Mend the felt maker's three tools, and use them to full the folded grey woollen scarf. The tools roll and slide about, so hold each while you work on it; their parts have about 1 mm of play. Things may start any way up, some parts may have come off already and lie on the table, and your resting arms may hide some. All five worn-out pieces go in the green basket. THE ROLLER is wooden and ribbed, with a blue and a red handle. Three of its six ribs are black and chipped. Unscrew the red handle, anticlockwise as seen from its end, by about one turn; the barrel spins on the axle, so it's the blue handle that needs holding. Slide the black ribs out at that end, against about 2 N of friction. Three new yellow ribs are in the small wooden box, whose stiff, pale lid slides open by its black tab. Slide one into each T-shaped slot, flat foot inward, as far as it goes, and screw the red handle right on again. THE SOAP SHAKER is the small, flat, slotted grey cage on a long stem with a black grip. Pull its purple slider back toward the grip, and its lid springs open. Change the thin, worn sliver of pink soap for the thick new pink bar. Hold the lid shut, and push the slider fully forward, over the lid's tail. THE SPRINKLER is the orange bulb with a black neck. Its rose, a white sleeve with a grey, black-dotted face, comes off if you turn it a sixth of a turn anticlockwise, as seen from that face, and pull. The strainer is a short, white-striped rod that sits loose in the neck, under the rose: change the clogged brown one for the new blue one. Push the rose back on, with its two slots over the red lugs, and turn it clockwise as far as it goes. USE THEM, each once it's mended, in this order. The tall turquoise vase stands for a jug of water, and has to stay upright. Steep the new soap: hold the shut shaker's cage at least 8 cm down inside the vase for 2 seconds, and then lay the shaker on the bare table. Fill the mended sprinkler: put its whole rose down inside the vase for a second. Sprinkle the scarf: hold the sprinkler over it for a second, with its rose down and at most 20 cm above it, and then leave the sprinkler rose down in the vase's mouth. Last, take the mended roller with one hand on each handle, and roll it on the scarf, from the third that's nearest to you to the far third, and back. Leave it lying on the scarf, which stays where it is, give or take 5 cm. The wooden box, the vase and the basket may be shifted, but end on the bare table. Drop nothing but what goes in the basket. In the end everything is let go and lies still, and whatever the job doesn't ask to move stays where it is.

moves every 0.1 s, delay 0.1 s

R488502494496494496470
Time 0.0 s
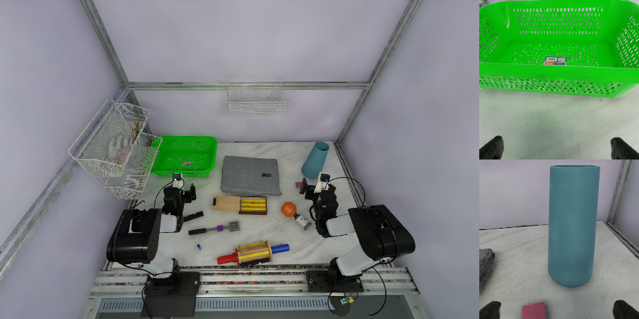C550 R588692381514519597599500486090 L430699379490536593599502510090

R475503489493488492470
R465503484490483489484
R459502482489479487500
R460507481487479486500
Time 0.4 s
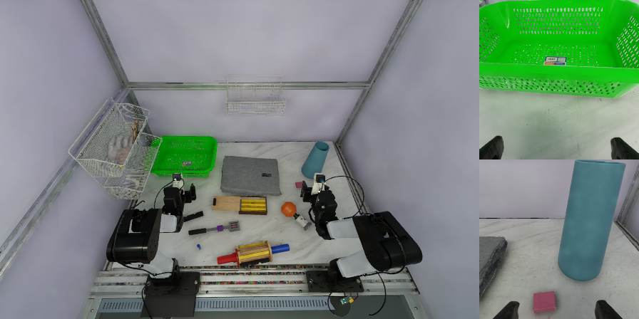C550 R580691378503524597600492499060 L430699379490536593599502510090

R461513479485479485500
R460515479484479485500
R460511481485478485500
R460506483486478485500 L511500497496506502460
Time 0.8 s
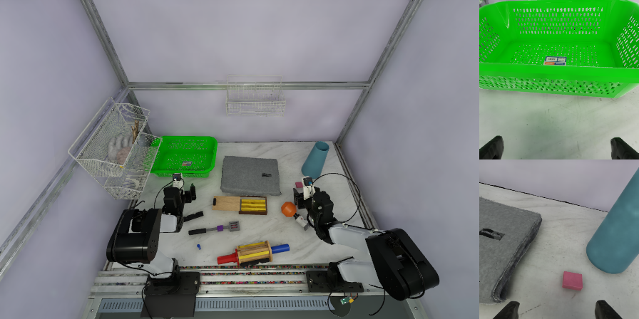C550 R568695371487539591595480523060 L430699379490536593599502510090

R460504483487479486500 L522501493492513504460
R460505481487479486500 L529500490489518506474
R461506480487479486500 L532497489488522507494
R463505479487479486500 L529498488487523508500
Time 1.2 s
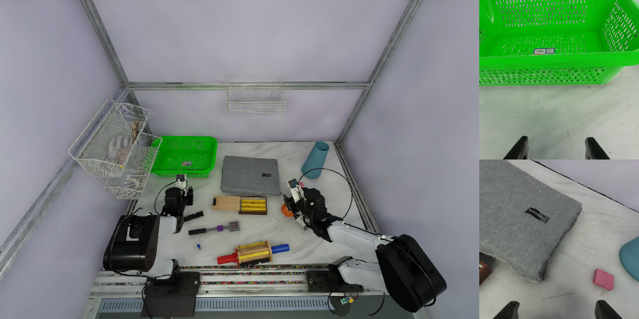C550 R555697366474553580584472546060 L436700375499545590600507498046

R463503480487479486500 L527499487486524508500
R463504479487479486500 L524501485486524508500
R463506479487479486500 L523502484485525508500
R464508477486479485500 L520502482485525507500
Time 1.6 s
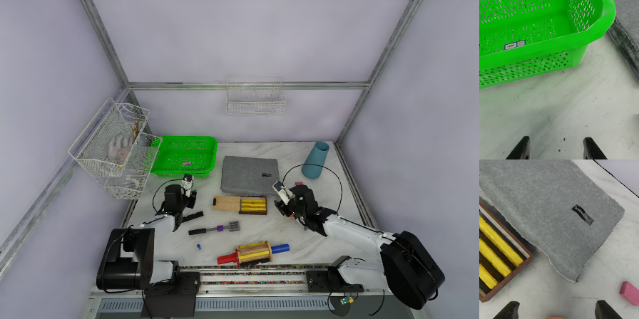C550 R542697361466566567569469566060 L442700371514557581596513475046

R464508477486479485500 L517500481485525507500
R464506477486479486500 L514499479486525507500
R465506476486479486500 L511498478486524507500
R466506475486479486500 L508498476486524507500
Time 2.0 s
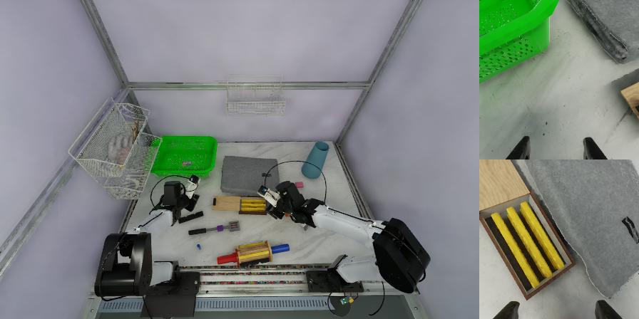C550 R530700355464579550548470582060 L446701367526569567587514452046

R467506475486479486500 L507497475486525506500
R467506474486478486500 L504497474486525506500
R468506474486478486500 L502498473485525506500
R468506473485478486500 L500500471484525506500
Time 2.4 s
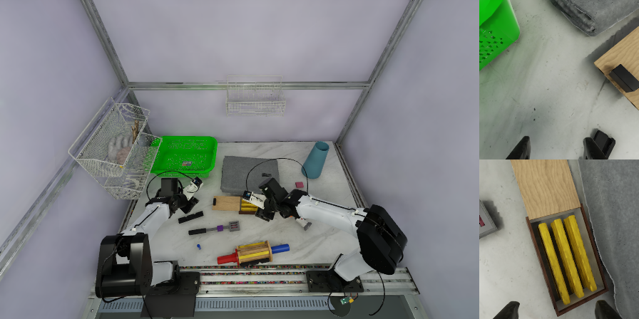C550 R518701350466588532526476594060 L447700361532579552573514433046

R469506472485478485500 L498503469483525506500
R482504478488485489500 L500503475487519503500
R486504477489486490500 L498501475488517502500
R489504478489487490500 L497500477489516501500
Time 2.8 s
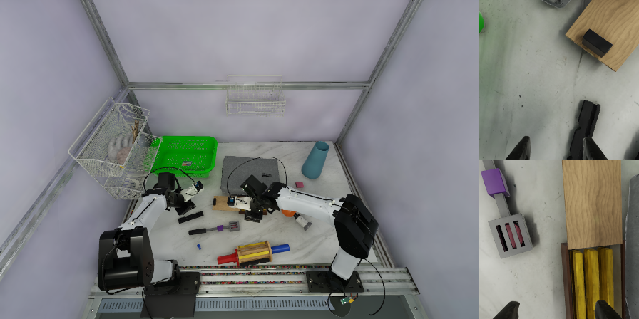C550 R508703345472594517507485599060 L445701355535587535558509419046

R484502481489486490500 L495497479490515501500
R487502483491489493500 L498497485492512500500
R493502483492490493500 L499497485493511500500
R496501484492492493500 L498497486493509500500
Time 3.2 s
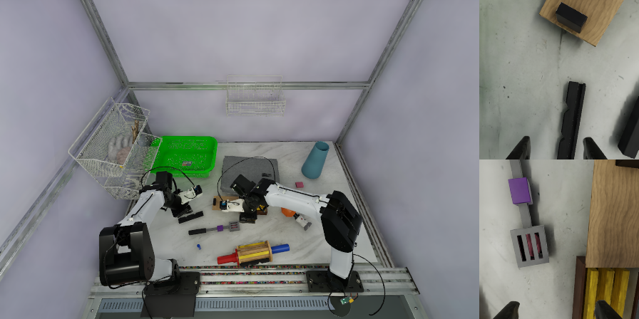C550 R503704342477597508496491600060 L443701351535590524548505412046

R493500486493492494500 L496497487494508500500
R492501486493493495500 L495496489494507500500
R495501486493493495500 L494497489494507500500
R495501487493493495500 L494497490494506500500
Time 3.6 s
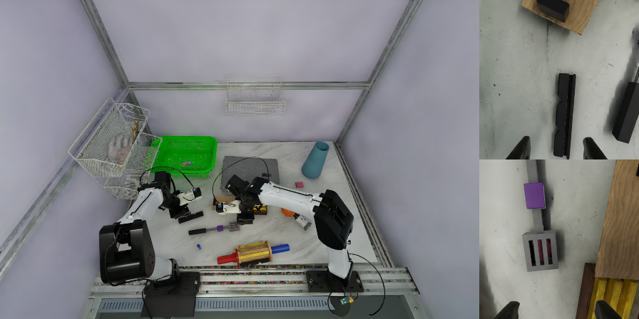C550 R500704340481598503490495599060 L442701349535592519542502409046

R495500488494493495500 L494497489494506500500
R496500488494494496500 L496497490495505500500
R499500489495495496500 L497497492496503500500
R501500490495497497500 L499496494497502500500
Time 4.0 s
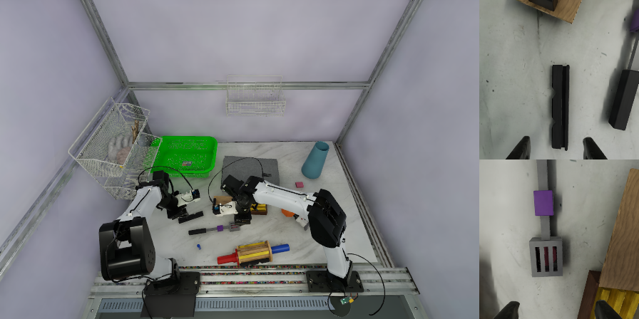C550 R498704339483599500485497599060 L440701347535593515537500407046

R501500492496498498500 L499496496497501499500
R501500492496498498500 L499496497
R500500492496498499500 L500496497
R500499493496498499500 L500497497
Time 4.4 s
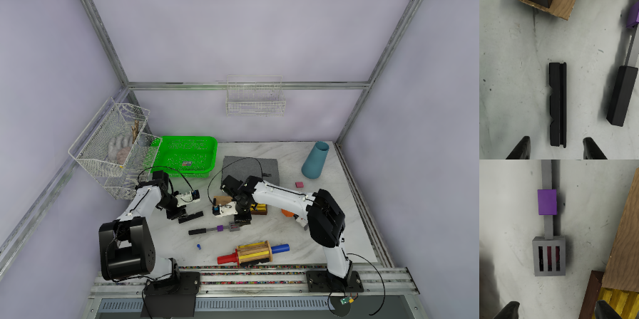C550 R498704339484599499485499599060 L440701347535593513536500407046

R500499494497499499500 L501498497
R500499496 L501499498
R501500497
hold
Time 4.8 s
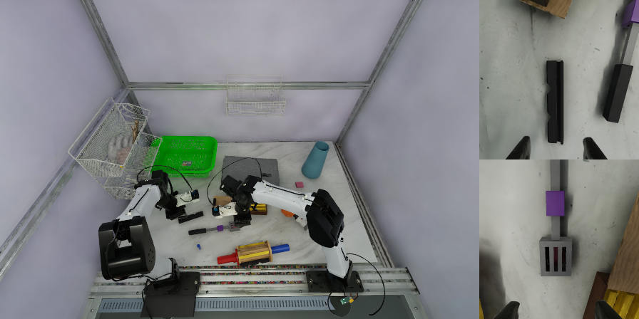C550 R498704337485599496484501599060 L439701346535593511536498407046

hold
hold
hold
hold
hold
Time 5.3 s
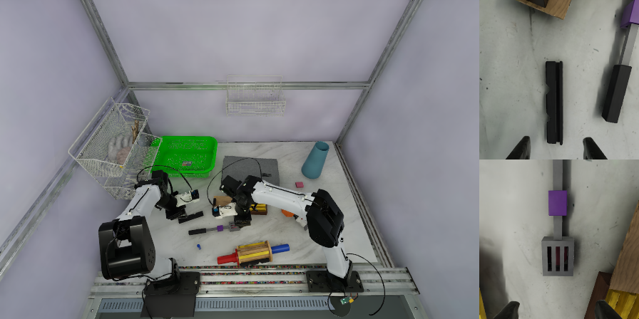C550 R498704337485599496484502599060 L440700346536593511536497407046

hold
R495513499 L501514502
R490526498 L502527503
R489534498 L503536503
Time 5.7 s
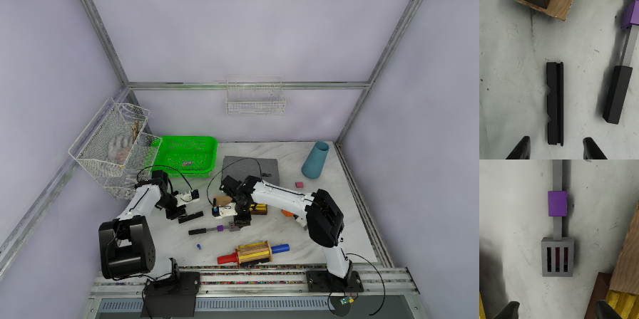C550 R497706337485599496483501599060 L440702347536592512536498407046

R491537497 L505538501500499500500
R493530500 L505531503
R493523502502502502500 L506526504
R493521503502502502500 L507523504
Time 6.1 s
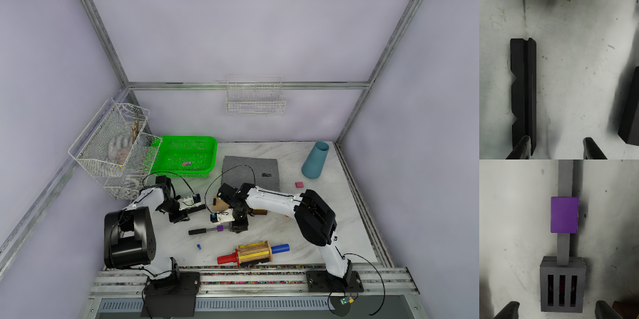C550 R495716336486599495482503598060 L440712347536592512537497407046

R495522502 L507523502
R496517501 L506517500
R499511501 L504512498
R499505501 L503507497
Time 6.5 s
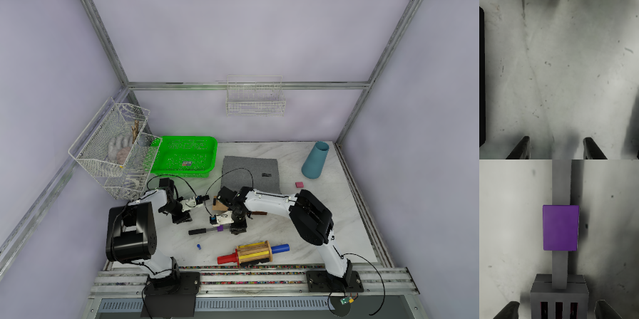C550 R494721336485599495482502598060 L441717348536592513537499407046

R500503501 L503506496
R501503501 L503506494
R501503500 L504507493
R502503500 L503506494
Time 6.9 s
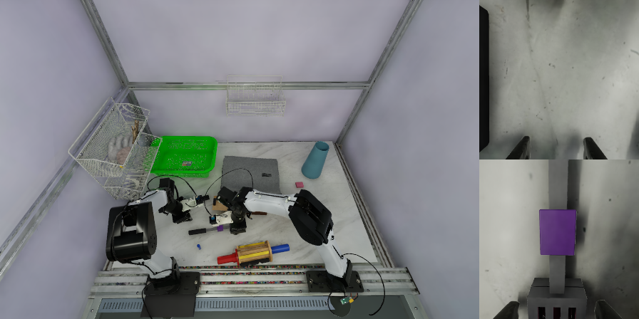C550 R494721336484599496483501599060 L442717348536592513537499407046

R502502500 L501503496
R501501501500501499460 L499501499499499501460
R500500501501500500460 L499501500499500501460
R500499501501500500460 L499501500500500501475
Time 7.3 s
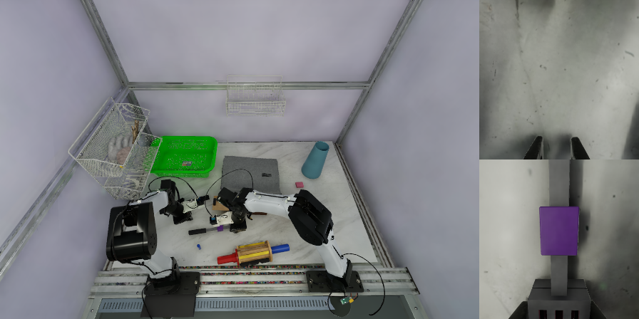C550 R494721336485599496484502599038 L442718347537592513538498407002

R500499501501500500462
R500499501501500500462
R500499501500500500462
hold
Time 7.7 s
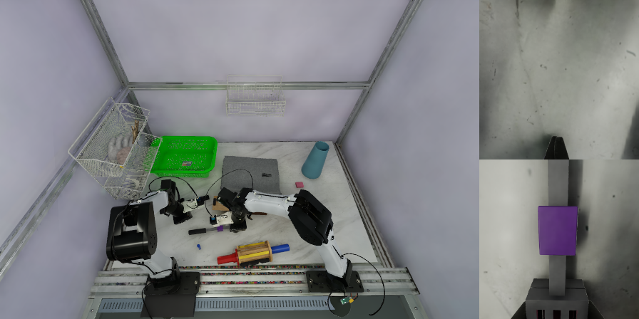C550 R494721336485599496484502599038 L442718348536592513538498407000

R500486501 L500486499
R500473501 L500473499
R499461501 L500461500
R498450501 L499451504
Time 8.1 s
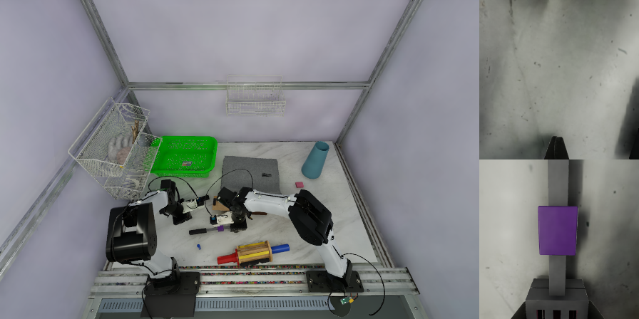C550 R495719336487599495484503599038 L442715347536593511538497407000

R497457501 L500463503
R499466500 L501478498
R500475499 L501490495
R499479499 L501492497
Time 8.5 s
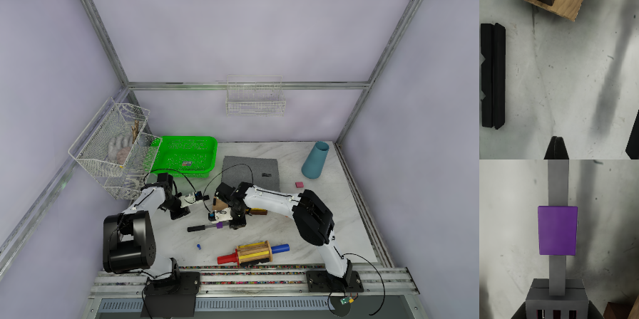C550 R495714336488599495484503599038 L442707347535593512537498407000

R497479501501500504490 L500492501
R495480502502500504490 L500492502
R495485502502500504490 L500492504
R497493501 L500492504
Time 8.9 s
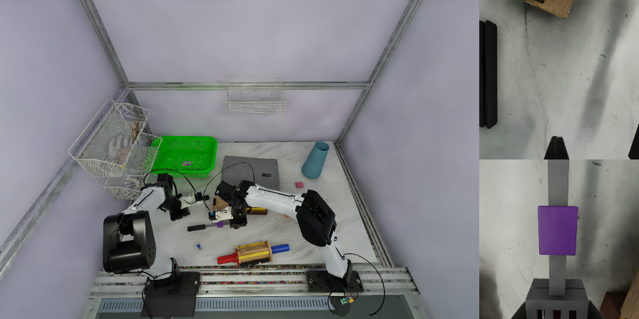C550 R494708337486599497484501599038 L442707347536593511537497407000

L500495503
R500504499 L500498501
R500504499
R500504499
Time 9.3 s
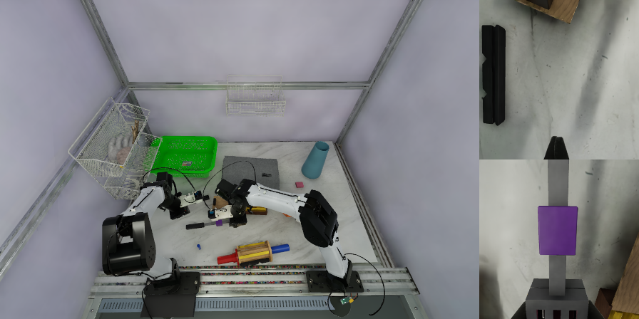C550 R494707337485599497484500599038 L442705347535593513537498407000

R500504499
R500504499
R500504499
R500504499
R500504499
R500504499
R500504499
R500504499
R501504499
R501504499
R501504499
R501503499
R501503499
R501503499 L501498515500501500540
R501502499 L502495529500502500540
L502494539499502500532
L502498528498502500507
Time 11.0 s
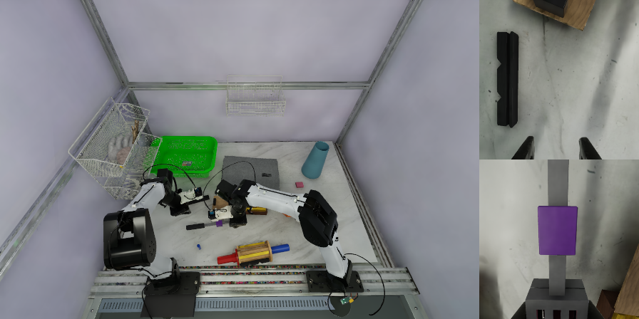C550 R494708336485599497484501599038 L442703355536592514536500407042

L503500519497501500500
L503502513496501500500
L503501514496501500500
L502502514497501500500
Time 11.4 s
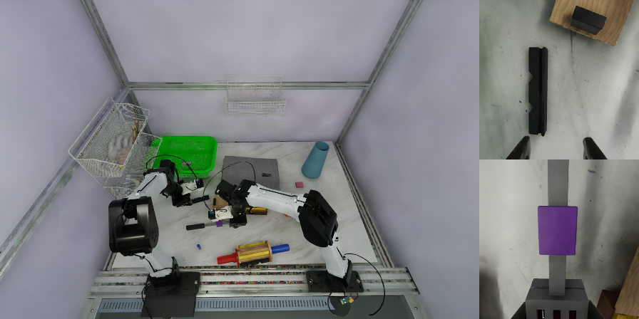C550 R494708336485599497484501599038 L442702363536592514534501406045

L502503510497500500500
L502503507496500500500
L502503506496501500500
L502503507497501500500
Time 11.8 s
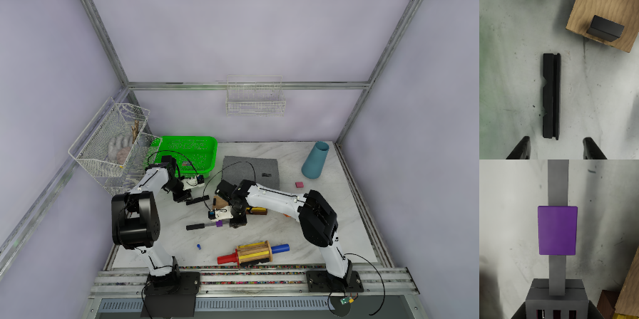C550 R494708336485599497484501599038 L442701367536592513534500406045

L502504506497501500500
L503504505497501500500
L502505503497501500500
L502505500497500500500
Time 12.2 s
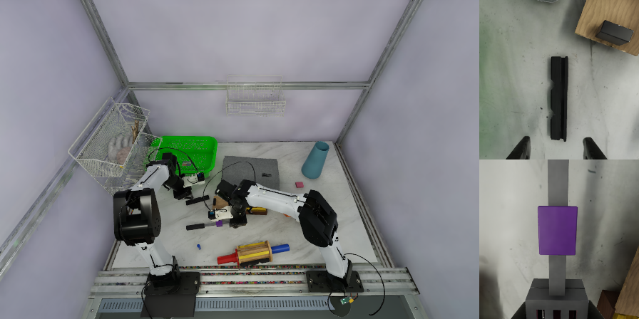C550 R494708336485599497484501599038 L442701369536592513533501406045

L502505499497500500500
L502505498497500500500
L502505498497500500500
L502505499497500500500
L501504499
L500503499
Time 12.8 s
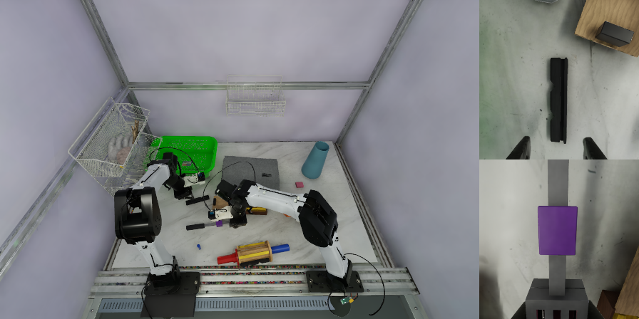C550 R494708336485599497484501599038 L443702369536593511533499406045

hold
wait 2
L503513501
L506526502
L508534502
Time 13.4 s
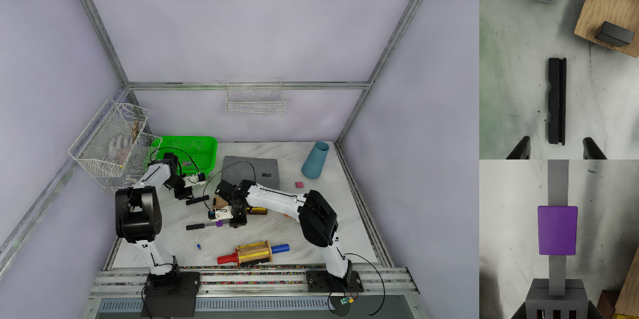C550 R494708336485599497484501599038 L444703369536593511533498406045

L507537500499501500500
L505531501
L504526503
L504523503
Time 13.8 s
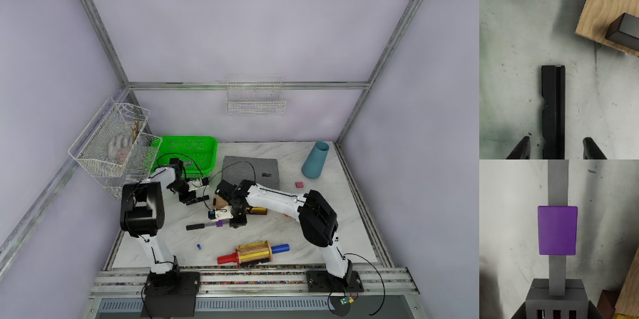C550 R494708336485599497484501599038 L446713369537593509532496405045

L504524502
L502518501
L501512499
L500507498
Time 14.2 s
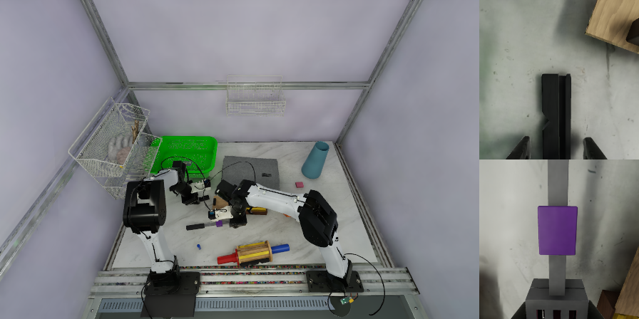C550 R494708336485599497484501599038 L447717370537592509532497405045

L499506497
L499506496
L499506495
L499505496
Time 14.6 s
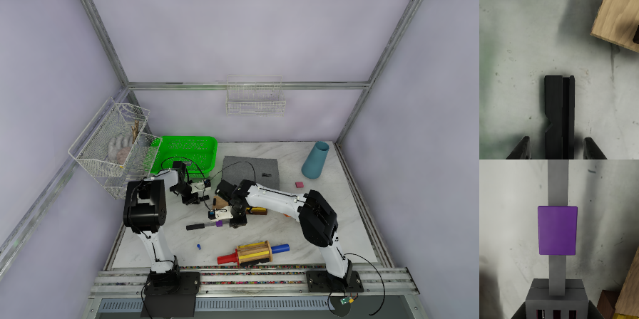C550 R494708336485599497484501599038 L447718370537592510533497405045

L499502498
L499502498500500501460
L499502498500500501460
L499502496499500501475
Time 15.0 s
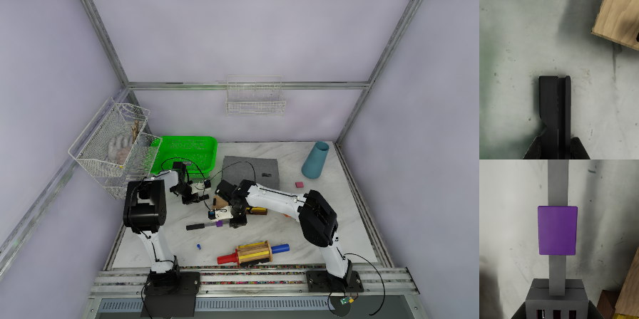C550 R494708336485599497484501599038 L447718371537592511533498405023

L499502496499500501478
L499502496499500501478
L499502496499500501478
L499489496
L499476496
L499463496
L499451499
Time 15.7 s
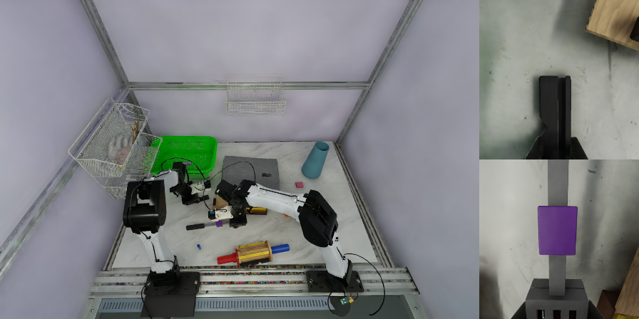C550 R494708336485599497484501599038 L447717368537593508533495406023

L499455505
L499467504503500501490
L500482500
L500488500
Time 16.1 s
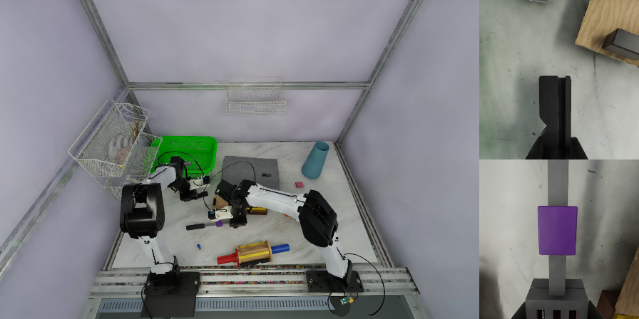C550 R494708336485599497484501599038 L447709369536593508532496405023

L500487503
L499487505
L499487506503500500490
L500489506503500500490
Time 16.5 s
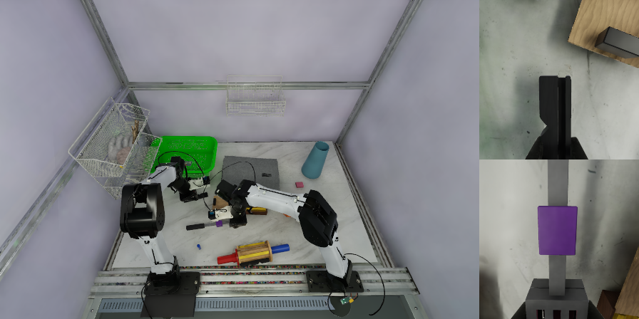C550 R494708336485599497484501599038 L447708369536593508532496406023

L500493503
L500497501
hold
hold
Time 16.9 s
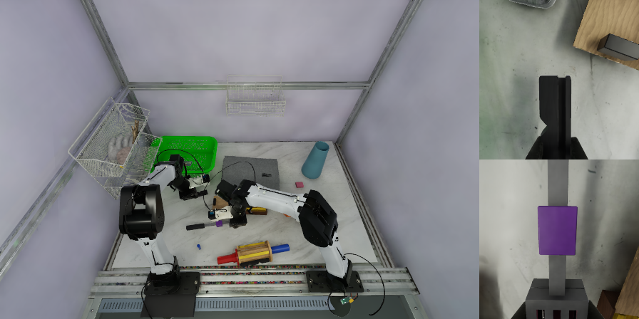C550 R494708336485599497484501599038 L447706369536593510532497405023

hold
hold
R509491508506499502490
R519483516512497505490
R521478518514497506490
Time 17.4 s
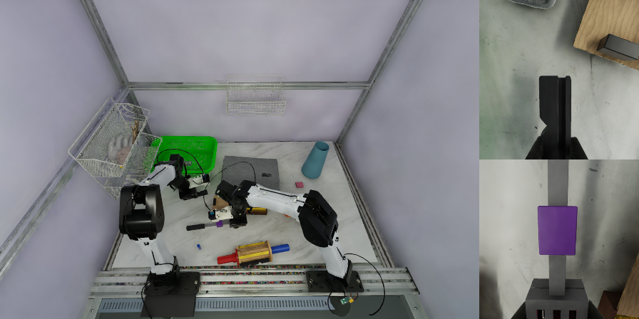C550 R497710335486599497483501599038 L447706370536593510532497405023

R519468526517496508490 L499486501502499499490
R514467531519496510490 L498471503503498499490
R518471531520495508490 L497458504505496499490
R514480524516496505490 L498464502504497498490
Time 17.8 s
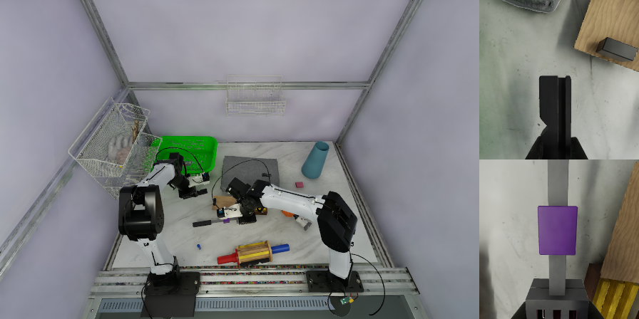C550 R504703340479597509481487597038 L447700371536593513533501406023

R513479525517496506490 L498466503503496498490
R513478526518496507490 L497468504502495497490
R520476528519496507490 L495463509503494496490
R513475526517497506490 L496471507503495496490
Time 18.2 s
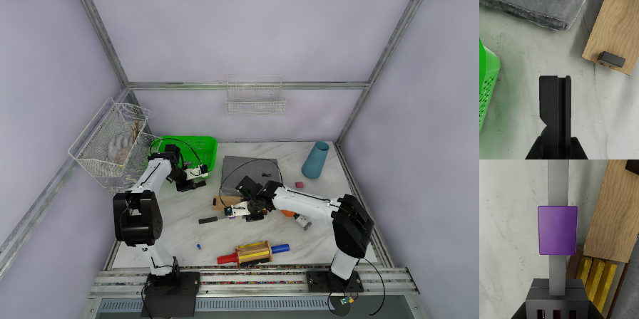C550 R510700344474595519478475594038 L446688374536592519536505407023

R512474527518496507490 L496470511504495496490
R512476527518496507490 L497471515505494496490
R519476527519496507490 L496466522507493495490
R514477525517497506490 L496476519505494496490
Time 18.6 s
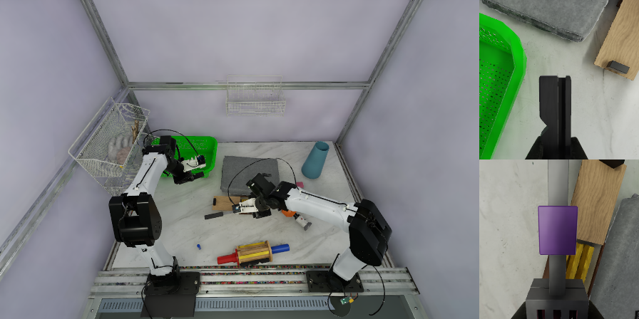C550 R515696349469591529477464590038 L445677379536589528541512409023

R512474526518496507490 L496484523504493495490
R512474527519496507490 L496491529504493495490
R518474528520496507490 L495491539505492495490
R512476524517497507490 L495497533504493495490
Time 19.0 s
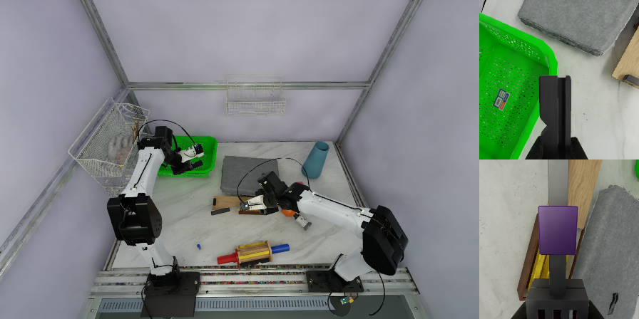C550 R521692355464585539476451584038 L445669386536586537546518413023

R509474523518496508490 L495501537505493495490
R509474524518495508490 L496506542506493495490
R515473525519495509490 L495506552509492495490
R511474523517496507490 L495507543507494496490
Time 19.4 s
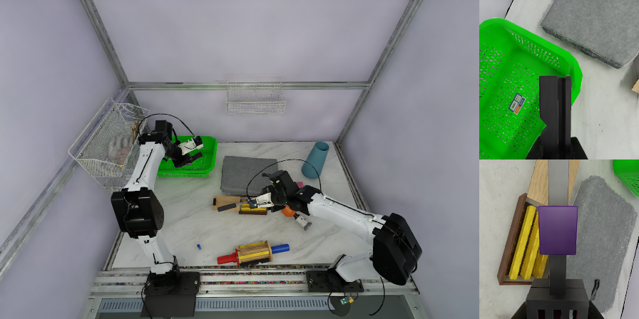C550 R527689359459578547477441577038 L444668397536583543552521417023

R509472522518495508490 L496510543508494496490
R509472523519494508490 L496512546509494497490
R514472524520494509490 L497516554510494497490
R511473521518495508490 L497515545508495497490
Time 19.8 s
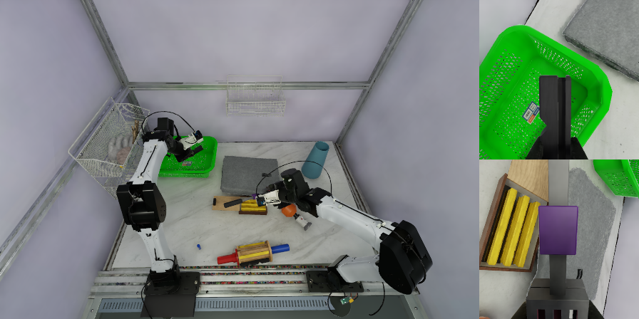C550 R533686364454570554478432569038 L443670407536579550557524422023

R508471521519494508490 L496519544508495498490
R509469521520494508490 L496520544508495498490
R514469523521494509490 L496523551509495498490
R511471520519495507490 L497520543508496499490
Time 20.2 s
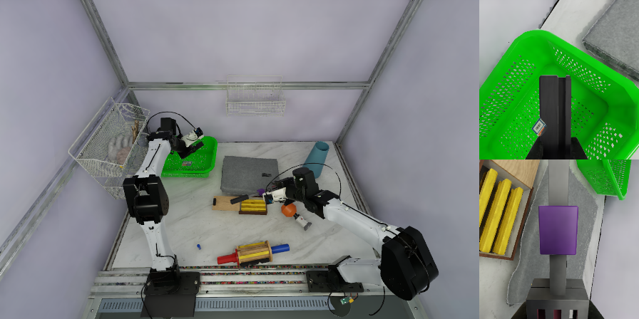C550 R538683369449561560480423561038 L442675418535575556561527425023

R509470520520494507490 L498526539507496499490
R510469520521494508490 L499529538507496499490
R515469522522494509490 L499533543508496499490
R513471519519495507490 L499530536506497500490
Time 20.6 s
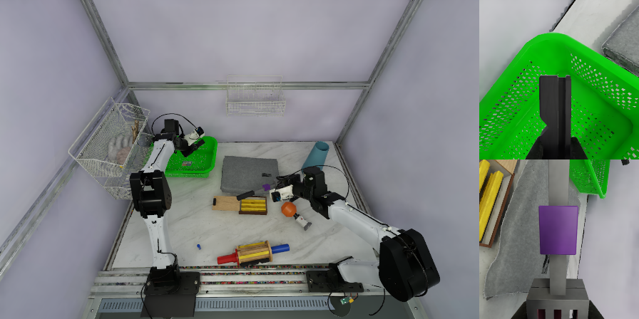C550 R544680374444551565483416551038 L442682427535572559564528428023

R512469519521494507490 L498535528505497500490
R514469521523493507490 L499537521505498501490
R516474520522494507490 L499537519506498501490
R520476523523494507490 L499536513503498500490
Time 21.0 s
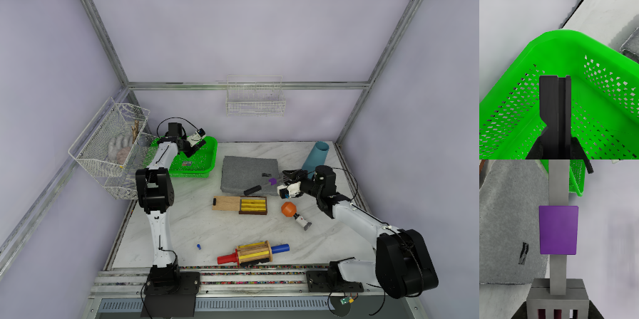C550 R550675379439537570488408538038 L442689432534570563565531430023

R518474521523493507490 L499531509
R518473520523493507490 L499521508
R511474513520495505490 L499516507
R508476510518495504490 L499517506501499501520
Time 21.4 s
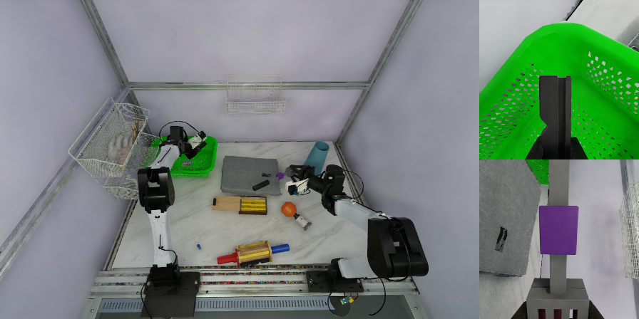C550 R556672385434522572493403524038 L442692433534569563565531431023

R507478508516496503490 L499518505500499501520
R510482510514497503490 L499518503499500501518
R511485510512498503490 L499515501
R510485509512498503490 L500509500
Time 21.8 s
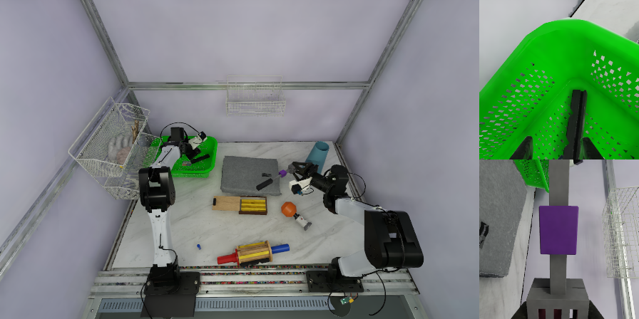C550 R558670387431514571495401514038 L442697434533570564566531431042

R509485508511499503490
R510485509511499503490 L500498500
R510485509510500503490 L500498500
R508486508508500503490
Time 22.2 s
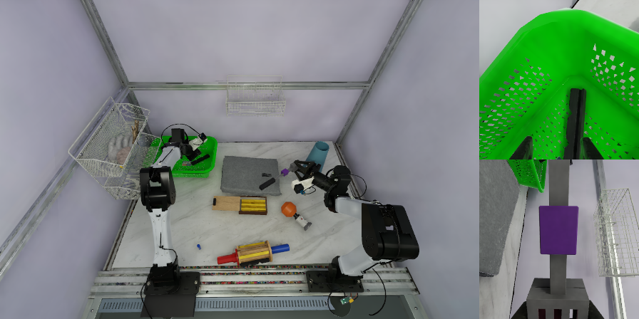C550 R560669388429508570497400508038 L442697434533570564566531431042

R506486506507501502490
R505486506506501501490
R505488506505502501490
R505489506504502501490
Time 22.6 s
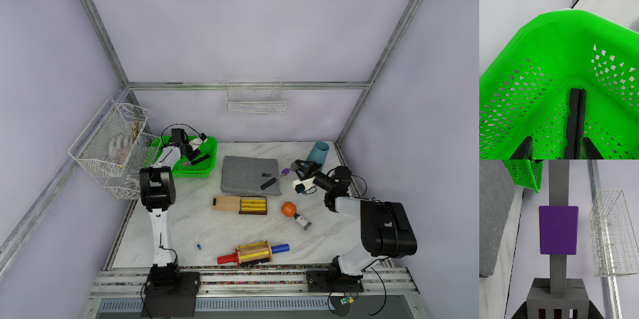C550 R560668388428505569498400505038 L442697434533570564566532431042

R506490506504502501490
R505491506504502501490
R504493505503502500490
R501495503
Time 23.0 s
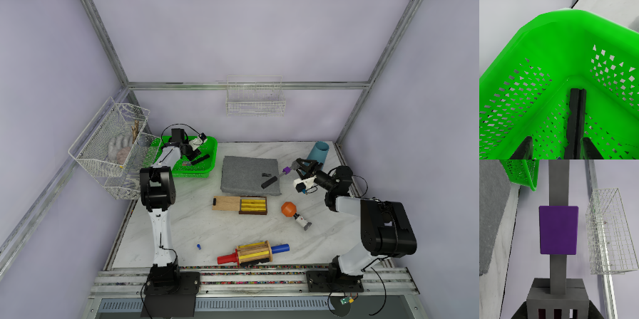C550 R561666389429503570499400502038 L442697434533570564565532431042

R501498502
hold
hold
L500498500
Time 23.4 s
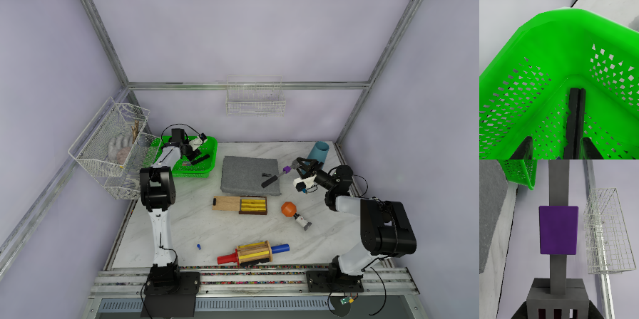C550 R561666389429502570499400502038 L442698434533570563565531431042

L500498500
L500498500
L500498500
L500498500
L500498500
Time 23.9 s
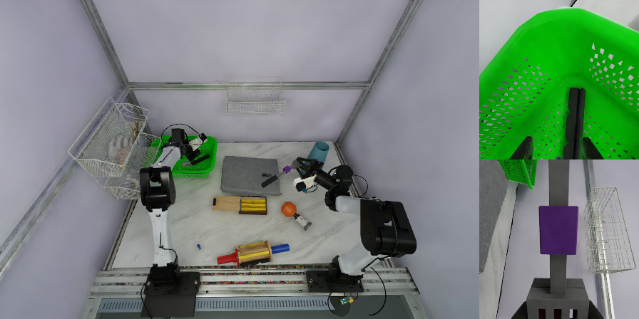C550 R561666390429502571499400502038 L442698434533570563565531431042

L500498500
hold
L500498500
L500498500
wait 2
L500498500
hold
L500479500
L501460500
L508448488497499495500
L516443477493499491500
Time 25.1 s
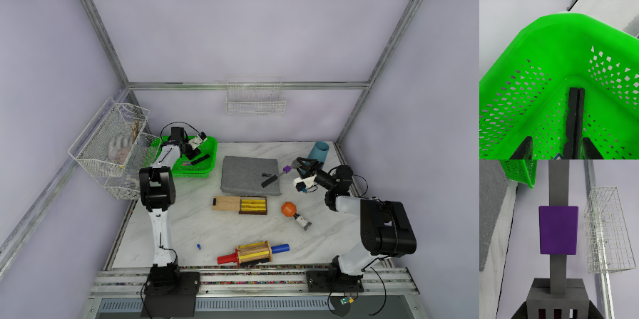C550 R561666390429502571498400502038 L442691435533570563565531431042

L526460462487499486500
L532472458484499483500
L529484463485499485500
L530493463484498484500
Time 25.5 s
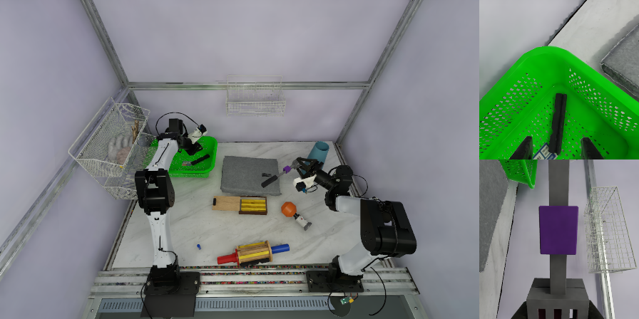C550 R561666390429502571498400502038 L449680426541572556568517429042

L531498461482498483500
L527498467484498486500
L530493468484498485500
L533489467484498484500
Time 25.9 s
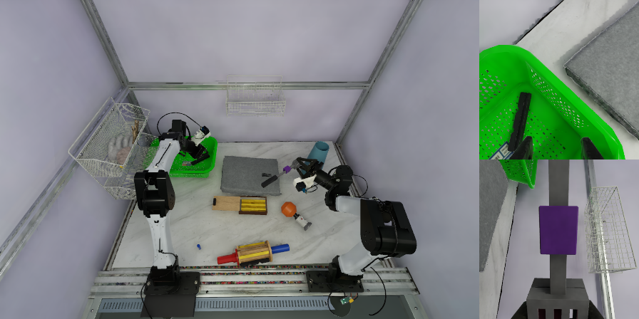C550 R561666390429502571498400502038 L457680417550573546570497429042

L528489470486498485500
L531489468485498484500
L533489467483498483500
L528491472485498486500
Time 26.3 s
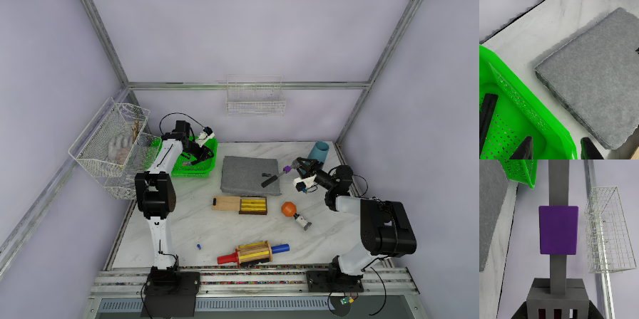C550 R561666390429502571498400502038 L465678410559571537569479431042

L532490471484499485500
L535489469483499484500
L529491472485499486500
L532489472484498485500
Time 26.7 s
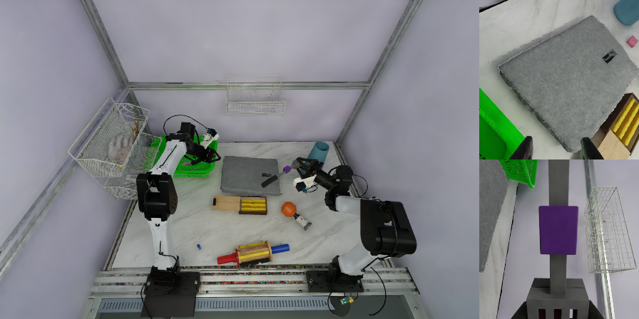C550 R561666390429502571498400502038 L474677403568568528566461436042

L535487471483498483500
L529488476486498486500
L533486477486498484500
L536485478486498483500
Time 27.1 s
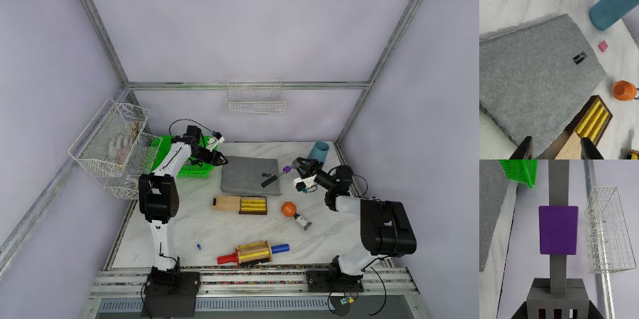C550 R561666390429502571498400502038 L483676396575563519561444444042

L530486482488498485500
L534485482487499484500
L536483482486498483500
L530485484488498486500
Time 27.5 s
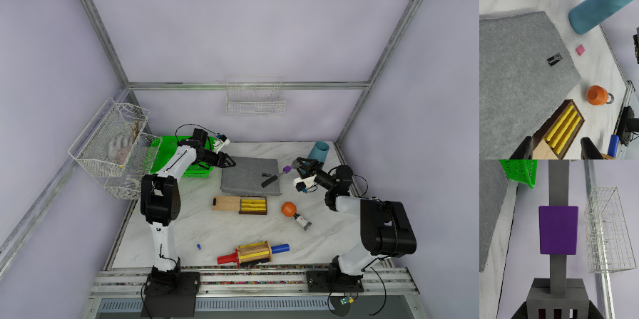C550 R561666390429502571498400502038 L493675391583554513553429454042

L534483483487499485500
L537481485487498483500
L530483487489498485500
L534483487488499484500
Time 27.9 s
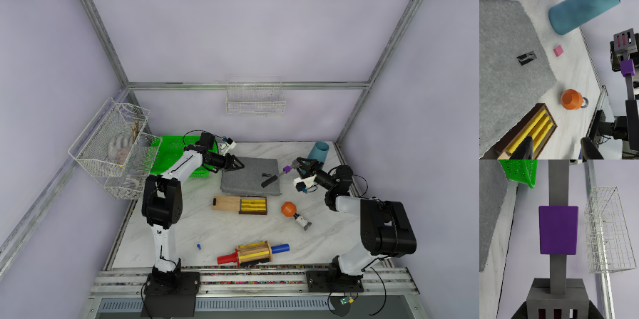C550 R561666390429502571498400502038 L503674385589545507544417465042

L537480489487498483500
L531481491489499485500
L535480490489499484500
L537477492488498483500
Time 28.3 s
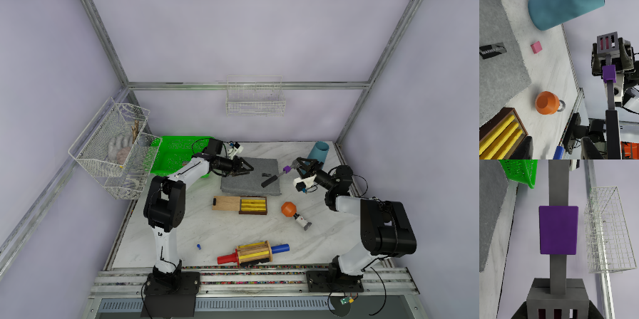C550 R561666390429502571498400502038 L513673382594534503534409478042

L531480493490498485500
L535478493490499484500
L534477496491499484500
L533481497490499485500
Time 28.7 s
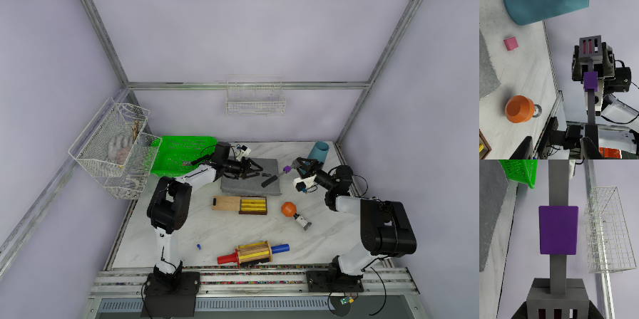C550 R561666390429502571498400502038 L524669379598521501521403489042

L530488499490499487500
L525497502490499490500
L519503504490498492500
L515505504492498494500
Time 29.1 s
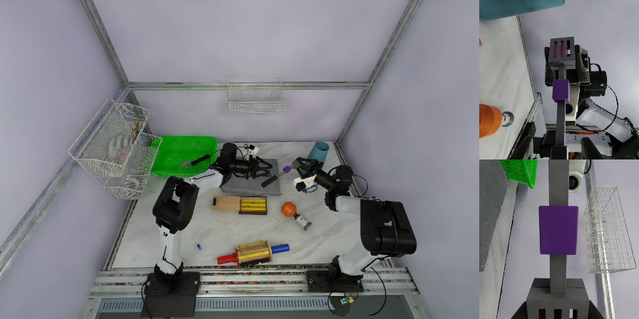C550 R561666390429502571498400502038 L532665377599510499510401497042

L513505504494497495500
L512506504494497496500
L511508505495497497500
L511510505494497497500
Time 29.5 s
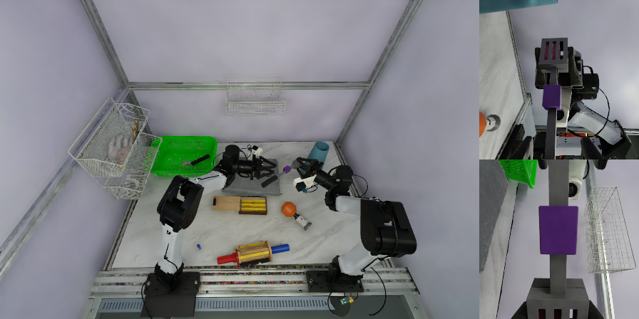C550 R561666390429502571498400502038 L536663376600505499505400501042

L511510506495497497500
L508509506496497498500
L505508506497498499500
L503507506498498499500
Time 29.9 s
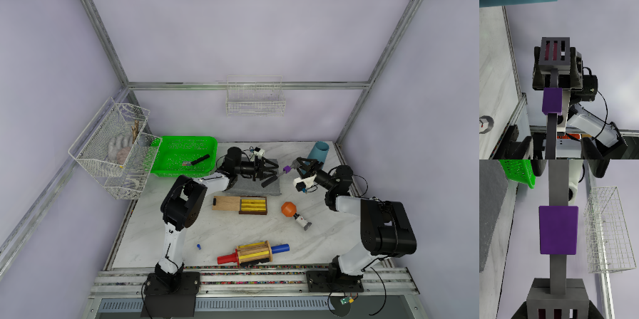C550 R561666390429502571498400502038 L538664376600503499503400505042

L502508507
L502508507
L502509507
L502507506
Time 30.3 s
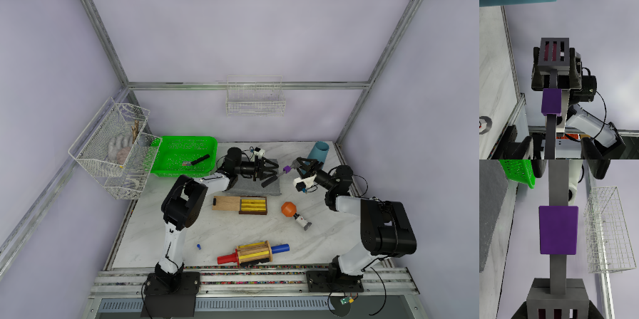C550 R561666390429502571498400502038 L538665377600503499503400506042

L501503504
L501498503
L501496501
L501497501
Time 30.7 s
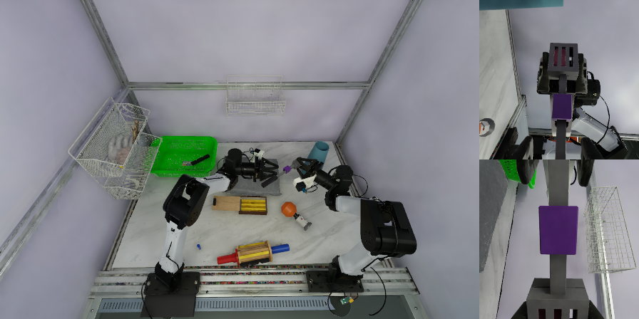C550 R561666390429502571498400502038 L538666378600503500503400507042

hold
hold
hold
hold
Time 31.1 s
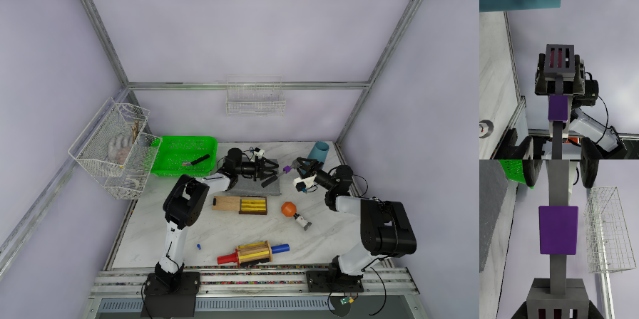C550 R561666390429502571498400502038 L538666378600503501502400506042

hold
L509501499500500499500
L516501500501500498500
L517501500
L516500500501500498500
L512498501
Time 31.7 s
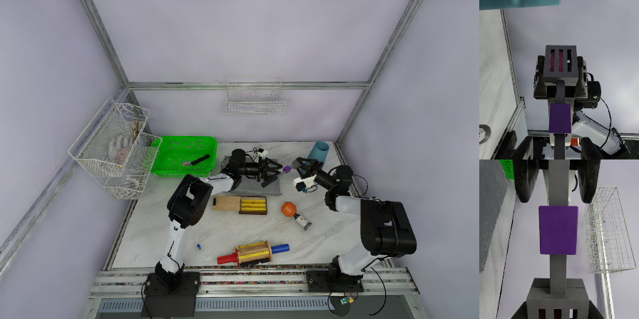C550 R561666390429502571498400502038 L544667377600501499501400505042

L510497502
L508498501
L508499501
L508501501
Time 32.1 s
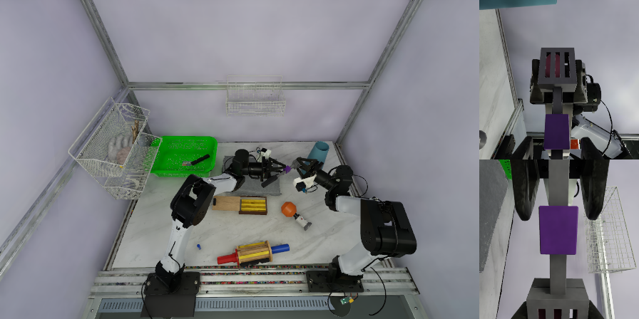C550 R561666390429502571498400502038 L547666377600500500500400504042

L509501501
L509502501
L506502500
L503503501
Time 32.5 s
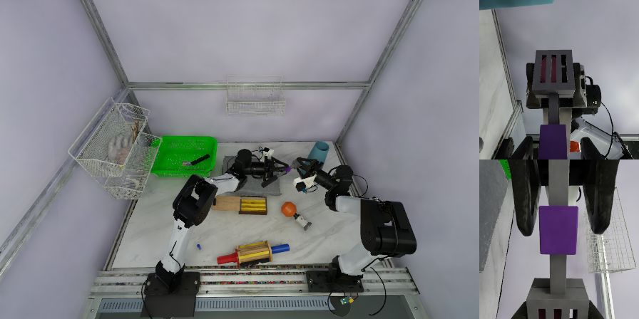C550 R561666390429502571498400502038 L549665377600499500499400503042

L500504501
L500504501
L500504501498499500460
L500504501498499500460
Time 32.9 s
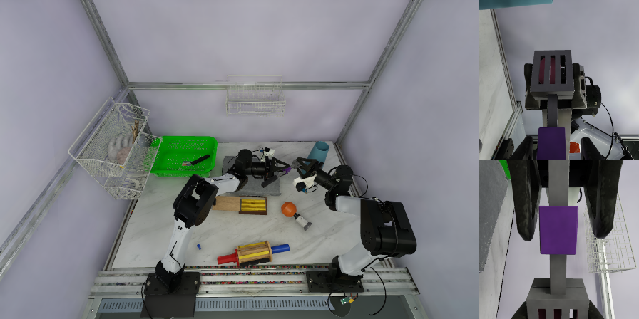C550 R561665390429502571499400502038 L549665378600499500499400504021

L500503501499500500479
L500502501499500500480
L500502501499499500480
hold
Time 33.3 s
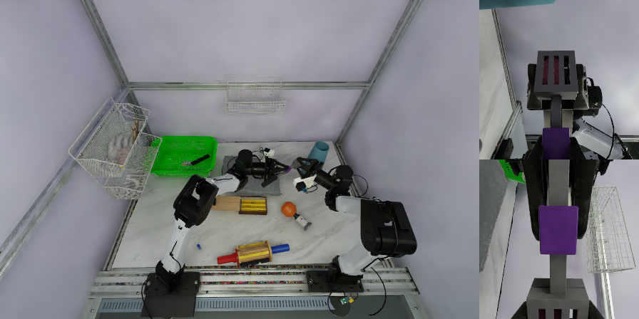C550 R562666390429502571498400502038 L550666378600499500499400504020

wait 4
R500500500500500500526
R500500500500500500526
R500500500500500501524
L499500497
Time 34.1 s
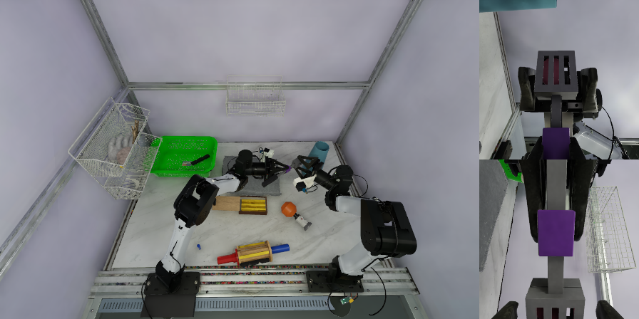C550 R562665390429502571498400501063 L550666379600499502499400506020

L499499496
L499499496
R500502500 L499497496
R500503500 L499496497
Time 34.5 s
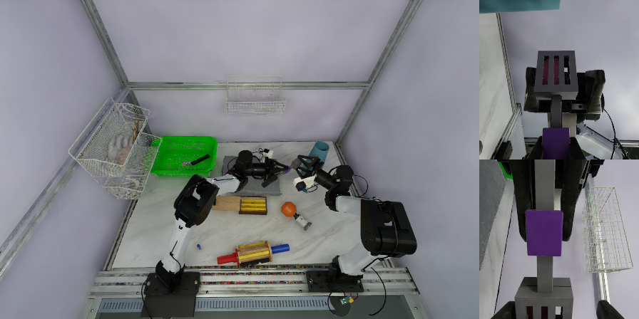C550 R562665390429501571499400500063 L550667379600500502500400506020

R508503492 L499496498
R514503486 L500495498
R518503482 L500495498
R512500485 L500495498
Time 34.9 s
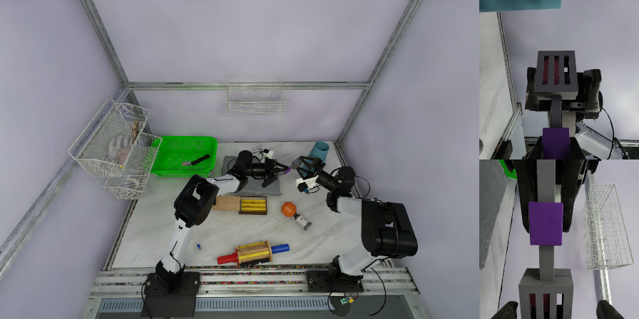C550 R566666388431502572499400502063 L549667378600500502500400507020

R507499486 L500495499
R506501486 L500496499
R508503486 L500496500
R507502488 L500496500
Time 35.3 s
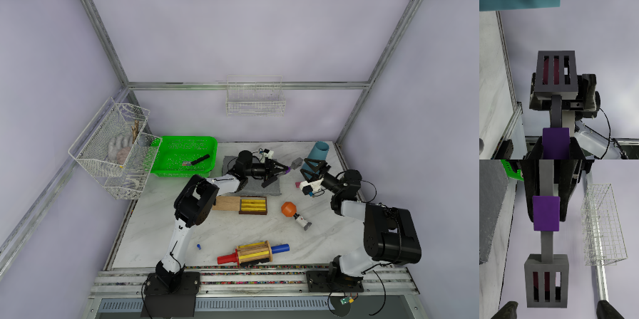C550 R568665384430501572499400501063 L549667378600500501500400506020

R505502489 L500496500
R505502489 L500496500
R506502489 L500496500
R506502490 L500496500
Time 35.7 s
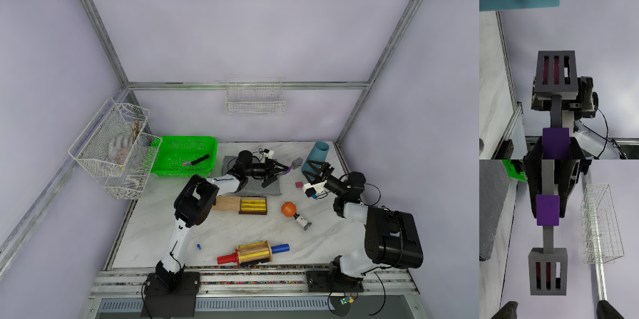C550 R571664382430501572499400501063 L549667378600500501500400506020

R503503492 L500496500
R500504494 L500497500
R499504495 L500497500
R500503496 L500497500
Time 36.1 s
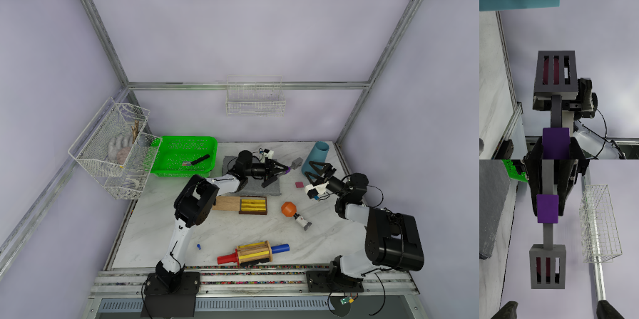C550 R571664381430501571499400500063 L549667378600500501500400506020

R500503496 L500497500
R500503496 L500497500
R500502497 L500497500
R500501498 L500497500
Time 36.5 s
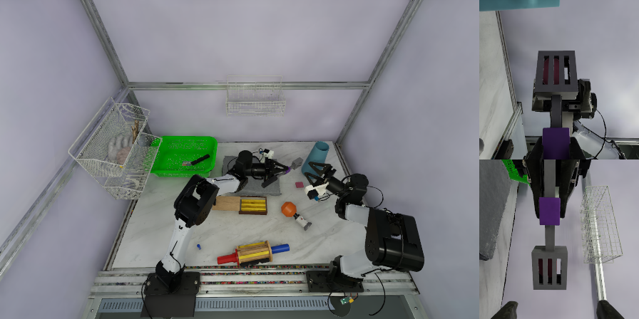C550 R571665380429501571499400501063 L549667378600500501500400506020

L500497500
L500497500
R500502500 L500497500
L500497500
L500498500
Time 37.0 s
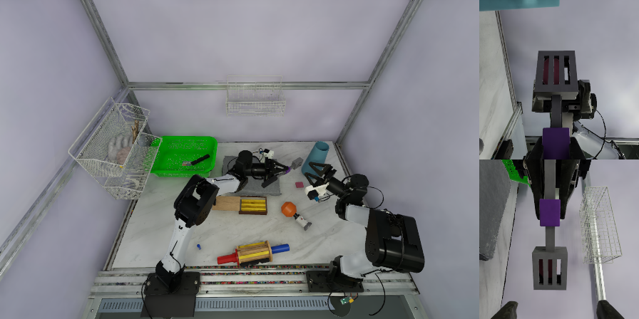C550 R571665380429501571499400501063 L549667378600500501500400505020

hold
hold
hold
hold
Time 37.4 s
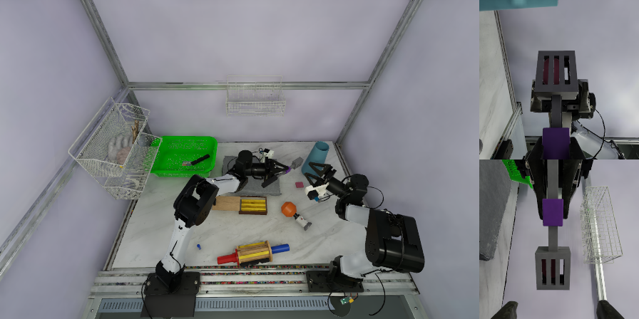C550 R571665380429501571499400501063 L549667378600500501500400505020

hold
L487504494505502502490
L474509487510503504490
L463514481514505505490
L457521480516506507490
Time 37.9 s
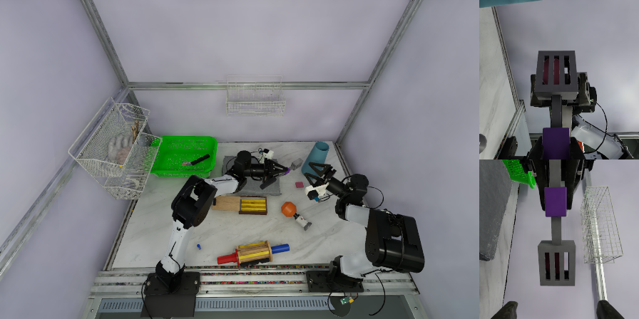C550 R571665380429501571499400501063 L545665373600501498500400496020

L456527482517506508490
L462530483514505508490
L464532479514507509490
L463533477515507509490
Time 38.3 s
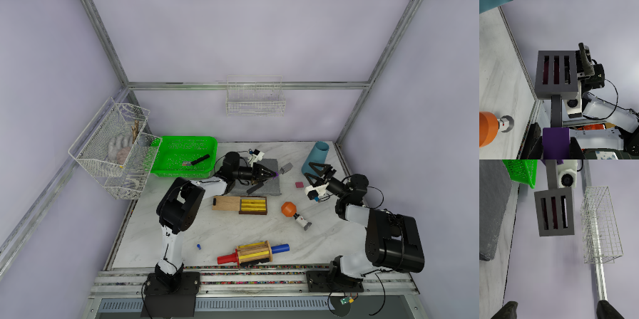C550 R571665380429501571499400501063 L533668369600506496505403477020

L468531479512507508490
R491507493493499500460 L465532478514507509490
R482513486485498501460 L464535476515508509490
R482513486485498500460 L469533477511507508490
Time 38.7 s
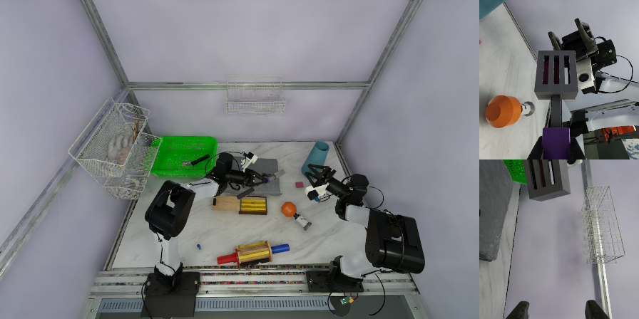C550 R570666378429504570500400506024 L524671364599513493509410458020

R478517484481499500476 L467535475511508509490
R477526484477500501488 L465537472513508510490
R482524488480500501500 L471533475508507508490
R481526485478500501500 L469534473510508508490
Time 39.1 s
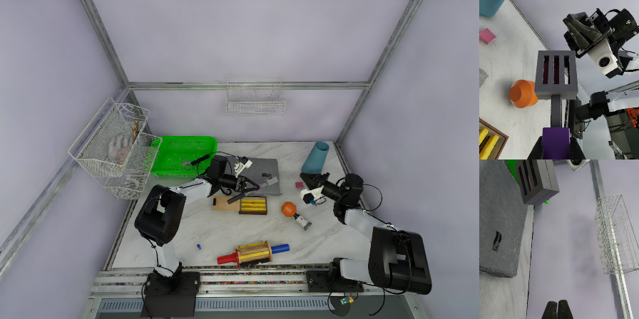C550 R561669373426515565500402522000 L516676359597522491513420441020

R479528484475501501500 L468536471512508509490
R473528478472500501500 L463539468515509511490
R470528476470500501500 L462540466516508511490
R472529476469501501500 L464539467518509511490
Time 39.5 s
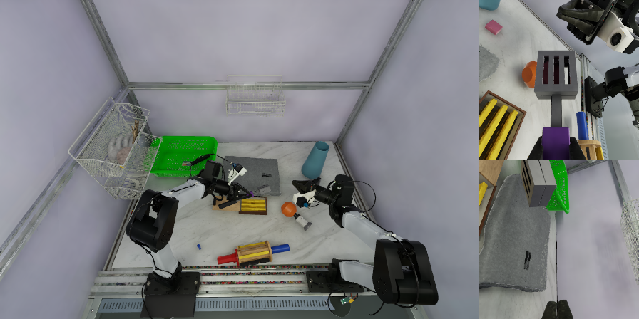C550 R553677366424528559500410544000 L507681354595530491513436425020

R473529477469501501500 L466540466517509512490
R473526478470501502500 L468539467518509512490
R473522479471501502500 L469538468518509512490
R472519480471501502500 L472538468517509511490
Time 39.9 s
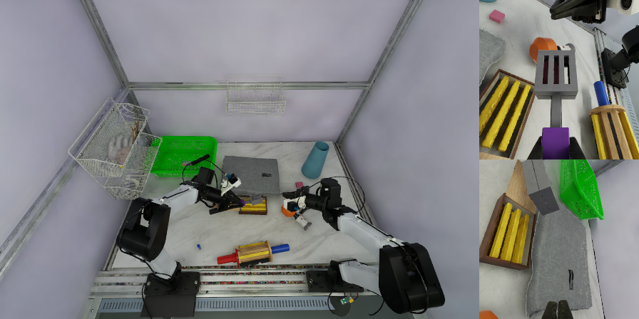C550 R543687357423544546500427569000 L499688346591541493512459410020

R471518481471501502500 L474537470517509511490
R470519482471502502500 L477537471517508511490
R470520481471501502500 L480536472517508511490
R469519481471501502500 L485540477516507510490
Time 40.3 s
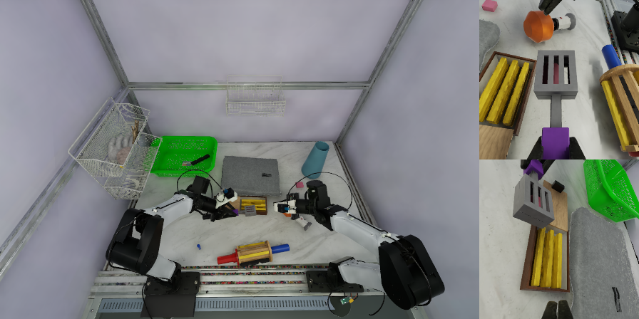C550 R533694349421554530499450587000 L493695339586551497507483402020

R469517482472501502500 L489544481514506509490
R470514483474501502500 L493546486508504506490
R473511485477501502500 L495542488502503504490
R477508489480501502500 L497536492499502502490
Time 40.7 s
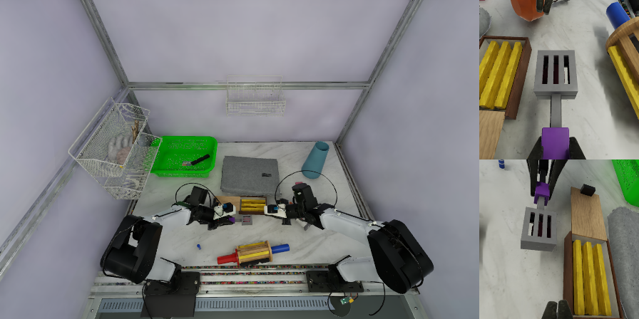C550 R525702341421560514498475597000 L491704336583556503504500400020

R483503494487501502500 L498529491496501502490
R484501495489501503500 L497528489494501502490
R484499495491500503500 L497526487492501502490
R483500495491499504500 L496529485491501502490
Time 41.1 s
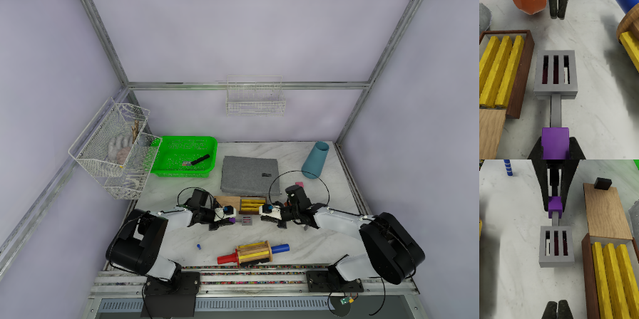C550 R522705338422562507500489599000 L491708338583556505503505400020

R484499497493498504500 L496529483490501502490
R484496498494498504500 L496527482490500502490
R484494498495498505500 L496526483490500502490
R484494497495497505500 L496525482490500502490
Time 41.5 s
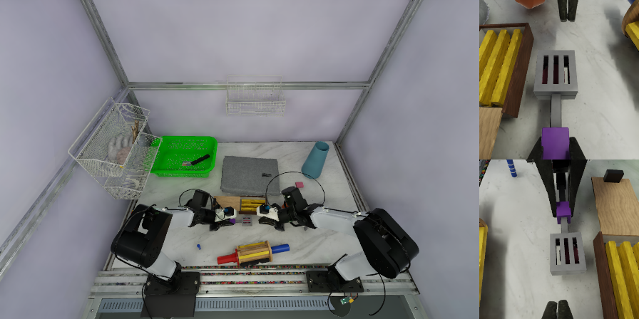C550 R520707336422562503501496600000 L491711338583556506503506400020

R484495497495497505500 L495526482489500502490
R486495499496497504500 L495524481489501502490
R488493501498497504500 L495521481488501502490
R490492502500498504500 L495519481489500502490
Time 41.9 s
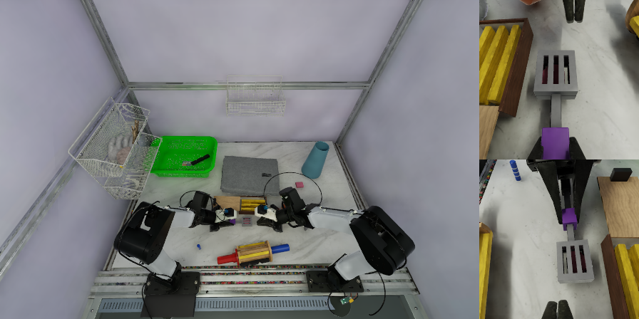C550 R518708335421562500501501600000 L491713339583556506503506400020

R491492501500497504500 L495518481489500502490
R491493501500497504500 L495519481488500502490
R491493501500497504500 L495519481488500502490
R492494501501498503500 L496516482489500501490
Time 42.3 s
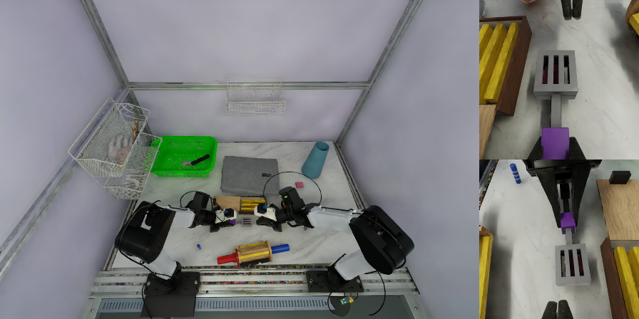C550 R517707335420561499500501600000 L491715337582557504503504400020

R495495500501498503500 L497510487492500500490
R497497500 L499504492495500500490
L500502496496500500490
L500501496497500500490
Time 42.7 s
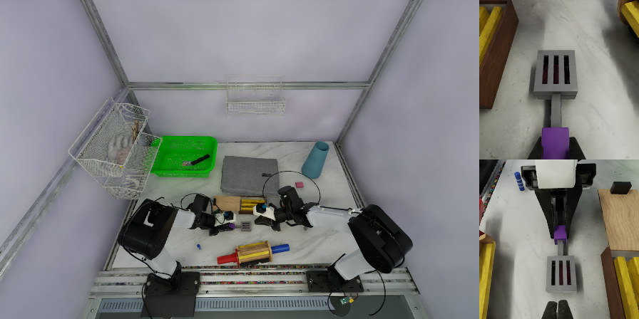C550 R515706335419558498498501600000 L490717335582558501502499400020

L499501497
L499501498
L499501498
L500501498
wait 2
R492508501
R484514501499500499500
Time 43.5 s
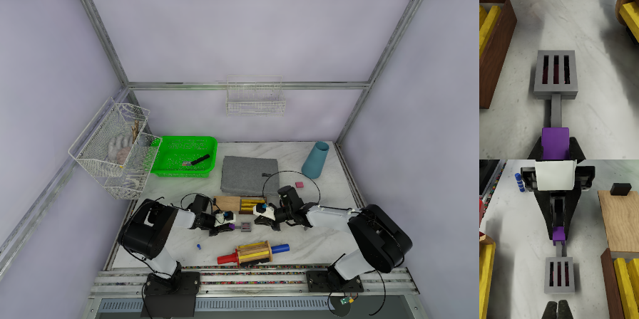C550 R515706335419558498498500600000 L490717334582557501502498400020

R486513501
R486512503
R488510506502503500500
R487511505502502500500
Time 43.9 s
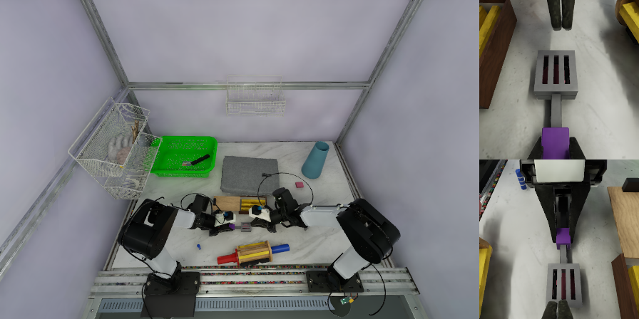C550 R510711334419558495496503600000 L490717334582557501502498400020

R490513505
R494510506502503500500
R496509506502503500500
R497507505502503499500
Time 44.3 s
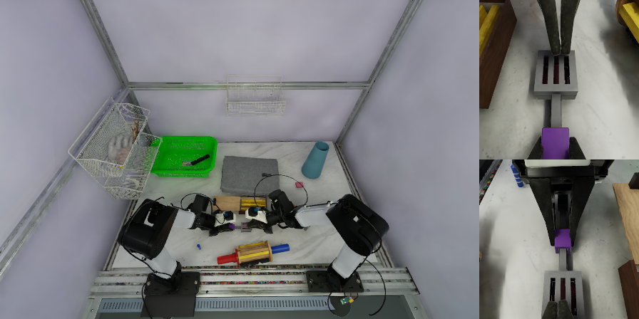C550 R508714334418558495496503600000 L490717334582557501503497400020

R499509503501502499500
R500511502
R501512502
R501510501
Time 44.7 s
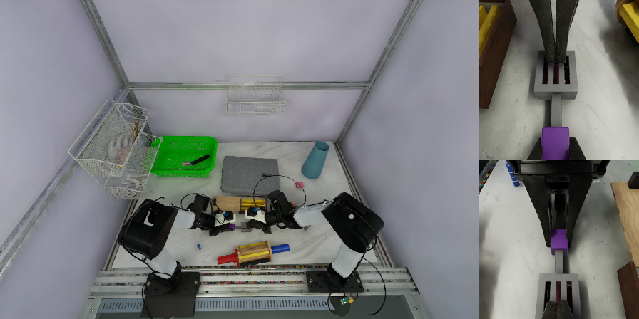C550 R507715335418557496496501600000 L490717334582557501503497400020

R503510500500503497500
R504510498499503497500
R505510498499503496500
R505510498499502496500
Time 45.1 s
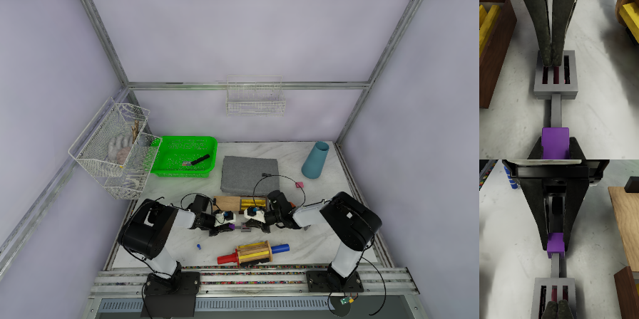C550 R506715336417556497496501600000 L490717334582557501503497400020

R505510498499502496500
R505510498499502496500
R505510498499502496500
R505509497498502497500
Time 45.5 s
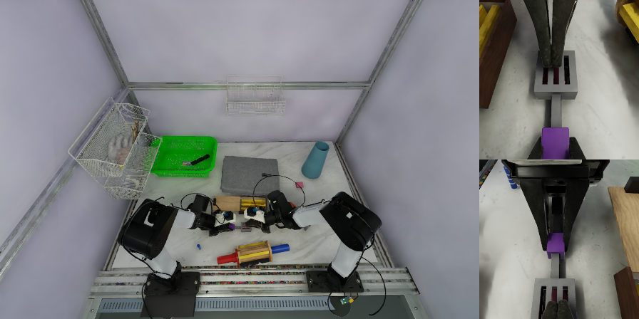C550 R506716336417556497496500600000 L490717334582557501503497400020

R505509497498502497500
R505509497498501496500
R505509497498501496500 L494500500
R505508497497501496500 L488500500
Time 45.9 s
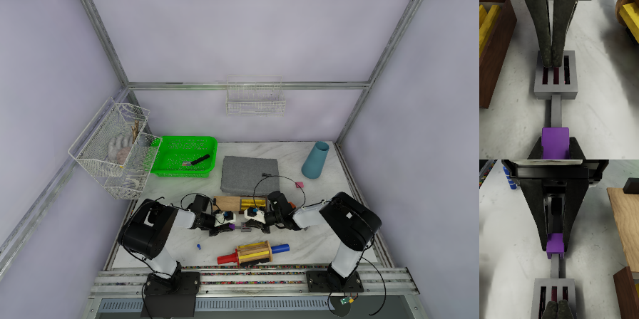C550 R506716336417555498497499600000 L490717334582557501503497400020

R505508497497501496500 L484500499
R505509497497501496500 L484500498
R505508497497501496500 L486500498
R505508497497501496500 L490500499
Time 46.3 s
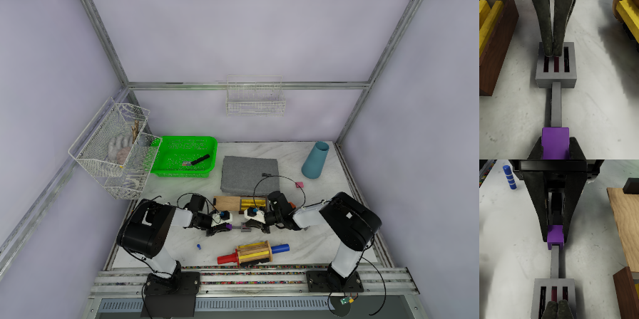C550 R506716336417555498497499600000 L486717334583556500503496400020

R505509497497501496500 L490500499
R505509497497501496500 L490500499
R505508497497501496500 L489500499
R505508497497501496500 L488500499
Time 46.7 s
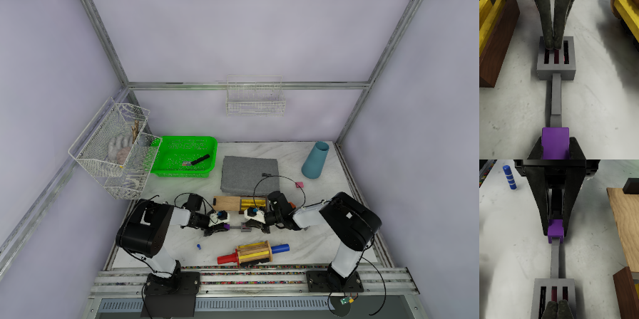C550 R506715336417555498497499600000 L484717334583556500503496400020

R505509497497501496500 L491500499
R505508497497501496500 L494500499
R505509497497501496500 L496500499
R505509497497501496500 L496500499
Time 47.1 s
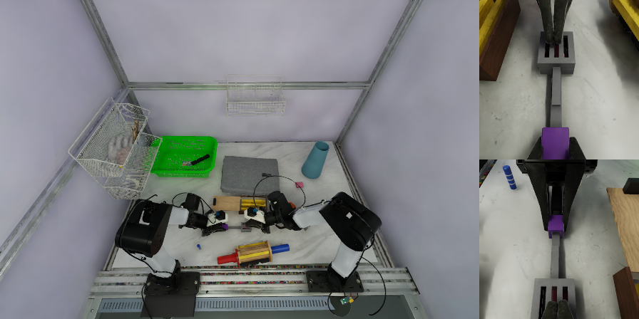C550 R506715336417555498497499600000 L483717334583556500503496400020

R505509497497501496500 L496500499
R505508497497501496500 L496500499
R505508497497501496500 L497500499
R505508498497501496500 L498500499
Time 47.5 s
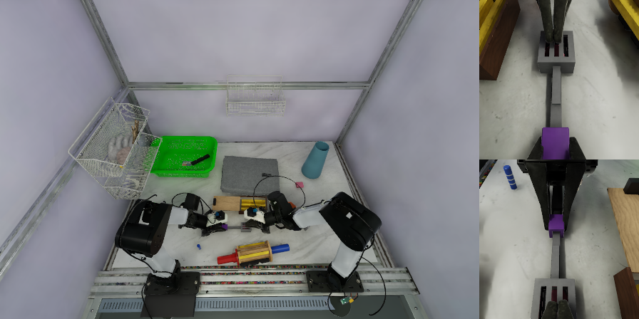C550 R506716336417555498497499600000 L482717334583556500502497400020

R505508498498501497500
R505507499498501497500
R509499499498501497500
R514492499498501496500
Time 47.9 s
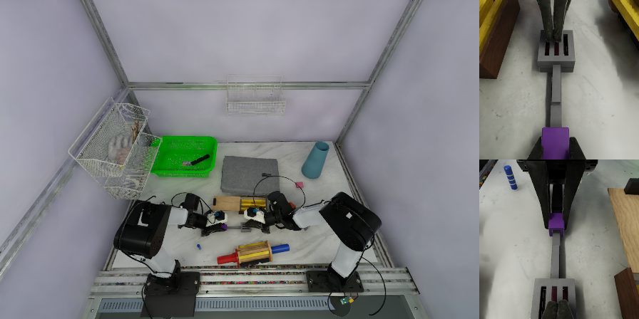C550 R506715336417555498497499600000 L482717334582557500502497400020

R522485498498501496500
R528479499 L499501502
R533477500 L499501502
R533474500501498502500 L499501502
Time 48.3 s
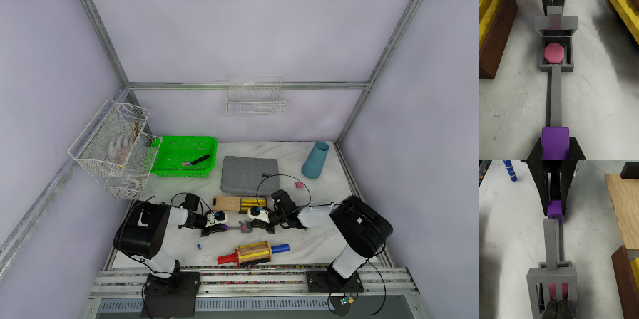C550 R515714335422562498502505600000 L482717334582557499502497400020

R532465499503496505500 L500501502
R532456497504494508500 L500501502
R531448495504492509500 L500501502
R531445494504491509500 L499501503
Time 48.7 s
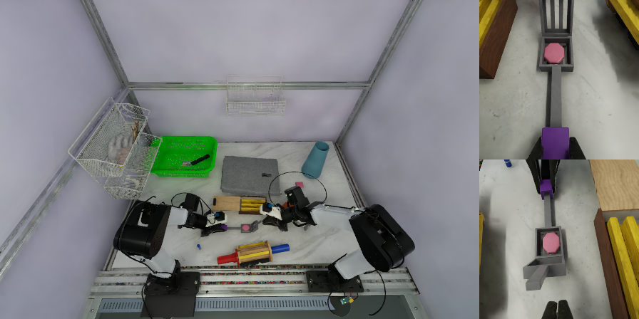C550 R529709336424565501506506600000 L482717333582557499502497400020

R517453495504491509500 L499501503
R504463494504491510500 L500501502
R494473493504492510500
R491475496505493510500 L500501502
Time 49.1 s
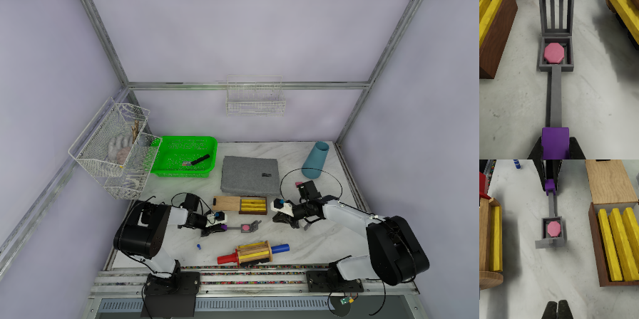C550 R535703335424565498503508600000 L482717333582557499502497400020

R490474501506495511500 L500501502
R490474503507495511500 L500500502
R491475503506496510500
R492480504505497508500
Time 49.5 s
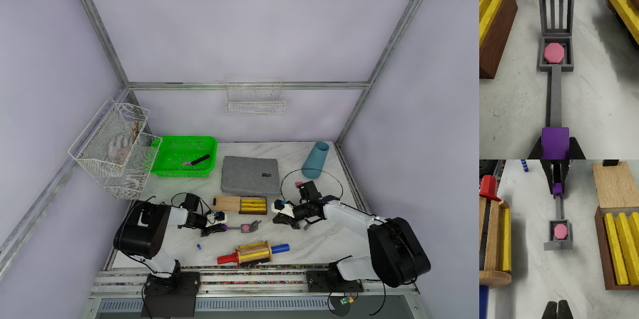C550 R534700335422562497500505600000 L482717333582557499502497400020

R494487502503498506500
R497494501501499503500
R499498501
hold
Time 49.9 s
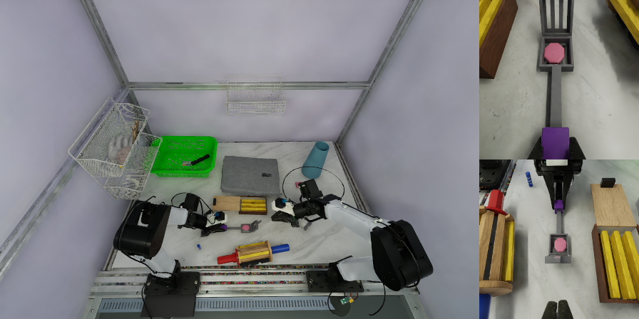C550 R532697335419558497498503600000 L482717333582557499502496400020

hold
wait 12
L500486500
L500471500
L500461501
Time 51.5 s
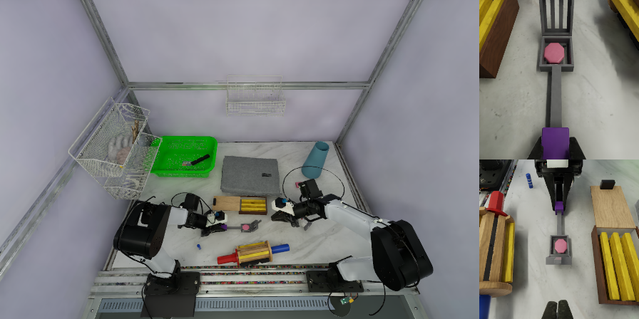C550 R532697335419558497498502600000 L481716334581559501503497400020

L501452507502496496490
L502447511503492491490
L503451510503492489490
L502453518505487486490
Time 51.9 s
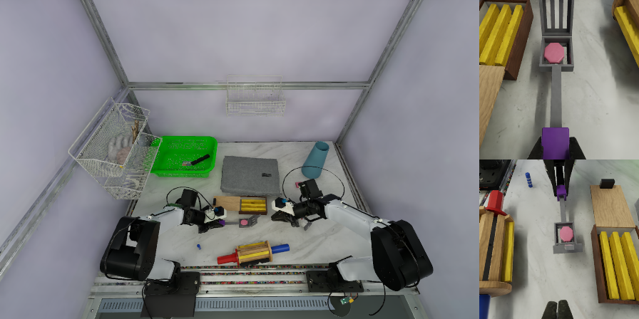C550 R532697335419558497498502600000 L479706336579561509511500401020

L502456524506484484490
L501456529509481483490
L501456531511480482490
L500456533513479482490
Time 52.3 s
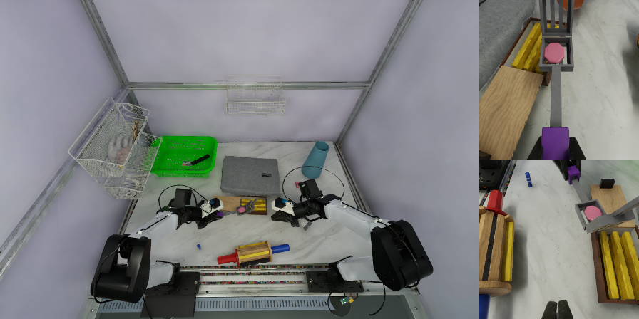C550 R532697335419558497498502600000 L477699342580554527532501405020

L500454536515479483490
L499452537516478483490
L498449538517478484490
L498448538518478484490
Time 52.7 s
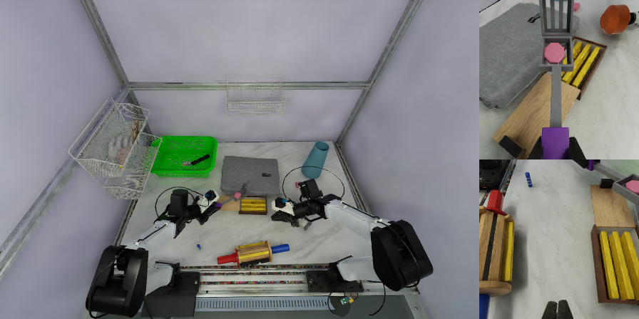C550 R532697335419558497498502600000 L475693352573544551556503417020

L499447537520479484490
R507498509497507498540 L499446536520479485490
R515496518495514495540 L497447535520479485490
R521494525493520492539 L496448535520478486490
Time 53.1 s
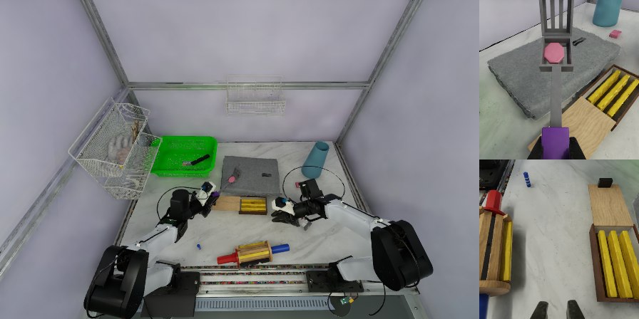C550 R534696338420559501503503600039 L473686361561532572575504434020

R524495526491522491515 L495450534520477486490
R524496525490523490508 L494450533520477486490
R525499524489524490500 L493447533521477486490
R526501523488524490500 L492444534522476486490
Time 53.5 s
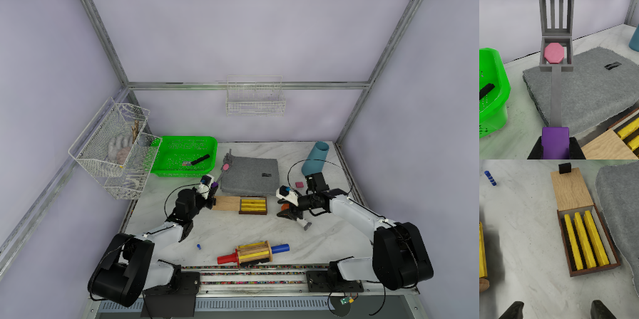C550 R541694347427566514525508596053 L471683370543523587589503455020

R526503523488525490500 L492438535523476485490
R527504524488525490500 L493434537525476485490
R527507524487526490500 L492433535525476485490
R527509525487526490500 L491437533524476485490
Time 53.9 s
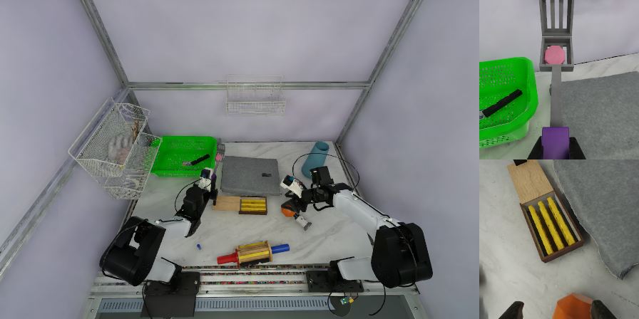C550 R549693356438574524548512587053 L469677380520512597598500480020

R528509525488526490500 L491439531523476485490
R528509525488526490500 L490442530523476485490
R528509525489526490500 L491444528522476485490
R528510525489526490500 L491447526521477485490
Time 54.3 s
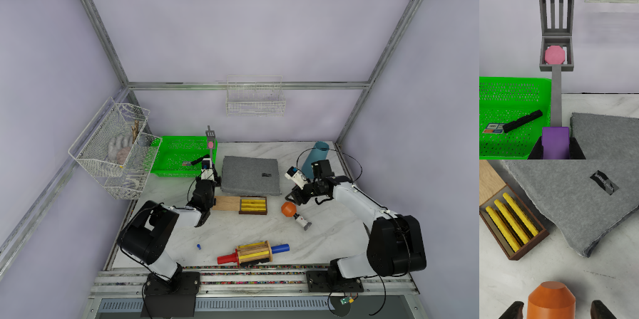C550 R557694364452582530569514571053 L466670390494499600600493506020

R529511525489526490500 L491450525521477486490
R529512525489527490500 L491453525520477486490
R530512524489527490500 L491457524519477486490
R530513523489527489500 L492460523518478487490
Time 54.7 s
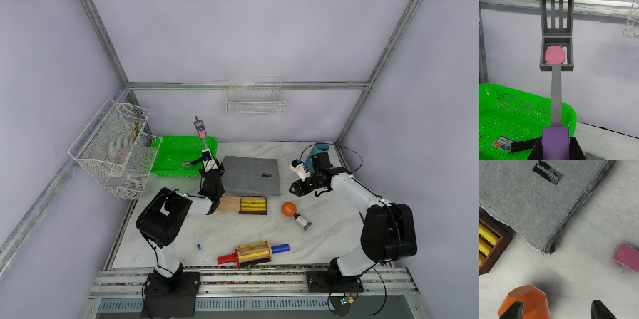C550 R565696373467589533585513551053 L463662399466489593593481532020

R530513523489527489500 L492462522517478488490
R529514521489525490500 L493471520515480490490
R526514517490523491500 L495479516513483492490
R523513513491520492500 L497485512511486494490
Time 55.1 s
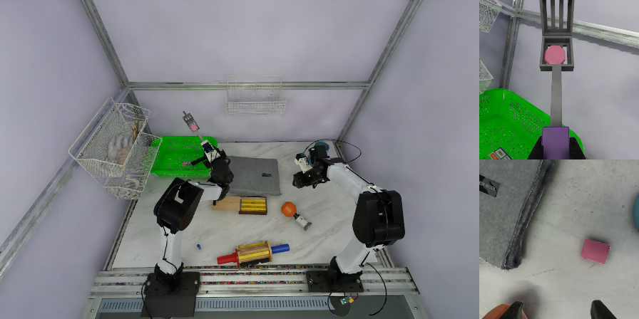C550 R572698381483594531595508529053 L460658407442483580580466550020

R516510505494514494500 L499486507509492496490
R514509504495511495500 L501488503507497498490
R513509503495510495500 L503489501506501500490
R512509505495510495500 L505491503506503501490
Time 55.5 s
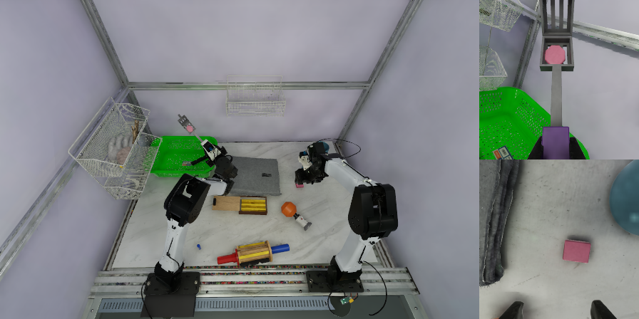C550 R576700384490595528598505517053 L458659408433484572572461558020

R511510505495509495500 L507494505506504501490
R510509503496508496500 L508495506505505502490
R510509504496508496500 L508493506505505502490
R511509504496508496500 L508492505505505502490
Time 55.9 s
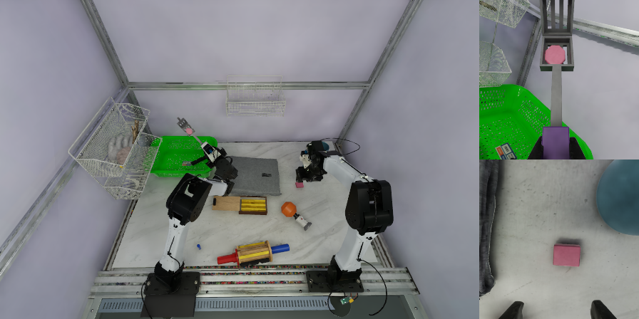C550 R578701386494596526599503510053 L458662408432484572571461559020

R509508503496506496500 L508491505505505502490
R507507500497505497500 L508489505505506502490
R505506498497503497500 L508488506505506502490
R504505497498502498500 L508487506505506502490
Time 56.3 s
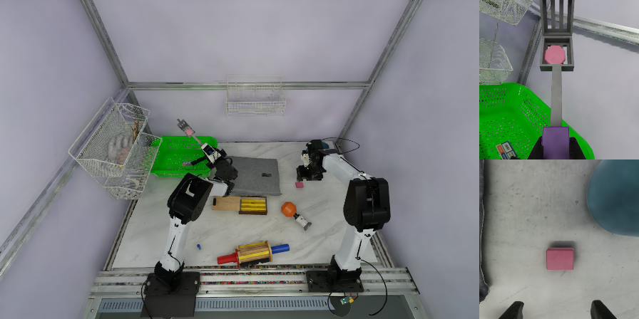C550 R579702387497597525600502506053 L458663408432484571570460559020

R504505498498502498500 L508487506505506502490
R504505498498502498500 L508487506505506502490
R503505498498502498500 L508487506504506503490
R502504499 L508489506503505503490
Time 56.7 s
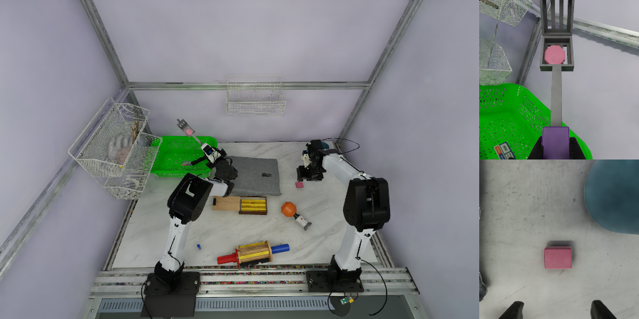C550 R580703387498597524600501505053 L458662408433482572571459557020

R501502500 L506492505502504502490
L504496503501503502490
L502499501
hold
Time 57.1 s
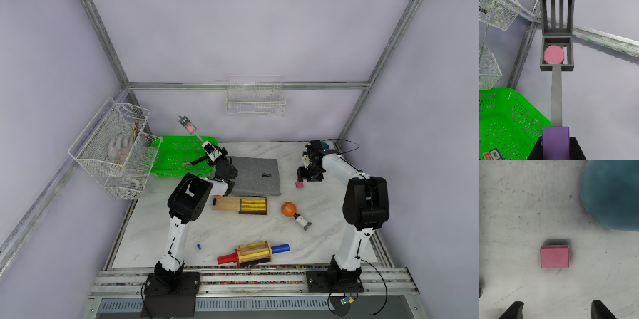C550 R580703386499597523600500504053 L460660409436479574574459553020

hold
L499502499
L499502499
L499502499
L499502499
L500502499
L499502499
L499502499
L499502499
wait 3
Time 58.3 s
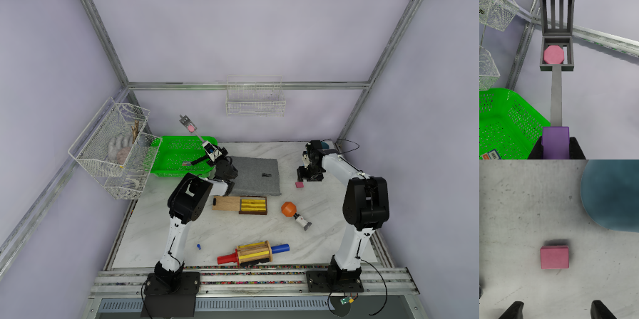C550 R580703387499597523600500504053 L460660409436479574575460553020

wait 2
R498513503
R496526506500499500500
R496534508
R497537506
R497532504
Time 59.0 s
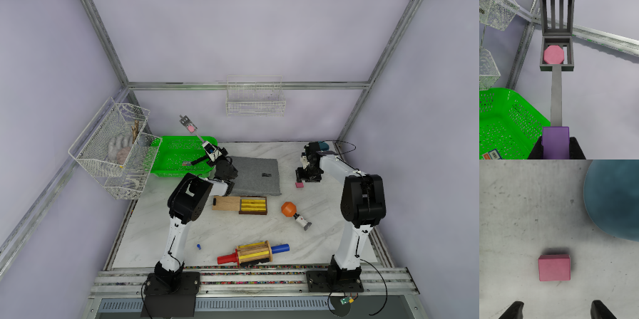C550 R580711388499598522600500504053 L460660409436479574575460553020

R497526505
R497523505
R497523503
R497518500 L500500500511502487490
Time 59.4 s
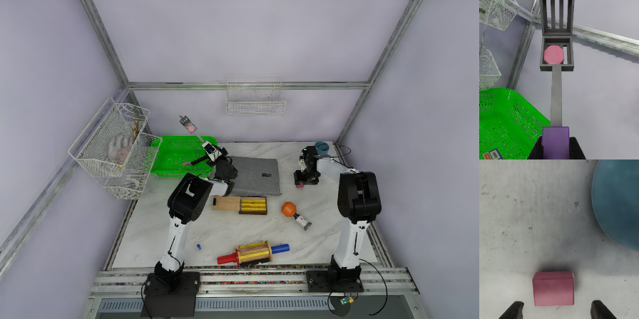C550 R580717390499597523600500504053 L460660409436479574574460553020

R498513498 L500500500521505475490
R498508498 L500500500530508465490
R498506497 L501499500535509459490
R498507496 L501499500537510457490
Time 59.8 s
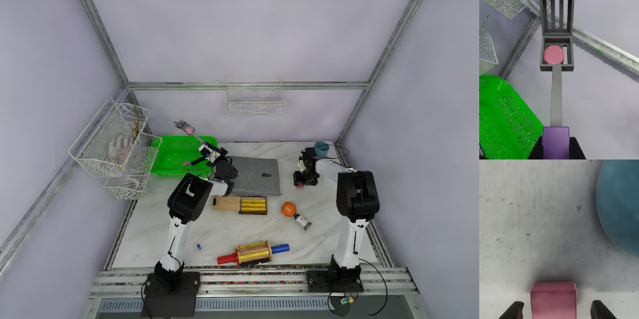C550 R580719391499597524600500504053 L460660409435480573563432538020

R498507495 L501499500538510456490
R498506496 L501499501539511455490
R499504497 L501499501539511455490
R500501499500499500460 L501499500539511455490
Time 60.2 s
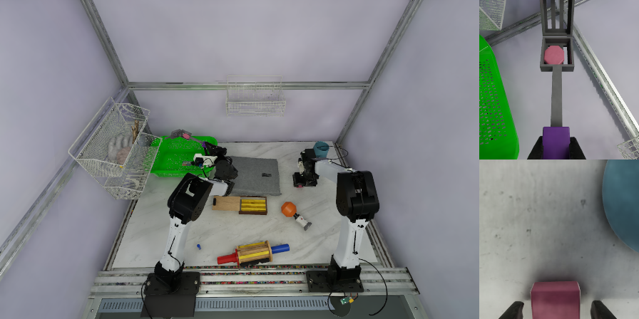C550 R579720390499597523600500505053 L459661409433482572528404503020

R500501500500499500460 L501499500539511455490
R500500500500499500463 L501499500539511455490
R500500500500500500463 L501498501539511455490
R500500500500500500463 L501498501539511455490
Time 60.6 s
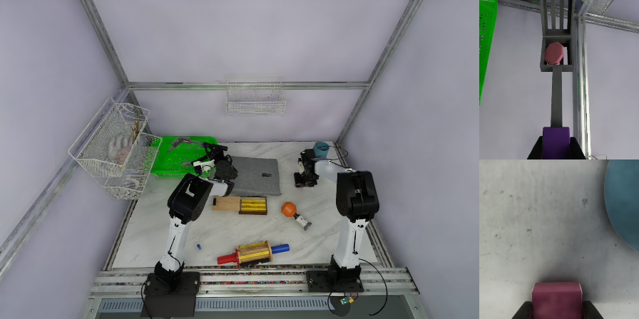C550 R579720390499597523600500505037 L459662409433485572485407467020

L501499501539511455490
L501498501528508467490
L501499501518506480490
R500490500 L501499501509503490490
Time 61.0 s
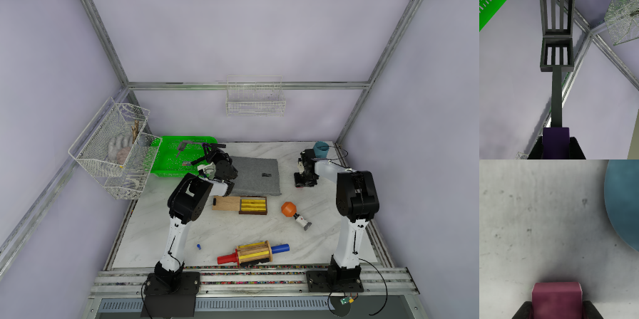C550 R579720390499597523600500505037 L459662409433486573453431445020

R500481500 L501498501505502495490
R500475500 L501498501503502497490
R500475501 L501498501
R500471503 L501498501
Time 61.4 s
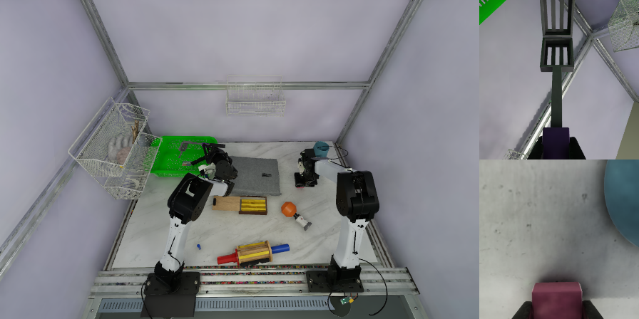C550 R579719389499598521600500505037 L459662409433487573450435443020

R500470503 L501498501
R500468503503500500490 L501498501
R500467504504500501490 L501497501
R500467505505500501490 L501497500
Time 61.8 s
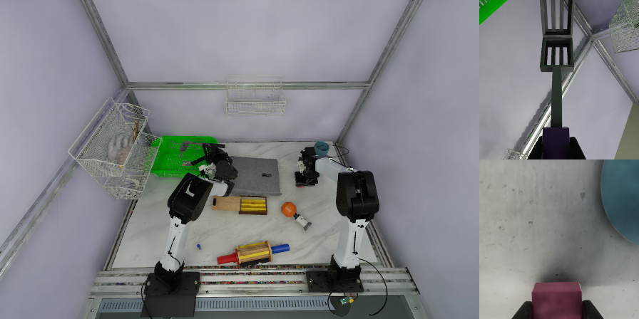C550 R579717389499598519600500505037 L459662409434487574449436443020

R500467505505500501490 L501497500
R500467505505500501490 L500497500
R500468505505500501490 L500497500
R500471505504500501490 L500497499
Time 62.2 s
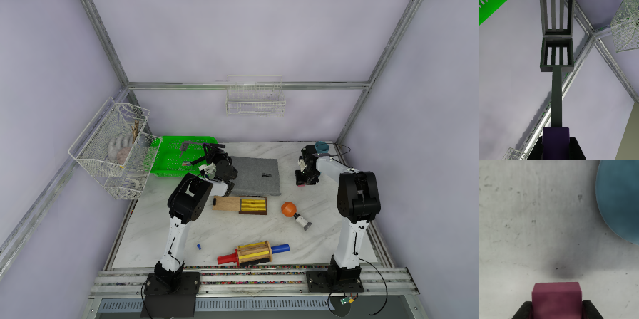C550 R579714389499598519600500505037 L460662409434487574449435443020

R500474505504500501490 L500497499
R500476505504500501490 L499497499
R500478504504500501490 L499497499
R500478504504500501490 L499497499
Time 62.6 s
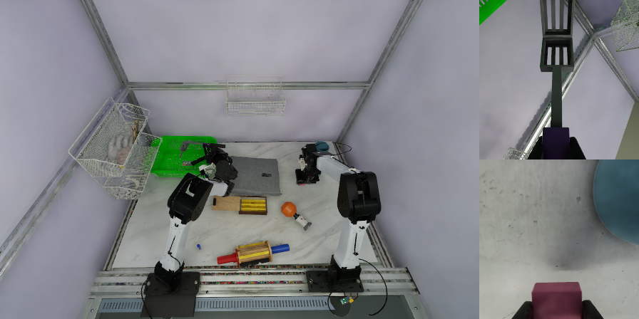C550 R579713389499598519600500505037 L460662409434487574449435443020

R499480505505500501490 L500497499
R499485504504499500490 L500497499
R499494502 L499497499
L499497499
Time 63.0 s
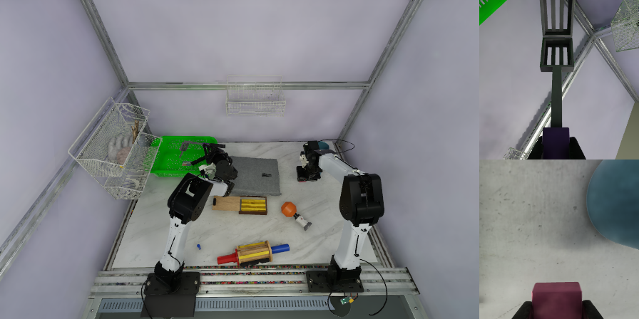C550 R579707390499597524600500505037 L460662409434487574449435443020

R500504499 L500498499
R500504499 L500499500
R500504499
R500504499
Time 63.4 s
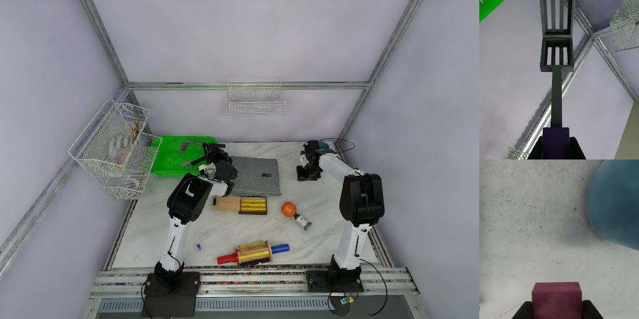C550 R579707390499597524600500505037 L460662409434486574449436443020

R500504499
R500504499
R500504499
R500503499
R500503499
R500503499
R500503499
R500503499
R500503499
R500503499
R500503500
R500502500
R500502500
R500502500 L501485498498500503490
R500502500 L501469497496501506490
L502468493491503512490
L504472490488505517490
L506489488483506522490
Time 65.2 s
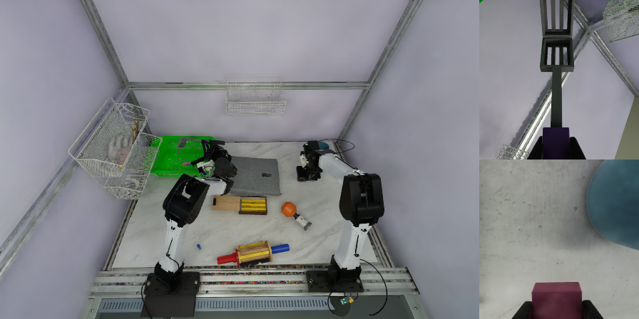C550 R579707390499597524600500505037 L459652407436484575453431445020

L509505491480506525490
L511512492478507526490
L511510491479507526490
L511506489481508526490
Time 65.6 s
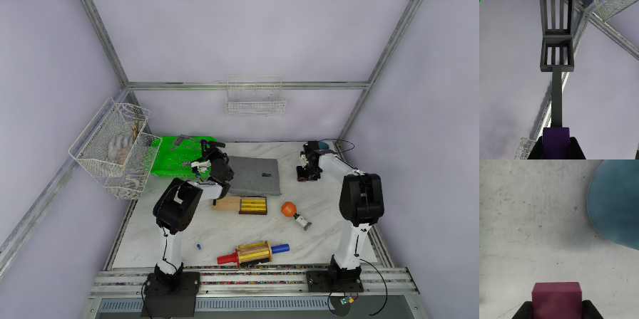C550 R579707390499597524600500505037 L460653403443485581468413462020

L510505488482508525490
L510507489482508526490
L510509489482508526490
L510511489482508526490
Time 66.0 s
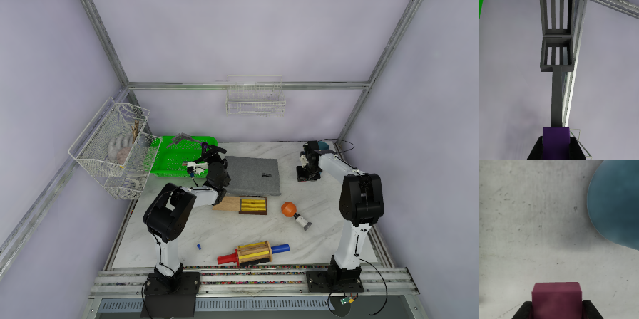C550 R579707390499597524600500505037 L461652399452486587487403477020

L510512488481509526490
L510512487482509526490
L510512487482509526490
L510514487482509527490
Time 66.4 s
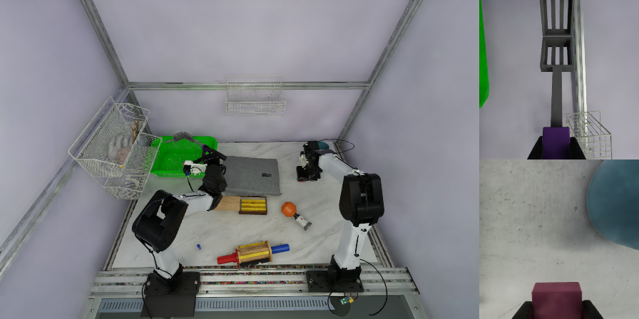C550 R579707390499597524600500505037 L462653395463489592508401492020

L510516487482510527490
L509518486482510527490
L508518486482510527490
L508519486483511527490
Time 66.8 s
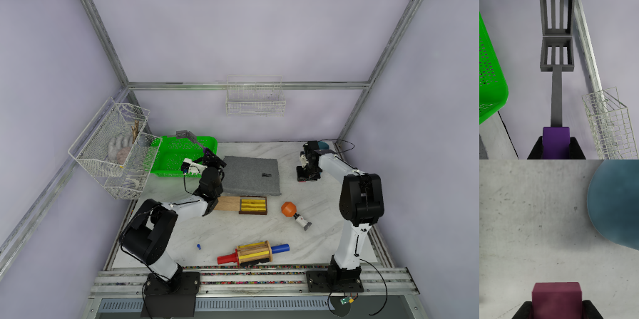C550 R579707390499597524600500505037 L464654391474495596531405504020

L508520486483511527490
L507521485483511527490
L506521485483511527490
L505522484484512527490
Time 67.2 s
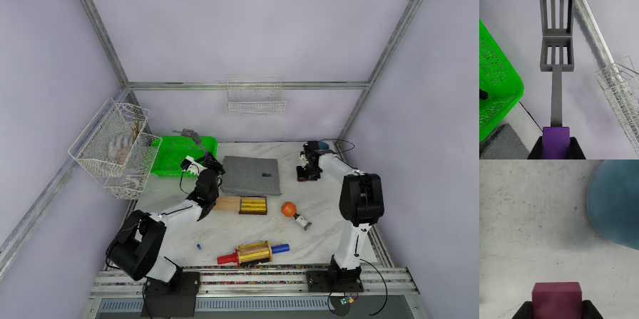C550 R579707390499597524600500505037 L466656387485503599554416511020

L505523484484513526490
L504524484484513526490
L504524484484513526490
L503525483485514526490
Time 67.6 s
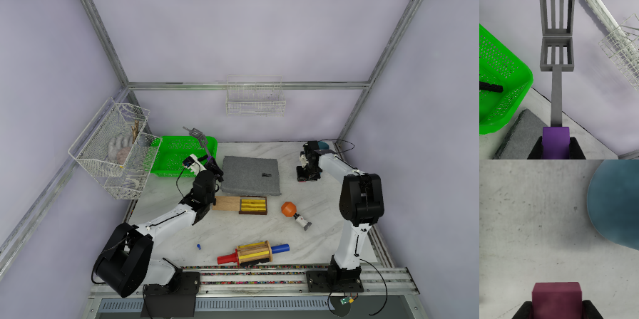C550 R579707390499597524600500505037 L469658382498513599573432510020

L501525483486514526490
L500525483486515525490
L500526482486515525490
L501525482487516524490
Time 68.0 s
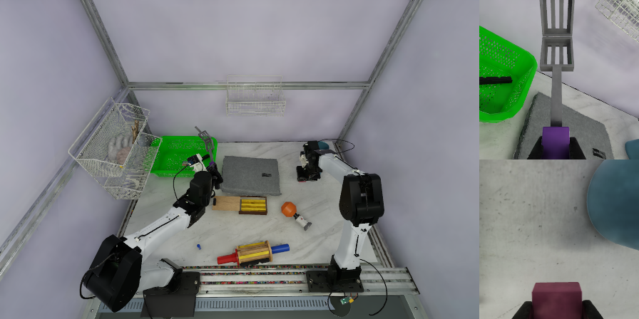C550 R579707390499597524600500505037 L471662377510525596587451504020

L501523482488517523490
L501521482489518522490
L501519482490518521490
L503517483491519520490
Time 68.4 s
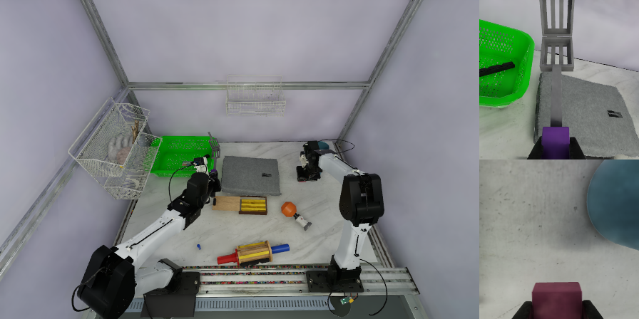C550 R579707390499597524600500505037 L472668371521539589595470491020

L503514483492520519490
L503512484493521518490
L504509484494522517490
L505508484495523515490
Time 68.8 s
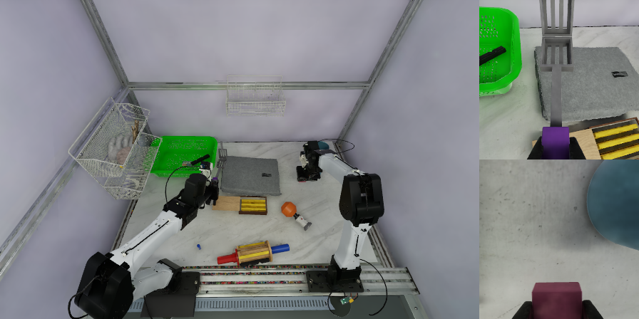C550 R579707390499597524600500505037 L473674366531552579595485472020

L505509483495524514490
L505510482495525513490
L506511481496526512490
L507511481497527510490
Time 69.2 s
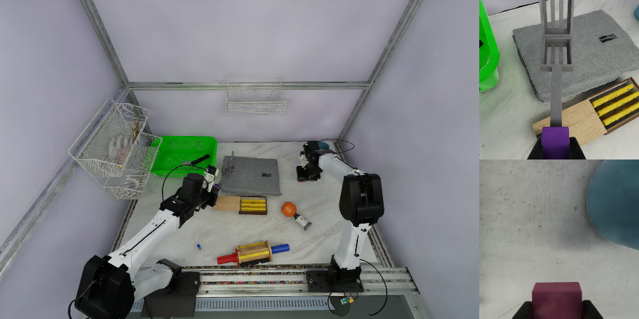C550 R579707390499597524600500505037 L475678360542562566587494451020

L507512480497527509490
L507513480497528507490
L508515480497529506490
L508517480497529504490
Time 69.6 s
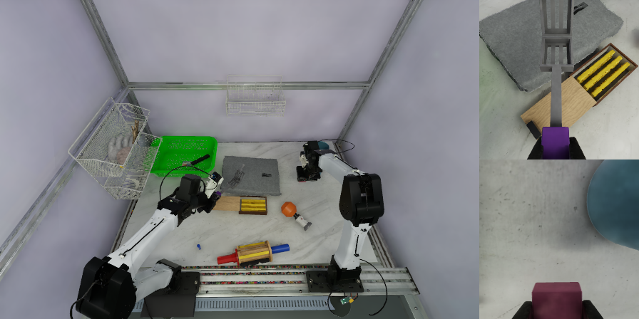C550 R579707390499597524600500505037 L476682354553568551571498430020

L509519478497530503490
L509520477498530500490
L510522475499530498490
L510525473499530495490
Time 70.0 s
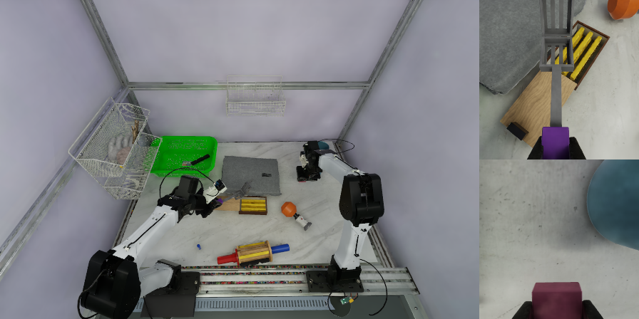C550 R579707390499597524600500505037 L478687348564569534549498413020

L510530469499530494490
L509534467498530492490
L510535466499529490490
L509537469500526489490
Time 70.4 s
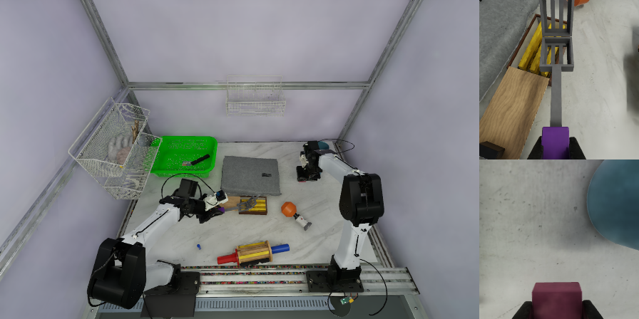C550 R579707390499597524600500505037 L480696341574566515523496403020

L509537473501522488490
L507525482502515490490
L505522489502509492490
L504519494502505494490
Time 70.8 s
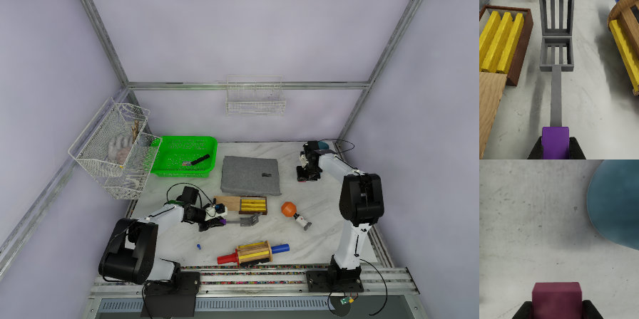C550 R579707390499597524600500505037 L481705335580560503506497400020

L503523494499503495490
L501518494497502497490
L501515495497501497490
L501513495497501497490
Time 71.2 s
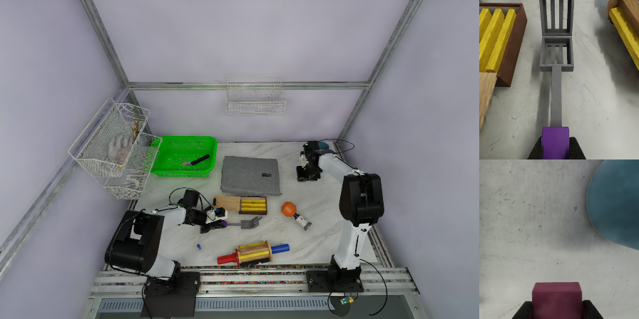C550 R579707390499597524600500505037 L482710336581559502503500400020

L500515492496501497490
L500516490494500498490
L500515490495500498490
L500514491495500498490
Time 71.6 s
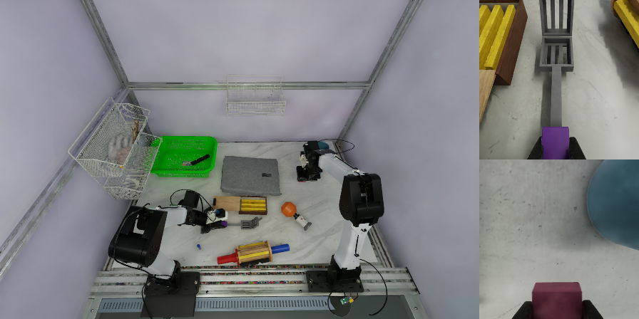C550 R579707390499597524600500505037 L482713336581558503502501400020

L500515491494500498490
L500513490494500498490
L500510490494500498490
L500507489494500498490
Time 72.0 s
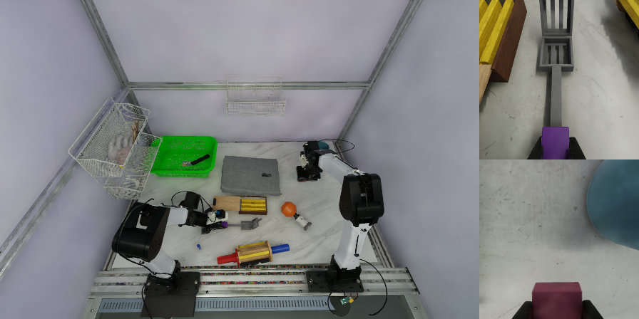C550 R579707390499597524600500505037 L482716336581558503503502400020

L500506489494500498490
L499506489493500498490
L499507488493500498490
L499506489493500499490
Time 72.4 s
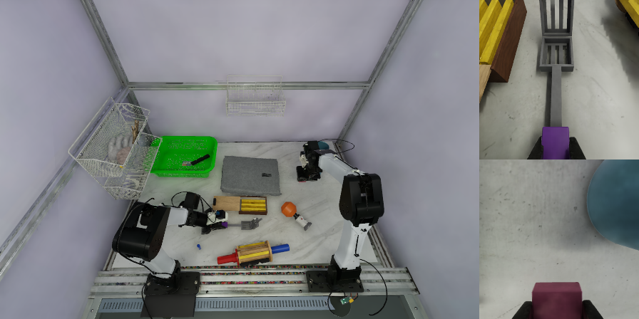C550 R579707390499597524600500505037 L482716336582557502503500400020

L500504492495500499490
L500502495497500500490
L500501497
L499501498
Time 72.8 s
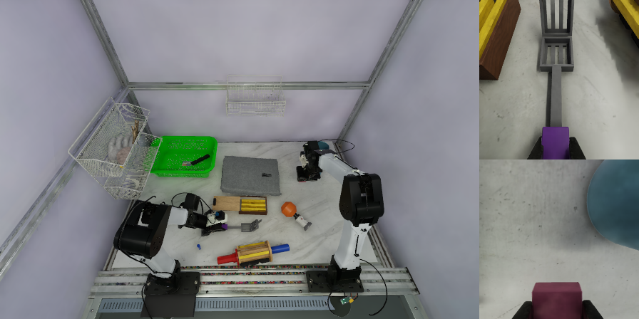C550 R579707390499597524600500505037 L482717334582557500502497400020

hold
hold
hold
hold
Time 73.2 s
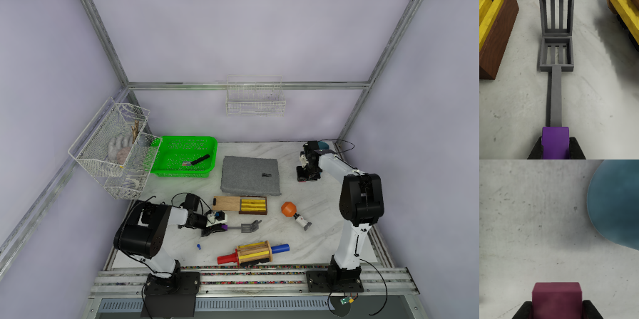C550 R579707390499597524600500505037 L482717334583556500502496400020

hold
R487494502499501501490
R473488503
R462483505
R458483503
R460486499497504500490
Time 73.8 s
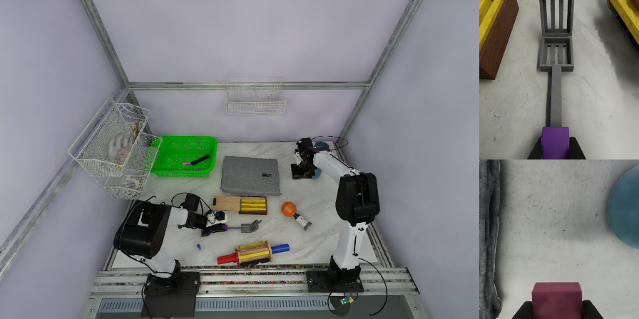C550 R568702392497597525600500509037 L482717334583556500502496400020

R464489496496505500490
R464490494496505500490
R464491490496505499490
R464491489496506499490
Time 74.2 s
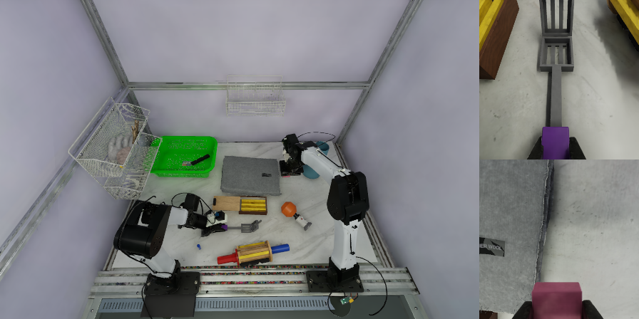C550 R554698391497597523600501509037 L482717334583556500502496400020

R464492487497506499490
R465493484497506499490
R467494483497506499490
R467495481498506499490
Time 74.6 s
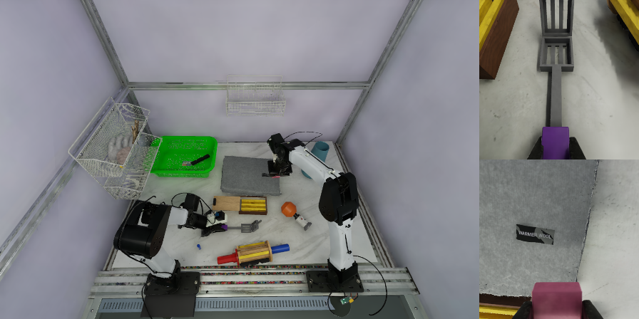C550 R540695387498598521600501508037 L482717334583556500502496400020

R468496479498506499490
R469497477498506498490
R470498476499506498490
R472499474499506498490
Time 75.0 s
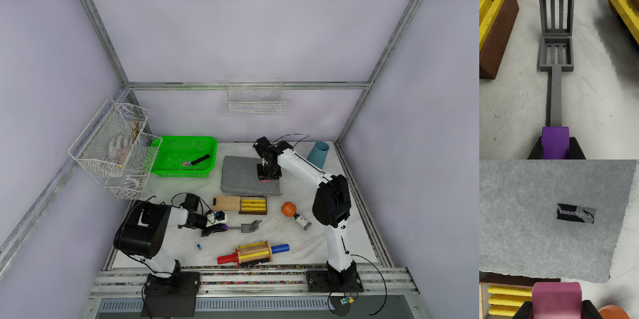C550 R528693379498598520600500507037 L482717334583556500502496400020

R474501472499506498490
R477502470500506498490
R479502468501506499490
R482503466501506499490
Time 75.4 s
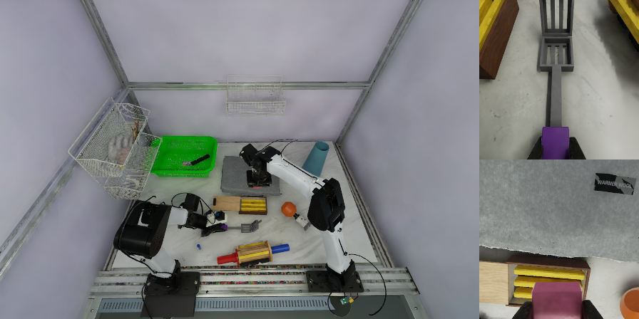C550 R517694369500598518600499507037 L482717334583556500502496400020

R484501465502506500490
R485495466504506501490
R486492466506506502490
R488493466506506503490
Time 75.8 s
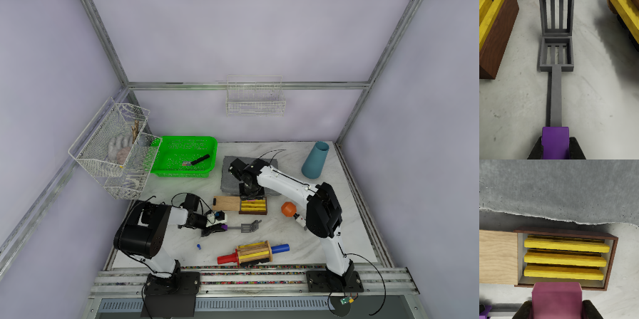C550 R511698355504599516600495506037 L482717334583556500502496400020

R491497465506506503490
R493499466505506503490
R495505468506506503490
R496508470506505503490
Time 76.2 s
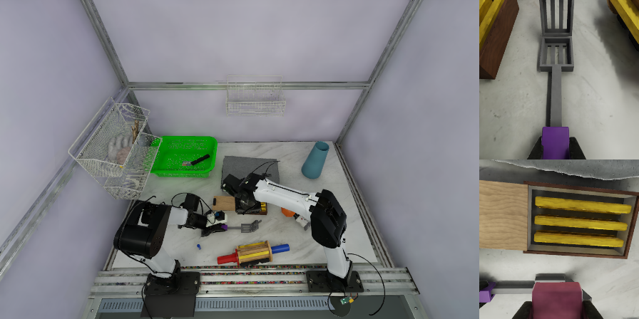C550 R508701341504598518600495505037 L482717334583556500502496400020

R498510474506505503490
R498503487505505504490
R498504497505505505490
R499505502505505505490
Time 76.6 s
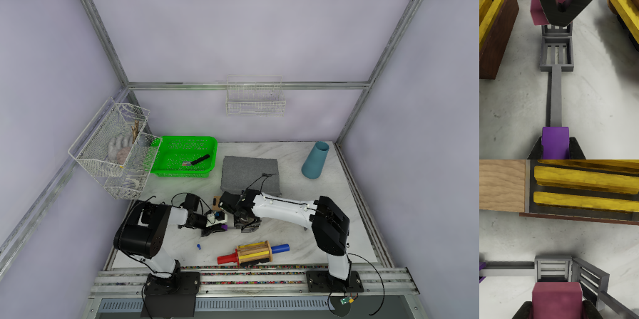C550 R507707333504598519600495505037 L482717334583556500502496400020

R501508502505504504490
R501503503504503503490
R499501504504503503490
R498501504504502503490
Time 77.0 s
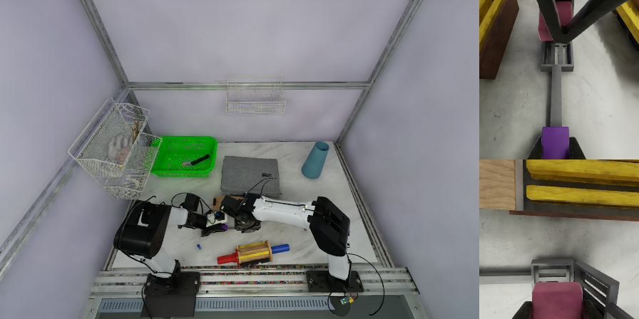C550 R508711332503598520600496503037 L482717334583556500502496400020

R500504503504502502490
R502505503503502501490
R502505503503502501490
R502506504503502501490
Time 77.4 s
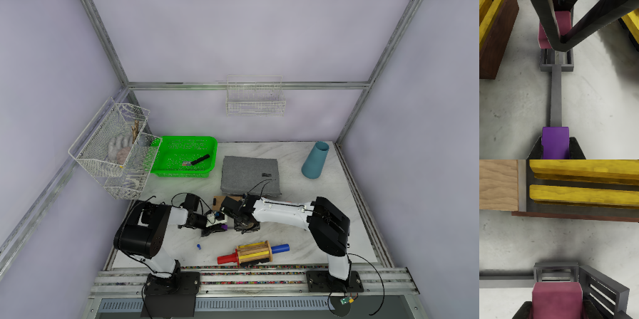C550 R507712332502598521600498503037 L482717334583556500502496400020

R503507503503502500490
R503505503502502500490
R502502503502502500490
R503502503502502499490
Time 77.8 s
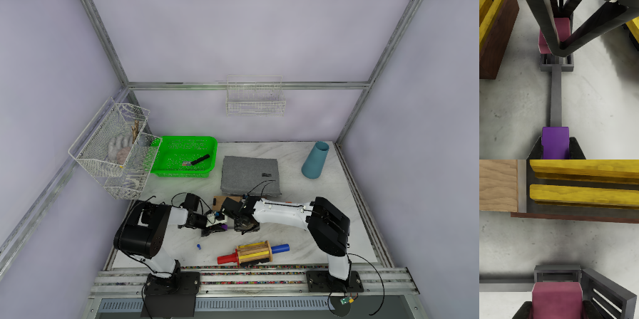C550 R507714333501598521600499503037 L482717334582557500502497400020

R504502503502502499490
R504502502502502499490
R504502502502502499490
R504502502
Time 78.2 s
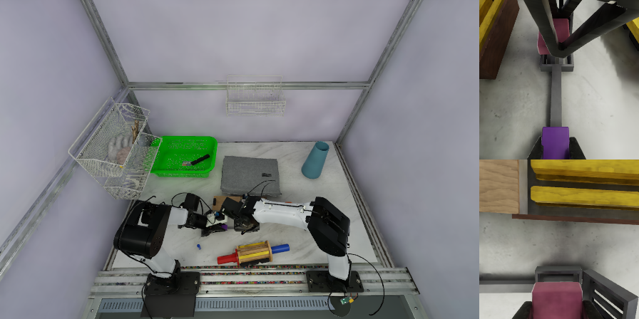C550 R507714333501598522600498502037 L482717334582557500502497400020

R503501502
hold
hold
hold
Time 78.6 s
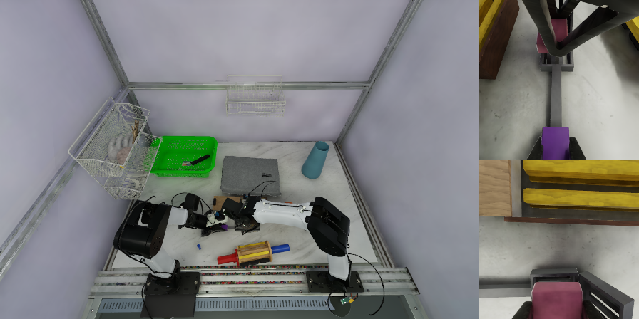C550 R508714333502597523600498501037 L482717334582557500502497400020

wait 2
R499502499499500501490
R498504498498500502490
R497506497498500503490
R496507496497500504490
R496505496497500504490
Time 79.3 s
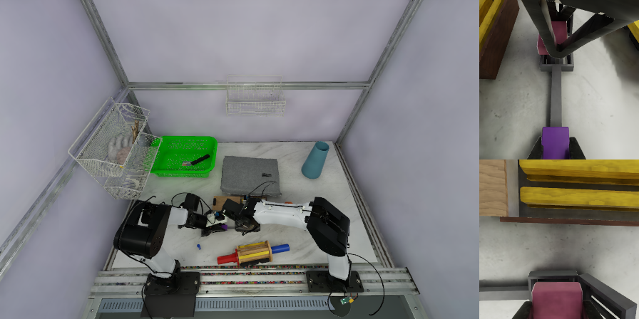C550 R508716333502597523600498501037 L482717334582557500502497400020

R495503496497500504490
R494502496497500504490
R495501497497500503490
R496501497497500503490
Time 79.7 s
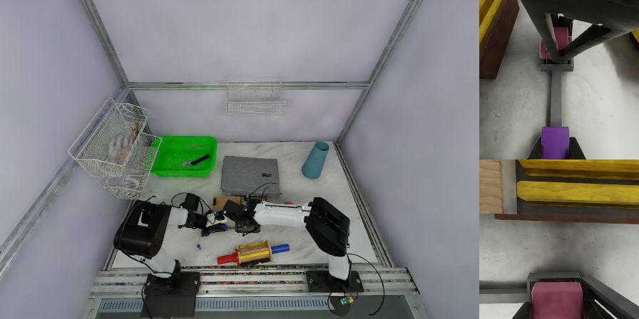C550 R508717333500597523600499501037 L482717334582557500502497400020

R496501497498500502490
R497501496498500502490
R497500496497500502490
R498500497497500502490
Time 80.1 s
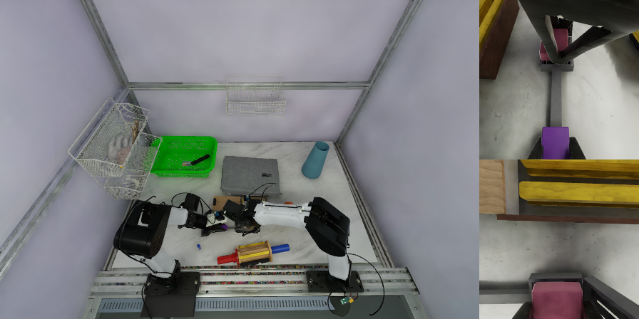C550 R508718333500597523600500501037 L482717334582557500502497400020

R498500497
R498500498
hold
hold
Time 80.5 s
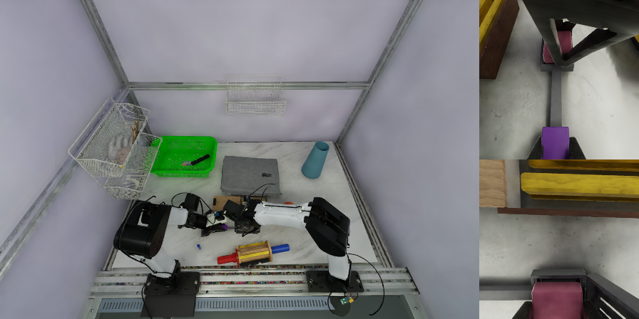C550 R507718332498598520600502501037 L482717334582557500502497400020

hold
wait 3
R501501501
R501502501
R501503502
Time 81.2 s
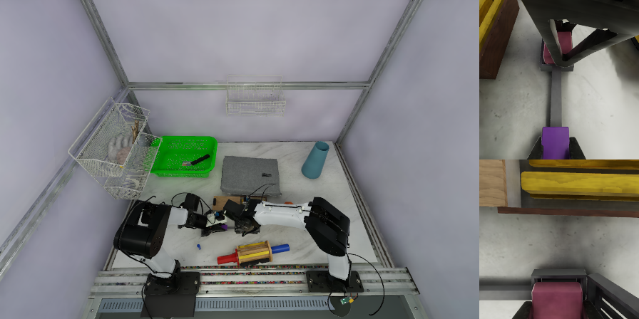C550 R507718332498598520600502501037 L482717334582557500502497400020

R500502501
R500502500
R500502500
R500502500
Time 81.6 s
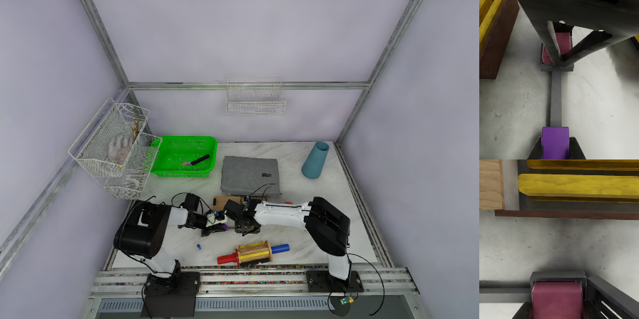C550 R507718332498598520600502500037 L482717334582557500502497400020

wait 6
R500501500500499499514
R500502500500499499508
R500501500500499499507
R501502500
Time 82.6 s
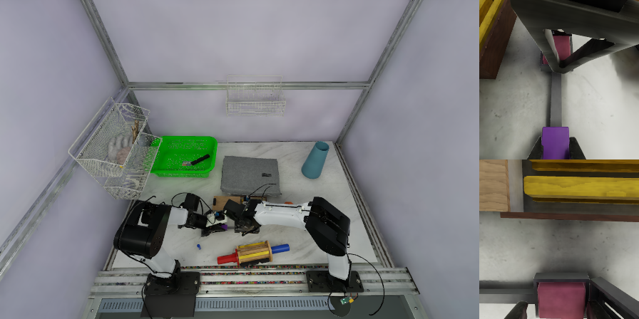C550 R506718332497598521600503501045 L482717334582557500502497400020

R502502499
R502501499
hold
R501480500
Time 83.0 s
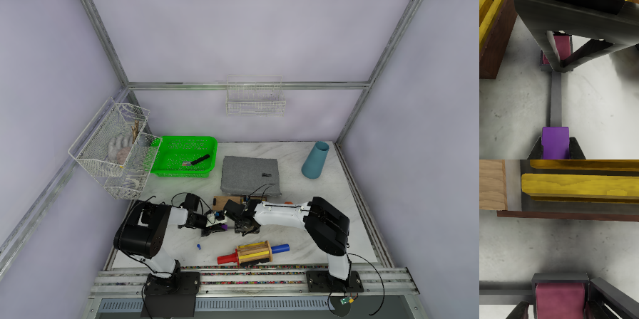C550 R507719332497598520600503501045 L482717334582557500502497400020

R500460500
R500442502501500500500
R500431504502499502500
R504424509504494505500
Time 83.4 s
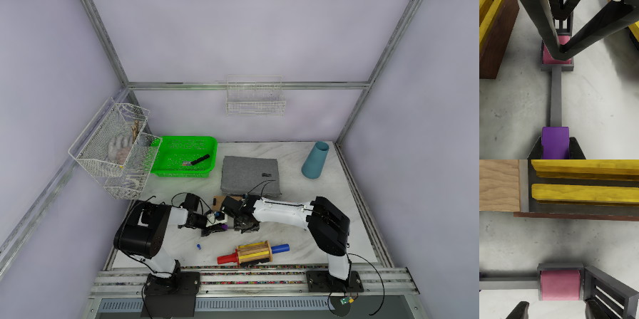C550 R505708333499598520600501501044 L482717334582557500502497400020

R510422513506489505500
R514429518508483507500
R514437520509479508500
R512449518510476509500
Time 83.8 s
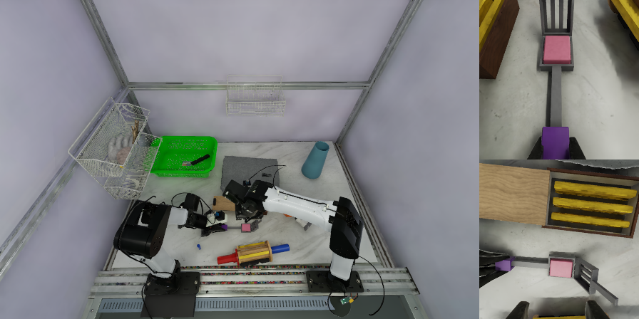C550 R509689339491596525599505514044 L482717334582557500502497400020

R508455516510474510500
R505463512510472512460
R504469510510471513460
R502474508511471513477
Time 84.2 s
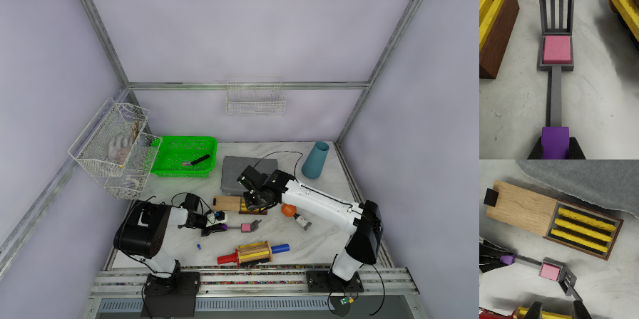C550 R514680344479594528593510536000 L482717334582557500502497400020

R499475508512470515500
R497478506513470516500
R497480505513470516500
R496483503514470517500
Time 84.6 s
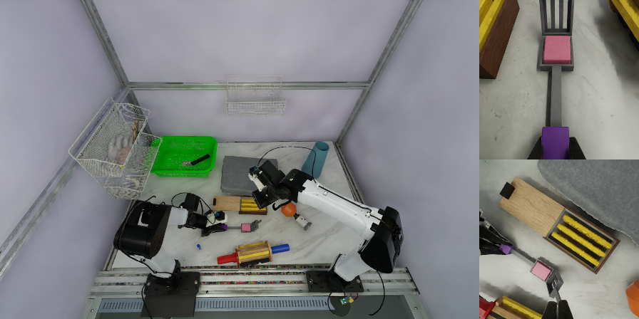C550 R519678346465590527580513558000 L482717334582557500502497400020

R495486501514470518500
R496490498515469518500
R495492496515469518500
R495495494516469519500
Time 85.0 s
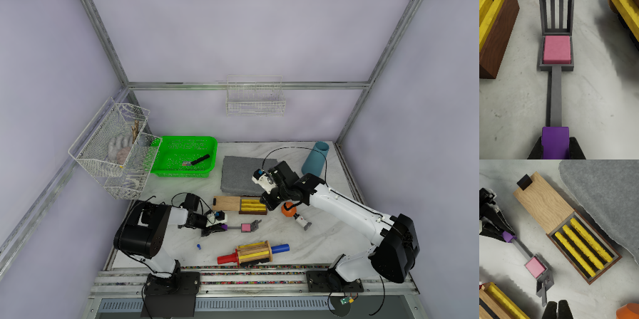C550 R522682346451584522562516577000 L482717334582557500502497400020

R495498493516469520500
R496503490516469520500
R495505489517469520500
R495509486517469520500
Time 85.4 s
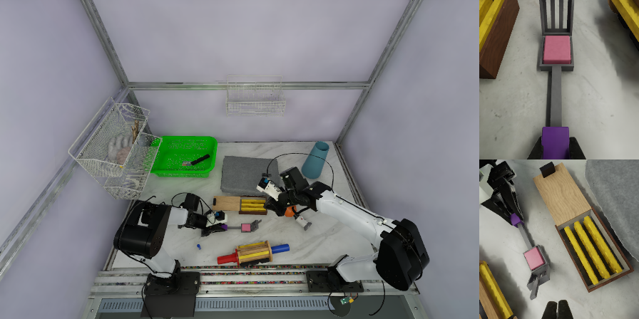C550 R526691343438577513539516591000 L482717334582557500502497400020

R495510486517471519500
R493504489516475518500
R491502491514480516500
R491501492512483514500
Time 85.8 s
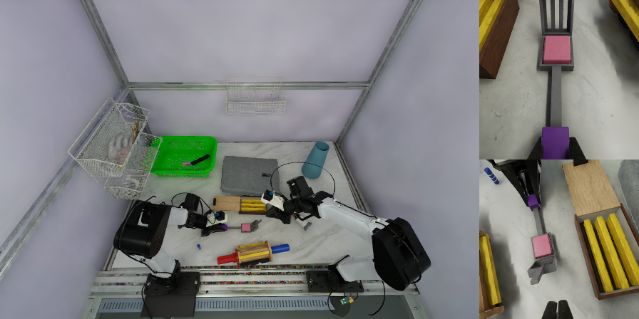C550 R527698339429570505517510598000 L482717334582557500502497400020

R493503492509486512500
R494502493507489511500
R494500495506491511500
R495499495505492510500
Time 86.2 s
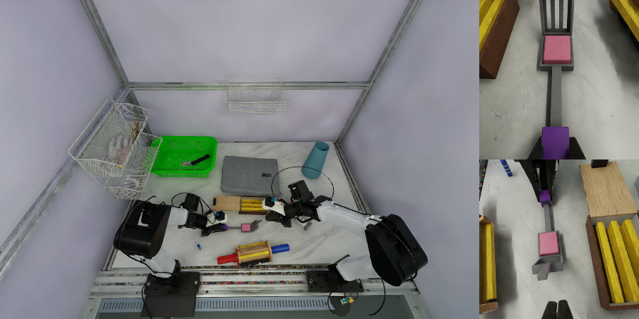C550 R528703337425566502508506600000 L482717334582557500502497400020

R495498496505493509500
R495497495504493509500
R495497495504493508500
R496498495503494508500
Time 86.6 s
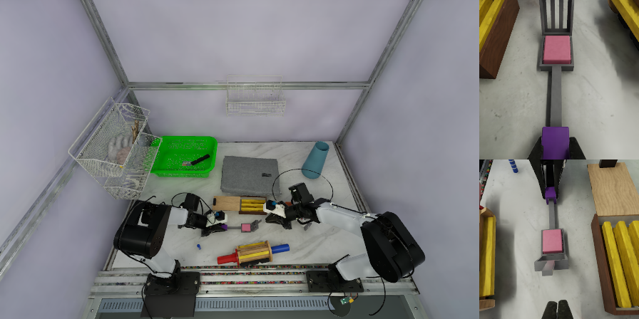C550 R528705336424565500503504600000 L482717334582557500502497400020

R496496496503495508500
R495494496502496507500
R494491497502497507500
R494490498501497507500
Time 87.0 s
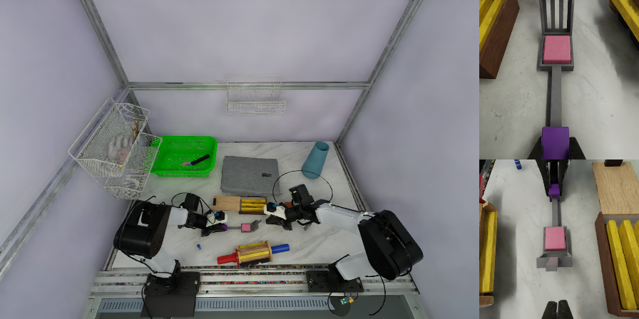C550 R528707336423564499501502600000 L482717334582557500502497400020

R495491497501497507500
R495491497501497506500
R496492497501498505500
R497494498501499504500
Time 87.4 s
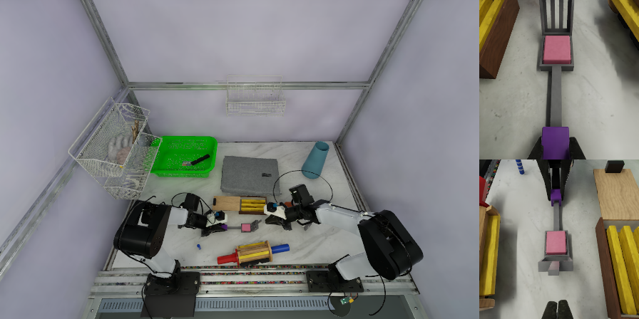C550 R527706335421561498499502600000 L482717334582557500502497400020

R498495499
R499496500
R500496501
R500498501
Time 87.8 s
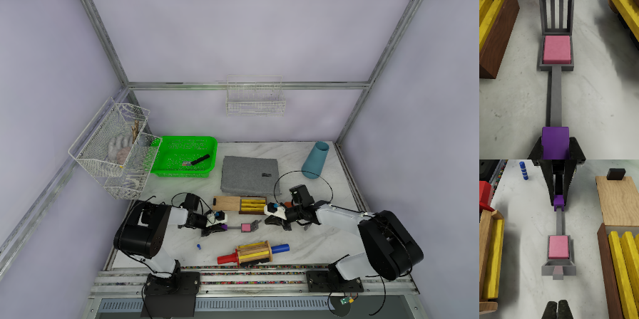C550 R526705335419559498498501600000 L482717334582557500502497400020

hold
hold
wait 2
R498514500
R496528500
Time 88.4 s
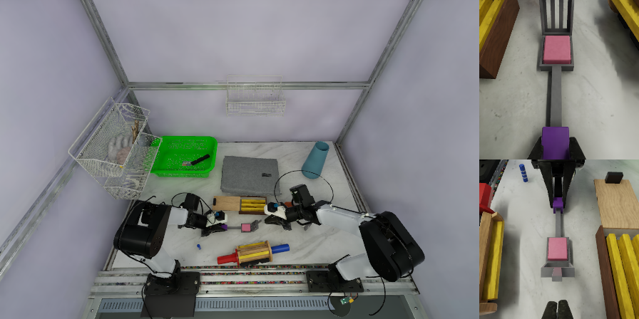C550 R526704335419559499499500600000 L482717334582557500502497400020

R488530500
R480525501
R475509504
R477502507503501500500
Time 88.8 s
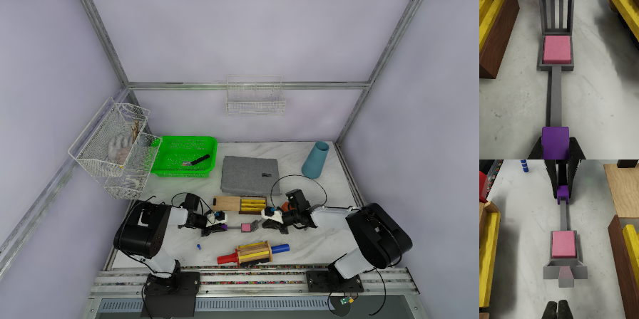C550 R522712333419559496497503600000 L482717334582557500502497400020

R481499509502502500500
R482497509502502499500
R480495510503502499500
R479494510503502499500
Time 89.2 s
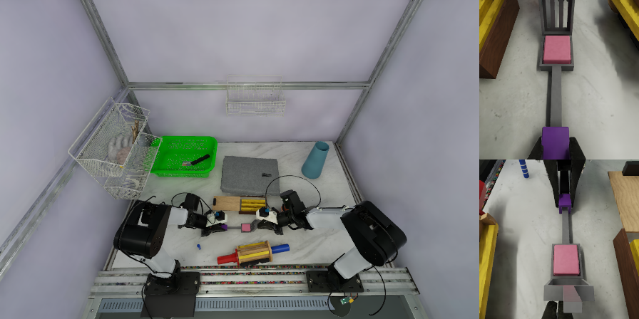C550 R517712333419558496497503600000 L482717334582557500502497400020

R479497510503502499500
R479501510502502499500
R479504510502502499500
R480507510503502499500
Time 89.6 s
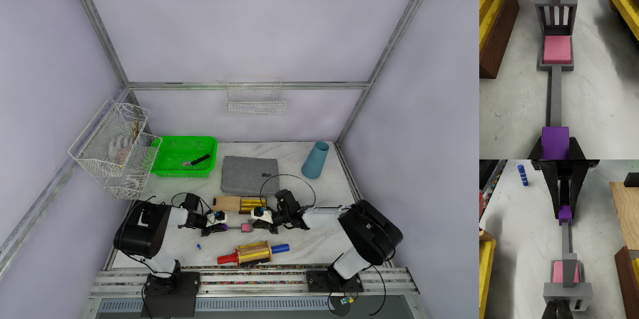C550 R512711333419558495497503600000 L482717334582557500502497400020

R481510509503502499500
R482511509503502499500
R487509509503503499500
R491511509503503499500
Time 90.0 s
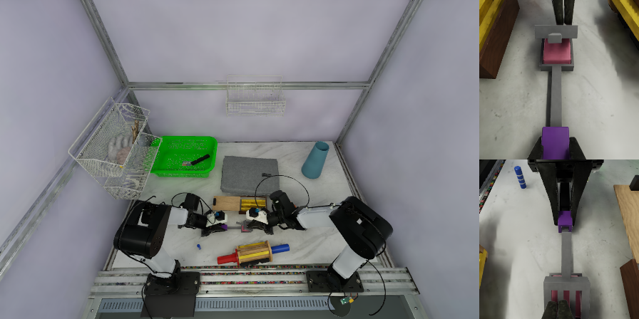C550 R508713333419558495496503600000 L482717334582557500502497400020

R495512509503503498500
R496515508503502498500
R498516508502503498500
R499518508502503497500
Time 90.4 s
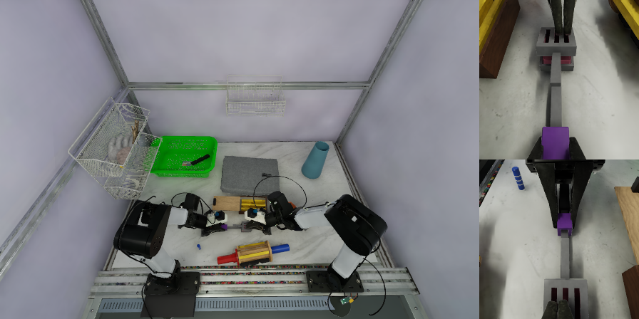C550 R506715333418557495496502600000 L482717334582557500502497400020

R500519507502503497500
R501518506502503496500
R502516506502503496500
R503515505501504495500
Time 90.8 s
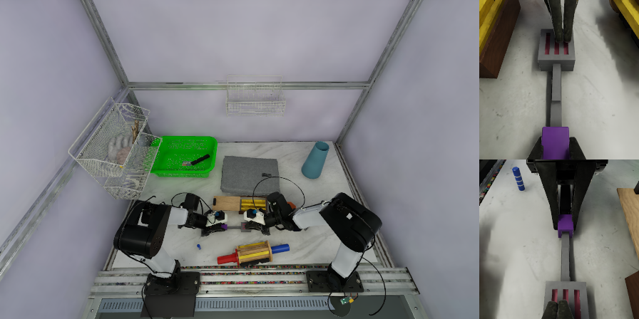C550 R505715333417555495495502600000 L482717334582557500503497400020

R503516505501504495500
R503516505501504495500
R504516506501504494500
R504515506501504494500
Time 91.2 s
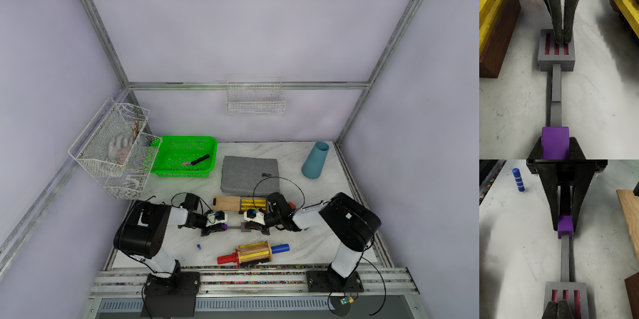C550 R505715333416554495495501600000 L482717334582557501503497400020

R505515506501504494500
R505515505501504494500
R505515505501504494500
R505515505500504494500 L507500499
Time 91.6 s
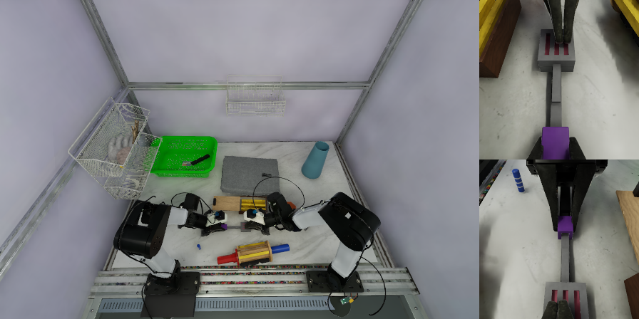C550 R505715333416554495495501600000 L482717334582557501503497400020

R505515505500504494500 L513500499
R506515505500504493500 L517500499
R506515504500504493500 L518500499
R506515504500504493500 L515501498
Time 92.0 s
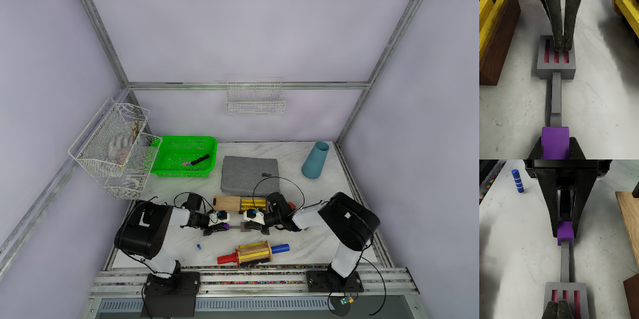C550 R505715334416554495495501600000 L485717335582558501503497400020

R506515504500504493500 L510501498
R506515505500504493500 L509501498
R506515505500504493500 L510501498
R506515505500504493500 L511501498
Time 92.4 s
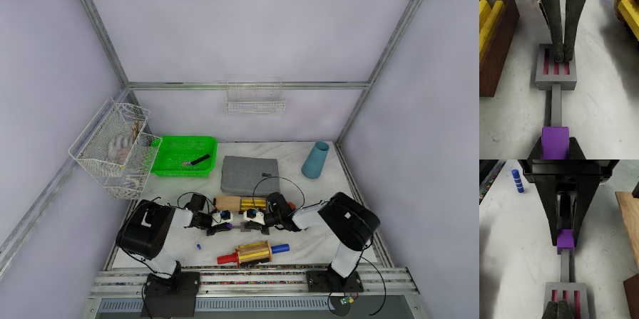C550 R505715334416554495495501600000 L488717335582558501503497400020

R506515504500504493500 L512501498
R506515504500504493500 L509501498
R506515504500504493500 L506501498
R506515505500504493500 L505501498
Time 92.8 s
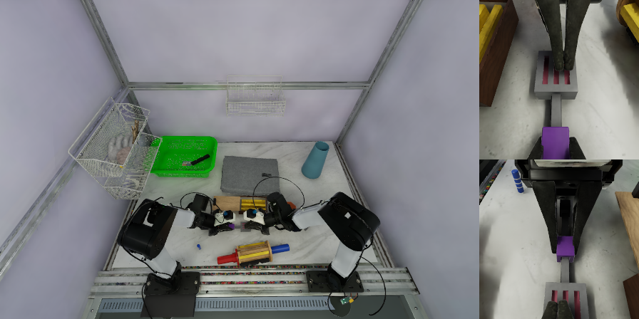C550 R505715334416554495495501600000 L490717335582558501503497400020

R506515505500504493500 L505501498
R506515505500504493500 L504501498
R506515504500504493500 L504500498
R506515504500504493500 L504500498
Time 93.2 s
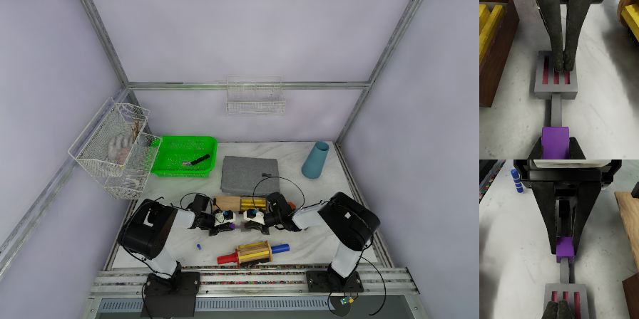C550 R505715334416554495495500600000 L490717335582557501504497400020

R506515504500504493500 L503500498
R506515504500504493500 L503500497
R506515504499504493500 L503500497499501499520
R506515504499504493500 L503500497499501499520
R506515504499504493500 L503500498500501499518
R506515504499504493500
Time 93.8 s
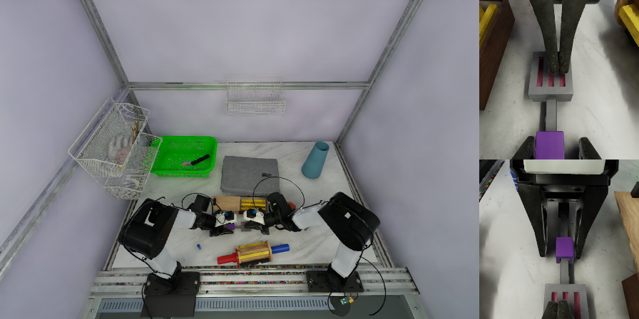C550 R505716334416554496495500600000 L491718334582558500503495400039

R506515503499504493500 L500499502
R506515503499504493500
R506515504499504493500 L491486501
R506515504499504493500 L483474501
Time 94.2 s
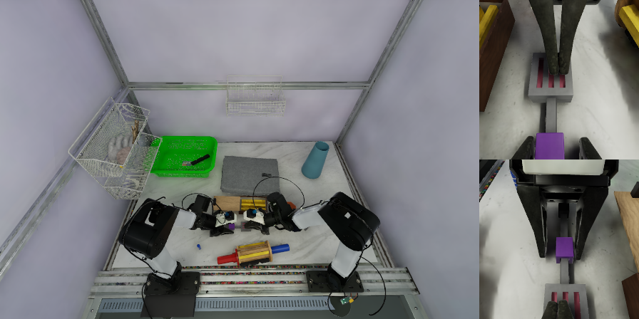C550 R505716334416554496495500600000 L491718334582558500503496400039

R506515504499504493500 L481469500
R506496503499504493500 L482458506
R506477503499504493500 L484452509500503498500
R497464503500503489500 L491449522499503498500
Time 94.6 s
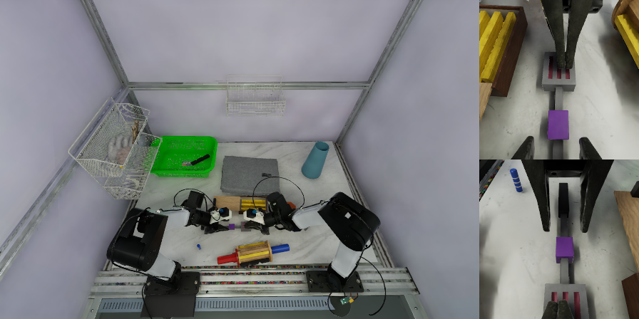C550 R506715334418557497497501600000 L485708337581558503506497400039

R485452502500501487500 L499448531499504498500
R473463501500500485540 L506456533498504498500
R473483497498500481540 L508467530496503498500
R479501494497502478525 L507474525495502499500
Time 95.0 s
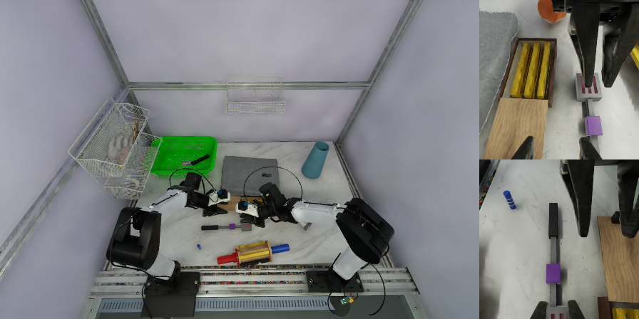C550 R497701337424565500497497600039 L486694350582558503504500400039

R481511495496502477500 L508474526496502499500
R480511496497502477500 L509470529497502498500
R479506498498502479500 L510470530498501498500
R477503499499502479500 L510471530497501498500
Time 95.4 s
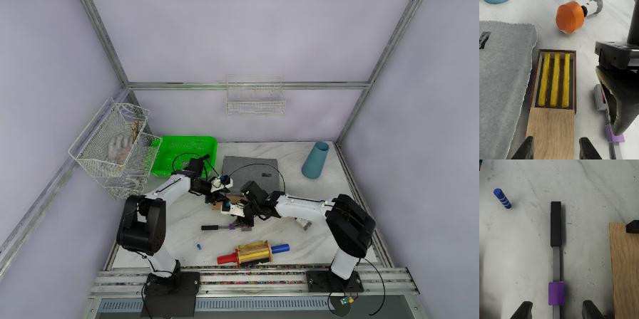C550 R488704336439580498496499600039 L488687362581558503504499400039

R478503498499502480500 L510471529497501498500
R481503498499502480500 L510472527497501498500
R491504496498502484500 L508479516496501498500
R495503496498502486500 L508482511496502498500
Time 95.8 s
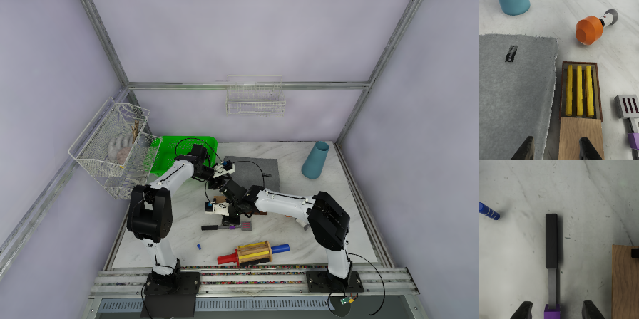C550 R479705337453588499497499600039 L490680373582558504504500400039

R497502496498501487500 L508484508496502499500
R492499497499500489500 L508483510497502498500
R492498496499500491500 L507483508498501498500
R495499494499500492500 L506485506497501498500
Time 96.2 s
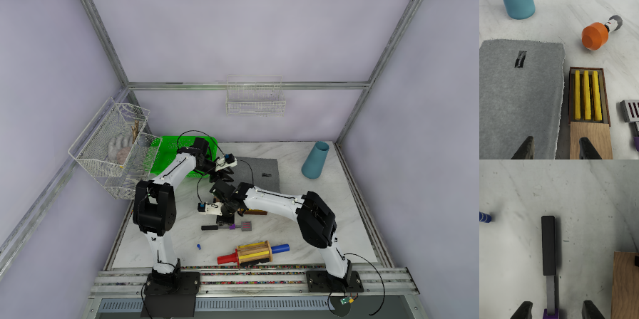C550 R476706337463593500498500600039 L491677378581558502504498400039

R497499495499500493500 L506487505497501498500
R496499495499500494500 L506488505498502498500
R496498496499500494500 L506489504498502498500
R495498496499500495500 L506488503
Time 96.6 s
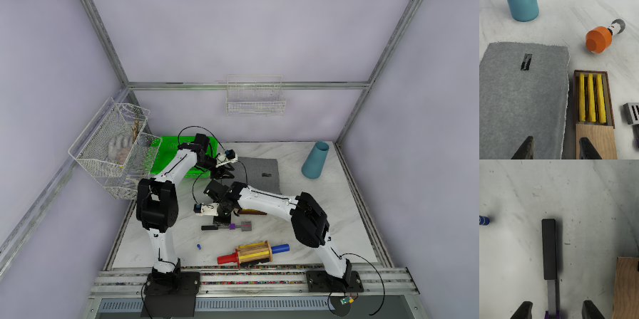C550 R475706337468595500498500600039 L492675380581558502504497400039

R495497496499499495500 L506488503
R498498495499499497500 L505489501
R499498495 L504491499
R501498495 L504493497
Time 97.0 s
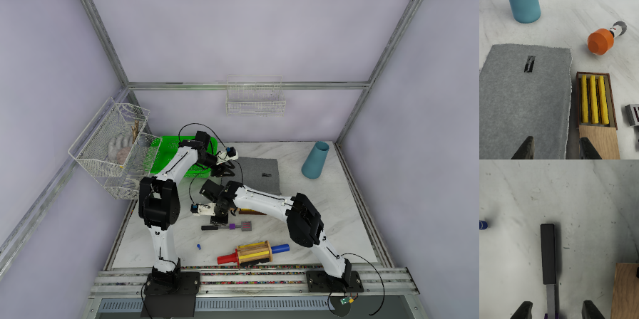C550 R474706337471596500498500600039 L492674382581558502504497400039

R500497495 L504493497
R500497495 L504492498
R500497496 L504492498
R499497496 L504493498
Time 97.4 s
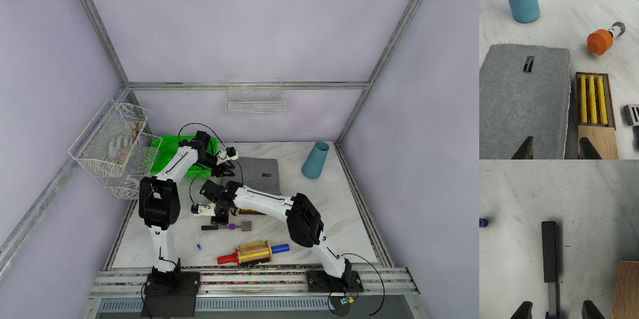C550 R474706337472596499498500600039 L493674382582558501504496400039

R498497498 L503496498
R498497499 L501498499
R498498500
hold
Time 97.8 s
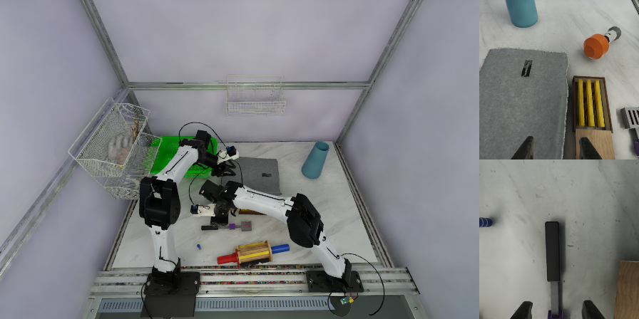C550 R474705336472596499498500600039 L494672381582557500503495400039

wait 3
R495513498
R491525496499499500500
R489532495
R490535495
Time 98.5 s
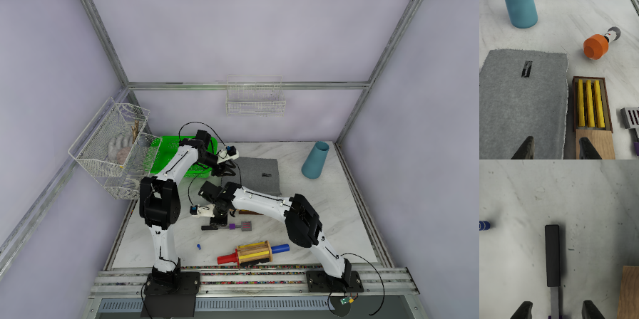C550 R472710336472596499497500600039 L494672381582557499502496400039

R492531496
R494526498
R494524500
R495524499
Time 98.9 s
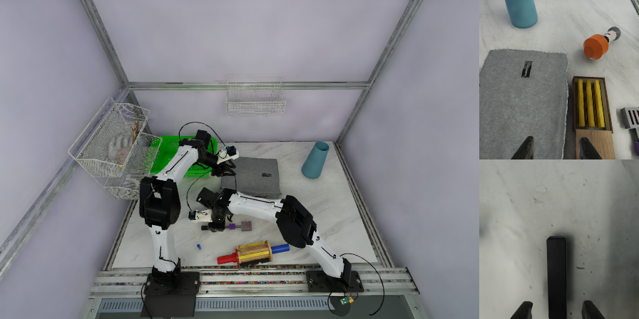C550 R470717335472596498497501600039 L494672381582557499502496400039

R497519499
R499514498
R501508498
R501506498
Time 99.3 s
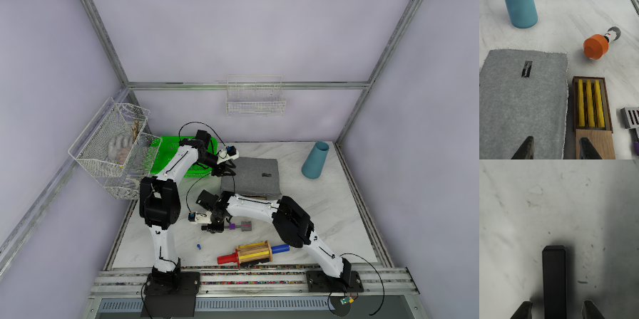C550 R469721335471596499497501600039 L494672381582557499502496400039

R502507498
R502507498
R502505498
R501503499
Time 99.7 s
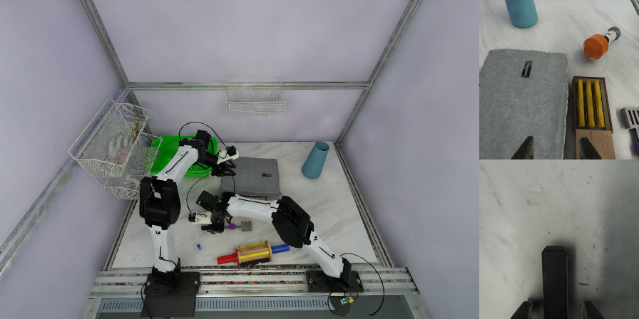C550 R469722335472596498497501600039 L494672381582557499502496400039

R501502499500499500461
R501502499500499499461
R503502499500499499483
R503502500500499499484
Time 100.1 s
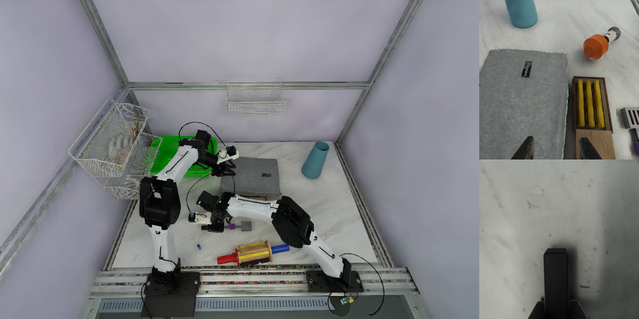C550 R469722335471596498497501600017 L494672381582557499502496400039

R503502499500499499484
R503489499
R503476500
R503463499
R502451500
R499455501
R500464501
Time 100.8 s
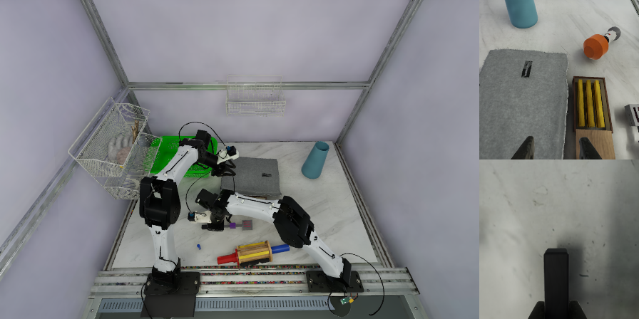C550 R469716335473596497497502600017 L494672381582557499502496400039

R502474500
R501476500
R498475502502499503490
R497475502502499503490
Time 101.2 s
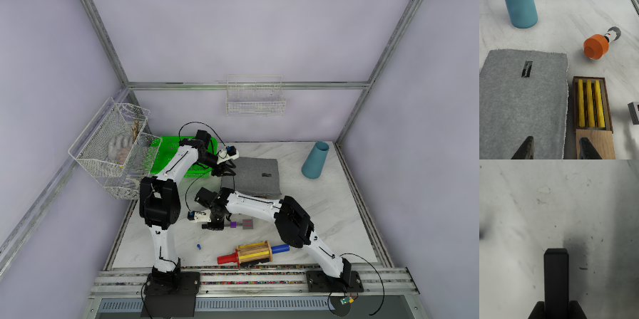C550 R470716334475597496497503600017 L494672381582557500502496400039

R496475502502500504490
R497479502502500504490
R498485501501500503490
R499494501
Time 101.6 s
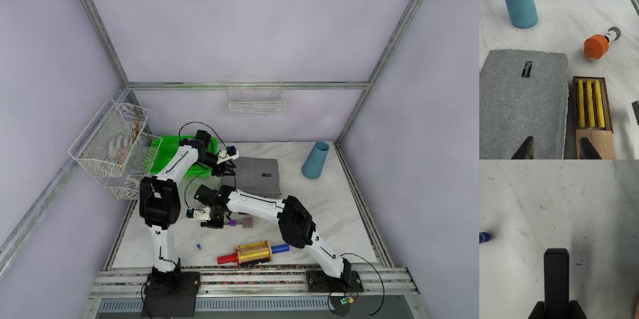C550 R469709334472596498497501600017 L494672381582557500502496400039

R500502501
R501506500
R501505500
R500505501
R500505501
R500505500
R500505500
R500505500
R500505501
R500505500
R500505500
R500505500
R500505501
R500504500
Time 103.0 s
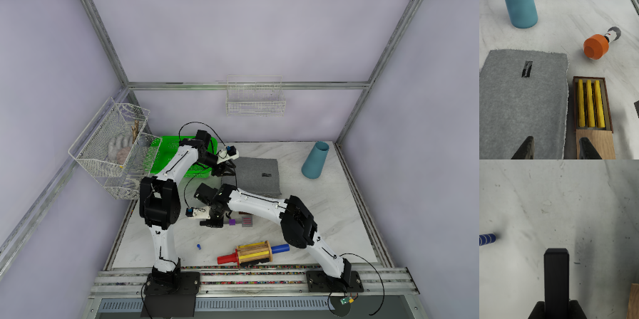C550 R469708334471596498496501600017 L494672381582557500502496400039

R500503500
hold
hold
hold
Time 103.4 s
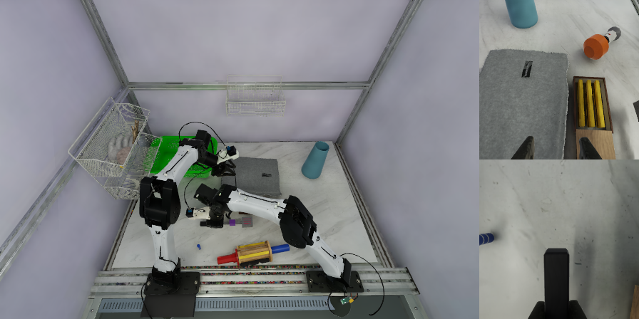C550 R469709334472596497496502600017 L494672381582557500502496400039

R516484504504503504490
R532468508507507507490
R548450512510510511490
R546427523515513517490
R525435524514511517490
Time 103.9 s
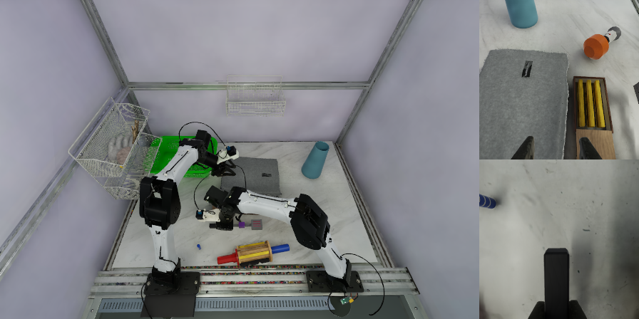C550 R483704334469595502501499600017 L494672381582557500502496400039

R525443525514511516490
R532455524513512513490
R548457523512514512490
R552445529514516515490
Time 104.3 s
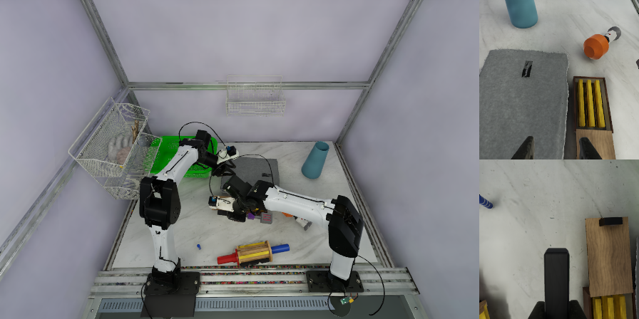C550 R494691339458590514511489599017 L494672381582557500502496400039

R550436533517516518490
R548438532517516518490
R549444531516515517490
R549448531516515516490
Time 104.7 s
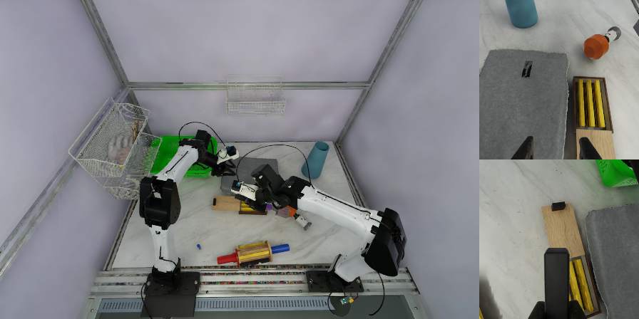C550 R510673349448579534530479593017 L494672381582557500502496400039

R550450531516515516490
R549448530517514517490
R547447530517512518490
R547447531518512518490
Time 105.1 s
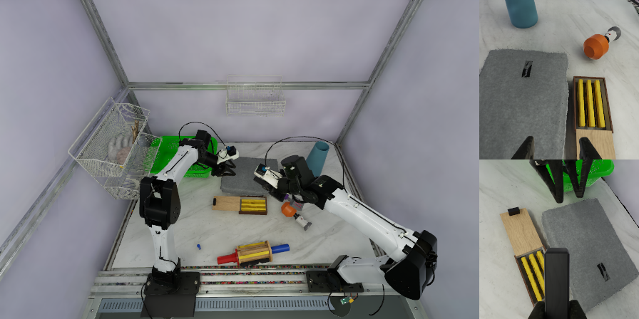C550 R528661359447566553549473583017 L494672381582557500502496400039

R545447532518511518490
R545448531518511518490
R544447532519510518490
R544446532520510518490
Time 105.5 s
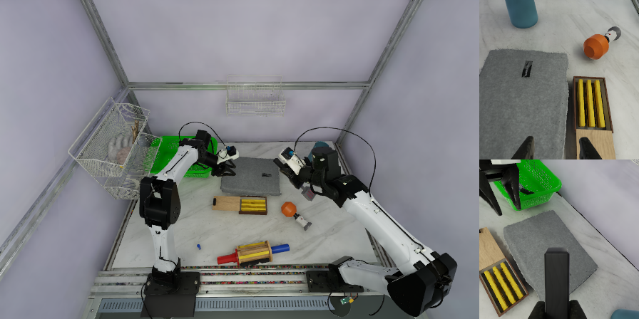C550 R545649371448550569566472570017 L494672381582557500502496400039

R537449529519509517490
R531452524518508516490
R526456522517507515490
R517466515513504511490
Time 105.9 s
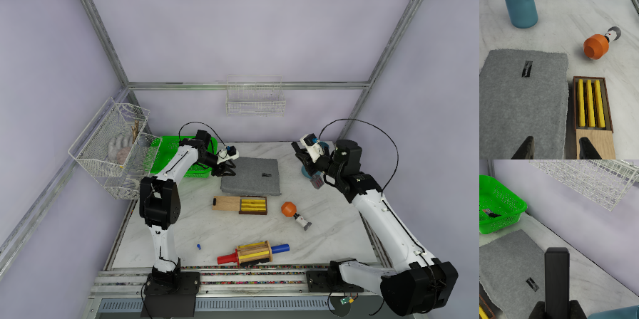C550 R558638380451533581577473558017 L494672381582557500502496400039

R520468517512505511490
R522469520512506511490
R529464524514509512490
R522465518513507510490
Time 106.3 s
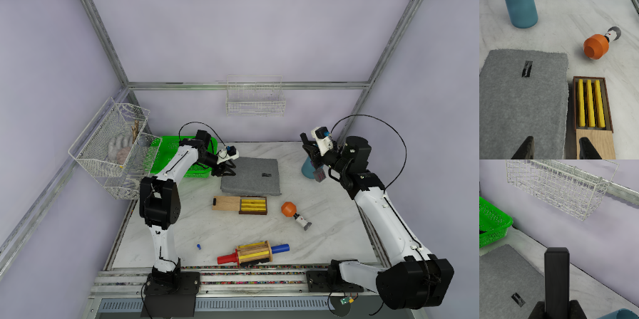C550 R566635387455525586583476551017 L494672381582557500502496400039

R522461518515507511490
R524457520516507511490
R530453524518509512490
R524457518516508510490
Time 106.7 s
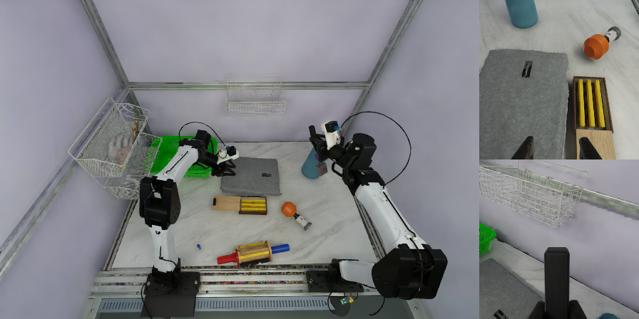C550 R574632395460516590588481542017 L494672381582557500502496400039

R523454517517508510490
R525451519518508510490
R533448525519511511490
R527455518516509509490
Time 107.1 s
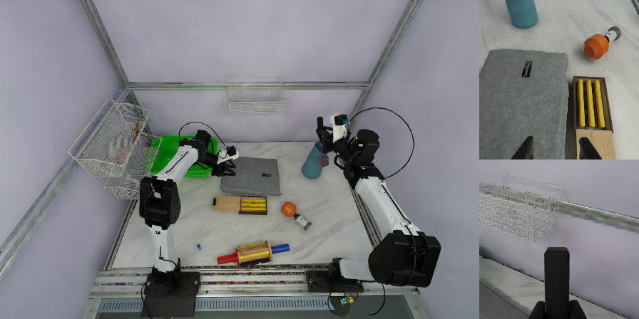C550 R580626402465506594592485535017 L494672381582557500502496400039

R526457518516509510490
R528455519517510511490
R534453525519513512490
R529459518517512509490
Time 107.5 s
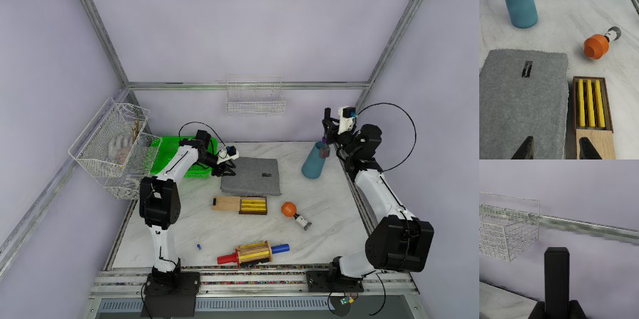C550 R587622411472497596596491528017 L494672381582557500502496400039

R528464516516511509490
R526466514516510509490
R527466515517511509490
R525469513516510508490
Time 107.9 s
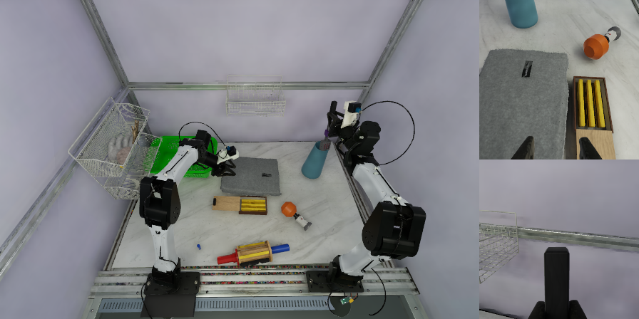C550 R594621419480489597598496520017 L494672381582557500502496400039

R520470507514509507490
R515472500513507505490
R512473495512506504490
R510477494511505503490
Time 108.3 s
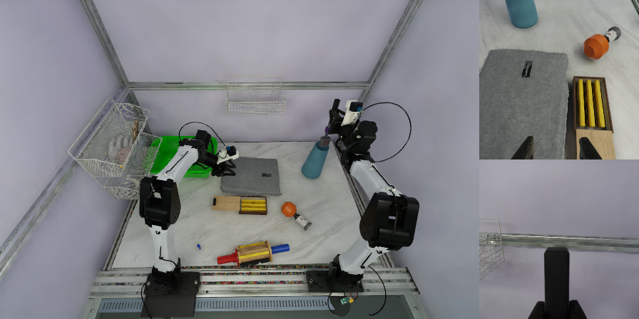C550 R596621422484485598599499516017 L494672381582557500502496400039

R509484494510504503490
R509490495508504502490
R509496496507504503490
R509498496506504503490
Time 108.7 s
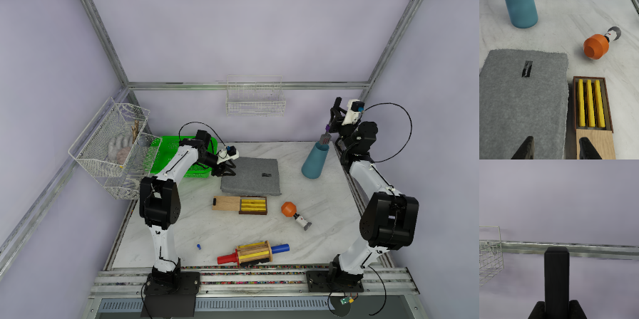C550 R597620422485481597599498515017 L494672381582557500502496400039

R509495496506504503490
R509491495506504502490
R509488495506504502490
R509488494506504502490
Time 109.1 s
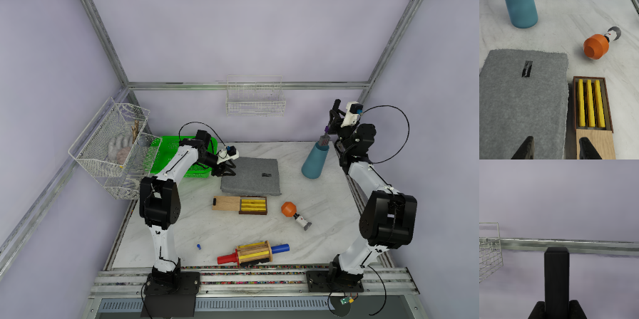C550 R597622422485481597599499515017 L494672381582557500502496400039

R508488494506504502490
R508488495506504502490
R507489495505504502490
R505490496504503502490
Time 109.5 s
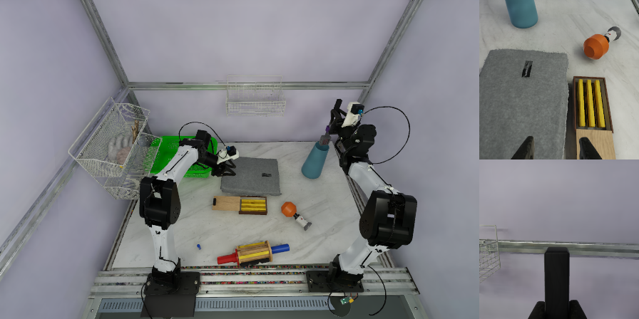C550 R598621422487478597599499513017 L494672381582557500502496400039

R503493496502502501490
R501495497
R499496497
R499496497
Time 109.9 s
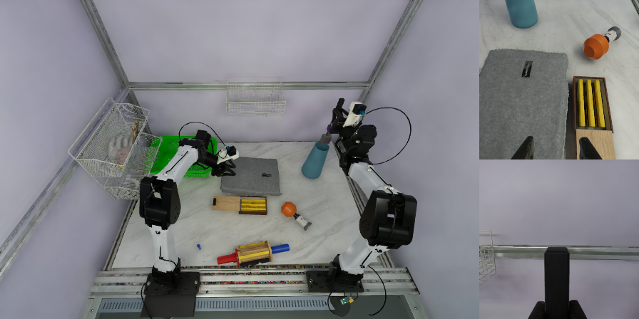C550 R599620422490477597599500511017 L494672381582557500502496400039

R498496497
R498495497
R498496497
R499497498
hold
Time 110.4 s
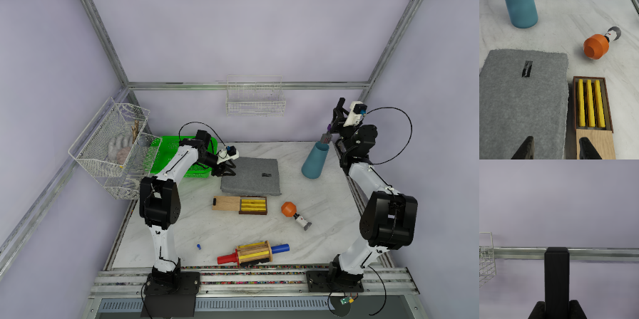C550 R599619421490476596599500511017 L494672381582557500502496400039

R499502501
R499503502
R499503502
R499503501
R499502501
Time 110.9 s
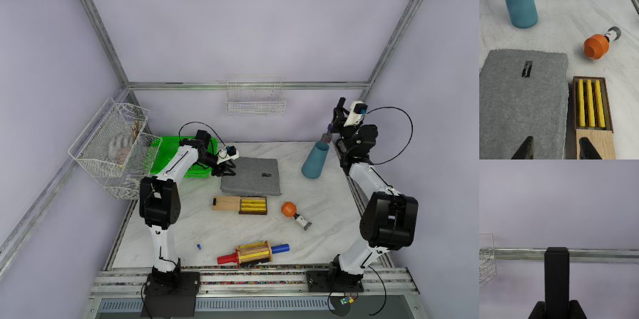C550 R599619421490476597599500511017 L494672381582557500502496400039

hold
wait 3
R499504501
R498507501
R498510501
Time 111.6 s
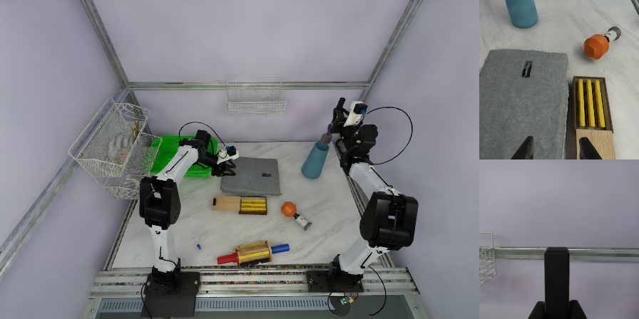C550 R599620421490477597599500511017 L494672381582557500502496400039

R498512501
R498510501
R498507501
R498506501
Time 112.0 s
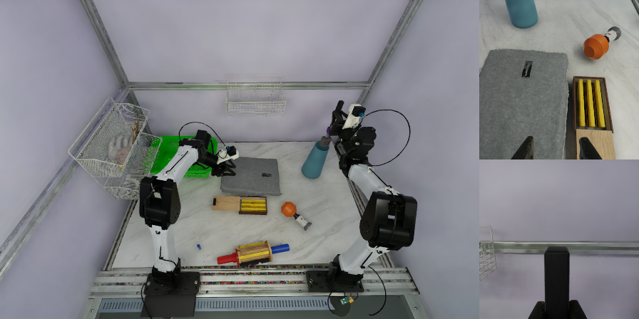C550 R599623421490478597599501511017 L494672381582557500502496400039

R498507502
R499508502
R499509503
R499512503
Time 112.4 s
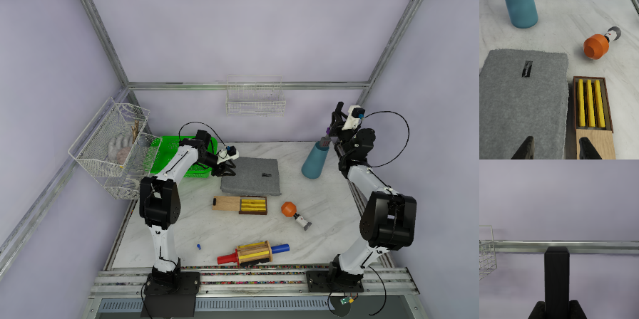C550 R599624420490477597599500511017 L494672381582557500502496400039

R499514503
R499516504
R499517505
R499517505
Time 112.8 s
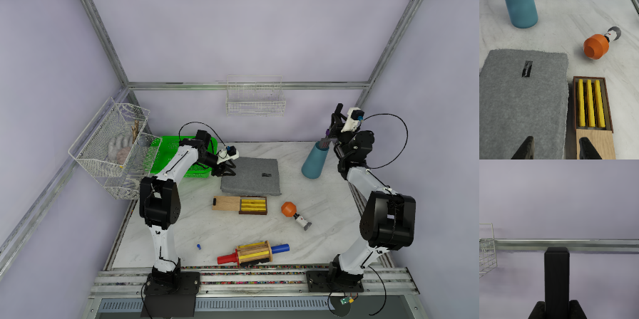C550 R599626420490477597599500511017 L494672381582557500502496400039

R499518505
R499516505
R499512505
R499509505
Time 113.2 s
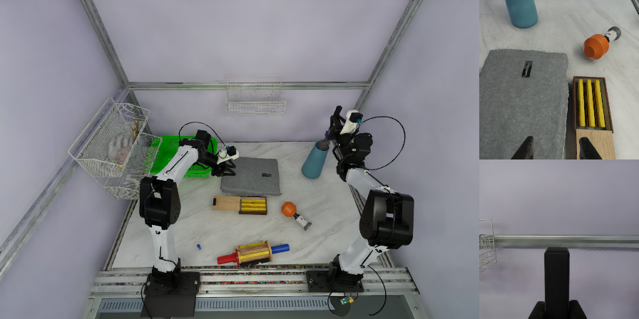C550 R599628420490477597599500511017 L494672381582557500502496400039

R499508504
R499509505
R499509505
R499509504
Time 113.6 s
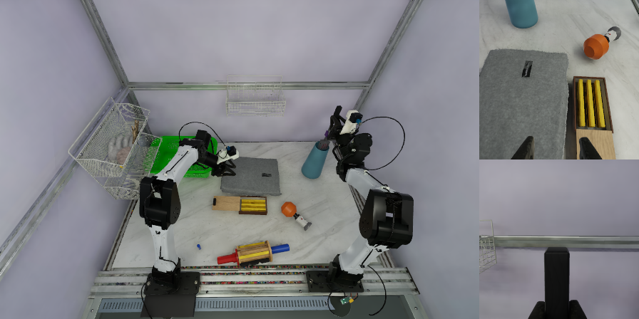C550 R599629420489476597599500511017 L494672381582557500502496400039

R500507503
R501502501
hold
R501498499
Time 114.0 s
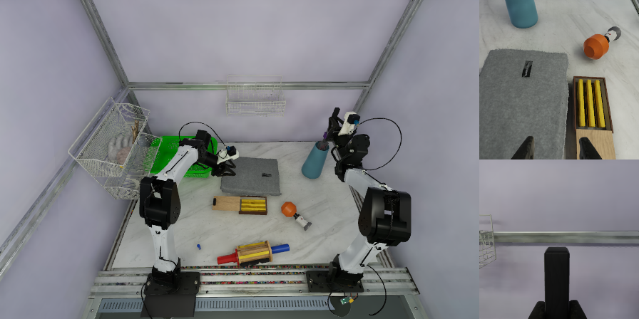C550 R599631421489477597599500511017 L494672381582557500502496400039

hold
R501510500
R501522500
R501533500
R501538501
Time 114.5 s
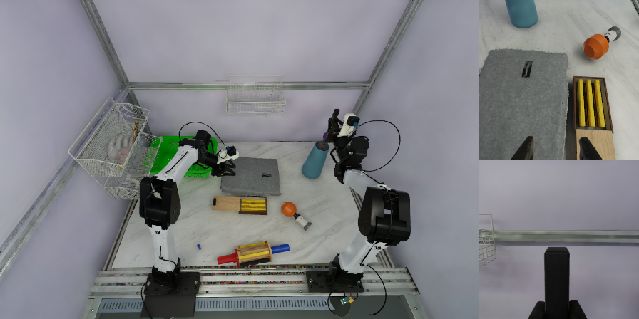C550 R599636421490477597599500511017 L494672381582557500502496400039

R500535500
R500529499
R499523498504499499490
R499519498504499499490
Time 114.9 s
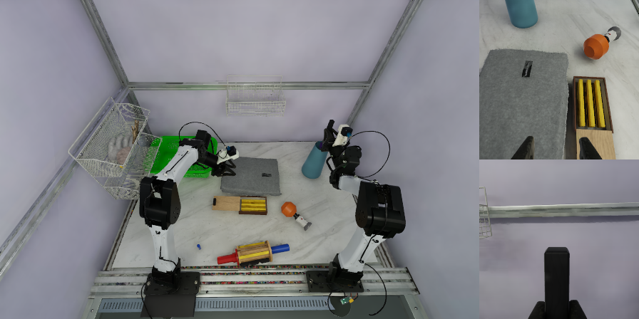C550 R599649421490479597599501510017 L494672381582557500502496400039

R499515498504499499490
R499507498503499499490
R499505498503499499490
R498505498
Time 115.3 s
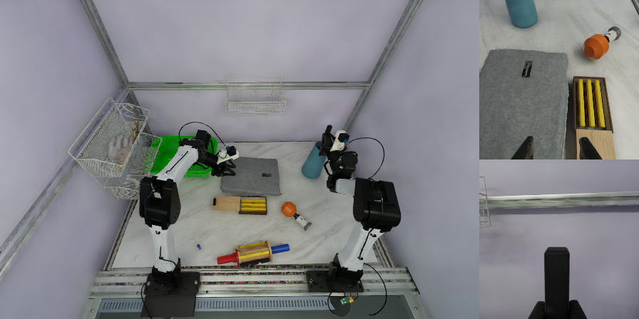C550 R599654421490477597599501510017 L494672381582557500502496400039

R498509499
R499512500
R499512500
R498511500
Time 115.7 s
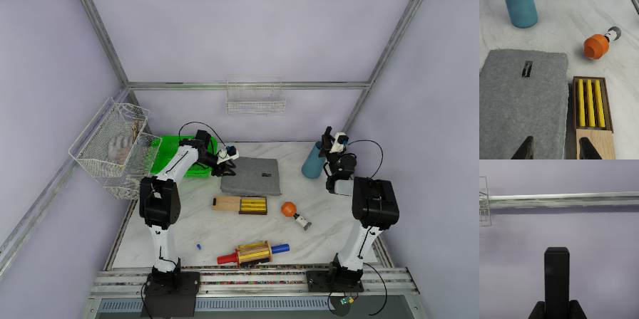C550 R599656421490476597599500510017 L494672381582557500502496400039

R498511500
R498508500
R498507500
R498507500
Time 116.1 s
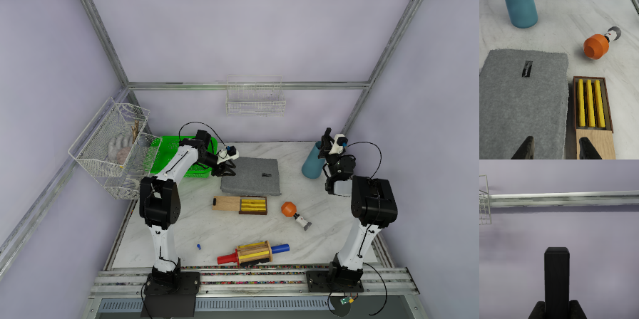C550 R599657420490474596599500510017 L494672381582557500502496400039

R498507501
R499507501
R498507501
R499507501
R498507501
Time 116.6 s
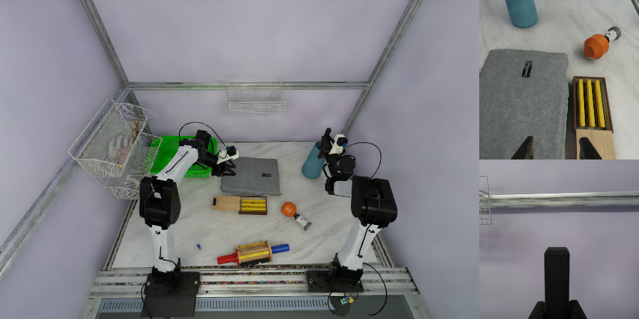C550 R599657420490474596599500510017 L494672381582557500502496400039

R499507501
R499506501
R499507501
R499506501
R500506501
R500505501
R501505501
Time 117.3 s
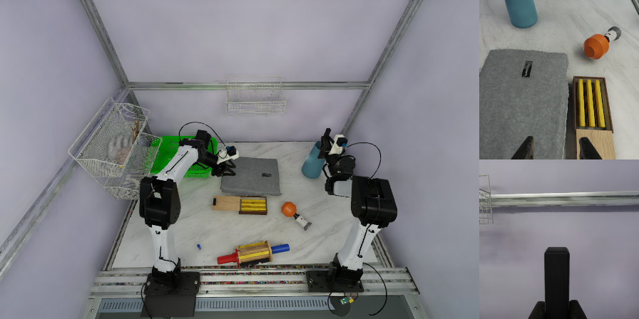C550 R599657420489474596599499511017 L494672381582557500502496400039

R501504501
R501504501
R501503501
R501503501
R500502501
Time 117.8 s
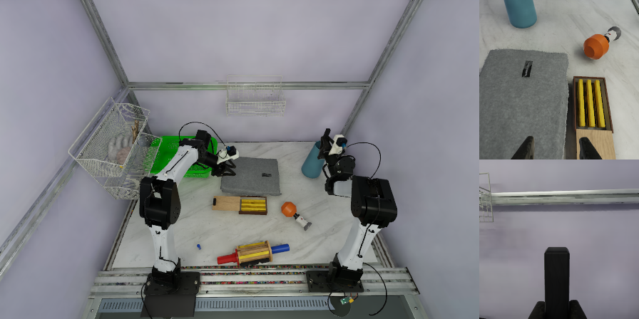C550 R599658420489475596599499511017 L494672381582557500502496400039

hold
hold
hold
hold
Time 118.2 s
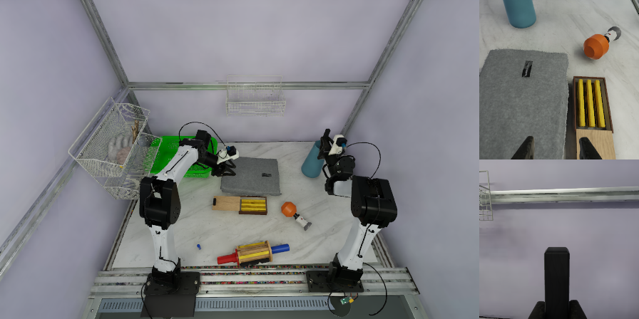C550 R599658420489476596599500511017 L494672381582557500502496400039

R500487500
R500474500
R500461500
R500445499
R500431497506500500490
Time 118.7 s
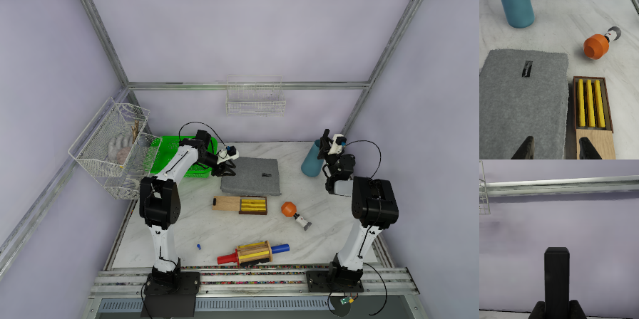C550 R599660421489484598599502511017 L494672381582557500502496400039

R500420495509500499490
R500428493511500499490
R500428493511500499490
R499429492510500499490
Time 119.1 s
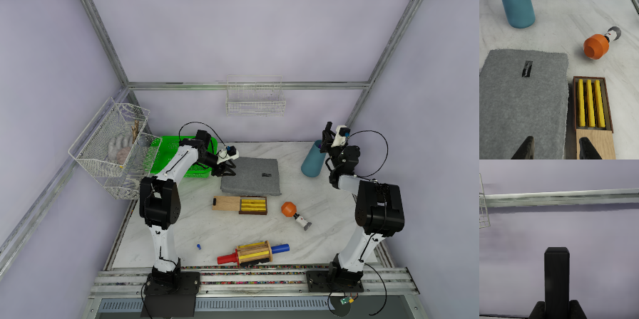C550 R599649422489485598599502511017 L494672381582557500502496400039

R499423492510500499490
R499425490512500499490
R499421488513500499490
R499422488512500499490
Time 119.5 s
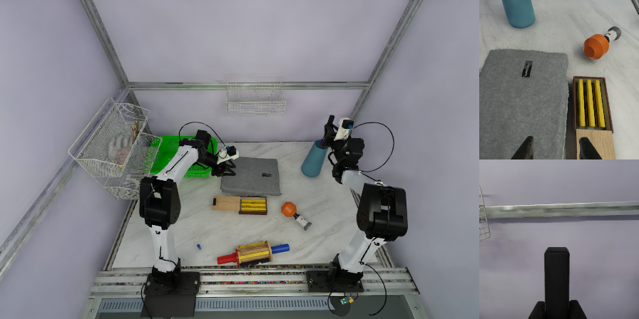C550 R599641423489486598599502511017 L494672381582557500502496400039

R499418489512500499490
R499425487513500499490
R498422485513500499490
R498422484512500499490
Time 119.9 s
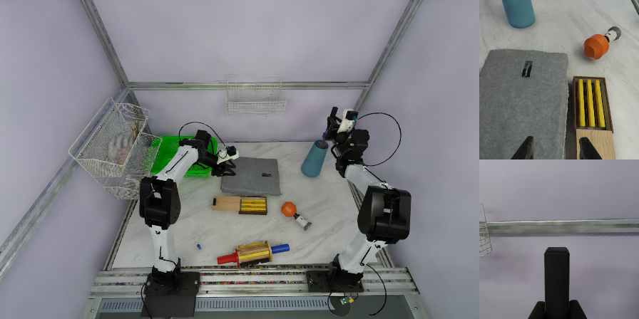C550 R599632425489486598599502511017 L494672381582557500502496400039

R498428485512500499490
R498435483513501499490
R498445482513501499490
R499450483512501499490
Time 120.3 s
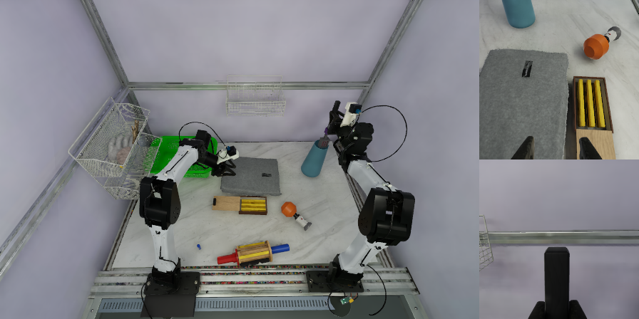C550 R599627425489487599599502512017 L494672381582557500502496400039

R499449483513501499490
R499448483514501499490
R499449483514501499490
R500459487511501499490
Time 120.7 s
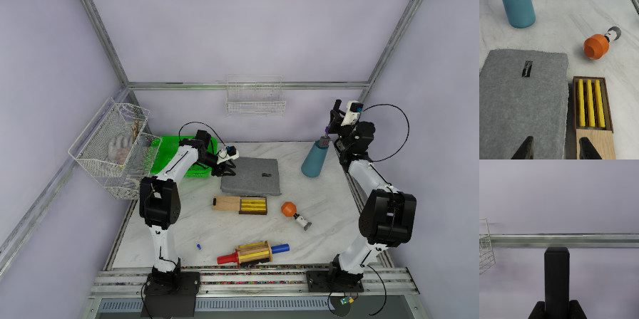C550 R599620423489483598599501511017 L494672381582557500502496400040

R501476493507500499490
R501495499
R502509504
R501513505
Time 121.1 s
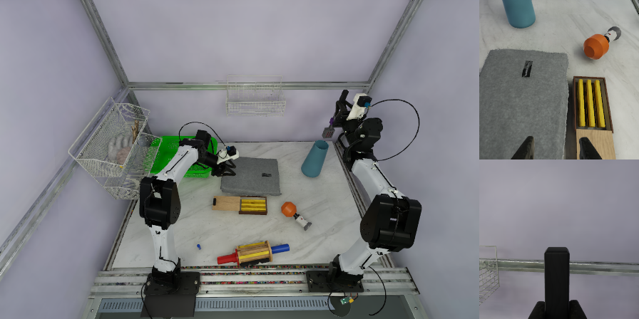C550 R598610420489474596599499511017 L494672381582557500502496400039

R501512505
R500512505
R500512505
R500512505
R500511504
R500509503
R499506501
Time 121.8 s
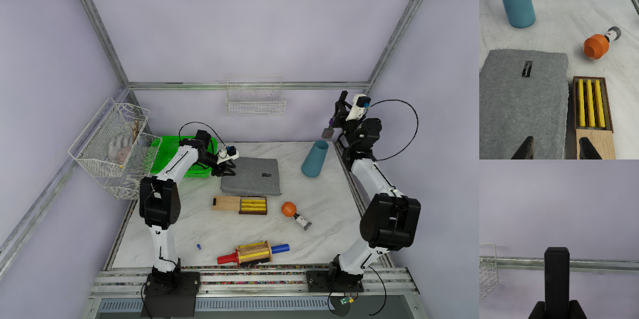C550 R599612421489475596599499511017 L494672381582557500502496400039

R499505501
R500504500
R500502500
hold
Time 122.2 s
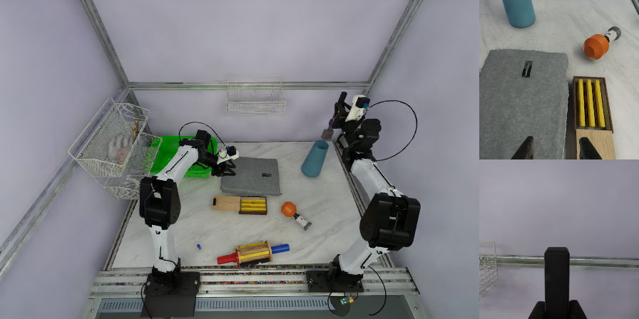C550 R598613421489476596599500511017 L494672381582557500502496400039

hold
hold
R505498495492501500490
R510496489484502499490
R515497483478502499490
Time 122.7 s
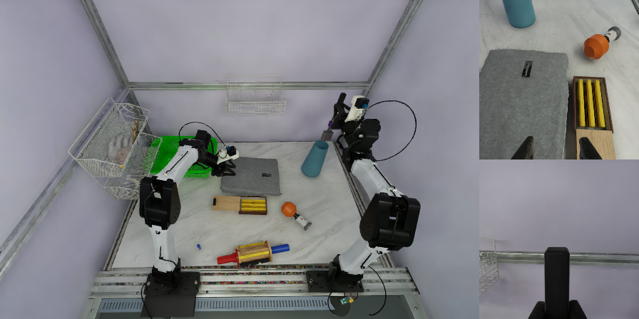C550 R599619422489485598599502512017 L494672381582557500502496400039

R515489474478502497490
R513492469478501496490
R510504470476500496490
R510521472474500496490
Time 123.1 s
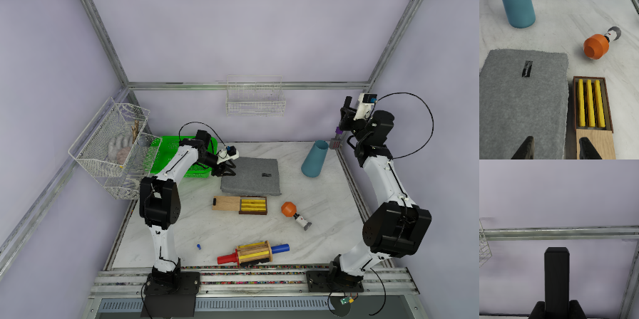C550 R606618416492508599600504508017 L494672381582557500502496400040

R511532473472499496490
R510537473472499496490
R510534472474499496490
R505523479482498496490
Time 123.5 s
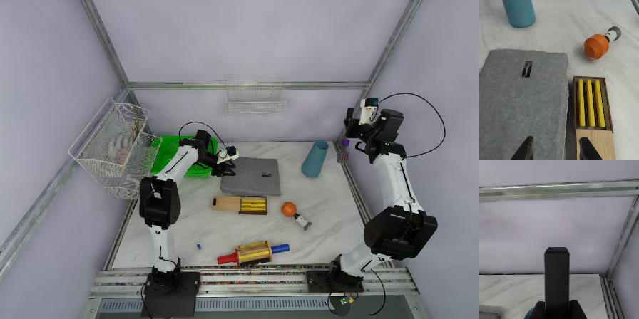C550 R611630409494536593600504505017 L494672381582557500502496400040

R505528481482498497490
R506533483482498497490
R507530486484498497490
R508533486483499497490
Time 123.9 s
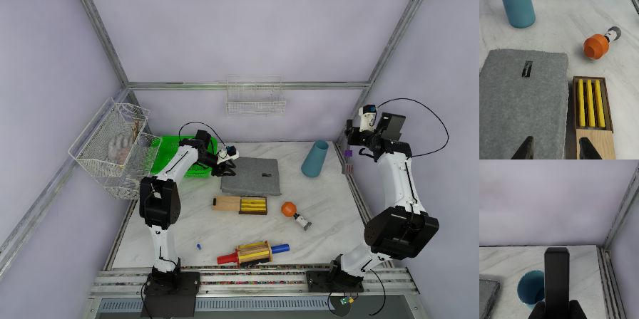C550 R613641403494553585600505504017 L494672381582557500502496400040

R509534485483499497490
R510534485484499496490
R511537485484500496490
R512539485484500496490
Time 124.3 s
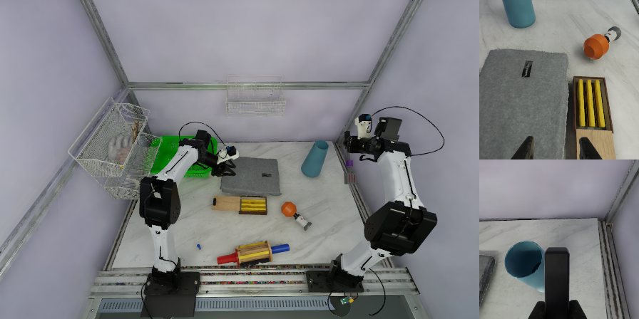C550 R615652399494566575600505504017 L494672381582557500502496400040

R511545484483500496490
R508537487486499497490
R508539486485499497490
R508540487486499497490
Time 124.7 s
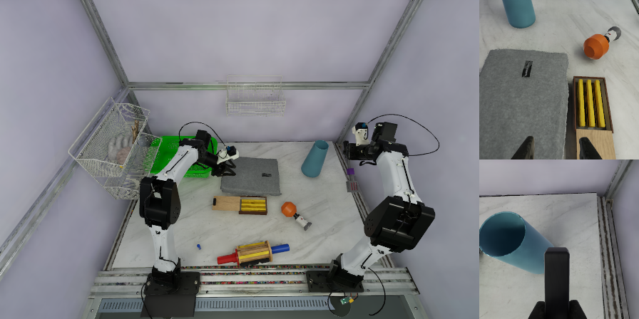C550 R618663396495576565600504503017 L494672381582557500502496400040

R509546485484500497490
R508538487487500498490
R508538487487499498490
R508539486487499497490
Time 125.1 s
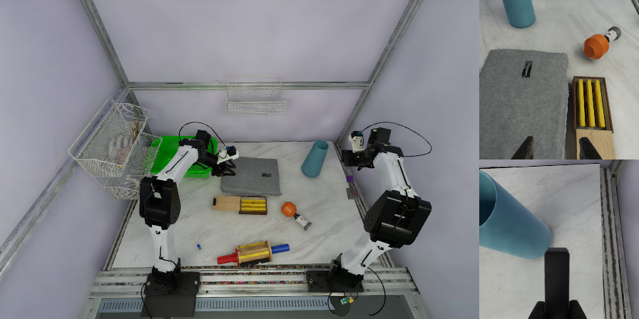C550 R620674393496583556600504501017 L494672381582557500502496400040

R508545485485499497490
R506537487488499498490
R507538488488499498490
R508538487489499498490
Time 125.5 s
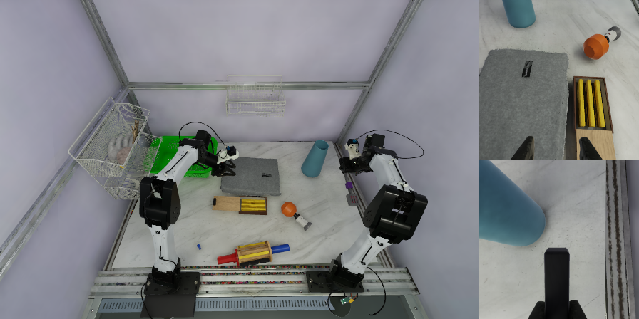C550 R622686390497589546600503501017 L494672381582557500502496400040

R509543487488499498490
R507536489490499498490
R506536490490499498490
R506537491491499497490
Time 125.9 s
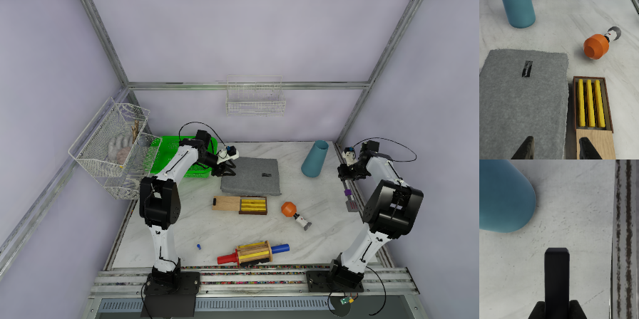C550 R623697387497593537600503500017 L494672381582557500502496400040

R506534492492498497490
R504534492493498498490
R504528493494498498490
R503525495496498498490
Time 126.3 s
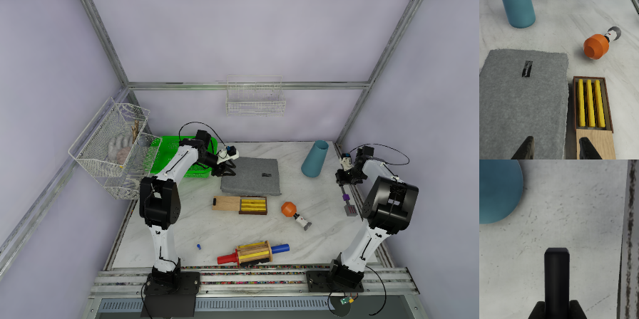C550 R624707386498595531600502500017 L494672381582557500502496400040

R503526495497499498490
R502520495497499499490
R502519495497499499490
R502516497
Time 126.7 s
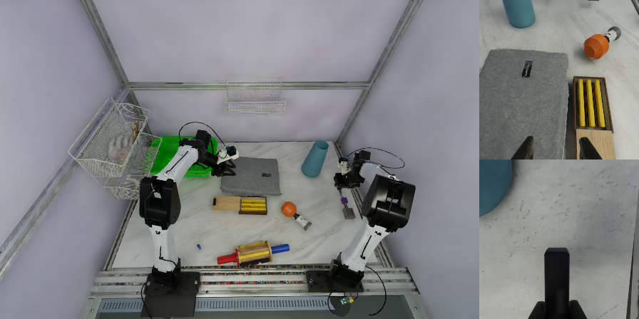C550 R625713385499595531600502500017 L494672381582557500502496400040

R501517496
R501515494497498499490
R501514494497498499490
R501513494497498499490
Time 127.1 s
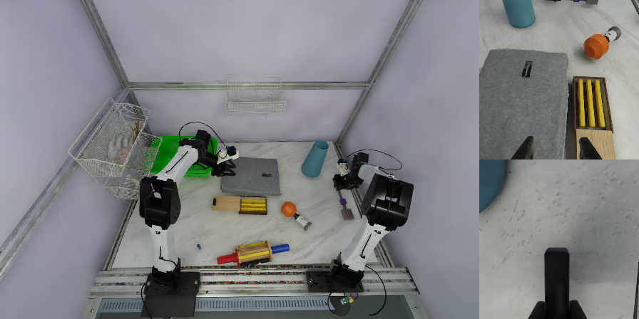C550 R625716386499595531600501500017 L494672381582557500502496400040

R500514494497498500490
R500516493496499500490
R500516493496499500490
R500513493497499500490
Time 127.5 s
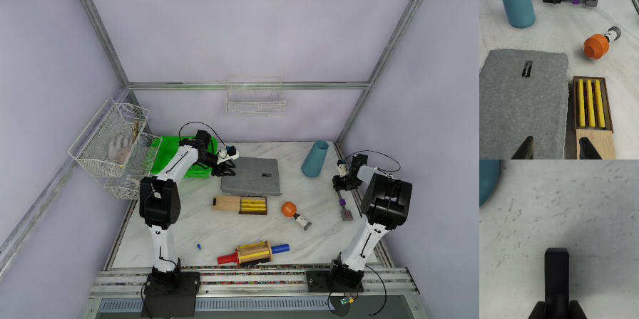C550 R625719386499595531600501500017 L494672381582557500502496400040

R500509493497499500490
R500507494497499500490
R500505494497499500490
R500505494497499500490
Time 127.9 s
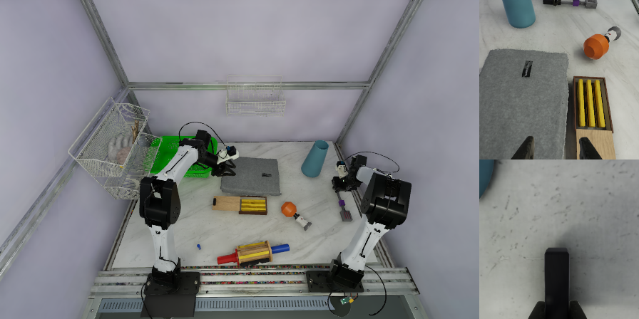C550 R625720386499595532600501500017 L494672381582557500502496400040

R500506493496499500490
R500506493496499500490
R500505494497499500490
R499503495
R499501497
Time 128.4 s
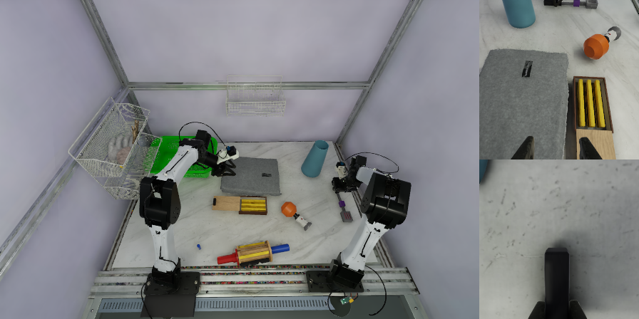C550 R625721385499595530600501500017 L494672381582557500502496400040

R499501497
R499501498
hold
hold
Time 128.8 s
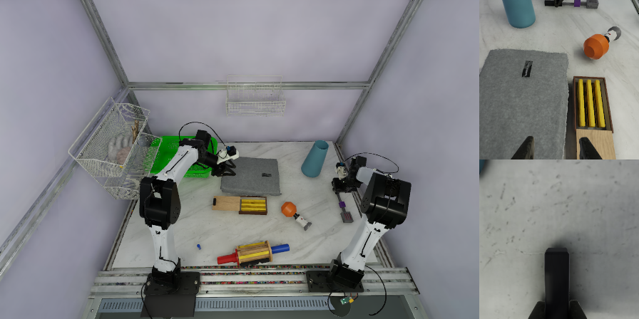C550 R625721384499596529600501501017 L494672381582557500502496400040

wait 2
R500499500500500500524
R500499500500500500524
R500499500500500500520
hold
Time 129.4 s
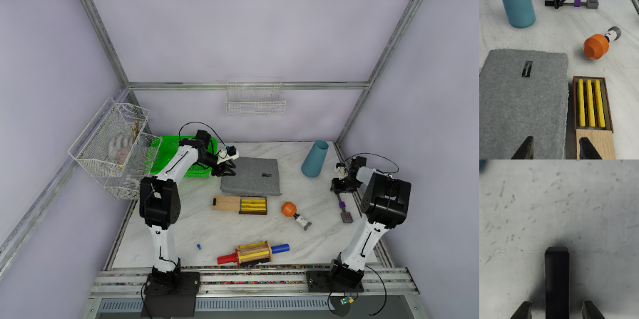C550 R625721384499596528600501501039 L494672381582557500502496400040

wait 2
R500480496
R500462491
R490446485499496499500
R481432485501493498500
R471437486501489497540
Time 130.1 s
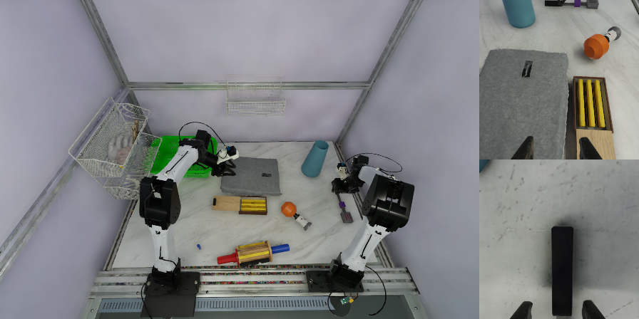C550 R623712379498597525600502502039 L494672381582557500502496400040

R463451485499487497540
R458465483496486498529
R471478487497490499509
R472479486497491498500
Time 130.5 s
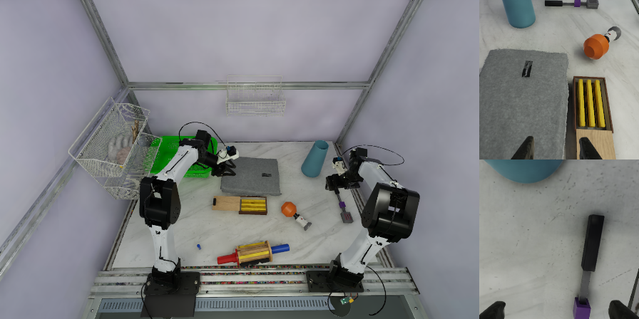C550 R612702375496597522599501516087 L494672381582557500502496400040

R470477486499490498500
R463475484498487497500
R469479487499489498500
R469484484498489498500
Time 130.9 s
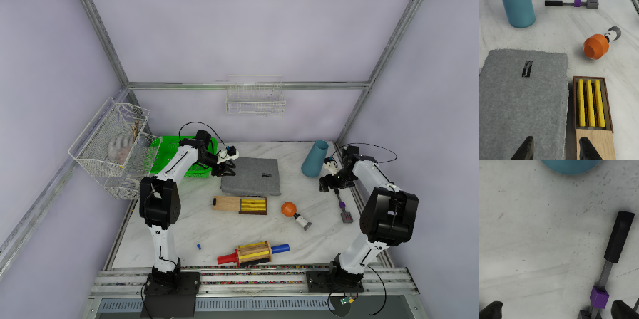C550 R602697371495598519596499527087 L494672381582557500502496400040

R468488482497489498500
R461487479497488498500
R468488483498490499500
R469490483498490498500
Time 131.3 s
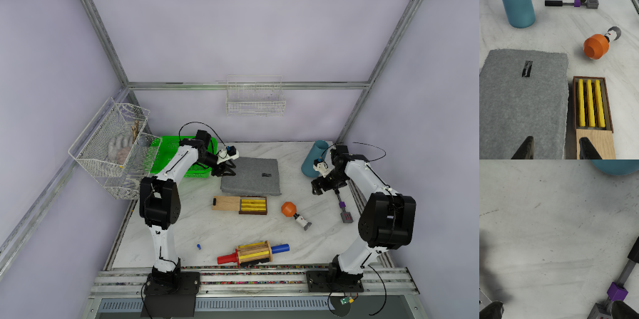C550 R591695367495599514592499539087 L494672381582557500502496400040

R468493482497490498500
R462495479496488498500
R469494483498491499500
R471496483498492499500
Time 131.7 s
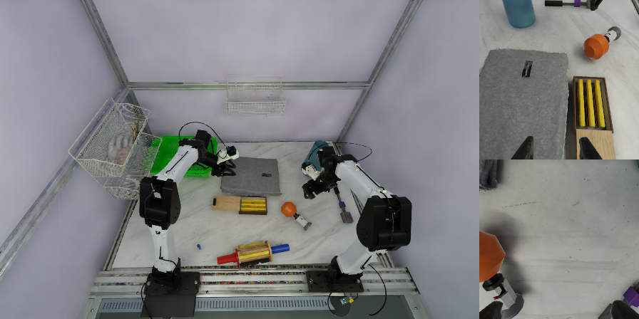C550 R580694363495599509586500551087 L494672381582557500502496400040

R470498482498492499500
R465499480497491498500
R470498483498492499500
R476500486499494499500
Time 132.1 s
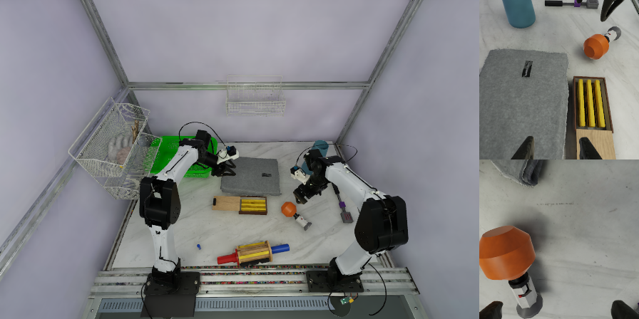C550 R570695358496600506579500561087 L494672381582557500502496400040

R482502488499496499500
R483503489499497499500
R483502491499497500500
R486502493499498500500
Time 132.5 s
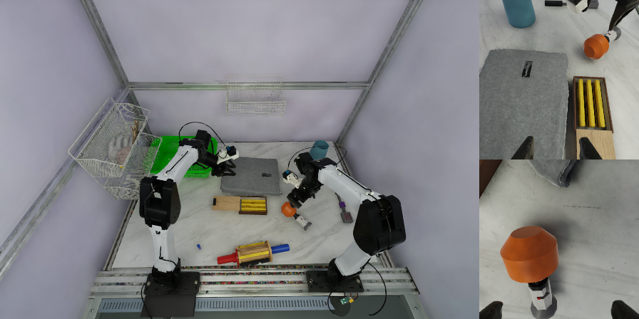C550 R565697355496600503576501565087 L494672381582557500502496400040

R490502493499498500500
R490503494
R490504494499499499500
R490504495499499499500
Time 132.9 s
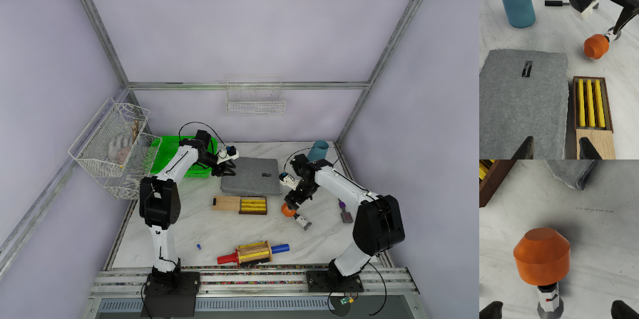C550 R562697354497600503574501567087 L494672381582557500502496400040

R490505496499498499500
R493504497
R496504498
R498502499
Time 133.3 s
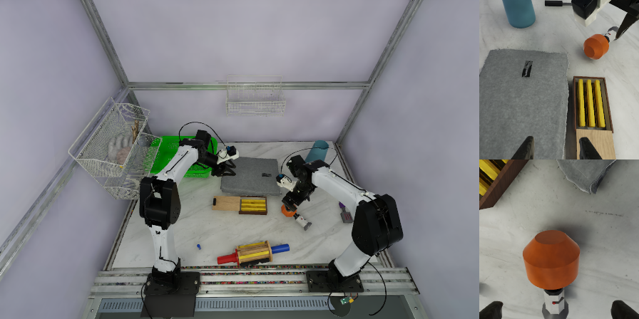C550 R560698353497600502572501569087 L494672381582557500502496400040

R498502499
R498502499
R498502499
R498502499
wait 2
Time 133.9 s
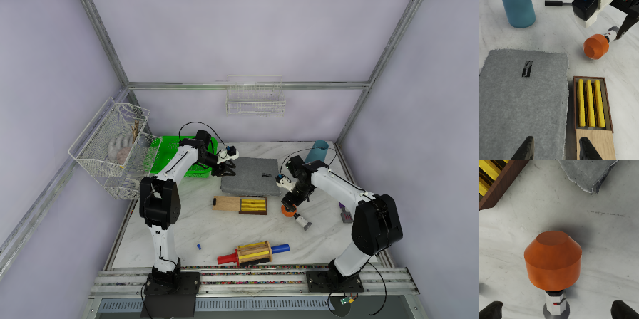C550 R560699352497600502572501569087 L494672381582557500502496400040

hold
hold
hold
R497513501
R495526501500499500500
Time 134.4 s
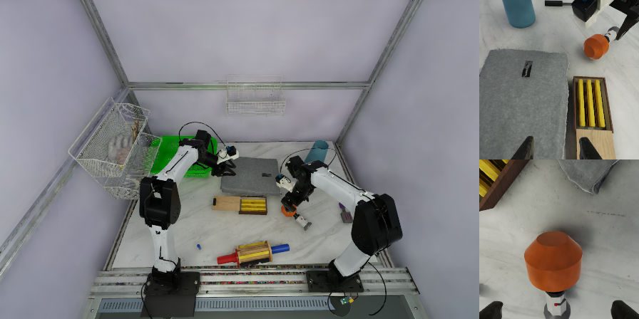C550 R560699352497600502573501569087 L494672381582557500502496400040

R494533502
R494531504501498501500
R494523508503499502500
R494519509503499502500
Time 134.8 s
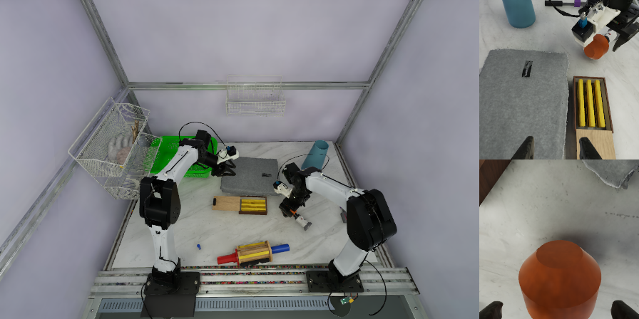C550 R559710351499600499572502569087 L494672381582557500502496400040

R495517508503499502500
R496518507
R497512505
R497505505
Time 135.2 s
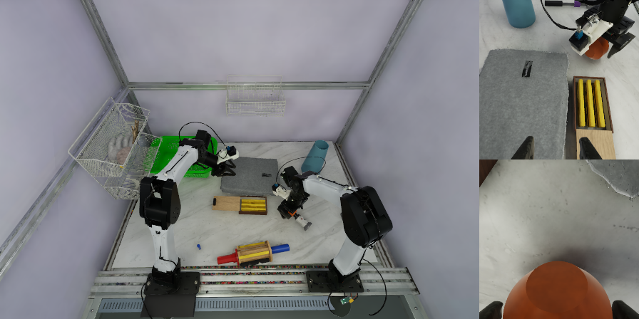C550 R559716352498600500572502569087 L494672381582557500502496400040

R497500504
R498498503
R499499501
R499499501
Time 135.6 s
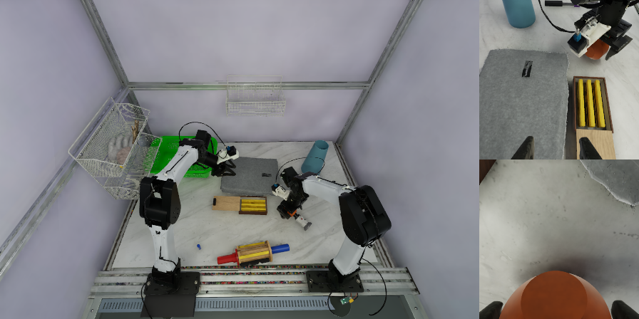C550 R558717353498600501572501569087 L494672381582557500502496400040

hold
hold
R500499500500500500460
R500499500500500500460
R500499500500500500460
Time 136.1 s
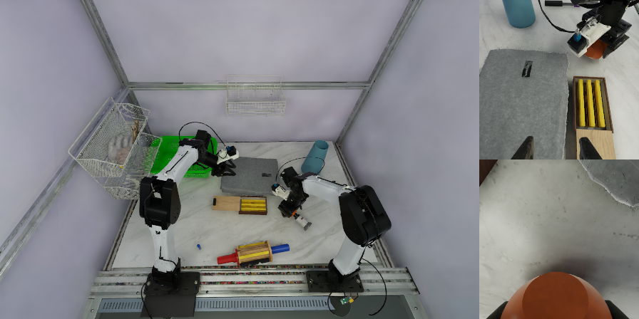C550 R558717353497600501572501570068 L494672381582557500502496400040

R500499500500500500460
R500499500500500500460
R500499500500500500460
R500486501
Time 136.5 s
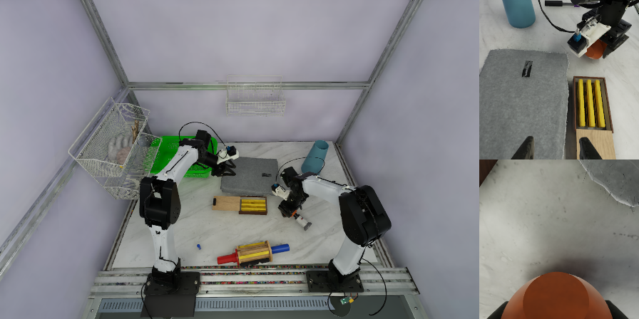C550 R558717353497600501572501570068 L494672381582557500502496400040

R500473501
R499460502
R499451504
R499459502
R501473498
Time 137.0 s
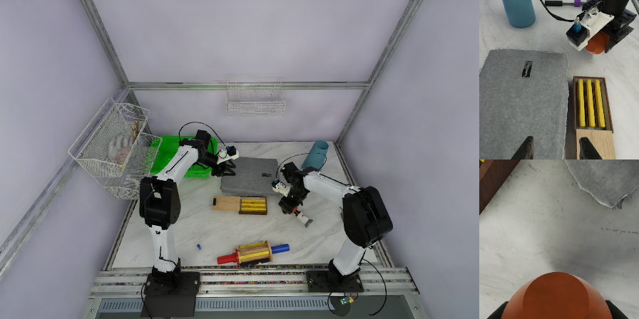C550 R557707354497600502572501570068 L494672381582557500502496400040

R502485496
R501490497
R500490500
R500490502
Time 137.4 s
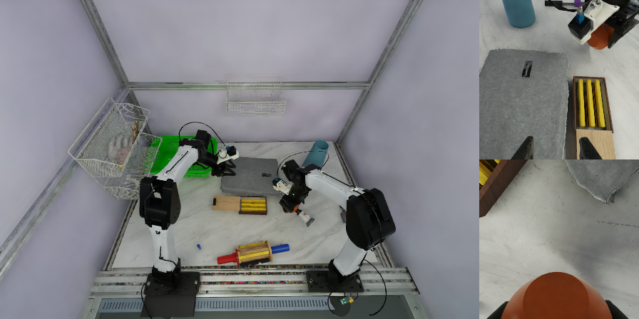C550 R558706353498600499572502570068 L494672381582557500502496400040

R499490503
R499491503503500501490
R499494503
R499497501
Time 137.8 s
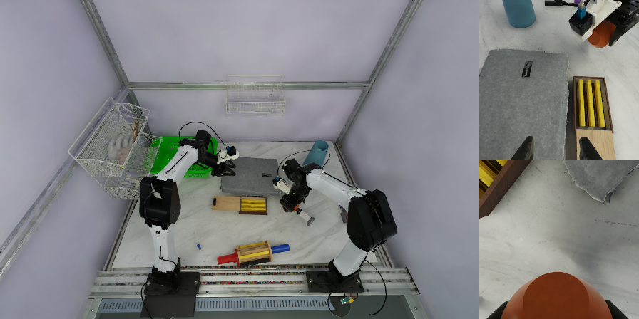C550 R558703353497600502572501570068 L494672381582557500502496400040

R500500501
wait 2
R494495505496505504490
R489489511492511507490
R485487514489516510490 L501503485506495503526
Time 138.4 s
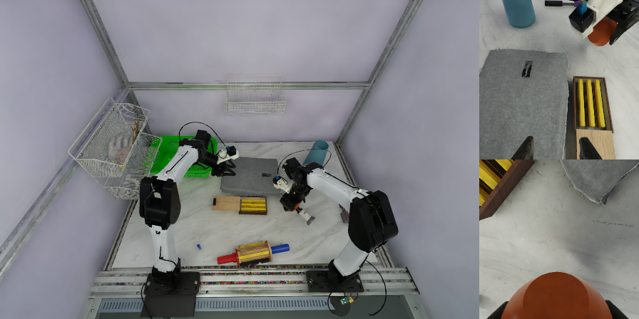C550 R556700355495600501573502568068 L494672381582557500502496400040

R484493512485519511490 L501505471512491506526
R490502501485515508490 L500501472512491506514
R489503498483516508490 L506486481521489506500
R486501500483517510490 L508486489526486506500
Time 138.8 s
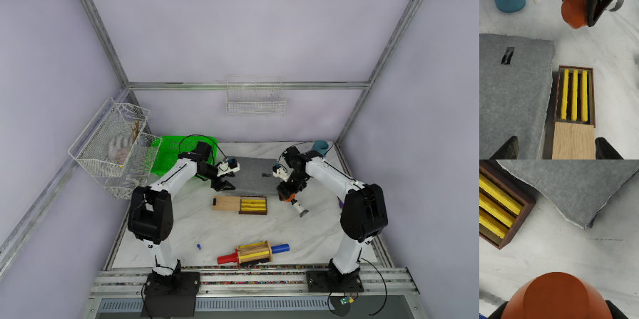C550 R552696361486599496581514557068 L494676370579561508508502400065

R483499506482520512490 L510498481525483509500
R482499508481521513490 L513497482525482509500
R482501507480522513490 L515493492528479508500
R481501506479522514490 L514492496528477508500
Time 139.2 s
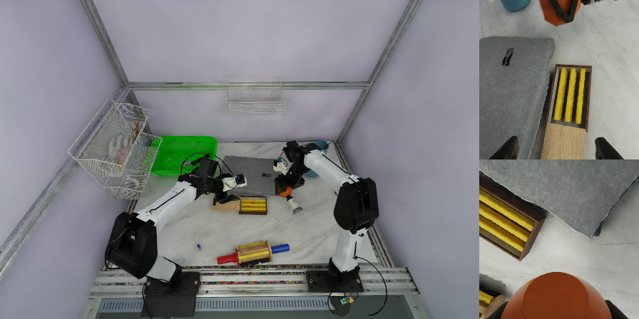C550 R548693366474596489588528539068 L499679356570566527515523404065

R480502505479522514490 L515493498528476507500
R479502506479522515490 L515491501528475507500
R478503507479522515490 L516490503529474506500
R478504508479522515490 L516488504529474505500
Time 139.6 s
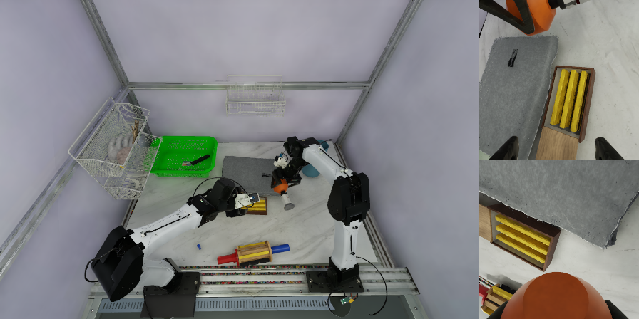C550 R542692370461590483589542518068 L507683347557565549522546414065

R478505510480522515490 L518486506530473504500
R478505510480522516490 L519489508529473504500
R478506511480522516490 L519493510527473504500
R479507512482520515490 L518489511526475502500
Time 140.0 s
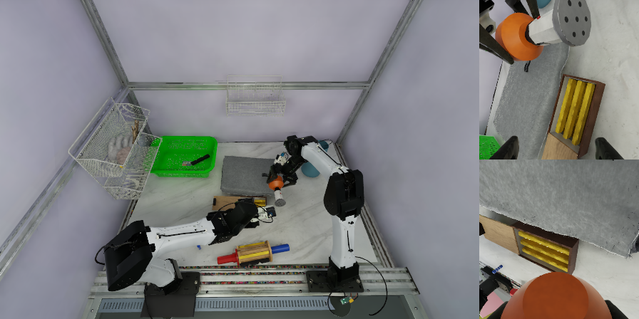C550 R537692373448583480585552494068 L517687343542557570525567430065

R481508512485517514490 L516479514523478498500
R485510510488513512490 L516472515521481495500
R488511507490510510490 L514472514518483494500
R490513505491507508490 L512477511515486495500
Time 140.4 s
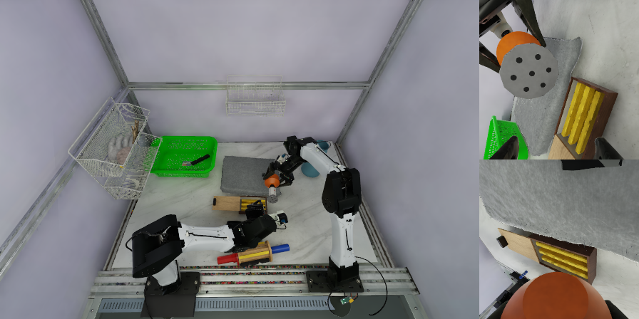C550 R534693376439577482579557479068 L523687344530545584529579447065

R492516502491506507490 L510482508512488495500
R493517500491505507490 L508484507511490495500
R494517500492505506490 L508485506510491495500
R494517499492504506490 L509486505509492496500
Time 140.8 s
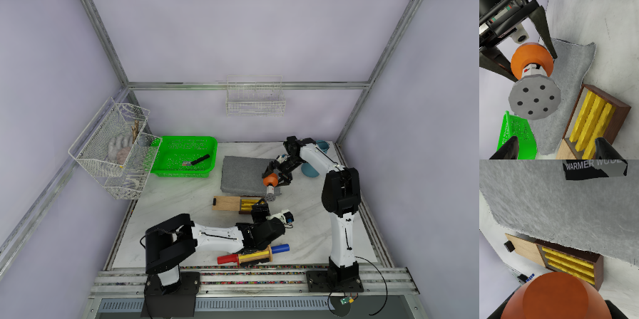C550 R532694377437576483577559475068 L526687345524539589531583455065

R495517499492504506490 L510486504509492496500
R495516499492504506490 L508486504508493496500
R496515498492503506490 L505486504507494496500
R496514498492502505490 L502487504506495495500
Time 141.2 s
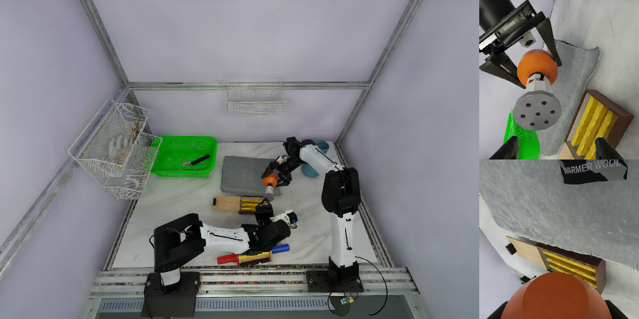C550 R532695378436575483576559473068 L529686345521536591532585459065

R496513497492502505490 L501487503505495495500
R496512497493502505490 L502488503505496495500
R496511498493502505490 L502489503504496496500
R497509497494502504490 L502490502504497496500
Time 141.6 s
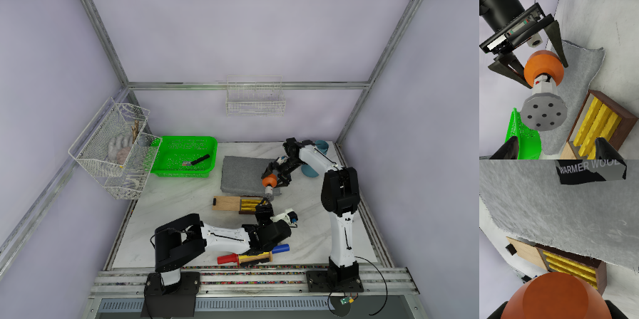C550 R531696378434573482575560471068 L529685346520534592534586461065

R498507498495501503490 L501493501503498497500
R499503498498501502490 L500497500
hold
R500498499
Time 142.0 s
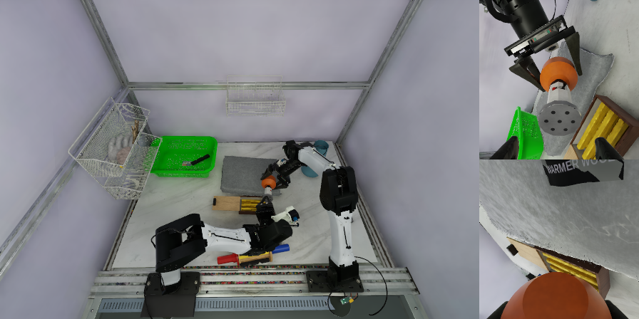C550 R531699377432571480573560467068 L529682346519530594538586465065

R500497500 L499503500
R500496500 L499503500
R501496500 L499503500
R501496500 L499503500
R501496500 L499503500
R501497500 L499503500
R500497500 L499502500
R500497500 L499502499
R500496500 L499502500
R500496500 L499503500
R500497500 L499502499
R500497500 L499502499
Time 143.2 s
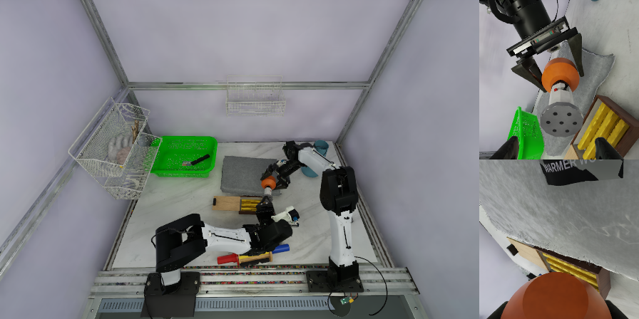C550 R531699377432571480572561467068 L529683346519530593537586465065

hold
hold
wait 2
L500502505499498493500
L500503510498497485500
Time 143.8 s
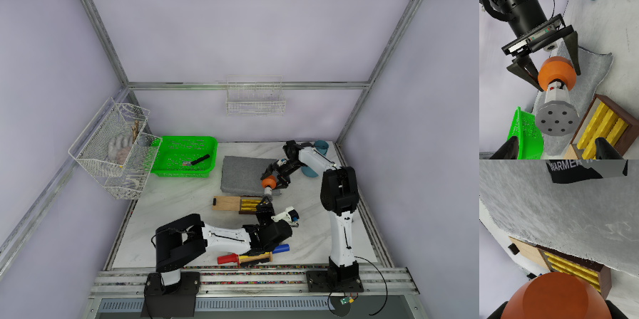C550 R531698377432571481572561468068 L529683346519531593537586464065

L502505514498496482500
L502504517498496482500
L503503516499497485500
L504500511500498488500
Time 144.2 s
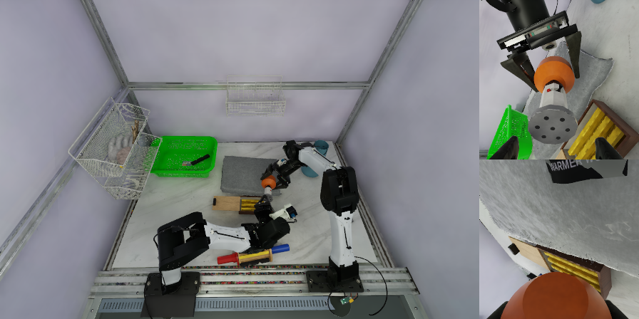C550 R531698377432571481572561468068 L529686350520531593549579463065

L504499509500499491500
L504500510500499493500
L503500512500499495500
L503500513500499495500
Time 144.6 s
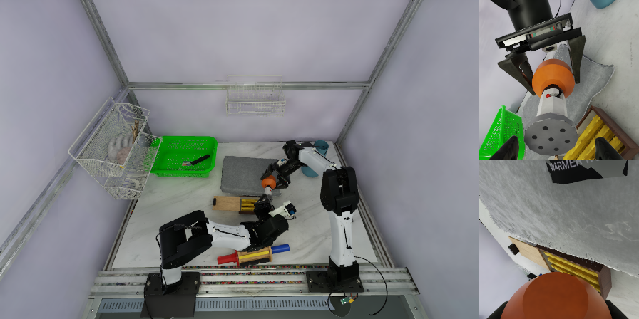C550 R531698377432571481572561468068 L530687352521530593552577463065

L504498511501499496500
L505495508501499496500
L505493506501499496500
L505492505502499496500
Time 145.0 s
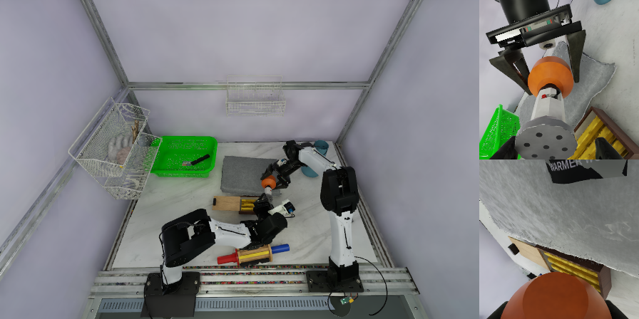C550 R531698377432571481572561468068 L529688353521531593552577463065

L505491505502499496500
L505491505502499496460
L504492505501499496460
L503494503501500497460
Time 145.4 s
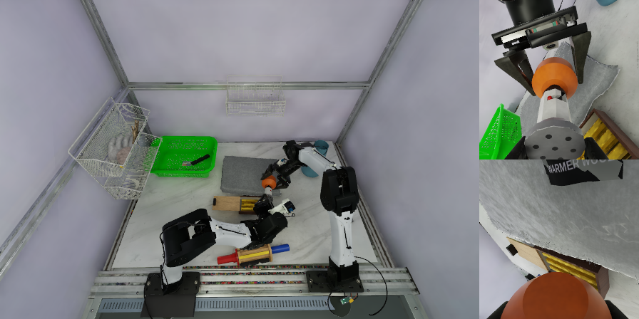C550 R531698377433572481573560468068 L530687354520530593554576464046

L503495502500501498460
L503495501501500498460
L503495501501500498460
L503495501
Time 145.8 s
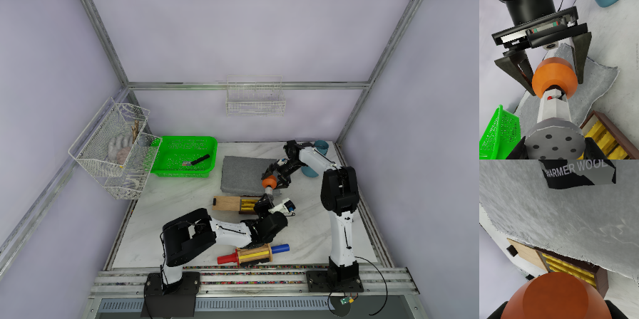C550 R532698378432571482573561468068 L530687354520530593554576464046

R498499499 L502495501
R498499499 L502495501
R498499498 L502495500
R498499499 L502495500
R498499499 L502496500
R498499499 L502496500
R498499499 L502496500
R498500499 L502496500
R499500498 L502496500
R499500499 L502497500
L502497500
L501497501
L501497501
L501497501
L502497500
L502497500
L502498500
R500501498 L501498500
R500501498 L501498500
R500501498 L501498500499499491490
R500501498 L501498500497496484490
R500501498 L501499500496494478490
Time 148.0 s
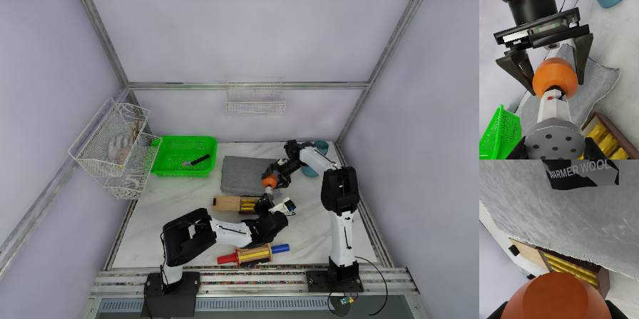C550 R531698378432571482572561468068 L530687355520529594557574465046

R500501498 L501499500496493474490
R500501498 L501498500495493473490
R500501498 L501498500495493472490
R500501498 L501498500495492472490
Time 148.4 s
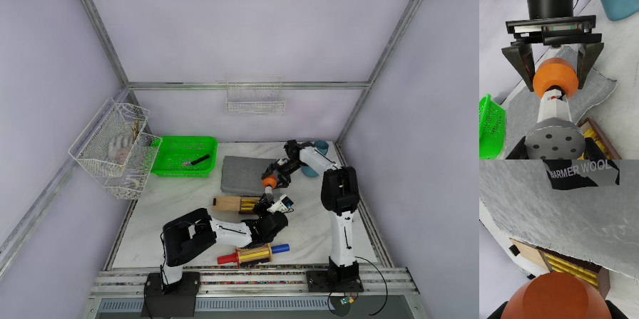C550 R531698378432571482572561468068 L530687355520528594574558467046

R500501498 L500498500495492471490
R500501498 L500498500495492471490
R500501498 L500498500495492471490
R500502498 L500498500495492471490
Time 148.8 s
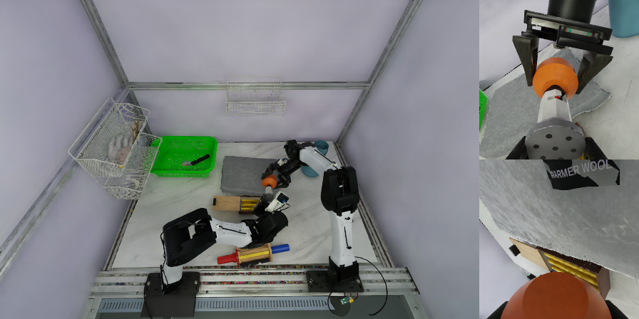C550 R531698378432571482572561468068 L530687355519528594588537471046

R500502498 L500499500495492471490
R500502498 L499499500495492471490
R500502498 L499499500495492471490
R500502498 L499499499496493476490
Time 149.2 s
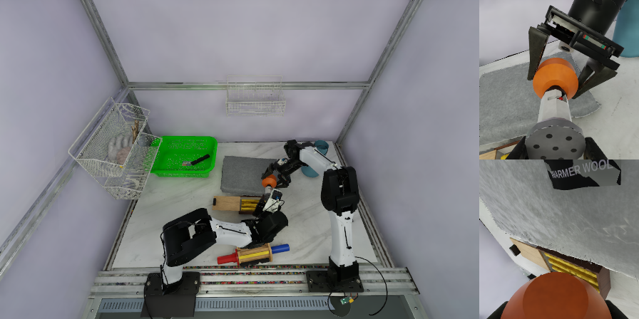C550 R531698378431571482572562468068 L530686355519527594597512477046

R500502498 L498499499496494480490
R500502498 L498499498497495483490
R500502498 L498499497497496485490
R501502498 L497499497497496486490
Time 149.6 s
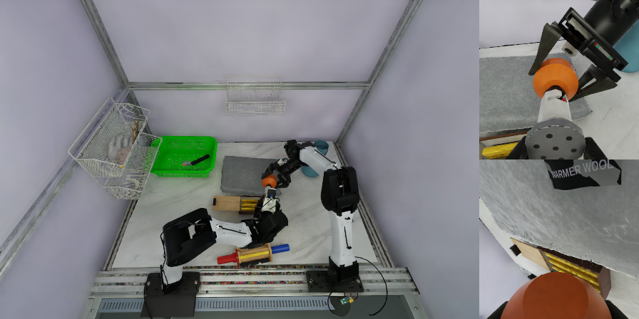C550 R531698378431570482572562468068 L530686355518527595598495483046

R501502498 L497499496497496487490
R501502498 L496499496497496488490
R501502498 L495499496497496488490
R500502498 L495499497498497490490
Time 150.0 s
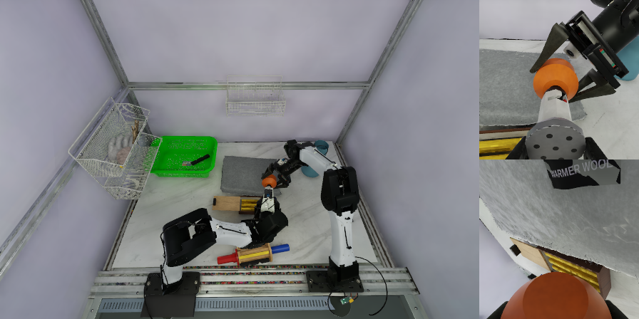C550 R532698378432571481572561467068 L530686355518527595598486485046

L495499497498497491490
L494497494498497492490
L493496490498497492490
L492495488498497493490
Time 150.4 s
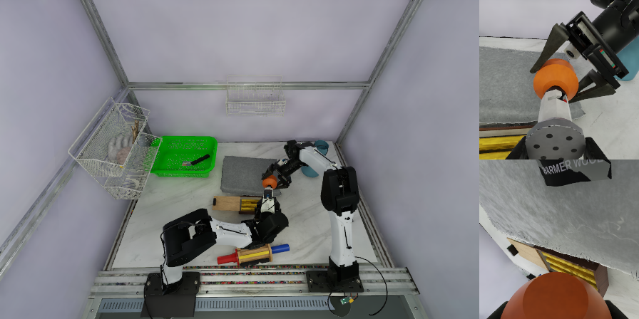C550 R532698377433572481573559467068 L531686354518527595598484486046

R499500502 L491493485499497493490
R499500503 L491494487499500499490
R500500505 L492494489501502505490
R500500506 L492495491500501500490
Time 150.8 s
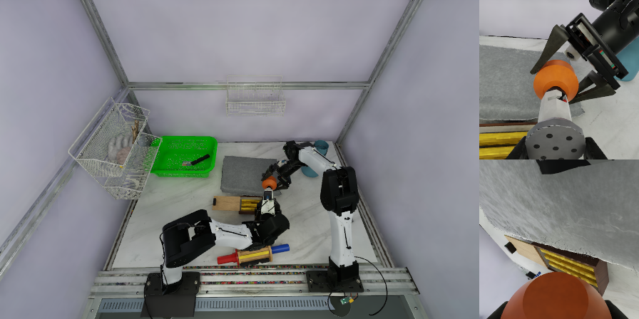C550 R531698375433571479573559466068 L530686353517527595598484487046

R501501506 L492496491498499494490
R502502506 L493497490497498489490
R502502505 L493497490496496484490
R502502506 L493497491497498488490
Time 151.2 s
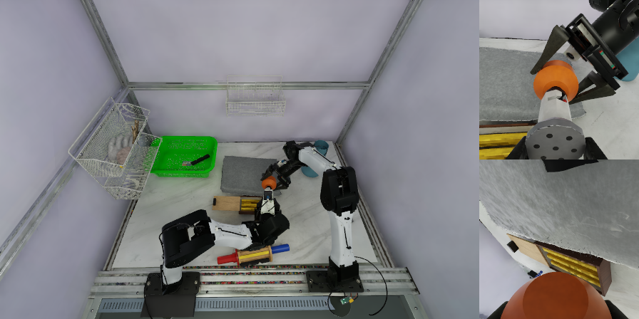C550 R531698375432570478573559466068 L530686352517527595598485487046

R502501506 L493496491498499493490
R501499507503500501490 L492494487499499493490
R501500507 L491492482499499493490
R500499506 L490491479499499493490
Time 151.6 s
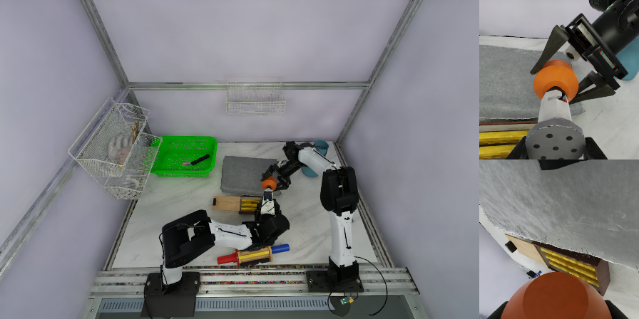C550 R531698375433571478573559466068 L530686352517527595598484487046

R500500506 L491491479499499493490
R502500508503501500490 L491491479499498493490
R503500510504501500490 L492491478499498493490
R503501512504501500490 L492491476499499493490
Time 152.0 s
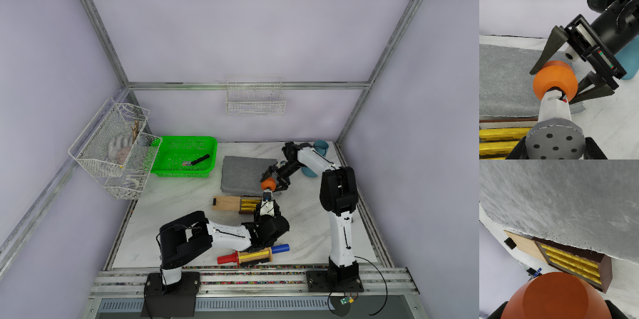C550 R530698373433570475573559466068 L529685350517528595598484488046

R504501513505501500490 L491491475499499493490
R505501515506502500490 L491490475499499493490
R505501518507502500490 L492491477500499494490
R506502520507503500490 L492492479500499494490
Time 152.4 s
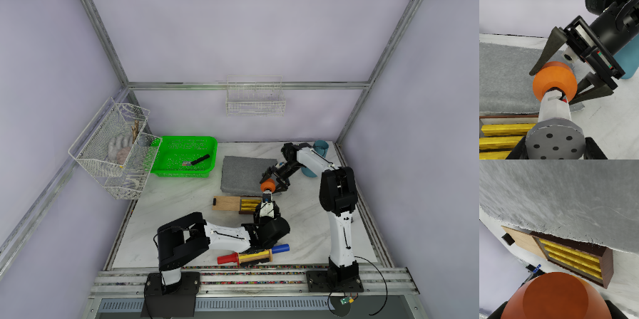C550 R529697371433569473574558465068 L529684349516528595598483488046

R507502521508503500490 L493493480500499494490
R507502522508503500490 L493493480500499494490
R506502522508503500490 L493493481500499494490
R507502522508503500490 L493494481500499494490
R507502522508503500490 L493493481500499494490
R507502522508503500490 L493494481500499494490
R506502523508503500490 L493494481500499494490
R506502523508503500490 L494496490500500494490
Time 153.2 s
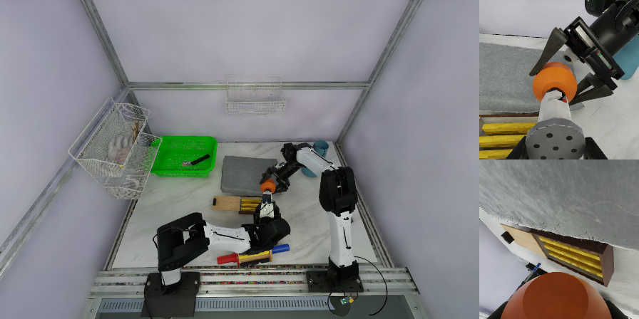C550 R529697370433569472574558465068 L529684348516528595598483488046

R507502523509504500490 L496499498500500494490
R507502523509504500490 L497501504500500494490
R507503523508504500490 L498502508499500494490
R506503519507503499490 L499503509500499494490
R505503515505503499490 L498502506500498493490
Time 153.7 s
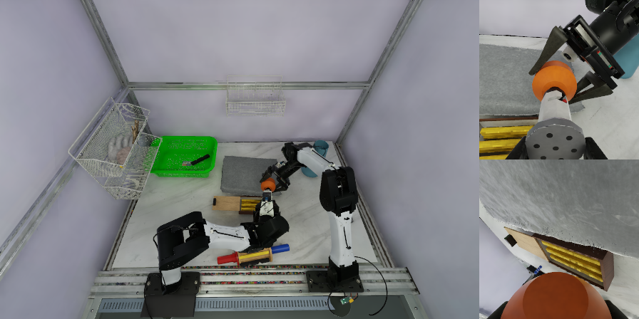C550 R530697374432569476573560467068 L529685351518528594598484486046

R505502511504502498490 L499502506500497492490
R504502508502501498490 L499501506500497492490
R503501505 L499501506500497492490
R502501503 L499501507499497492490
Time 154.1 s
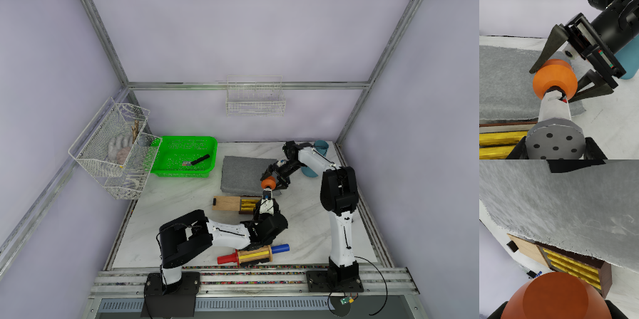C550 R531698376432571480573561468068 L530685353518527594598484486046

L498502507499497493490
R500502498 L498503507499497493490
R498502496 L498503504499497493490
R497502495 L498502502499497493490
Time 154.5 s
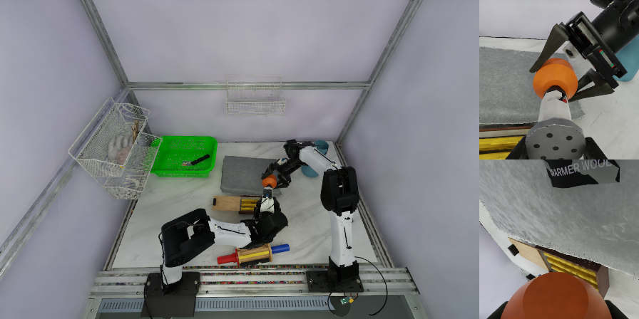C550 R532698378433572482573561468068 L530686355519527594598484485046

R497502494 L497502501499497493490
R497501494 L497501501499497493490
R497501494 L497501501499497493490
R498500494 L497501501499497493490
R499500494 L497501500499497493490
R499500494 L497501500499497494490
R499500495 L497500500499497494490
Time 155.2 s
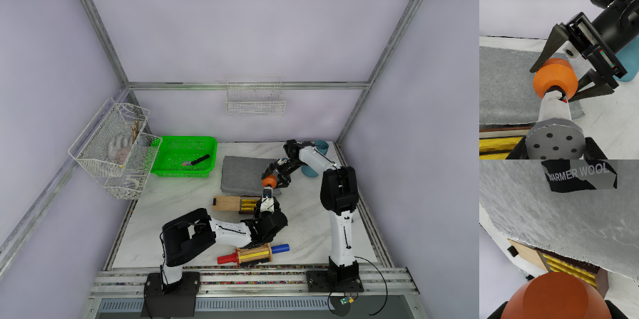C550 R532698378433572481573560468068 L530686355519527594597483485046

R499499495 L497500500499497494490
R498499495 L497500501499497495490
R498498496 L497499501500498496490
R498497497 L497499501500498497490
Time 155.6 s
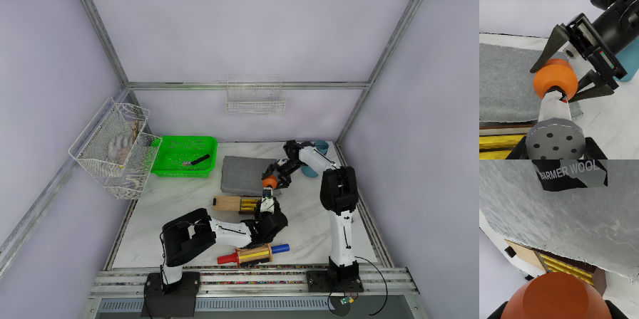C550 R532699378434572480574559467068 L531686354519528594597481486046

R497497497 L496499502500498497490
R497497497 L496499502
R497497497 L497499501
R497497497 L497499501
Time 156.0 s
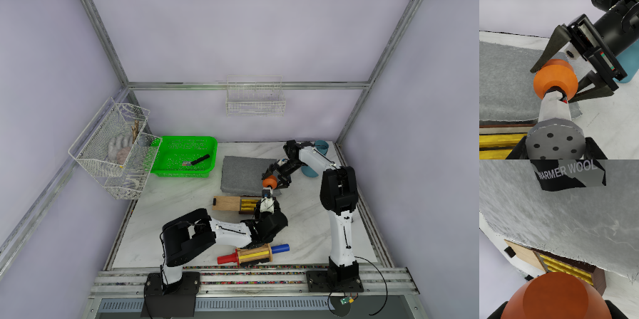C550 R532699378434573480574558467068 L531686354519528594597478487046

R497497497 L497499501
R498497498 L497499501
R498497498 L497499501
R498497497 L498499501
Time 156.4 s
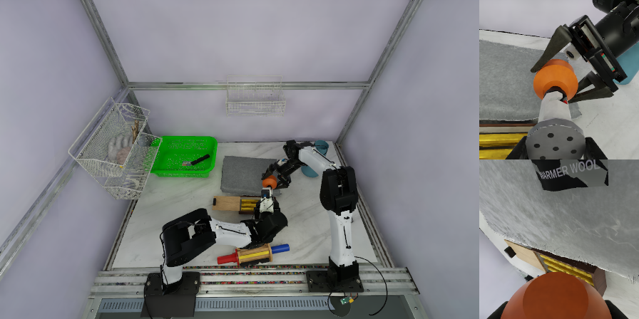C550 R532699378434573480574559467068 L530686354519527594596477487046

R499497498 L498499501
R499497498 L498499501
R499497498 L498500501
R499498498
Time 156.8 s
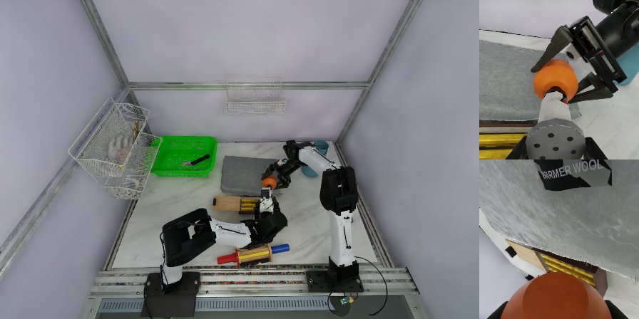C550 R532699378433572481574559467068 L530686354518527595596476488046

R500498498
R500498498 L499500501500501505490
R501498498 L500500500501502507490
R501499498 L499499498501503508490
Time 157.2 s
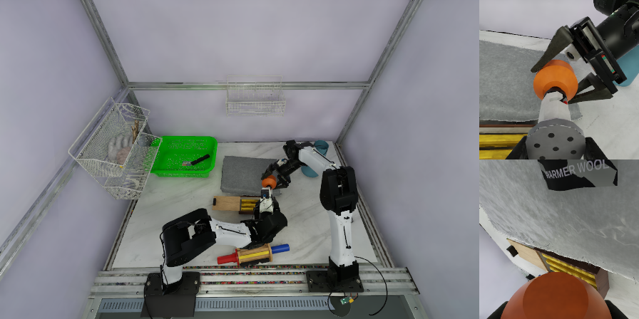C550 R531699378432571481573560468068 L530686355518527595597477488046

R501499498 L499499495501503508490
R502500498 L499499495500503507490
R503500498 L500500495500503507490
R503501499 L500500492500502507490
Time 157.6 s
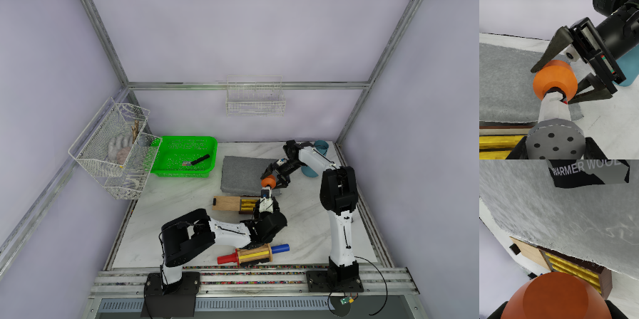C550 R531698378431570480572562468068 L530686354518526595597478488046

R503501499 L499499488500502507490
R503501499 L498498485500502507490
R503501500 L497497483500502507490
R503502503502501498490 L497499485501503513490
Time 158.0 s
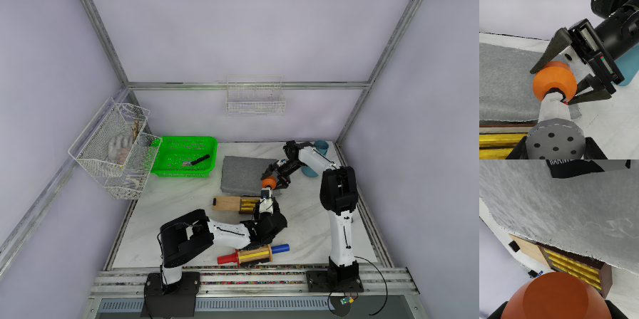C550 R530698376431569478572561467068 L529685353519526595596477487046

R503503506503501498490 L497500487502505519490
R504503507504502497490 L498502490501503515490
R503503507504501497490 L498502490500502509490
R504504507503501497490 L499503490499500504490
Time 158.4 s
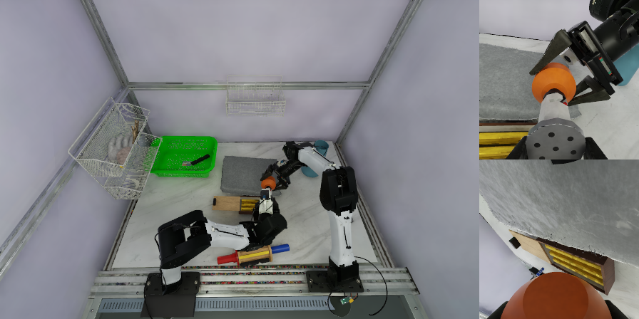C550 R530697375430568477571562466068 L529684352519526595597478487046

R504504507503501496490 L499503490498499500490
R503503507503501497490 L499502491499500504490
R503502508503501498490 L499502492501502509490
R503501509504501499490 L498499486501502510490
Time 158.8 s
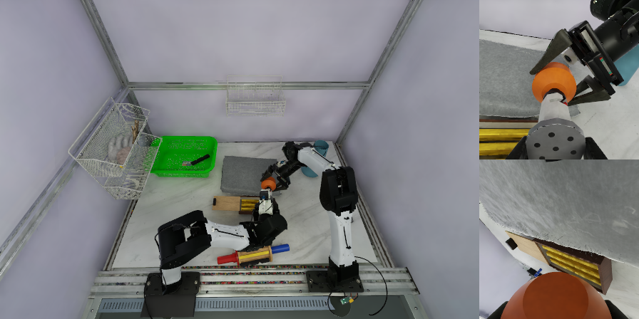C550 R530698374432570476573560466068 L529684352519527595596475488046

R502501509504501499490 L497498482501502510490
R502501508504501499490 L496496479501502510490
R503501509504501499490 L495497481501502510490
R504501509504501500490 L496496479502502510490
R505502510504501500490 L497496477502502511490
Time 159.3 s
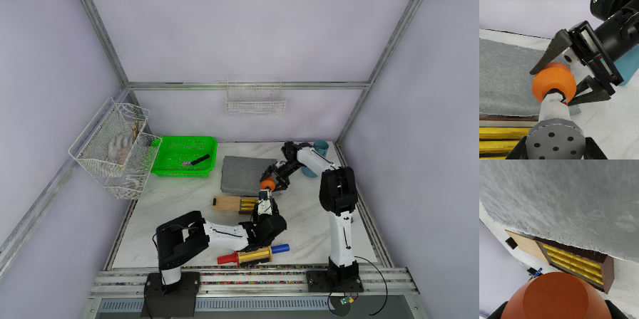C550 R529697374432570476573559466068 L528684351519527594596474488046

R506502511504501500490 L496496475502502511490
R506502512505502500490 L496495474502502511490
R506502514506502500490 L496495473502502511490
R506503517507502500490 L496497475502502512490
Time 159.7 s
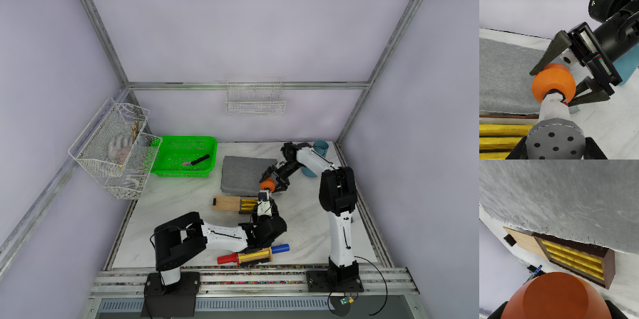C550 R529697372433569473574558465068 L528683349519527595596473489046

R507505518507502500490 L497498477502502512490
R508506520507503500490 L498499478502503512490
R508506521508503500490 L498500479502503512490
R508506521508503500490 L498500479502503512490
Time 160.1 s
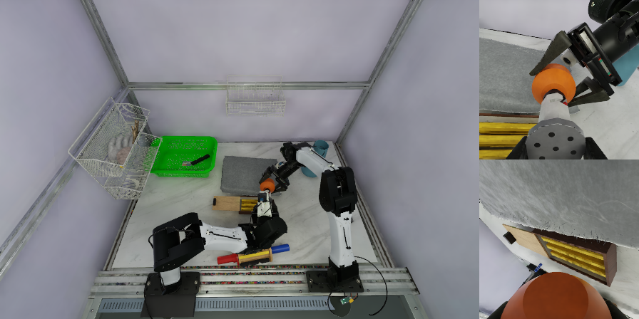C550 R528696371433569473574558465068 L527682349518527595596473489046

R508506521508503500490 L498500479502503512490
R509506521508503500490 L498500479502503512490
R509506521508503500490 L498500479502503512490
R508506521508503500490 L498500480502503512490
R509506521508503500490 L499502488502503512490
R509506521508503500490 L501505496502503512490
R509506521508503500490 L502507502502503512490
R509506521508503500490 L504508506502503512490
R509506519507503500490 L506509507502503512490
R508506515505502499490 L505508503502502511490
R507506511504501499490 L505508503501502511490
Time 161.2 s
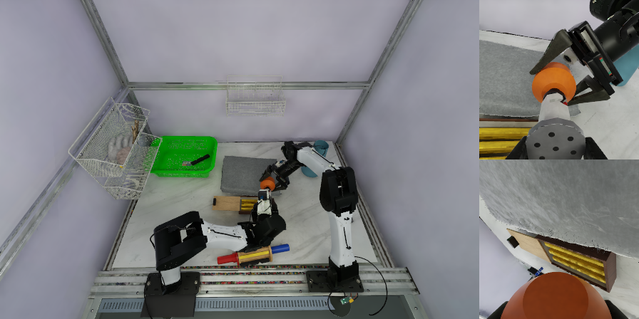C550 R529697374432570477573560466068 L528683351519526594596475487046

R505505509 L505508504501502510490
R504505507 L505509506501501511490
R503505506 L505509507501501511490
R502504503 L504508507501501511490
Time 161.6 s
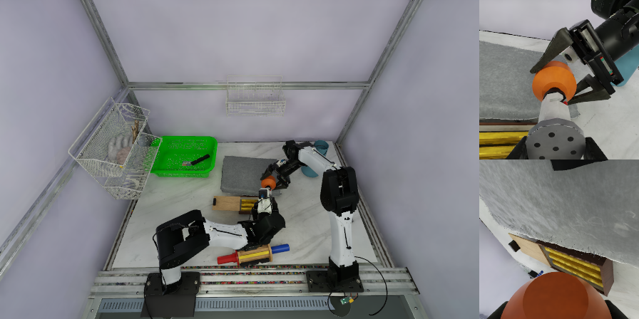C550 R531697376432570480572561467068 L529684353520527594596474486046

R500504500 L503508506501501511490
R499503497 L502507504501500511490
R499504496 L502506503501500511490
R499504494497499500490 L502506501501500511490
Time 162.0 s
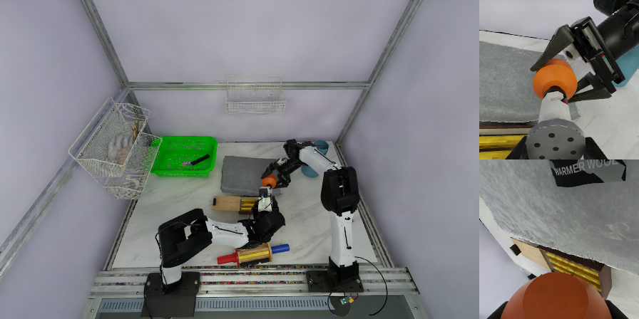C550 R531697378432571482572561468068 L529685354521527594596474486046

R498504494497499500490 L502505501501500511490
R499503494497499500490 L502505501501500511490
R499503494497499500490 L502505501501500511490
R498503494497499500490 L501504500501500510490
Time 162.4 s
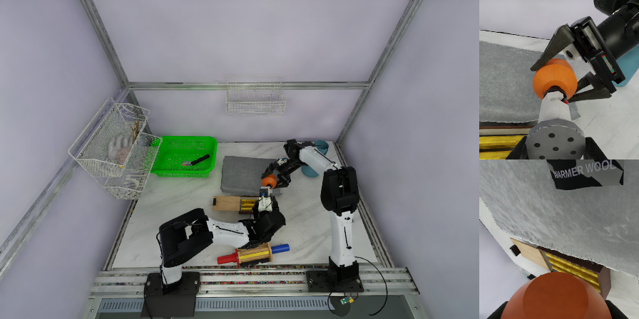C550 R532698378432571482572562468068 L530685355520527594596475486046

R497501493497499500490 L499503499501501510490
R497501492497499499490 L499503499501501509490
R498501492496500498490 L499503498501501508490
R500502492496500498490 L499503498501501506490
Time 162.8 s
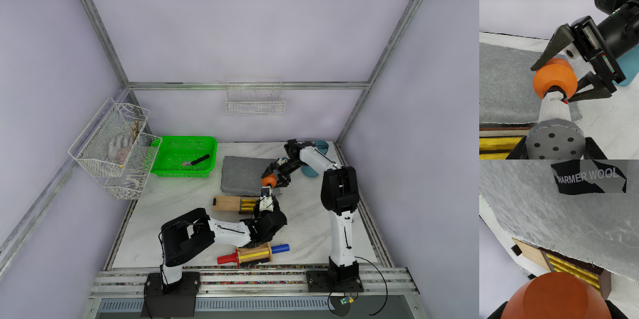C550 R531697379430570483571563470068 L530685355519527594597478487046

R500502492496500498490 L499503498501501505490
R500502493496500498490 L500503498500501504490
R500502493496501498490 L500503498
R501502493496501498490 L500503499
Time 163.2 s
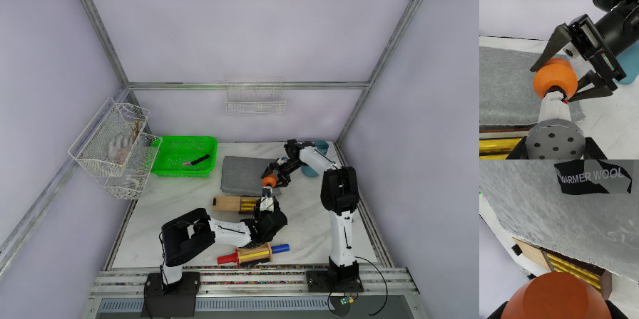C550 R531697379431570482571563470068 L530685355518527595598483486046

R501501494496501498490 L500502499
R501501495496501499490 L500502500
R501501495496501499490 L500502500
R500500496497501500490
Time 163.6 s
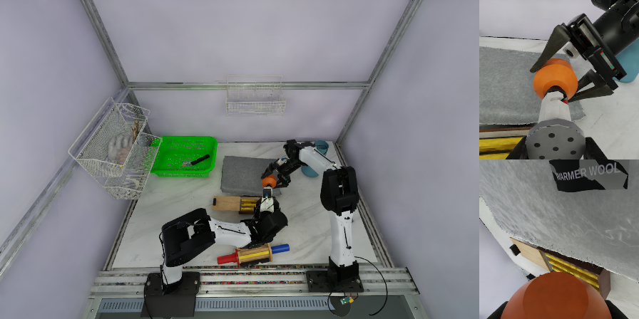C550 R531698378432571482572562469068 L530686355518527595598483486046

R500500497
R500500497
R500500497
R500500497
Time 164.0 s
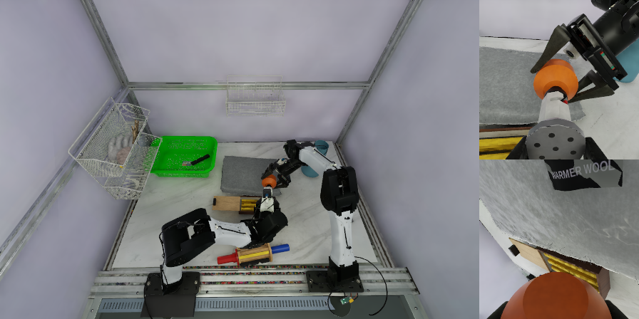C550 R531698378432571482572561468068 L530686355518527595598483486046

R500500498
R500499498
hold
L499500501501501502490
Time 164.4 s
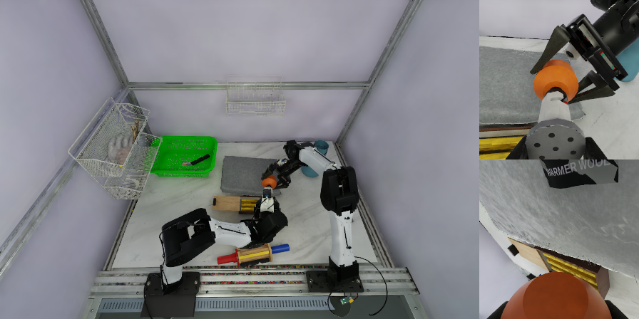C550 R531698377432571481573561467068 L530686355518527594598484486046

L499500500501502505490
L499499498501502505490
L498499495501502505490
L498499495501501503490
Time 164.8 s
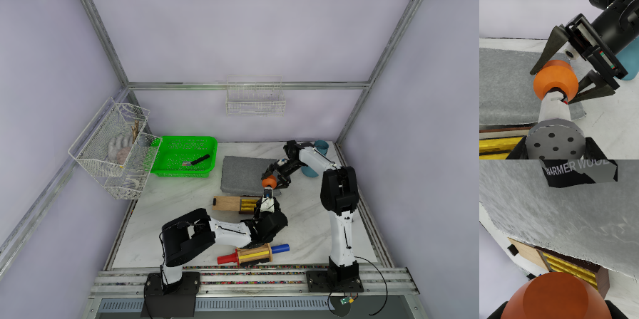C550 R531698377432571481573561467068 L530686355519527594598486485046

R499498500 L498499495
R499498501 L497497492
R499498501 L497496489
R499498501 L496495485
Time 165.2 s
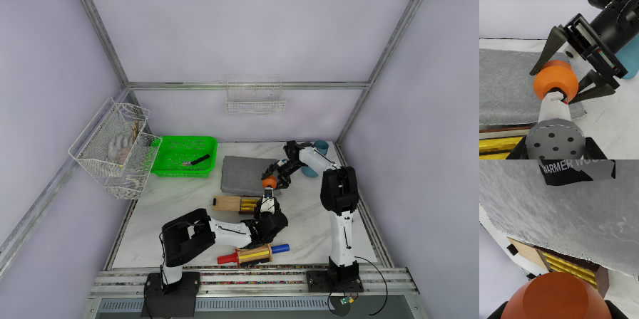C550 R532698377432571480573560467068 L530686354519527594598487484046

R499498503 L495494483
R498498505 L494495485501503507490
R498498506503500501490 L493495488502504513490
R500498508504500500490 L494496490501503507490
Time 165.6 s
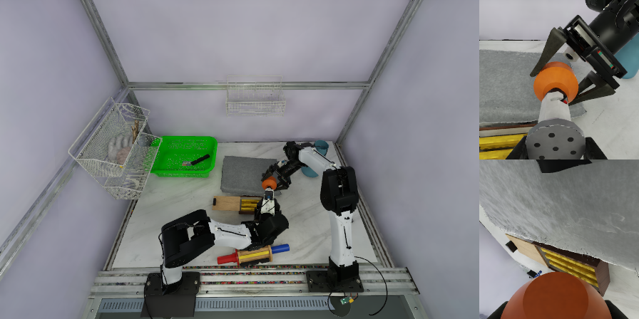C550 R531698375432570478573560466068 L530685353518527595598490484046

R501499508504500500490 L495497490499500500490
R500499508504500500490 L495497491498498493490
R500499507504500500490 L495497490497497489490
R500499506 L495496491499499495490
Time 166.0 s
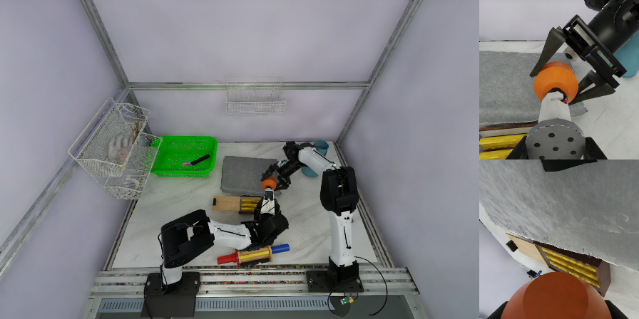C550 R531698375432570478573560467068 L530685353518527595598487486046

R500499505 L496496490500502503490
R501499504 L495495485500503505490
R501500502 L494494480500503505490
L494494477500502504490
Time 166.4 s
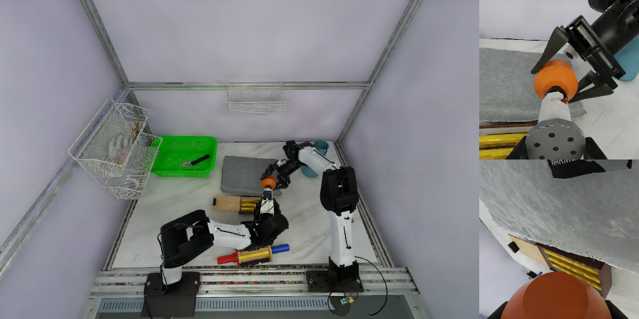C550 R530697376432570479572561468068 L529685352517526595598485486046

R502502502 L494495479500502504490
R503502504 L495496478500503504490
R504503505 L496496477500503504490
R504503506 L495495476500503504490
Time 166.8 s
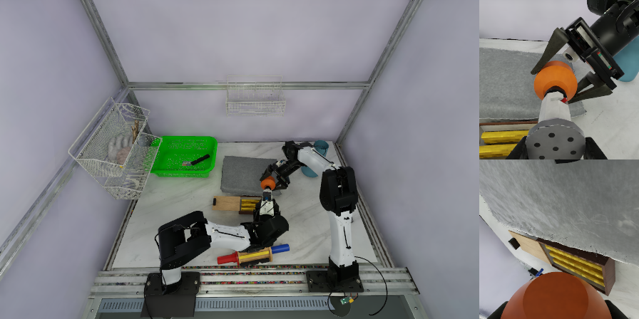C550 R529697374431569477572561467068 L529684350517526595598484487046

R504503508503501498490 L495495475500503505490
R504503507502502498490 L495496475499503505490
R504502505 L495497480499503504490
R499499497 L495501486498503504490
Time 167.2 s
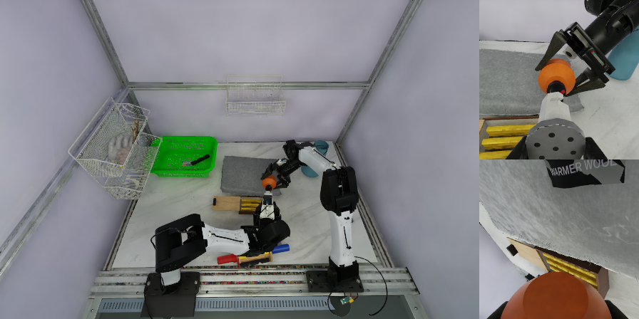C550 R532699379434573483574560470068 L528681346516524596598485487046

R494497492496499502490 L496504489498503504490
R493496490495499503490 L498509489497504505490
R494496491495500503490 L499510489497505506490
R494496492496500503490 L499510488496505505490
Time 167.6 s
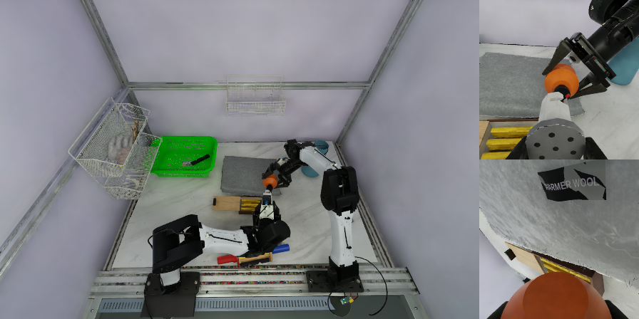C550 R533699379434573483574560469068 L527680346515523596598485488046

R494496494497500503490 L500510489496505505490
R496497495497500503490 L501508492497505504490
R498498497 L502506495498503502490
R499499498 L501505498
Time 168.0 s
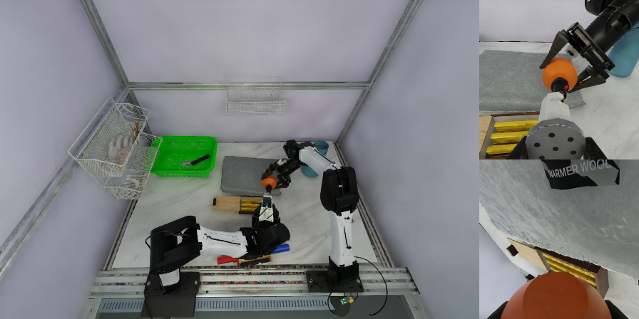C550 R531698377432571481573561468068 L527682344517526595598489486046

L501501499
hold
hold
hold
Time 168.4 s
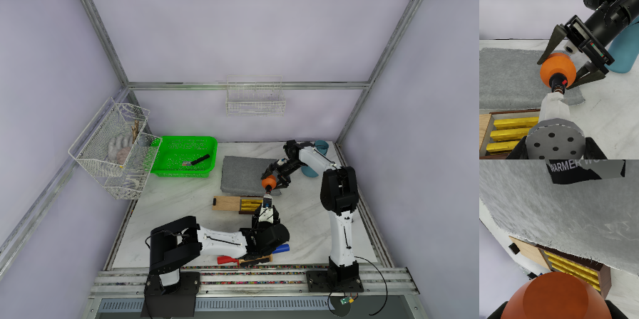C550 R531698377432570480572561467068 L527682343518527595598489485046

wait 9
L492498488496500500490
L484496475492501501490
L484497476493501502490
L475505483486501504490
L466519492480500508490
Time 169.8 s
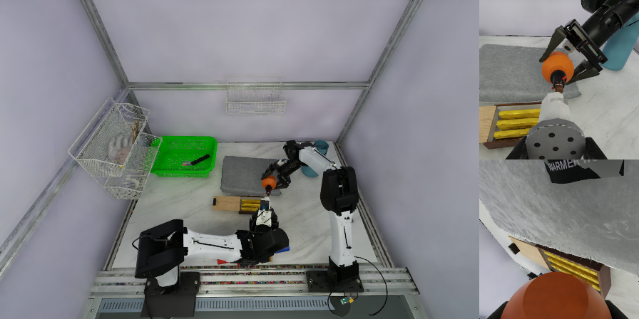C550 R531698377432570480572561467068 L524678337521531593597485483046

L459527494474501511490
L454527497472501511490
L454529496470502511490
L454531493469503511490
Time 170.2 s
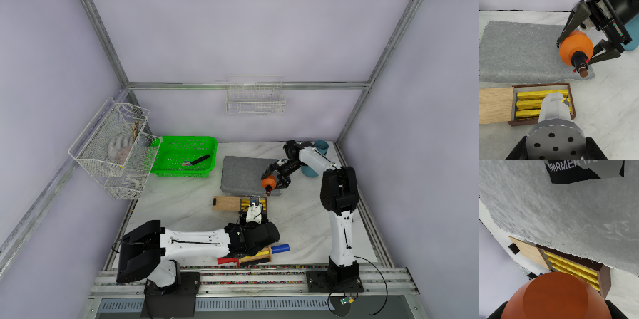C550 R531698377432570480572561467068 L513680337519552583598487486046

L455532490468503511490
L456532488467504511490
L457530487467505511490
L458527486467506511490
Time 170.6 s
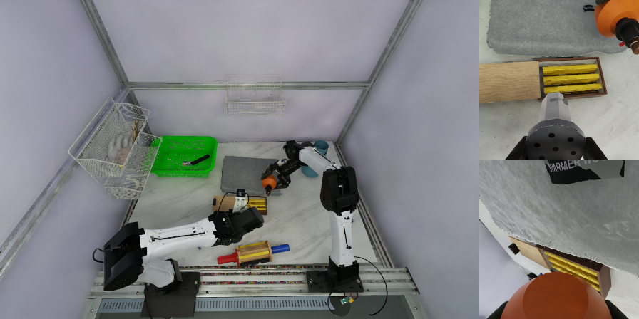C550 R531698377432570480572561467068 L499687338515574565599490489046

L459523486468506510490
L461519486468507508490
L463514486469507506490
L465512486469507506490
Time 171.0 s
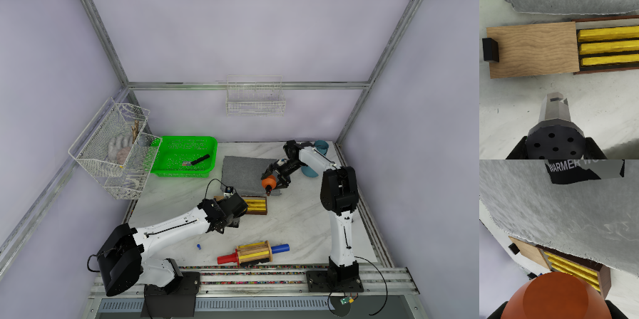C550 R531698377432570480572561467068 L485694337508591541599495491046

L468514486470508505490
L473517486472508505490
L480516486477507504490
L488516487483506503490
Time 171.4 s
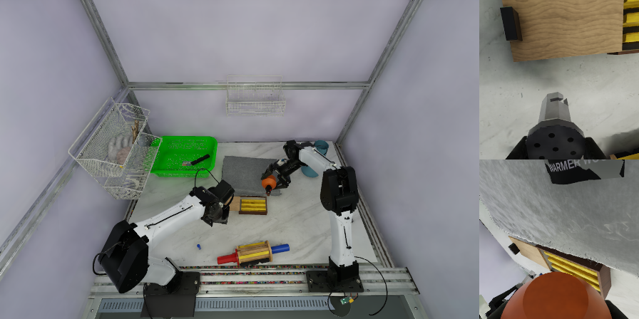C550 R531698377432570480572561467068 L476698336505598519599497489046

L494514491488505502490
L496514494491503501490
L496512494492501501490
L496513494493501501490
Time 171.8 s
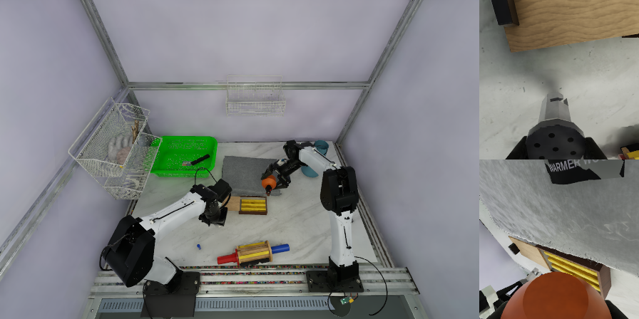C550 R531698377432570480572561467068 L475700336505599513599497485046

L496515494494500501490
L496517494494500502490
L496517495494500502490
L497516496494500502490
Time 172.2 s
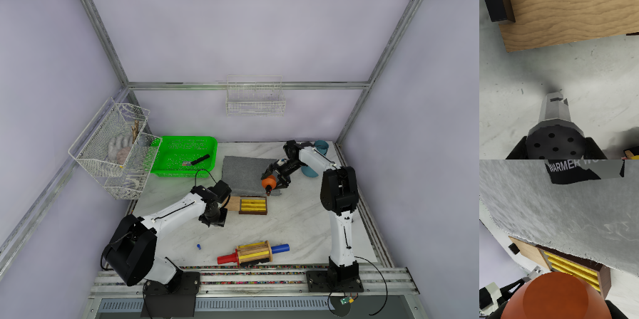C550 R531698377432570480572561467068 L475703335505599512599497485046

L497514496495500501490
L497511495495499501490
L496509495495499502490
L496507495494499502490
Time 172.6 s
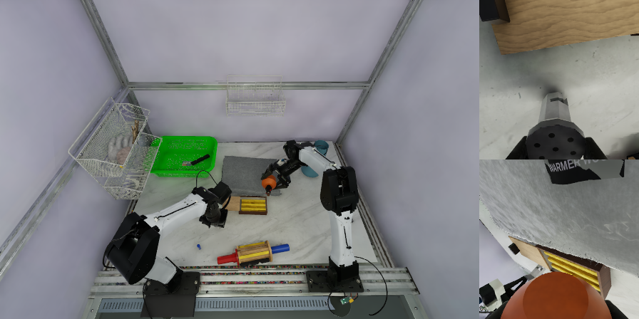C550 R531698377432570480572561467068 L475705335506599513599496484046

L496507494494499502490
L496507494494499502490
L496505495495499501490
L497502496497500501490
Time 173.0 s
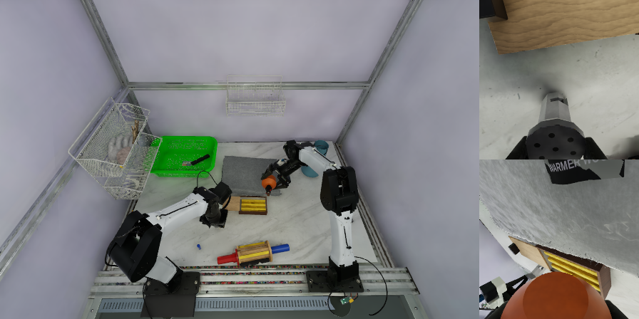C550 R531698377432570480572561467068 L475706335505599510599497485046

L498501497
L499500497
L499500498
L499500498
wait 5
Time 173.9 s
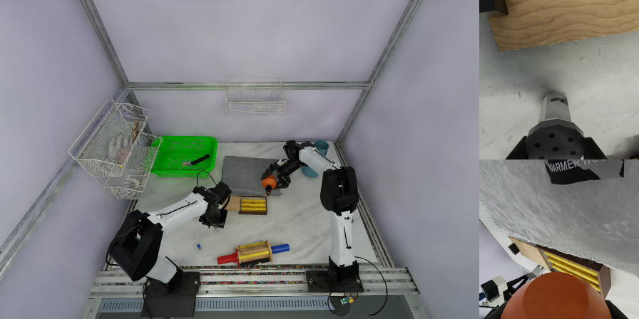C550 R531698377432570480572561467068 L474706335504599509599497485046

hold
hold
hold
hold
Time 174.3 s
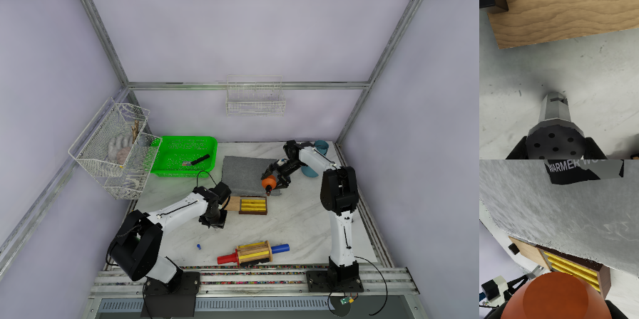C550 R531698377432570480572561467068 L474706334504600508599497485046

L501500500500500500520
L501500500500500500520
L500500501500500500519
L502499504
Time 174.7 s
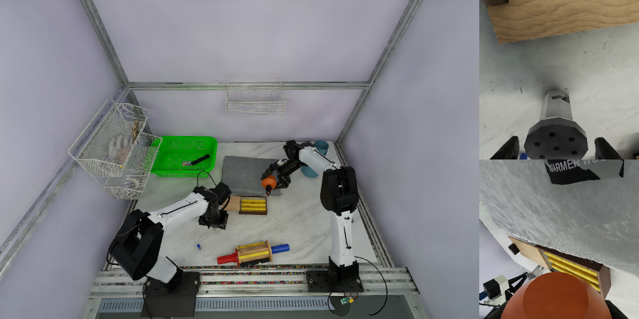C550 R531698377432570480572561467068 L473707333503600506599498485065

L503498505502499498500
L504498504
L504483504
L503468504
L502463504
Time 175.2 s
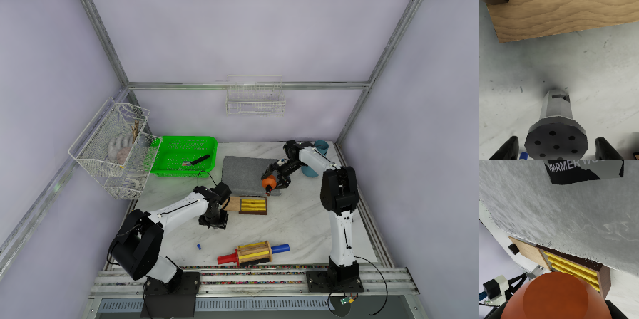C550 R531698377432570480572561467068 L474704335503600507599498485065

L501458500502500498500
L498457495501500498500
L498462494
R486490493500503500490 L503456497503500494500
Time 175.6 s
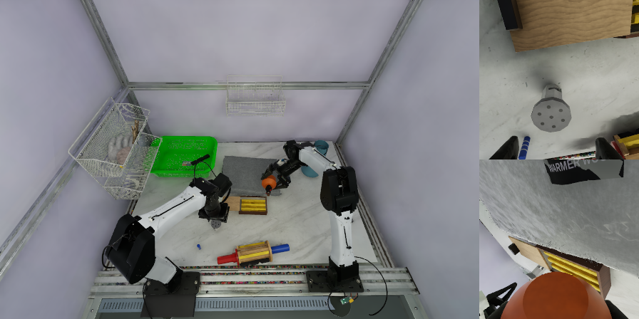C550 R531698377432570480572561467068 L476691337506599511599496485065

R471480486500507500490 L509451500506501489500
R460474481501509500490 L513455502508501485500
R453462483505510501490 L516461504510501484500
R460460492507511502490 L513473503508501486500
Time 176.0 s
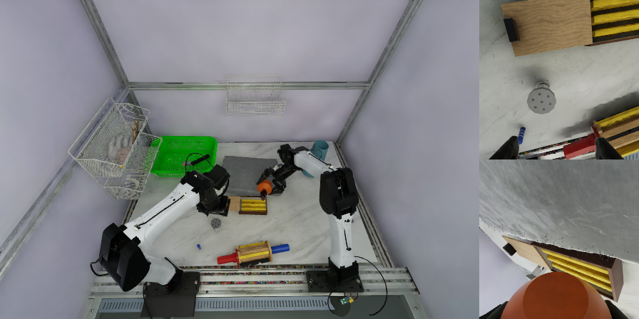C550 R521698369433572479573556461068 L479679337518597517597485483065

R463467496507513503490 L516479507509501485500
R465477497505513502490 L518480510511501484500
R467481497504513502490 L518481511512501483500
R474480501505510502490 L513487509509500487500
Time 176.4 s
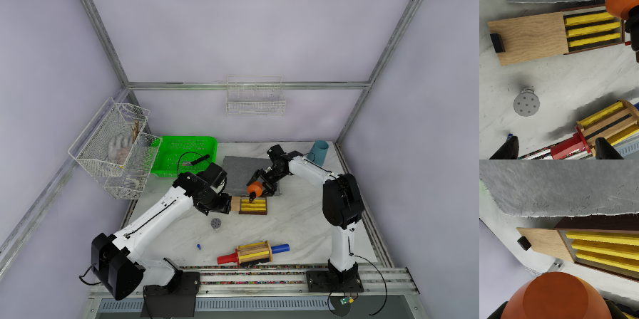C550 R511694364433573485570555455068 L483673338530592524595474480065

R478480503507509503490 L511494508507500489466
R481480505507508504490 L510497508506500490466
R482481504507507504490 L509498507506500490482
R482481504507506504490 L508495507507500491500
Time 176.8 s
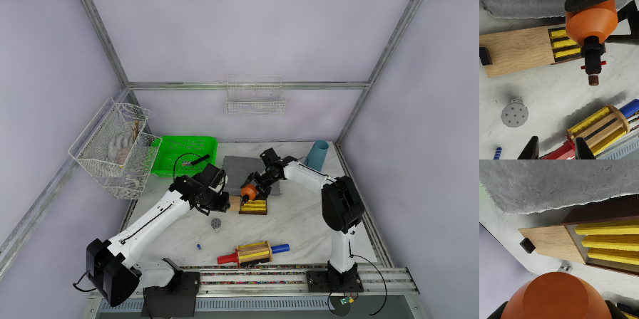C550 R505695362433573489567554450068 L485673339537589526592468478032

R483480504508505504490 L508493507507499491500
R485479504508505504490 L507494507506499492500
R487478506508505504490 L507495506506499493500
R487478506508504504490 L506496506505499493500
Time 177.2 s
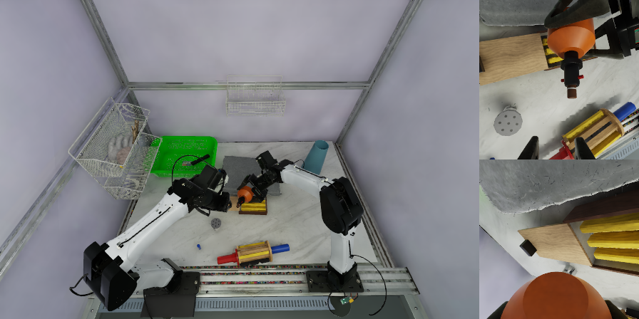C550 R502696360433574491566554448068 L487673340542586530590464476032

R486478505508504505490 L506496505505499493500
R488478505508503505490 L505495505505499494500
R491478506508502505490 L504494504504499494500
R493476508508502505490 L503494504504499495500
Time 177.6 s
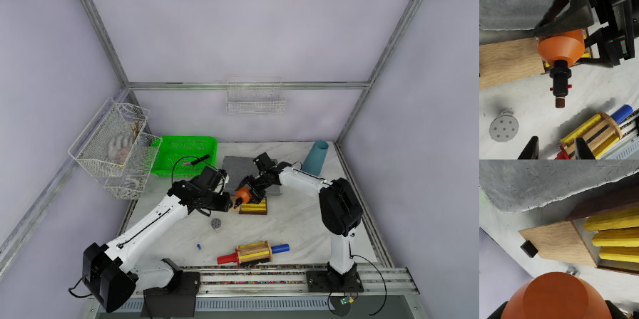C550 R500697359433574492566553447068 L488673341544584531589463475032

R494476509508502505490 L502495503503499496500
R495476508508502505490 L501496503503499496500
R495476507508501505490 L501497503502499497500
R495478506507501504490 L501497502502499497500
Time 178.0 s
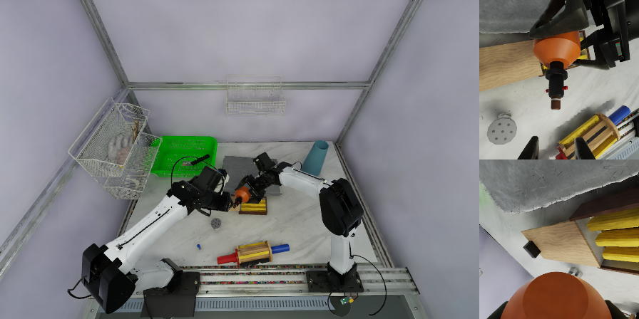C550 R499695361432573495564556447068 L488672341545583532589461475032

R496486505505500503490 L502497502
R497495503
R498500502
R499501501
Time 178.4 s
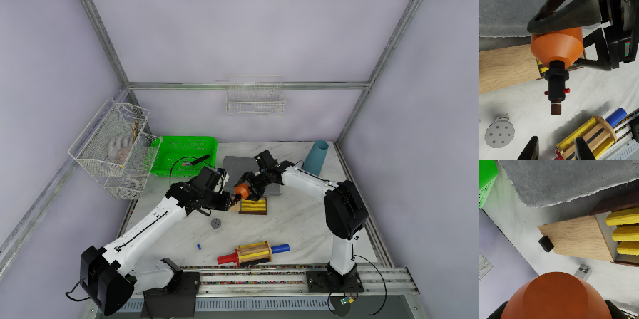C550 R498691362430572499562560450068 L489671341547582534588460475032

hold
hold
hold
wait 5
R500502500
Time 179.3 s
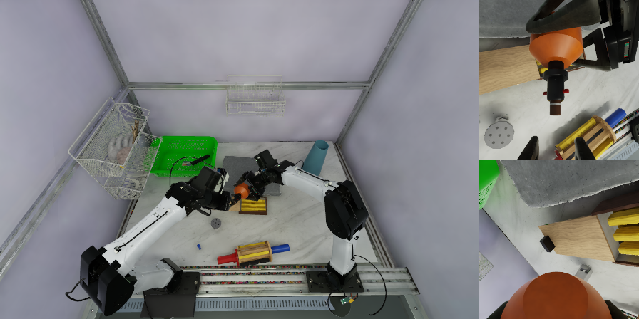C550 R498690362430571499562560450068 L489671342547582534588460475032

R500503500
R500503500
R500503500
R500503500
R500502500
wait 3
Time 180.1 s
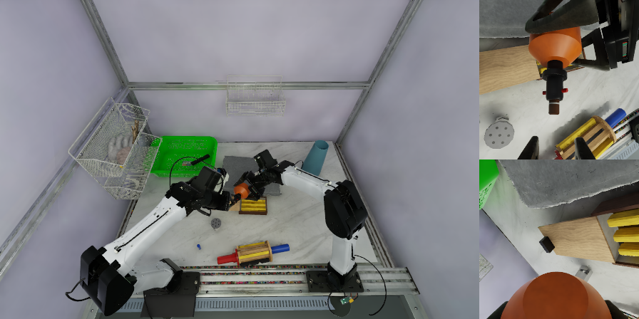C550 R498691362430572499562560450068 L489671342547582534588460475032

hold
L503508504
L506515508501501500500
L509519511
L512519513
L514515514503501499500
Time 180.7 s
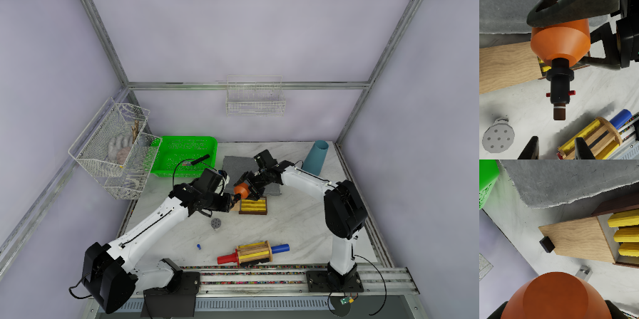C550 R498691362430571499562560450068 L489677342546583532589460476032

L514512513504501499500
L511507511504500499500
L509502508504500499500
L507499506503500499500
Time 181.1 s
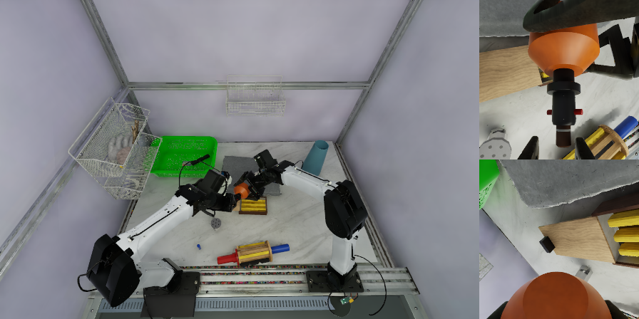C550 R498691362430571499562560450068 L491680345547582533588460475032

L506499505
L505500504502500500468
L505500503502500500468
L503501503501500501487
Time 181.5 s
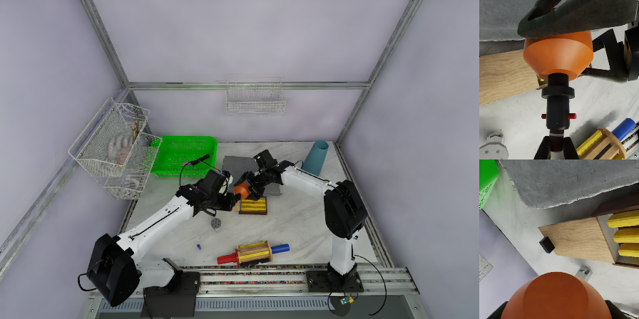C550 R498691362430572499563560450068 L492680345547581534588460475012

L502501503501500500489
L502500503501500500489
R499498499 L502499502501500500489
R499498498 L498496495
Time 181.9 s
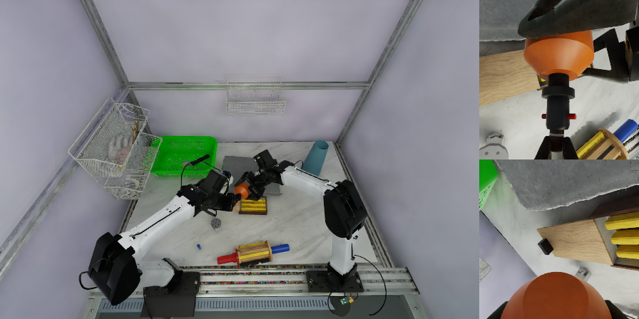C550 R499691362431572499563560450068 L492681345547582534588460475012

R498498498 L495494489
R498498498 L493493485
R499498498 L493493485
L493494484
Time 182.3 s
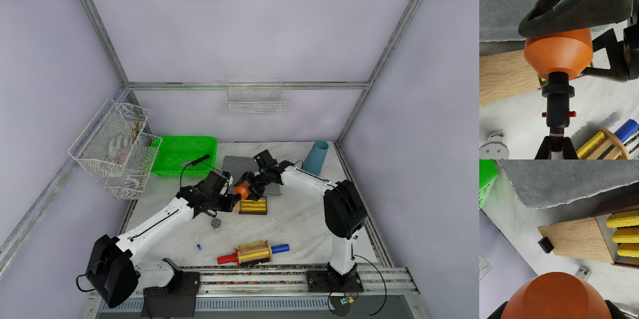C550 R498691361430571498563560450068 L492680344546581536588461475012

R501500502 L493495485
R502500503 L492494483
R502500503 L491494482
R503500504 L491493482
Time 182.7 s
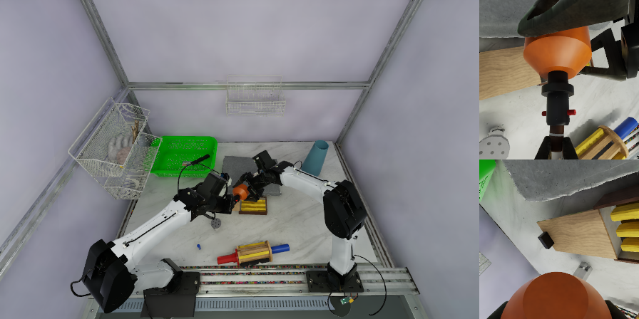C550 R497691360429570496563560451068 L491679342546581537589461475011

R505501506501503498490 L491494481
R505502507502503498490 L491495482
R506502507502503498490 L492496483498502500490
R503501504 L494497487
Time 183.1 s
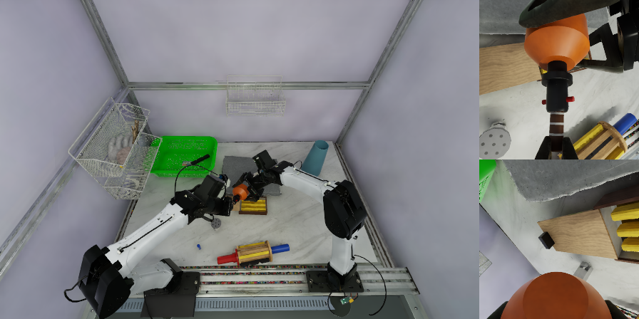C550 R498691362430572499562560450068 L489678340546581537589461475011

R499500498 L496498491
R496499494 L496500491
R496498495 L496500491
R497499495 L497500492
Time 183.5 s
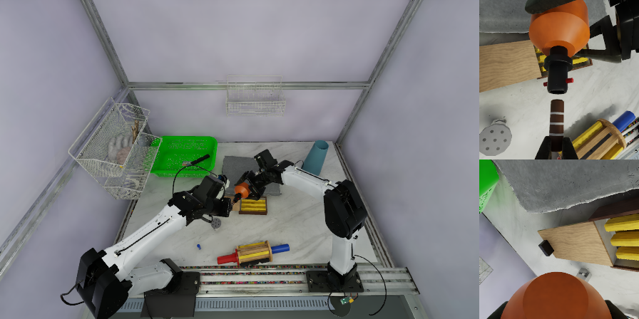C550 R499691363431572500562560449068 L489677339547581537588460475011

R497499495 L498500494
R497499495 L499501497
R498499495
R499499496
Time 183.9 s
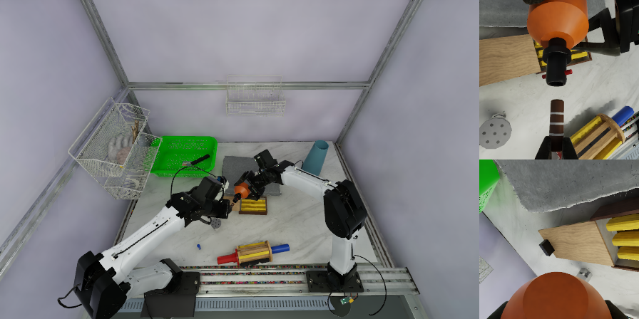C550 R498691362431572500562560450068 L489677337547581535588460475011

R499498498
R500498499
hold
hold
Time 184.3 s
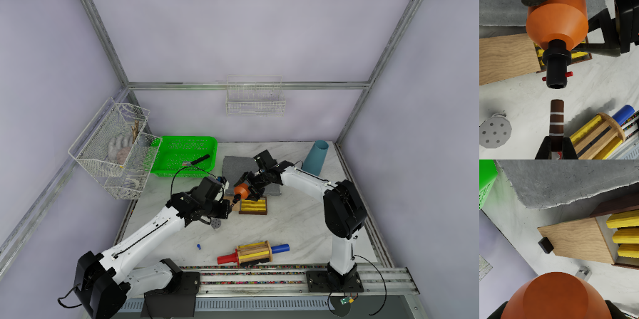C550 R498691362430572499562560450068 L489677337547581535588460474011

hold
L488488501500499501490
L475476501
L470477514502498502490
L472479527504498503490
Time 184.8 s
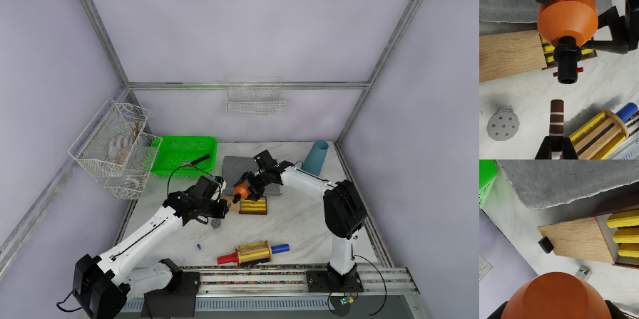C550 R498691362430571499562560450068 L483674338545582536589461477011

L477491533503500504490
L480500537502500505490
L482502540503500505490
L483501542504500505490
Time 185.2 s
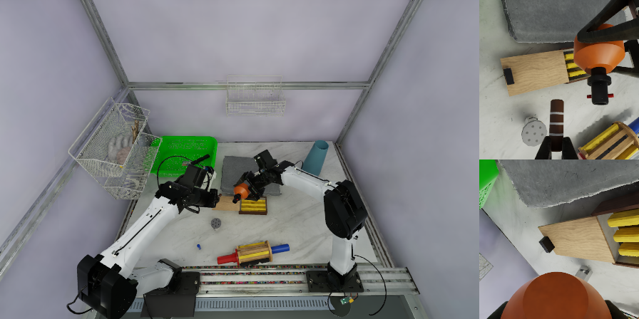C550 R498691362430571499562560450068 L474675348539584538592466480011

L484498546506500504490
L484497549507499503490
L484497550508499503490
L484497551508498504490
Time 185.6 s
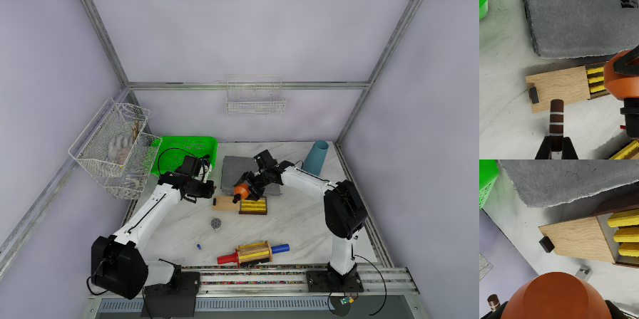C550 R498691362430571499562560450068 L468677360534585540594471481011

L483497552508498504490
L482498552508497505490
L480499552508497505490
L479499552507497506490
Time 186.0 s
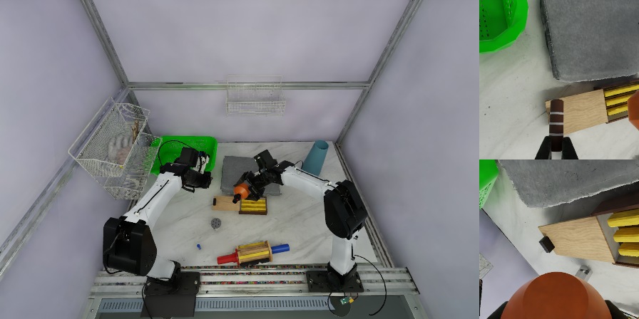C550 R498691362430571499562560450068 L463679373530585544595475483011

L478499553507497506490
L478499553507496506490
L477501552507496506490
L477502551507496506490
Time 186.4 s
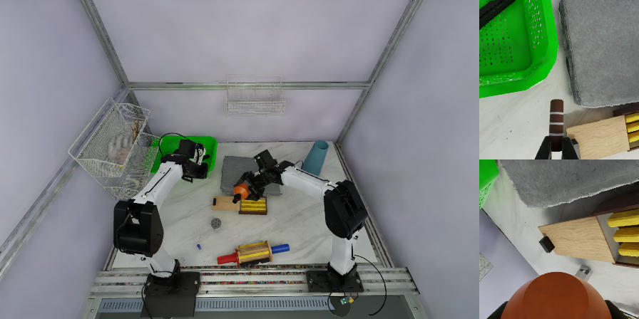C550 R498691362430571499562560450068 L458681386525585547597480485011

L477503552507496506490
L476503552506496506490
L476502552506496506490
L475503551506495506490
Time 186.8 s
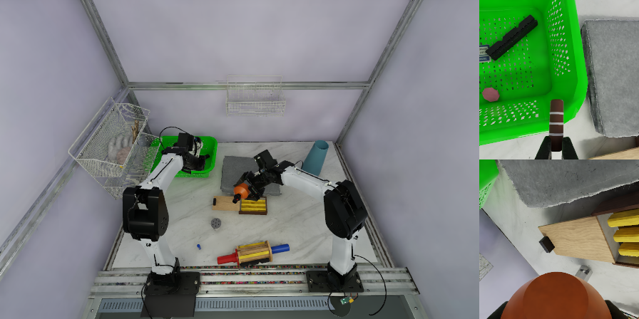C550 R498691362430571499562560450068 L452683400519584551598486487011

L475504550506495507490
L475505549506495507490
L475508549505496507490
L475510547505496506490
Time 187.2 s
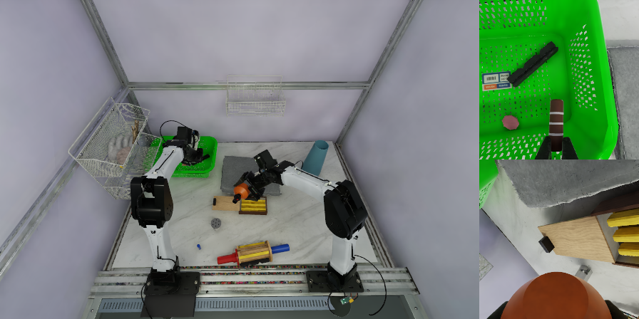C550 R498691362430571499562560450068 L446685413513583555599491489011

L477512542504496506490
L481511533503496505490
L486514523503497504490
L490515517502497503490
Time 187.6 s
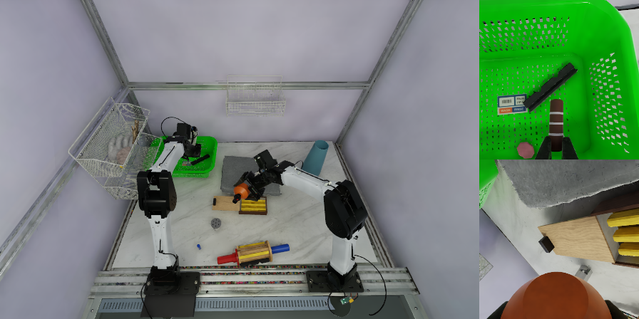C550 R498691362430571499562560450068 L442689423509582557600495491011

L491516513502497502490
L491519512502498502490
L491520511
L491521509
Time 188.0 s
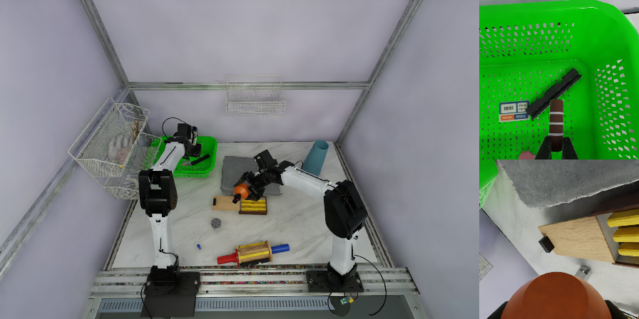C550 R498691362430571499562560450068 L441690424508581559600496492011

L492522509
L492522508
L493522508
L493519507
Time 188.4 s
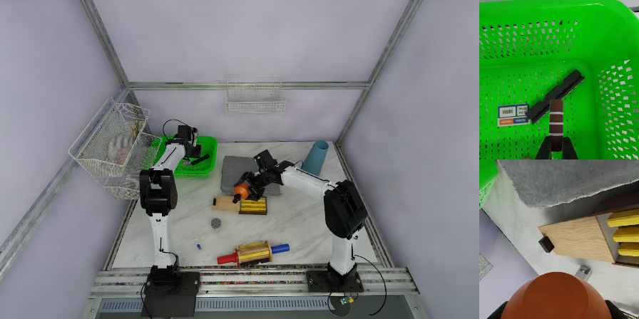C550 R498691362430571499562560450068 L441693425508580559600497491011

L493516506
L493514505500497501522
L493513505499497501522
L493513504499497501518
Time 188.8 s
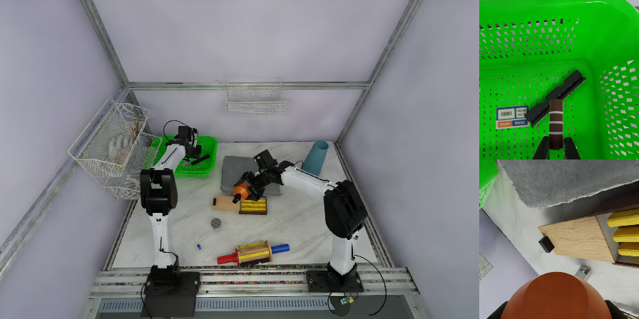C550 R498691362430571499562560450068 L441694426508580559600497491032

L493512505
L494510504
L495505504
L498499503
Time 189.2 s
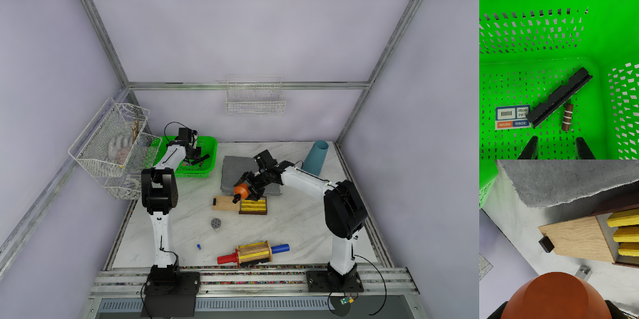C550 R498691362430571499562560450068 L439698426506582558600498493032

L500495503
L501495503
L501495502
L501496502
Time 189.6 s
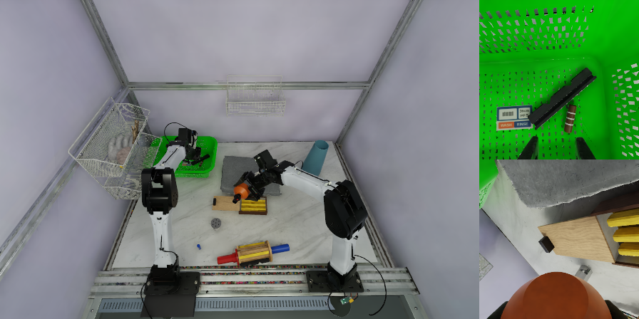C550 R498691362430571499562560450068 L439698427505581558600498494032

L501497501
L501498501
hold
hold
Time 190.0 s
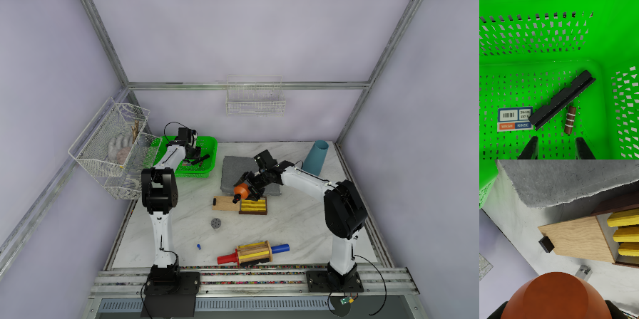C550 R498691362430571499562560450068 L439697427505581559600498494032

hold
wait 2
L501481498
L501462497
L504453480497500500500
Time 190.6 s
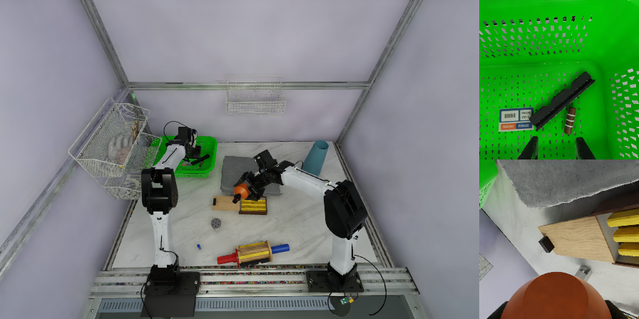C550 R498691362430571499562560450068 L439693428505580560600498494032

L507456459493500500500
L509475441489499500500
L510482437489499500500
L512490439490499500500
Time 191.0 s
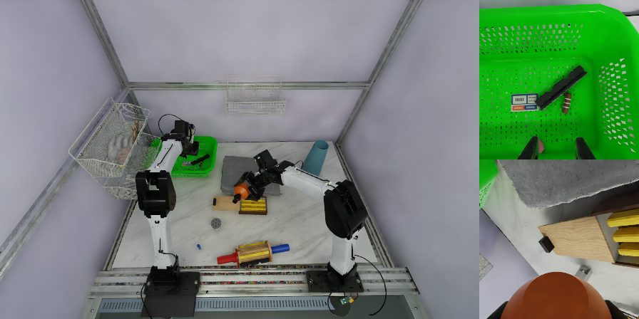C550 R498691362430571499562560450068 L440683417505583555600497496032

L510495454492500500500
L508499455492499501500
L508498453493499501500
L509498446492499501500
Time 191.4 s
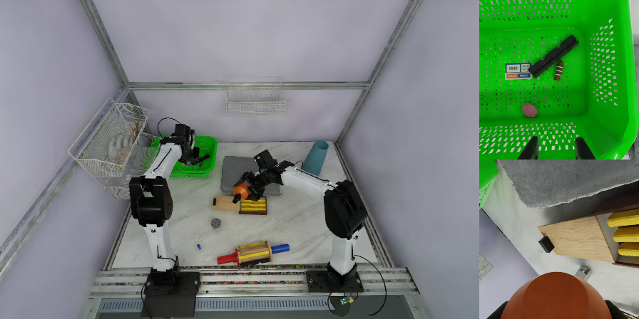C550 R498691362430571499562560450068 L442684405504587548600497496032

L508494456494499501500
L507493457495499501500
L507497454494499501500
L508502445491499501500
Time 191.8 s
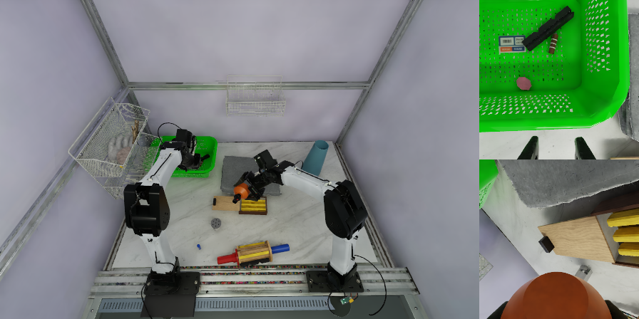C550 R498691362430571499562560450068 L444683394504590544600497497032

L507499455493499501500
L506499455493499501500
L506502452493498501500
L507505444491498501500
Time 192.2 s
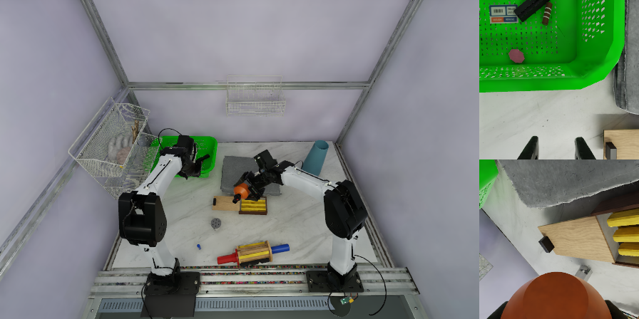C550 R498691362430571499562560450068 L447684383503592539600497498032

L505502453493499501500
L505502454493499501500
L504504452492498501500
L506508443490499501500
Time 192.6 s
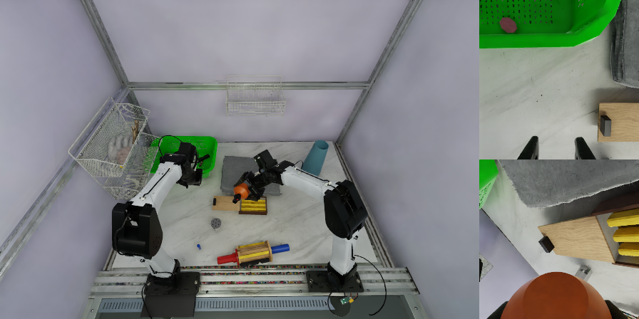C550 R498691362430571499562560450068 L449685371503594534600497499032

L504506452492499501500
L503505452492499501500
L504507451491498502500
L505510443490498502500
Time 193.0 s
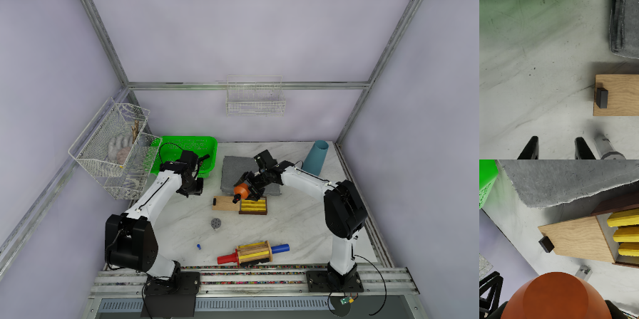C550 R498691362430571499562560450068 L451686360503596528600497500032

L503508452491498502500
L501508451491498502500
L501509450491498502500
L503513442490498502500
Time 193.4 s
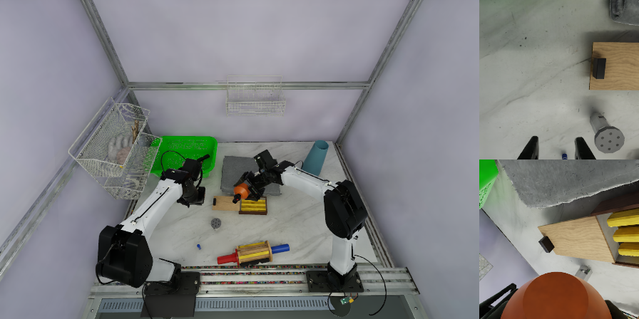C550 R498691362430571499562560450068 L454688348503597523600497501032

L501510451491498502500
L500510452491498502500
L500512451490498502500
L501514445489498502500
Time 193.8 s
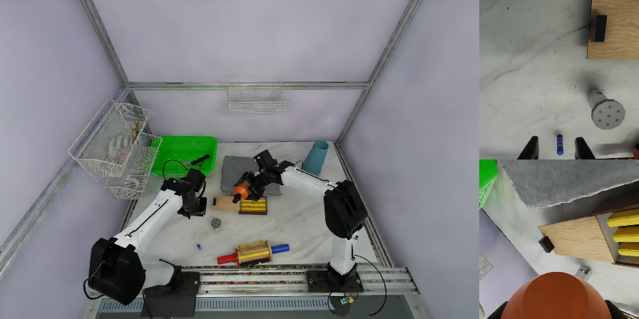C550 R498691362430571499562560450068 L456690337503598518600497501032

L499512452490498502500
L499511456491497502500
L498511460491497502500
L498511462492498502500
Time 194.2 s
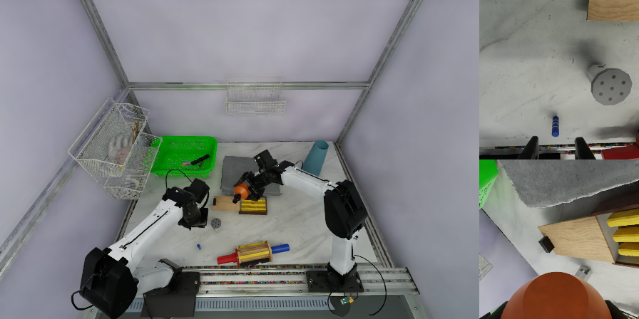C550 R498691362430571499562560450068 L458693327502599513600498502032

L496510465492498502500
L496509469493498502500
L495508472493498502500
L495508473493499502500
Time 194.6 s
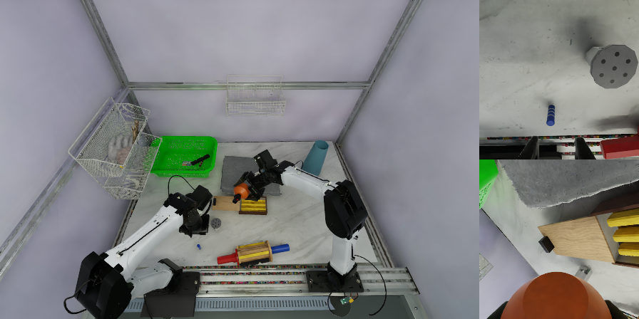C550 R498691362430571499562560450068 L459694322502599510600498503032

L494507474493499502500
L494507474493500502500
L494507474494500502500
L493507476494500502500
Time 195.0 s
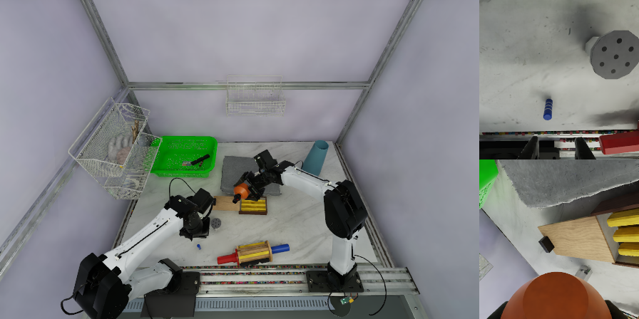C550 R498691362430571499562560450068 L460695319502600508600497504032

L492506479494500503500
L492505482495499503500
L492505483495500503500
L492505484495500503500
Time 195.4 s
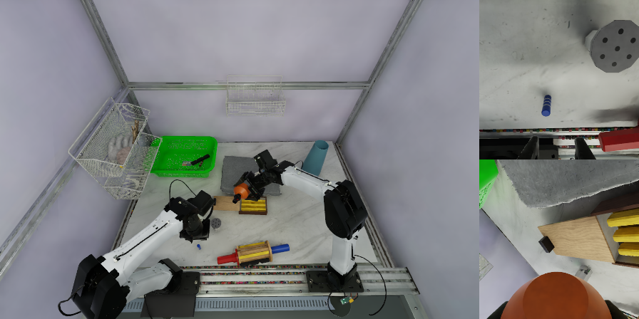C550 R498691362430571499562560450068 L460695318503600508600497504032

L491505484495500503500
L492504486496500502500
L495502491497500501500
L498501495
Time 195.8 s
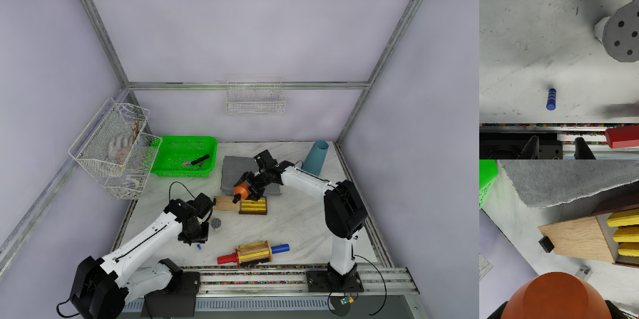C550 R498691362430571499562560450068 L458696314501600504600499504032

hold
hold
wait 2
L498514501500507500500
L496527501500514500500
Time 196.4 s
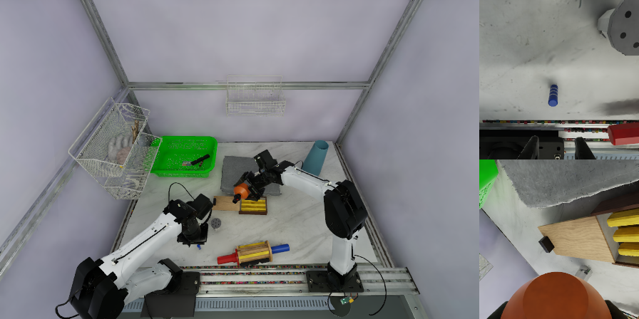C550 R498691362430571499562560450068 L458697313500600503600500504032

L497533502501515500500
L500530507502514499500
L504524512504509498500
L504521513504506498500
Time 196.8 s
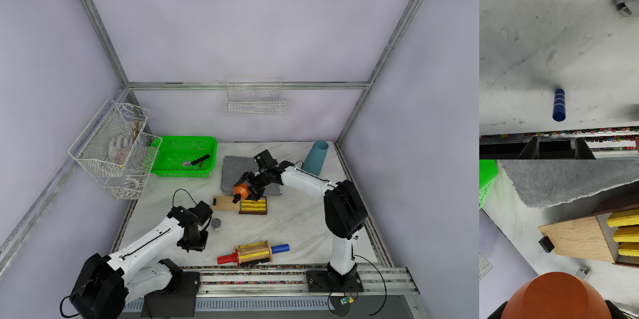C550 R498691362430571499562560450068 L456708311499600499600501491032

L504519512505503498500
L503519511504502498500
L503513511504501498500
L503506510504501498500
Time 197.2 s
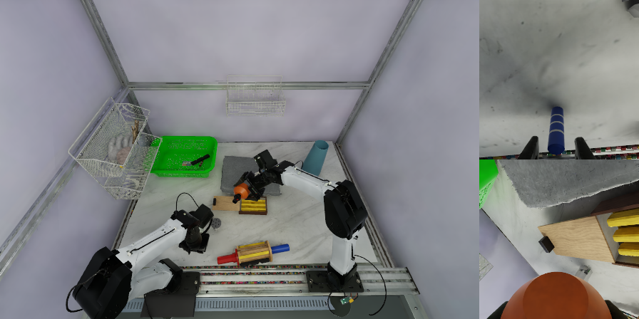C550 R498691362430571499562560450068 L456714311499600500599501489032

L503501510504501498500
L502500508503501499500
L501500507
L500500506
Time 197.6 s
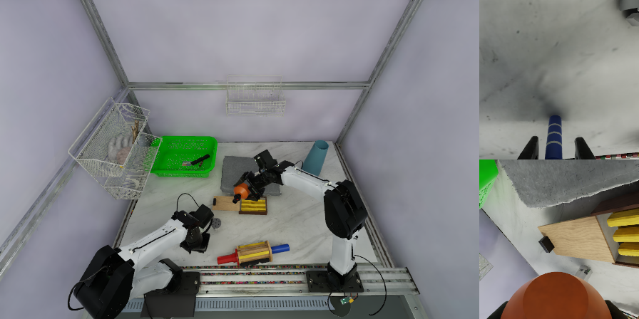C550 R498691362430571499562560450068 L457714312501600502599499488032

L500500505
L500500503
L500500502501500501468
L499500501500500501468
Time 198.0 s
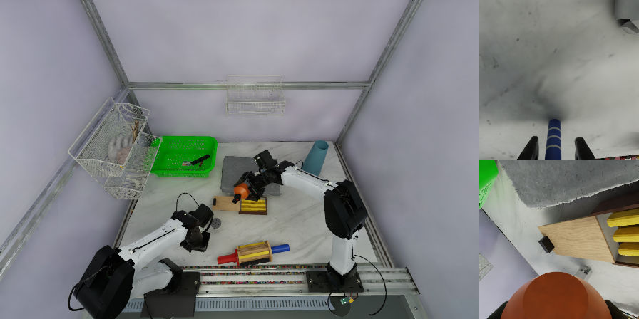C550 R498691362430571499562560450068 L457714313501600503599499488013

L499500501500500501487
L500500501500500500489
L500500501500500500489
L500500501500500500489
L500487501
L500474501
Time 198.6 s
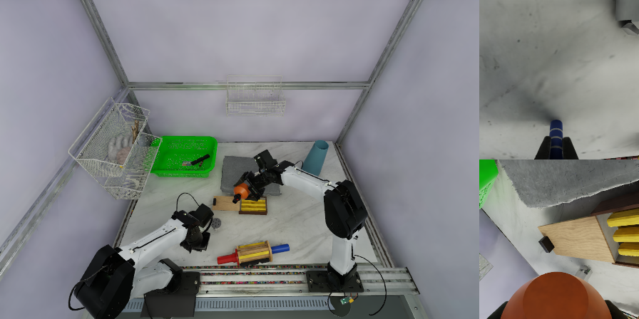C550 R498691362430571499562560450068 L457714313501600503599499487012

L500461501
L500455500
L497468496
L495483492
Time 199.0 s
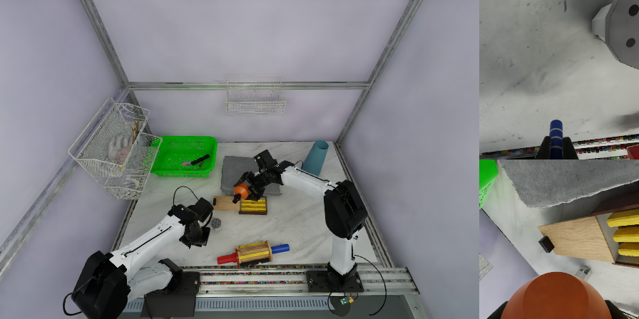C550 R498691362430571499562560450068 L458703316502600506599498487012

L495494491497500502490
L497495494
L499495497
L500495499
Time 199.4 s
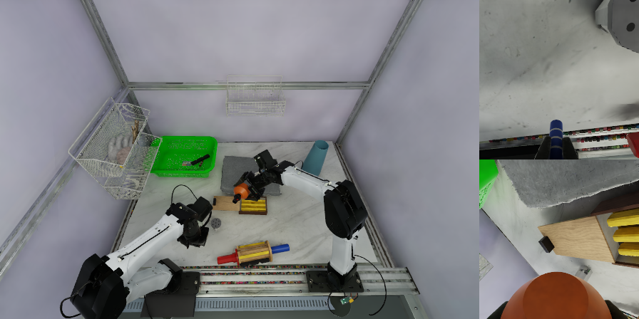C550 R498691362430571499562560450068 L457702314500600503599500487011

L501495500
L502496501
L501497501
hold
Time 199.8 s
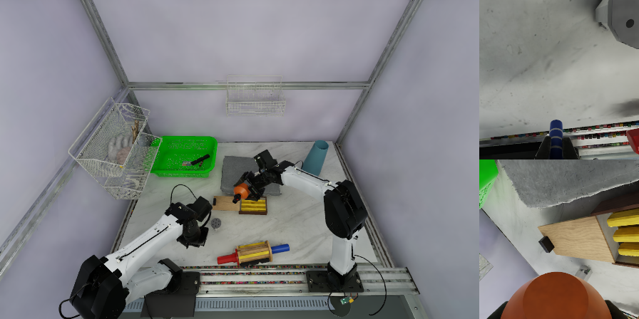C550 R498691362430571499562560450068 L457701314500600503599500487011

hold
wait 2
L504492511507497496490
L508484521514494492490
L511477531520491489490
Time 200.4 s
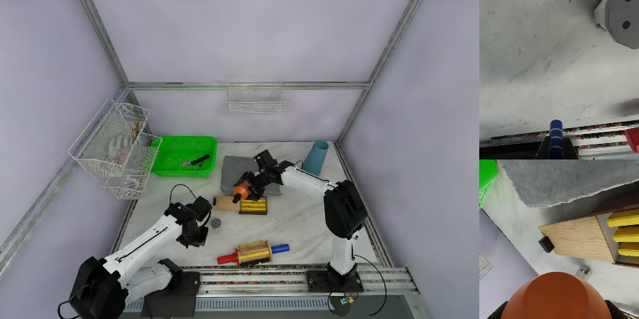C550 R498691362430571499562560450068 L457699315503600507599498488011

L512475536523489487490
L512475539523489487490
L512475540523489487490
L513474542524489487490
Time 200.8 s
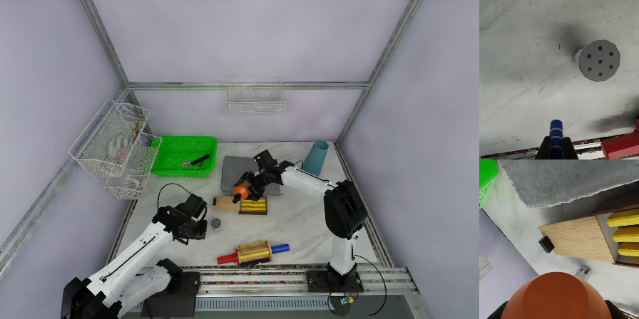C550 R498691362430571499562560450068 L460692323513595528599487496011

L514472544525488487490
L514470545526488486490
L513470545527488486490
R501500515500503503490 L512473541525489487490
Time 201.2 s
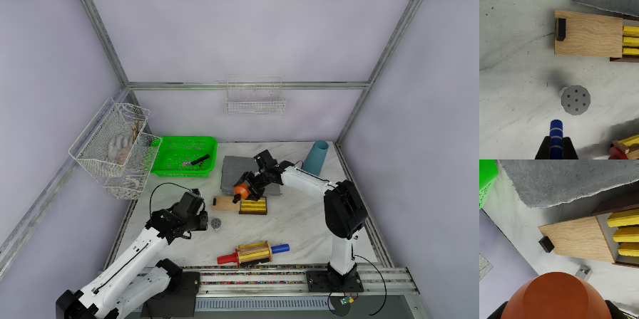C550 R498691362430571499562560450068 L463684333520584551597476501011

R503501530501506506490 L511478537522490488490
R503501543501508508490 L510482533519491489490
R488503547501513513490 L512482537520491488490
R474504541501514516490 L514481539521491488490
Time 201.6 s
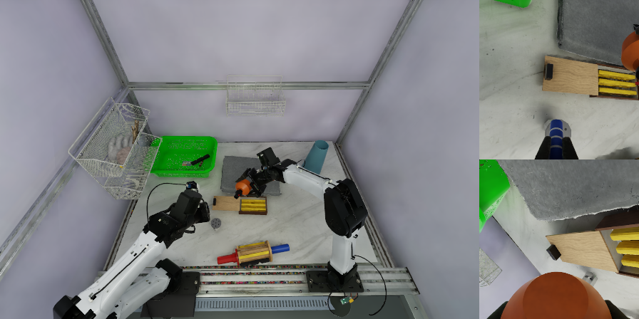C550 R500691371427568506555564446068 L465678341523571566594466505011

R470503528501512515490 L513483534519493490490
R468504513500509513490 L513489529514495492490
R470505504499507510490 L511494523510497494490
R473507501499506508490 L510499519507498496490
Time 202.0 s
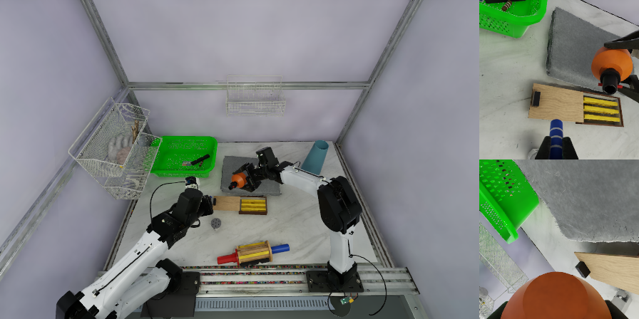C550 R492690377420558515541571443068 L468674349524560576591459504011

R477509501499506506490 L509501516505498497490
R482510503499506505490 L508502513504499498490
R486511504499506503490 L508500511505499497490
R487512504499505503490 L507500510505499497490
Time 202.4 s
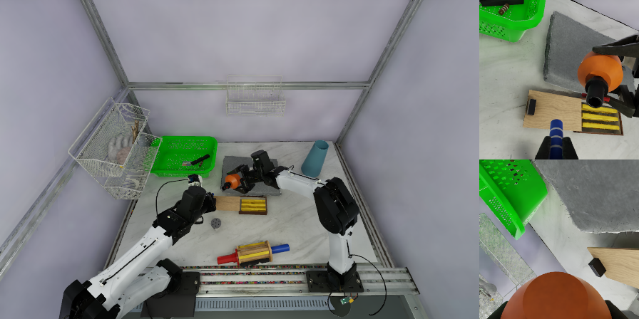C550 R486689375418554517536573442068 L469675351523560577591459505011

R488512504500505502490 L507500510504499497490
R488513503500505502490 L506502510503499498490
R489513502499504502490 L506503509503499498490
R491513503499504502490 L505501508504500498490
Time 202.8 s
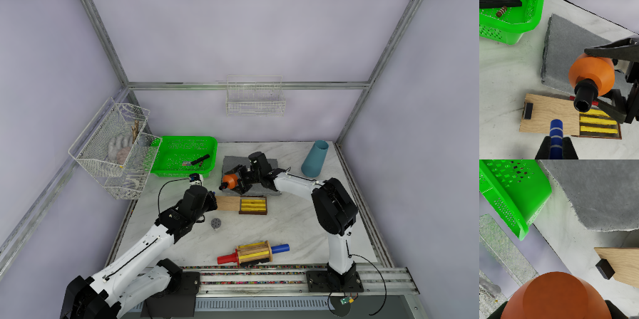C550 R483689375417552520533574441068 L470676353523560577591458505011

R494513504499503501490 L505499507504500498490
R496513504 L504500506503500498490
R497513504 L504501505503500498490
R497513503 L504501505503500498490
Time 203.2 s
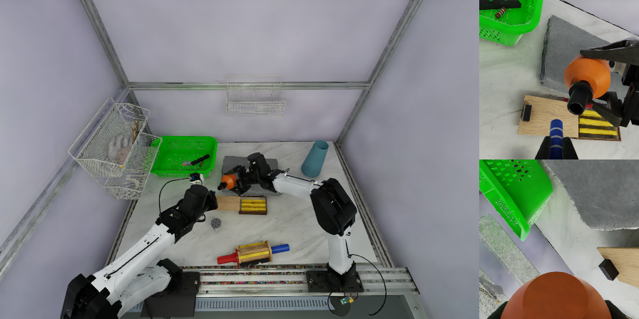C550 R483689375417552521531574441068 L471675353523558578590458505011

R497513503 L503501504
R498512502 L502501503
R498507501 L502499502
hold
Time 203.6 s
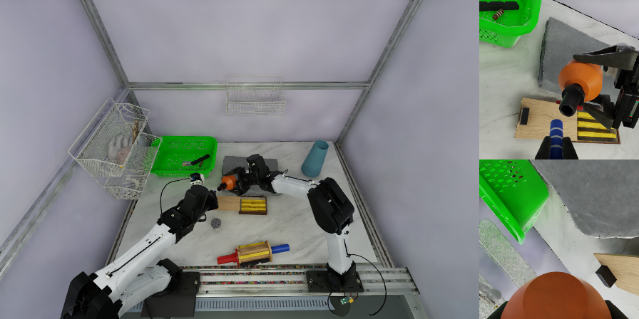C550 R482693376418553521531573439068 L471676354524556579590456504011

R499497501
R500497501
L499502499
L499502499
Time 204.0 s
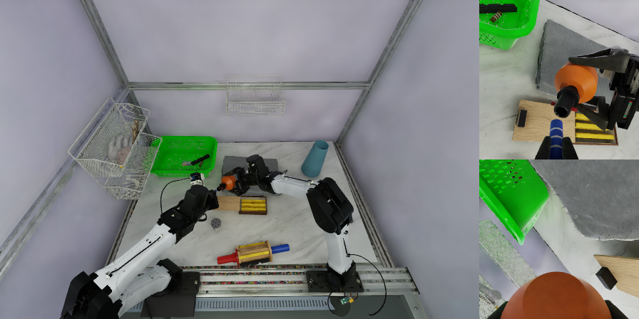C550 R482692376417552522531574440068 L472675355524556579590456504011

hold
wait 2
L500502502
L501504504
L502506507
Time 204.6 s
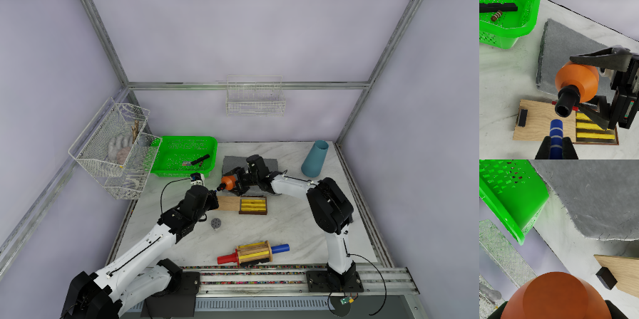C550 R482692376417552522531574440068 L472676355524556579590456504011

L502506508
L503503508
L504500507
L504499507
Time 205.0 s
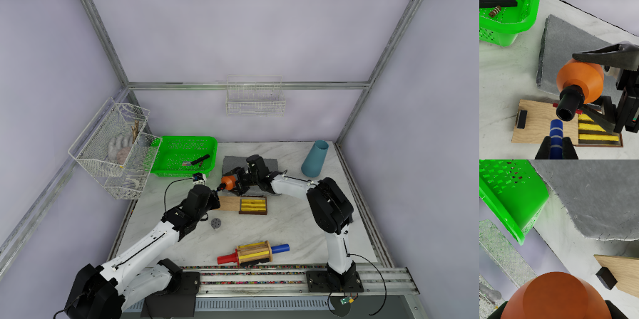C550 R482692376417552522531574440068 L473679356524557578590457504011

L504499507
L504497506
L504496505
R499498499 L504494504
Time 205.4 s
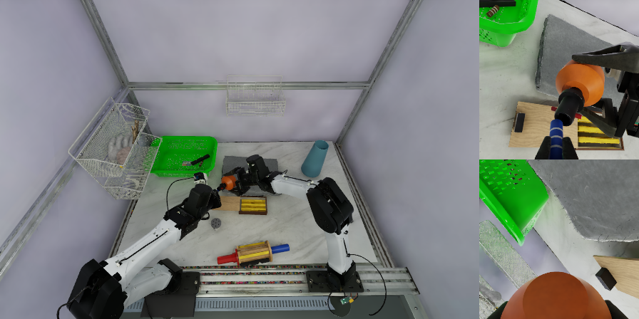C550 R482693376418553522531573439068 L473680357524558578590457504011

R499498499 L505493504
R499498499 L506492504
R498497499 L507491504
R498497499 L506491504
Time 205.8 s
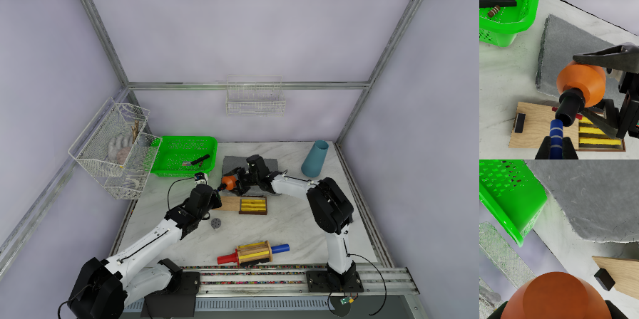C550 R483693376418553522531573439068 L474680358523558579590458505011

R498497499 L506491504
R497496499 L506490503501502498490
R498497499 L506490504501502498490
R498497499 L506491504501502498490
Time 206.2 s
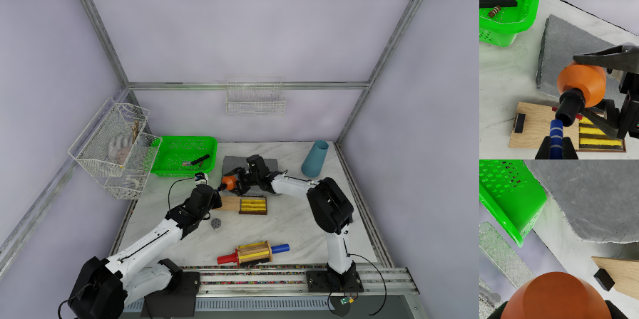C550 R483693376418553522531573439068 L474680358522558579591458505011

R497497499 L505491503501502498490
R497497499 L504493502
R498497500 L502496501
L501497500
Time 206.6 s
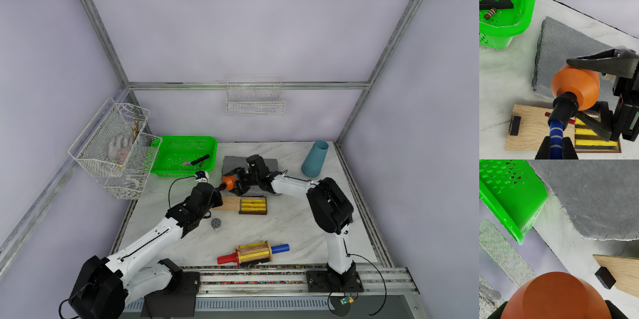C550 R482693376417552521531573439068 L475678358524557579590457504011

L501497500
L501498500
L501498500
L501498501
L501498501
L501498500
hold
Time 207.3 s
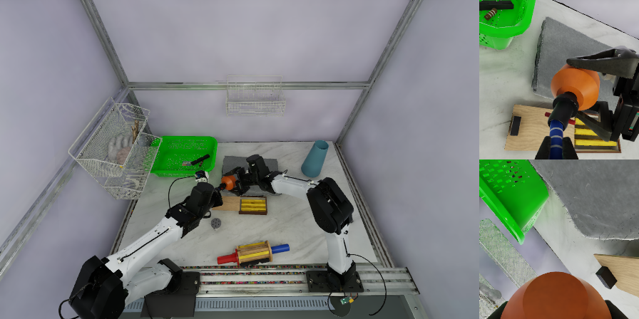C550 R482692376417552521531574440068 L475678359523557579590457504011

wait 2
L501500500501502498490
L501500501502503497490
L501501501503505496490
L503501500503506495490
R501502498 L503503500504508494490
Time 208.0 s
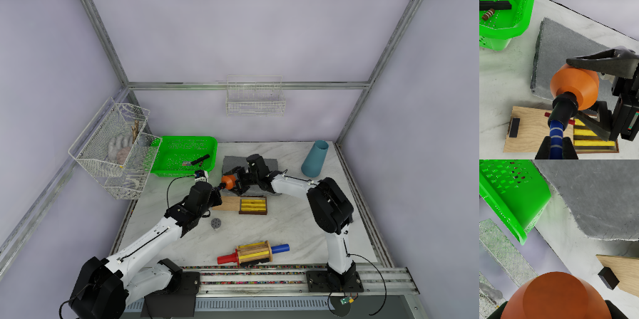C550 R482692376417552522530574440068 L474678359527556579589454502011

R501502498 L503504501505509493490
R501502498 L503504501506510492490
R501502498 L503504501506510493490
R500502498 L503504501506511492490
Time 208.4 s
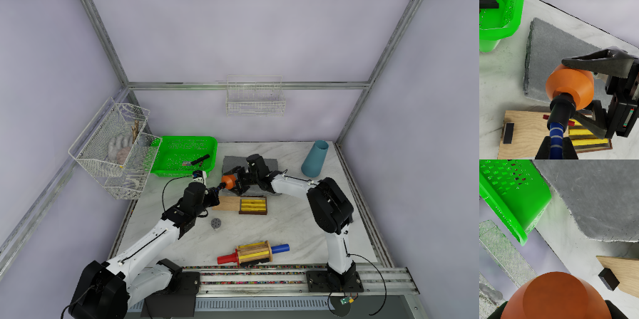C550 R482692377418552523530574440068 L474679360536551578585448494011

R500502497 L503505501506512492490
R500502497 L503505501507513491490
R500502497 L502505501507513491490
R501502498 L503504500506510494490
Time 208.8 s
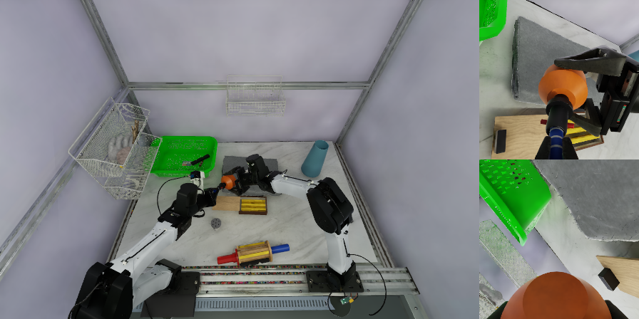C550 R481692376417552522530574440068 L474680361549543576578440483011

R502502499 L503503499504506497490
R502502500 L502502499503503499490
R503502501 L501502499503502500490
R503502501 L501502499503502500490
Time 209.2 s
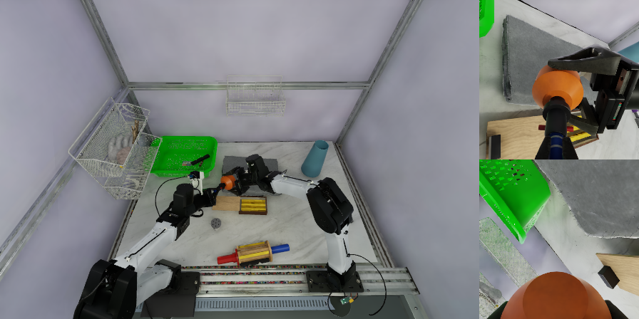C550 R481692376417552521531574440068 L474680361553541574576439479011

R503502501 L501503499
R502502501 L501503500
R502502501 L501502500
R502501501
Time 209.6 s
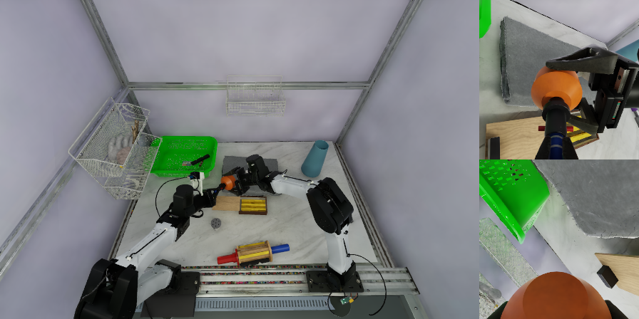C550 R482692376417552521531574440068 L474680361554539575576439476011

hold
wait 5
L499500500499499500517
L499500500499499500517
L499500500499499500514
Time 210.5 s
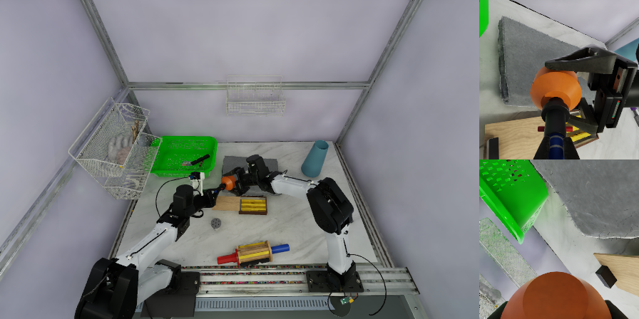C550 R482693376418552521531573439068 L475680361556537574575439475027

R499498501 L497503500
R499497501 L497504500498498501500
R499498501 L497504500498498501500
R499498501 L489499488497498501500
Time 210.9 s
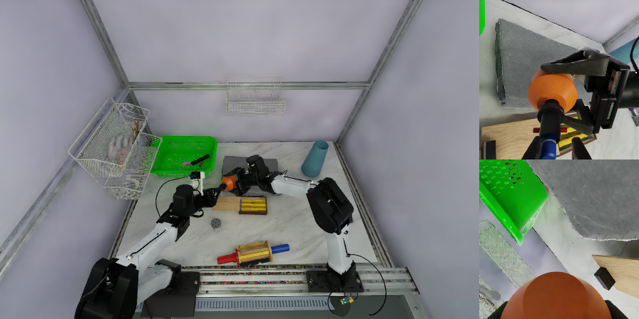C550 R482693376418553522531573439068 L475679361556537574575439474027

R499498501 L481493477497497501500
R499498501 L480492473497498501500
R499498500 L484502471489496503500
R499498501 L490519471479494505500
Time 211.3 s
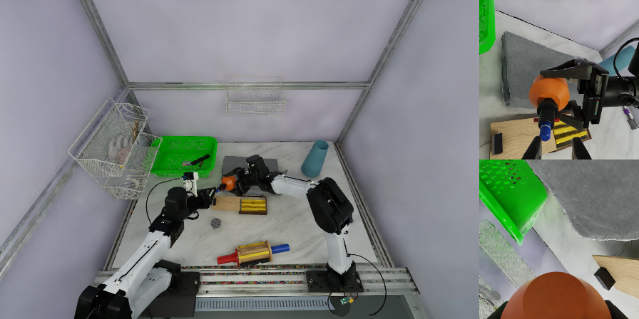C550 R482693376418553522531573439068 L470672355553534578575439475027

R499498501 L494526475473490507500
R499498500 L497520480473488507500
R498498500 L497519484474486508538
R499498500 L494522487473483508538
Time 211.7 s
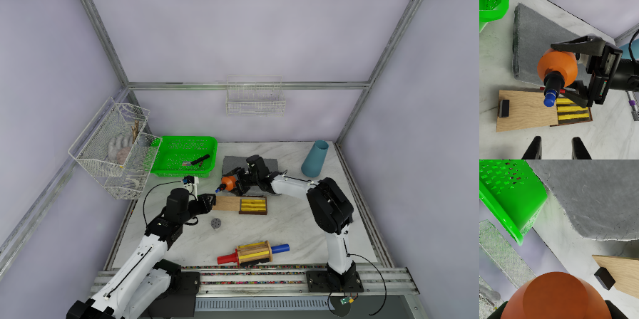C550 R482693376418553522531573439068 L471675349547552571579439492045

R499498501 L492523487473482509521
R499498501 L491524486473482509500
R499498501 L491521485474482509500
R499498500 L491519484475482509500
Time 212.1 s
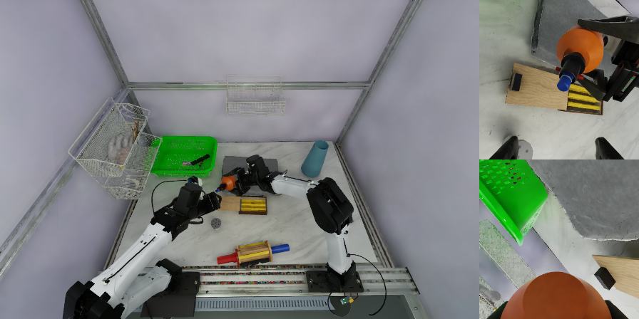C550 R482693376418552522531573439068 L472680346534572561583447517065

L492517484475483509500
L492518483475483510500
R514500495 L492517483477484510500
R528500490 L492515483479486509500
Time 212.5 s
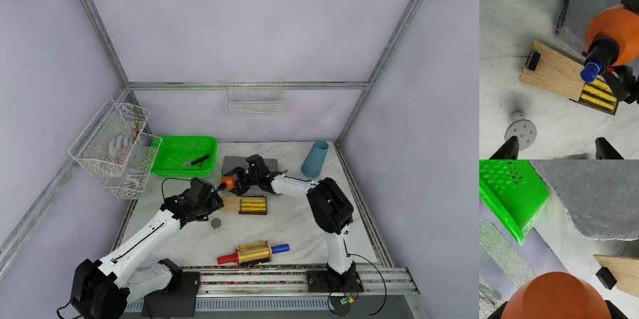C550 R482692376418552522531574440068 L473683344522585547582458539065

R540500484 L491513484481487509500
R547498485 L491512484481488508500
R546497487503499501490 L492512484482489508500
R543498485503498502490 L493512483482489509500
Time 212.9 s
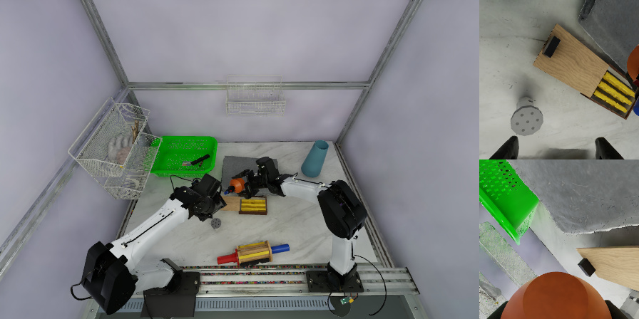C550 R496692372418553522530572438068 L474685342514593535579468553065

R543501488502497501490 L494512482481489509500
R542503492502497501490 L494511482480489509500
R539503496501497500490 L493511482481489508500
R526507493500497500490 L493508483485492507500
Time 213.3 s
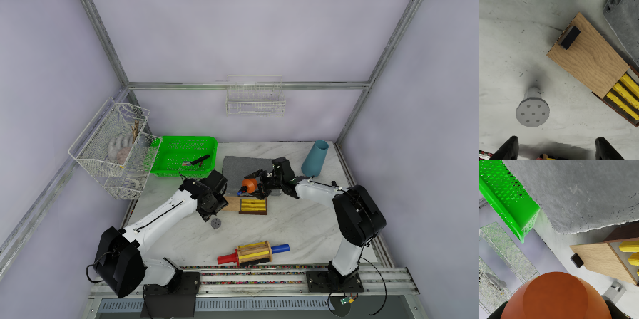C550 R509690372417551525528575440068 L474688341506597522575481564065

R506508494499496499490 L493507482486494506500
R491510496498496499490 L493506483487495506500
R485510499498496499490 L494506485488495506500
R484510503498497499490 L494507485488496506500
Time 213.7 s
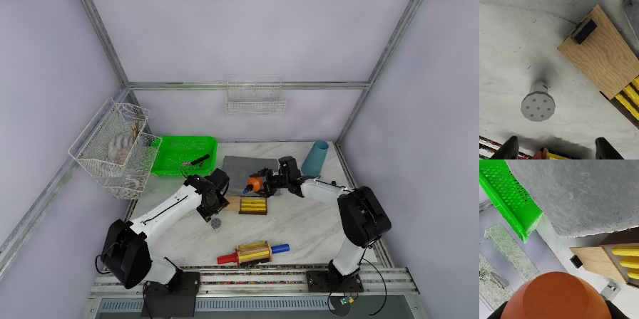C550 R510688373417550525528576441068 L474689340504599515571487569065

R487513504497498499490 L494506486489496505500
R490516503496499498490 L494505486490497505500
R491516503496499498490 L494504487490497505500
R492515503496500498490 L494504487491497505500
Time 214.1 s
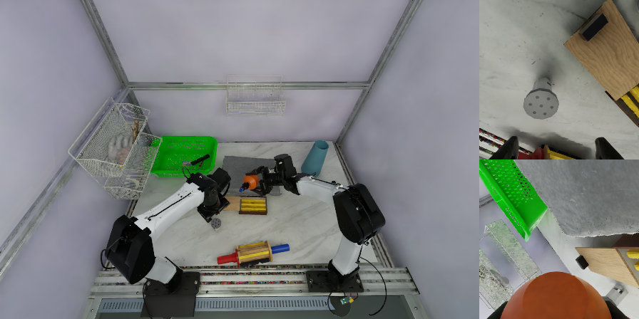C550 R507688375416549523529577443068 L475689339502599511570491571065

R492515503495500498490 L494504487491497505500
R493516503495500498490 L493505487491497506500
R495517501495501498490 L493504488492498505500
R498518499495501497490 L493504488492499505500
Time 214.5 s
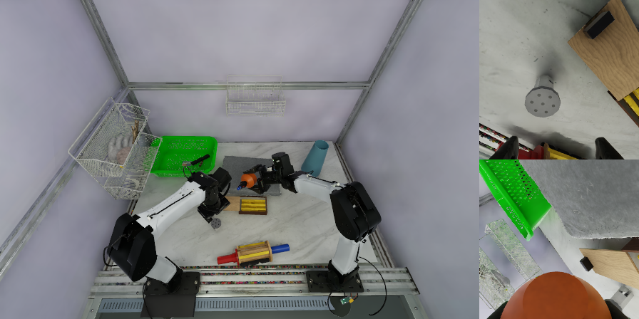C550 R505687376416549523529577443068 L475690338502600508568493573065

R499518498495501497490 L493503488493499505500
R499517498496501497490 L493503488493499505500
R500517499496501497490 L494503490494499504500
R500517499496501497490 L495502492496500503500
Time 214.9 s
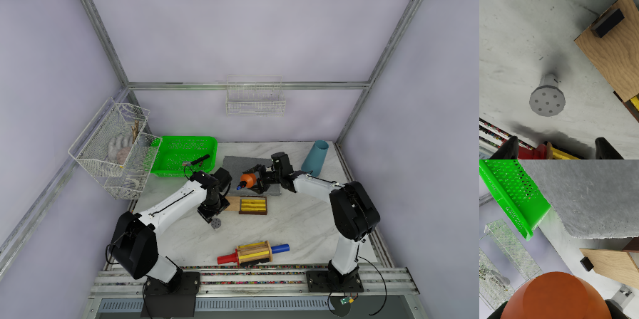C550 R504688376416549523529576442068 L474690337499600504568498573065

R500516499496501498490 L497501495498500502500
R501511499497501498490 L499500498
R500505499
hold
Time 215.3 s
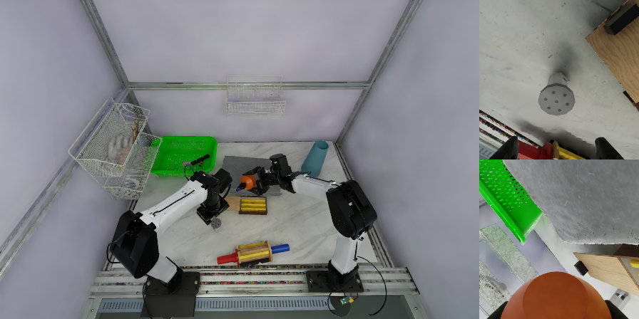C550 R504692376417552522530574440068 L473691335497600502568500573065

hold
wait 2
L500513501
L500526501502500500500
L499535500
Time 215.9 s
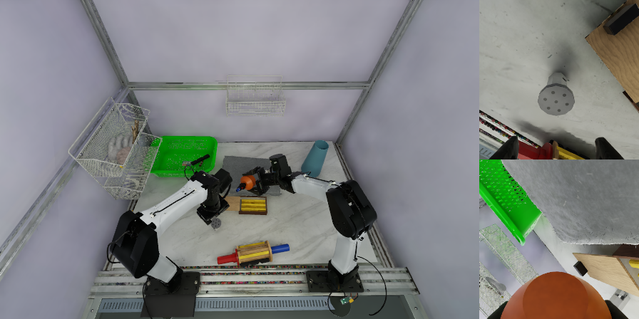C550 R504692376417552522530574440068 L473692336498600503568500573065

L498538499
L501531503
L502527505503500499500
L501524505503500499500
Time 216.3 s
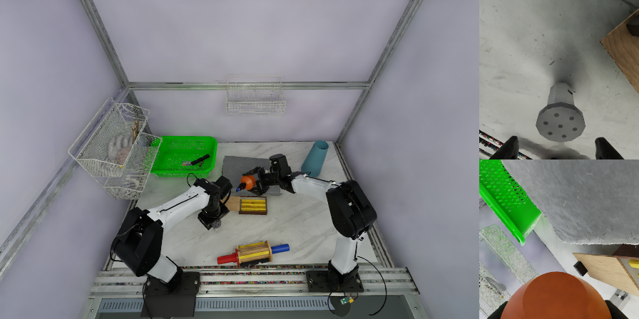C550 R504692376417552522530574440068 L473702335497600502568501573065

L500524503
L499518502
L499512501
L498507501
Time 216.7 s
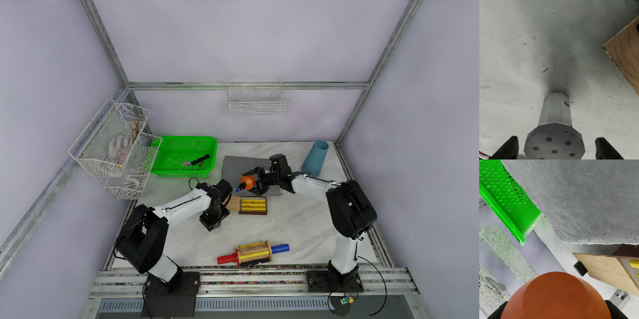C550 R504692376417552522530574440068 L474707336498600503568499573065

L497506499
L496506498
L496506498
L497505498
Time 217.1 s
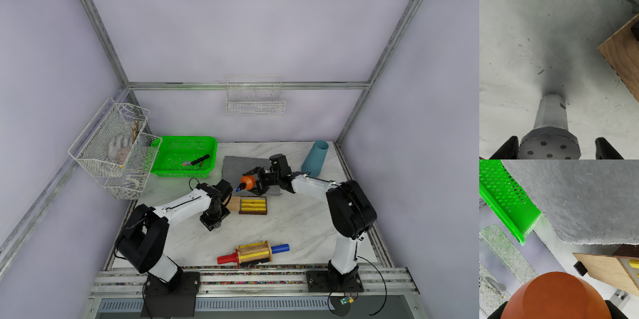C550 R504692376417552522530574440068 L474707336498600504568499573065

L498503499
L499501500501500500460
L499500500500500500460
L500499500500500500460
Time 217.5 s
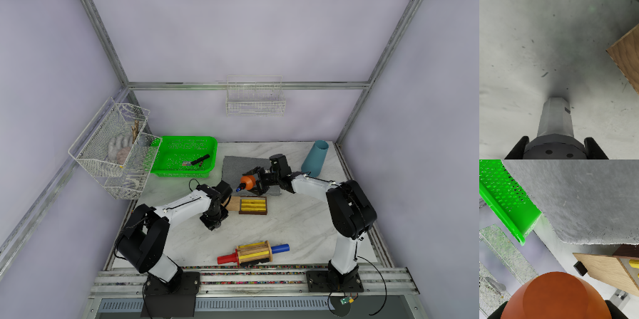C550 R504692376417552522530574440068 L473708335498600504568499573046

L500499500500500500460
L500499500500500500460
L500499500500500500460
L500486500
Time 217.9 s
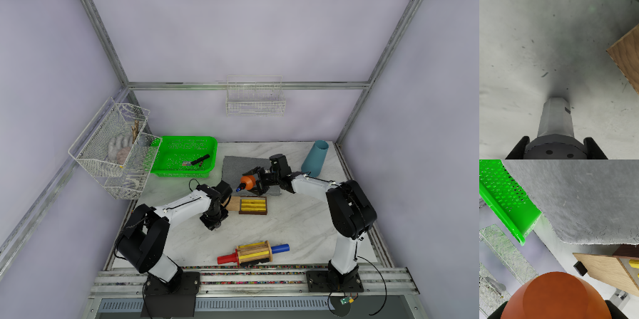C550 R504692376417552522530574439068 L473708335498600504568499573046

L500473500
L500461501
L501452502
L499463499
L497478496
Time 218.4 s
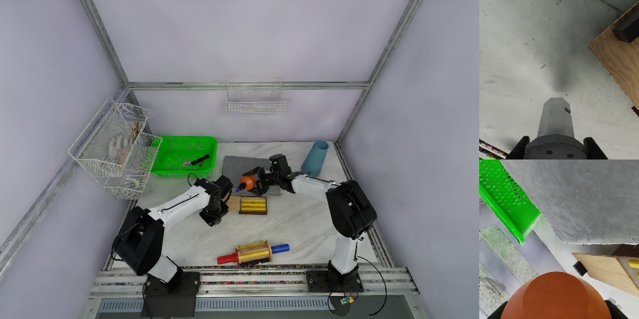C550 R504692376417552522530574439068 L474698337498600505568497573046

L496490494
L498493496
L500493499
L501493500
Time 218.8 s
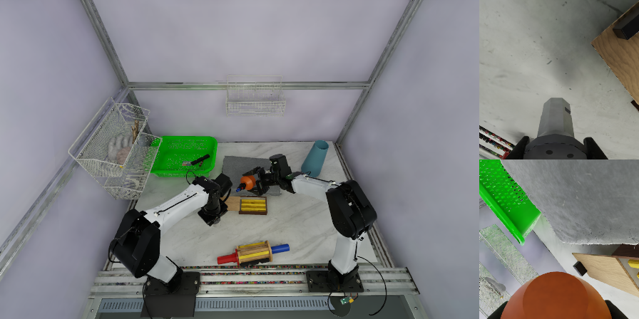C550 R504692376417552522530574439068 L473697335497600503568500573046

L502493501
L502494502
L502495502
L501498501
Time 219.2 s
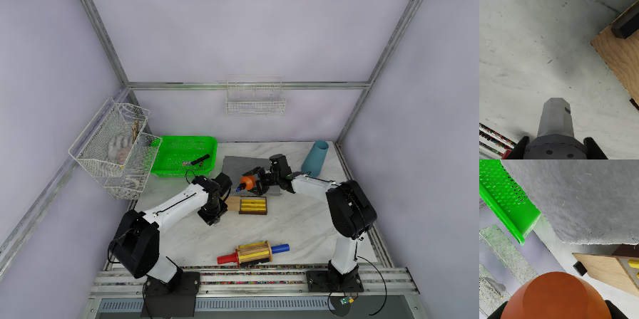C550 R504692376417552522530574439068 L473695335497600504568499573046

hold
hold
hold
L504494502507503498490
L507487504514505496490
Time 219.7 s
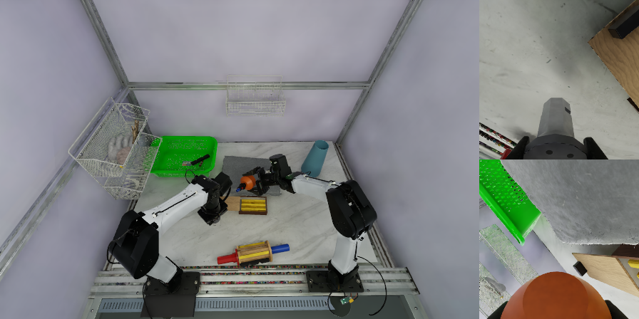C550 R504692376417552522530574439068 L473695336498600504568498573046

L510482506520507494490
L509484507522508495490
L509487509522508496490
L510488512523508496490
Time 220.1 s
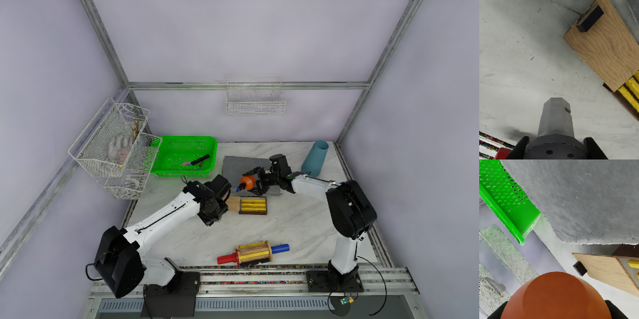C550 R504692376417552522530574439068 L476687335506597525572479566046

L511487514524509496490
L511484515525509495490
L512483516525509495490
L513482517526509495490
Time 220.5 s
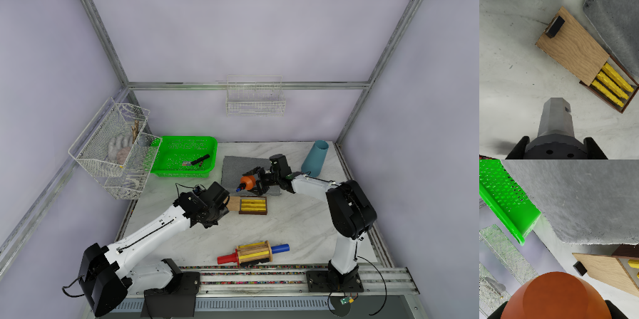C550 R504692376417552522530574439068 L478682336515589544576461553046

L515481517526509495490
L515480517527509495490
L516478518527508494490
L516476518528508494490
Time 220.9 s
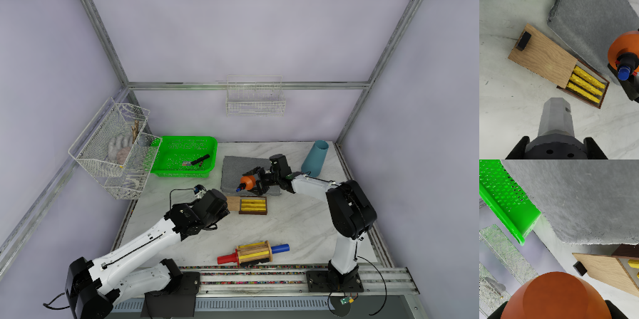C550 R504692376417552522530574439068 L481677338524576561577447535046

L519476521528508493490
L522476524528508493490
L521483524521506495490
L519487522516504496490
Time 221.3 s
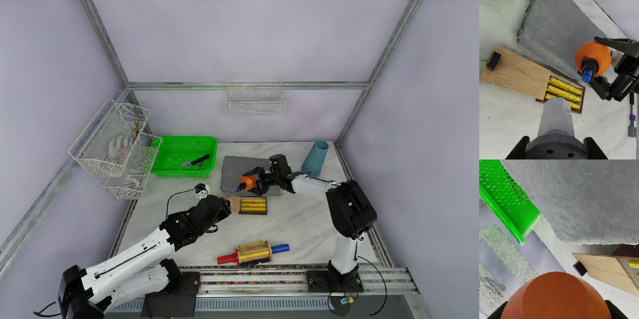C550 R504692376417552522530574439068 L484673341533560573576438518046

L516491520511503497490
L513497517508502498490
L511500515506501498490
L511501514505501498490
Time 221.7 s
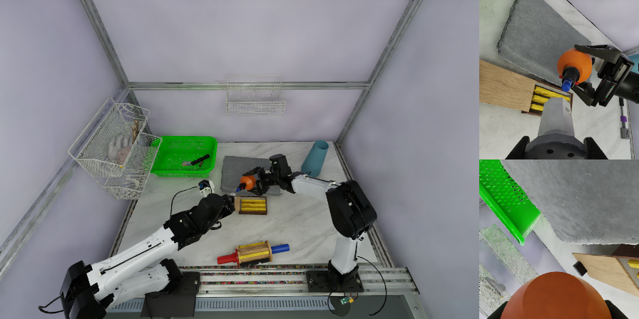C550 R504692376417552522530574439068 L488671344535555575576436512046

L510502513505501498490
L507501512504501498490
L506500509504500498490
L505500508504500498490
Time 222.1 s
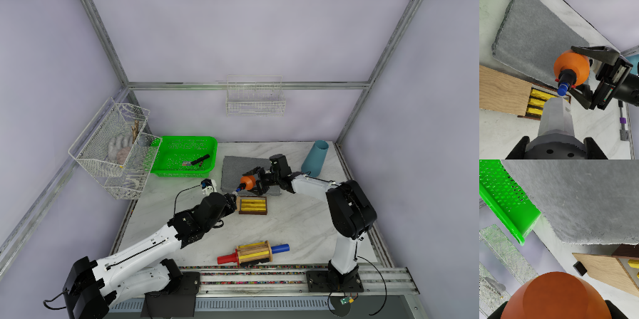C550 R504692376417552522530574439068 L489671346536554576575435511046

L505501507503501499490
L505501507503501499490
L505501506503501499490
L504500505503501499490
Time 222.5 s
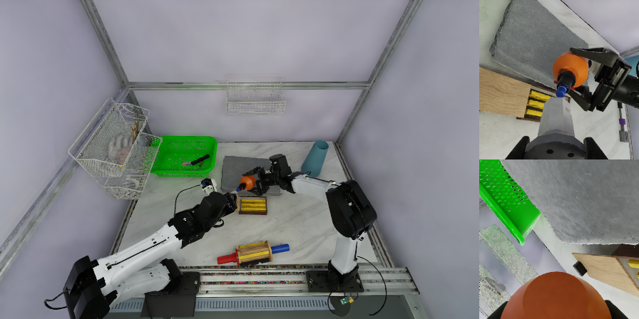C550 R504692376417552522530574439068 L490672347536554576575435510046

L503498504503500498490
L502496503
L501497502
hold
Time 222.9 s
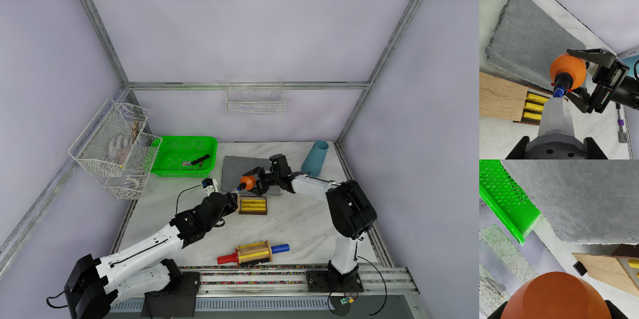C550 R504692376417552522530574439068 L491671347537551577574434508046

hold
hold
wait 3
L499502502498500500490
L498503504498499499490
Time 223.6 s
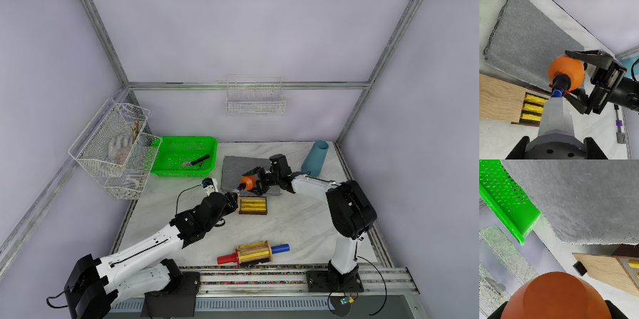C550 R504692376417552522530574439068 L490671348537551578574433509046

L499504505497499498490
L501504505497500497490
L504503505497501497490
L506501505498501497490
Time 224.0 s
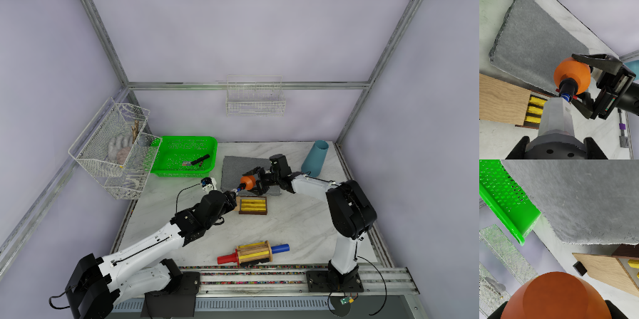C550 R504692376417552522530574439068 L489673350535553577574434512046

L509500504499501497490
L509498505500501497490
L510496506500501496490
R499498499 L510496506500501496490
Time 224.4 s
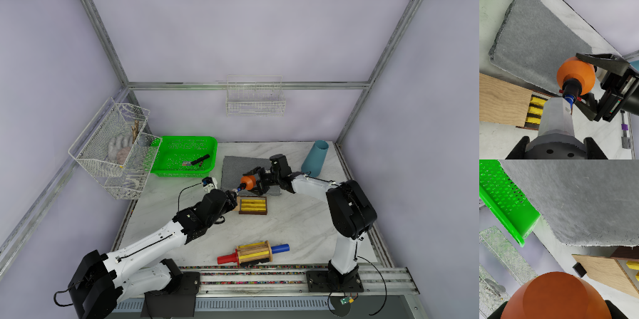C550 R505692376418553523530573439068 L490675351535554576574434513046

R498498498 L509495505500501496490
R496497497500497502490 L508494503500501497490
R495497496500497502490 L508494502500501497490
R495497496500497502490 L508494502500501497490
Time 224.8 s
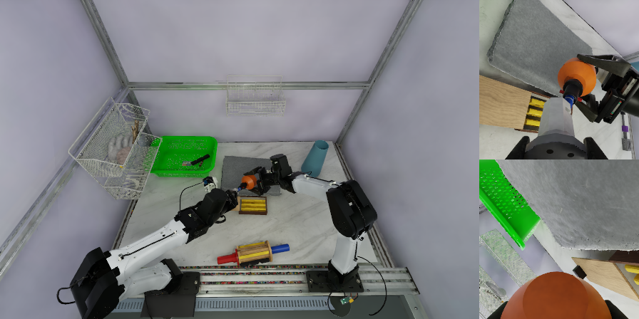C550 R506693377419553524530573439068 L490675352535554577574434513046

R495497496500497502490 L508494502500501497490
R495497496500497502490 L507494502500501497490
R495497495500497502490 L506494501501501497490
R494497495500497502490 L505494501501501497490
R494497495500497502490 L505494501501501497490
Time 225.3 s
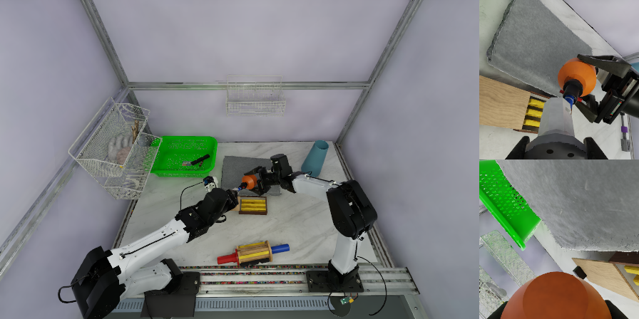C550 R506693377419553524530573439068 L490675352535554577574434513046

R494497495500497502490 L502489496502503496490
R494497495500497502490 L499484490502504495490
R495497495500497502490 L499485491502504495490
R496498497 L499489493502503496490
R505501507501503498490 L497497496
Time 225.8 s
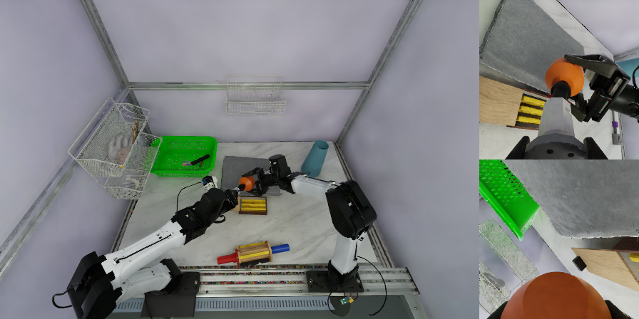C550 R501691372414549516531574440068 L491672350540552576571430510046

R512504514502507497490 L497499498
R512505515502507496490 L496498498
R511505514502507496490 L496498498
R508504510501505497490 L496499498
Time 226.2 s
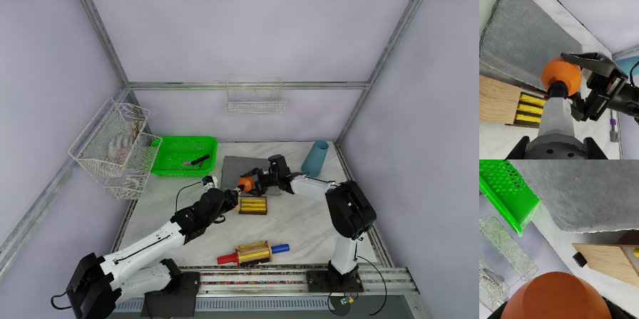C550 R503691374415550519530574440068 L491671350541551576570430510046

R504503505501503498490 L497501498
R502502502 L498503499
L499503500
hold
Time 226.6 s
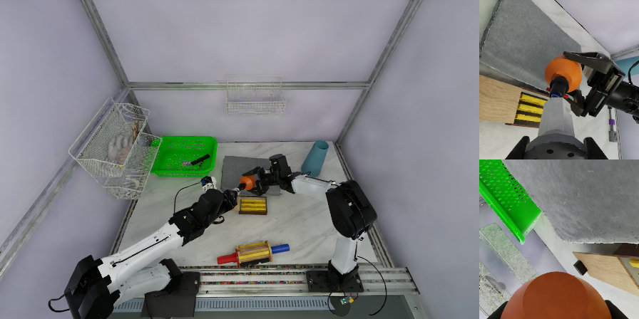C550 R504692376417551522530574440068 L491671350541551576570429509046

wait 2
L498502500500499501490
L498503500500498502490
L498503501500497502490
L498504501500497503490
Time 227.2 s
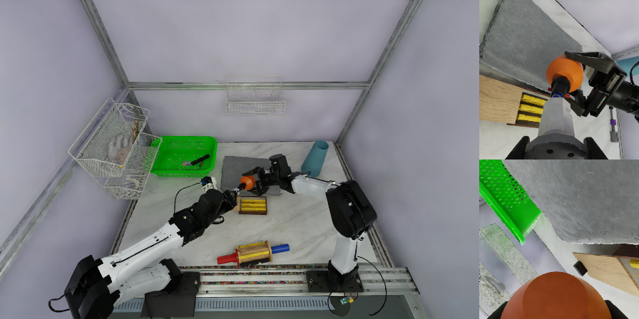C550 R504692376417551522530574440068 L490672350540551576571430510046

L499505502500497502490
L502506503
L504506504
L506506505
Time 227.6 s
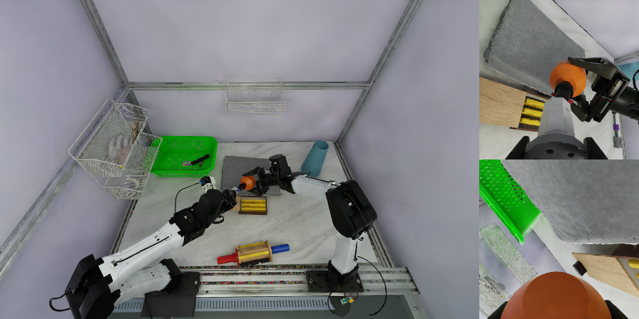C550 R504692376417552522530574440068 L489673351537551578572431511046

L507504505
L507502506
L505501504
R499499499 L504499503
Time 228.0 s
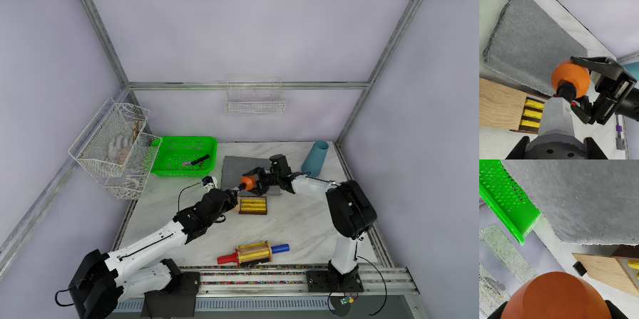C550 R504692376417552522530574440068 L491674352537552577572432512046

R499499499 L503498502
R499499499 L504498501
L504498501
L503499501
L503498501
L502498501
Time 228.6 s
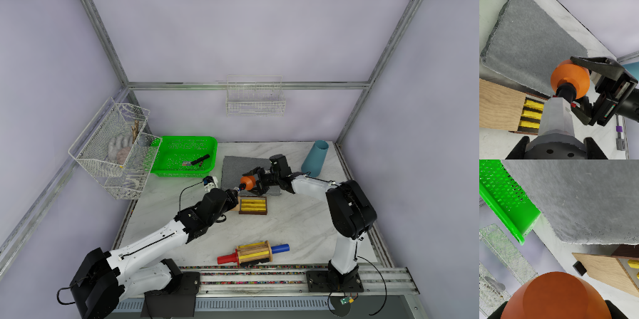C550 R504692376417552522530574440068 L491674352537552577572432511046

L502497501
L501496501
L501496501
L501497501
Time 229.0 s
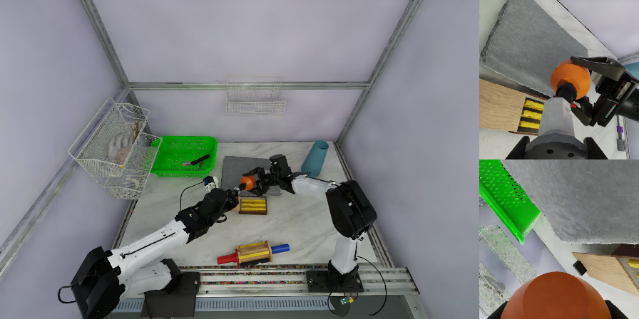C550 R504692376417551521530574440068 L491674353536552578572432512046

hold
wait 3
L502501500
L505501500
L505502501
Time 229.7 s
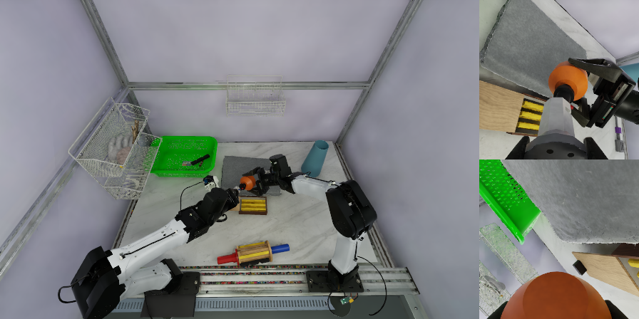C550 R504692375417551521530574440068 L492674353536552577572432512046

L504501503
L502500504
L502499505
L502500505
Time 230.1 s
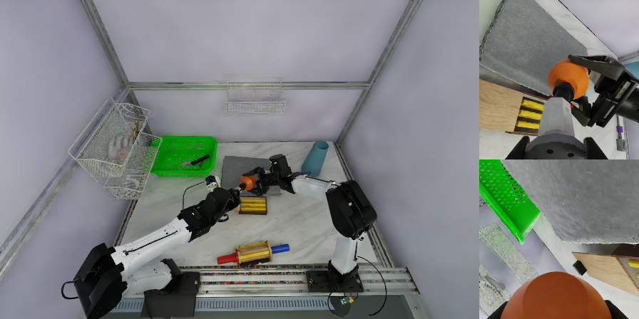C550 R504692376417551521530574440068 L493675353537552577572432512046

L502501506
L501502505
L500502504
L500502503
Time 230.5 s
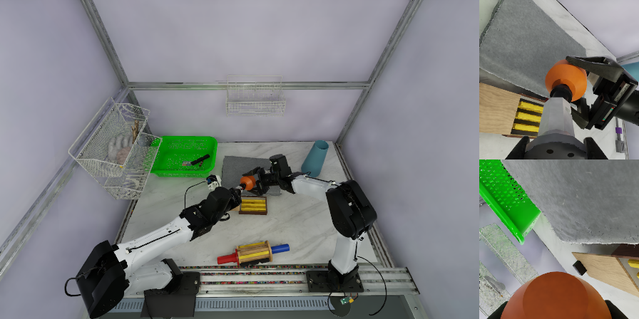C550 R504692376417551521530574440068 L494675354537552577572432512046

L500503503
L499504503503504495490
L498505503506507492490
L498507502510510488490
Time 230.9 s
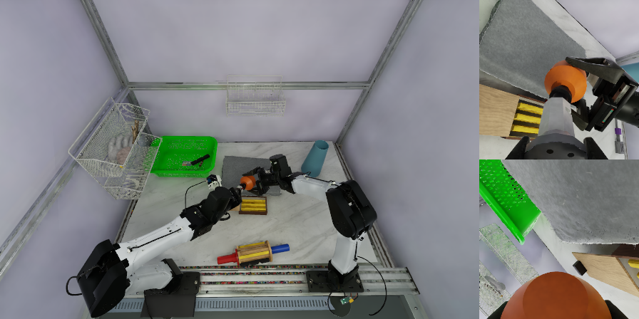C550 R504692376417551522530574440068 L494676355539549577570429510046

L497505501512511487490
L498503500509509491490
R499499498 L500501499506506495490
R498499497 L500500499503504497490
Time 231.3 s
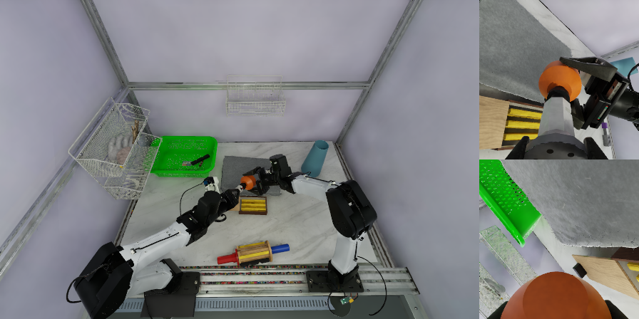C550 R505692376418552523530574440068 L493678356549539578563422499046

R499499498 L500500499503503498490
R499499498 L499500499502502499490
R499499498 L499500499502502499490
R498499498
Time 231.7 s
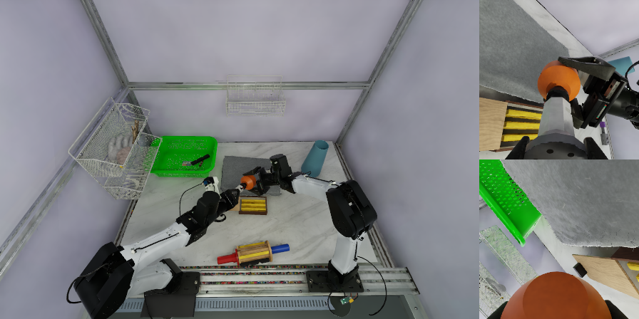C550 R505692376417552523530574440068 L493677356550538578562422498046

R498499498
R498499498
R498499498
R499499498
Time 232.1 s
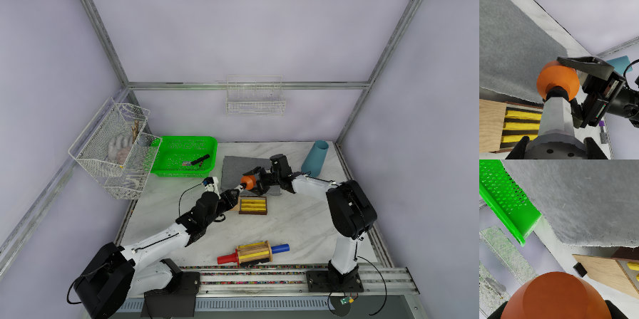C550 R505692376417552522530574440068 L493677356551537578562422496046

R499500499
hold
L500501500502501503490
L500501500504503506490
L500501500506504508490
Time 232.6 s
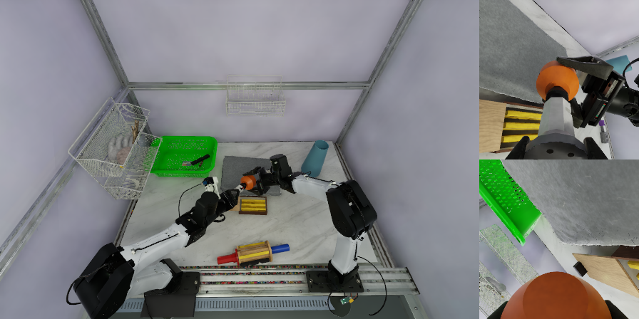C550 R504692376417551522530574440068 L493677356552536577563423494046

L500502501507504510490
R502501503 L500502501507504510490
R503501504 L500502502508504511490
R503501505 L500502502508505511490
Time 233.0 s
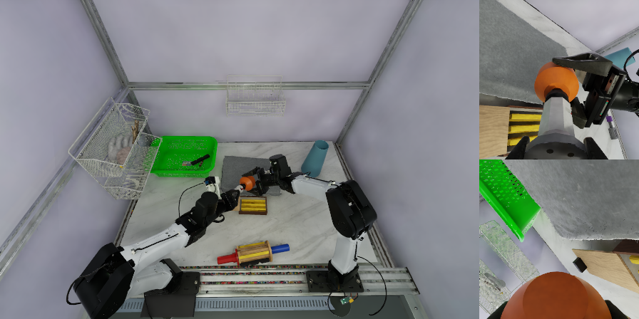C550 R503691375416550520530575441068 L493677356552536578568428488046

R504503503500502498490 L501503502509506513490
R504505502498502497490 L502505502505504510490
R505507500497502497490 L503506501502503506490
R505507499497502497490 L504507502500501503490
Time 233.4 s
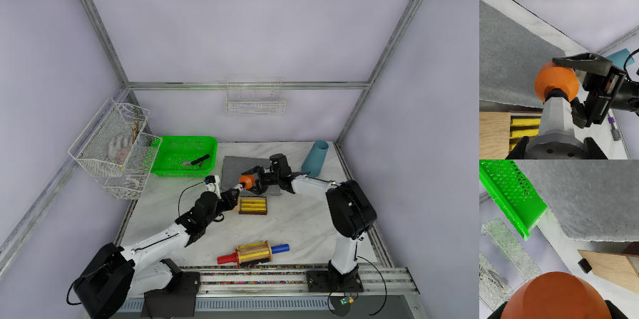C550 R503690376415548522529576442068 L493676356552534578569429485046

R504507499497502497490 L504507502498500501490
R503506499497501497490 L507509507
R502503500 L510509512
L513508516501501503490
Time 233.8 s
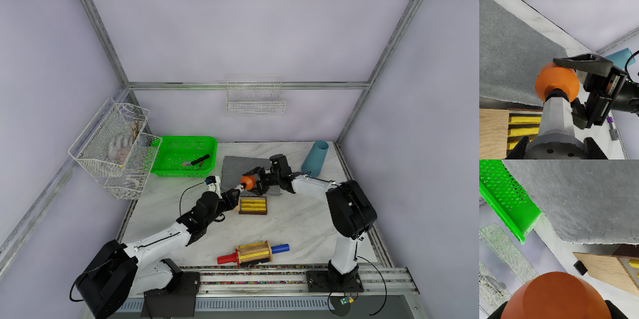C550 R505693376418553522530573439068 L494679357552535577567427488047

R496496499 L512506516502501504490
R492494496501496503490 L510504514502501504490
R488492492501495504490 L507503510506504509490
R487492490501494505490 L505502507509506514490
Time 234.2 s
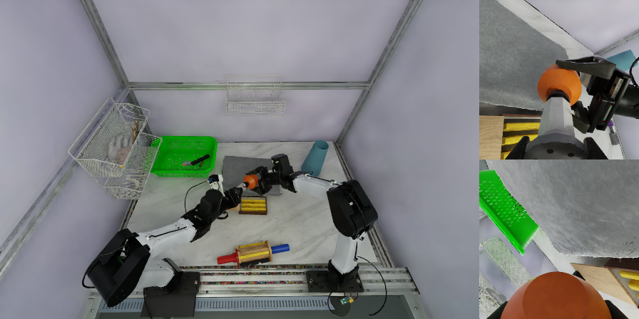C550 R508694379421556527530572437068 L497680360552535578566426489047

R486492489501493505490 L505501506505504510490
R486493487500493505490 L505502505501501505490
R487495486499493504490 L505503504497499500490
R487495486499493504490 L505503504494497496490
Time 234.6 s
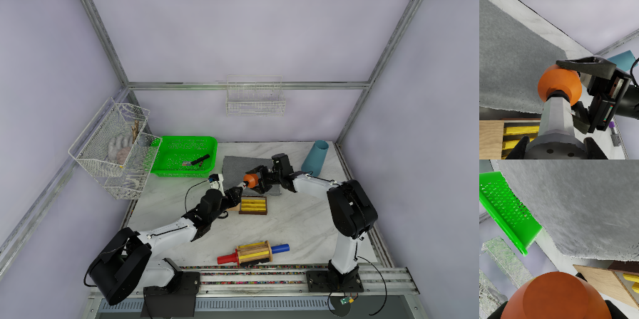C550 R508693380421554528529573439068 L496680361552534578567427487047

R487495486499493504490 L505503504497499500490
R489494490500494504490 L505501504501501505490
R490492492500494505490 L503498502502501505490
R490492492500494505490 L501497501502501505490
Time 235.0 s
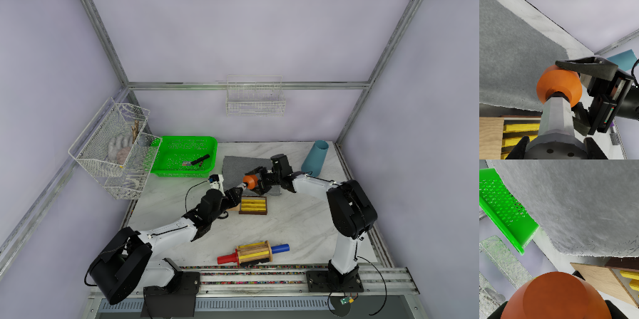C550 R507694378421555526530572438068 L497681361553535577567427488046

R490492492501494505490 L498496499501500504490
R491492494501495505490 L497495497
R492493495501496504490 L496495496
R494494497501497503490 L497496497
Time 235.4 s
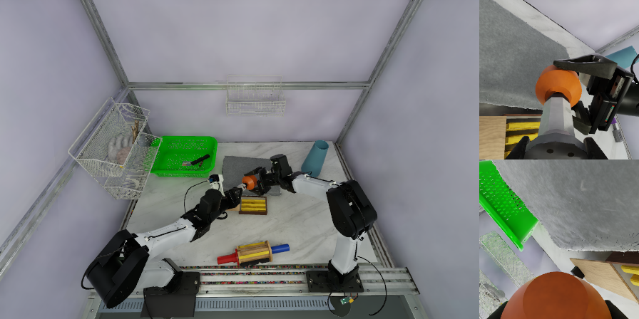C550 R506693377419553523530573438068 L496680359553536577568428487047

R496496499 L498498499
R498498500
hold
hold
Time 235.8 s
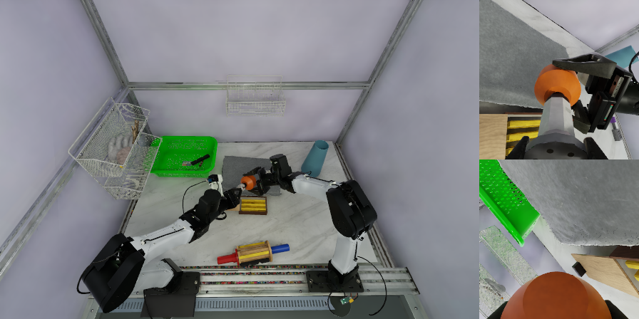C550 R505692376418552522530573439068 L495679359553536577569429487047

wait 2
L500500501505502507490
L500500501509505513490
L500501501513507517490
L500501502515508520490
L500501501515509521490
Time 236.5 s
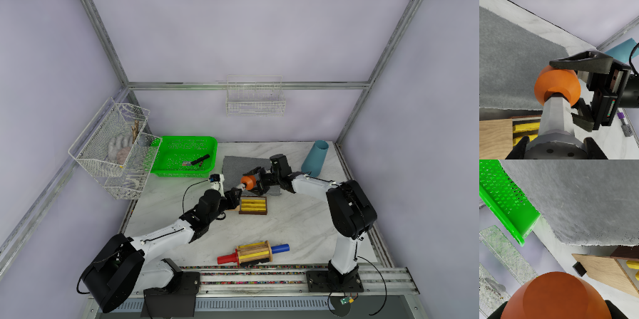C550 R505692376417552522530574439068 L495679359553535577576439476047

L500501501516510522490
L500501501516510522490
L500501501516510522490
L500501501516510522490
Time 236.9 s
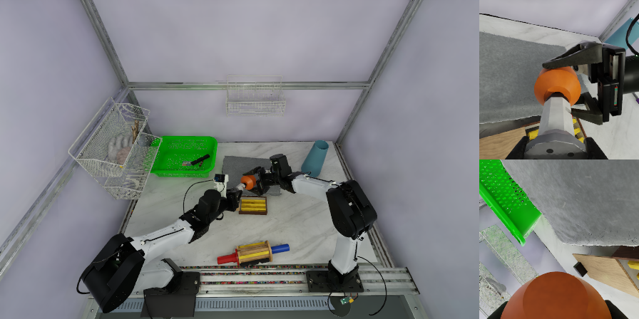C550 R505692376417552522530574440068 L496679359554535577582460460047

L500501501516510522490
L500502501516510522490
L500501501516510522490
L500501502516510522490
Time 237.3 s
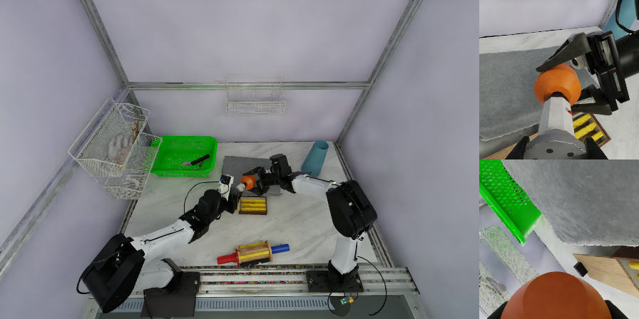C550 R505692376417552522530574440068 L496679359555534576583484447047

L500501502516510522490
L500501501513508517490
L500501501510507513490
L500501501508505510490
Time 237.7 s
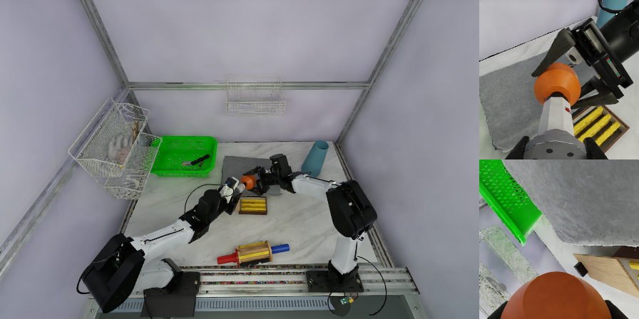C550 R505692376417551522530574440068 L496679358556534576579506439047

L501501500507504508490
L501501500506504507490
L501501500505504507490
L501501501505504507490
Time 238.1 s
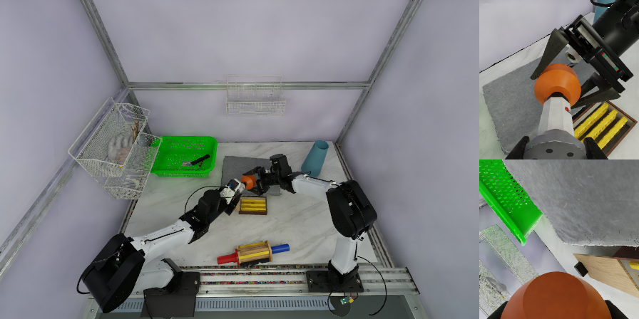C550 R504691377417551523530575440068 L496678359556533576577513437047

R501502499 L500500500500500500490
R502503498
R502504498
R502504498
R502504498 L501500499500501500518
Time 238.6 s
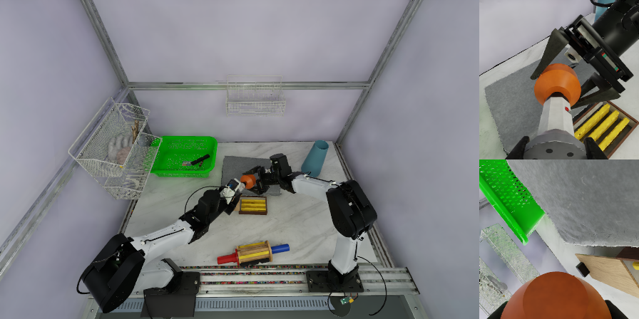C550 R504691377417551523529575441068 L496678359556533576577514438047

R502503498 L501500499500501500518
R501503498 L501500500500501500516
R508502510502504498490
R514501520504508498490
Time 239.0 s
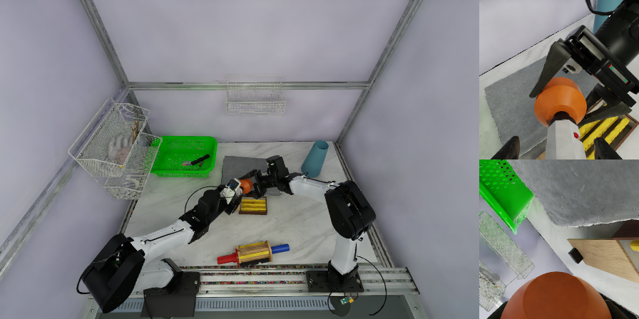C550 R500691370415550513533572439068 L496678359556533576577514438063

R514501521504508498490
R510501517504507498490 L494497491
R504501511504505498490 L488493483
R501500506503503499490 L482491475
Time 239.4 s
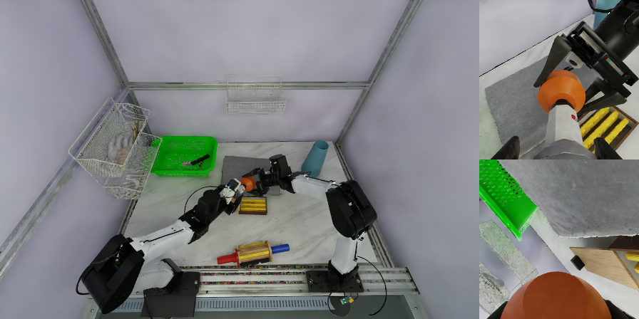C550 R504692375416552519531573439068 L495676357556531577577514438063

R500500503 L480494471
R510491507505500497490 L486505479495500503500
R520482510509500494490 L492515487494500505500
R530473514512499491490 L497522494493500505500
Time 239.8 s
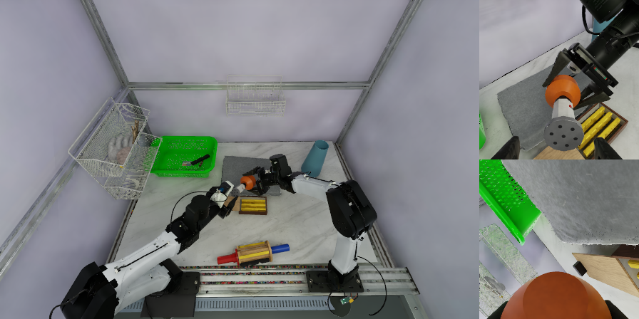C550 R506692377418553522532574441068 L490669351557526578577515438063

R525473511511499493490 L498521496494499505500
R525468510512498493490 L498517497495499504500
R526471507512497491490 L498515497495499503500
R531471508513497489490 L498513497496500503500
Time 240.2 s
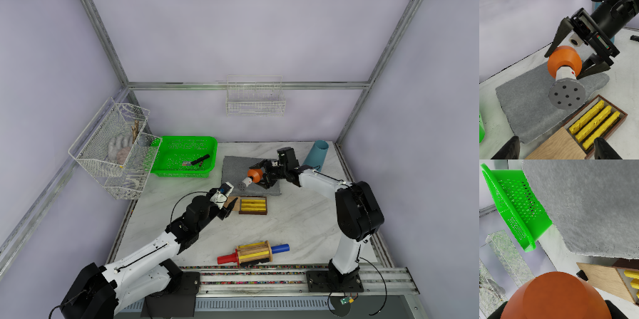C550 R514685383422555529537578450068 L490672351556530577577515438063

R536469511514497489490 L499509498497500502500
R538467512515498488490 L500504499
R536468510515497488490
R535470509515497488490
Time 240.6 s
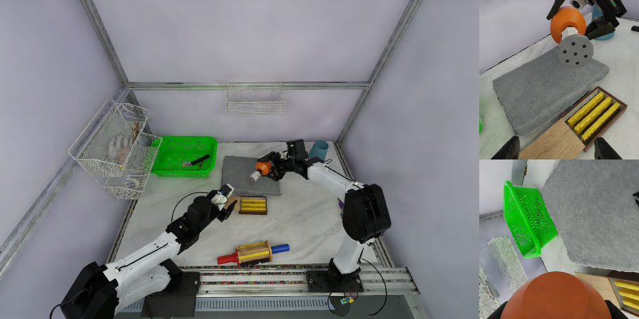C550 R525676389428558538545581461068 L489675350556534576576515437063

R535470508515496488490 L500498501
R535471508514497488490 L500497500
R535470509515497488490 L500497501
R535469509515497487490 L500497501
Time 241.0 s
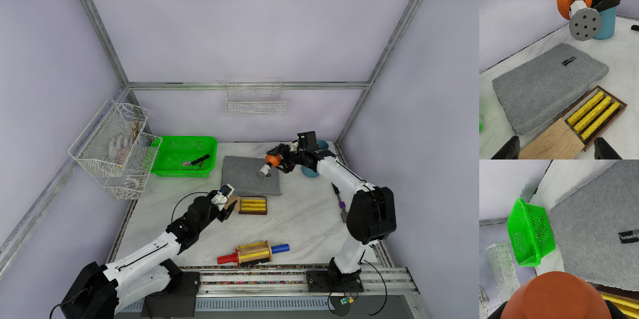C550 R536669395434559546554580473068 L489675350556534576576515437063

R533469508515497488490 L500498500
R534468509515497488490 L500497500
R535469509515497488490 L500498501
R533470509515497488490 L500498500
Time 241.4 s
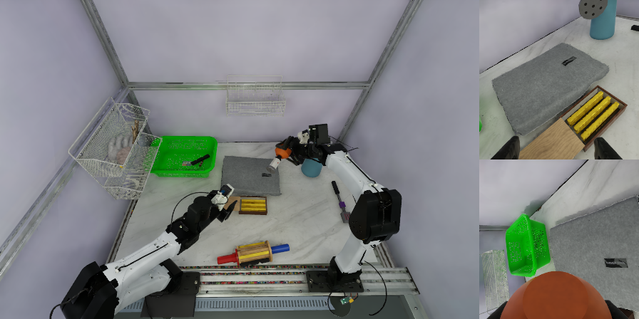C550 R547662401440559554562577485068 L489675350556534576576515437063

R533471510515497488490 L500498500
R533473510515497487490 L500498500
R532475510514497488490 L500498500
R533476512514497488490 L500498500
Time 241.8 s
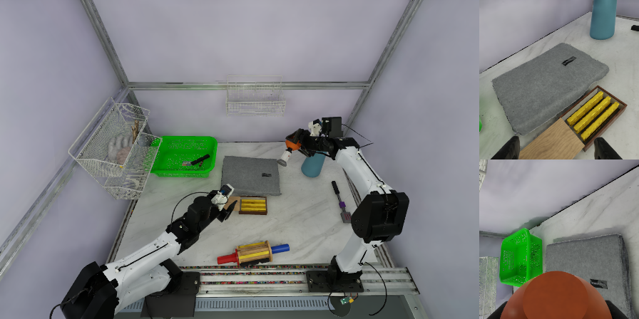C550 R558653406446556563570571498068 L489675350556534576577514437063

R534478513514497487490 L500498500
R531482514513497488490 L500498500
R531486516513497488490 L501498500
R532489517512497488490
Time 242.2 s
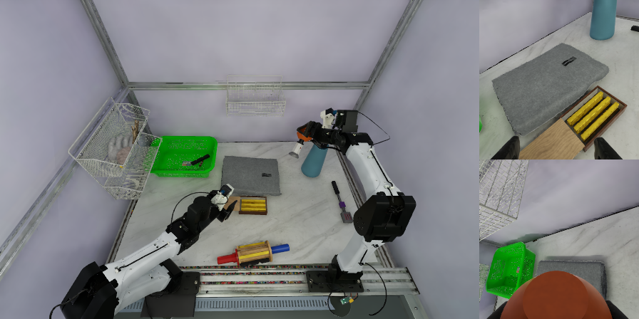C550 R570644411452551572578562509068 L489674350556534576577514437063

R530489517512497488490
R531484519514496488490
R531481519515496488490
R528480518515495489490
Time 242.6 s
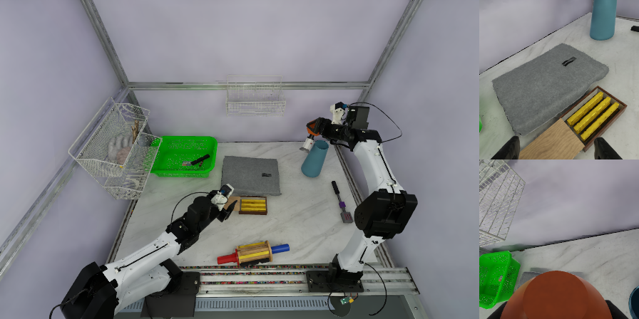C550 R581640417458547578585551515068 L489674350556534576577514437063

R529481519516495489490
R529480520517495489490
R526482519516495490490
R524487518515495490490
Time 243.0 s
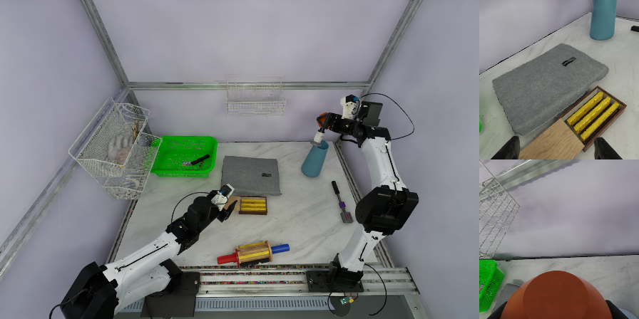C550 R593635422463540584590539521068 L489674350556534576577514437063

R521492516514495491490
R517495514513495492490
R513496512511496493490
R506502509508496495490
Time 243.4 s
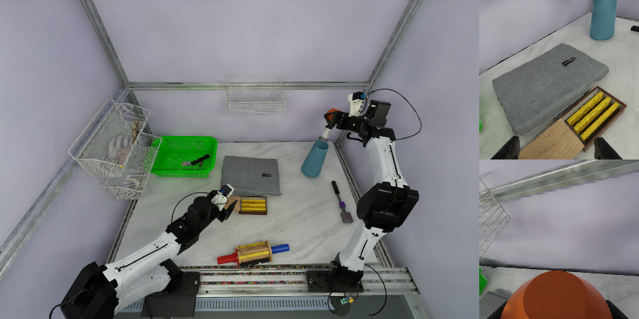C550 R600633426465533587592529526068 L489674350556534576577514437063

R501508506505496497490
R498514504502496499490
R499517503501497500490
R499515502
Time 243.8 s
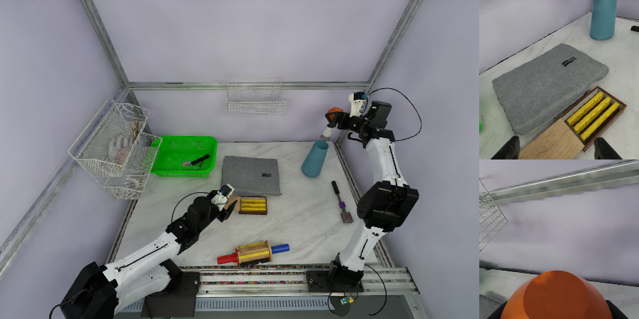C550 R601635428464531588592526528068 L489674350556534576577514437063

R499513501501497499490
R499509500502497499490
R499505500502497499490
R499503500
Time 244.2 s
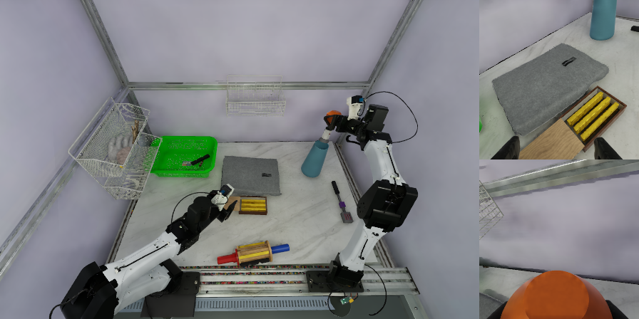C550 R601639428464532588592525529068 L489674350556534576577514437063

hold
hold
R499501499
R499501499
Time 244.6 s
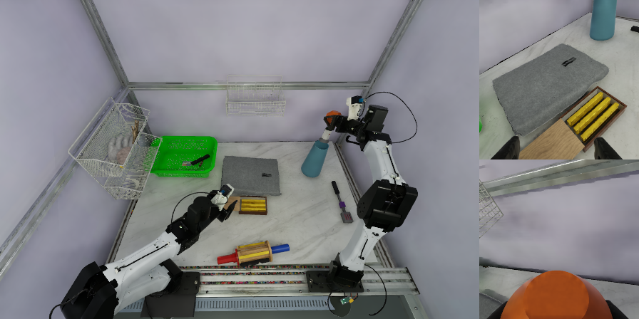C550 R601638428464531588592525529068 L489674350556533576577514437063

R499502499
R499503499
R499503499
hold
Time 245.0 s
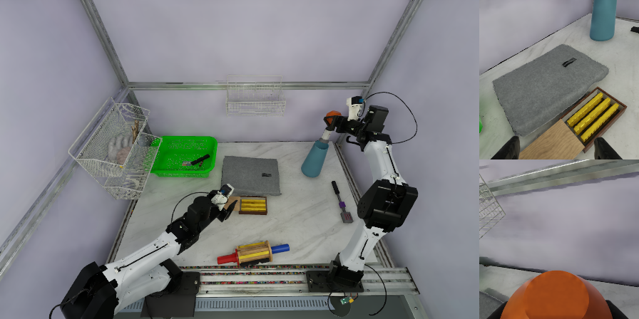C550 R601639428462531587592525531068 L489674350556533576577514437063

hold
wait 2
R500503499
R500506499
R500509499
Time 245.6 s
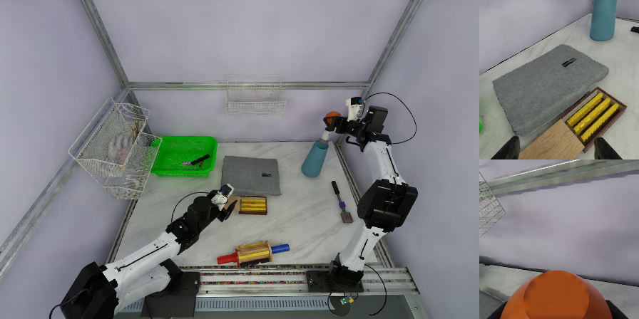C550 R601641428462531587592525531068 L489674350556533576577514437063

R500506498
R500502499
R500499499
R500497499503501500490
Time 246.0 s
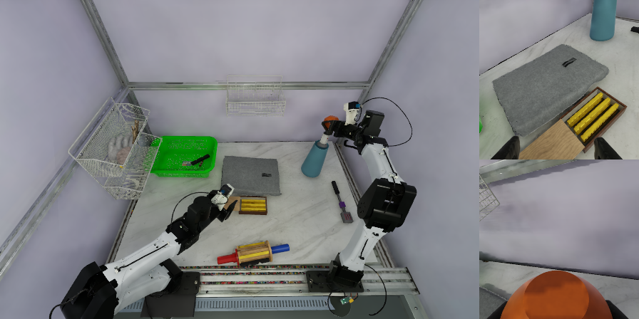C550 R601646428462533586591526531068 L489674350556533576577514437063

R501498499503501500490
R501496500503501499490
R502492501504501499490
R503489503505501498490
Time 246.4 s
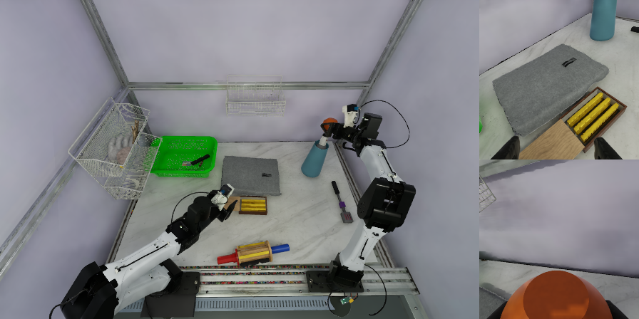C550 R601648428462532587592526531068 L489674350556533576577514437063

R503491503505501498490
R500494498507501496490
R497497494510501494490
R495497490512501492490
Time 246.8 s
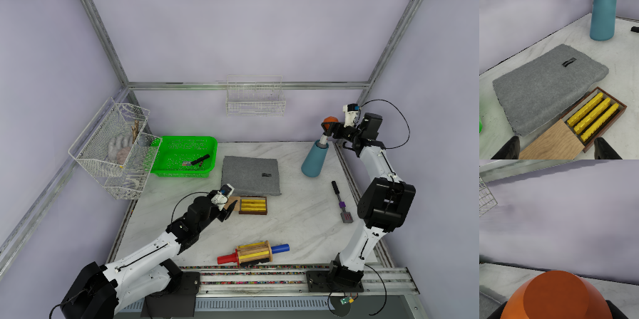C550 R601650428462530588592523532068 L489674350556533576577514437063

R493486489516501491490
R496474493516501491490
R496471494516502492490
R495473494515502492490
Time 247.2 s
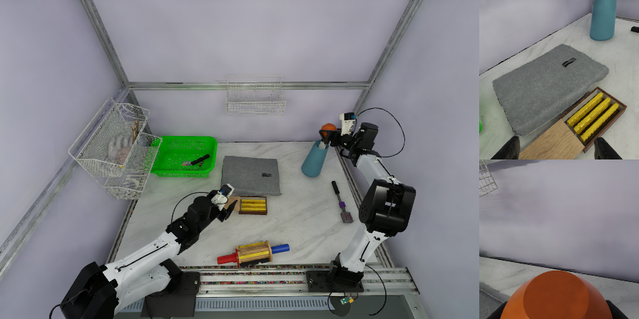C550 R600653426463525590593515534068 L489674350556533576577514437063

R494480493513502493490
R494483494512502494490
R494484494512502494490
R495484493512502494490
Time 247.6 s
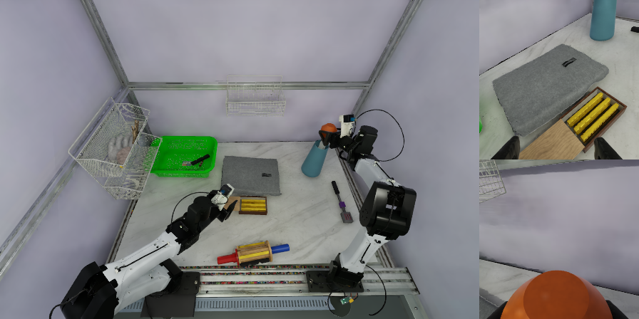C550 R599653424464519591593508535068 L489674350556533576577514437063

R496482495510502495490
R497479498509502496490
R498478499507502497490
R498480499506502498490
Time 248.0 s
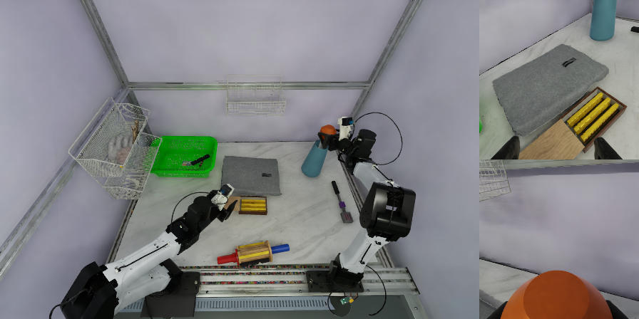C550 R598652423464516592593504536068 L489674350556533576577514437063

R498483498504502498490
R498484498504502498490
R498486498503502499490
R499491499
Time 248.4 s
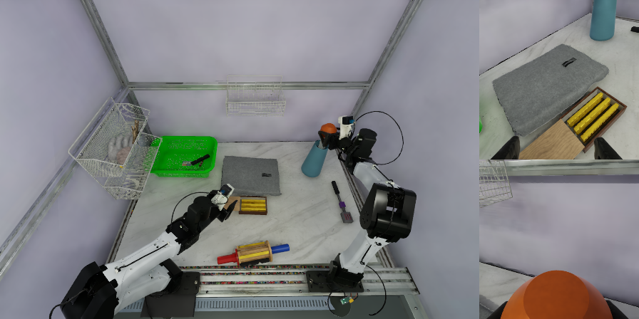C550 R598649422465513593593501535068 L489674350556533576577514437063

R500497501
R501502501
R501503501
R501503501
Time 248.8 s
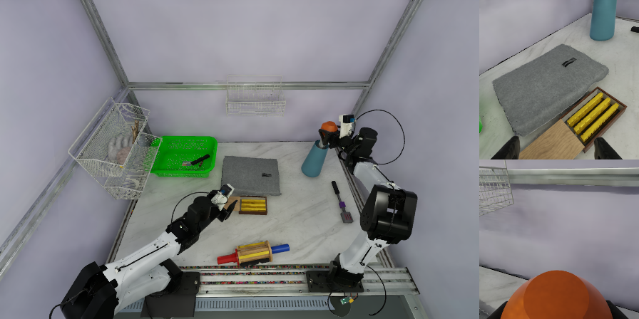C550 R598647422466512593594500535068 L489674350556533576577514437063

R501503501
R501503501
R501503501
R501503501
R501503501
R501503501
R501503501
R501503501
R500502501
R500503501
R500502501
R500502501
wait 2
R500511501
R500520501
R500519501
R500524500
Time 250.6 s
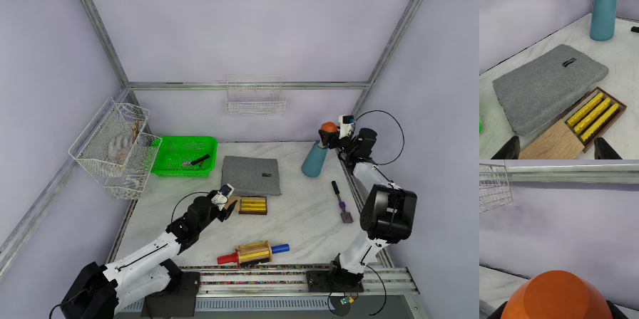C550 R598651422466513593594501534068 L489674350556533576577514437063

R500522500
R499519499
R500514500
R500511500
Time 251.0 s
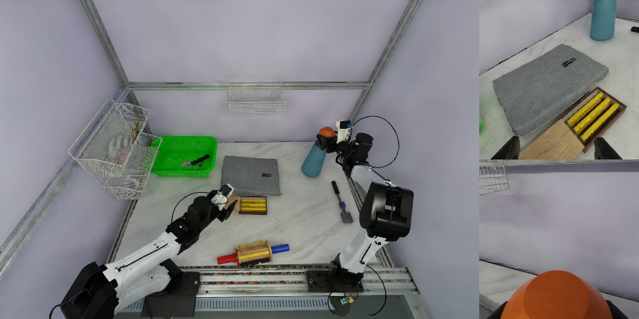C550 R598657422466515593594502534068 L489674350556533576577514437063

R499509500
R499510499
R499513499
R499515499
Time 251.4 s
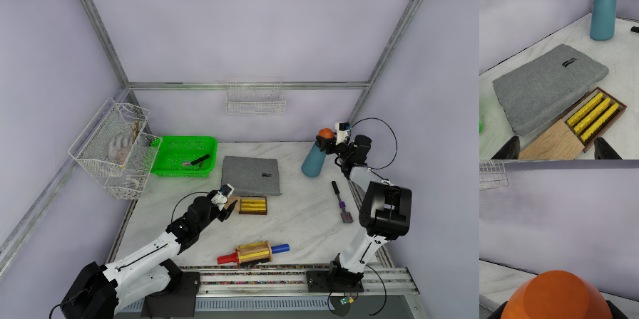C550 R598658423466513593594501534068 L489674350556533576577514437063

R499514499
R499511499
R499507499
R499504499
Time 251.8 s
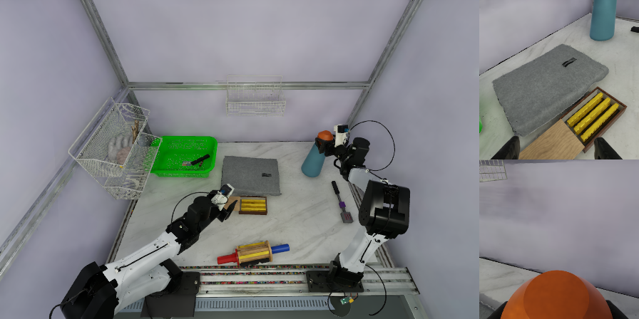C550 R598661423466514593594501534068 L489674350556533576577514437063

R499504499
R499504499
R499505499
R499505499
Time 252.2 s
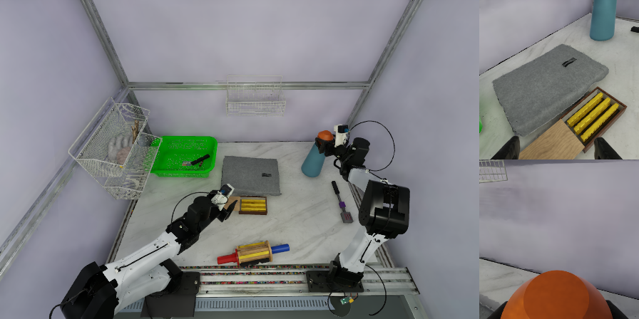C550 R598661422466513593594501534068 L489674350556533576577514437063

R499504499
hold
hold
hold
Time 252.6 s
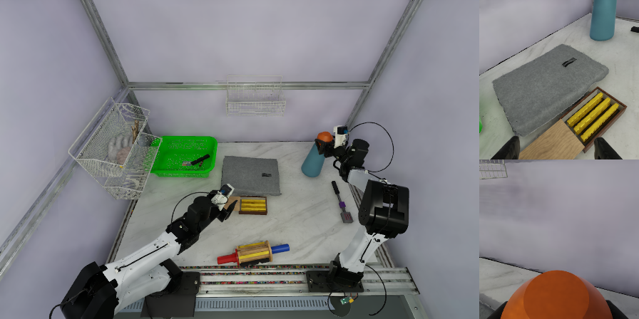C550 R598662422466513593594501534068 L489674350556533576577514437063

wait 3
R500488500
R500475500
R500463500
R500450500
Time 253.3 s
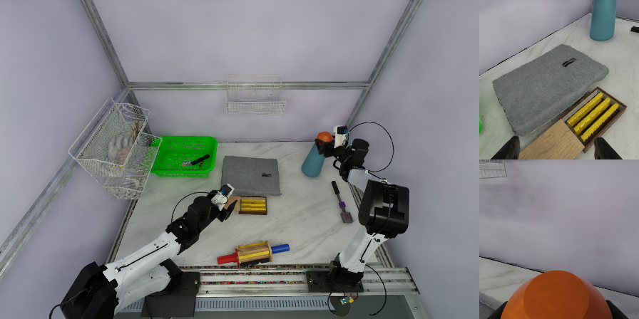C550 R598662423466515593594502534068 L489674350556533576577514437063

R500441498
R499437495503500499490
R499437494
R499440494
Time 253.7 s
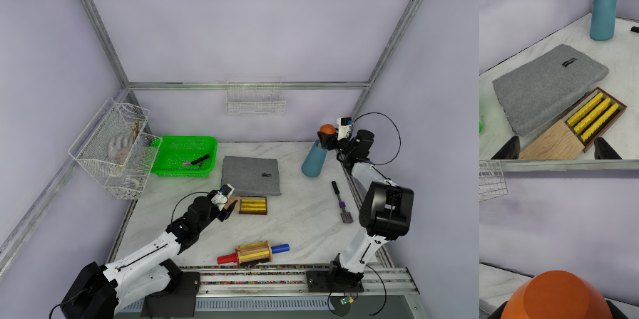C550 R598649424466514593594501534068 L489674350556533576577514437063

R499441493
R499441492
R498453491
R498464490
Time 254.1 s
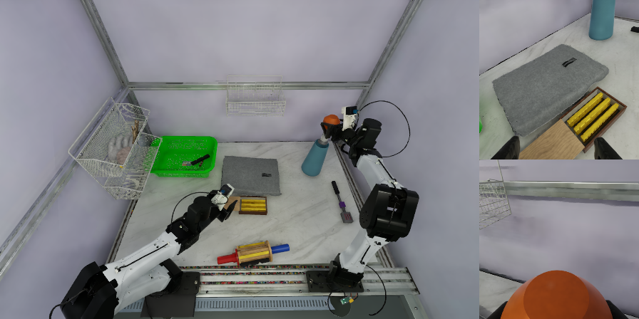C550 R599637425466513593594501534068 L489674350556533576577514437063

R498477490
R498481491
R498479492
R499477492
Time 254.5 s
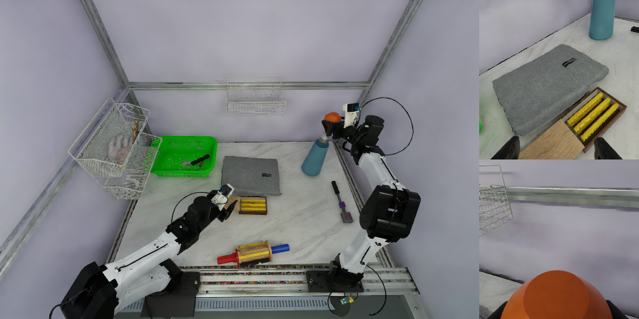C550 R598637425466515593594502534068 L489674350556533576577514437063

R499477492504500499490
R499478494504500499490
R500486496503500499490
R501496500
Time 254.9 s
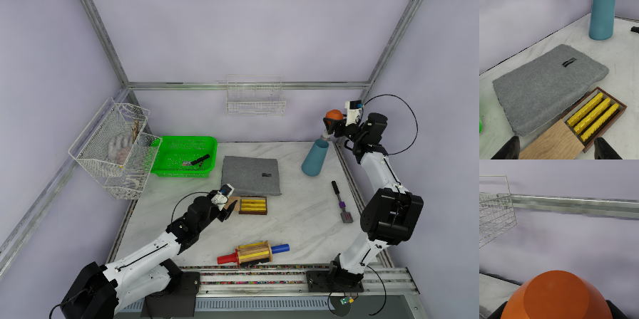C550 R598630423466512593594500534068 L489674350556533576577514437063

R501506502
R501509502
R501508502
R501508502
R501508502
R500508502
R500507502
R500507502
R501507502
R500507502
R500507502
R500507502
R501506502
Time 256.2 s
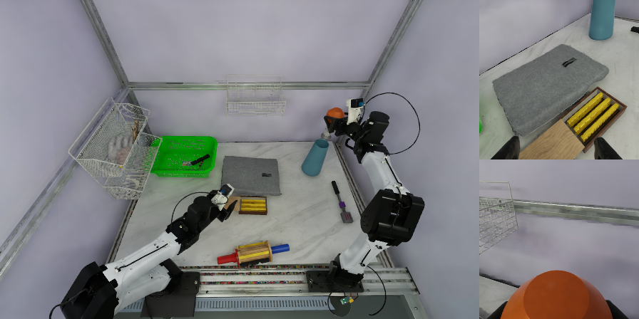C550 R598630423466512593594500534068 L489674350556533576577514437063

R500504501
hold
hold
hold
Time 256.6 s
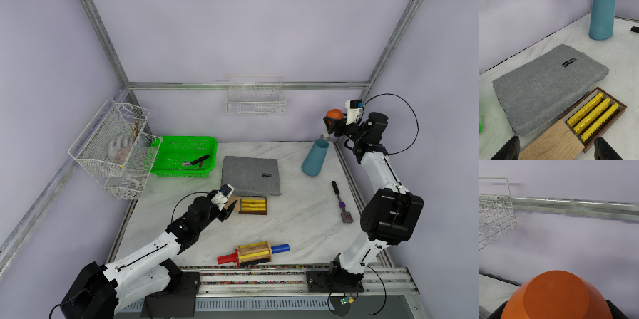C550 R598632423466513593594501534068 L489674350556533576577514437063

hold
R486499498500505500490
R471501496500510500490
R458499494501514500490
R468484492505512499490
R476471491509515499490
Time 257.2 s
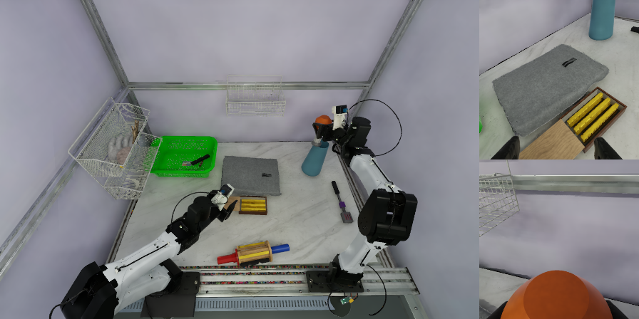C550 R583642423470521593595502530068 L489674350556533576577514437063

R482469491510519499490
R477476491509522500490
R480478492508516501490
R481480492508516501490
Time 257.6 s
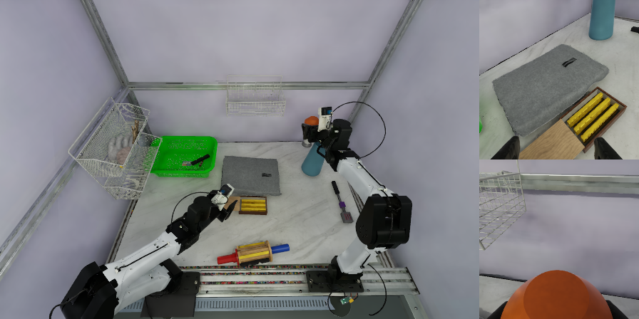C550 R572642422482520596598499519068 L489674350556533576577514437063

R484481493509519501490
R480482492509522501490
R483480492509517502490
R482486494508517502490
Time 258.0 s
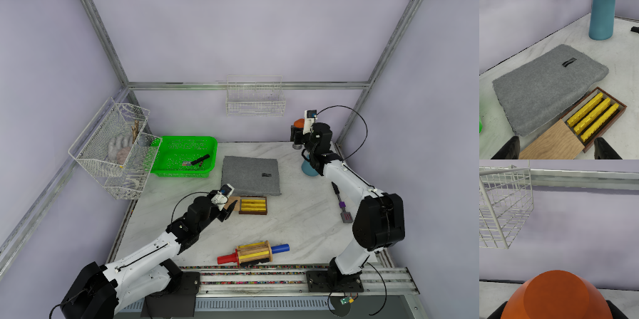C550 R562642419494518598600496507068 L489674350556533576577514437063

R485494496507519502490
R480502498506522502490
R483502498505517502490
R482500498505517503490
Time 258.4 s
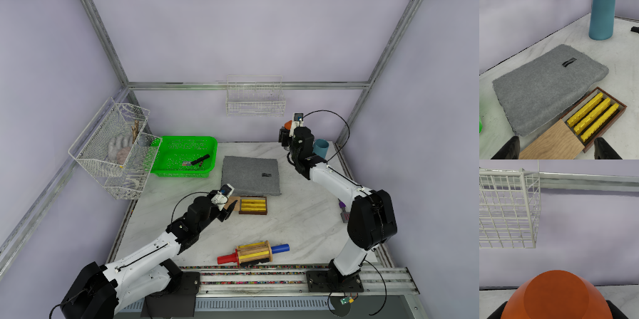C550 R552647418507517598600493494068 L489674350556533576577514437063

R484493498507518504490
R482489498509520504490
R484488498508516504490
R486490496507515504490
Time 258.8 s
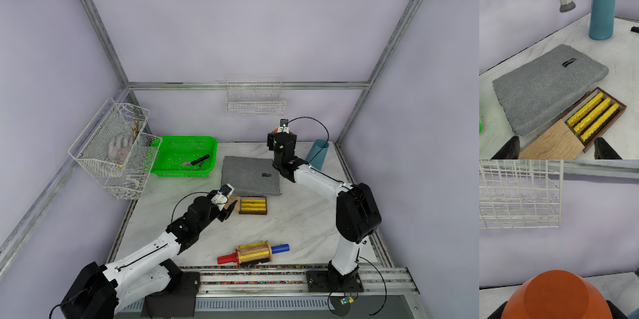C550 R544651417519516597598491482068 L489674350556533576577514437063

R493490497507514504490
R495489499507514505490
R495491499506512504490
R493491498506510504490
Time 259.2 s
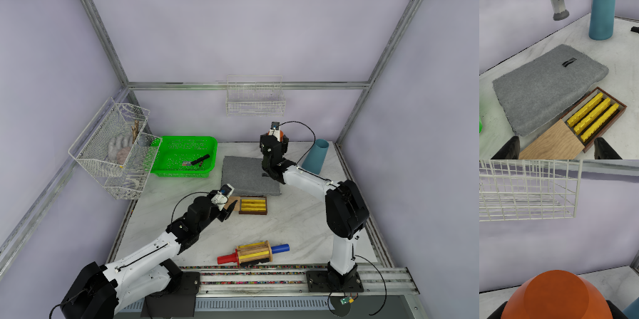C550 R540653416528514595596492473068 L489674350556533576577514437063

R495490498505509504490
R497489498505508504490
R497489499505508504490
R497491499504507503490
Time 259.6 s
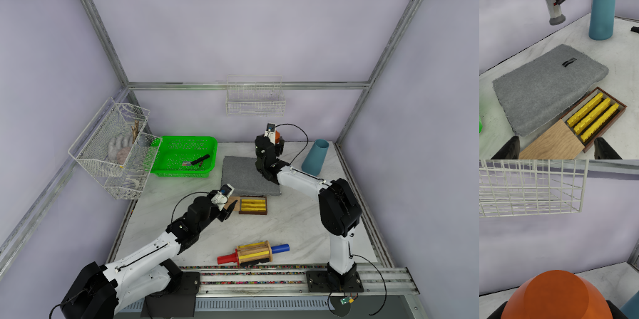C550 R537654416532513594595493469068 L489674350556533576577514437063

R495493499504507503490
R497493499503505503490
R499491499503505503490
R501489499503504502490
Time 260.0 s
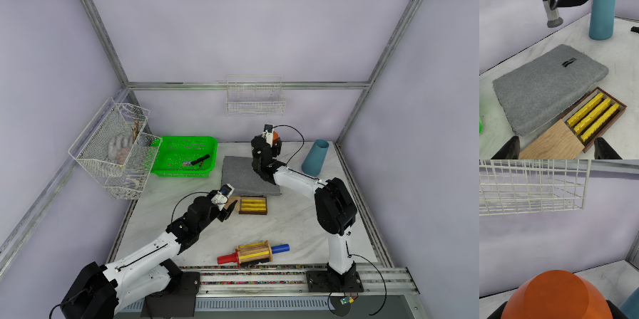C550 R536655416534512593594494466068 L489674350556533576577514437063

R502489499503504502490
R501491499503503502490
R501491499503503502490
R500492499502502502490
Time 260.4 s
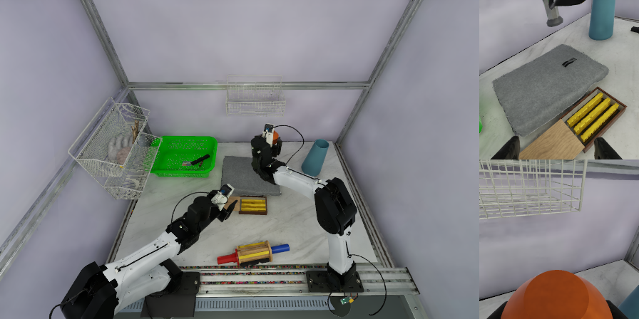C550 R536654416536512593593494464068 L489674350556533576577514437063

R500493500
R500497500
hold
R500502500
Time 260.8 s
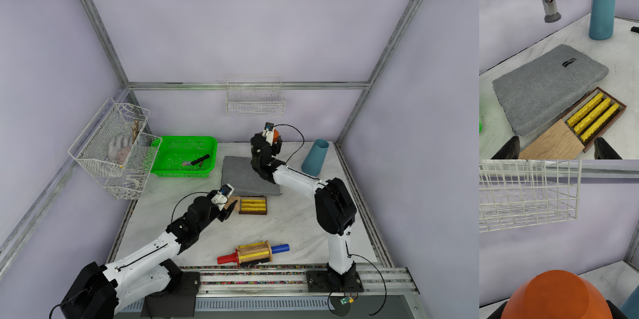C550 R536652416537510592593497463068 L489674350556533576577514437063

R500502500
R500502500
R500502500
R500502500
R500502500
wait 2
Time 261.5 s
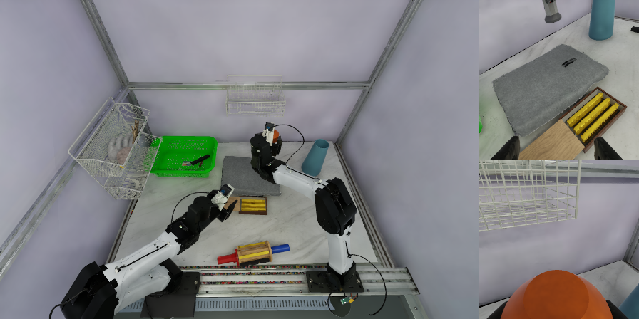C550 R536652416537511592593497463068 L489674350556533576577514437063

hold
R518490504499494501490
R536478509497489504490
R547472509496485505490
R552460507498485507490
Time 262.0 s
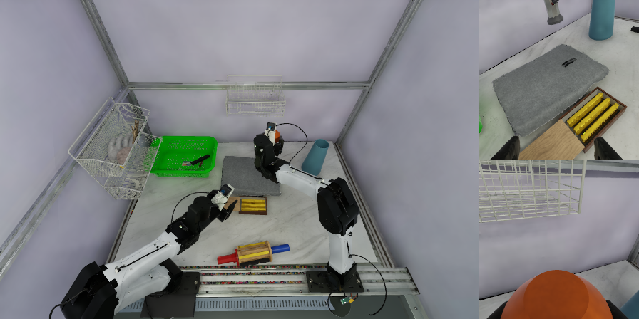C550 R543653419531516594595495469068 L489674350556533576577514437063

R543457503500484508490
R532466502499481508490
R526477503497479506490
R526483503496479506490
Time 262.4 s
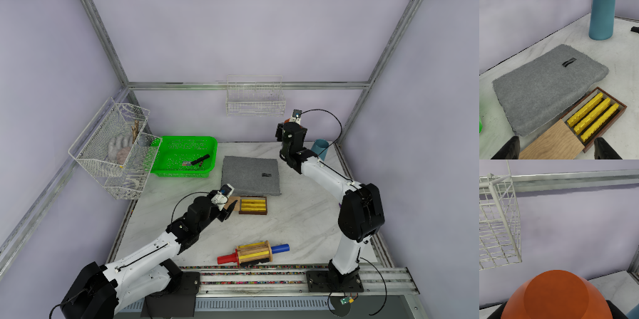C550 R559642422519519596598503480068 L489674350556533576577514437063

R531482503496480506490
R531476501497480507490
R529467500500479507490
R528460500502478508490
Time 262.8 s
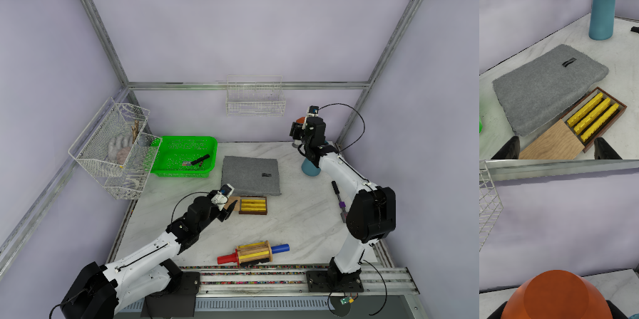C550 R574644425506530595599507492068 L489674350556533576577514437063

R527456500503478508490
R526458499503478507490
R525466501502478506490
R525479503500477505490
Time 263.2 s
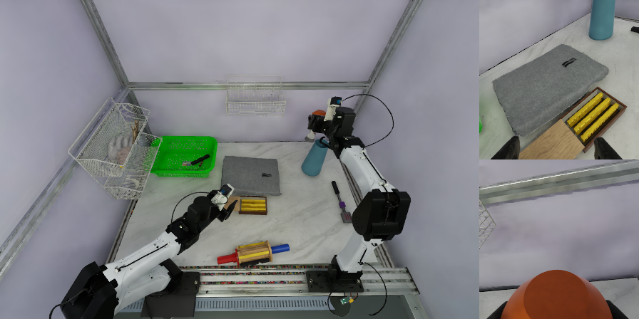C550 R589633427491528596599516505068 L489674350556533576577514437063

R524493506498477505490
R512502503497481503490
R507505501497482503490
R504503499499483502490
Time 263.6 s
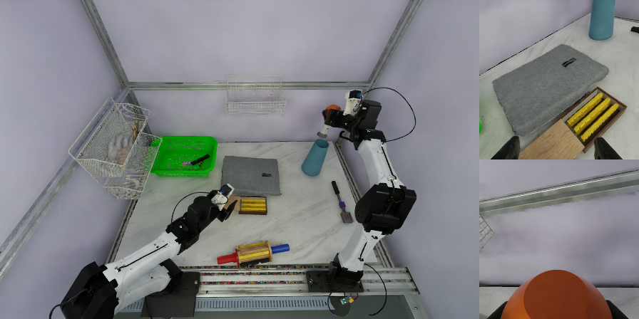C550 R600634430478531592596523516068 L489674350556533576577514437063

R505498500501484502490
R508497499502487501490
R505500498503490501490
R498501497503492500490
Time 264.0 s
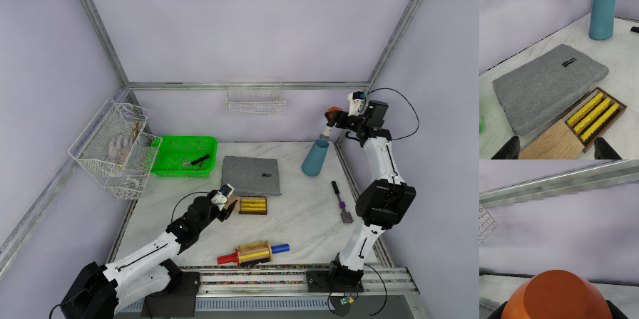C550 R603636431468532589593526524068 L489674350556533576577514437063

R493502497503493499490
R493505497503494499490
R495506498504495499490
R495504498505495499490
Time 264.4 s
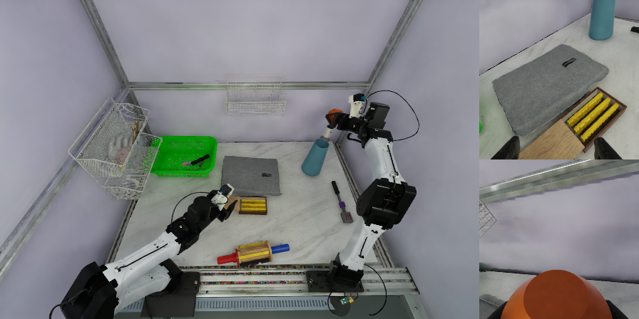C550 R603640430466533588593528525068 L489674350556533576577514437063

R495498498506495498490
R495490497507495498490
R495486497507495498490
R494486496507495498490
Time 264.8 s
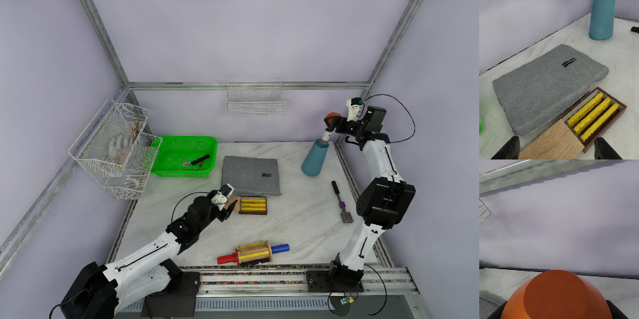C550 R603642431466533588593528525068 L489674350556533576577514437063

R494487496506495498490
R495488496506496498490
R495488496506496498490
R495488496505496499490
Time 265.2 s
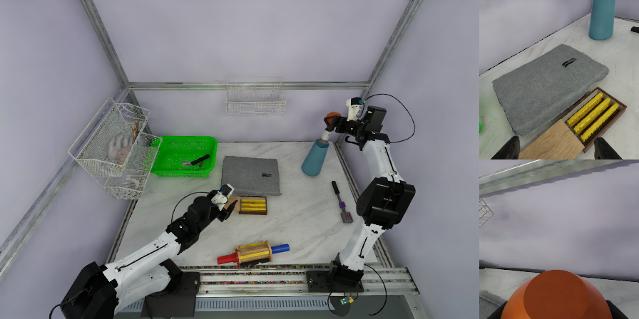C550 R603642431465532588592527527068 L489674350556533576577514437063

R496487496504497499490
R497486496504498499490
R499488497503500499490
R500490497
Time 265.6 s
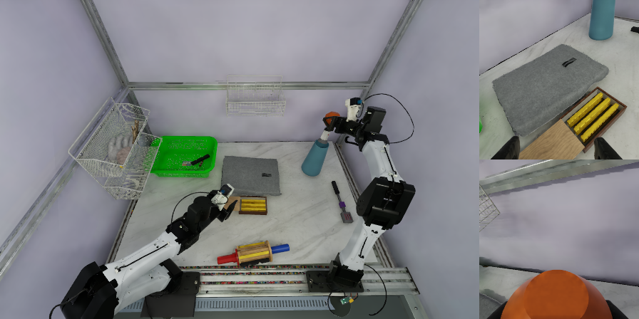C550 R601640430462530588592526531068 L489674350556533576577514437063

R500495498
hold
R501505501
R502507501
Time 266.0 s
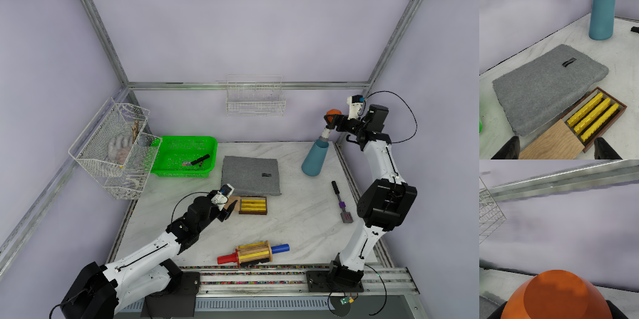C550 R601637430462528588592524532068 L489674350556533576577514437063

R501507502
R501506501
R502505501
R502505501
R501505501
R501505501
R501505501
R501503501
R501503501
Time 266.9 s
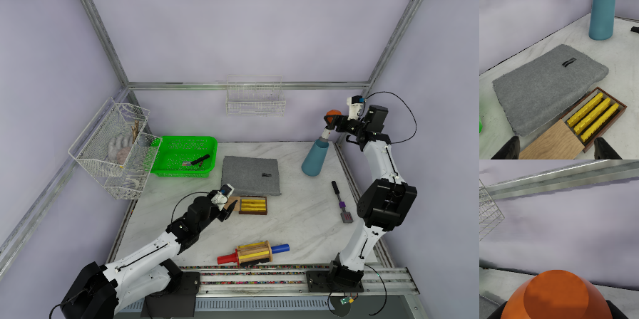C550 R601638430463529588592524531068 L489674350556533576577514437063

R500502501
R500506501
R501510500
R501514500
R501513500
R502505501
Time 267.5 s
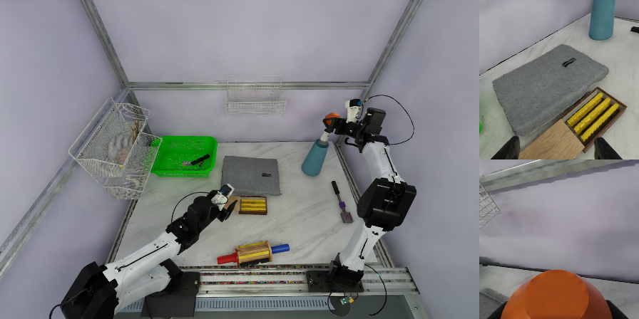C550 R601645429463532587592527529068 L489674350556533576577514437063

R502499502504499499490
R502496502505500499490
R502497502505500499490
R503498503505500499490
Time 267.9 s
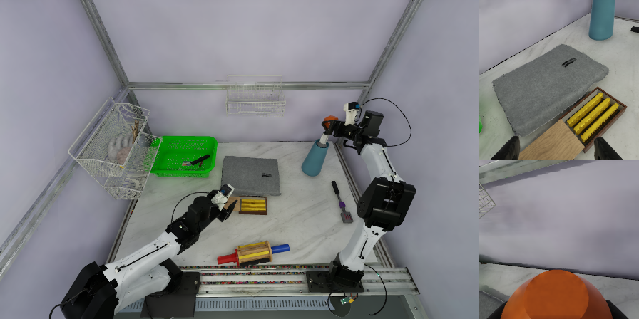C550 R601647429463532587592527529068 L489674350556533576577514437063

R504495504505499498490
R505491505507499498490
R505493506507499498490
R502495502510499495490
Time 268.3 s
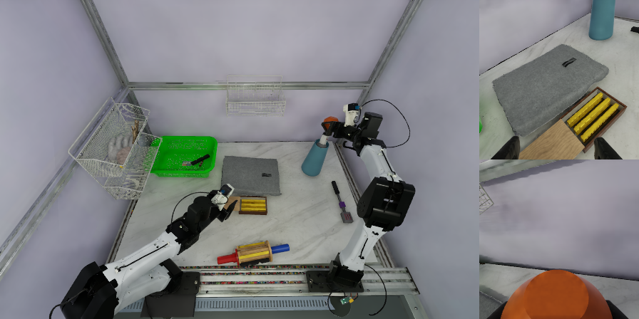C550 R602647430463530588592526530068 L489674350556533576577514437063

R498499497512499493490
R495501492513499492490
R493488489517499490490
R495471493518500491490
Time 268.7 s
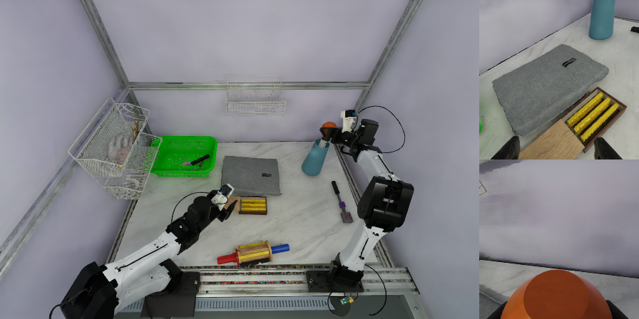C550 R602657428464530588593523530068 L489674350556533576577514437063

R495464494520500490490
R495466495519499491490
R494475493517499491490
R493480493515499492490
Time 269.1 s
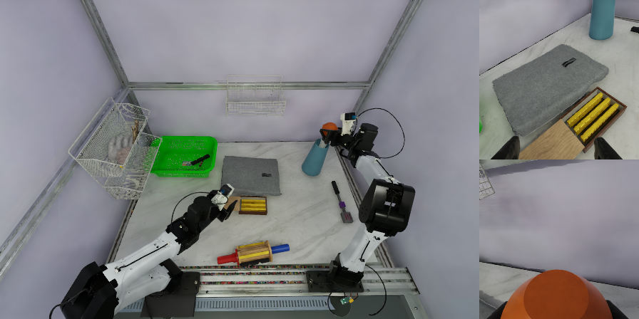C550 R601653426465522591594513532068 L489674350556533576577514437063

R492482493514499492490
R492480492515499492490
R494476494514500493490
R496474496512500495490
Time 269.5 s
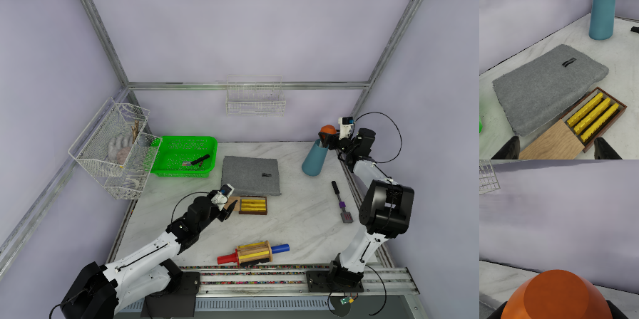C550 R600656424465519592594508534068 L489674350556533576577514437063

R497473498510500496490
R497475498509500496490
R497478498508500497490
R497479498507499497490
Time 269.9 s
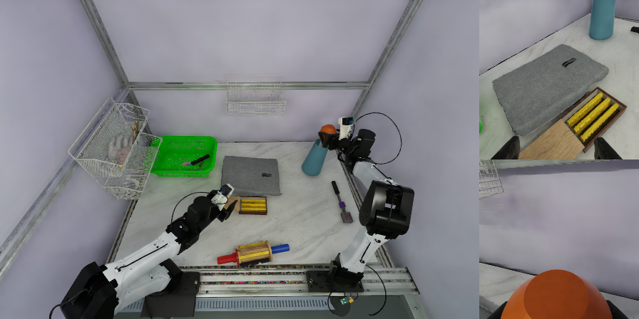C550 R600653425466516593594505534068 L489674350556533576577514437063

R497482498506499497490
R498488498504500498490
R498494499
hold
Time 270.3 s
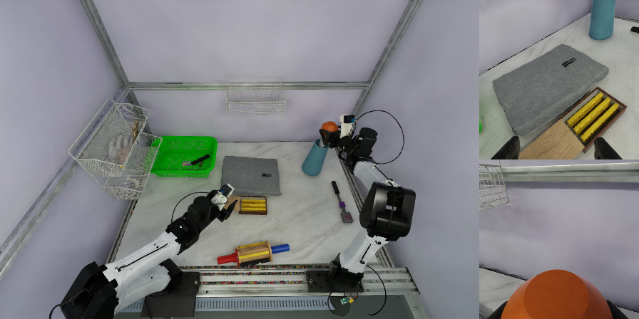C550 R599648424466511593594500534068 L489674350556533576577514437063

R500502501
R501503501
R502503501
R501503501
R501503501
R501503501
R501503501
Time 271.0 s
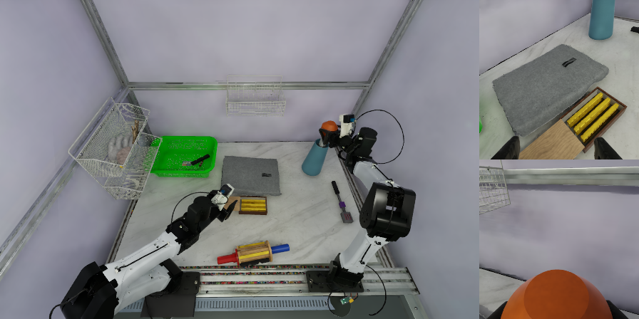C550 R599648424466511593594500534068 L489674350556533576577514437063

R501502501
R501502500
R501502500
R501502500
R501502500
R501502500
R501502500
R500502500
R500514500
R500526501
R500525501
R501526502
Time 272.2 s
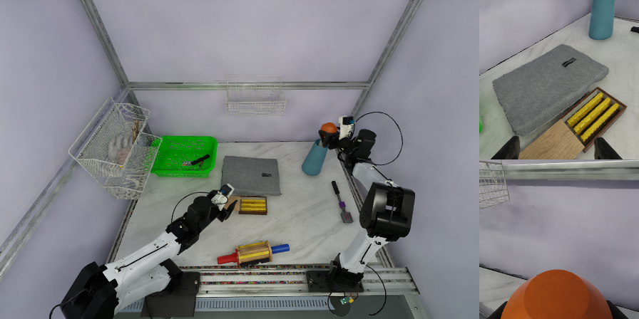C550 R599653423466512593594501534068 L489674350556533576577514437063

R501524503
R501525503
R501523504
R501520504
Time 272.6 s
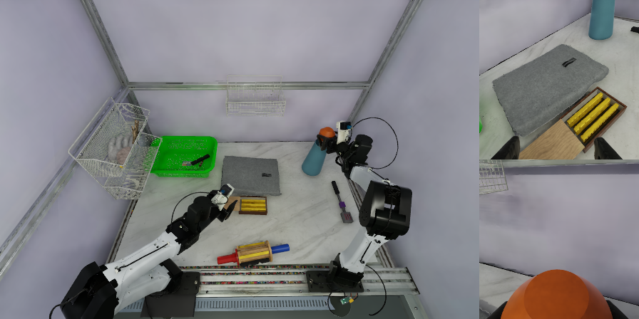C550 R599658423466512593594501534068 L489674350556533576577514437063

R500517503
R500516502
R500518502
R501519503
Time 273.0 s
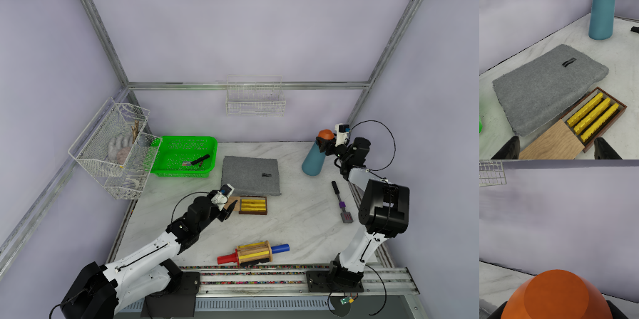C550 R599660423466511593594500534068 L489674350556533576577514437063

R501519503
R501518503
R500515502
R500512502
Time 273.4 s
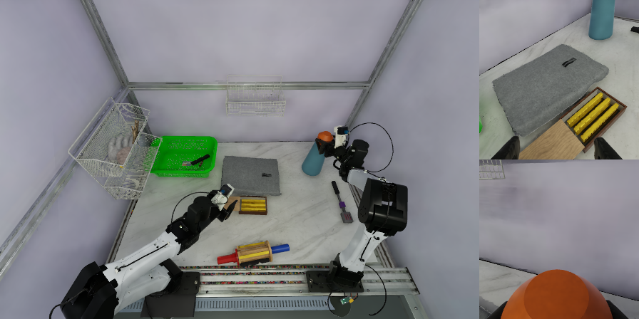C550 R599663424466511593594500534068 L489674350556533576577514437063

R500511502
R500511502
R500512502
R500511501
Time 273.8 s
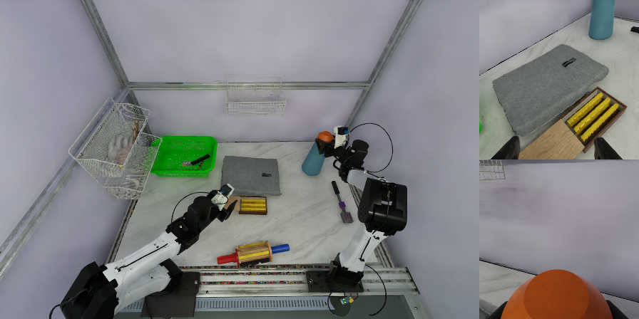C550 R599663424466510594594499534068 L489674350556533576577514437063

R500511501
R500509500
R500507500
R500506500
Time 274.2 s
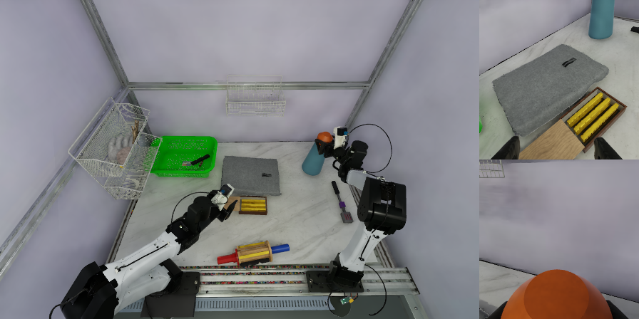C550 R599664424466510594594499534068 L489674350556533576577514437063

R500506500
R500506500
R500506500
R499506500
R499506500
R500506500
R500506500
R500506500
R500506500
R500505500
R500505500
R500505500
R500505500
R500505500
R500505500
R500505500498500501523
R500505500498500501523
R500505500498500501520
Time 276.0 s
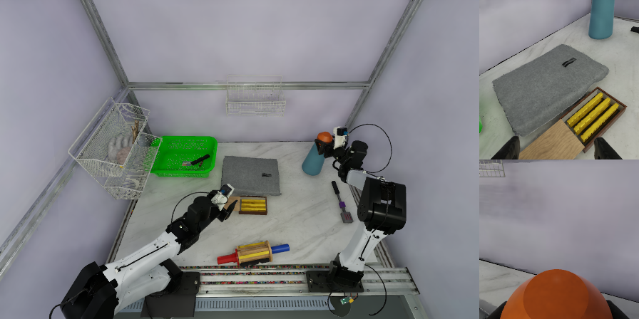C550 R599668424466513593594502534089 L489674350556533576577514437063

R500491499503500499500
R500478499507500498500
R500476500508500498500
R505463486508500498500
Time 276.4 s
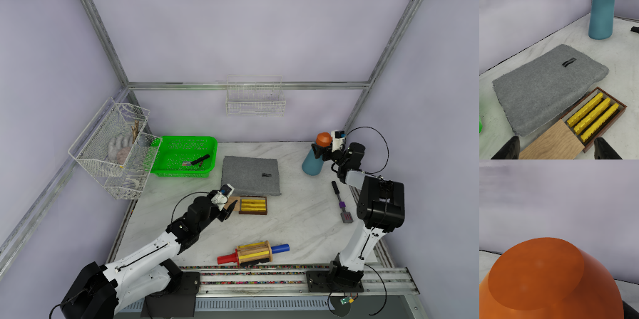C550 R599672424466517592594504534089 L489674350556533576577514437063

R510450472507500498500
R509442459506498498500
R508441453504496498500
R490464456500491496500
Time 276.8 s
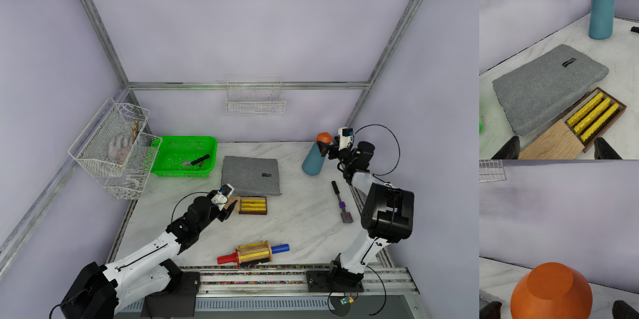C550 R603654415467510594594499533089 L489674350556533576577514437063

R474488460495487495500
R465505463491484494500
R461514465490482494500
R458514464491481493500
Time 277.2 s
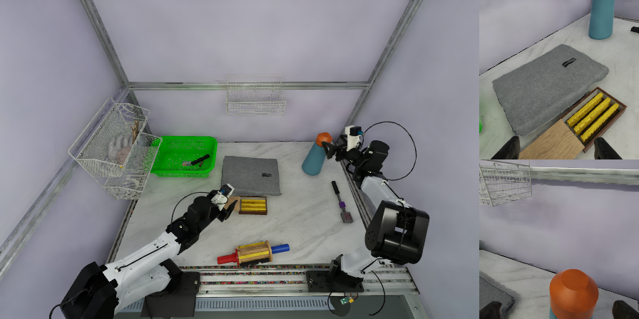C550 R596649404458514590590496543089 L489674350556533576577514437063

R457515463493481492500
R458516462493480492500
R460517461493480491500
R461518460493480491500
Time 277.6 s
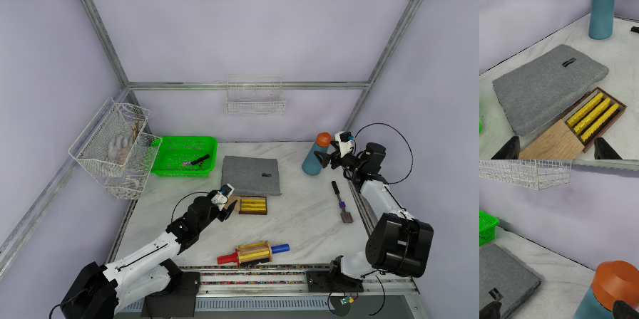C550 R585652394445523581581491558089 L489674350556533576577514437063

R462521458493480492464
R463523456493480492464
R465523456493480493481
R475517466495485495500
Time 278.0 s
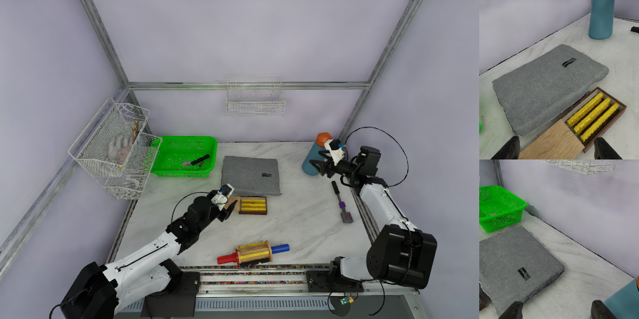C550 R575657384435532569570488571054 L489674350556533576577514437063

R476517465495485495500
R475519462495484495500
R470521457494482494500
R476516464495485496500
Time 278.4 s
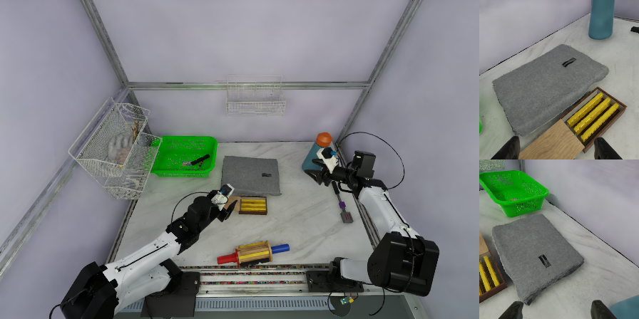C550 R568662375430540559559486579054 L489674350556533576577514437063

R478517463495485496500
R478519461495484496500
R474523455494482495500
R478517462494485497500
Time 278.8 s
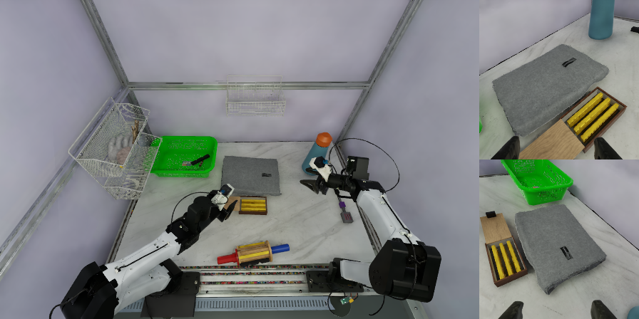C550 R562667366426546548548486587054 L489674350556533576577514437063

R480518461494485497500
R482520459494485496500
R479524453494483495500
R483519461494486496500
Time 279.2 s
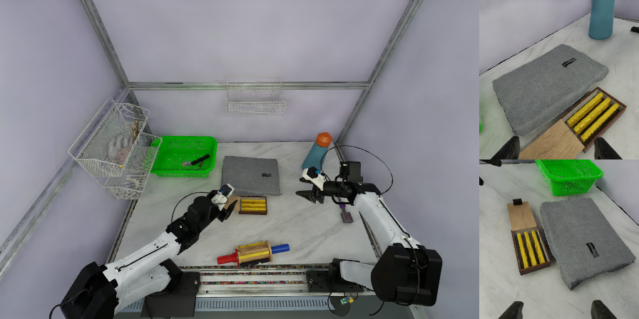C550 R557673356422552536534487593054 L489674350556533576577514437063

R486520462495487496500
R487522461494487495500
R485527455493486494500
R488520463494488495500
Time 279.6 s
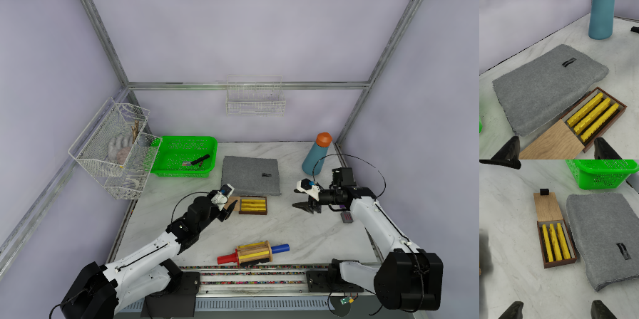C550 R552679346421557524521489597054 L489674350556533576577514437063

R490521463494489495500
R491523462494488495500
R489528455494487494500
R492522463494489495500
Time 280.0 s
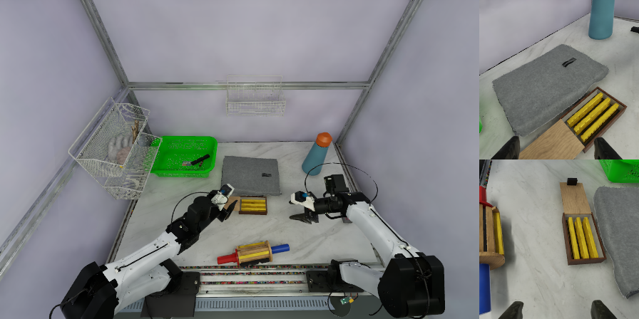C550 R548686336423562512509491599054 L489674350556533576577514437063

R494522464495490495500
R495523464494489495500
R494527459494488494500
R496522466495490495500
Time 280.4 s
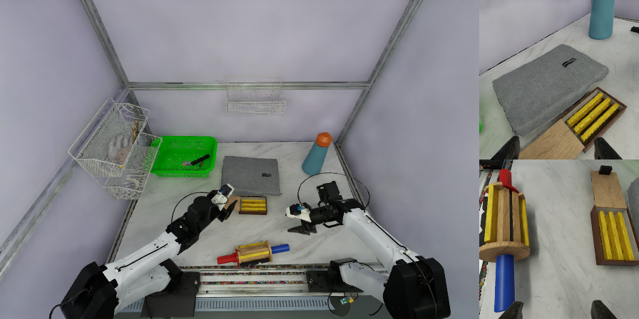C550 R546693326426567502497494600054 L489674350556533576577514437063

R498519471495492496500
R499516475496493497500
R499516476496493497500
R500513478497494498500
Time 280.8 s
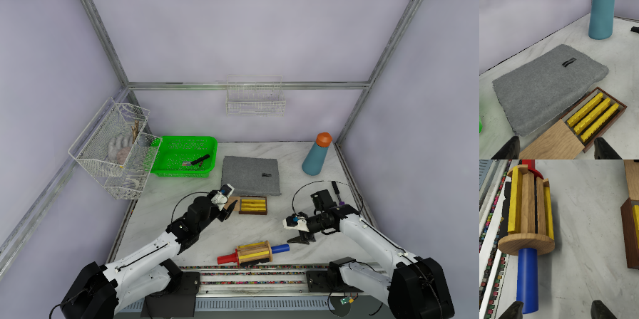C550 R545699318429570494489497599054 L489674350556533576577514437063

R500510482497495498500
R500508484497496499500
R500507485497496499500
R500507485497496499500
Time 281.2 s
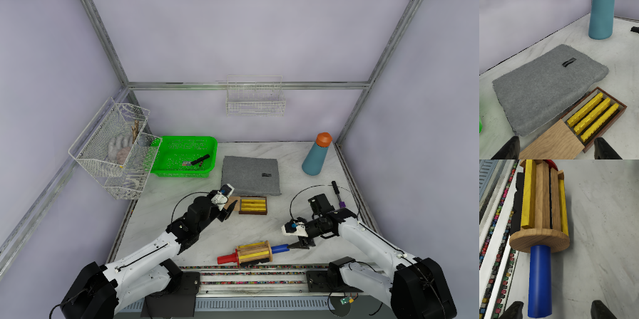C550 R545702315430571492486498599054 L489674350556533576577514437063

R500507485497496499500
R500507485497496499500
R500505487496497499500
R501503490497498499500
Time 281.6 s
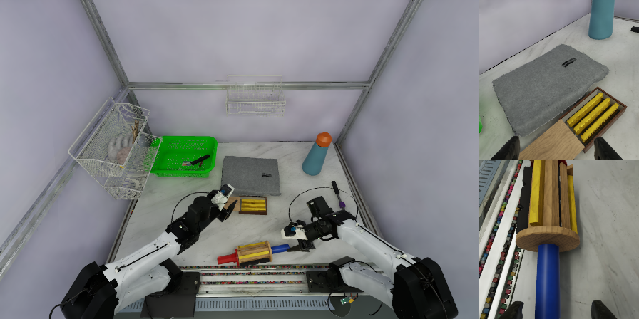C550 R544704313431572489483498599054 L489674350556533576577514437063

R501501492497499500500
R501501492496499500500
R501501491496499500500
R501501491496499500500
R501501491496499500500
R500500493497499500500
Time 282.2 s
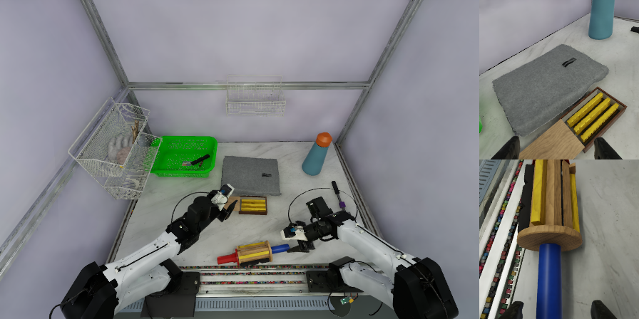C550 R545705313432572489483499599054 L489674350556533576577514437063

R500499494
R499499496
R499499498
hold
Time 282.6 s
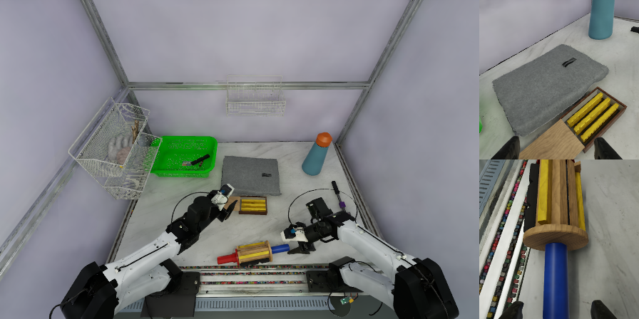C550 R545705311432572488482500598054 L489674350556533576577514437063

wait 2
R492510498
R485520497
R486519499
R485517506501503501500
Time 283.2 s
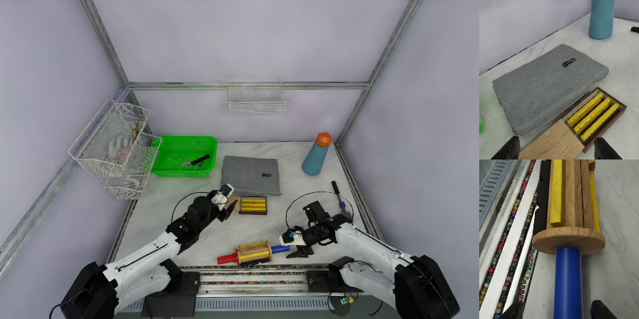C550 R542710306433572482478504597054 L489674350556533576577514437063

R485514512503504501500
R487514510503504501500
R489513511503504500500
R490511512504504500500
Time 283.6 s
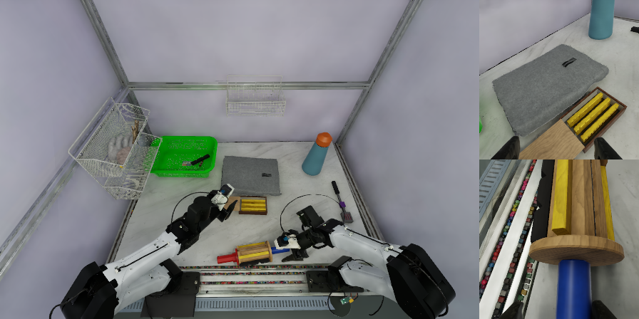C550 R539714306432571482478504597054 L489674350556533576577514437063

R491511512504504499500
R493510511504504499500
R494510512504504499500
R494509511504504499500
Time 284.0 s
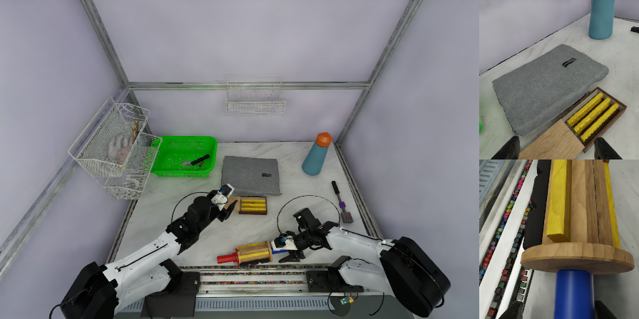C550 R536717306431570482478503598054 L489674350556533576577514437063

R494510511503504499500
R495507510504504499500
R497505511504504499500
R498502511504504499500
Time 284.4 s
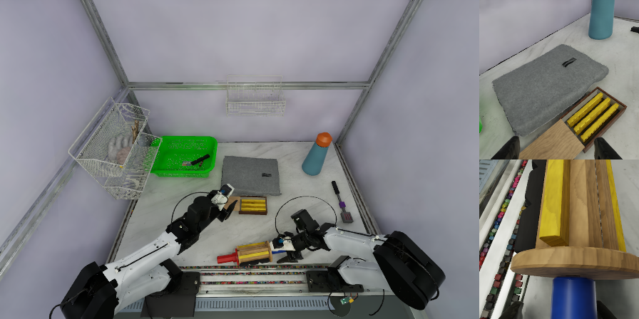C550 R535719306431570482479503598054 L489674350556533576577514437063

R499502511503504499500
R499502510503503498500
R500502509503503498500
R500502508502503498500
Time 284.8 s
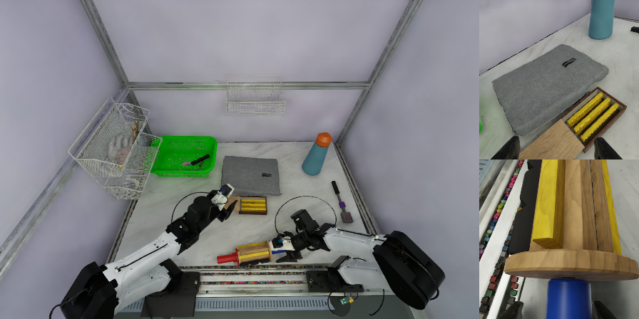C550 R535719307431571484480502598054 L489674350556533576577514437063

R499501506
R499500504
R499499502501500500460
R499498501501500501460
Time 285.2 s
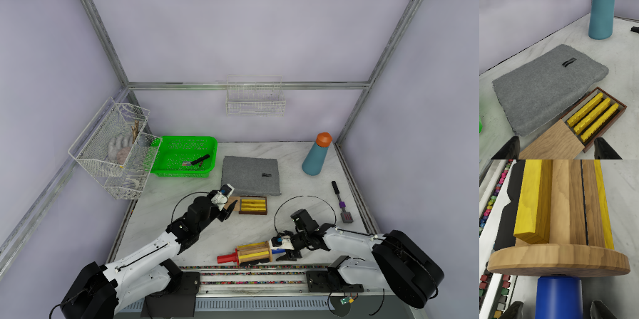C550 R535720309432572487482501598034 L489674350556533576577514437063

R499498501501499501465
R499498501500499501474
R499498501500499501474
R499498501500499501474
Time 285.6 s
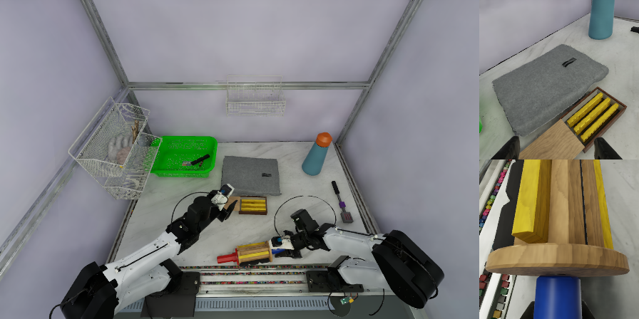C550 R535720309432572487482501598027 L489674350556533576577514437063

R499497500
R500497500
R500497500
R500497500
R499497500
R499497500
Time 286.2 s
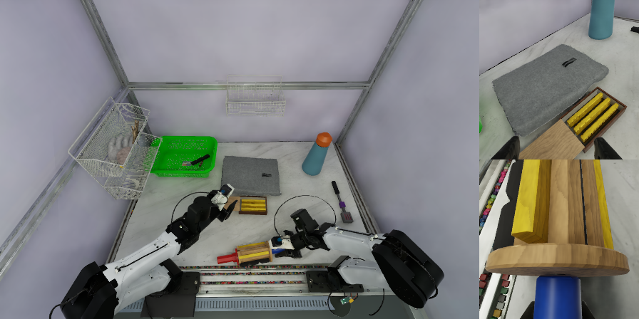C550 R535720309432572486482501598027 L489674350556533576577514437063

R499497500
R499497500
R499497499
R499498499
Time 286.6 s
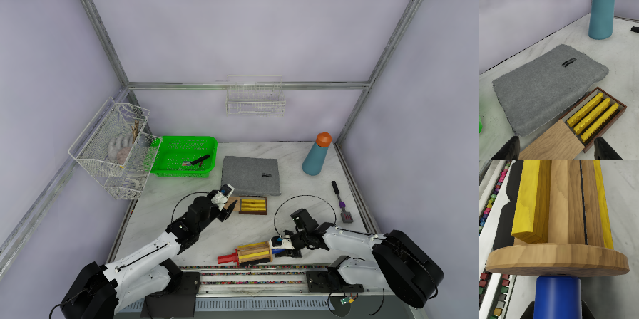C550 R536719309432572486481502598027 L489674350556533576577514437063

R499498499
R499498499
R499498499
R498498500
R498498500
R498498500
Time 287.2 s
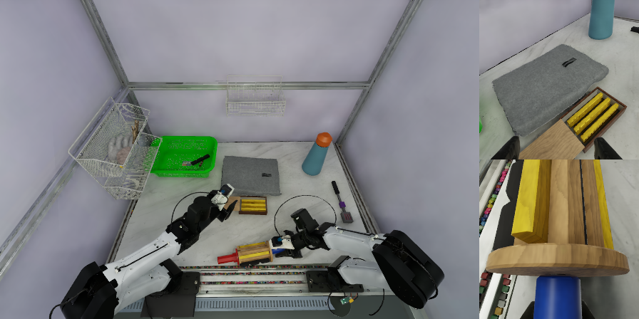C550 R536719309432572486481502598027 L489674350556533576577514437063

R498498500
R498498500
R498498500
R498498500
R498498500
R498498500
R498498500
R499498500
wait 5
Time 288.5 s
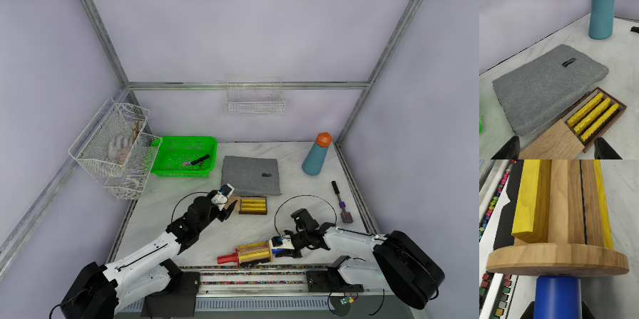C550 R535719308432572486481502598027 L489674350556533576577514437063

hold
R500485502 L493500497504504502484
R500471504 L486500494508508505484
R499464506 L483500492509510507492
R505461507 L485499490511513508500
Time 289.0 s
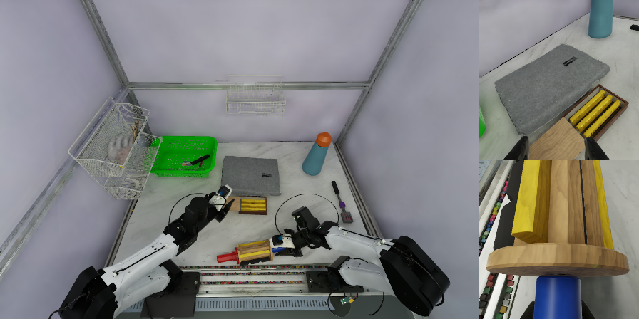C550 R534711311430571488481498598027 L485674350557531576575520436048

R514465504497500498490 L490501487511516510500
R519473500495500496490 L492506486509515510500
R528483501495498498490 L495507485509515510500
R536492502495496499490 L497507485509516510500
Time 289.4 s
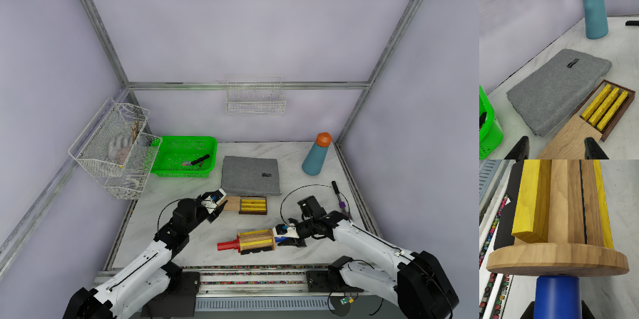C550 R538700316429570491484496599027 L481672348563526573566532432048

R543497504495495500490 L496508485509516511500
R529499496495493500490 L498507488506512508500
R526499494494493502490 L500507487506513508500
R528499495493494504490 L500508486506513508500
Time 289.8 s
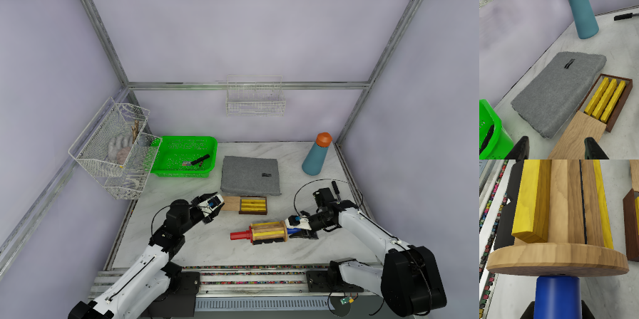C550 R549700322430571492484495599027 L480672345569525569555544429048

R536501501490497505490 L497509486508514509500
R526500497491497504490 L499509487506511507500
R523499495487498505490 L500509486507513508500
R524498494482501505490 L500508484508515509500
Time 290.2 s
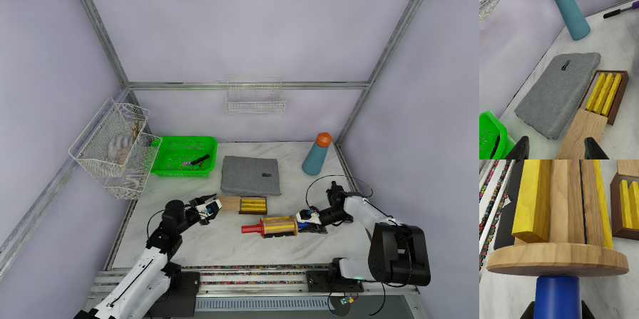C550 R560701328427569493486495599027 L478672343573524564545553429048

R524499494479504505490 L498508486507514509500
R523500498476507506490 L500508483509516510500
R520500497472508507490 L503508481511518511500
R513504503470509512490 L504506479513520513500
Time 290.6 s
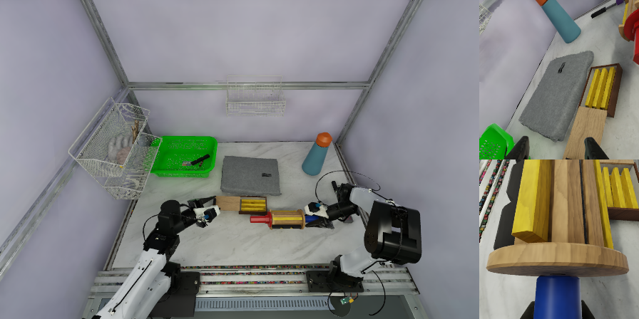C550 R569703336424564494496505600027 L477672340578524558532565431048

R505506510472510517490 L505506478514521513500
R483505506481506521490 L506504479514521513500
R465502503489503523490 L507501480514521512500
R464497497493501519490 L507497484512517509500
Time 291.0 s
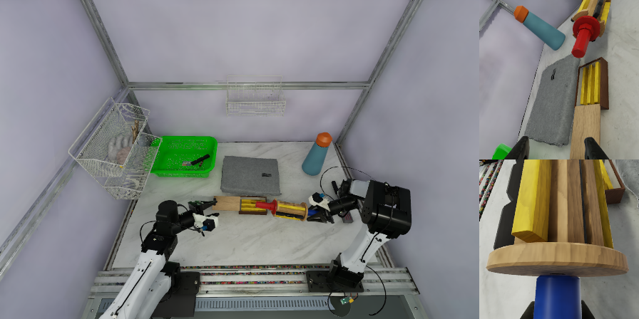C550 R570708344415553494503515599027 L477674336584527548511577437048

R460498493500498517490 L508497484512517509500
R460500490504497516490 L509500483512518510500
R459502487508495514490 L512500482513519512500
R461501487511494512490 L514500481514520512500
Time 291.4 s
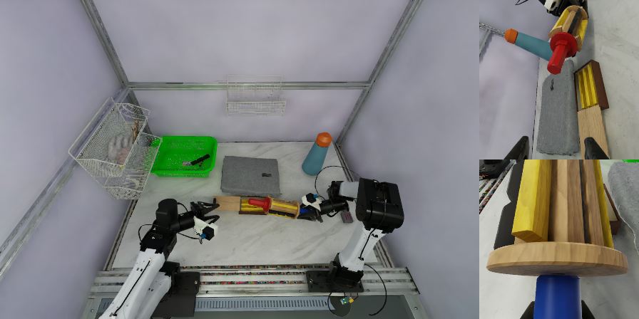C550 R558709345410543495496502600027 L479674333587530540494586449048

R474498489506496508490 L511500484510516509500
R479495491507497507490 L511501485509515508500
R480495492507498506490 L512501485508514507500
R479496488505498506490 L514500485508514507500
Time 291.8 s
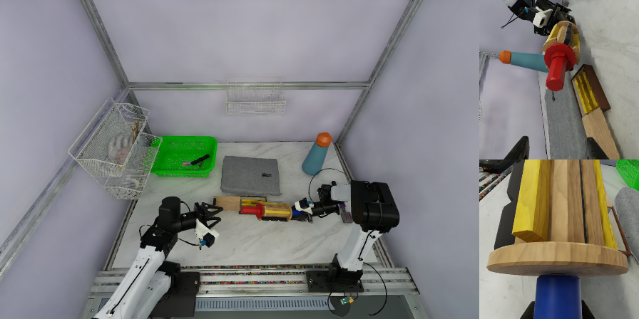C550 R551710346408539498490483598027 L482674329589534531479590461048

R483497487500498505490 L509500489505509505500
R487497489499499505490 L507500493504507505500
R489498490498500504490 L507501494503506505500
R488498487497499504490 L508500494503506505500
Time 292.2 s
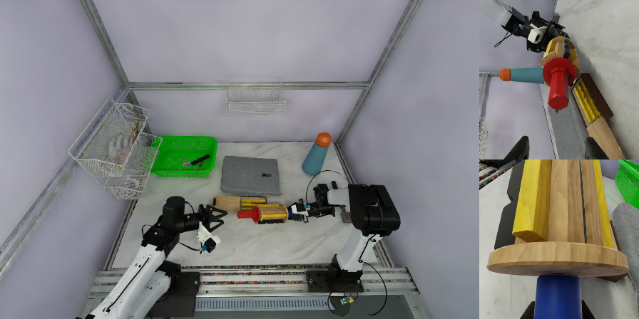C550 R547710346407537499488471595027 L485674326590536525472591470048

R487498487497498504490 L508500494504506505500
R488498487497498504490 L508500494504505505500
R489499487497499504490 L508500495503505505500
R491498486496499503490 L506500496502504504500
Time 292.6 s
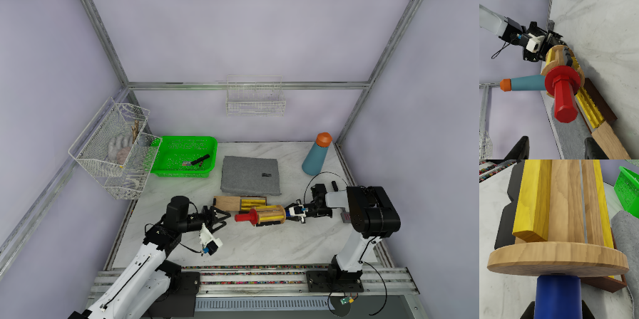C550 R544710346407536500486464592027 L488674324590539522466591477048

R493498488494500503490 L502500498500502502500
R496498489492500503490
R497499487490500503490
R497500486489500502490
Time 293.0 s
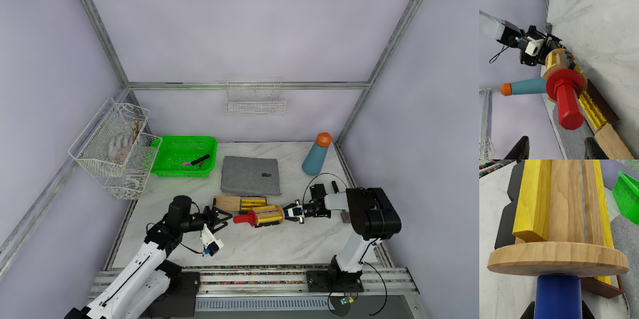C550 R543709346407536501485460591027 L489674324589540521465591479048

R498500486489500502490
R498500487490500502490
R499500489492500501490
R499500493495500501490
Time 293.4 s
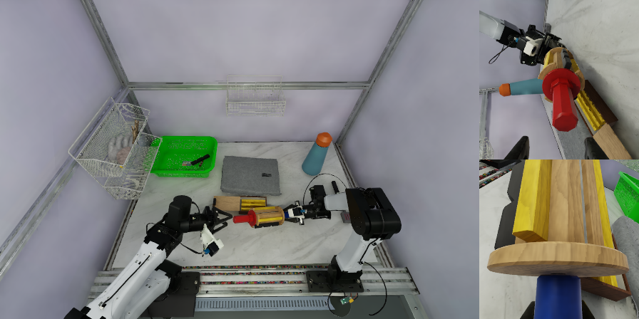C550 R542709344406534498486467593027 L489674324589540521464591478048

R500500497
hold
hold
hold
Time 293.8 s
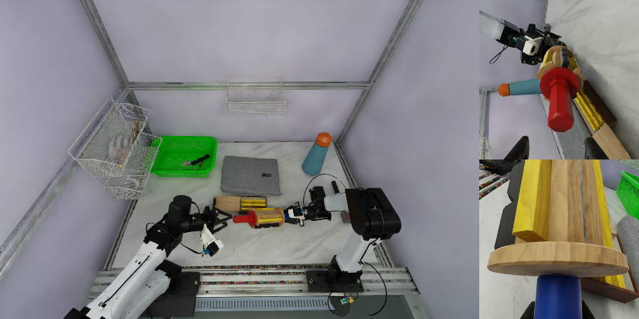C550 R542709342406533497486470594027 L489674324589541520464590478048

hold
L509505503504503501500
L516510505508505501500
L516510506508505501500
L514511508509502501500
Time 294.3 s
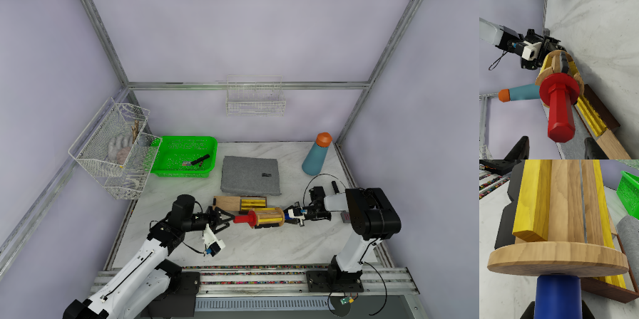C550 R542709342406533497486470594027 L493676324590541516462591482048

L512512509508500500500
L512513507506500500500
L510511507504499500500
L508508506504498500500
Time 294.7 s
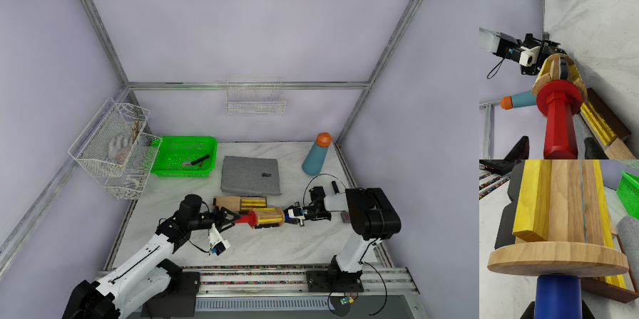C550 R542709342406533497486470594027 L497678326590541515461591487048

L507509505502497500500
L506508504501497500500
L503509504500497500500
L501509503500497501500
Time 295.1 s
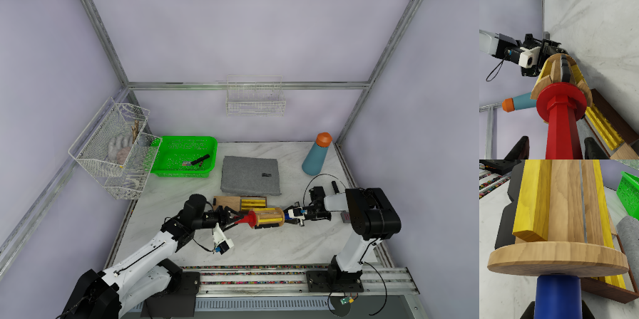C550 R542709342406533497486469594027 L499679327590540516461591489048

L499508502500497500500
L499508500499497501500
L498508500499497501460
L498509499498497501460
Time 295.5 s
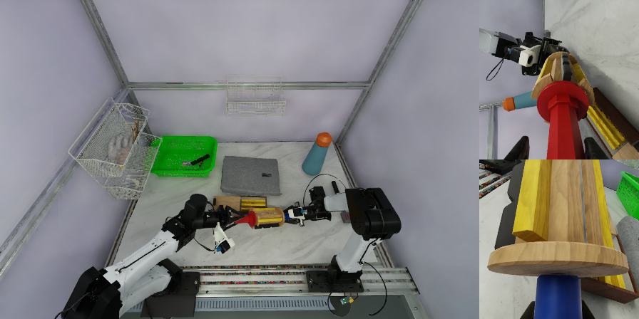C550 R542709342406533497486469594027 L500679327590540517461591489029

L498506500499498500471
L499505500499498500474
L499504499499499501474
L499504499499499501474
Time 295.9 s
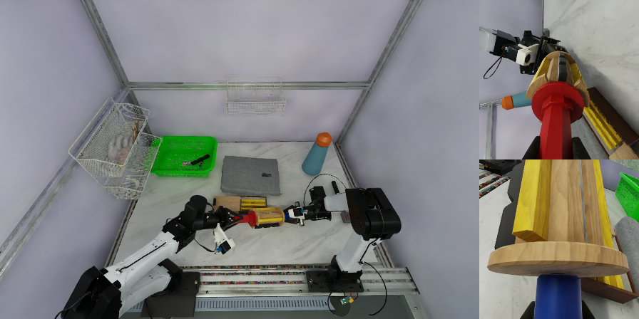C550 R542709343406533498486468594027 L499680327590540518462592489026

L498503500479491496490
L498503499458482490490
L498502499442475486490
L498502499433471484490
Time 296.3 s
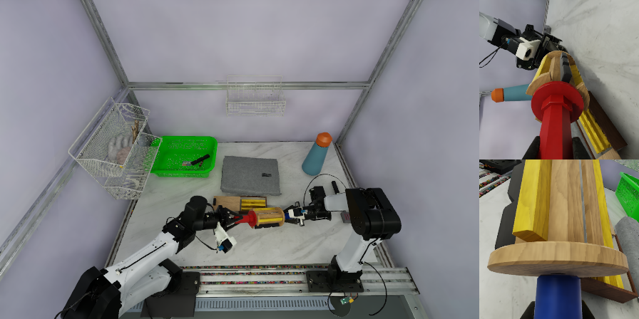C550 R542709343406533498486468594027 L499680327590539519471587460026

L498501499429470482490
L498501499427469482490
L498500499426468481490
L499500498426468481490
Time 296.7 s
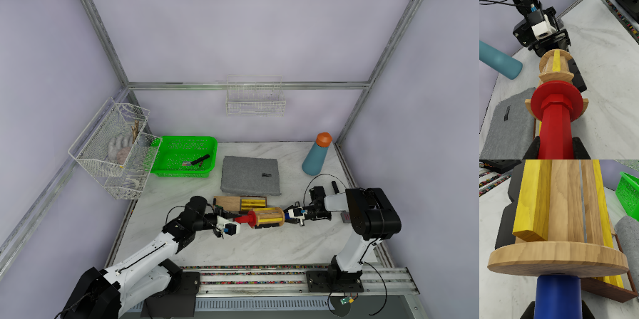C550 R542709343406534498486468594027 L499680328591537521503544410026

L499500498425468481490
L498500499425468480490
L498499499425468480490
L499499499426468480490
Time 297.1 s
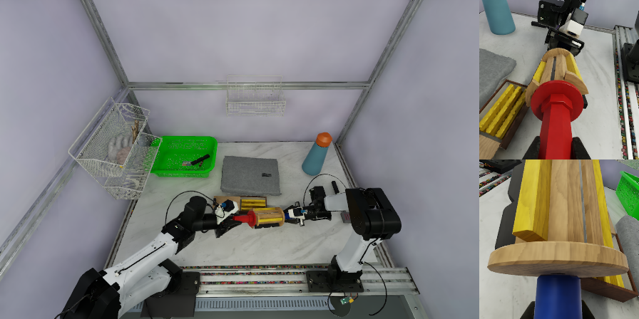C550 R542709343406534498487469594027 L499680328590537524535473410026

L499499498426469480490
L499499498426469480490
L499499498426469480490
L499499498426469480490
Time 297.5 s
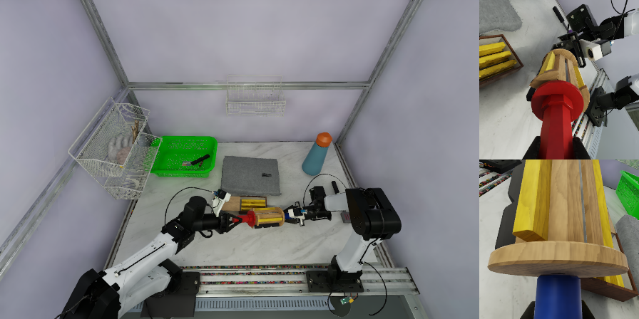C550 R542709343406534498487469594027 L498680329588538527546418465026

L499499498427469480490
L499499498427469480490
L499498498427469480490
L499499498427470480490
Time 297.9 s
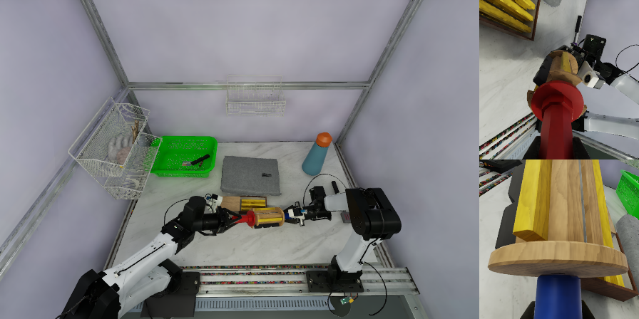C550 R542709343406534498486469594027 L498681329587541527529413540026

L499499498447479486490
L499499498466488491490
L499499498483495495490
L500499498491498497490
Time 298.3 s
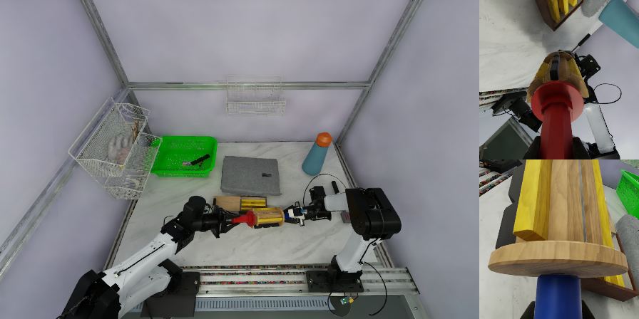C550 R542709343406534498486469594027 L497681329586543526509436576026

L500499498495500499490
L500499498497501499490
L500499498
L500499498
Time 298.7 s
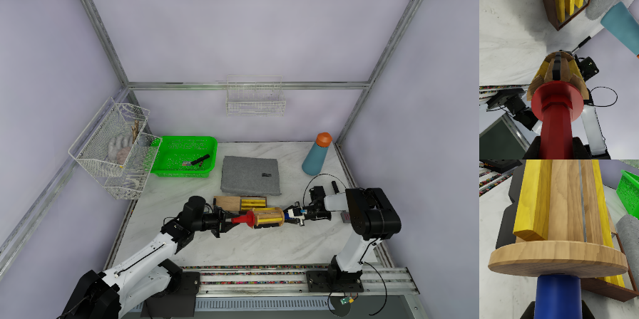C550 R542709343406534497486469594027 L497681328587543525507439579026

L500499498
L501498499
L501498499
hold
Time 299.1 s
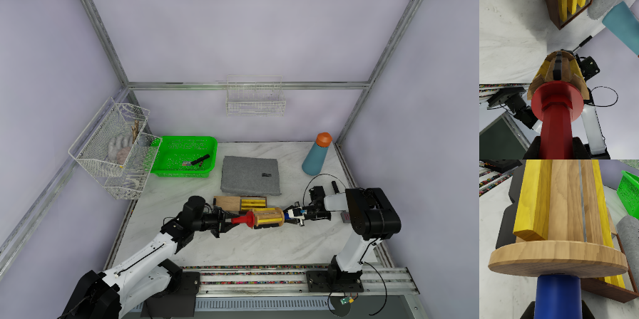C550 R542709343406534497486468594027 L497681328587543525507440579026

hold
hold
hold
hold
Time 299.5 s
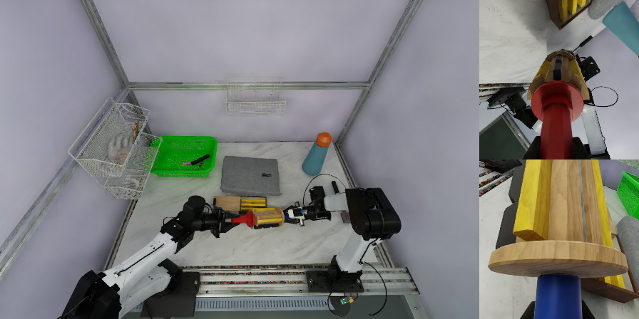C550 R542709343406534497486468594027 L497681328587543525507440580026

hold
L500499500501501500515
L500499500501500500515
L500499500501500500514
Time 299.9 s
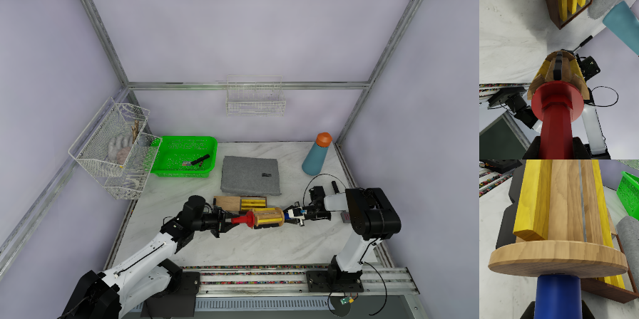C550 R542709343406533497486469594027 L497681327587544523509441580040

L500498503
R500502500 L500497504
R500502500 L500497504
R501502500 L500497504
R501502500 L500497504
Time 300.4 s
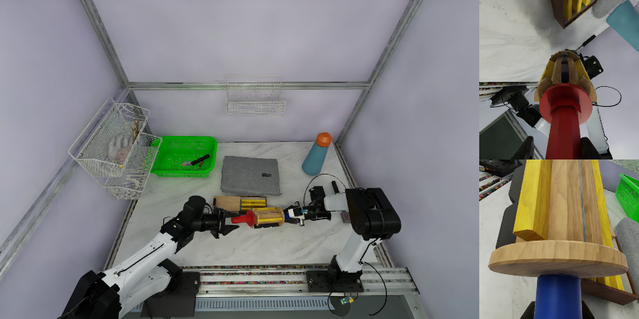C550 R542708342405532497487469594027 L497681327587544523509441580040

R501502500 L500497504522508504500
R500502500 L500498503541517509500
R501502500 L500498502557525514500
R501502500 L500499501566529516500
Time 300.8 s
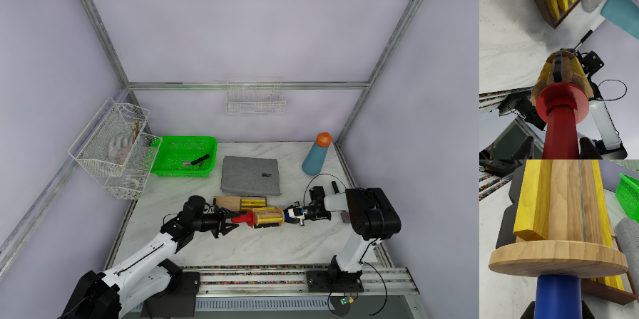C550 R542708343405532497487469594027 L497681328587542525521422559040

R501502500 L500499500570531518500
R500502500 L500499500572532518500
R500502500 L500499500573532518500
R501502500 L500499501574532518500
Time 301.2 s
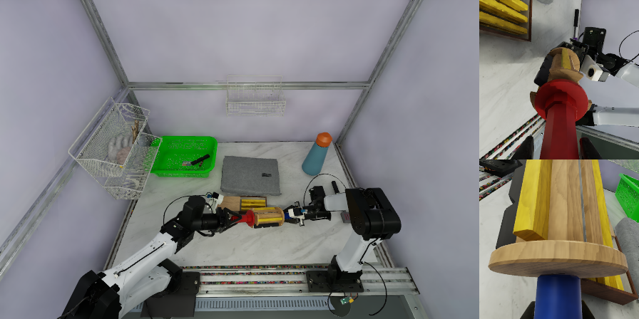C550 R542708343405532497487469594027 L498680328588540525543410491040

R501502500 L500499501574533519500
R501502499 L500499501575533519500
L500499501575533519500
L500499500575533519500
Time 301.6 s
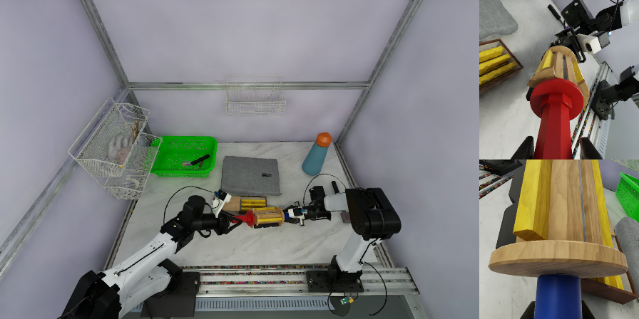C550 R542709343406533497486469594027 L498680328590538524541449425040

L500499500574533518500
L500499500574533518500
L500499500574533518500
L501499499574533518500
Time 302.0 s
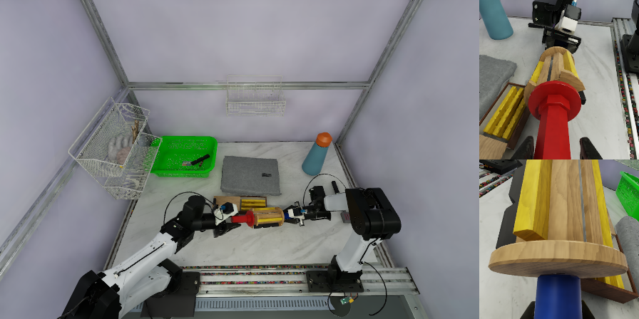C550 R542709343406533497486469594027 L498680328590537521515517403040

L501499499574533519500
L500500499574533519500
L500500499574533519500
L500500498573533519500
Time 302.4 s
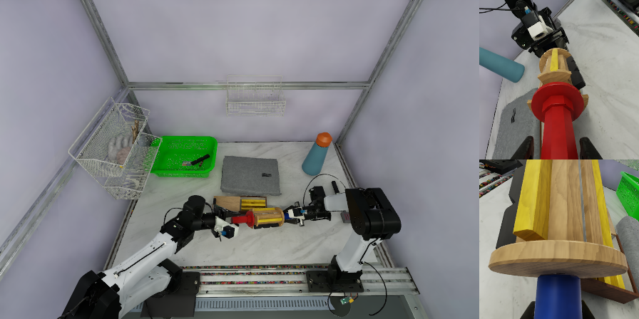C550 R542709343406534497486469594027 L498680327590539519480577439040

L500500498553524513460
L500500498532515508460
L500501498516508504473
L500501498508504502473
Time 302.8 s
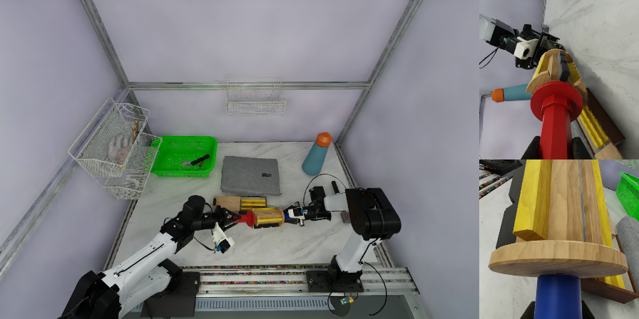C550 R542709342406533497487469594027 L498680327590541519463591480028

L500501498504503501473
L500501498482493495490
L499501498460483489490
L499500498442475485490
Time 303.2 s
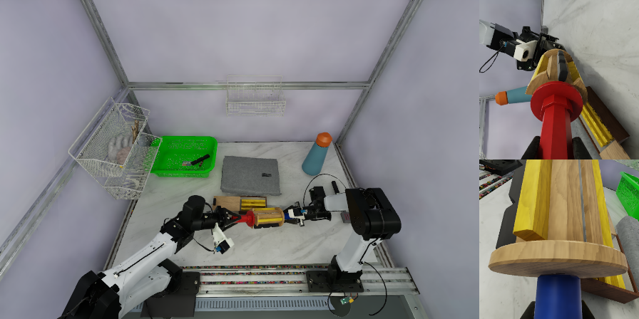C550 R542709342406533497487469594027 L498680327590540519465590473028

L499500498432471482490
L499500497427469481490
L499500497424468480490
L499500497423467480490
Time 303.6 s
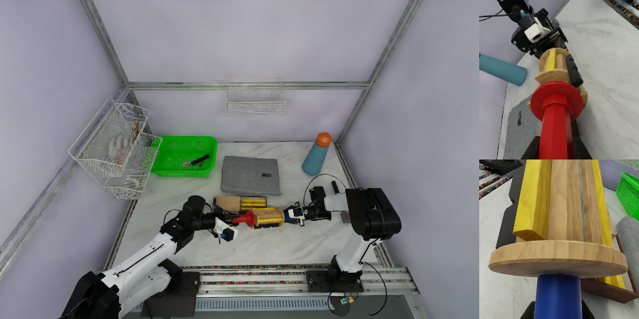C550 R542709342406533497486469594027 L498680327590538520493558419028

L499499497423467479490
L498499497423467479490
L498499497423467479490
L498499497423467479490
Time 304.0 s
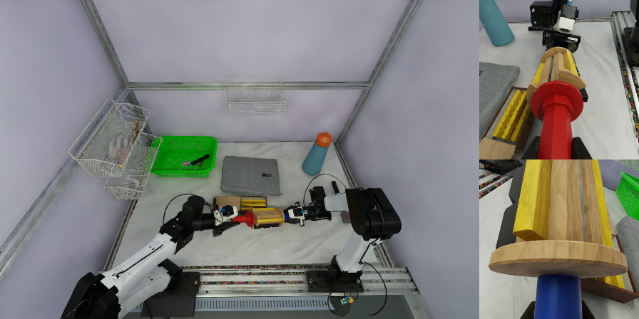C550 R542709342406533497486469594027 L497679328590537523528491404028

L498499497423467479490
L498499497423467479490
L498500498423467479490
L498500498423467479490
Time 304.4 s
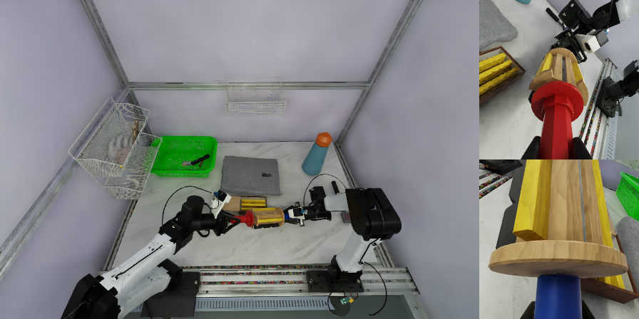C550 R542709342406533497486469594027 L497679328589538526546429447028

L498500498423467480490
L498500497423467480490
L498499498423467480490
L498499498423467480490
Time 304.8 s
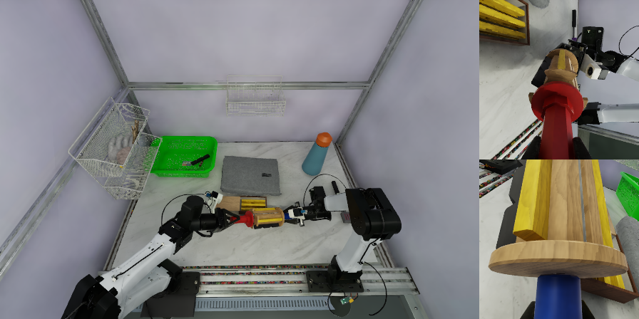C550 R542709342406533497486469594027 L496680328587541527536409521028

L498499498423467480490
L496498497443476485490
L493497497463484490490
L492496496479492495490
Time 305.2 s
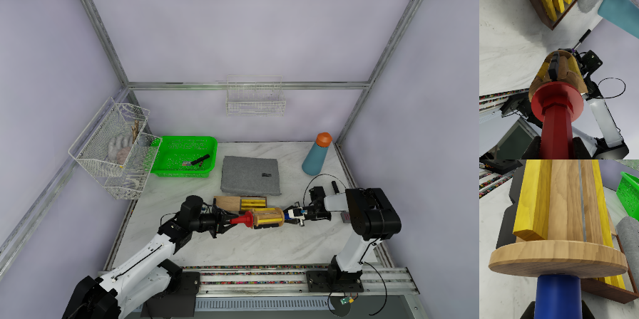C550 R541709342406533497486469594027 L495680328587543525512433573028

L492496497488495497490
L496497498492498498490
L498498498494499499490
L499498498495499499490
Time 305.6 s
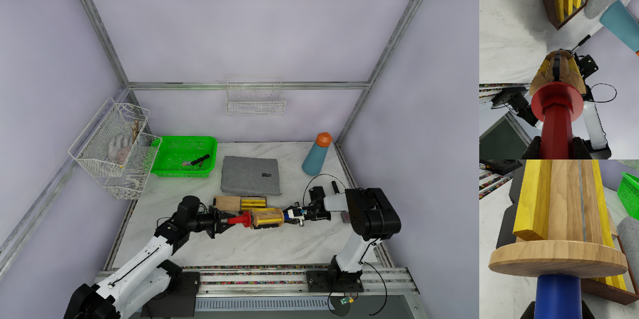C550 R541709342406534497486469594027 L493680327587543525508437578028

L499498499495499499490
L499497499496499499490
L500497500497499499490
L500498500
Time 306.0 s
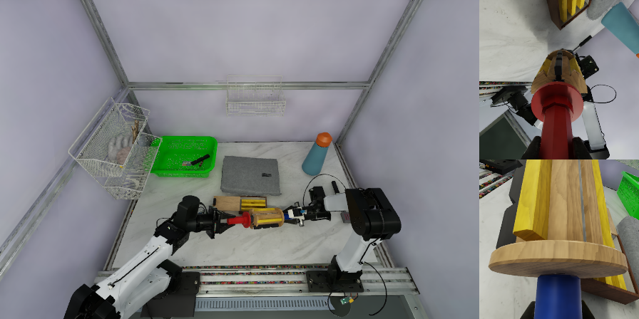C550 R542709342406534497486469594027 L493680327587543525507440580028

hold
hold
hold
hold
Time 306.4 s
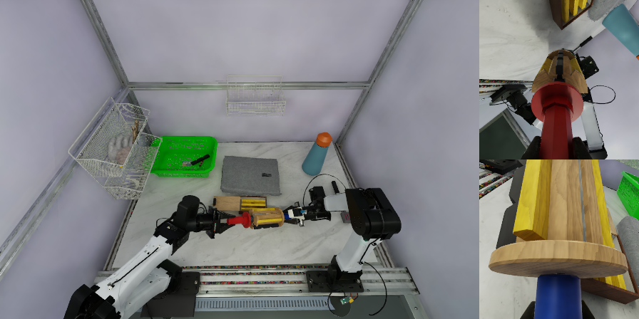C550 R542709342406534497486469594027 L493679327587543524507441581028

L495496499
L490494498
L487493496
L491497495
L494498495
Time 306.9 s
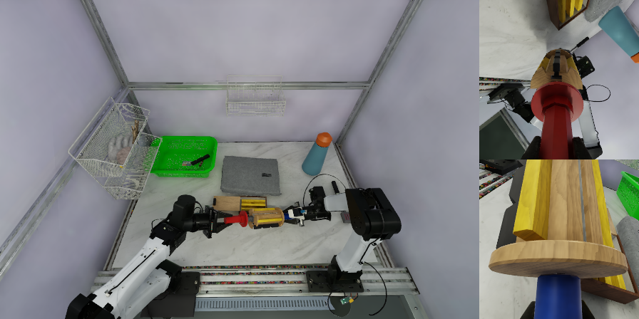C550 R542709342406533497486469594027 L490677327587543526505441581028

L494499495500503501490
L493499496
L492498495
L493499494
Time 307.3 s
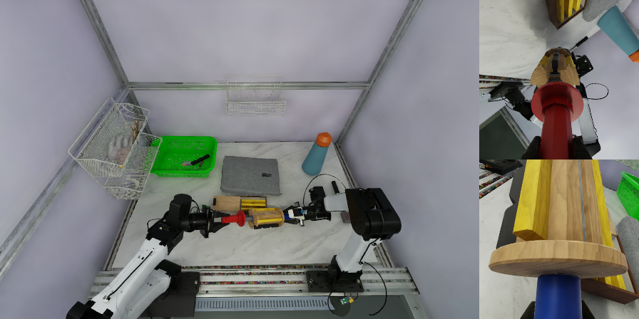C550 R542709342406533497486469594027 L487676327587543526505441581028

L494500494
L497502495
L499503495
L500503496
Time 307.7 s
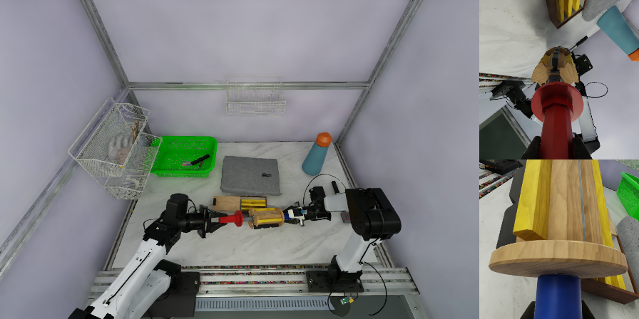C550 R542709342406533497486469594027 L486675326587543525505442581028

L500502497
L500502498
L500502498
hold
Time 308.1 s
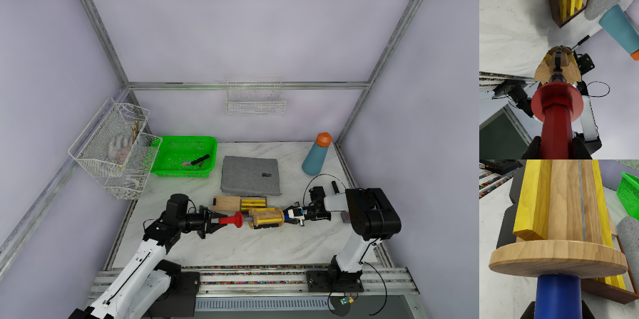C550 R542709342406533497486469594027 L486675325587543524506441581028

hold
hold
hold
L486503501499500505490
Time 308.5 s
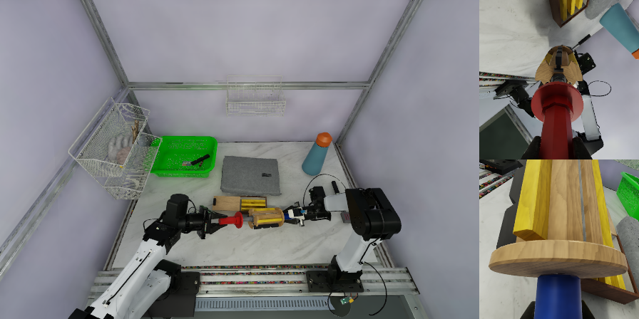C550 R542709342406533497486469594027 L486675325587543524507441580028

L472504501497500511490
L464509503495500517490
L466518499492503522490
L468530493489504525490
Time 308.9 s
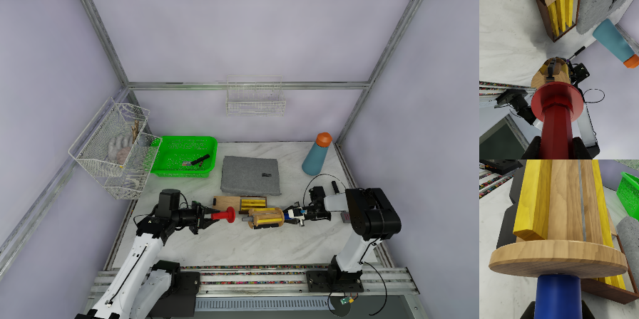C550 R542709342406533497486469594027 L476673330580553528511441580028

L467534492488504527490
L464533494489503528490
L462530497490502529490
R500485499 L464528497490502528490
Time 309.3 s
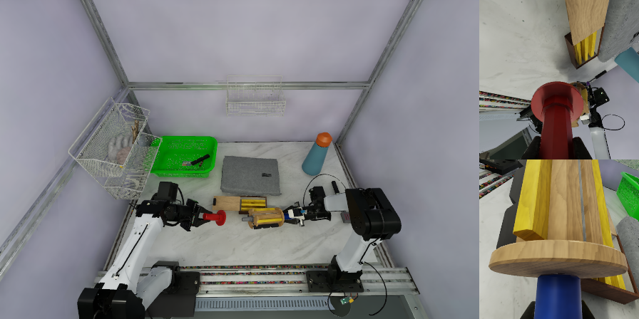C550 R542709342406533497486469594027 L467680331566573521525453585028

R500470498499500498490 L465527497490501526490
R501462498 L469524496491501523490
R505473487495503492490 L467524497491500524490
R510492472488506485490 L464524498490500526490
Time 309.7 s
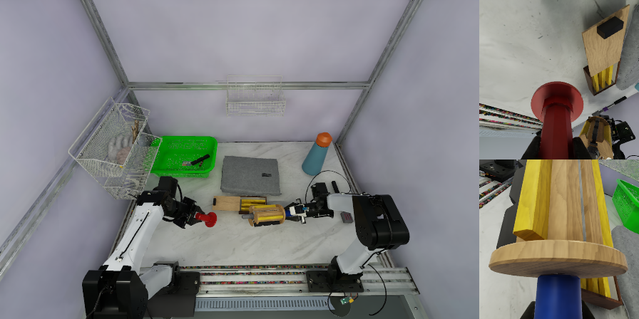C550 R542698343406534499486465593027 L459686333549586516535464587028

R513513459482509479490 L460525500490499528490
R515527455480510475490 L458526501489499529490
R512527468483509480490 L467520497491499523490
R513530471484509480490 L466519497491499523490
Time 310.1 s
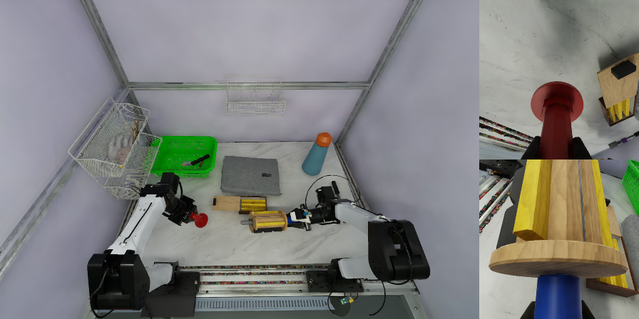C550 R545700330413549500488479597027 L450691336529595510541478589028

R514529472485509479490 L466519497491500524490
R512525475488508482490 L471516497492500521490
R511526478489507484490 L473519497492500519490
R511527483491507486490 L475519497493500517490
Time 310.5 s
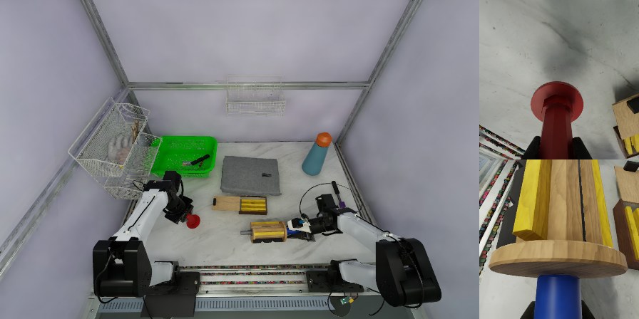C550 R548706322421561499492491599027 L444695337513599506543489590028

R510529485492506486490 L477521497494500516490
R508523489495505488490 L481519496494500514490
R506520497498504492490 L486519493495500511490
R505518502500503494490 L490521490494500509490
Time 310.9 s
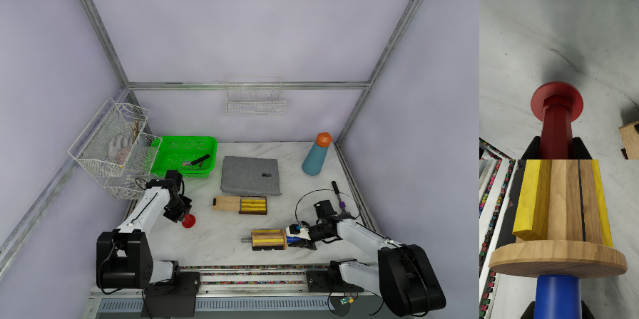C550 R549712316427568495495501600027 L440698339504600506543493590028

R504518504501502496490 L492522488494500507490
R503517504501501496490 L493521488494500506490
R503516504501501497490 L494519489494500506490
R503516504502501497490 L494519488494500506490
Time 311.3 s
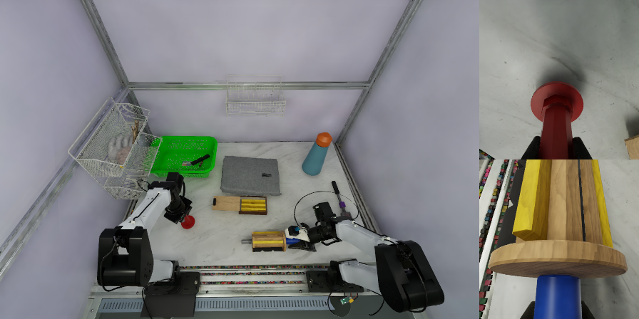C550 R550716316428569495496502600027 L439702339503600506543494590028

R503516504502501497490 L494519488494500505490
R503513503502501497490 L494517487494500505490
R503510504502501497490 L494513487494500505490
R503507504502501497490 L494511487494500505490
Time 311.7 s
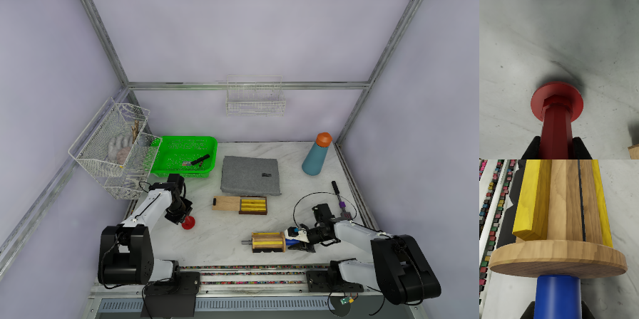C550 R550718316428569496496502600027 L439704340503600506544493590028

R503507503502501497490 L495511486493500505490
R503507502501501497490 L494511486493500505490
R503507502501501497490 L494511486493500505490
R502506501 L495509487494500505490
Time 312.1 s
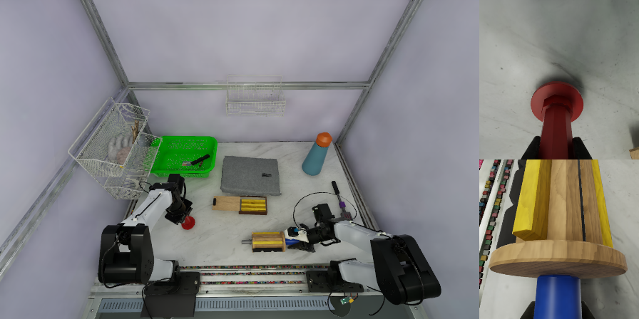C550 R550719317429570497496501600027 L438705339501600504544496590028

R502504501 L497505491496500503490
R501503500 L498502494497500502490
R501503499 L498502494497499501490
R501503499 L498502494
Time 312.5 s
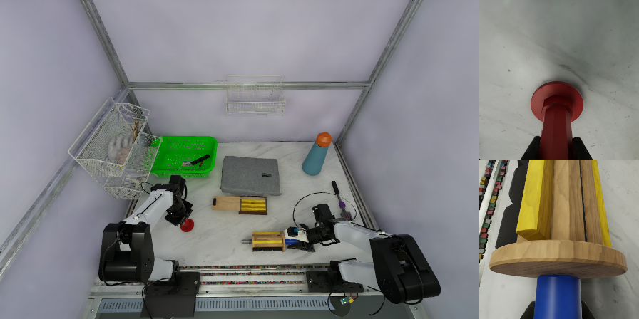C550 R550719317429570498497500600027 L438706338499600503544498590028

R502502499 L499502495
R502502499 L500501496
R502502498 L500501496
R502502499 L500501496
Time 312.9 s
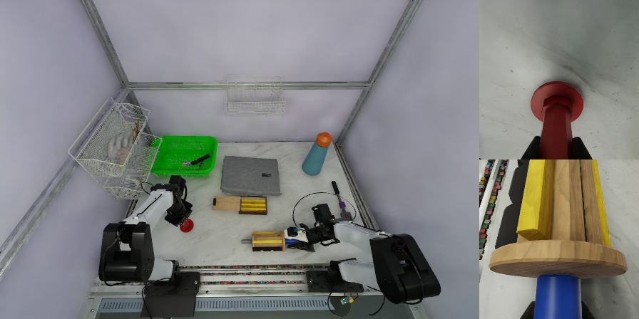C550 R550719317429570498497500600027 L438706337498600502544499590028

R502502499 L500501496
R502502499 L500501496
R502502500 L500501496
R502502500 L500501497
R502502500 L501501497
R502502500 L501501498
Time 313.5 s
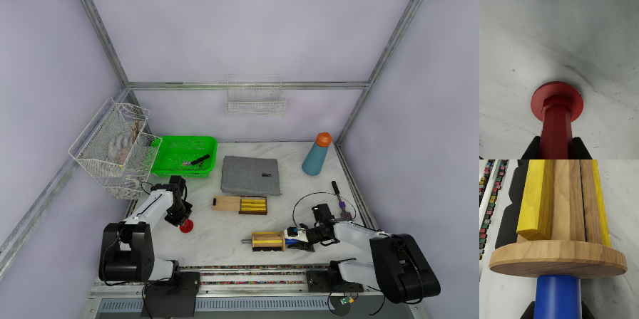C550 R550719317429570497497500600027 L438706337498600501544500590028

R502502500 L501501498
R501501500 L501501498
R501501499 L501501498
L500501498
L500501498
L501501498499500500522
L501501498499500500522
L501501498499500500520
L501497507504500500500
L501495511506500500500
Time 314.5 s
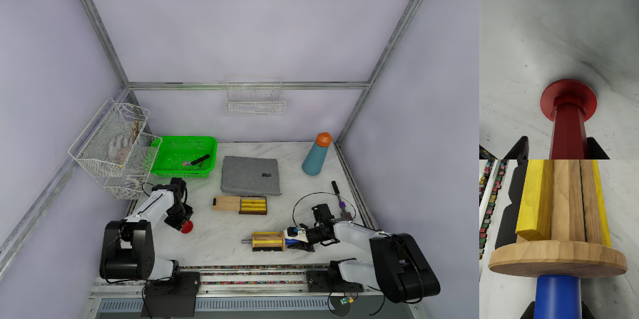C550 R550719317429570497497500600027 L438708334498600495543505590049

L501495511506500499500
L502480511506501499500
L502465511506502499500
L503458510505503499500
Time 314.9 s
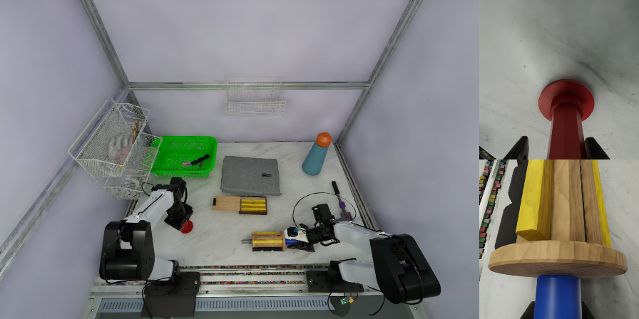C550 R550719317429570498497500600027 L438705335498600498543503590049

L510459508506510499500
L517465502505517498500
L522474502506523497500
L523478505508525497500
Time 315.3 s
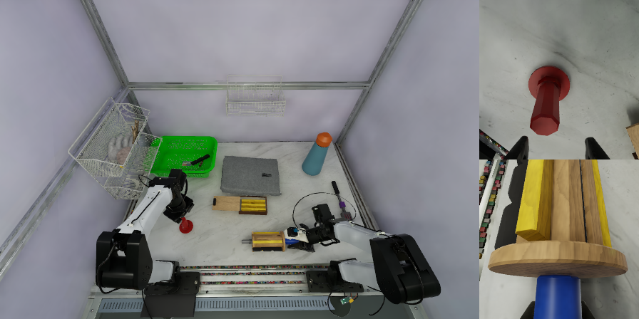C550 R550719317429570498497500600027 L441694338498600506554496584049

L524484508509526496500
L526486511510527496500
L526487514512527495500
L527487517513528494500
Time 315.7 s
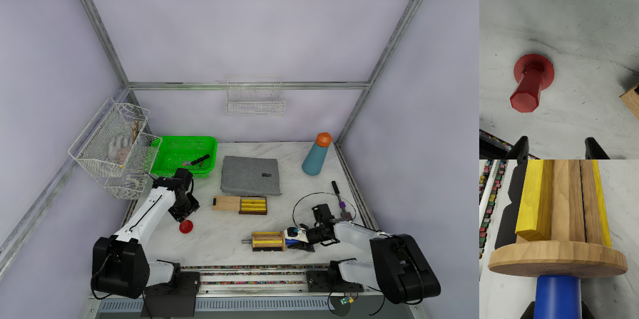C550 R550719317429571498497500600027 L448692338502599510573491568049

L528487519514528494467
L529488519514528494467
L530489519515529494482
L530489519515529494500
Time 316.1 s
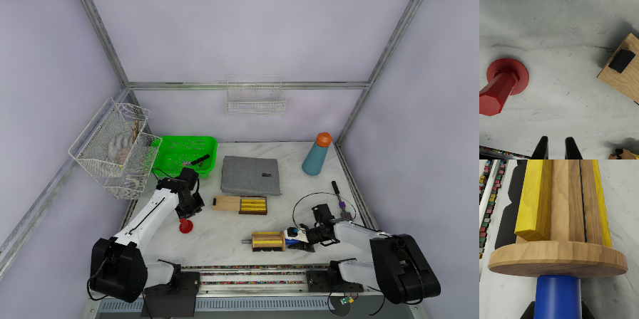C550 R550719317429571498497500600027 L455690341510598518587483546016

L530490518515529494500
L530492517515529494500
L530494517514529494500
L530495516514529494500
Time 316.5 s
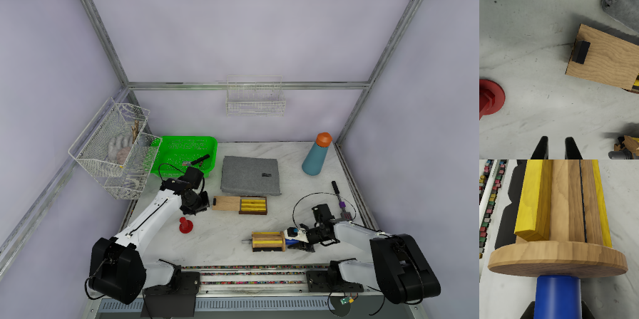C550 R550719317429571498497500600027 L463689345518595525595477520016

L531496516514530494500
L532498515514530494500
L532500515513530494500
L532501516513530494500
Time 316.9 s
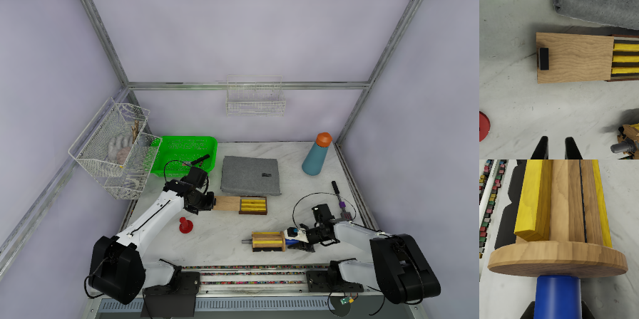C550 R550719317429571498497500600027 L470688347528592528596473493016

L533501516513530494500
L533501516513531494500
L534501515514531493500
L534501515514531493500
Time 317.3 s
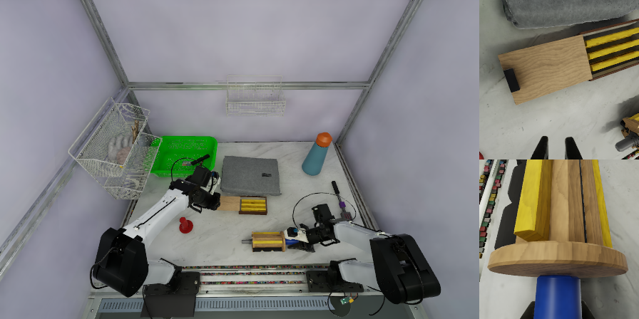C550 R550719317429571498497500600027 L477690350538589527590472466016

L535500515515531493500
L535500515514531493500
L535500515515531492500
L535499516515531492500
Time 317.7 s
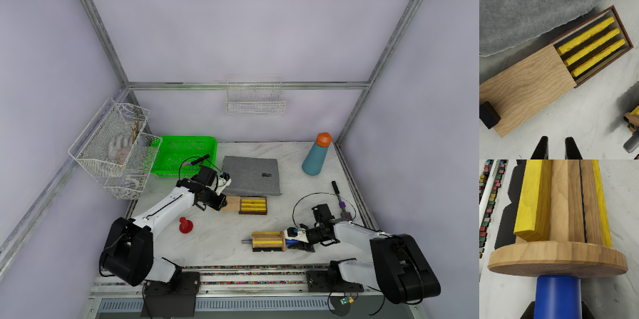C550 R550719317429571498497500600027 L484693352547586522577473442016

L537496518516531491500
L538495518517532490500
R500501501 L538493520517532490500
R500503501 L538494519517532490500
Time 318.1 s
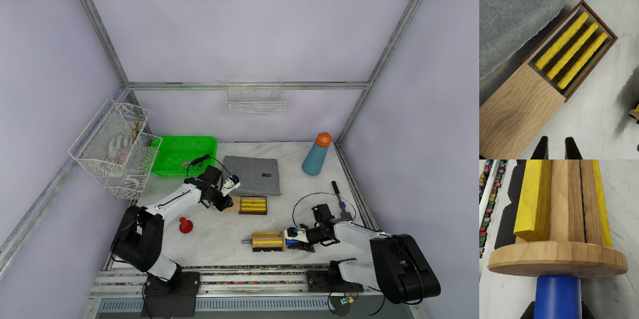C550 R550719317429571498497500600027 L491697354554583515558476422016

R500503501 L538495518517531490500
R500502501 L538496516516531490500
R500501494 L536498515516530490500
R500501489 L533497515514528490500
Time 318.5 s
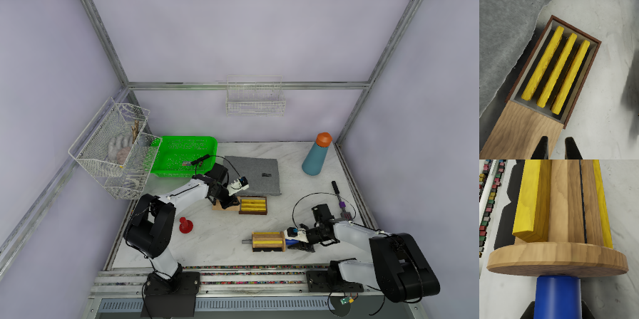C550 R551720317430571497497500600027 L499700357560580507534483408016

R500501486 L529497512513524490500
R500501489 L526496510511521491500
R500500493 L523496508510518491500
R500500496 L522495508509516491500
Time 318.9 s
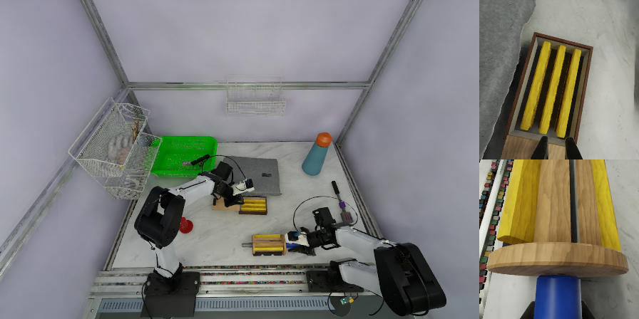C550 R551720314430571498496498600026 L504702359563577502516489402016

R500499496 L520496508508514492500
R500499497 L520496508507513492500
R500499497 L520496508507513492500
R500499498 L518495507506511492500
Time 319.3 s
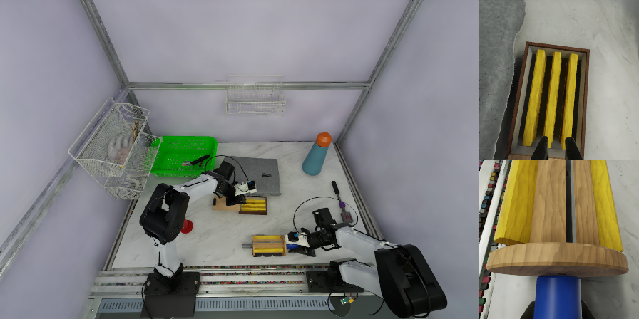C550 R551720313430571497496500600026 L506703360564577499507493401016

L515494506505509492500
L513492505504506493500
L513491505503505493500
L512491506503505493500
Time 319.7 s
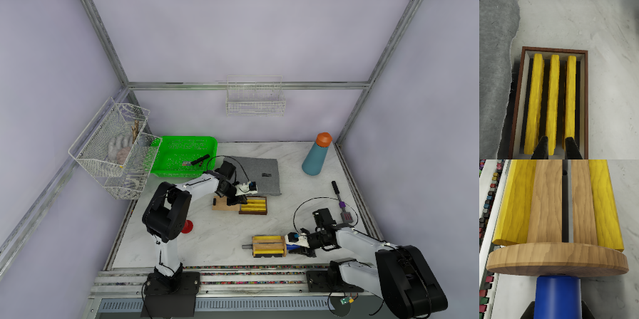C550 R551720313430571497496500600026 L507704360565576498503494400016

L512492506503505493500
R499499501 L510493504502504494500
R499499501 L507496502501502496500
R499499502 L504498501
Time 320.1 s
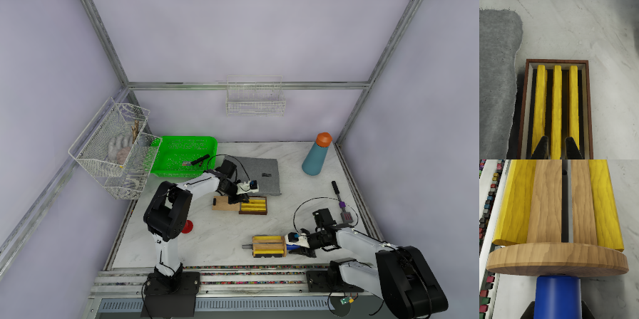C550 R551720312430571497497501600026 L509702361569573497500496400016

R499499502 L502499501
R499499502
R499499502
R499499502
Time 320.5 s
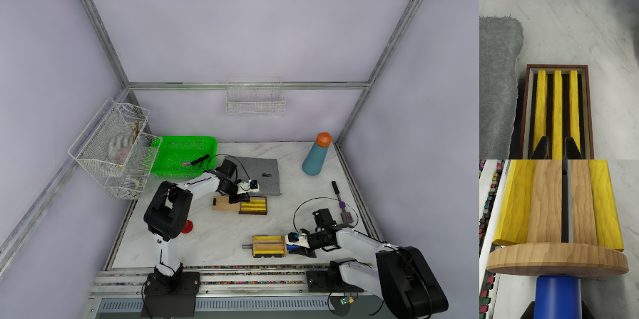C550 R551720312430571497497501600026 L510702361570572497499496400016

R499499502
R499499501
hold
L502509500
L505516500501500500500
L508523499
L507527498
L503522497
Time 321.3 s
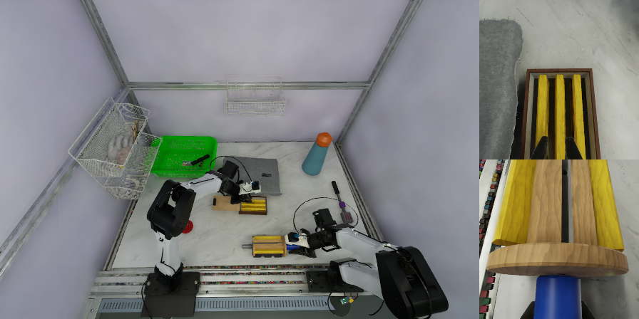C550 R551720312430571497497501600026 L513706362570571497497498400016

L499516498
L496509499
L495507498
L494512497
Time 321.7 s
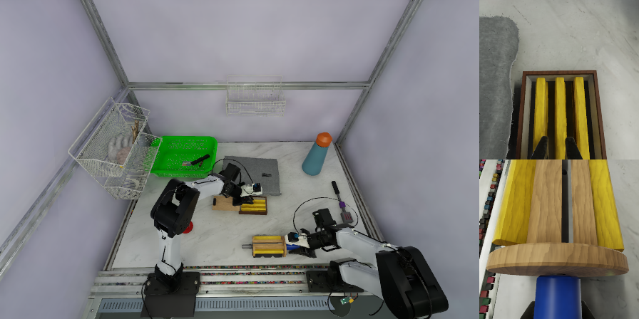C550 R551720312430571497497501600026 L514708362571570497497499400016

L494518496498499502500
L494521496
L495522498
L495516498
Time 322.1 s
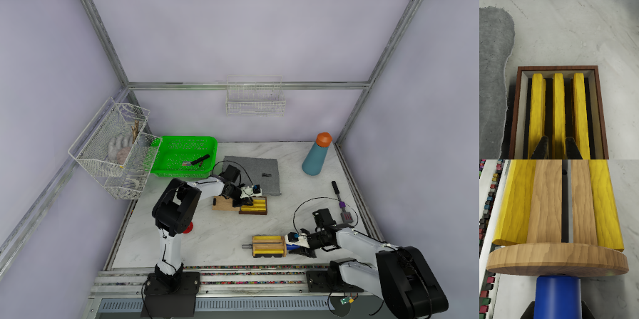C550 R551720312430571497497501600026 L514712361570571496497497400016

L496510499
L496505500
L496505499
L495505498500499502484
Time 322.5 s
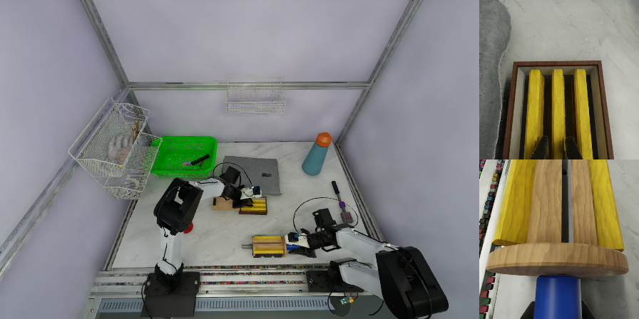C550 R551720312430571497497501600026 L514713361571571497497498400016

L495505498500499502483
L495505498500499502491
L495505498499499502491
L495505498499499502491
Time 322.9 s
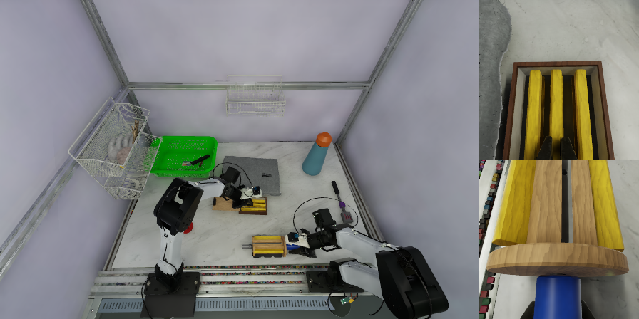C550 R551720312430571497497501600026 L514713361571570497497498400010

L495498498
L495492498
L495486497
L496480497
L496468498
L498456501
L500458504
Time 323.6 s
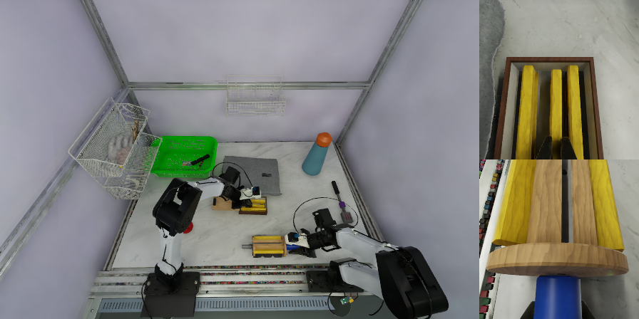C550 R551720312430571497497501600026 L513711359568573494497494400010

L501464505504499498491
L500476503503499499491
L500483502
L500484503
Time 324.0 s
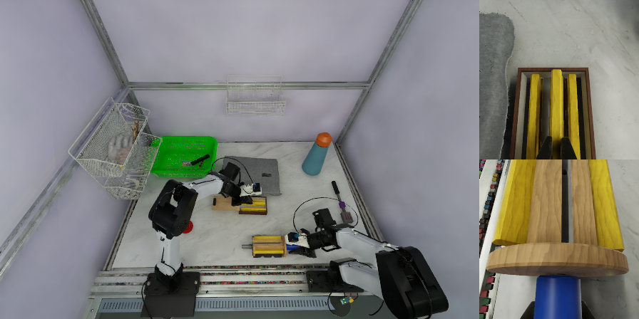C550 R551720312430571497497501600026 L513706360569573495498496400010

L501483504
L502483504503500498491
L502485505503500498491
L502491504
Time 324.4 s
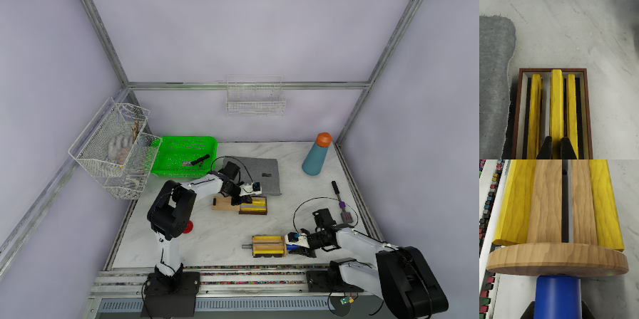C550 R551720312430571497497501600026 L513703361569572497498497400010

L501497501
hold
L500502499
hold
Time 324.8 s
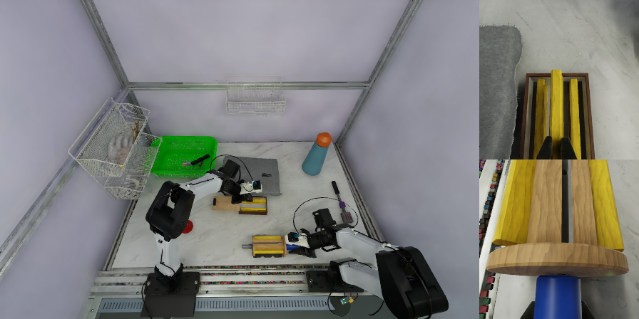C550 R551720312430571497497501600026 L513702361569572497498498400010

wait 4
L491488486497500500491
L482475473495499500491
L475469463493499500491
L472471458492499500491
L473483460490499500491
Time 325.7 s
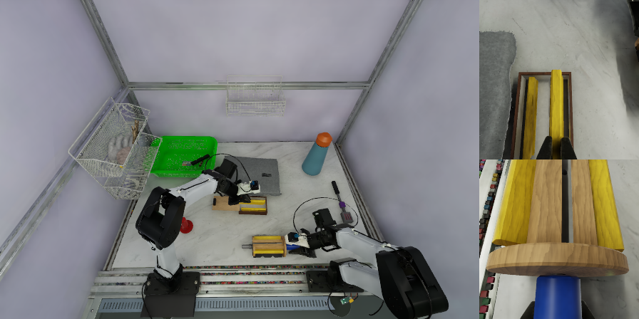C550 R551720312430571497497501600026 L508691354570571498499498400010

L472496457487499501491
L471501455486499501491
L472501456488499501491
L472502456489499500491
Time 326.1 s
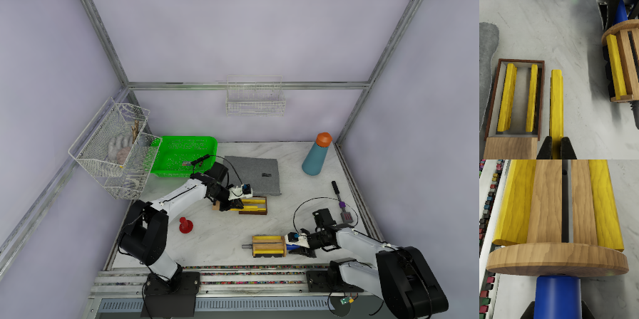C550 R551720312430571497497501600026 L500688343569572493501489401010

L473506455489500500491
L474510457489500500491
L477516457489500500491
L480520458490500500491
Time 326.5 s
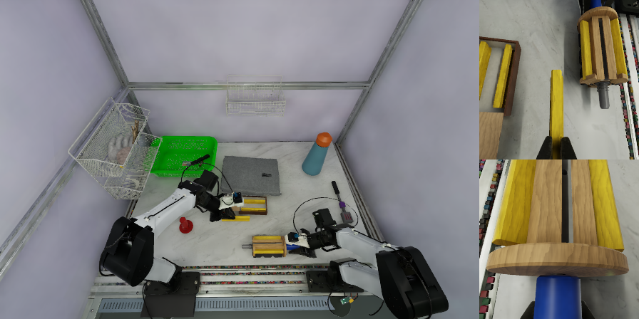C550 R551720312430571497497501600026 L492689332569571489504482402010

L483521460491501499491
L490515473494501499491
L498513479496501498491
L505513482497501498491
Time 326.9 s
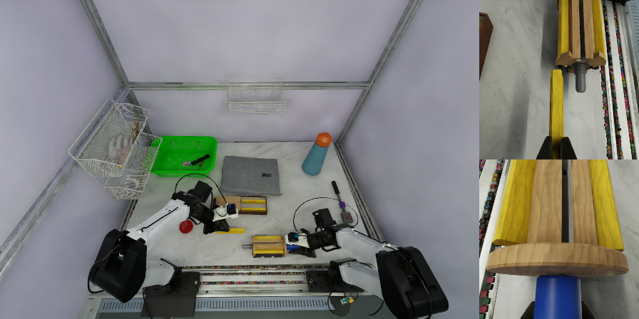C550 R551720312430571497497501600026 L487694323569571486504477403010

L507515481496501498491
L506510486497501499491
L507508490
L508507491
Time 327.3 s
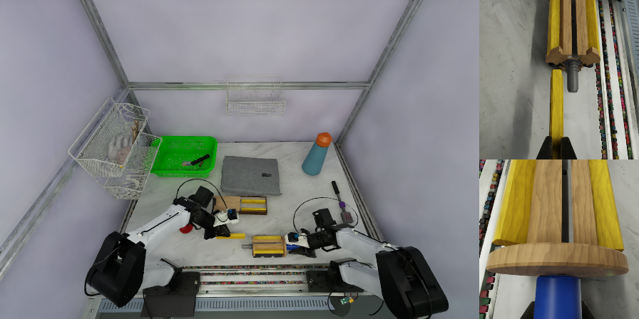C550 R551720312430571497497501600026 L489697320569571485504475403010

L508508490
L507509491
L506509492
L506510492
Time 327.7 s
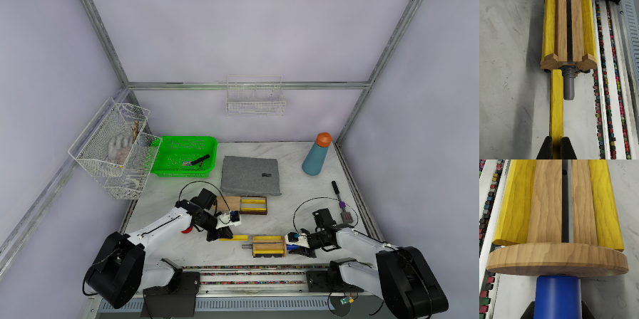C550 R551720312430571497497501600026 L492698318570570484503475403010

L504509493
L502508495
L500507497
L499507496
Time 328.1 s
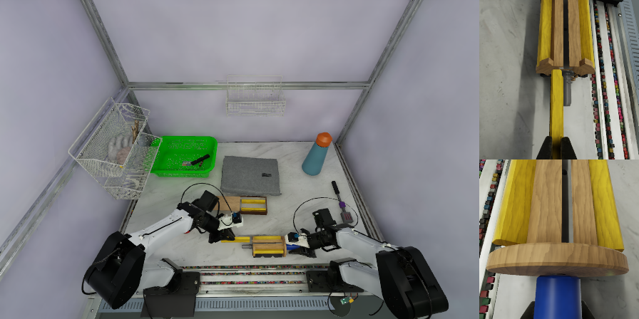C550 R551720312430571497497501600026 L493698317570569484503474403010

L498507496
L498507495
L498506496
L499503498
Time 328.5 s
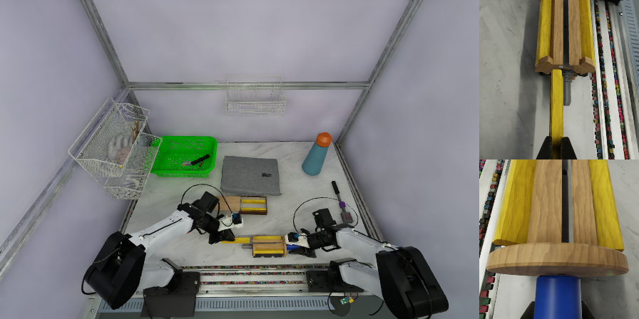C550 R551720312430571497497501600026 L493700316570570483503473404010

hold
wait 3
L500499499500500499491
L501498499500500498491
L501497499501501497491
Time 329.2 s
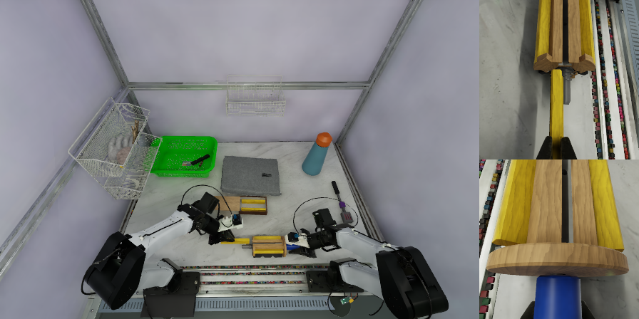C550 R551720312430571497497501600026 L493700316570570484504474403010

L502496499501501497491
L504497497
L506498496
L508499495
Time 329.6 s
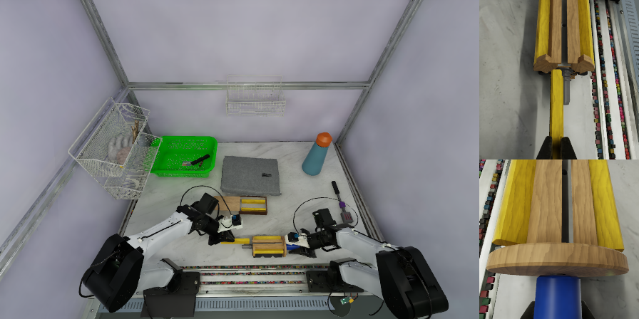C550 R551720312430571497497501600026 L493700315570569484503476403010

L508499495
L506499498
L503498500
L502499502
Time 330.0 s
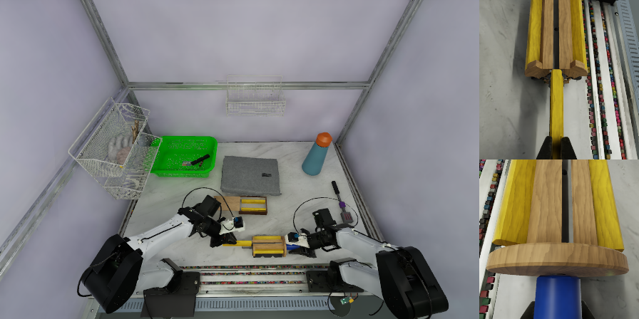C550 R551720312430571497497501600026 L495700314571569484502475403010

hold
hold
hold
hold
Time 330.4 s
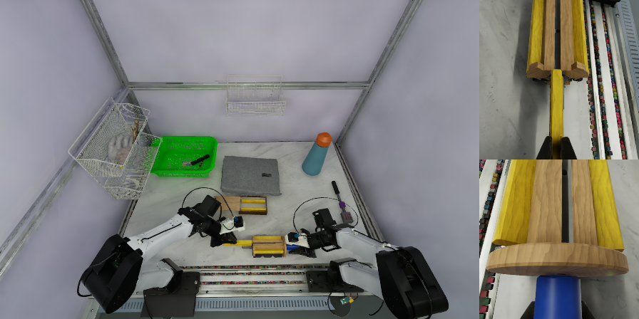C550 R551720312430571497497501600026 L495700314571568484502475403010

hold
L502500500
L503500500
L505500499
L505500500
L507500500
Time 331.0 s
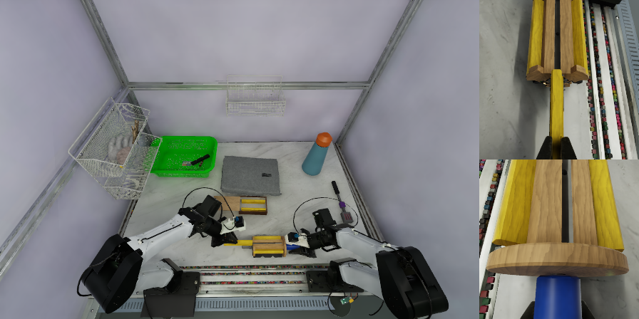C550 R551720312430571497497501600026 L496699314571568484502475403010

L508501501
L510500502
L511499503
L508499503
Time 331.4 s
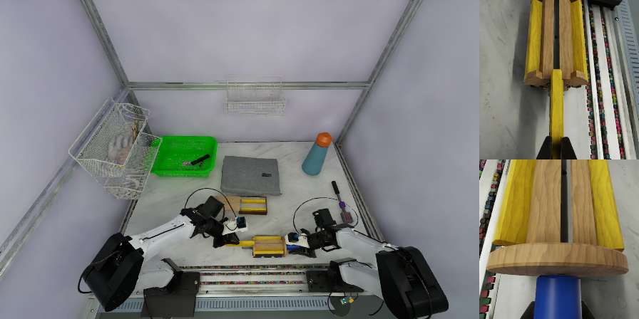C550 R551720312430571497497501600026 L498700313571568484502475403010

L506499503
L503499503
L503498503
L503498503
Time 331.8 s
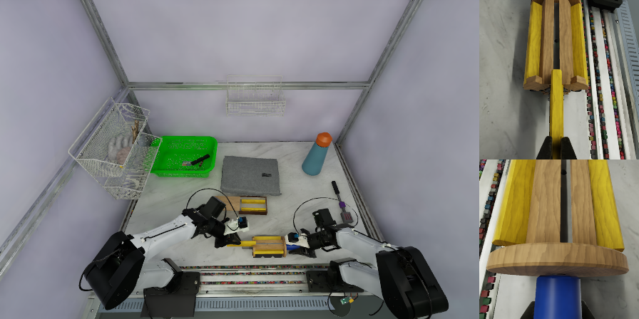C550 R551720312430571497497501600026 L499700313572568484502474403010

L502498503
L502498503
L501499503
L501499502
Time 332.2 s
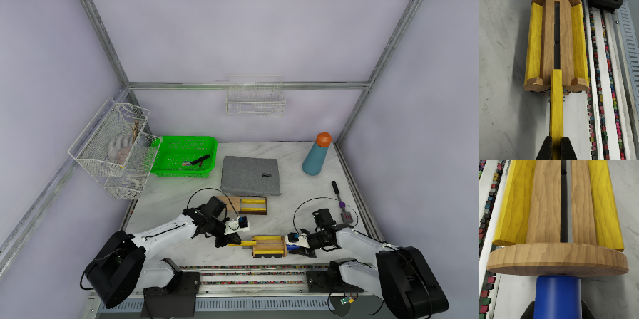C550 R551720312430571497497501600026 L499700314571568483502474403010

L500499502
hold
hold
hold
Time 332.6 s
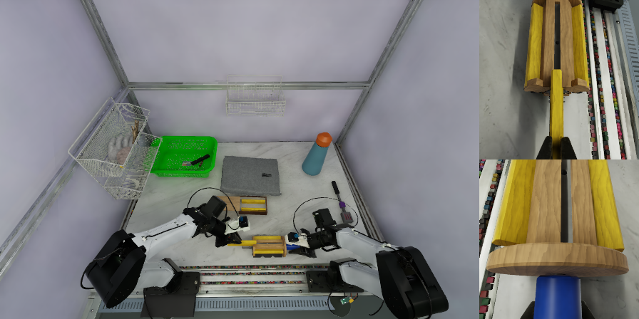C550 R551720312430571497497501600026 L500700314571568484502475403010

hold
L504497501501500498491
L507495502501501497491
L510493503502501496491
L511492503503501495491
L514491504503501494491
L516490504503501494491
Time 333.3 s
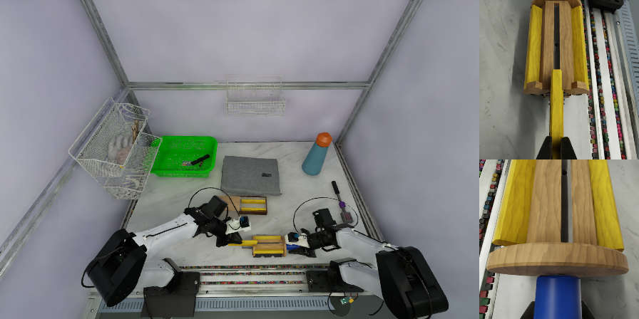C550 R551720312430571497497501600026 L501700314571568483502475403010

L516489505503501494491
L518488505503501493491
L519487505503501492491
L519487505503501492491
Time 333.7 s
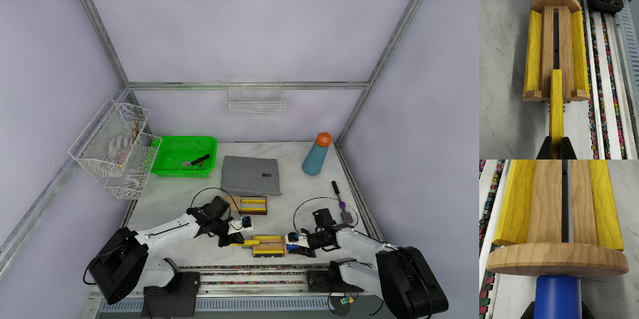C550 R551720312430571497497501600026 L503700314571568483501475403010

L519485506504501492491
L520484506504501491491
L520483506504502491491
L522483506504502491491
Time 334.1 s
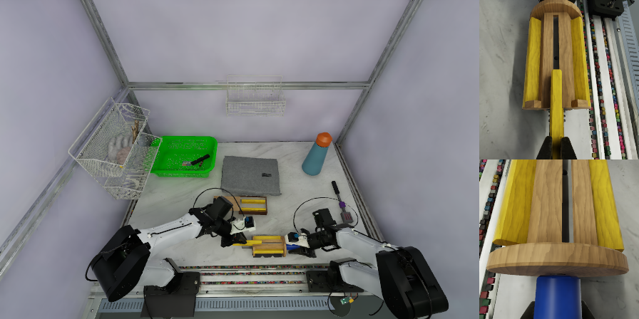C550 R550719312429571497497501600026 L505699314572568484501476403010

L524482506504502491491
L521483506504501491491
L522482506504501491491
L523482506504501491491
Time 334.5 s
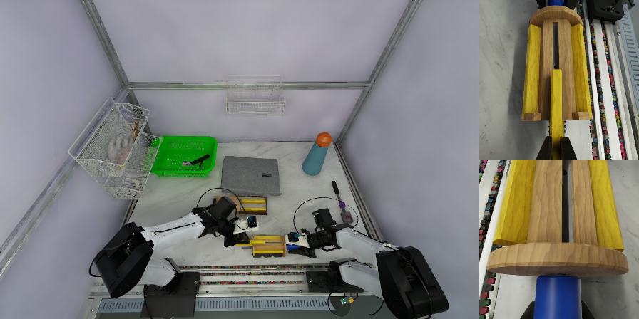C550 R550719312429571497497501600026 L508699314572568484501475403010

L525482507504501491491
L526481507504501490491
L527481506504501490491
L527481506504501490491
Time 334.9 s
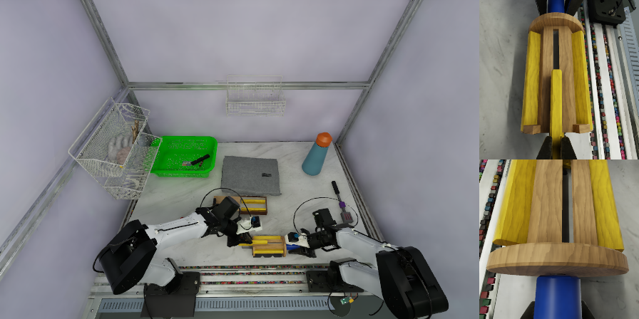C550 R550719312429571497497501600026 L511699314571568484501475403010

L528480507505502490491
L529479507505502489491
L529479507505502489491
L529479506505501489491
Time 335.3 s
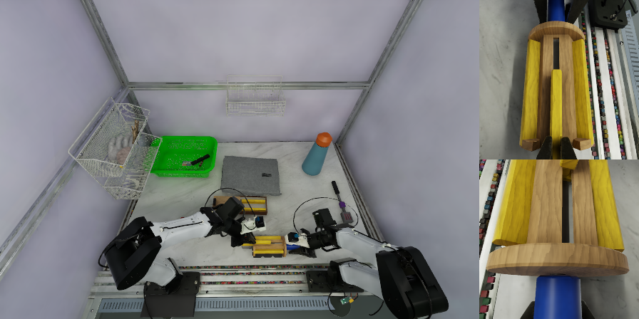C550 R551720312430571497497501600026 L515700314571569483501475403010

L530479506505501489491
L530478506505501489491
L530478507505502489491
L530478507504502489491
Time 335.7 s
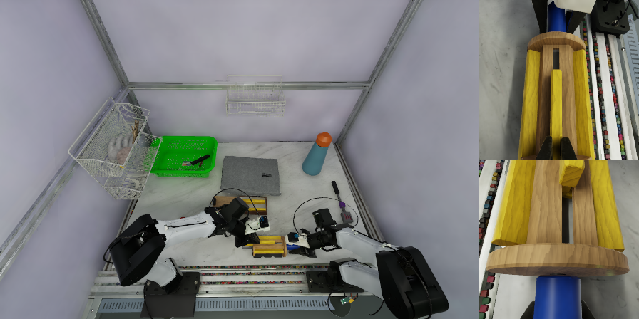C550 R551720312430571497497501600026 L518699314571569484502475403010

L530478506504502489491
L530478506505501488491
L529478506505501488491
L529478506505501488491
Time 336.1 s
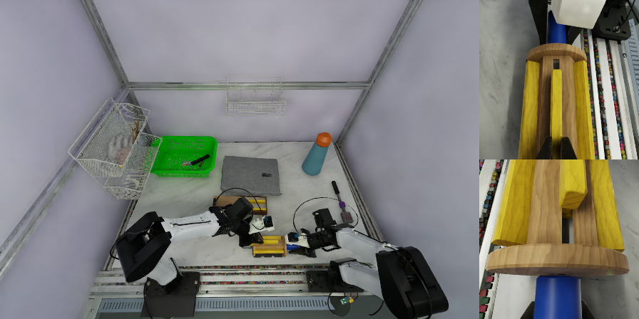C550 R551720312430572497497501600026 L522699314571569484502475403010

L528478506504502488491
L527477506505502488491
L527477506505502488491
L527477506505502488491
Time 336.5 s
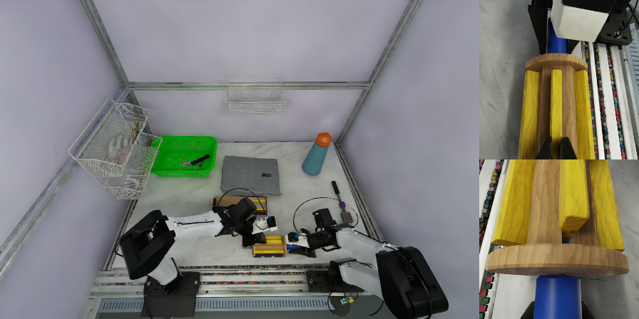C550 R551720312430572497497501600026 L525699314571569484502475403010

L525477506505502488491
L522477506505502488491
L520477505505502488491
L520477505505502488491
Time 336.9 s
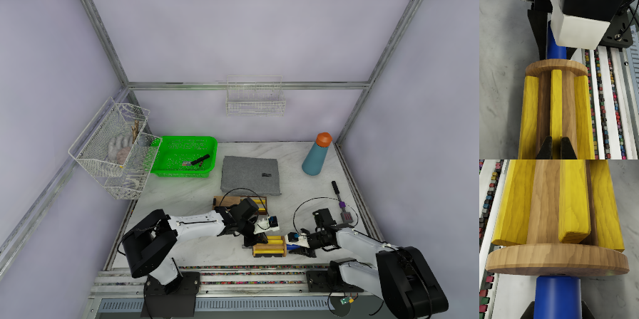C550 R551720312430572497497501600026 L526699314571569484502475403010

L520477505505502488491
L520477505505502488491
L520477505505502488491
L520478506505502488491
L520477506505502488517
L520478505505502488517
L519478505505502489514
L507492502501500495500
L496504498
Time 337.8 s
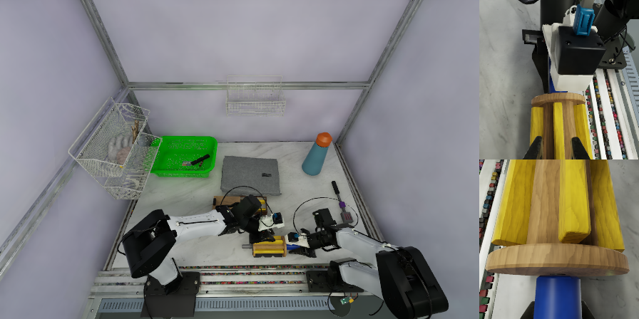C550 R551720312430572497497501600026 L533692316579560486497481402025

L493508497498499503500
L488497497498499504500
L484485497498499504500
L482472497498499503500
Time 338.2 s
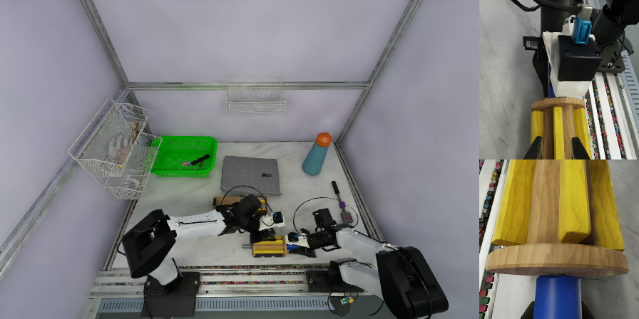C550 R551720312430572497497501600026 L532691315578560485497480402025

L483462499
L488472501
L490487501499500503500
L491502498499501505500
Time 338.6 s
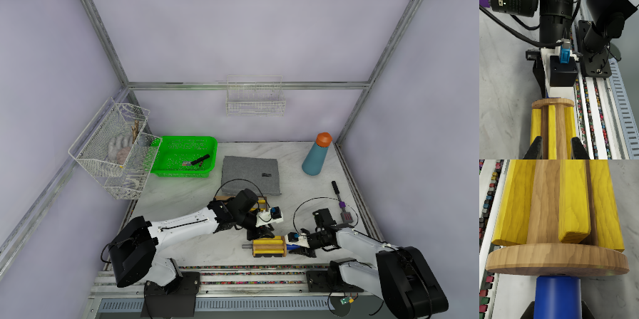C550 R551720312430572497497501600026 L529680315580559486497480402025

L492505499499500505500
L495502501500500503500
L496500502
L497499503
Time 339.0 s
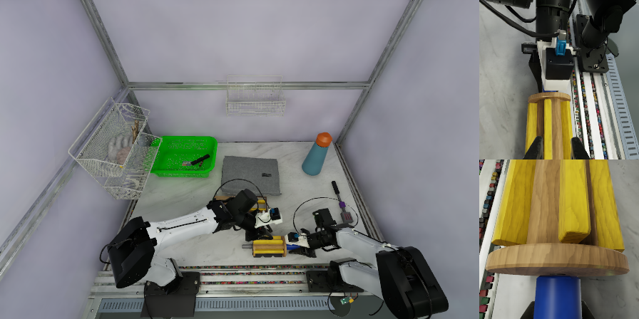C550 R551720312430571497497501600026 L528682314578561484497478402025

L498499503
L499499502
hold
hold
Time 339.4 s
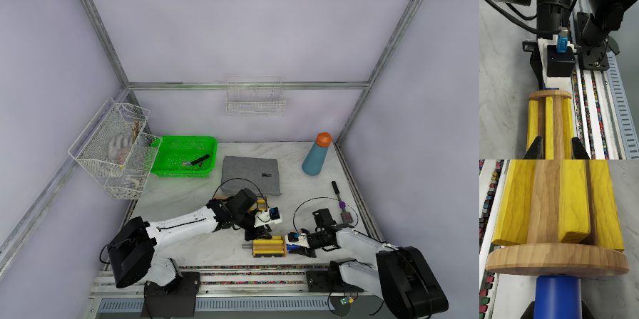C550 R551720312430571497497501600026 L527682315577562484497479402025

L501499502
L500499502
hold
R500501500
R500503500
R500503500
R500503500
R501503509
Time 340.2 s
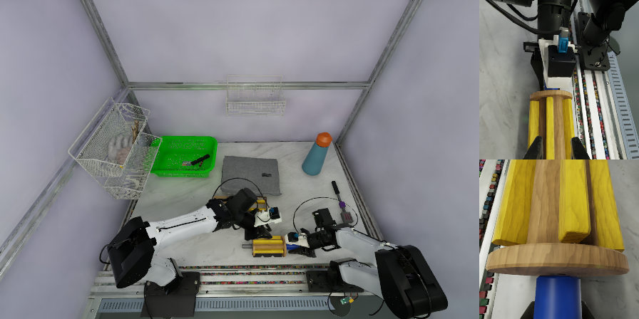C550 R550720313430571497497501600026 L527682315577562485498479402025

R501503517
R502502526
R503502533503501497490
R504502535504501497490
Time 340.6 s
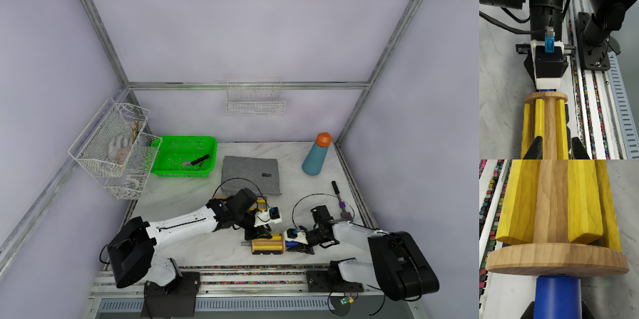C550 R549720317428569494496505600026 L527682315577562485498479402025

R504502534504500497490
R505502526504500497490
R505502523504500497490
R505502519503500497490
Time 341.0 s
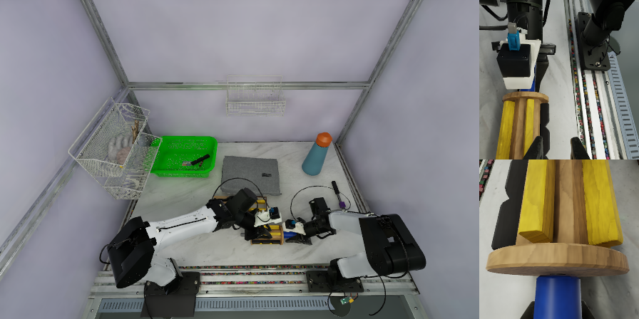C550 R549720325428569495496502600026 L527682315577562485498479402025

R505503519502500497490
R505503517502501497490
R505502515502501497490
R505501513502501497490
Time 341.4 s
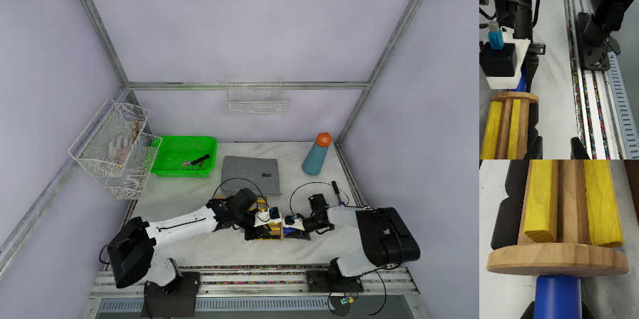C550 R549720329428569496496502600026 L527681315577562485498479402025

R505501514501501496490
R506501515501501496490
R506501512501501496490
R506503507500501496490
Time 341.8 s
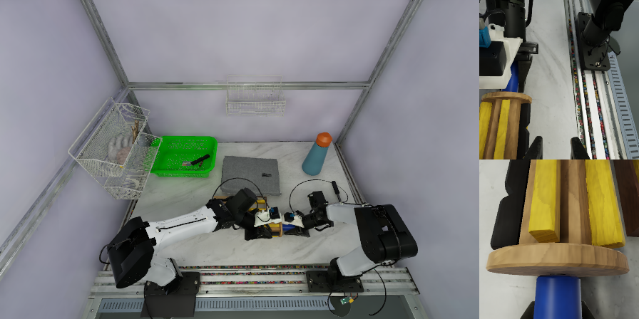C550 R549719333428569497496500600026 L527681315577562485498479402025

R507504504500500496490
R507504503500500496490
R506503503500501496490
R506503503500501496490
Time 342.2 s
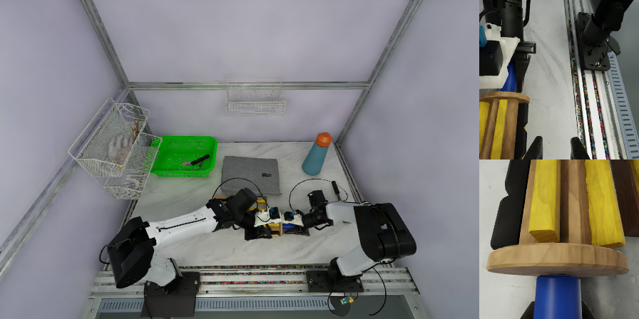C550 R549719333428569496496501600026 L527681315577562485498479402025

R505503503500501497490
R504502503
R503502501
hold
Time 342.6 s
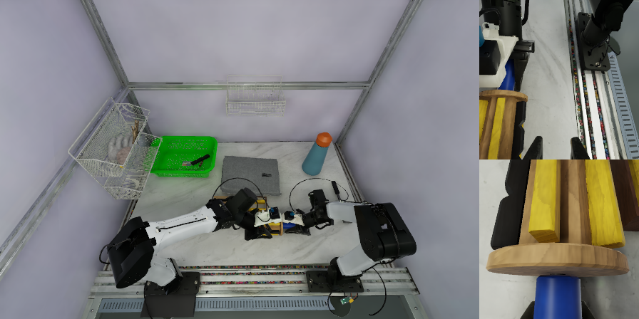C550 R550720334429571497497500600026 L527681315577562485498479402025

hold
hold
R503483500
R505465500
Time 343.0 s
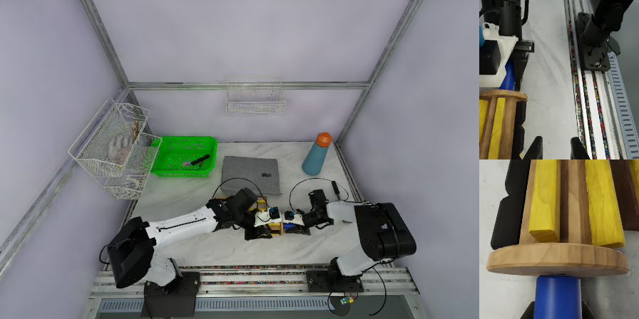C550 R551720334430571497496501600026 L527681315577562485498479402025

R518461504
R529465505
R535478500
R536489493496497501490
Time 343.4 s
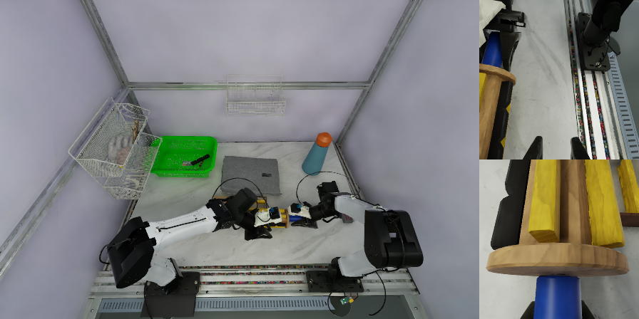C550 R560709340431572503501497600026 L527681315577562485498479402025

R535495491494496501490
R537498492494497501490
R539499492492500501490
R539499490490502501490
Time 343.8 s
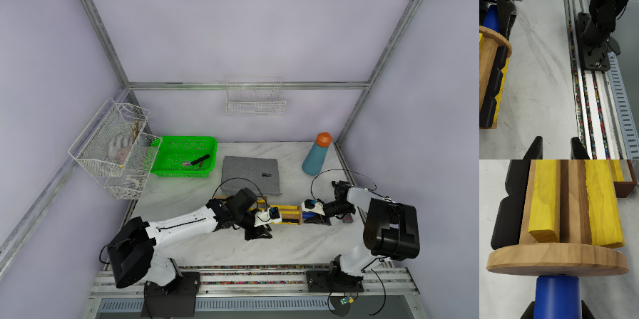C550 R574709342431572502503500600026 L527681315577562485498479402025

R535498488488503502490
R513500473491500501490
R491501459494497501490
R467501454497493502490
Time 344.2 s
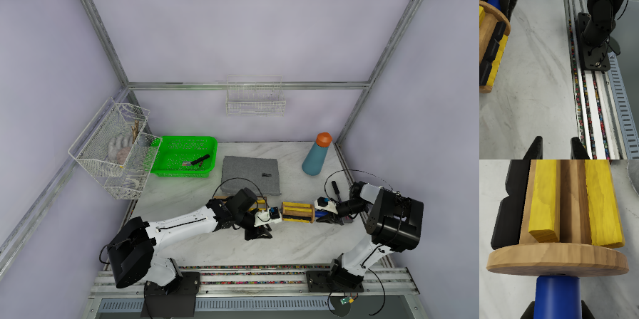C550 R583710339432573502508505600026 L527681315577562485498479402025

R457498460501491501490
R454498471504490501490
R454498477503495502490
R453498480500499503490
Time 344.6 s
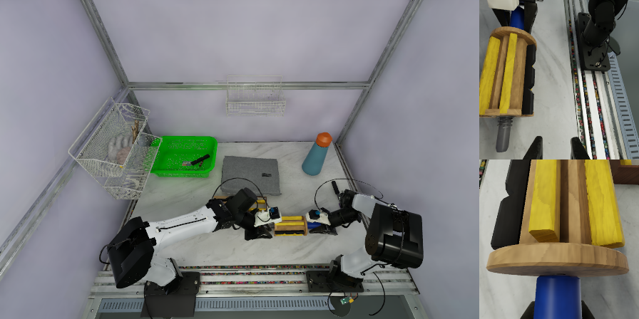C550 R571711329434575496494500600026 L527681315577562485498479402025

R452497482499502505490
R455499486498505506490
R460501489497506506490
R467502492497507506490
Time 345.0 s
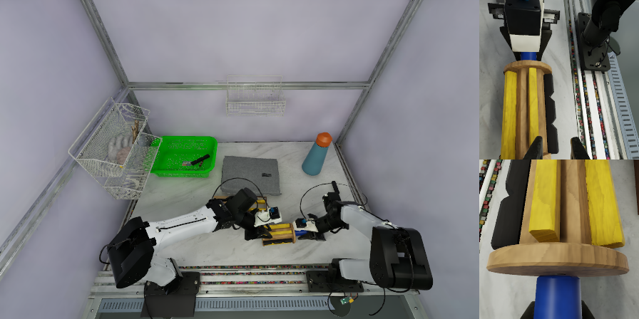C550 R558712323436576495490499600026 L527681315577562485498479402025

R476500497497507506490
R483502499498506506490
R486505501499505506490
R487507499499503506490
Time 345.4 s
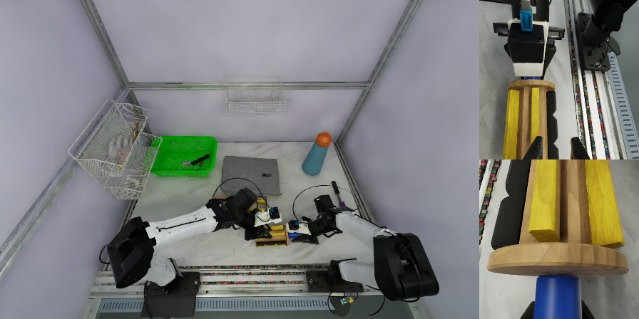C550 R554714322435576497495500600026 L527681315577562485498479402025

R489507497499502505490
R491506498499501505490
R492506499500501505490
R493507499500501505490
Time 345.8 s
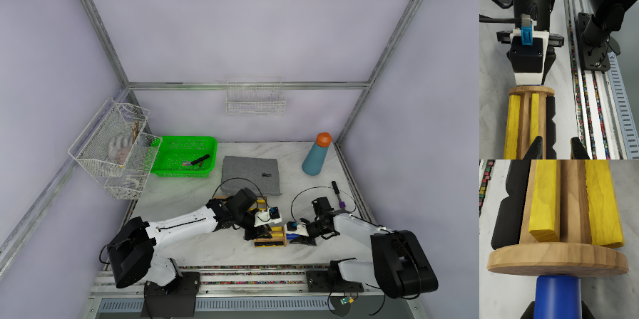C550 R553717322435576497496501600026 L527681315577562485498479402025

R494508498500500504490
R495506497500500503490
R496505497
R497504496
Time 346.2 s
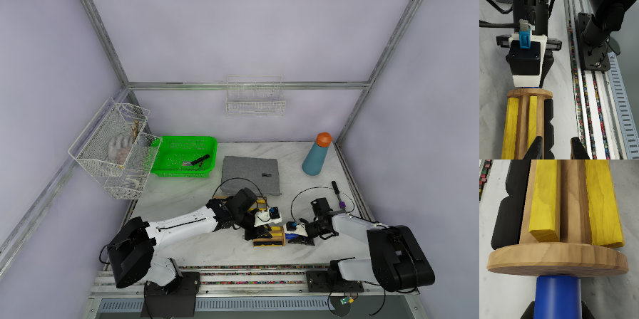C550 R552718323432574497496500600026 L527681315577562485498479402025

R498503496
R498503495
R498503495
R498503495
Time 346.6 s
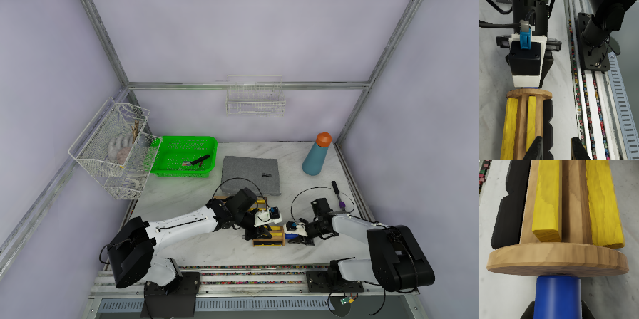C550 R551719323432573498496499600026 L527681315577562485498479402025

R499502496
R500501497
hold
hold
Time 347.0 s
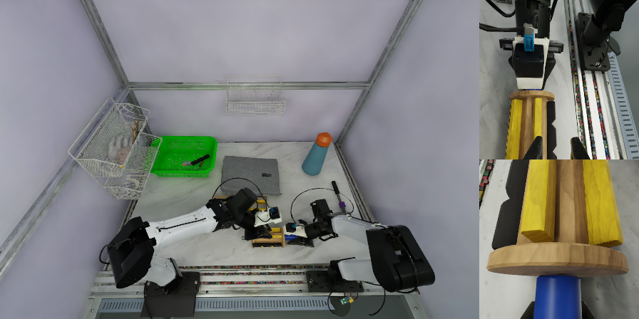C550 R551719321431573497496501600026 L527681315577562485498479402025

hold
R501502500
R501503500
R501503500
R501503501
R501503510
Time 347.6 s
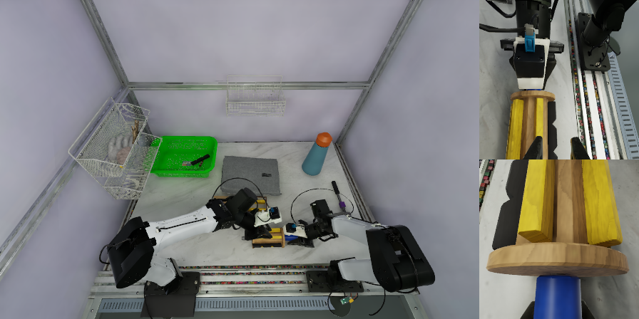C550 R551719321431573497496501600026 L527681315577562485498479402025

R501502519
R501501527
R502501532503500498490
R503501525503500498490
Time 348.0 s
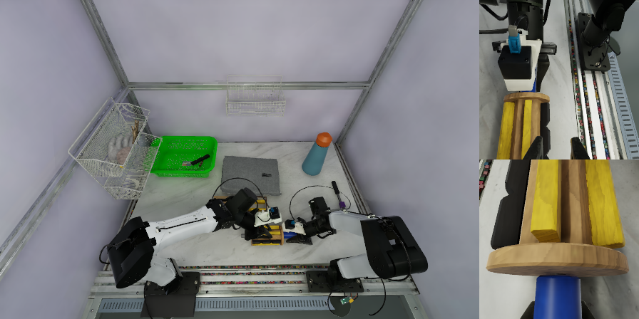C550 R550720325430571494496504600026 L527681315577562485498479402025

R504501523504500498490
R504501519504500498490
R504501519503499498490
R504501518503499498490
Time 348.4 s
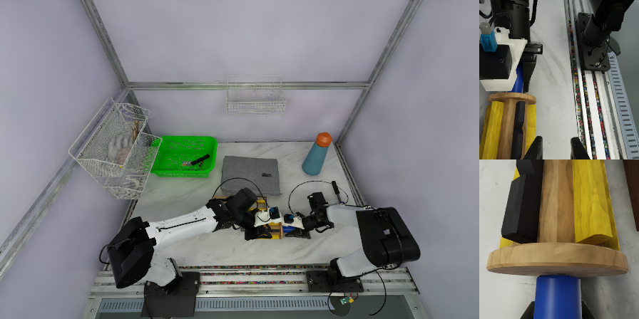C550 R549720331430571496497503600026 L527681315577562485498479402025

R504501515503499498490
R504500512502500498490
R504499512502500498490
R504499515502500498490
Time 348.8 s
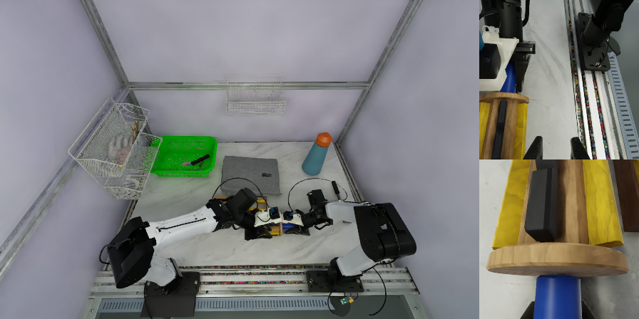C550 R549720333430571496497502600026 L527681315577562485498479402025

R504499514502500498490
R504499511502500498490
R504499508502499498490
R504499507502499498490
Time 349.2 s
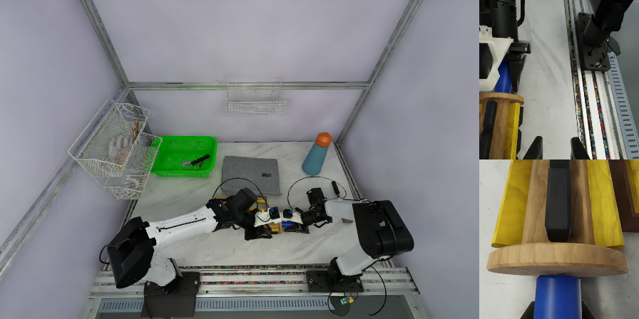C550 R549720335430571496497503600026 L527681315577562485498479402025

R504499507502499498490
R504499506502500498490
R504499506
R503500504
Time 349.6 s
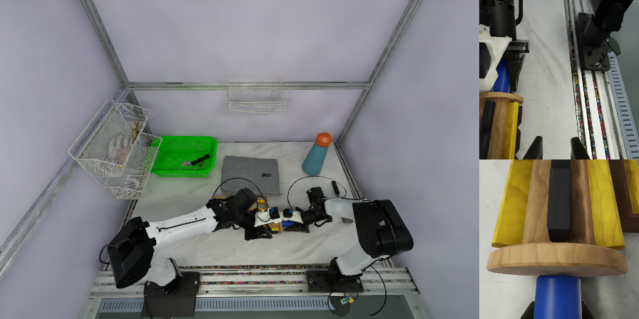C550 R550719336431572496496502600026 L527681315577562485498479402025

R502500503
hold
hold
hold
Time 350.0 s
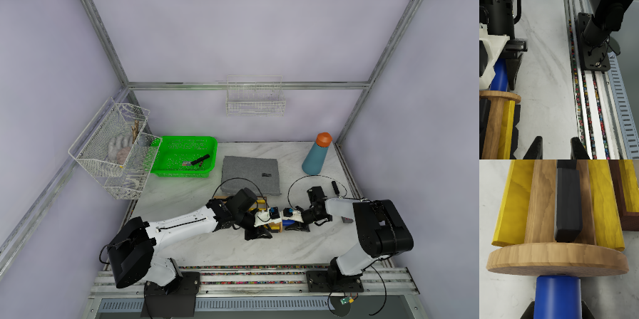C550 R550719337431572497496501600026 L527681315577562485498479402025

hold
L494506512501500504500
L488512524502500507500
L485515528502500509500
L484519531502501511500
L484521528501502512500
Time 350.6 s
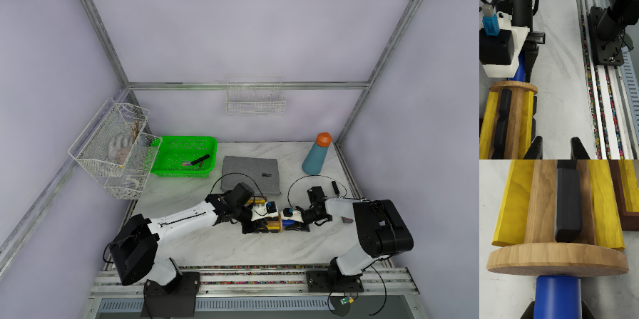C550 R550719337431572497496501600026 L524683324575566489501482402025

L484521527501502512500
L488516517501502510500
L489515512501502509500
L490514511500502508500
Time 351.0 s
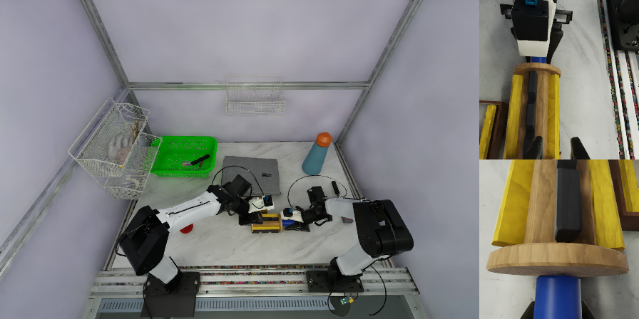C550 R550719337431572497496501600026 L520687331569572490502484401025

L490514514500501508500
L491514513500500508500
L493512510499501507500
L494511508499501506500
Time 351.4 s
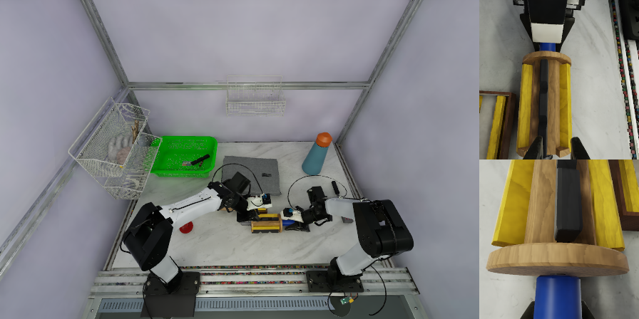C550 R550719337431572497496501600026 L518689335566575491502486401025

L494510509499500506500
L494511508499500506500
L494510508499500506500
L495509506498500505500
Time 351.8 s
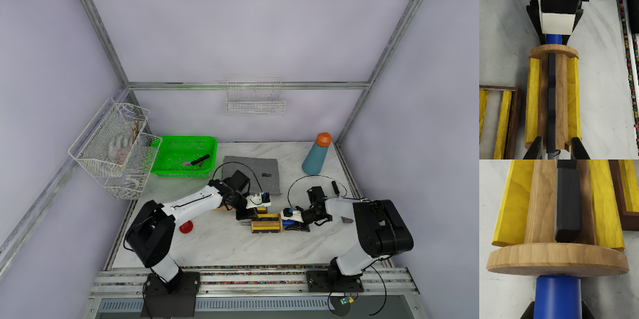C550 R550719337431572497496501600026 L517690337564577492503487401025

L496508503498501504500
L498507501498501504500
L499507501498501503500
L499507501498500503500
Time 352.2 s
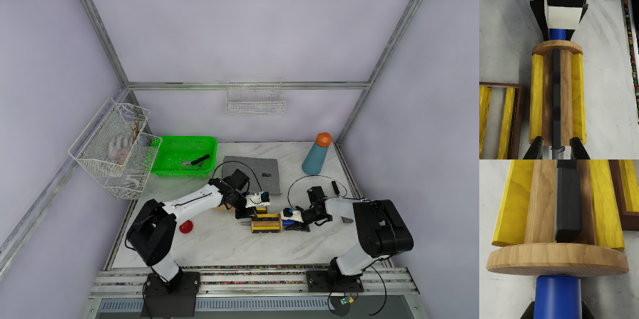C550 R550719337431572497496501600026 L516691338563577492503488401025

L499507500498500503500
L499506500498500503500
L499503500
hold
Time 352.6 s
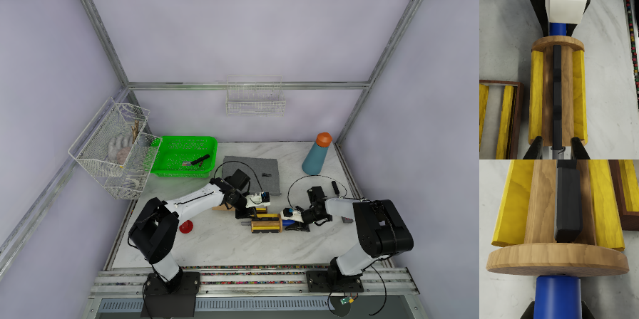C550 R550719337431572497496501600026 L516692338561579491503486401025

hold
hold
hold
hold
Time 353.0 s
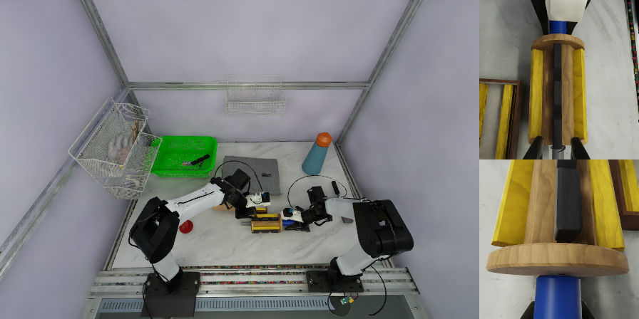C550 R550719337431572497496501600026 L516693338561579491503486401025

L506508499499500499500
L512515498498500499500
L515520497
L516521496
L516519494
L514519494
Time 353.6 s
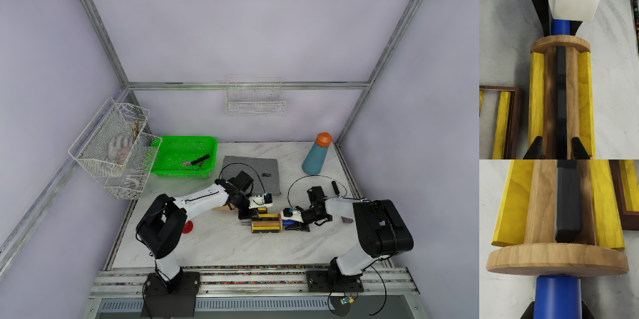C550 R550719337431572497496501600026 L520698339561579490502485401025

L509515495
L505511496
L502507497
L501506496
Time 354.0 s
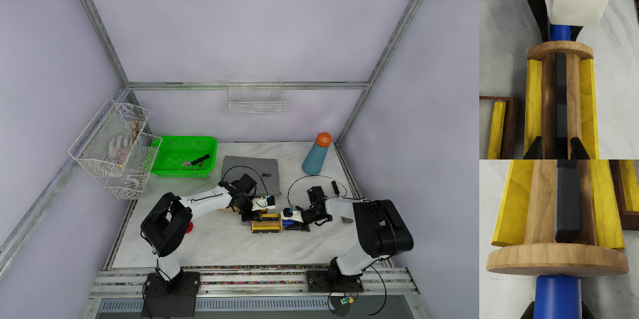C550 R550719337431573497496501600026 L522700339562578490502486401025

L500507495498499500474
L500507495498499500474
L500506496498499500490
R500500498 L499505495498500501490
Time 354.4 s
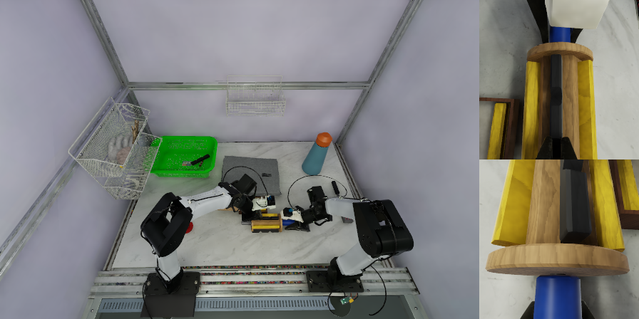C550 R550719337432573498497500600026 L522700339562578491503485401010

R500500498 L499505495498500501490
R500500498 L487510494497498505490
R500499498 L474515494495496509490
R500499498 L464515493495496509490
R500499498 L455514492495497509491
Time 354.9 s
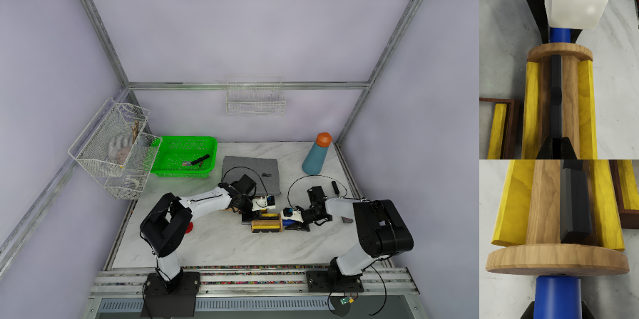C550 R551719337432573498497500600026 L522700338564577491503486401010

R500500498 L445514492495497510491
R500499498 L441514492495498511491
R499500498 L444512493496499510491
R499500498 L446511493497500508491
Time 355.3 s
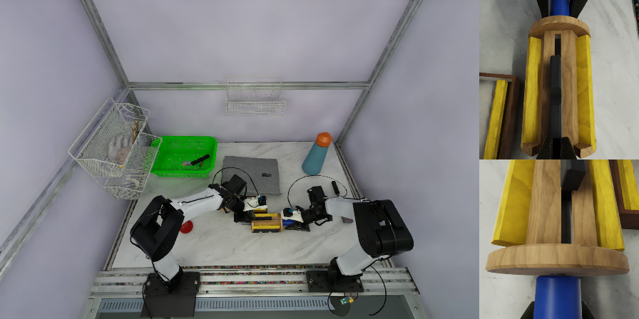C550 R551719337432573498496500600026 L512700338565576490504485401010

R499499498 L448509493498500507491
L450508493498500507491
L461507494498500507491
L465506494499500507491
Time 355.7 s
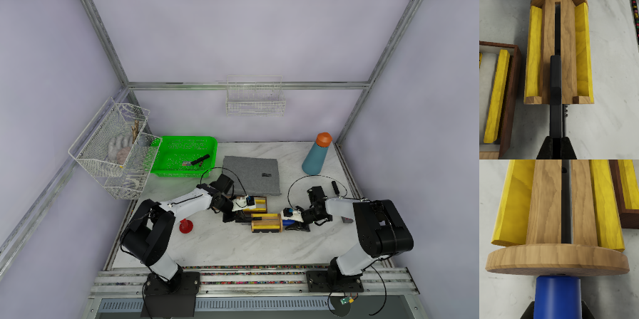C550 R551719337432573497497501600026 L502700338565575490503484401010

L468505495500501506491
L468504495500500506491
L470504495499500506491
L473504495500500506491
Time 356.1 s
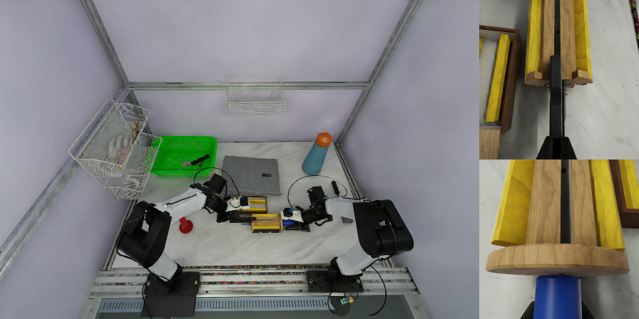C550 R551719337432573497497501600026 L497701338566575489502484401009

L475503496500500505491
L475503496500499505491
L476502496499499505491
L478502496499499506491
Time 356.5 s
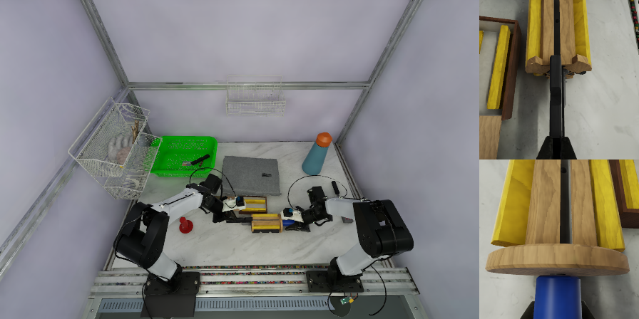C550 R551719337432573497497501600026 L493701338566574489502484401009

L481501496500500506491
L489498496500501503491
L491497496
L491497497
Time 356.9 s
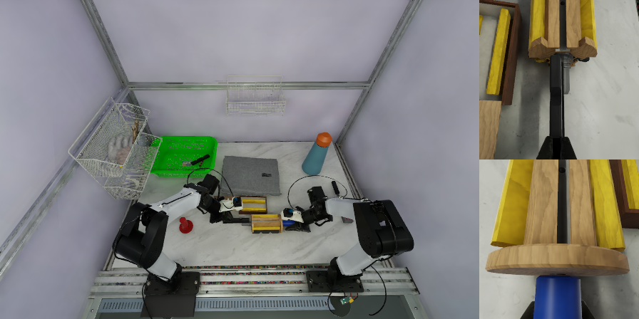C550 R551719336432573496496501600026 L491702338564576489503484401009

L492497496
L492497496
L494496497
L496496497
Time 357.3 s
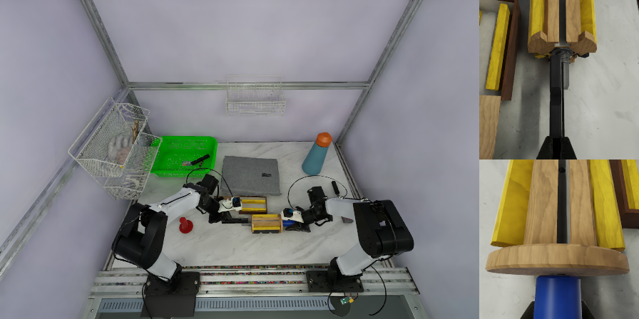C550 R551719336432573496496501600026 L489702337562578489503484401009

L499497499
L501498500
L502498501
L502498501
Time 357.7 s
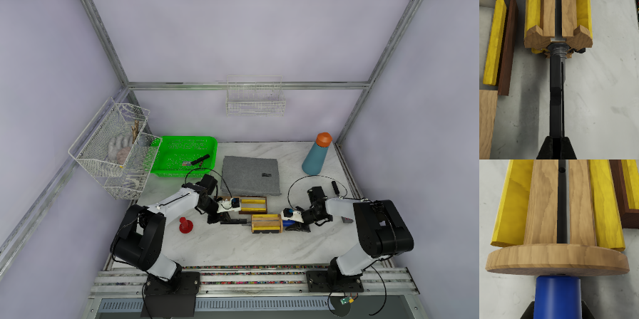C550 R551719336432573497496501600026 L488702337561578489503484401009

L502498501
L502498501
L502498501
L502498501
L502499501
L502499501
L501499501
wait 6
L498480500
L495461500
L492444503
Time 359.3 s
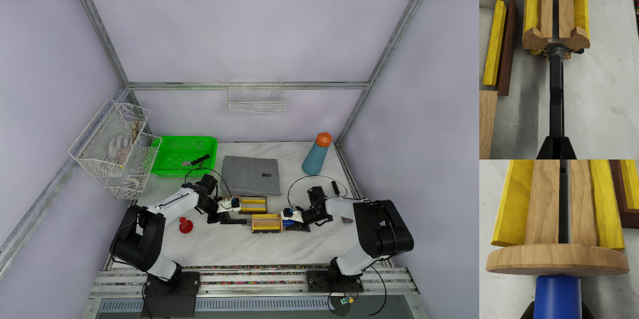C550 R551719337432573497497501600026 L488698337561578488503483402009

L490437504501500500491
L482444509502499504491
L475452515502499508491
L470467522503498511491
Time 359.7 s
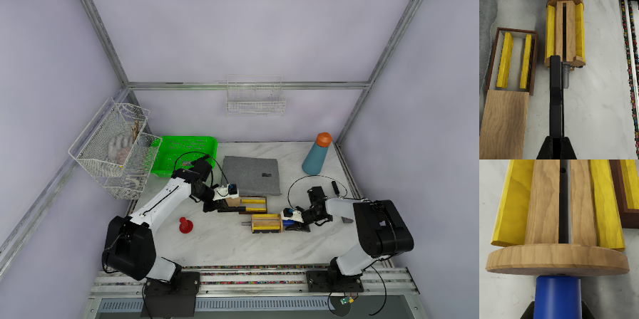C550 R551719337432573497497501600026 L485677343563577496505491401009

L469481528505498514491
L469496530504498516491
L476505521501499514491
L476504525503498513491
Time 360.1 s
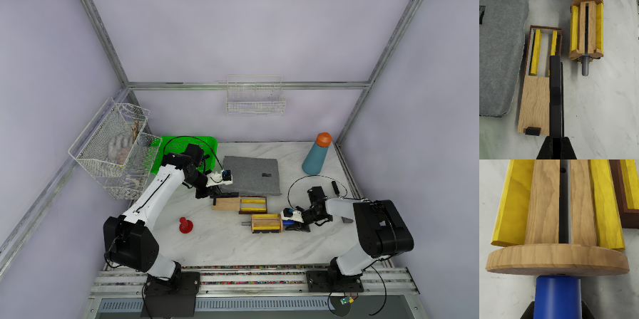C550 R551719337432573497497501600026 L478669352556583504509499400009

L474502530506498513491
L471500539508497514491
L476502532506498512491
L476504532506498513491
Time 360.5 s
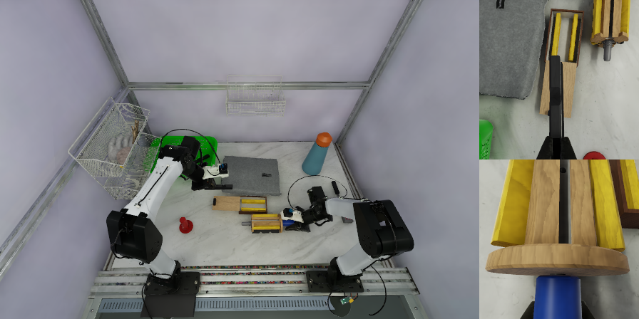C550 R551719337432573497497501600026 L472667361549586512511507401009

L474505534507497514491
L471504542509496515491
L475505534507497512491
L475506537508497513491
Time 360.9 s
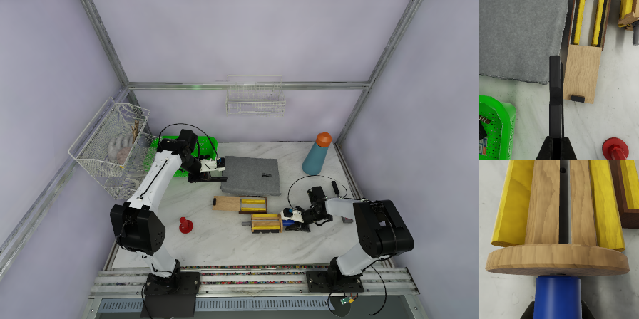C550 R551719337432573497497501600026 L466666370540589519513515402009

L474507540509497513491
L471506548511496514491
L475506540510497512491
L475507541510497513491
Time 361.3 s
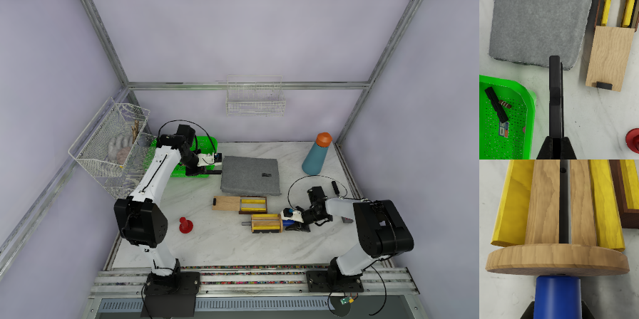C550 R551719337432573497497501600026 L461667379532591527514524404009

L474507543511497513491
L470508550512496514491
L474508542510496512491
L474510542510496512491
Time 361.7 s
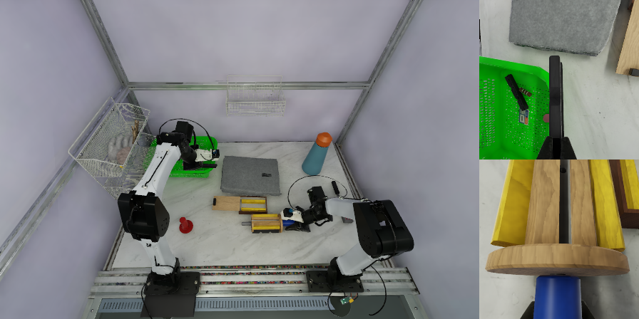C550 R551719337432573497497501600026 L455669389523591535514533407009

L474510544511496513491
L470511551513495514491
L474509543511496512491
L474513542511496512491
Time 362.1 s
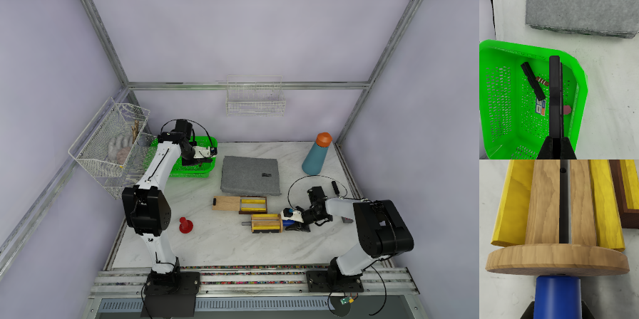C550 R551719337432573497497501600026 L449672398515589543513541410009

L475515542512496512491
L474518544512495512491
L476522539509495511491
L480528529506496509491
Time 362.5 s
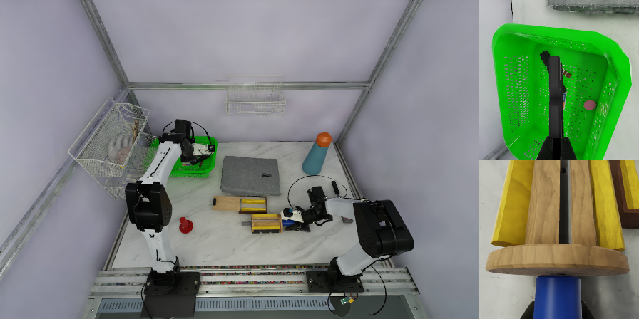C550 R551719337432573497497501600026 L445674407507585552511551415009

L485528520504497507491
L488527514503497506491
L489524514503497505491
L490522513502497505491
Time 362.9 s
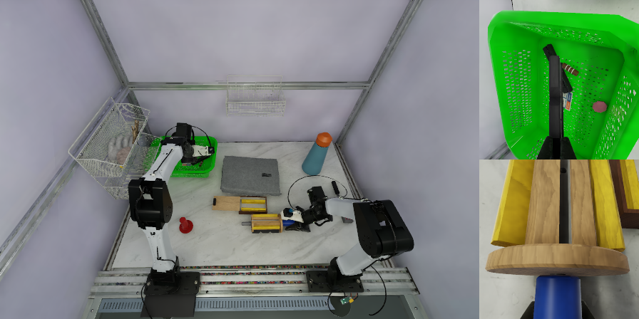C550 R551719337432573497497501600026 L443680410505584554510554416009

L490521512502497505491
L490522511501497505491
L490523510501497505491
L490523510501497504491
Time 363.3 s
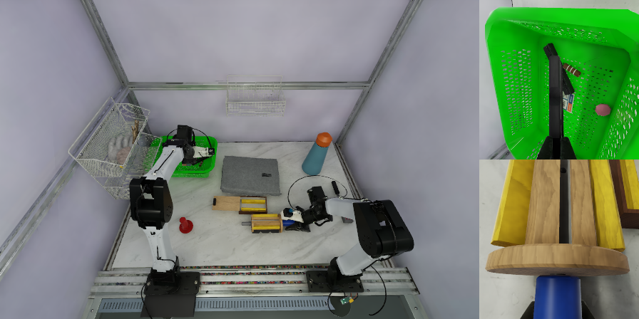C550 R551719337432573497497501600026 L443682411504583555510555417009

L490520509500497504491
L491517508500497504491
L491514508500497504491
L491513507501497504520
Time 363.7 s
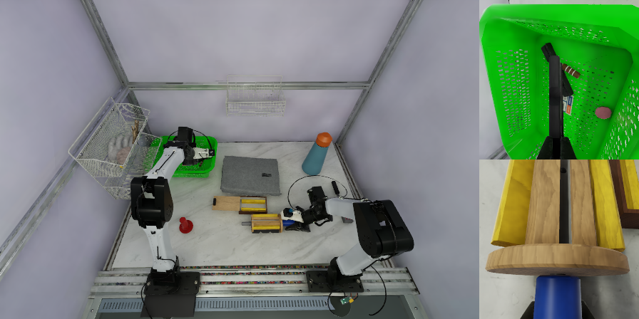C550 R551719337432573497497501600026 L442684412503583556510555417009

L491513507500497504520
L491514506500498504516
L493513505499498503500
L495509503
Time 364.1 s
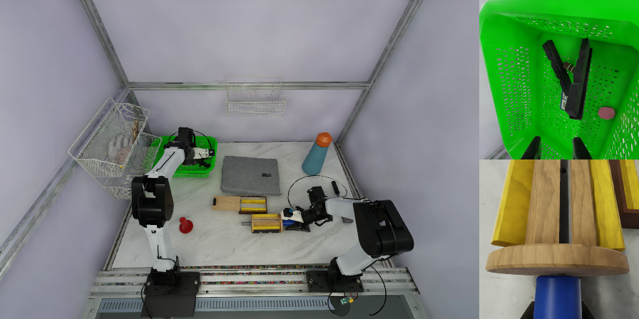C550 R551719337432573497497501600026 L441686413501583556510556417028

L497503501
hold
hold
hold
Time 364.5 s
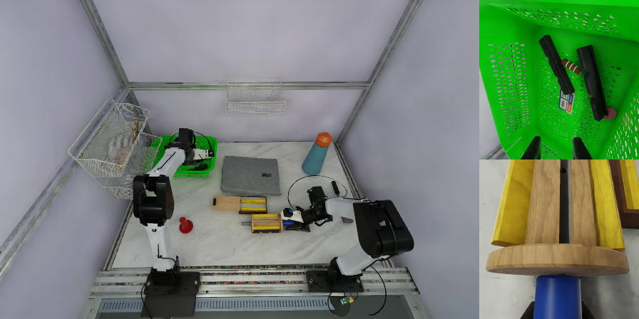C550 R551719337432573497497501600026 L440688414499583556510555417028

hold
hold
hold
hold
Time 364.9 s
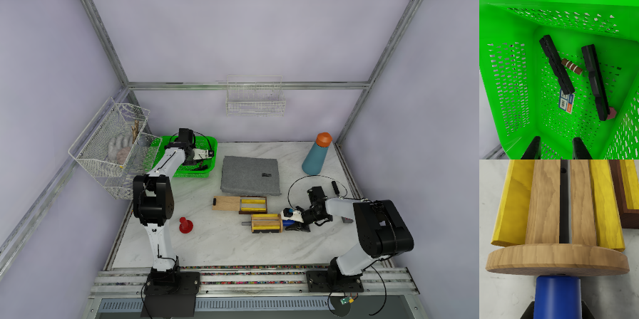C550 R551719337432573497497501600026 L440688414499583556510555417028

L501480499
L502460499
L514455492500503496500
L526460485499505493500
L533477474496506491500
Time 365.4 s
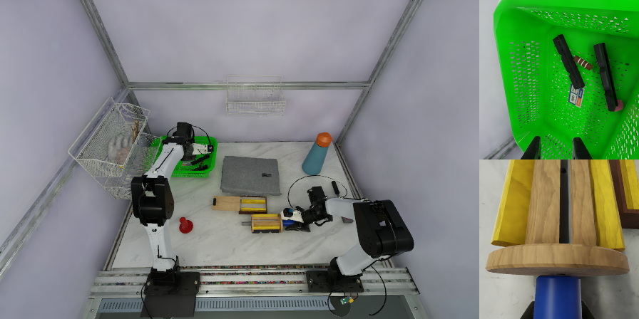C550 R551719337432573497497501600026 L441679414501583556510556418028

L540486469495507489500
L546488469497508488500
L548494467497508487500
L537495474498506489500
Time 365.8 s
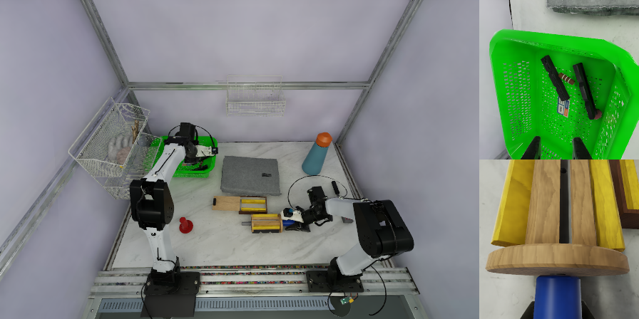C550 R551719337432573497497501600026 L451678406511585551508550414028

L537497477499505489500
L538497478500505488500
L544497475500507486500
L538492481501506488500
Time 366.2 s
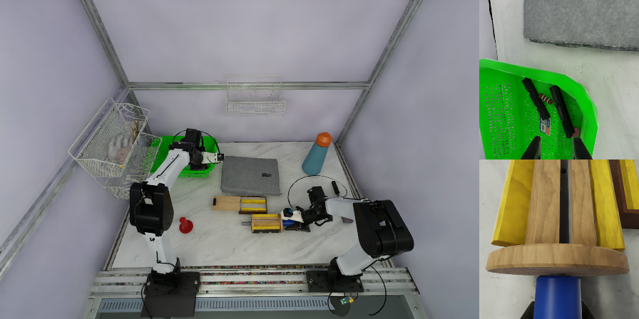C550 R551719337432573497497501600026 L460683398521587545507545411028

L538492482502506488500
L539494482501505487500
L544498476500506486500
L537495482501505488500
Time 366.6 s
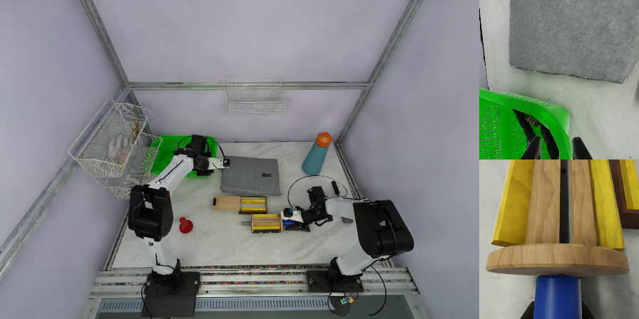C550 R551719337432573497497501600026 L470686392530586542506542409028

L537495482501506488490
L538495482501506487490
L544499477500507486494
L537496481501506488500
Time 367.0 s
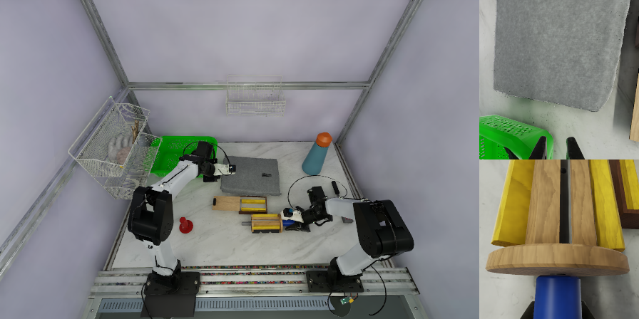C550 R551719337431573497497501600026 L479690385540584537504539408019

L537496482501505487500
L538496482501505487500
L543499478501506486500
L537496482501506488500
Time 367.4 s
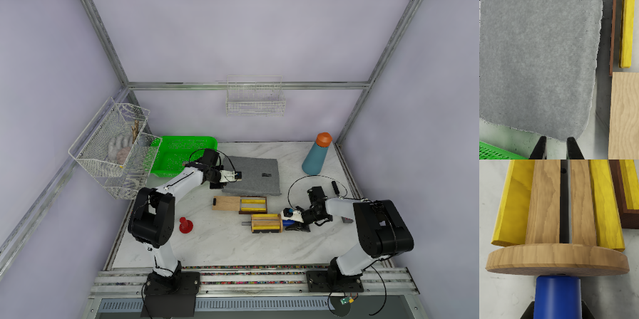C550 R551719337431573497497501600026 L488695379548581533502536407018

L536497483501506487500
L537497484501505486500
L540501480500506486500
L536498482500506488500
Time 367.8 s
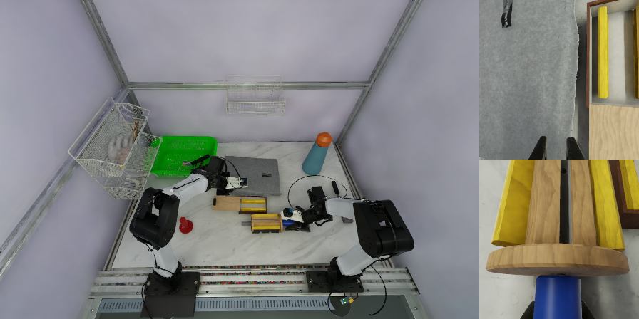C550 R551719337431573497497501600026 L496699373556578528500534406018

L532497486500505488500
L528498489500504489500
L526502488499504490500
L524503488499504492500
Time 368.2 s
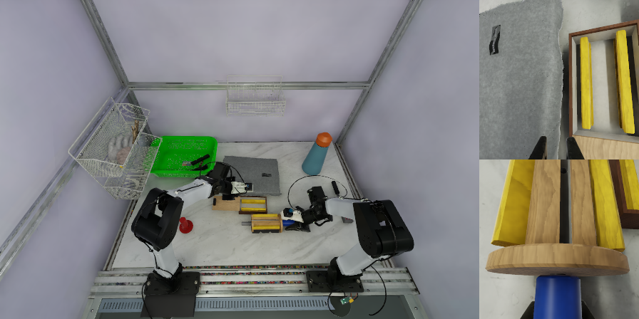C550 R551719337431573497497501600026 L503701370563573527500534406018

L521504489498504493500
L518505490498503494500
L516505490498503495500
L516505490498503495500
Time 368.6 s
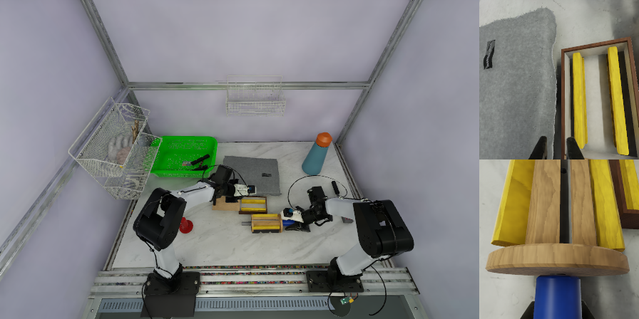C550 R551719337431573497497501600026 L506702368566571525499535406018

L516505490497503495500
L515505490497503495500
L513504491497503496500
L511502492498502496500
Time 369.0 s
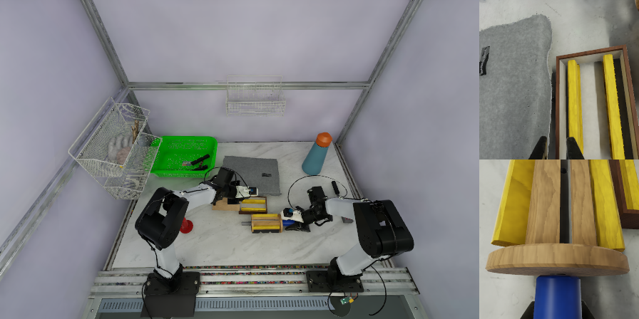C550 R551719337431573497497501600026 L508703367568569524499534406018

L509501493498502497500
L508501493498502497500
L508501493498502498500
L508501493498502498500
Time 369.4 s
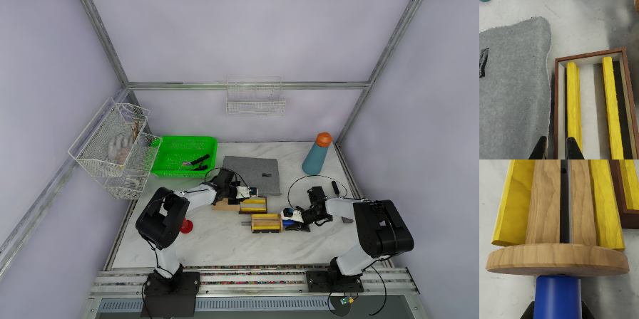C550 R551719337431573497497501600026 L509703367569568524499534406018

L506502494498502498500
L503502496
L501502498
hold
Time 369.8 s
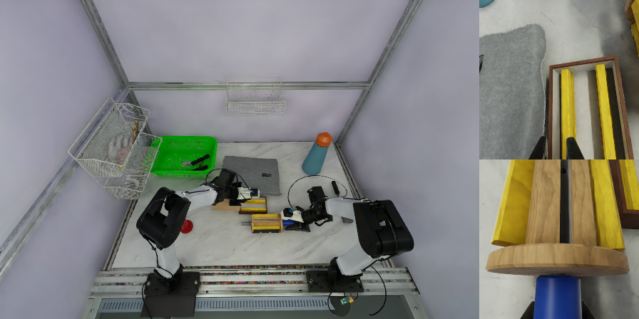C550 R551719337431573497497501600026 L511704365570568522498532405018

hold
hold
L502507502
L504514502
L506520503
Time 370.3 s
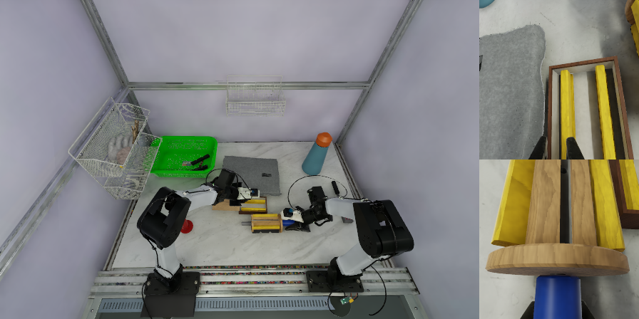C550 R551719337431573497497501600026 L511705365571568522498532405018

L508522502
L506513503
L504504504
L501497505
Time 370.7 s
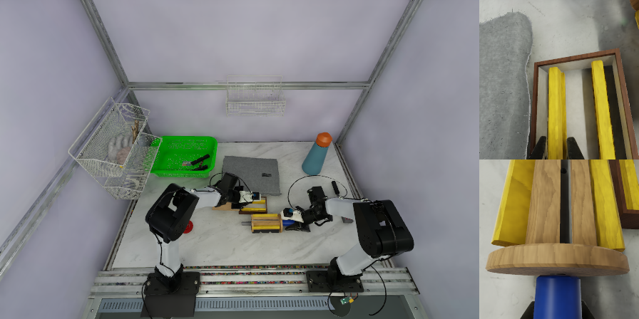C550 R551719337431573497497501600026 L513711365570568520497531405018

L500497505
L500502503
L499508503
L499513502
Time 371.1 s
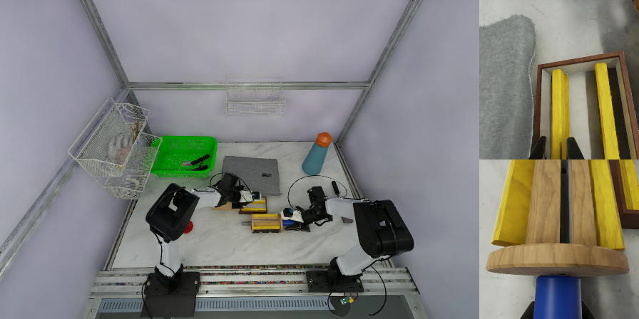C550 R551719337431573497497501600026 L513711366571567521498532405018

L498517501
L498512502
L499505503
L497506501
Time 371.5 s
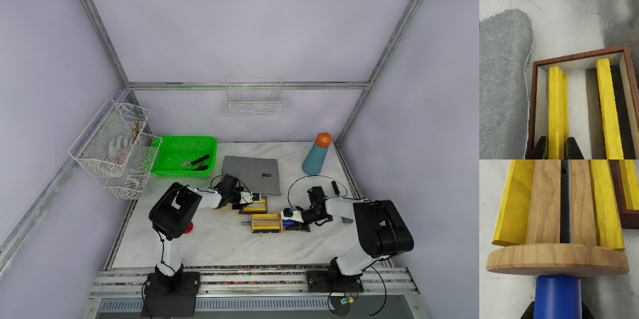C550 R551719337431573497497501600026 L514714366572566521498533406018

L497506500
L497505499494499502500
L496505498489499503500
L496504497484499503500
L497502495481500503500
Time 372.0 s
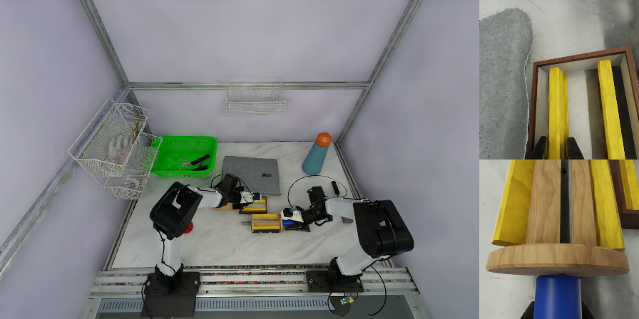C550 R551719337431573497497501600026 L514715366571568518498528404018

L496500495480500502500
L496497495479500501500
L496497495479500501500
L496497494479500501500
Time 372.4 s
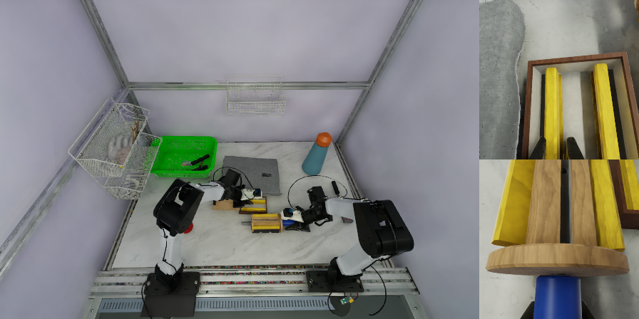C550 R551719337431573497497501600026 L515715365570571506497511401018

L495498494484500501500
L495498494489499501500
L495498495493499500482
L497497498495500500482
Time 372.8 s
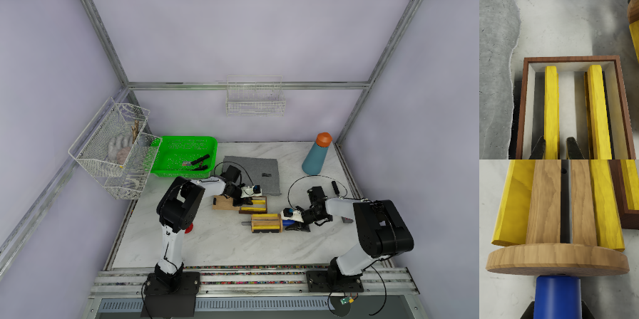C550 R551719337431573497497501600026 L514715364569572498497500400010

L498496500496500499491
L498496501497500499491
L498496502498500499491
L500490502
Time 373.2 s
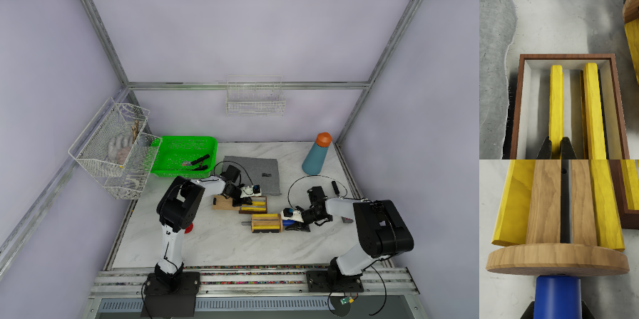C550 R551719337431573497497501600026 L513715364569572496498496400010

L501484501
L501480501
L501477500
L501466501
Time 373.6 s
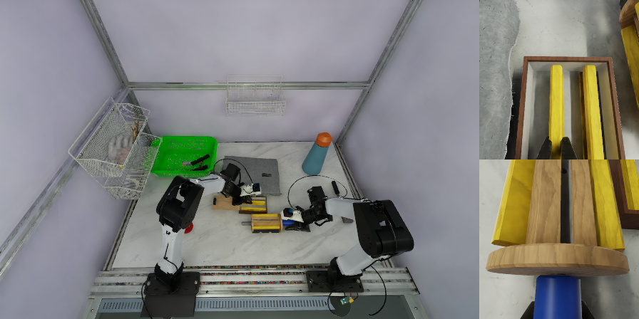C550 R551719337431573497497501600026 L513713364568573494498494400010

L501455501503500499491
L501458502504500498491
L501467501504500498491
L500480499503500499491
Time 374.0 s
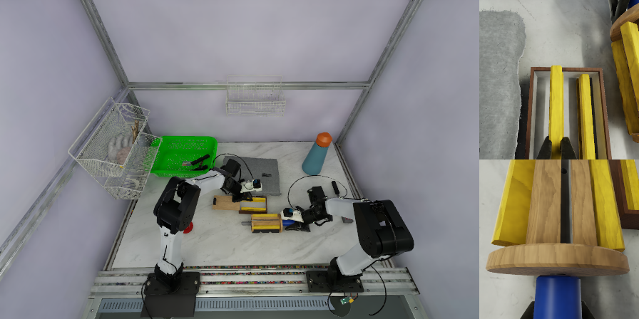C550 R551719337431573497497501600026 L514705365569572494497495400010

L500487499
L500487500503500499491
L501487501504500499491
L501487502504500499491
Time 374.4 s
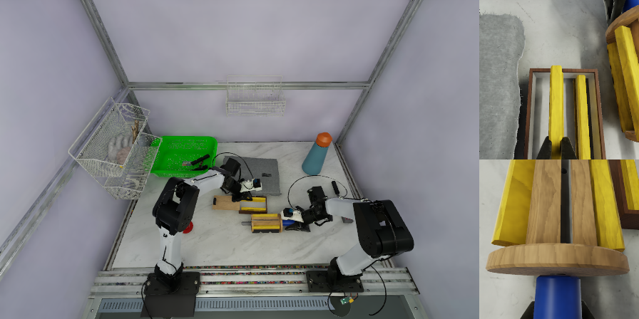C550 R551719337431573497497501600026 L513704364568573493497493400010

L501489502503500499491
L501495501
hold
hold
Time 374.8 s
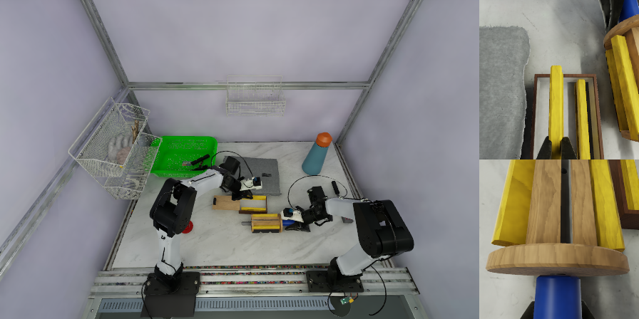C550 R551719337431573497497501600026 L513701364569572495497496400010

hold
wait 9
L489487492499499500491
L478472484497499500491
L468467476496499500491
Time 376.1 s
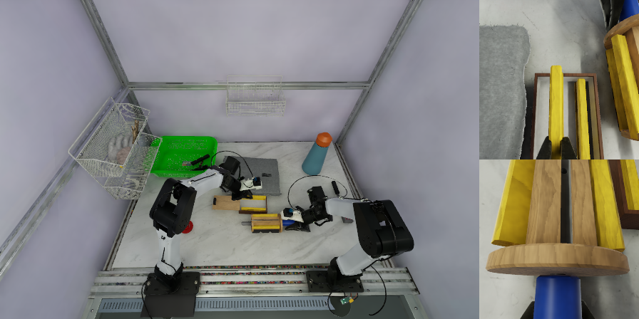C550 R551719337431573497497501600026 L512699364569572495498495400010

L462469471496498500491
L464482468494500500491
L465498464491501501491
L465506463490501500491
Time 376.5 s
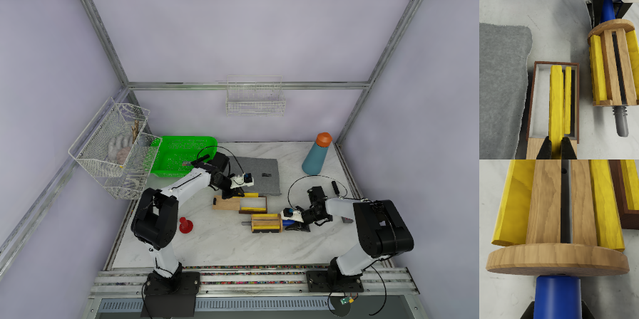C550 R551719337431573497497501600026 L501688359569573498503495400010

L466508464491501500491
L470513463492501499491
L476516465494502498491
L480520466495502498491
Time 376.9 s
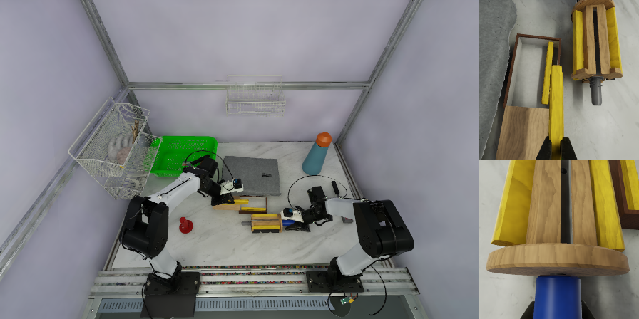C550 R551719337431573497497501600026 L490692350567574495505488401010

L492520472496502497491
L502516478498503497491
L508513484500503496491
L507508489500502496491
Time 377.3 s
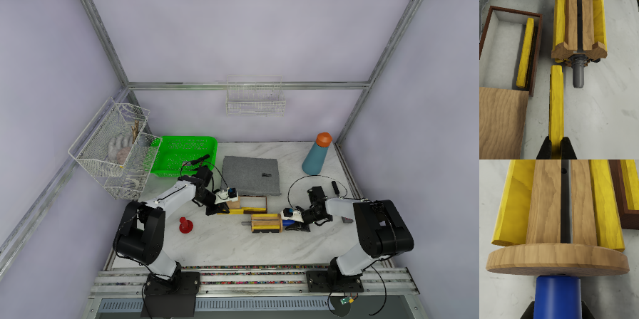C550 R551719337431573497497501600026 L487698344567574492505485401010

L509506489500501496491
L510504490499501496491
L511505488499501497491
L510505488499501497491
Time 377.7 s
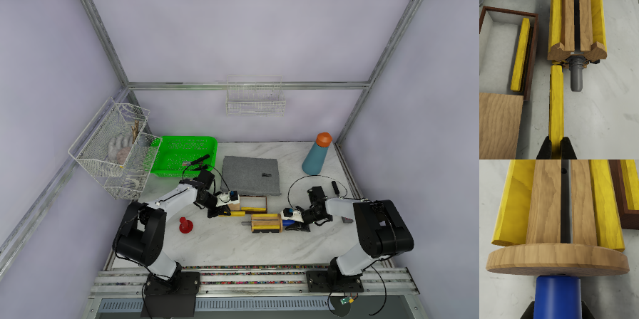C550 R551719337431573497497501600026 L489699343567574493504486401010

L509506488498501497491
L509506489
L508505490
L505505490
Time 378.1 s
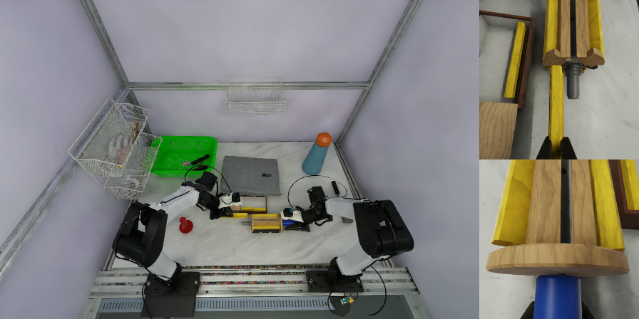C550 R551719337431573497497501600026 L492700342568573493504486401010

L503504491
L502504492
L502504491
L501504491
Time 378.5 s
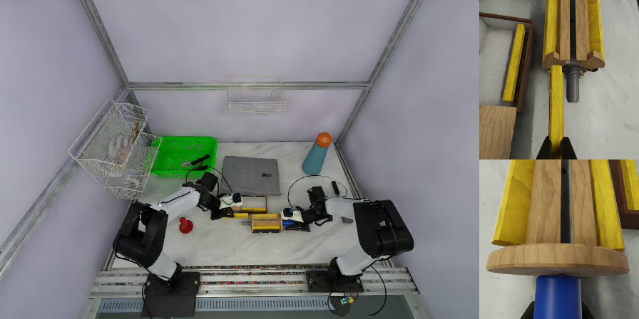C550 R551719337431573497497501600026 L492701341568573493505486401010

L501502492
L502499496
L502498498
L501499498
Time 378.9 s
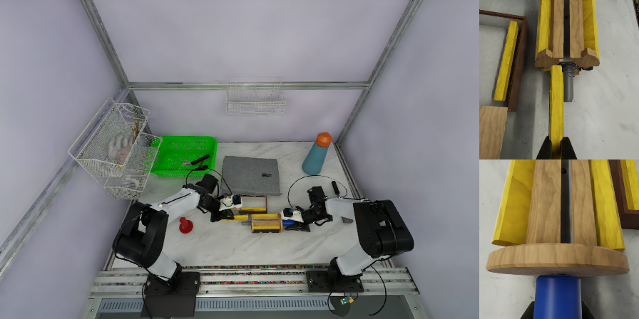C550 R551719337431573497497501600026 L492701340569572491504485401010

hold
hold
hold
hold
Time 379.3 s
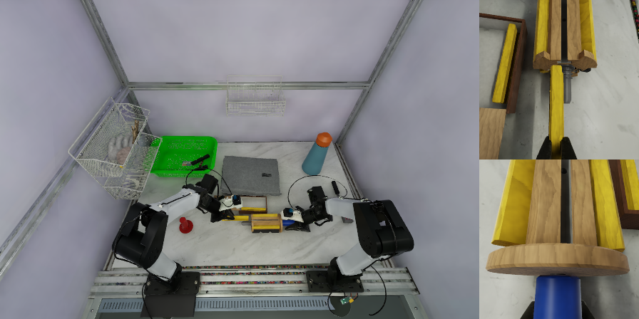C550 R551719337431573497497501600026 L492701339569572491503484401010

L500500500498500500491
L501500500496500500491
L501500500495501499491
L501500500493501499491
L503500501494500499491
L505501500496500500491
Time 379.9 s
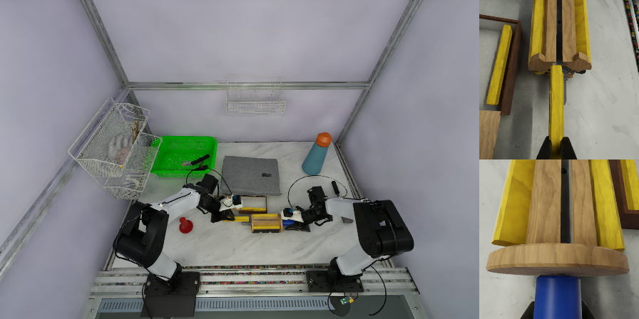C550 R551719337431573497497501600026 L493701338570570487502480402010

L506502499
L507503498
L505503500
L503503501
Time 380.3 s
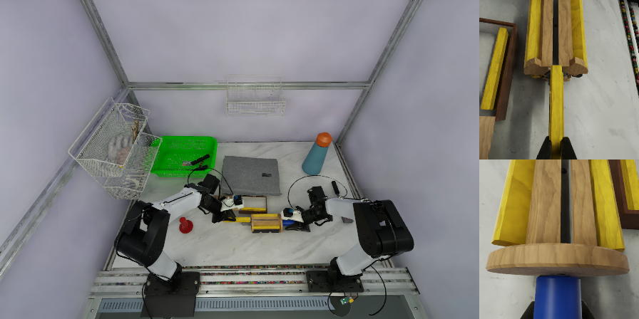C550 R551719337431573497497501600026 L495701337570570486502479402010

L500503502
L500503502
L500503502
L500504502
L500504502
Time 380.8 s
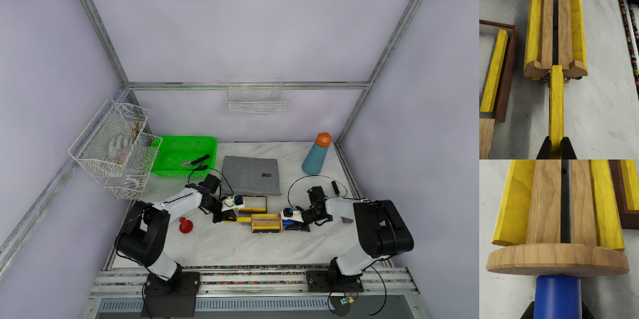C550 R551719337431573497497501600026 L495700337570570486502479402010

L500503502
L500503501
hold
hold
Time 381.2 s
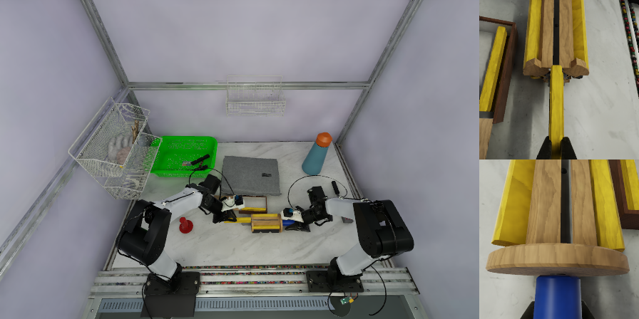C550 R551719337431573497497501600026 L495701337570570486503478403010

hold
L501500501
L502499501
L503499501
L504499501
L506499502
L508499502
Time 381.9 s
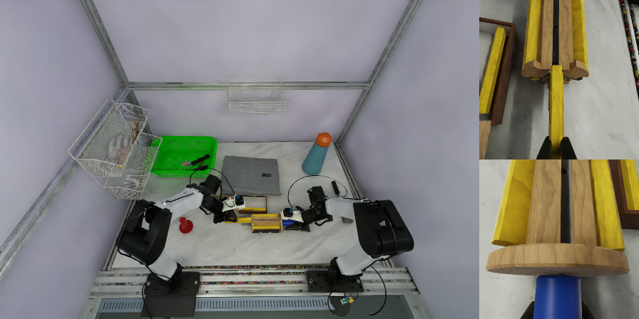C550 R551719337431573497496501600026 L496702337570570485503477403010

L509498503
L510498502
L508498502
L504498502
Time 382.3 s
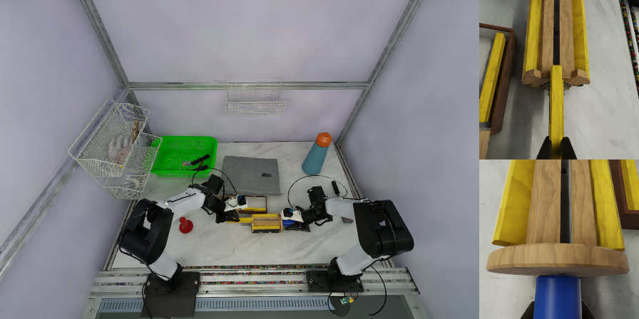C550 R551719337431573497496501600026 L498702337570570486503477403010

L502498502
L501499502
L501499502
L501499502
L501499502
L501499502
L500499502
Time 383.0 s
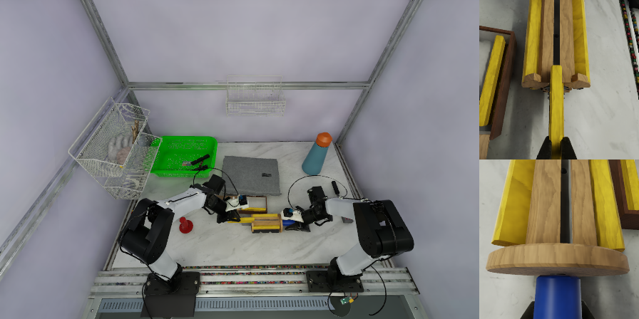C550 R551719337431573497496501600026 L499702337570570486503477403010

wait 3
L503497501501501498491
L507495501501501497491
L511493502502502496491
L511493502502502495491
L513492503502502495491
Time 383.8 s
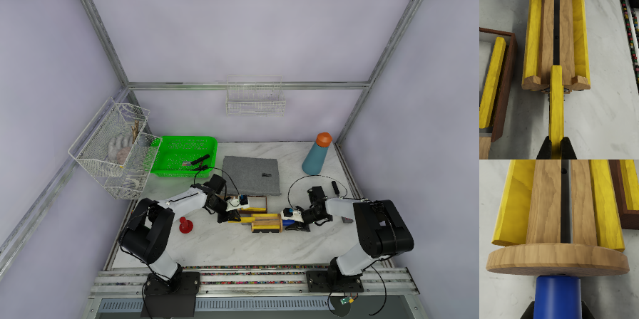C550 R550719337431573497497501600026 L500701338570570486502478402010

L515491502502501494491
L516491503502501494491
L517490503502501494491
L518489503502502493491
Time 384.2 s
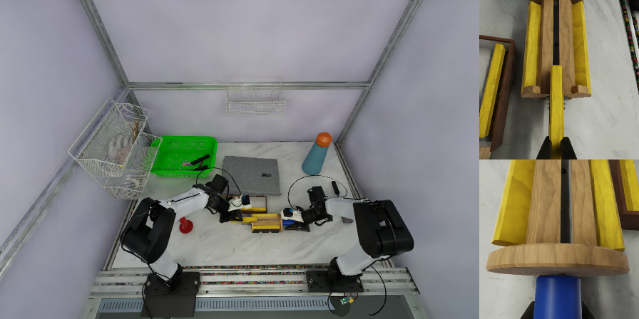C550 R550719337431572497497501600026 L502701338570570486502478402010

L517488503503502493491
L517487503503502492491
L518486504503502492491
L519485504503502492491
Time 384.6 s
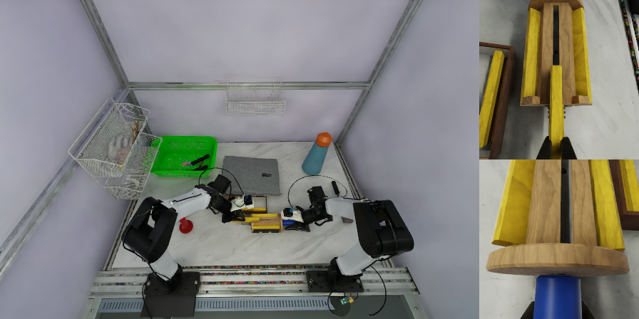C550 R550719337431572497497501600026 L504701338570570486502478402010

L521485504503503492491
L522485504503503492491
L519485504504502492491
L520484504504502491491
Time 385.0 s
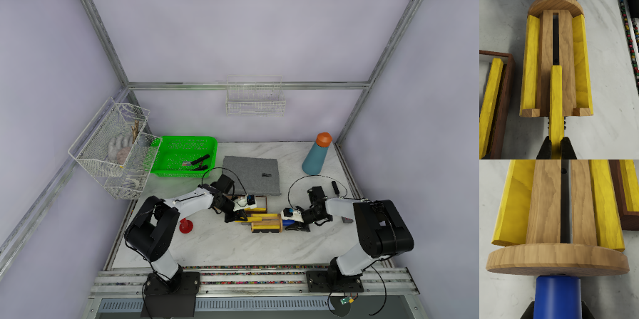C550 R550719337431572497496501600026 L507701338570570485501479402010

L520484504503502491491
L523484504504502491491
L525483505504502491491
L525483505504502491491
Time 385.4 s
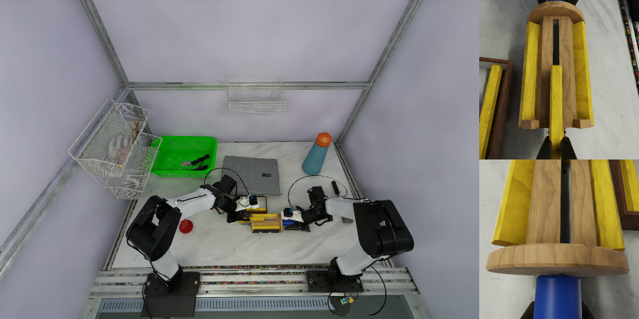C550 R550719337431572497496501600026 L510701338570570486502479402010

L525482505504503491491
L526482505504503491491
L528482505504503491491
L528482504504503491491
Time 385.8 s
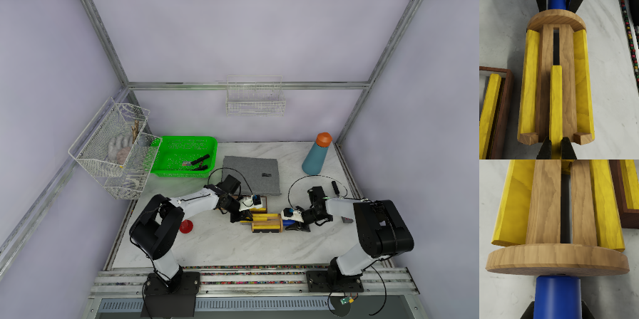C550 R551719337431573497497501600026 L513701338570570486502478402010

L527481504504503490491
L527481504504503490491
L528481504504503490491
L529481504504503490491
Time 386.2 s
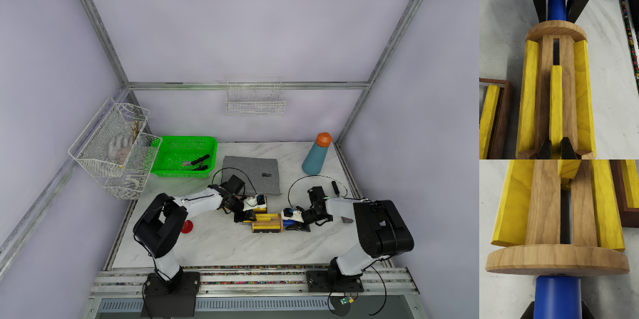C550 R551719337432573497497501600026 L517701338570570486502478402010

L529481504505503490491
L528480504505503490491
L528480504505503490491
L528480504504503490491
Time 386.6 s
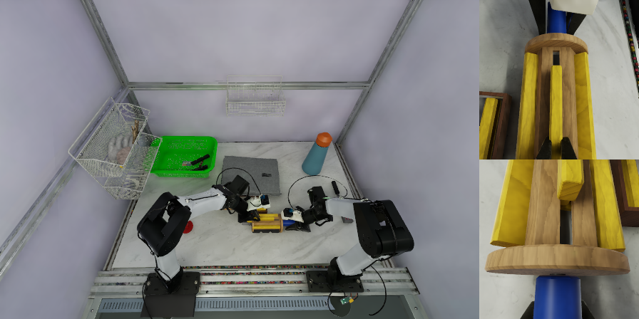C550 R551720337432573497497501600026 L521701338569571486502478402010

L528480504504503490491
L526480504505503490491
L525480504505503490491
L525480504505503490491
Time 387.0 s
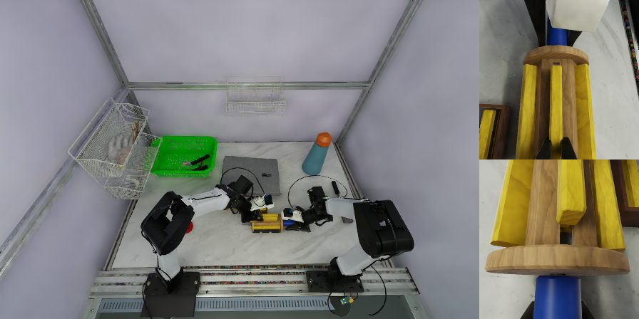C550 R551720337432573497497501600026 L524701338569571486502478402010

L525480504505503489491
L522480504505503489491
L520480504505503489491
L519480504505503490491
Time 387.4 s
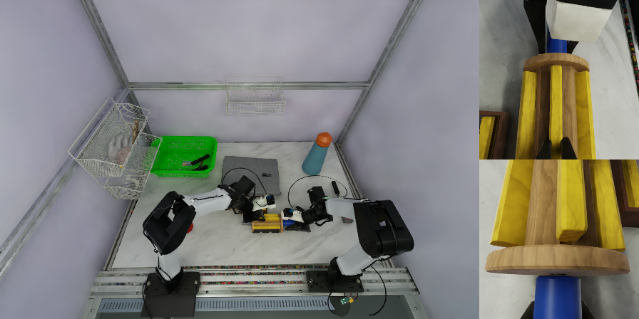C550 R551719337432573497497501600026 L525701338569571486503478402010

L519480504505503490491
L518480504505503490491
L518481504505503489491
L518481505505503490491
L517481505505503490491
L517481505505503490517
L517481505505503490517
L516482504505503490514
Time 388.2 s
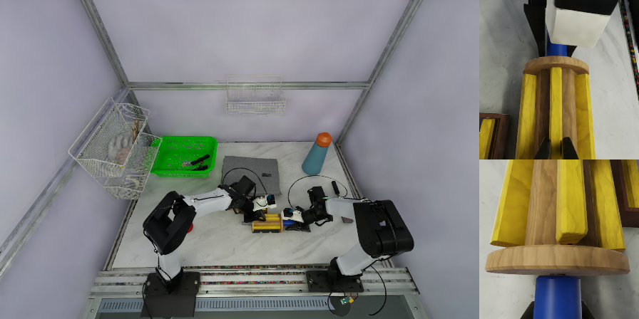C550 R551719337432573497497501600026 L530696338575565486498482402025

L498500502
L485515499497497506500
L484517497496497508500
L480504496496497508500
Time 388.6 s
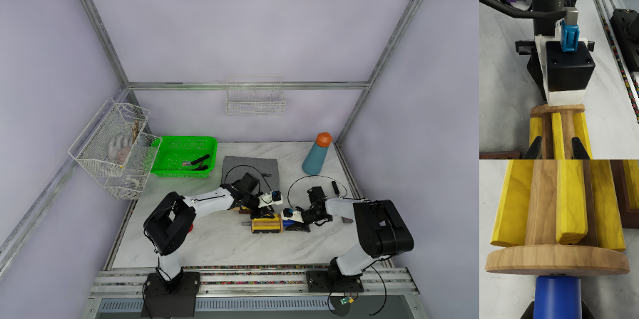C550 R551719336432573497496501600026 L534693338579560486494485401026

L477488497497497507500
L476473498499498505500
L478462498501499503500
L481458499
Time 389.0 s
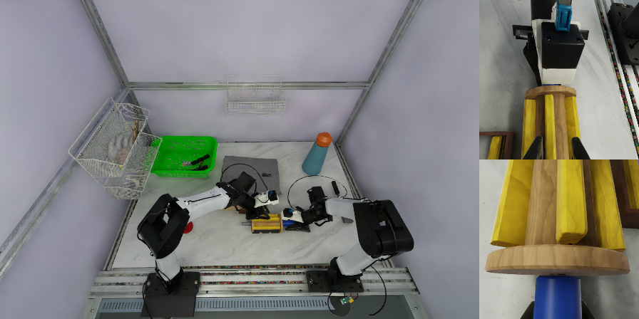C550 R551719336432573497496501600026 L528688337576563486497481402025

L481458498
L485473498
L490486497
L494497496
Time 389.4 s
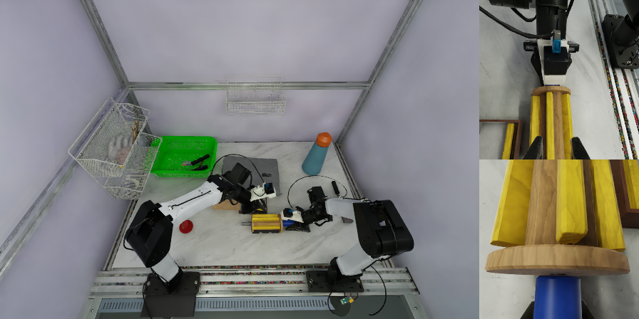C550 R551719336432573497496501600026 L524678338576563487498483402026

L497499498
L498497500
L499497501
L500496501
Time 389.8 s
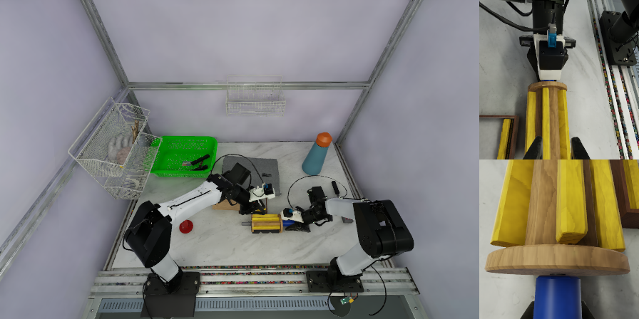C550 R551719336432573497496501600026 L523678337575565486498481402026

L500497502
hold
hold
hold
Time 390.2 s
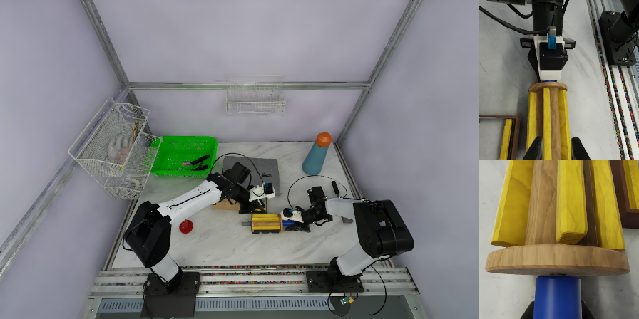C550 R551719336432573497496501600026 L523677337575565486497482402026

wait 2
R502482500
R505465499
R518461497
R531466495
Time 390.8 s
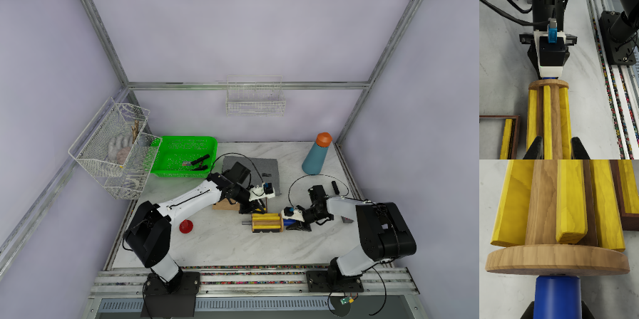C550 R552713338432573499497499600026 L523677337575564486497482402026

R537479487
R537491476495497499490
R535495471496496500490
R536497469496496499490
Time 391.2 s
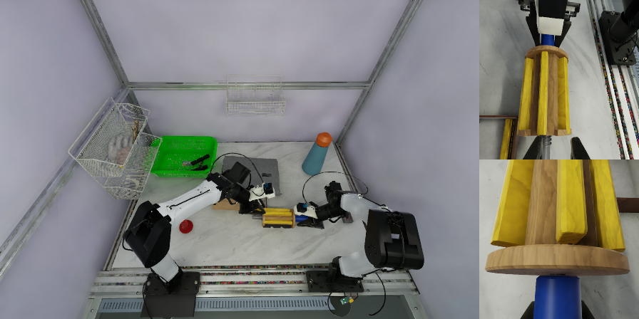C550 R565709336431573501501500600026 L523677337575564486497482402026

R521500460497496499490
R505504450496495498490
R494505447495494497490
R481505453494495497490
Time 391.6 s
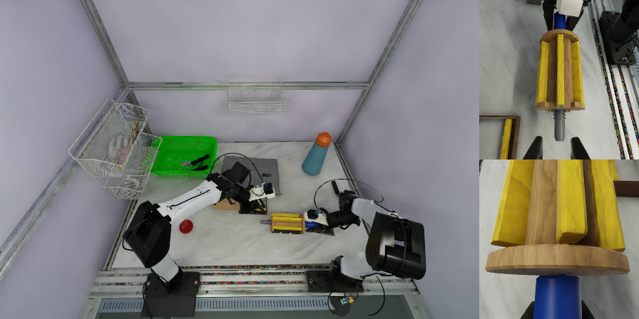C550 R569709327431572503501497600026 L523677337575564486497482402026

R471504464495496497490
R464506468495497498490
R465508477494501498490
R471509486494505499490
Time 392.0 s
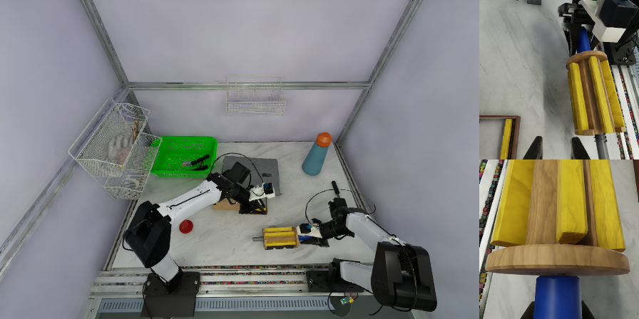C550 R559710317433574498491495599026 L523677337575564486497482402026

R475509494494507500490
R485507499495508500490
R491509503497507499490
R495511504498506499490
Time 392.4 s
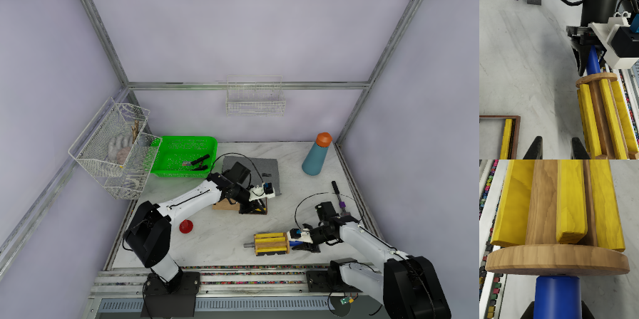C550 R552712314433574496494500600026 L523677337575564486497482402026

R496513503499504499490
R498514501
R500514502
R501513503
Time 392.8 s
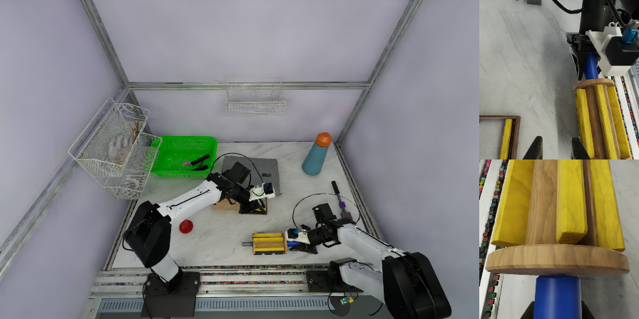C550 R551715314432574496496502600026 L523677337575564486497482402026

R501512503
R501512503
R501509502
R501507502
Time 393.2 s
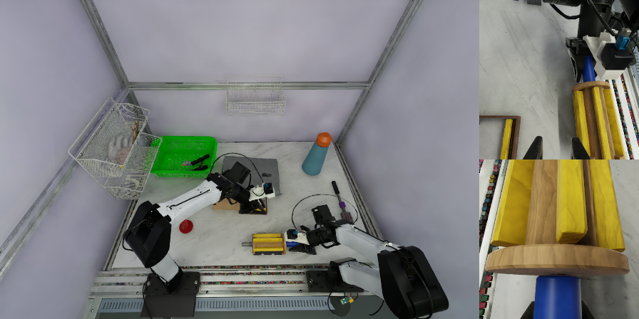C550 R551718314432574496497502600026 L523677337575564486497482402026

R501504501
R502504501
R502504500
R502504500
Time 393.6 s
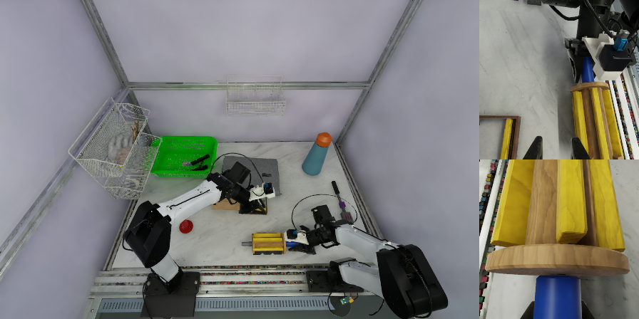C550 R551718315432573497497501600026 L523677337575564486497482402026

R502504499
R502503499
R502503500
R501501501
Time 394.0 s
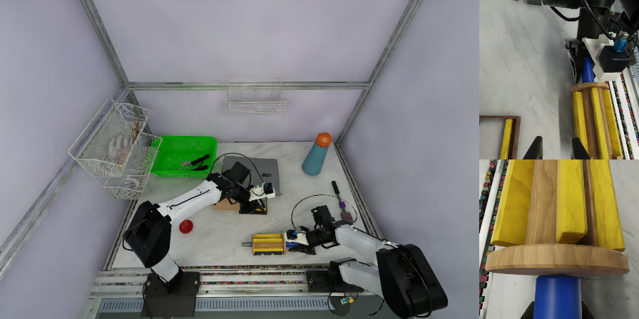C550 R551719314433574497497501600026 L523677337575564486497482402026

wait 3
R501502500
R501504500
R501504500
R501504500
R502503508
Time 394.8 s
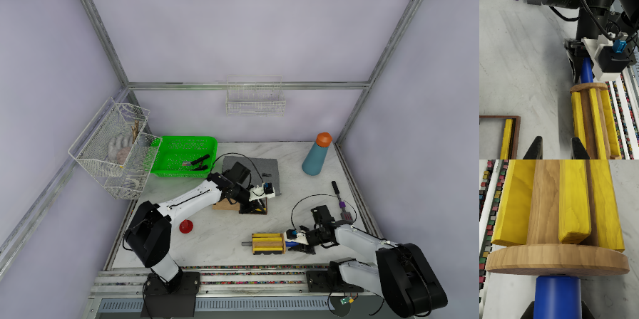C550 R551719315432574498497500600026 L523677337575564486497482402026

R502503516
R502502524
R503501531502500498490
R503501533504499498490
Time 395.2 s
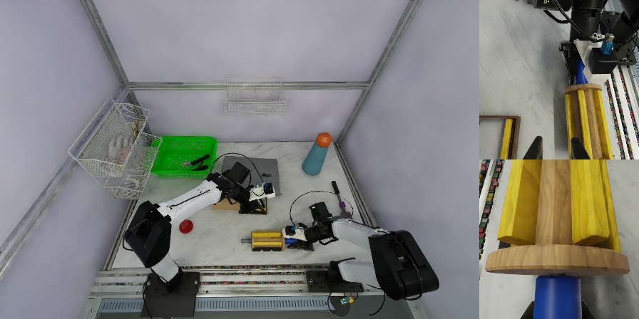C550 R550720320432573495498504600026 L523677337575564486497482402026

R503501531504499498490
R503501523504499498490
R504501520503499498490
R504501517
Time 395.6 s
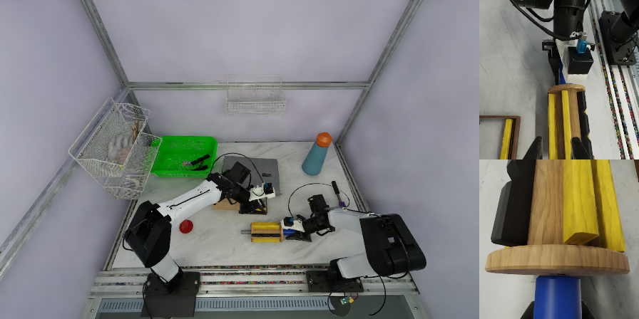C550 R550720328432573497497502600026 L523677337575564486497482402026

R504501517
R504501515
R504500512
R504500511
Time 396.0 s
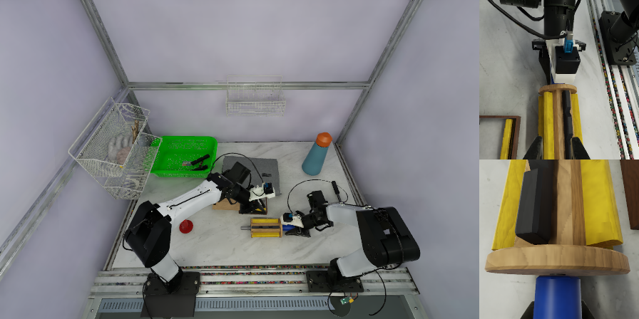C550 R550720332432573497497501600026 L523677337575564486497482402026

R504499511
R504499511
R504499510
R504499507
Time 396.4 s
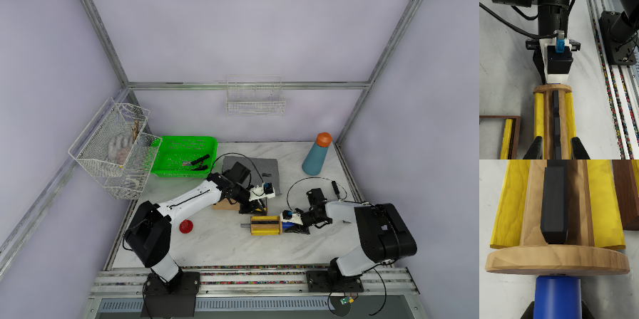C550 R550720335432574497497501600026 L523677337575564486497482402026

R504500505
R504500503
R504500503
R504500503
R504500503
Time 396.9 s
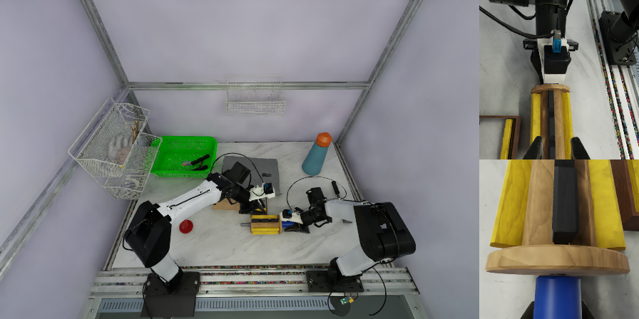C550 R550719336432574497497501600026 L523677337575564486497482402026

R503500502
R503500501
hold
hold
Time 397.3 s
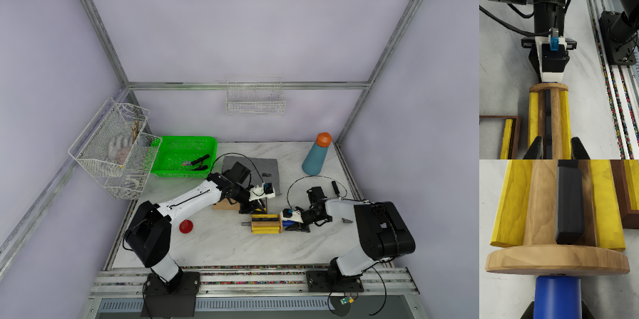C550 R551719336433574497497500600026 L523677337575564486497482402026

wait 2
L494512501500499505500
L490522502500499508500
L486530502500498511500
L486527501500499511500
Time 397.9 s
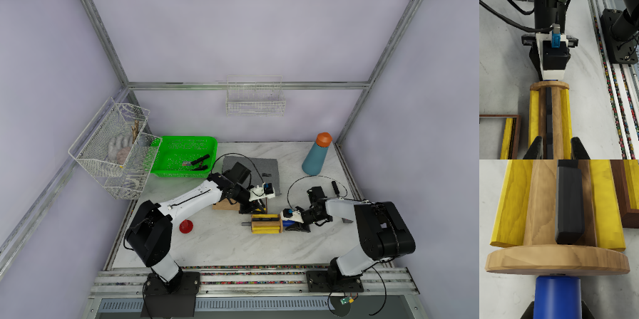C550 R551719336433574497497500600026 L523680338574566487498483402026

L484528500500499511500
L484528498499499511500
L484528498499499511500
L483527497498498511500
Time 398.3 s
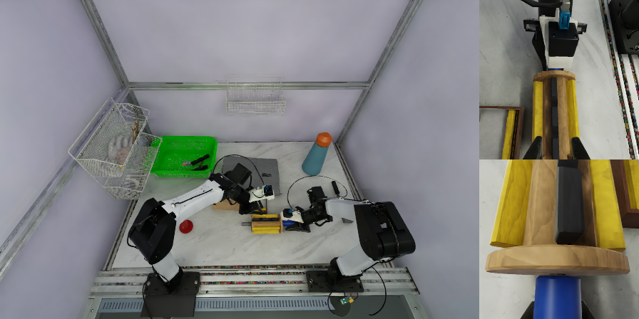C550 R551719336433574497497500600026 L521684339570571488499484401026

L484526497498499510500
L484524497498499509500
L485524497498499509500
L484524496498499509500
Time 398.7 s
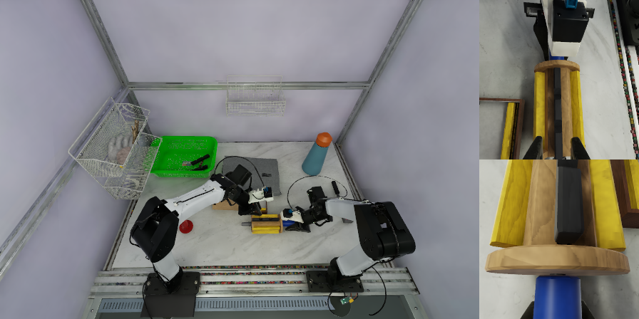C550 R551719336433574497497501600026 L520687339567574488500484401026

L485522495498499509500
L486519495498499508500
L488516495498499507500
L489515495498499506500
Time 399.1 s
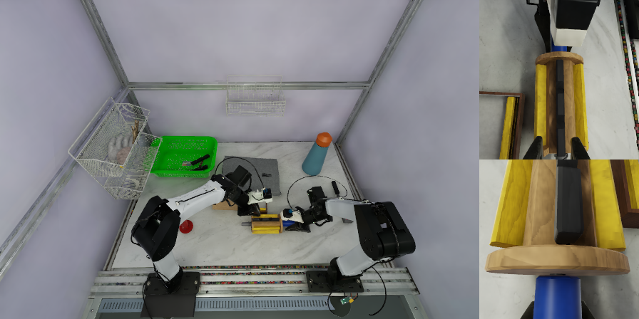C550 R551719336433574497497501600026 L519689340565575489501484401026

L489515494498500506500
L490512495498500505500
L494507497499500503500
L497503499
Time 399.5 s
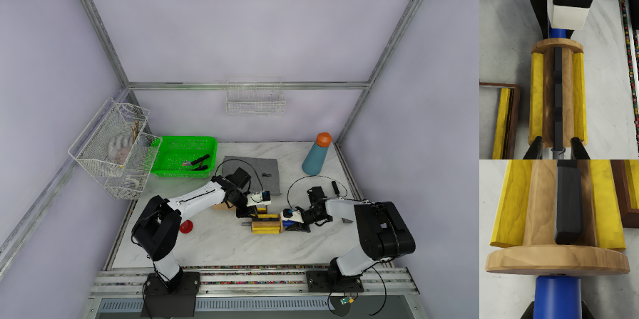C550 R551719336433574497497501600026 L516692338561578488502483402026

hold
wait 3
L507506499
L513512498501499498500
L517517497
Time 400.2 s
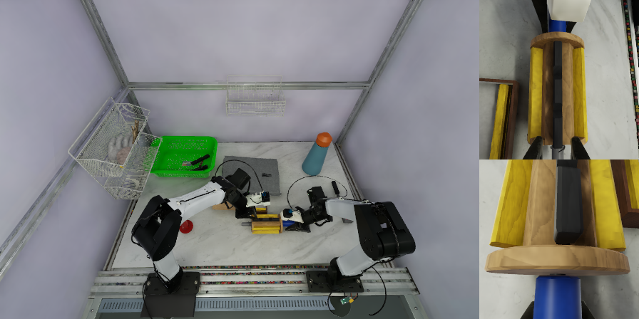C550 R551719336433574497497501600026 L516694338561579488503483402026

L520517498
L521513499
L521511501502499497500
L515506502502499498500
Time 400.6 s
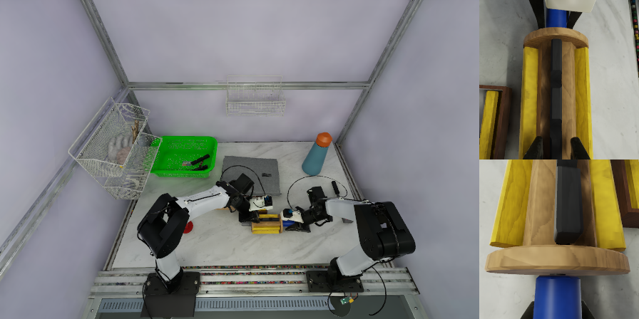C550 R551719336433574497497501600026 L520700337561579488503482402026

L512502502
L509499502
L508498500
L507498500500500498474
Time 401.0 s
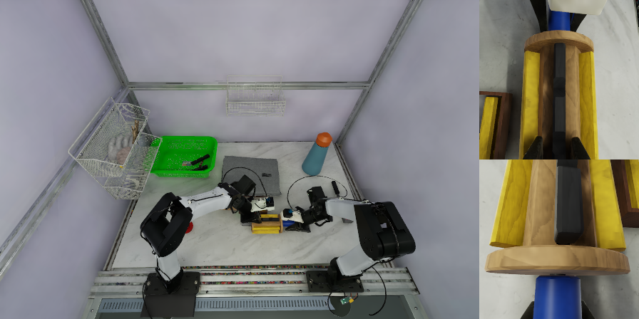C550 R551719336433574497497501600026 L521701337561579489503483401026

L507498500500500498474
L506498500501500498491
L506498501501500498491
L506498501501500498491
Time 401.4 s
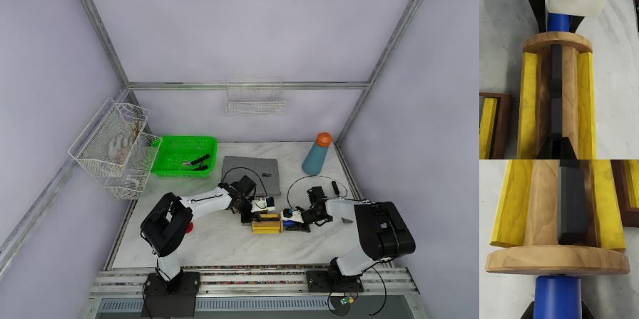C550 R551719336433574498497500600026 L521701337561579489504483402010

L493503500499498503491
R498499499 L481507499498497507491
R498499499 L469507499498497507491
L459507498498497507491
L449507496498498507491
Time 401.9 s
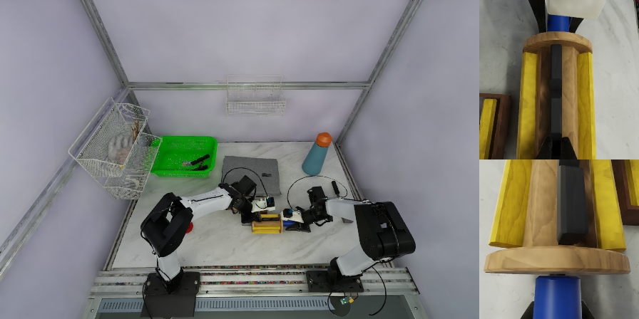C550 R551719336434575498497500600026 L521701337562578489503484401010

L441507496497498507491
L442506496498499507491
L448504496499500506491
R500500498 L450502496500500505491
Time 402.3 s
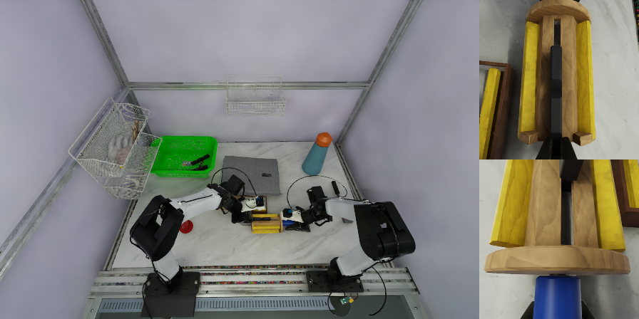C550 R551719337434575498497500600026 L510702337563577488504482402010

R500500498 L452501496501501504491
R500500498 L461501495501500504491
R500500498 L466500496501501503491
R500500498 L469500496501501503491
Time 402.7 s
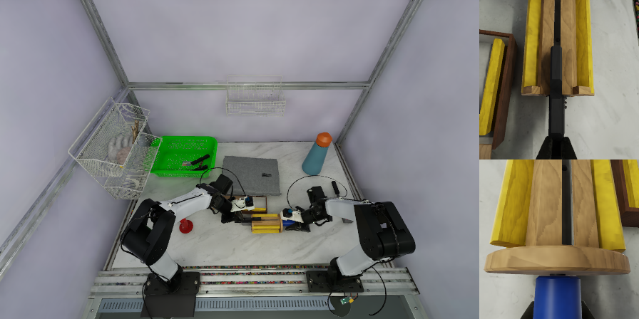C550 R551719337433575498497500600026 L501702337563577489503483402010

L470499496
L472498496
L474498496
L476498496501500502491
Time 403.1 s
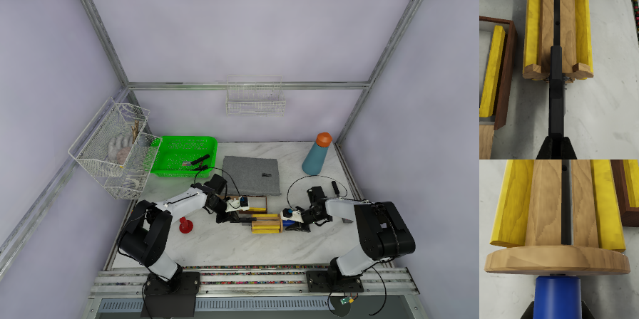C550 R551719337433575498497500600026 L496702337563576488502482402010

L477498496
L477497497
L479497497
L482497497
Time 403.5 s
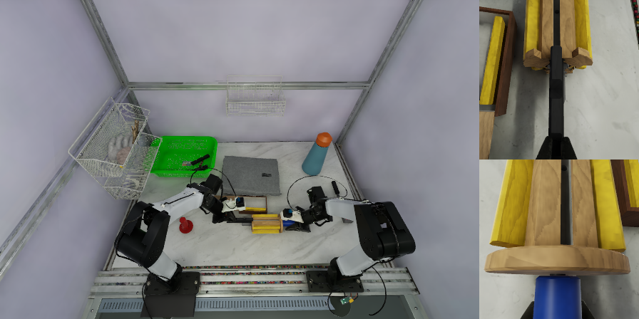C550 R551719336433575498497500600026 L493702337564576488502482402010

L485497497
L488496497
L490495495
R499500502 L491495494
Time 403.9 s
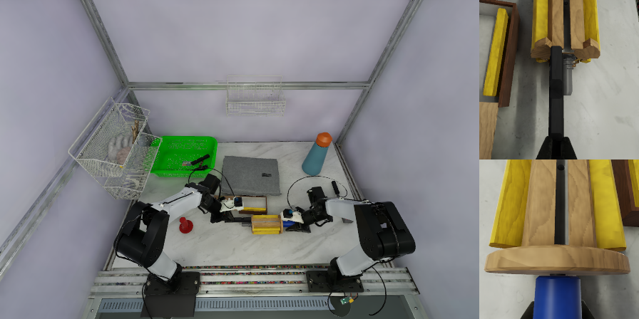C550 R551719335433574496496502600026 L491702338563577489503484401010

R499500503 L492496494
R499500503 L495498495
R500500504 L497501496
R500500504 L499501498
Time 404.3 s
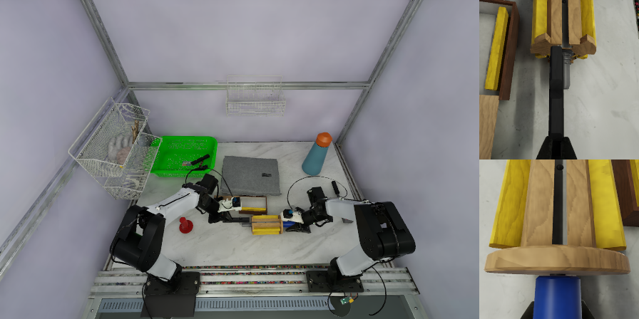C550 R551720335433574496496502600026 L489701337562578489503484401010

R500499504
R500500503
R500500502
R500500502
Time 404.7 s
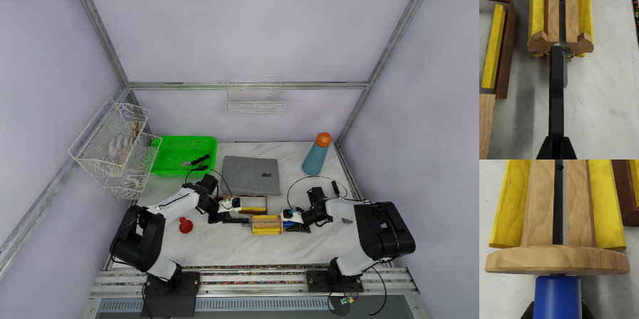C550 R551720335433574496496501600026 L489701337562578489503484401010

hold
hold
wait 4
L497481500
L494462500
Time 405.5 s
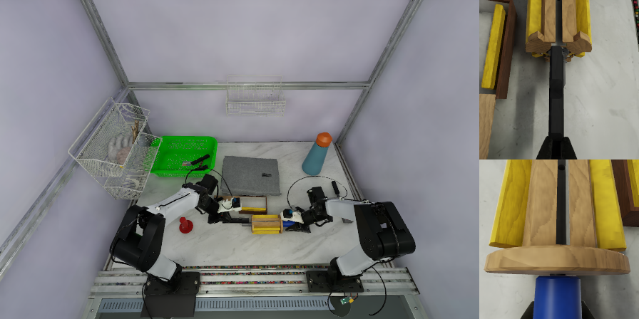C550 R551720336433574497497501600026 L489701336562578489503483401010

L491443503
L491432505
L485437511503500503491
L478446514503500507491
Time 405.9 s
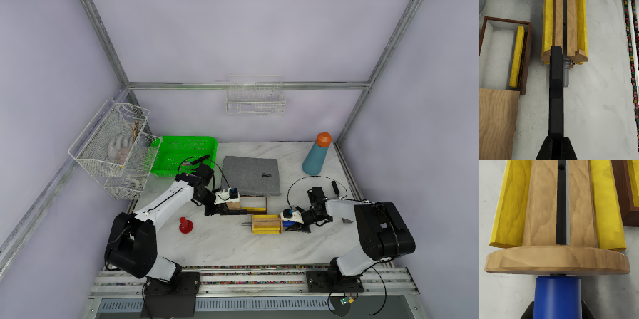C550 R551720336433574497497501600026 L486683341563578493505488401010

L474462521505499510491
L473477525505499512491
L473490528504499513491
L480497520503500510491
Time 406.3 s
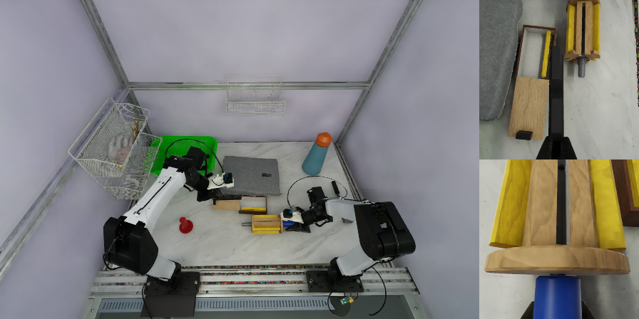C550 R551720336433574497497501600026 L479671350556583501509496400010

L480496524505499510491
L479494529507499510491
L477492539510498511491
L482495531508499509491
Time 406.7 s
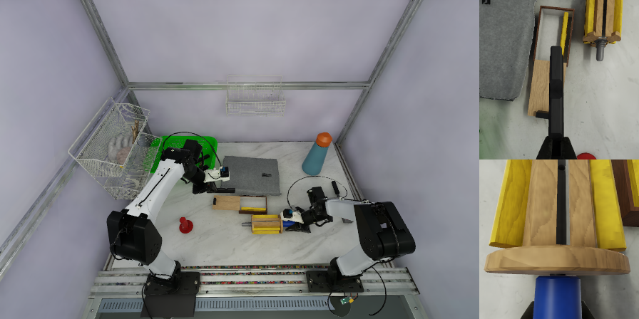C550 R551720336433574497497501600026 L473669358548587508511503401010

L481497531508499510491
L480497534509499510491
L476496543511498512491
L481497534509498509491
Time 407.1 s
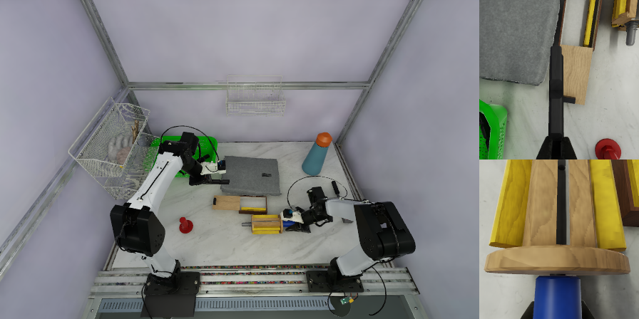C550 R551720336433574497497501600026 L467668367540590516513512402010

L481498536510498510491
L479499539511498510491
L476498547513498511491
L481499539511498509491
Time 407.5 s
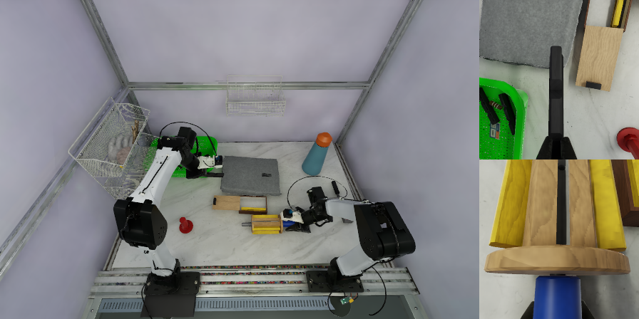C550 R551720336433574497497501600026 L461668376532592524514521403010

L481500540511498510491
L480500542512498510491
L476500550514497511491
L480500541512498509491
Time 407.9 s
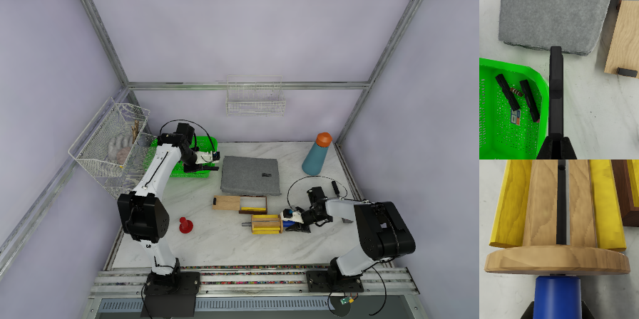C550 R551720336433574497497501600026 L455670386523592532514530406010

L480502542512498510491
L480502544513498510491
L477504550514497511491
L481502542512497509491
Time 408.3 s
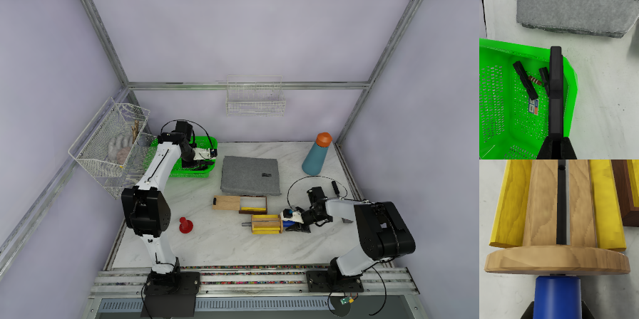C550 R551720336433574497497501600026 L449673395514591540513538409010

L480505542513498509491
L481507543514498510491
L480510544514498510491
L482515538511497509491
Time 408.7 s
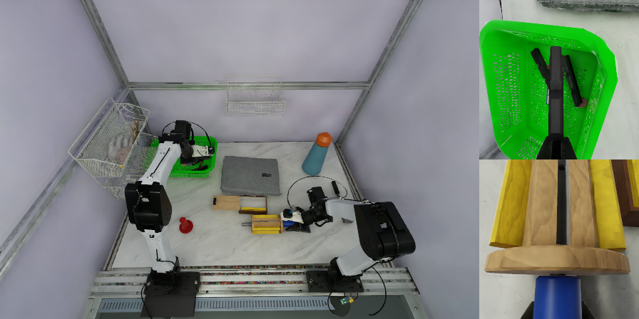C550 R551720336433574497497501600026 L444675405506587549511548413010

L487521528507498507491
L492520521506499505491
L495519517505499503491
L496517515505499502491
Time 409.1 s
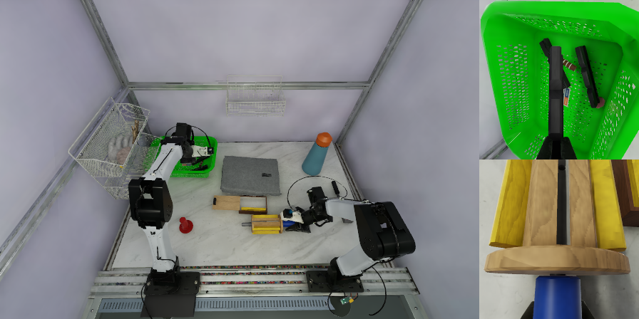C550 R551720336433574497497501600026 L441681409502585552510552415010

L496514514504499502491
L496513513504499502491
L497513512503499502491
L497514511503499502491
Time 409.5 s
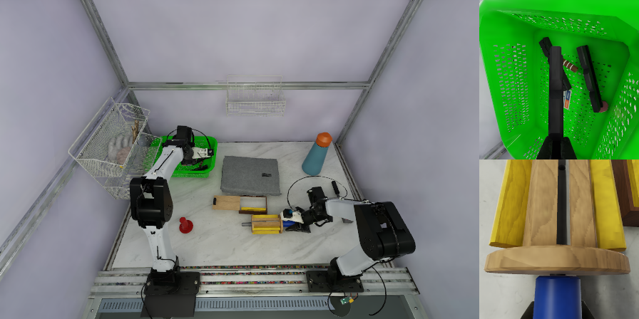C550 R551720336433574497497501600026 L441684411501584554510554416010

L497515511503499502491
L497512510502499502491
L497509510
L498506509
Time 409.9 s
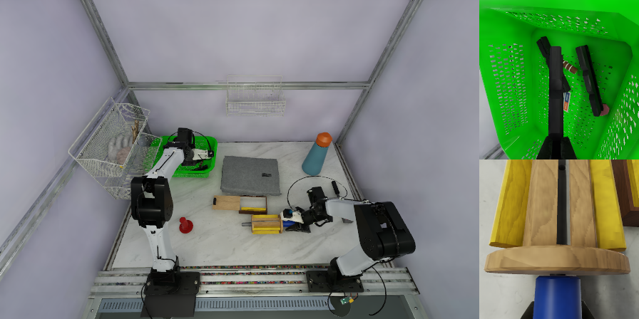C550 R551720336433574497497501600026 L441686411501584554510554416010

L498504509502499501520
L498504509503499501520
L498504509502499501516
L498504507
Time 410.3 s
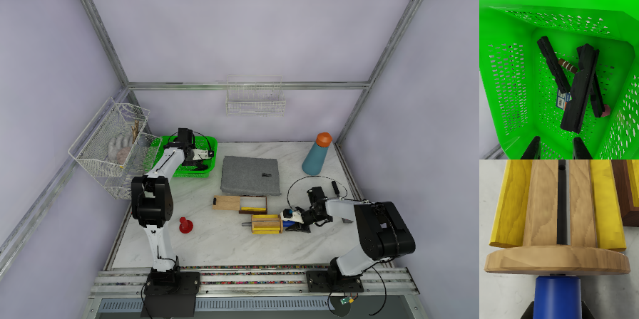C550 R551720336433574497497501600026 L440687412500583555510555417029

L499503504
L499500503
L500496502
L500496501
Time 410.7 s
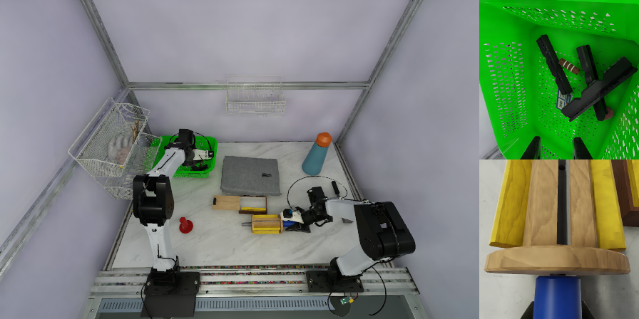C550 R551720336433574497497501600026 L440688413499584555510555417029

L500497501
L500497501
L500497501
L500497501
L500497501
L500498500
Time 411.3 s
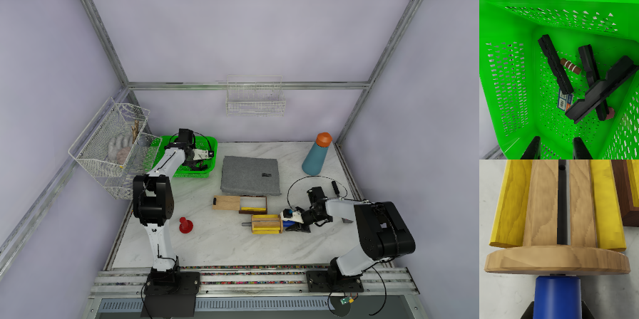C550 R551720336433574497497501600026 L440688414499583556510555417029

hold
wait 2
L501481499
L501463499
L511458491496501497500
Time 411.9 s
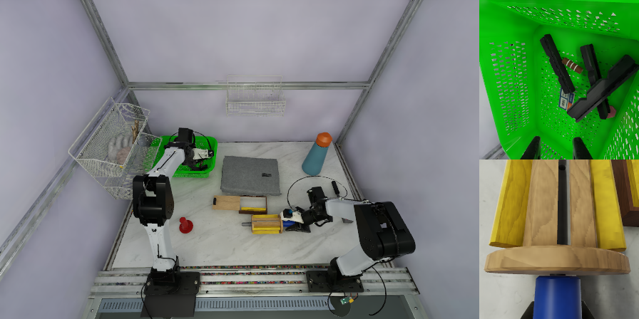C550 R551720336433574497497501600026 L440683414499583556510556418029

L522467479491502494500
L526487470486502493500
L534505463482503491500
L541513460481504490500
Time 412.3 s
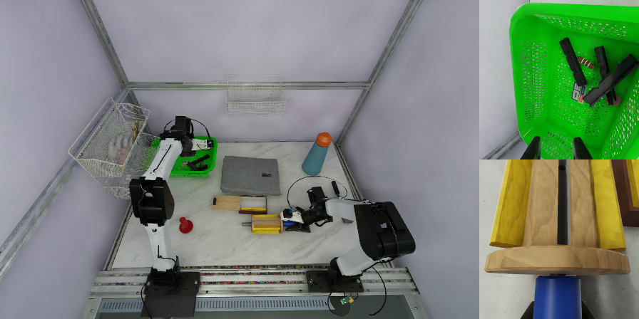C550 R551720336433574497497501600026 L443672412503584554512553416029

L544517460481504489500
L544517460481503488500
L544515461482503488500
L543514462482503488500
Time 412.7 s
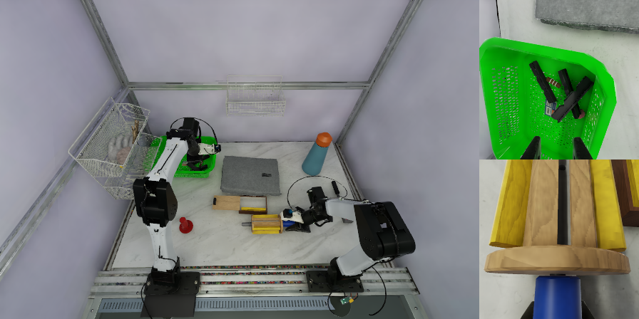C550 R551720336433574497497501600026 L455676402512591539512538408029

L543515462482503488500
L543516462482503488500
L543518462482502488500
L543521461481502488489
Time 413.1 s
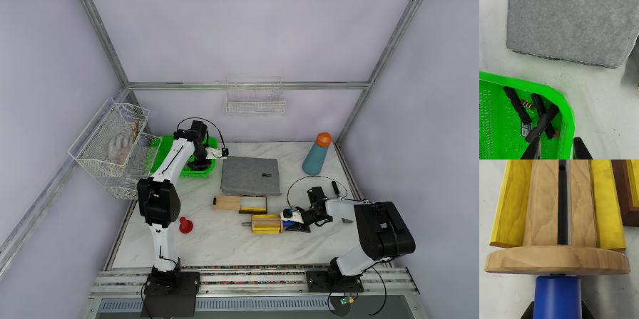C550 R551720336433574497497501600026 L466678394523593528513526404029

L543525458480503488489
L542527457479503488494
L541527457478503489500
L541526458479503489500
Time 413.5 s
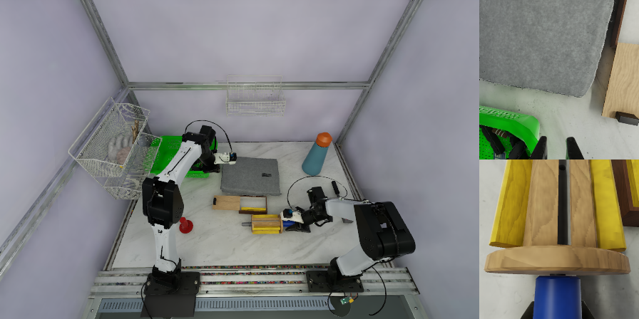C550 R551720336433574497497501600026 L477682386533593515512511401018

L541527457478503489500
L541529456478503489500
L541529457478503489500
L540528458479503489500
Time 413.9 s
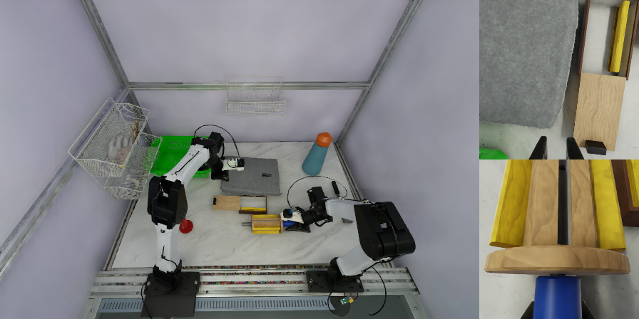C550 R551720336433574497497501600026 L488688377542591500509495400018

L540527459480502489500
L540526460480502489500
L538524462481502489500
L529519470484502491500
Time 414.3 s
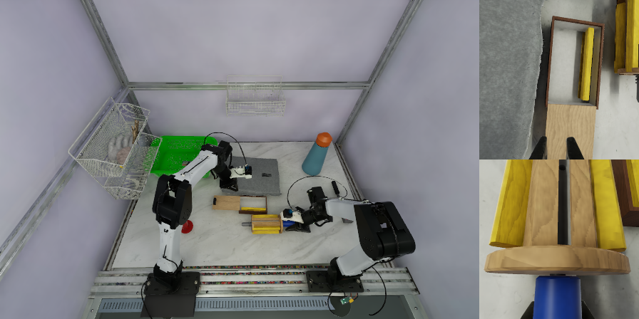C550 R551720336433574497497501600026 L499694369550586486505481402018

L525517472486502492500
L521515475487501493500
L520516474487502494500
L518516474487502495500
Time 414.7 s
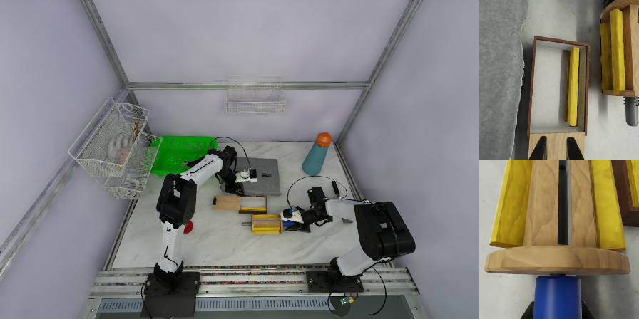C550 R551720336433574497497501600026 L505697365555581480503474403018

L516515475488502496500
L513513477489501497500
L511512478490501497500
L510512479490501497500
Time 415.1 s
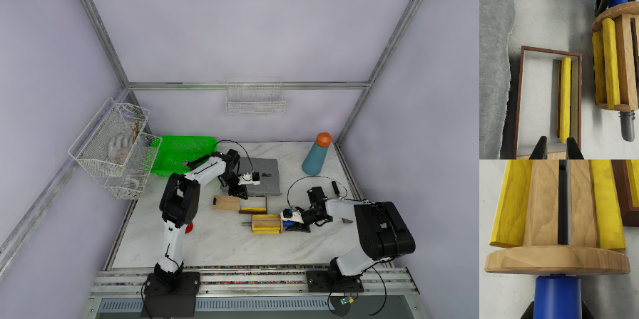C550 R551720336433574497497501600026 L508700363557579477501471404018

L510512478490502498500
L510512478490502498500
L508510479490502498500
L505509481491501499500
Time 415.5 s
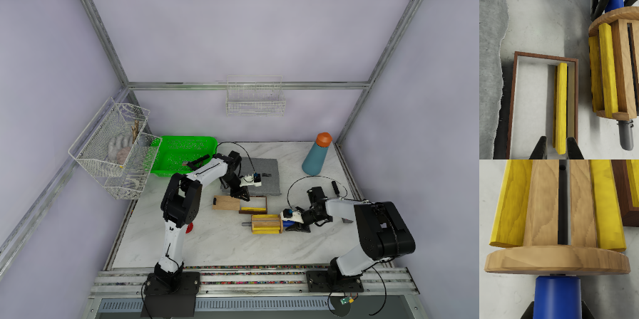C550 R551720336433574497497501600026 L510701362559577475500469405018

L503508483491501499500
L503508483492501500500
L502508483492501500500
L502508483492501500500
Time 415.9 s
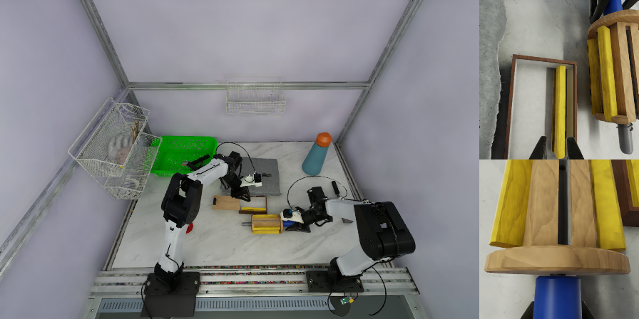C550 R551720336433574497497501600026 L510701361559576474500467405018

L502507485493501500500
L501504489495501500500
L500501493497501500500
L499499496
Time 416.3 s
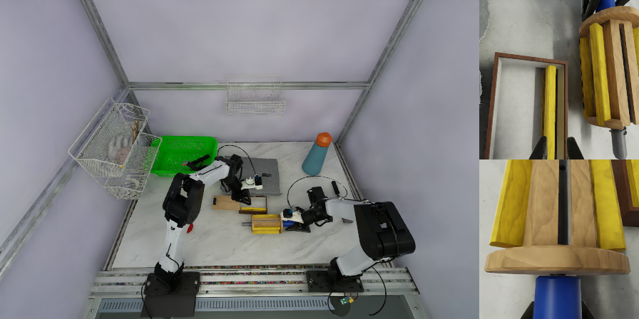C550 R551720336433574497497501600026 L511703358559575469499462407018

L499499498
hold
hold
hold
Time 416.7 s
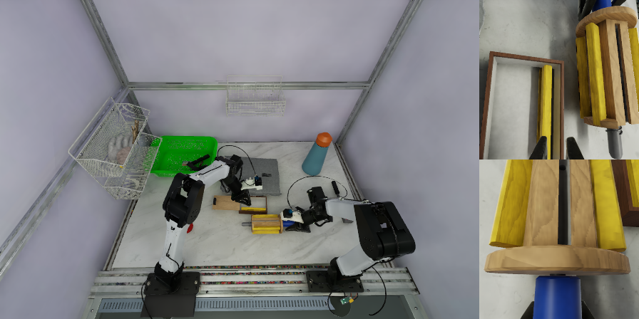C550 R551720336433574497497501600026 L511703357559574468499461408018

hold
L502508500
L504516499500500499500
L506522500
L508526502501500498500
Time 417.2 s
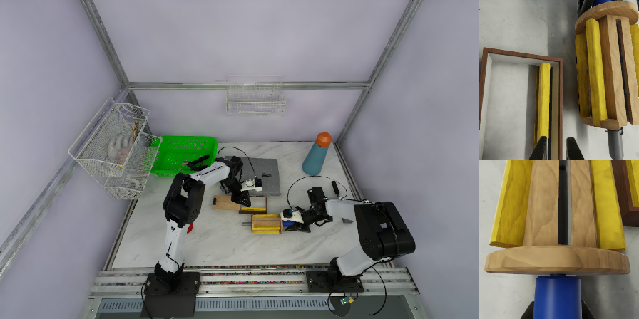C550 R551720336433574497497501600026 L511706356558574467499460408018

L508518504502500498500
L506509506502500497500
L505501506503499497500
L504501505
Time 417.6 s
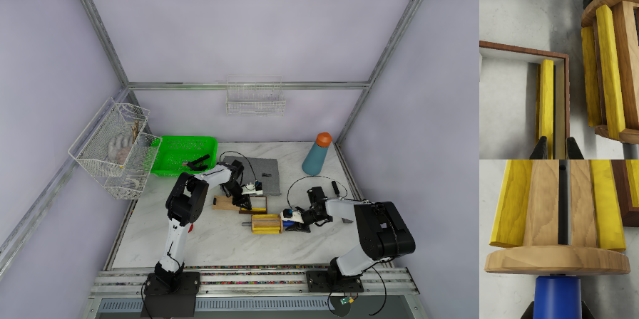C550 R551720336433574497497501600026 L512711356559573467498460408018

L503506504
L503509504
L502514503
L501517502
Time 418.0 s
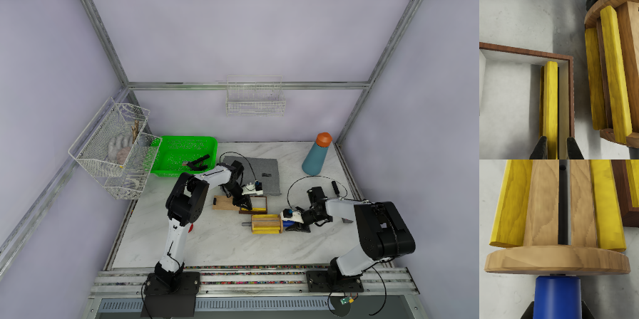C550 R551720336433574497497501600026 L512712356560573468498461408018

L501513502
L502507503
L502502504
L501503503
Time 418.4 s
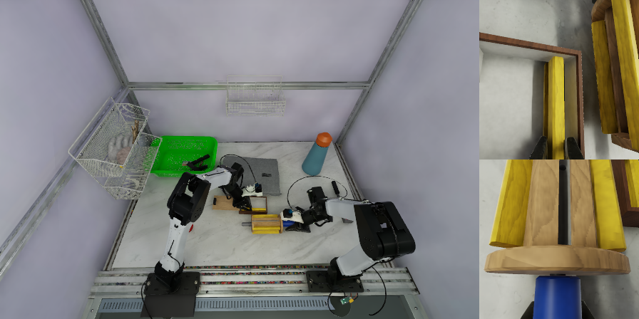C550 R551720336433574497497501600026 L513715356560573468498461408018

L501502503506500500500
L501501504511500500500
L500500504515500500500
L497498506518499502500
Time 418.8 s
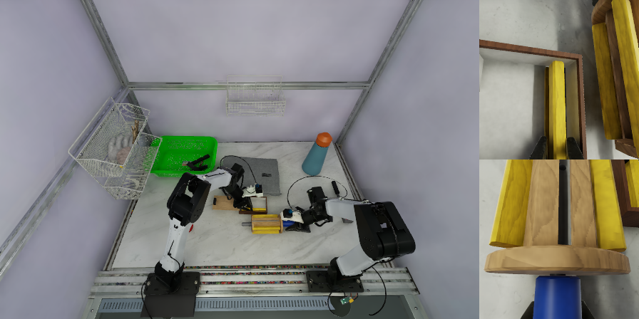C550 R551720336433574497497501600026 L514716356562573471496466406018

L497497508520498503500
L498495510522498502500
L498492512523498501500
L499490514523498501500
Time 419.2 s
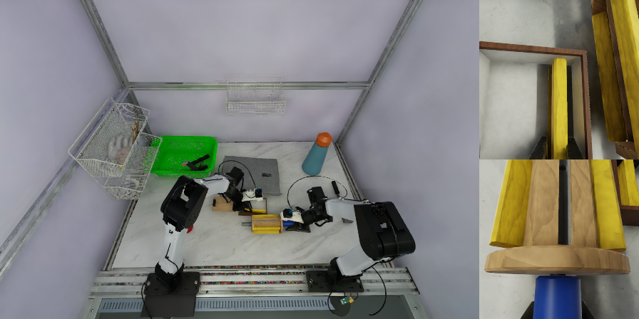C550 R551720336433574497497501600026 L513717354562577482496481402018

L500490514518498501500
L501489515514498501500
L501489514510498500482
L500489513509497500482
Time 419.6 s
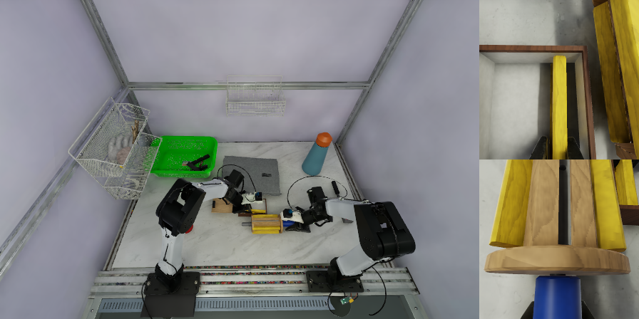C550 R551720336433574497497501600026 L513717355561579489496489401014

L500489512508498500487
L500489512508498500487
L500489510506498500487
L501484507504499499490
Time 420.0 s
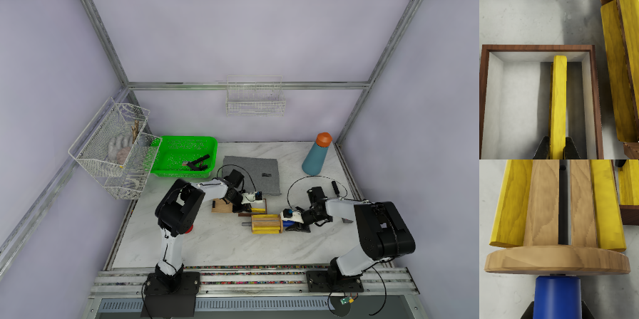C550 R551720336433574497497501600026 L512716356560579494498494400013

L501481504
L501479502
L501478501
L502469502
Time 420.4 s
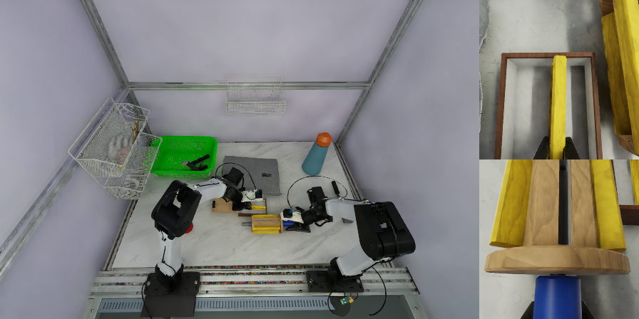C550 R551720336433574497497501600026 L512711357561579496498496400013

L502461502
L502468501
L501480499
L499493497
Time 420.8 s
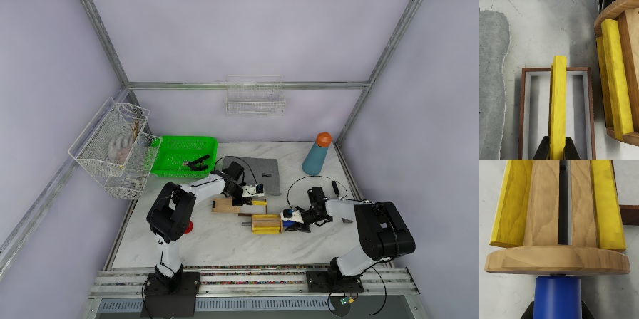C550 R551720336433574497497501600026 L513702358562579498498499400013

L499499497497500501490
L501498499
L501498500
L502498500
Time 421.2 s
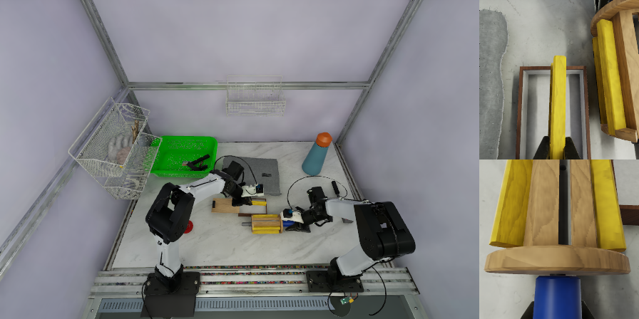C550 R551720336433574497497501600026 L512702357561579496498497400013

L502498501
hold
hold
hold
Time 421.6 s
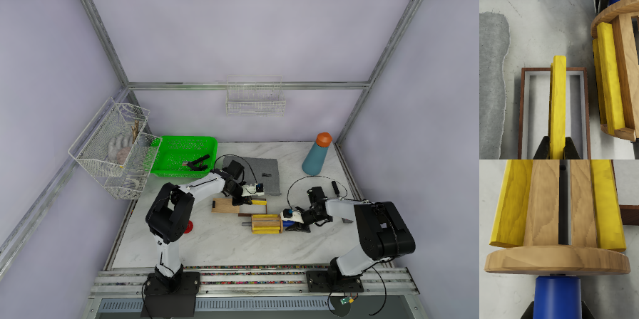C550 R551720336433574497497501600026 L512701358561579497499497400013

L501502499
L501502499
hold
hold
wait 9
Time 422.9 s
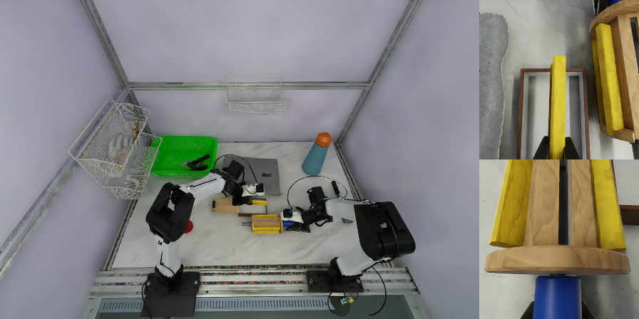C550 R551720336433574497497501600026 L513702357561579496498496400013

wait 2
L489500490499499500490
L478500480
L476499479
L472491477500498499490
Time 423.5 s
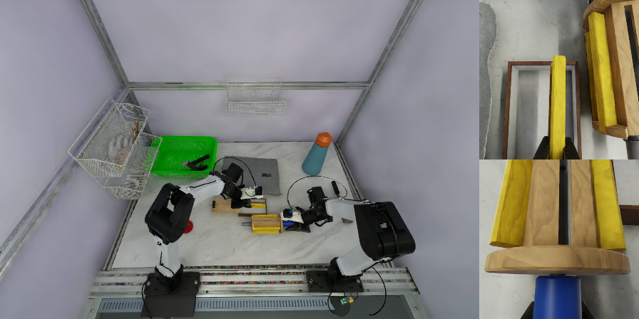C550 R551720336433574497497501600026 L509705352559580493498492400013

L470486480501497498490
L473489482
L471493479
L469496476500499500490
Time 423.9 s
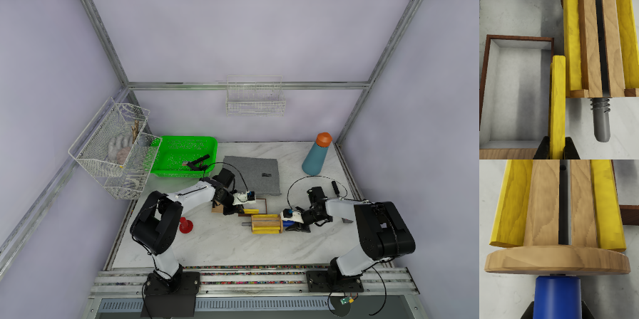C550 R551720336433574497497501600026 L502703347561579494501492400013

L471498477
L469500474499499501490
L466505468497500501490
L469507470496500502490
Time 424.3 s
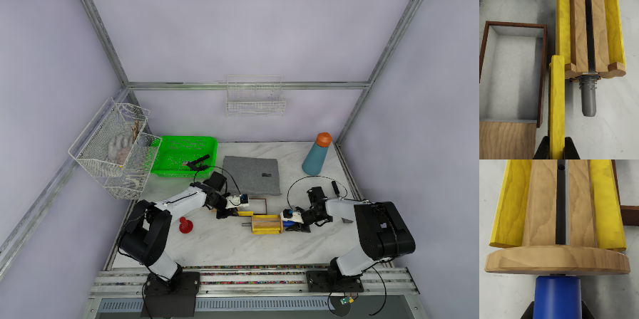C550 R551720336433574497496501600026 L495701342563578498504494400013

L469515469495500503490
L475515476
L476514478
L483507486
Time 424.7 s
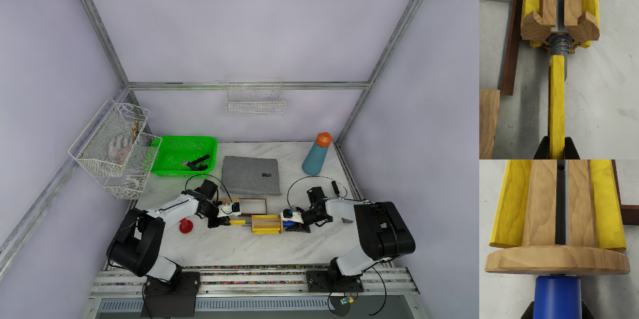C550 R551720336433574497496501600026 L487706335562578495505489401013

L487512490
L489517491
L489520491498500503490
L488523490498500505490
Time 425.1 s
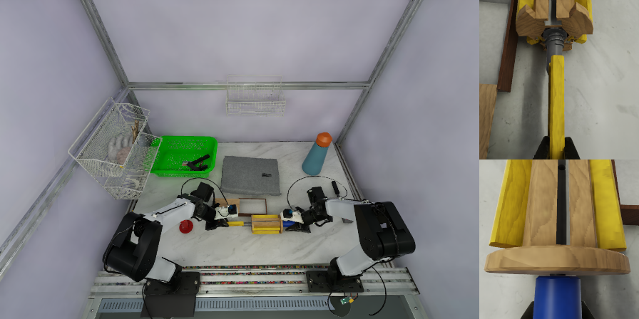C550 R551720336433574497497501600026 L486707334565576496504492400013

L487524490497500506490
L486526489497500507490
L486526488496499508490
L485527487496499508490
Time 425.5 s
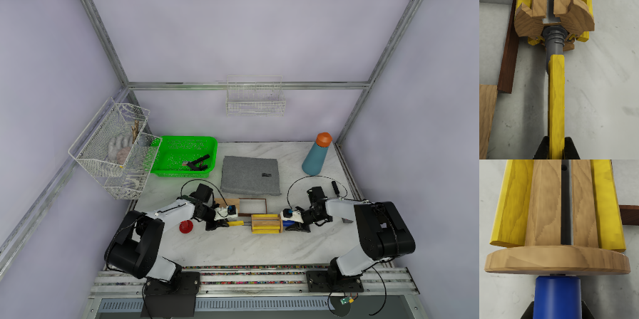C550 R551720336433574498497500600026 L487709335567574497504492400013

L485526488496499508490
L484524488496499509490
L484521488496499509490
L484519488496499509490
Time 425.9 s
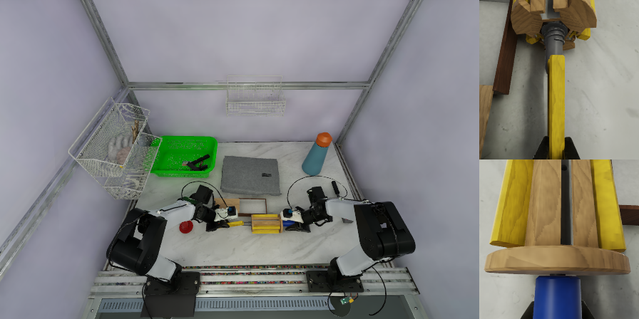C550 R551720336433574498497500600026 L487711335568573497504492400013

L484519487496499510490
L484519487496499510490
L484519487496499510490
L484518488496499510490
L484518488495499510490
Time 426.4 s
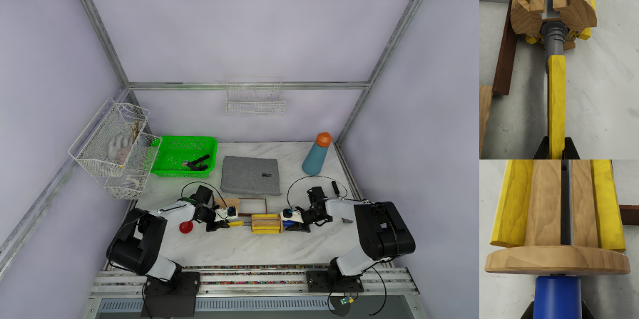C550 R551720336433574498497500600026 L487711335568573497503493400013

L484519488495499510490
L484521488495499510490
L484523488495499510490
L484524488495498510490
L484524488496498510490
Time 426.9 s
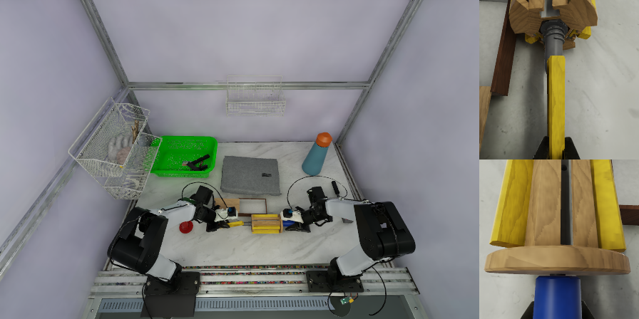C550 R551720336433574498497500600026 L487712335568573497503493400013

L483524488496498510490
L483525488495498511490
L483526488495498511490
L482526488495498512490
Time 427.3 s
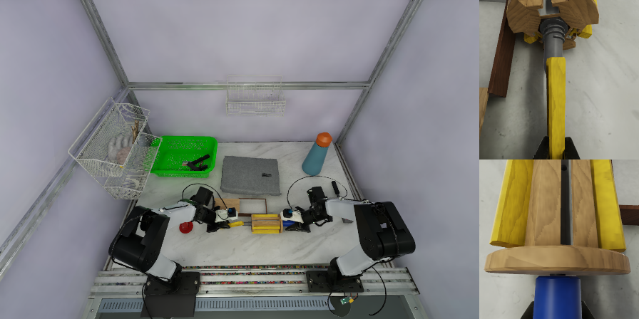C550 R551720336433574498497500600026 L488713335569572497502493400013

L500500500500500500490
hold
L499500499
L498500499
L497499499
L497498499
L496497499
L496497499
L496496499
L496494499
L496495499
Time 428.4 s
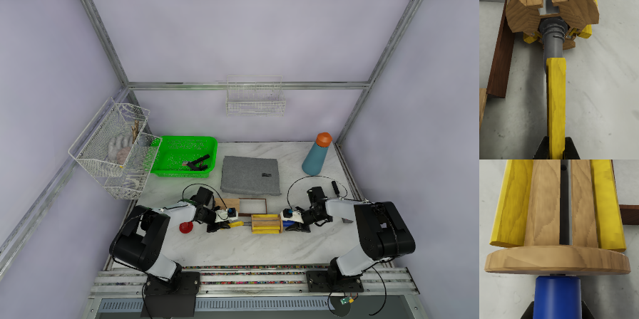C550 R551720336433574497497501600026 L488713334569572497502493400013

L496495499
R500500502 L497495501
R500500502 L497495502
R500500502 L496495502
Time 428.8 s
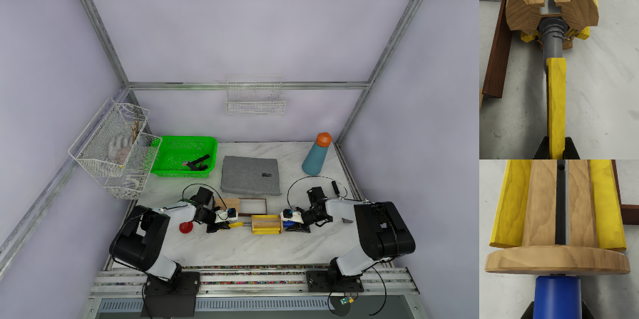C550 R551720336433574496496502600026 L487713334569572495502492400013

R499500502 L497495502
R500499502 L498495503
R500500502 L501494505
R500500503 L502495505
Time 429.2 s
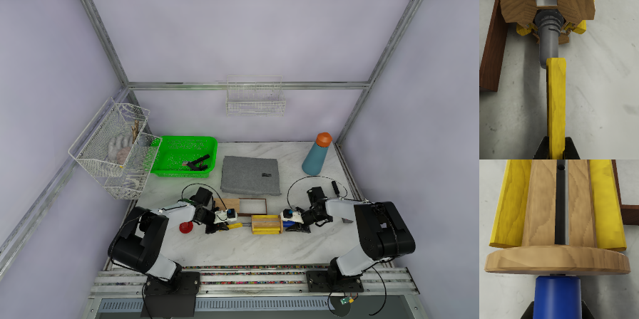C550 R551720336433574496496501600026 L486713333568573495502491400013

R500500502 L502496505
R500500502 L502498503
L501498502
L501499502
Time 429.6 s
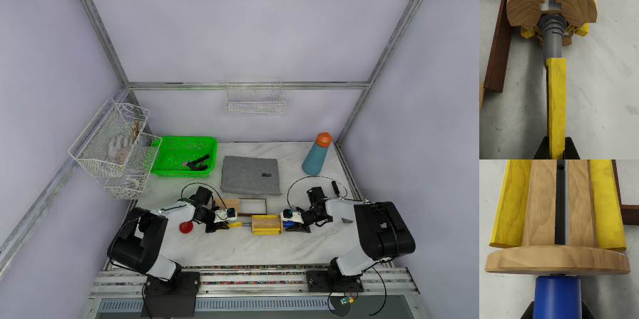C550 R551720336433574497496501600026 L486712334568573496502492400013

L501499502
L502499501
hold
hold
hold
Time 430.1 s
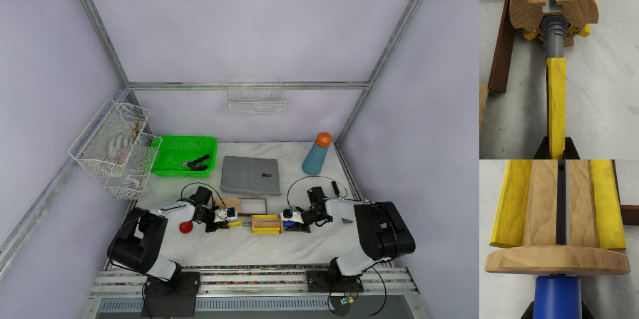C550 R551720336433574497496501600026 L486712334568573497502493400013

hold
hold
L498492499
L496485499
L491486494499500506490
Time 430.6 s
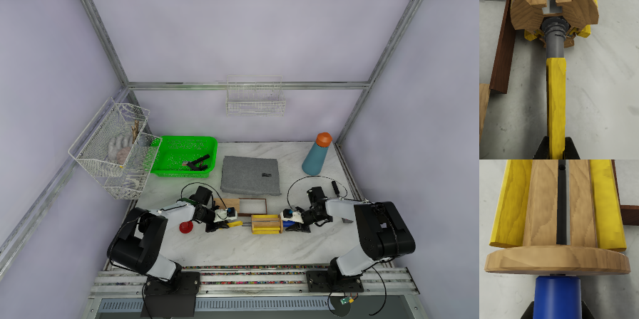C550 R551720336433574497496501600026 L486710335568573497503494400013

L485492489497501513490
L479501482495501520490
L475507480494501524490
L480508482495501520490
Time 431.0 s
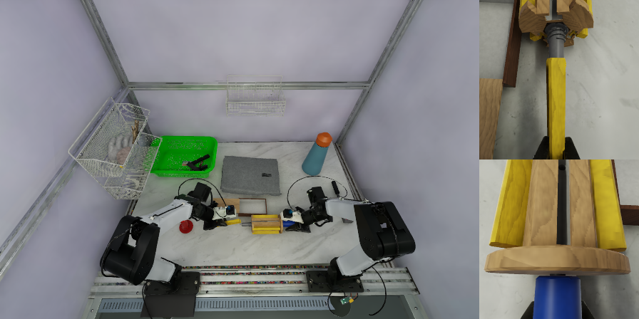C550 R551720336433574497496501600026 L483706333560580497503495400013

L483513486496500521490
L486516490496500522490
L489515493497500518490
L488516496496498518490
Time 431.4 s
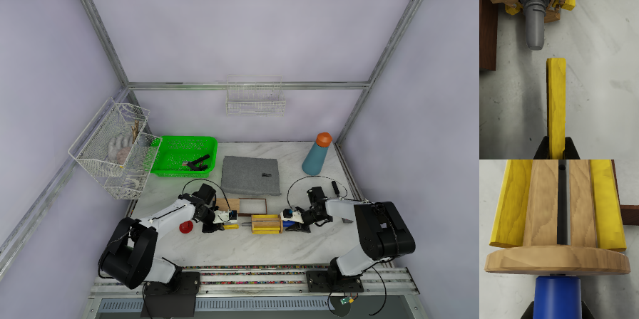C550 R551720336433574497497501600026 L482708330547588495501494400013

L487517496496498518490
L489517495496498519490
L490515495496498516490
L490515496497498512490
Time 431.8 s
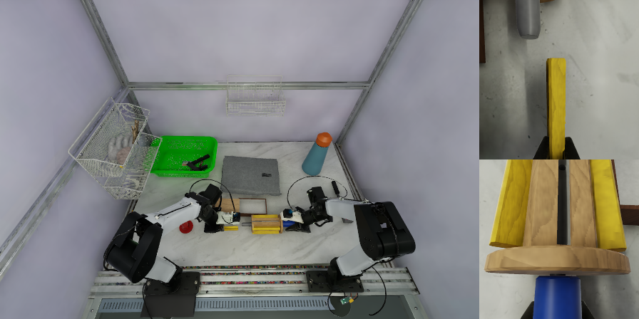C550 R551720336433574497497501600026 L481711330536593495501494400013

L490515496497498509490
L491514496497498507490
L492512495497498506490
L493511495497499505490
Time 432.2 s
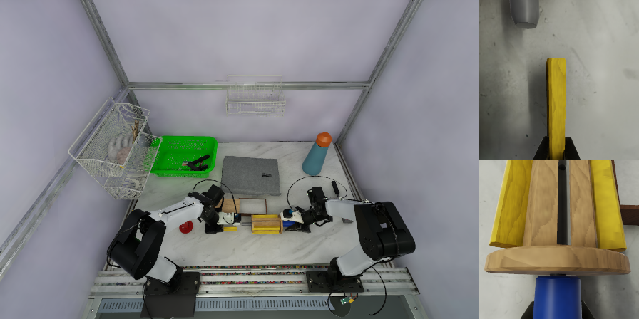C550 R551720336433574497497501600026 L480712331533594495503494400013

L493510495497499505490
L493511494497499505490
L493510494497499505490
L494509494497499504490
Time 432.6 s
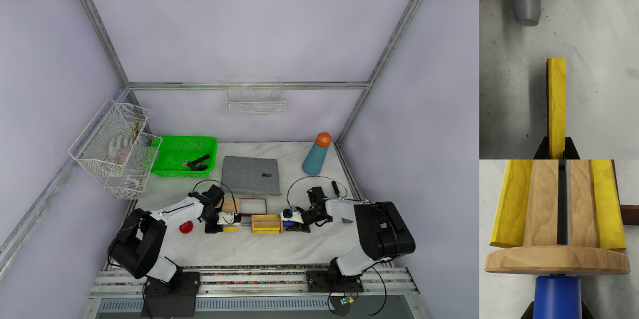C550 R551720336433574497497501600026 L480713331531595495504493400013

L495507494498500503490
L496505495498500502490
L498502497
hold
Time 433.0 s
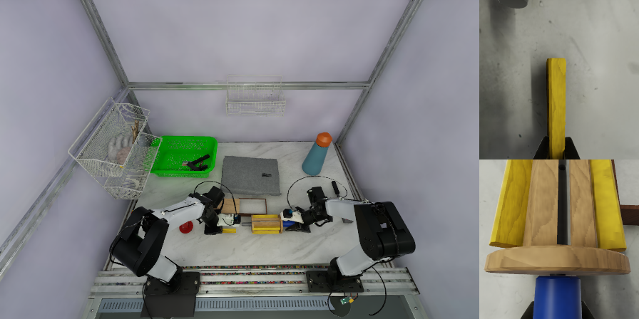C550 R551720336433574497497501600026 L479715330529595493504492400013

hold
L500502500
L500503500
L500505500
L500506500
L501506501
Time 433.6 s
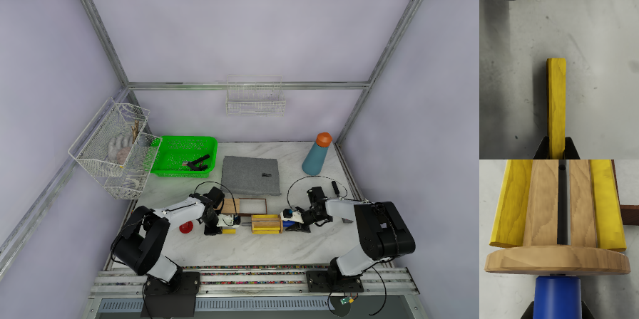C550 R551720336433574497497501600026 L478716329528596492504491401013

L501505501
L501505502
L501505502
L501506501
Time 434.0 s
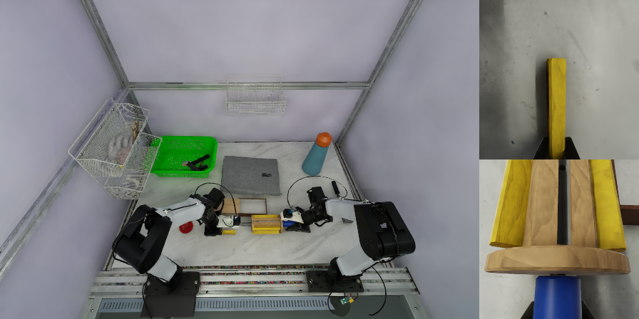C550 R551720336433574497497501600026 L478718329528596492504491401013

L500500500
hold
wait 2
L500500500500500500517
L500500500500500500517
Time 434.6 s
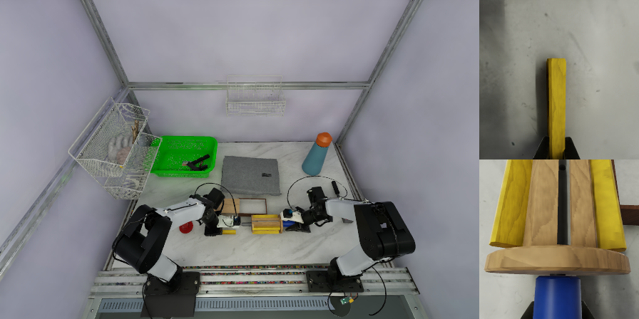C550 R551720336433574497497501600026 L478718329529595492504491401015

L500500500500500500515
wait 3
L500491501
L500483501
L501482502502500493500
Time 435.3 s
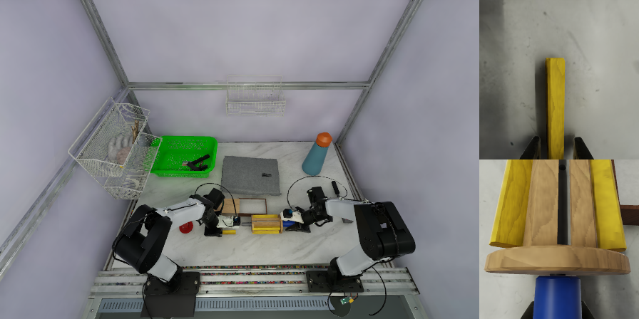C550 R551720336433574497497501600026 L478718328528596491504490401030

L502481504505499486500
L504483504506500480500
L503487501505501477500
L507488501505502475500
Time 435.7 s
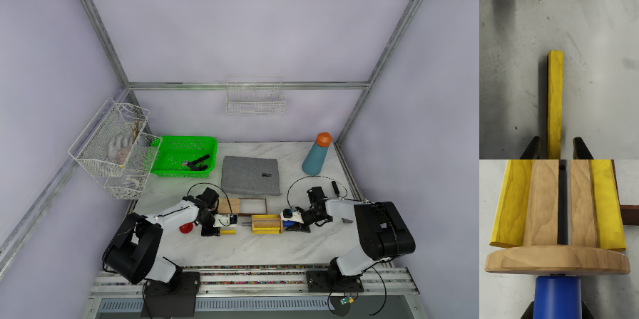C550 R551720336433574497497501600026 L476714328539592495506492401030

L509487504507503473500
L511487504507503479500
L511488505506504485500
L511488505505504490500
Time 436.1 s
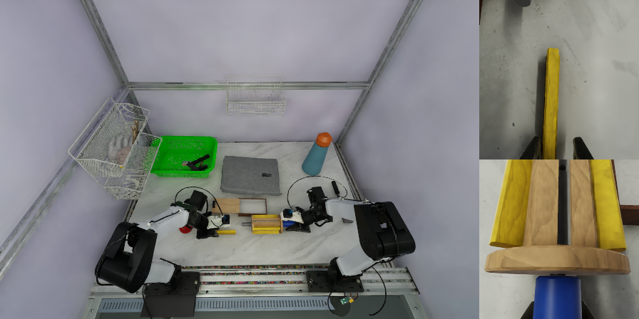C550 R551720336433574497497501600026 L476713328555584498506494400030

L509490505504503493500
L506492504503502494500
L505492504503502495500
L504493503502501496500
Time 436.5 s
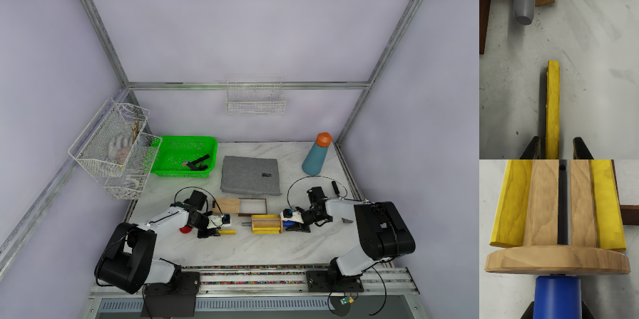C550 R551720336433574497497501600026 L478712328558581498504495400030

L502495502502501497500
L501497502
hold
hold
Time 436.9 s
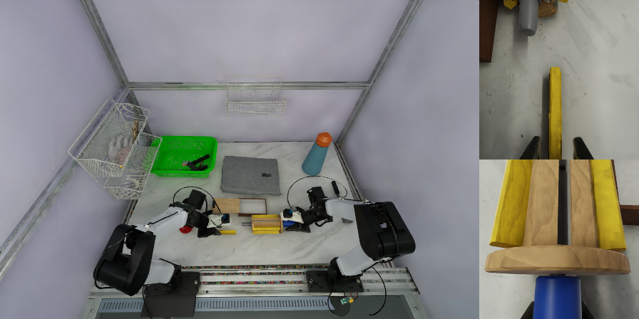C550 R551720336433574497497501600026 L478711329560580499503497400030

hold
L499504501
L499507501
L499511501499499501500
L498514499
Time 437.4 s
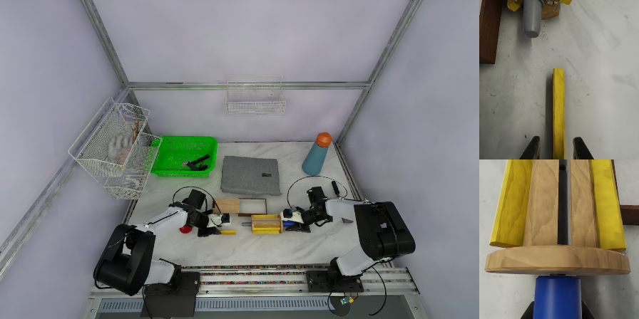C550 R551720336433574497497501600026 L478711330561579501503499400030

L497514497497499502500
L497511497497499502500
L498508498498499501470
L498507497498499501470
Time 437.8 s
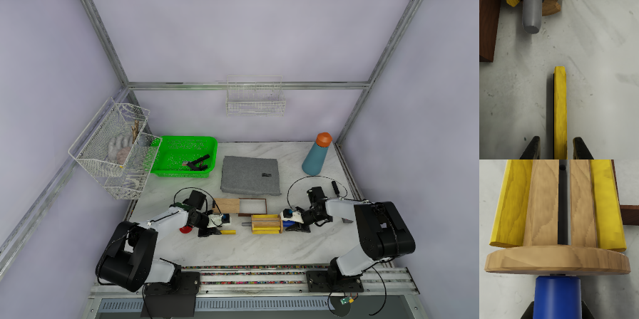C550 R551720336433574497497501600026 L478712330561579500503498400012

L497507497498500502488
L496508496497499503500
L496508496497499503500
L496507496497499503500
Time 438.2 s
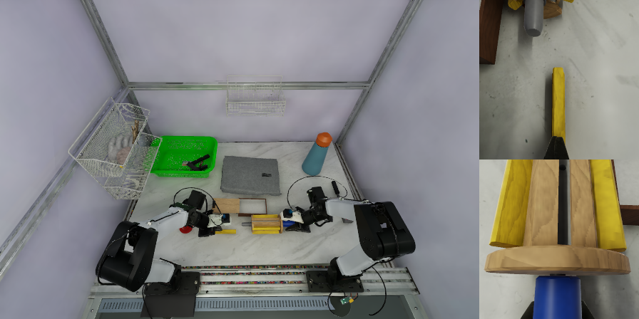C550 R551720336433574497497501600026 L479712330562578500503498400000

L496501496498500503500
L496495496498500503500
L496489496498500503500
L497483497498500503500
L498473501
L500465507
L500461509
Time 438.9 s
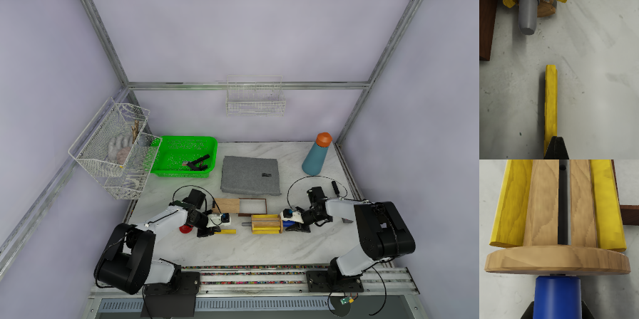C550 R551720336433574497497501600026 L478708329560580498503495400000

L499461507
L498472503
L498482500
L498490497
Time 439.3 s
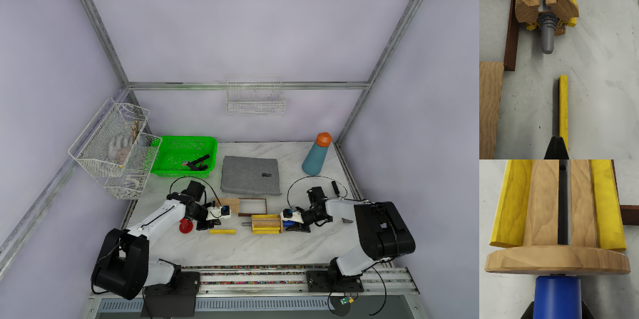C550 R551720336433574497497501600026 L478700332560580499503496400000

L499491499
L500491503
L501493504
L500497503
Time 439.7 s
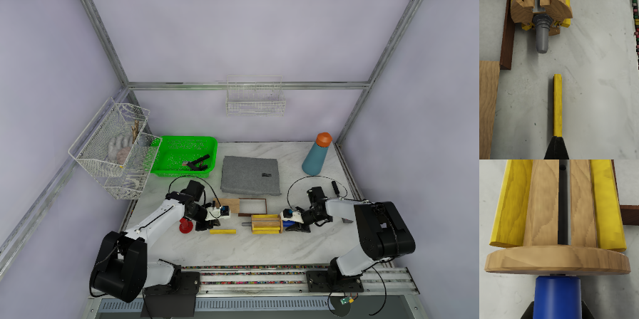C550 R551720336433574497497501600026 L478698331560580498503496400000

hold
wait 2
L501508500500499500526
L501517499500499500526
L501525497500499500518
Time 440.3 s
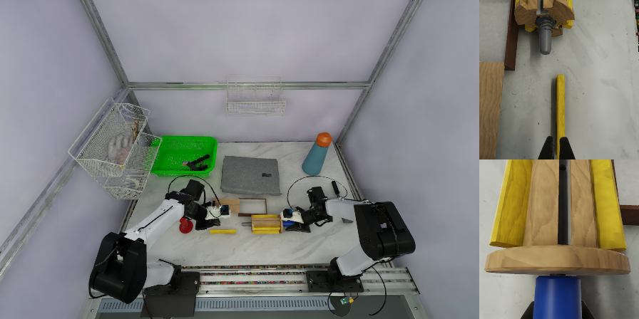C550 R551720336433574497497501600026 L478698332560580500503498400025

L501532494
L502532495
L502529497
L502524498
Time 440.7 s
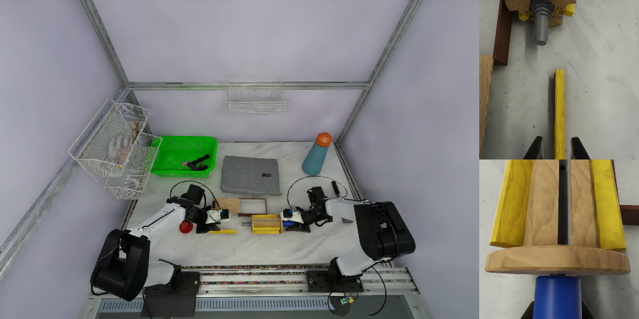C550 R551720336433574497497501600026 L477706330560580500503497400025

L502521498
L502519498
L502519496
L501518495
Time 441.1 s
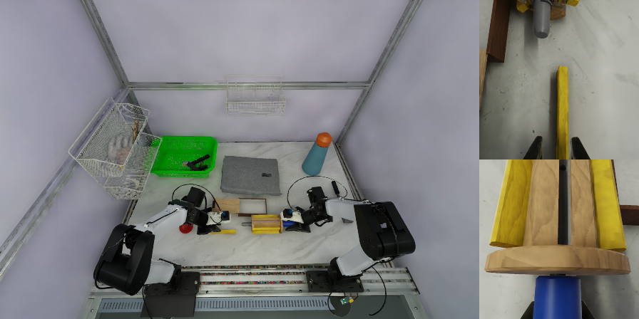C550 R551720336433574497497501600026 L478710331560580501503499400025

L501518494
L501518494
L501516494
L501513494
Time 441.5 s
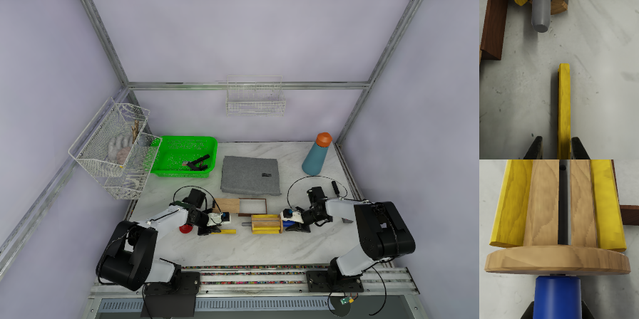C550 R551720336433574497497501600026 L478712331560580501504499400025

L501511493
L500510492
L500510492497500500500
L500510493497500501500
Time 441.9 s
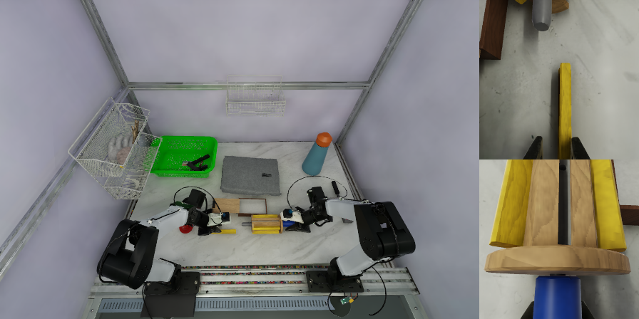C550 R551720336433574497497501600026 L478713331560580501504499400025

L500507495
hold
hold
hold
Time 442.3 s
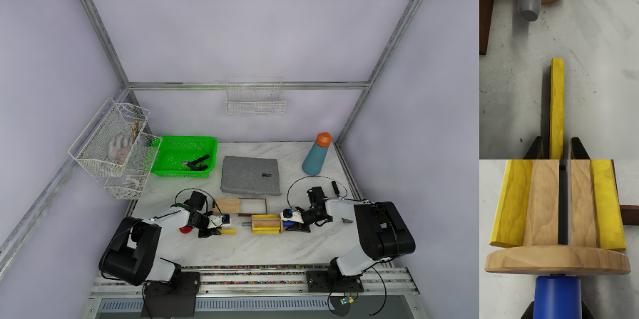C550 R551720336433574497497501600026 L478715330559580500504497400025

L500499500500500499474
L500499499500500500474
L500499499500500500490
L500499499500500500491
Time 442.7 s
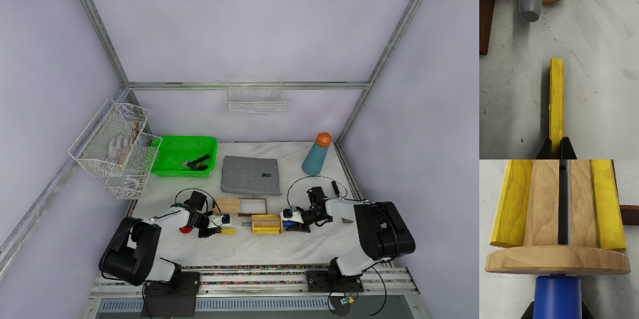C550 R551720336433574497497501600026 L478715330560580500504497400010

L500499499500500500491
L500493499
L500487499
L500481500
L501476502
L502470506
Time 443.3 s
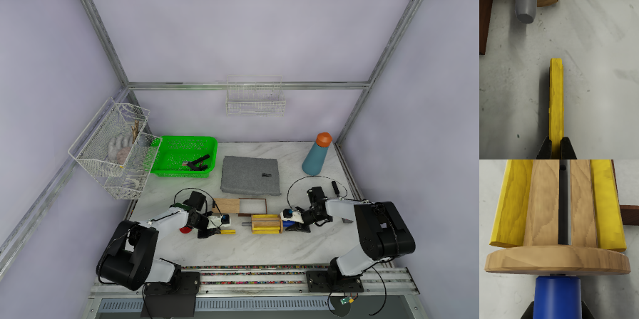C550 R551720336433574497497501600026 L477712329559581499504496400010

L502466508
L501464508
L500464507
L499475503
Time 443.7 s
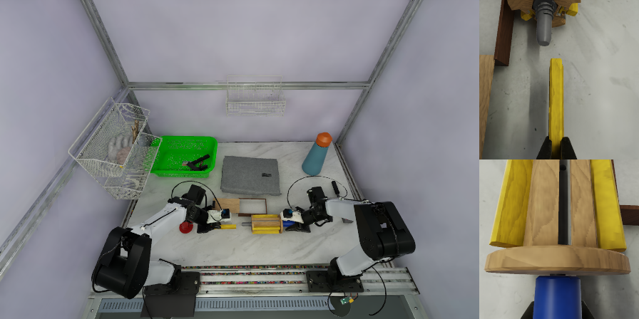C550 R551720336433574497497501600026 L478703332559580500504498400010

L499485500
L499492498
L500493500
L501492503
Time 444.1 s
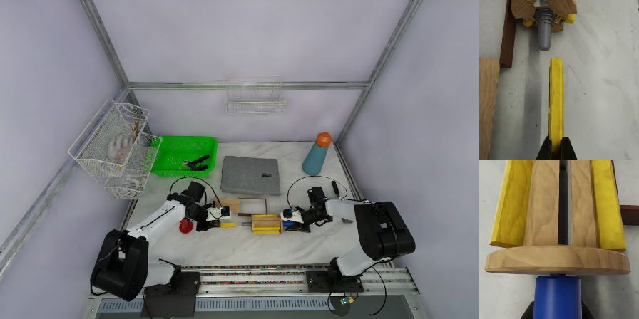C550 R551720336433574497497501600026 L478701331559581498504495400010

L501492504
L502494504
L501497502
hold
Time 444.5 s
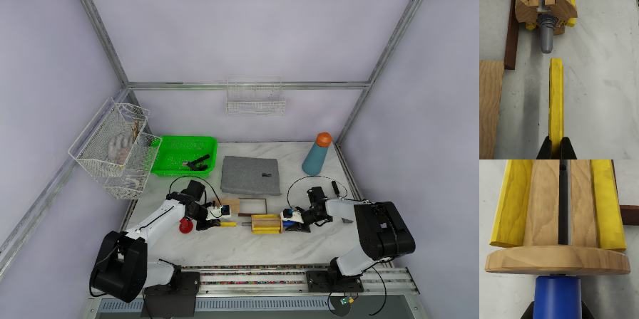C550 R551720336433574497497501600026 L478699331559581499504496400010

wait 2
L506489513496501498491
L512479526492501497491
L519486531489501497491
L520502523487500497491
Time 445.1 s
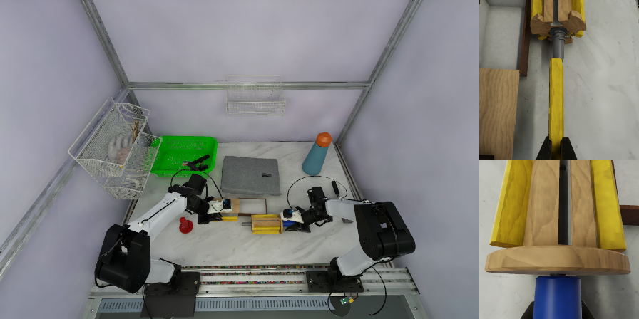C550 R551720336433574497497501600026 L482693341561579498503496400010

L515514506486500499491
L514517495488500500491
L516514492492500499491
L516513492494500499491
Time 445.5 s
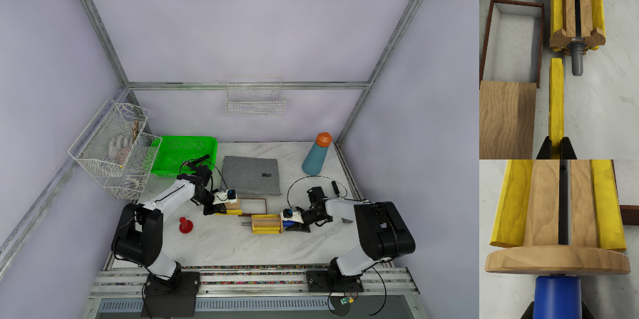C550 R551720336433574497497501600026 L485696343561579491502487401010

L511512494495499499491
L509515493495498500491
L508515491495498500491
L509517489495499501491
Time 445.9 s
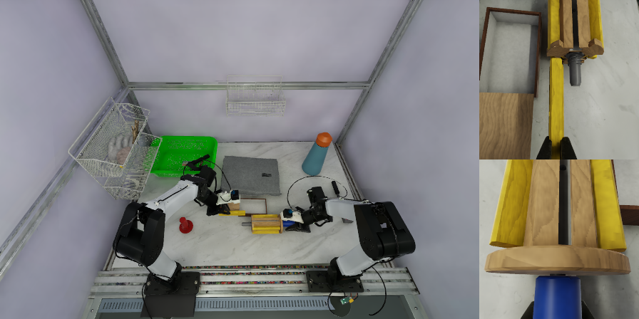C550 R551720336433574497497501600026 L488697343562578491502487401010

L508516489495499501491
L508515490495499501491
L507516490495498501491
L504515491496498501491
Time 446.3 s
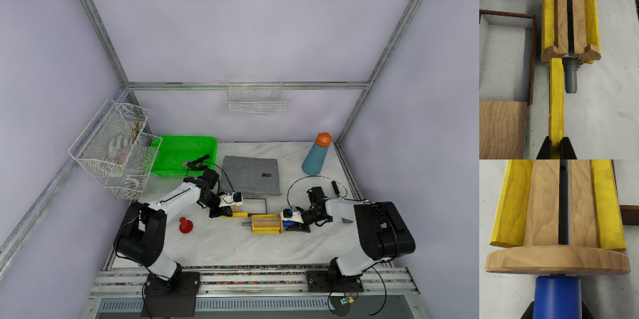C550 R551720336433574497497501600026 L491698341562578490502486401010

L502514492496499501491
L501511494496499501491
L501510495497499501491
L501510494496499501491
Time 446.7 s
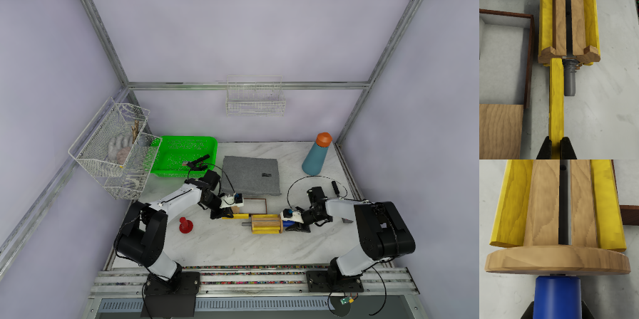C550 R551720336433574497497501600026 L491699340562577490502485401010

L501510494496499501491
L500509494496500501491
L500507496
L500505498
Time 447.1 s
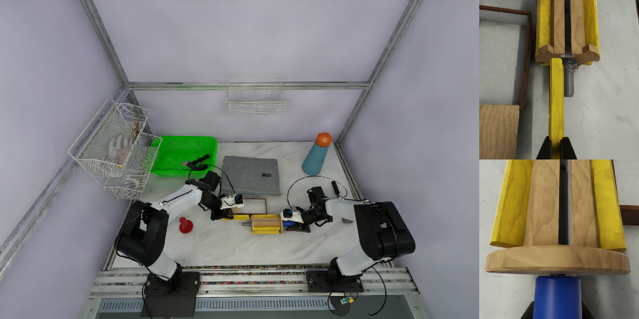C550 R551720336433574497497501600026 L491701340562578488503483402010

L500502498
hold
hold
hold
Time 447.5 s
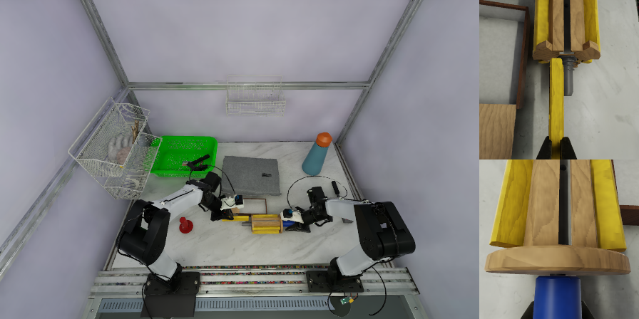C550 R551720336433574497497501600026 L492701339562578487503482402010

hold
L500498499
L500497498
L501496497
L501495496
L502496495
L503496494
L505497494
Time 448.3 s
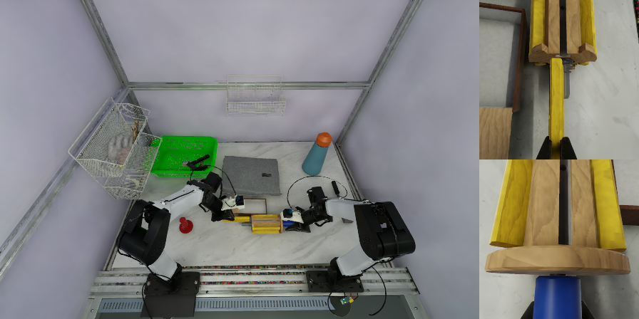C550 R551720336433574497497501600026 L492702338561578486502480402010

L506496496
L504494500503499499491
L502493503504498499491
L500492504504498499491
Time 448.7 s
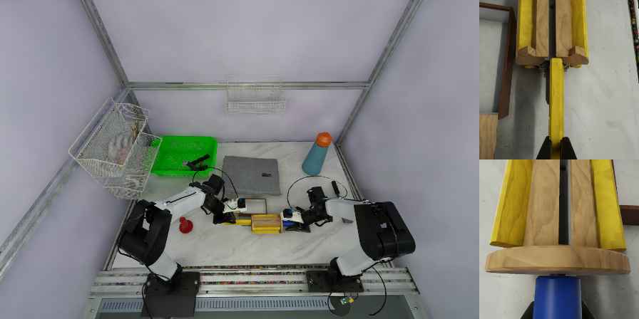C550 R551720336433574497497501600026 L494703336561578484502479402010

L500492504504499500491
L500493504504499500491
L500493503504499500491
L499494504503499500491
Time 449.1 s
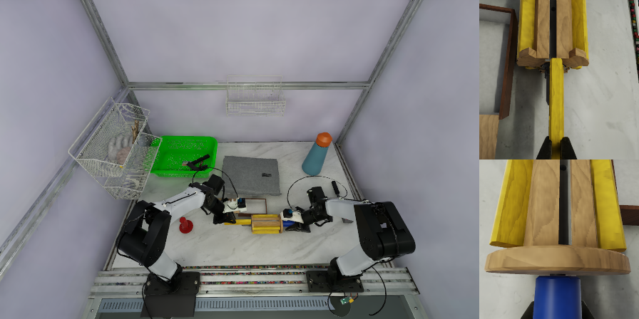C550 R551720336433574497497501600026 L494702336562577486502480402010

L499497503
L498500502
L498501502
hold
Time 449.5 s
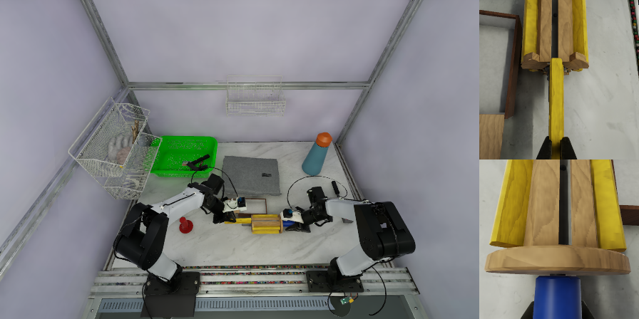C550 R551720336433574497497501600026 L494701336562578487503482402010

hold
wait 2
L498499502
L497499503
L496499503
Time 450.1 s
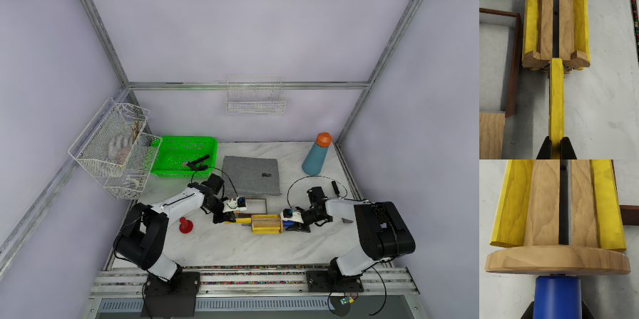C550 R551720336433574497497501600026 L494701336561578487503482402010

L494498505
L497499504
L501499502
L505500500
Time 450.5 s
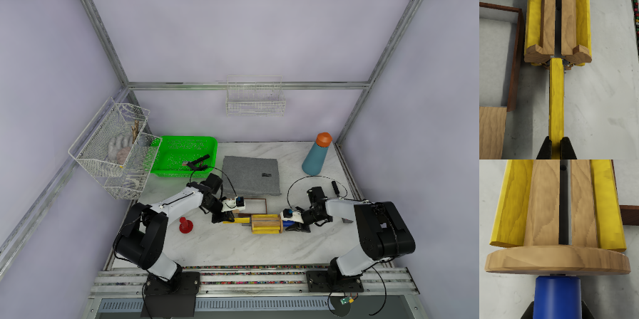C550 R551720336433574497497501600026 L492701337561578488504481402010

L506500499
L505500500
L505500500
L504500500
L503500501
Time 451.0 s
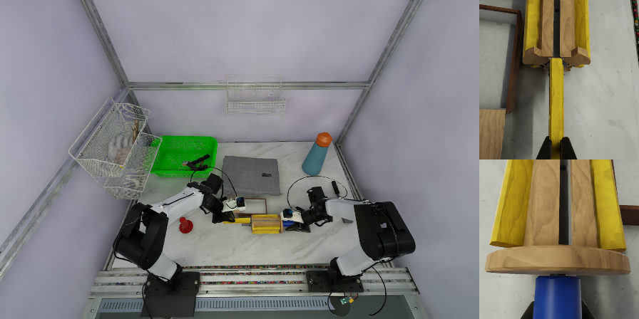C550 R551720336433574497497501600026 L493701336561578488504481402010

L503500501
L502501501
L502500501
hold
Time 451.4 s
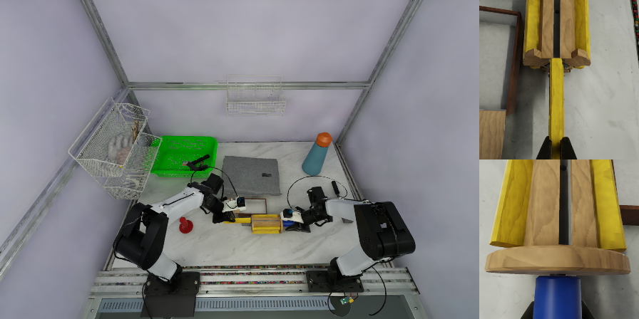C550 R551720336433574497497501600026 L493701337562578488503482402010

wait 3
L499501501
L498500502
L496500503
L495500504
L498500502
L500501500
L502501499
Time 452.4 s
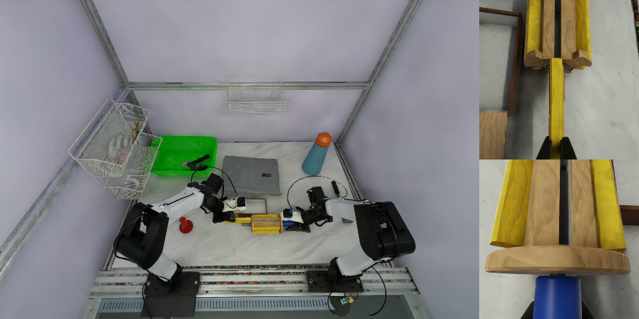C550 R551720336433574497497501600026 L494701337562578488503482402010

L503502498
L502502499
L501502498
L500502499
L499502499
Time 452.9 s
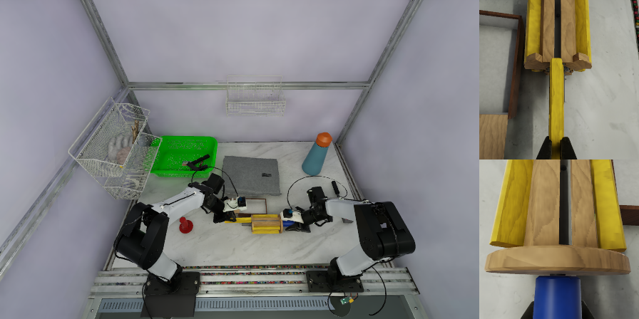C550 R551720336433574497497501600026 L494701337562578488503483402010

L499502498
L499502498
L499502498
L499502498
L499502498
L499502498
L499502498
L499502498
L500502499
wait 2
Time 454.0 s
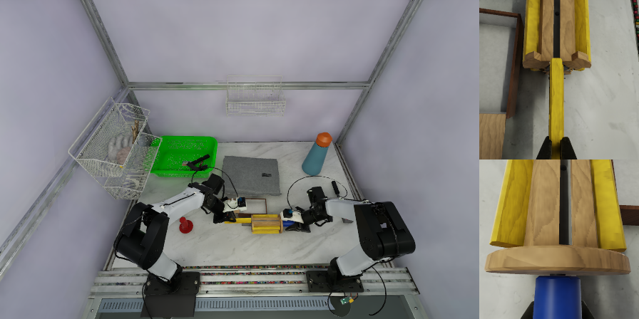C550 R551720336433574497497501600026 L494701337562578488503482402010

hold
L498499501500501501491
L496498502499501502491
L494497504499501503491
L493495506500501504491
L498493506501501503491
L500494505
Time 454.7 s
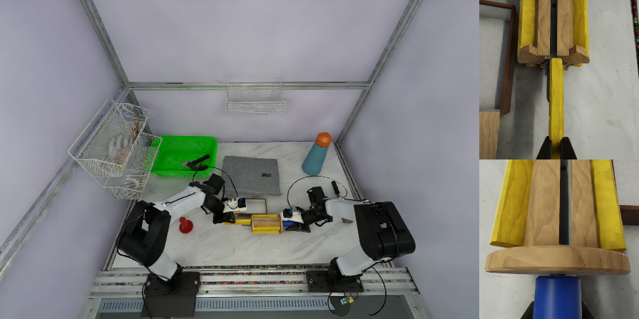C550 R551720336433574497497501600026 L493702336559579485503480402010

L502496502
L503496502
L503496502
L502496502
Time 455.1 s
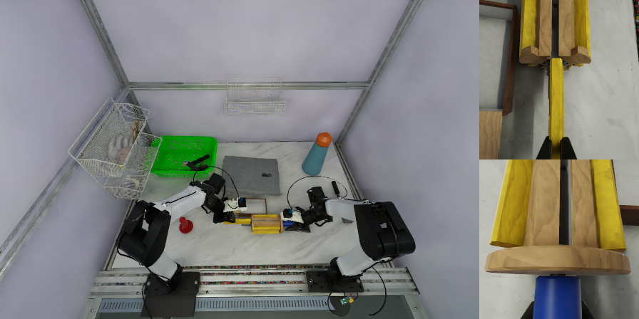C550 R551720336433574497497501600026 L494702336558580485503480402010

L501496503
L501496503
L501496503
L501496503
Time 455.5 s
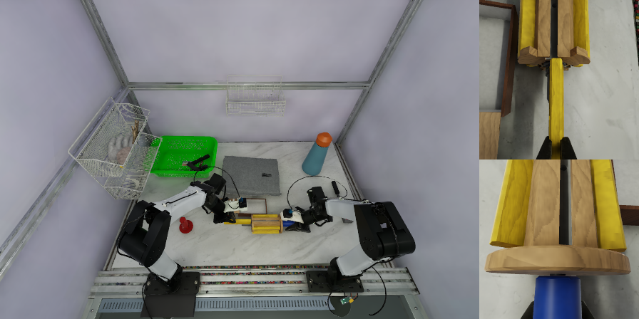C550 R551720336433574497497501600026 L494702336558580485503480402010

L501496502
L500498501
hold
hold
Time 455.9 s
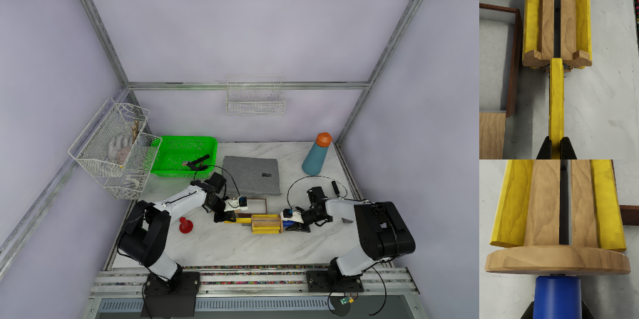C550 R551720336433574497497501600026 L494701337558580486503481402010

hold
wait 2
L498498502
L496497503
L495496504
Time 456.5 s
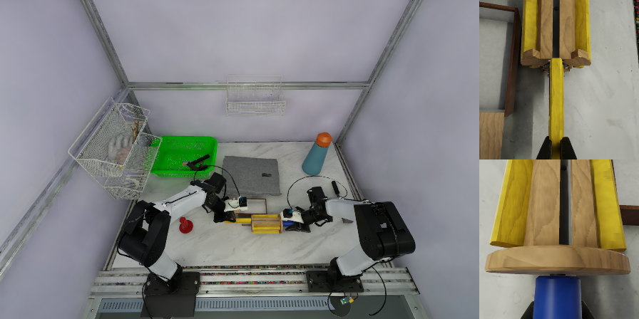C550 R551720336433574497497501600026 L494701337558580486503480402010

L494496504
L496498502
L499500500
L502501497
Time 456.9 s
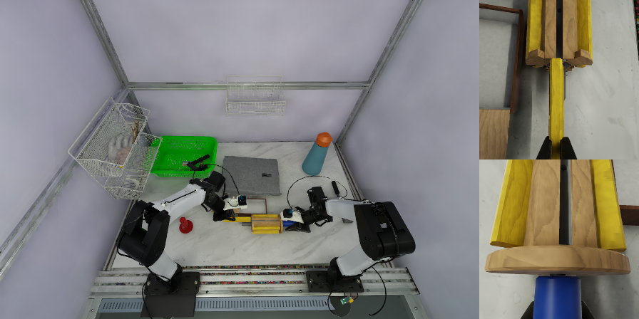C550 R551720336433574497497501600026 L493700338558580486503481402010

L503502496
L502502497
L502502497
L501502498
L500502498
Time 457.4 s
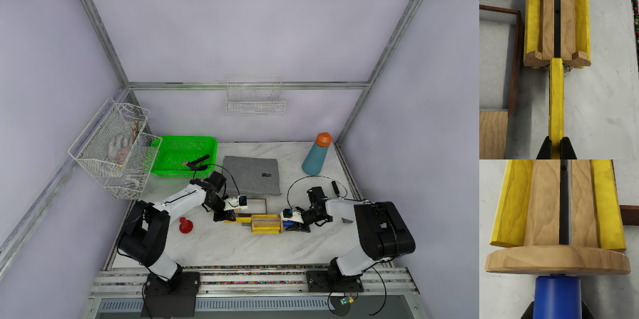C550 R551720336433574497497501600026 L494700337558580486503480402010

L500502498
L500502498
L500502498
L499502498
L499501498
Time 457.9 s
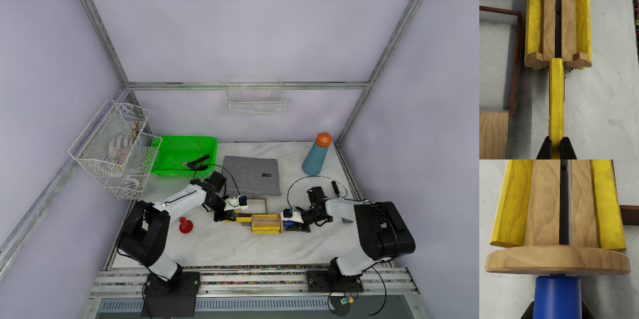C550 R551720336433574497497501600026 L494700337558580486503481402010

hold
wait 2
L501499499
L503499500
L504499500
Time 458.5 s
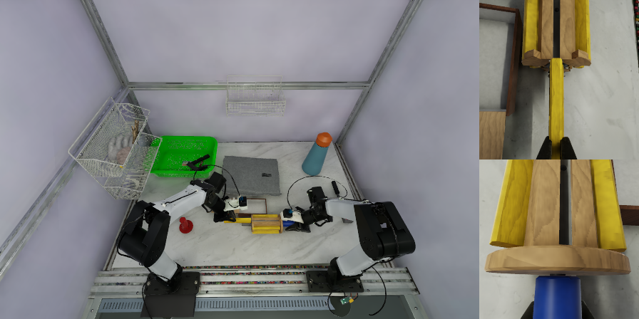C550 R551720336433574497497501600026 L494700337558580486503480402010

L505499500
L506499501
L508499502
L510499502
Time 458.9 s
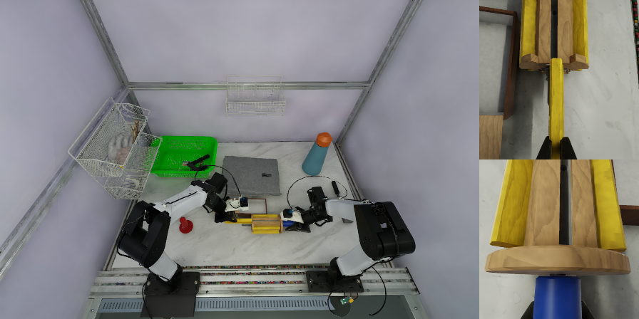C550 R551720336433574497497501600026 L495700336557581486504480402010

L512499503
L512498503
L512498504501501497491
L511497504501502497491
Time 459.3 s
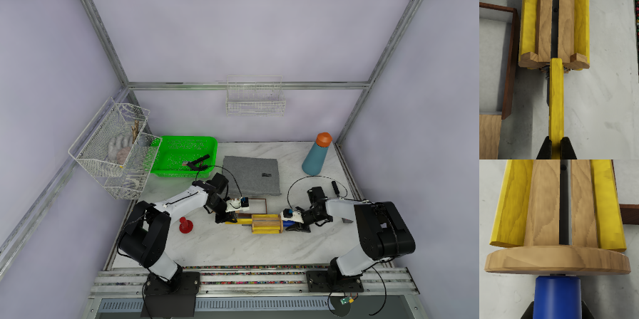C550 R551720336433574497497501600026 L495701336557581486505480402010

L511497504502502497491
L511497504502502497491
L511497504502502497491
L510497504502502497491
L510497504502502497491
L510497504502502497491
L505498504501502497491
L499498504501502497491
L494498504501502497491
L489498503501502497491
L487496505501502497491
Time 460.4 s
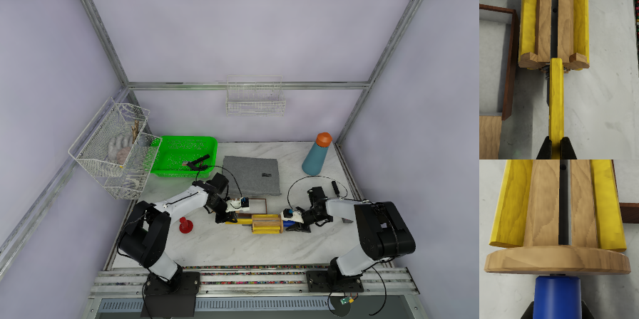C550 R551720336433575497497501600026 L495701336557581486504481402010

L485495507
L489495503
L490494503
L492493504
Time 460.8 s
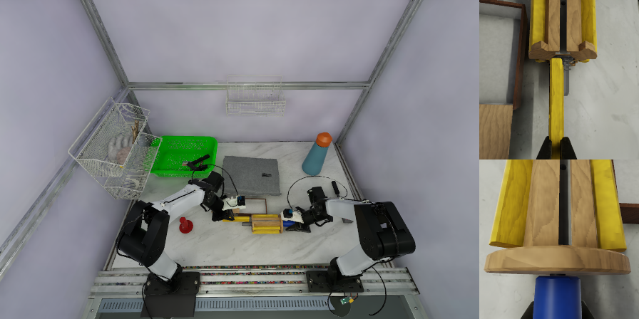C550 R551720336433575497497501600026 L492701338558581487503482402010

L491491507
L494492507
L498494503
L501498498
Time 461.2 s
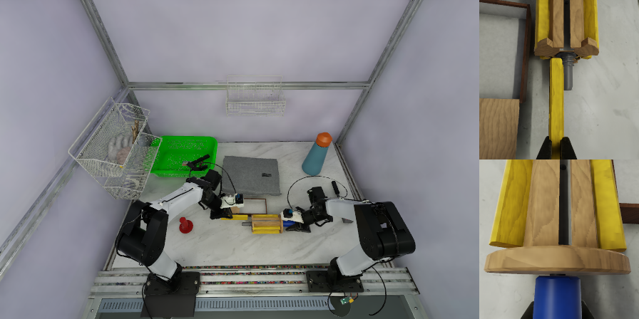C550 R551720336433575497497501600026 L490699340558581488503483401010

L502499497
L503500496
L502500496497500500491
L501500496497500500491
L500500498
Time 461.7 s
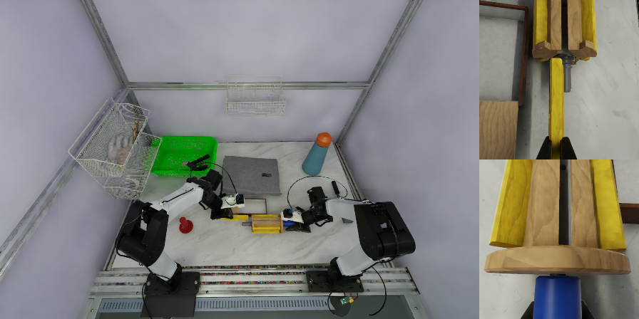C550 R551720336433575497497501600026 L491699339558581487502483401010

hold
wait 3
L500501498497499499491
L502501498497499498491
L503502498497498498491
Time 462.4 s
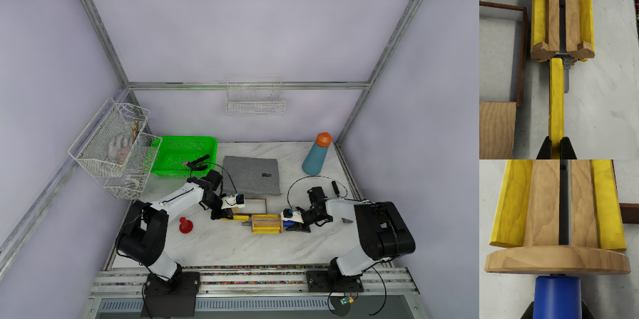C550 R551720336433575497497501600026 L491699339559580487502482402010

L503504498497498498491
L503505496
L505506495
L505507493
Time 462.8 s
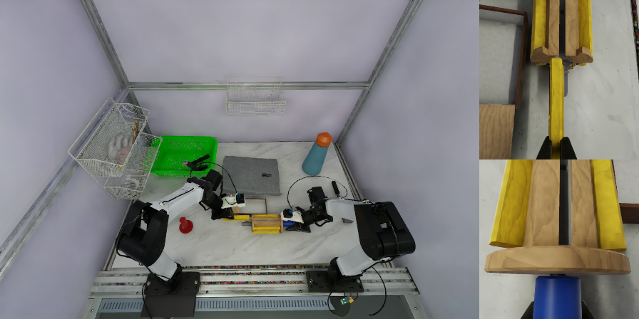C550 R551720336433575497497501600026 L492698339560579486504480402010

L506508492
L504507494
L502505497
L501504498
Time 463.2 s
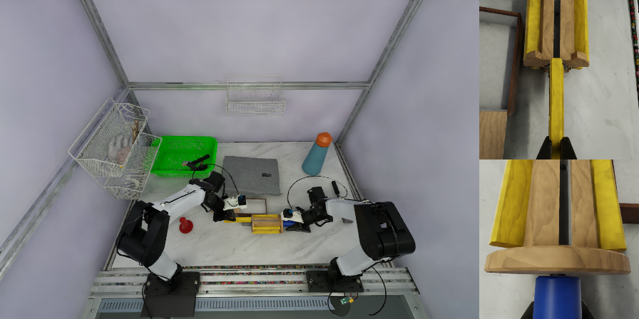C550 R551720336433575497497501600026 L494699337560579485504479402010

L500504498
L500504498
L500504498
L500503498
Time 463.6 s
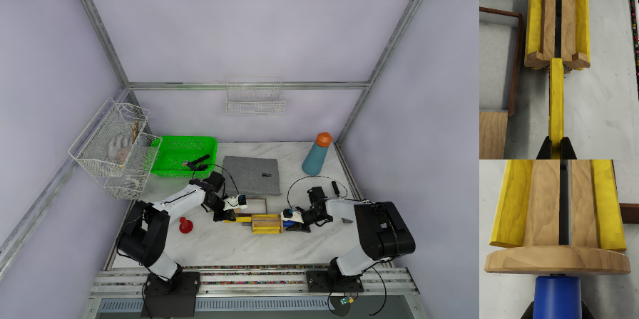C550 R551720336433575497497501600026 L494700337560579486504479402010

L500502498
hold
hold
hold
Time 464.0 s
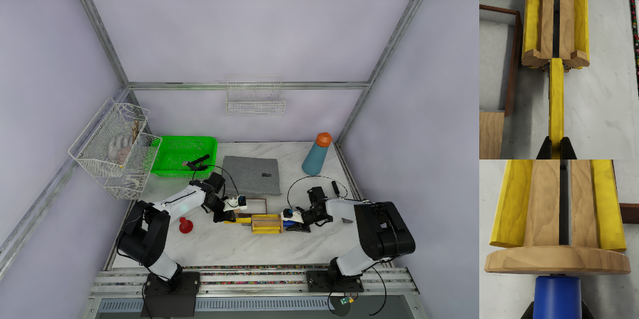C550 R551720336433575497497501600026 L494700337560579485504479402010

hold
L498499501
L497499503
L495499504
L494499505
L496499503
L499500502
L502500500
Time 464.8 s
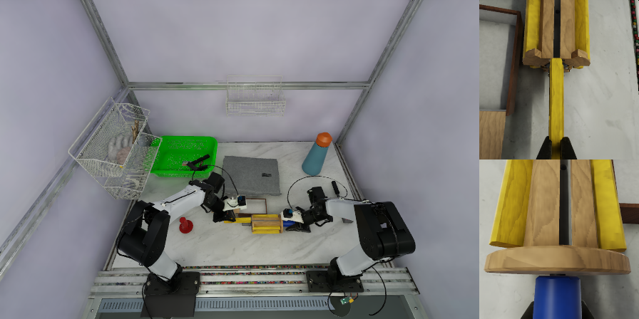C550 R551720336433575497497501600026 L494700337560578486504479402010

L503501499
hold
hold
hold
hold
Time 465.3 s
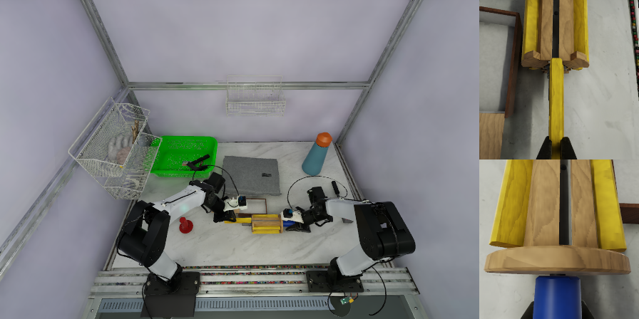C550 R551720336433575497497501600026 L494700337560578485504479402010

hold
L498501502
L496501503
L494500504
L493500505
L495500503
L498500502
L502500499
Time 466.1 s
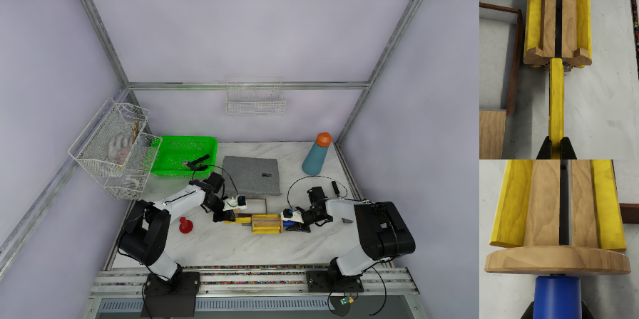C550 R551720336433575497497501600026 L494701337560578485504479402010

L503500498
L502500499
hold
hold
hold
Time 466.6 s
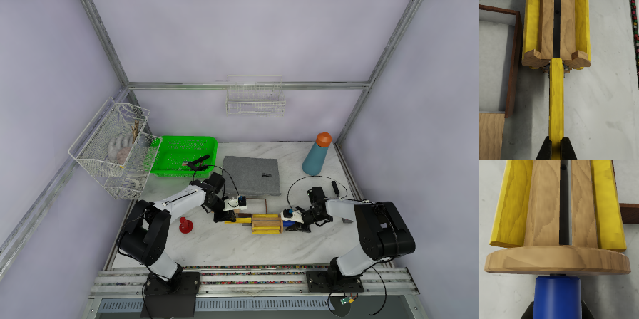C550 R551720336433575497497501600026 L494701337560578485504479402010

hold
L500500500
L502500500
L503500500
L504500500
L505500501
L507500502
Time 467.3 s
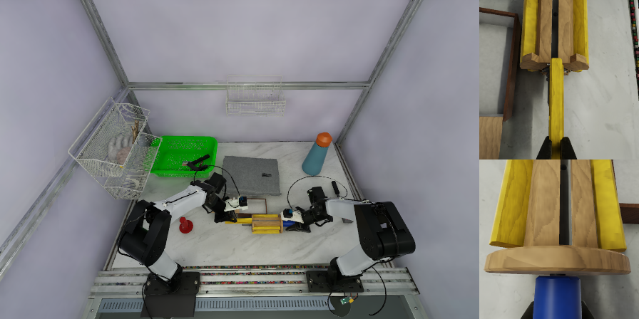C550 R551720336433575497497501600026 L495701336560578485504478402010

L509500502
L511500502
L508499502
L505498503
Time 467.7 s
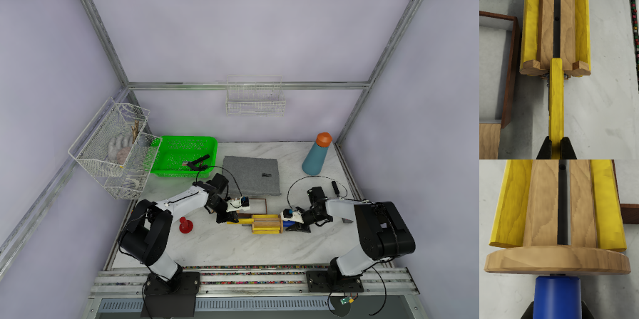C550 R551720336433575497497501600026 L497701336560578485504479402010

L503498503
L502498503
L502498503
L502498503
L502498503
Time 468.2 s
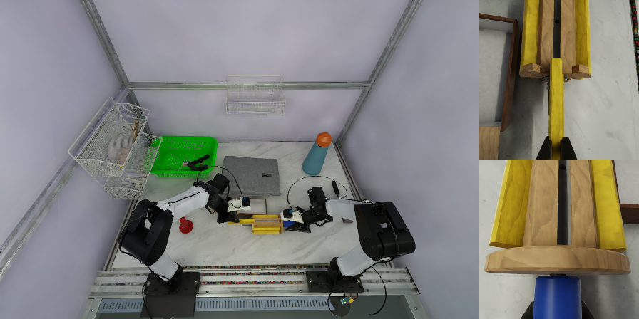C550 R551720336433575497497501600026 L498701336560578485504478402010

L501498502
L500498501
hold
hold
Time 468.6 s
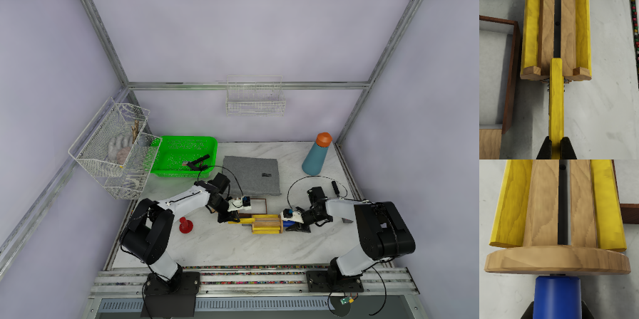C550 R551720336433574497497501600026 L498701337560579485504478402010

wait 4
L503497502501501499491
L507495502502501497491
L511494503503501496491
L512493503502502495491
L515492504503502494491
L517492504502502494491
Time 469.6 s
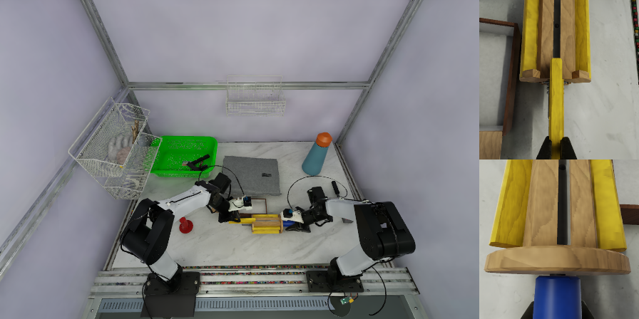C550 R551719336433574497497501600026 L499701337559579485504479402010

L518492504502502493491
L520491504502502492491
L520490504502502492491
L520490504502501492491
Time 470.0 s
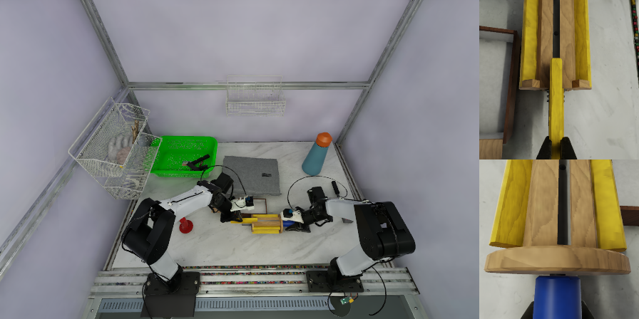C550 R551719336433574497497501600026 L501701337560579485503480402010

L522489505503502491491
L523488505503502491491
L522487505503502490491
L524487506503502490491
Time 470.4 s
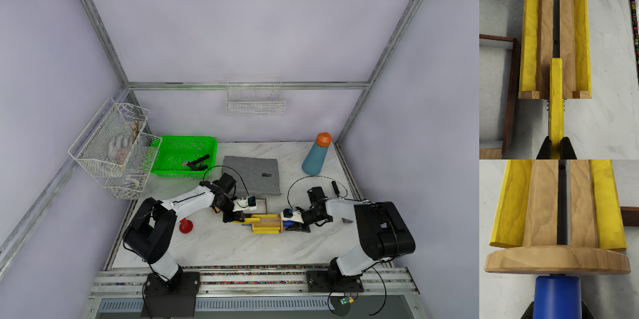C550 R551719336433574497497501600026 L504700336560579486503480402010

L525486506503502490491
L524486506503503490491
L525485506503503490491
L526485505503502490491
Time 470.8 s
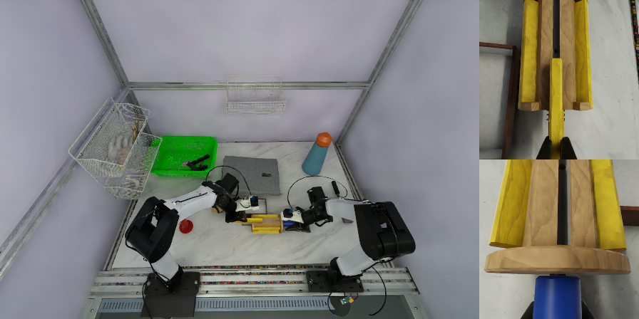C550 R551719336433574497497501600026 L506701337560579486503480402010

L528484505503502490491
L529484505504502490491
L529484506503503490491
L530484506503503490491
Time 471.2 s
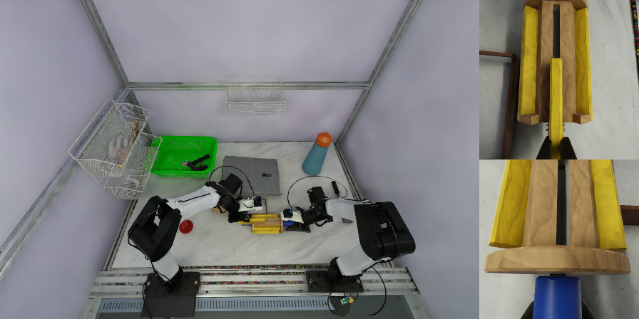C550 R551719336433574497497501600026 L510701336559579486503480402010

L530483506503503489491
L530483505503503489491
L532483505503503489491
L533483505504503489491
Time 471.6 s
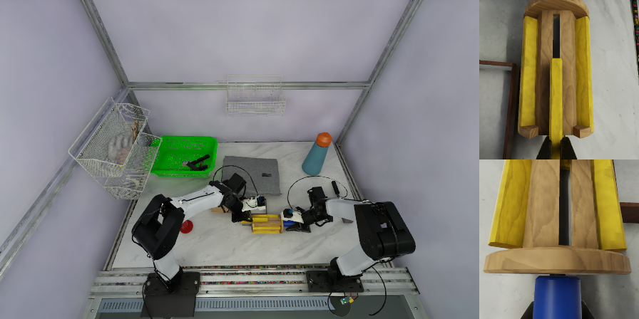C550 R551720336434575497497501600026 L513701337559579486503480402010

L533483505504502488491
R498499500 L533482505504502488491
R498498500 L534482505503503488491
R498498500 L535482505503503488491
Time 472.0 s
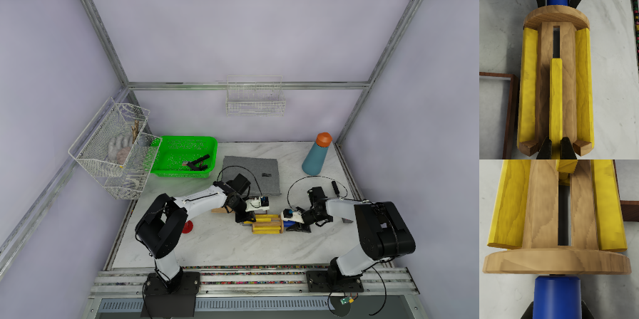C550 R552720336434575497497501600026 L516701337559580486504480402010

R498498500 L534482505503503488491
R498498500 L533481505504503488491
R498498500 L533481505504503488491
R498498500 L533481505504503488491
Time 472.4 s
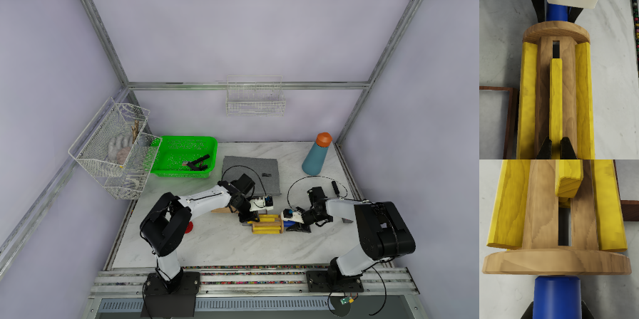C550 R552720336434575497497502600026 L520700337559580486504480402010

R498498500 L531481505503503488491
R498498501 L531481505503503488491
R499499501 L531481505503503487491
R499499501 L530481505504503487491
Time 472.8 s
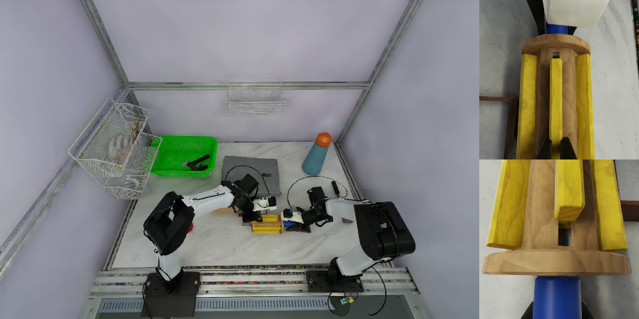C550 R552720336434575497497502600026 L523700337559580486504480402010

L528481505504503487491
L526481505504503488491
L525481505504503488491
L525481505504503488491
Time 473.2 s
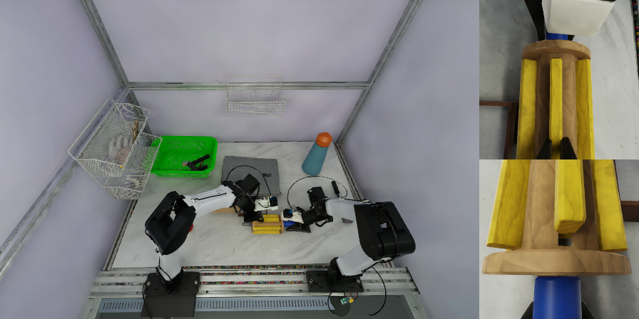C550 R551720336434575497497501600026 L524700337559580486504480402010

L524481505504503488491
L524481505504503488491
L523482505504503488491
L521482505504503488491
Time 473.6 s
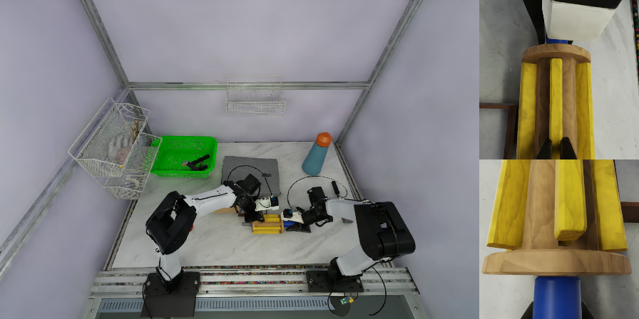C550 R551720336434575497497501600026 L525700337559580486504480402010

L519483505504503488491
L519483505504503488491
L519483505504503488491
L519483505504503489517
L519483505504503489517
L517484505504503489513
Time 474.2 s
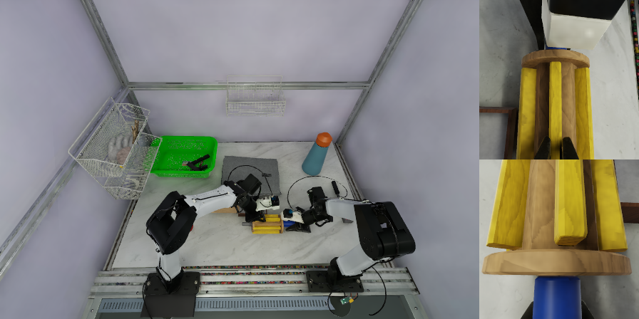C550 R551720336434575497497501600026 L531695337566573485498482402025

L497502504
L484515502499497507500
L482517500498496508500
L472502500498495509500
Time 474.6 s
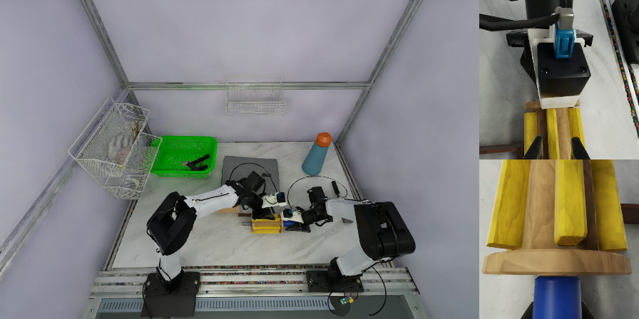C550 R551720336433575498497500600026 L534692337571569485495484401025

L464485501498494509500
L457477501499491510500
L453479499499489511500
L454490498498488512500
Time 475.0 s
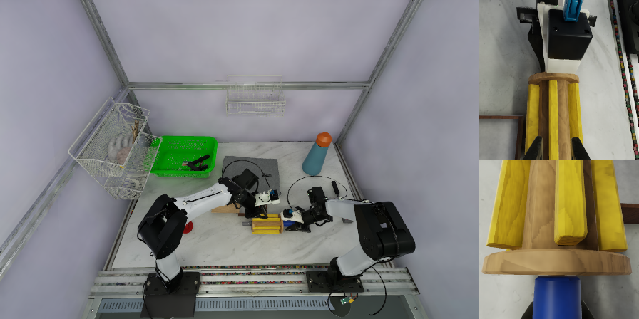C550 R551720336433575497497500600026 L524686338568573490504483402025

L450503496495486515524
L447511495493484516524
L453510495494486515513
L452508496494485515500
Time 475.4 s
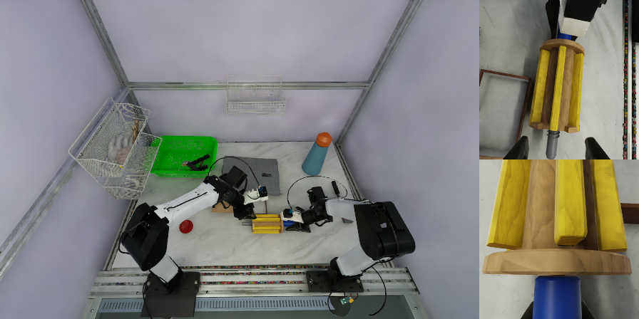C550 R551720336433575497497501600026 L510686338561579496519480404049

L451506496495485515500
L454507496495485514500
L451507495494485514500
L450506495494485515500
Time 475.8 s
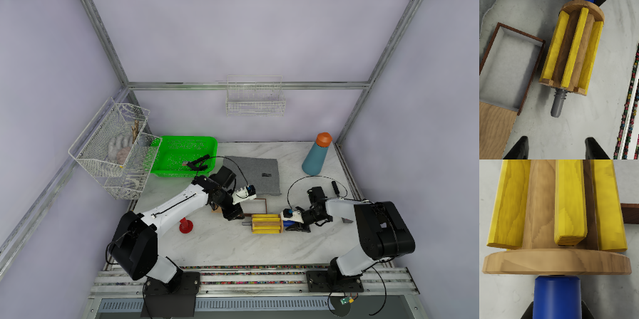C550 R551720336433575498497500600026 L498686338553585501534480408049

L453507495494486514500
L452507493494485515500
L450507492494485515500
L453506492494486514500
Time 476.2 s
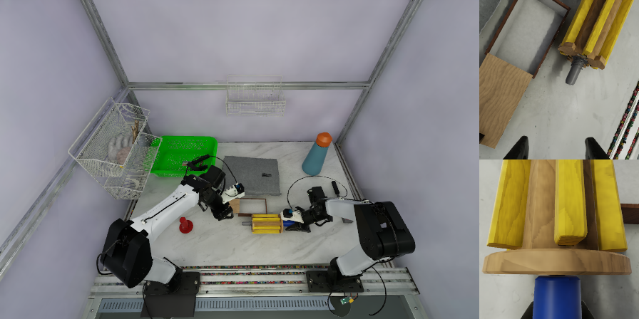C550 R551720336433575498497500600026 L486687339544590505549481415049

L451506492494486514500
L450506491493485515500
L453506491493487514500
L452506490493486515500
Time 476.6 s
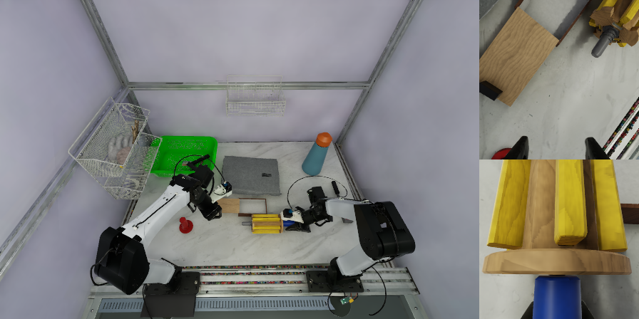C550 R551720336433575498497500600026 L472687339534594508563484424049

L450505489493486515500
L453505489493487514500
L451504489493486515500
L453505488493487514500
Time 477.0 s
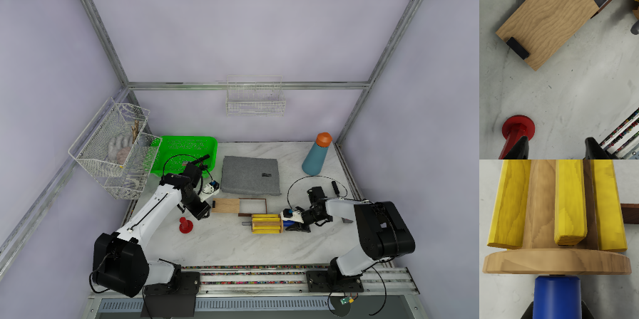C550 R551720336433575498497500600026 L460687339523597509575488435049

L455504488493488514500
L467503489494492511500
L473502489494494510500
L475502490494494509500
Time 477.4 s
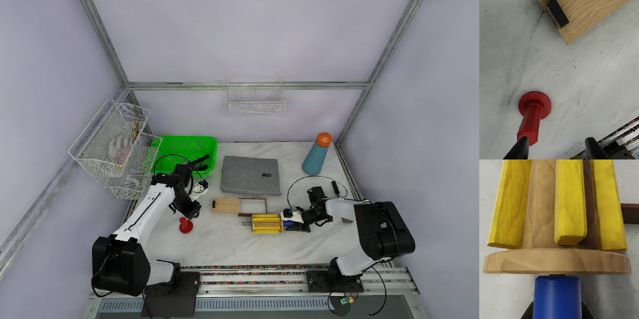C550 R551720336433575497497500600026 L450688339514599508582493443049

L475502490494494509500
L477501491495494508500
L480501491495496507500
L482501492495496507500
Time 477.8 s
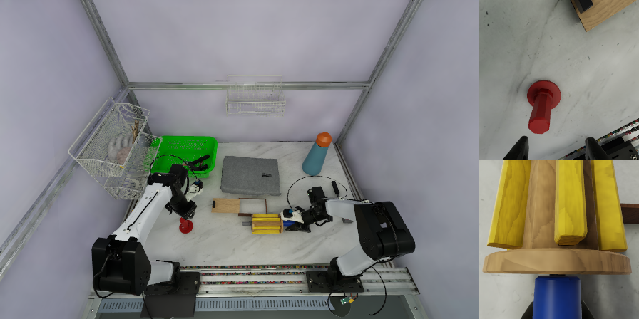C550 R551720336433575497497500600026 L445688338510599507586496449049

L483501492495497506500
L484501492495497506500
L484501492495497506500
L487501492495498506500
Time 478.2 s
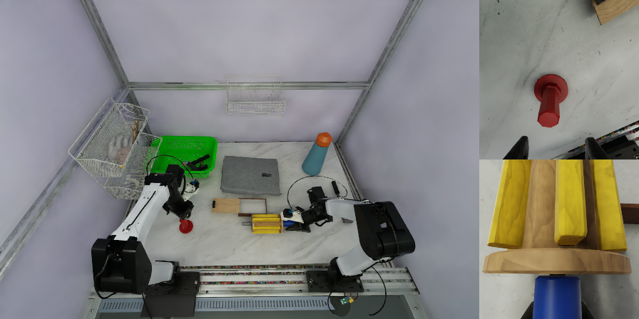C550 R551720336433575497497500600026 L442688338507600507588497452049

L490500493495499505500
L492500493495499504500
L493500493495500504500
L493500494496500504500
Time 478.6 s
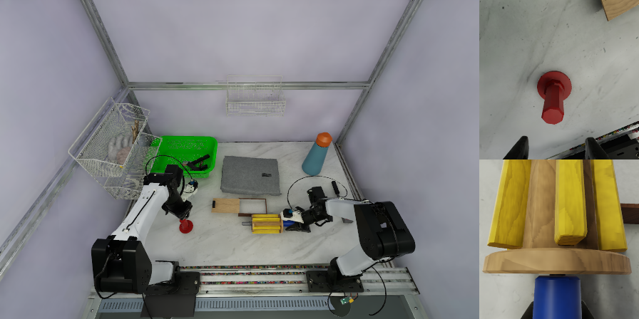C550 R551720336433575497497500600026 L441689338506600506588498453049

L494500494496500504500
L495500495496500503500
L496500497497500502500
L498499499
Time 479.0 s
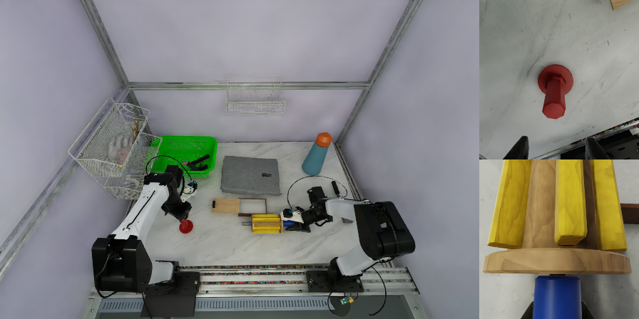C550 R551720336433575497497500600026 L439689336503600503588499453049

hold
hold
hold
hold
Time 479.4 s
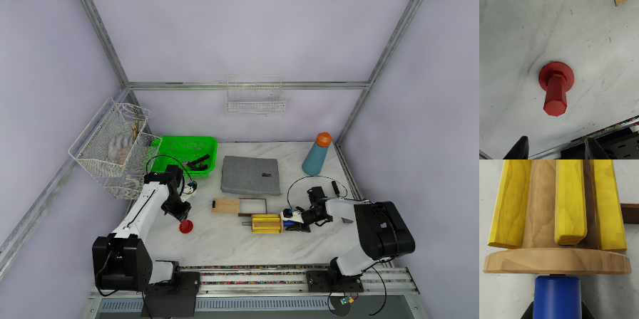C550 R551720336433575497497500600026 L439689336502600502588499453049

hold
L500507501501493500500
L500515502501486500500
L499522501501480500500
L499528500500477500500
L499531500500480500500
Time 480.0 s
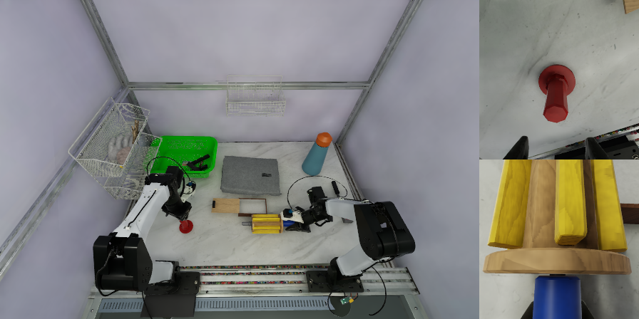C550 R551720336433575497497501600026 L439693336502600503594499465049

L500531502501483500500
L500529502501489500500
L500526503501492499500
L500524503502495499500
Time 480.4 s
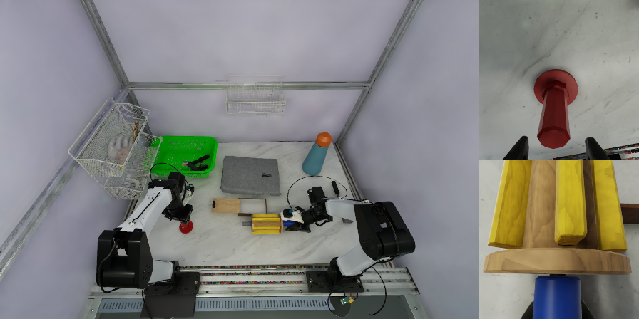C550 R551720336433575497497500600026 L439700336501600502597499477049

L500524501501497500500
L500518500
L500513500
L501508500
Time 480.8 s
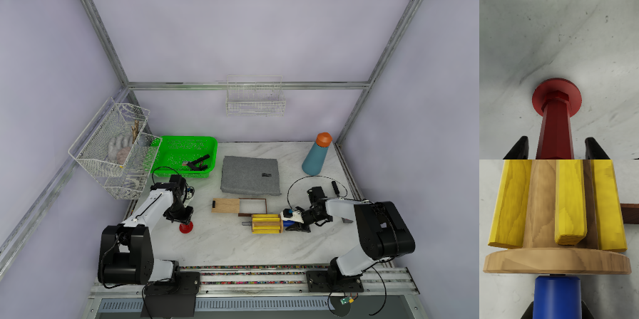C550 R551720336433575497497501600026 L439704337501600503598499478049

L501507498
L501507496
L501507496
L501506496
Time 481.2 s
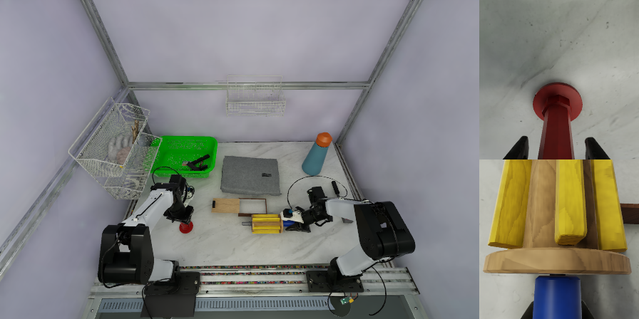C550 R551720336433575497497501600026 L439705337501600504598499479049

L501504498
L500502499500499500460
L500501500500500500460
L500500499500500500470
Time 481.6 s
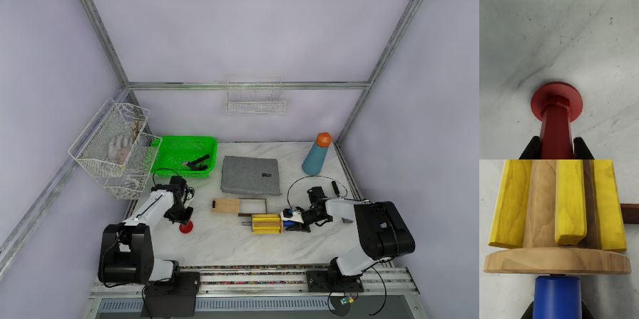C550 R551720336433575497497501600026 L438706337501600503598499480028

L500500499500500500473
L500500499500500500473
L500500499500500500473
L500487499
L500474499
L500462499
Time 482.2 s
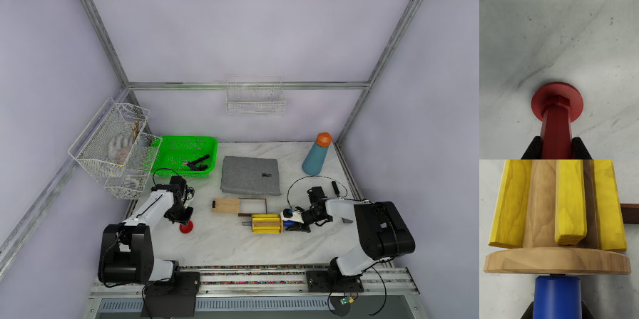C550 R551720336433575497497501600026 L438706336501600502598499480028

L500451503
L500461502
L500476497
L500488494
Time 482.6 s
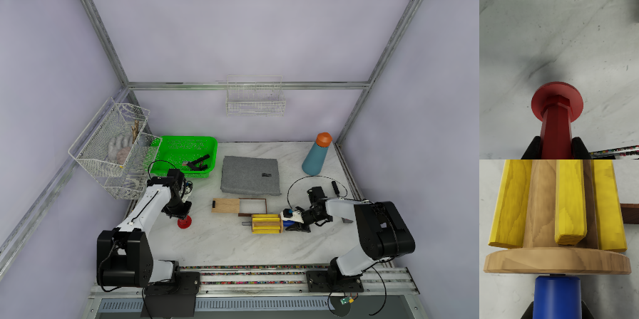C550 R551720336433575497497501600026 L438696338501600504598500480028

L500491496
L500491499
L501491501
L501491502
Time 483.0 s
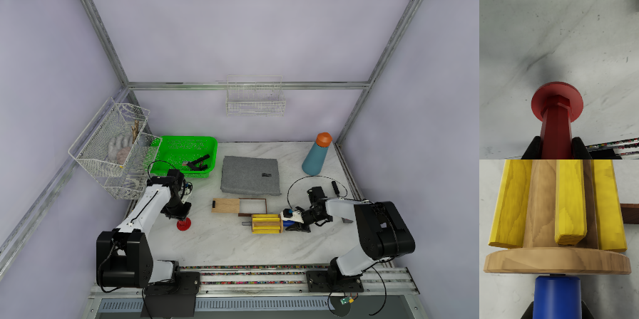C550 R551720336433575497497501600026 L438695336501600501598499480028

L500492503
L500495503
hold
hold
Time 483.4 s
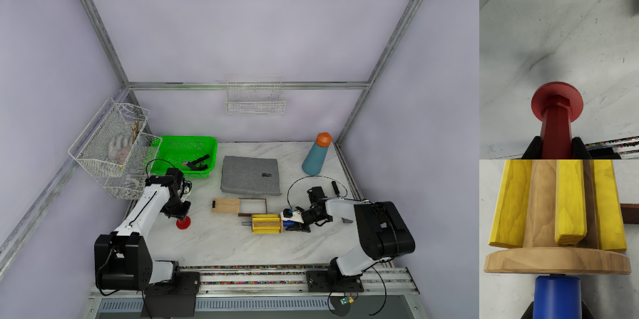C550 R551720336433575497497501600026 L438693337501600503598500480028

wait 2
L510496498500497492490
L519491494499493485490
L528486492499490478490
L532483490499488475490
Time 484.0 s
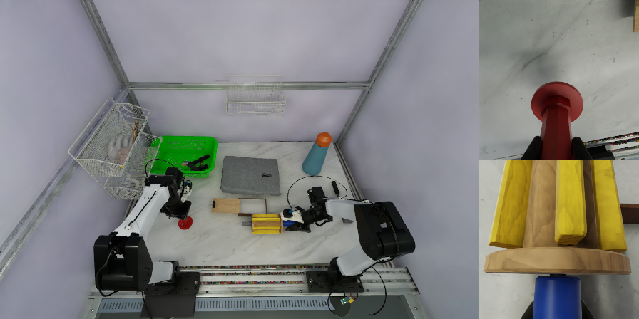C550 R551720336433575497497501600026 L442691336510599503598491484028

L535482489498487473490
L537482489498487472490
L538482489497486471490
L538482489497486471490
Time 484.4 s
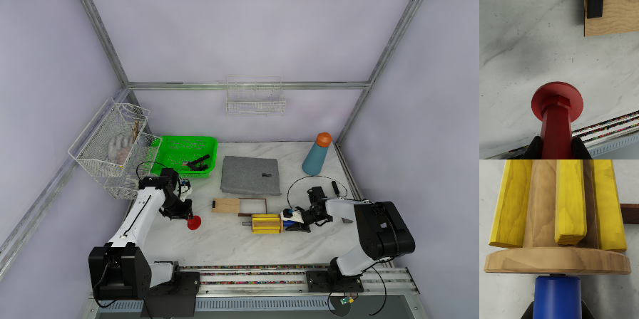C550 R551720336433575497497501600026 L450686333532594506595468496028

R500485500 L536485488496487472490
R500470500 L534488487496488473490
R500463500 L529491489496490477490
R506457500503499502490 L528491491496491478490
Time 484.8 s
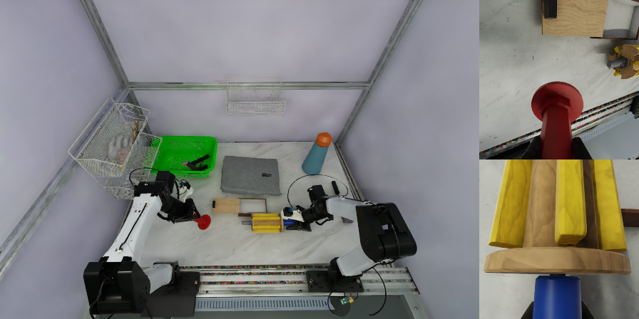C550 R551714338433575498497500600026 L458681330552585510585448507028

R512458496502498504490 L527490493497491478490
R516463494500498505490 L526491494498492479490
R518465495504495510490 L529488494498490476490
R518466496508491515490 L532485494498489473490
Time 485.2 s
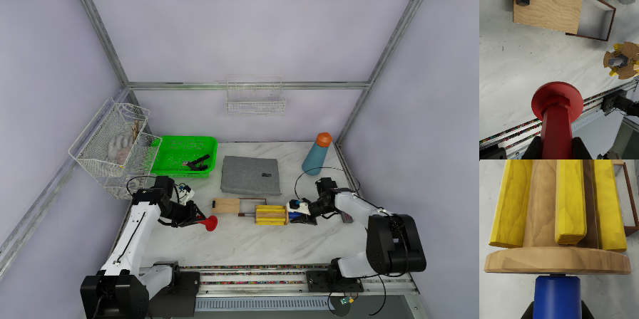C550 R555702340430571501498497600026 L464678327564576514574435516028

R509477496511489519490 L535483494498488471490
R497488497512487522490 L537480494498489470490
R480506497512487522490 L539481497499490471490
R471515498512489521490 L537483500499490473490
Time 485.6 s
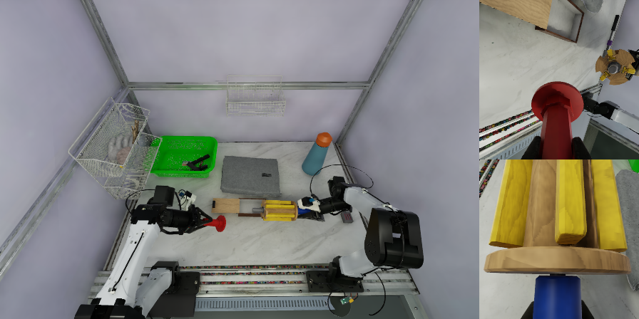C550 R557698342418557502491484598026 L473675323577559522554420525028

R472517499511492517490 L532485503499492477490
R474516500509494513490 L525488509499494483490
R479513503508496510490 L520490512500497488490
R482512502505498508490 L516496512501498492490
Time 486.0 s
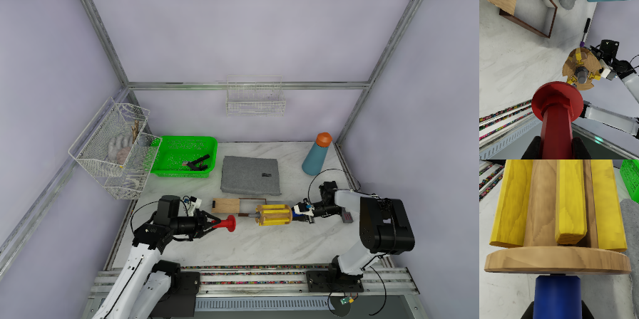C550 R549703343411545500486473595026 L480672322585546527538412529028

R485512500502499507490 L513500510501499495490
R488511499500500505490 L510502509502499496490
R490509498499500505490 L508502508503499497490
R491508497499500504490 L507503507503499498490
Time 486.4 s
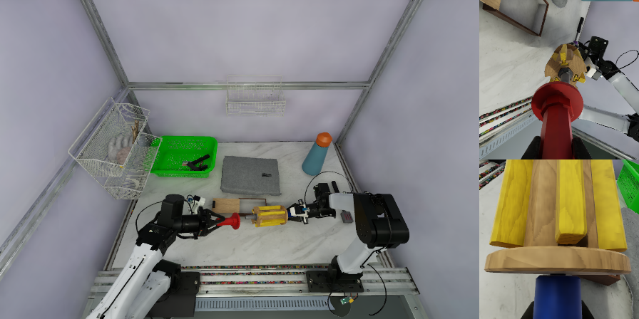C550 R545707344409541500486468594026 L483672323586543527535412531028

R491507496498500504490 L507503506503500498490
R491508495498500503490 L507503506503500498490
R491508495498500503490 L507504506503500498490
R494506495497500503490 L506504506503500499490
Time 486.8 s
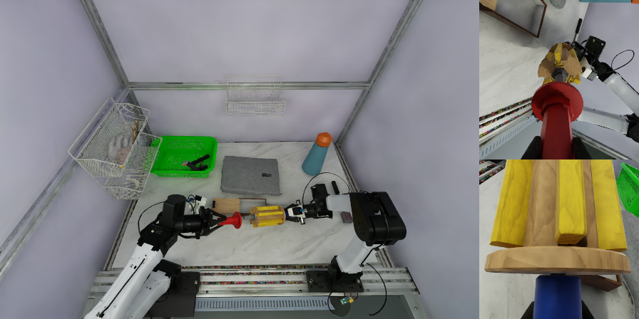C550 R543708344408539501486466593026 L485672324586543528534411531028

R496504495497500502490 L504503505503500499490
R498503495497500502490 L503503505503501499490
R498502493497500501490 L503502504503501499490
R499502493496500501490 L503502504503501498490
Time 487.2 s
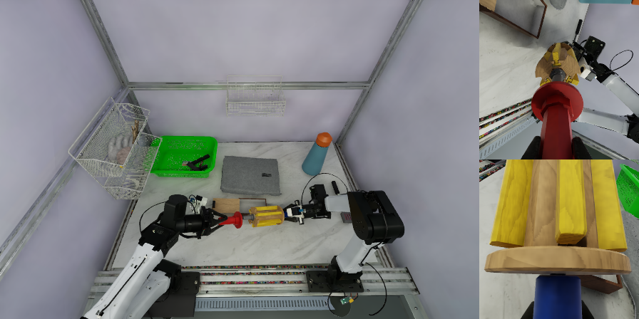C550 R542709345408538501487465593026 L485672324586543528534411531028

R499503492496500501490 L502501503503501499490
R499502493497500501490 L502500502503501499490
R499502494 L502498501
R499501498
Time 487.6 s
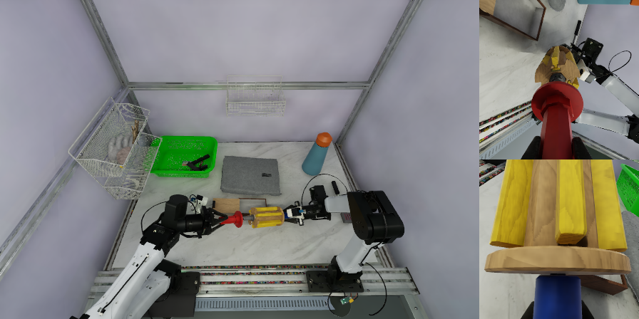C550 R542710343407538500487468594026 L486673325586542529533410529028

hold
hold
hold
hold
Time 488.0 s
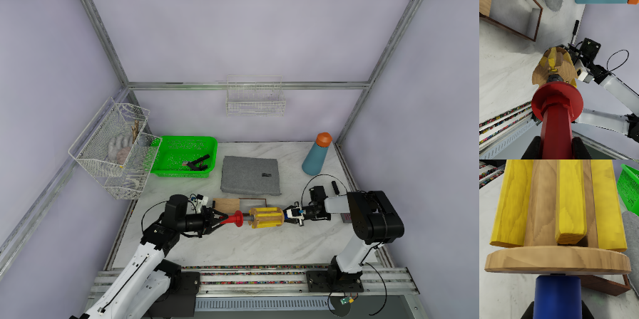C550 R542709343407537500487468594026 L486673325586541529533410528028

L503503500499501500490
L505505501498501499490
L505505502
L505505503
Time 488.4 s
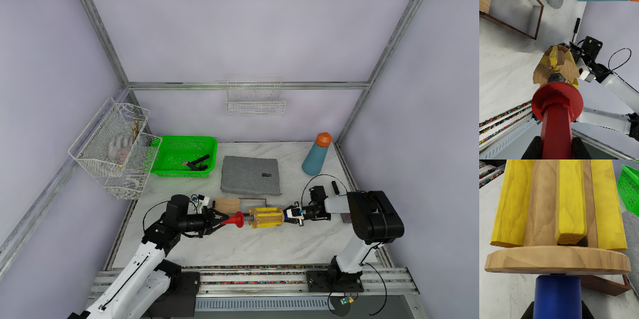C550 R542710343407537500487468594026 L487675325587542527534411529028

L505502504498499499490
L505502504
L504502505
L503501505
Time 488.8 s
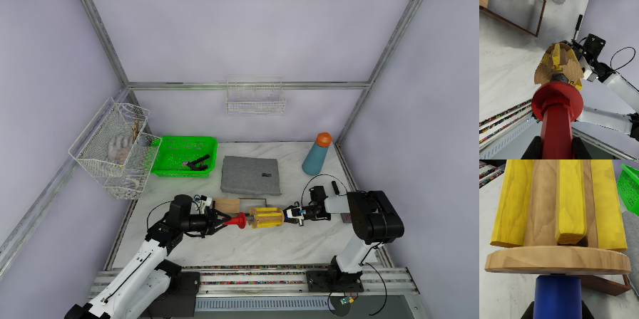C550 R542710343407537500487468594026 L489676325587541525533411530028

L502500504
L501500505
L501500504
L500500504
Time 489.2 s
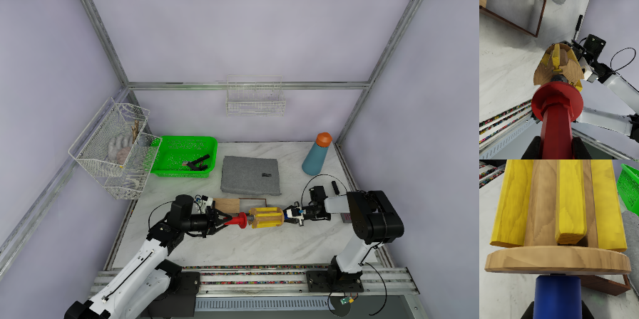C550 R542710343407537500487468594026 L489676325587541526533411531028

L500500504
L500500503
L500500503
L500500503
L500500503
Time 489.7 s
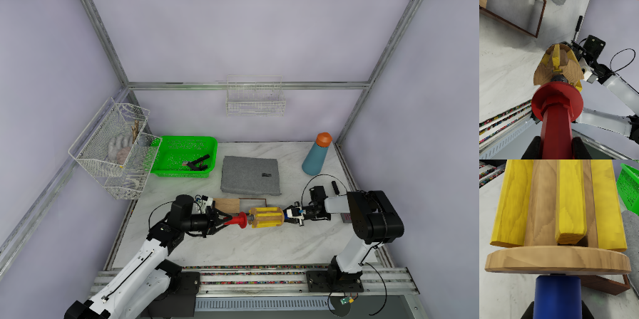C550 R542710343407537500488468594026 L489676326587541526533411531028

L500500503
L500500502
hold
hold
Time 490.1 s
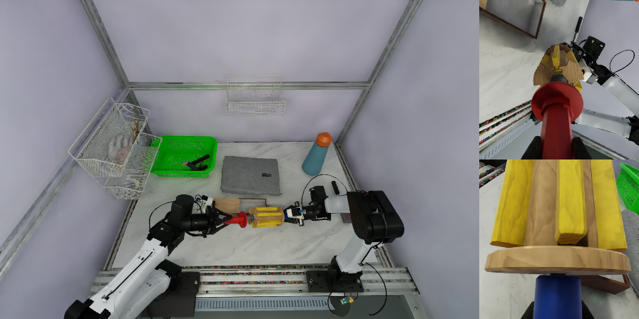C550 R542710343407537501488469594026 L490676326587541527533411532028

L500500502
L499500504
L499500505
L499500506
R498499498 L499498505
R498498498 L499497504
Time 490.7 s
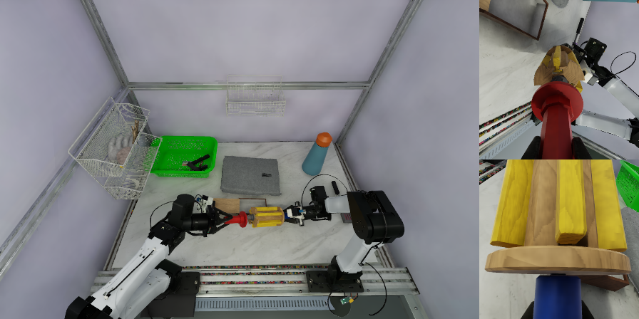C550 R543710344408539501488469594026 L490677327587542526533412533028

R497497497 L499496503
R497497497 L500495502
R497497497 L500495502
R497497497 L500495502503501499490
R497497497 L500495502
R497497497 L500495502
R497497497 L500495504
R497497497 L500495506
R497497497 L500495507
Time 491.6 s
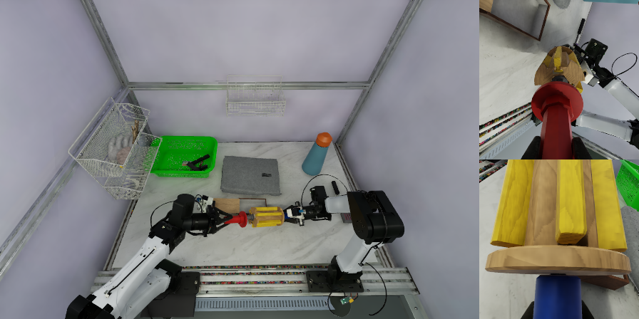C550 R543710344408539502488469594026 L490677327587543526533412533028

R496497497 L500495507503501499490
R496496496500498502490 L501493506503501499490
R498496498 L500493503503501499490
R501497500 L499492503503501499490
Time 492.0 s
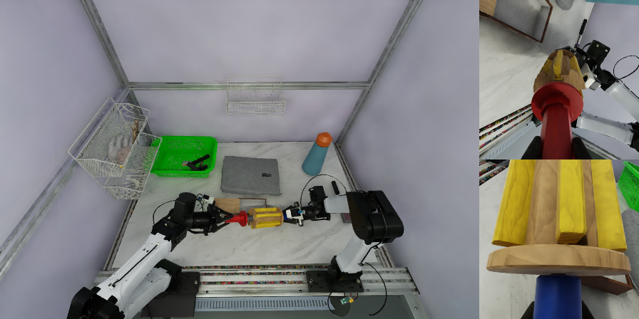C550 R542710343408539500486468594026 L490679329587543525534412535028

R501497500 L499491502503501499490
R501497500 L499492502503501499490
R501497501 L498492502
R501498501 L498493502
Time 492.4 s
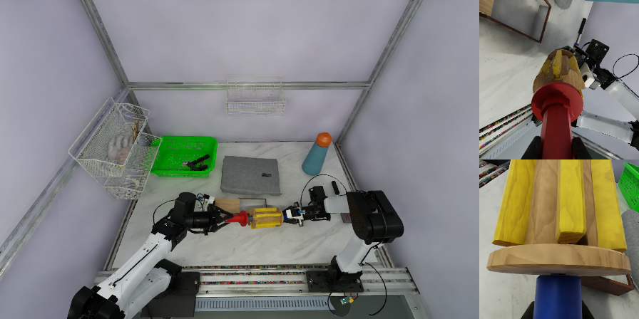C550 R541710343407538499487469594026 L490678329587542525533412533028

L499494502
L499496502
R501501502 L499498502
R501501502
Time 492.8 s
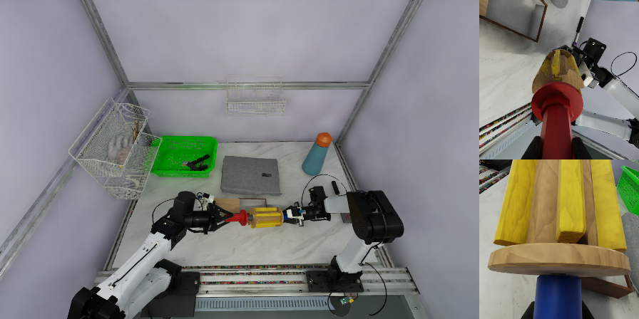C550 R541709342407536499487470594026 L490677329587542525533411532028

R501502502
R501502501
R501501502
R500501502
R501502501
R501502501
R501502501
R500502501
R500502501
R501502501
R501502502
R501502501
R500502501
R501502501
R501502501
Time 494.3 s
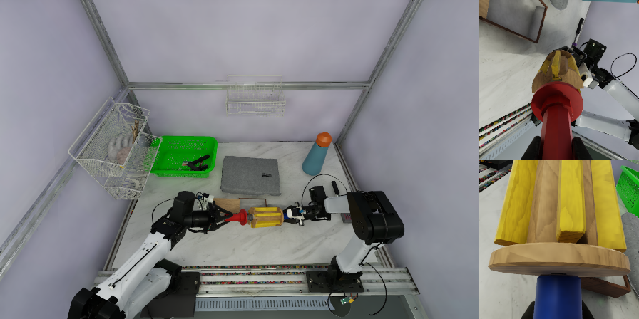C550 R541709343407537500487469594026 L490677329587542525533411532028

R501502501
hold
L500499499
hold
L499499498
L499499497
L502500498
L505502499
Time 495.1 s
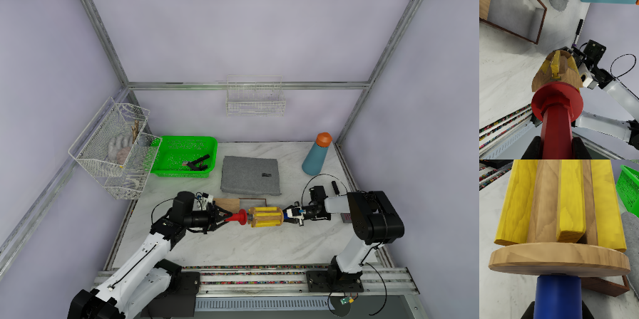C550 R542709343407537500487468594026 L489677329587542526533411532028

L507503500
L509504501
L511504501
R499501498 L512504501
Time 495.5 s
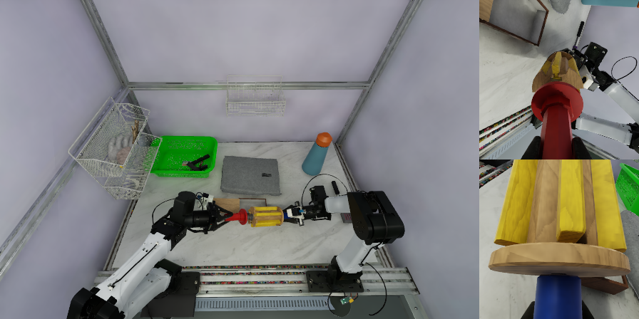C550 R542709344407538501488468594026 L490678330586543527534412533028

R499500498 L510503500
R499500498 L507502499
R499500498 L506501499
R499500498 L505500499
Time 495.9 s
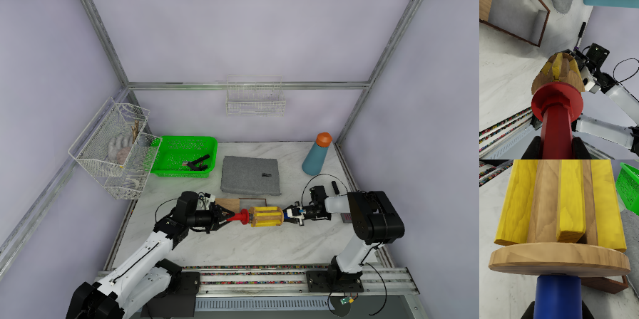C550 R542709344407538501488468594026 L492678330586544527534412534028

R499500498 L505501498
R499500498 L505501498
R499500498 L505500498
R499500498 L503500499
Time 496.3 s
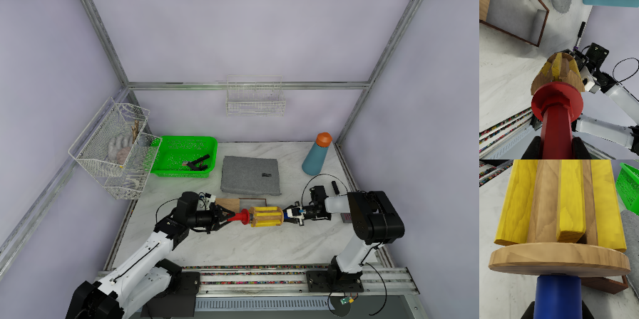C550 R542709344407538501488468594026 L492678330586543527533412533028

L502499499
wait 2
L501500499
L502501499500502497490
L502502500500502496490
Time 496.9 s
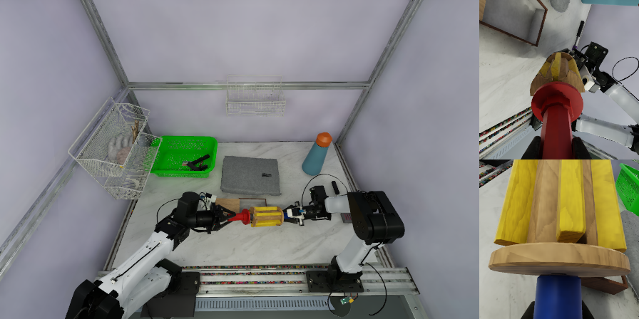C550 R542709344407538501488468594026 L493679330587542527533411532028

R499500498 L502502500500503495490
R498500498 L506501499500503496490
R498500498 L507501500500503497490
R499500498 L507499500
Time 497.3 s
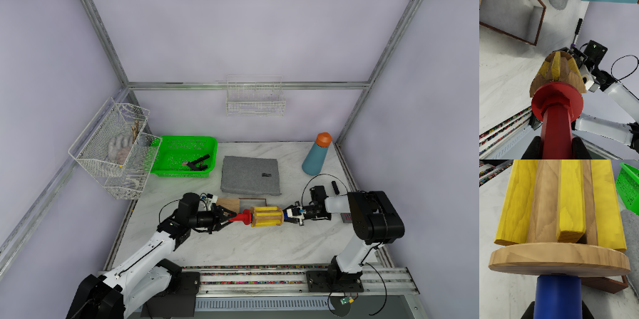C550 R542709343407538500488469594026 L494680331588539525531410532028

L507500501
L507500501
L506501502
L504501501520507505490
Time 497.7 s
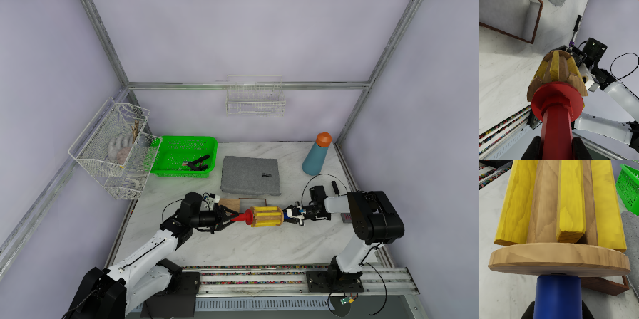C550 R542709343407537501488469594026 L496680331589538525530410532028

L504501500539516509490
R499501498 L503501499556523514490
R498501498 L503501499565527516490
R498501498 L503500499569529517490
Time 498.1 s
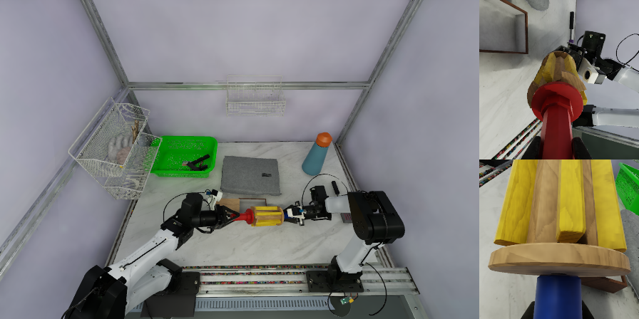C550 R542709344407538501488469594026 L496680331590537525540409489028

R498501498 L503500499571530518490
R498501498 L503501499572530518490
R498500497 L503501500573530518490
R498500497 L503501500573530518490
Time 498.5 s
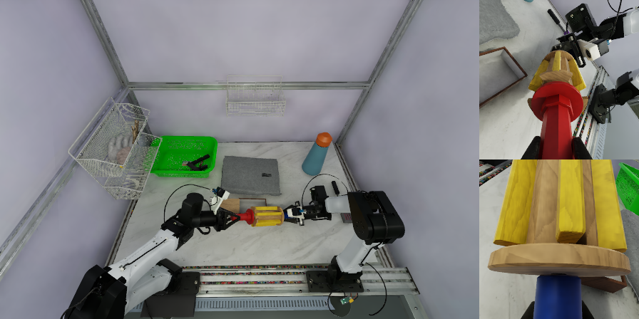C550 R542709344407538501488468594026 L497680331591535523540444427028

R498500497 L502501500574531518490
R498500497 L502500500574531518490
R498500497 L502500500574531518490
R498500497 L502500500574530518490
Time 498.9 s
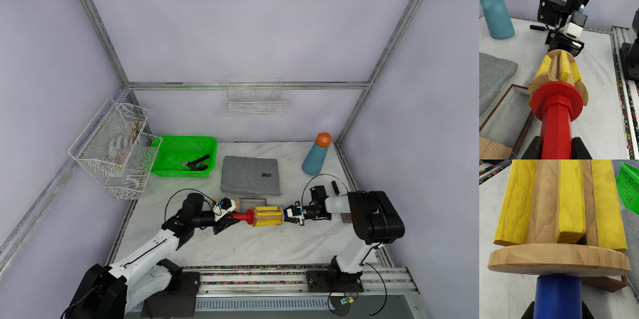C550 R542710344408538501488468594026 L498680330592534520518510402028

R498499497 L502500500574530518490
R498499497 L502500500574530518490
R498499497 L502500501573530518490
R498499497 L502500501573530517490
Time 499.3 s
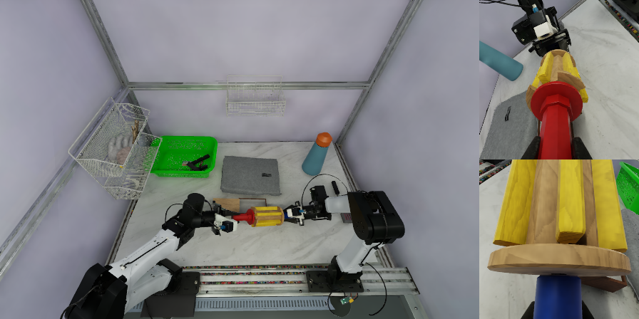C550 R542710344408538501488468594026 L498681330592536517485571431028

R498499497 L502500501573530517490
R498499497 L502499501554522513490
R498499497 L501499501534514508490
R498499497 L501499500518507504490
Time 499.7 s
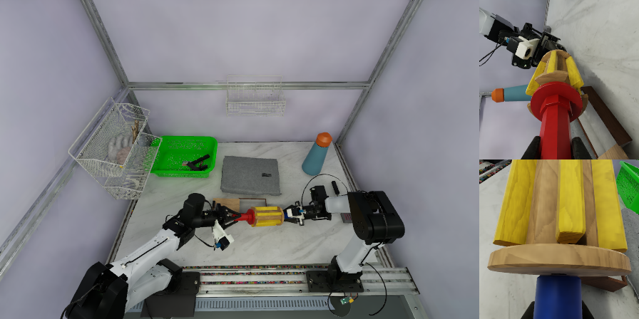C550 R543710344408539501488468594026 L498681330591538516464592483028

R498499497 L501498500510504502490
R498499497 L501498500506502501490
R498499497 L501498501504501501490
R498499497 L501498501
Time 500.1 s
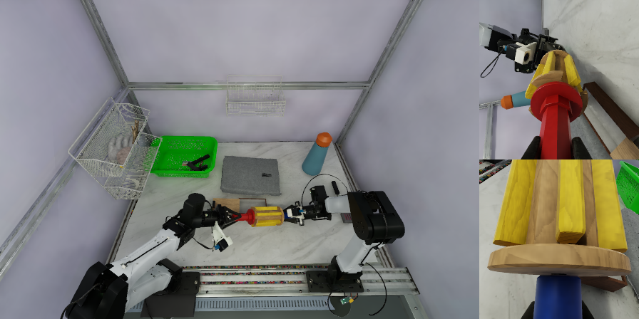C550 R543710344408539501488468594026 L498681330591539516463592490028

R498499497 L501498501
R498499497 L501498501502500500514
R498499497 L501498501502500500513
R498499497 L501498500502500500512
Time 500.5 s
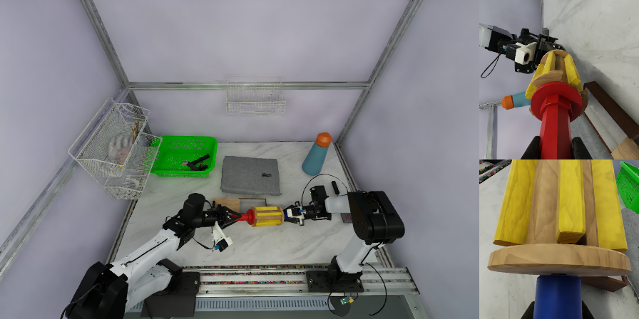C550 R542710343408538500487468594026 L498680330591537518464593494040

L499504497
L499505497497501502500
L499505497497501502500
L499505497497501502500
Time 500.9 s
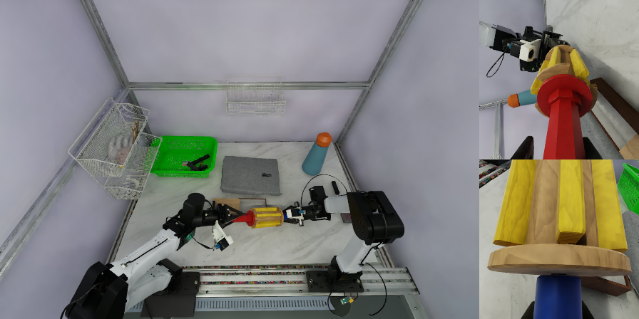C550 R542710343408538500486468594026 L498680331591537518464593495040

L499505497497501502500
L499504497476492496500
R500499502 L499504497456484491500
R500499502 L499504497439477487500
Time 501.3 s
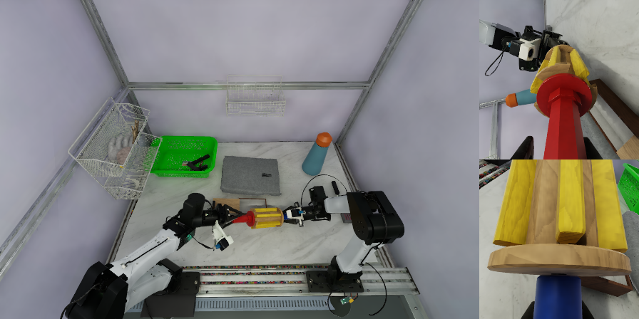C550 R542710343408538499486468594026 L498680330591537518466592481040

R500499502 L499503497430473484500
R500499502 L500501498426471483500
L500500498425470482500
L500499498424470481500
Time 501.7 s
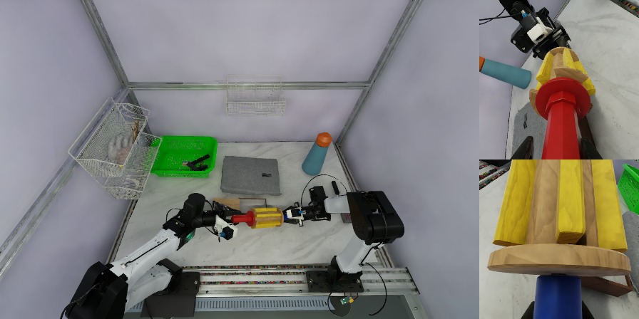C550 R542710343407538499487469594026 L498681330592536519492563423040

L500499499424470481500
L500499499424470481500
L500499499424470481500
L500499499424469481500
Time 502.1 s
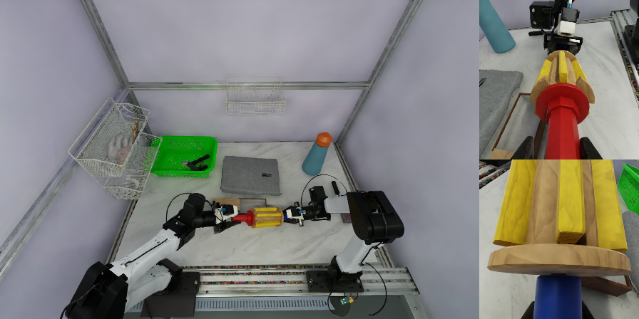C550 R542710343407538500487468594026 L498680331591534521524497403040

L500499499424469481500
L500499500424469481500
L500499500424469481500
L500499500425469482500
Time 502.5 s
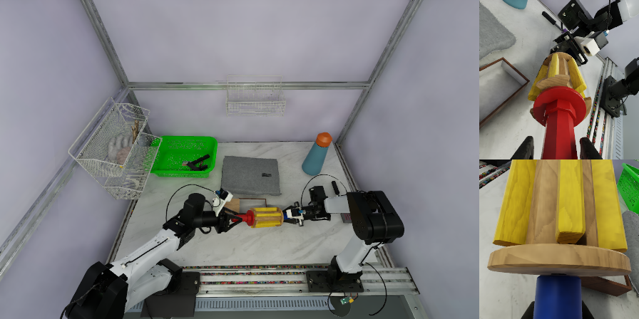C550 R542710343407538500487469594026 L498681331590535524542431441040

L500499500425470482500
L500499500445478487460
L500499500465486492460
L500500500482493496473
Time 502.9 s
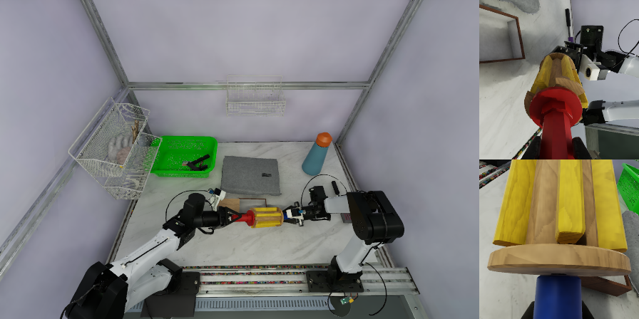C550 R542710343407538500487469594026 L498681331589537525539408498028

L500500500490496497473
L500499500494498498473
L501500500496499499490
L502500501
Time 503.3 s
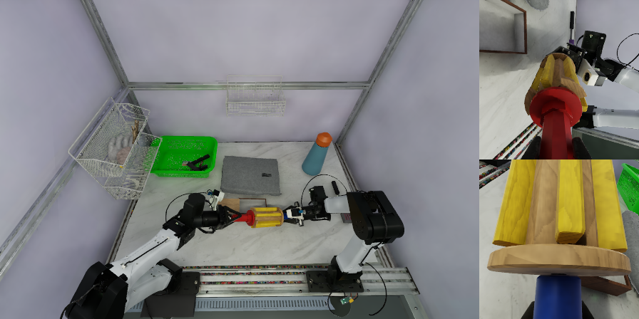C550 R542710343407538500487469594026 L498681331589538525537407507028

L503500501520509505490
L503500501540517510490
L503501500558524514490
L503501500568528516490
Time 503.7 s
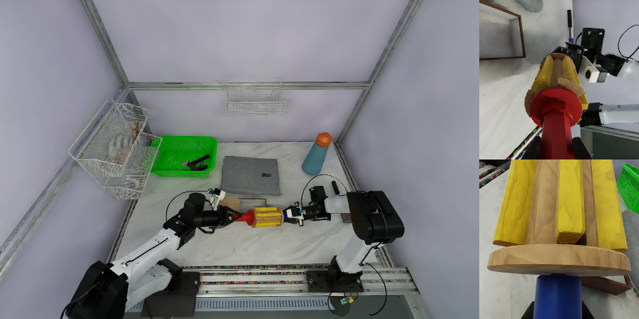C550 R542710343407538500487469594026 L498680331590537525542411481028

L502501500564526515490
L502502500557524514490
L501502501551521512490
L501502501548519512490
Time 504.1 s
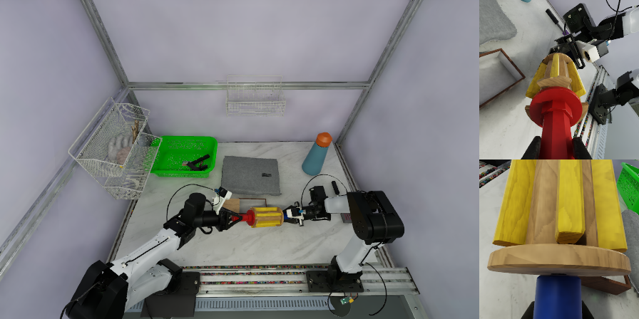C550 R542710343407538500487469594026 L499680331591534523540441430028

L501502501547518511490
L501502501546518511490
L500502502545518511490
L500502502545517511490
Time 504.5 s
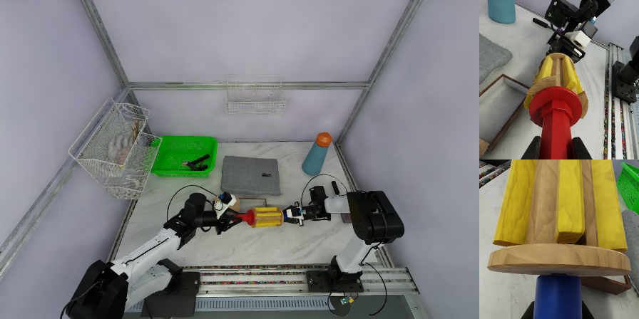C550 R542710343407538500487469594026 L499680330592534521529477407028

L500502502545517511490
L500502503545517511490
L500502503545517511490
L500502503545516511490
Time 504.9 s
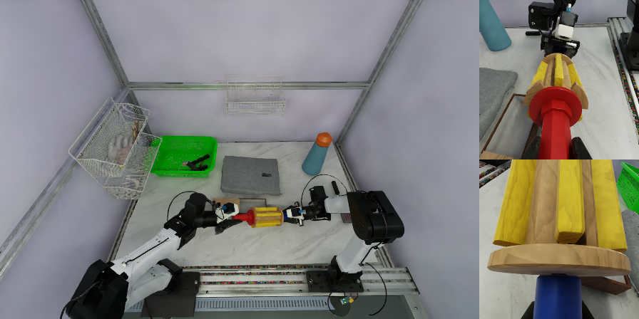C550 R542710343407538500487469594026 L500680330592534518513517402028

L500502504545516510490
L500502504545516510490
L500502504545516510490
L500501504546516510490
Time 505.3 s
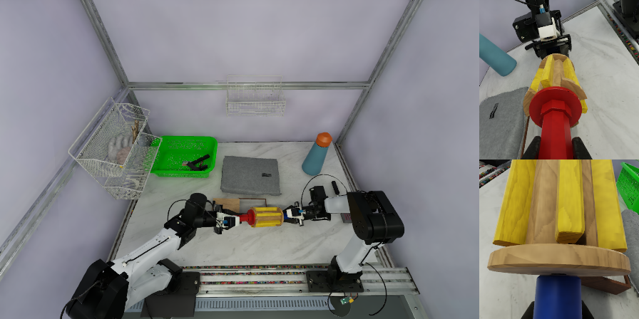C550 R542710343407538500488469594026 L500680329592535516494553415028

L500501505546516510490
L500501505546516510490
L500501505546516510490
L500500505547516510490
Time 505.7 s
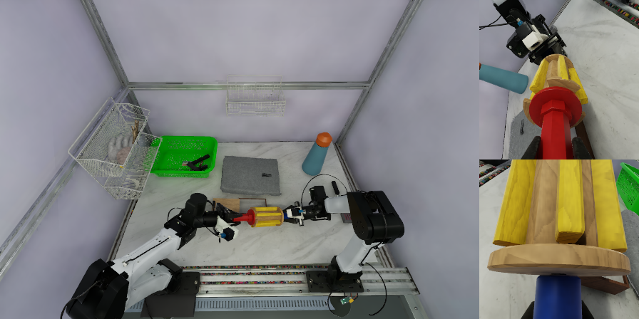C550 R542710343407538501488468594026 L500681329592537514477579443028

L500499505547516510490
R500500497 L500500500500500500490
R500500497 L500500500500500500490
R500500497 L500500500497498499490
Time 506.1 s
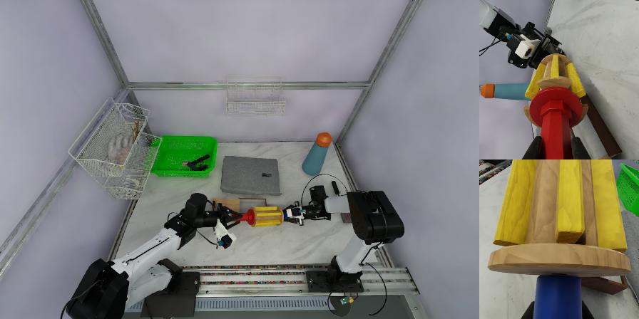C550 R542710343407538500487469594026 L499681329591538514471586459026

hold
hold
hold
L500500501501500500515
L500500501501500500515
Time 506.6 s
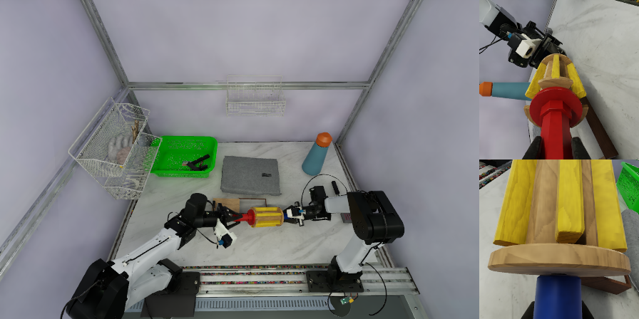C550 R542710343407538500487470594026 L499681329592538514471586458027

L500500501501500500514
R501500502
R502500503 L499503500
R502500503 L499503500
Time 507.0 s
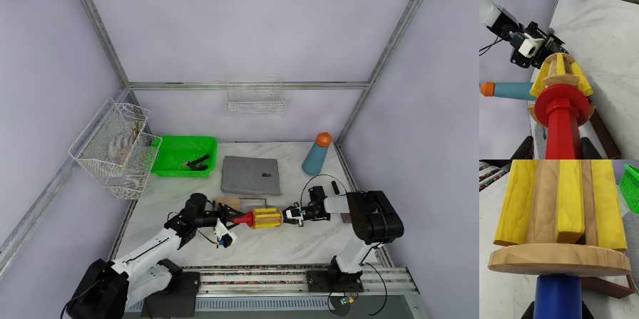C550 R541710342408538499486469594026 L500681329592537515471587459040

R502500503 L499502500
R501500502 L499502500
R501500502 L499502500479491497500
L499502500459483493500
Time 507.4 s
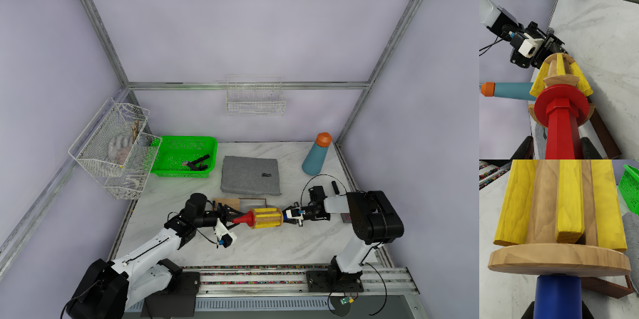C550 R541710343407538499486468594026 L500681329592537515472586457040

L499502500441476489500
L500502499431472487500
L500501499447479490460
L500501500465486494460
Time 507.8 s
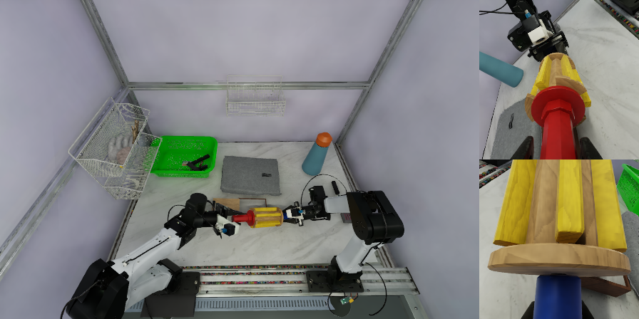C550 R541710343407538500487468594026 L499681329592536516494553416028

L500500500481493497473
L500501500488496498473
L500501500493497499473
L501501500495498500490
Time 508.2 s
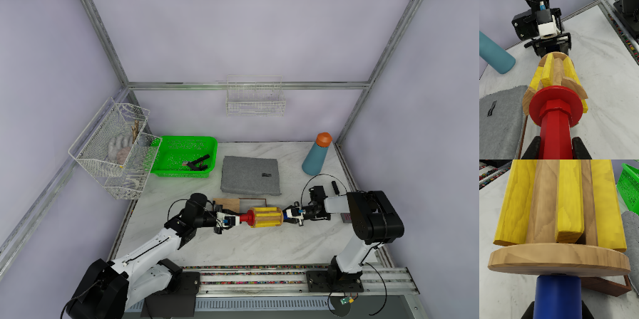C550 R541709343407538500487469594025 L500681329592535517501541409028

L502502500497499500490
L502501500508504502490
L502502500519509505490
L502501500529512507490
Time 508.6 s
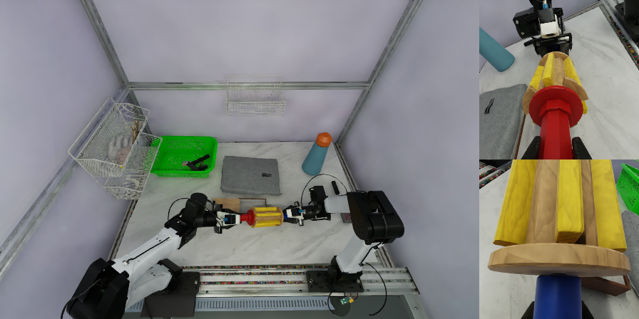C550 R542709343407538500487468594025 L500681330592536517500543410028

L502501499534515508490
L502501499537516508490
R500500498 L502501499540517508490
R500502496497499500490 L500500500500500500490
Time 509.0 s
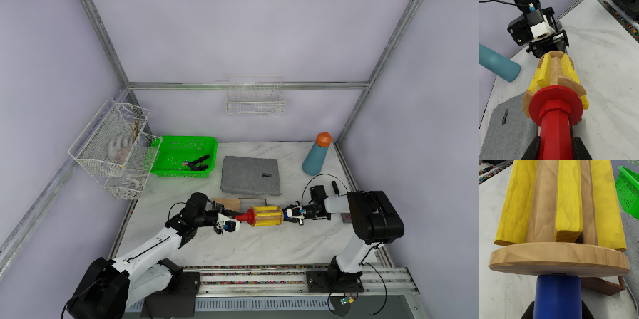C550 R542709345407536502488464593026 L500681330591537517489562423028

R500503494496500499490 L500500500500500500490
R500504495496500498490
R499502499
hold
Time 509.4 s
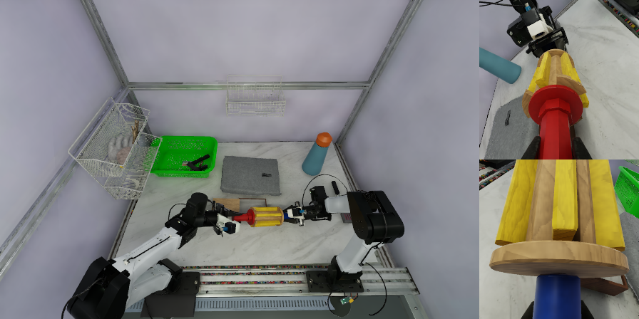C550 R542709343407536500488468594026 L500682330591537516489561422028

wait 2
L500499501513505503490
L501499501524510505490
L501499501534514507490
R500501498 L500500500500500500490
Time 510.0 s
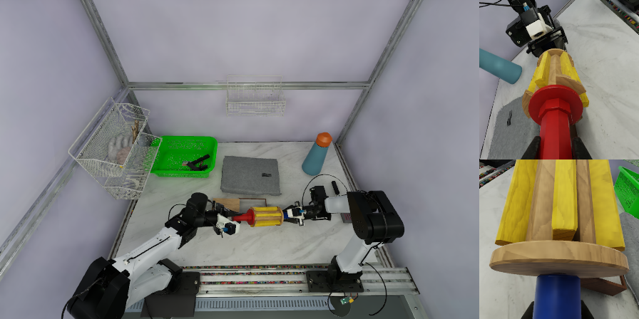C550 R542709344407536501488466593026 L499682330591538517486566426028

R500502496 L500500500500500500490
R500502496497499499490
hold
L501497501
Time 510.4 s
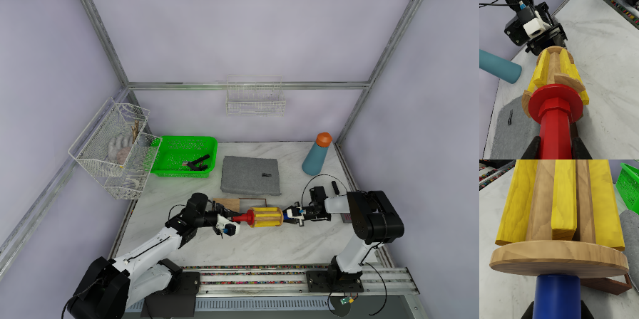C550 R542710342407537500488471595026 L499683330590539517486564425028

R500499503 L501497501503501499490
R500499503503499500490 L501497501504501500490
R500499503503499500490 L501497501504501500490
R500499503 L501497501503501500490
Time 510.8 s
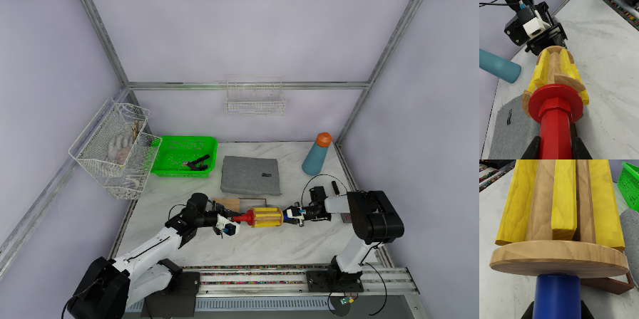C550 R542710343407538499488471595026 L499683330590539517487564424028

R500499502 L501497501503501500490
R500499502 L501497501503501500490
L501498500503501500490
L501498500503501500490
L501498500503501500520
L501498500503501500520
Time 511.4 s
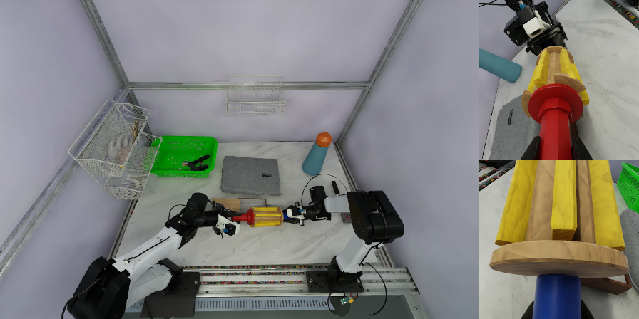C550 R542709343407538500487470595025 L499683330590539517486565425029

L501498500502501500518
R502499503
R502499504
R502499504
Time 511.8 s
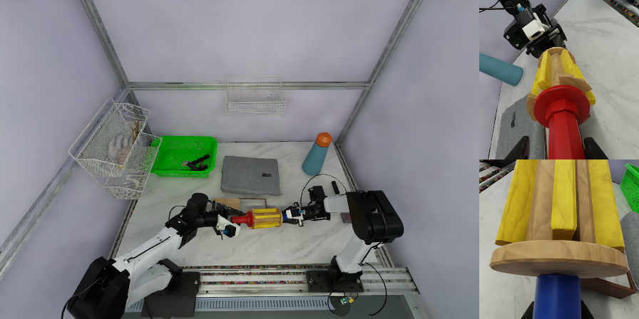C550 R541710342408538498485469594025 L499683330591539517484567428047

R502499504 L488494499
R501499503 L477488496
R501499503 L471485492
L472485490
L478489489498503499500
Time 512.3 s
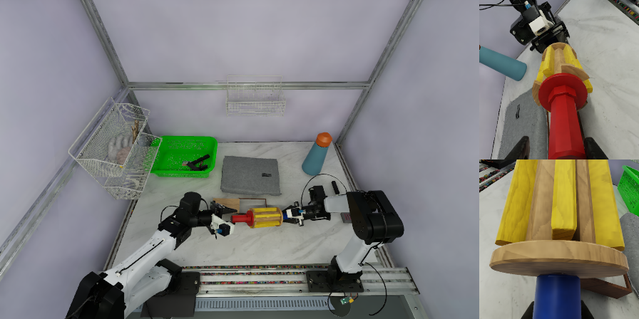C550 R541709343407537499487469594026 L492678330590538520487568428047

R501502500 L486495490498503500500
L489498489497504500500
L490503486495504500500
L488504487494503500500
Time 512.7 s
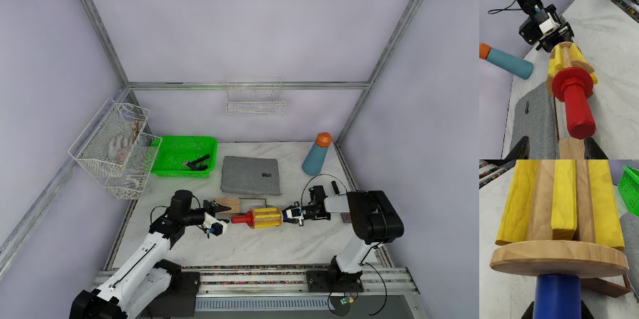C550 R542709343407538499486467593026 L488675330590537521488570430047

L490502487495503500500
L491502486495504500500
L492502487494504500500
L492502487494503499500
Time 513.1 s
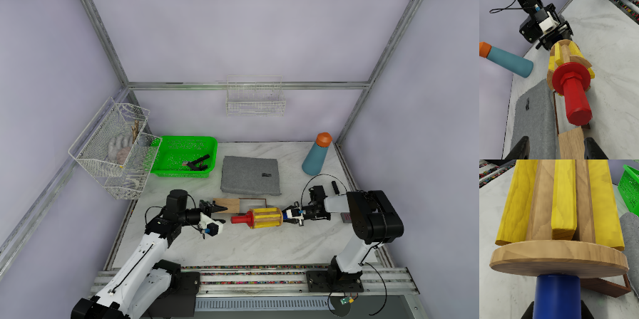C550 R542710343408538499486467593025 L485674329590538521487570430047

L494503487494503499500
L496504487494503499500
L499504488494503499500
L500504490494502499500
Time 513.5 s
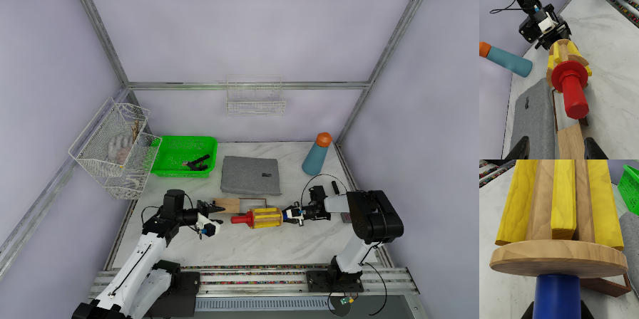C550 R542710343408538499486468594025 L483673328590538520486570430047

L500504491495502499500
L500504491495502499500
L500503492495502499500
L499503495496501499500
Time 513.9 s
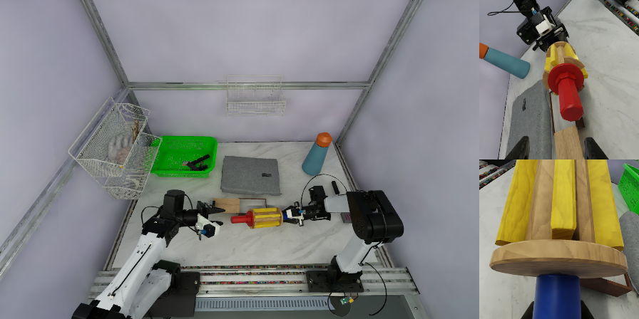C550 R542710343408538499486468594025 L483674327591538518485568428047

L499502497
hold
hold
hold
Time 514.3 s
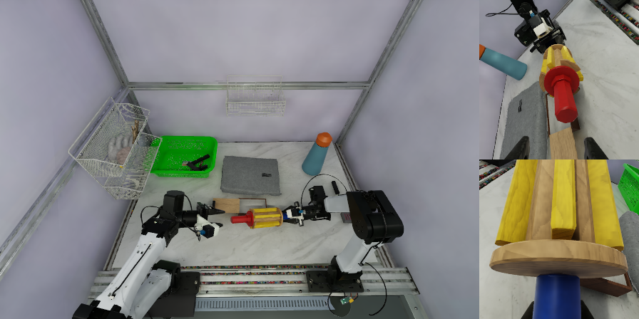C550 R542710343408538499486468594025 L483674326591538516486566427047

hold
R511496509504503498490
R522492519507505496490
R531489527511507493490
R531486534516507490490
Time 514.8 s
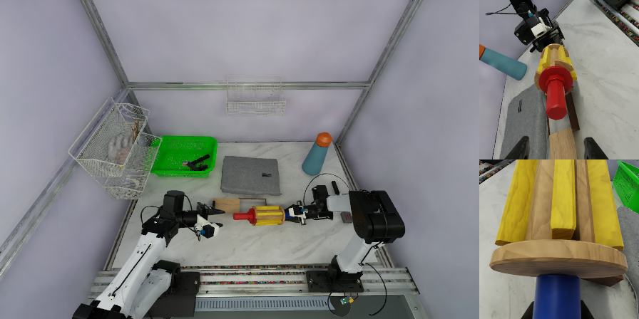C550 R547708348408539506492466594025 L483674326591538516486566427047

R527487533517506488490
R522488529516505488490
R518487533516506487490 L502502516500496502507
R516486537517508486490 L505503531500493505507
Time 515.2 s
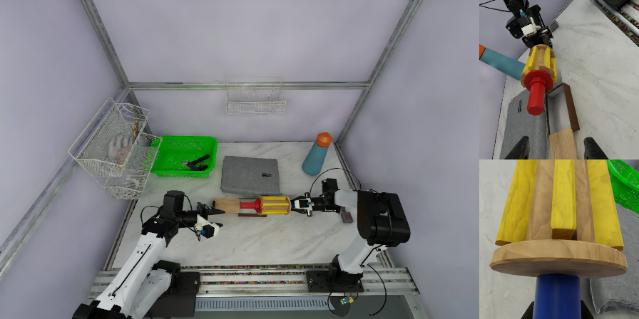C550 R555705357412545517495456590025 L483674326591538517486567427050

R514485539517508487490 L506502539501491506500
R511483545518510487490 L507503547501489507500
R508481550519511487490 L506503550502487507500
R506480550519511487490 L506501548503488507500
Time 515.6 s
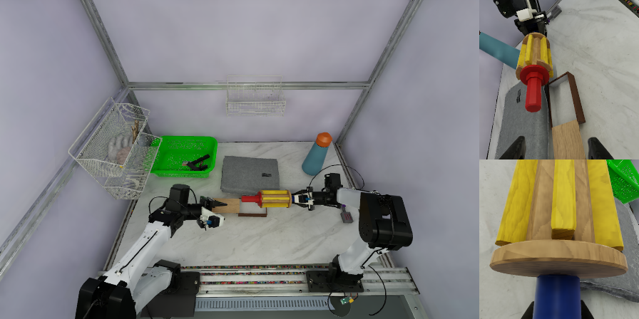C550 R558703366419551528497448585025 L485678337587545522487563423054

R499476553520511486490 L506503549503487507500
R495473557522511486490 L506505550504487507500
R493473557522512487490 L506506548503487507500
R492478556522512488490 L506508549503487507500
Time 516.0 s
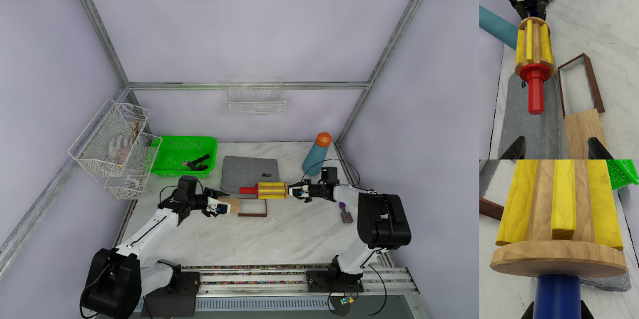C550 R556700377426555539495439579025 L487681350581551529490561422054

R491485556521513489490 L506509550503487507500
R491490553519512490490 L506509547504488507500
R496497544517511492490 L506512547503488507500
R501498537516510494490 L506512546504488507500
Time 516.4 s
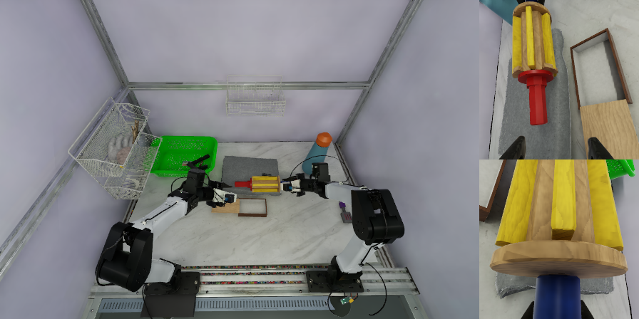C550 R551703386433558546494434575025 L489686362574557536492560421054

R504497532516508496490 L506511544503488506500
R505495527515507496490 L504507533503490504500
R505499522512507496490 L504505529504491503500
R506502518511507495490 L504504525504493503500
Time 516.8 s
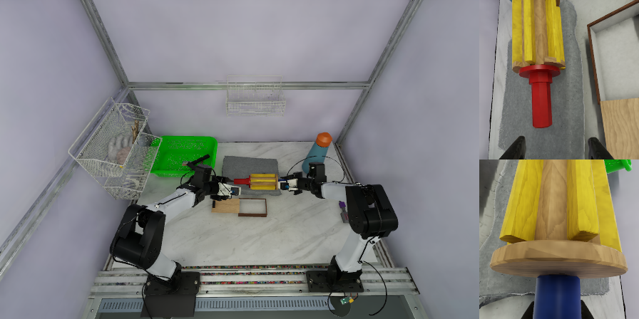C550 R551704390433555550496430571025 L490691371568561542495560420054

R506505516509507495490 L505505525503494503500
R506506514509506495490 L505505523503494502500
R506507513508506494490 L505504520503494502500
R506509511507506494490 L505503517502495502500
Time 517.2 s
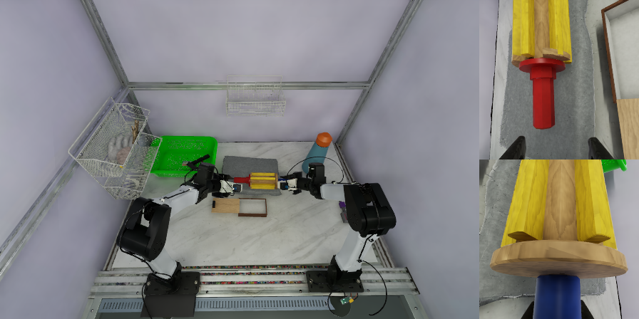C550 R551705391433552552497427569025 L491694376564562545497560420054

R507510510506506494490 L505502516502496502500
R507511509505506494490 L504501516502496501500
R507512509505506493490 L504503515502496501500
R508512508504506493490 L504503513502496501500
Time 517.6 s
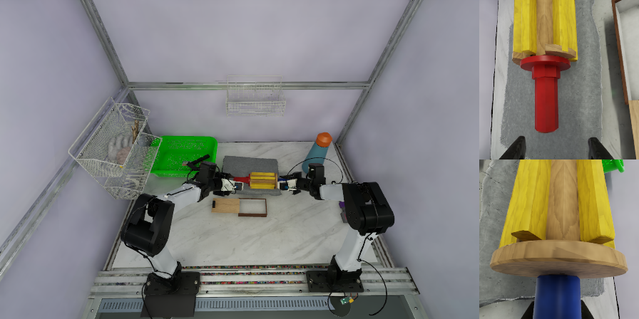C550 R550705392432551553497426567025 L491695379563563546497560420054

R508512507504507493490 L504501511502496501500
R508512507503507493490 L504498509502497500500
R508511507503507493490 L505497509503497500500
R508511507503506492490 L505497508503498500500
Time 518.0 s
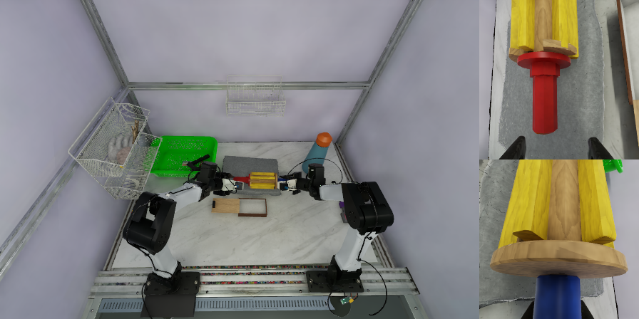C550 R550705392432550553498426567025 L491696380562563546498560420054

R508511507503506492490 L504498508502498500500
R508511507503506492490 L503499506
R508510506502506493490 L501499504
R509510505501506493490
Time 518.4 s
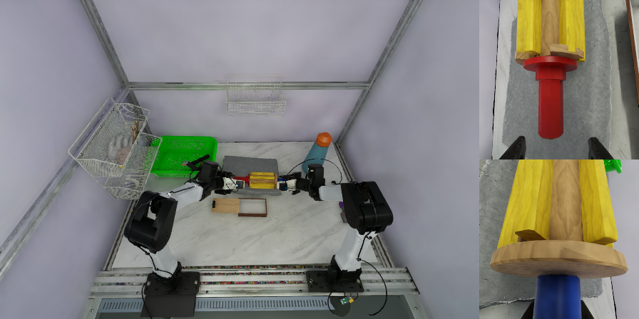C550 R550706393433549555497424565025 L492695382561563548499562421054

R509509504500506494490
R509509504499505494490
R509509503498505495490
R509509502498504496490
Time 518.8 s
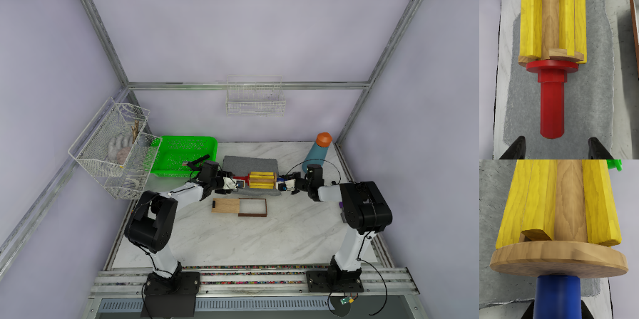C550 R550706393434550557497423564025 L492695382561563549499562421054

R509508502498504496490
R508508501498503497490
R507507500498503498490
R506507500498502498490
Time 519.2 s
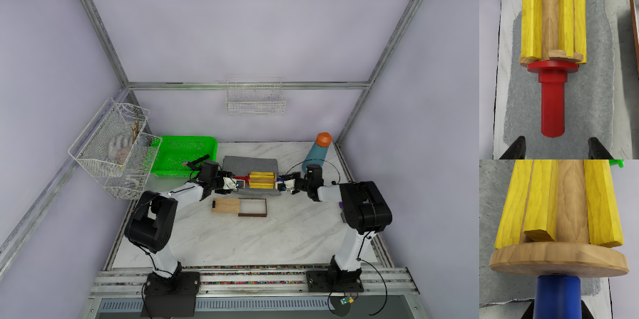C550 R550706394436551558496423564025 L492695382561563549499562421054

R505506499498502498490
R504505499
R504503500
R503503499
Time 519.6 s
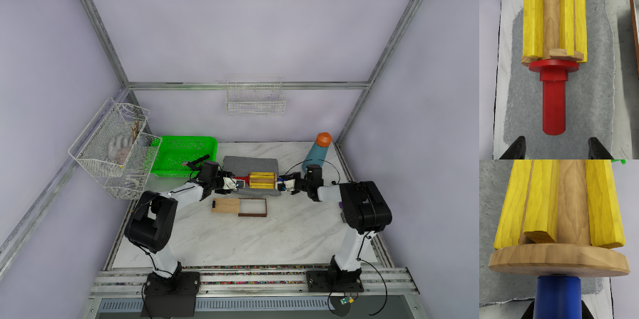C550 R551707394437552558496423564025 L492695382561563549499562421054

R503502499
R502501499
R502501499
hold
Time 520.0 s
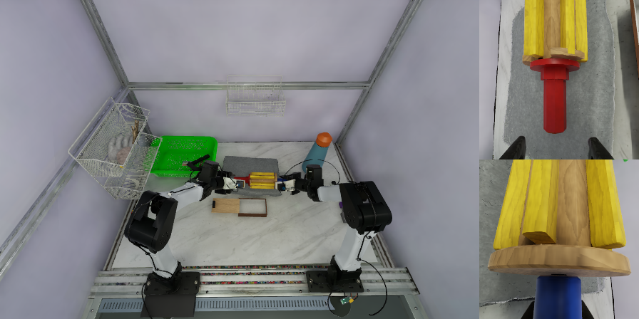C550 R551707394438552558496424564025 L492695382561563549499562421054

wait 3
L506506505
L511512511500500501500
L515516515
L514515515
L509508513502497501500
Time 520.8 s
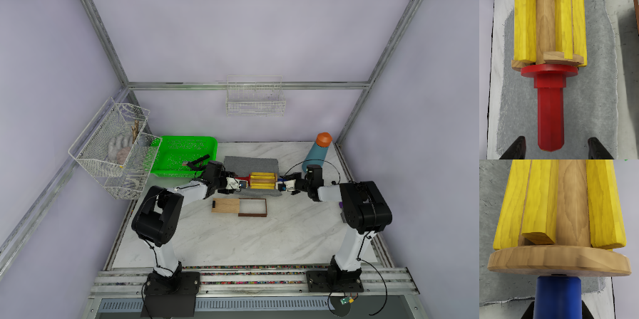C550 R552708394438552558496424565025 L497701384561564546497560420054

L507504513502497500500
L505502512502497500500
L505503512502497500500
L503504508
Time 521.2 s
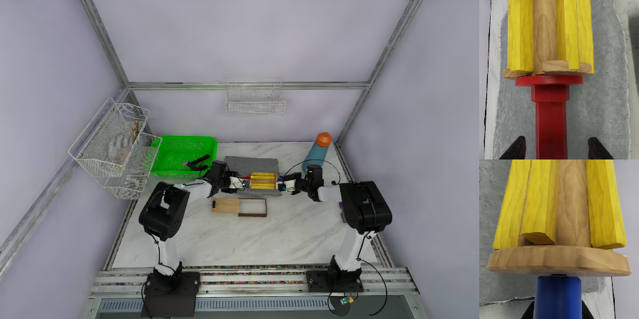C550 R552708394438552558496424565025 L499703387560564547497561421054

L503504507
L503503507
L504503509
L503504509
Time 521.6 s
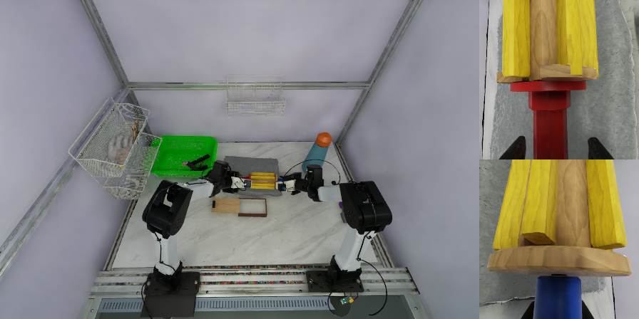C550 R552708394438553558496424565025 L501704389560564547497561421054

L502503506
L500502504
L499500503
L499500503
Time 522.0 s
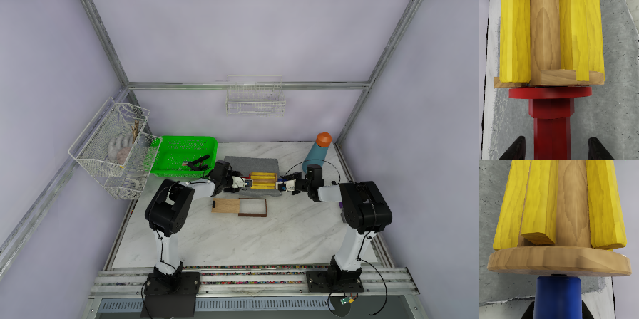C550 R552708394438553558496424565025 L501705389560564547498561421054

L498500503501498500460
L499500502501499500460
L499500501500499500465
L499500501500499500472
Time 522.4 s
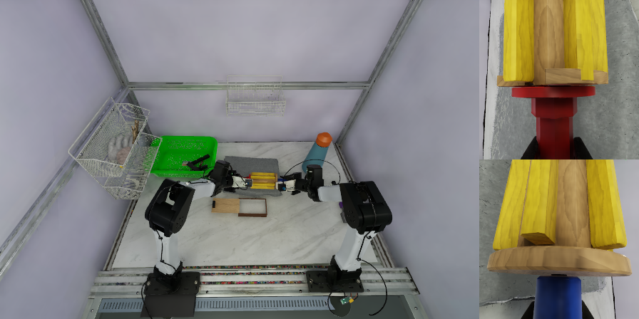C550 R552708394438553558496424565025 L501705390560564548498561421028

L499501501500499500472
L499501501500499500472
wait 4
R498499499
R498499499
R498499499
R498499499
R498499499500499501529
R498499499500499501529
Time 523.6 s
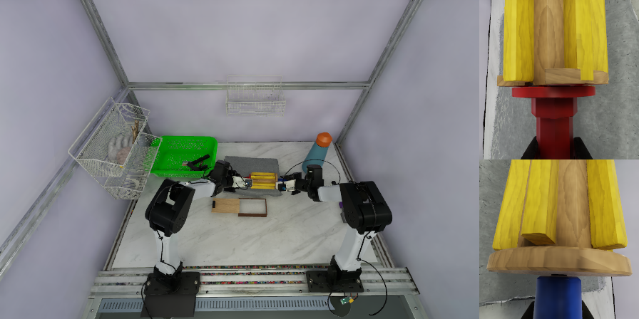C550 R552708394439553559496424564029 L502705390560564549499561421028

R497498499500499502524
R487486501503495506500
R485484501503495507500 L499501498
R485484501503495507500 L500501498
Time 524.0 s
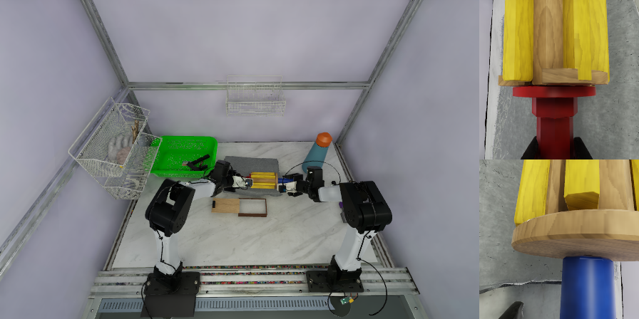C550 R556712393445558559494426567053 L502705390560563549499562422028

R498475490503495507500 L500501498
R511466479503495507500 L500501498
R516459471499499503500
R518456470495503498500 L499502498
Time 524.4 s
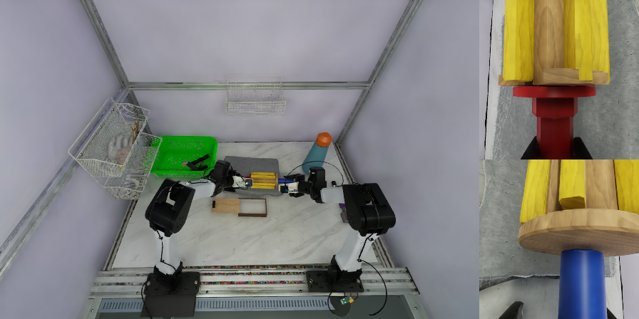C550 R560708389443558559497427568053 L502704390560563549499562421028

R506464478490506494500 L500501498
R500476484486509490500 L500501498
R497484491483512488500 L500501498
R498484493483515488500 L499501499
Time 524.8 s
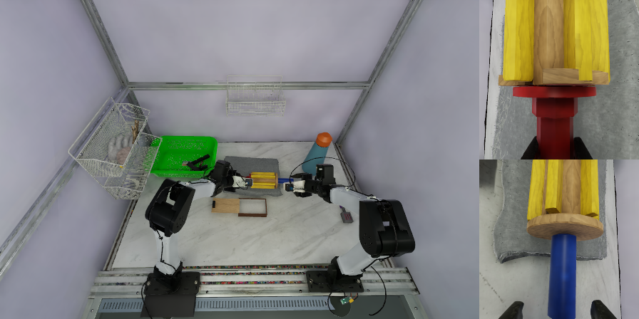C550 R560700383452569555496436577053 L502704390560563549499562421028

R501482493483517487500 L500502499
R503479493484518487500 L500501498
R504481496489514491500 L500501498
R506488497494510495500
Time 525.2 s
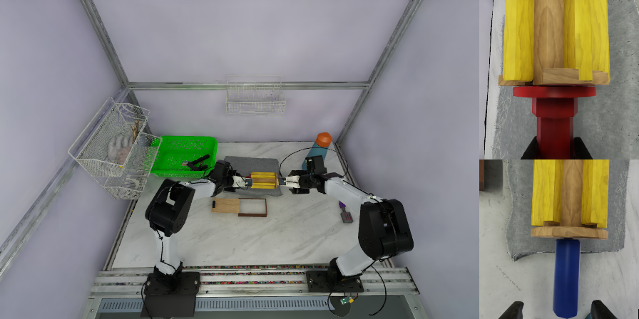C550 R559695382469582548499450586053 L502704390560563549499562421028

R506495496497506498500
R503495499499503499500
R500491502
R498490504503501501500
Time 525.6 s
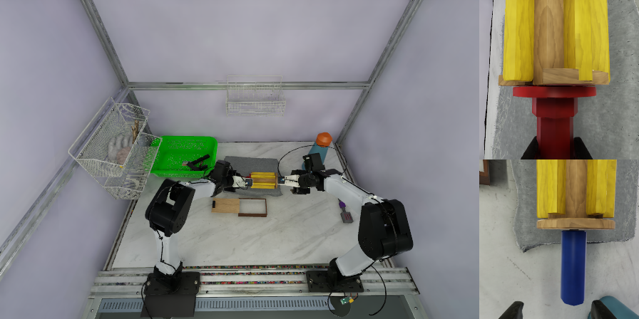C550 R561697379474586544502455589053 L502704390560563549499562421028

R498489506504500502500
R498489506504500502500
R498489506504500501500
R497490505504499501500
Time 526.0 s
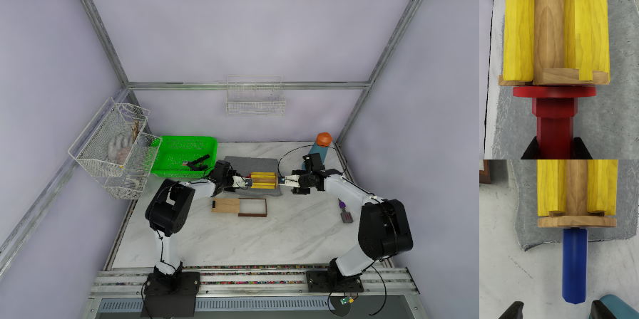C550 R561696380474586544503455589053 L502705390560563549499562421028

R498492504503499501500
R499495502
R499497501
R498498501
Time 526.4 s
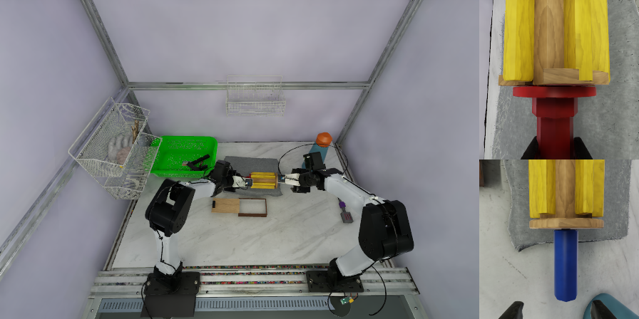C550 R561695381473584547503452588053 L502705390560563549499562421028

R499499500
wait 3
R496507505500499501500
R493514511500498502500
R491520516500498503500
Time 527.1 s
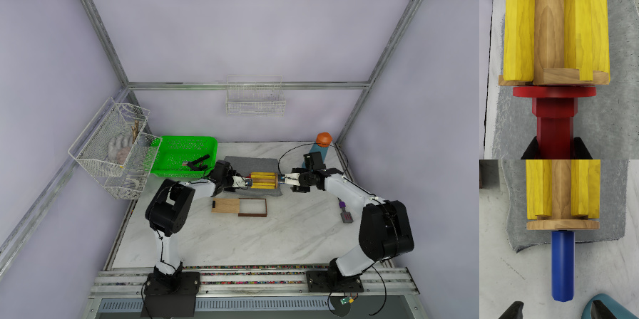C550 R560694382472583548503451587053 L502705390560563549499562421028

R491526517499498503500
R493523513
R494518511
R495516509
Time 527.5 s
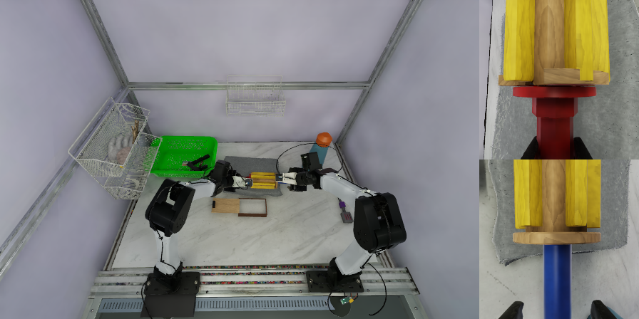C550 R558699386470583548503451587053 L502705390560564549499562421028

R495516508
R496517505
R495517504
R495517504
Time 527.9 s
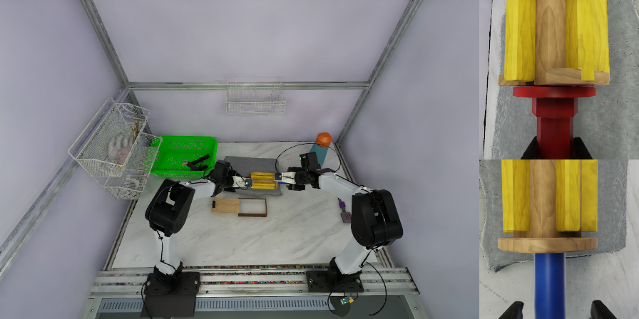C550 R558701388469582549503450586053 L502705390560564549499562421028

R495518504
R495518504
R496516503
R497513501
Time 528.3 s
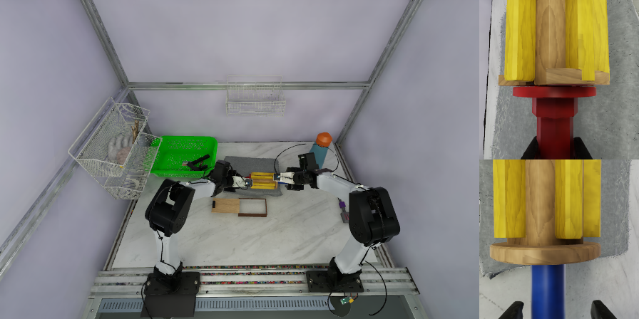C550 R557703389469582548503450586053 L502705390560564549499562421028

R498512500
R499512499497501500500
R499512499497501500460
R499512499497501500460
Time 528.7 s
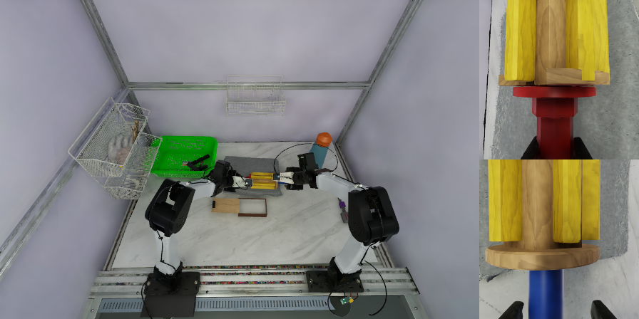C550 R556703389468582548502450587035 L501705390559564549500561421028

R499510500497501500465
R500507502499501500473
R501507501499501500473
R501506500499501499473
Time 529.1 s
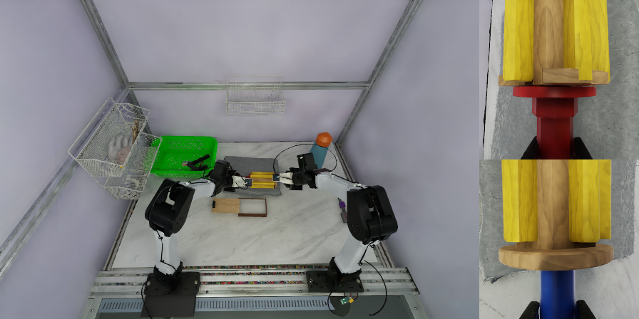C550 R556704389468582547502451587028 L501705391559564550500561421028

R502506500
R502506500
R502506500
R502506500
R502505500
R502505500
R502505500
R502505500
R502505500
R502505500
R502505500
R502505500
R503504510 L502499509
R503503520 L503498519
R504502528 L504498528
R506501530 L508498533
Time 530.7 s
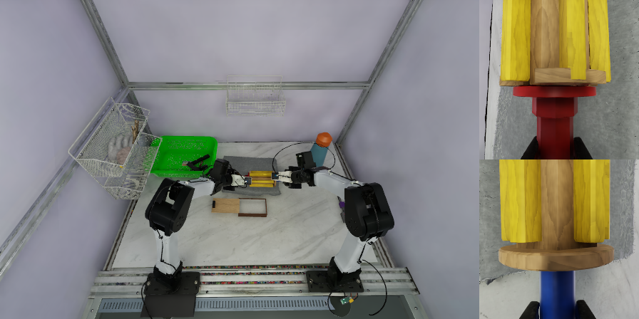C550 R555704394467582546502451587028 L500704395557565550500561421028

R508501530 L510498532
R509501530 L510498533
R509500531 L510497533
R509500531 L511497533
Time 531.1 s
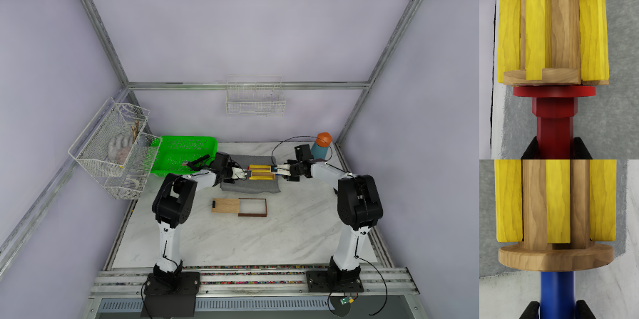C550 R555705404467582546502452588028 L500704404557565550499561421028

R509499531 L511498533
R510500530 L511498533500502498490
R510500528 L511498530500502497490
R509499524 L511498526500502498490
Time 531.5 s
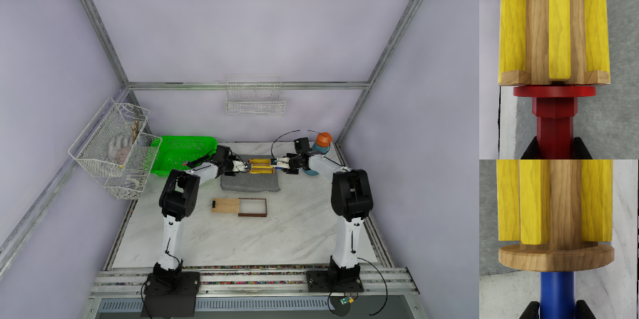C550 R556704414467582546502452588028 L501704415557565550499561421028

R509500520 L511499522
R509501513 L510499515
R508501511 L510500513500502497490
R508501510 L510500512501502497490
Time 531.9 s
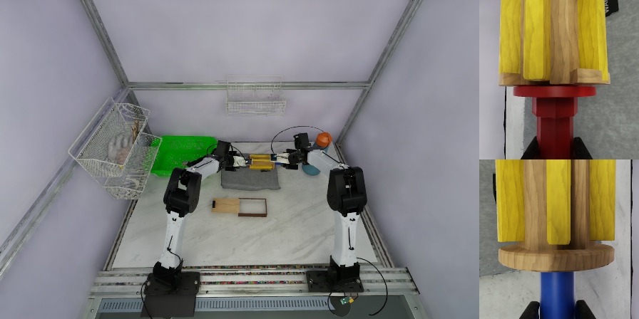C550 R556704418467583545502453588028 L501703419557566549499561420028

R508501512 L510500514501501497490
R509501512 L510500514501501497490
R509501512 L511500514501502497490
R509501512 L511500514501502497490
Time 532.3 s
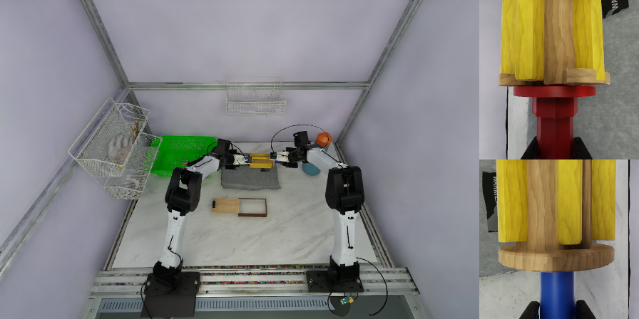C550 R556704422467583546502452588028 L501703422557566549499561421028

R509502510 L510500511501501497490
R508502506 L510501508501501497490
R508502503 L510501505
R508502502 L510501504500502497490
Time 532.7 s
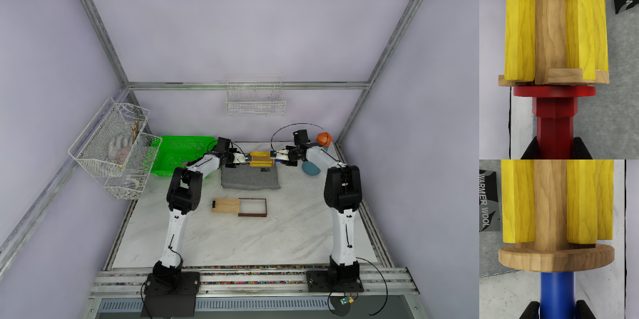C550 R556704423467582546502452588028 L501703424557565550499561421028

R509502502 L510501505
R508502502 L510501504
R508502502 L509501503
R506502501 L508501502
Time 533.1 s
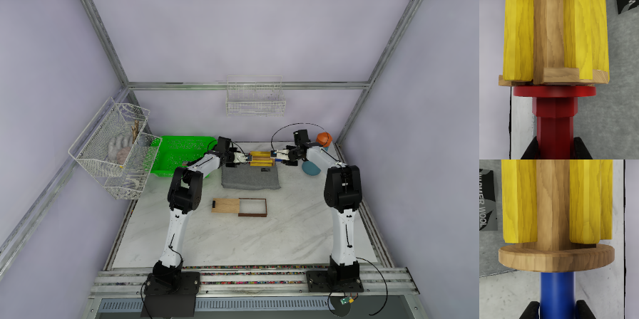C550 R557704424467582546503452588028 L502703425558565549499561421028

R505502500 L507500501
R505502499 L506500500
R504502499 L505499499
R503502499 L504499499
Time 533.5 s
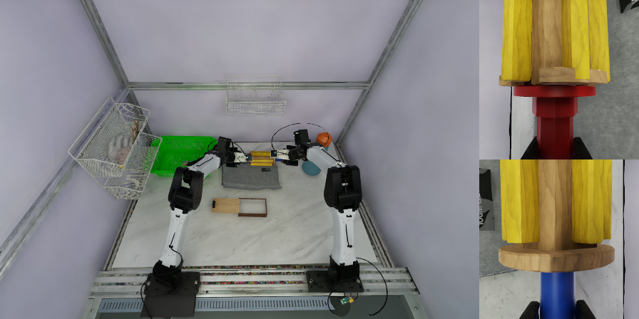C550 R558704424468582547503451587028 L503704425559564549499561421028

R502502498 L504499499
R501502498 L503499499
R501502498 L502499499
R500502498 L502499499
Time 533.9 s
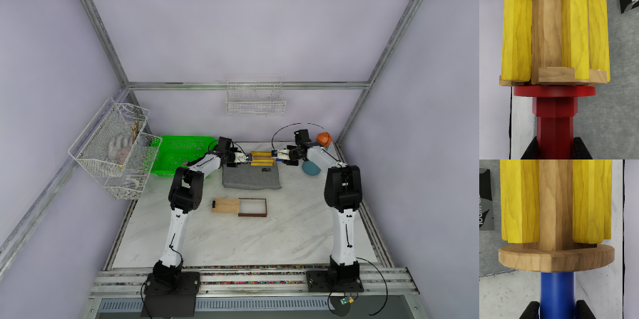C550 R558704424468582547502451587028 L503704425559564549499561421028

R500502498 L502499499
R500502498 L502499499
R500502498
R500502498
R500502498
R500502498
R499502498
R500501498
R500501498
R499502498
R499500499 L501497499
R499498499 L501496499
R500498503 L501496504
R500498507 L501496507
R500498510 L501496510
R498498509 L499496508
R497498509 L498496508
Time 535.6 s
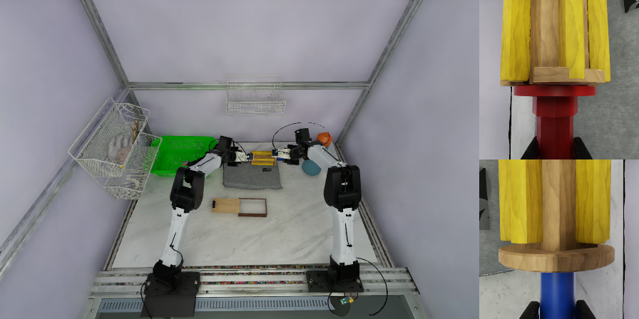C550 R559704426468583546502453588028 L504704427560564548499560420028

R497498510 L498496510
R497498513 L498496512
R497498513 L498496512
R495498509 L496496509
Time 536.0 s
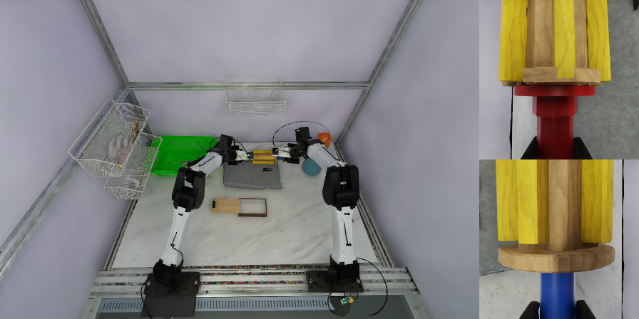C550 R560704428469584545502453588028 L505704429560565548499560420028

R495498507 L496495507
R494498505 L495495505
R494498505 L495495505
R494498505 L495495505
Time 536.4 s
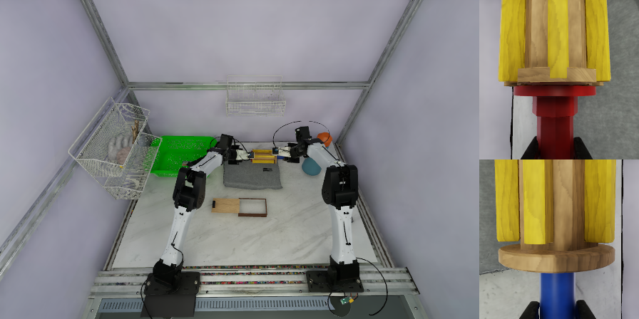C550 R560704428469584545502453588028 L505704429560565547499560420028

R494498505 L495495505
R495498505 L495495505
R496498505 L495495504
R497498504 L496495503
R497498504 L496495503
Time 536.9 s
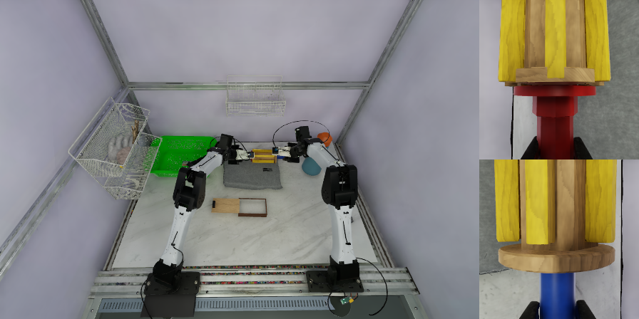C550 R560704429469584545502453588028 L505704430560565548499560420028

R497498504 L496495503
R497498504 L496496503
R497498503 L497496503
R497498503 L497496503
R498497503 L497496503
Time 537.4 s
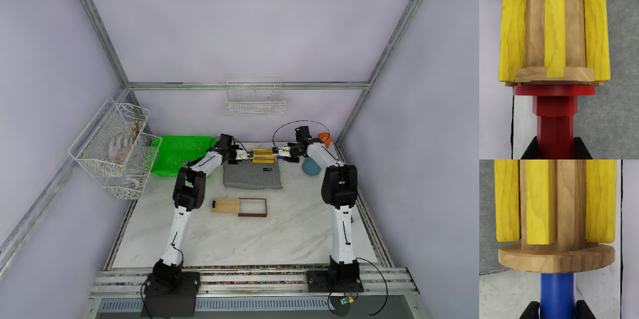C550 R560704429468583545502453588028 L505704430560564547499560420028

R498498503 L497497502
R499498502 L498497502
R499498502 L499497502
R500498501 L499497501
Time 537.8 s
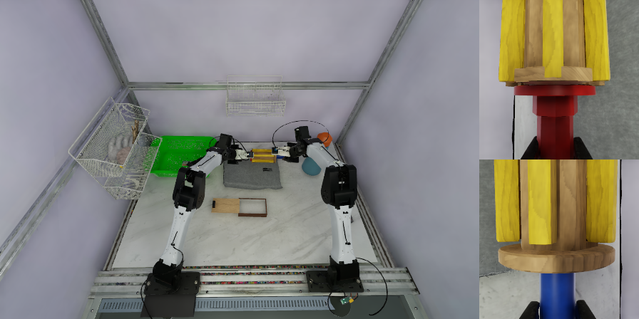C550 R559704429468583546502453588028 L504703430560564548499560420028

R500498501 L499497501
R500498501 L500497501
R500498501 L499497501
R500498501 L499497501
R500498501 L500497501
R500498501 L500498501
R500497501 L500497501
R500497501 L500496501
R501496505 L500496504
R501496509 L500496508
R502497511 L501497511
R504499510 L503501511
R506501506 L505503507
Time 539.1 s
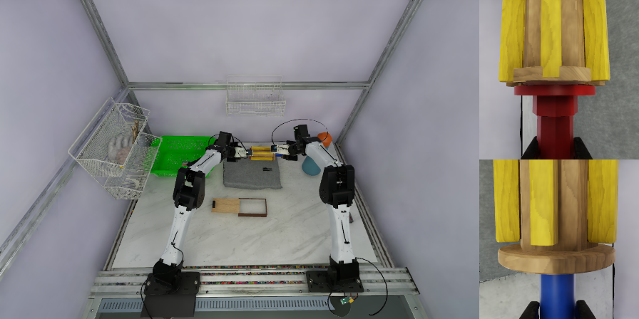C550 R558703433467582547502451587028 L503702434559564549498562421028

R506500505 L506503506
R506499505 L506502507
R506498505 L507502507
R505498502 L507502504
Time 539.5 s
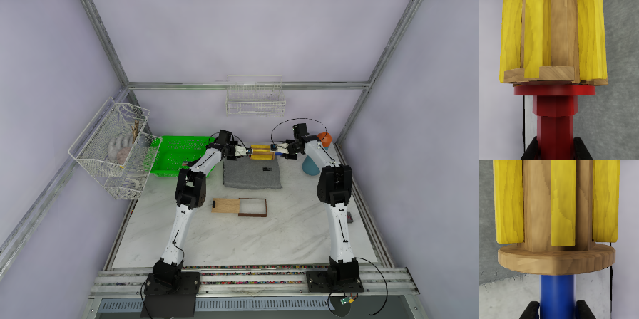C550 R558704436467582547503451587028 L503702436558565549498562421028

R505498499 L507502501
R505498497 L507502499
R506498498 L507502499
R505498498 L507502499
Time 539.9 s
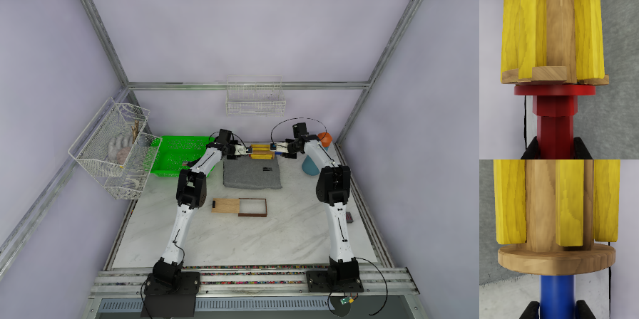C550 R558704436467582547503451587028 L503702437558565549498562421028

R505498498 L507502499
R505498498 L507502500
R505498498 L507502500
R504499498 L506502500
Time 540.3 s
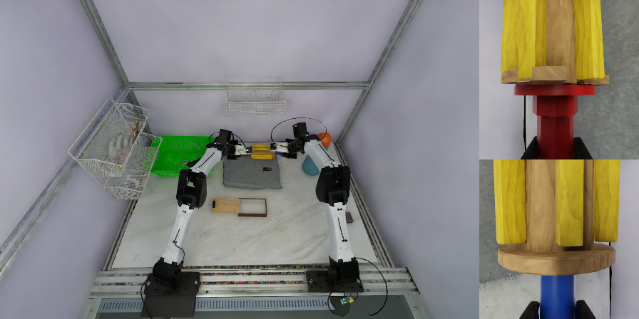C550 R559704436468583546503452588028 L504702437559564549498561421028

R502499498 L504501499
L502500500
hold
hold
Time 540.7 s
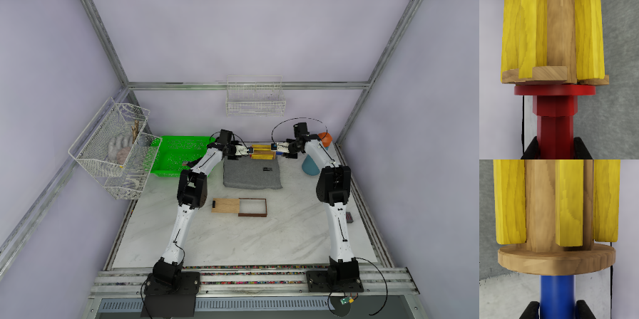C550 R559704436469583546503452588028 L504703436559565548499561421028

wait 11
R499498500
R498499490 L499500490
R498500480 L498501481
R496499471 L497500471
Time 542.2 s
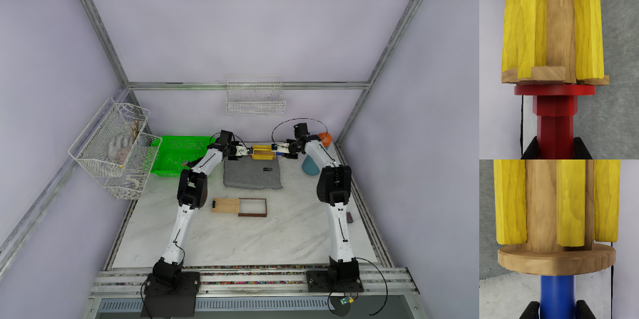C550 R560705434470583547503451587028 L505704435561563549499562421028

R494498468 L494497467
R492498469 L492497467
R491499470 L490497468500498503490
R490500470 L488498468499498503490
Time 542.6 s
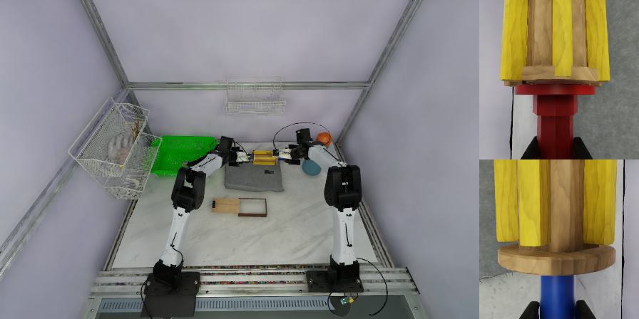C550 R561704424471583547502451587028 L506704425562562548499562421028

R490501470 L488499468499498504490
R489501470 L487499468499497504490
R489500470 L487499467500497504490
R488500470 L486499467500497504490
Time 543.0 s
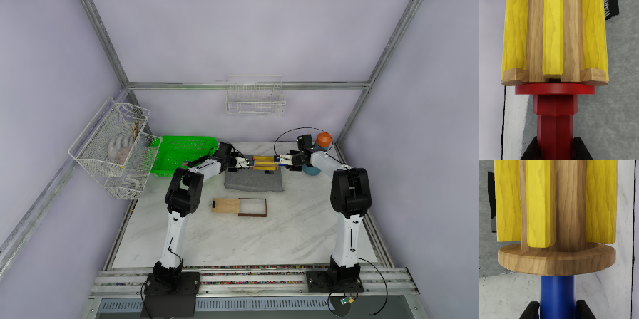C550 R561704413471583547503452588028 L506704415563562547499561421028

R488500470 L486498468500497504490
R489499481 L487497479500497504490
R489498484 L487496481500496505490
R489499485 L487497482501496505490
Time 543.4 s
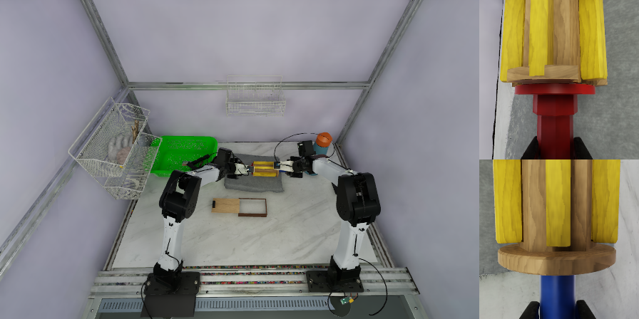C550 R560704406471584547503452588028 L505704407563562547499561421028

R489499482 L486497479500496505490
R489499487 L487498484500496504490
R489499490 L487498487500496504490
R489499491 L487498489500496504490
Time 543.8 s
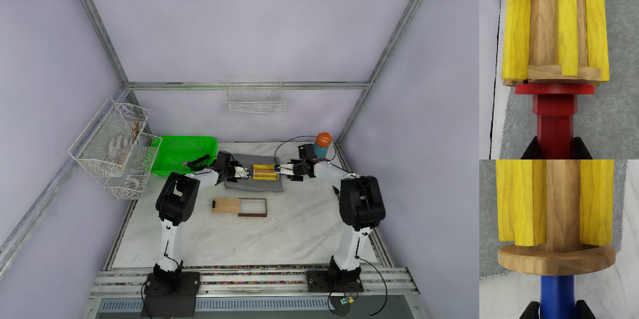C550 R560704401471583547503452588028 L505704403563562547499561421028

R490499490 L487497487500496505490
R489499489 L488498486500496505490
R489499490 L487498487500496505490
R489499490 L487497487500496504490
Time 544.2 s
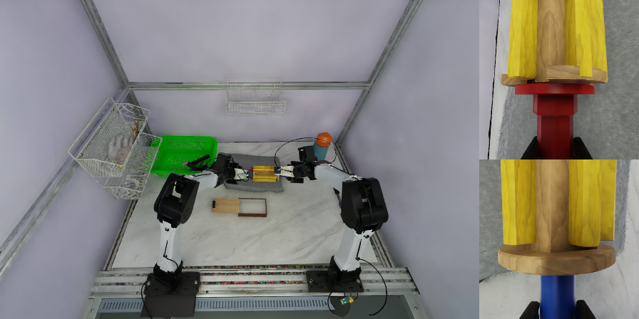C550 R560704398471584547503452588028 L504704399563562547499561421028

R489498493 L487497490500496504490
R489498496 L488497493501496504490
R490498499 L488497496501496504490
R490498500 L488497497500496504490
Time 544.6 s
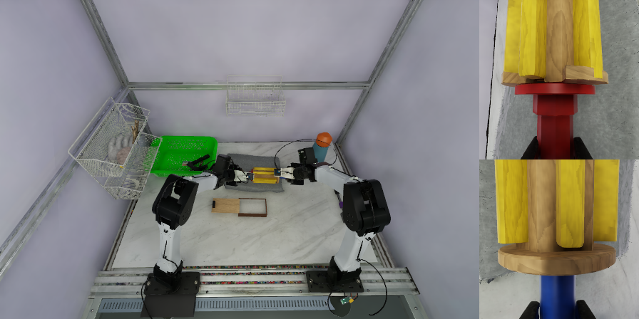C550 R559704396471584546503452588028 L504704398563562547499561421028

R490498500 L488496497500496505490
R490498500 L488496497500496505490
R491498500 L489497497500497504490
R493498500 L491498499500497503490
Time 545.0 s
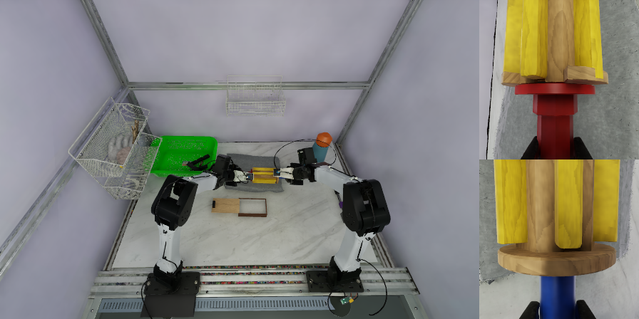C550 R558704396470584546502452588028 L503704397561563547499561421028

R496498501 L494499501501498502490
R497498501 L496500502
R498498501 L497501503
R498498502 L497501503
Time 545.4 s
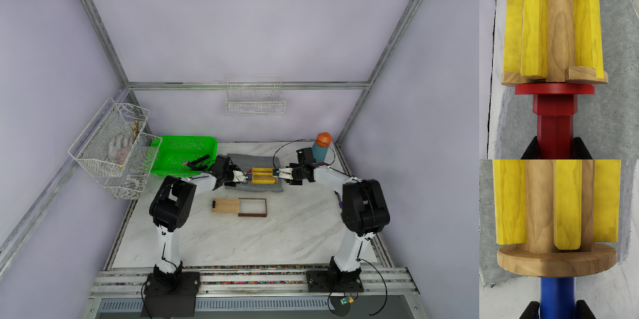C550 R557704396470583546502452588028 L502703396560564548499561421028

R498498502 L497501503
R498498501 L497501503
R498498502 L497501503
R499498501 L497501502
R498498501 L498501502
R498498501 L498501502
R499498501 L498501502
L498502501
L498502501
L498501501
L498501501
L499502500
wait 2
R499500500 L499502499
R499502499 L499503498
R499503498 L500504498
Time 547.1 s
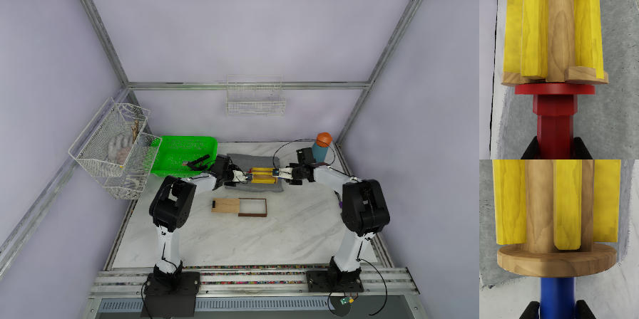C550 R557704396470583546502452588028 L502703397560563549499562421028

R499504497 L499504497
R499504497 L499504497
R499504497 L499504497
R499503498 L499503497
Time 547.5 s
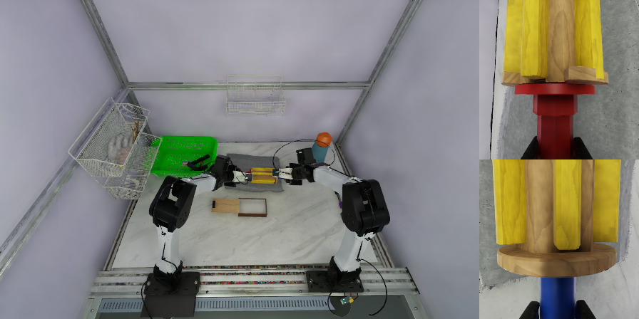C550 R557705396470583547502452588028 L502703397560563549499562422028

R499503498 L499503498
R499503498 L499503498
R499503498 L499503498
R499503498 L499503498
R500502498 L500502498
R500502498 L500502498
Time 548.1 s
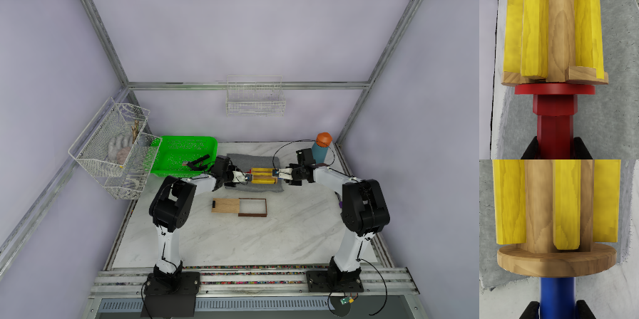C550 R557705396469583547503452587028 L502703396560563549499562422028

R500501498 L500502498
R500501498 L500502498
L500502498
L500502499
L500502499
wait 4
R500500499500500500525 L500501499499500500524
R500500499500500500525 L500501499499500500524
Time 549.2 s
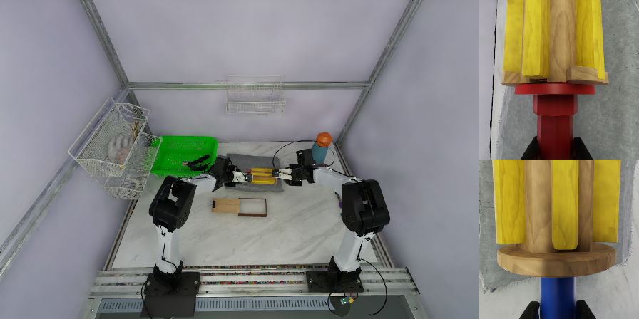C550 R557705396469583547503452588029 L502704396560563549499562422030

R501500499500500500522 L500501499499500500522
R507503499499501496500 L502498501
R510506499499501495500 L502497501
R510506499499501495500 L503497502
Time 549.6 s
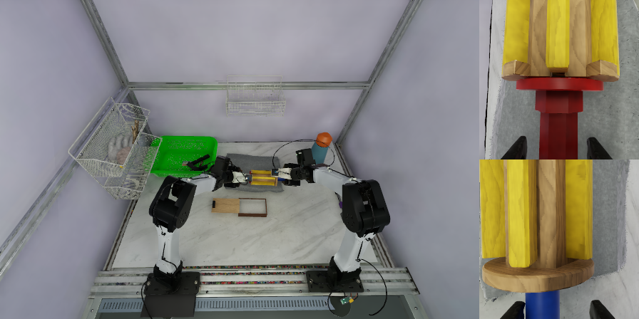C550 R554704396464581547504451587051 L501705396558565549499560420052

R510506500499501495500 L503496502
R508506499499501495500 L502497502
R510496493499501496500 L496489496
R512485488 L490482490
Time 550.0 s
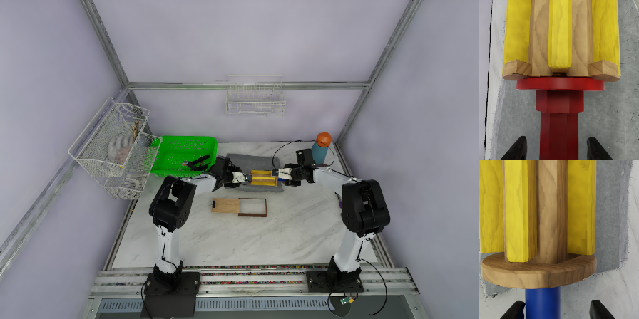C550 R556705395467582546503452588051 L501705396559565549499560420052

R513475484 L483475484
R514468482 L480471480
R515468478 L475472477
R515472473 L473476473
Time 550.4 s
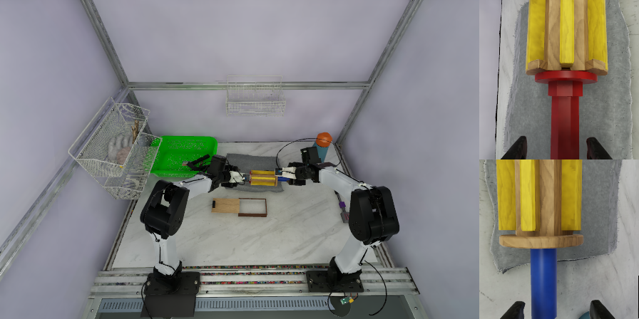C550 R560694391469582549503450586051 L497695391560562550500563422052

R516473464497499500500 L471478465
R516473457496499501500 L470478460498501501500
R515475455496498501500 L471479459498502501500
R513477456496498502500 L474481460497502501500
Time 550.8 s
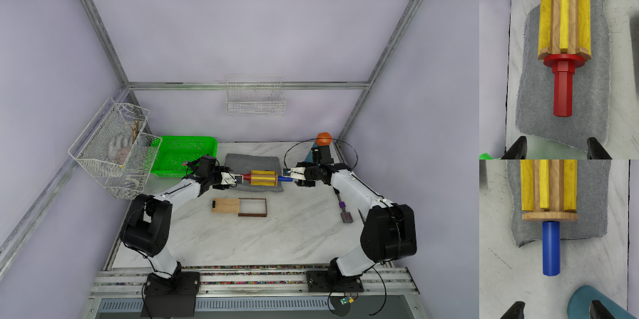C550 R566683381471581550504449586051 L488685381560562551500564423052

R509484463496498502500 L479488466497502501500
R508487463495497502500 L479492465496502501500
R507487465495497502500 L479494465495502502500
R507487466495498502500 L479494467495501502500
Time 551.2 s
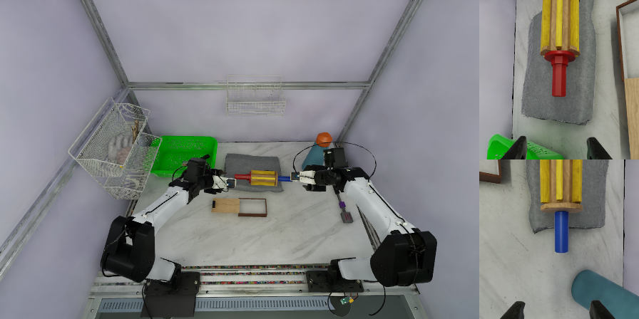C550 R570675370471582550504449586051 L481678372560561551500564423052

R503492475496498503500 L485497476496501501500
R499498484496498503500 L488501478496501501500
R497503493496497503500 L489504480495501501500
R496505496496498503500 L489503480496501501500
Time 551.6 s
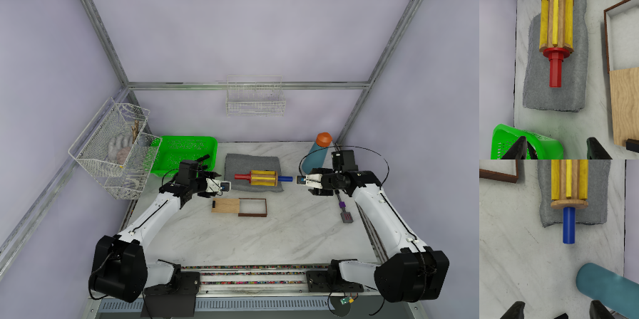C550 R572672365471582549503450586051 L477675366560562551500564423052

R496504498497498503500 L490500482497501501500
R496503499498498503500 L492502484497502500500
R497503500498499502500 L493504486496502500500
R498503501 L493505488496501501500
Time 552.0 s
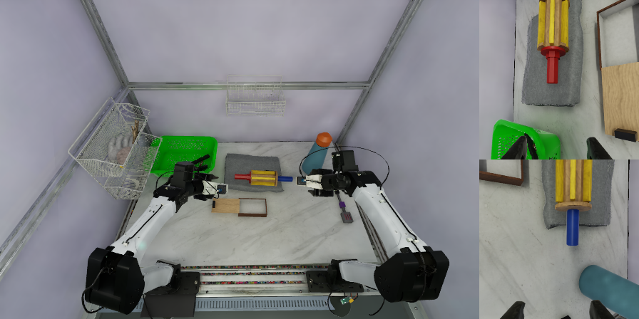C550 R572673364469582548503451587051 L475672362560562551500564423052

R499502501 L493504488497501501500
L494502488
L494502490
R500498501 L496505492
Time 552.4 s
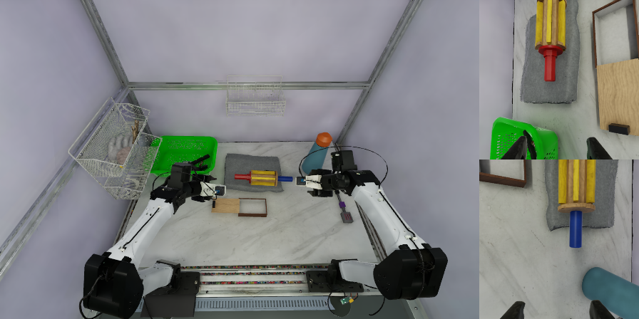C550 R571674364468583546503452588051 L473671360560562551499564423052

R500498501 L497507494497501500500
R500498501 L498508495497501500500
R500498501 L498507495497501500500
R500498501 L498507495
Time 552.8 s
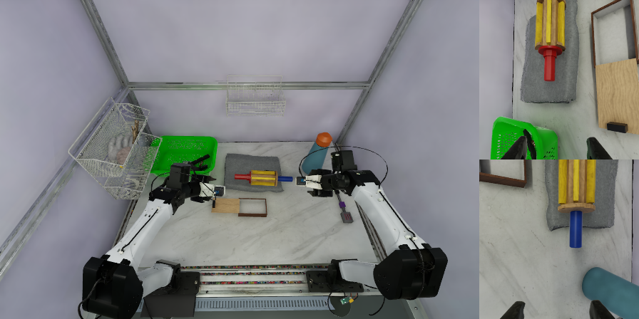C550 R571674364468583546503452588051 L473671360560562550499563423052

R500498501 L498506496
R500498501 L499504498
R500498501
R500498501
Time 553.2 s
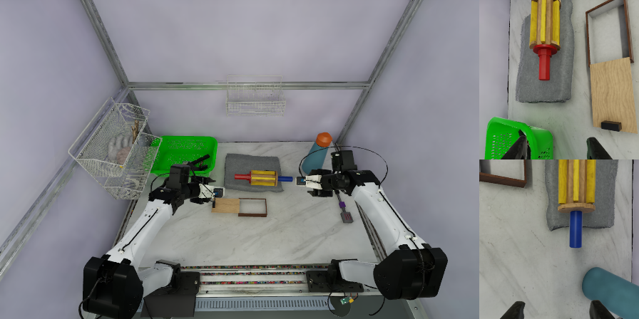C550 R571674364468583546503452588051 L473673359560564549498562421052

R500498501
hold
hold
hold
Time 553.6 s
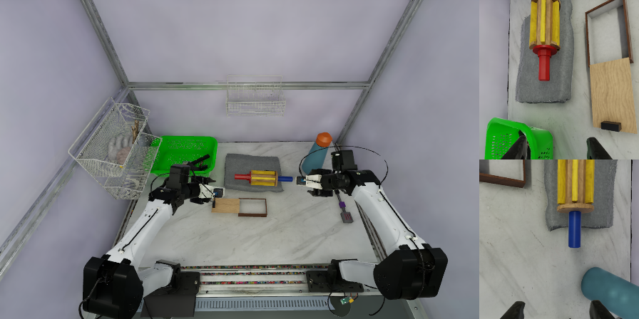C550 R571673364468583546503452588051 L473672359560564549498562421052

hold
hold
hold
hold
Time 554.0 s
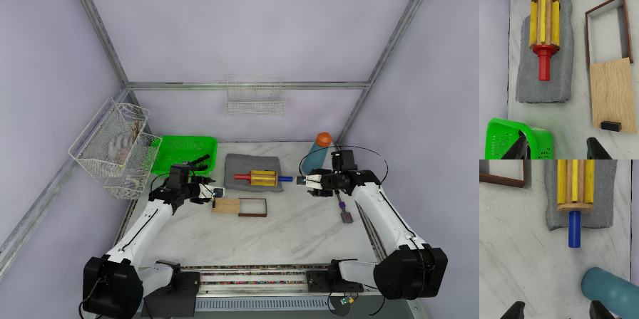C550 R571673364468583546503452588051 L473672359560564549498562421052

hold
hold
hold
hold
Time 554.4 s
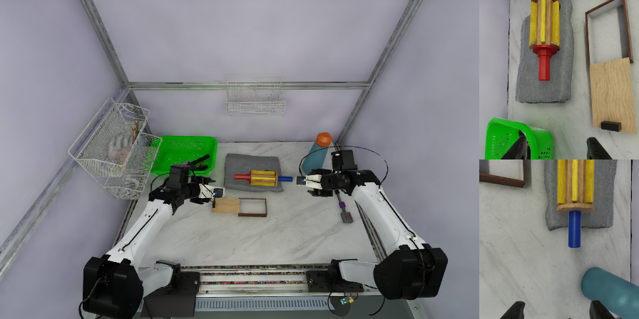C550 R571673364468583546503452588051 L473672359560564549498562421052

hold
hold
hold
hold
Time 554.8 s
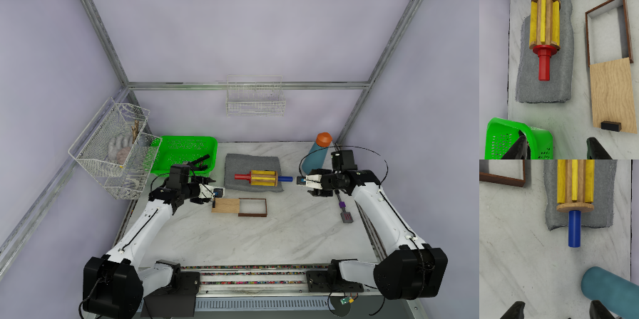C550 R571673364469583546503452588051 L473673359560564549498562421052

done
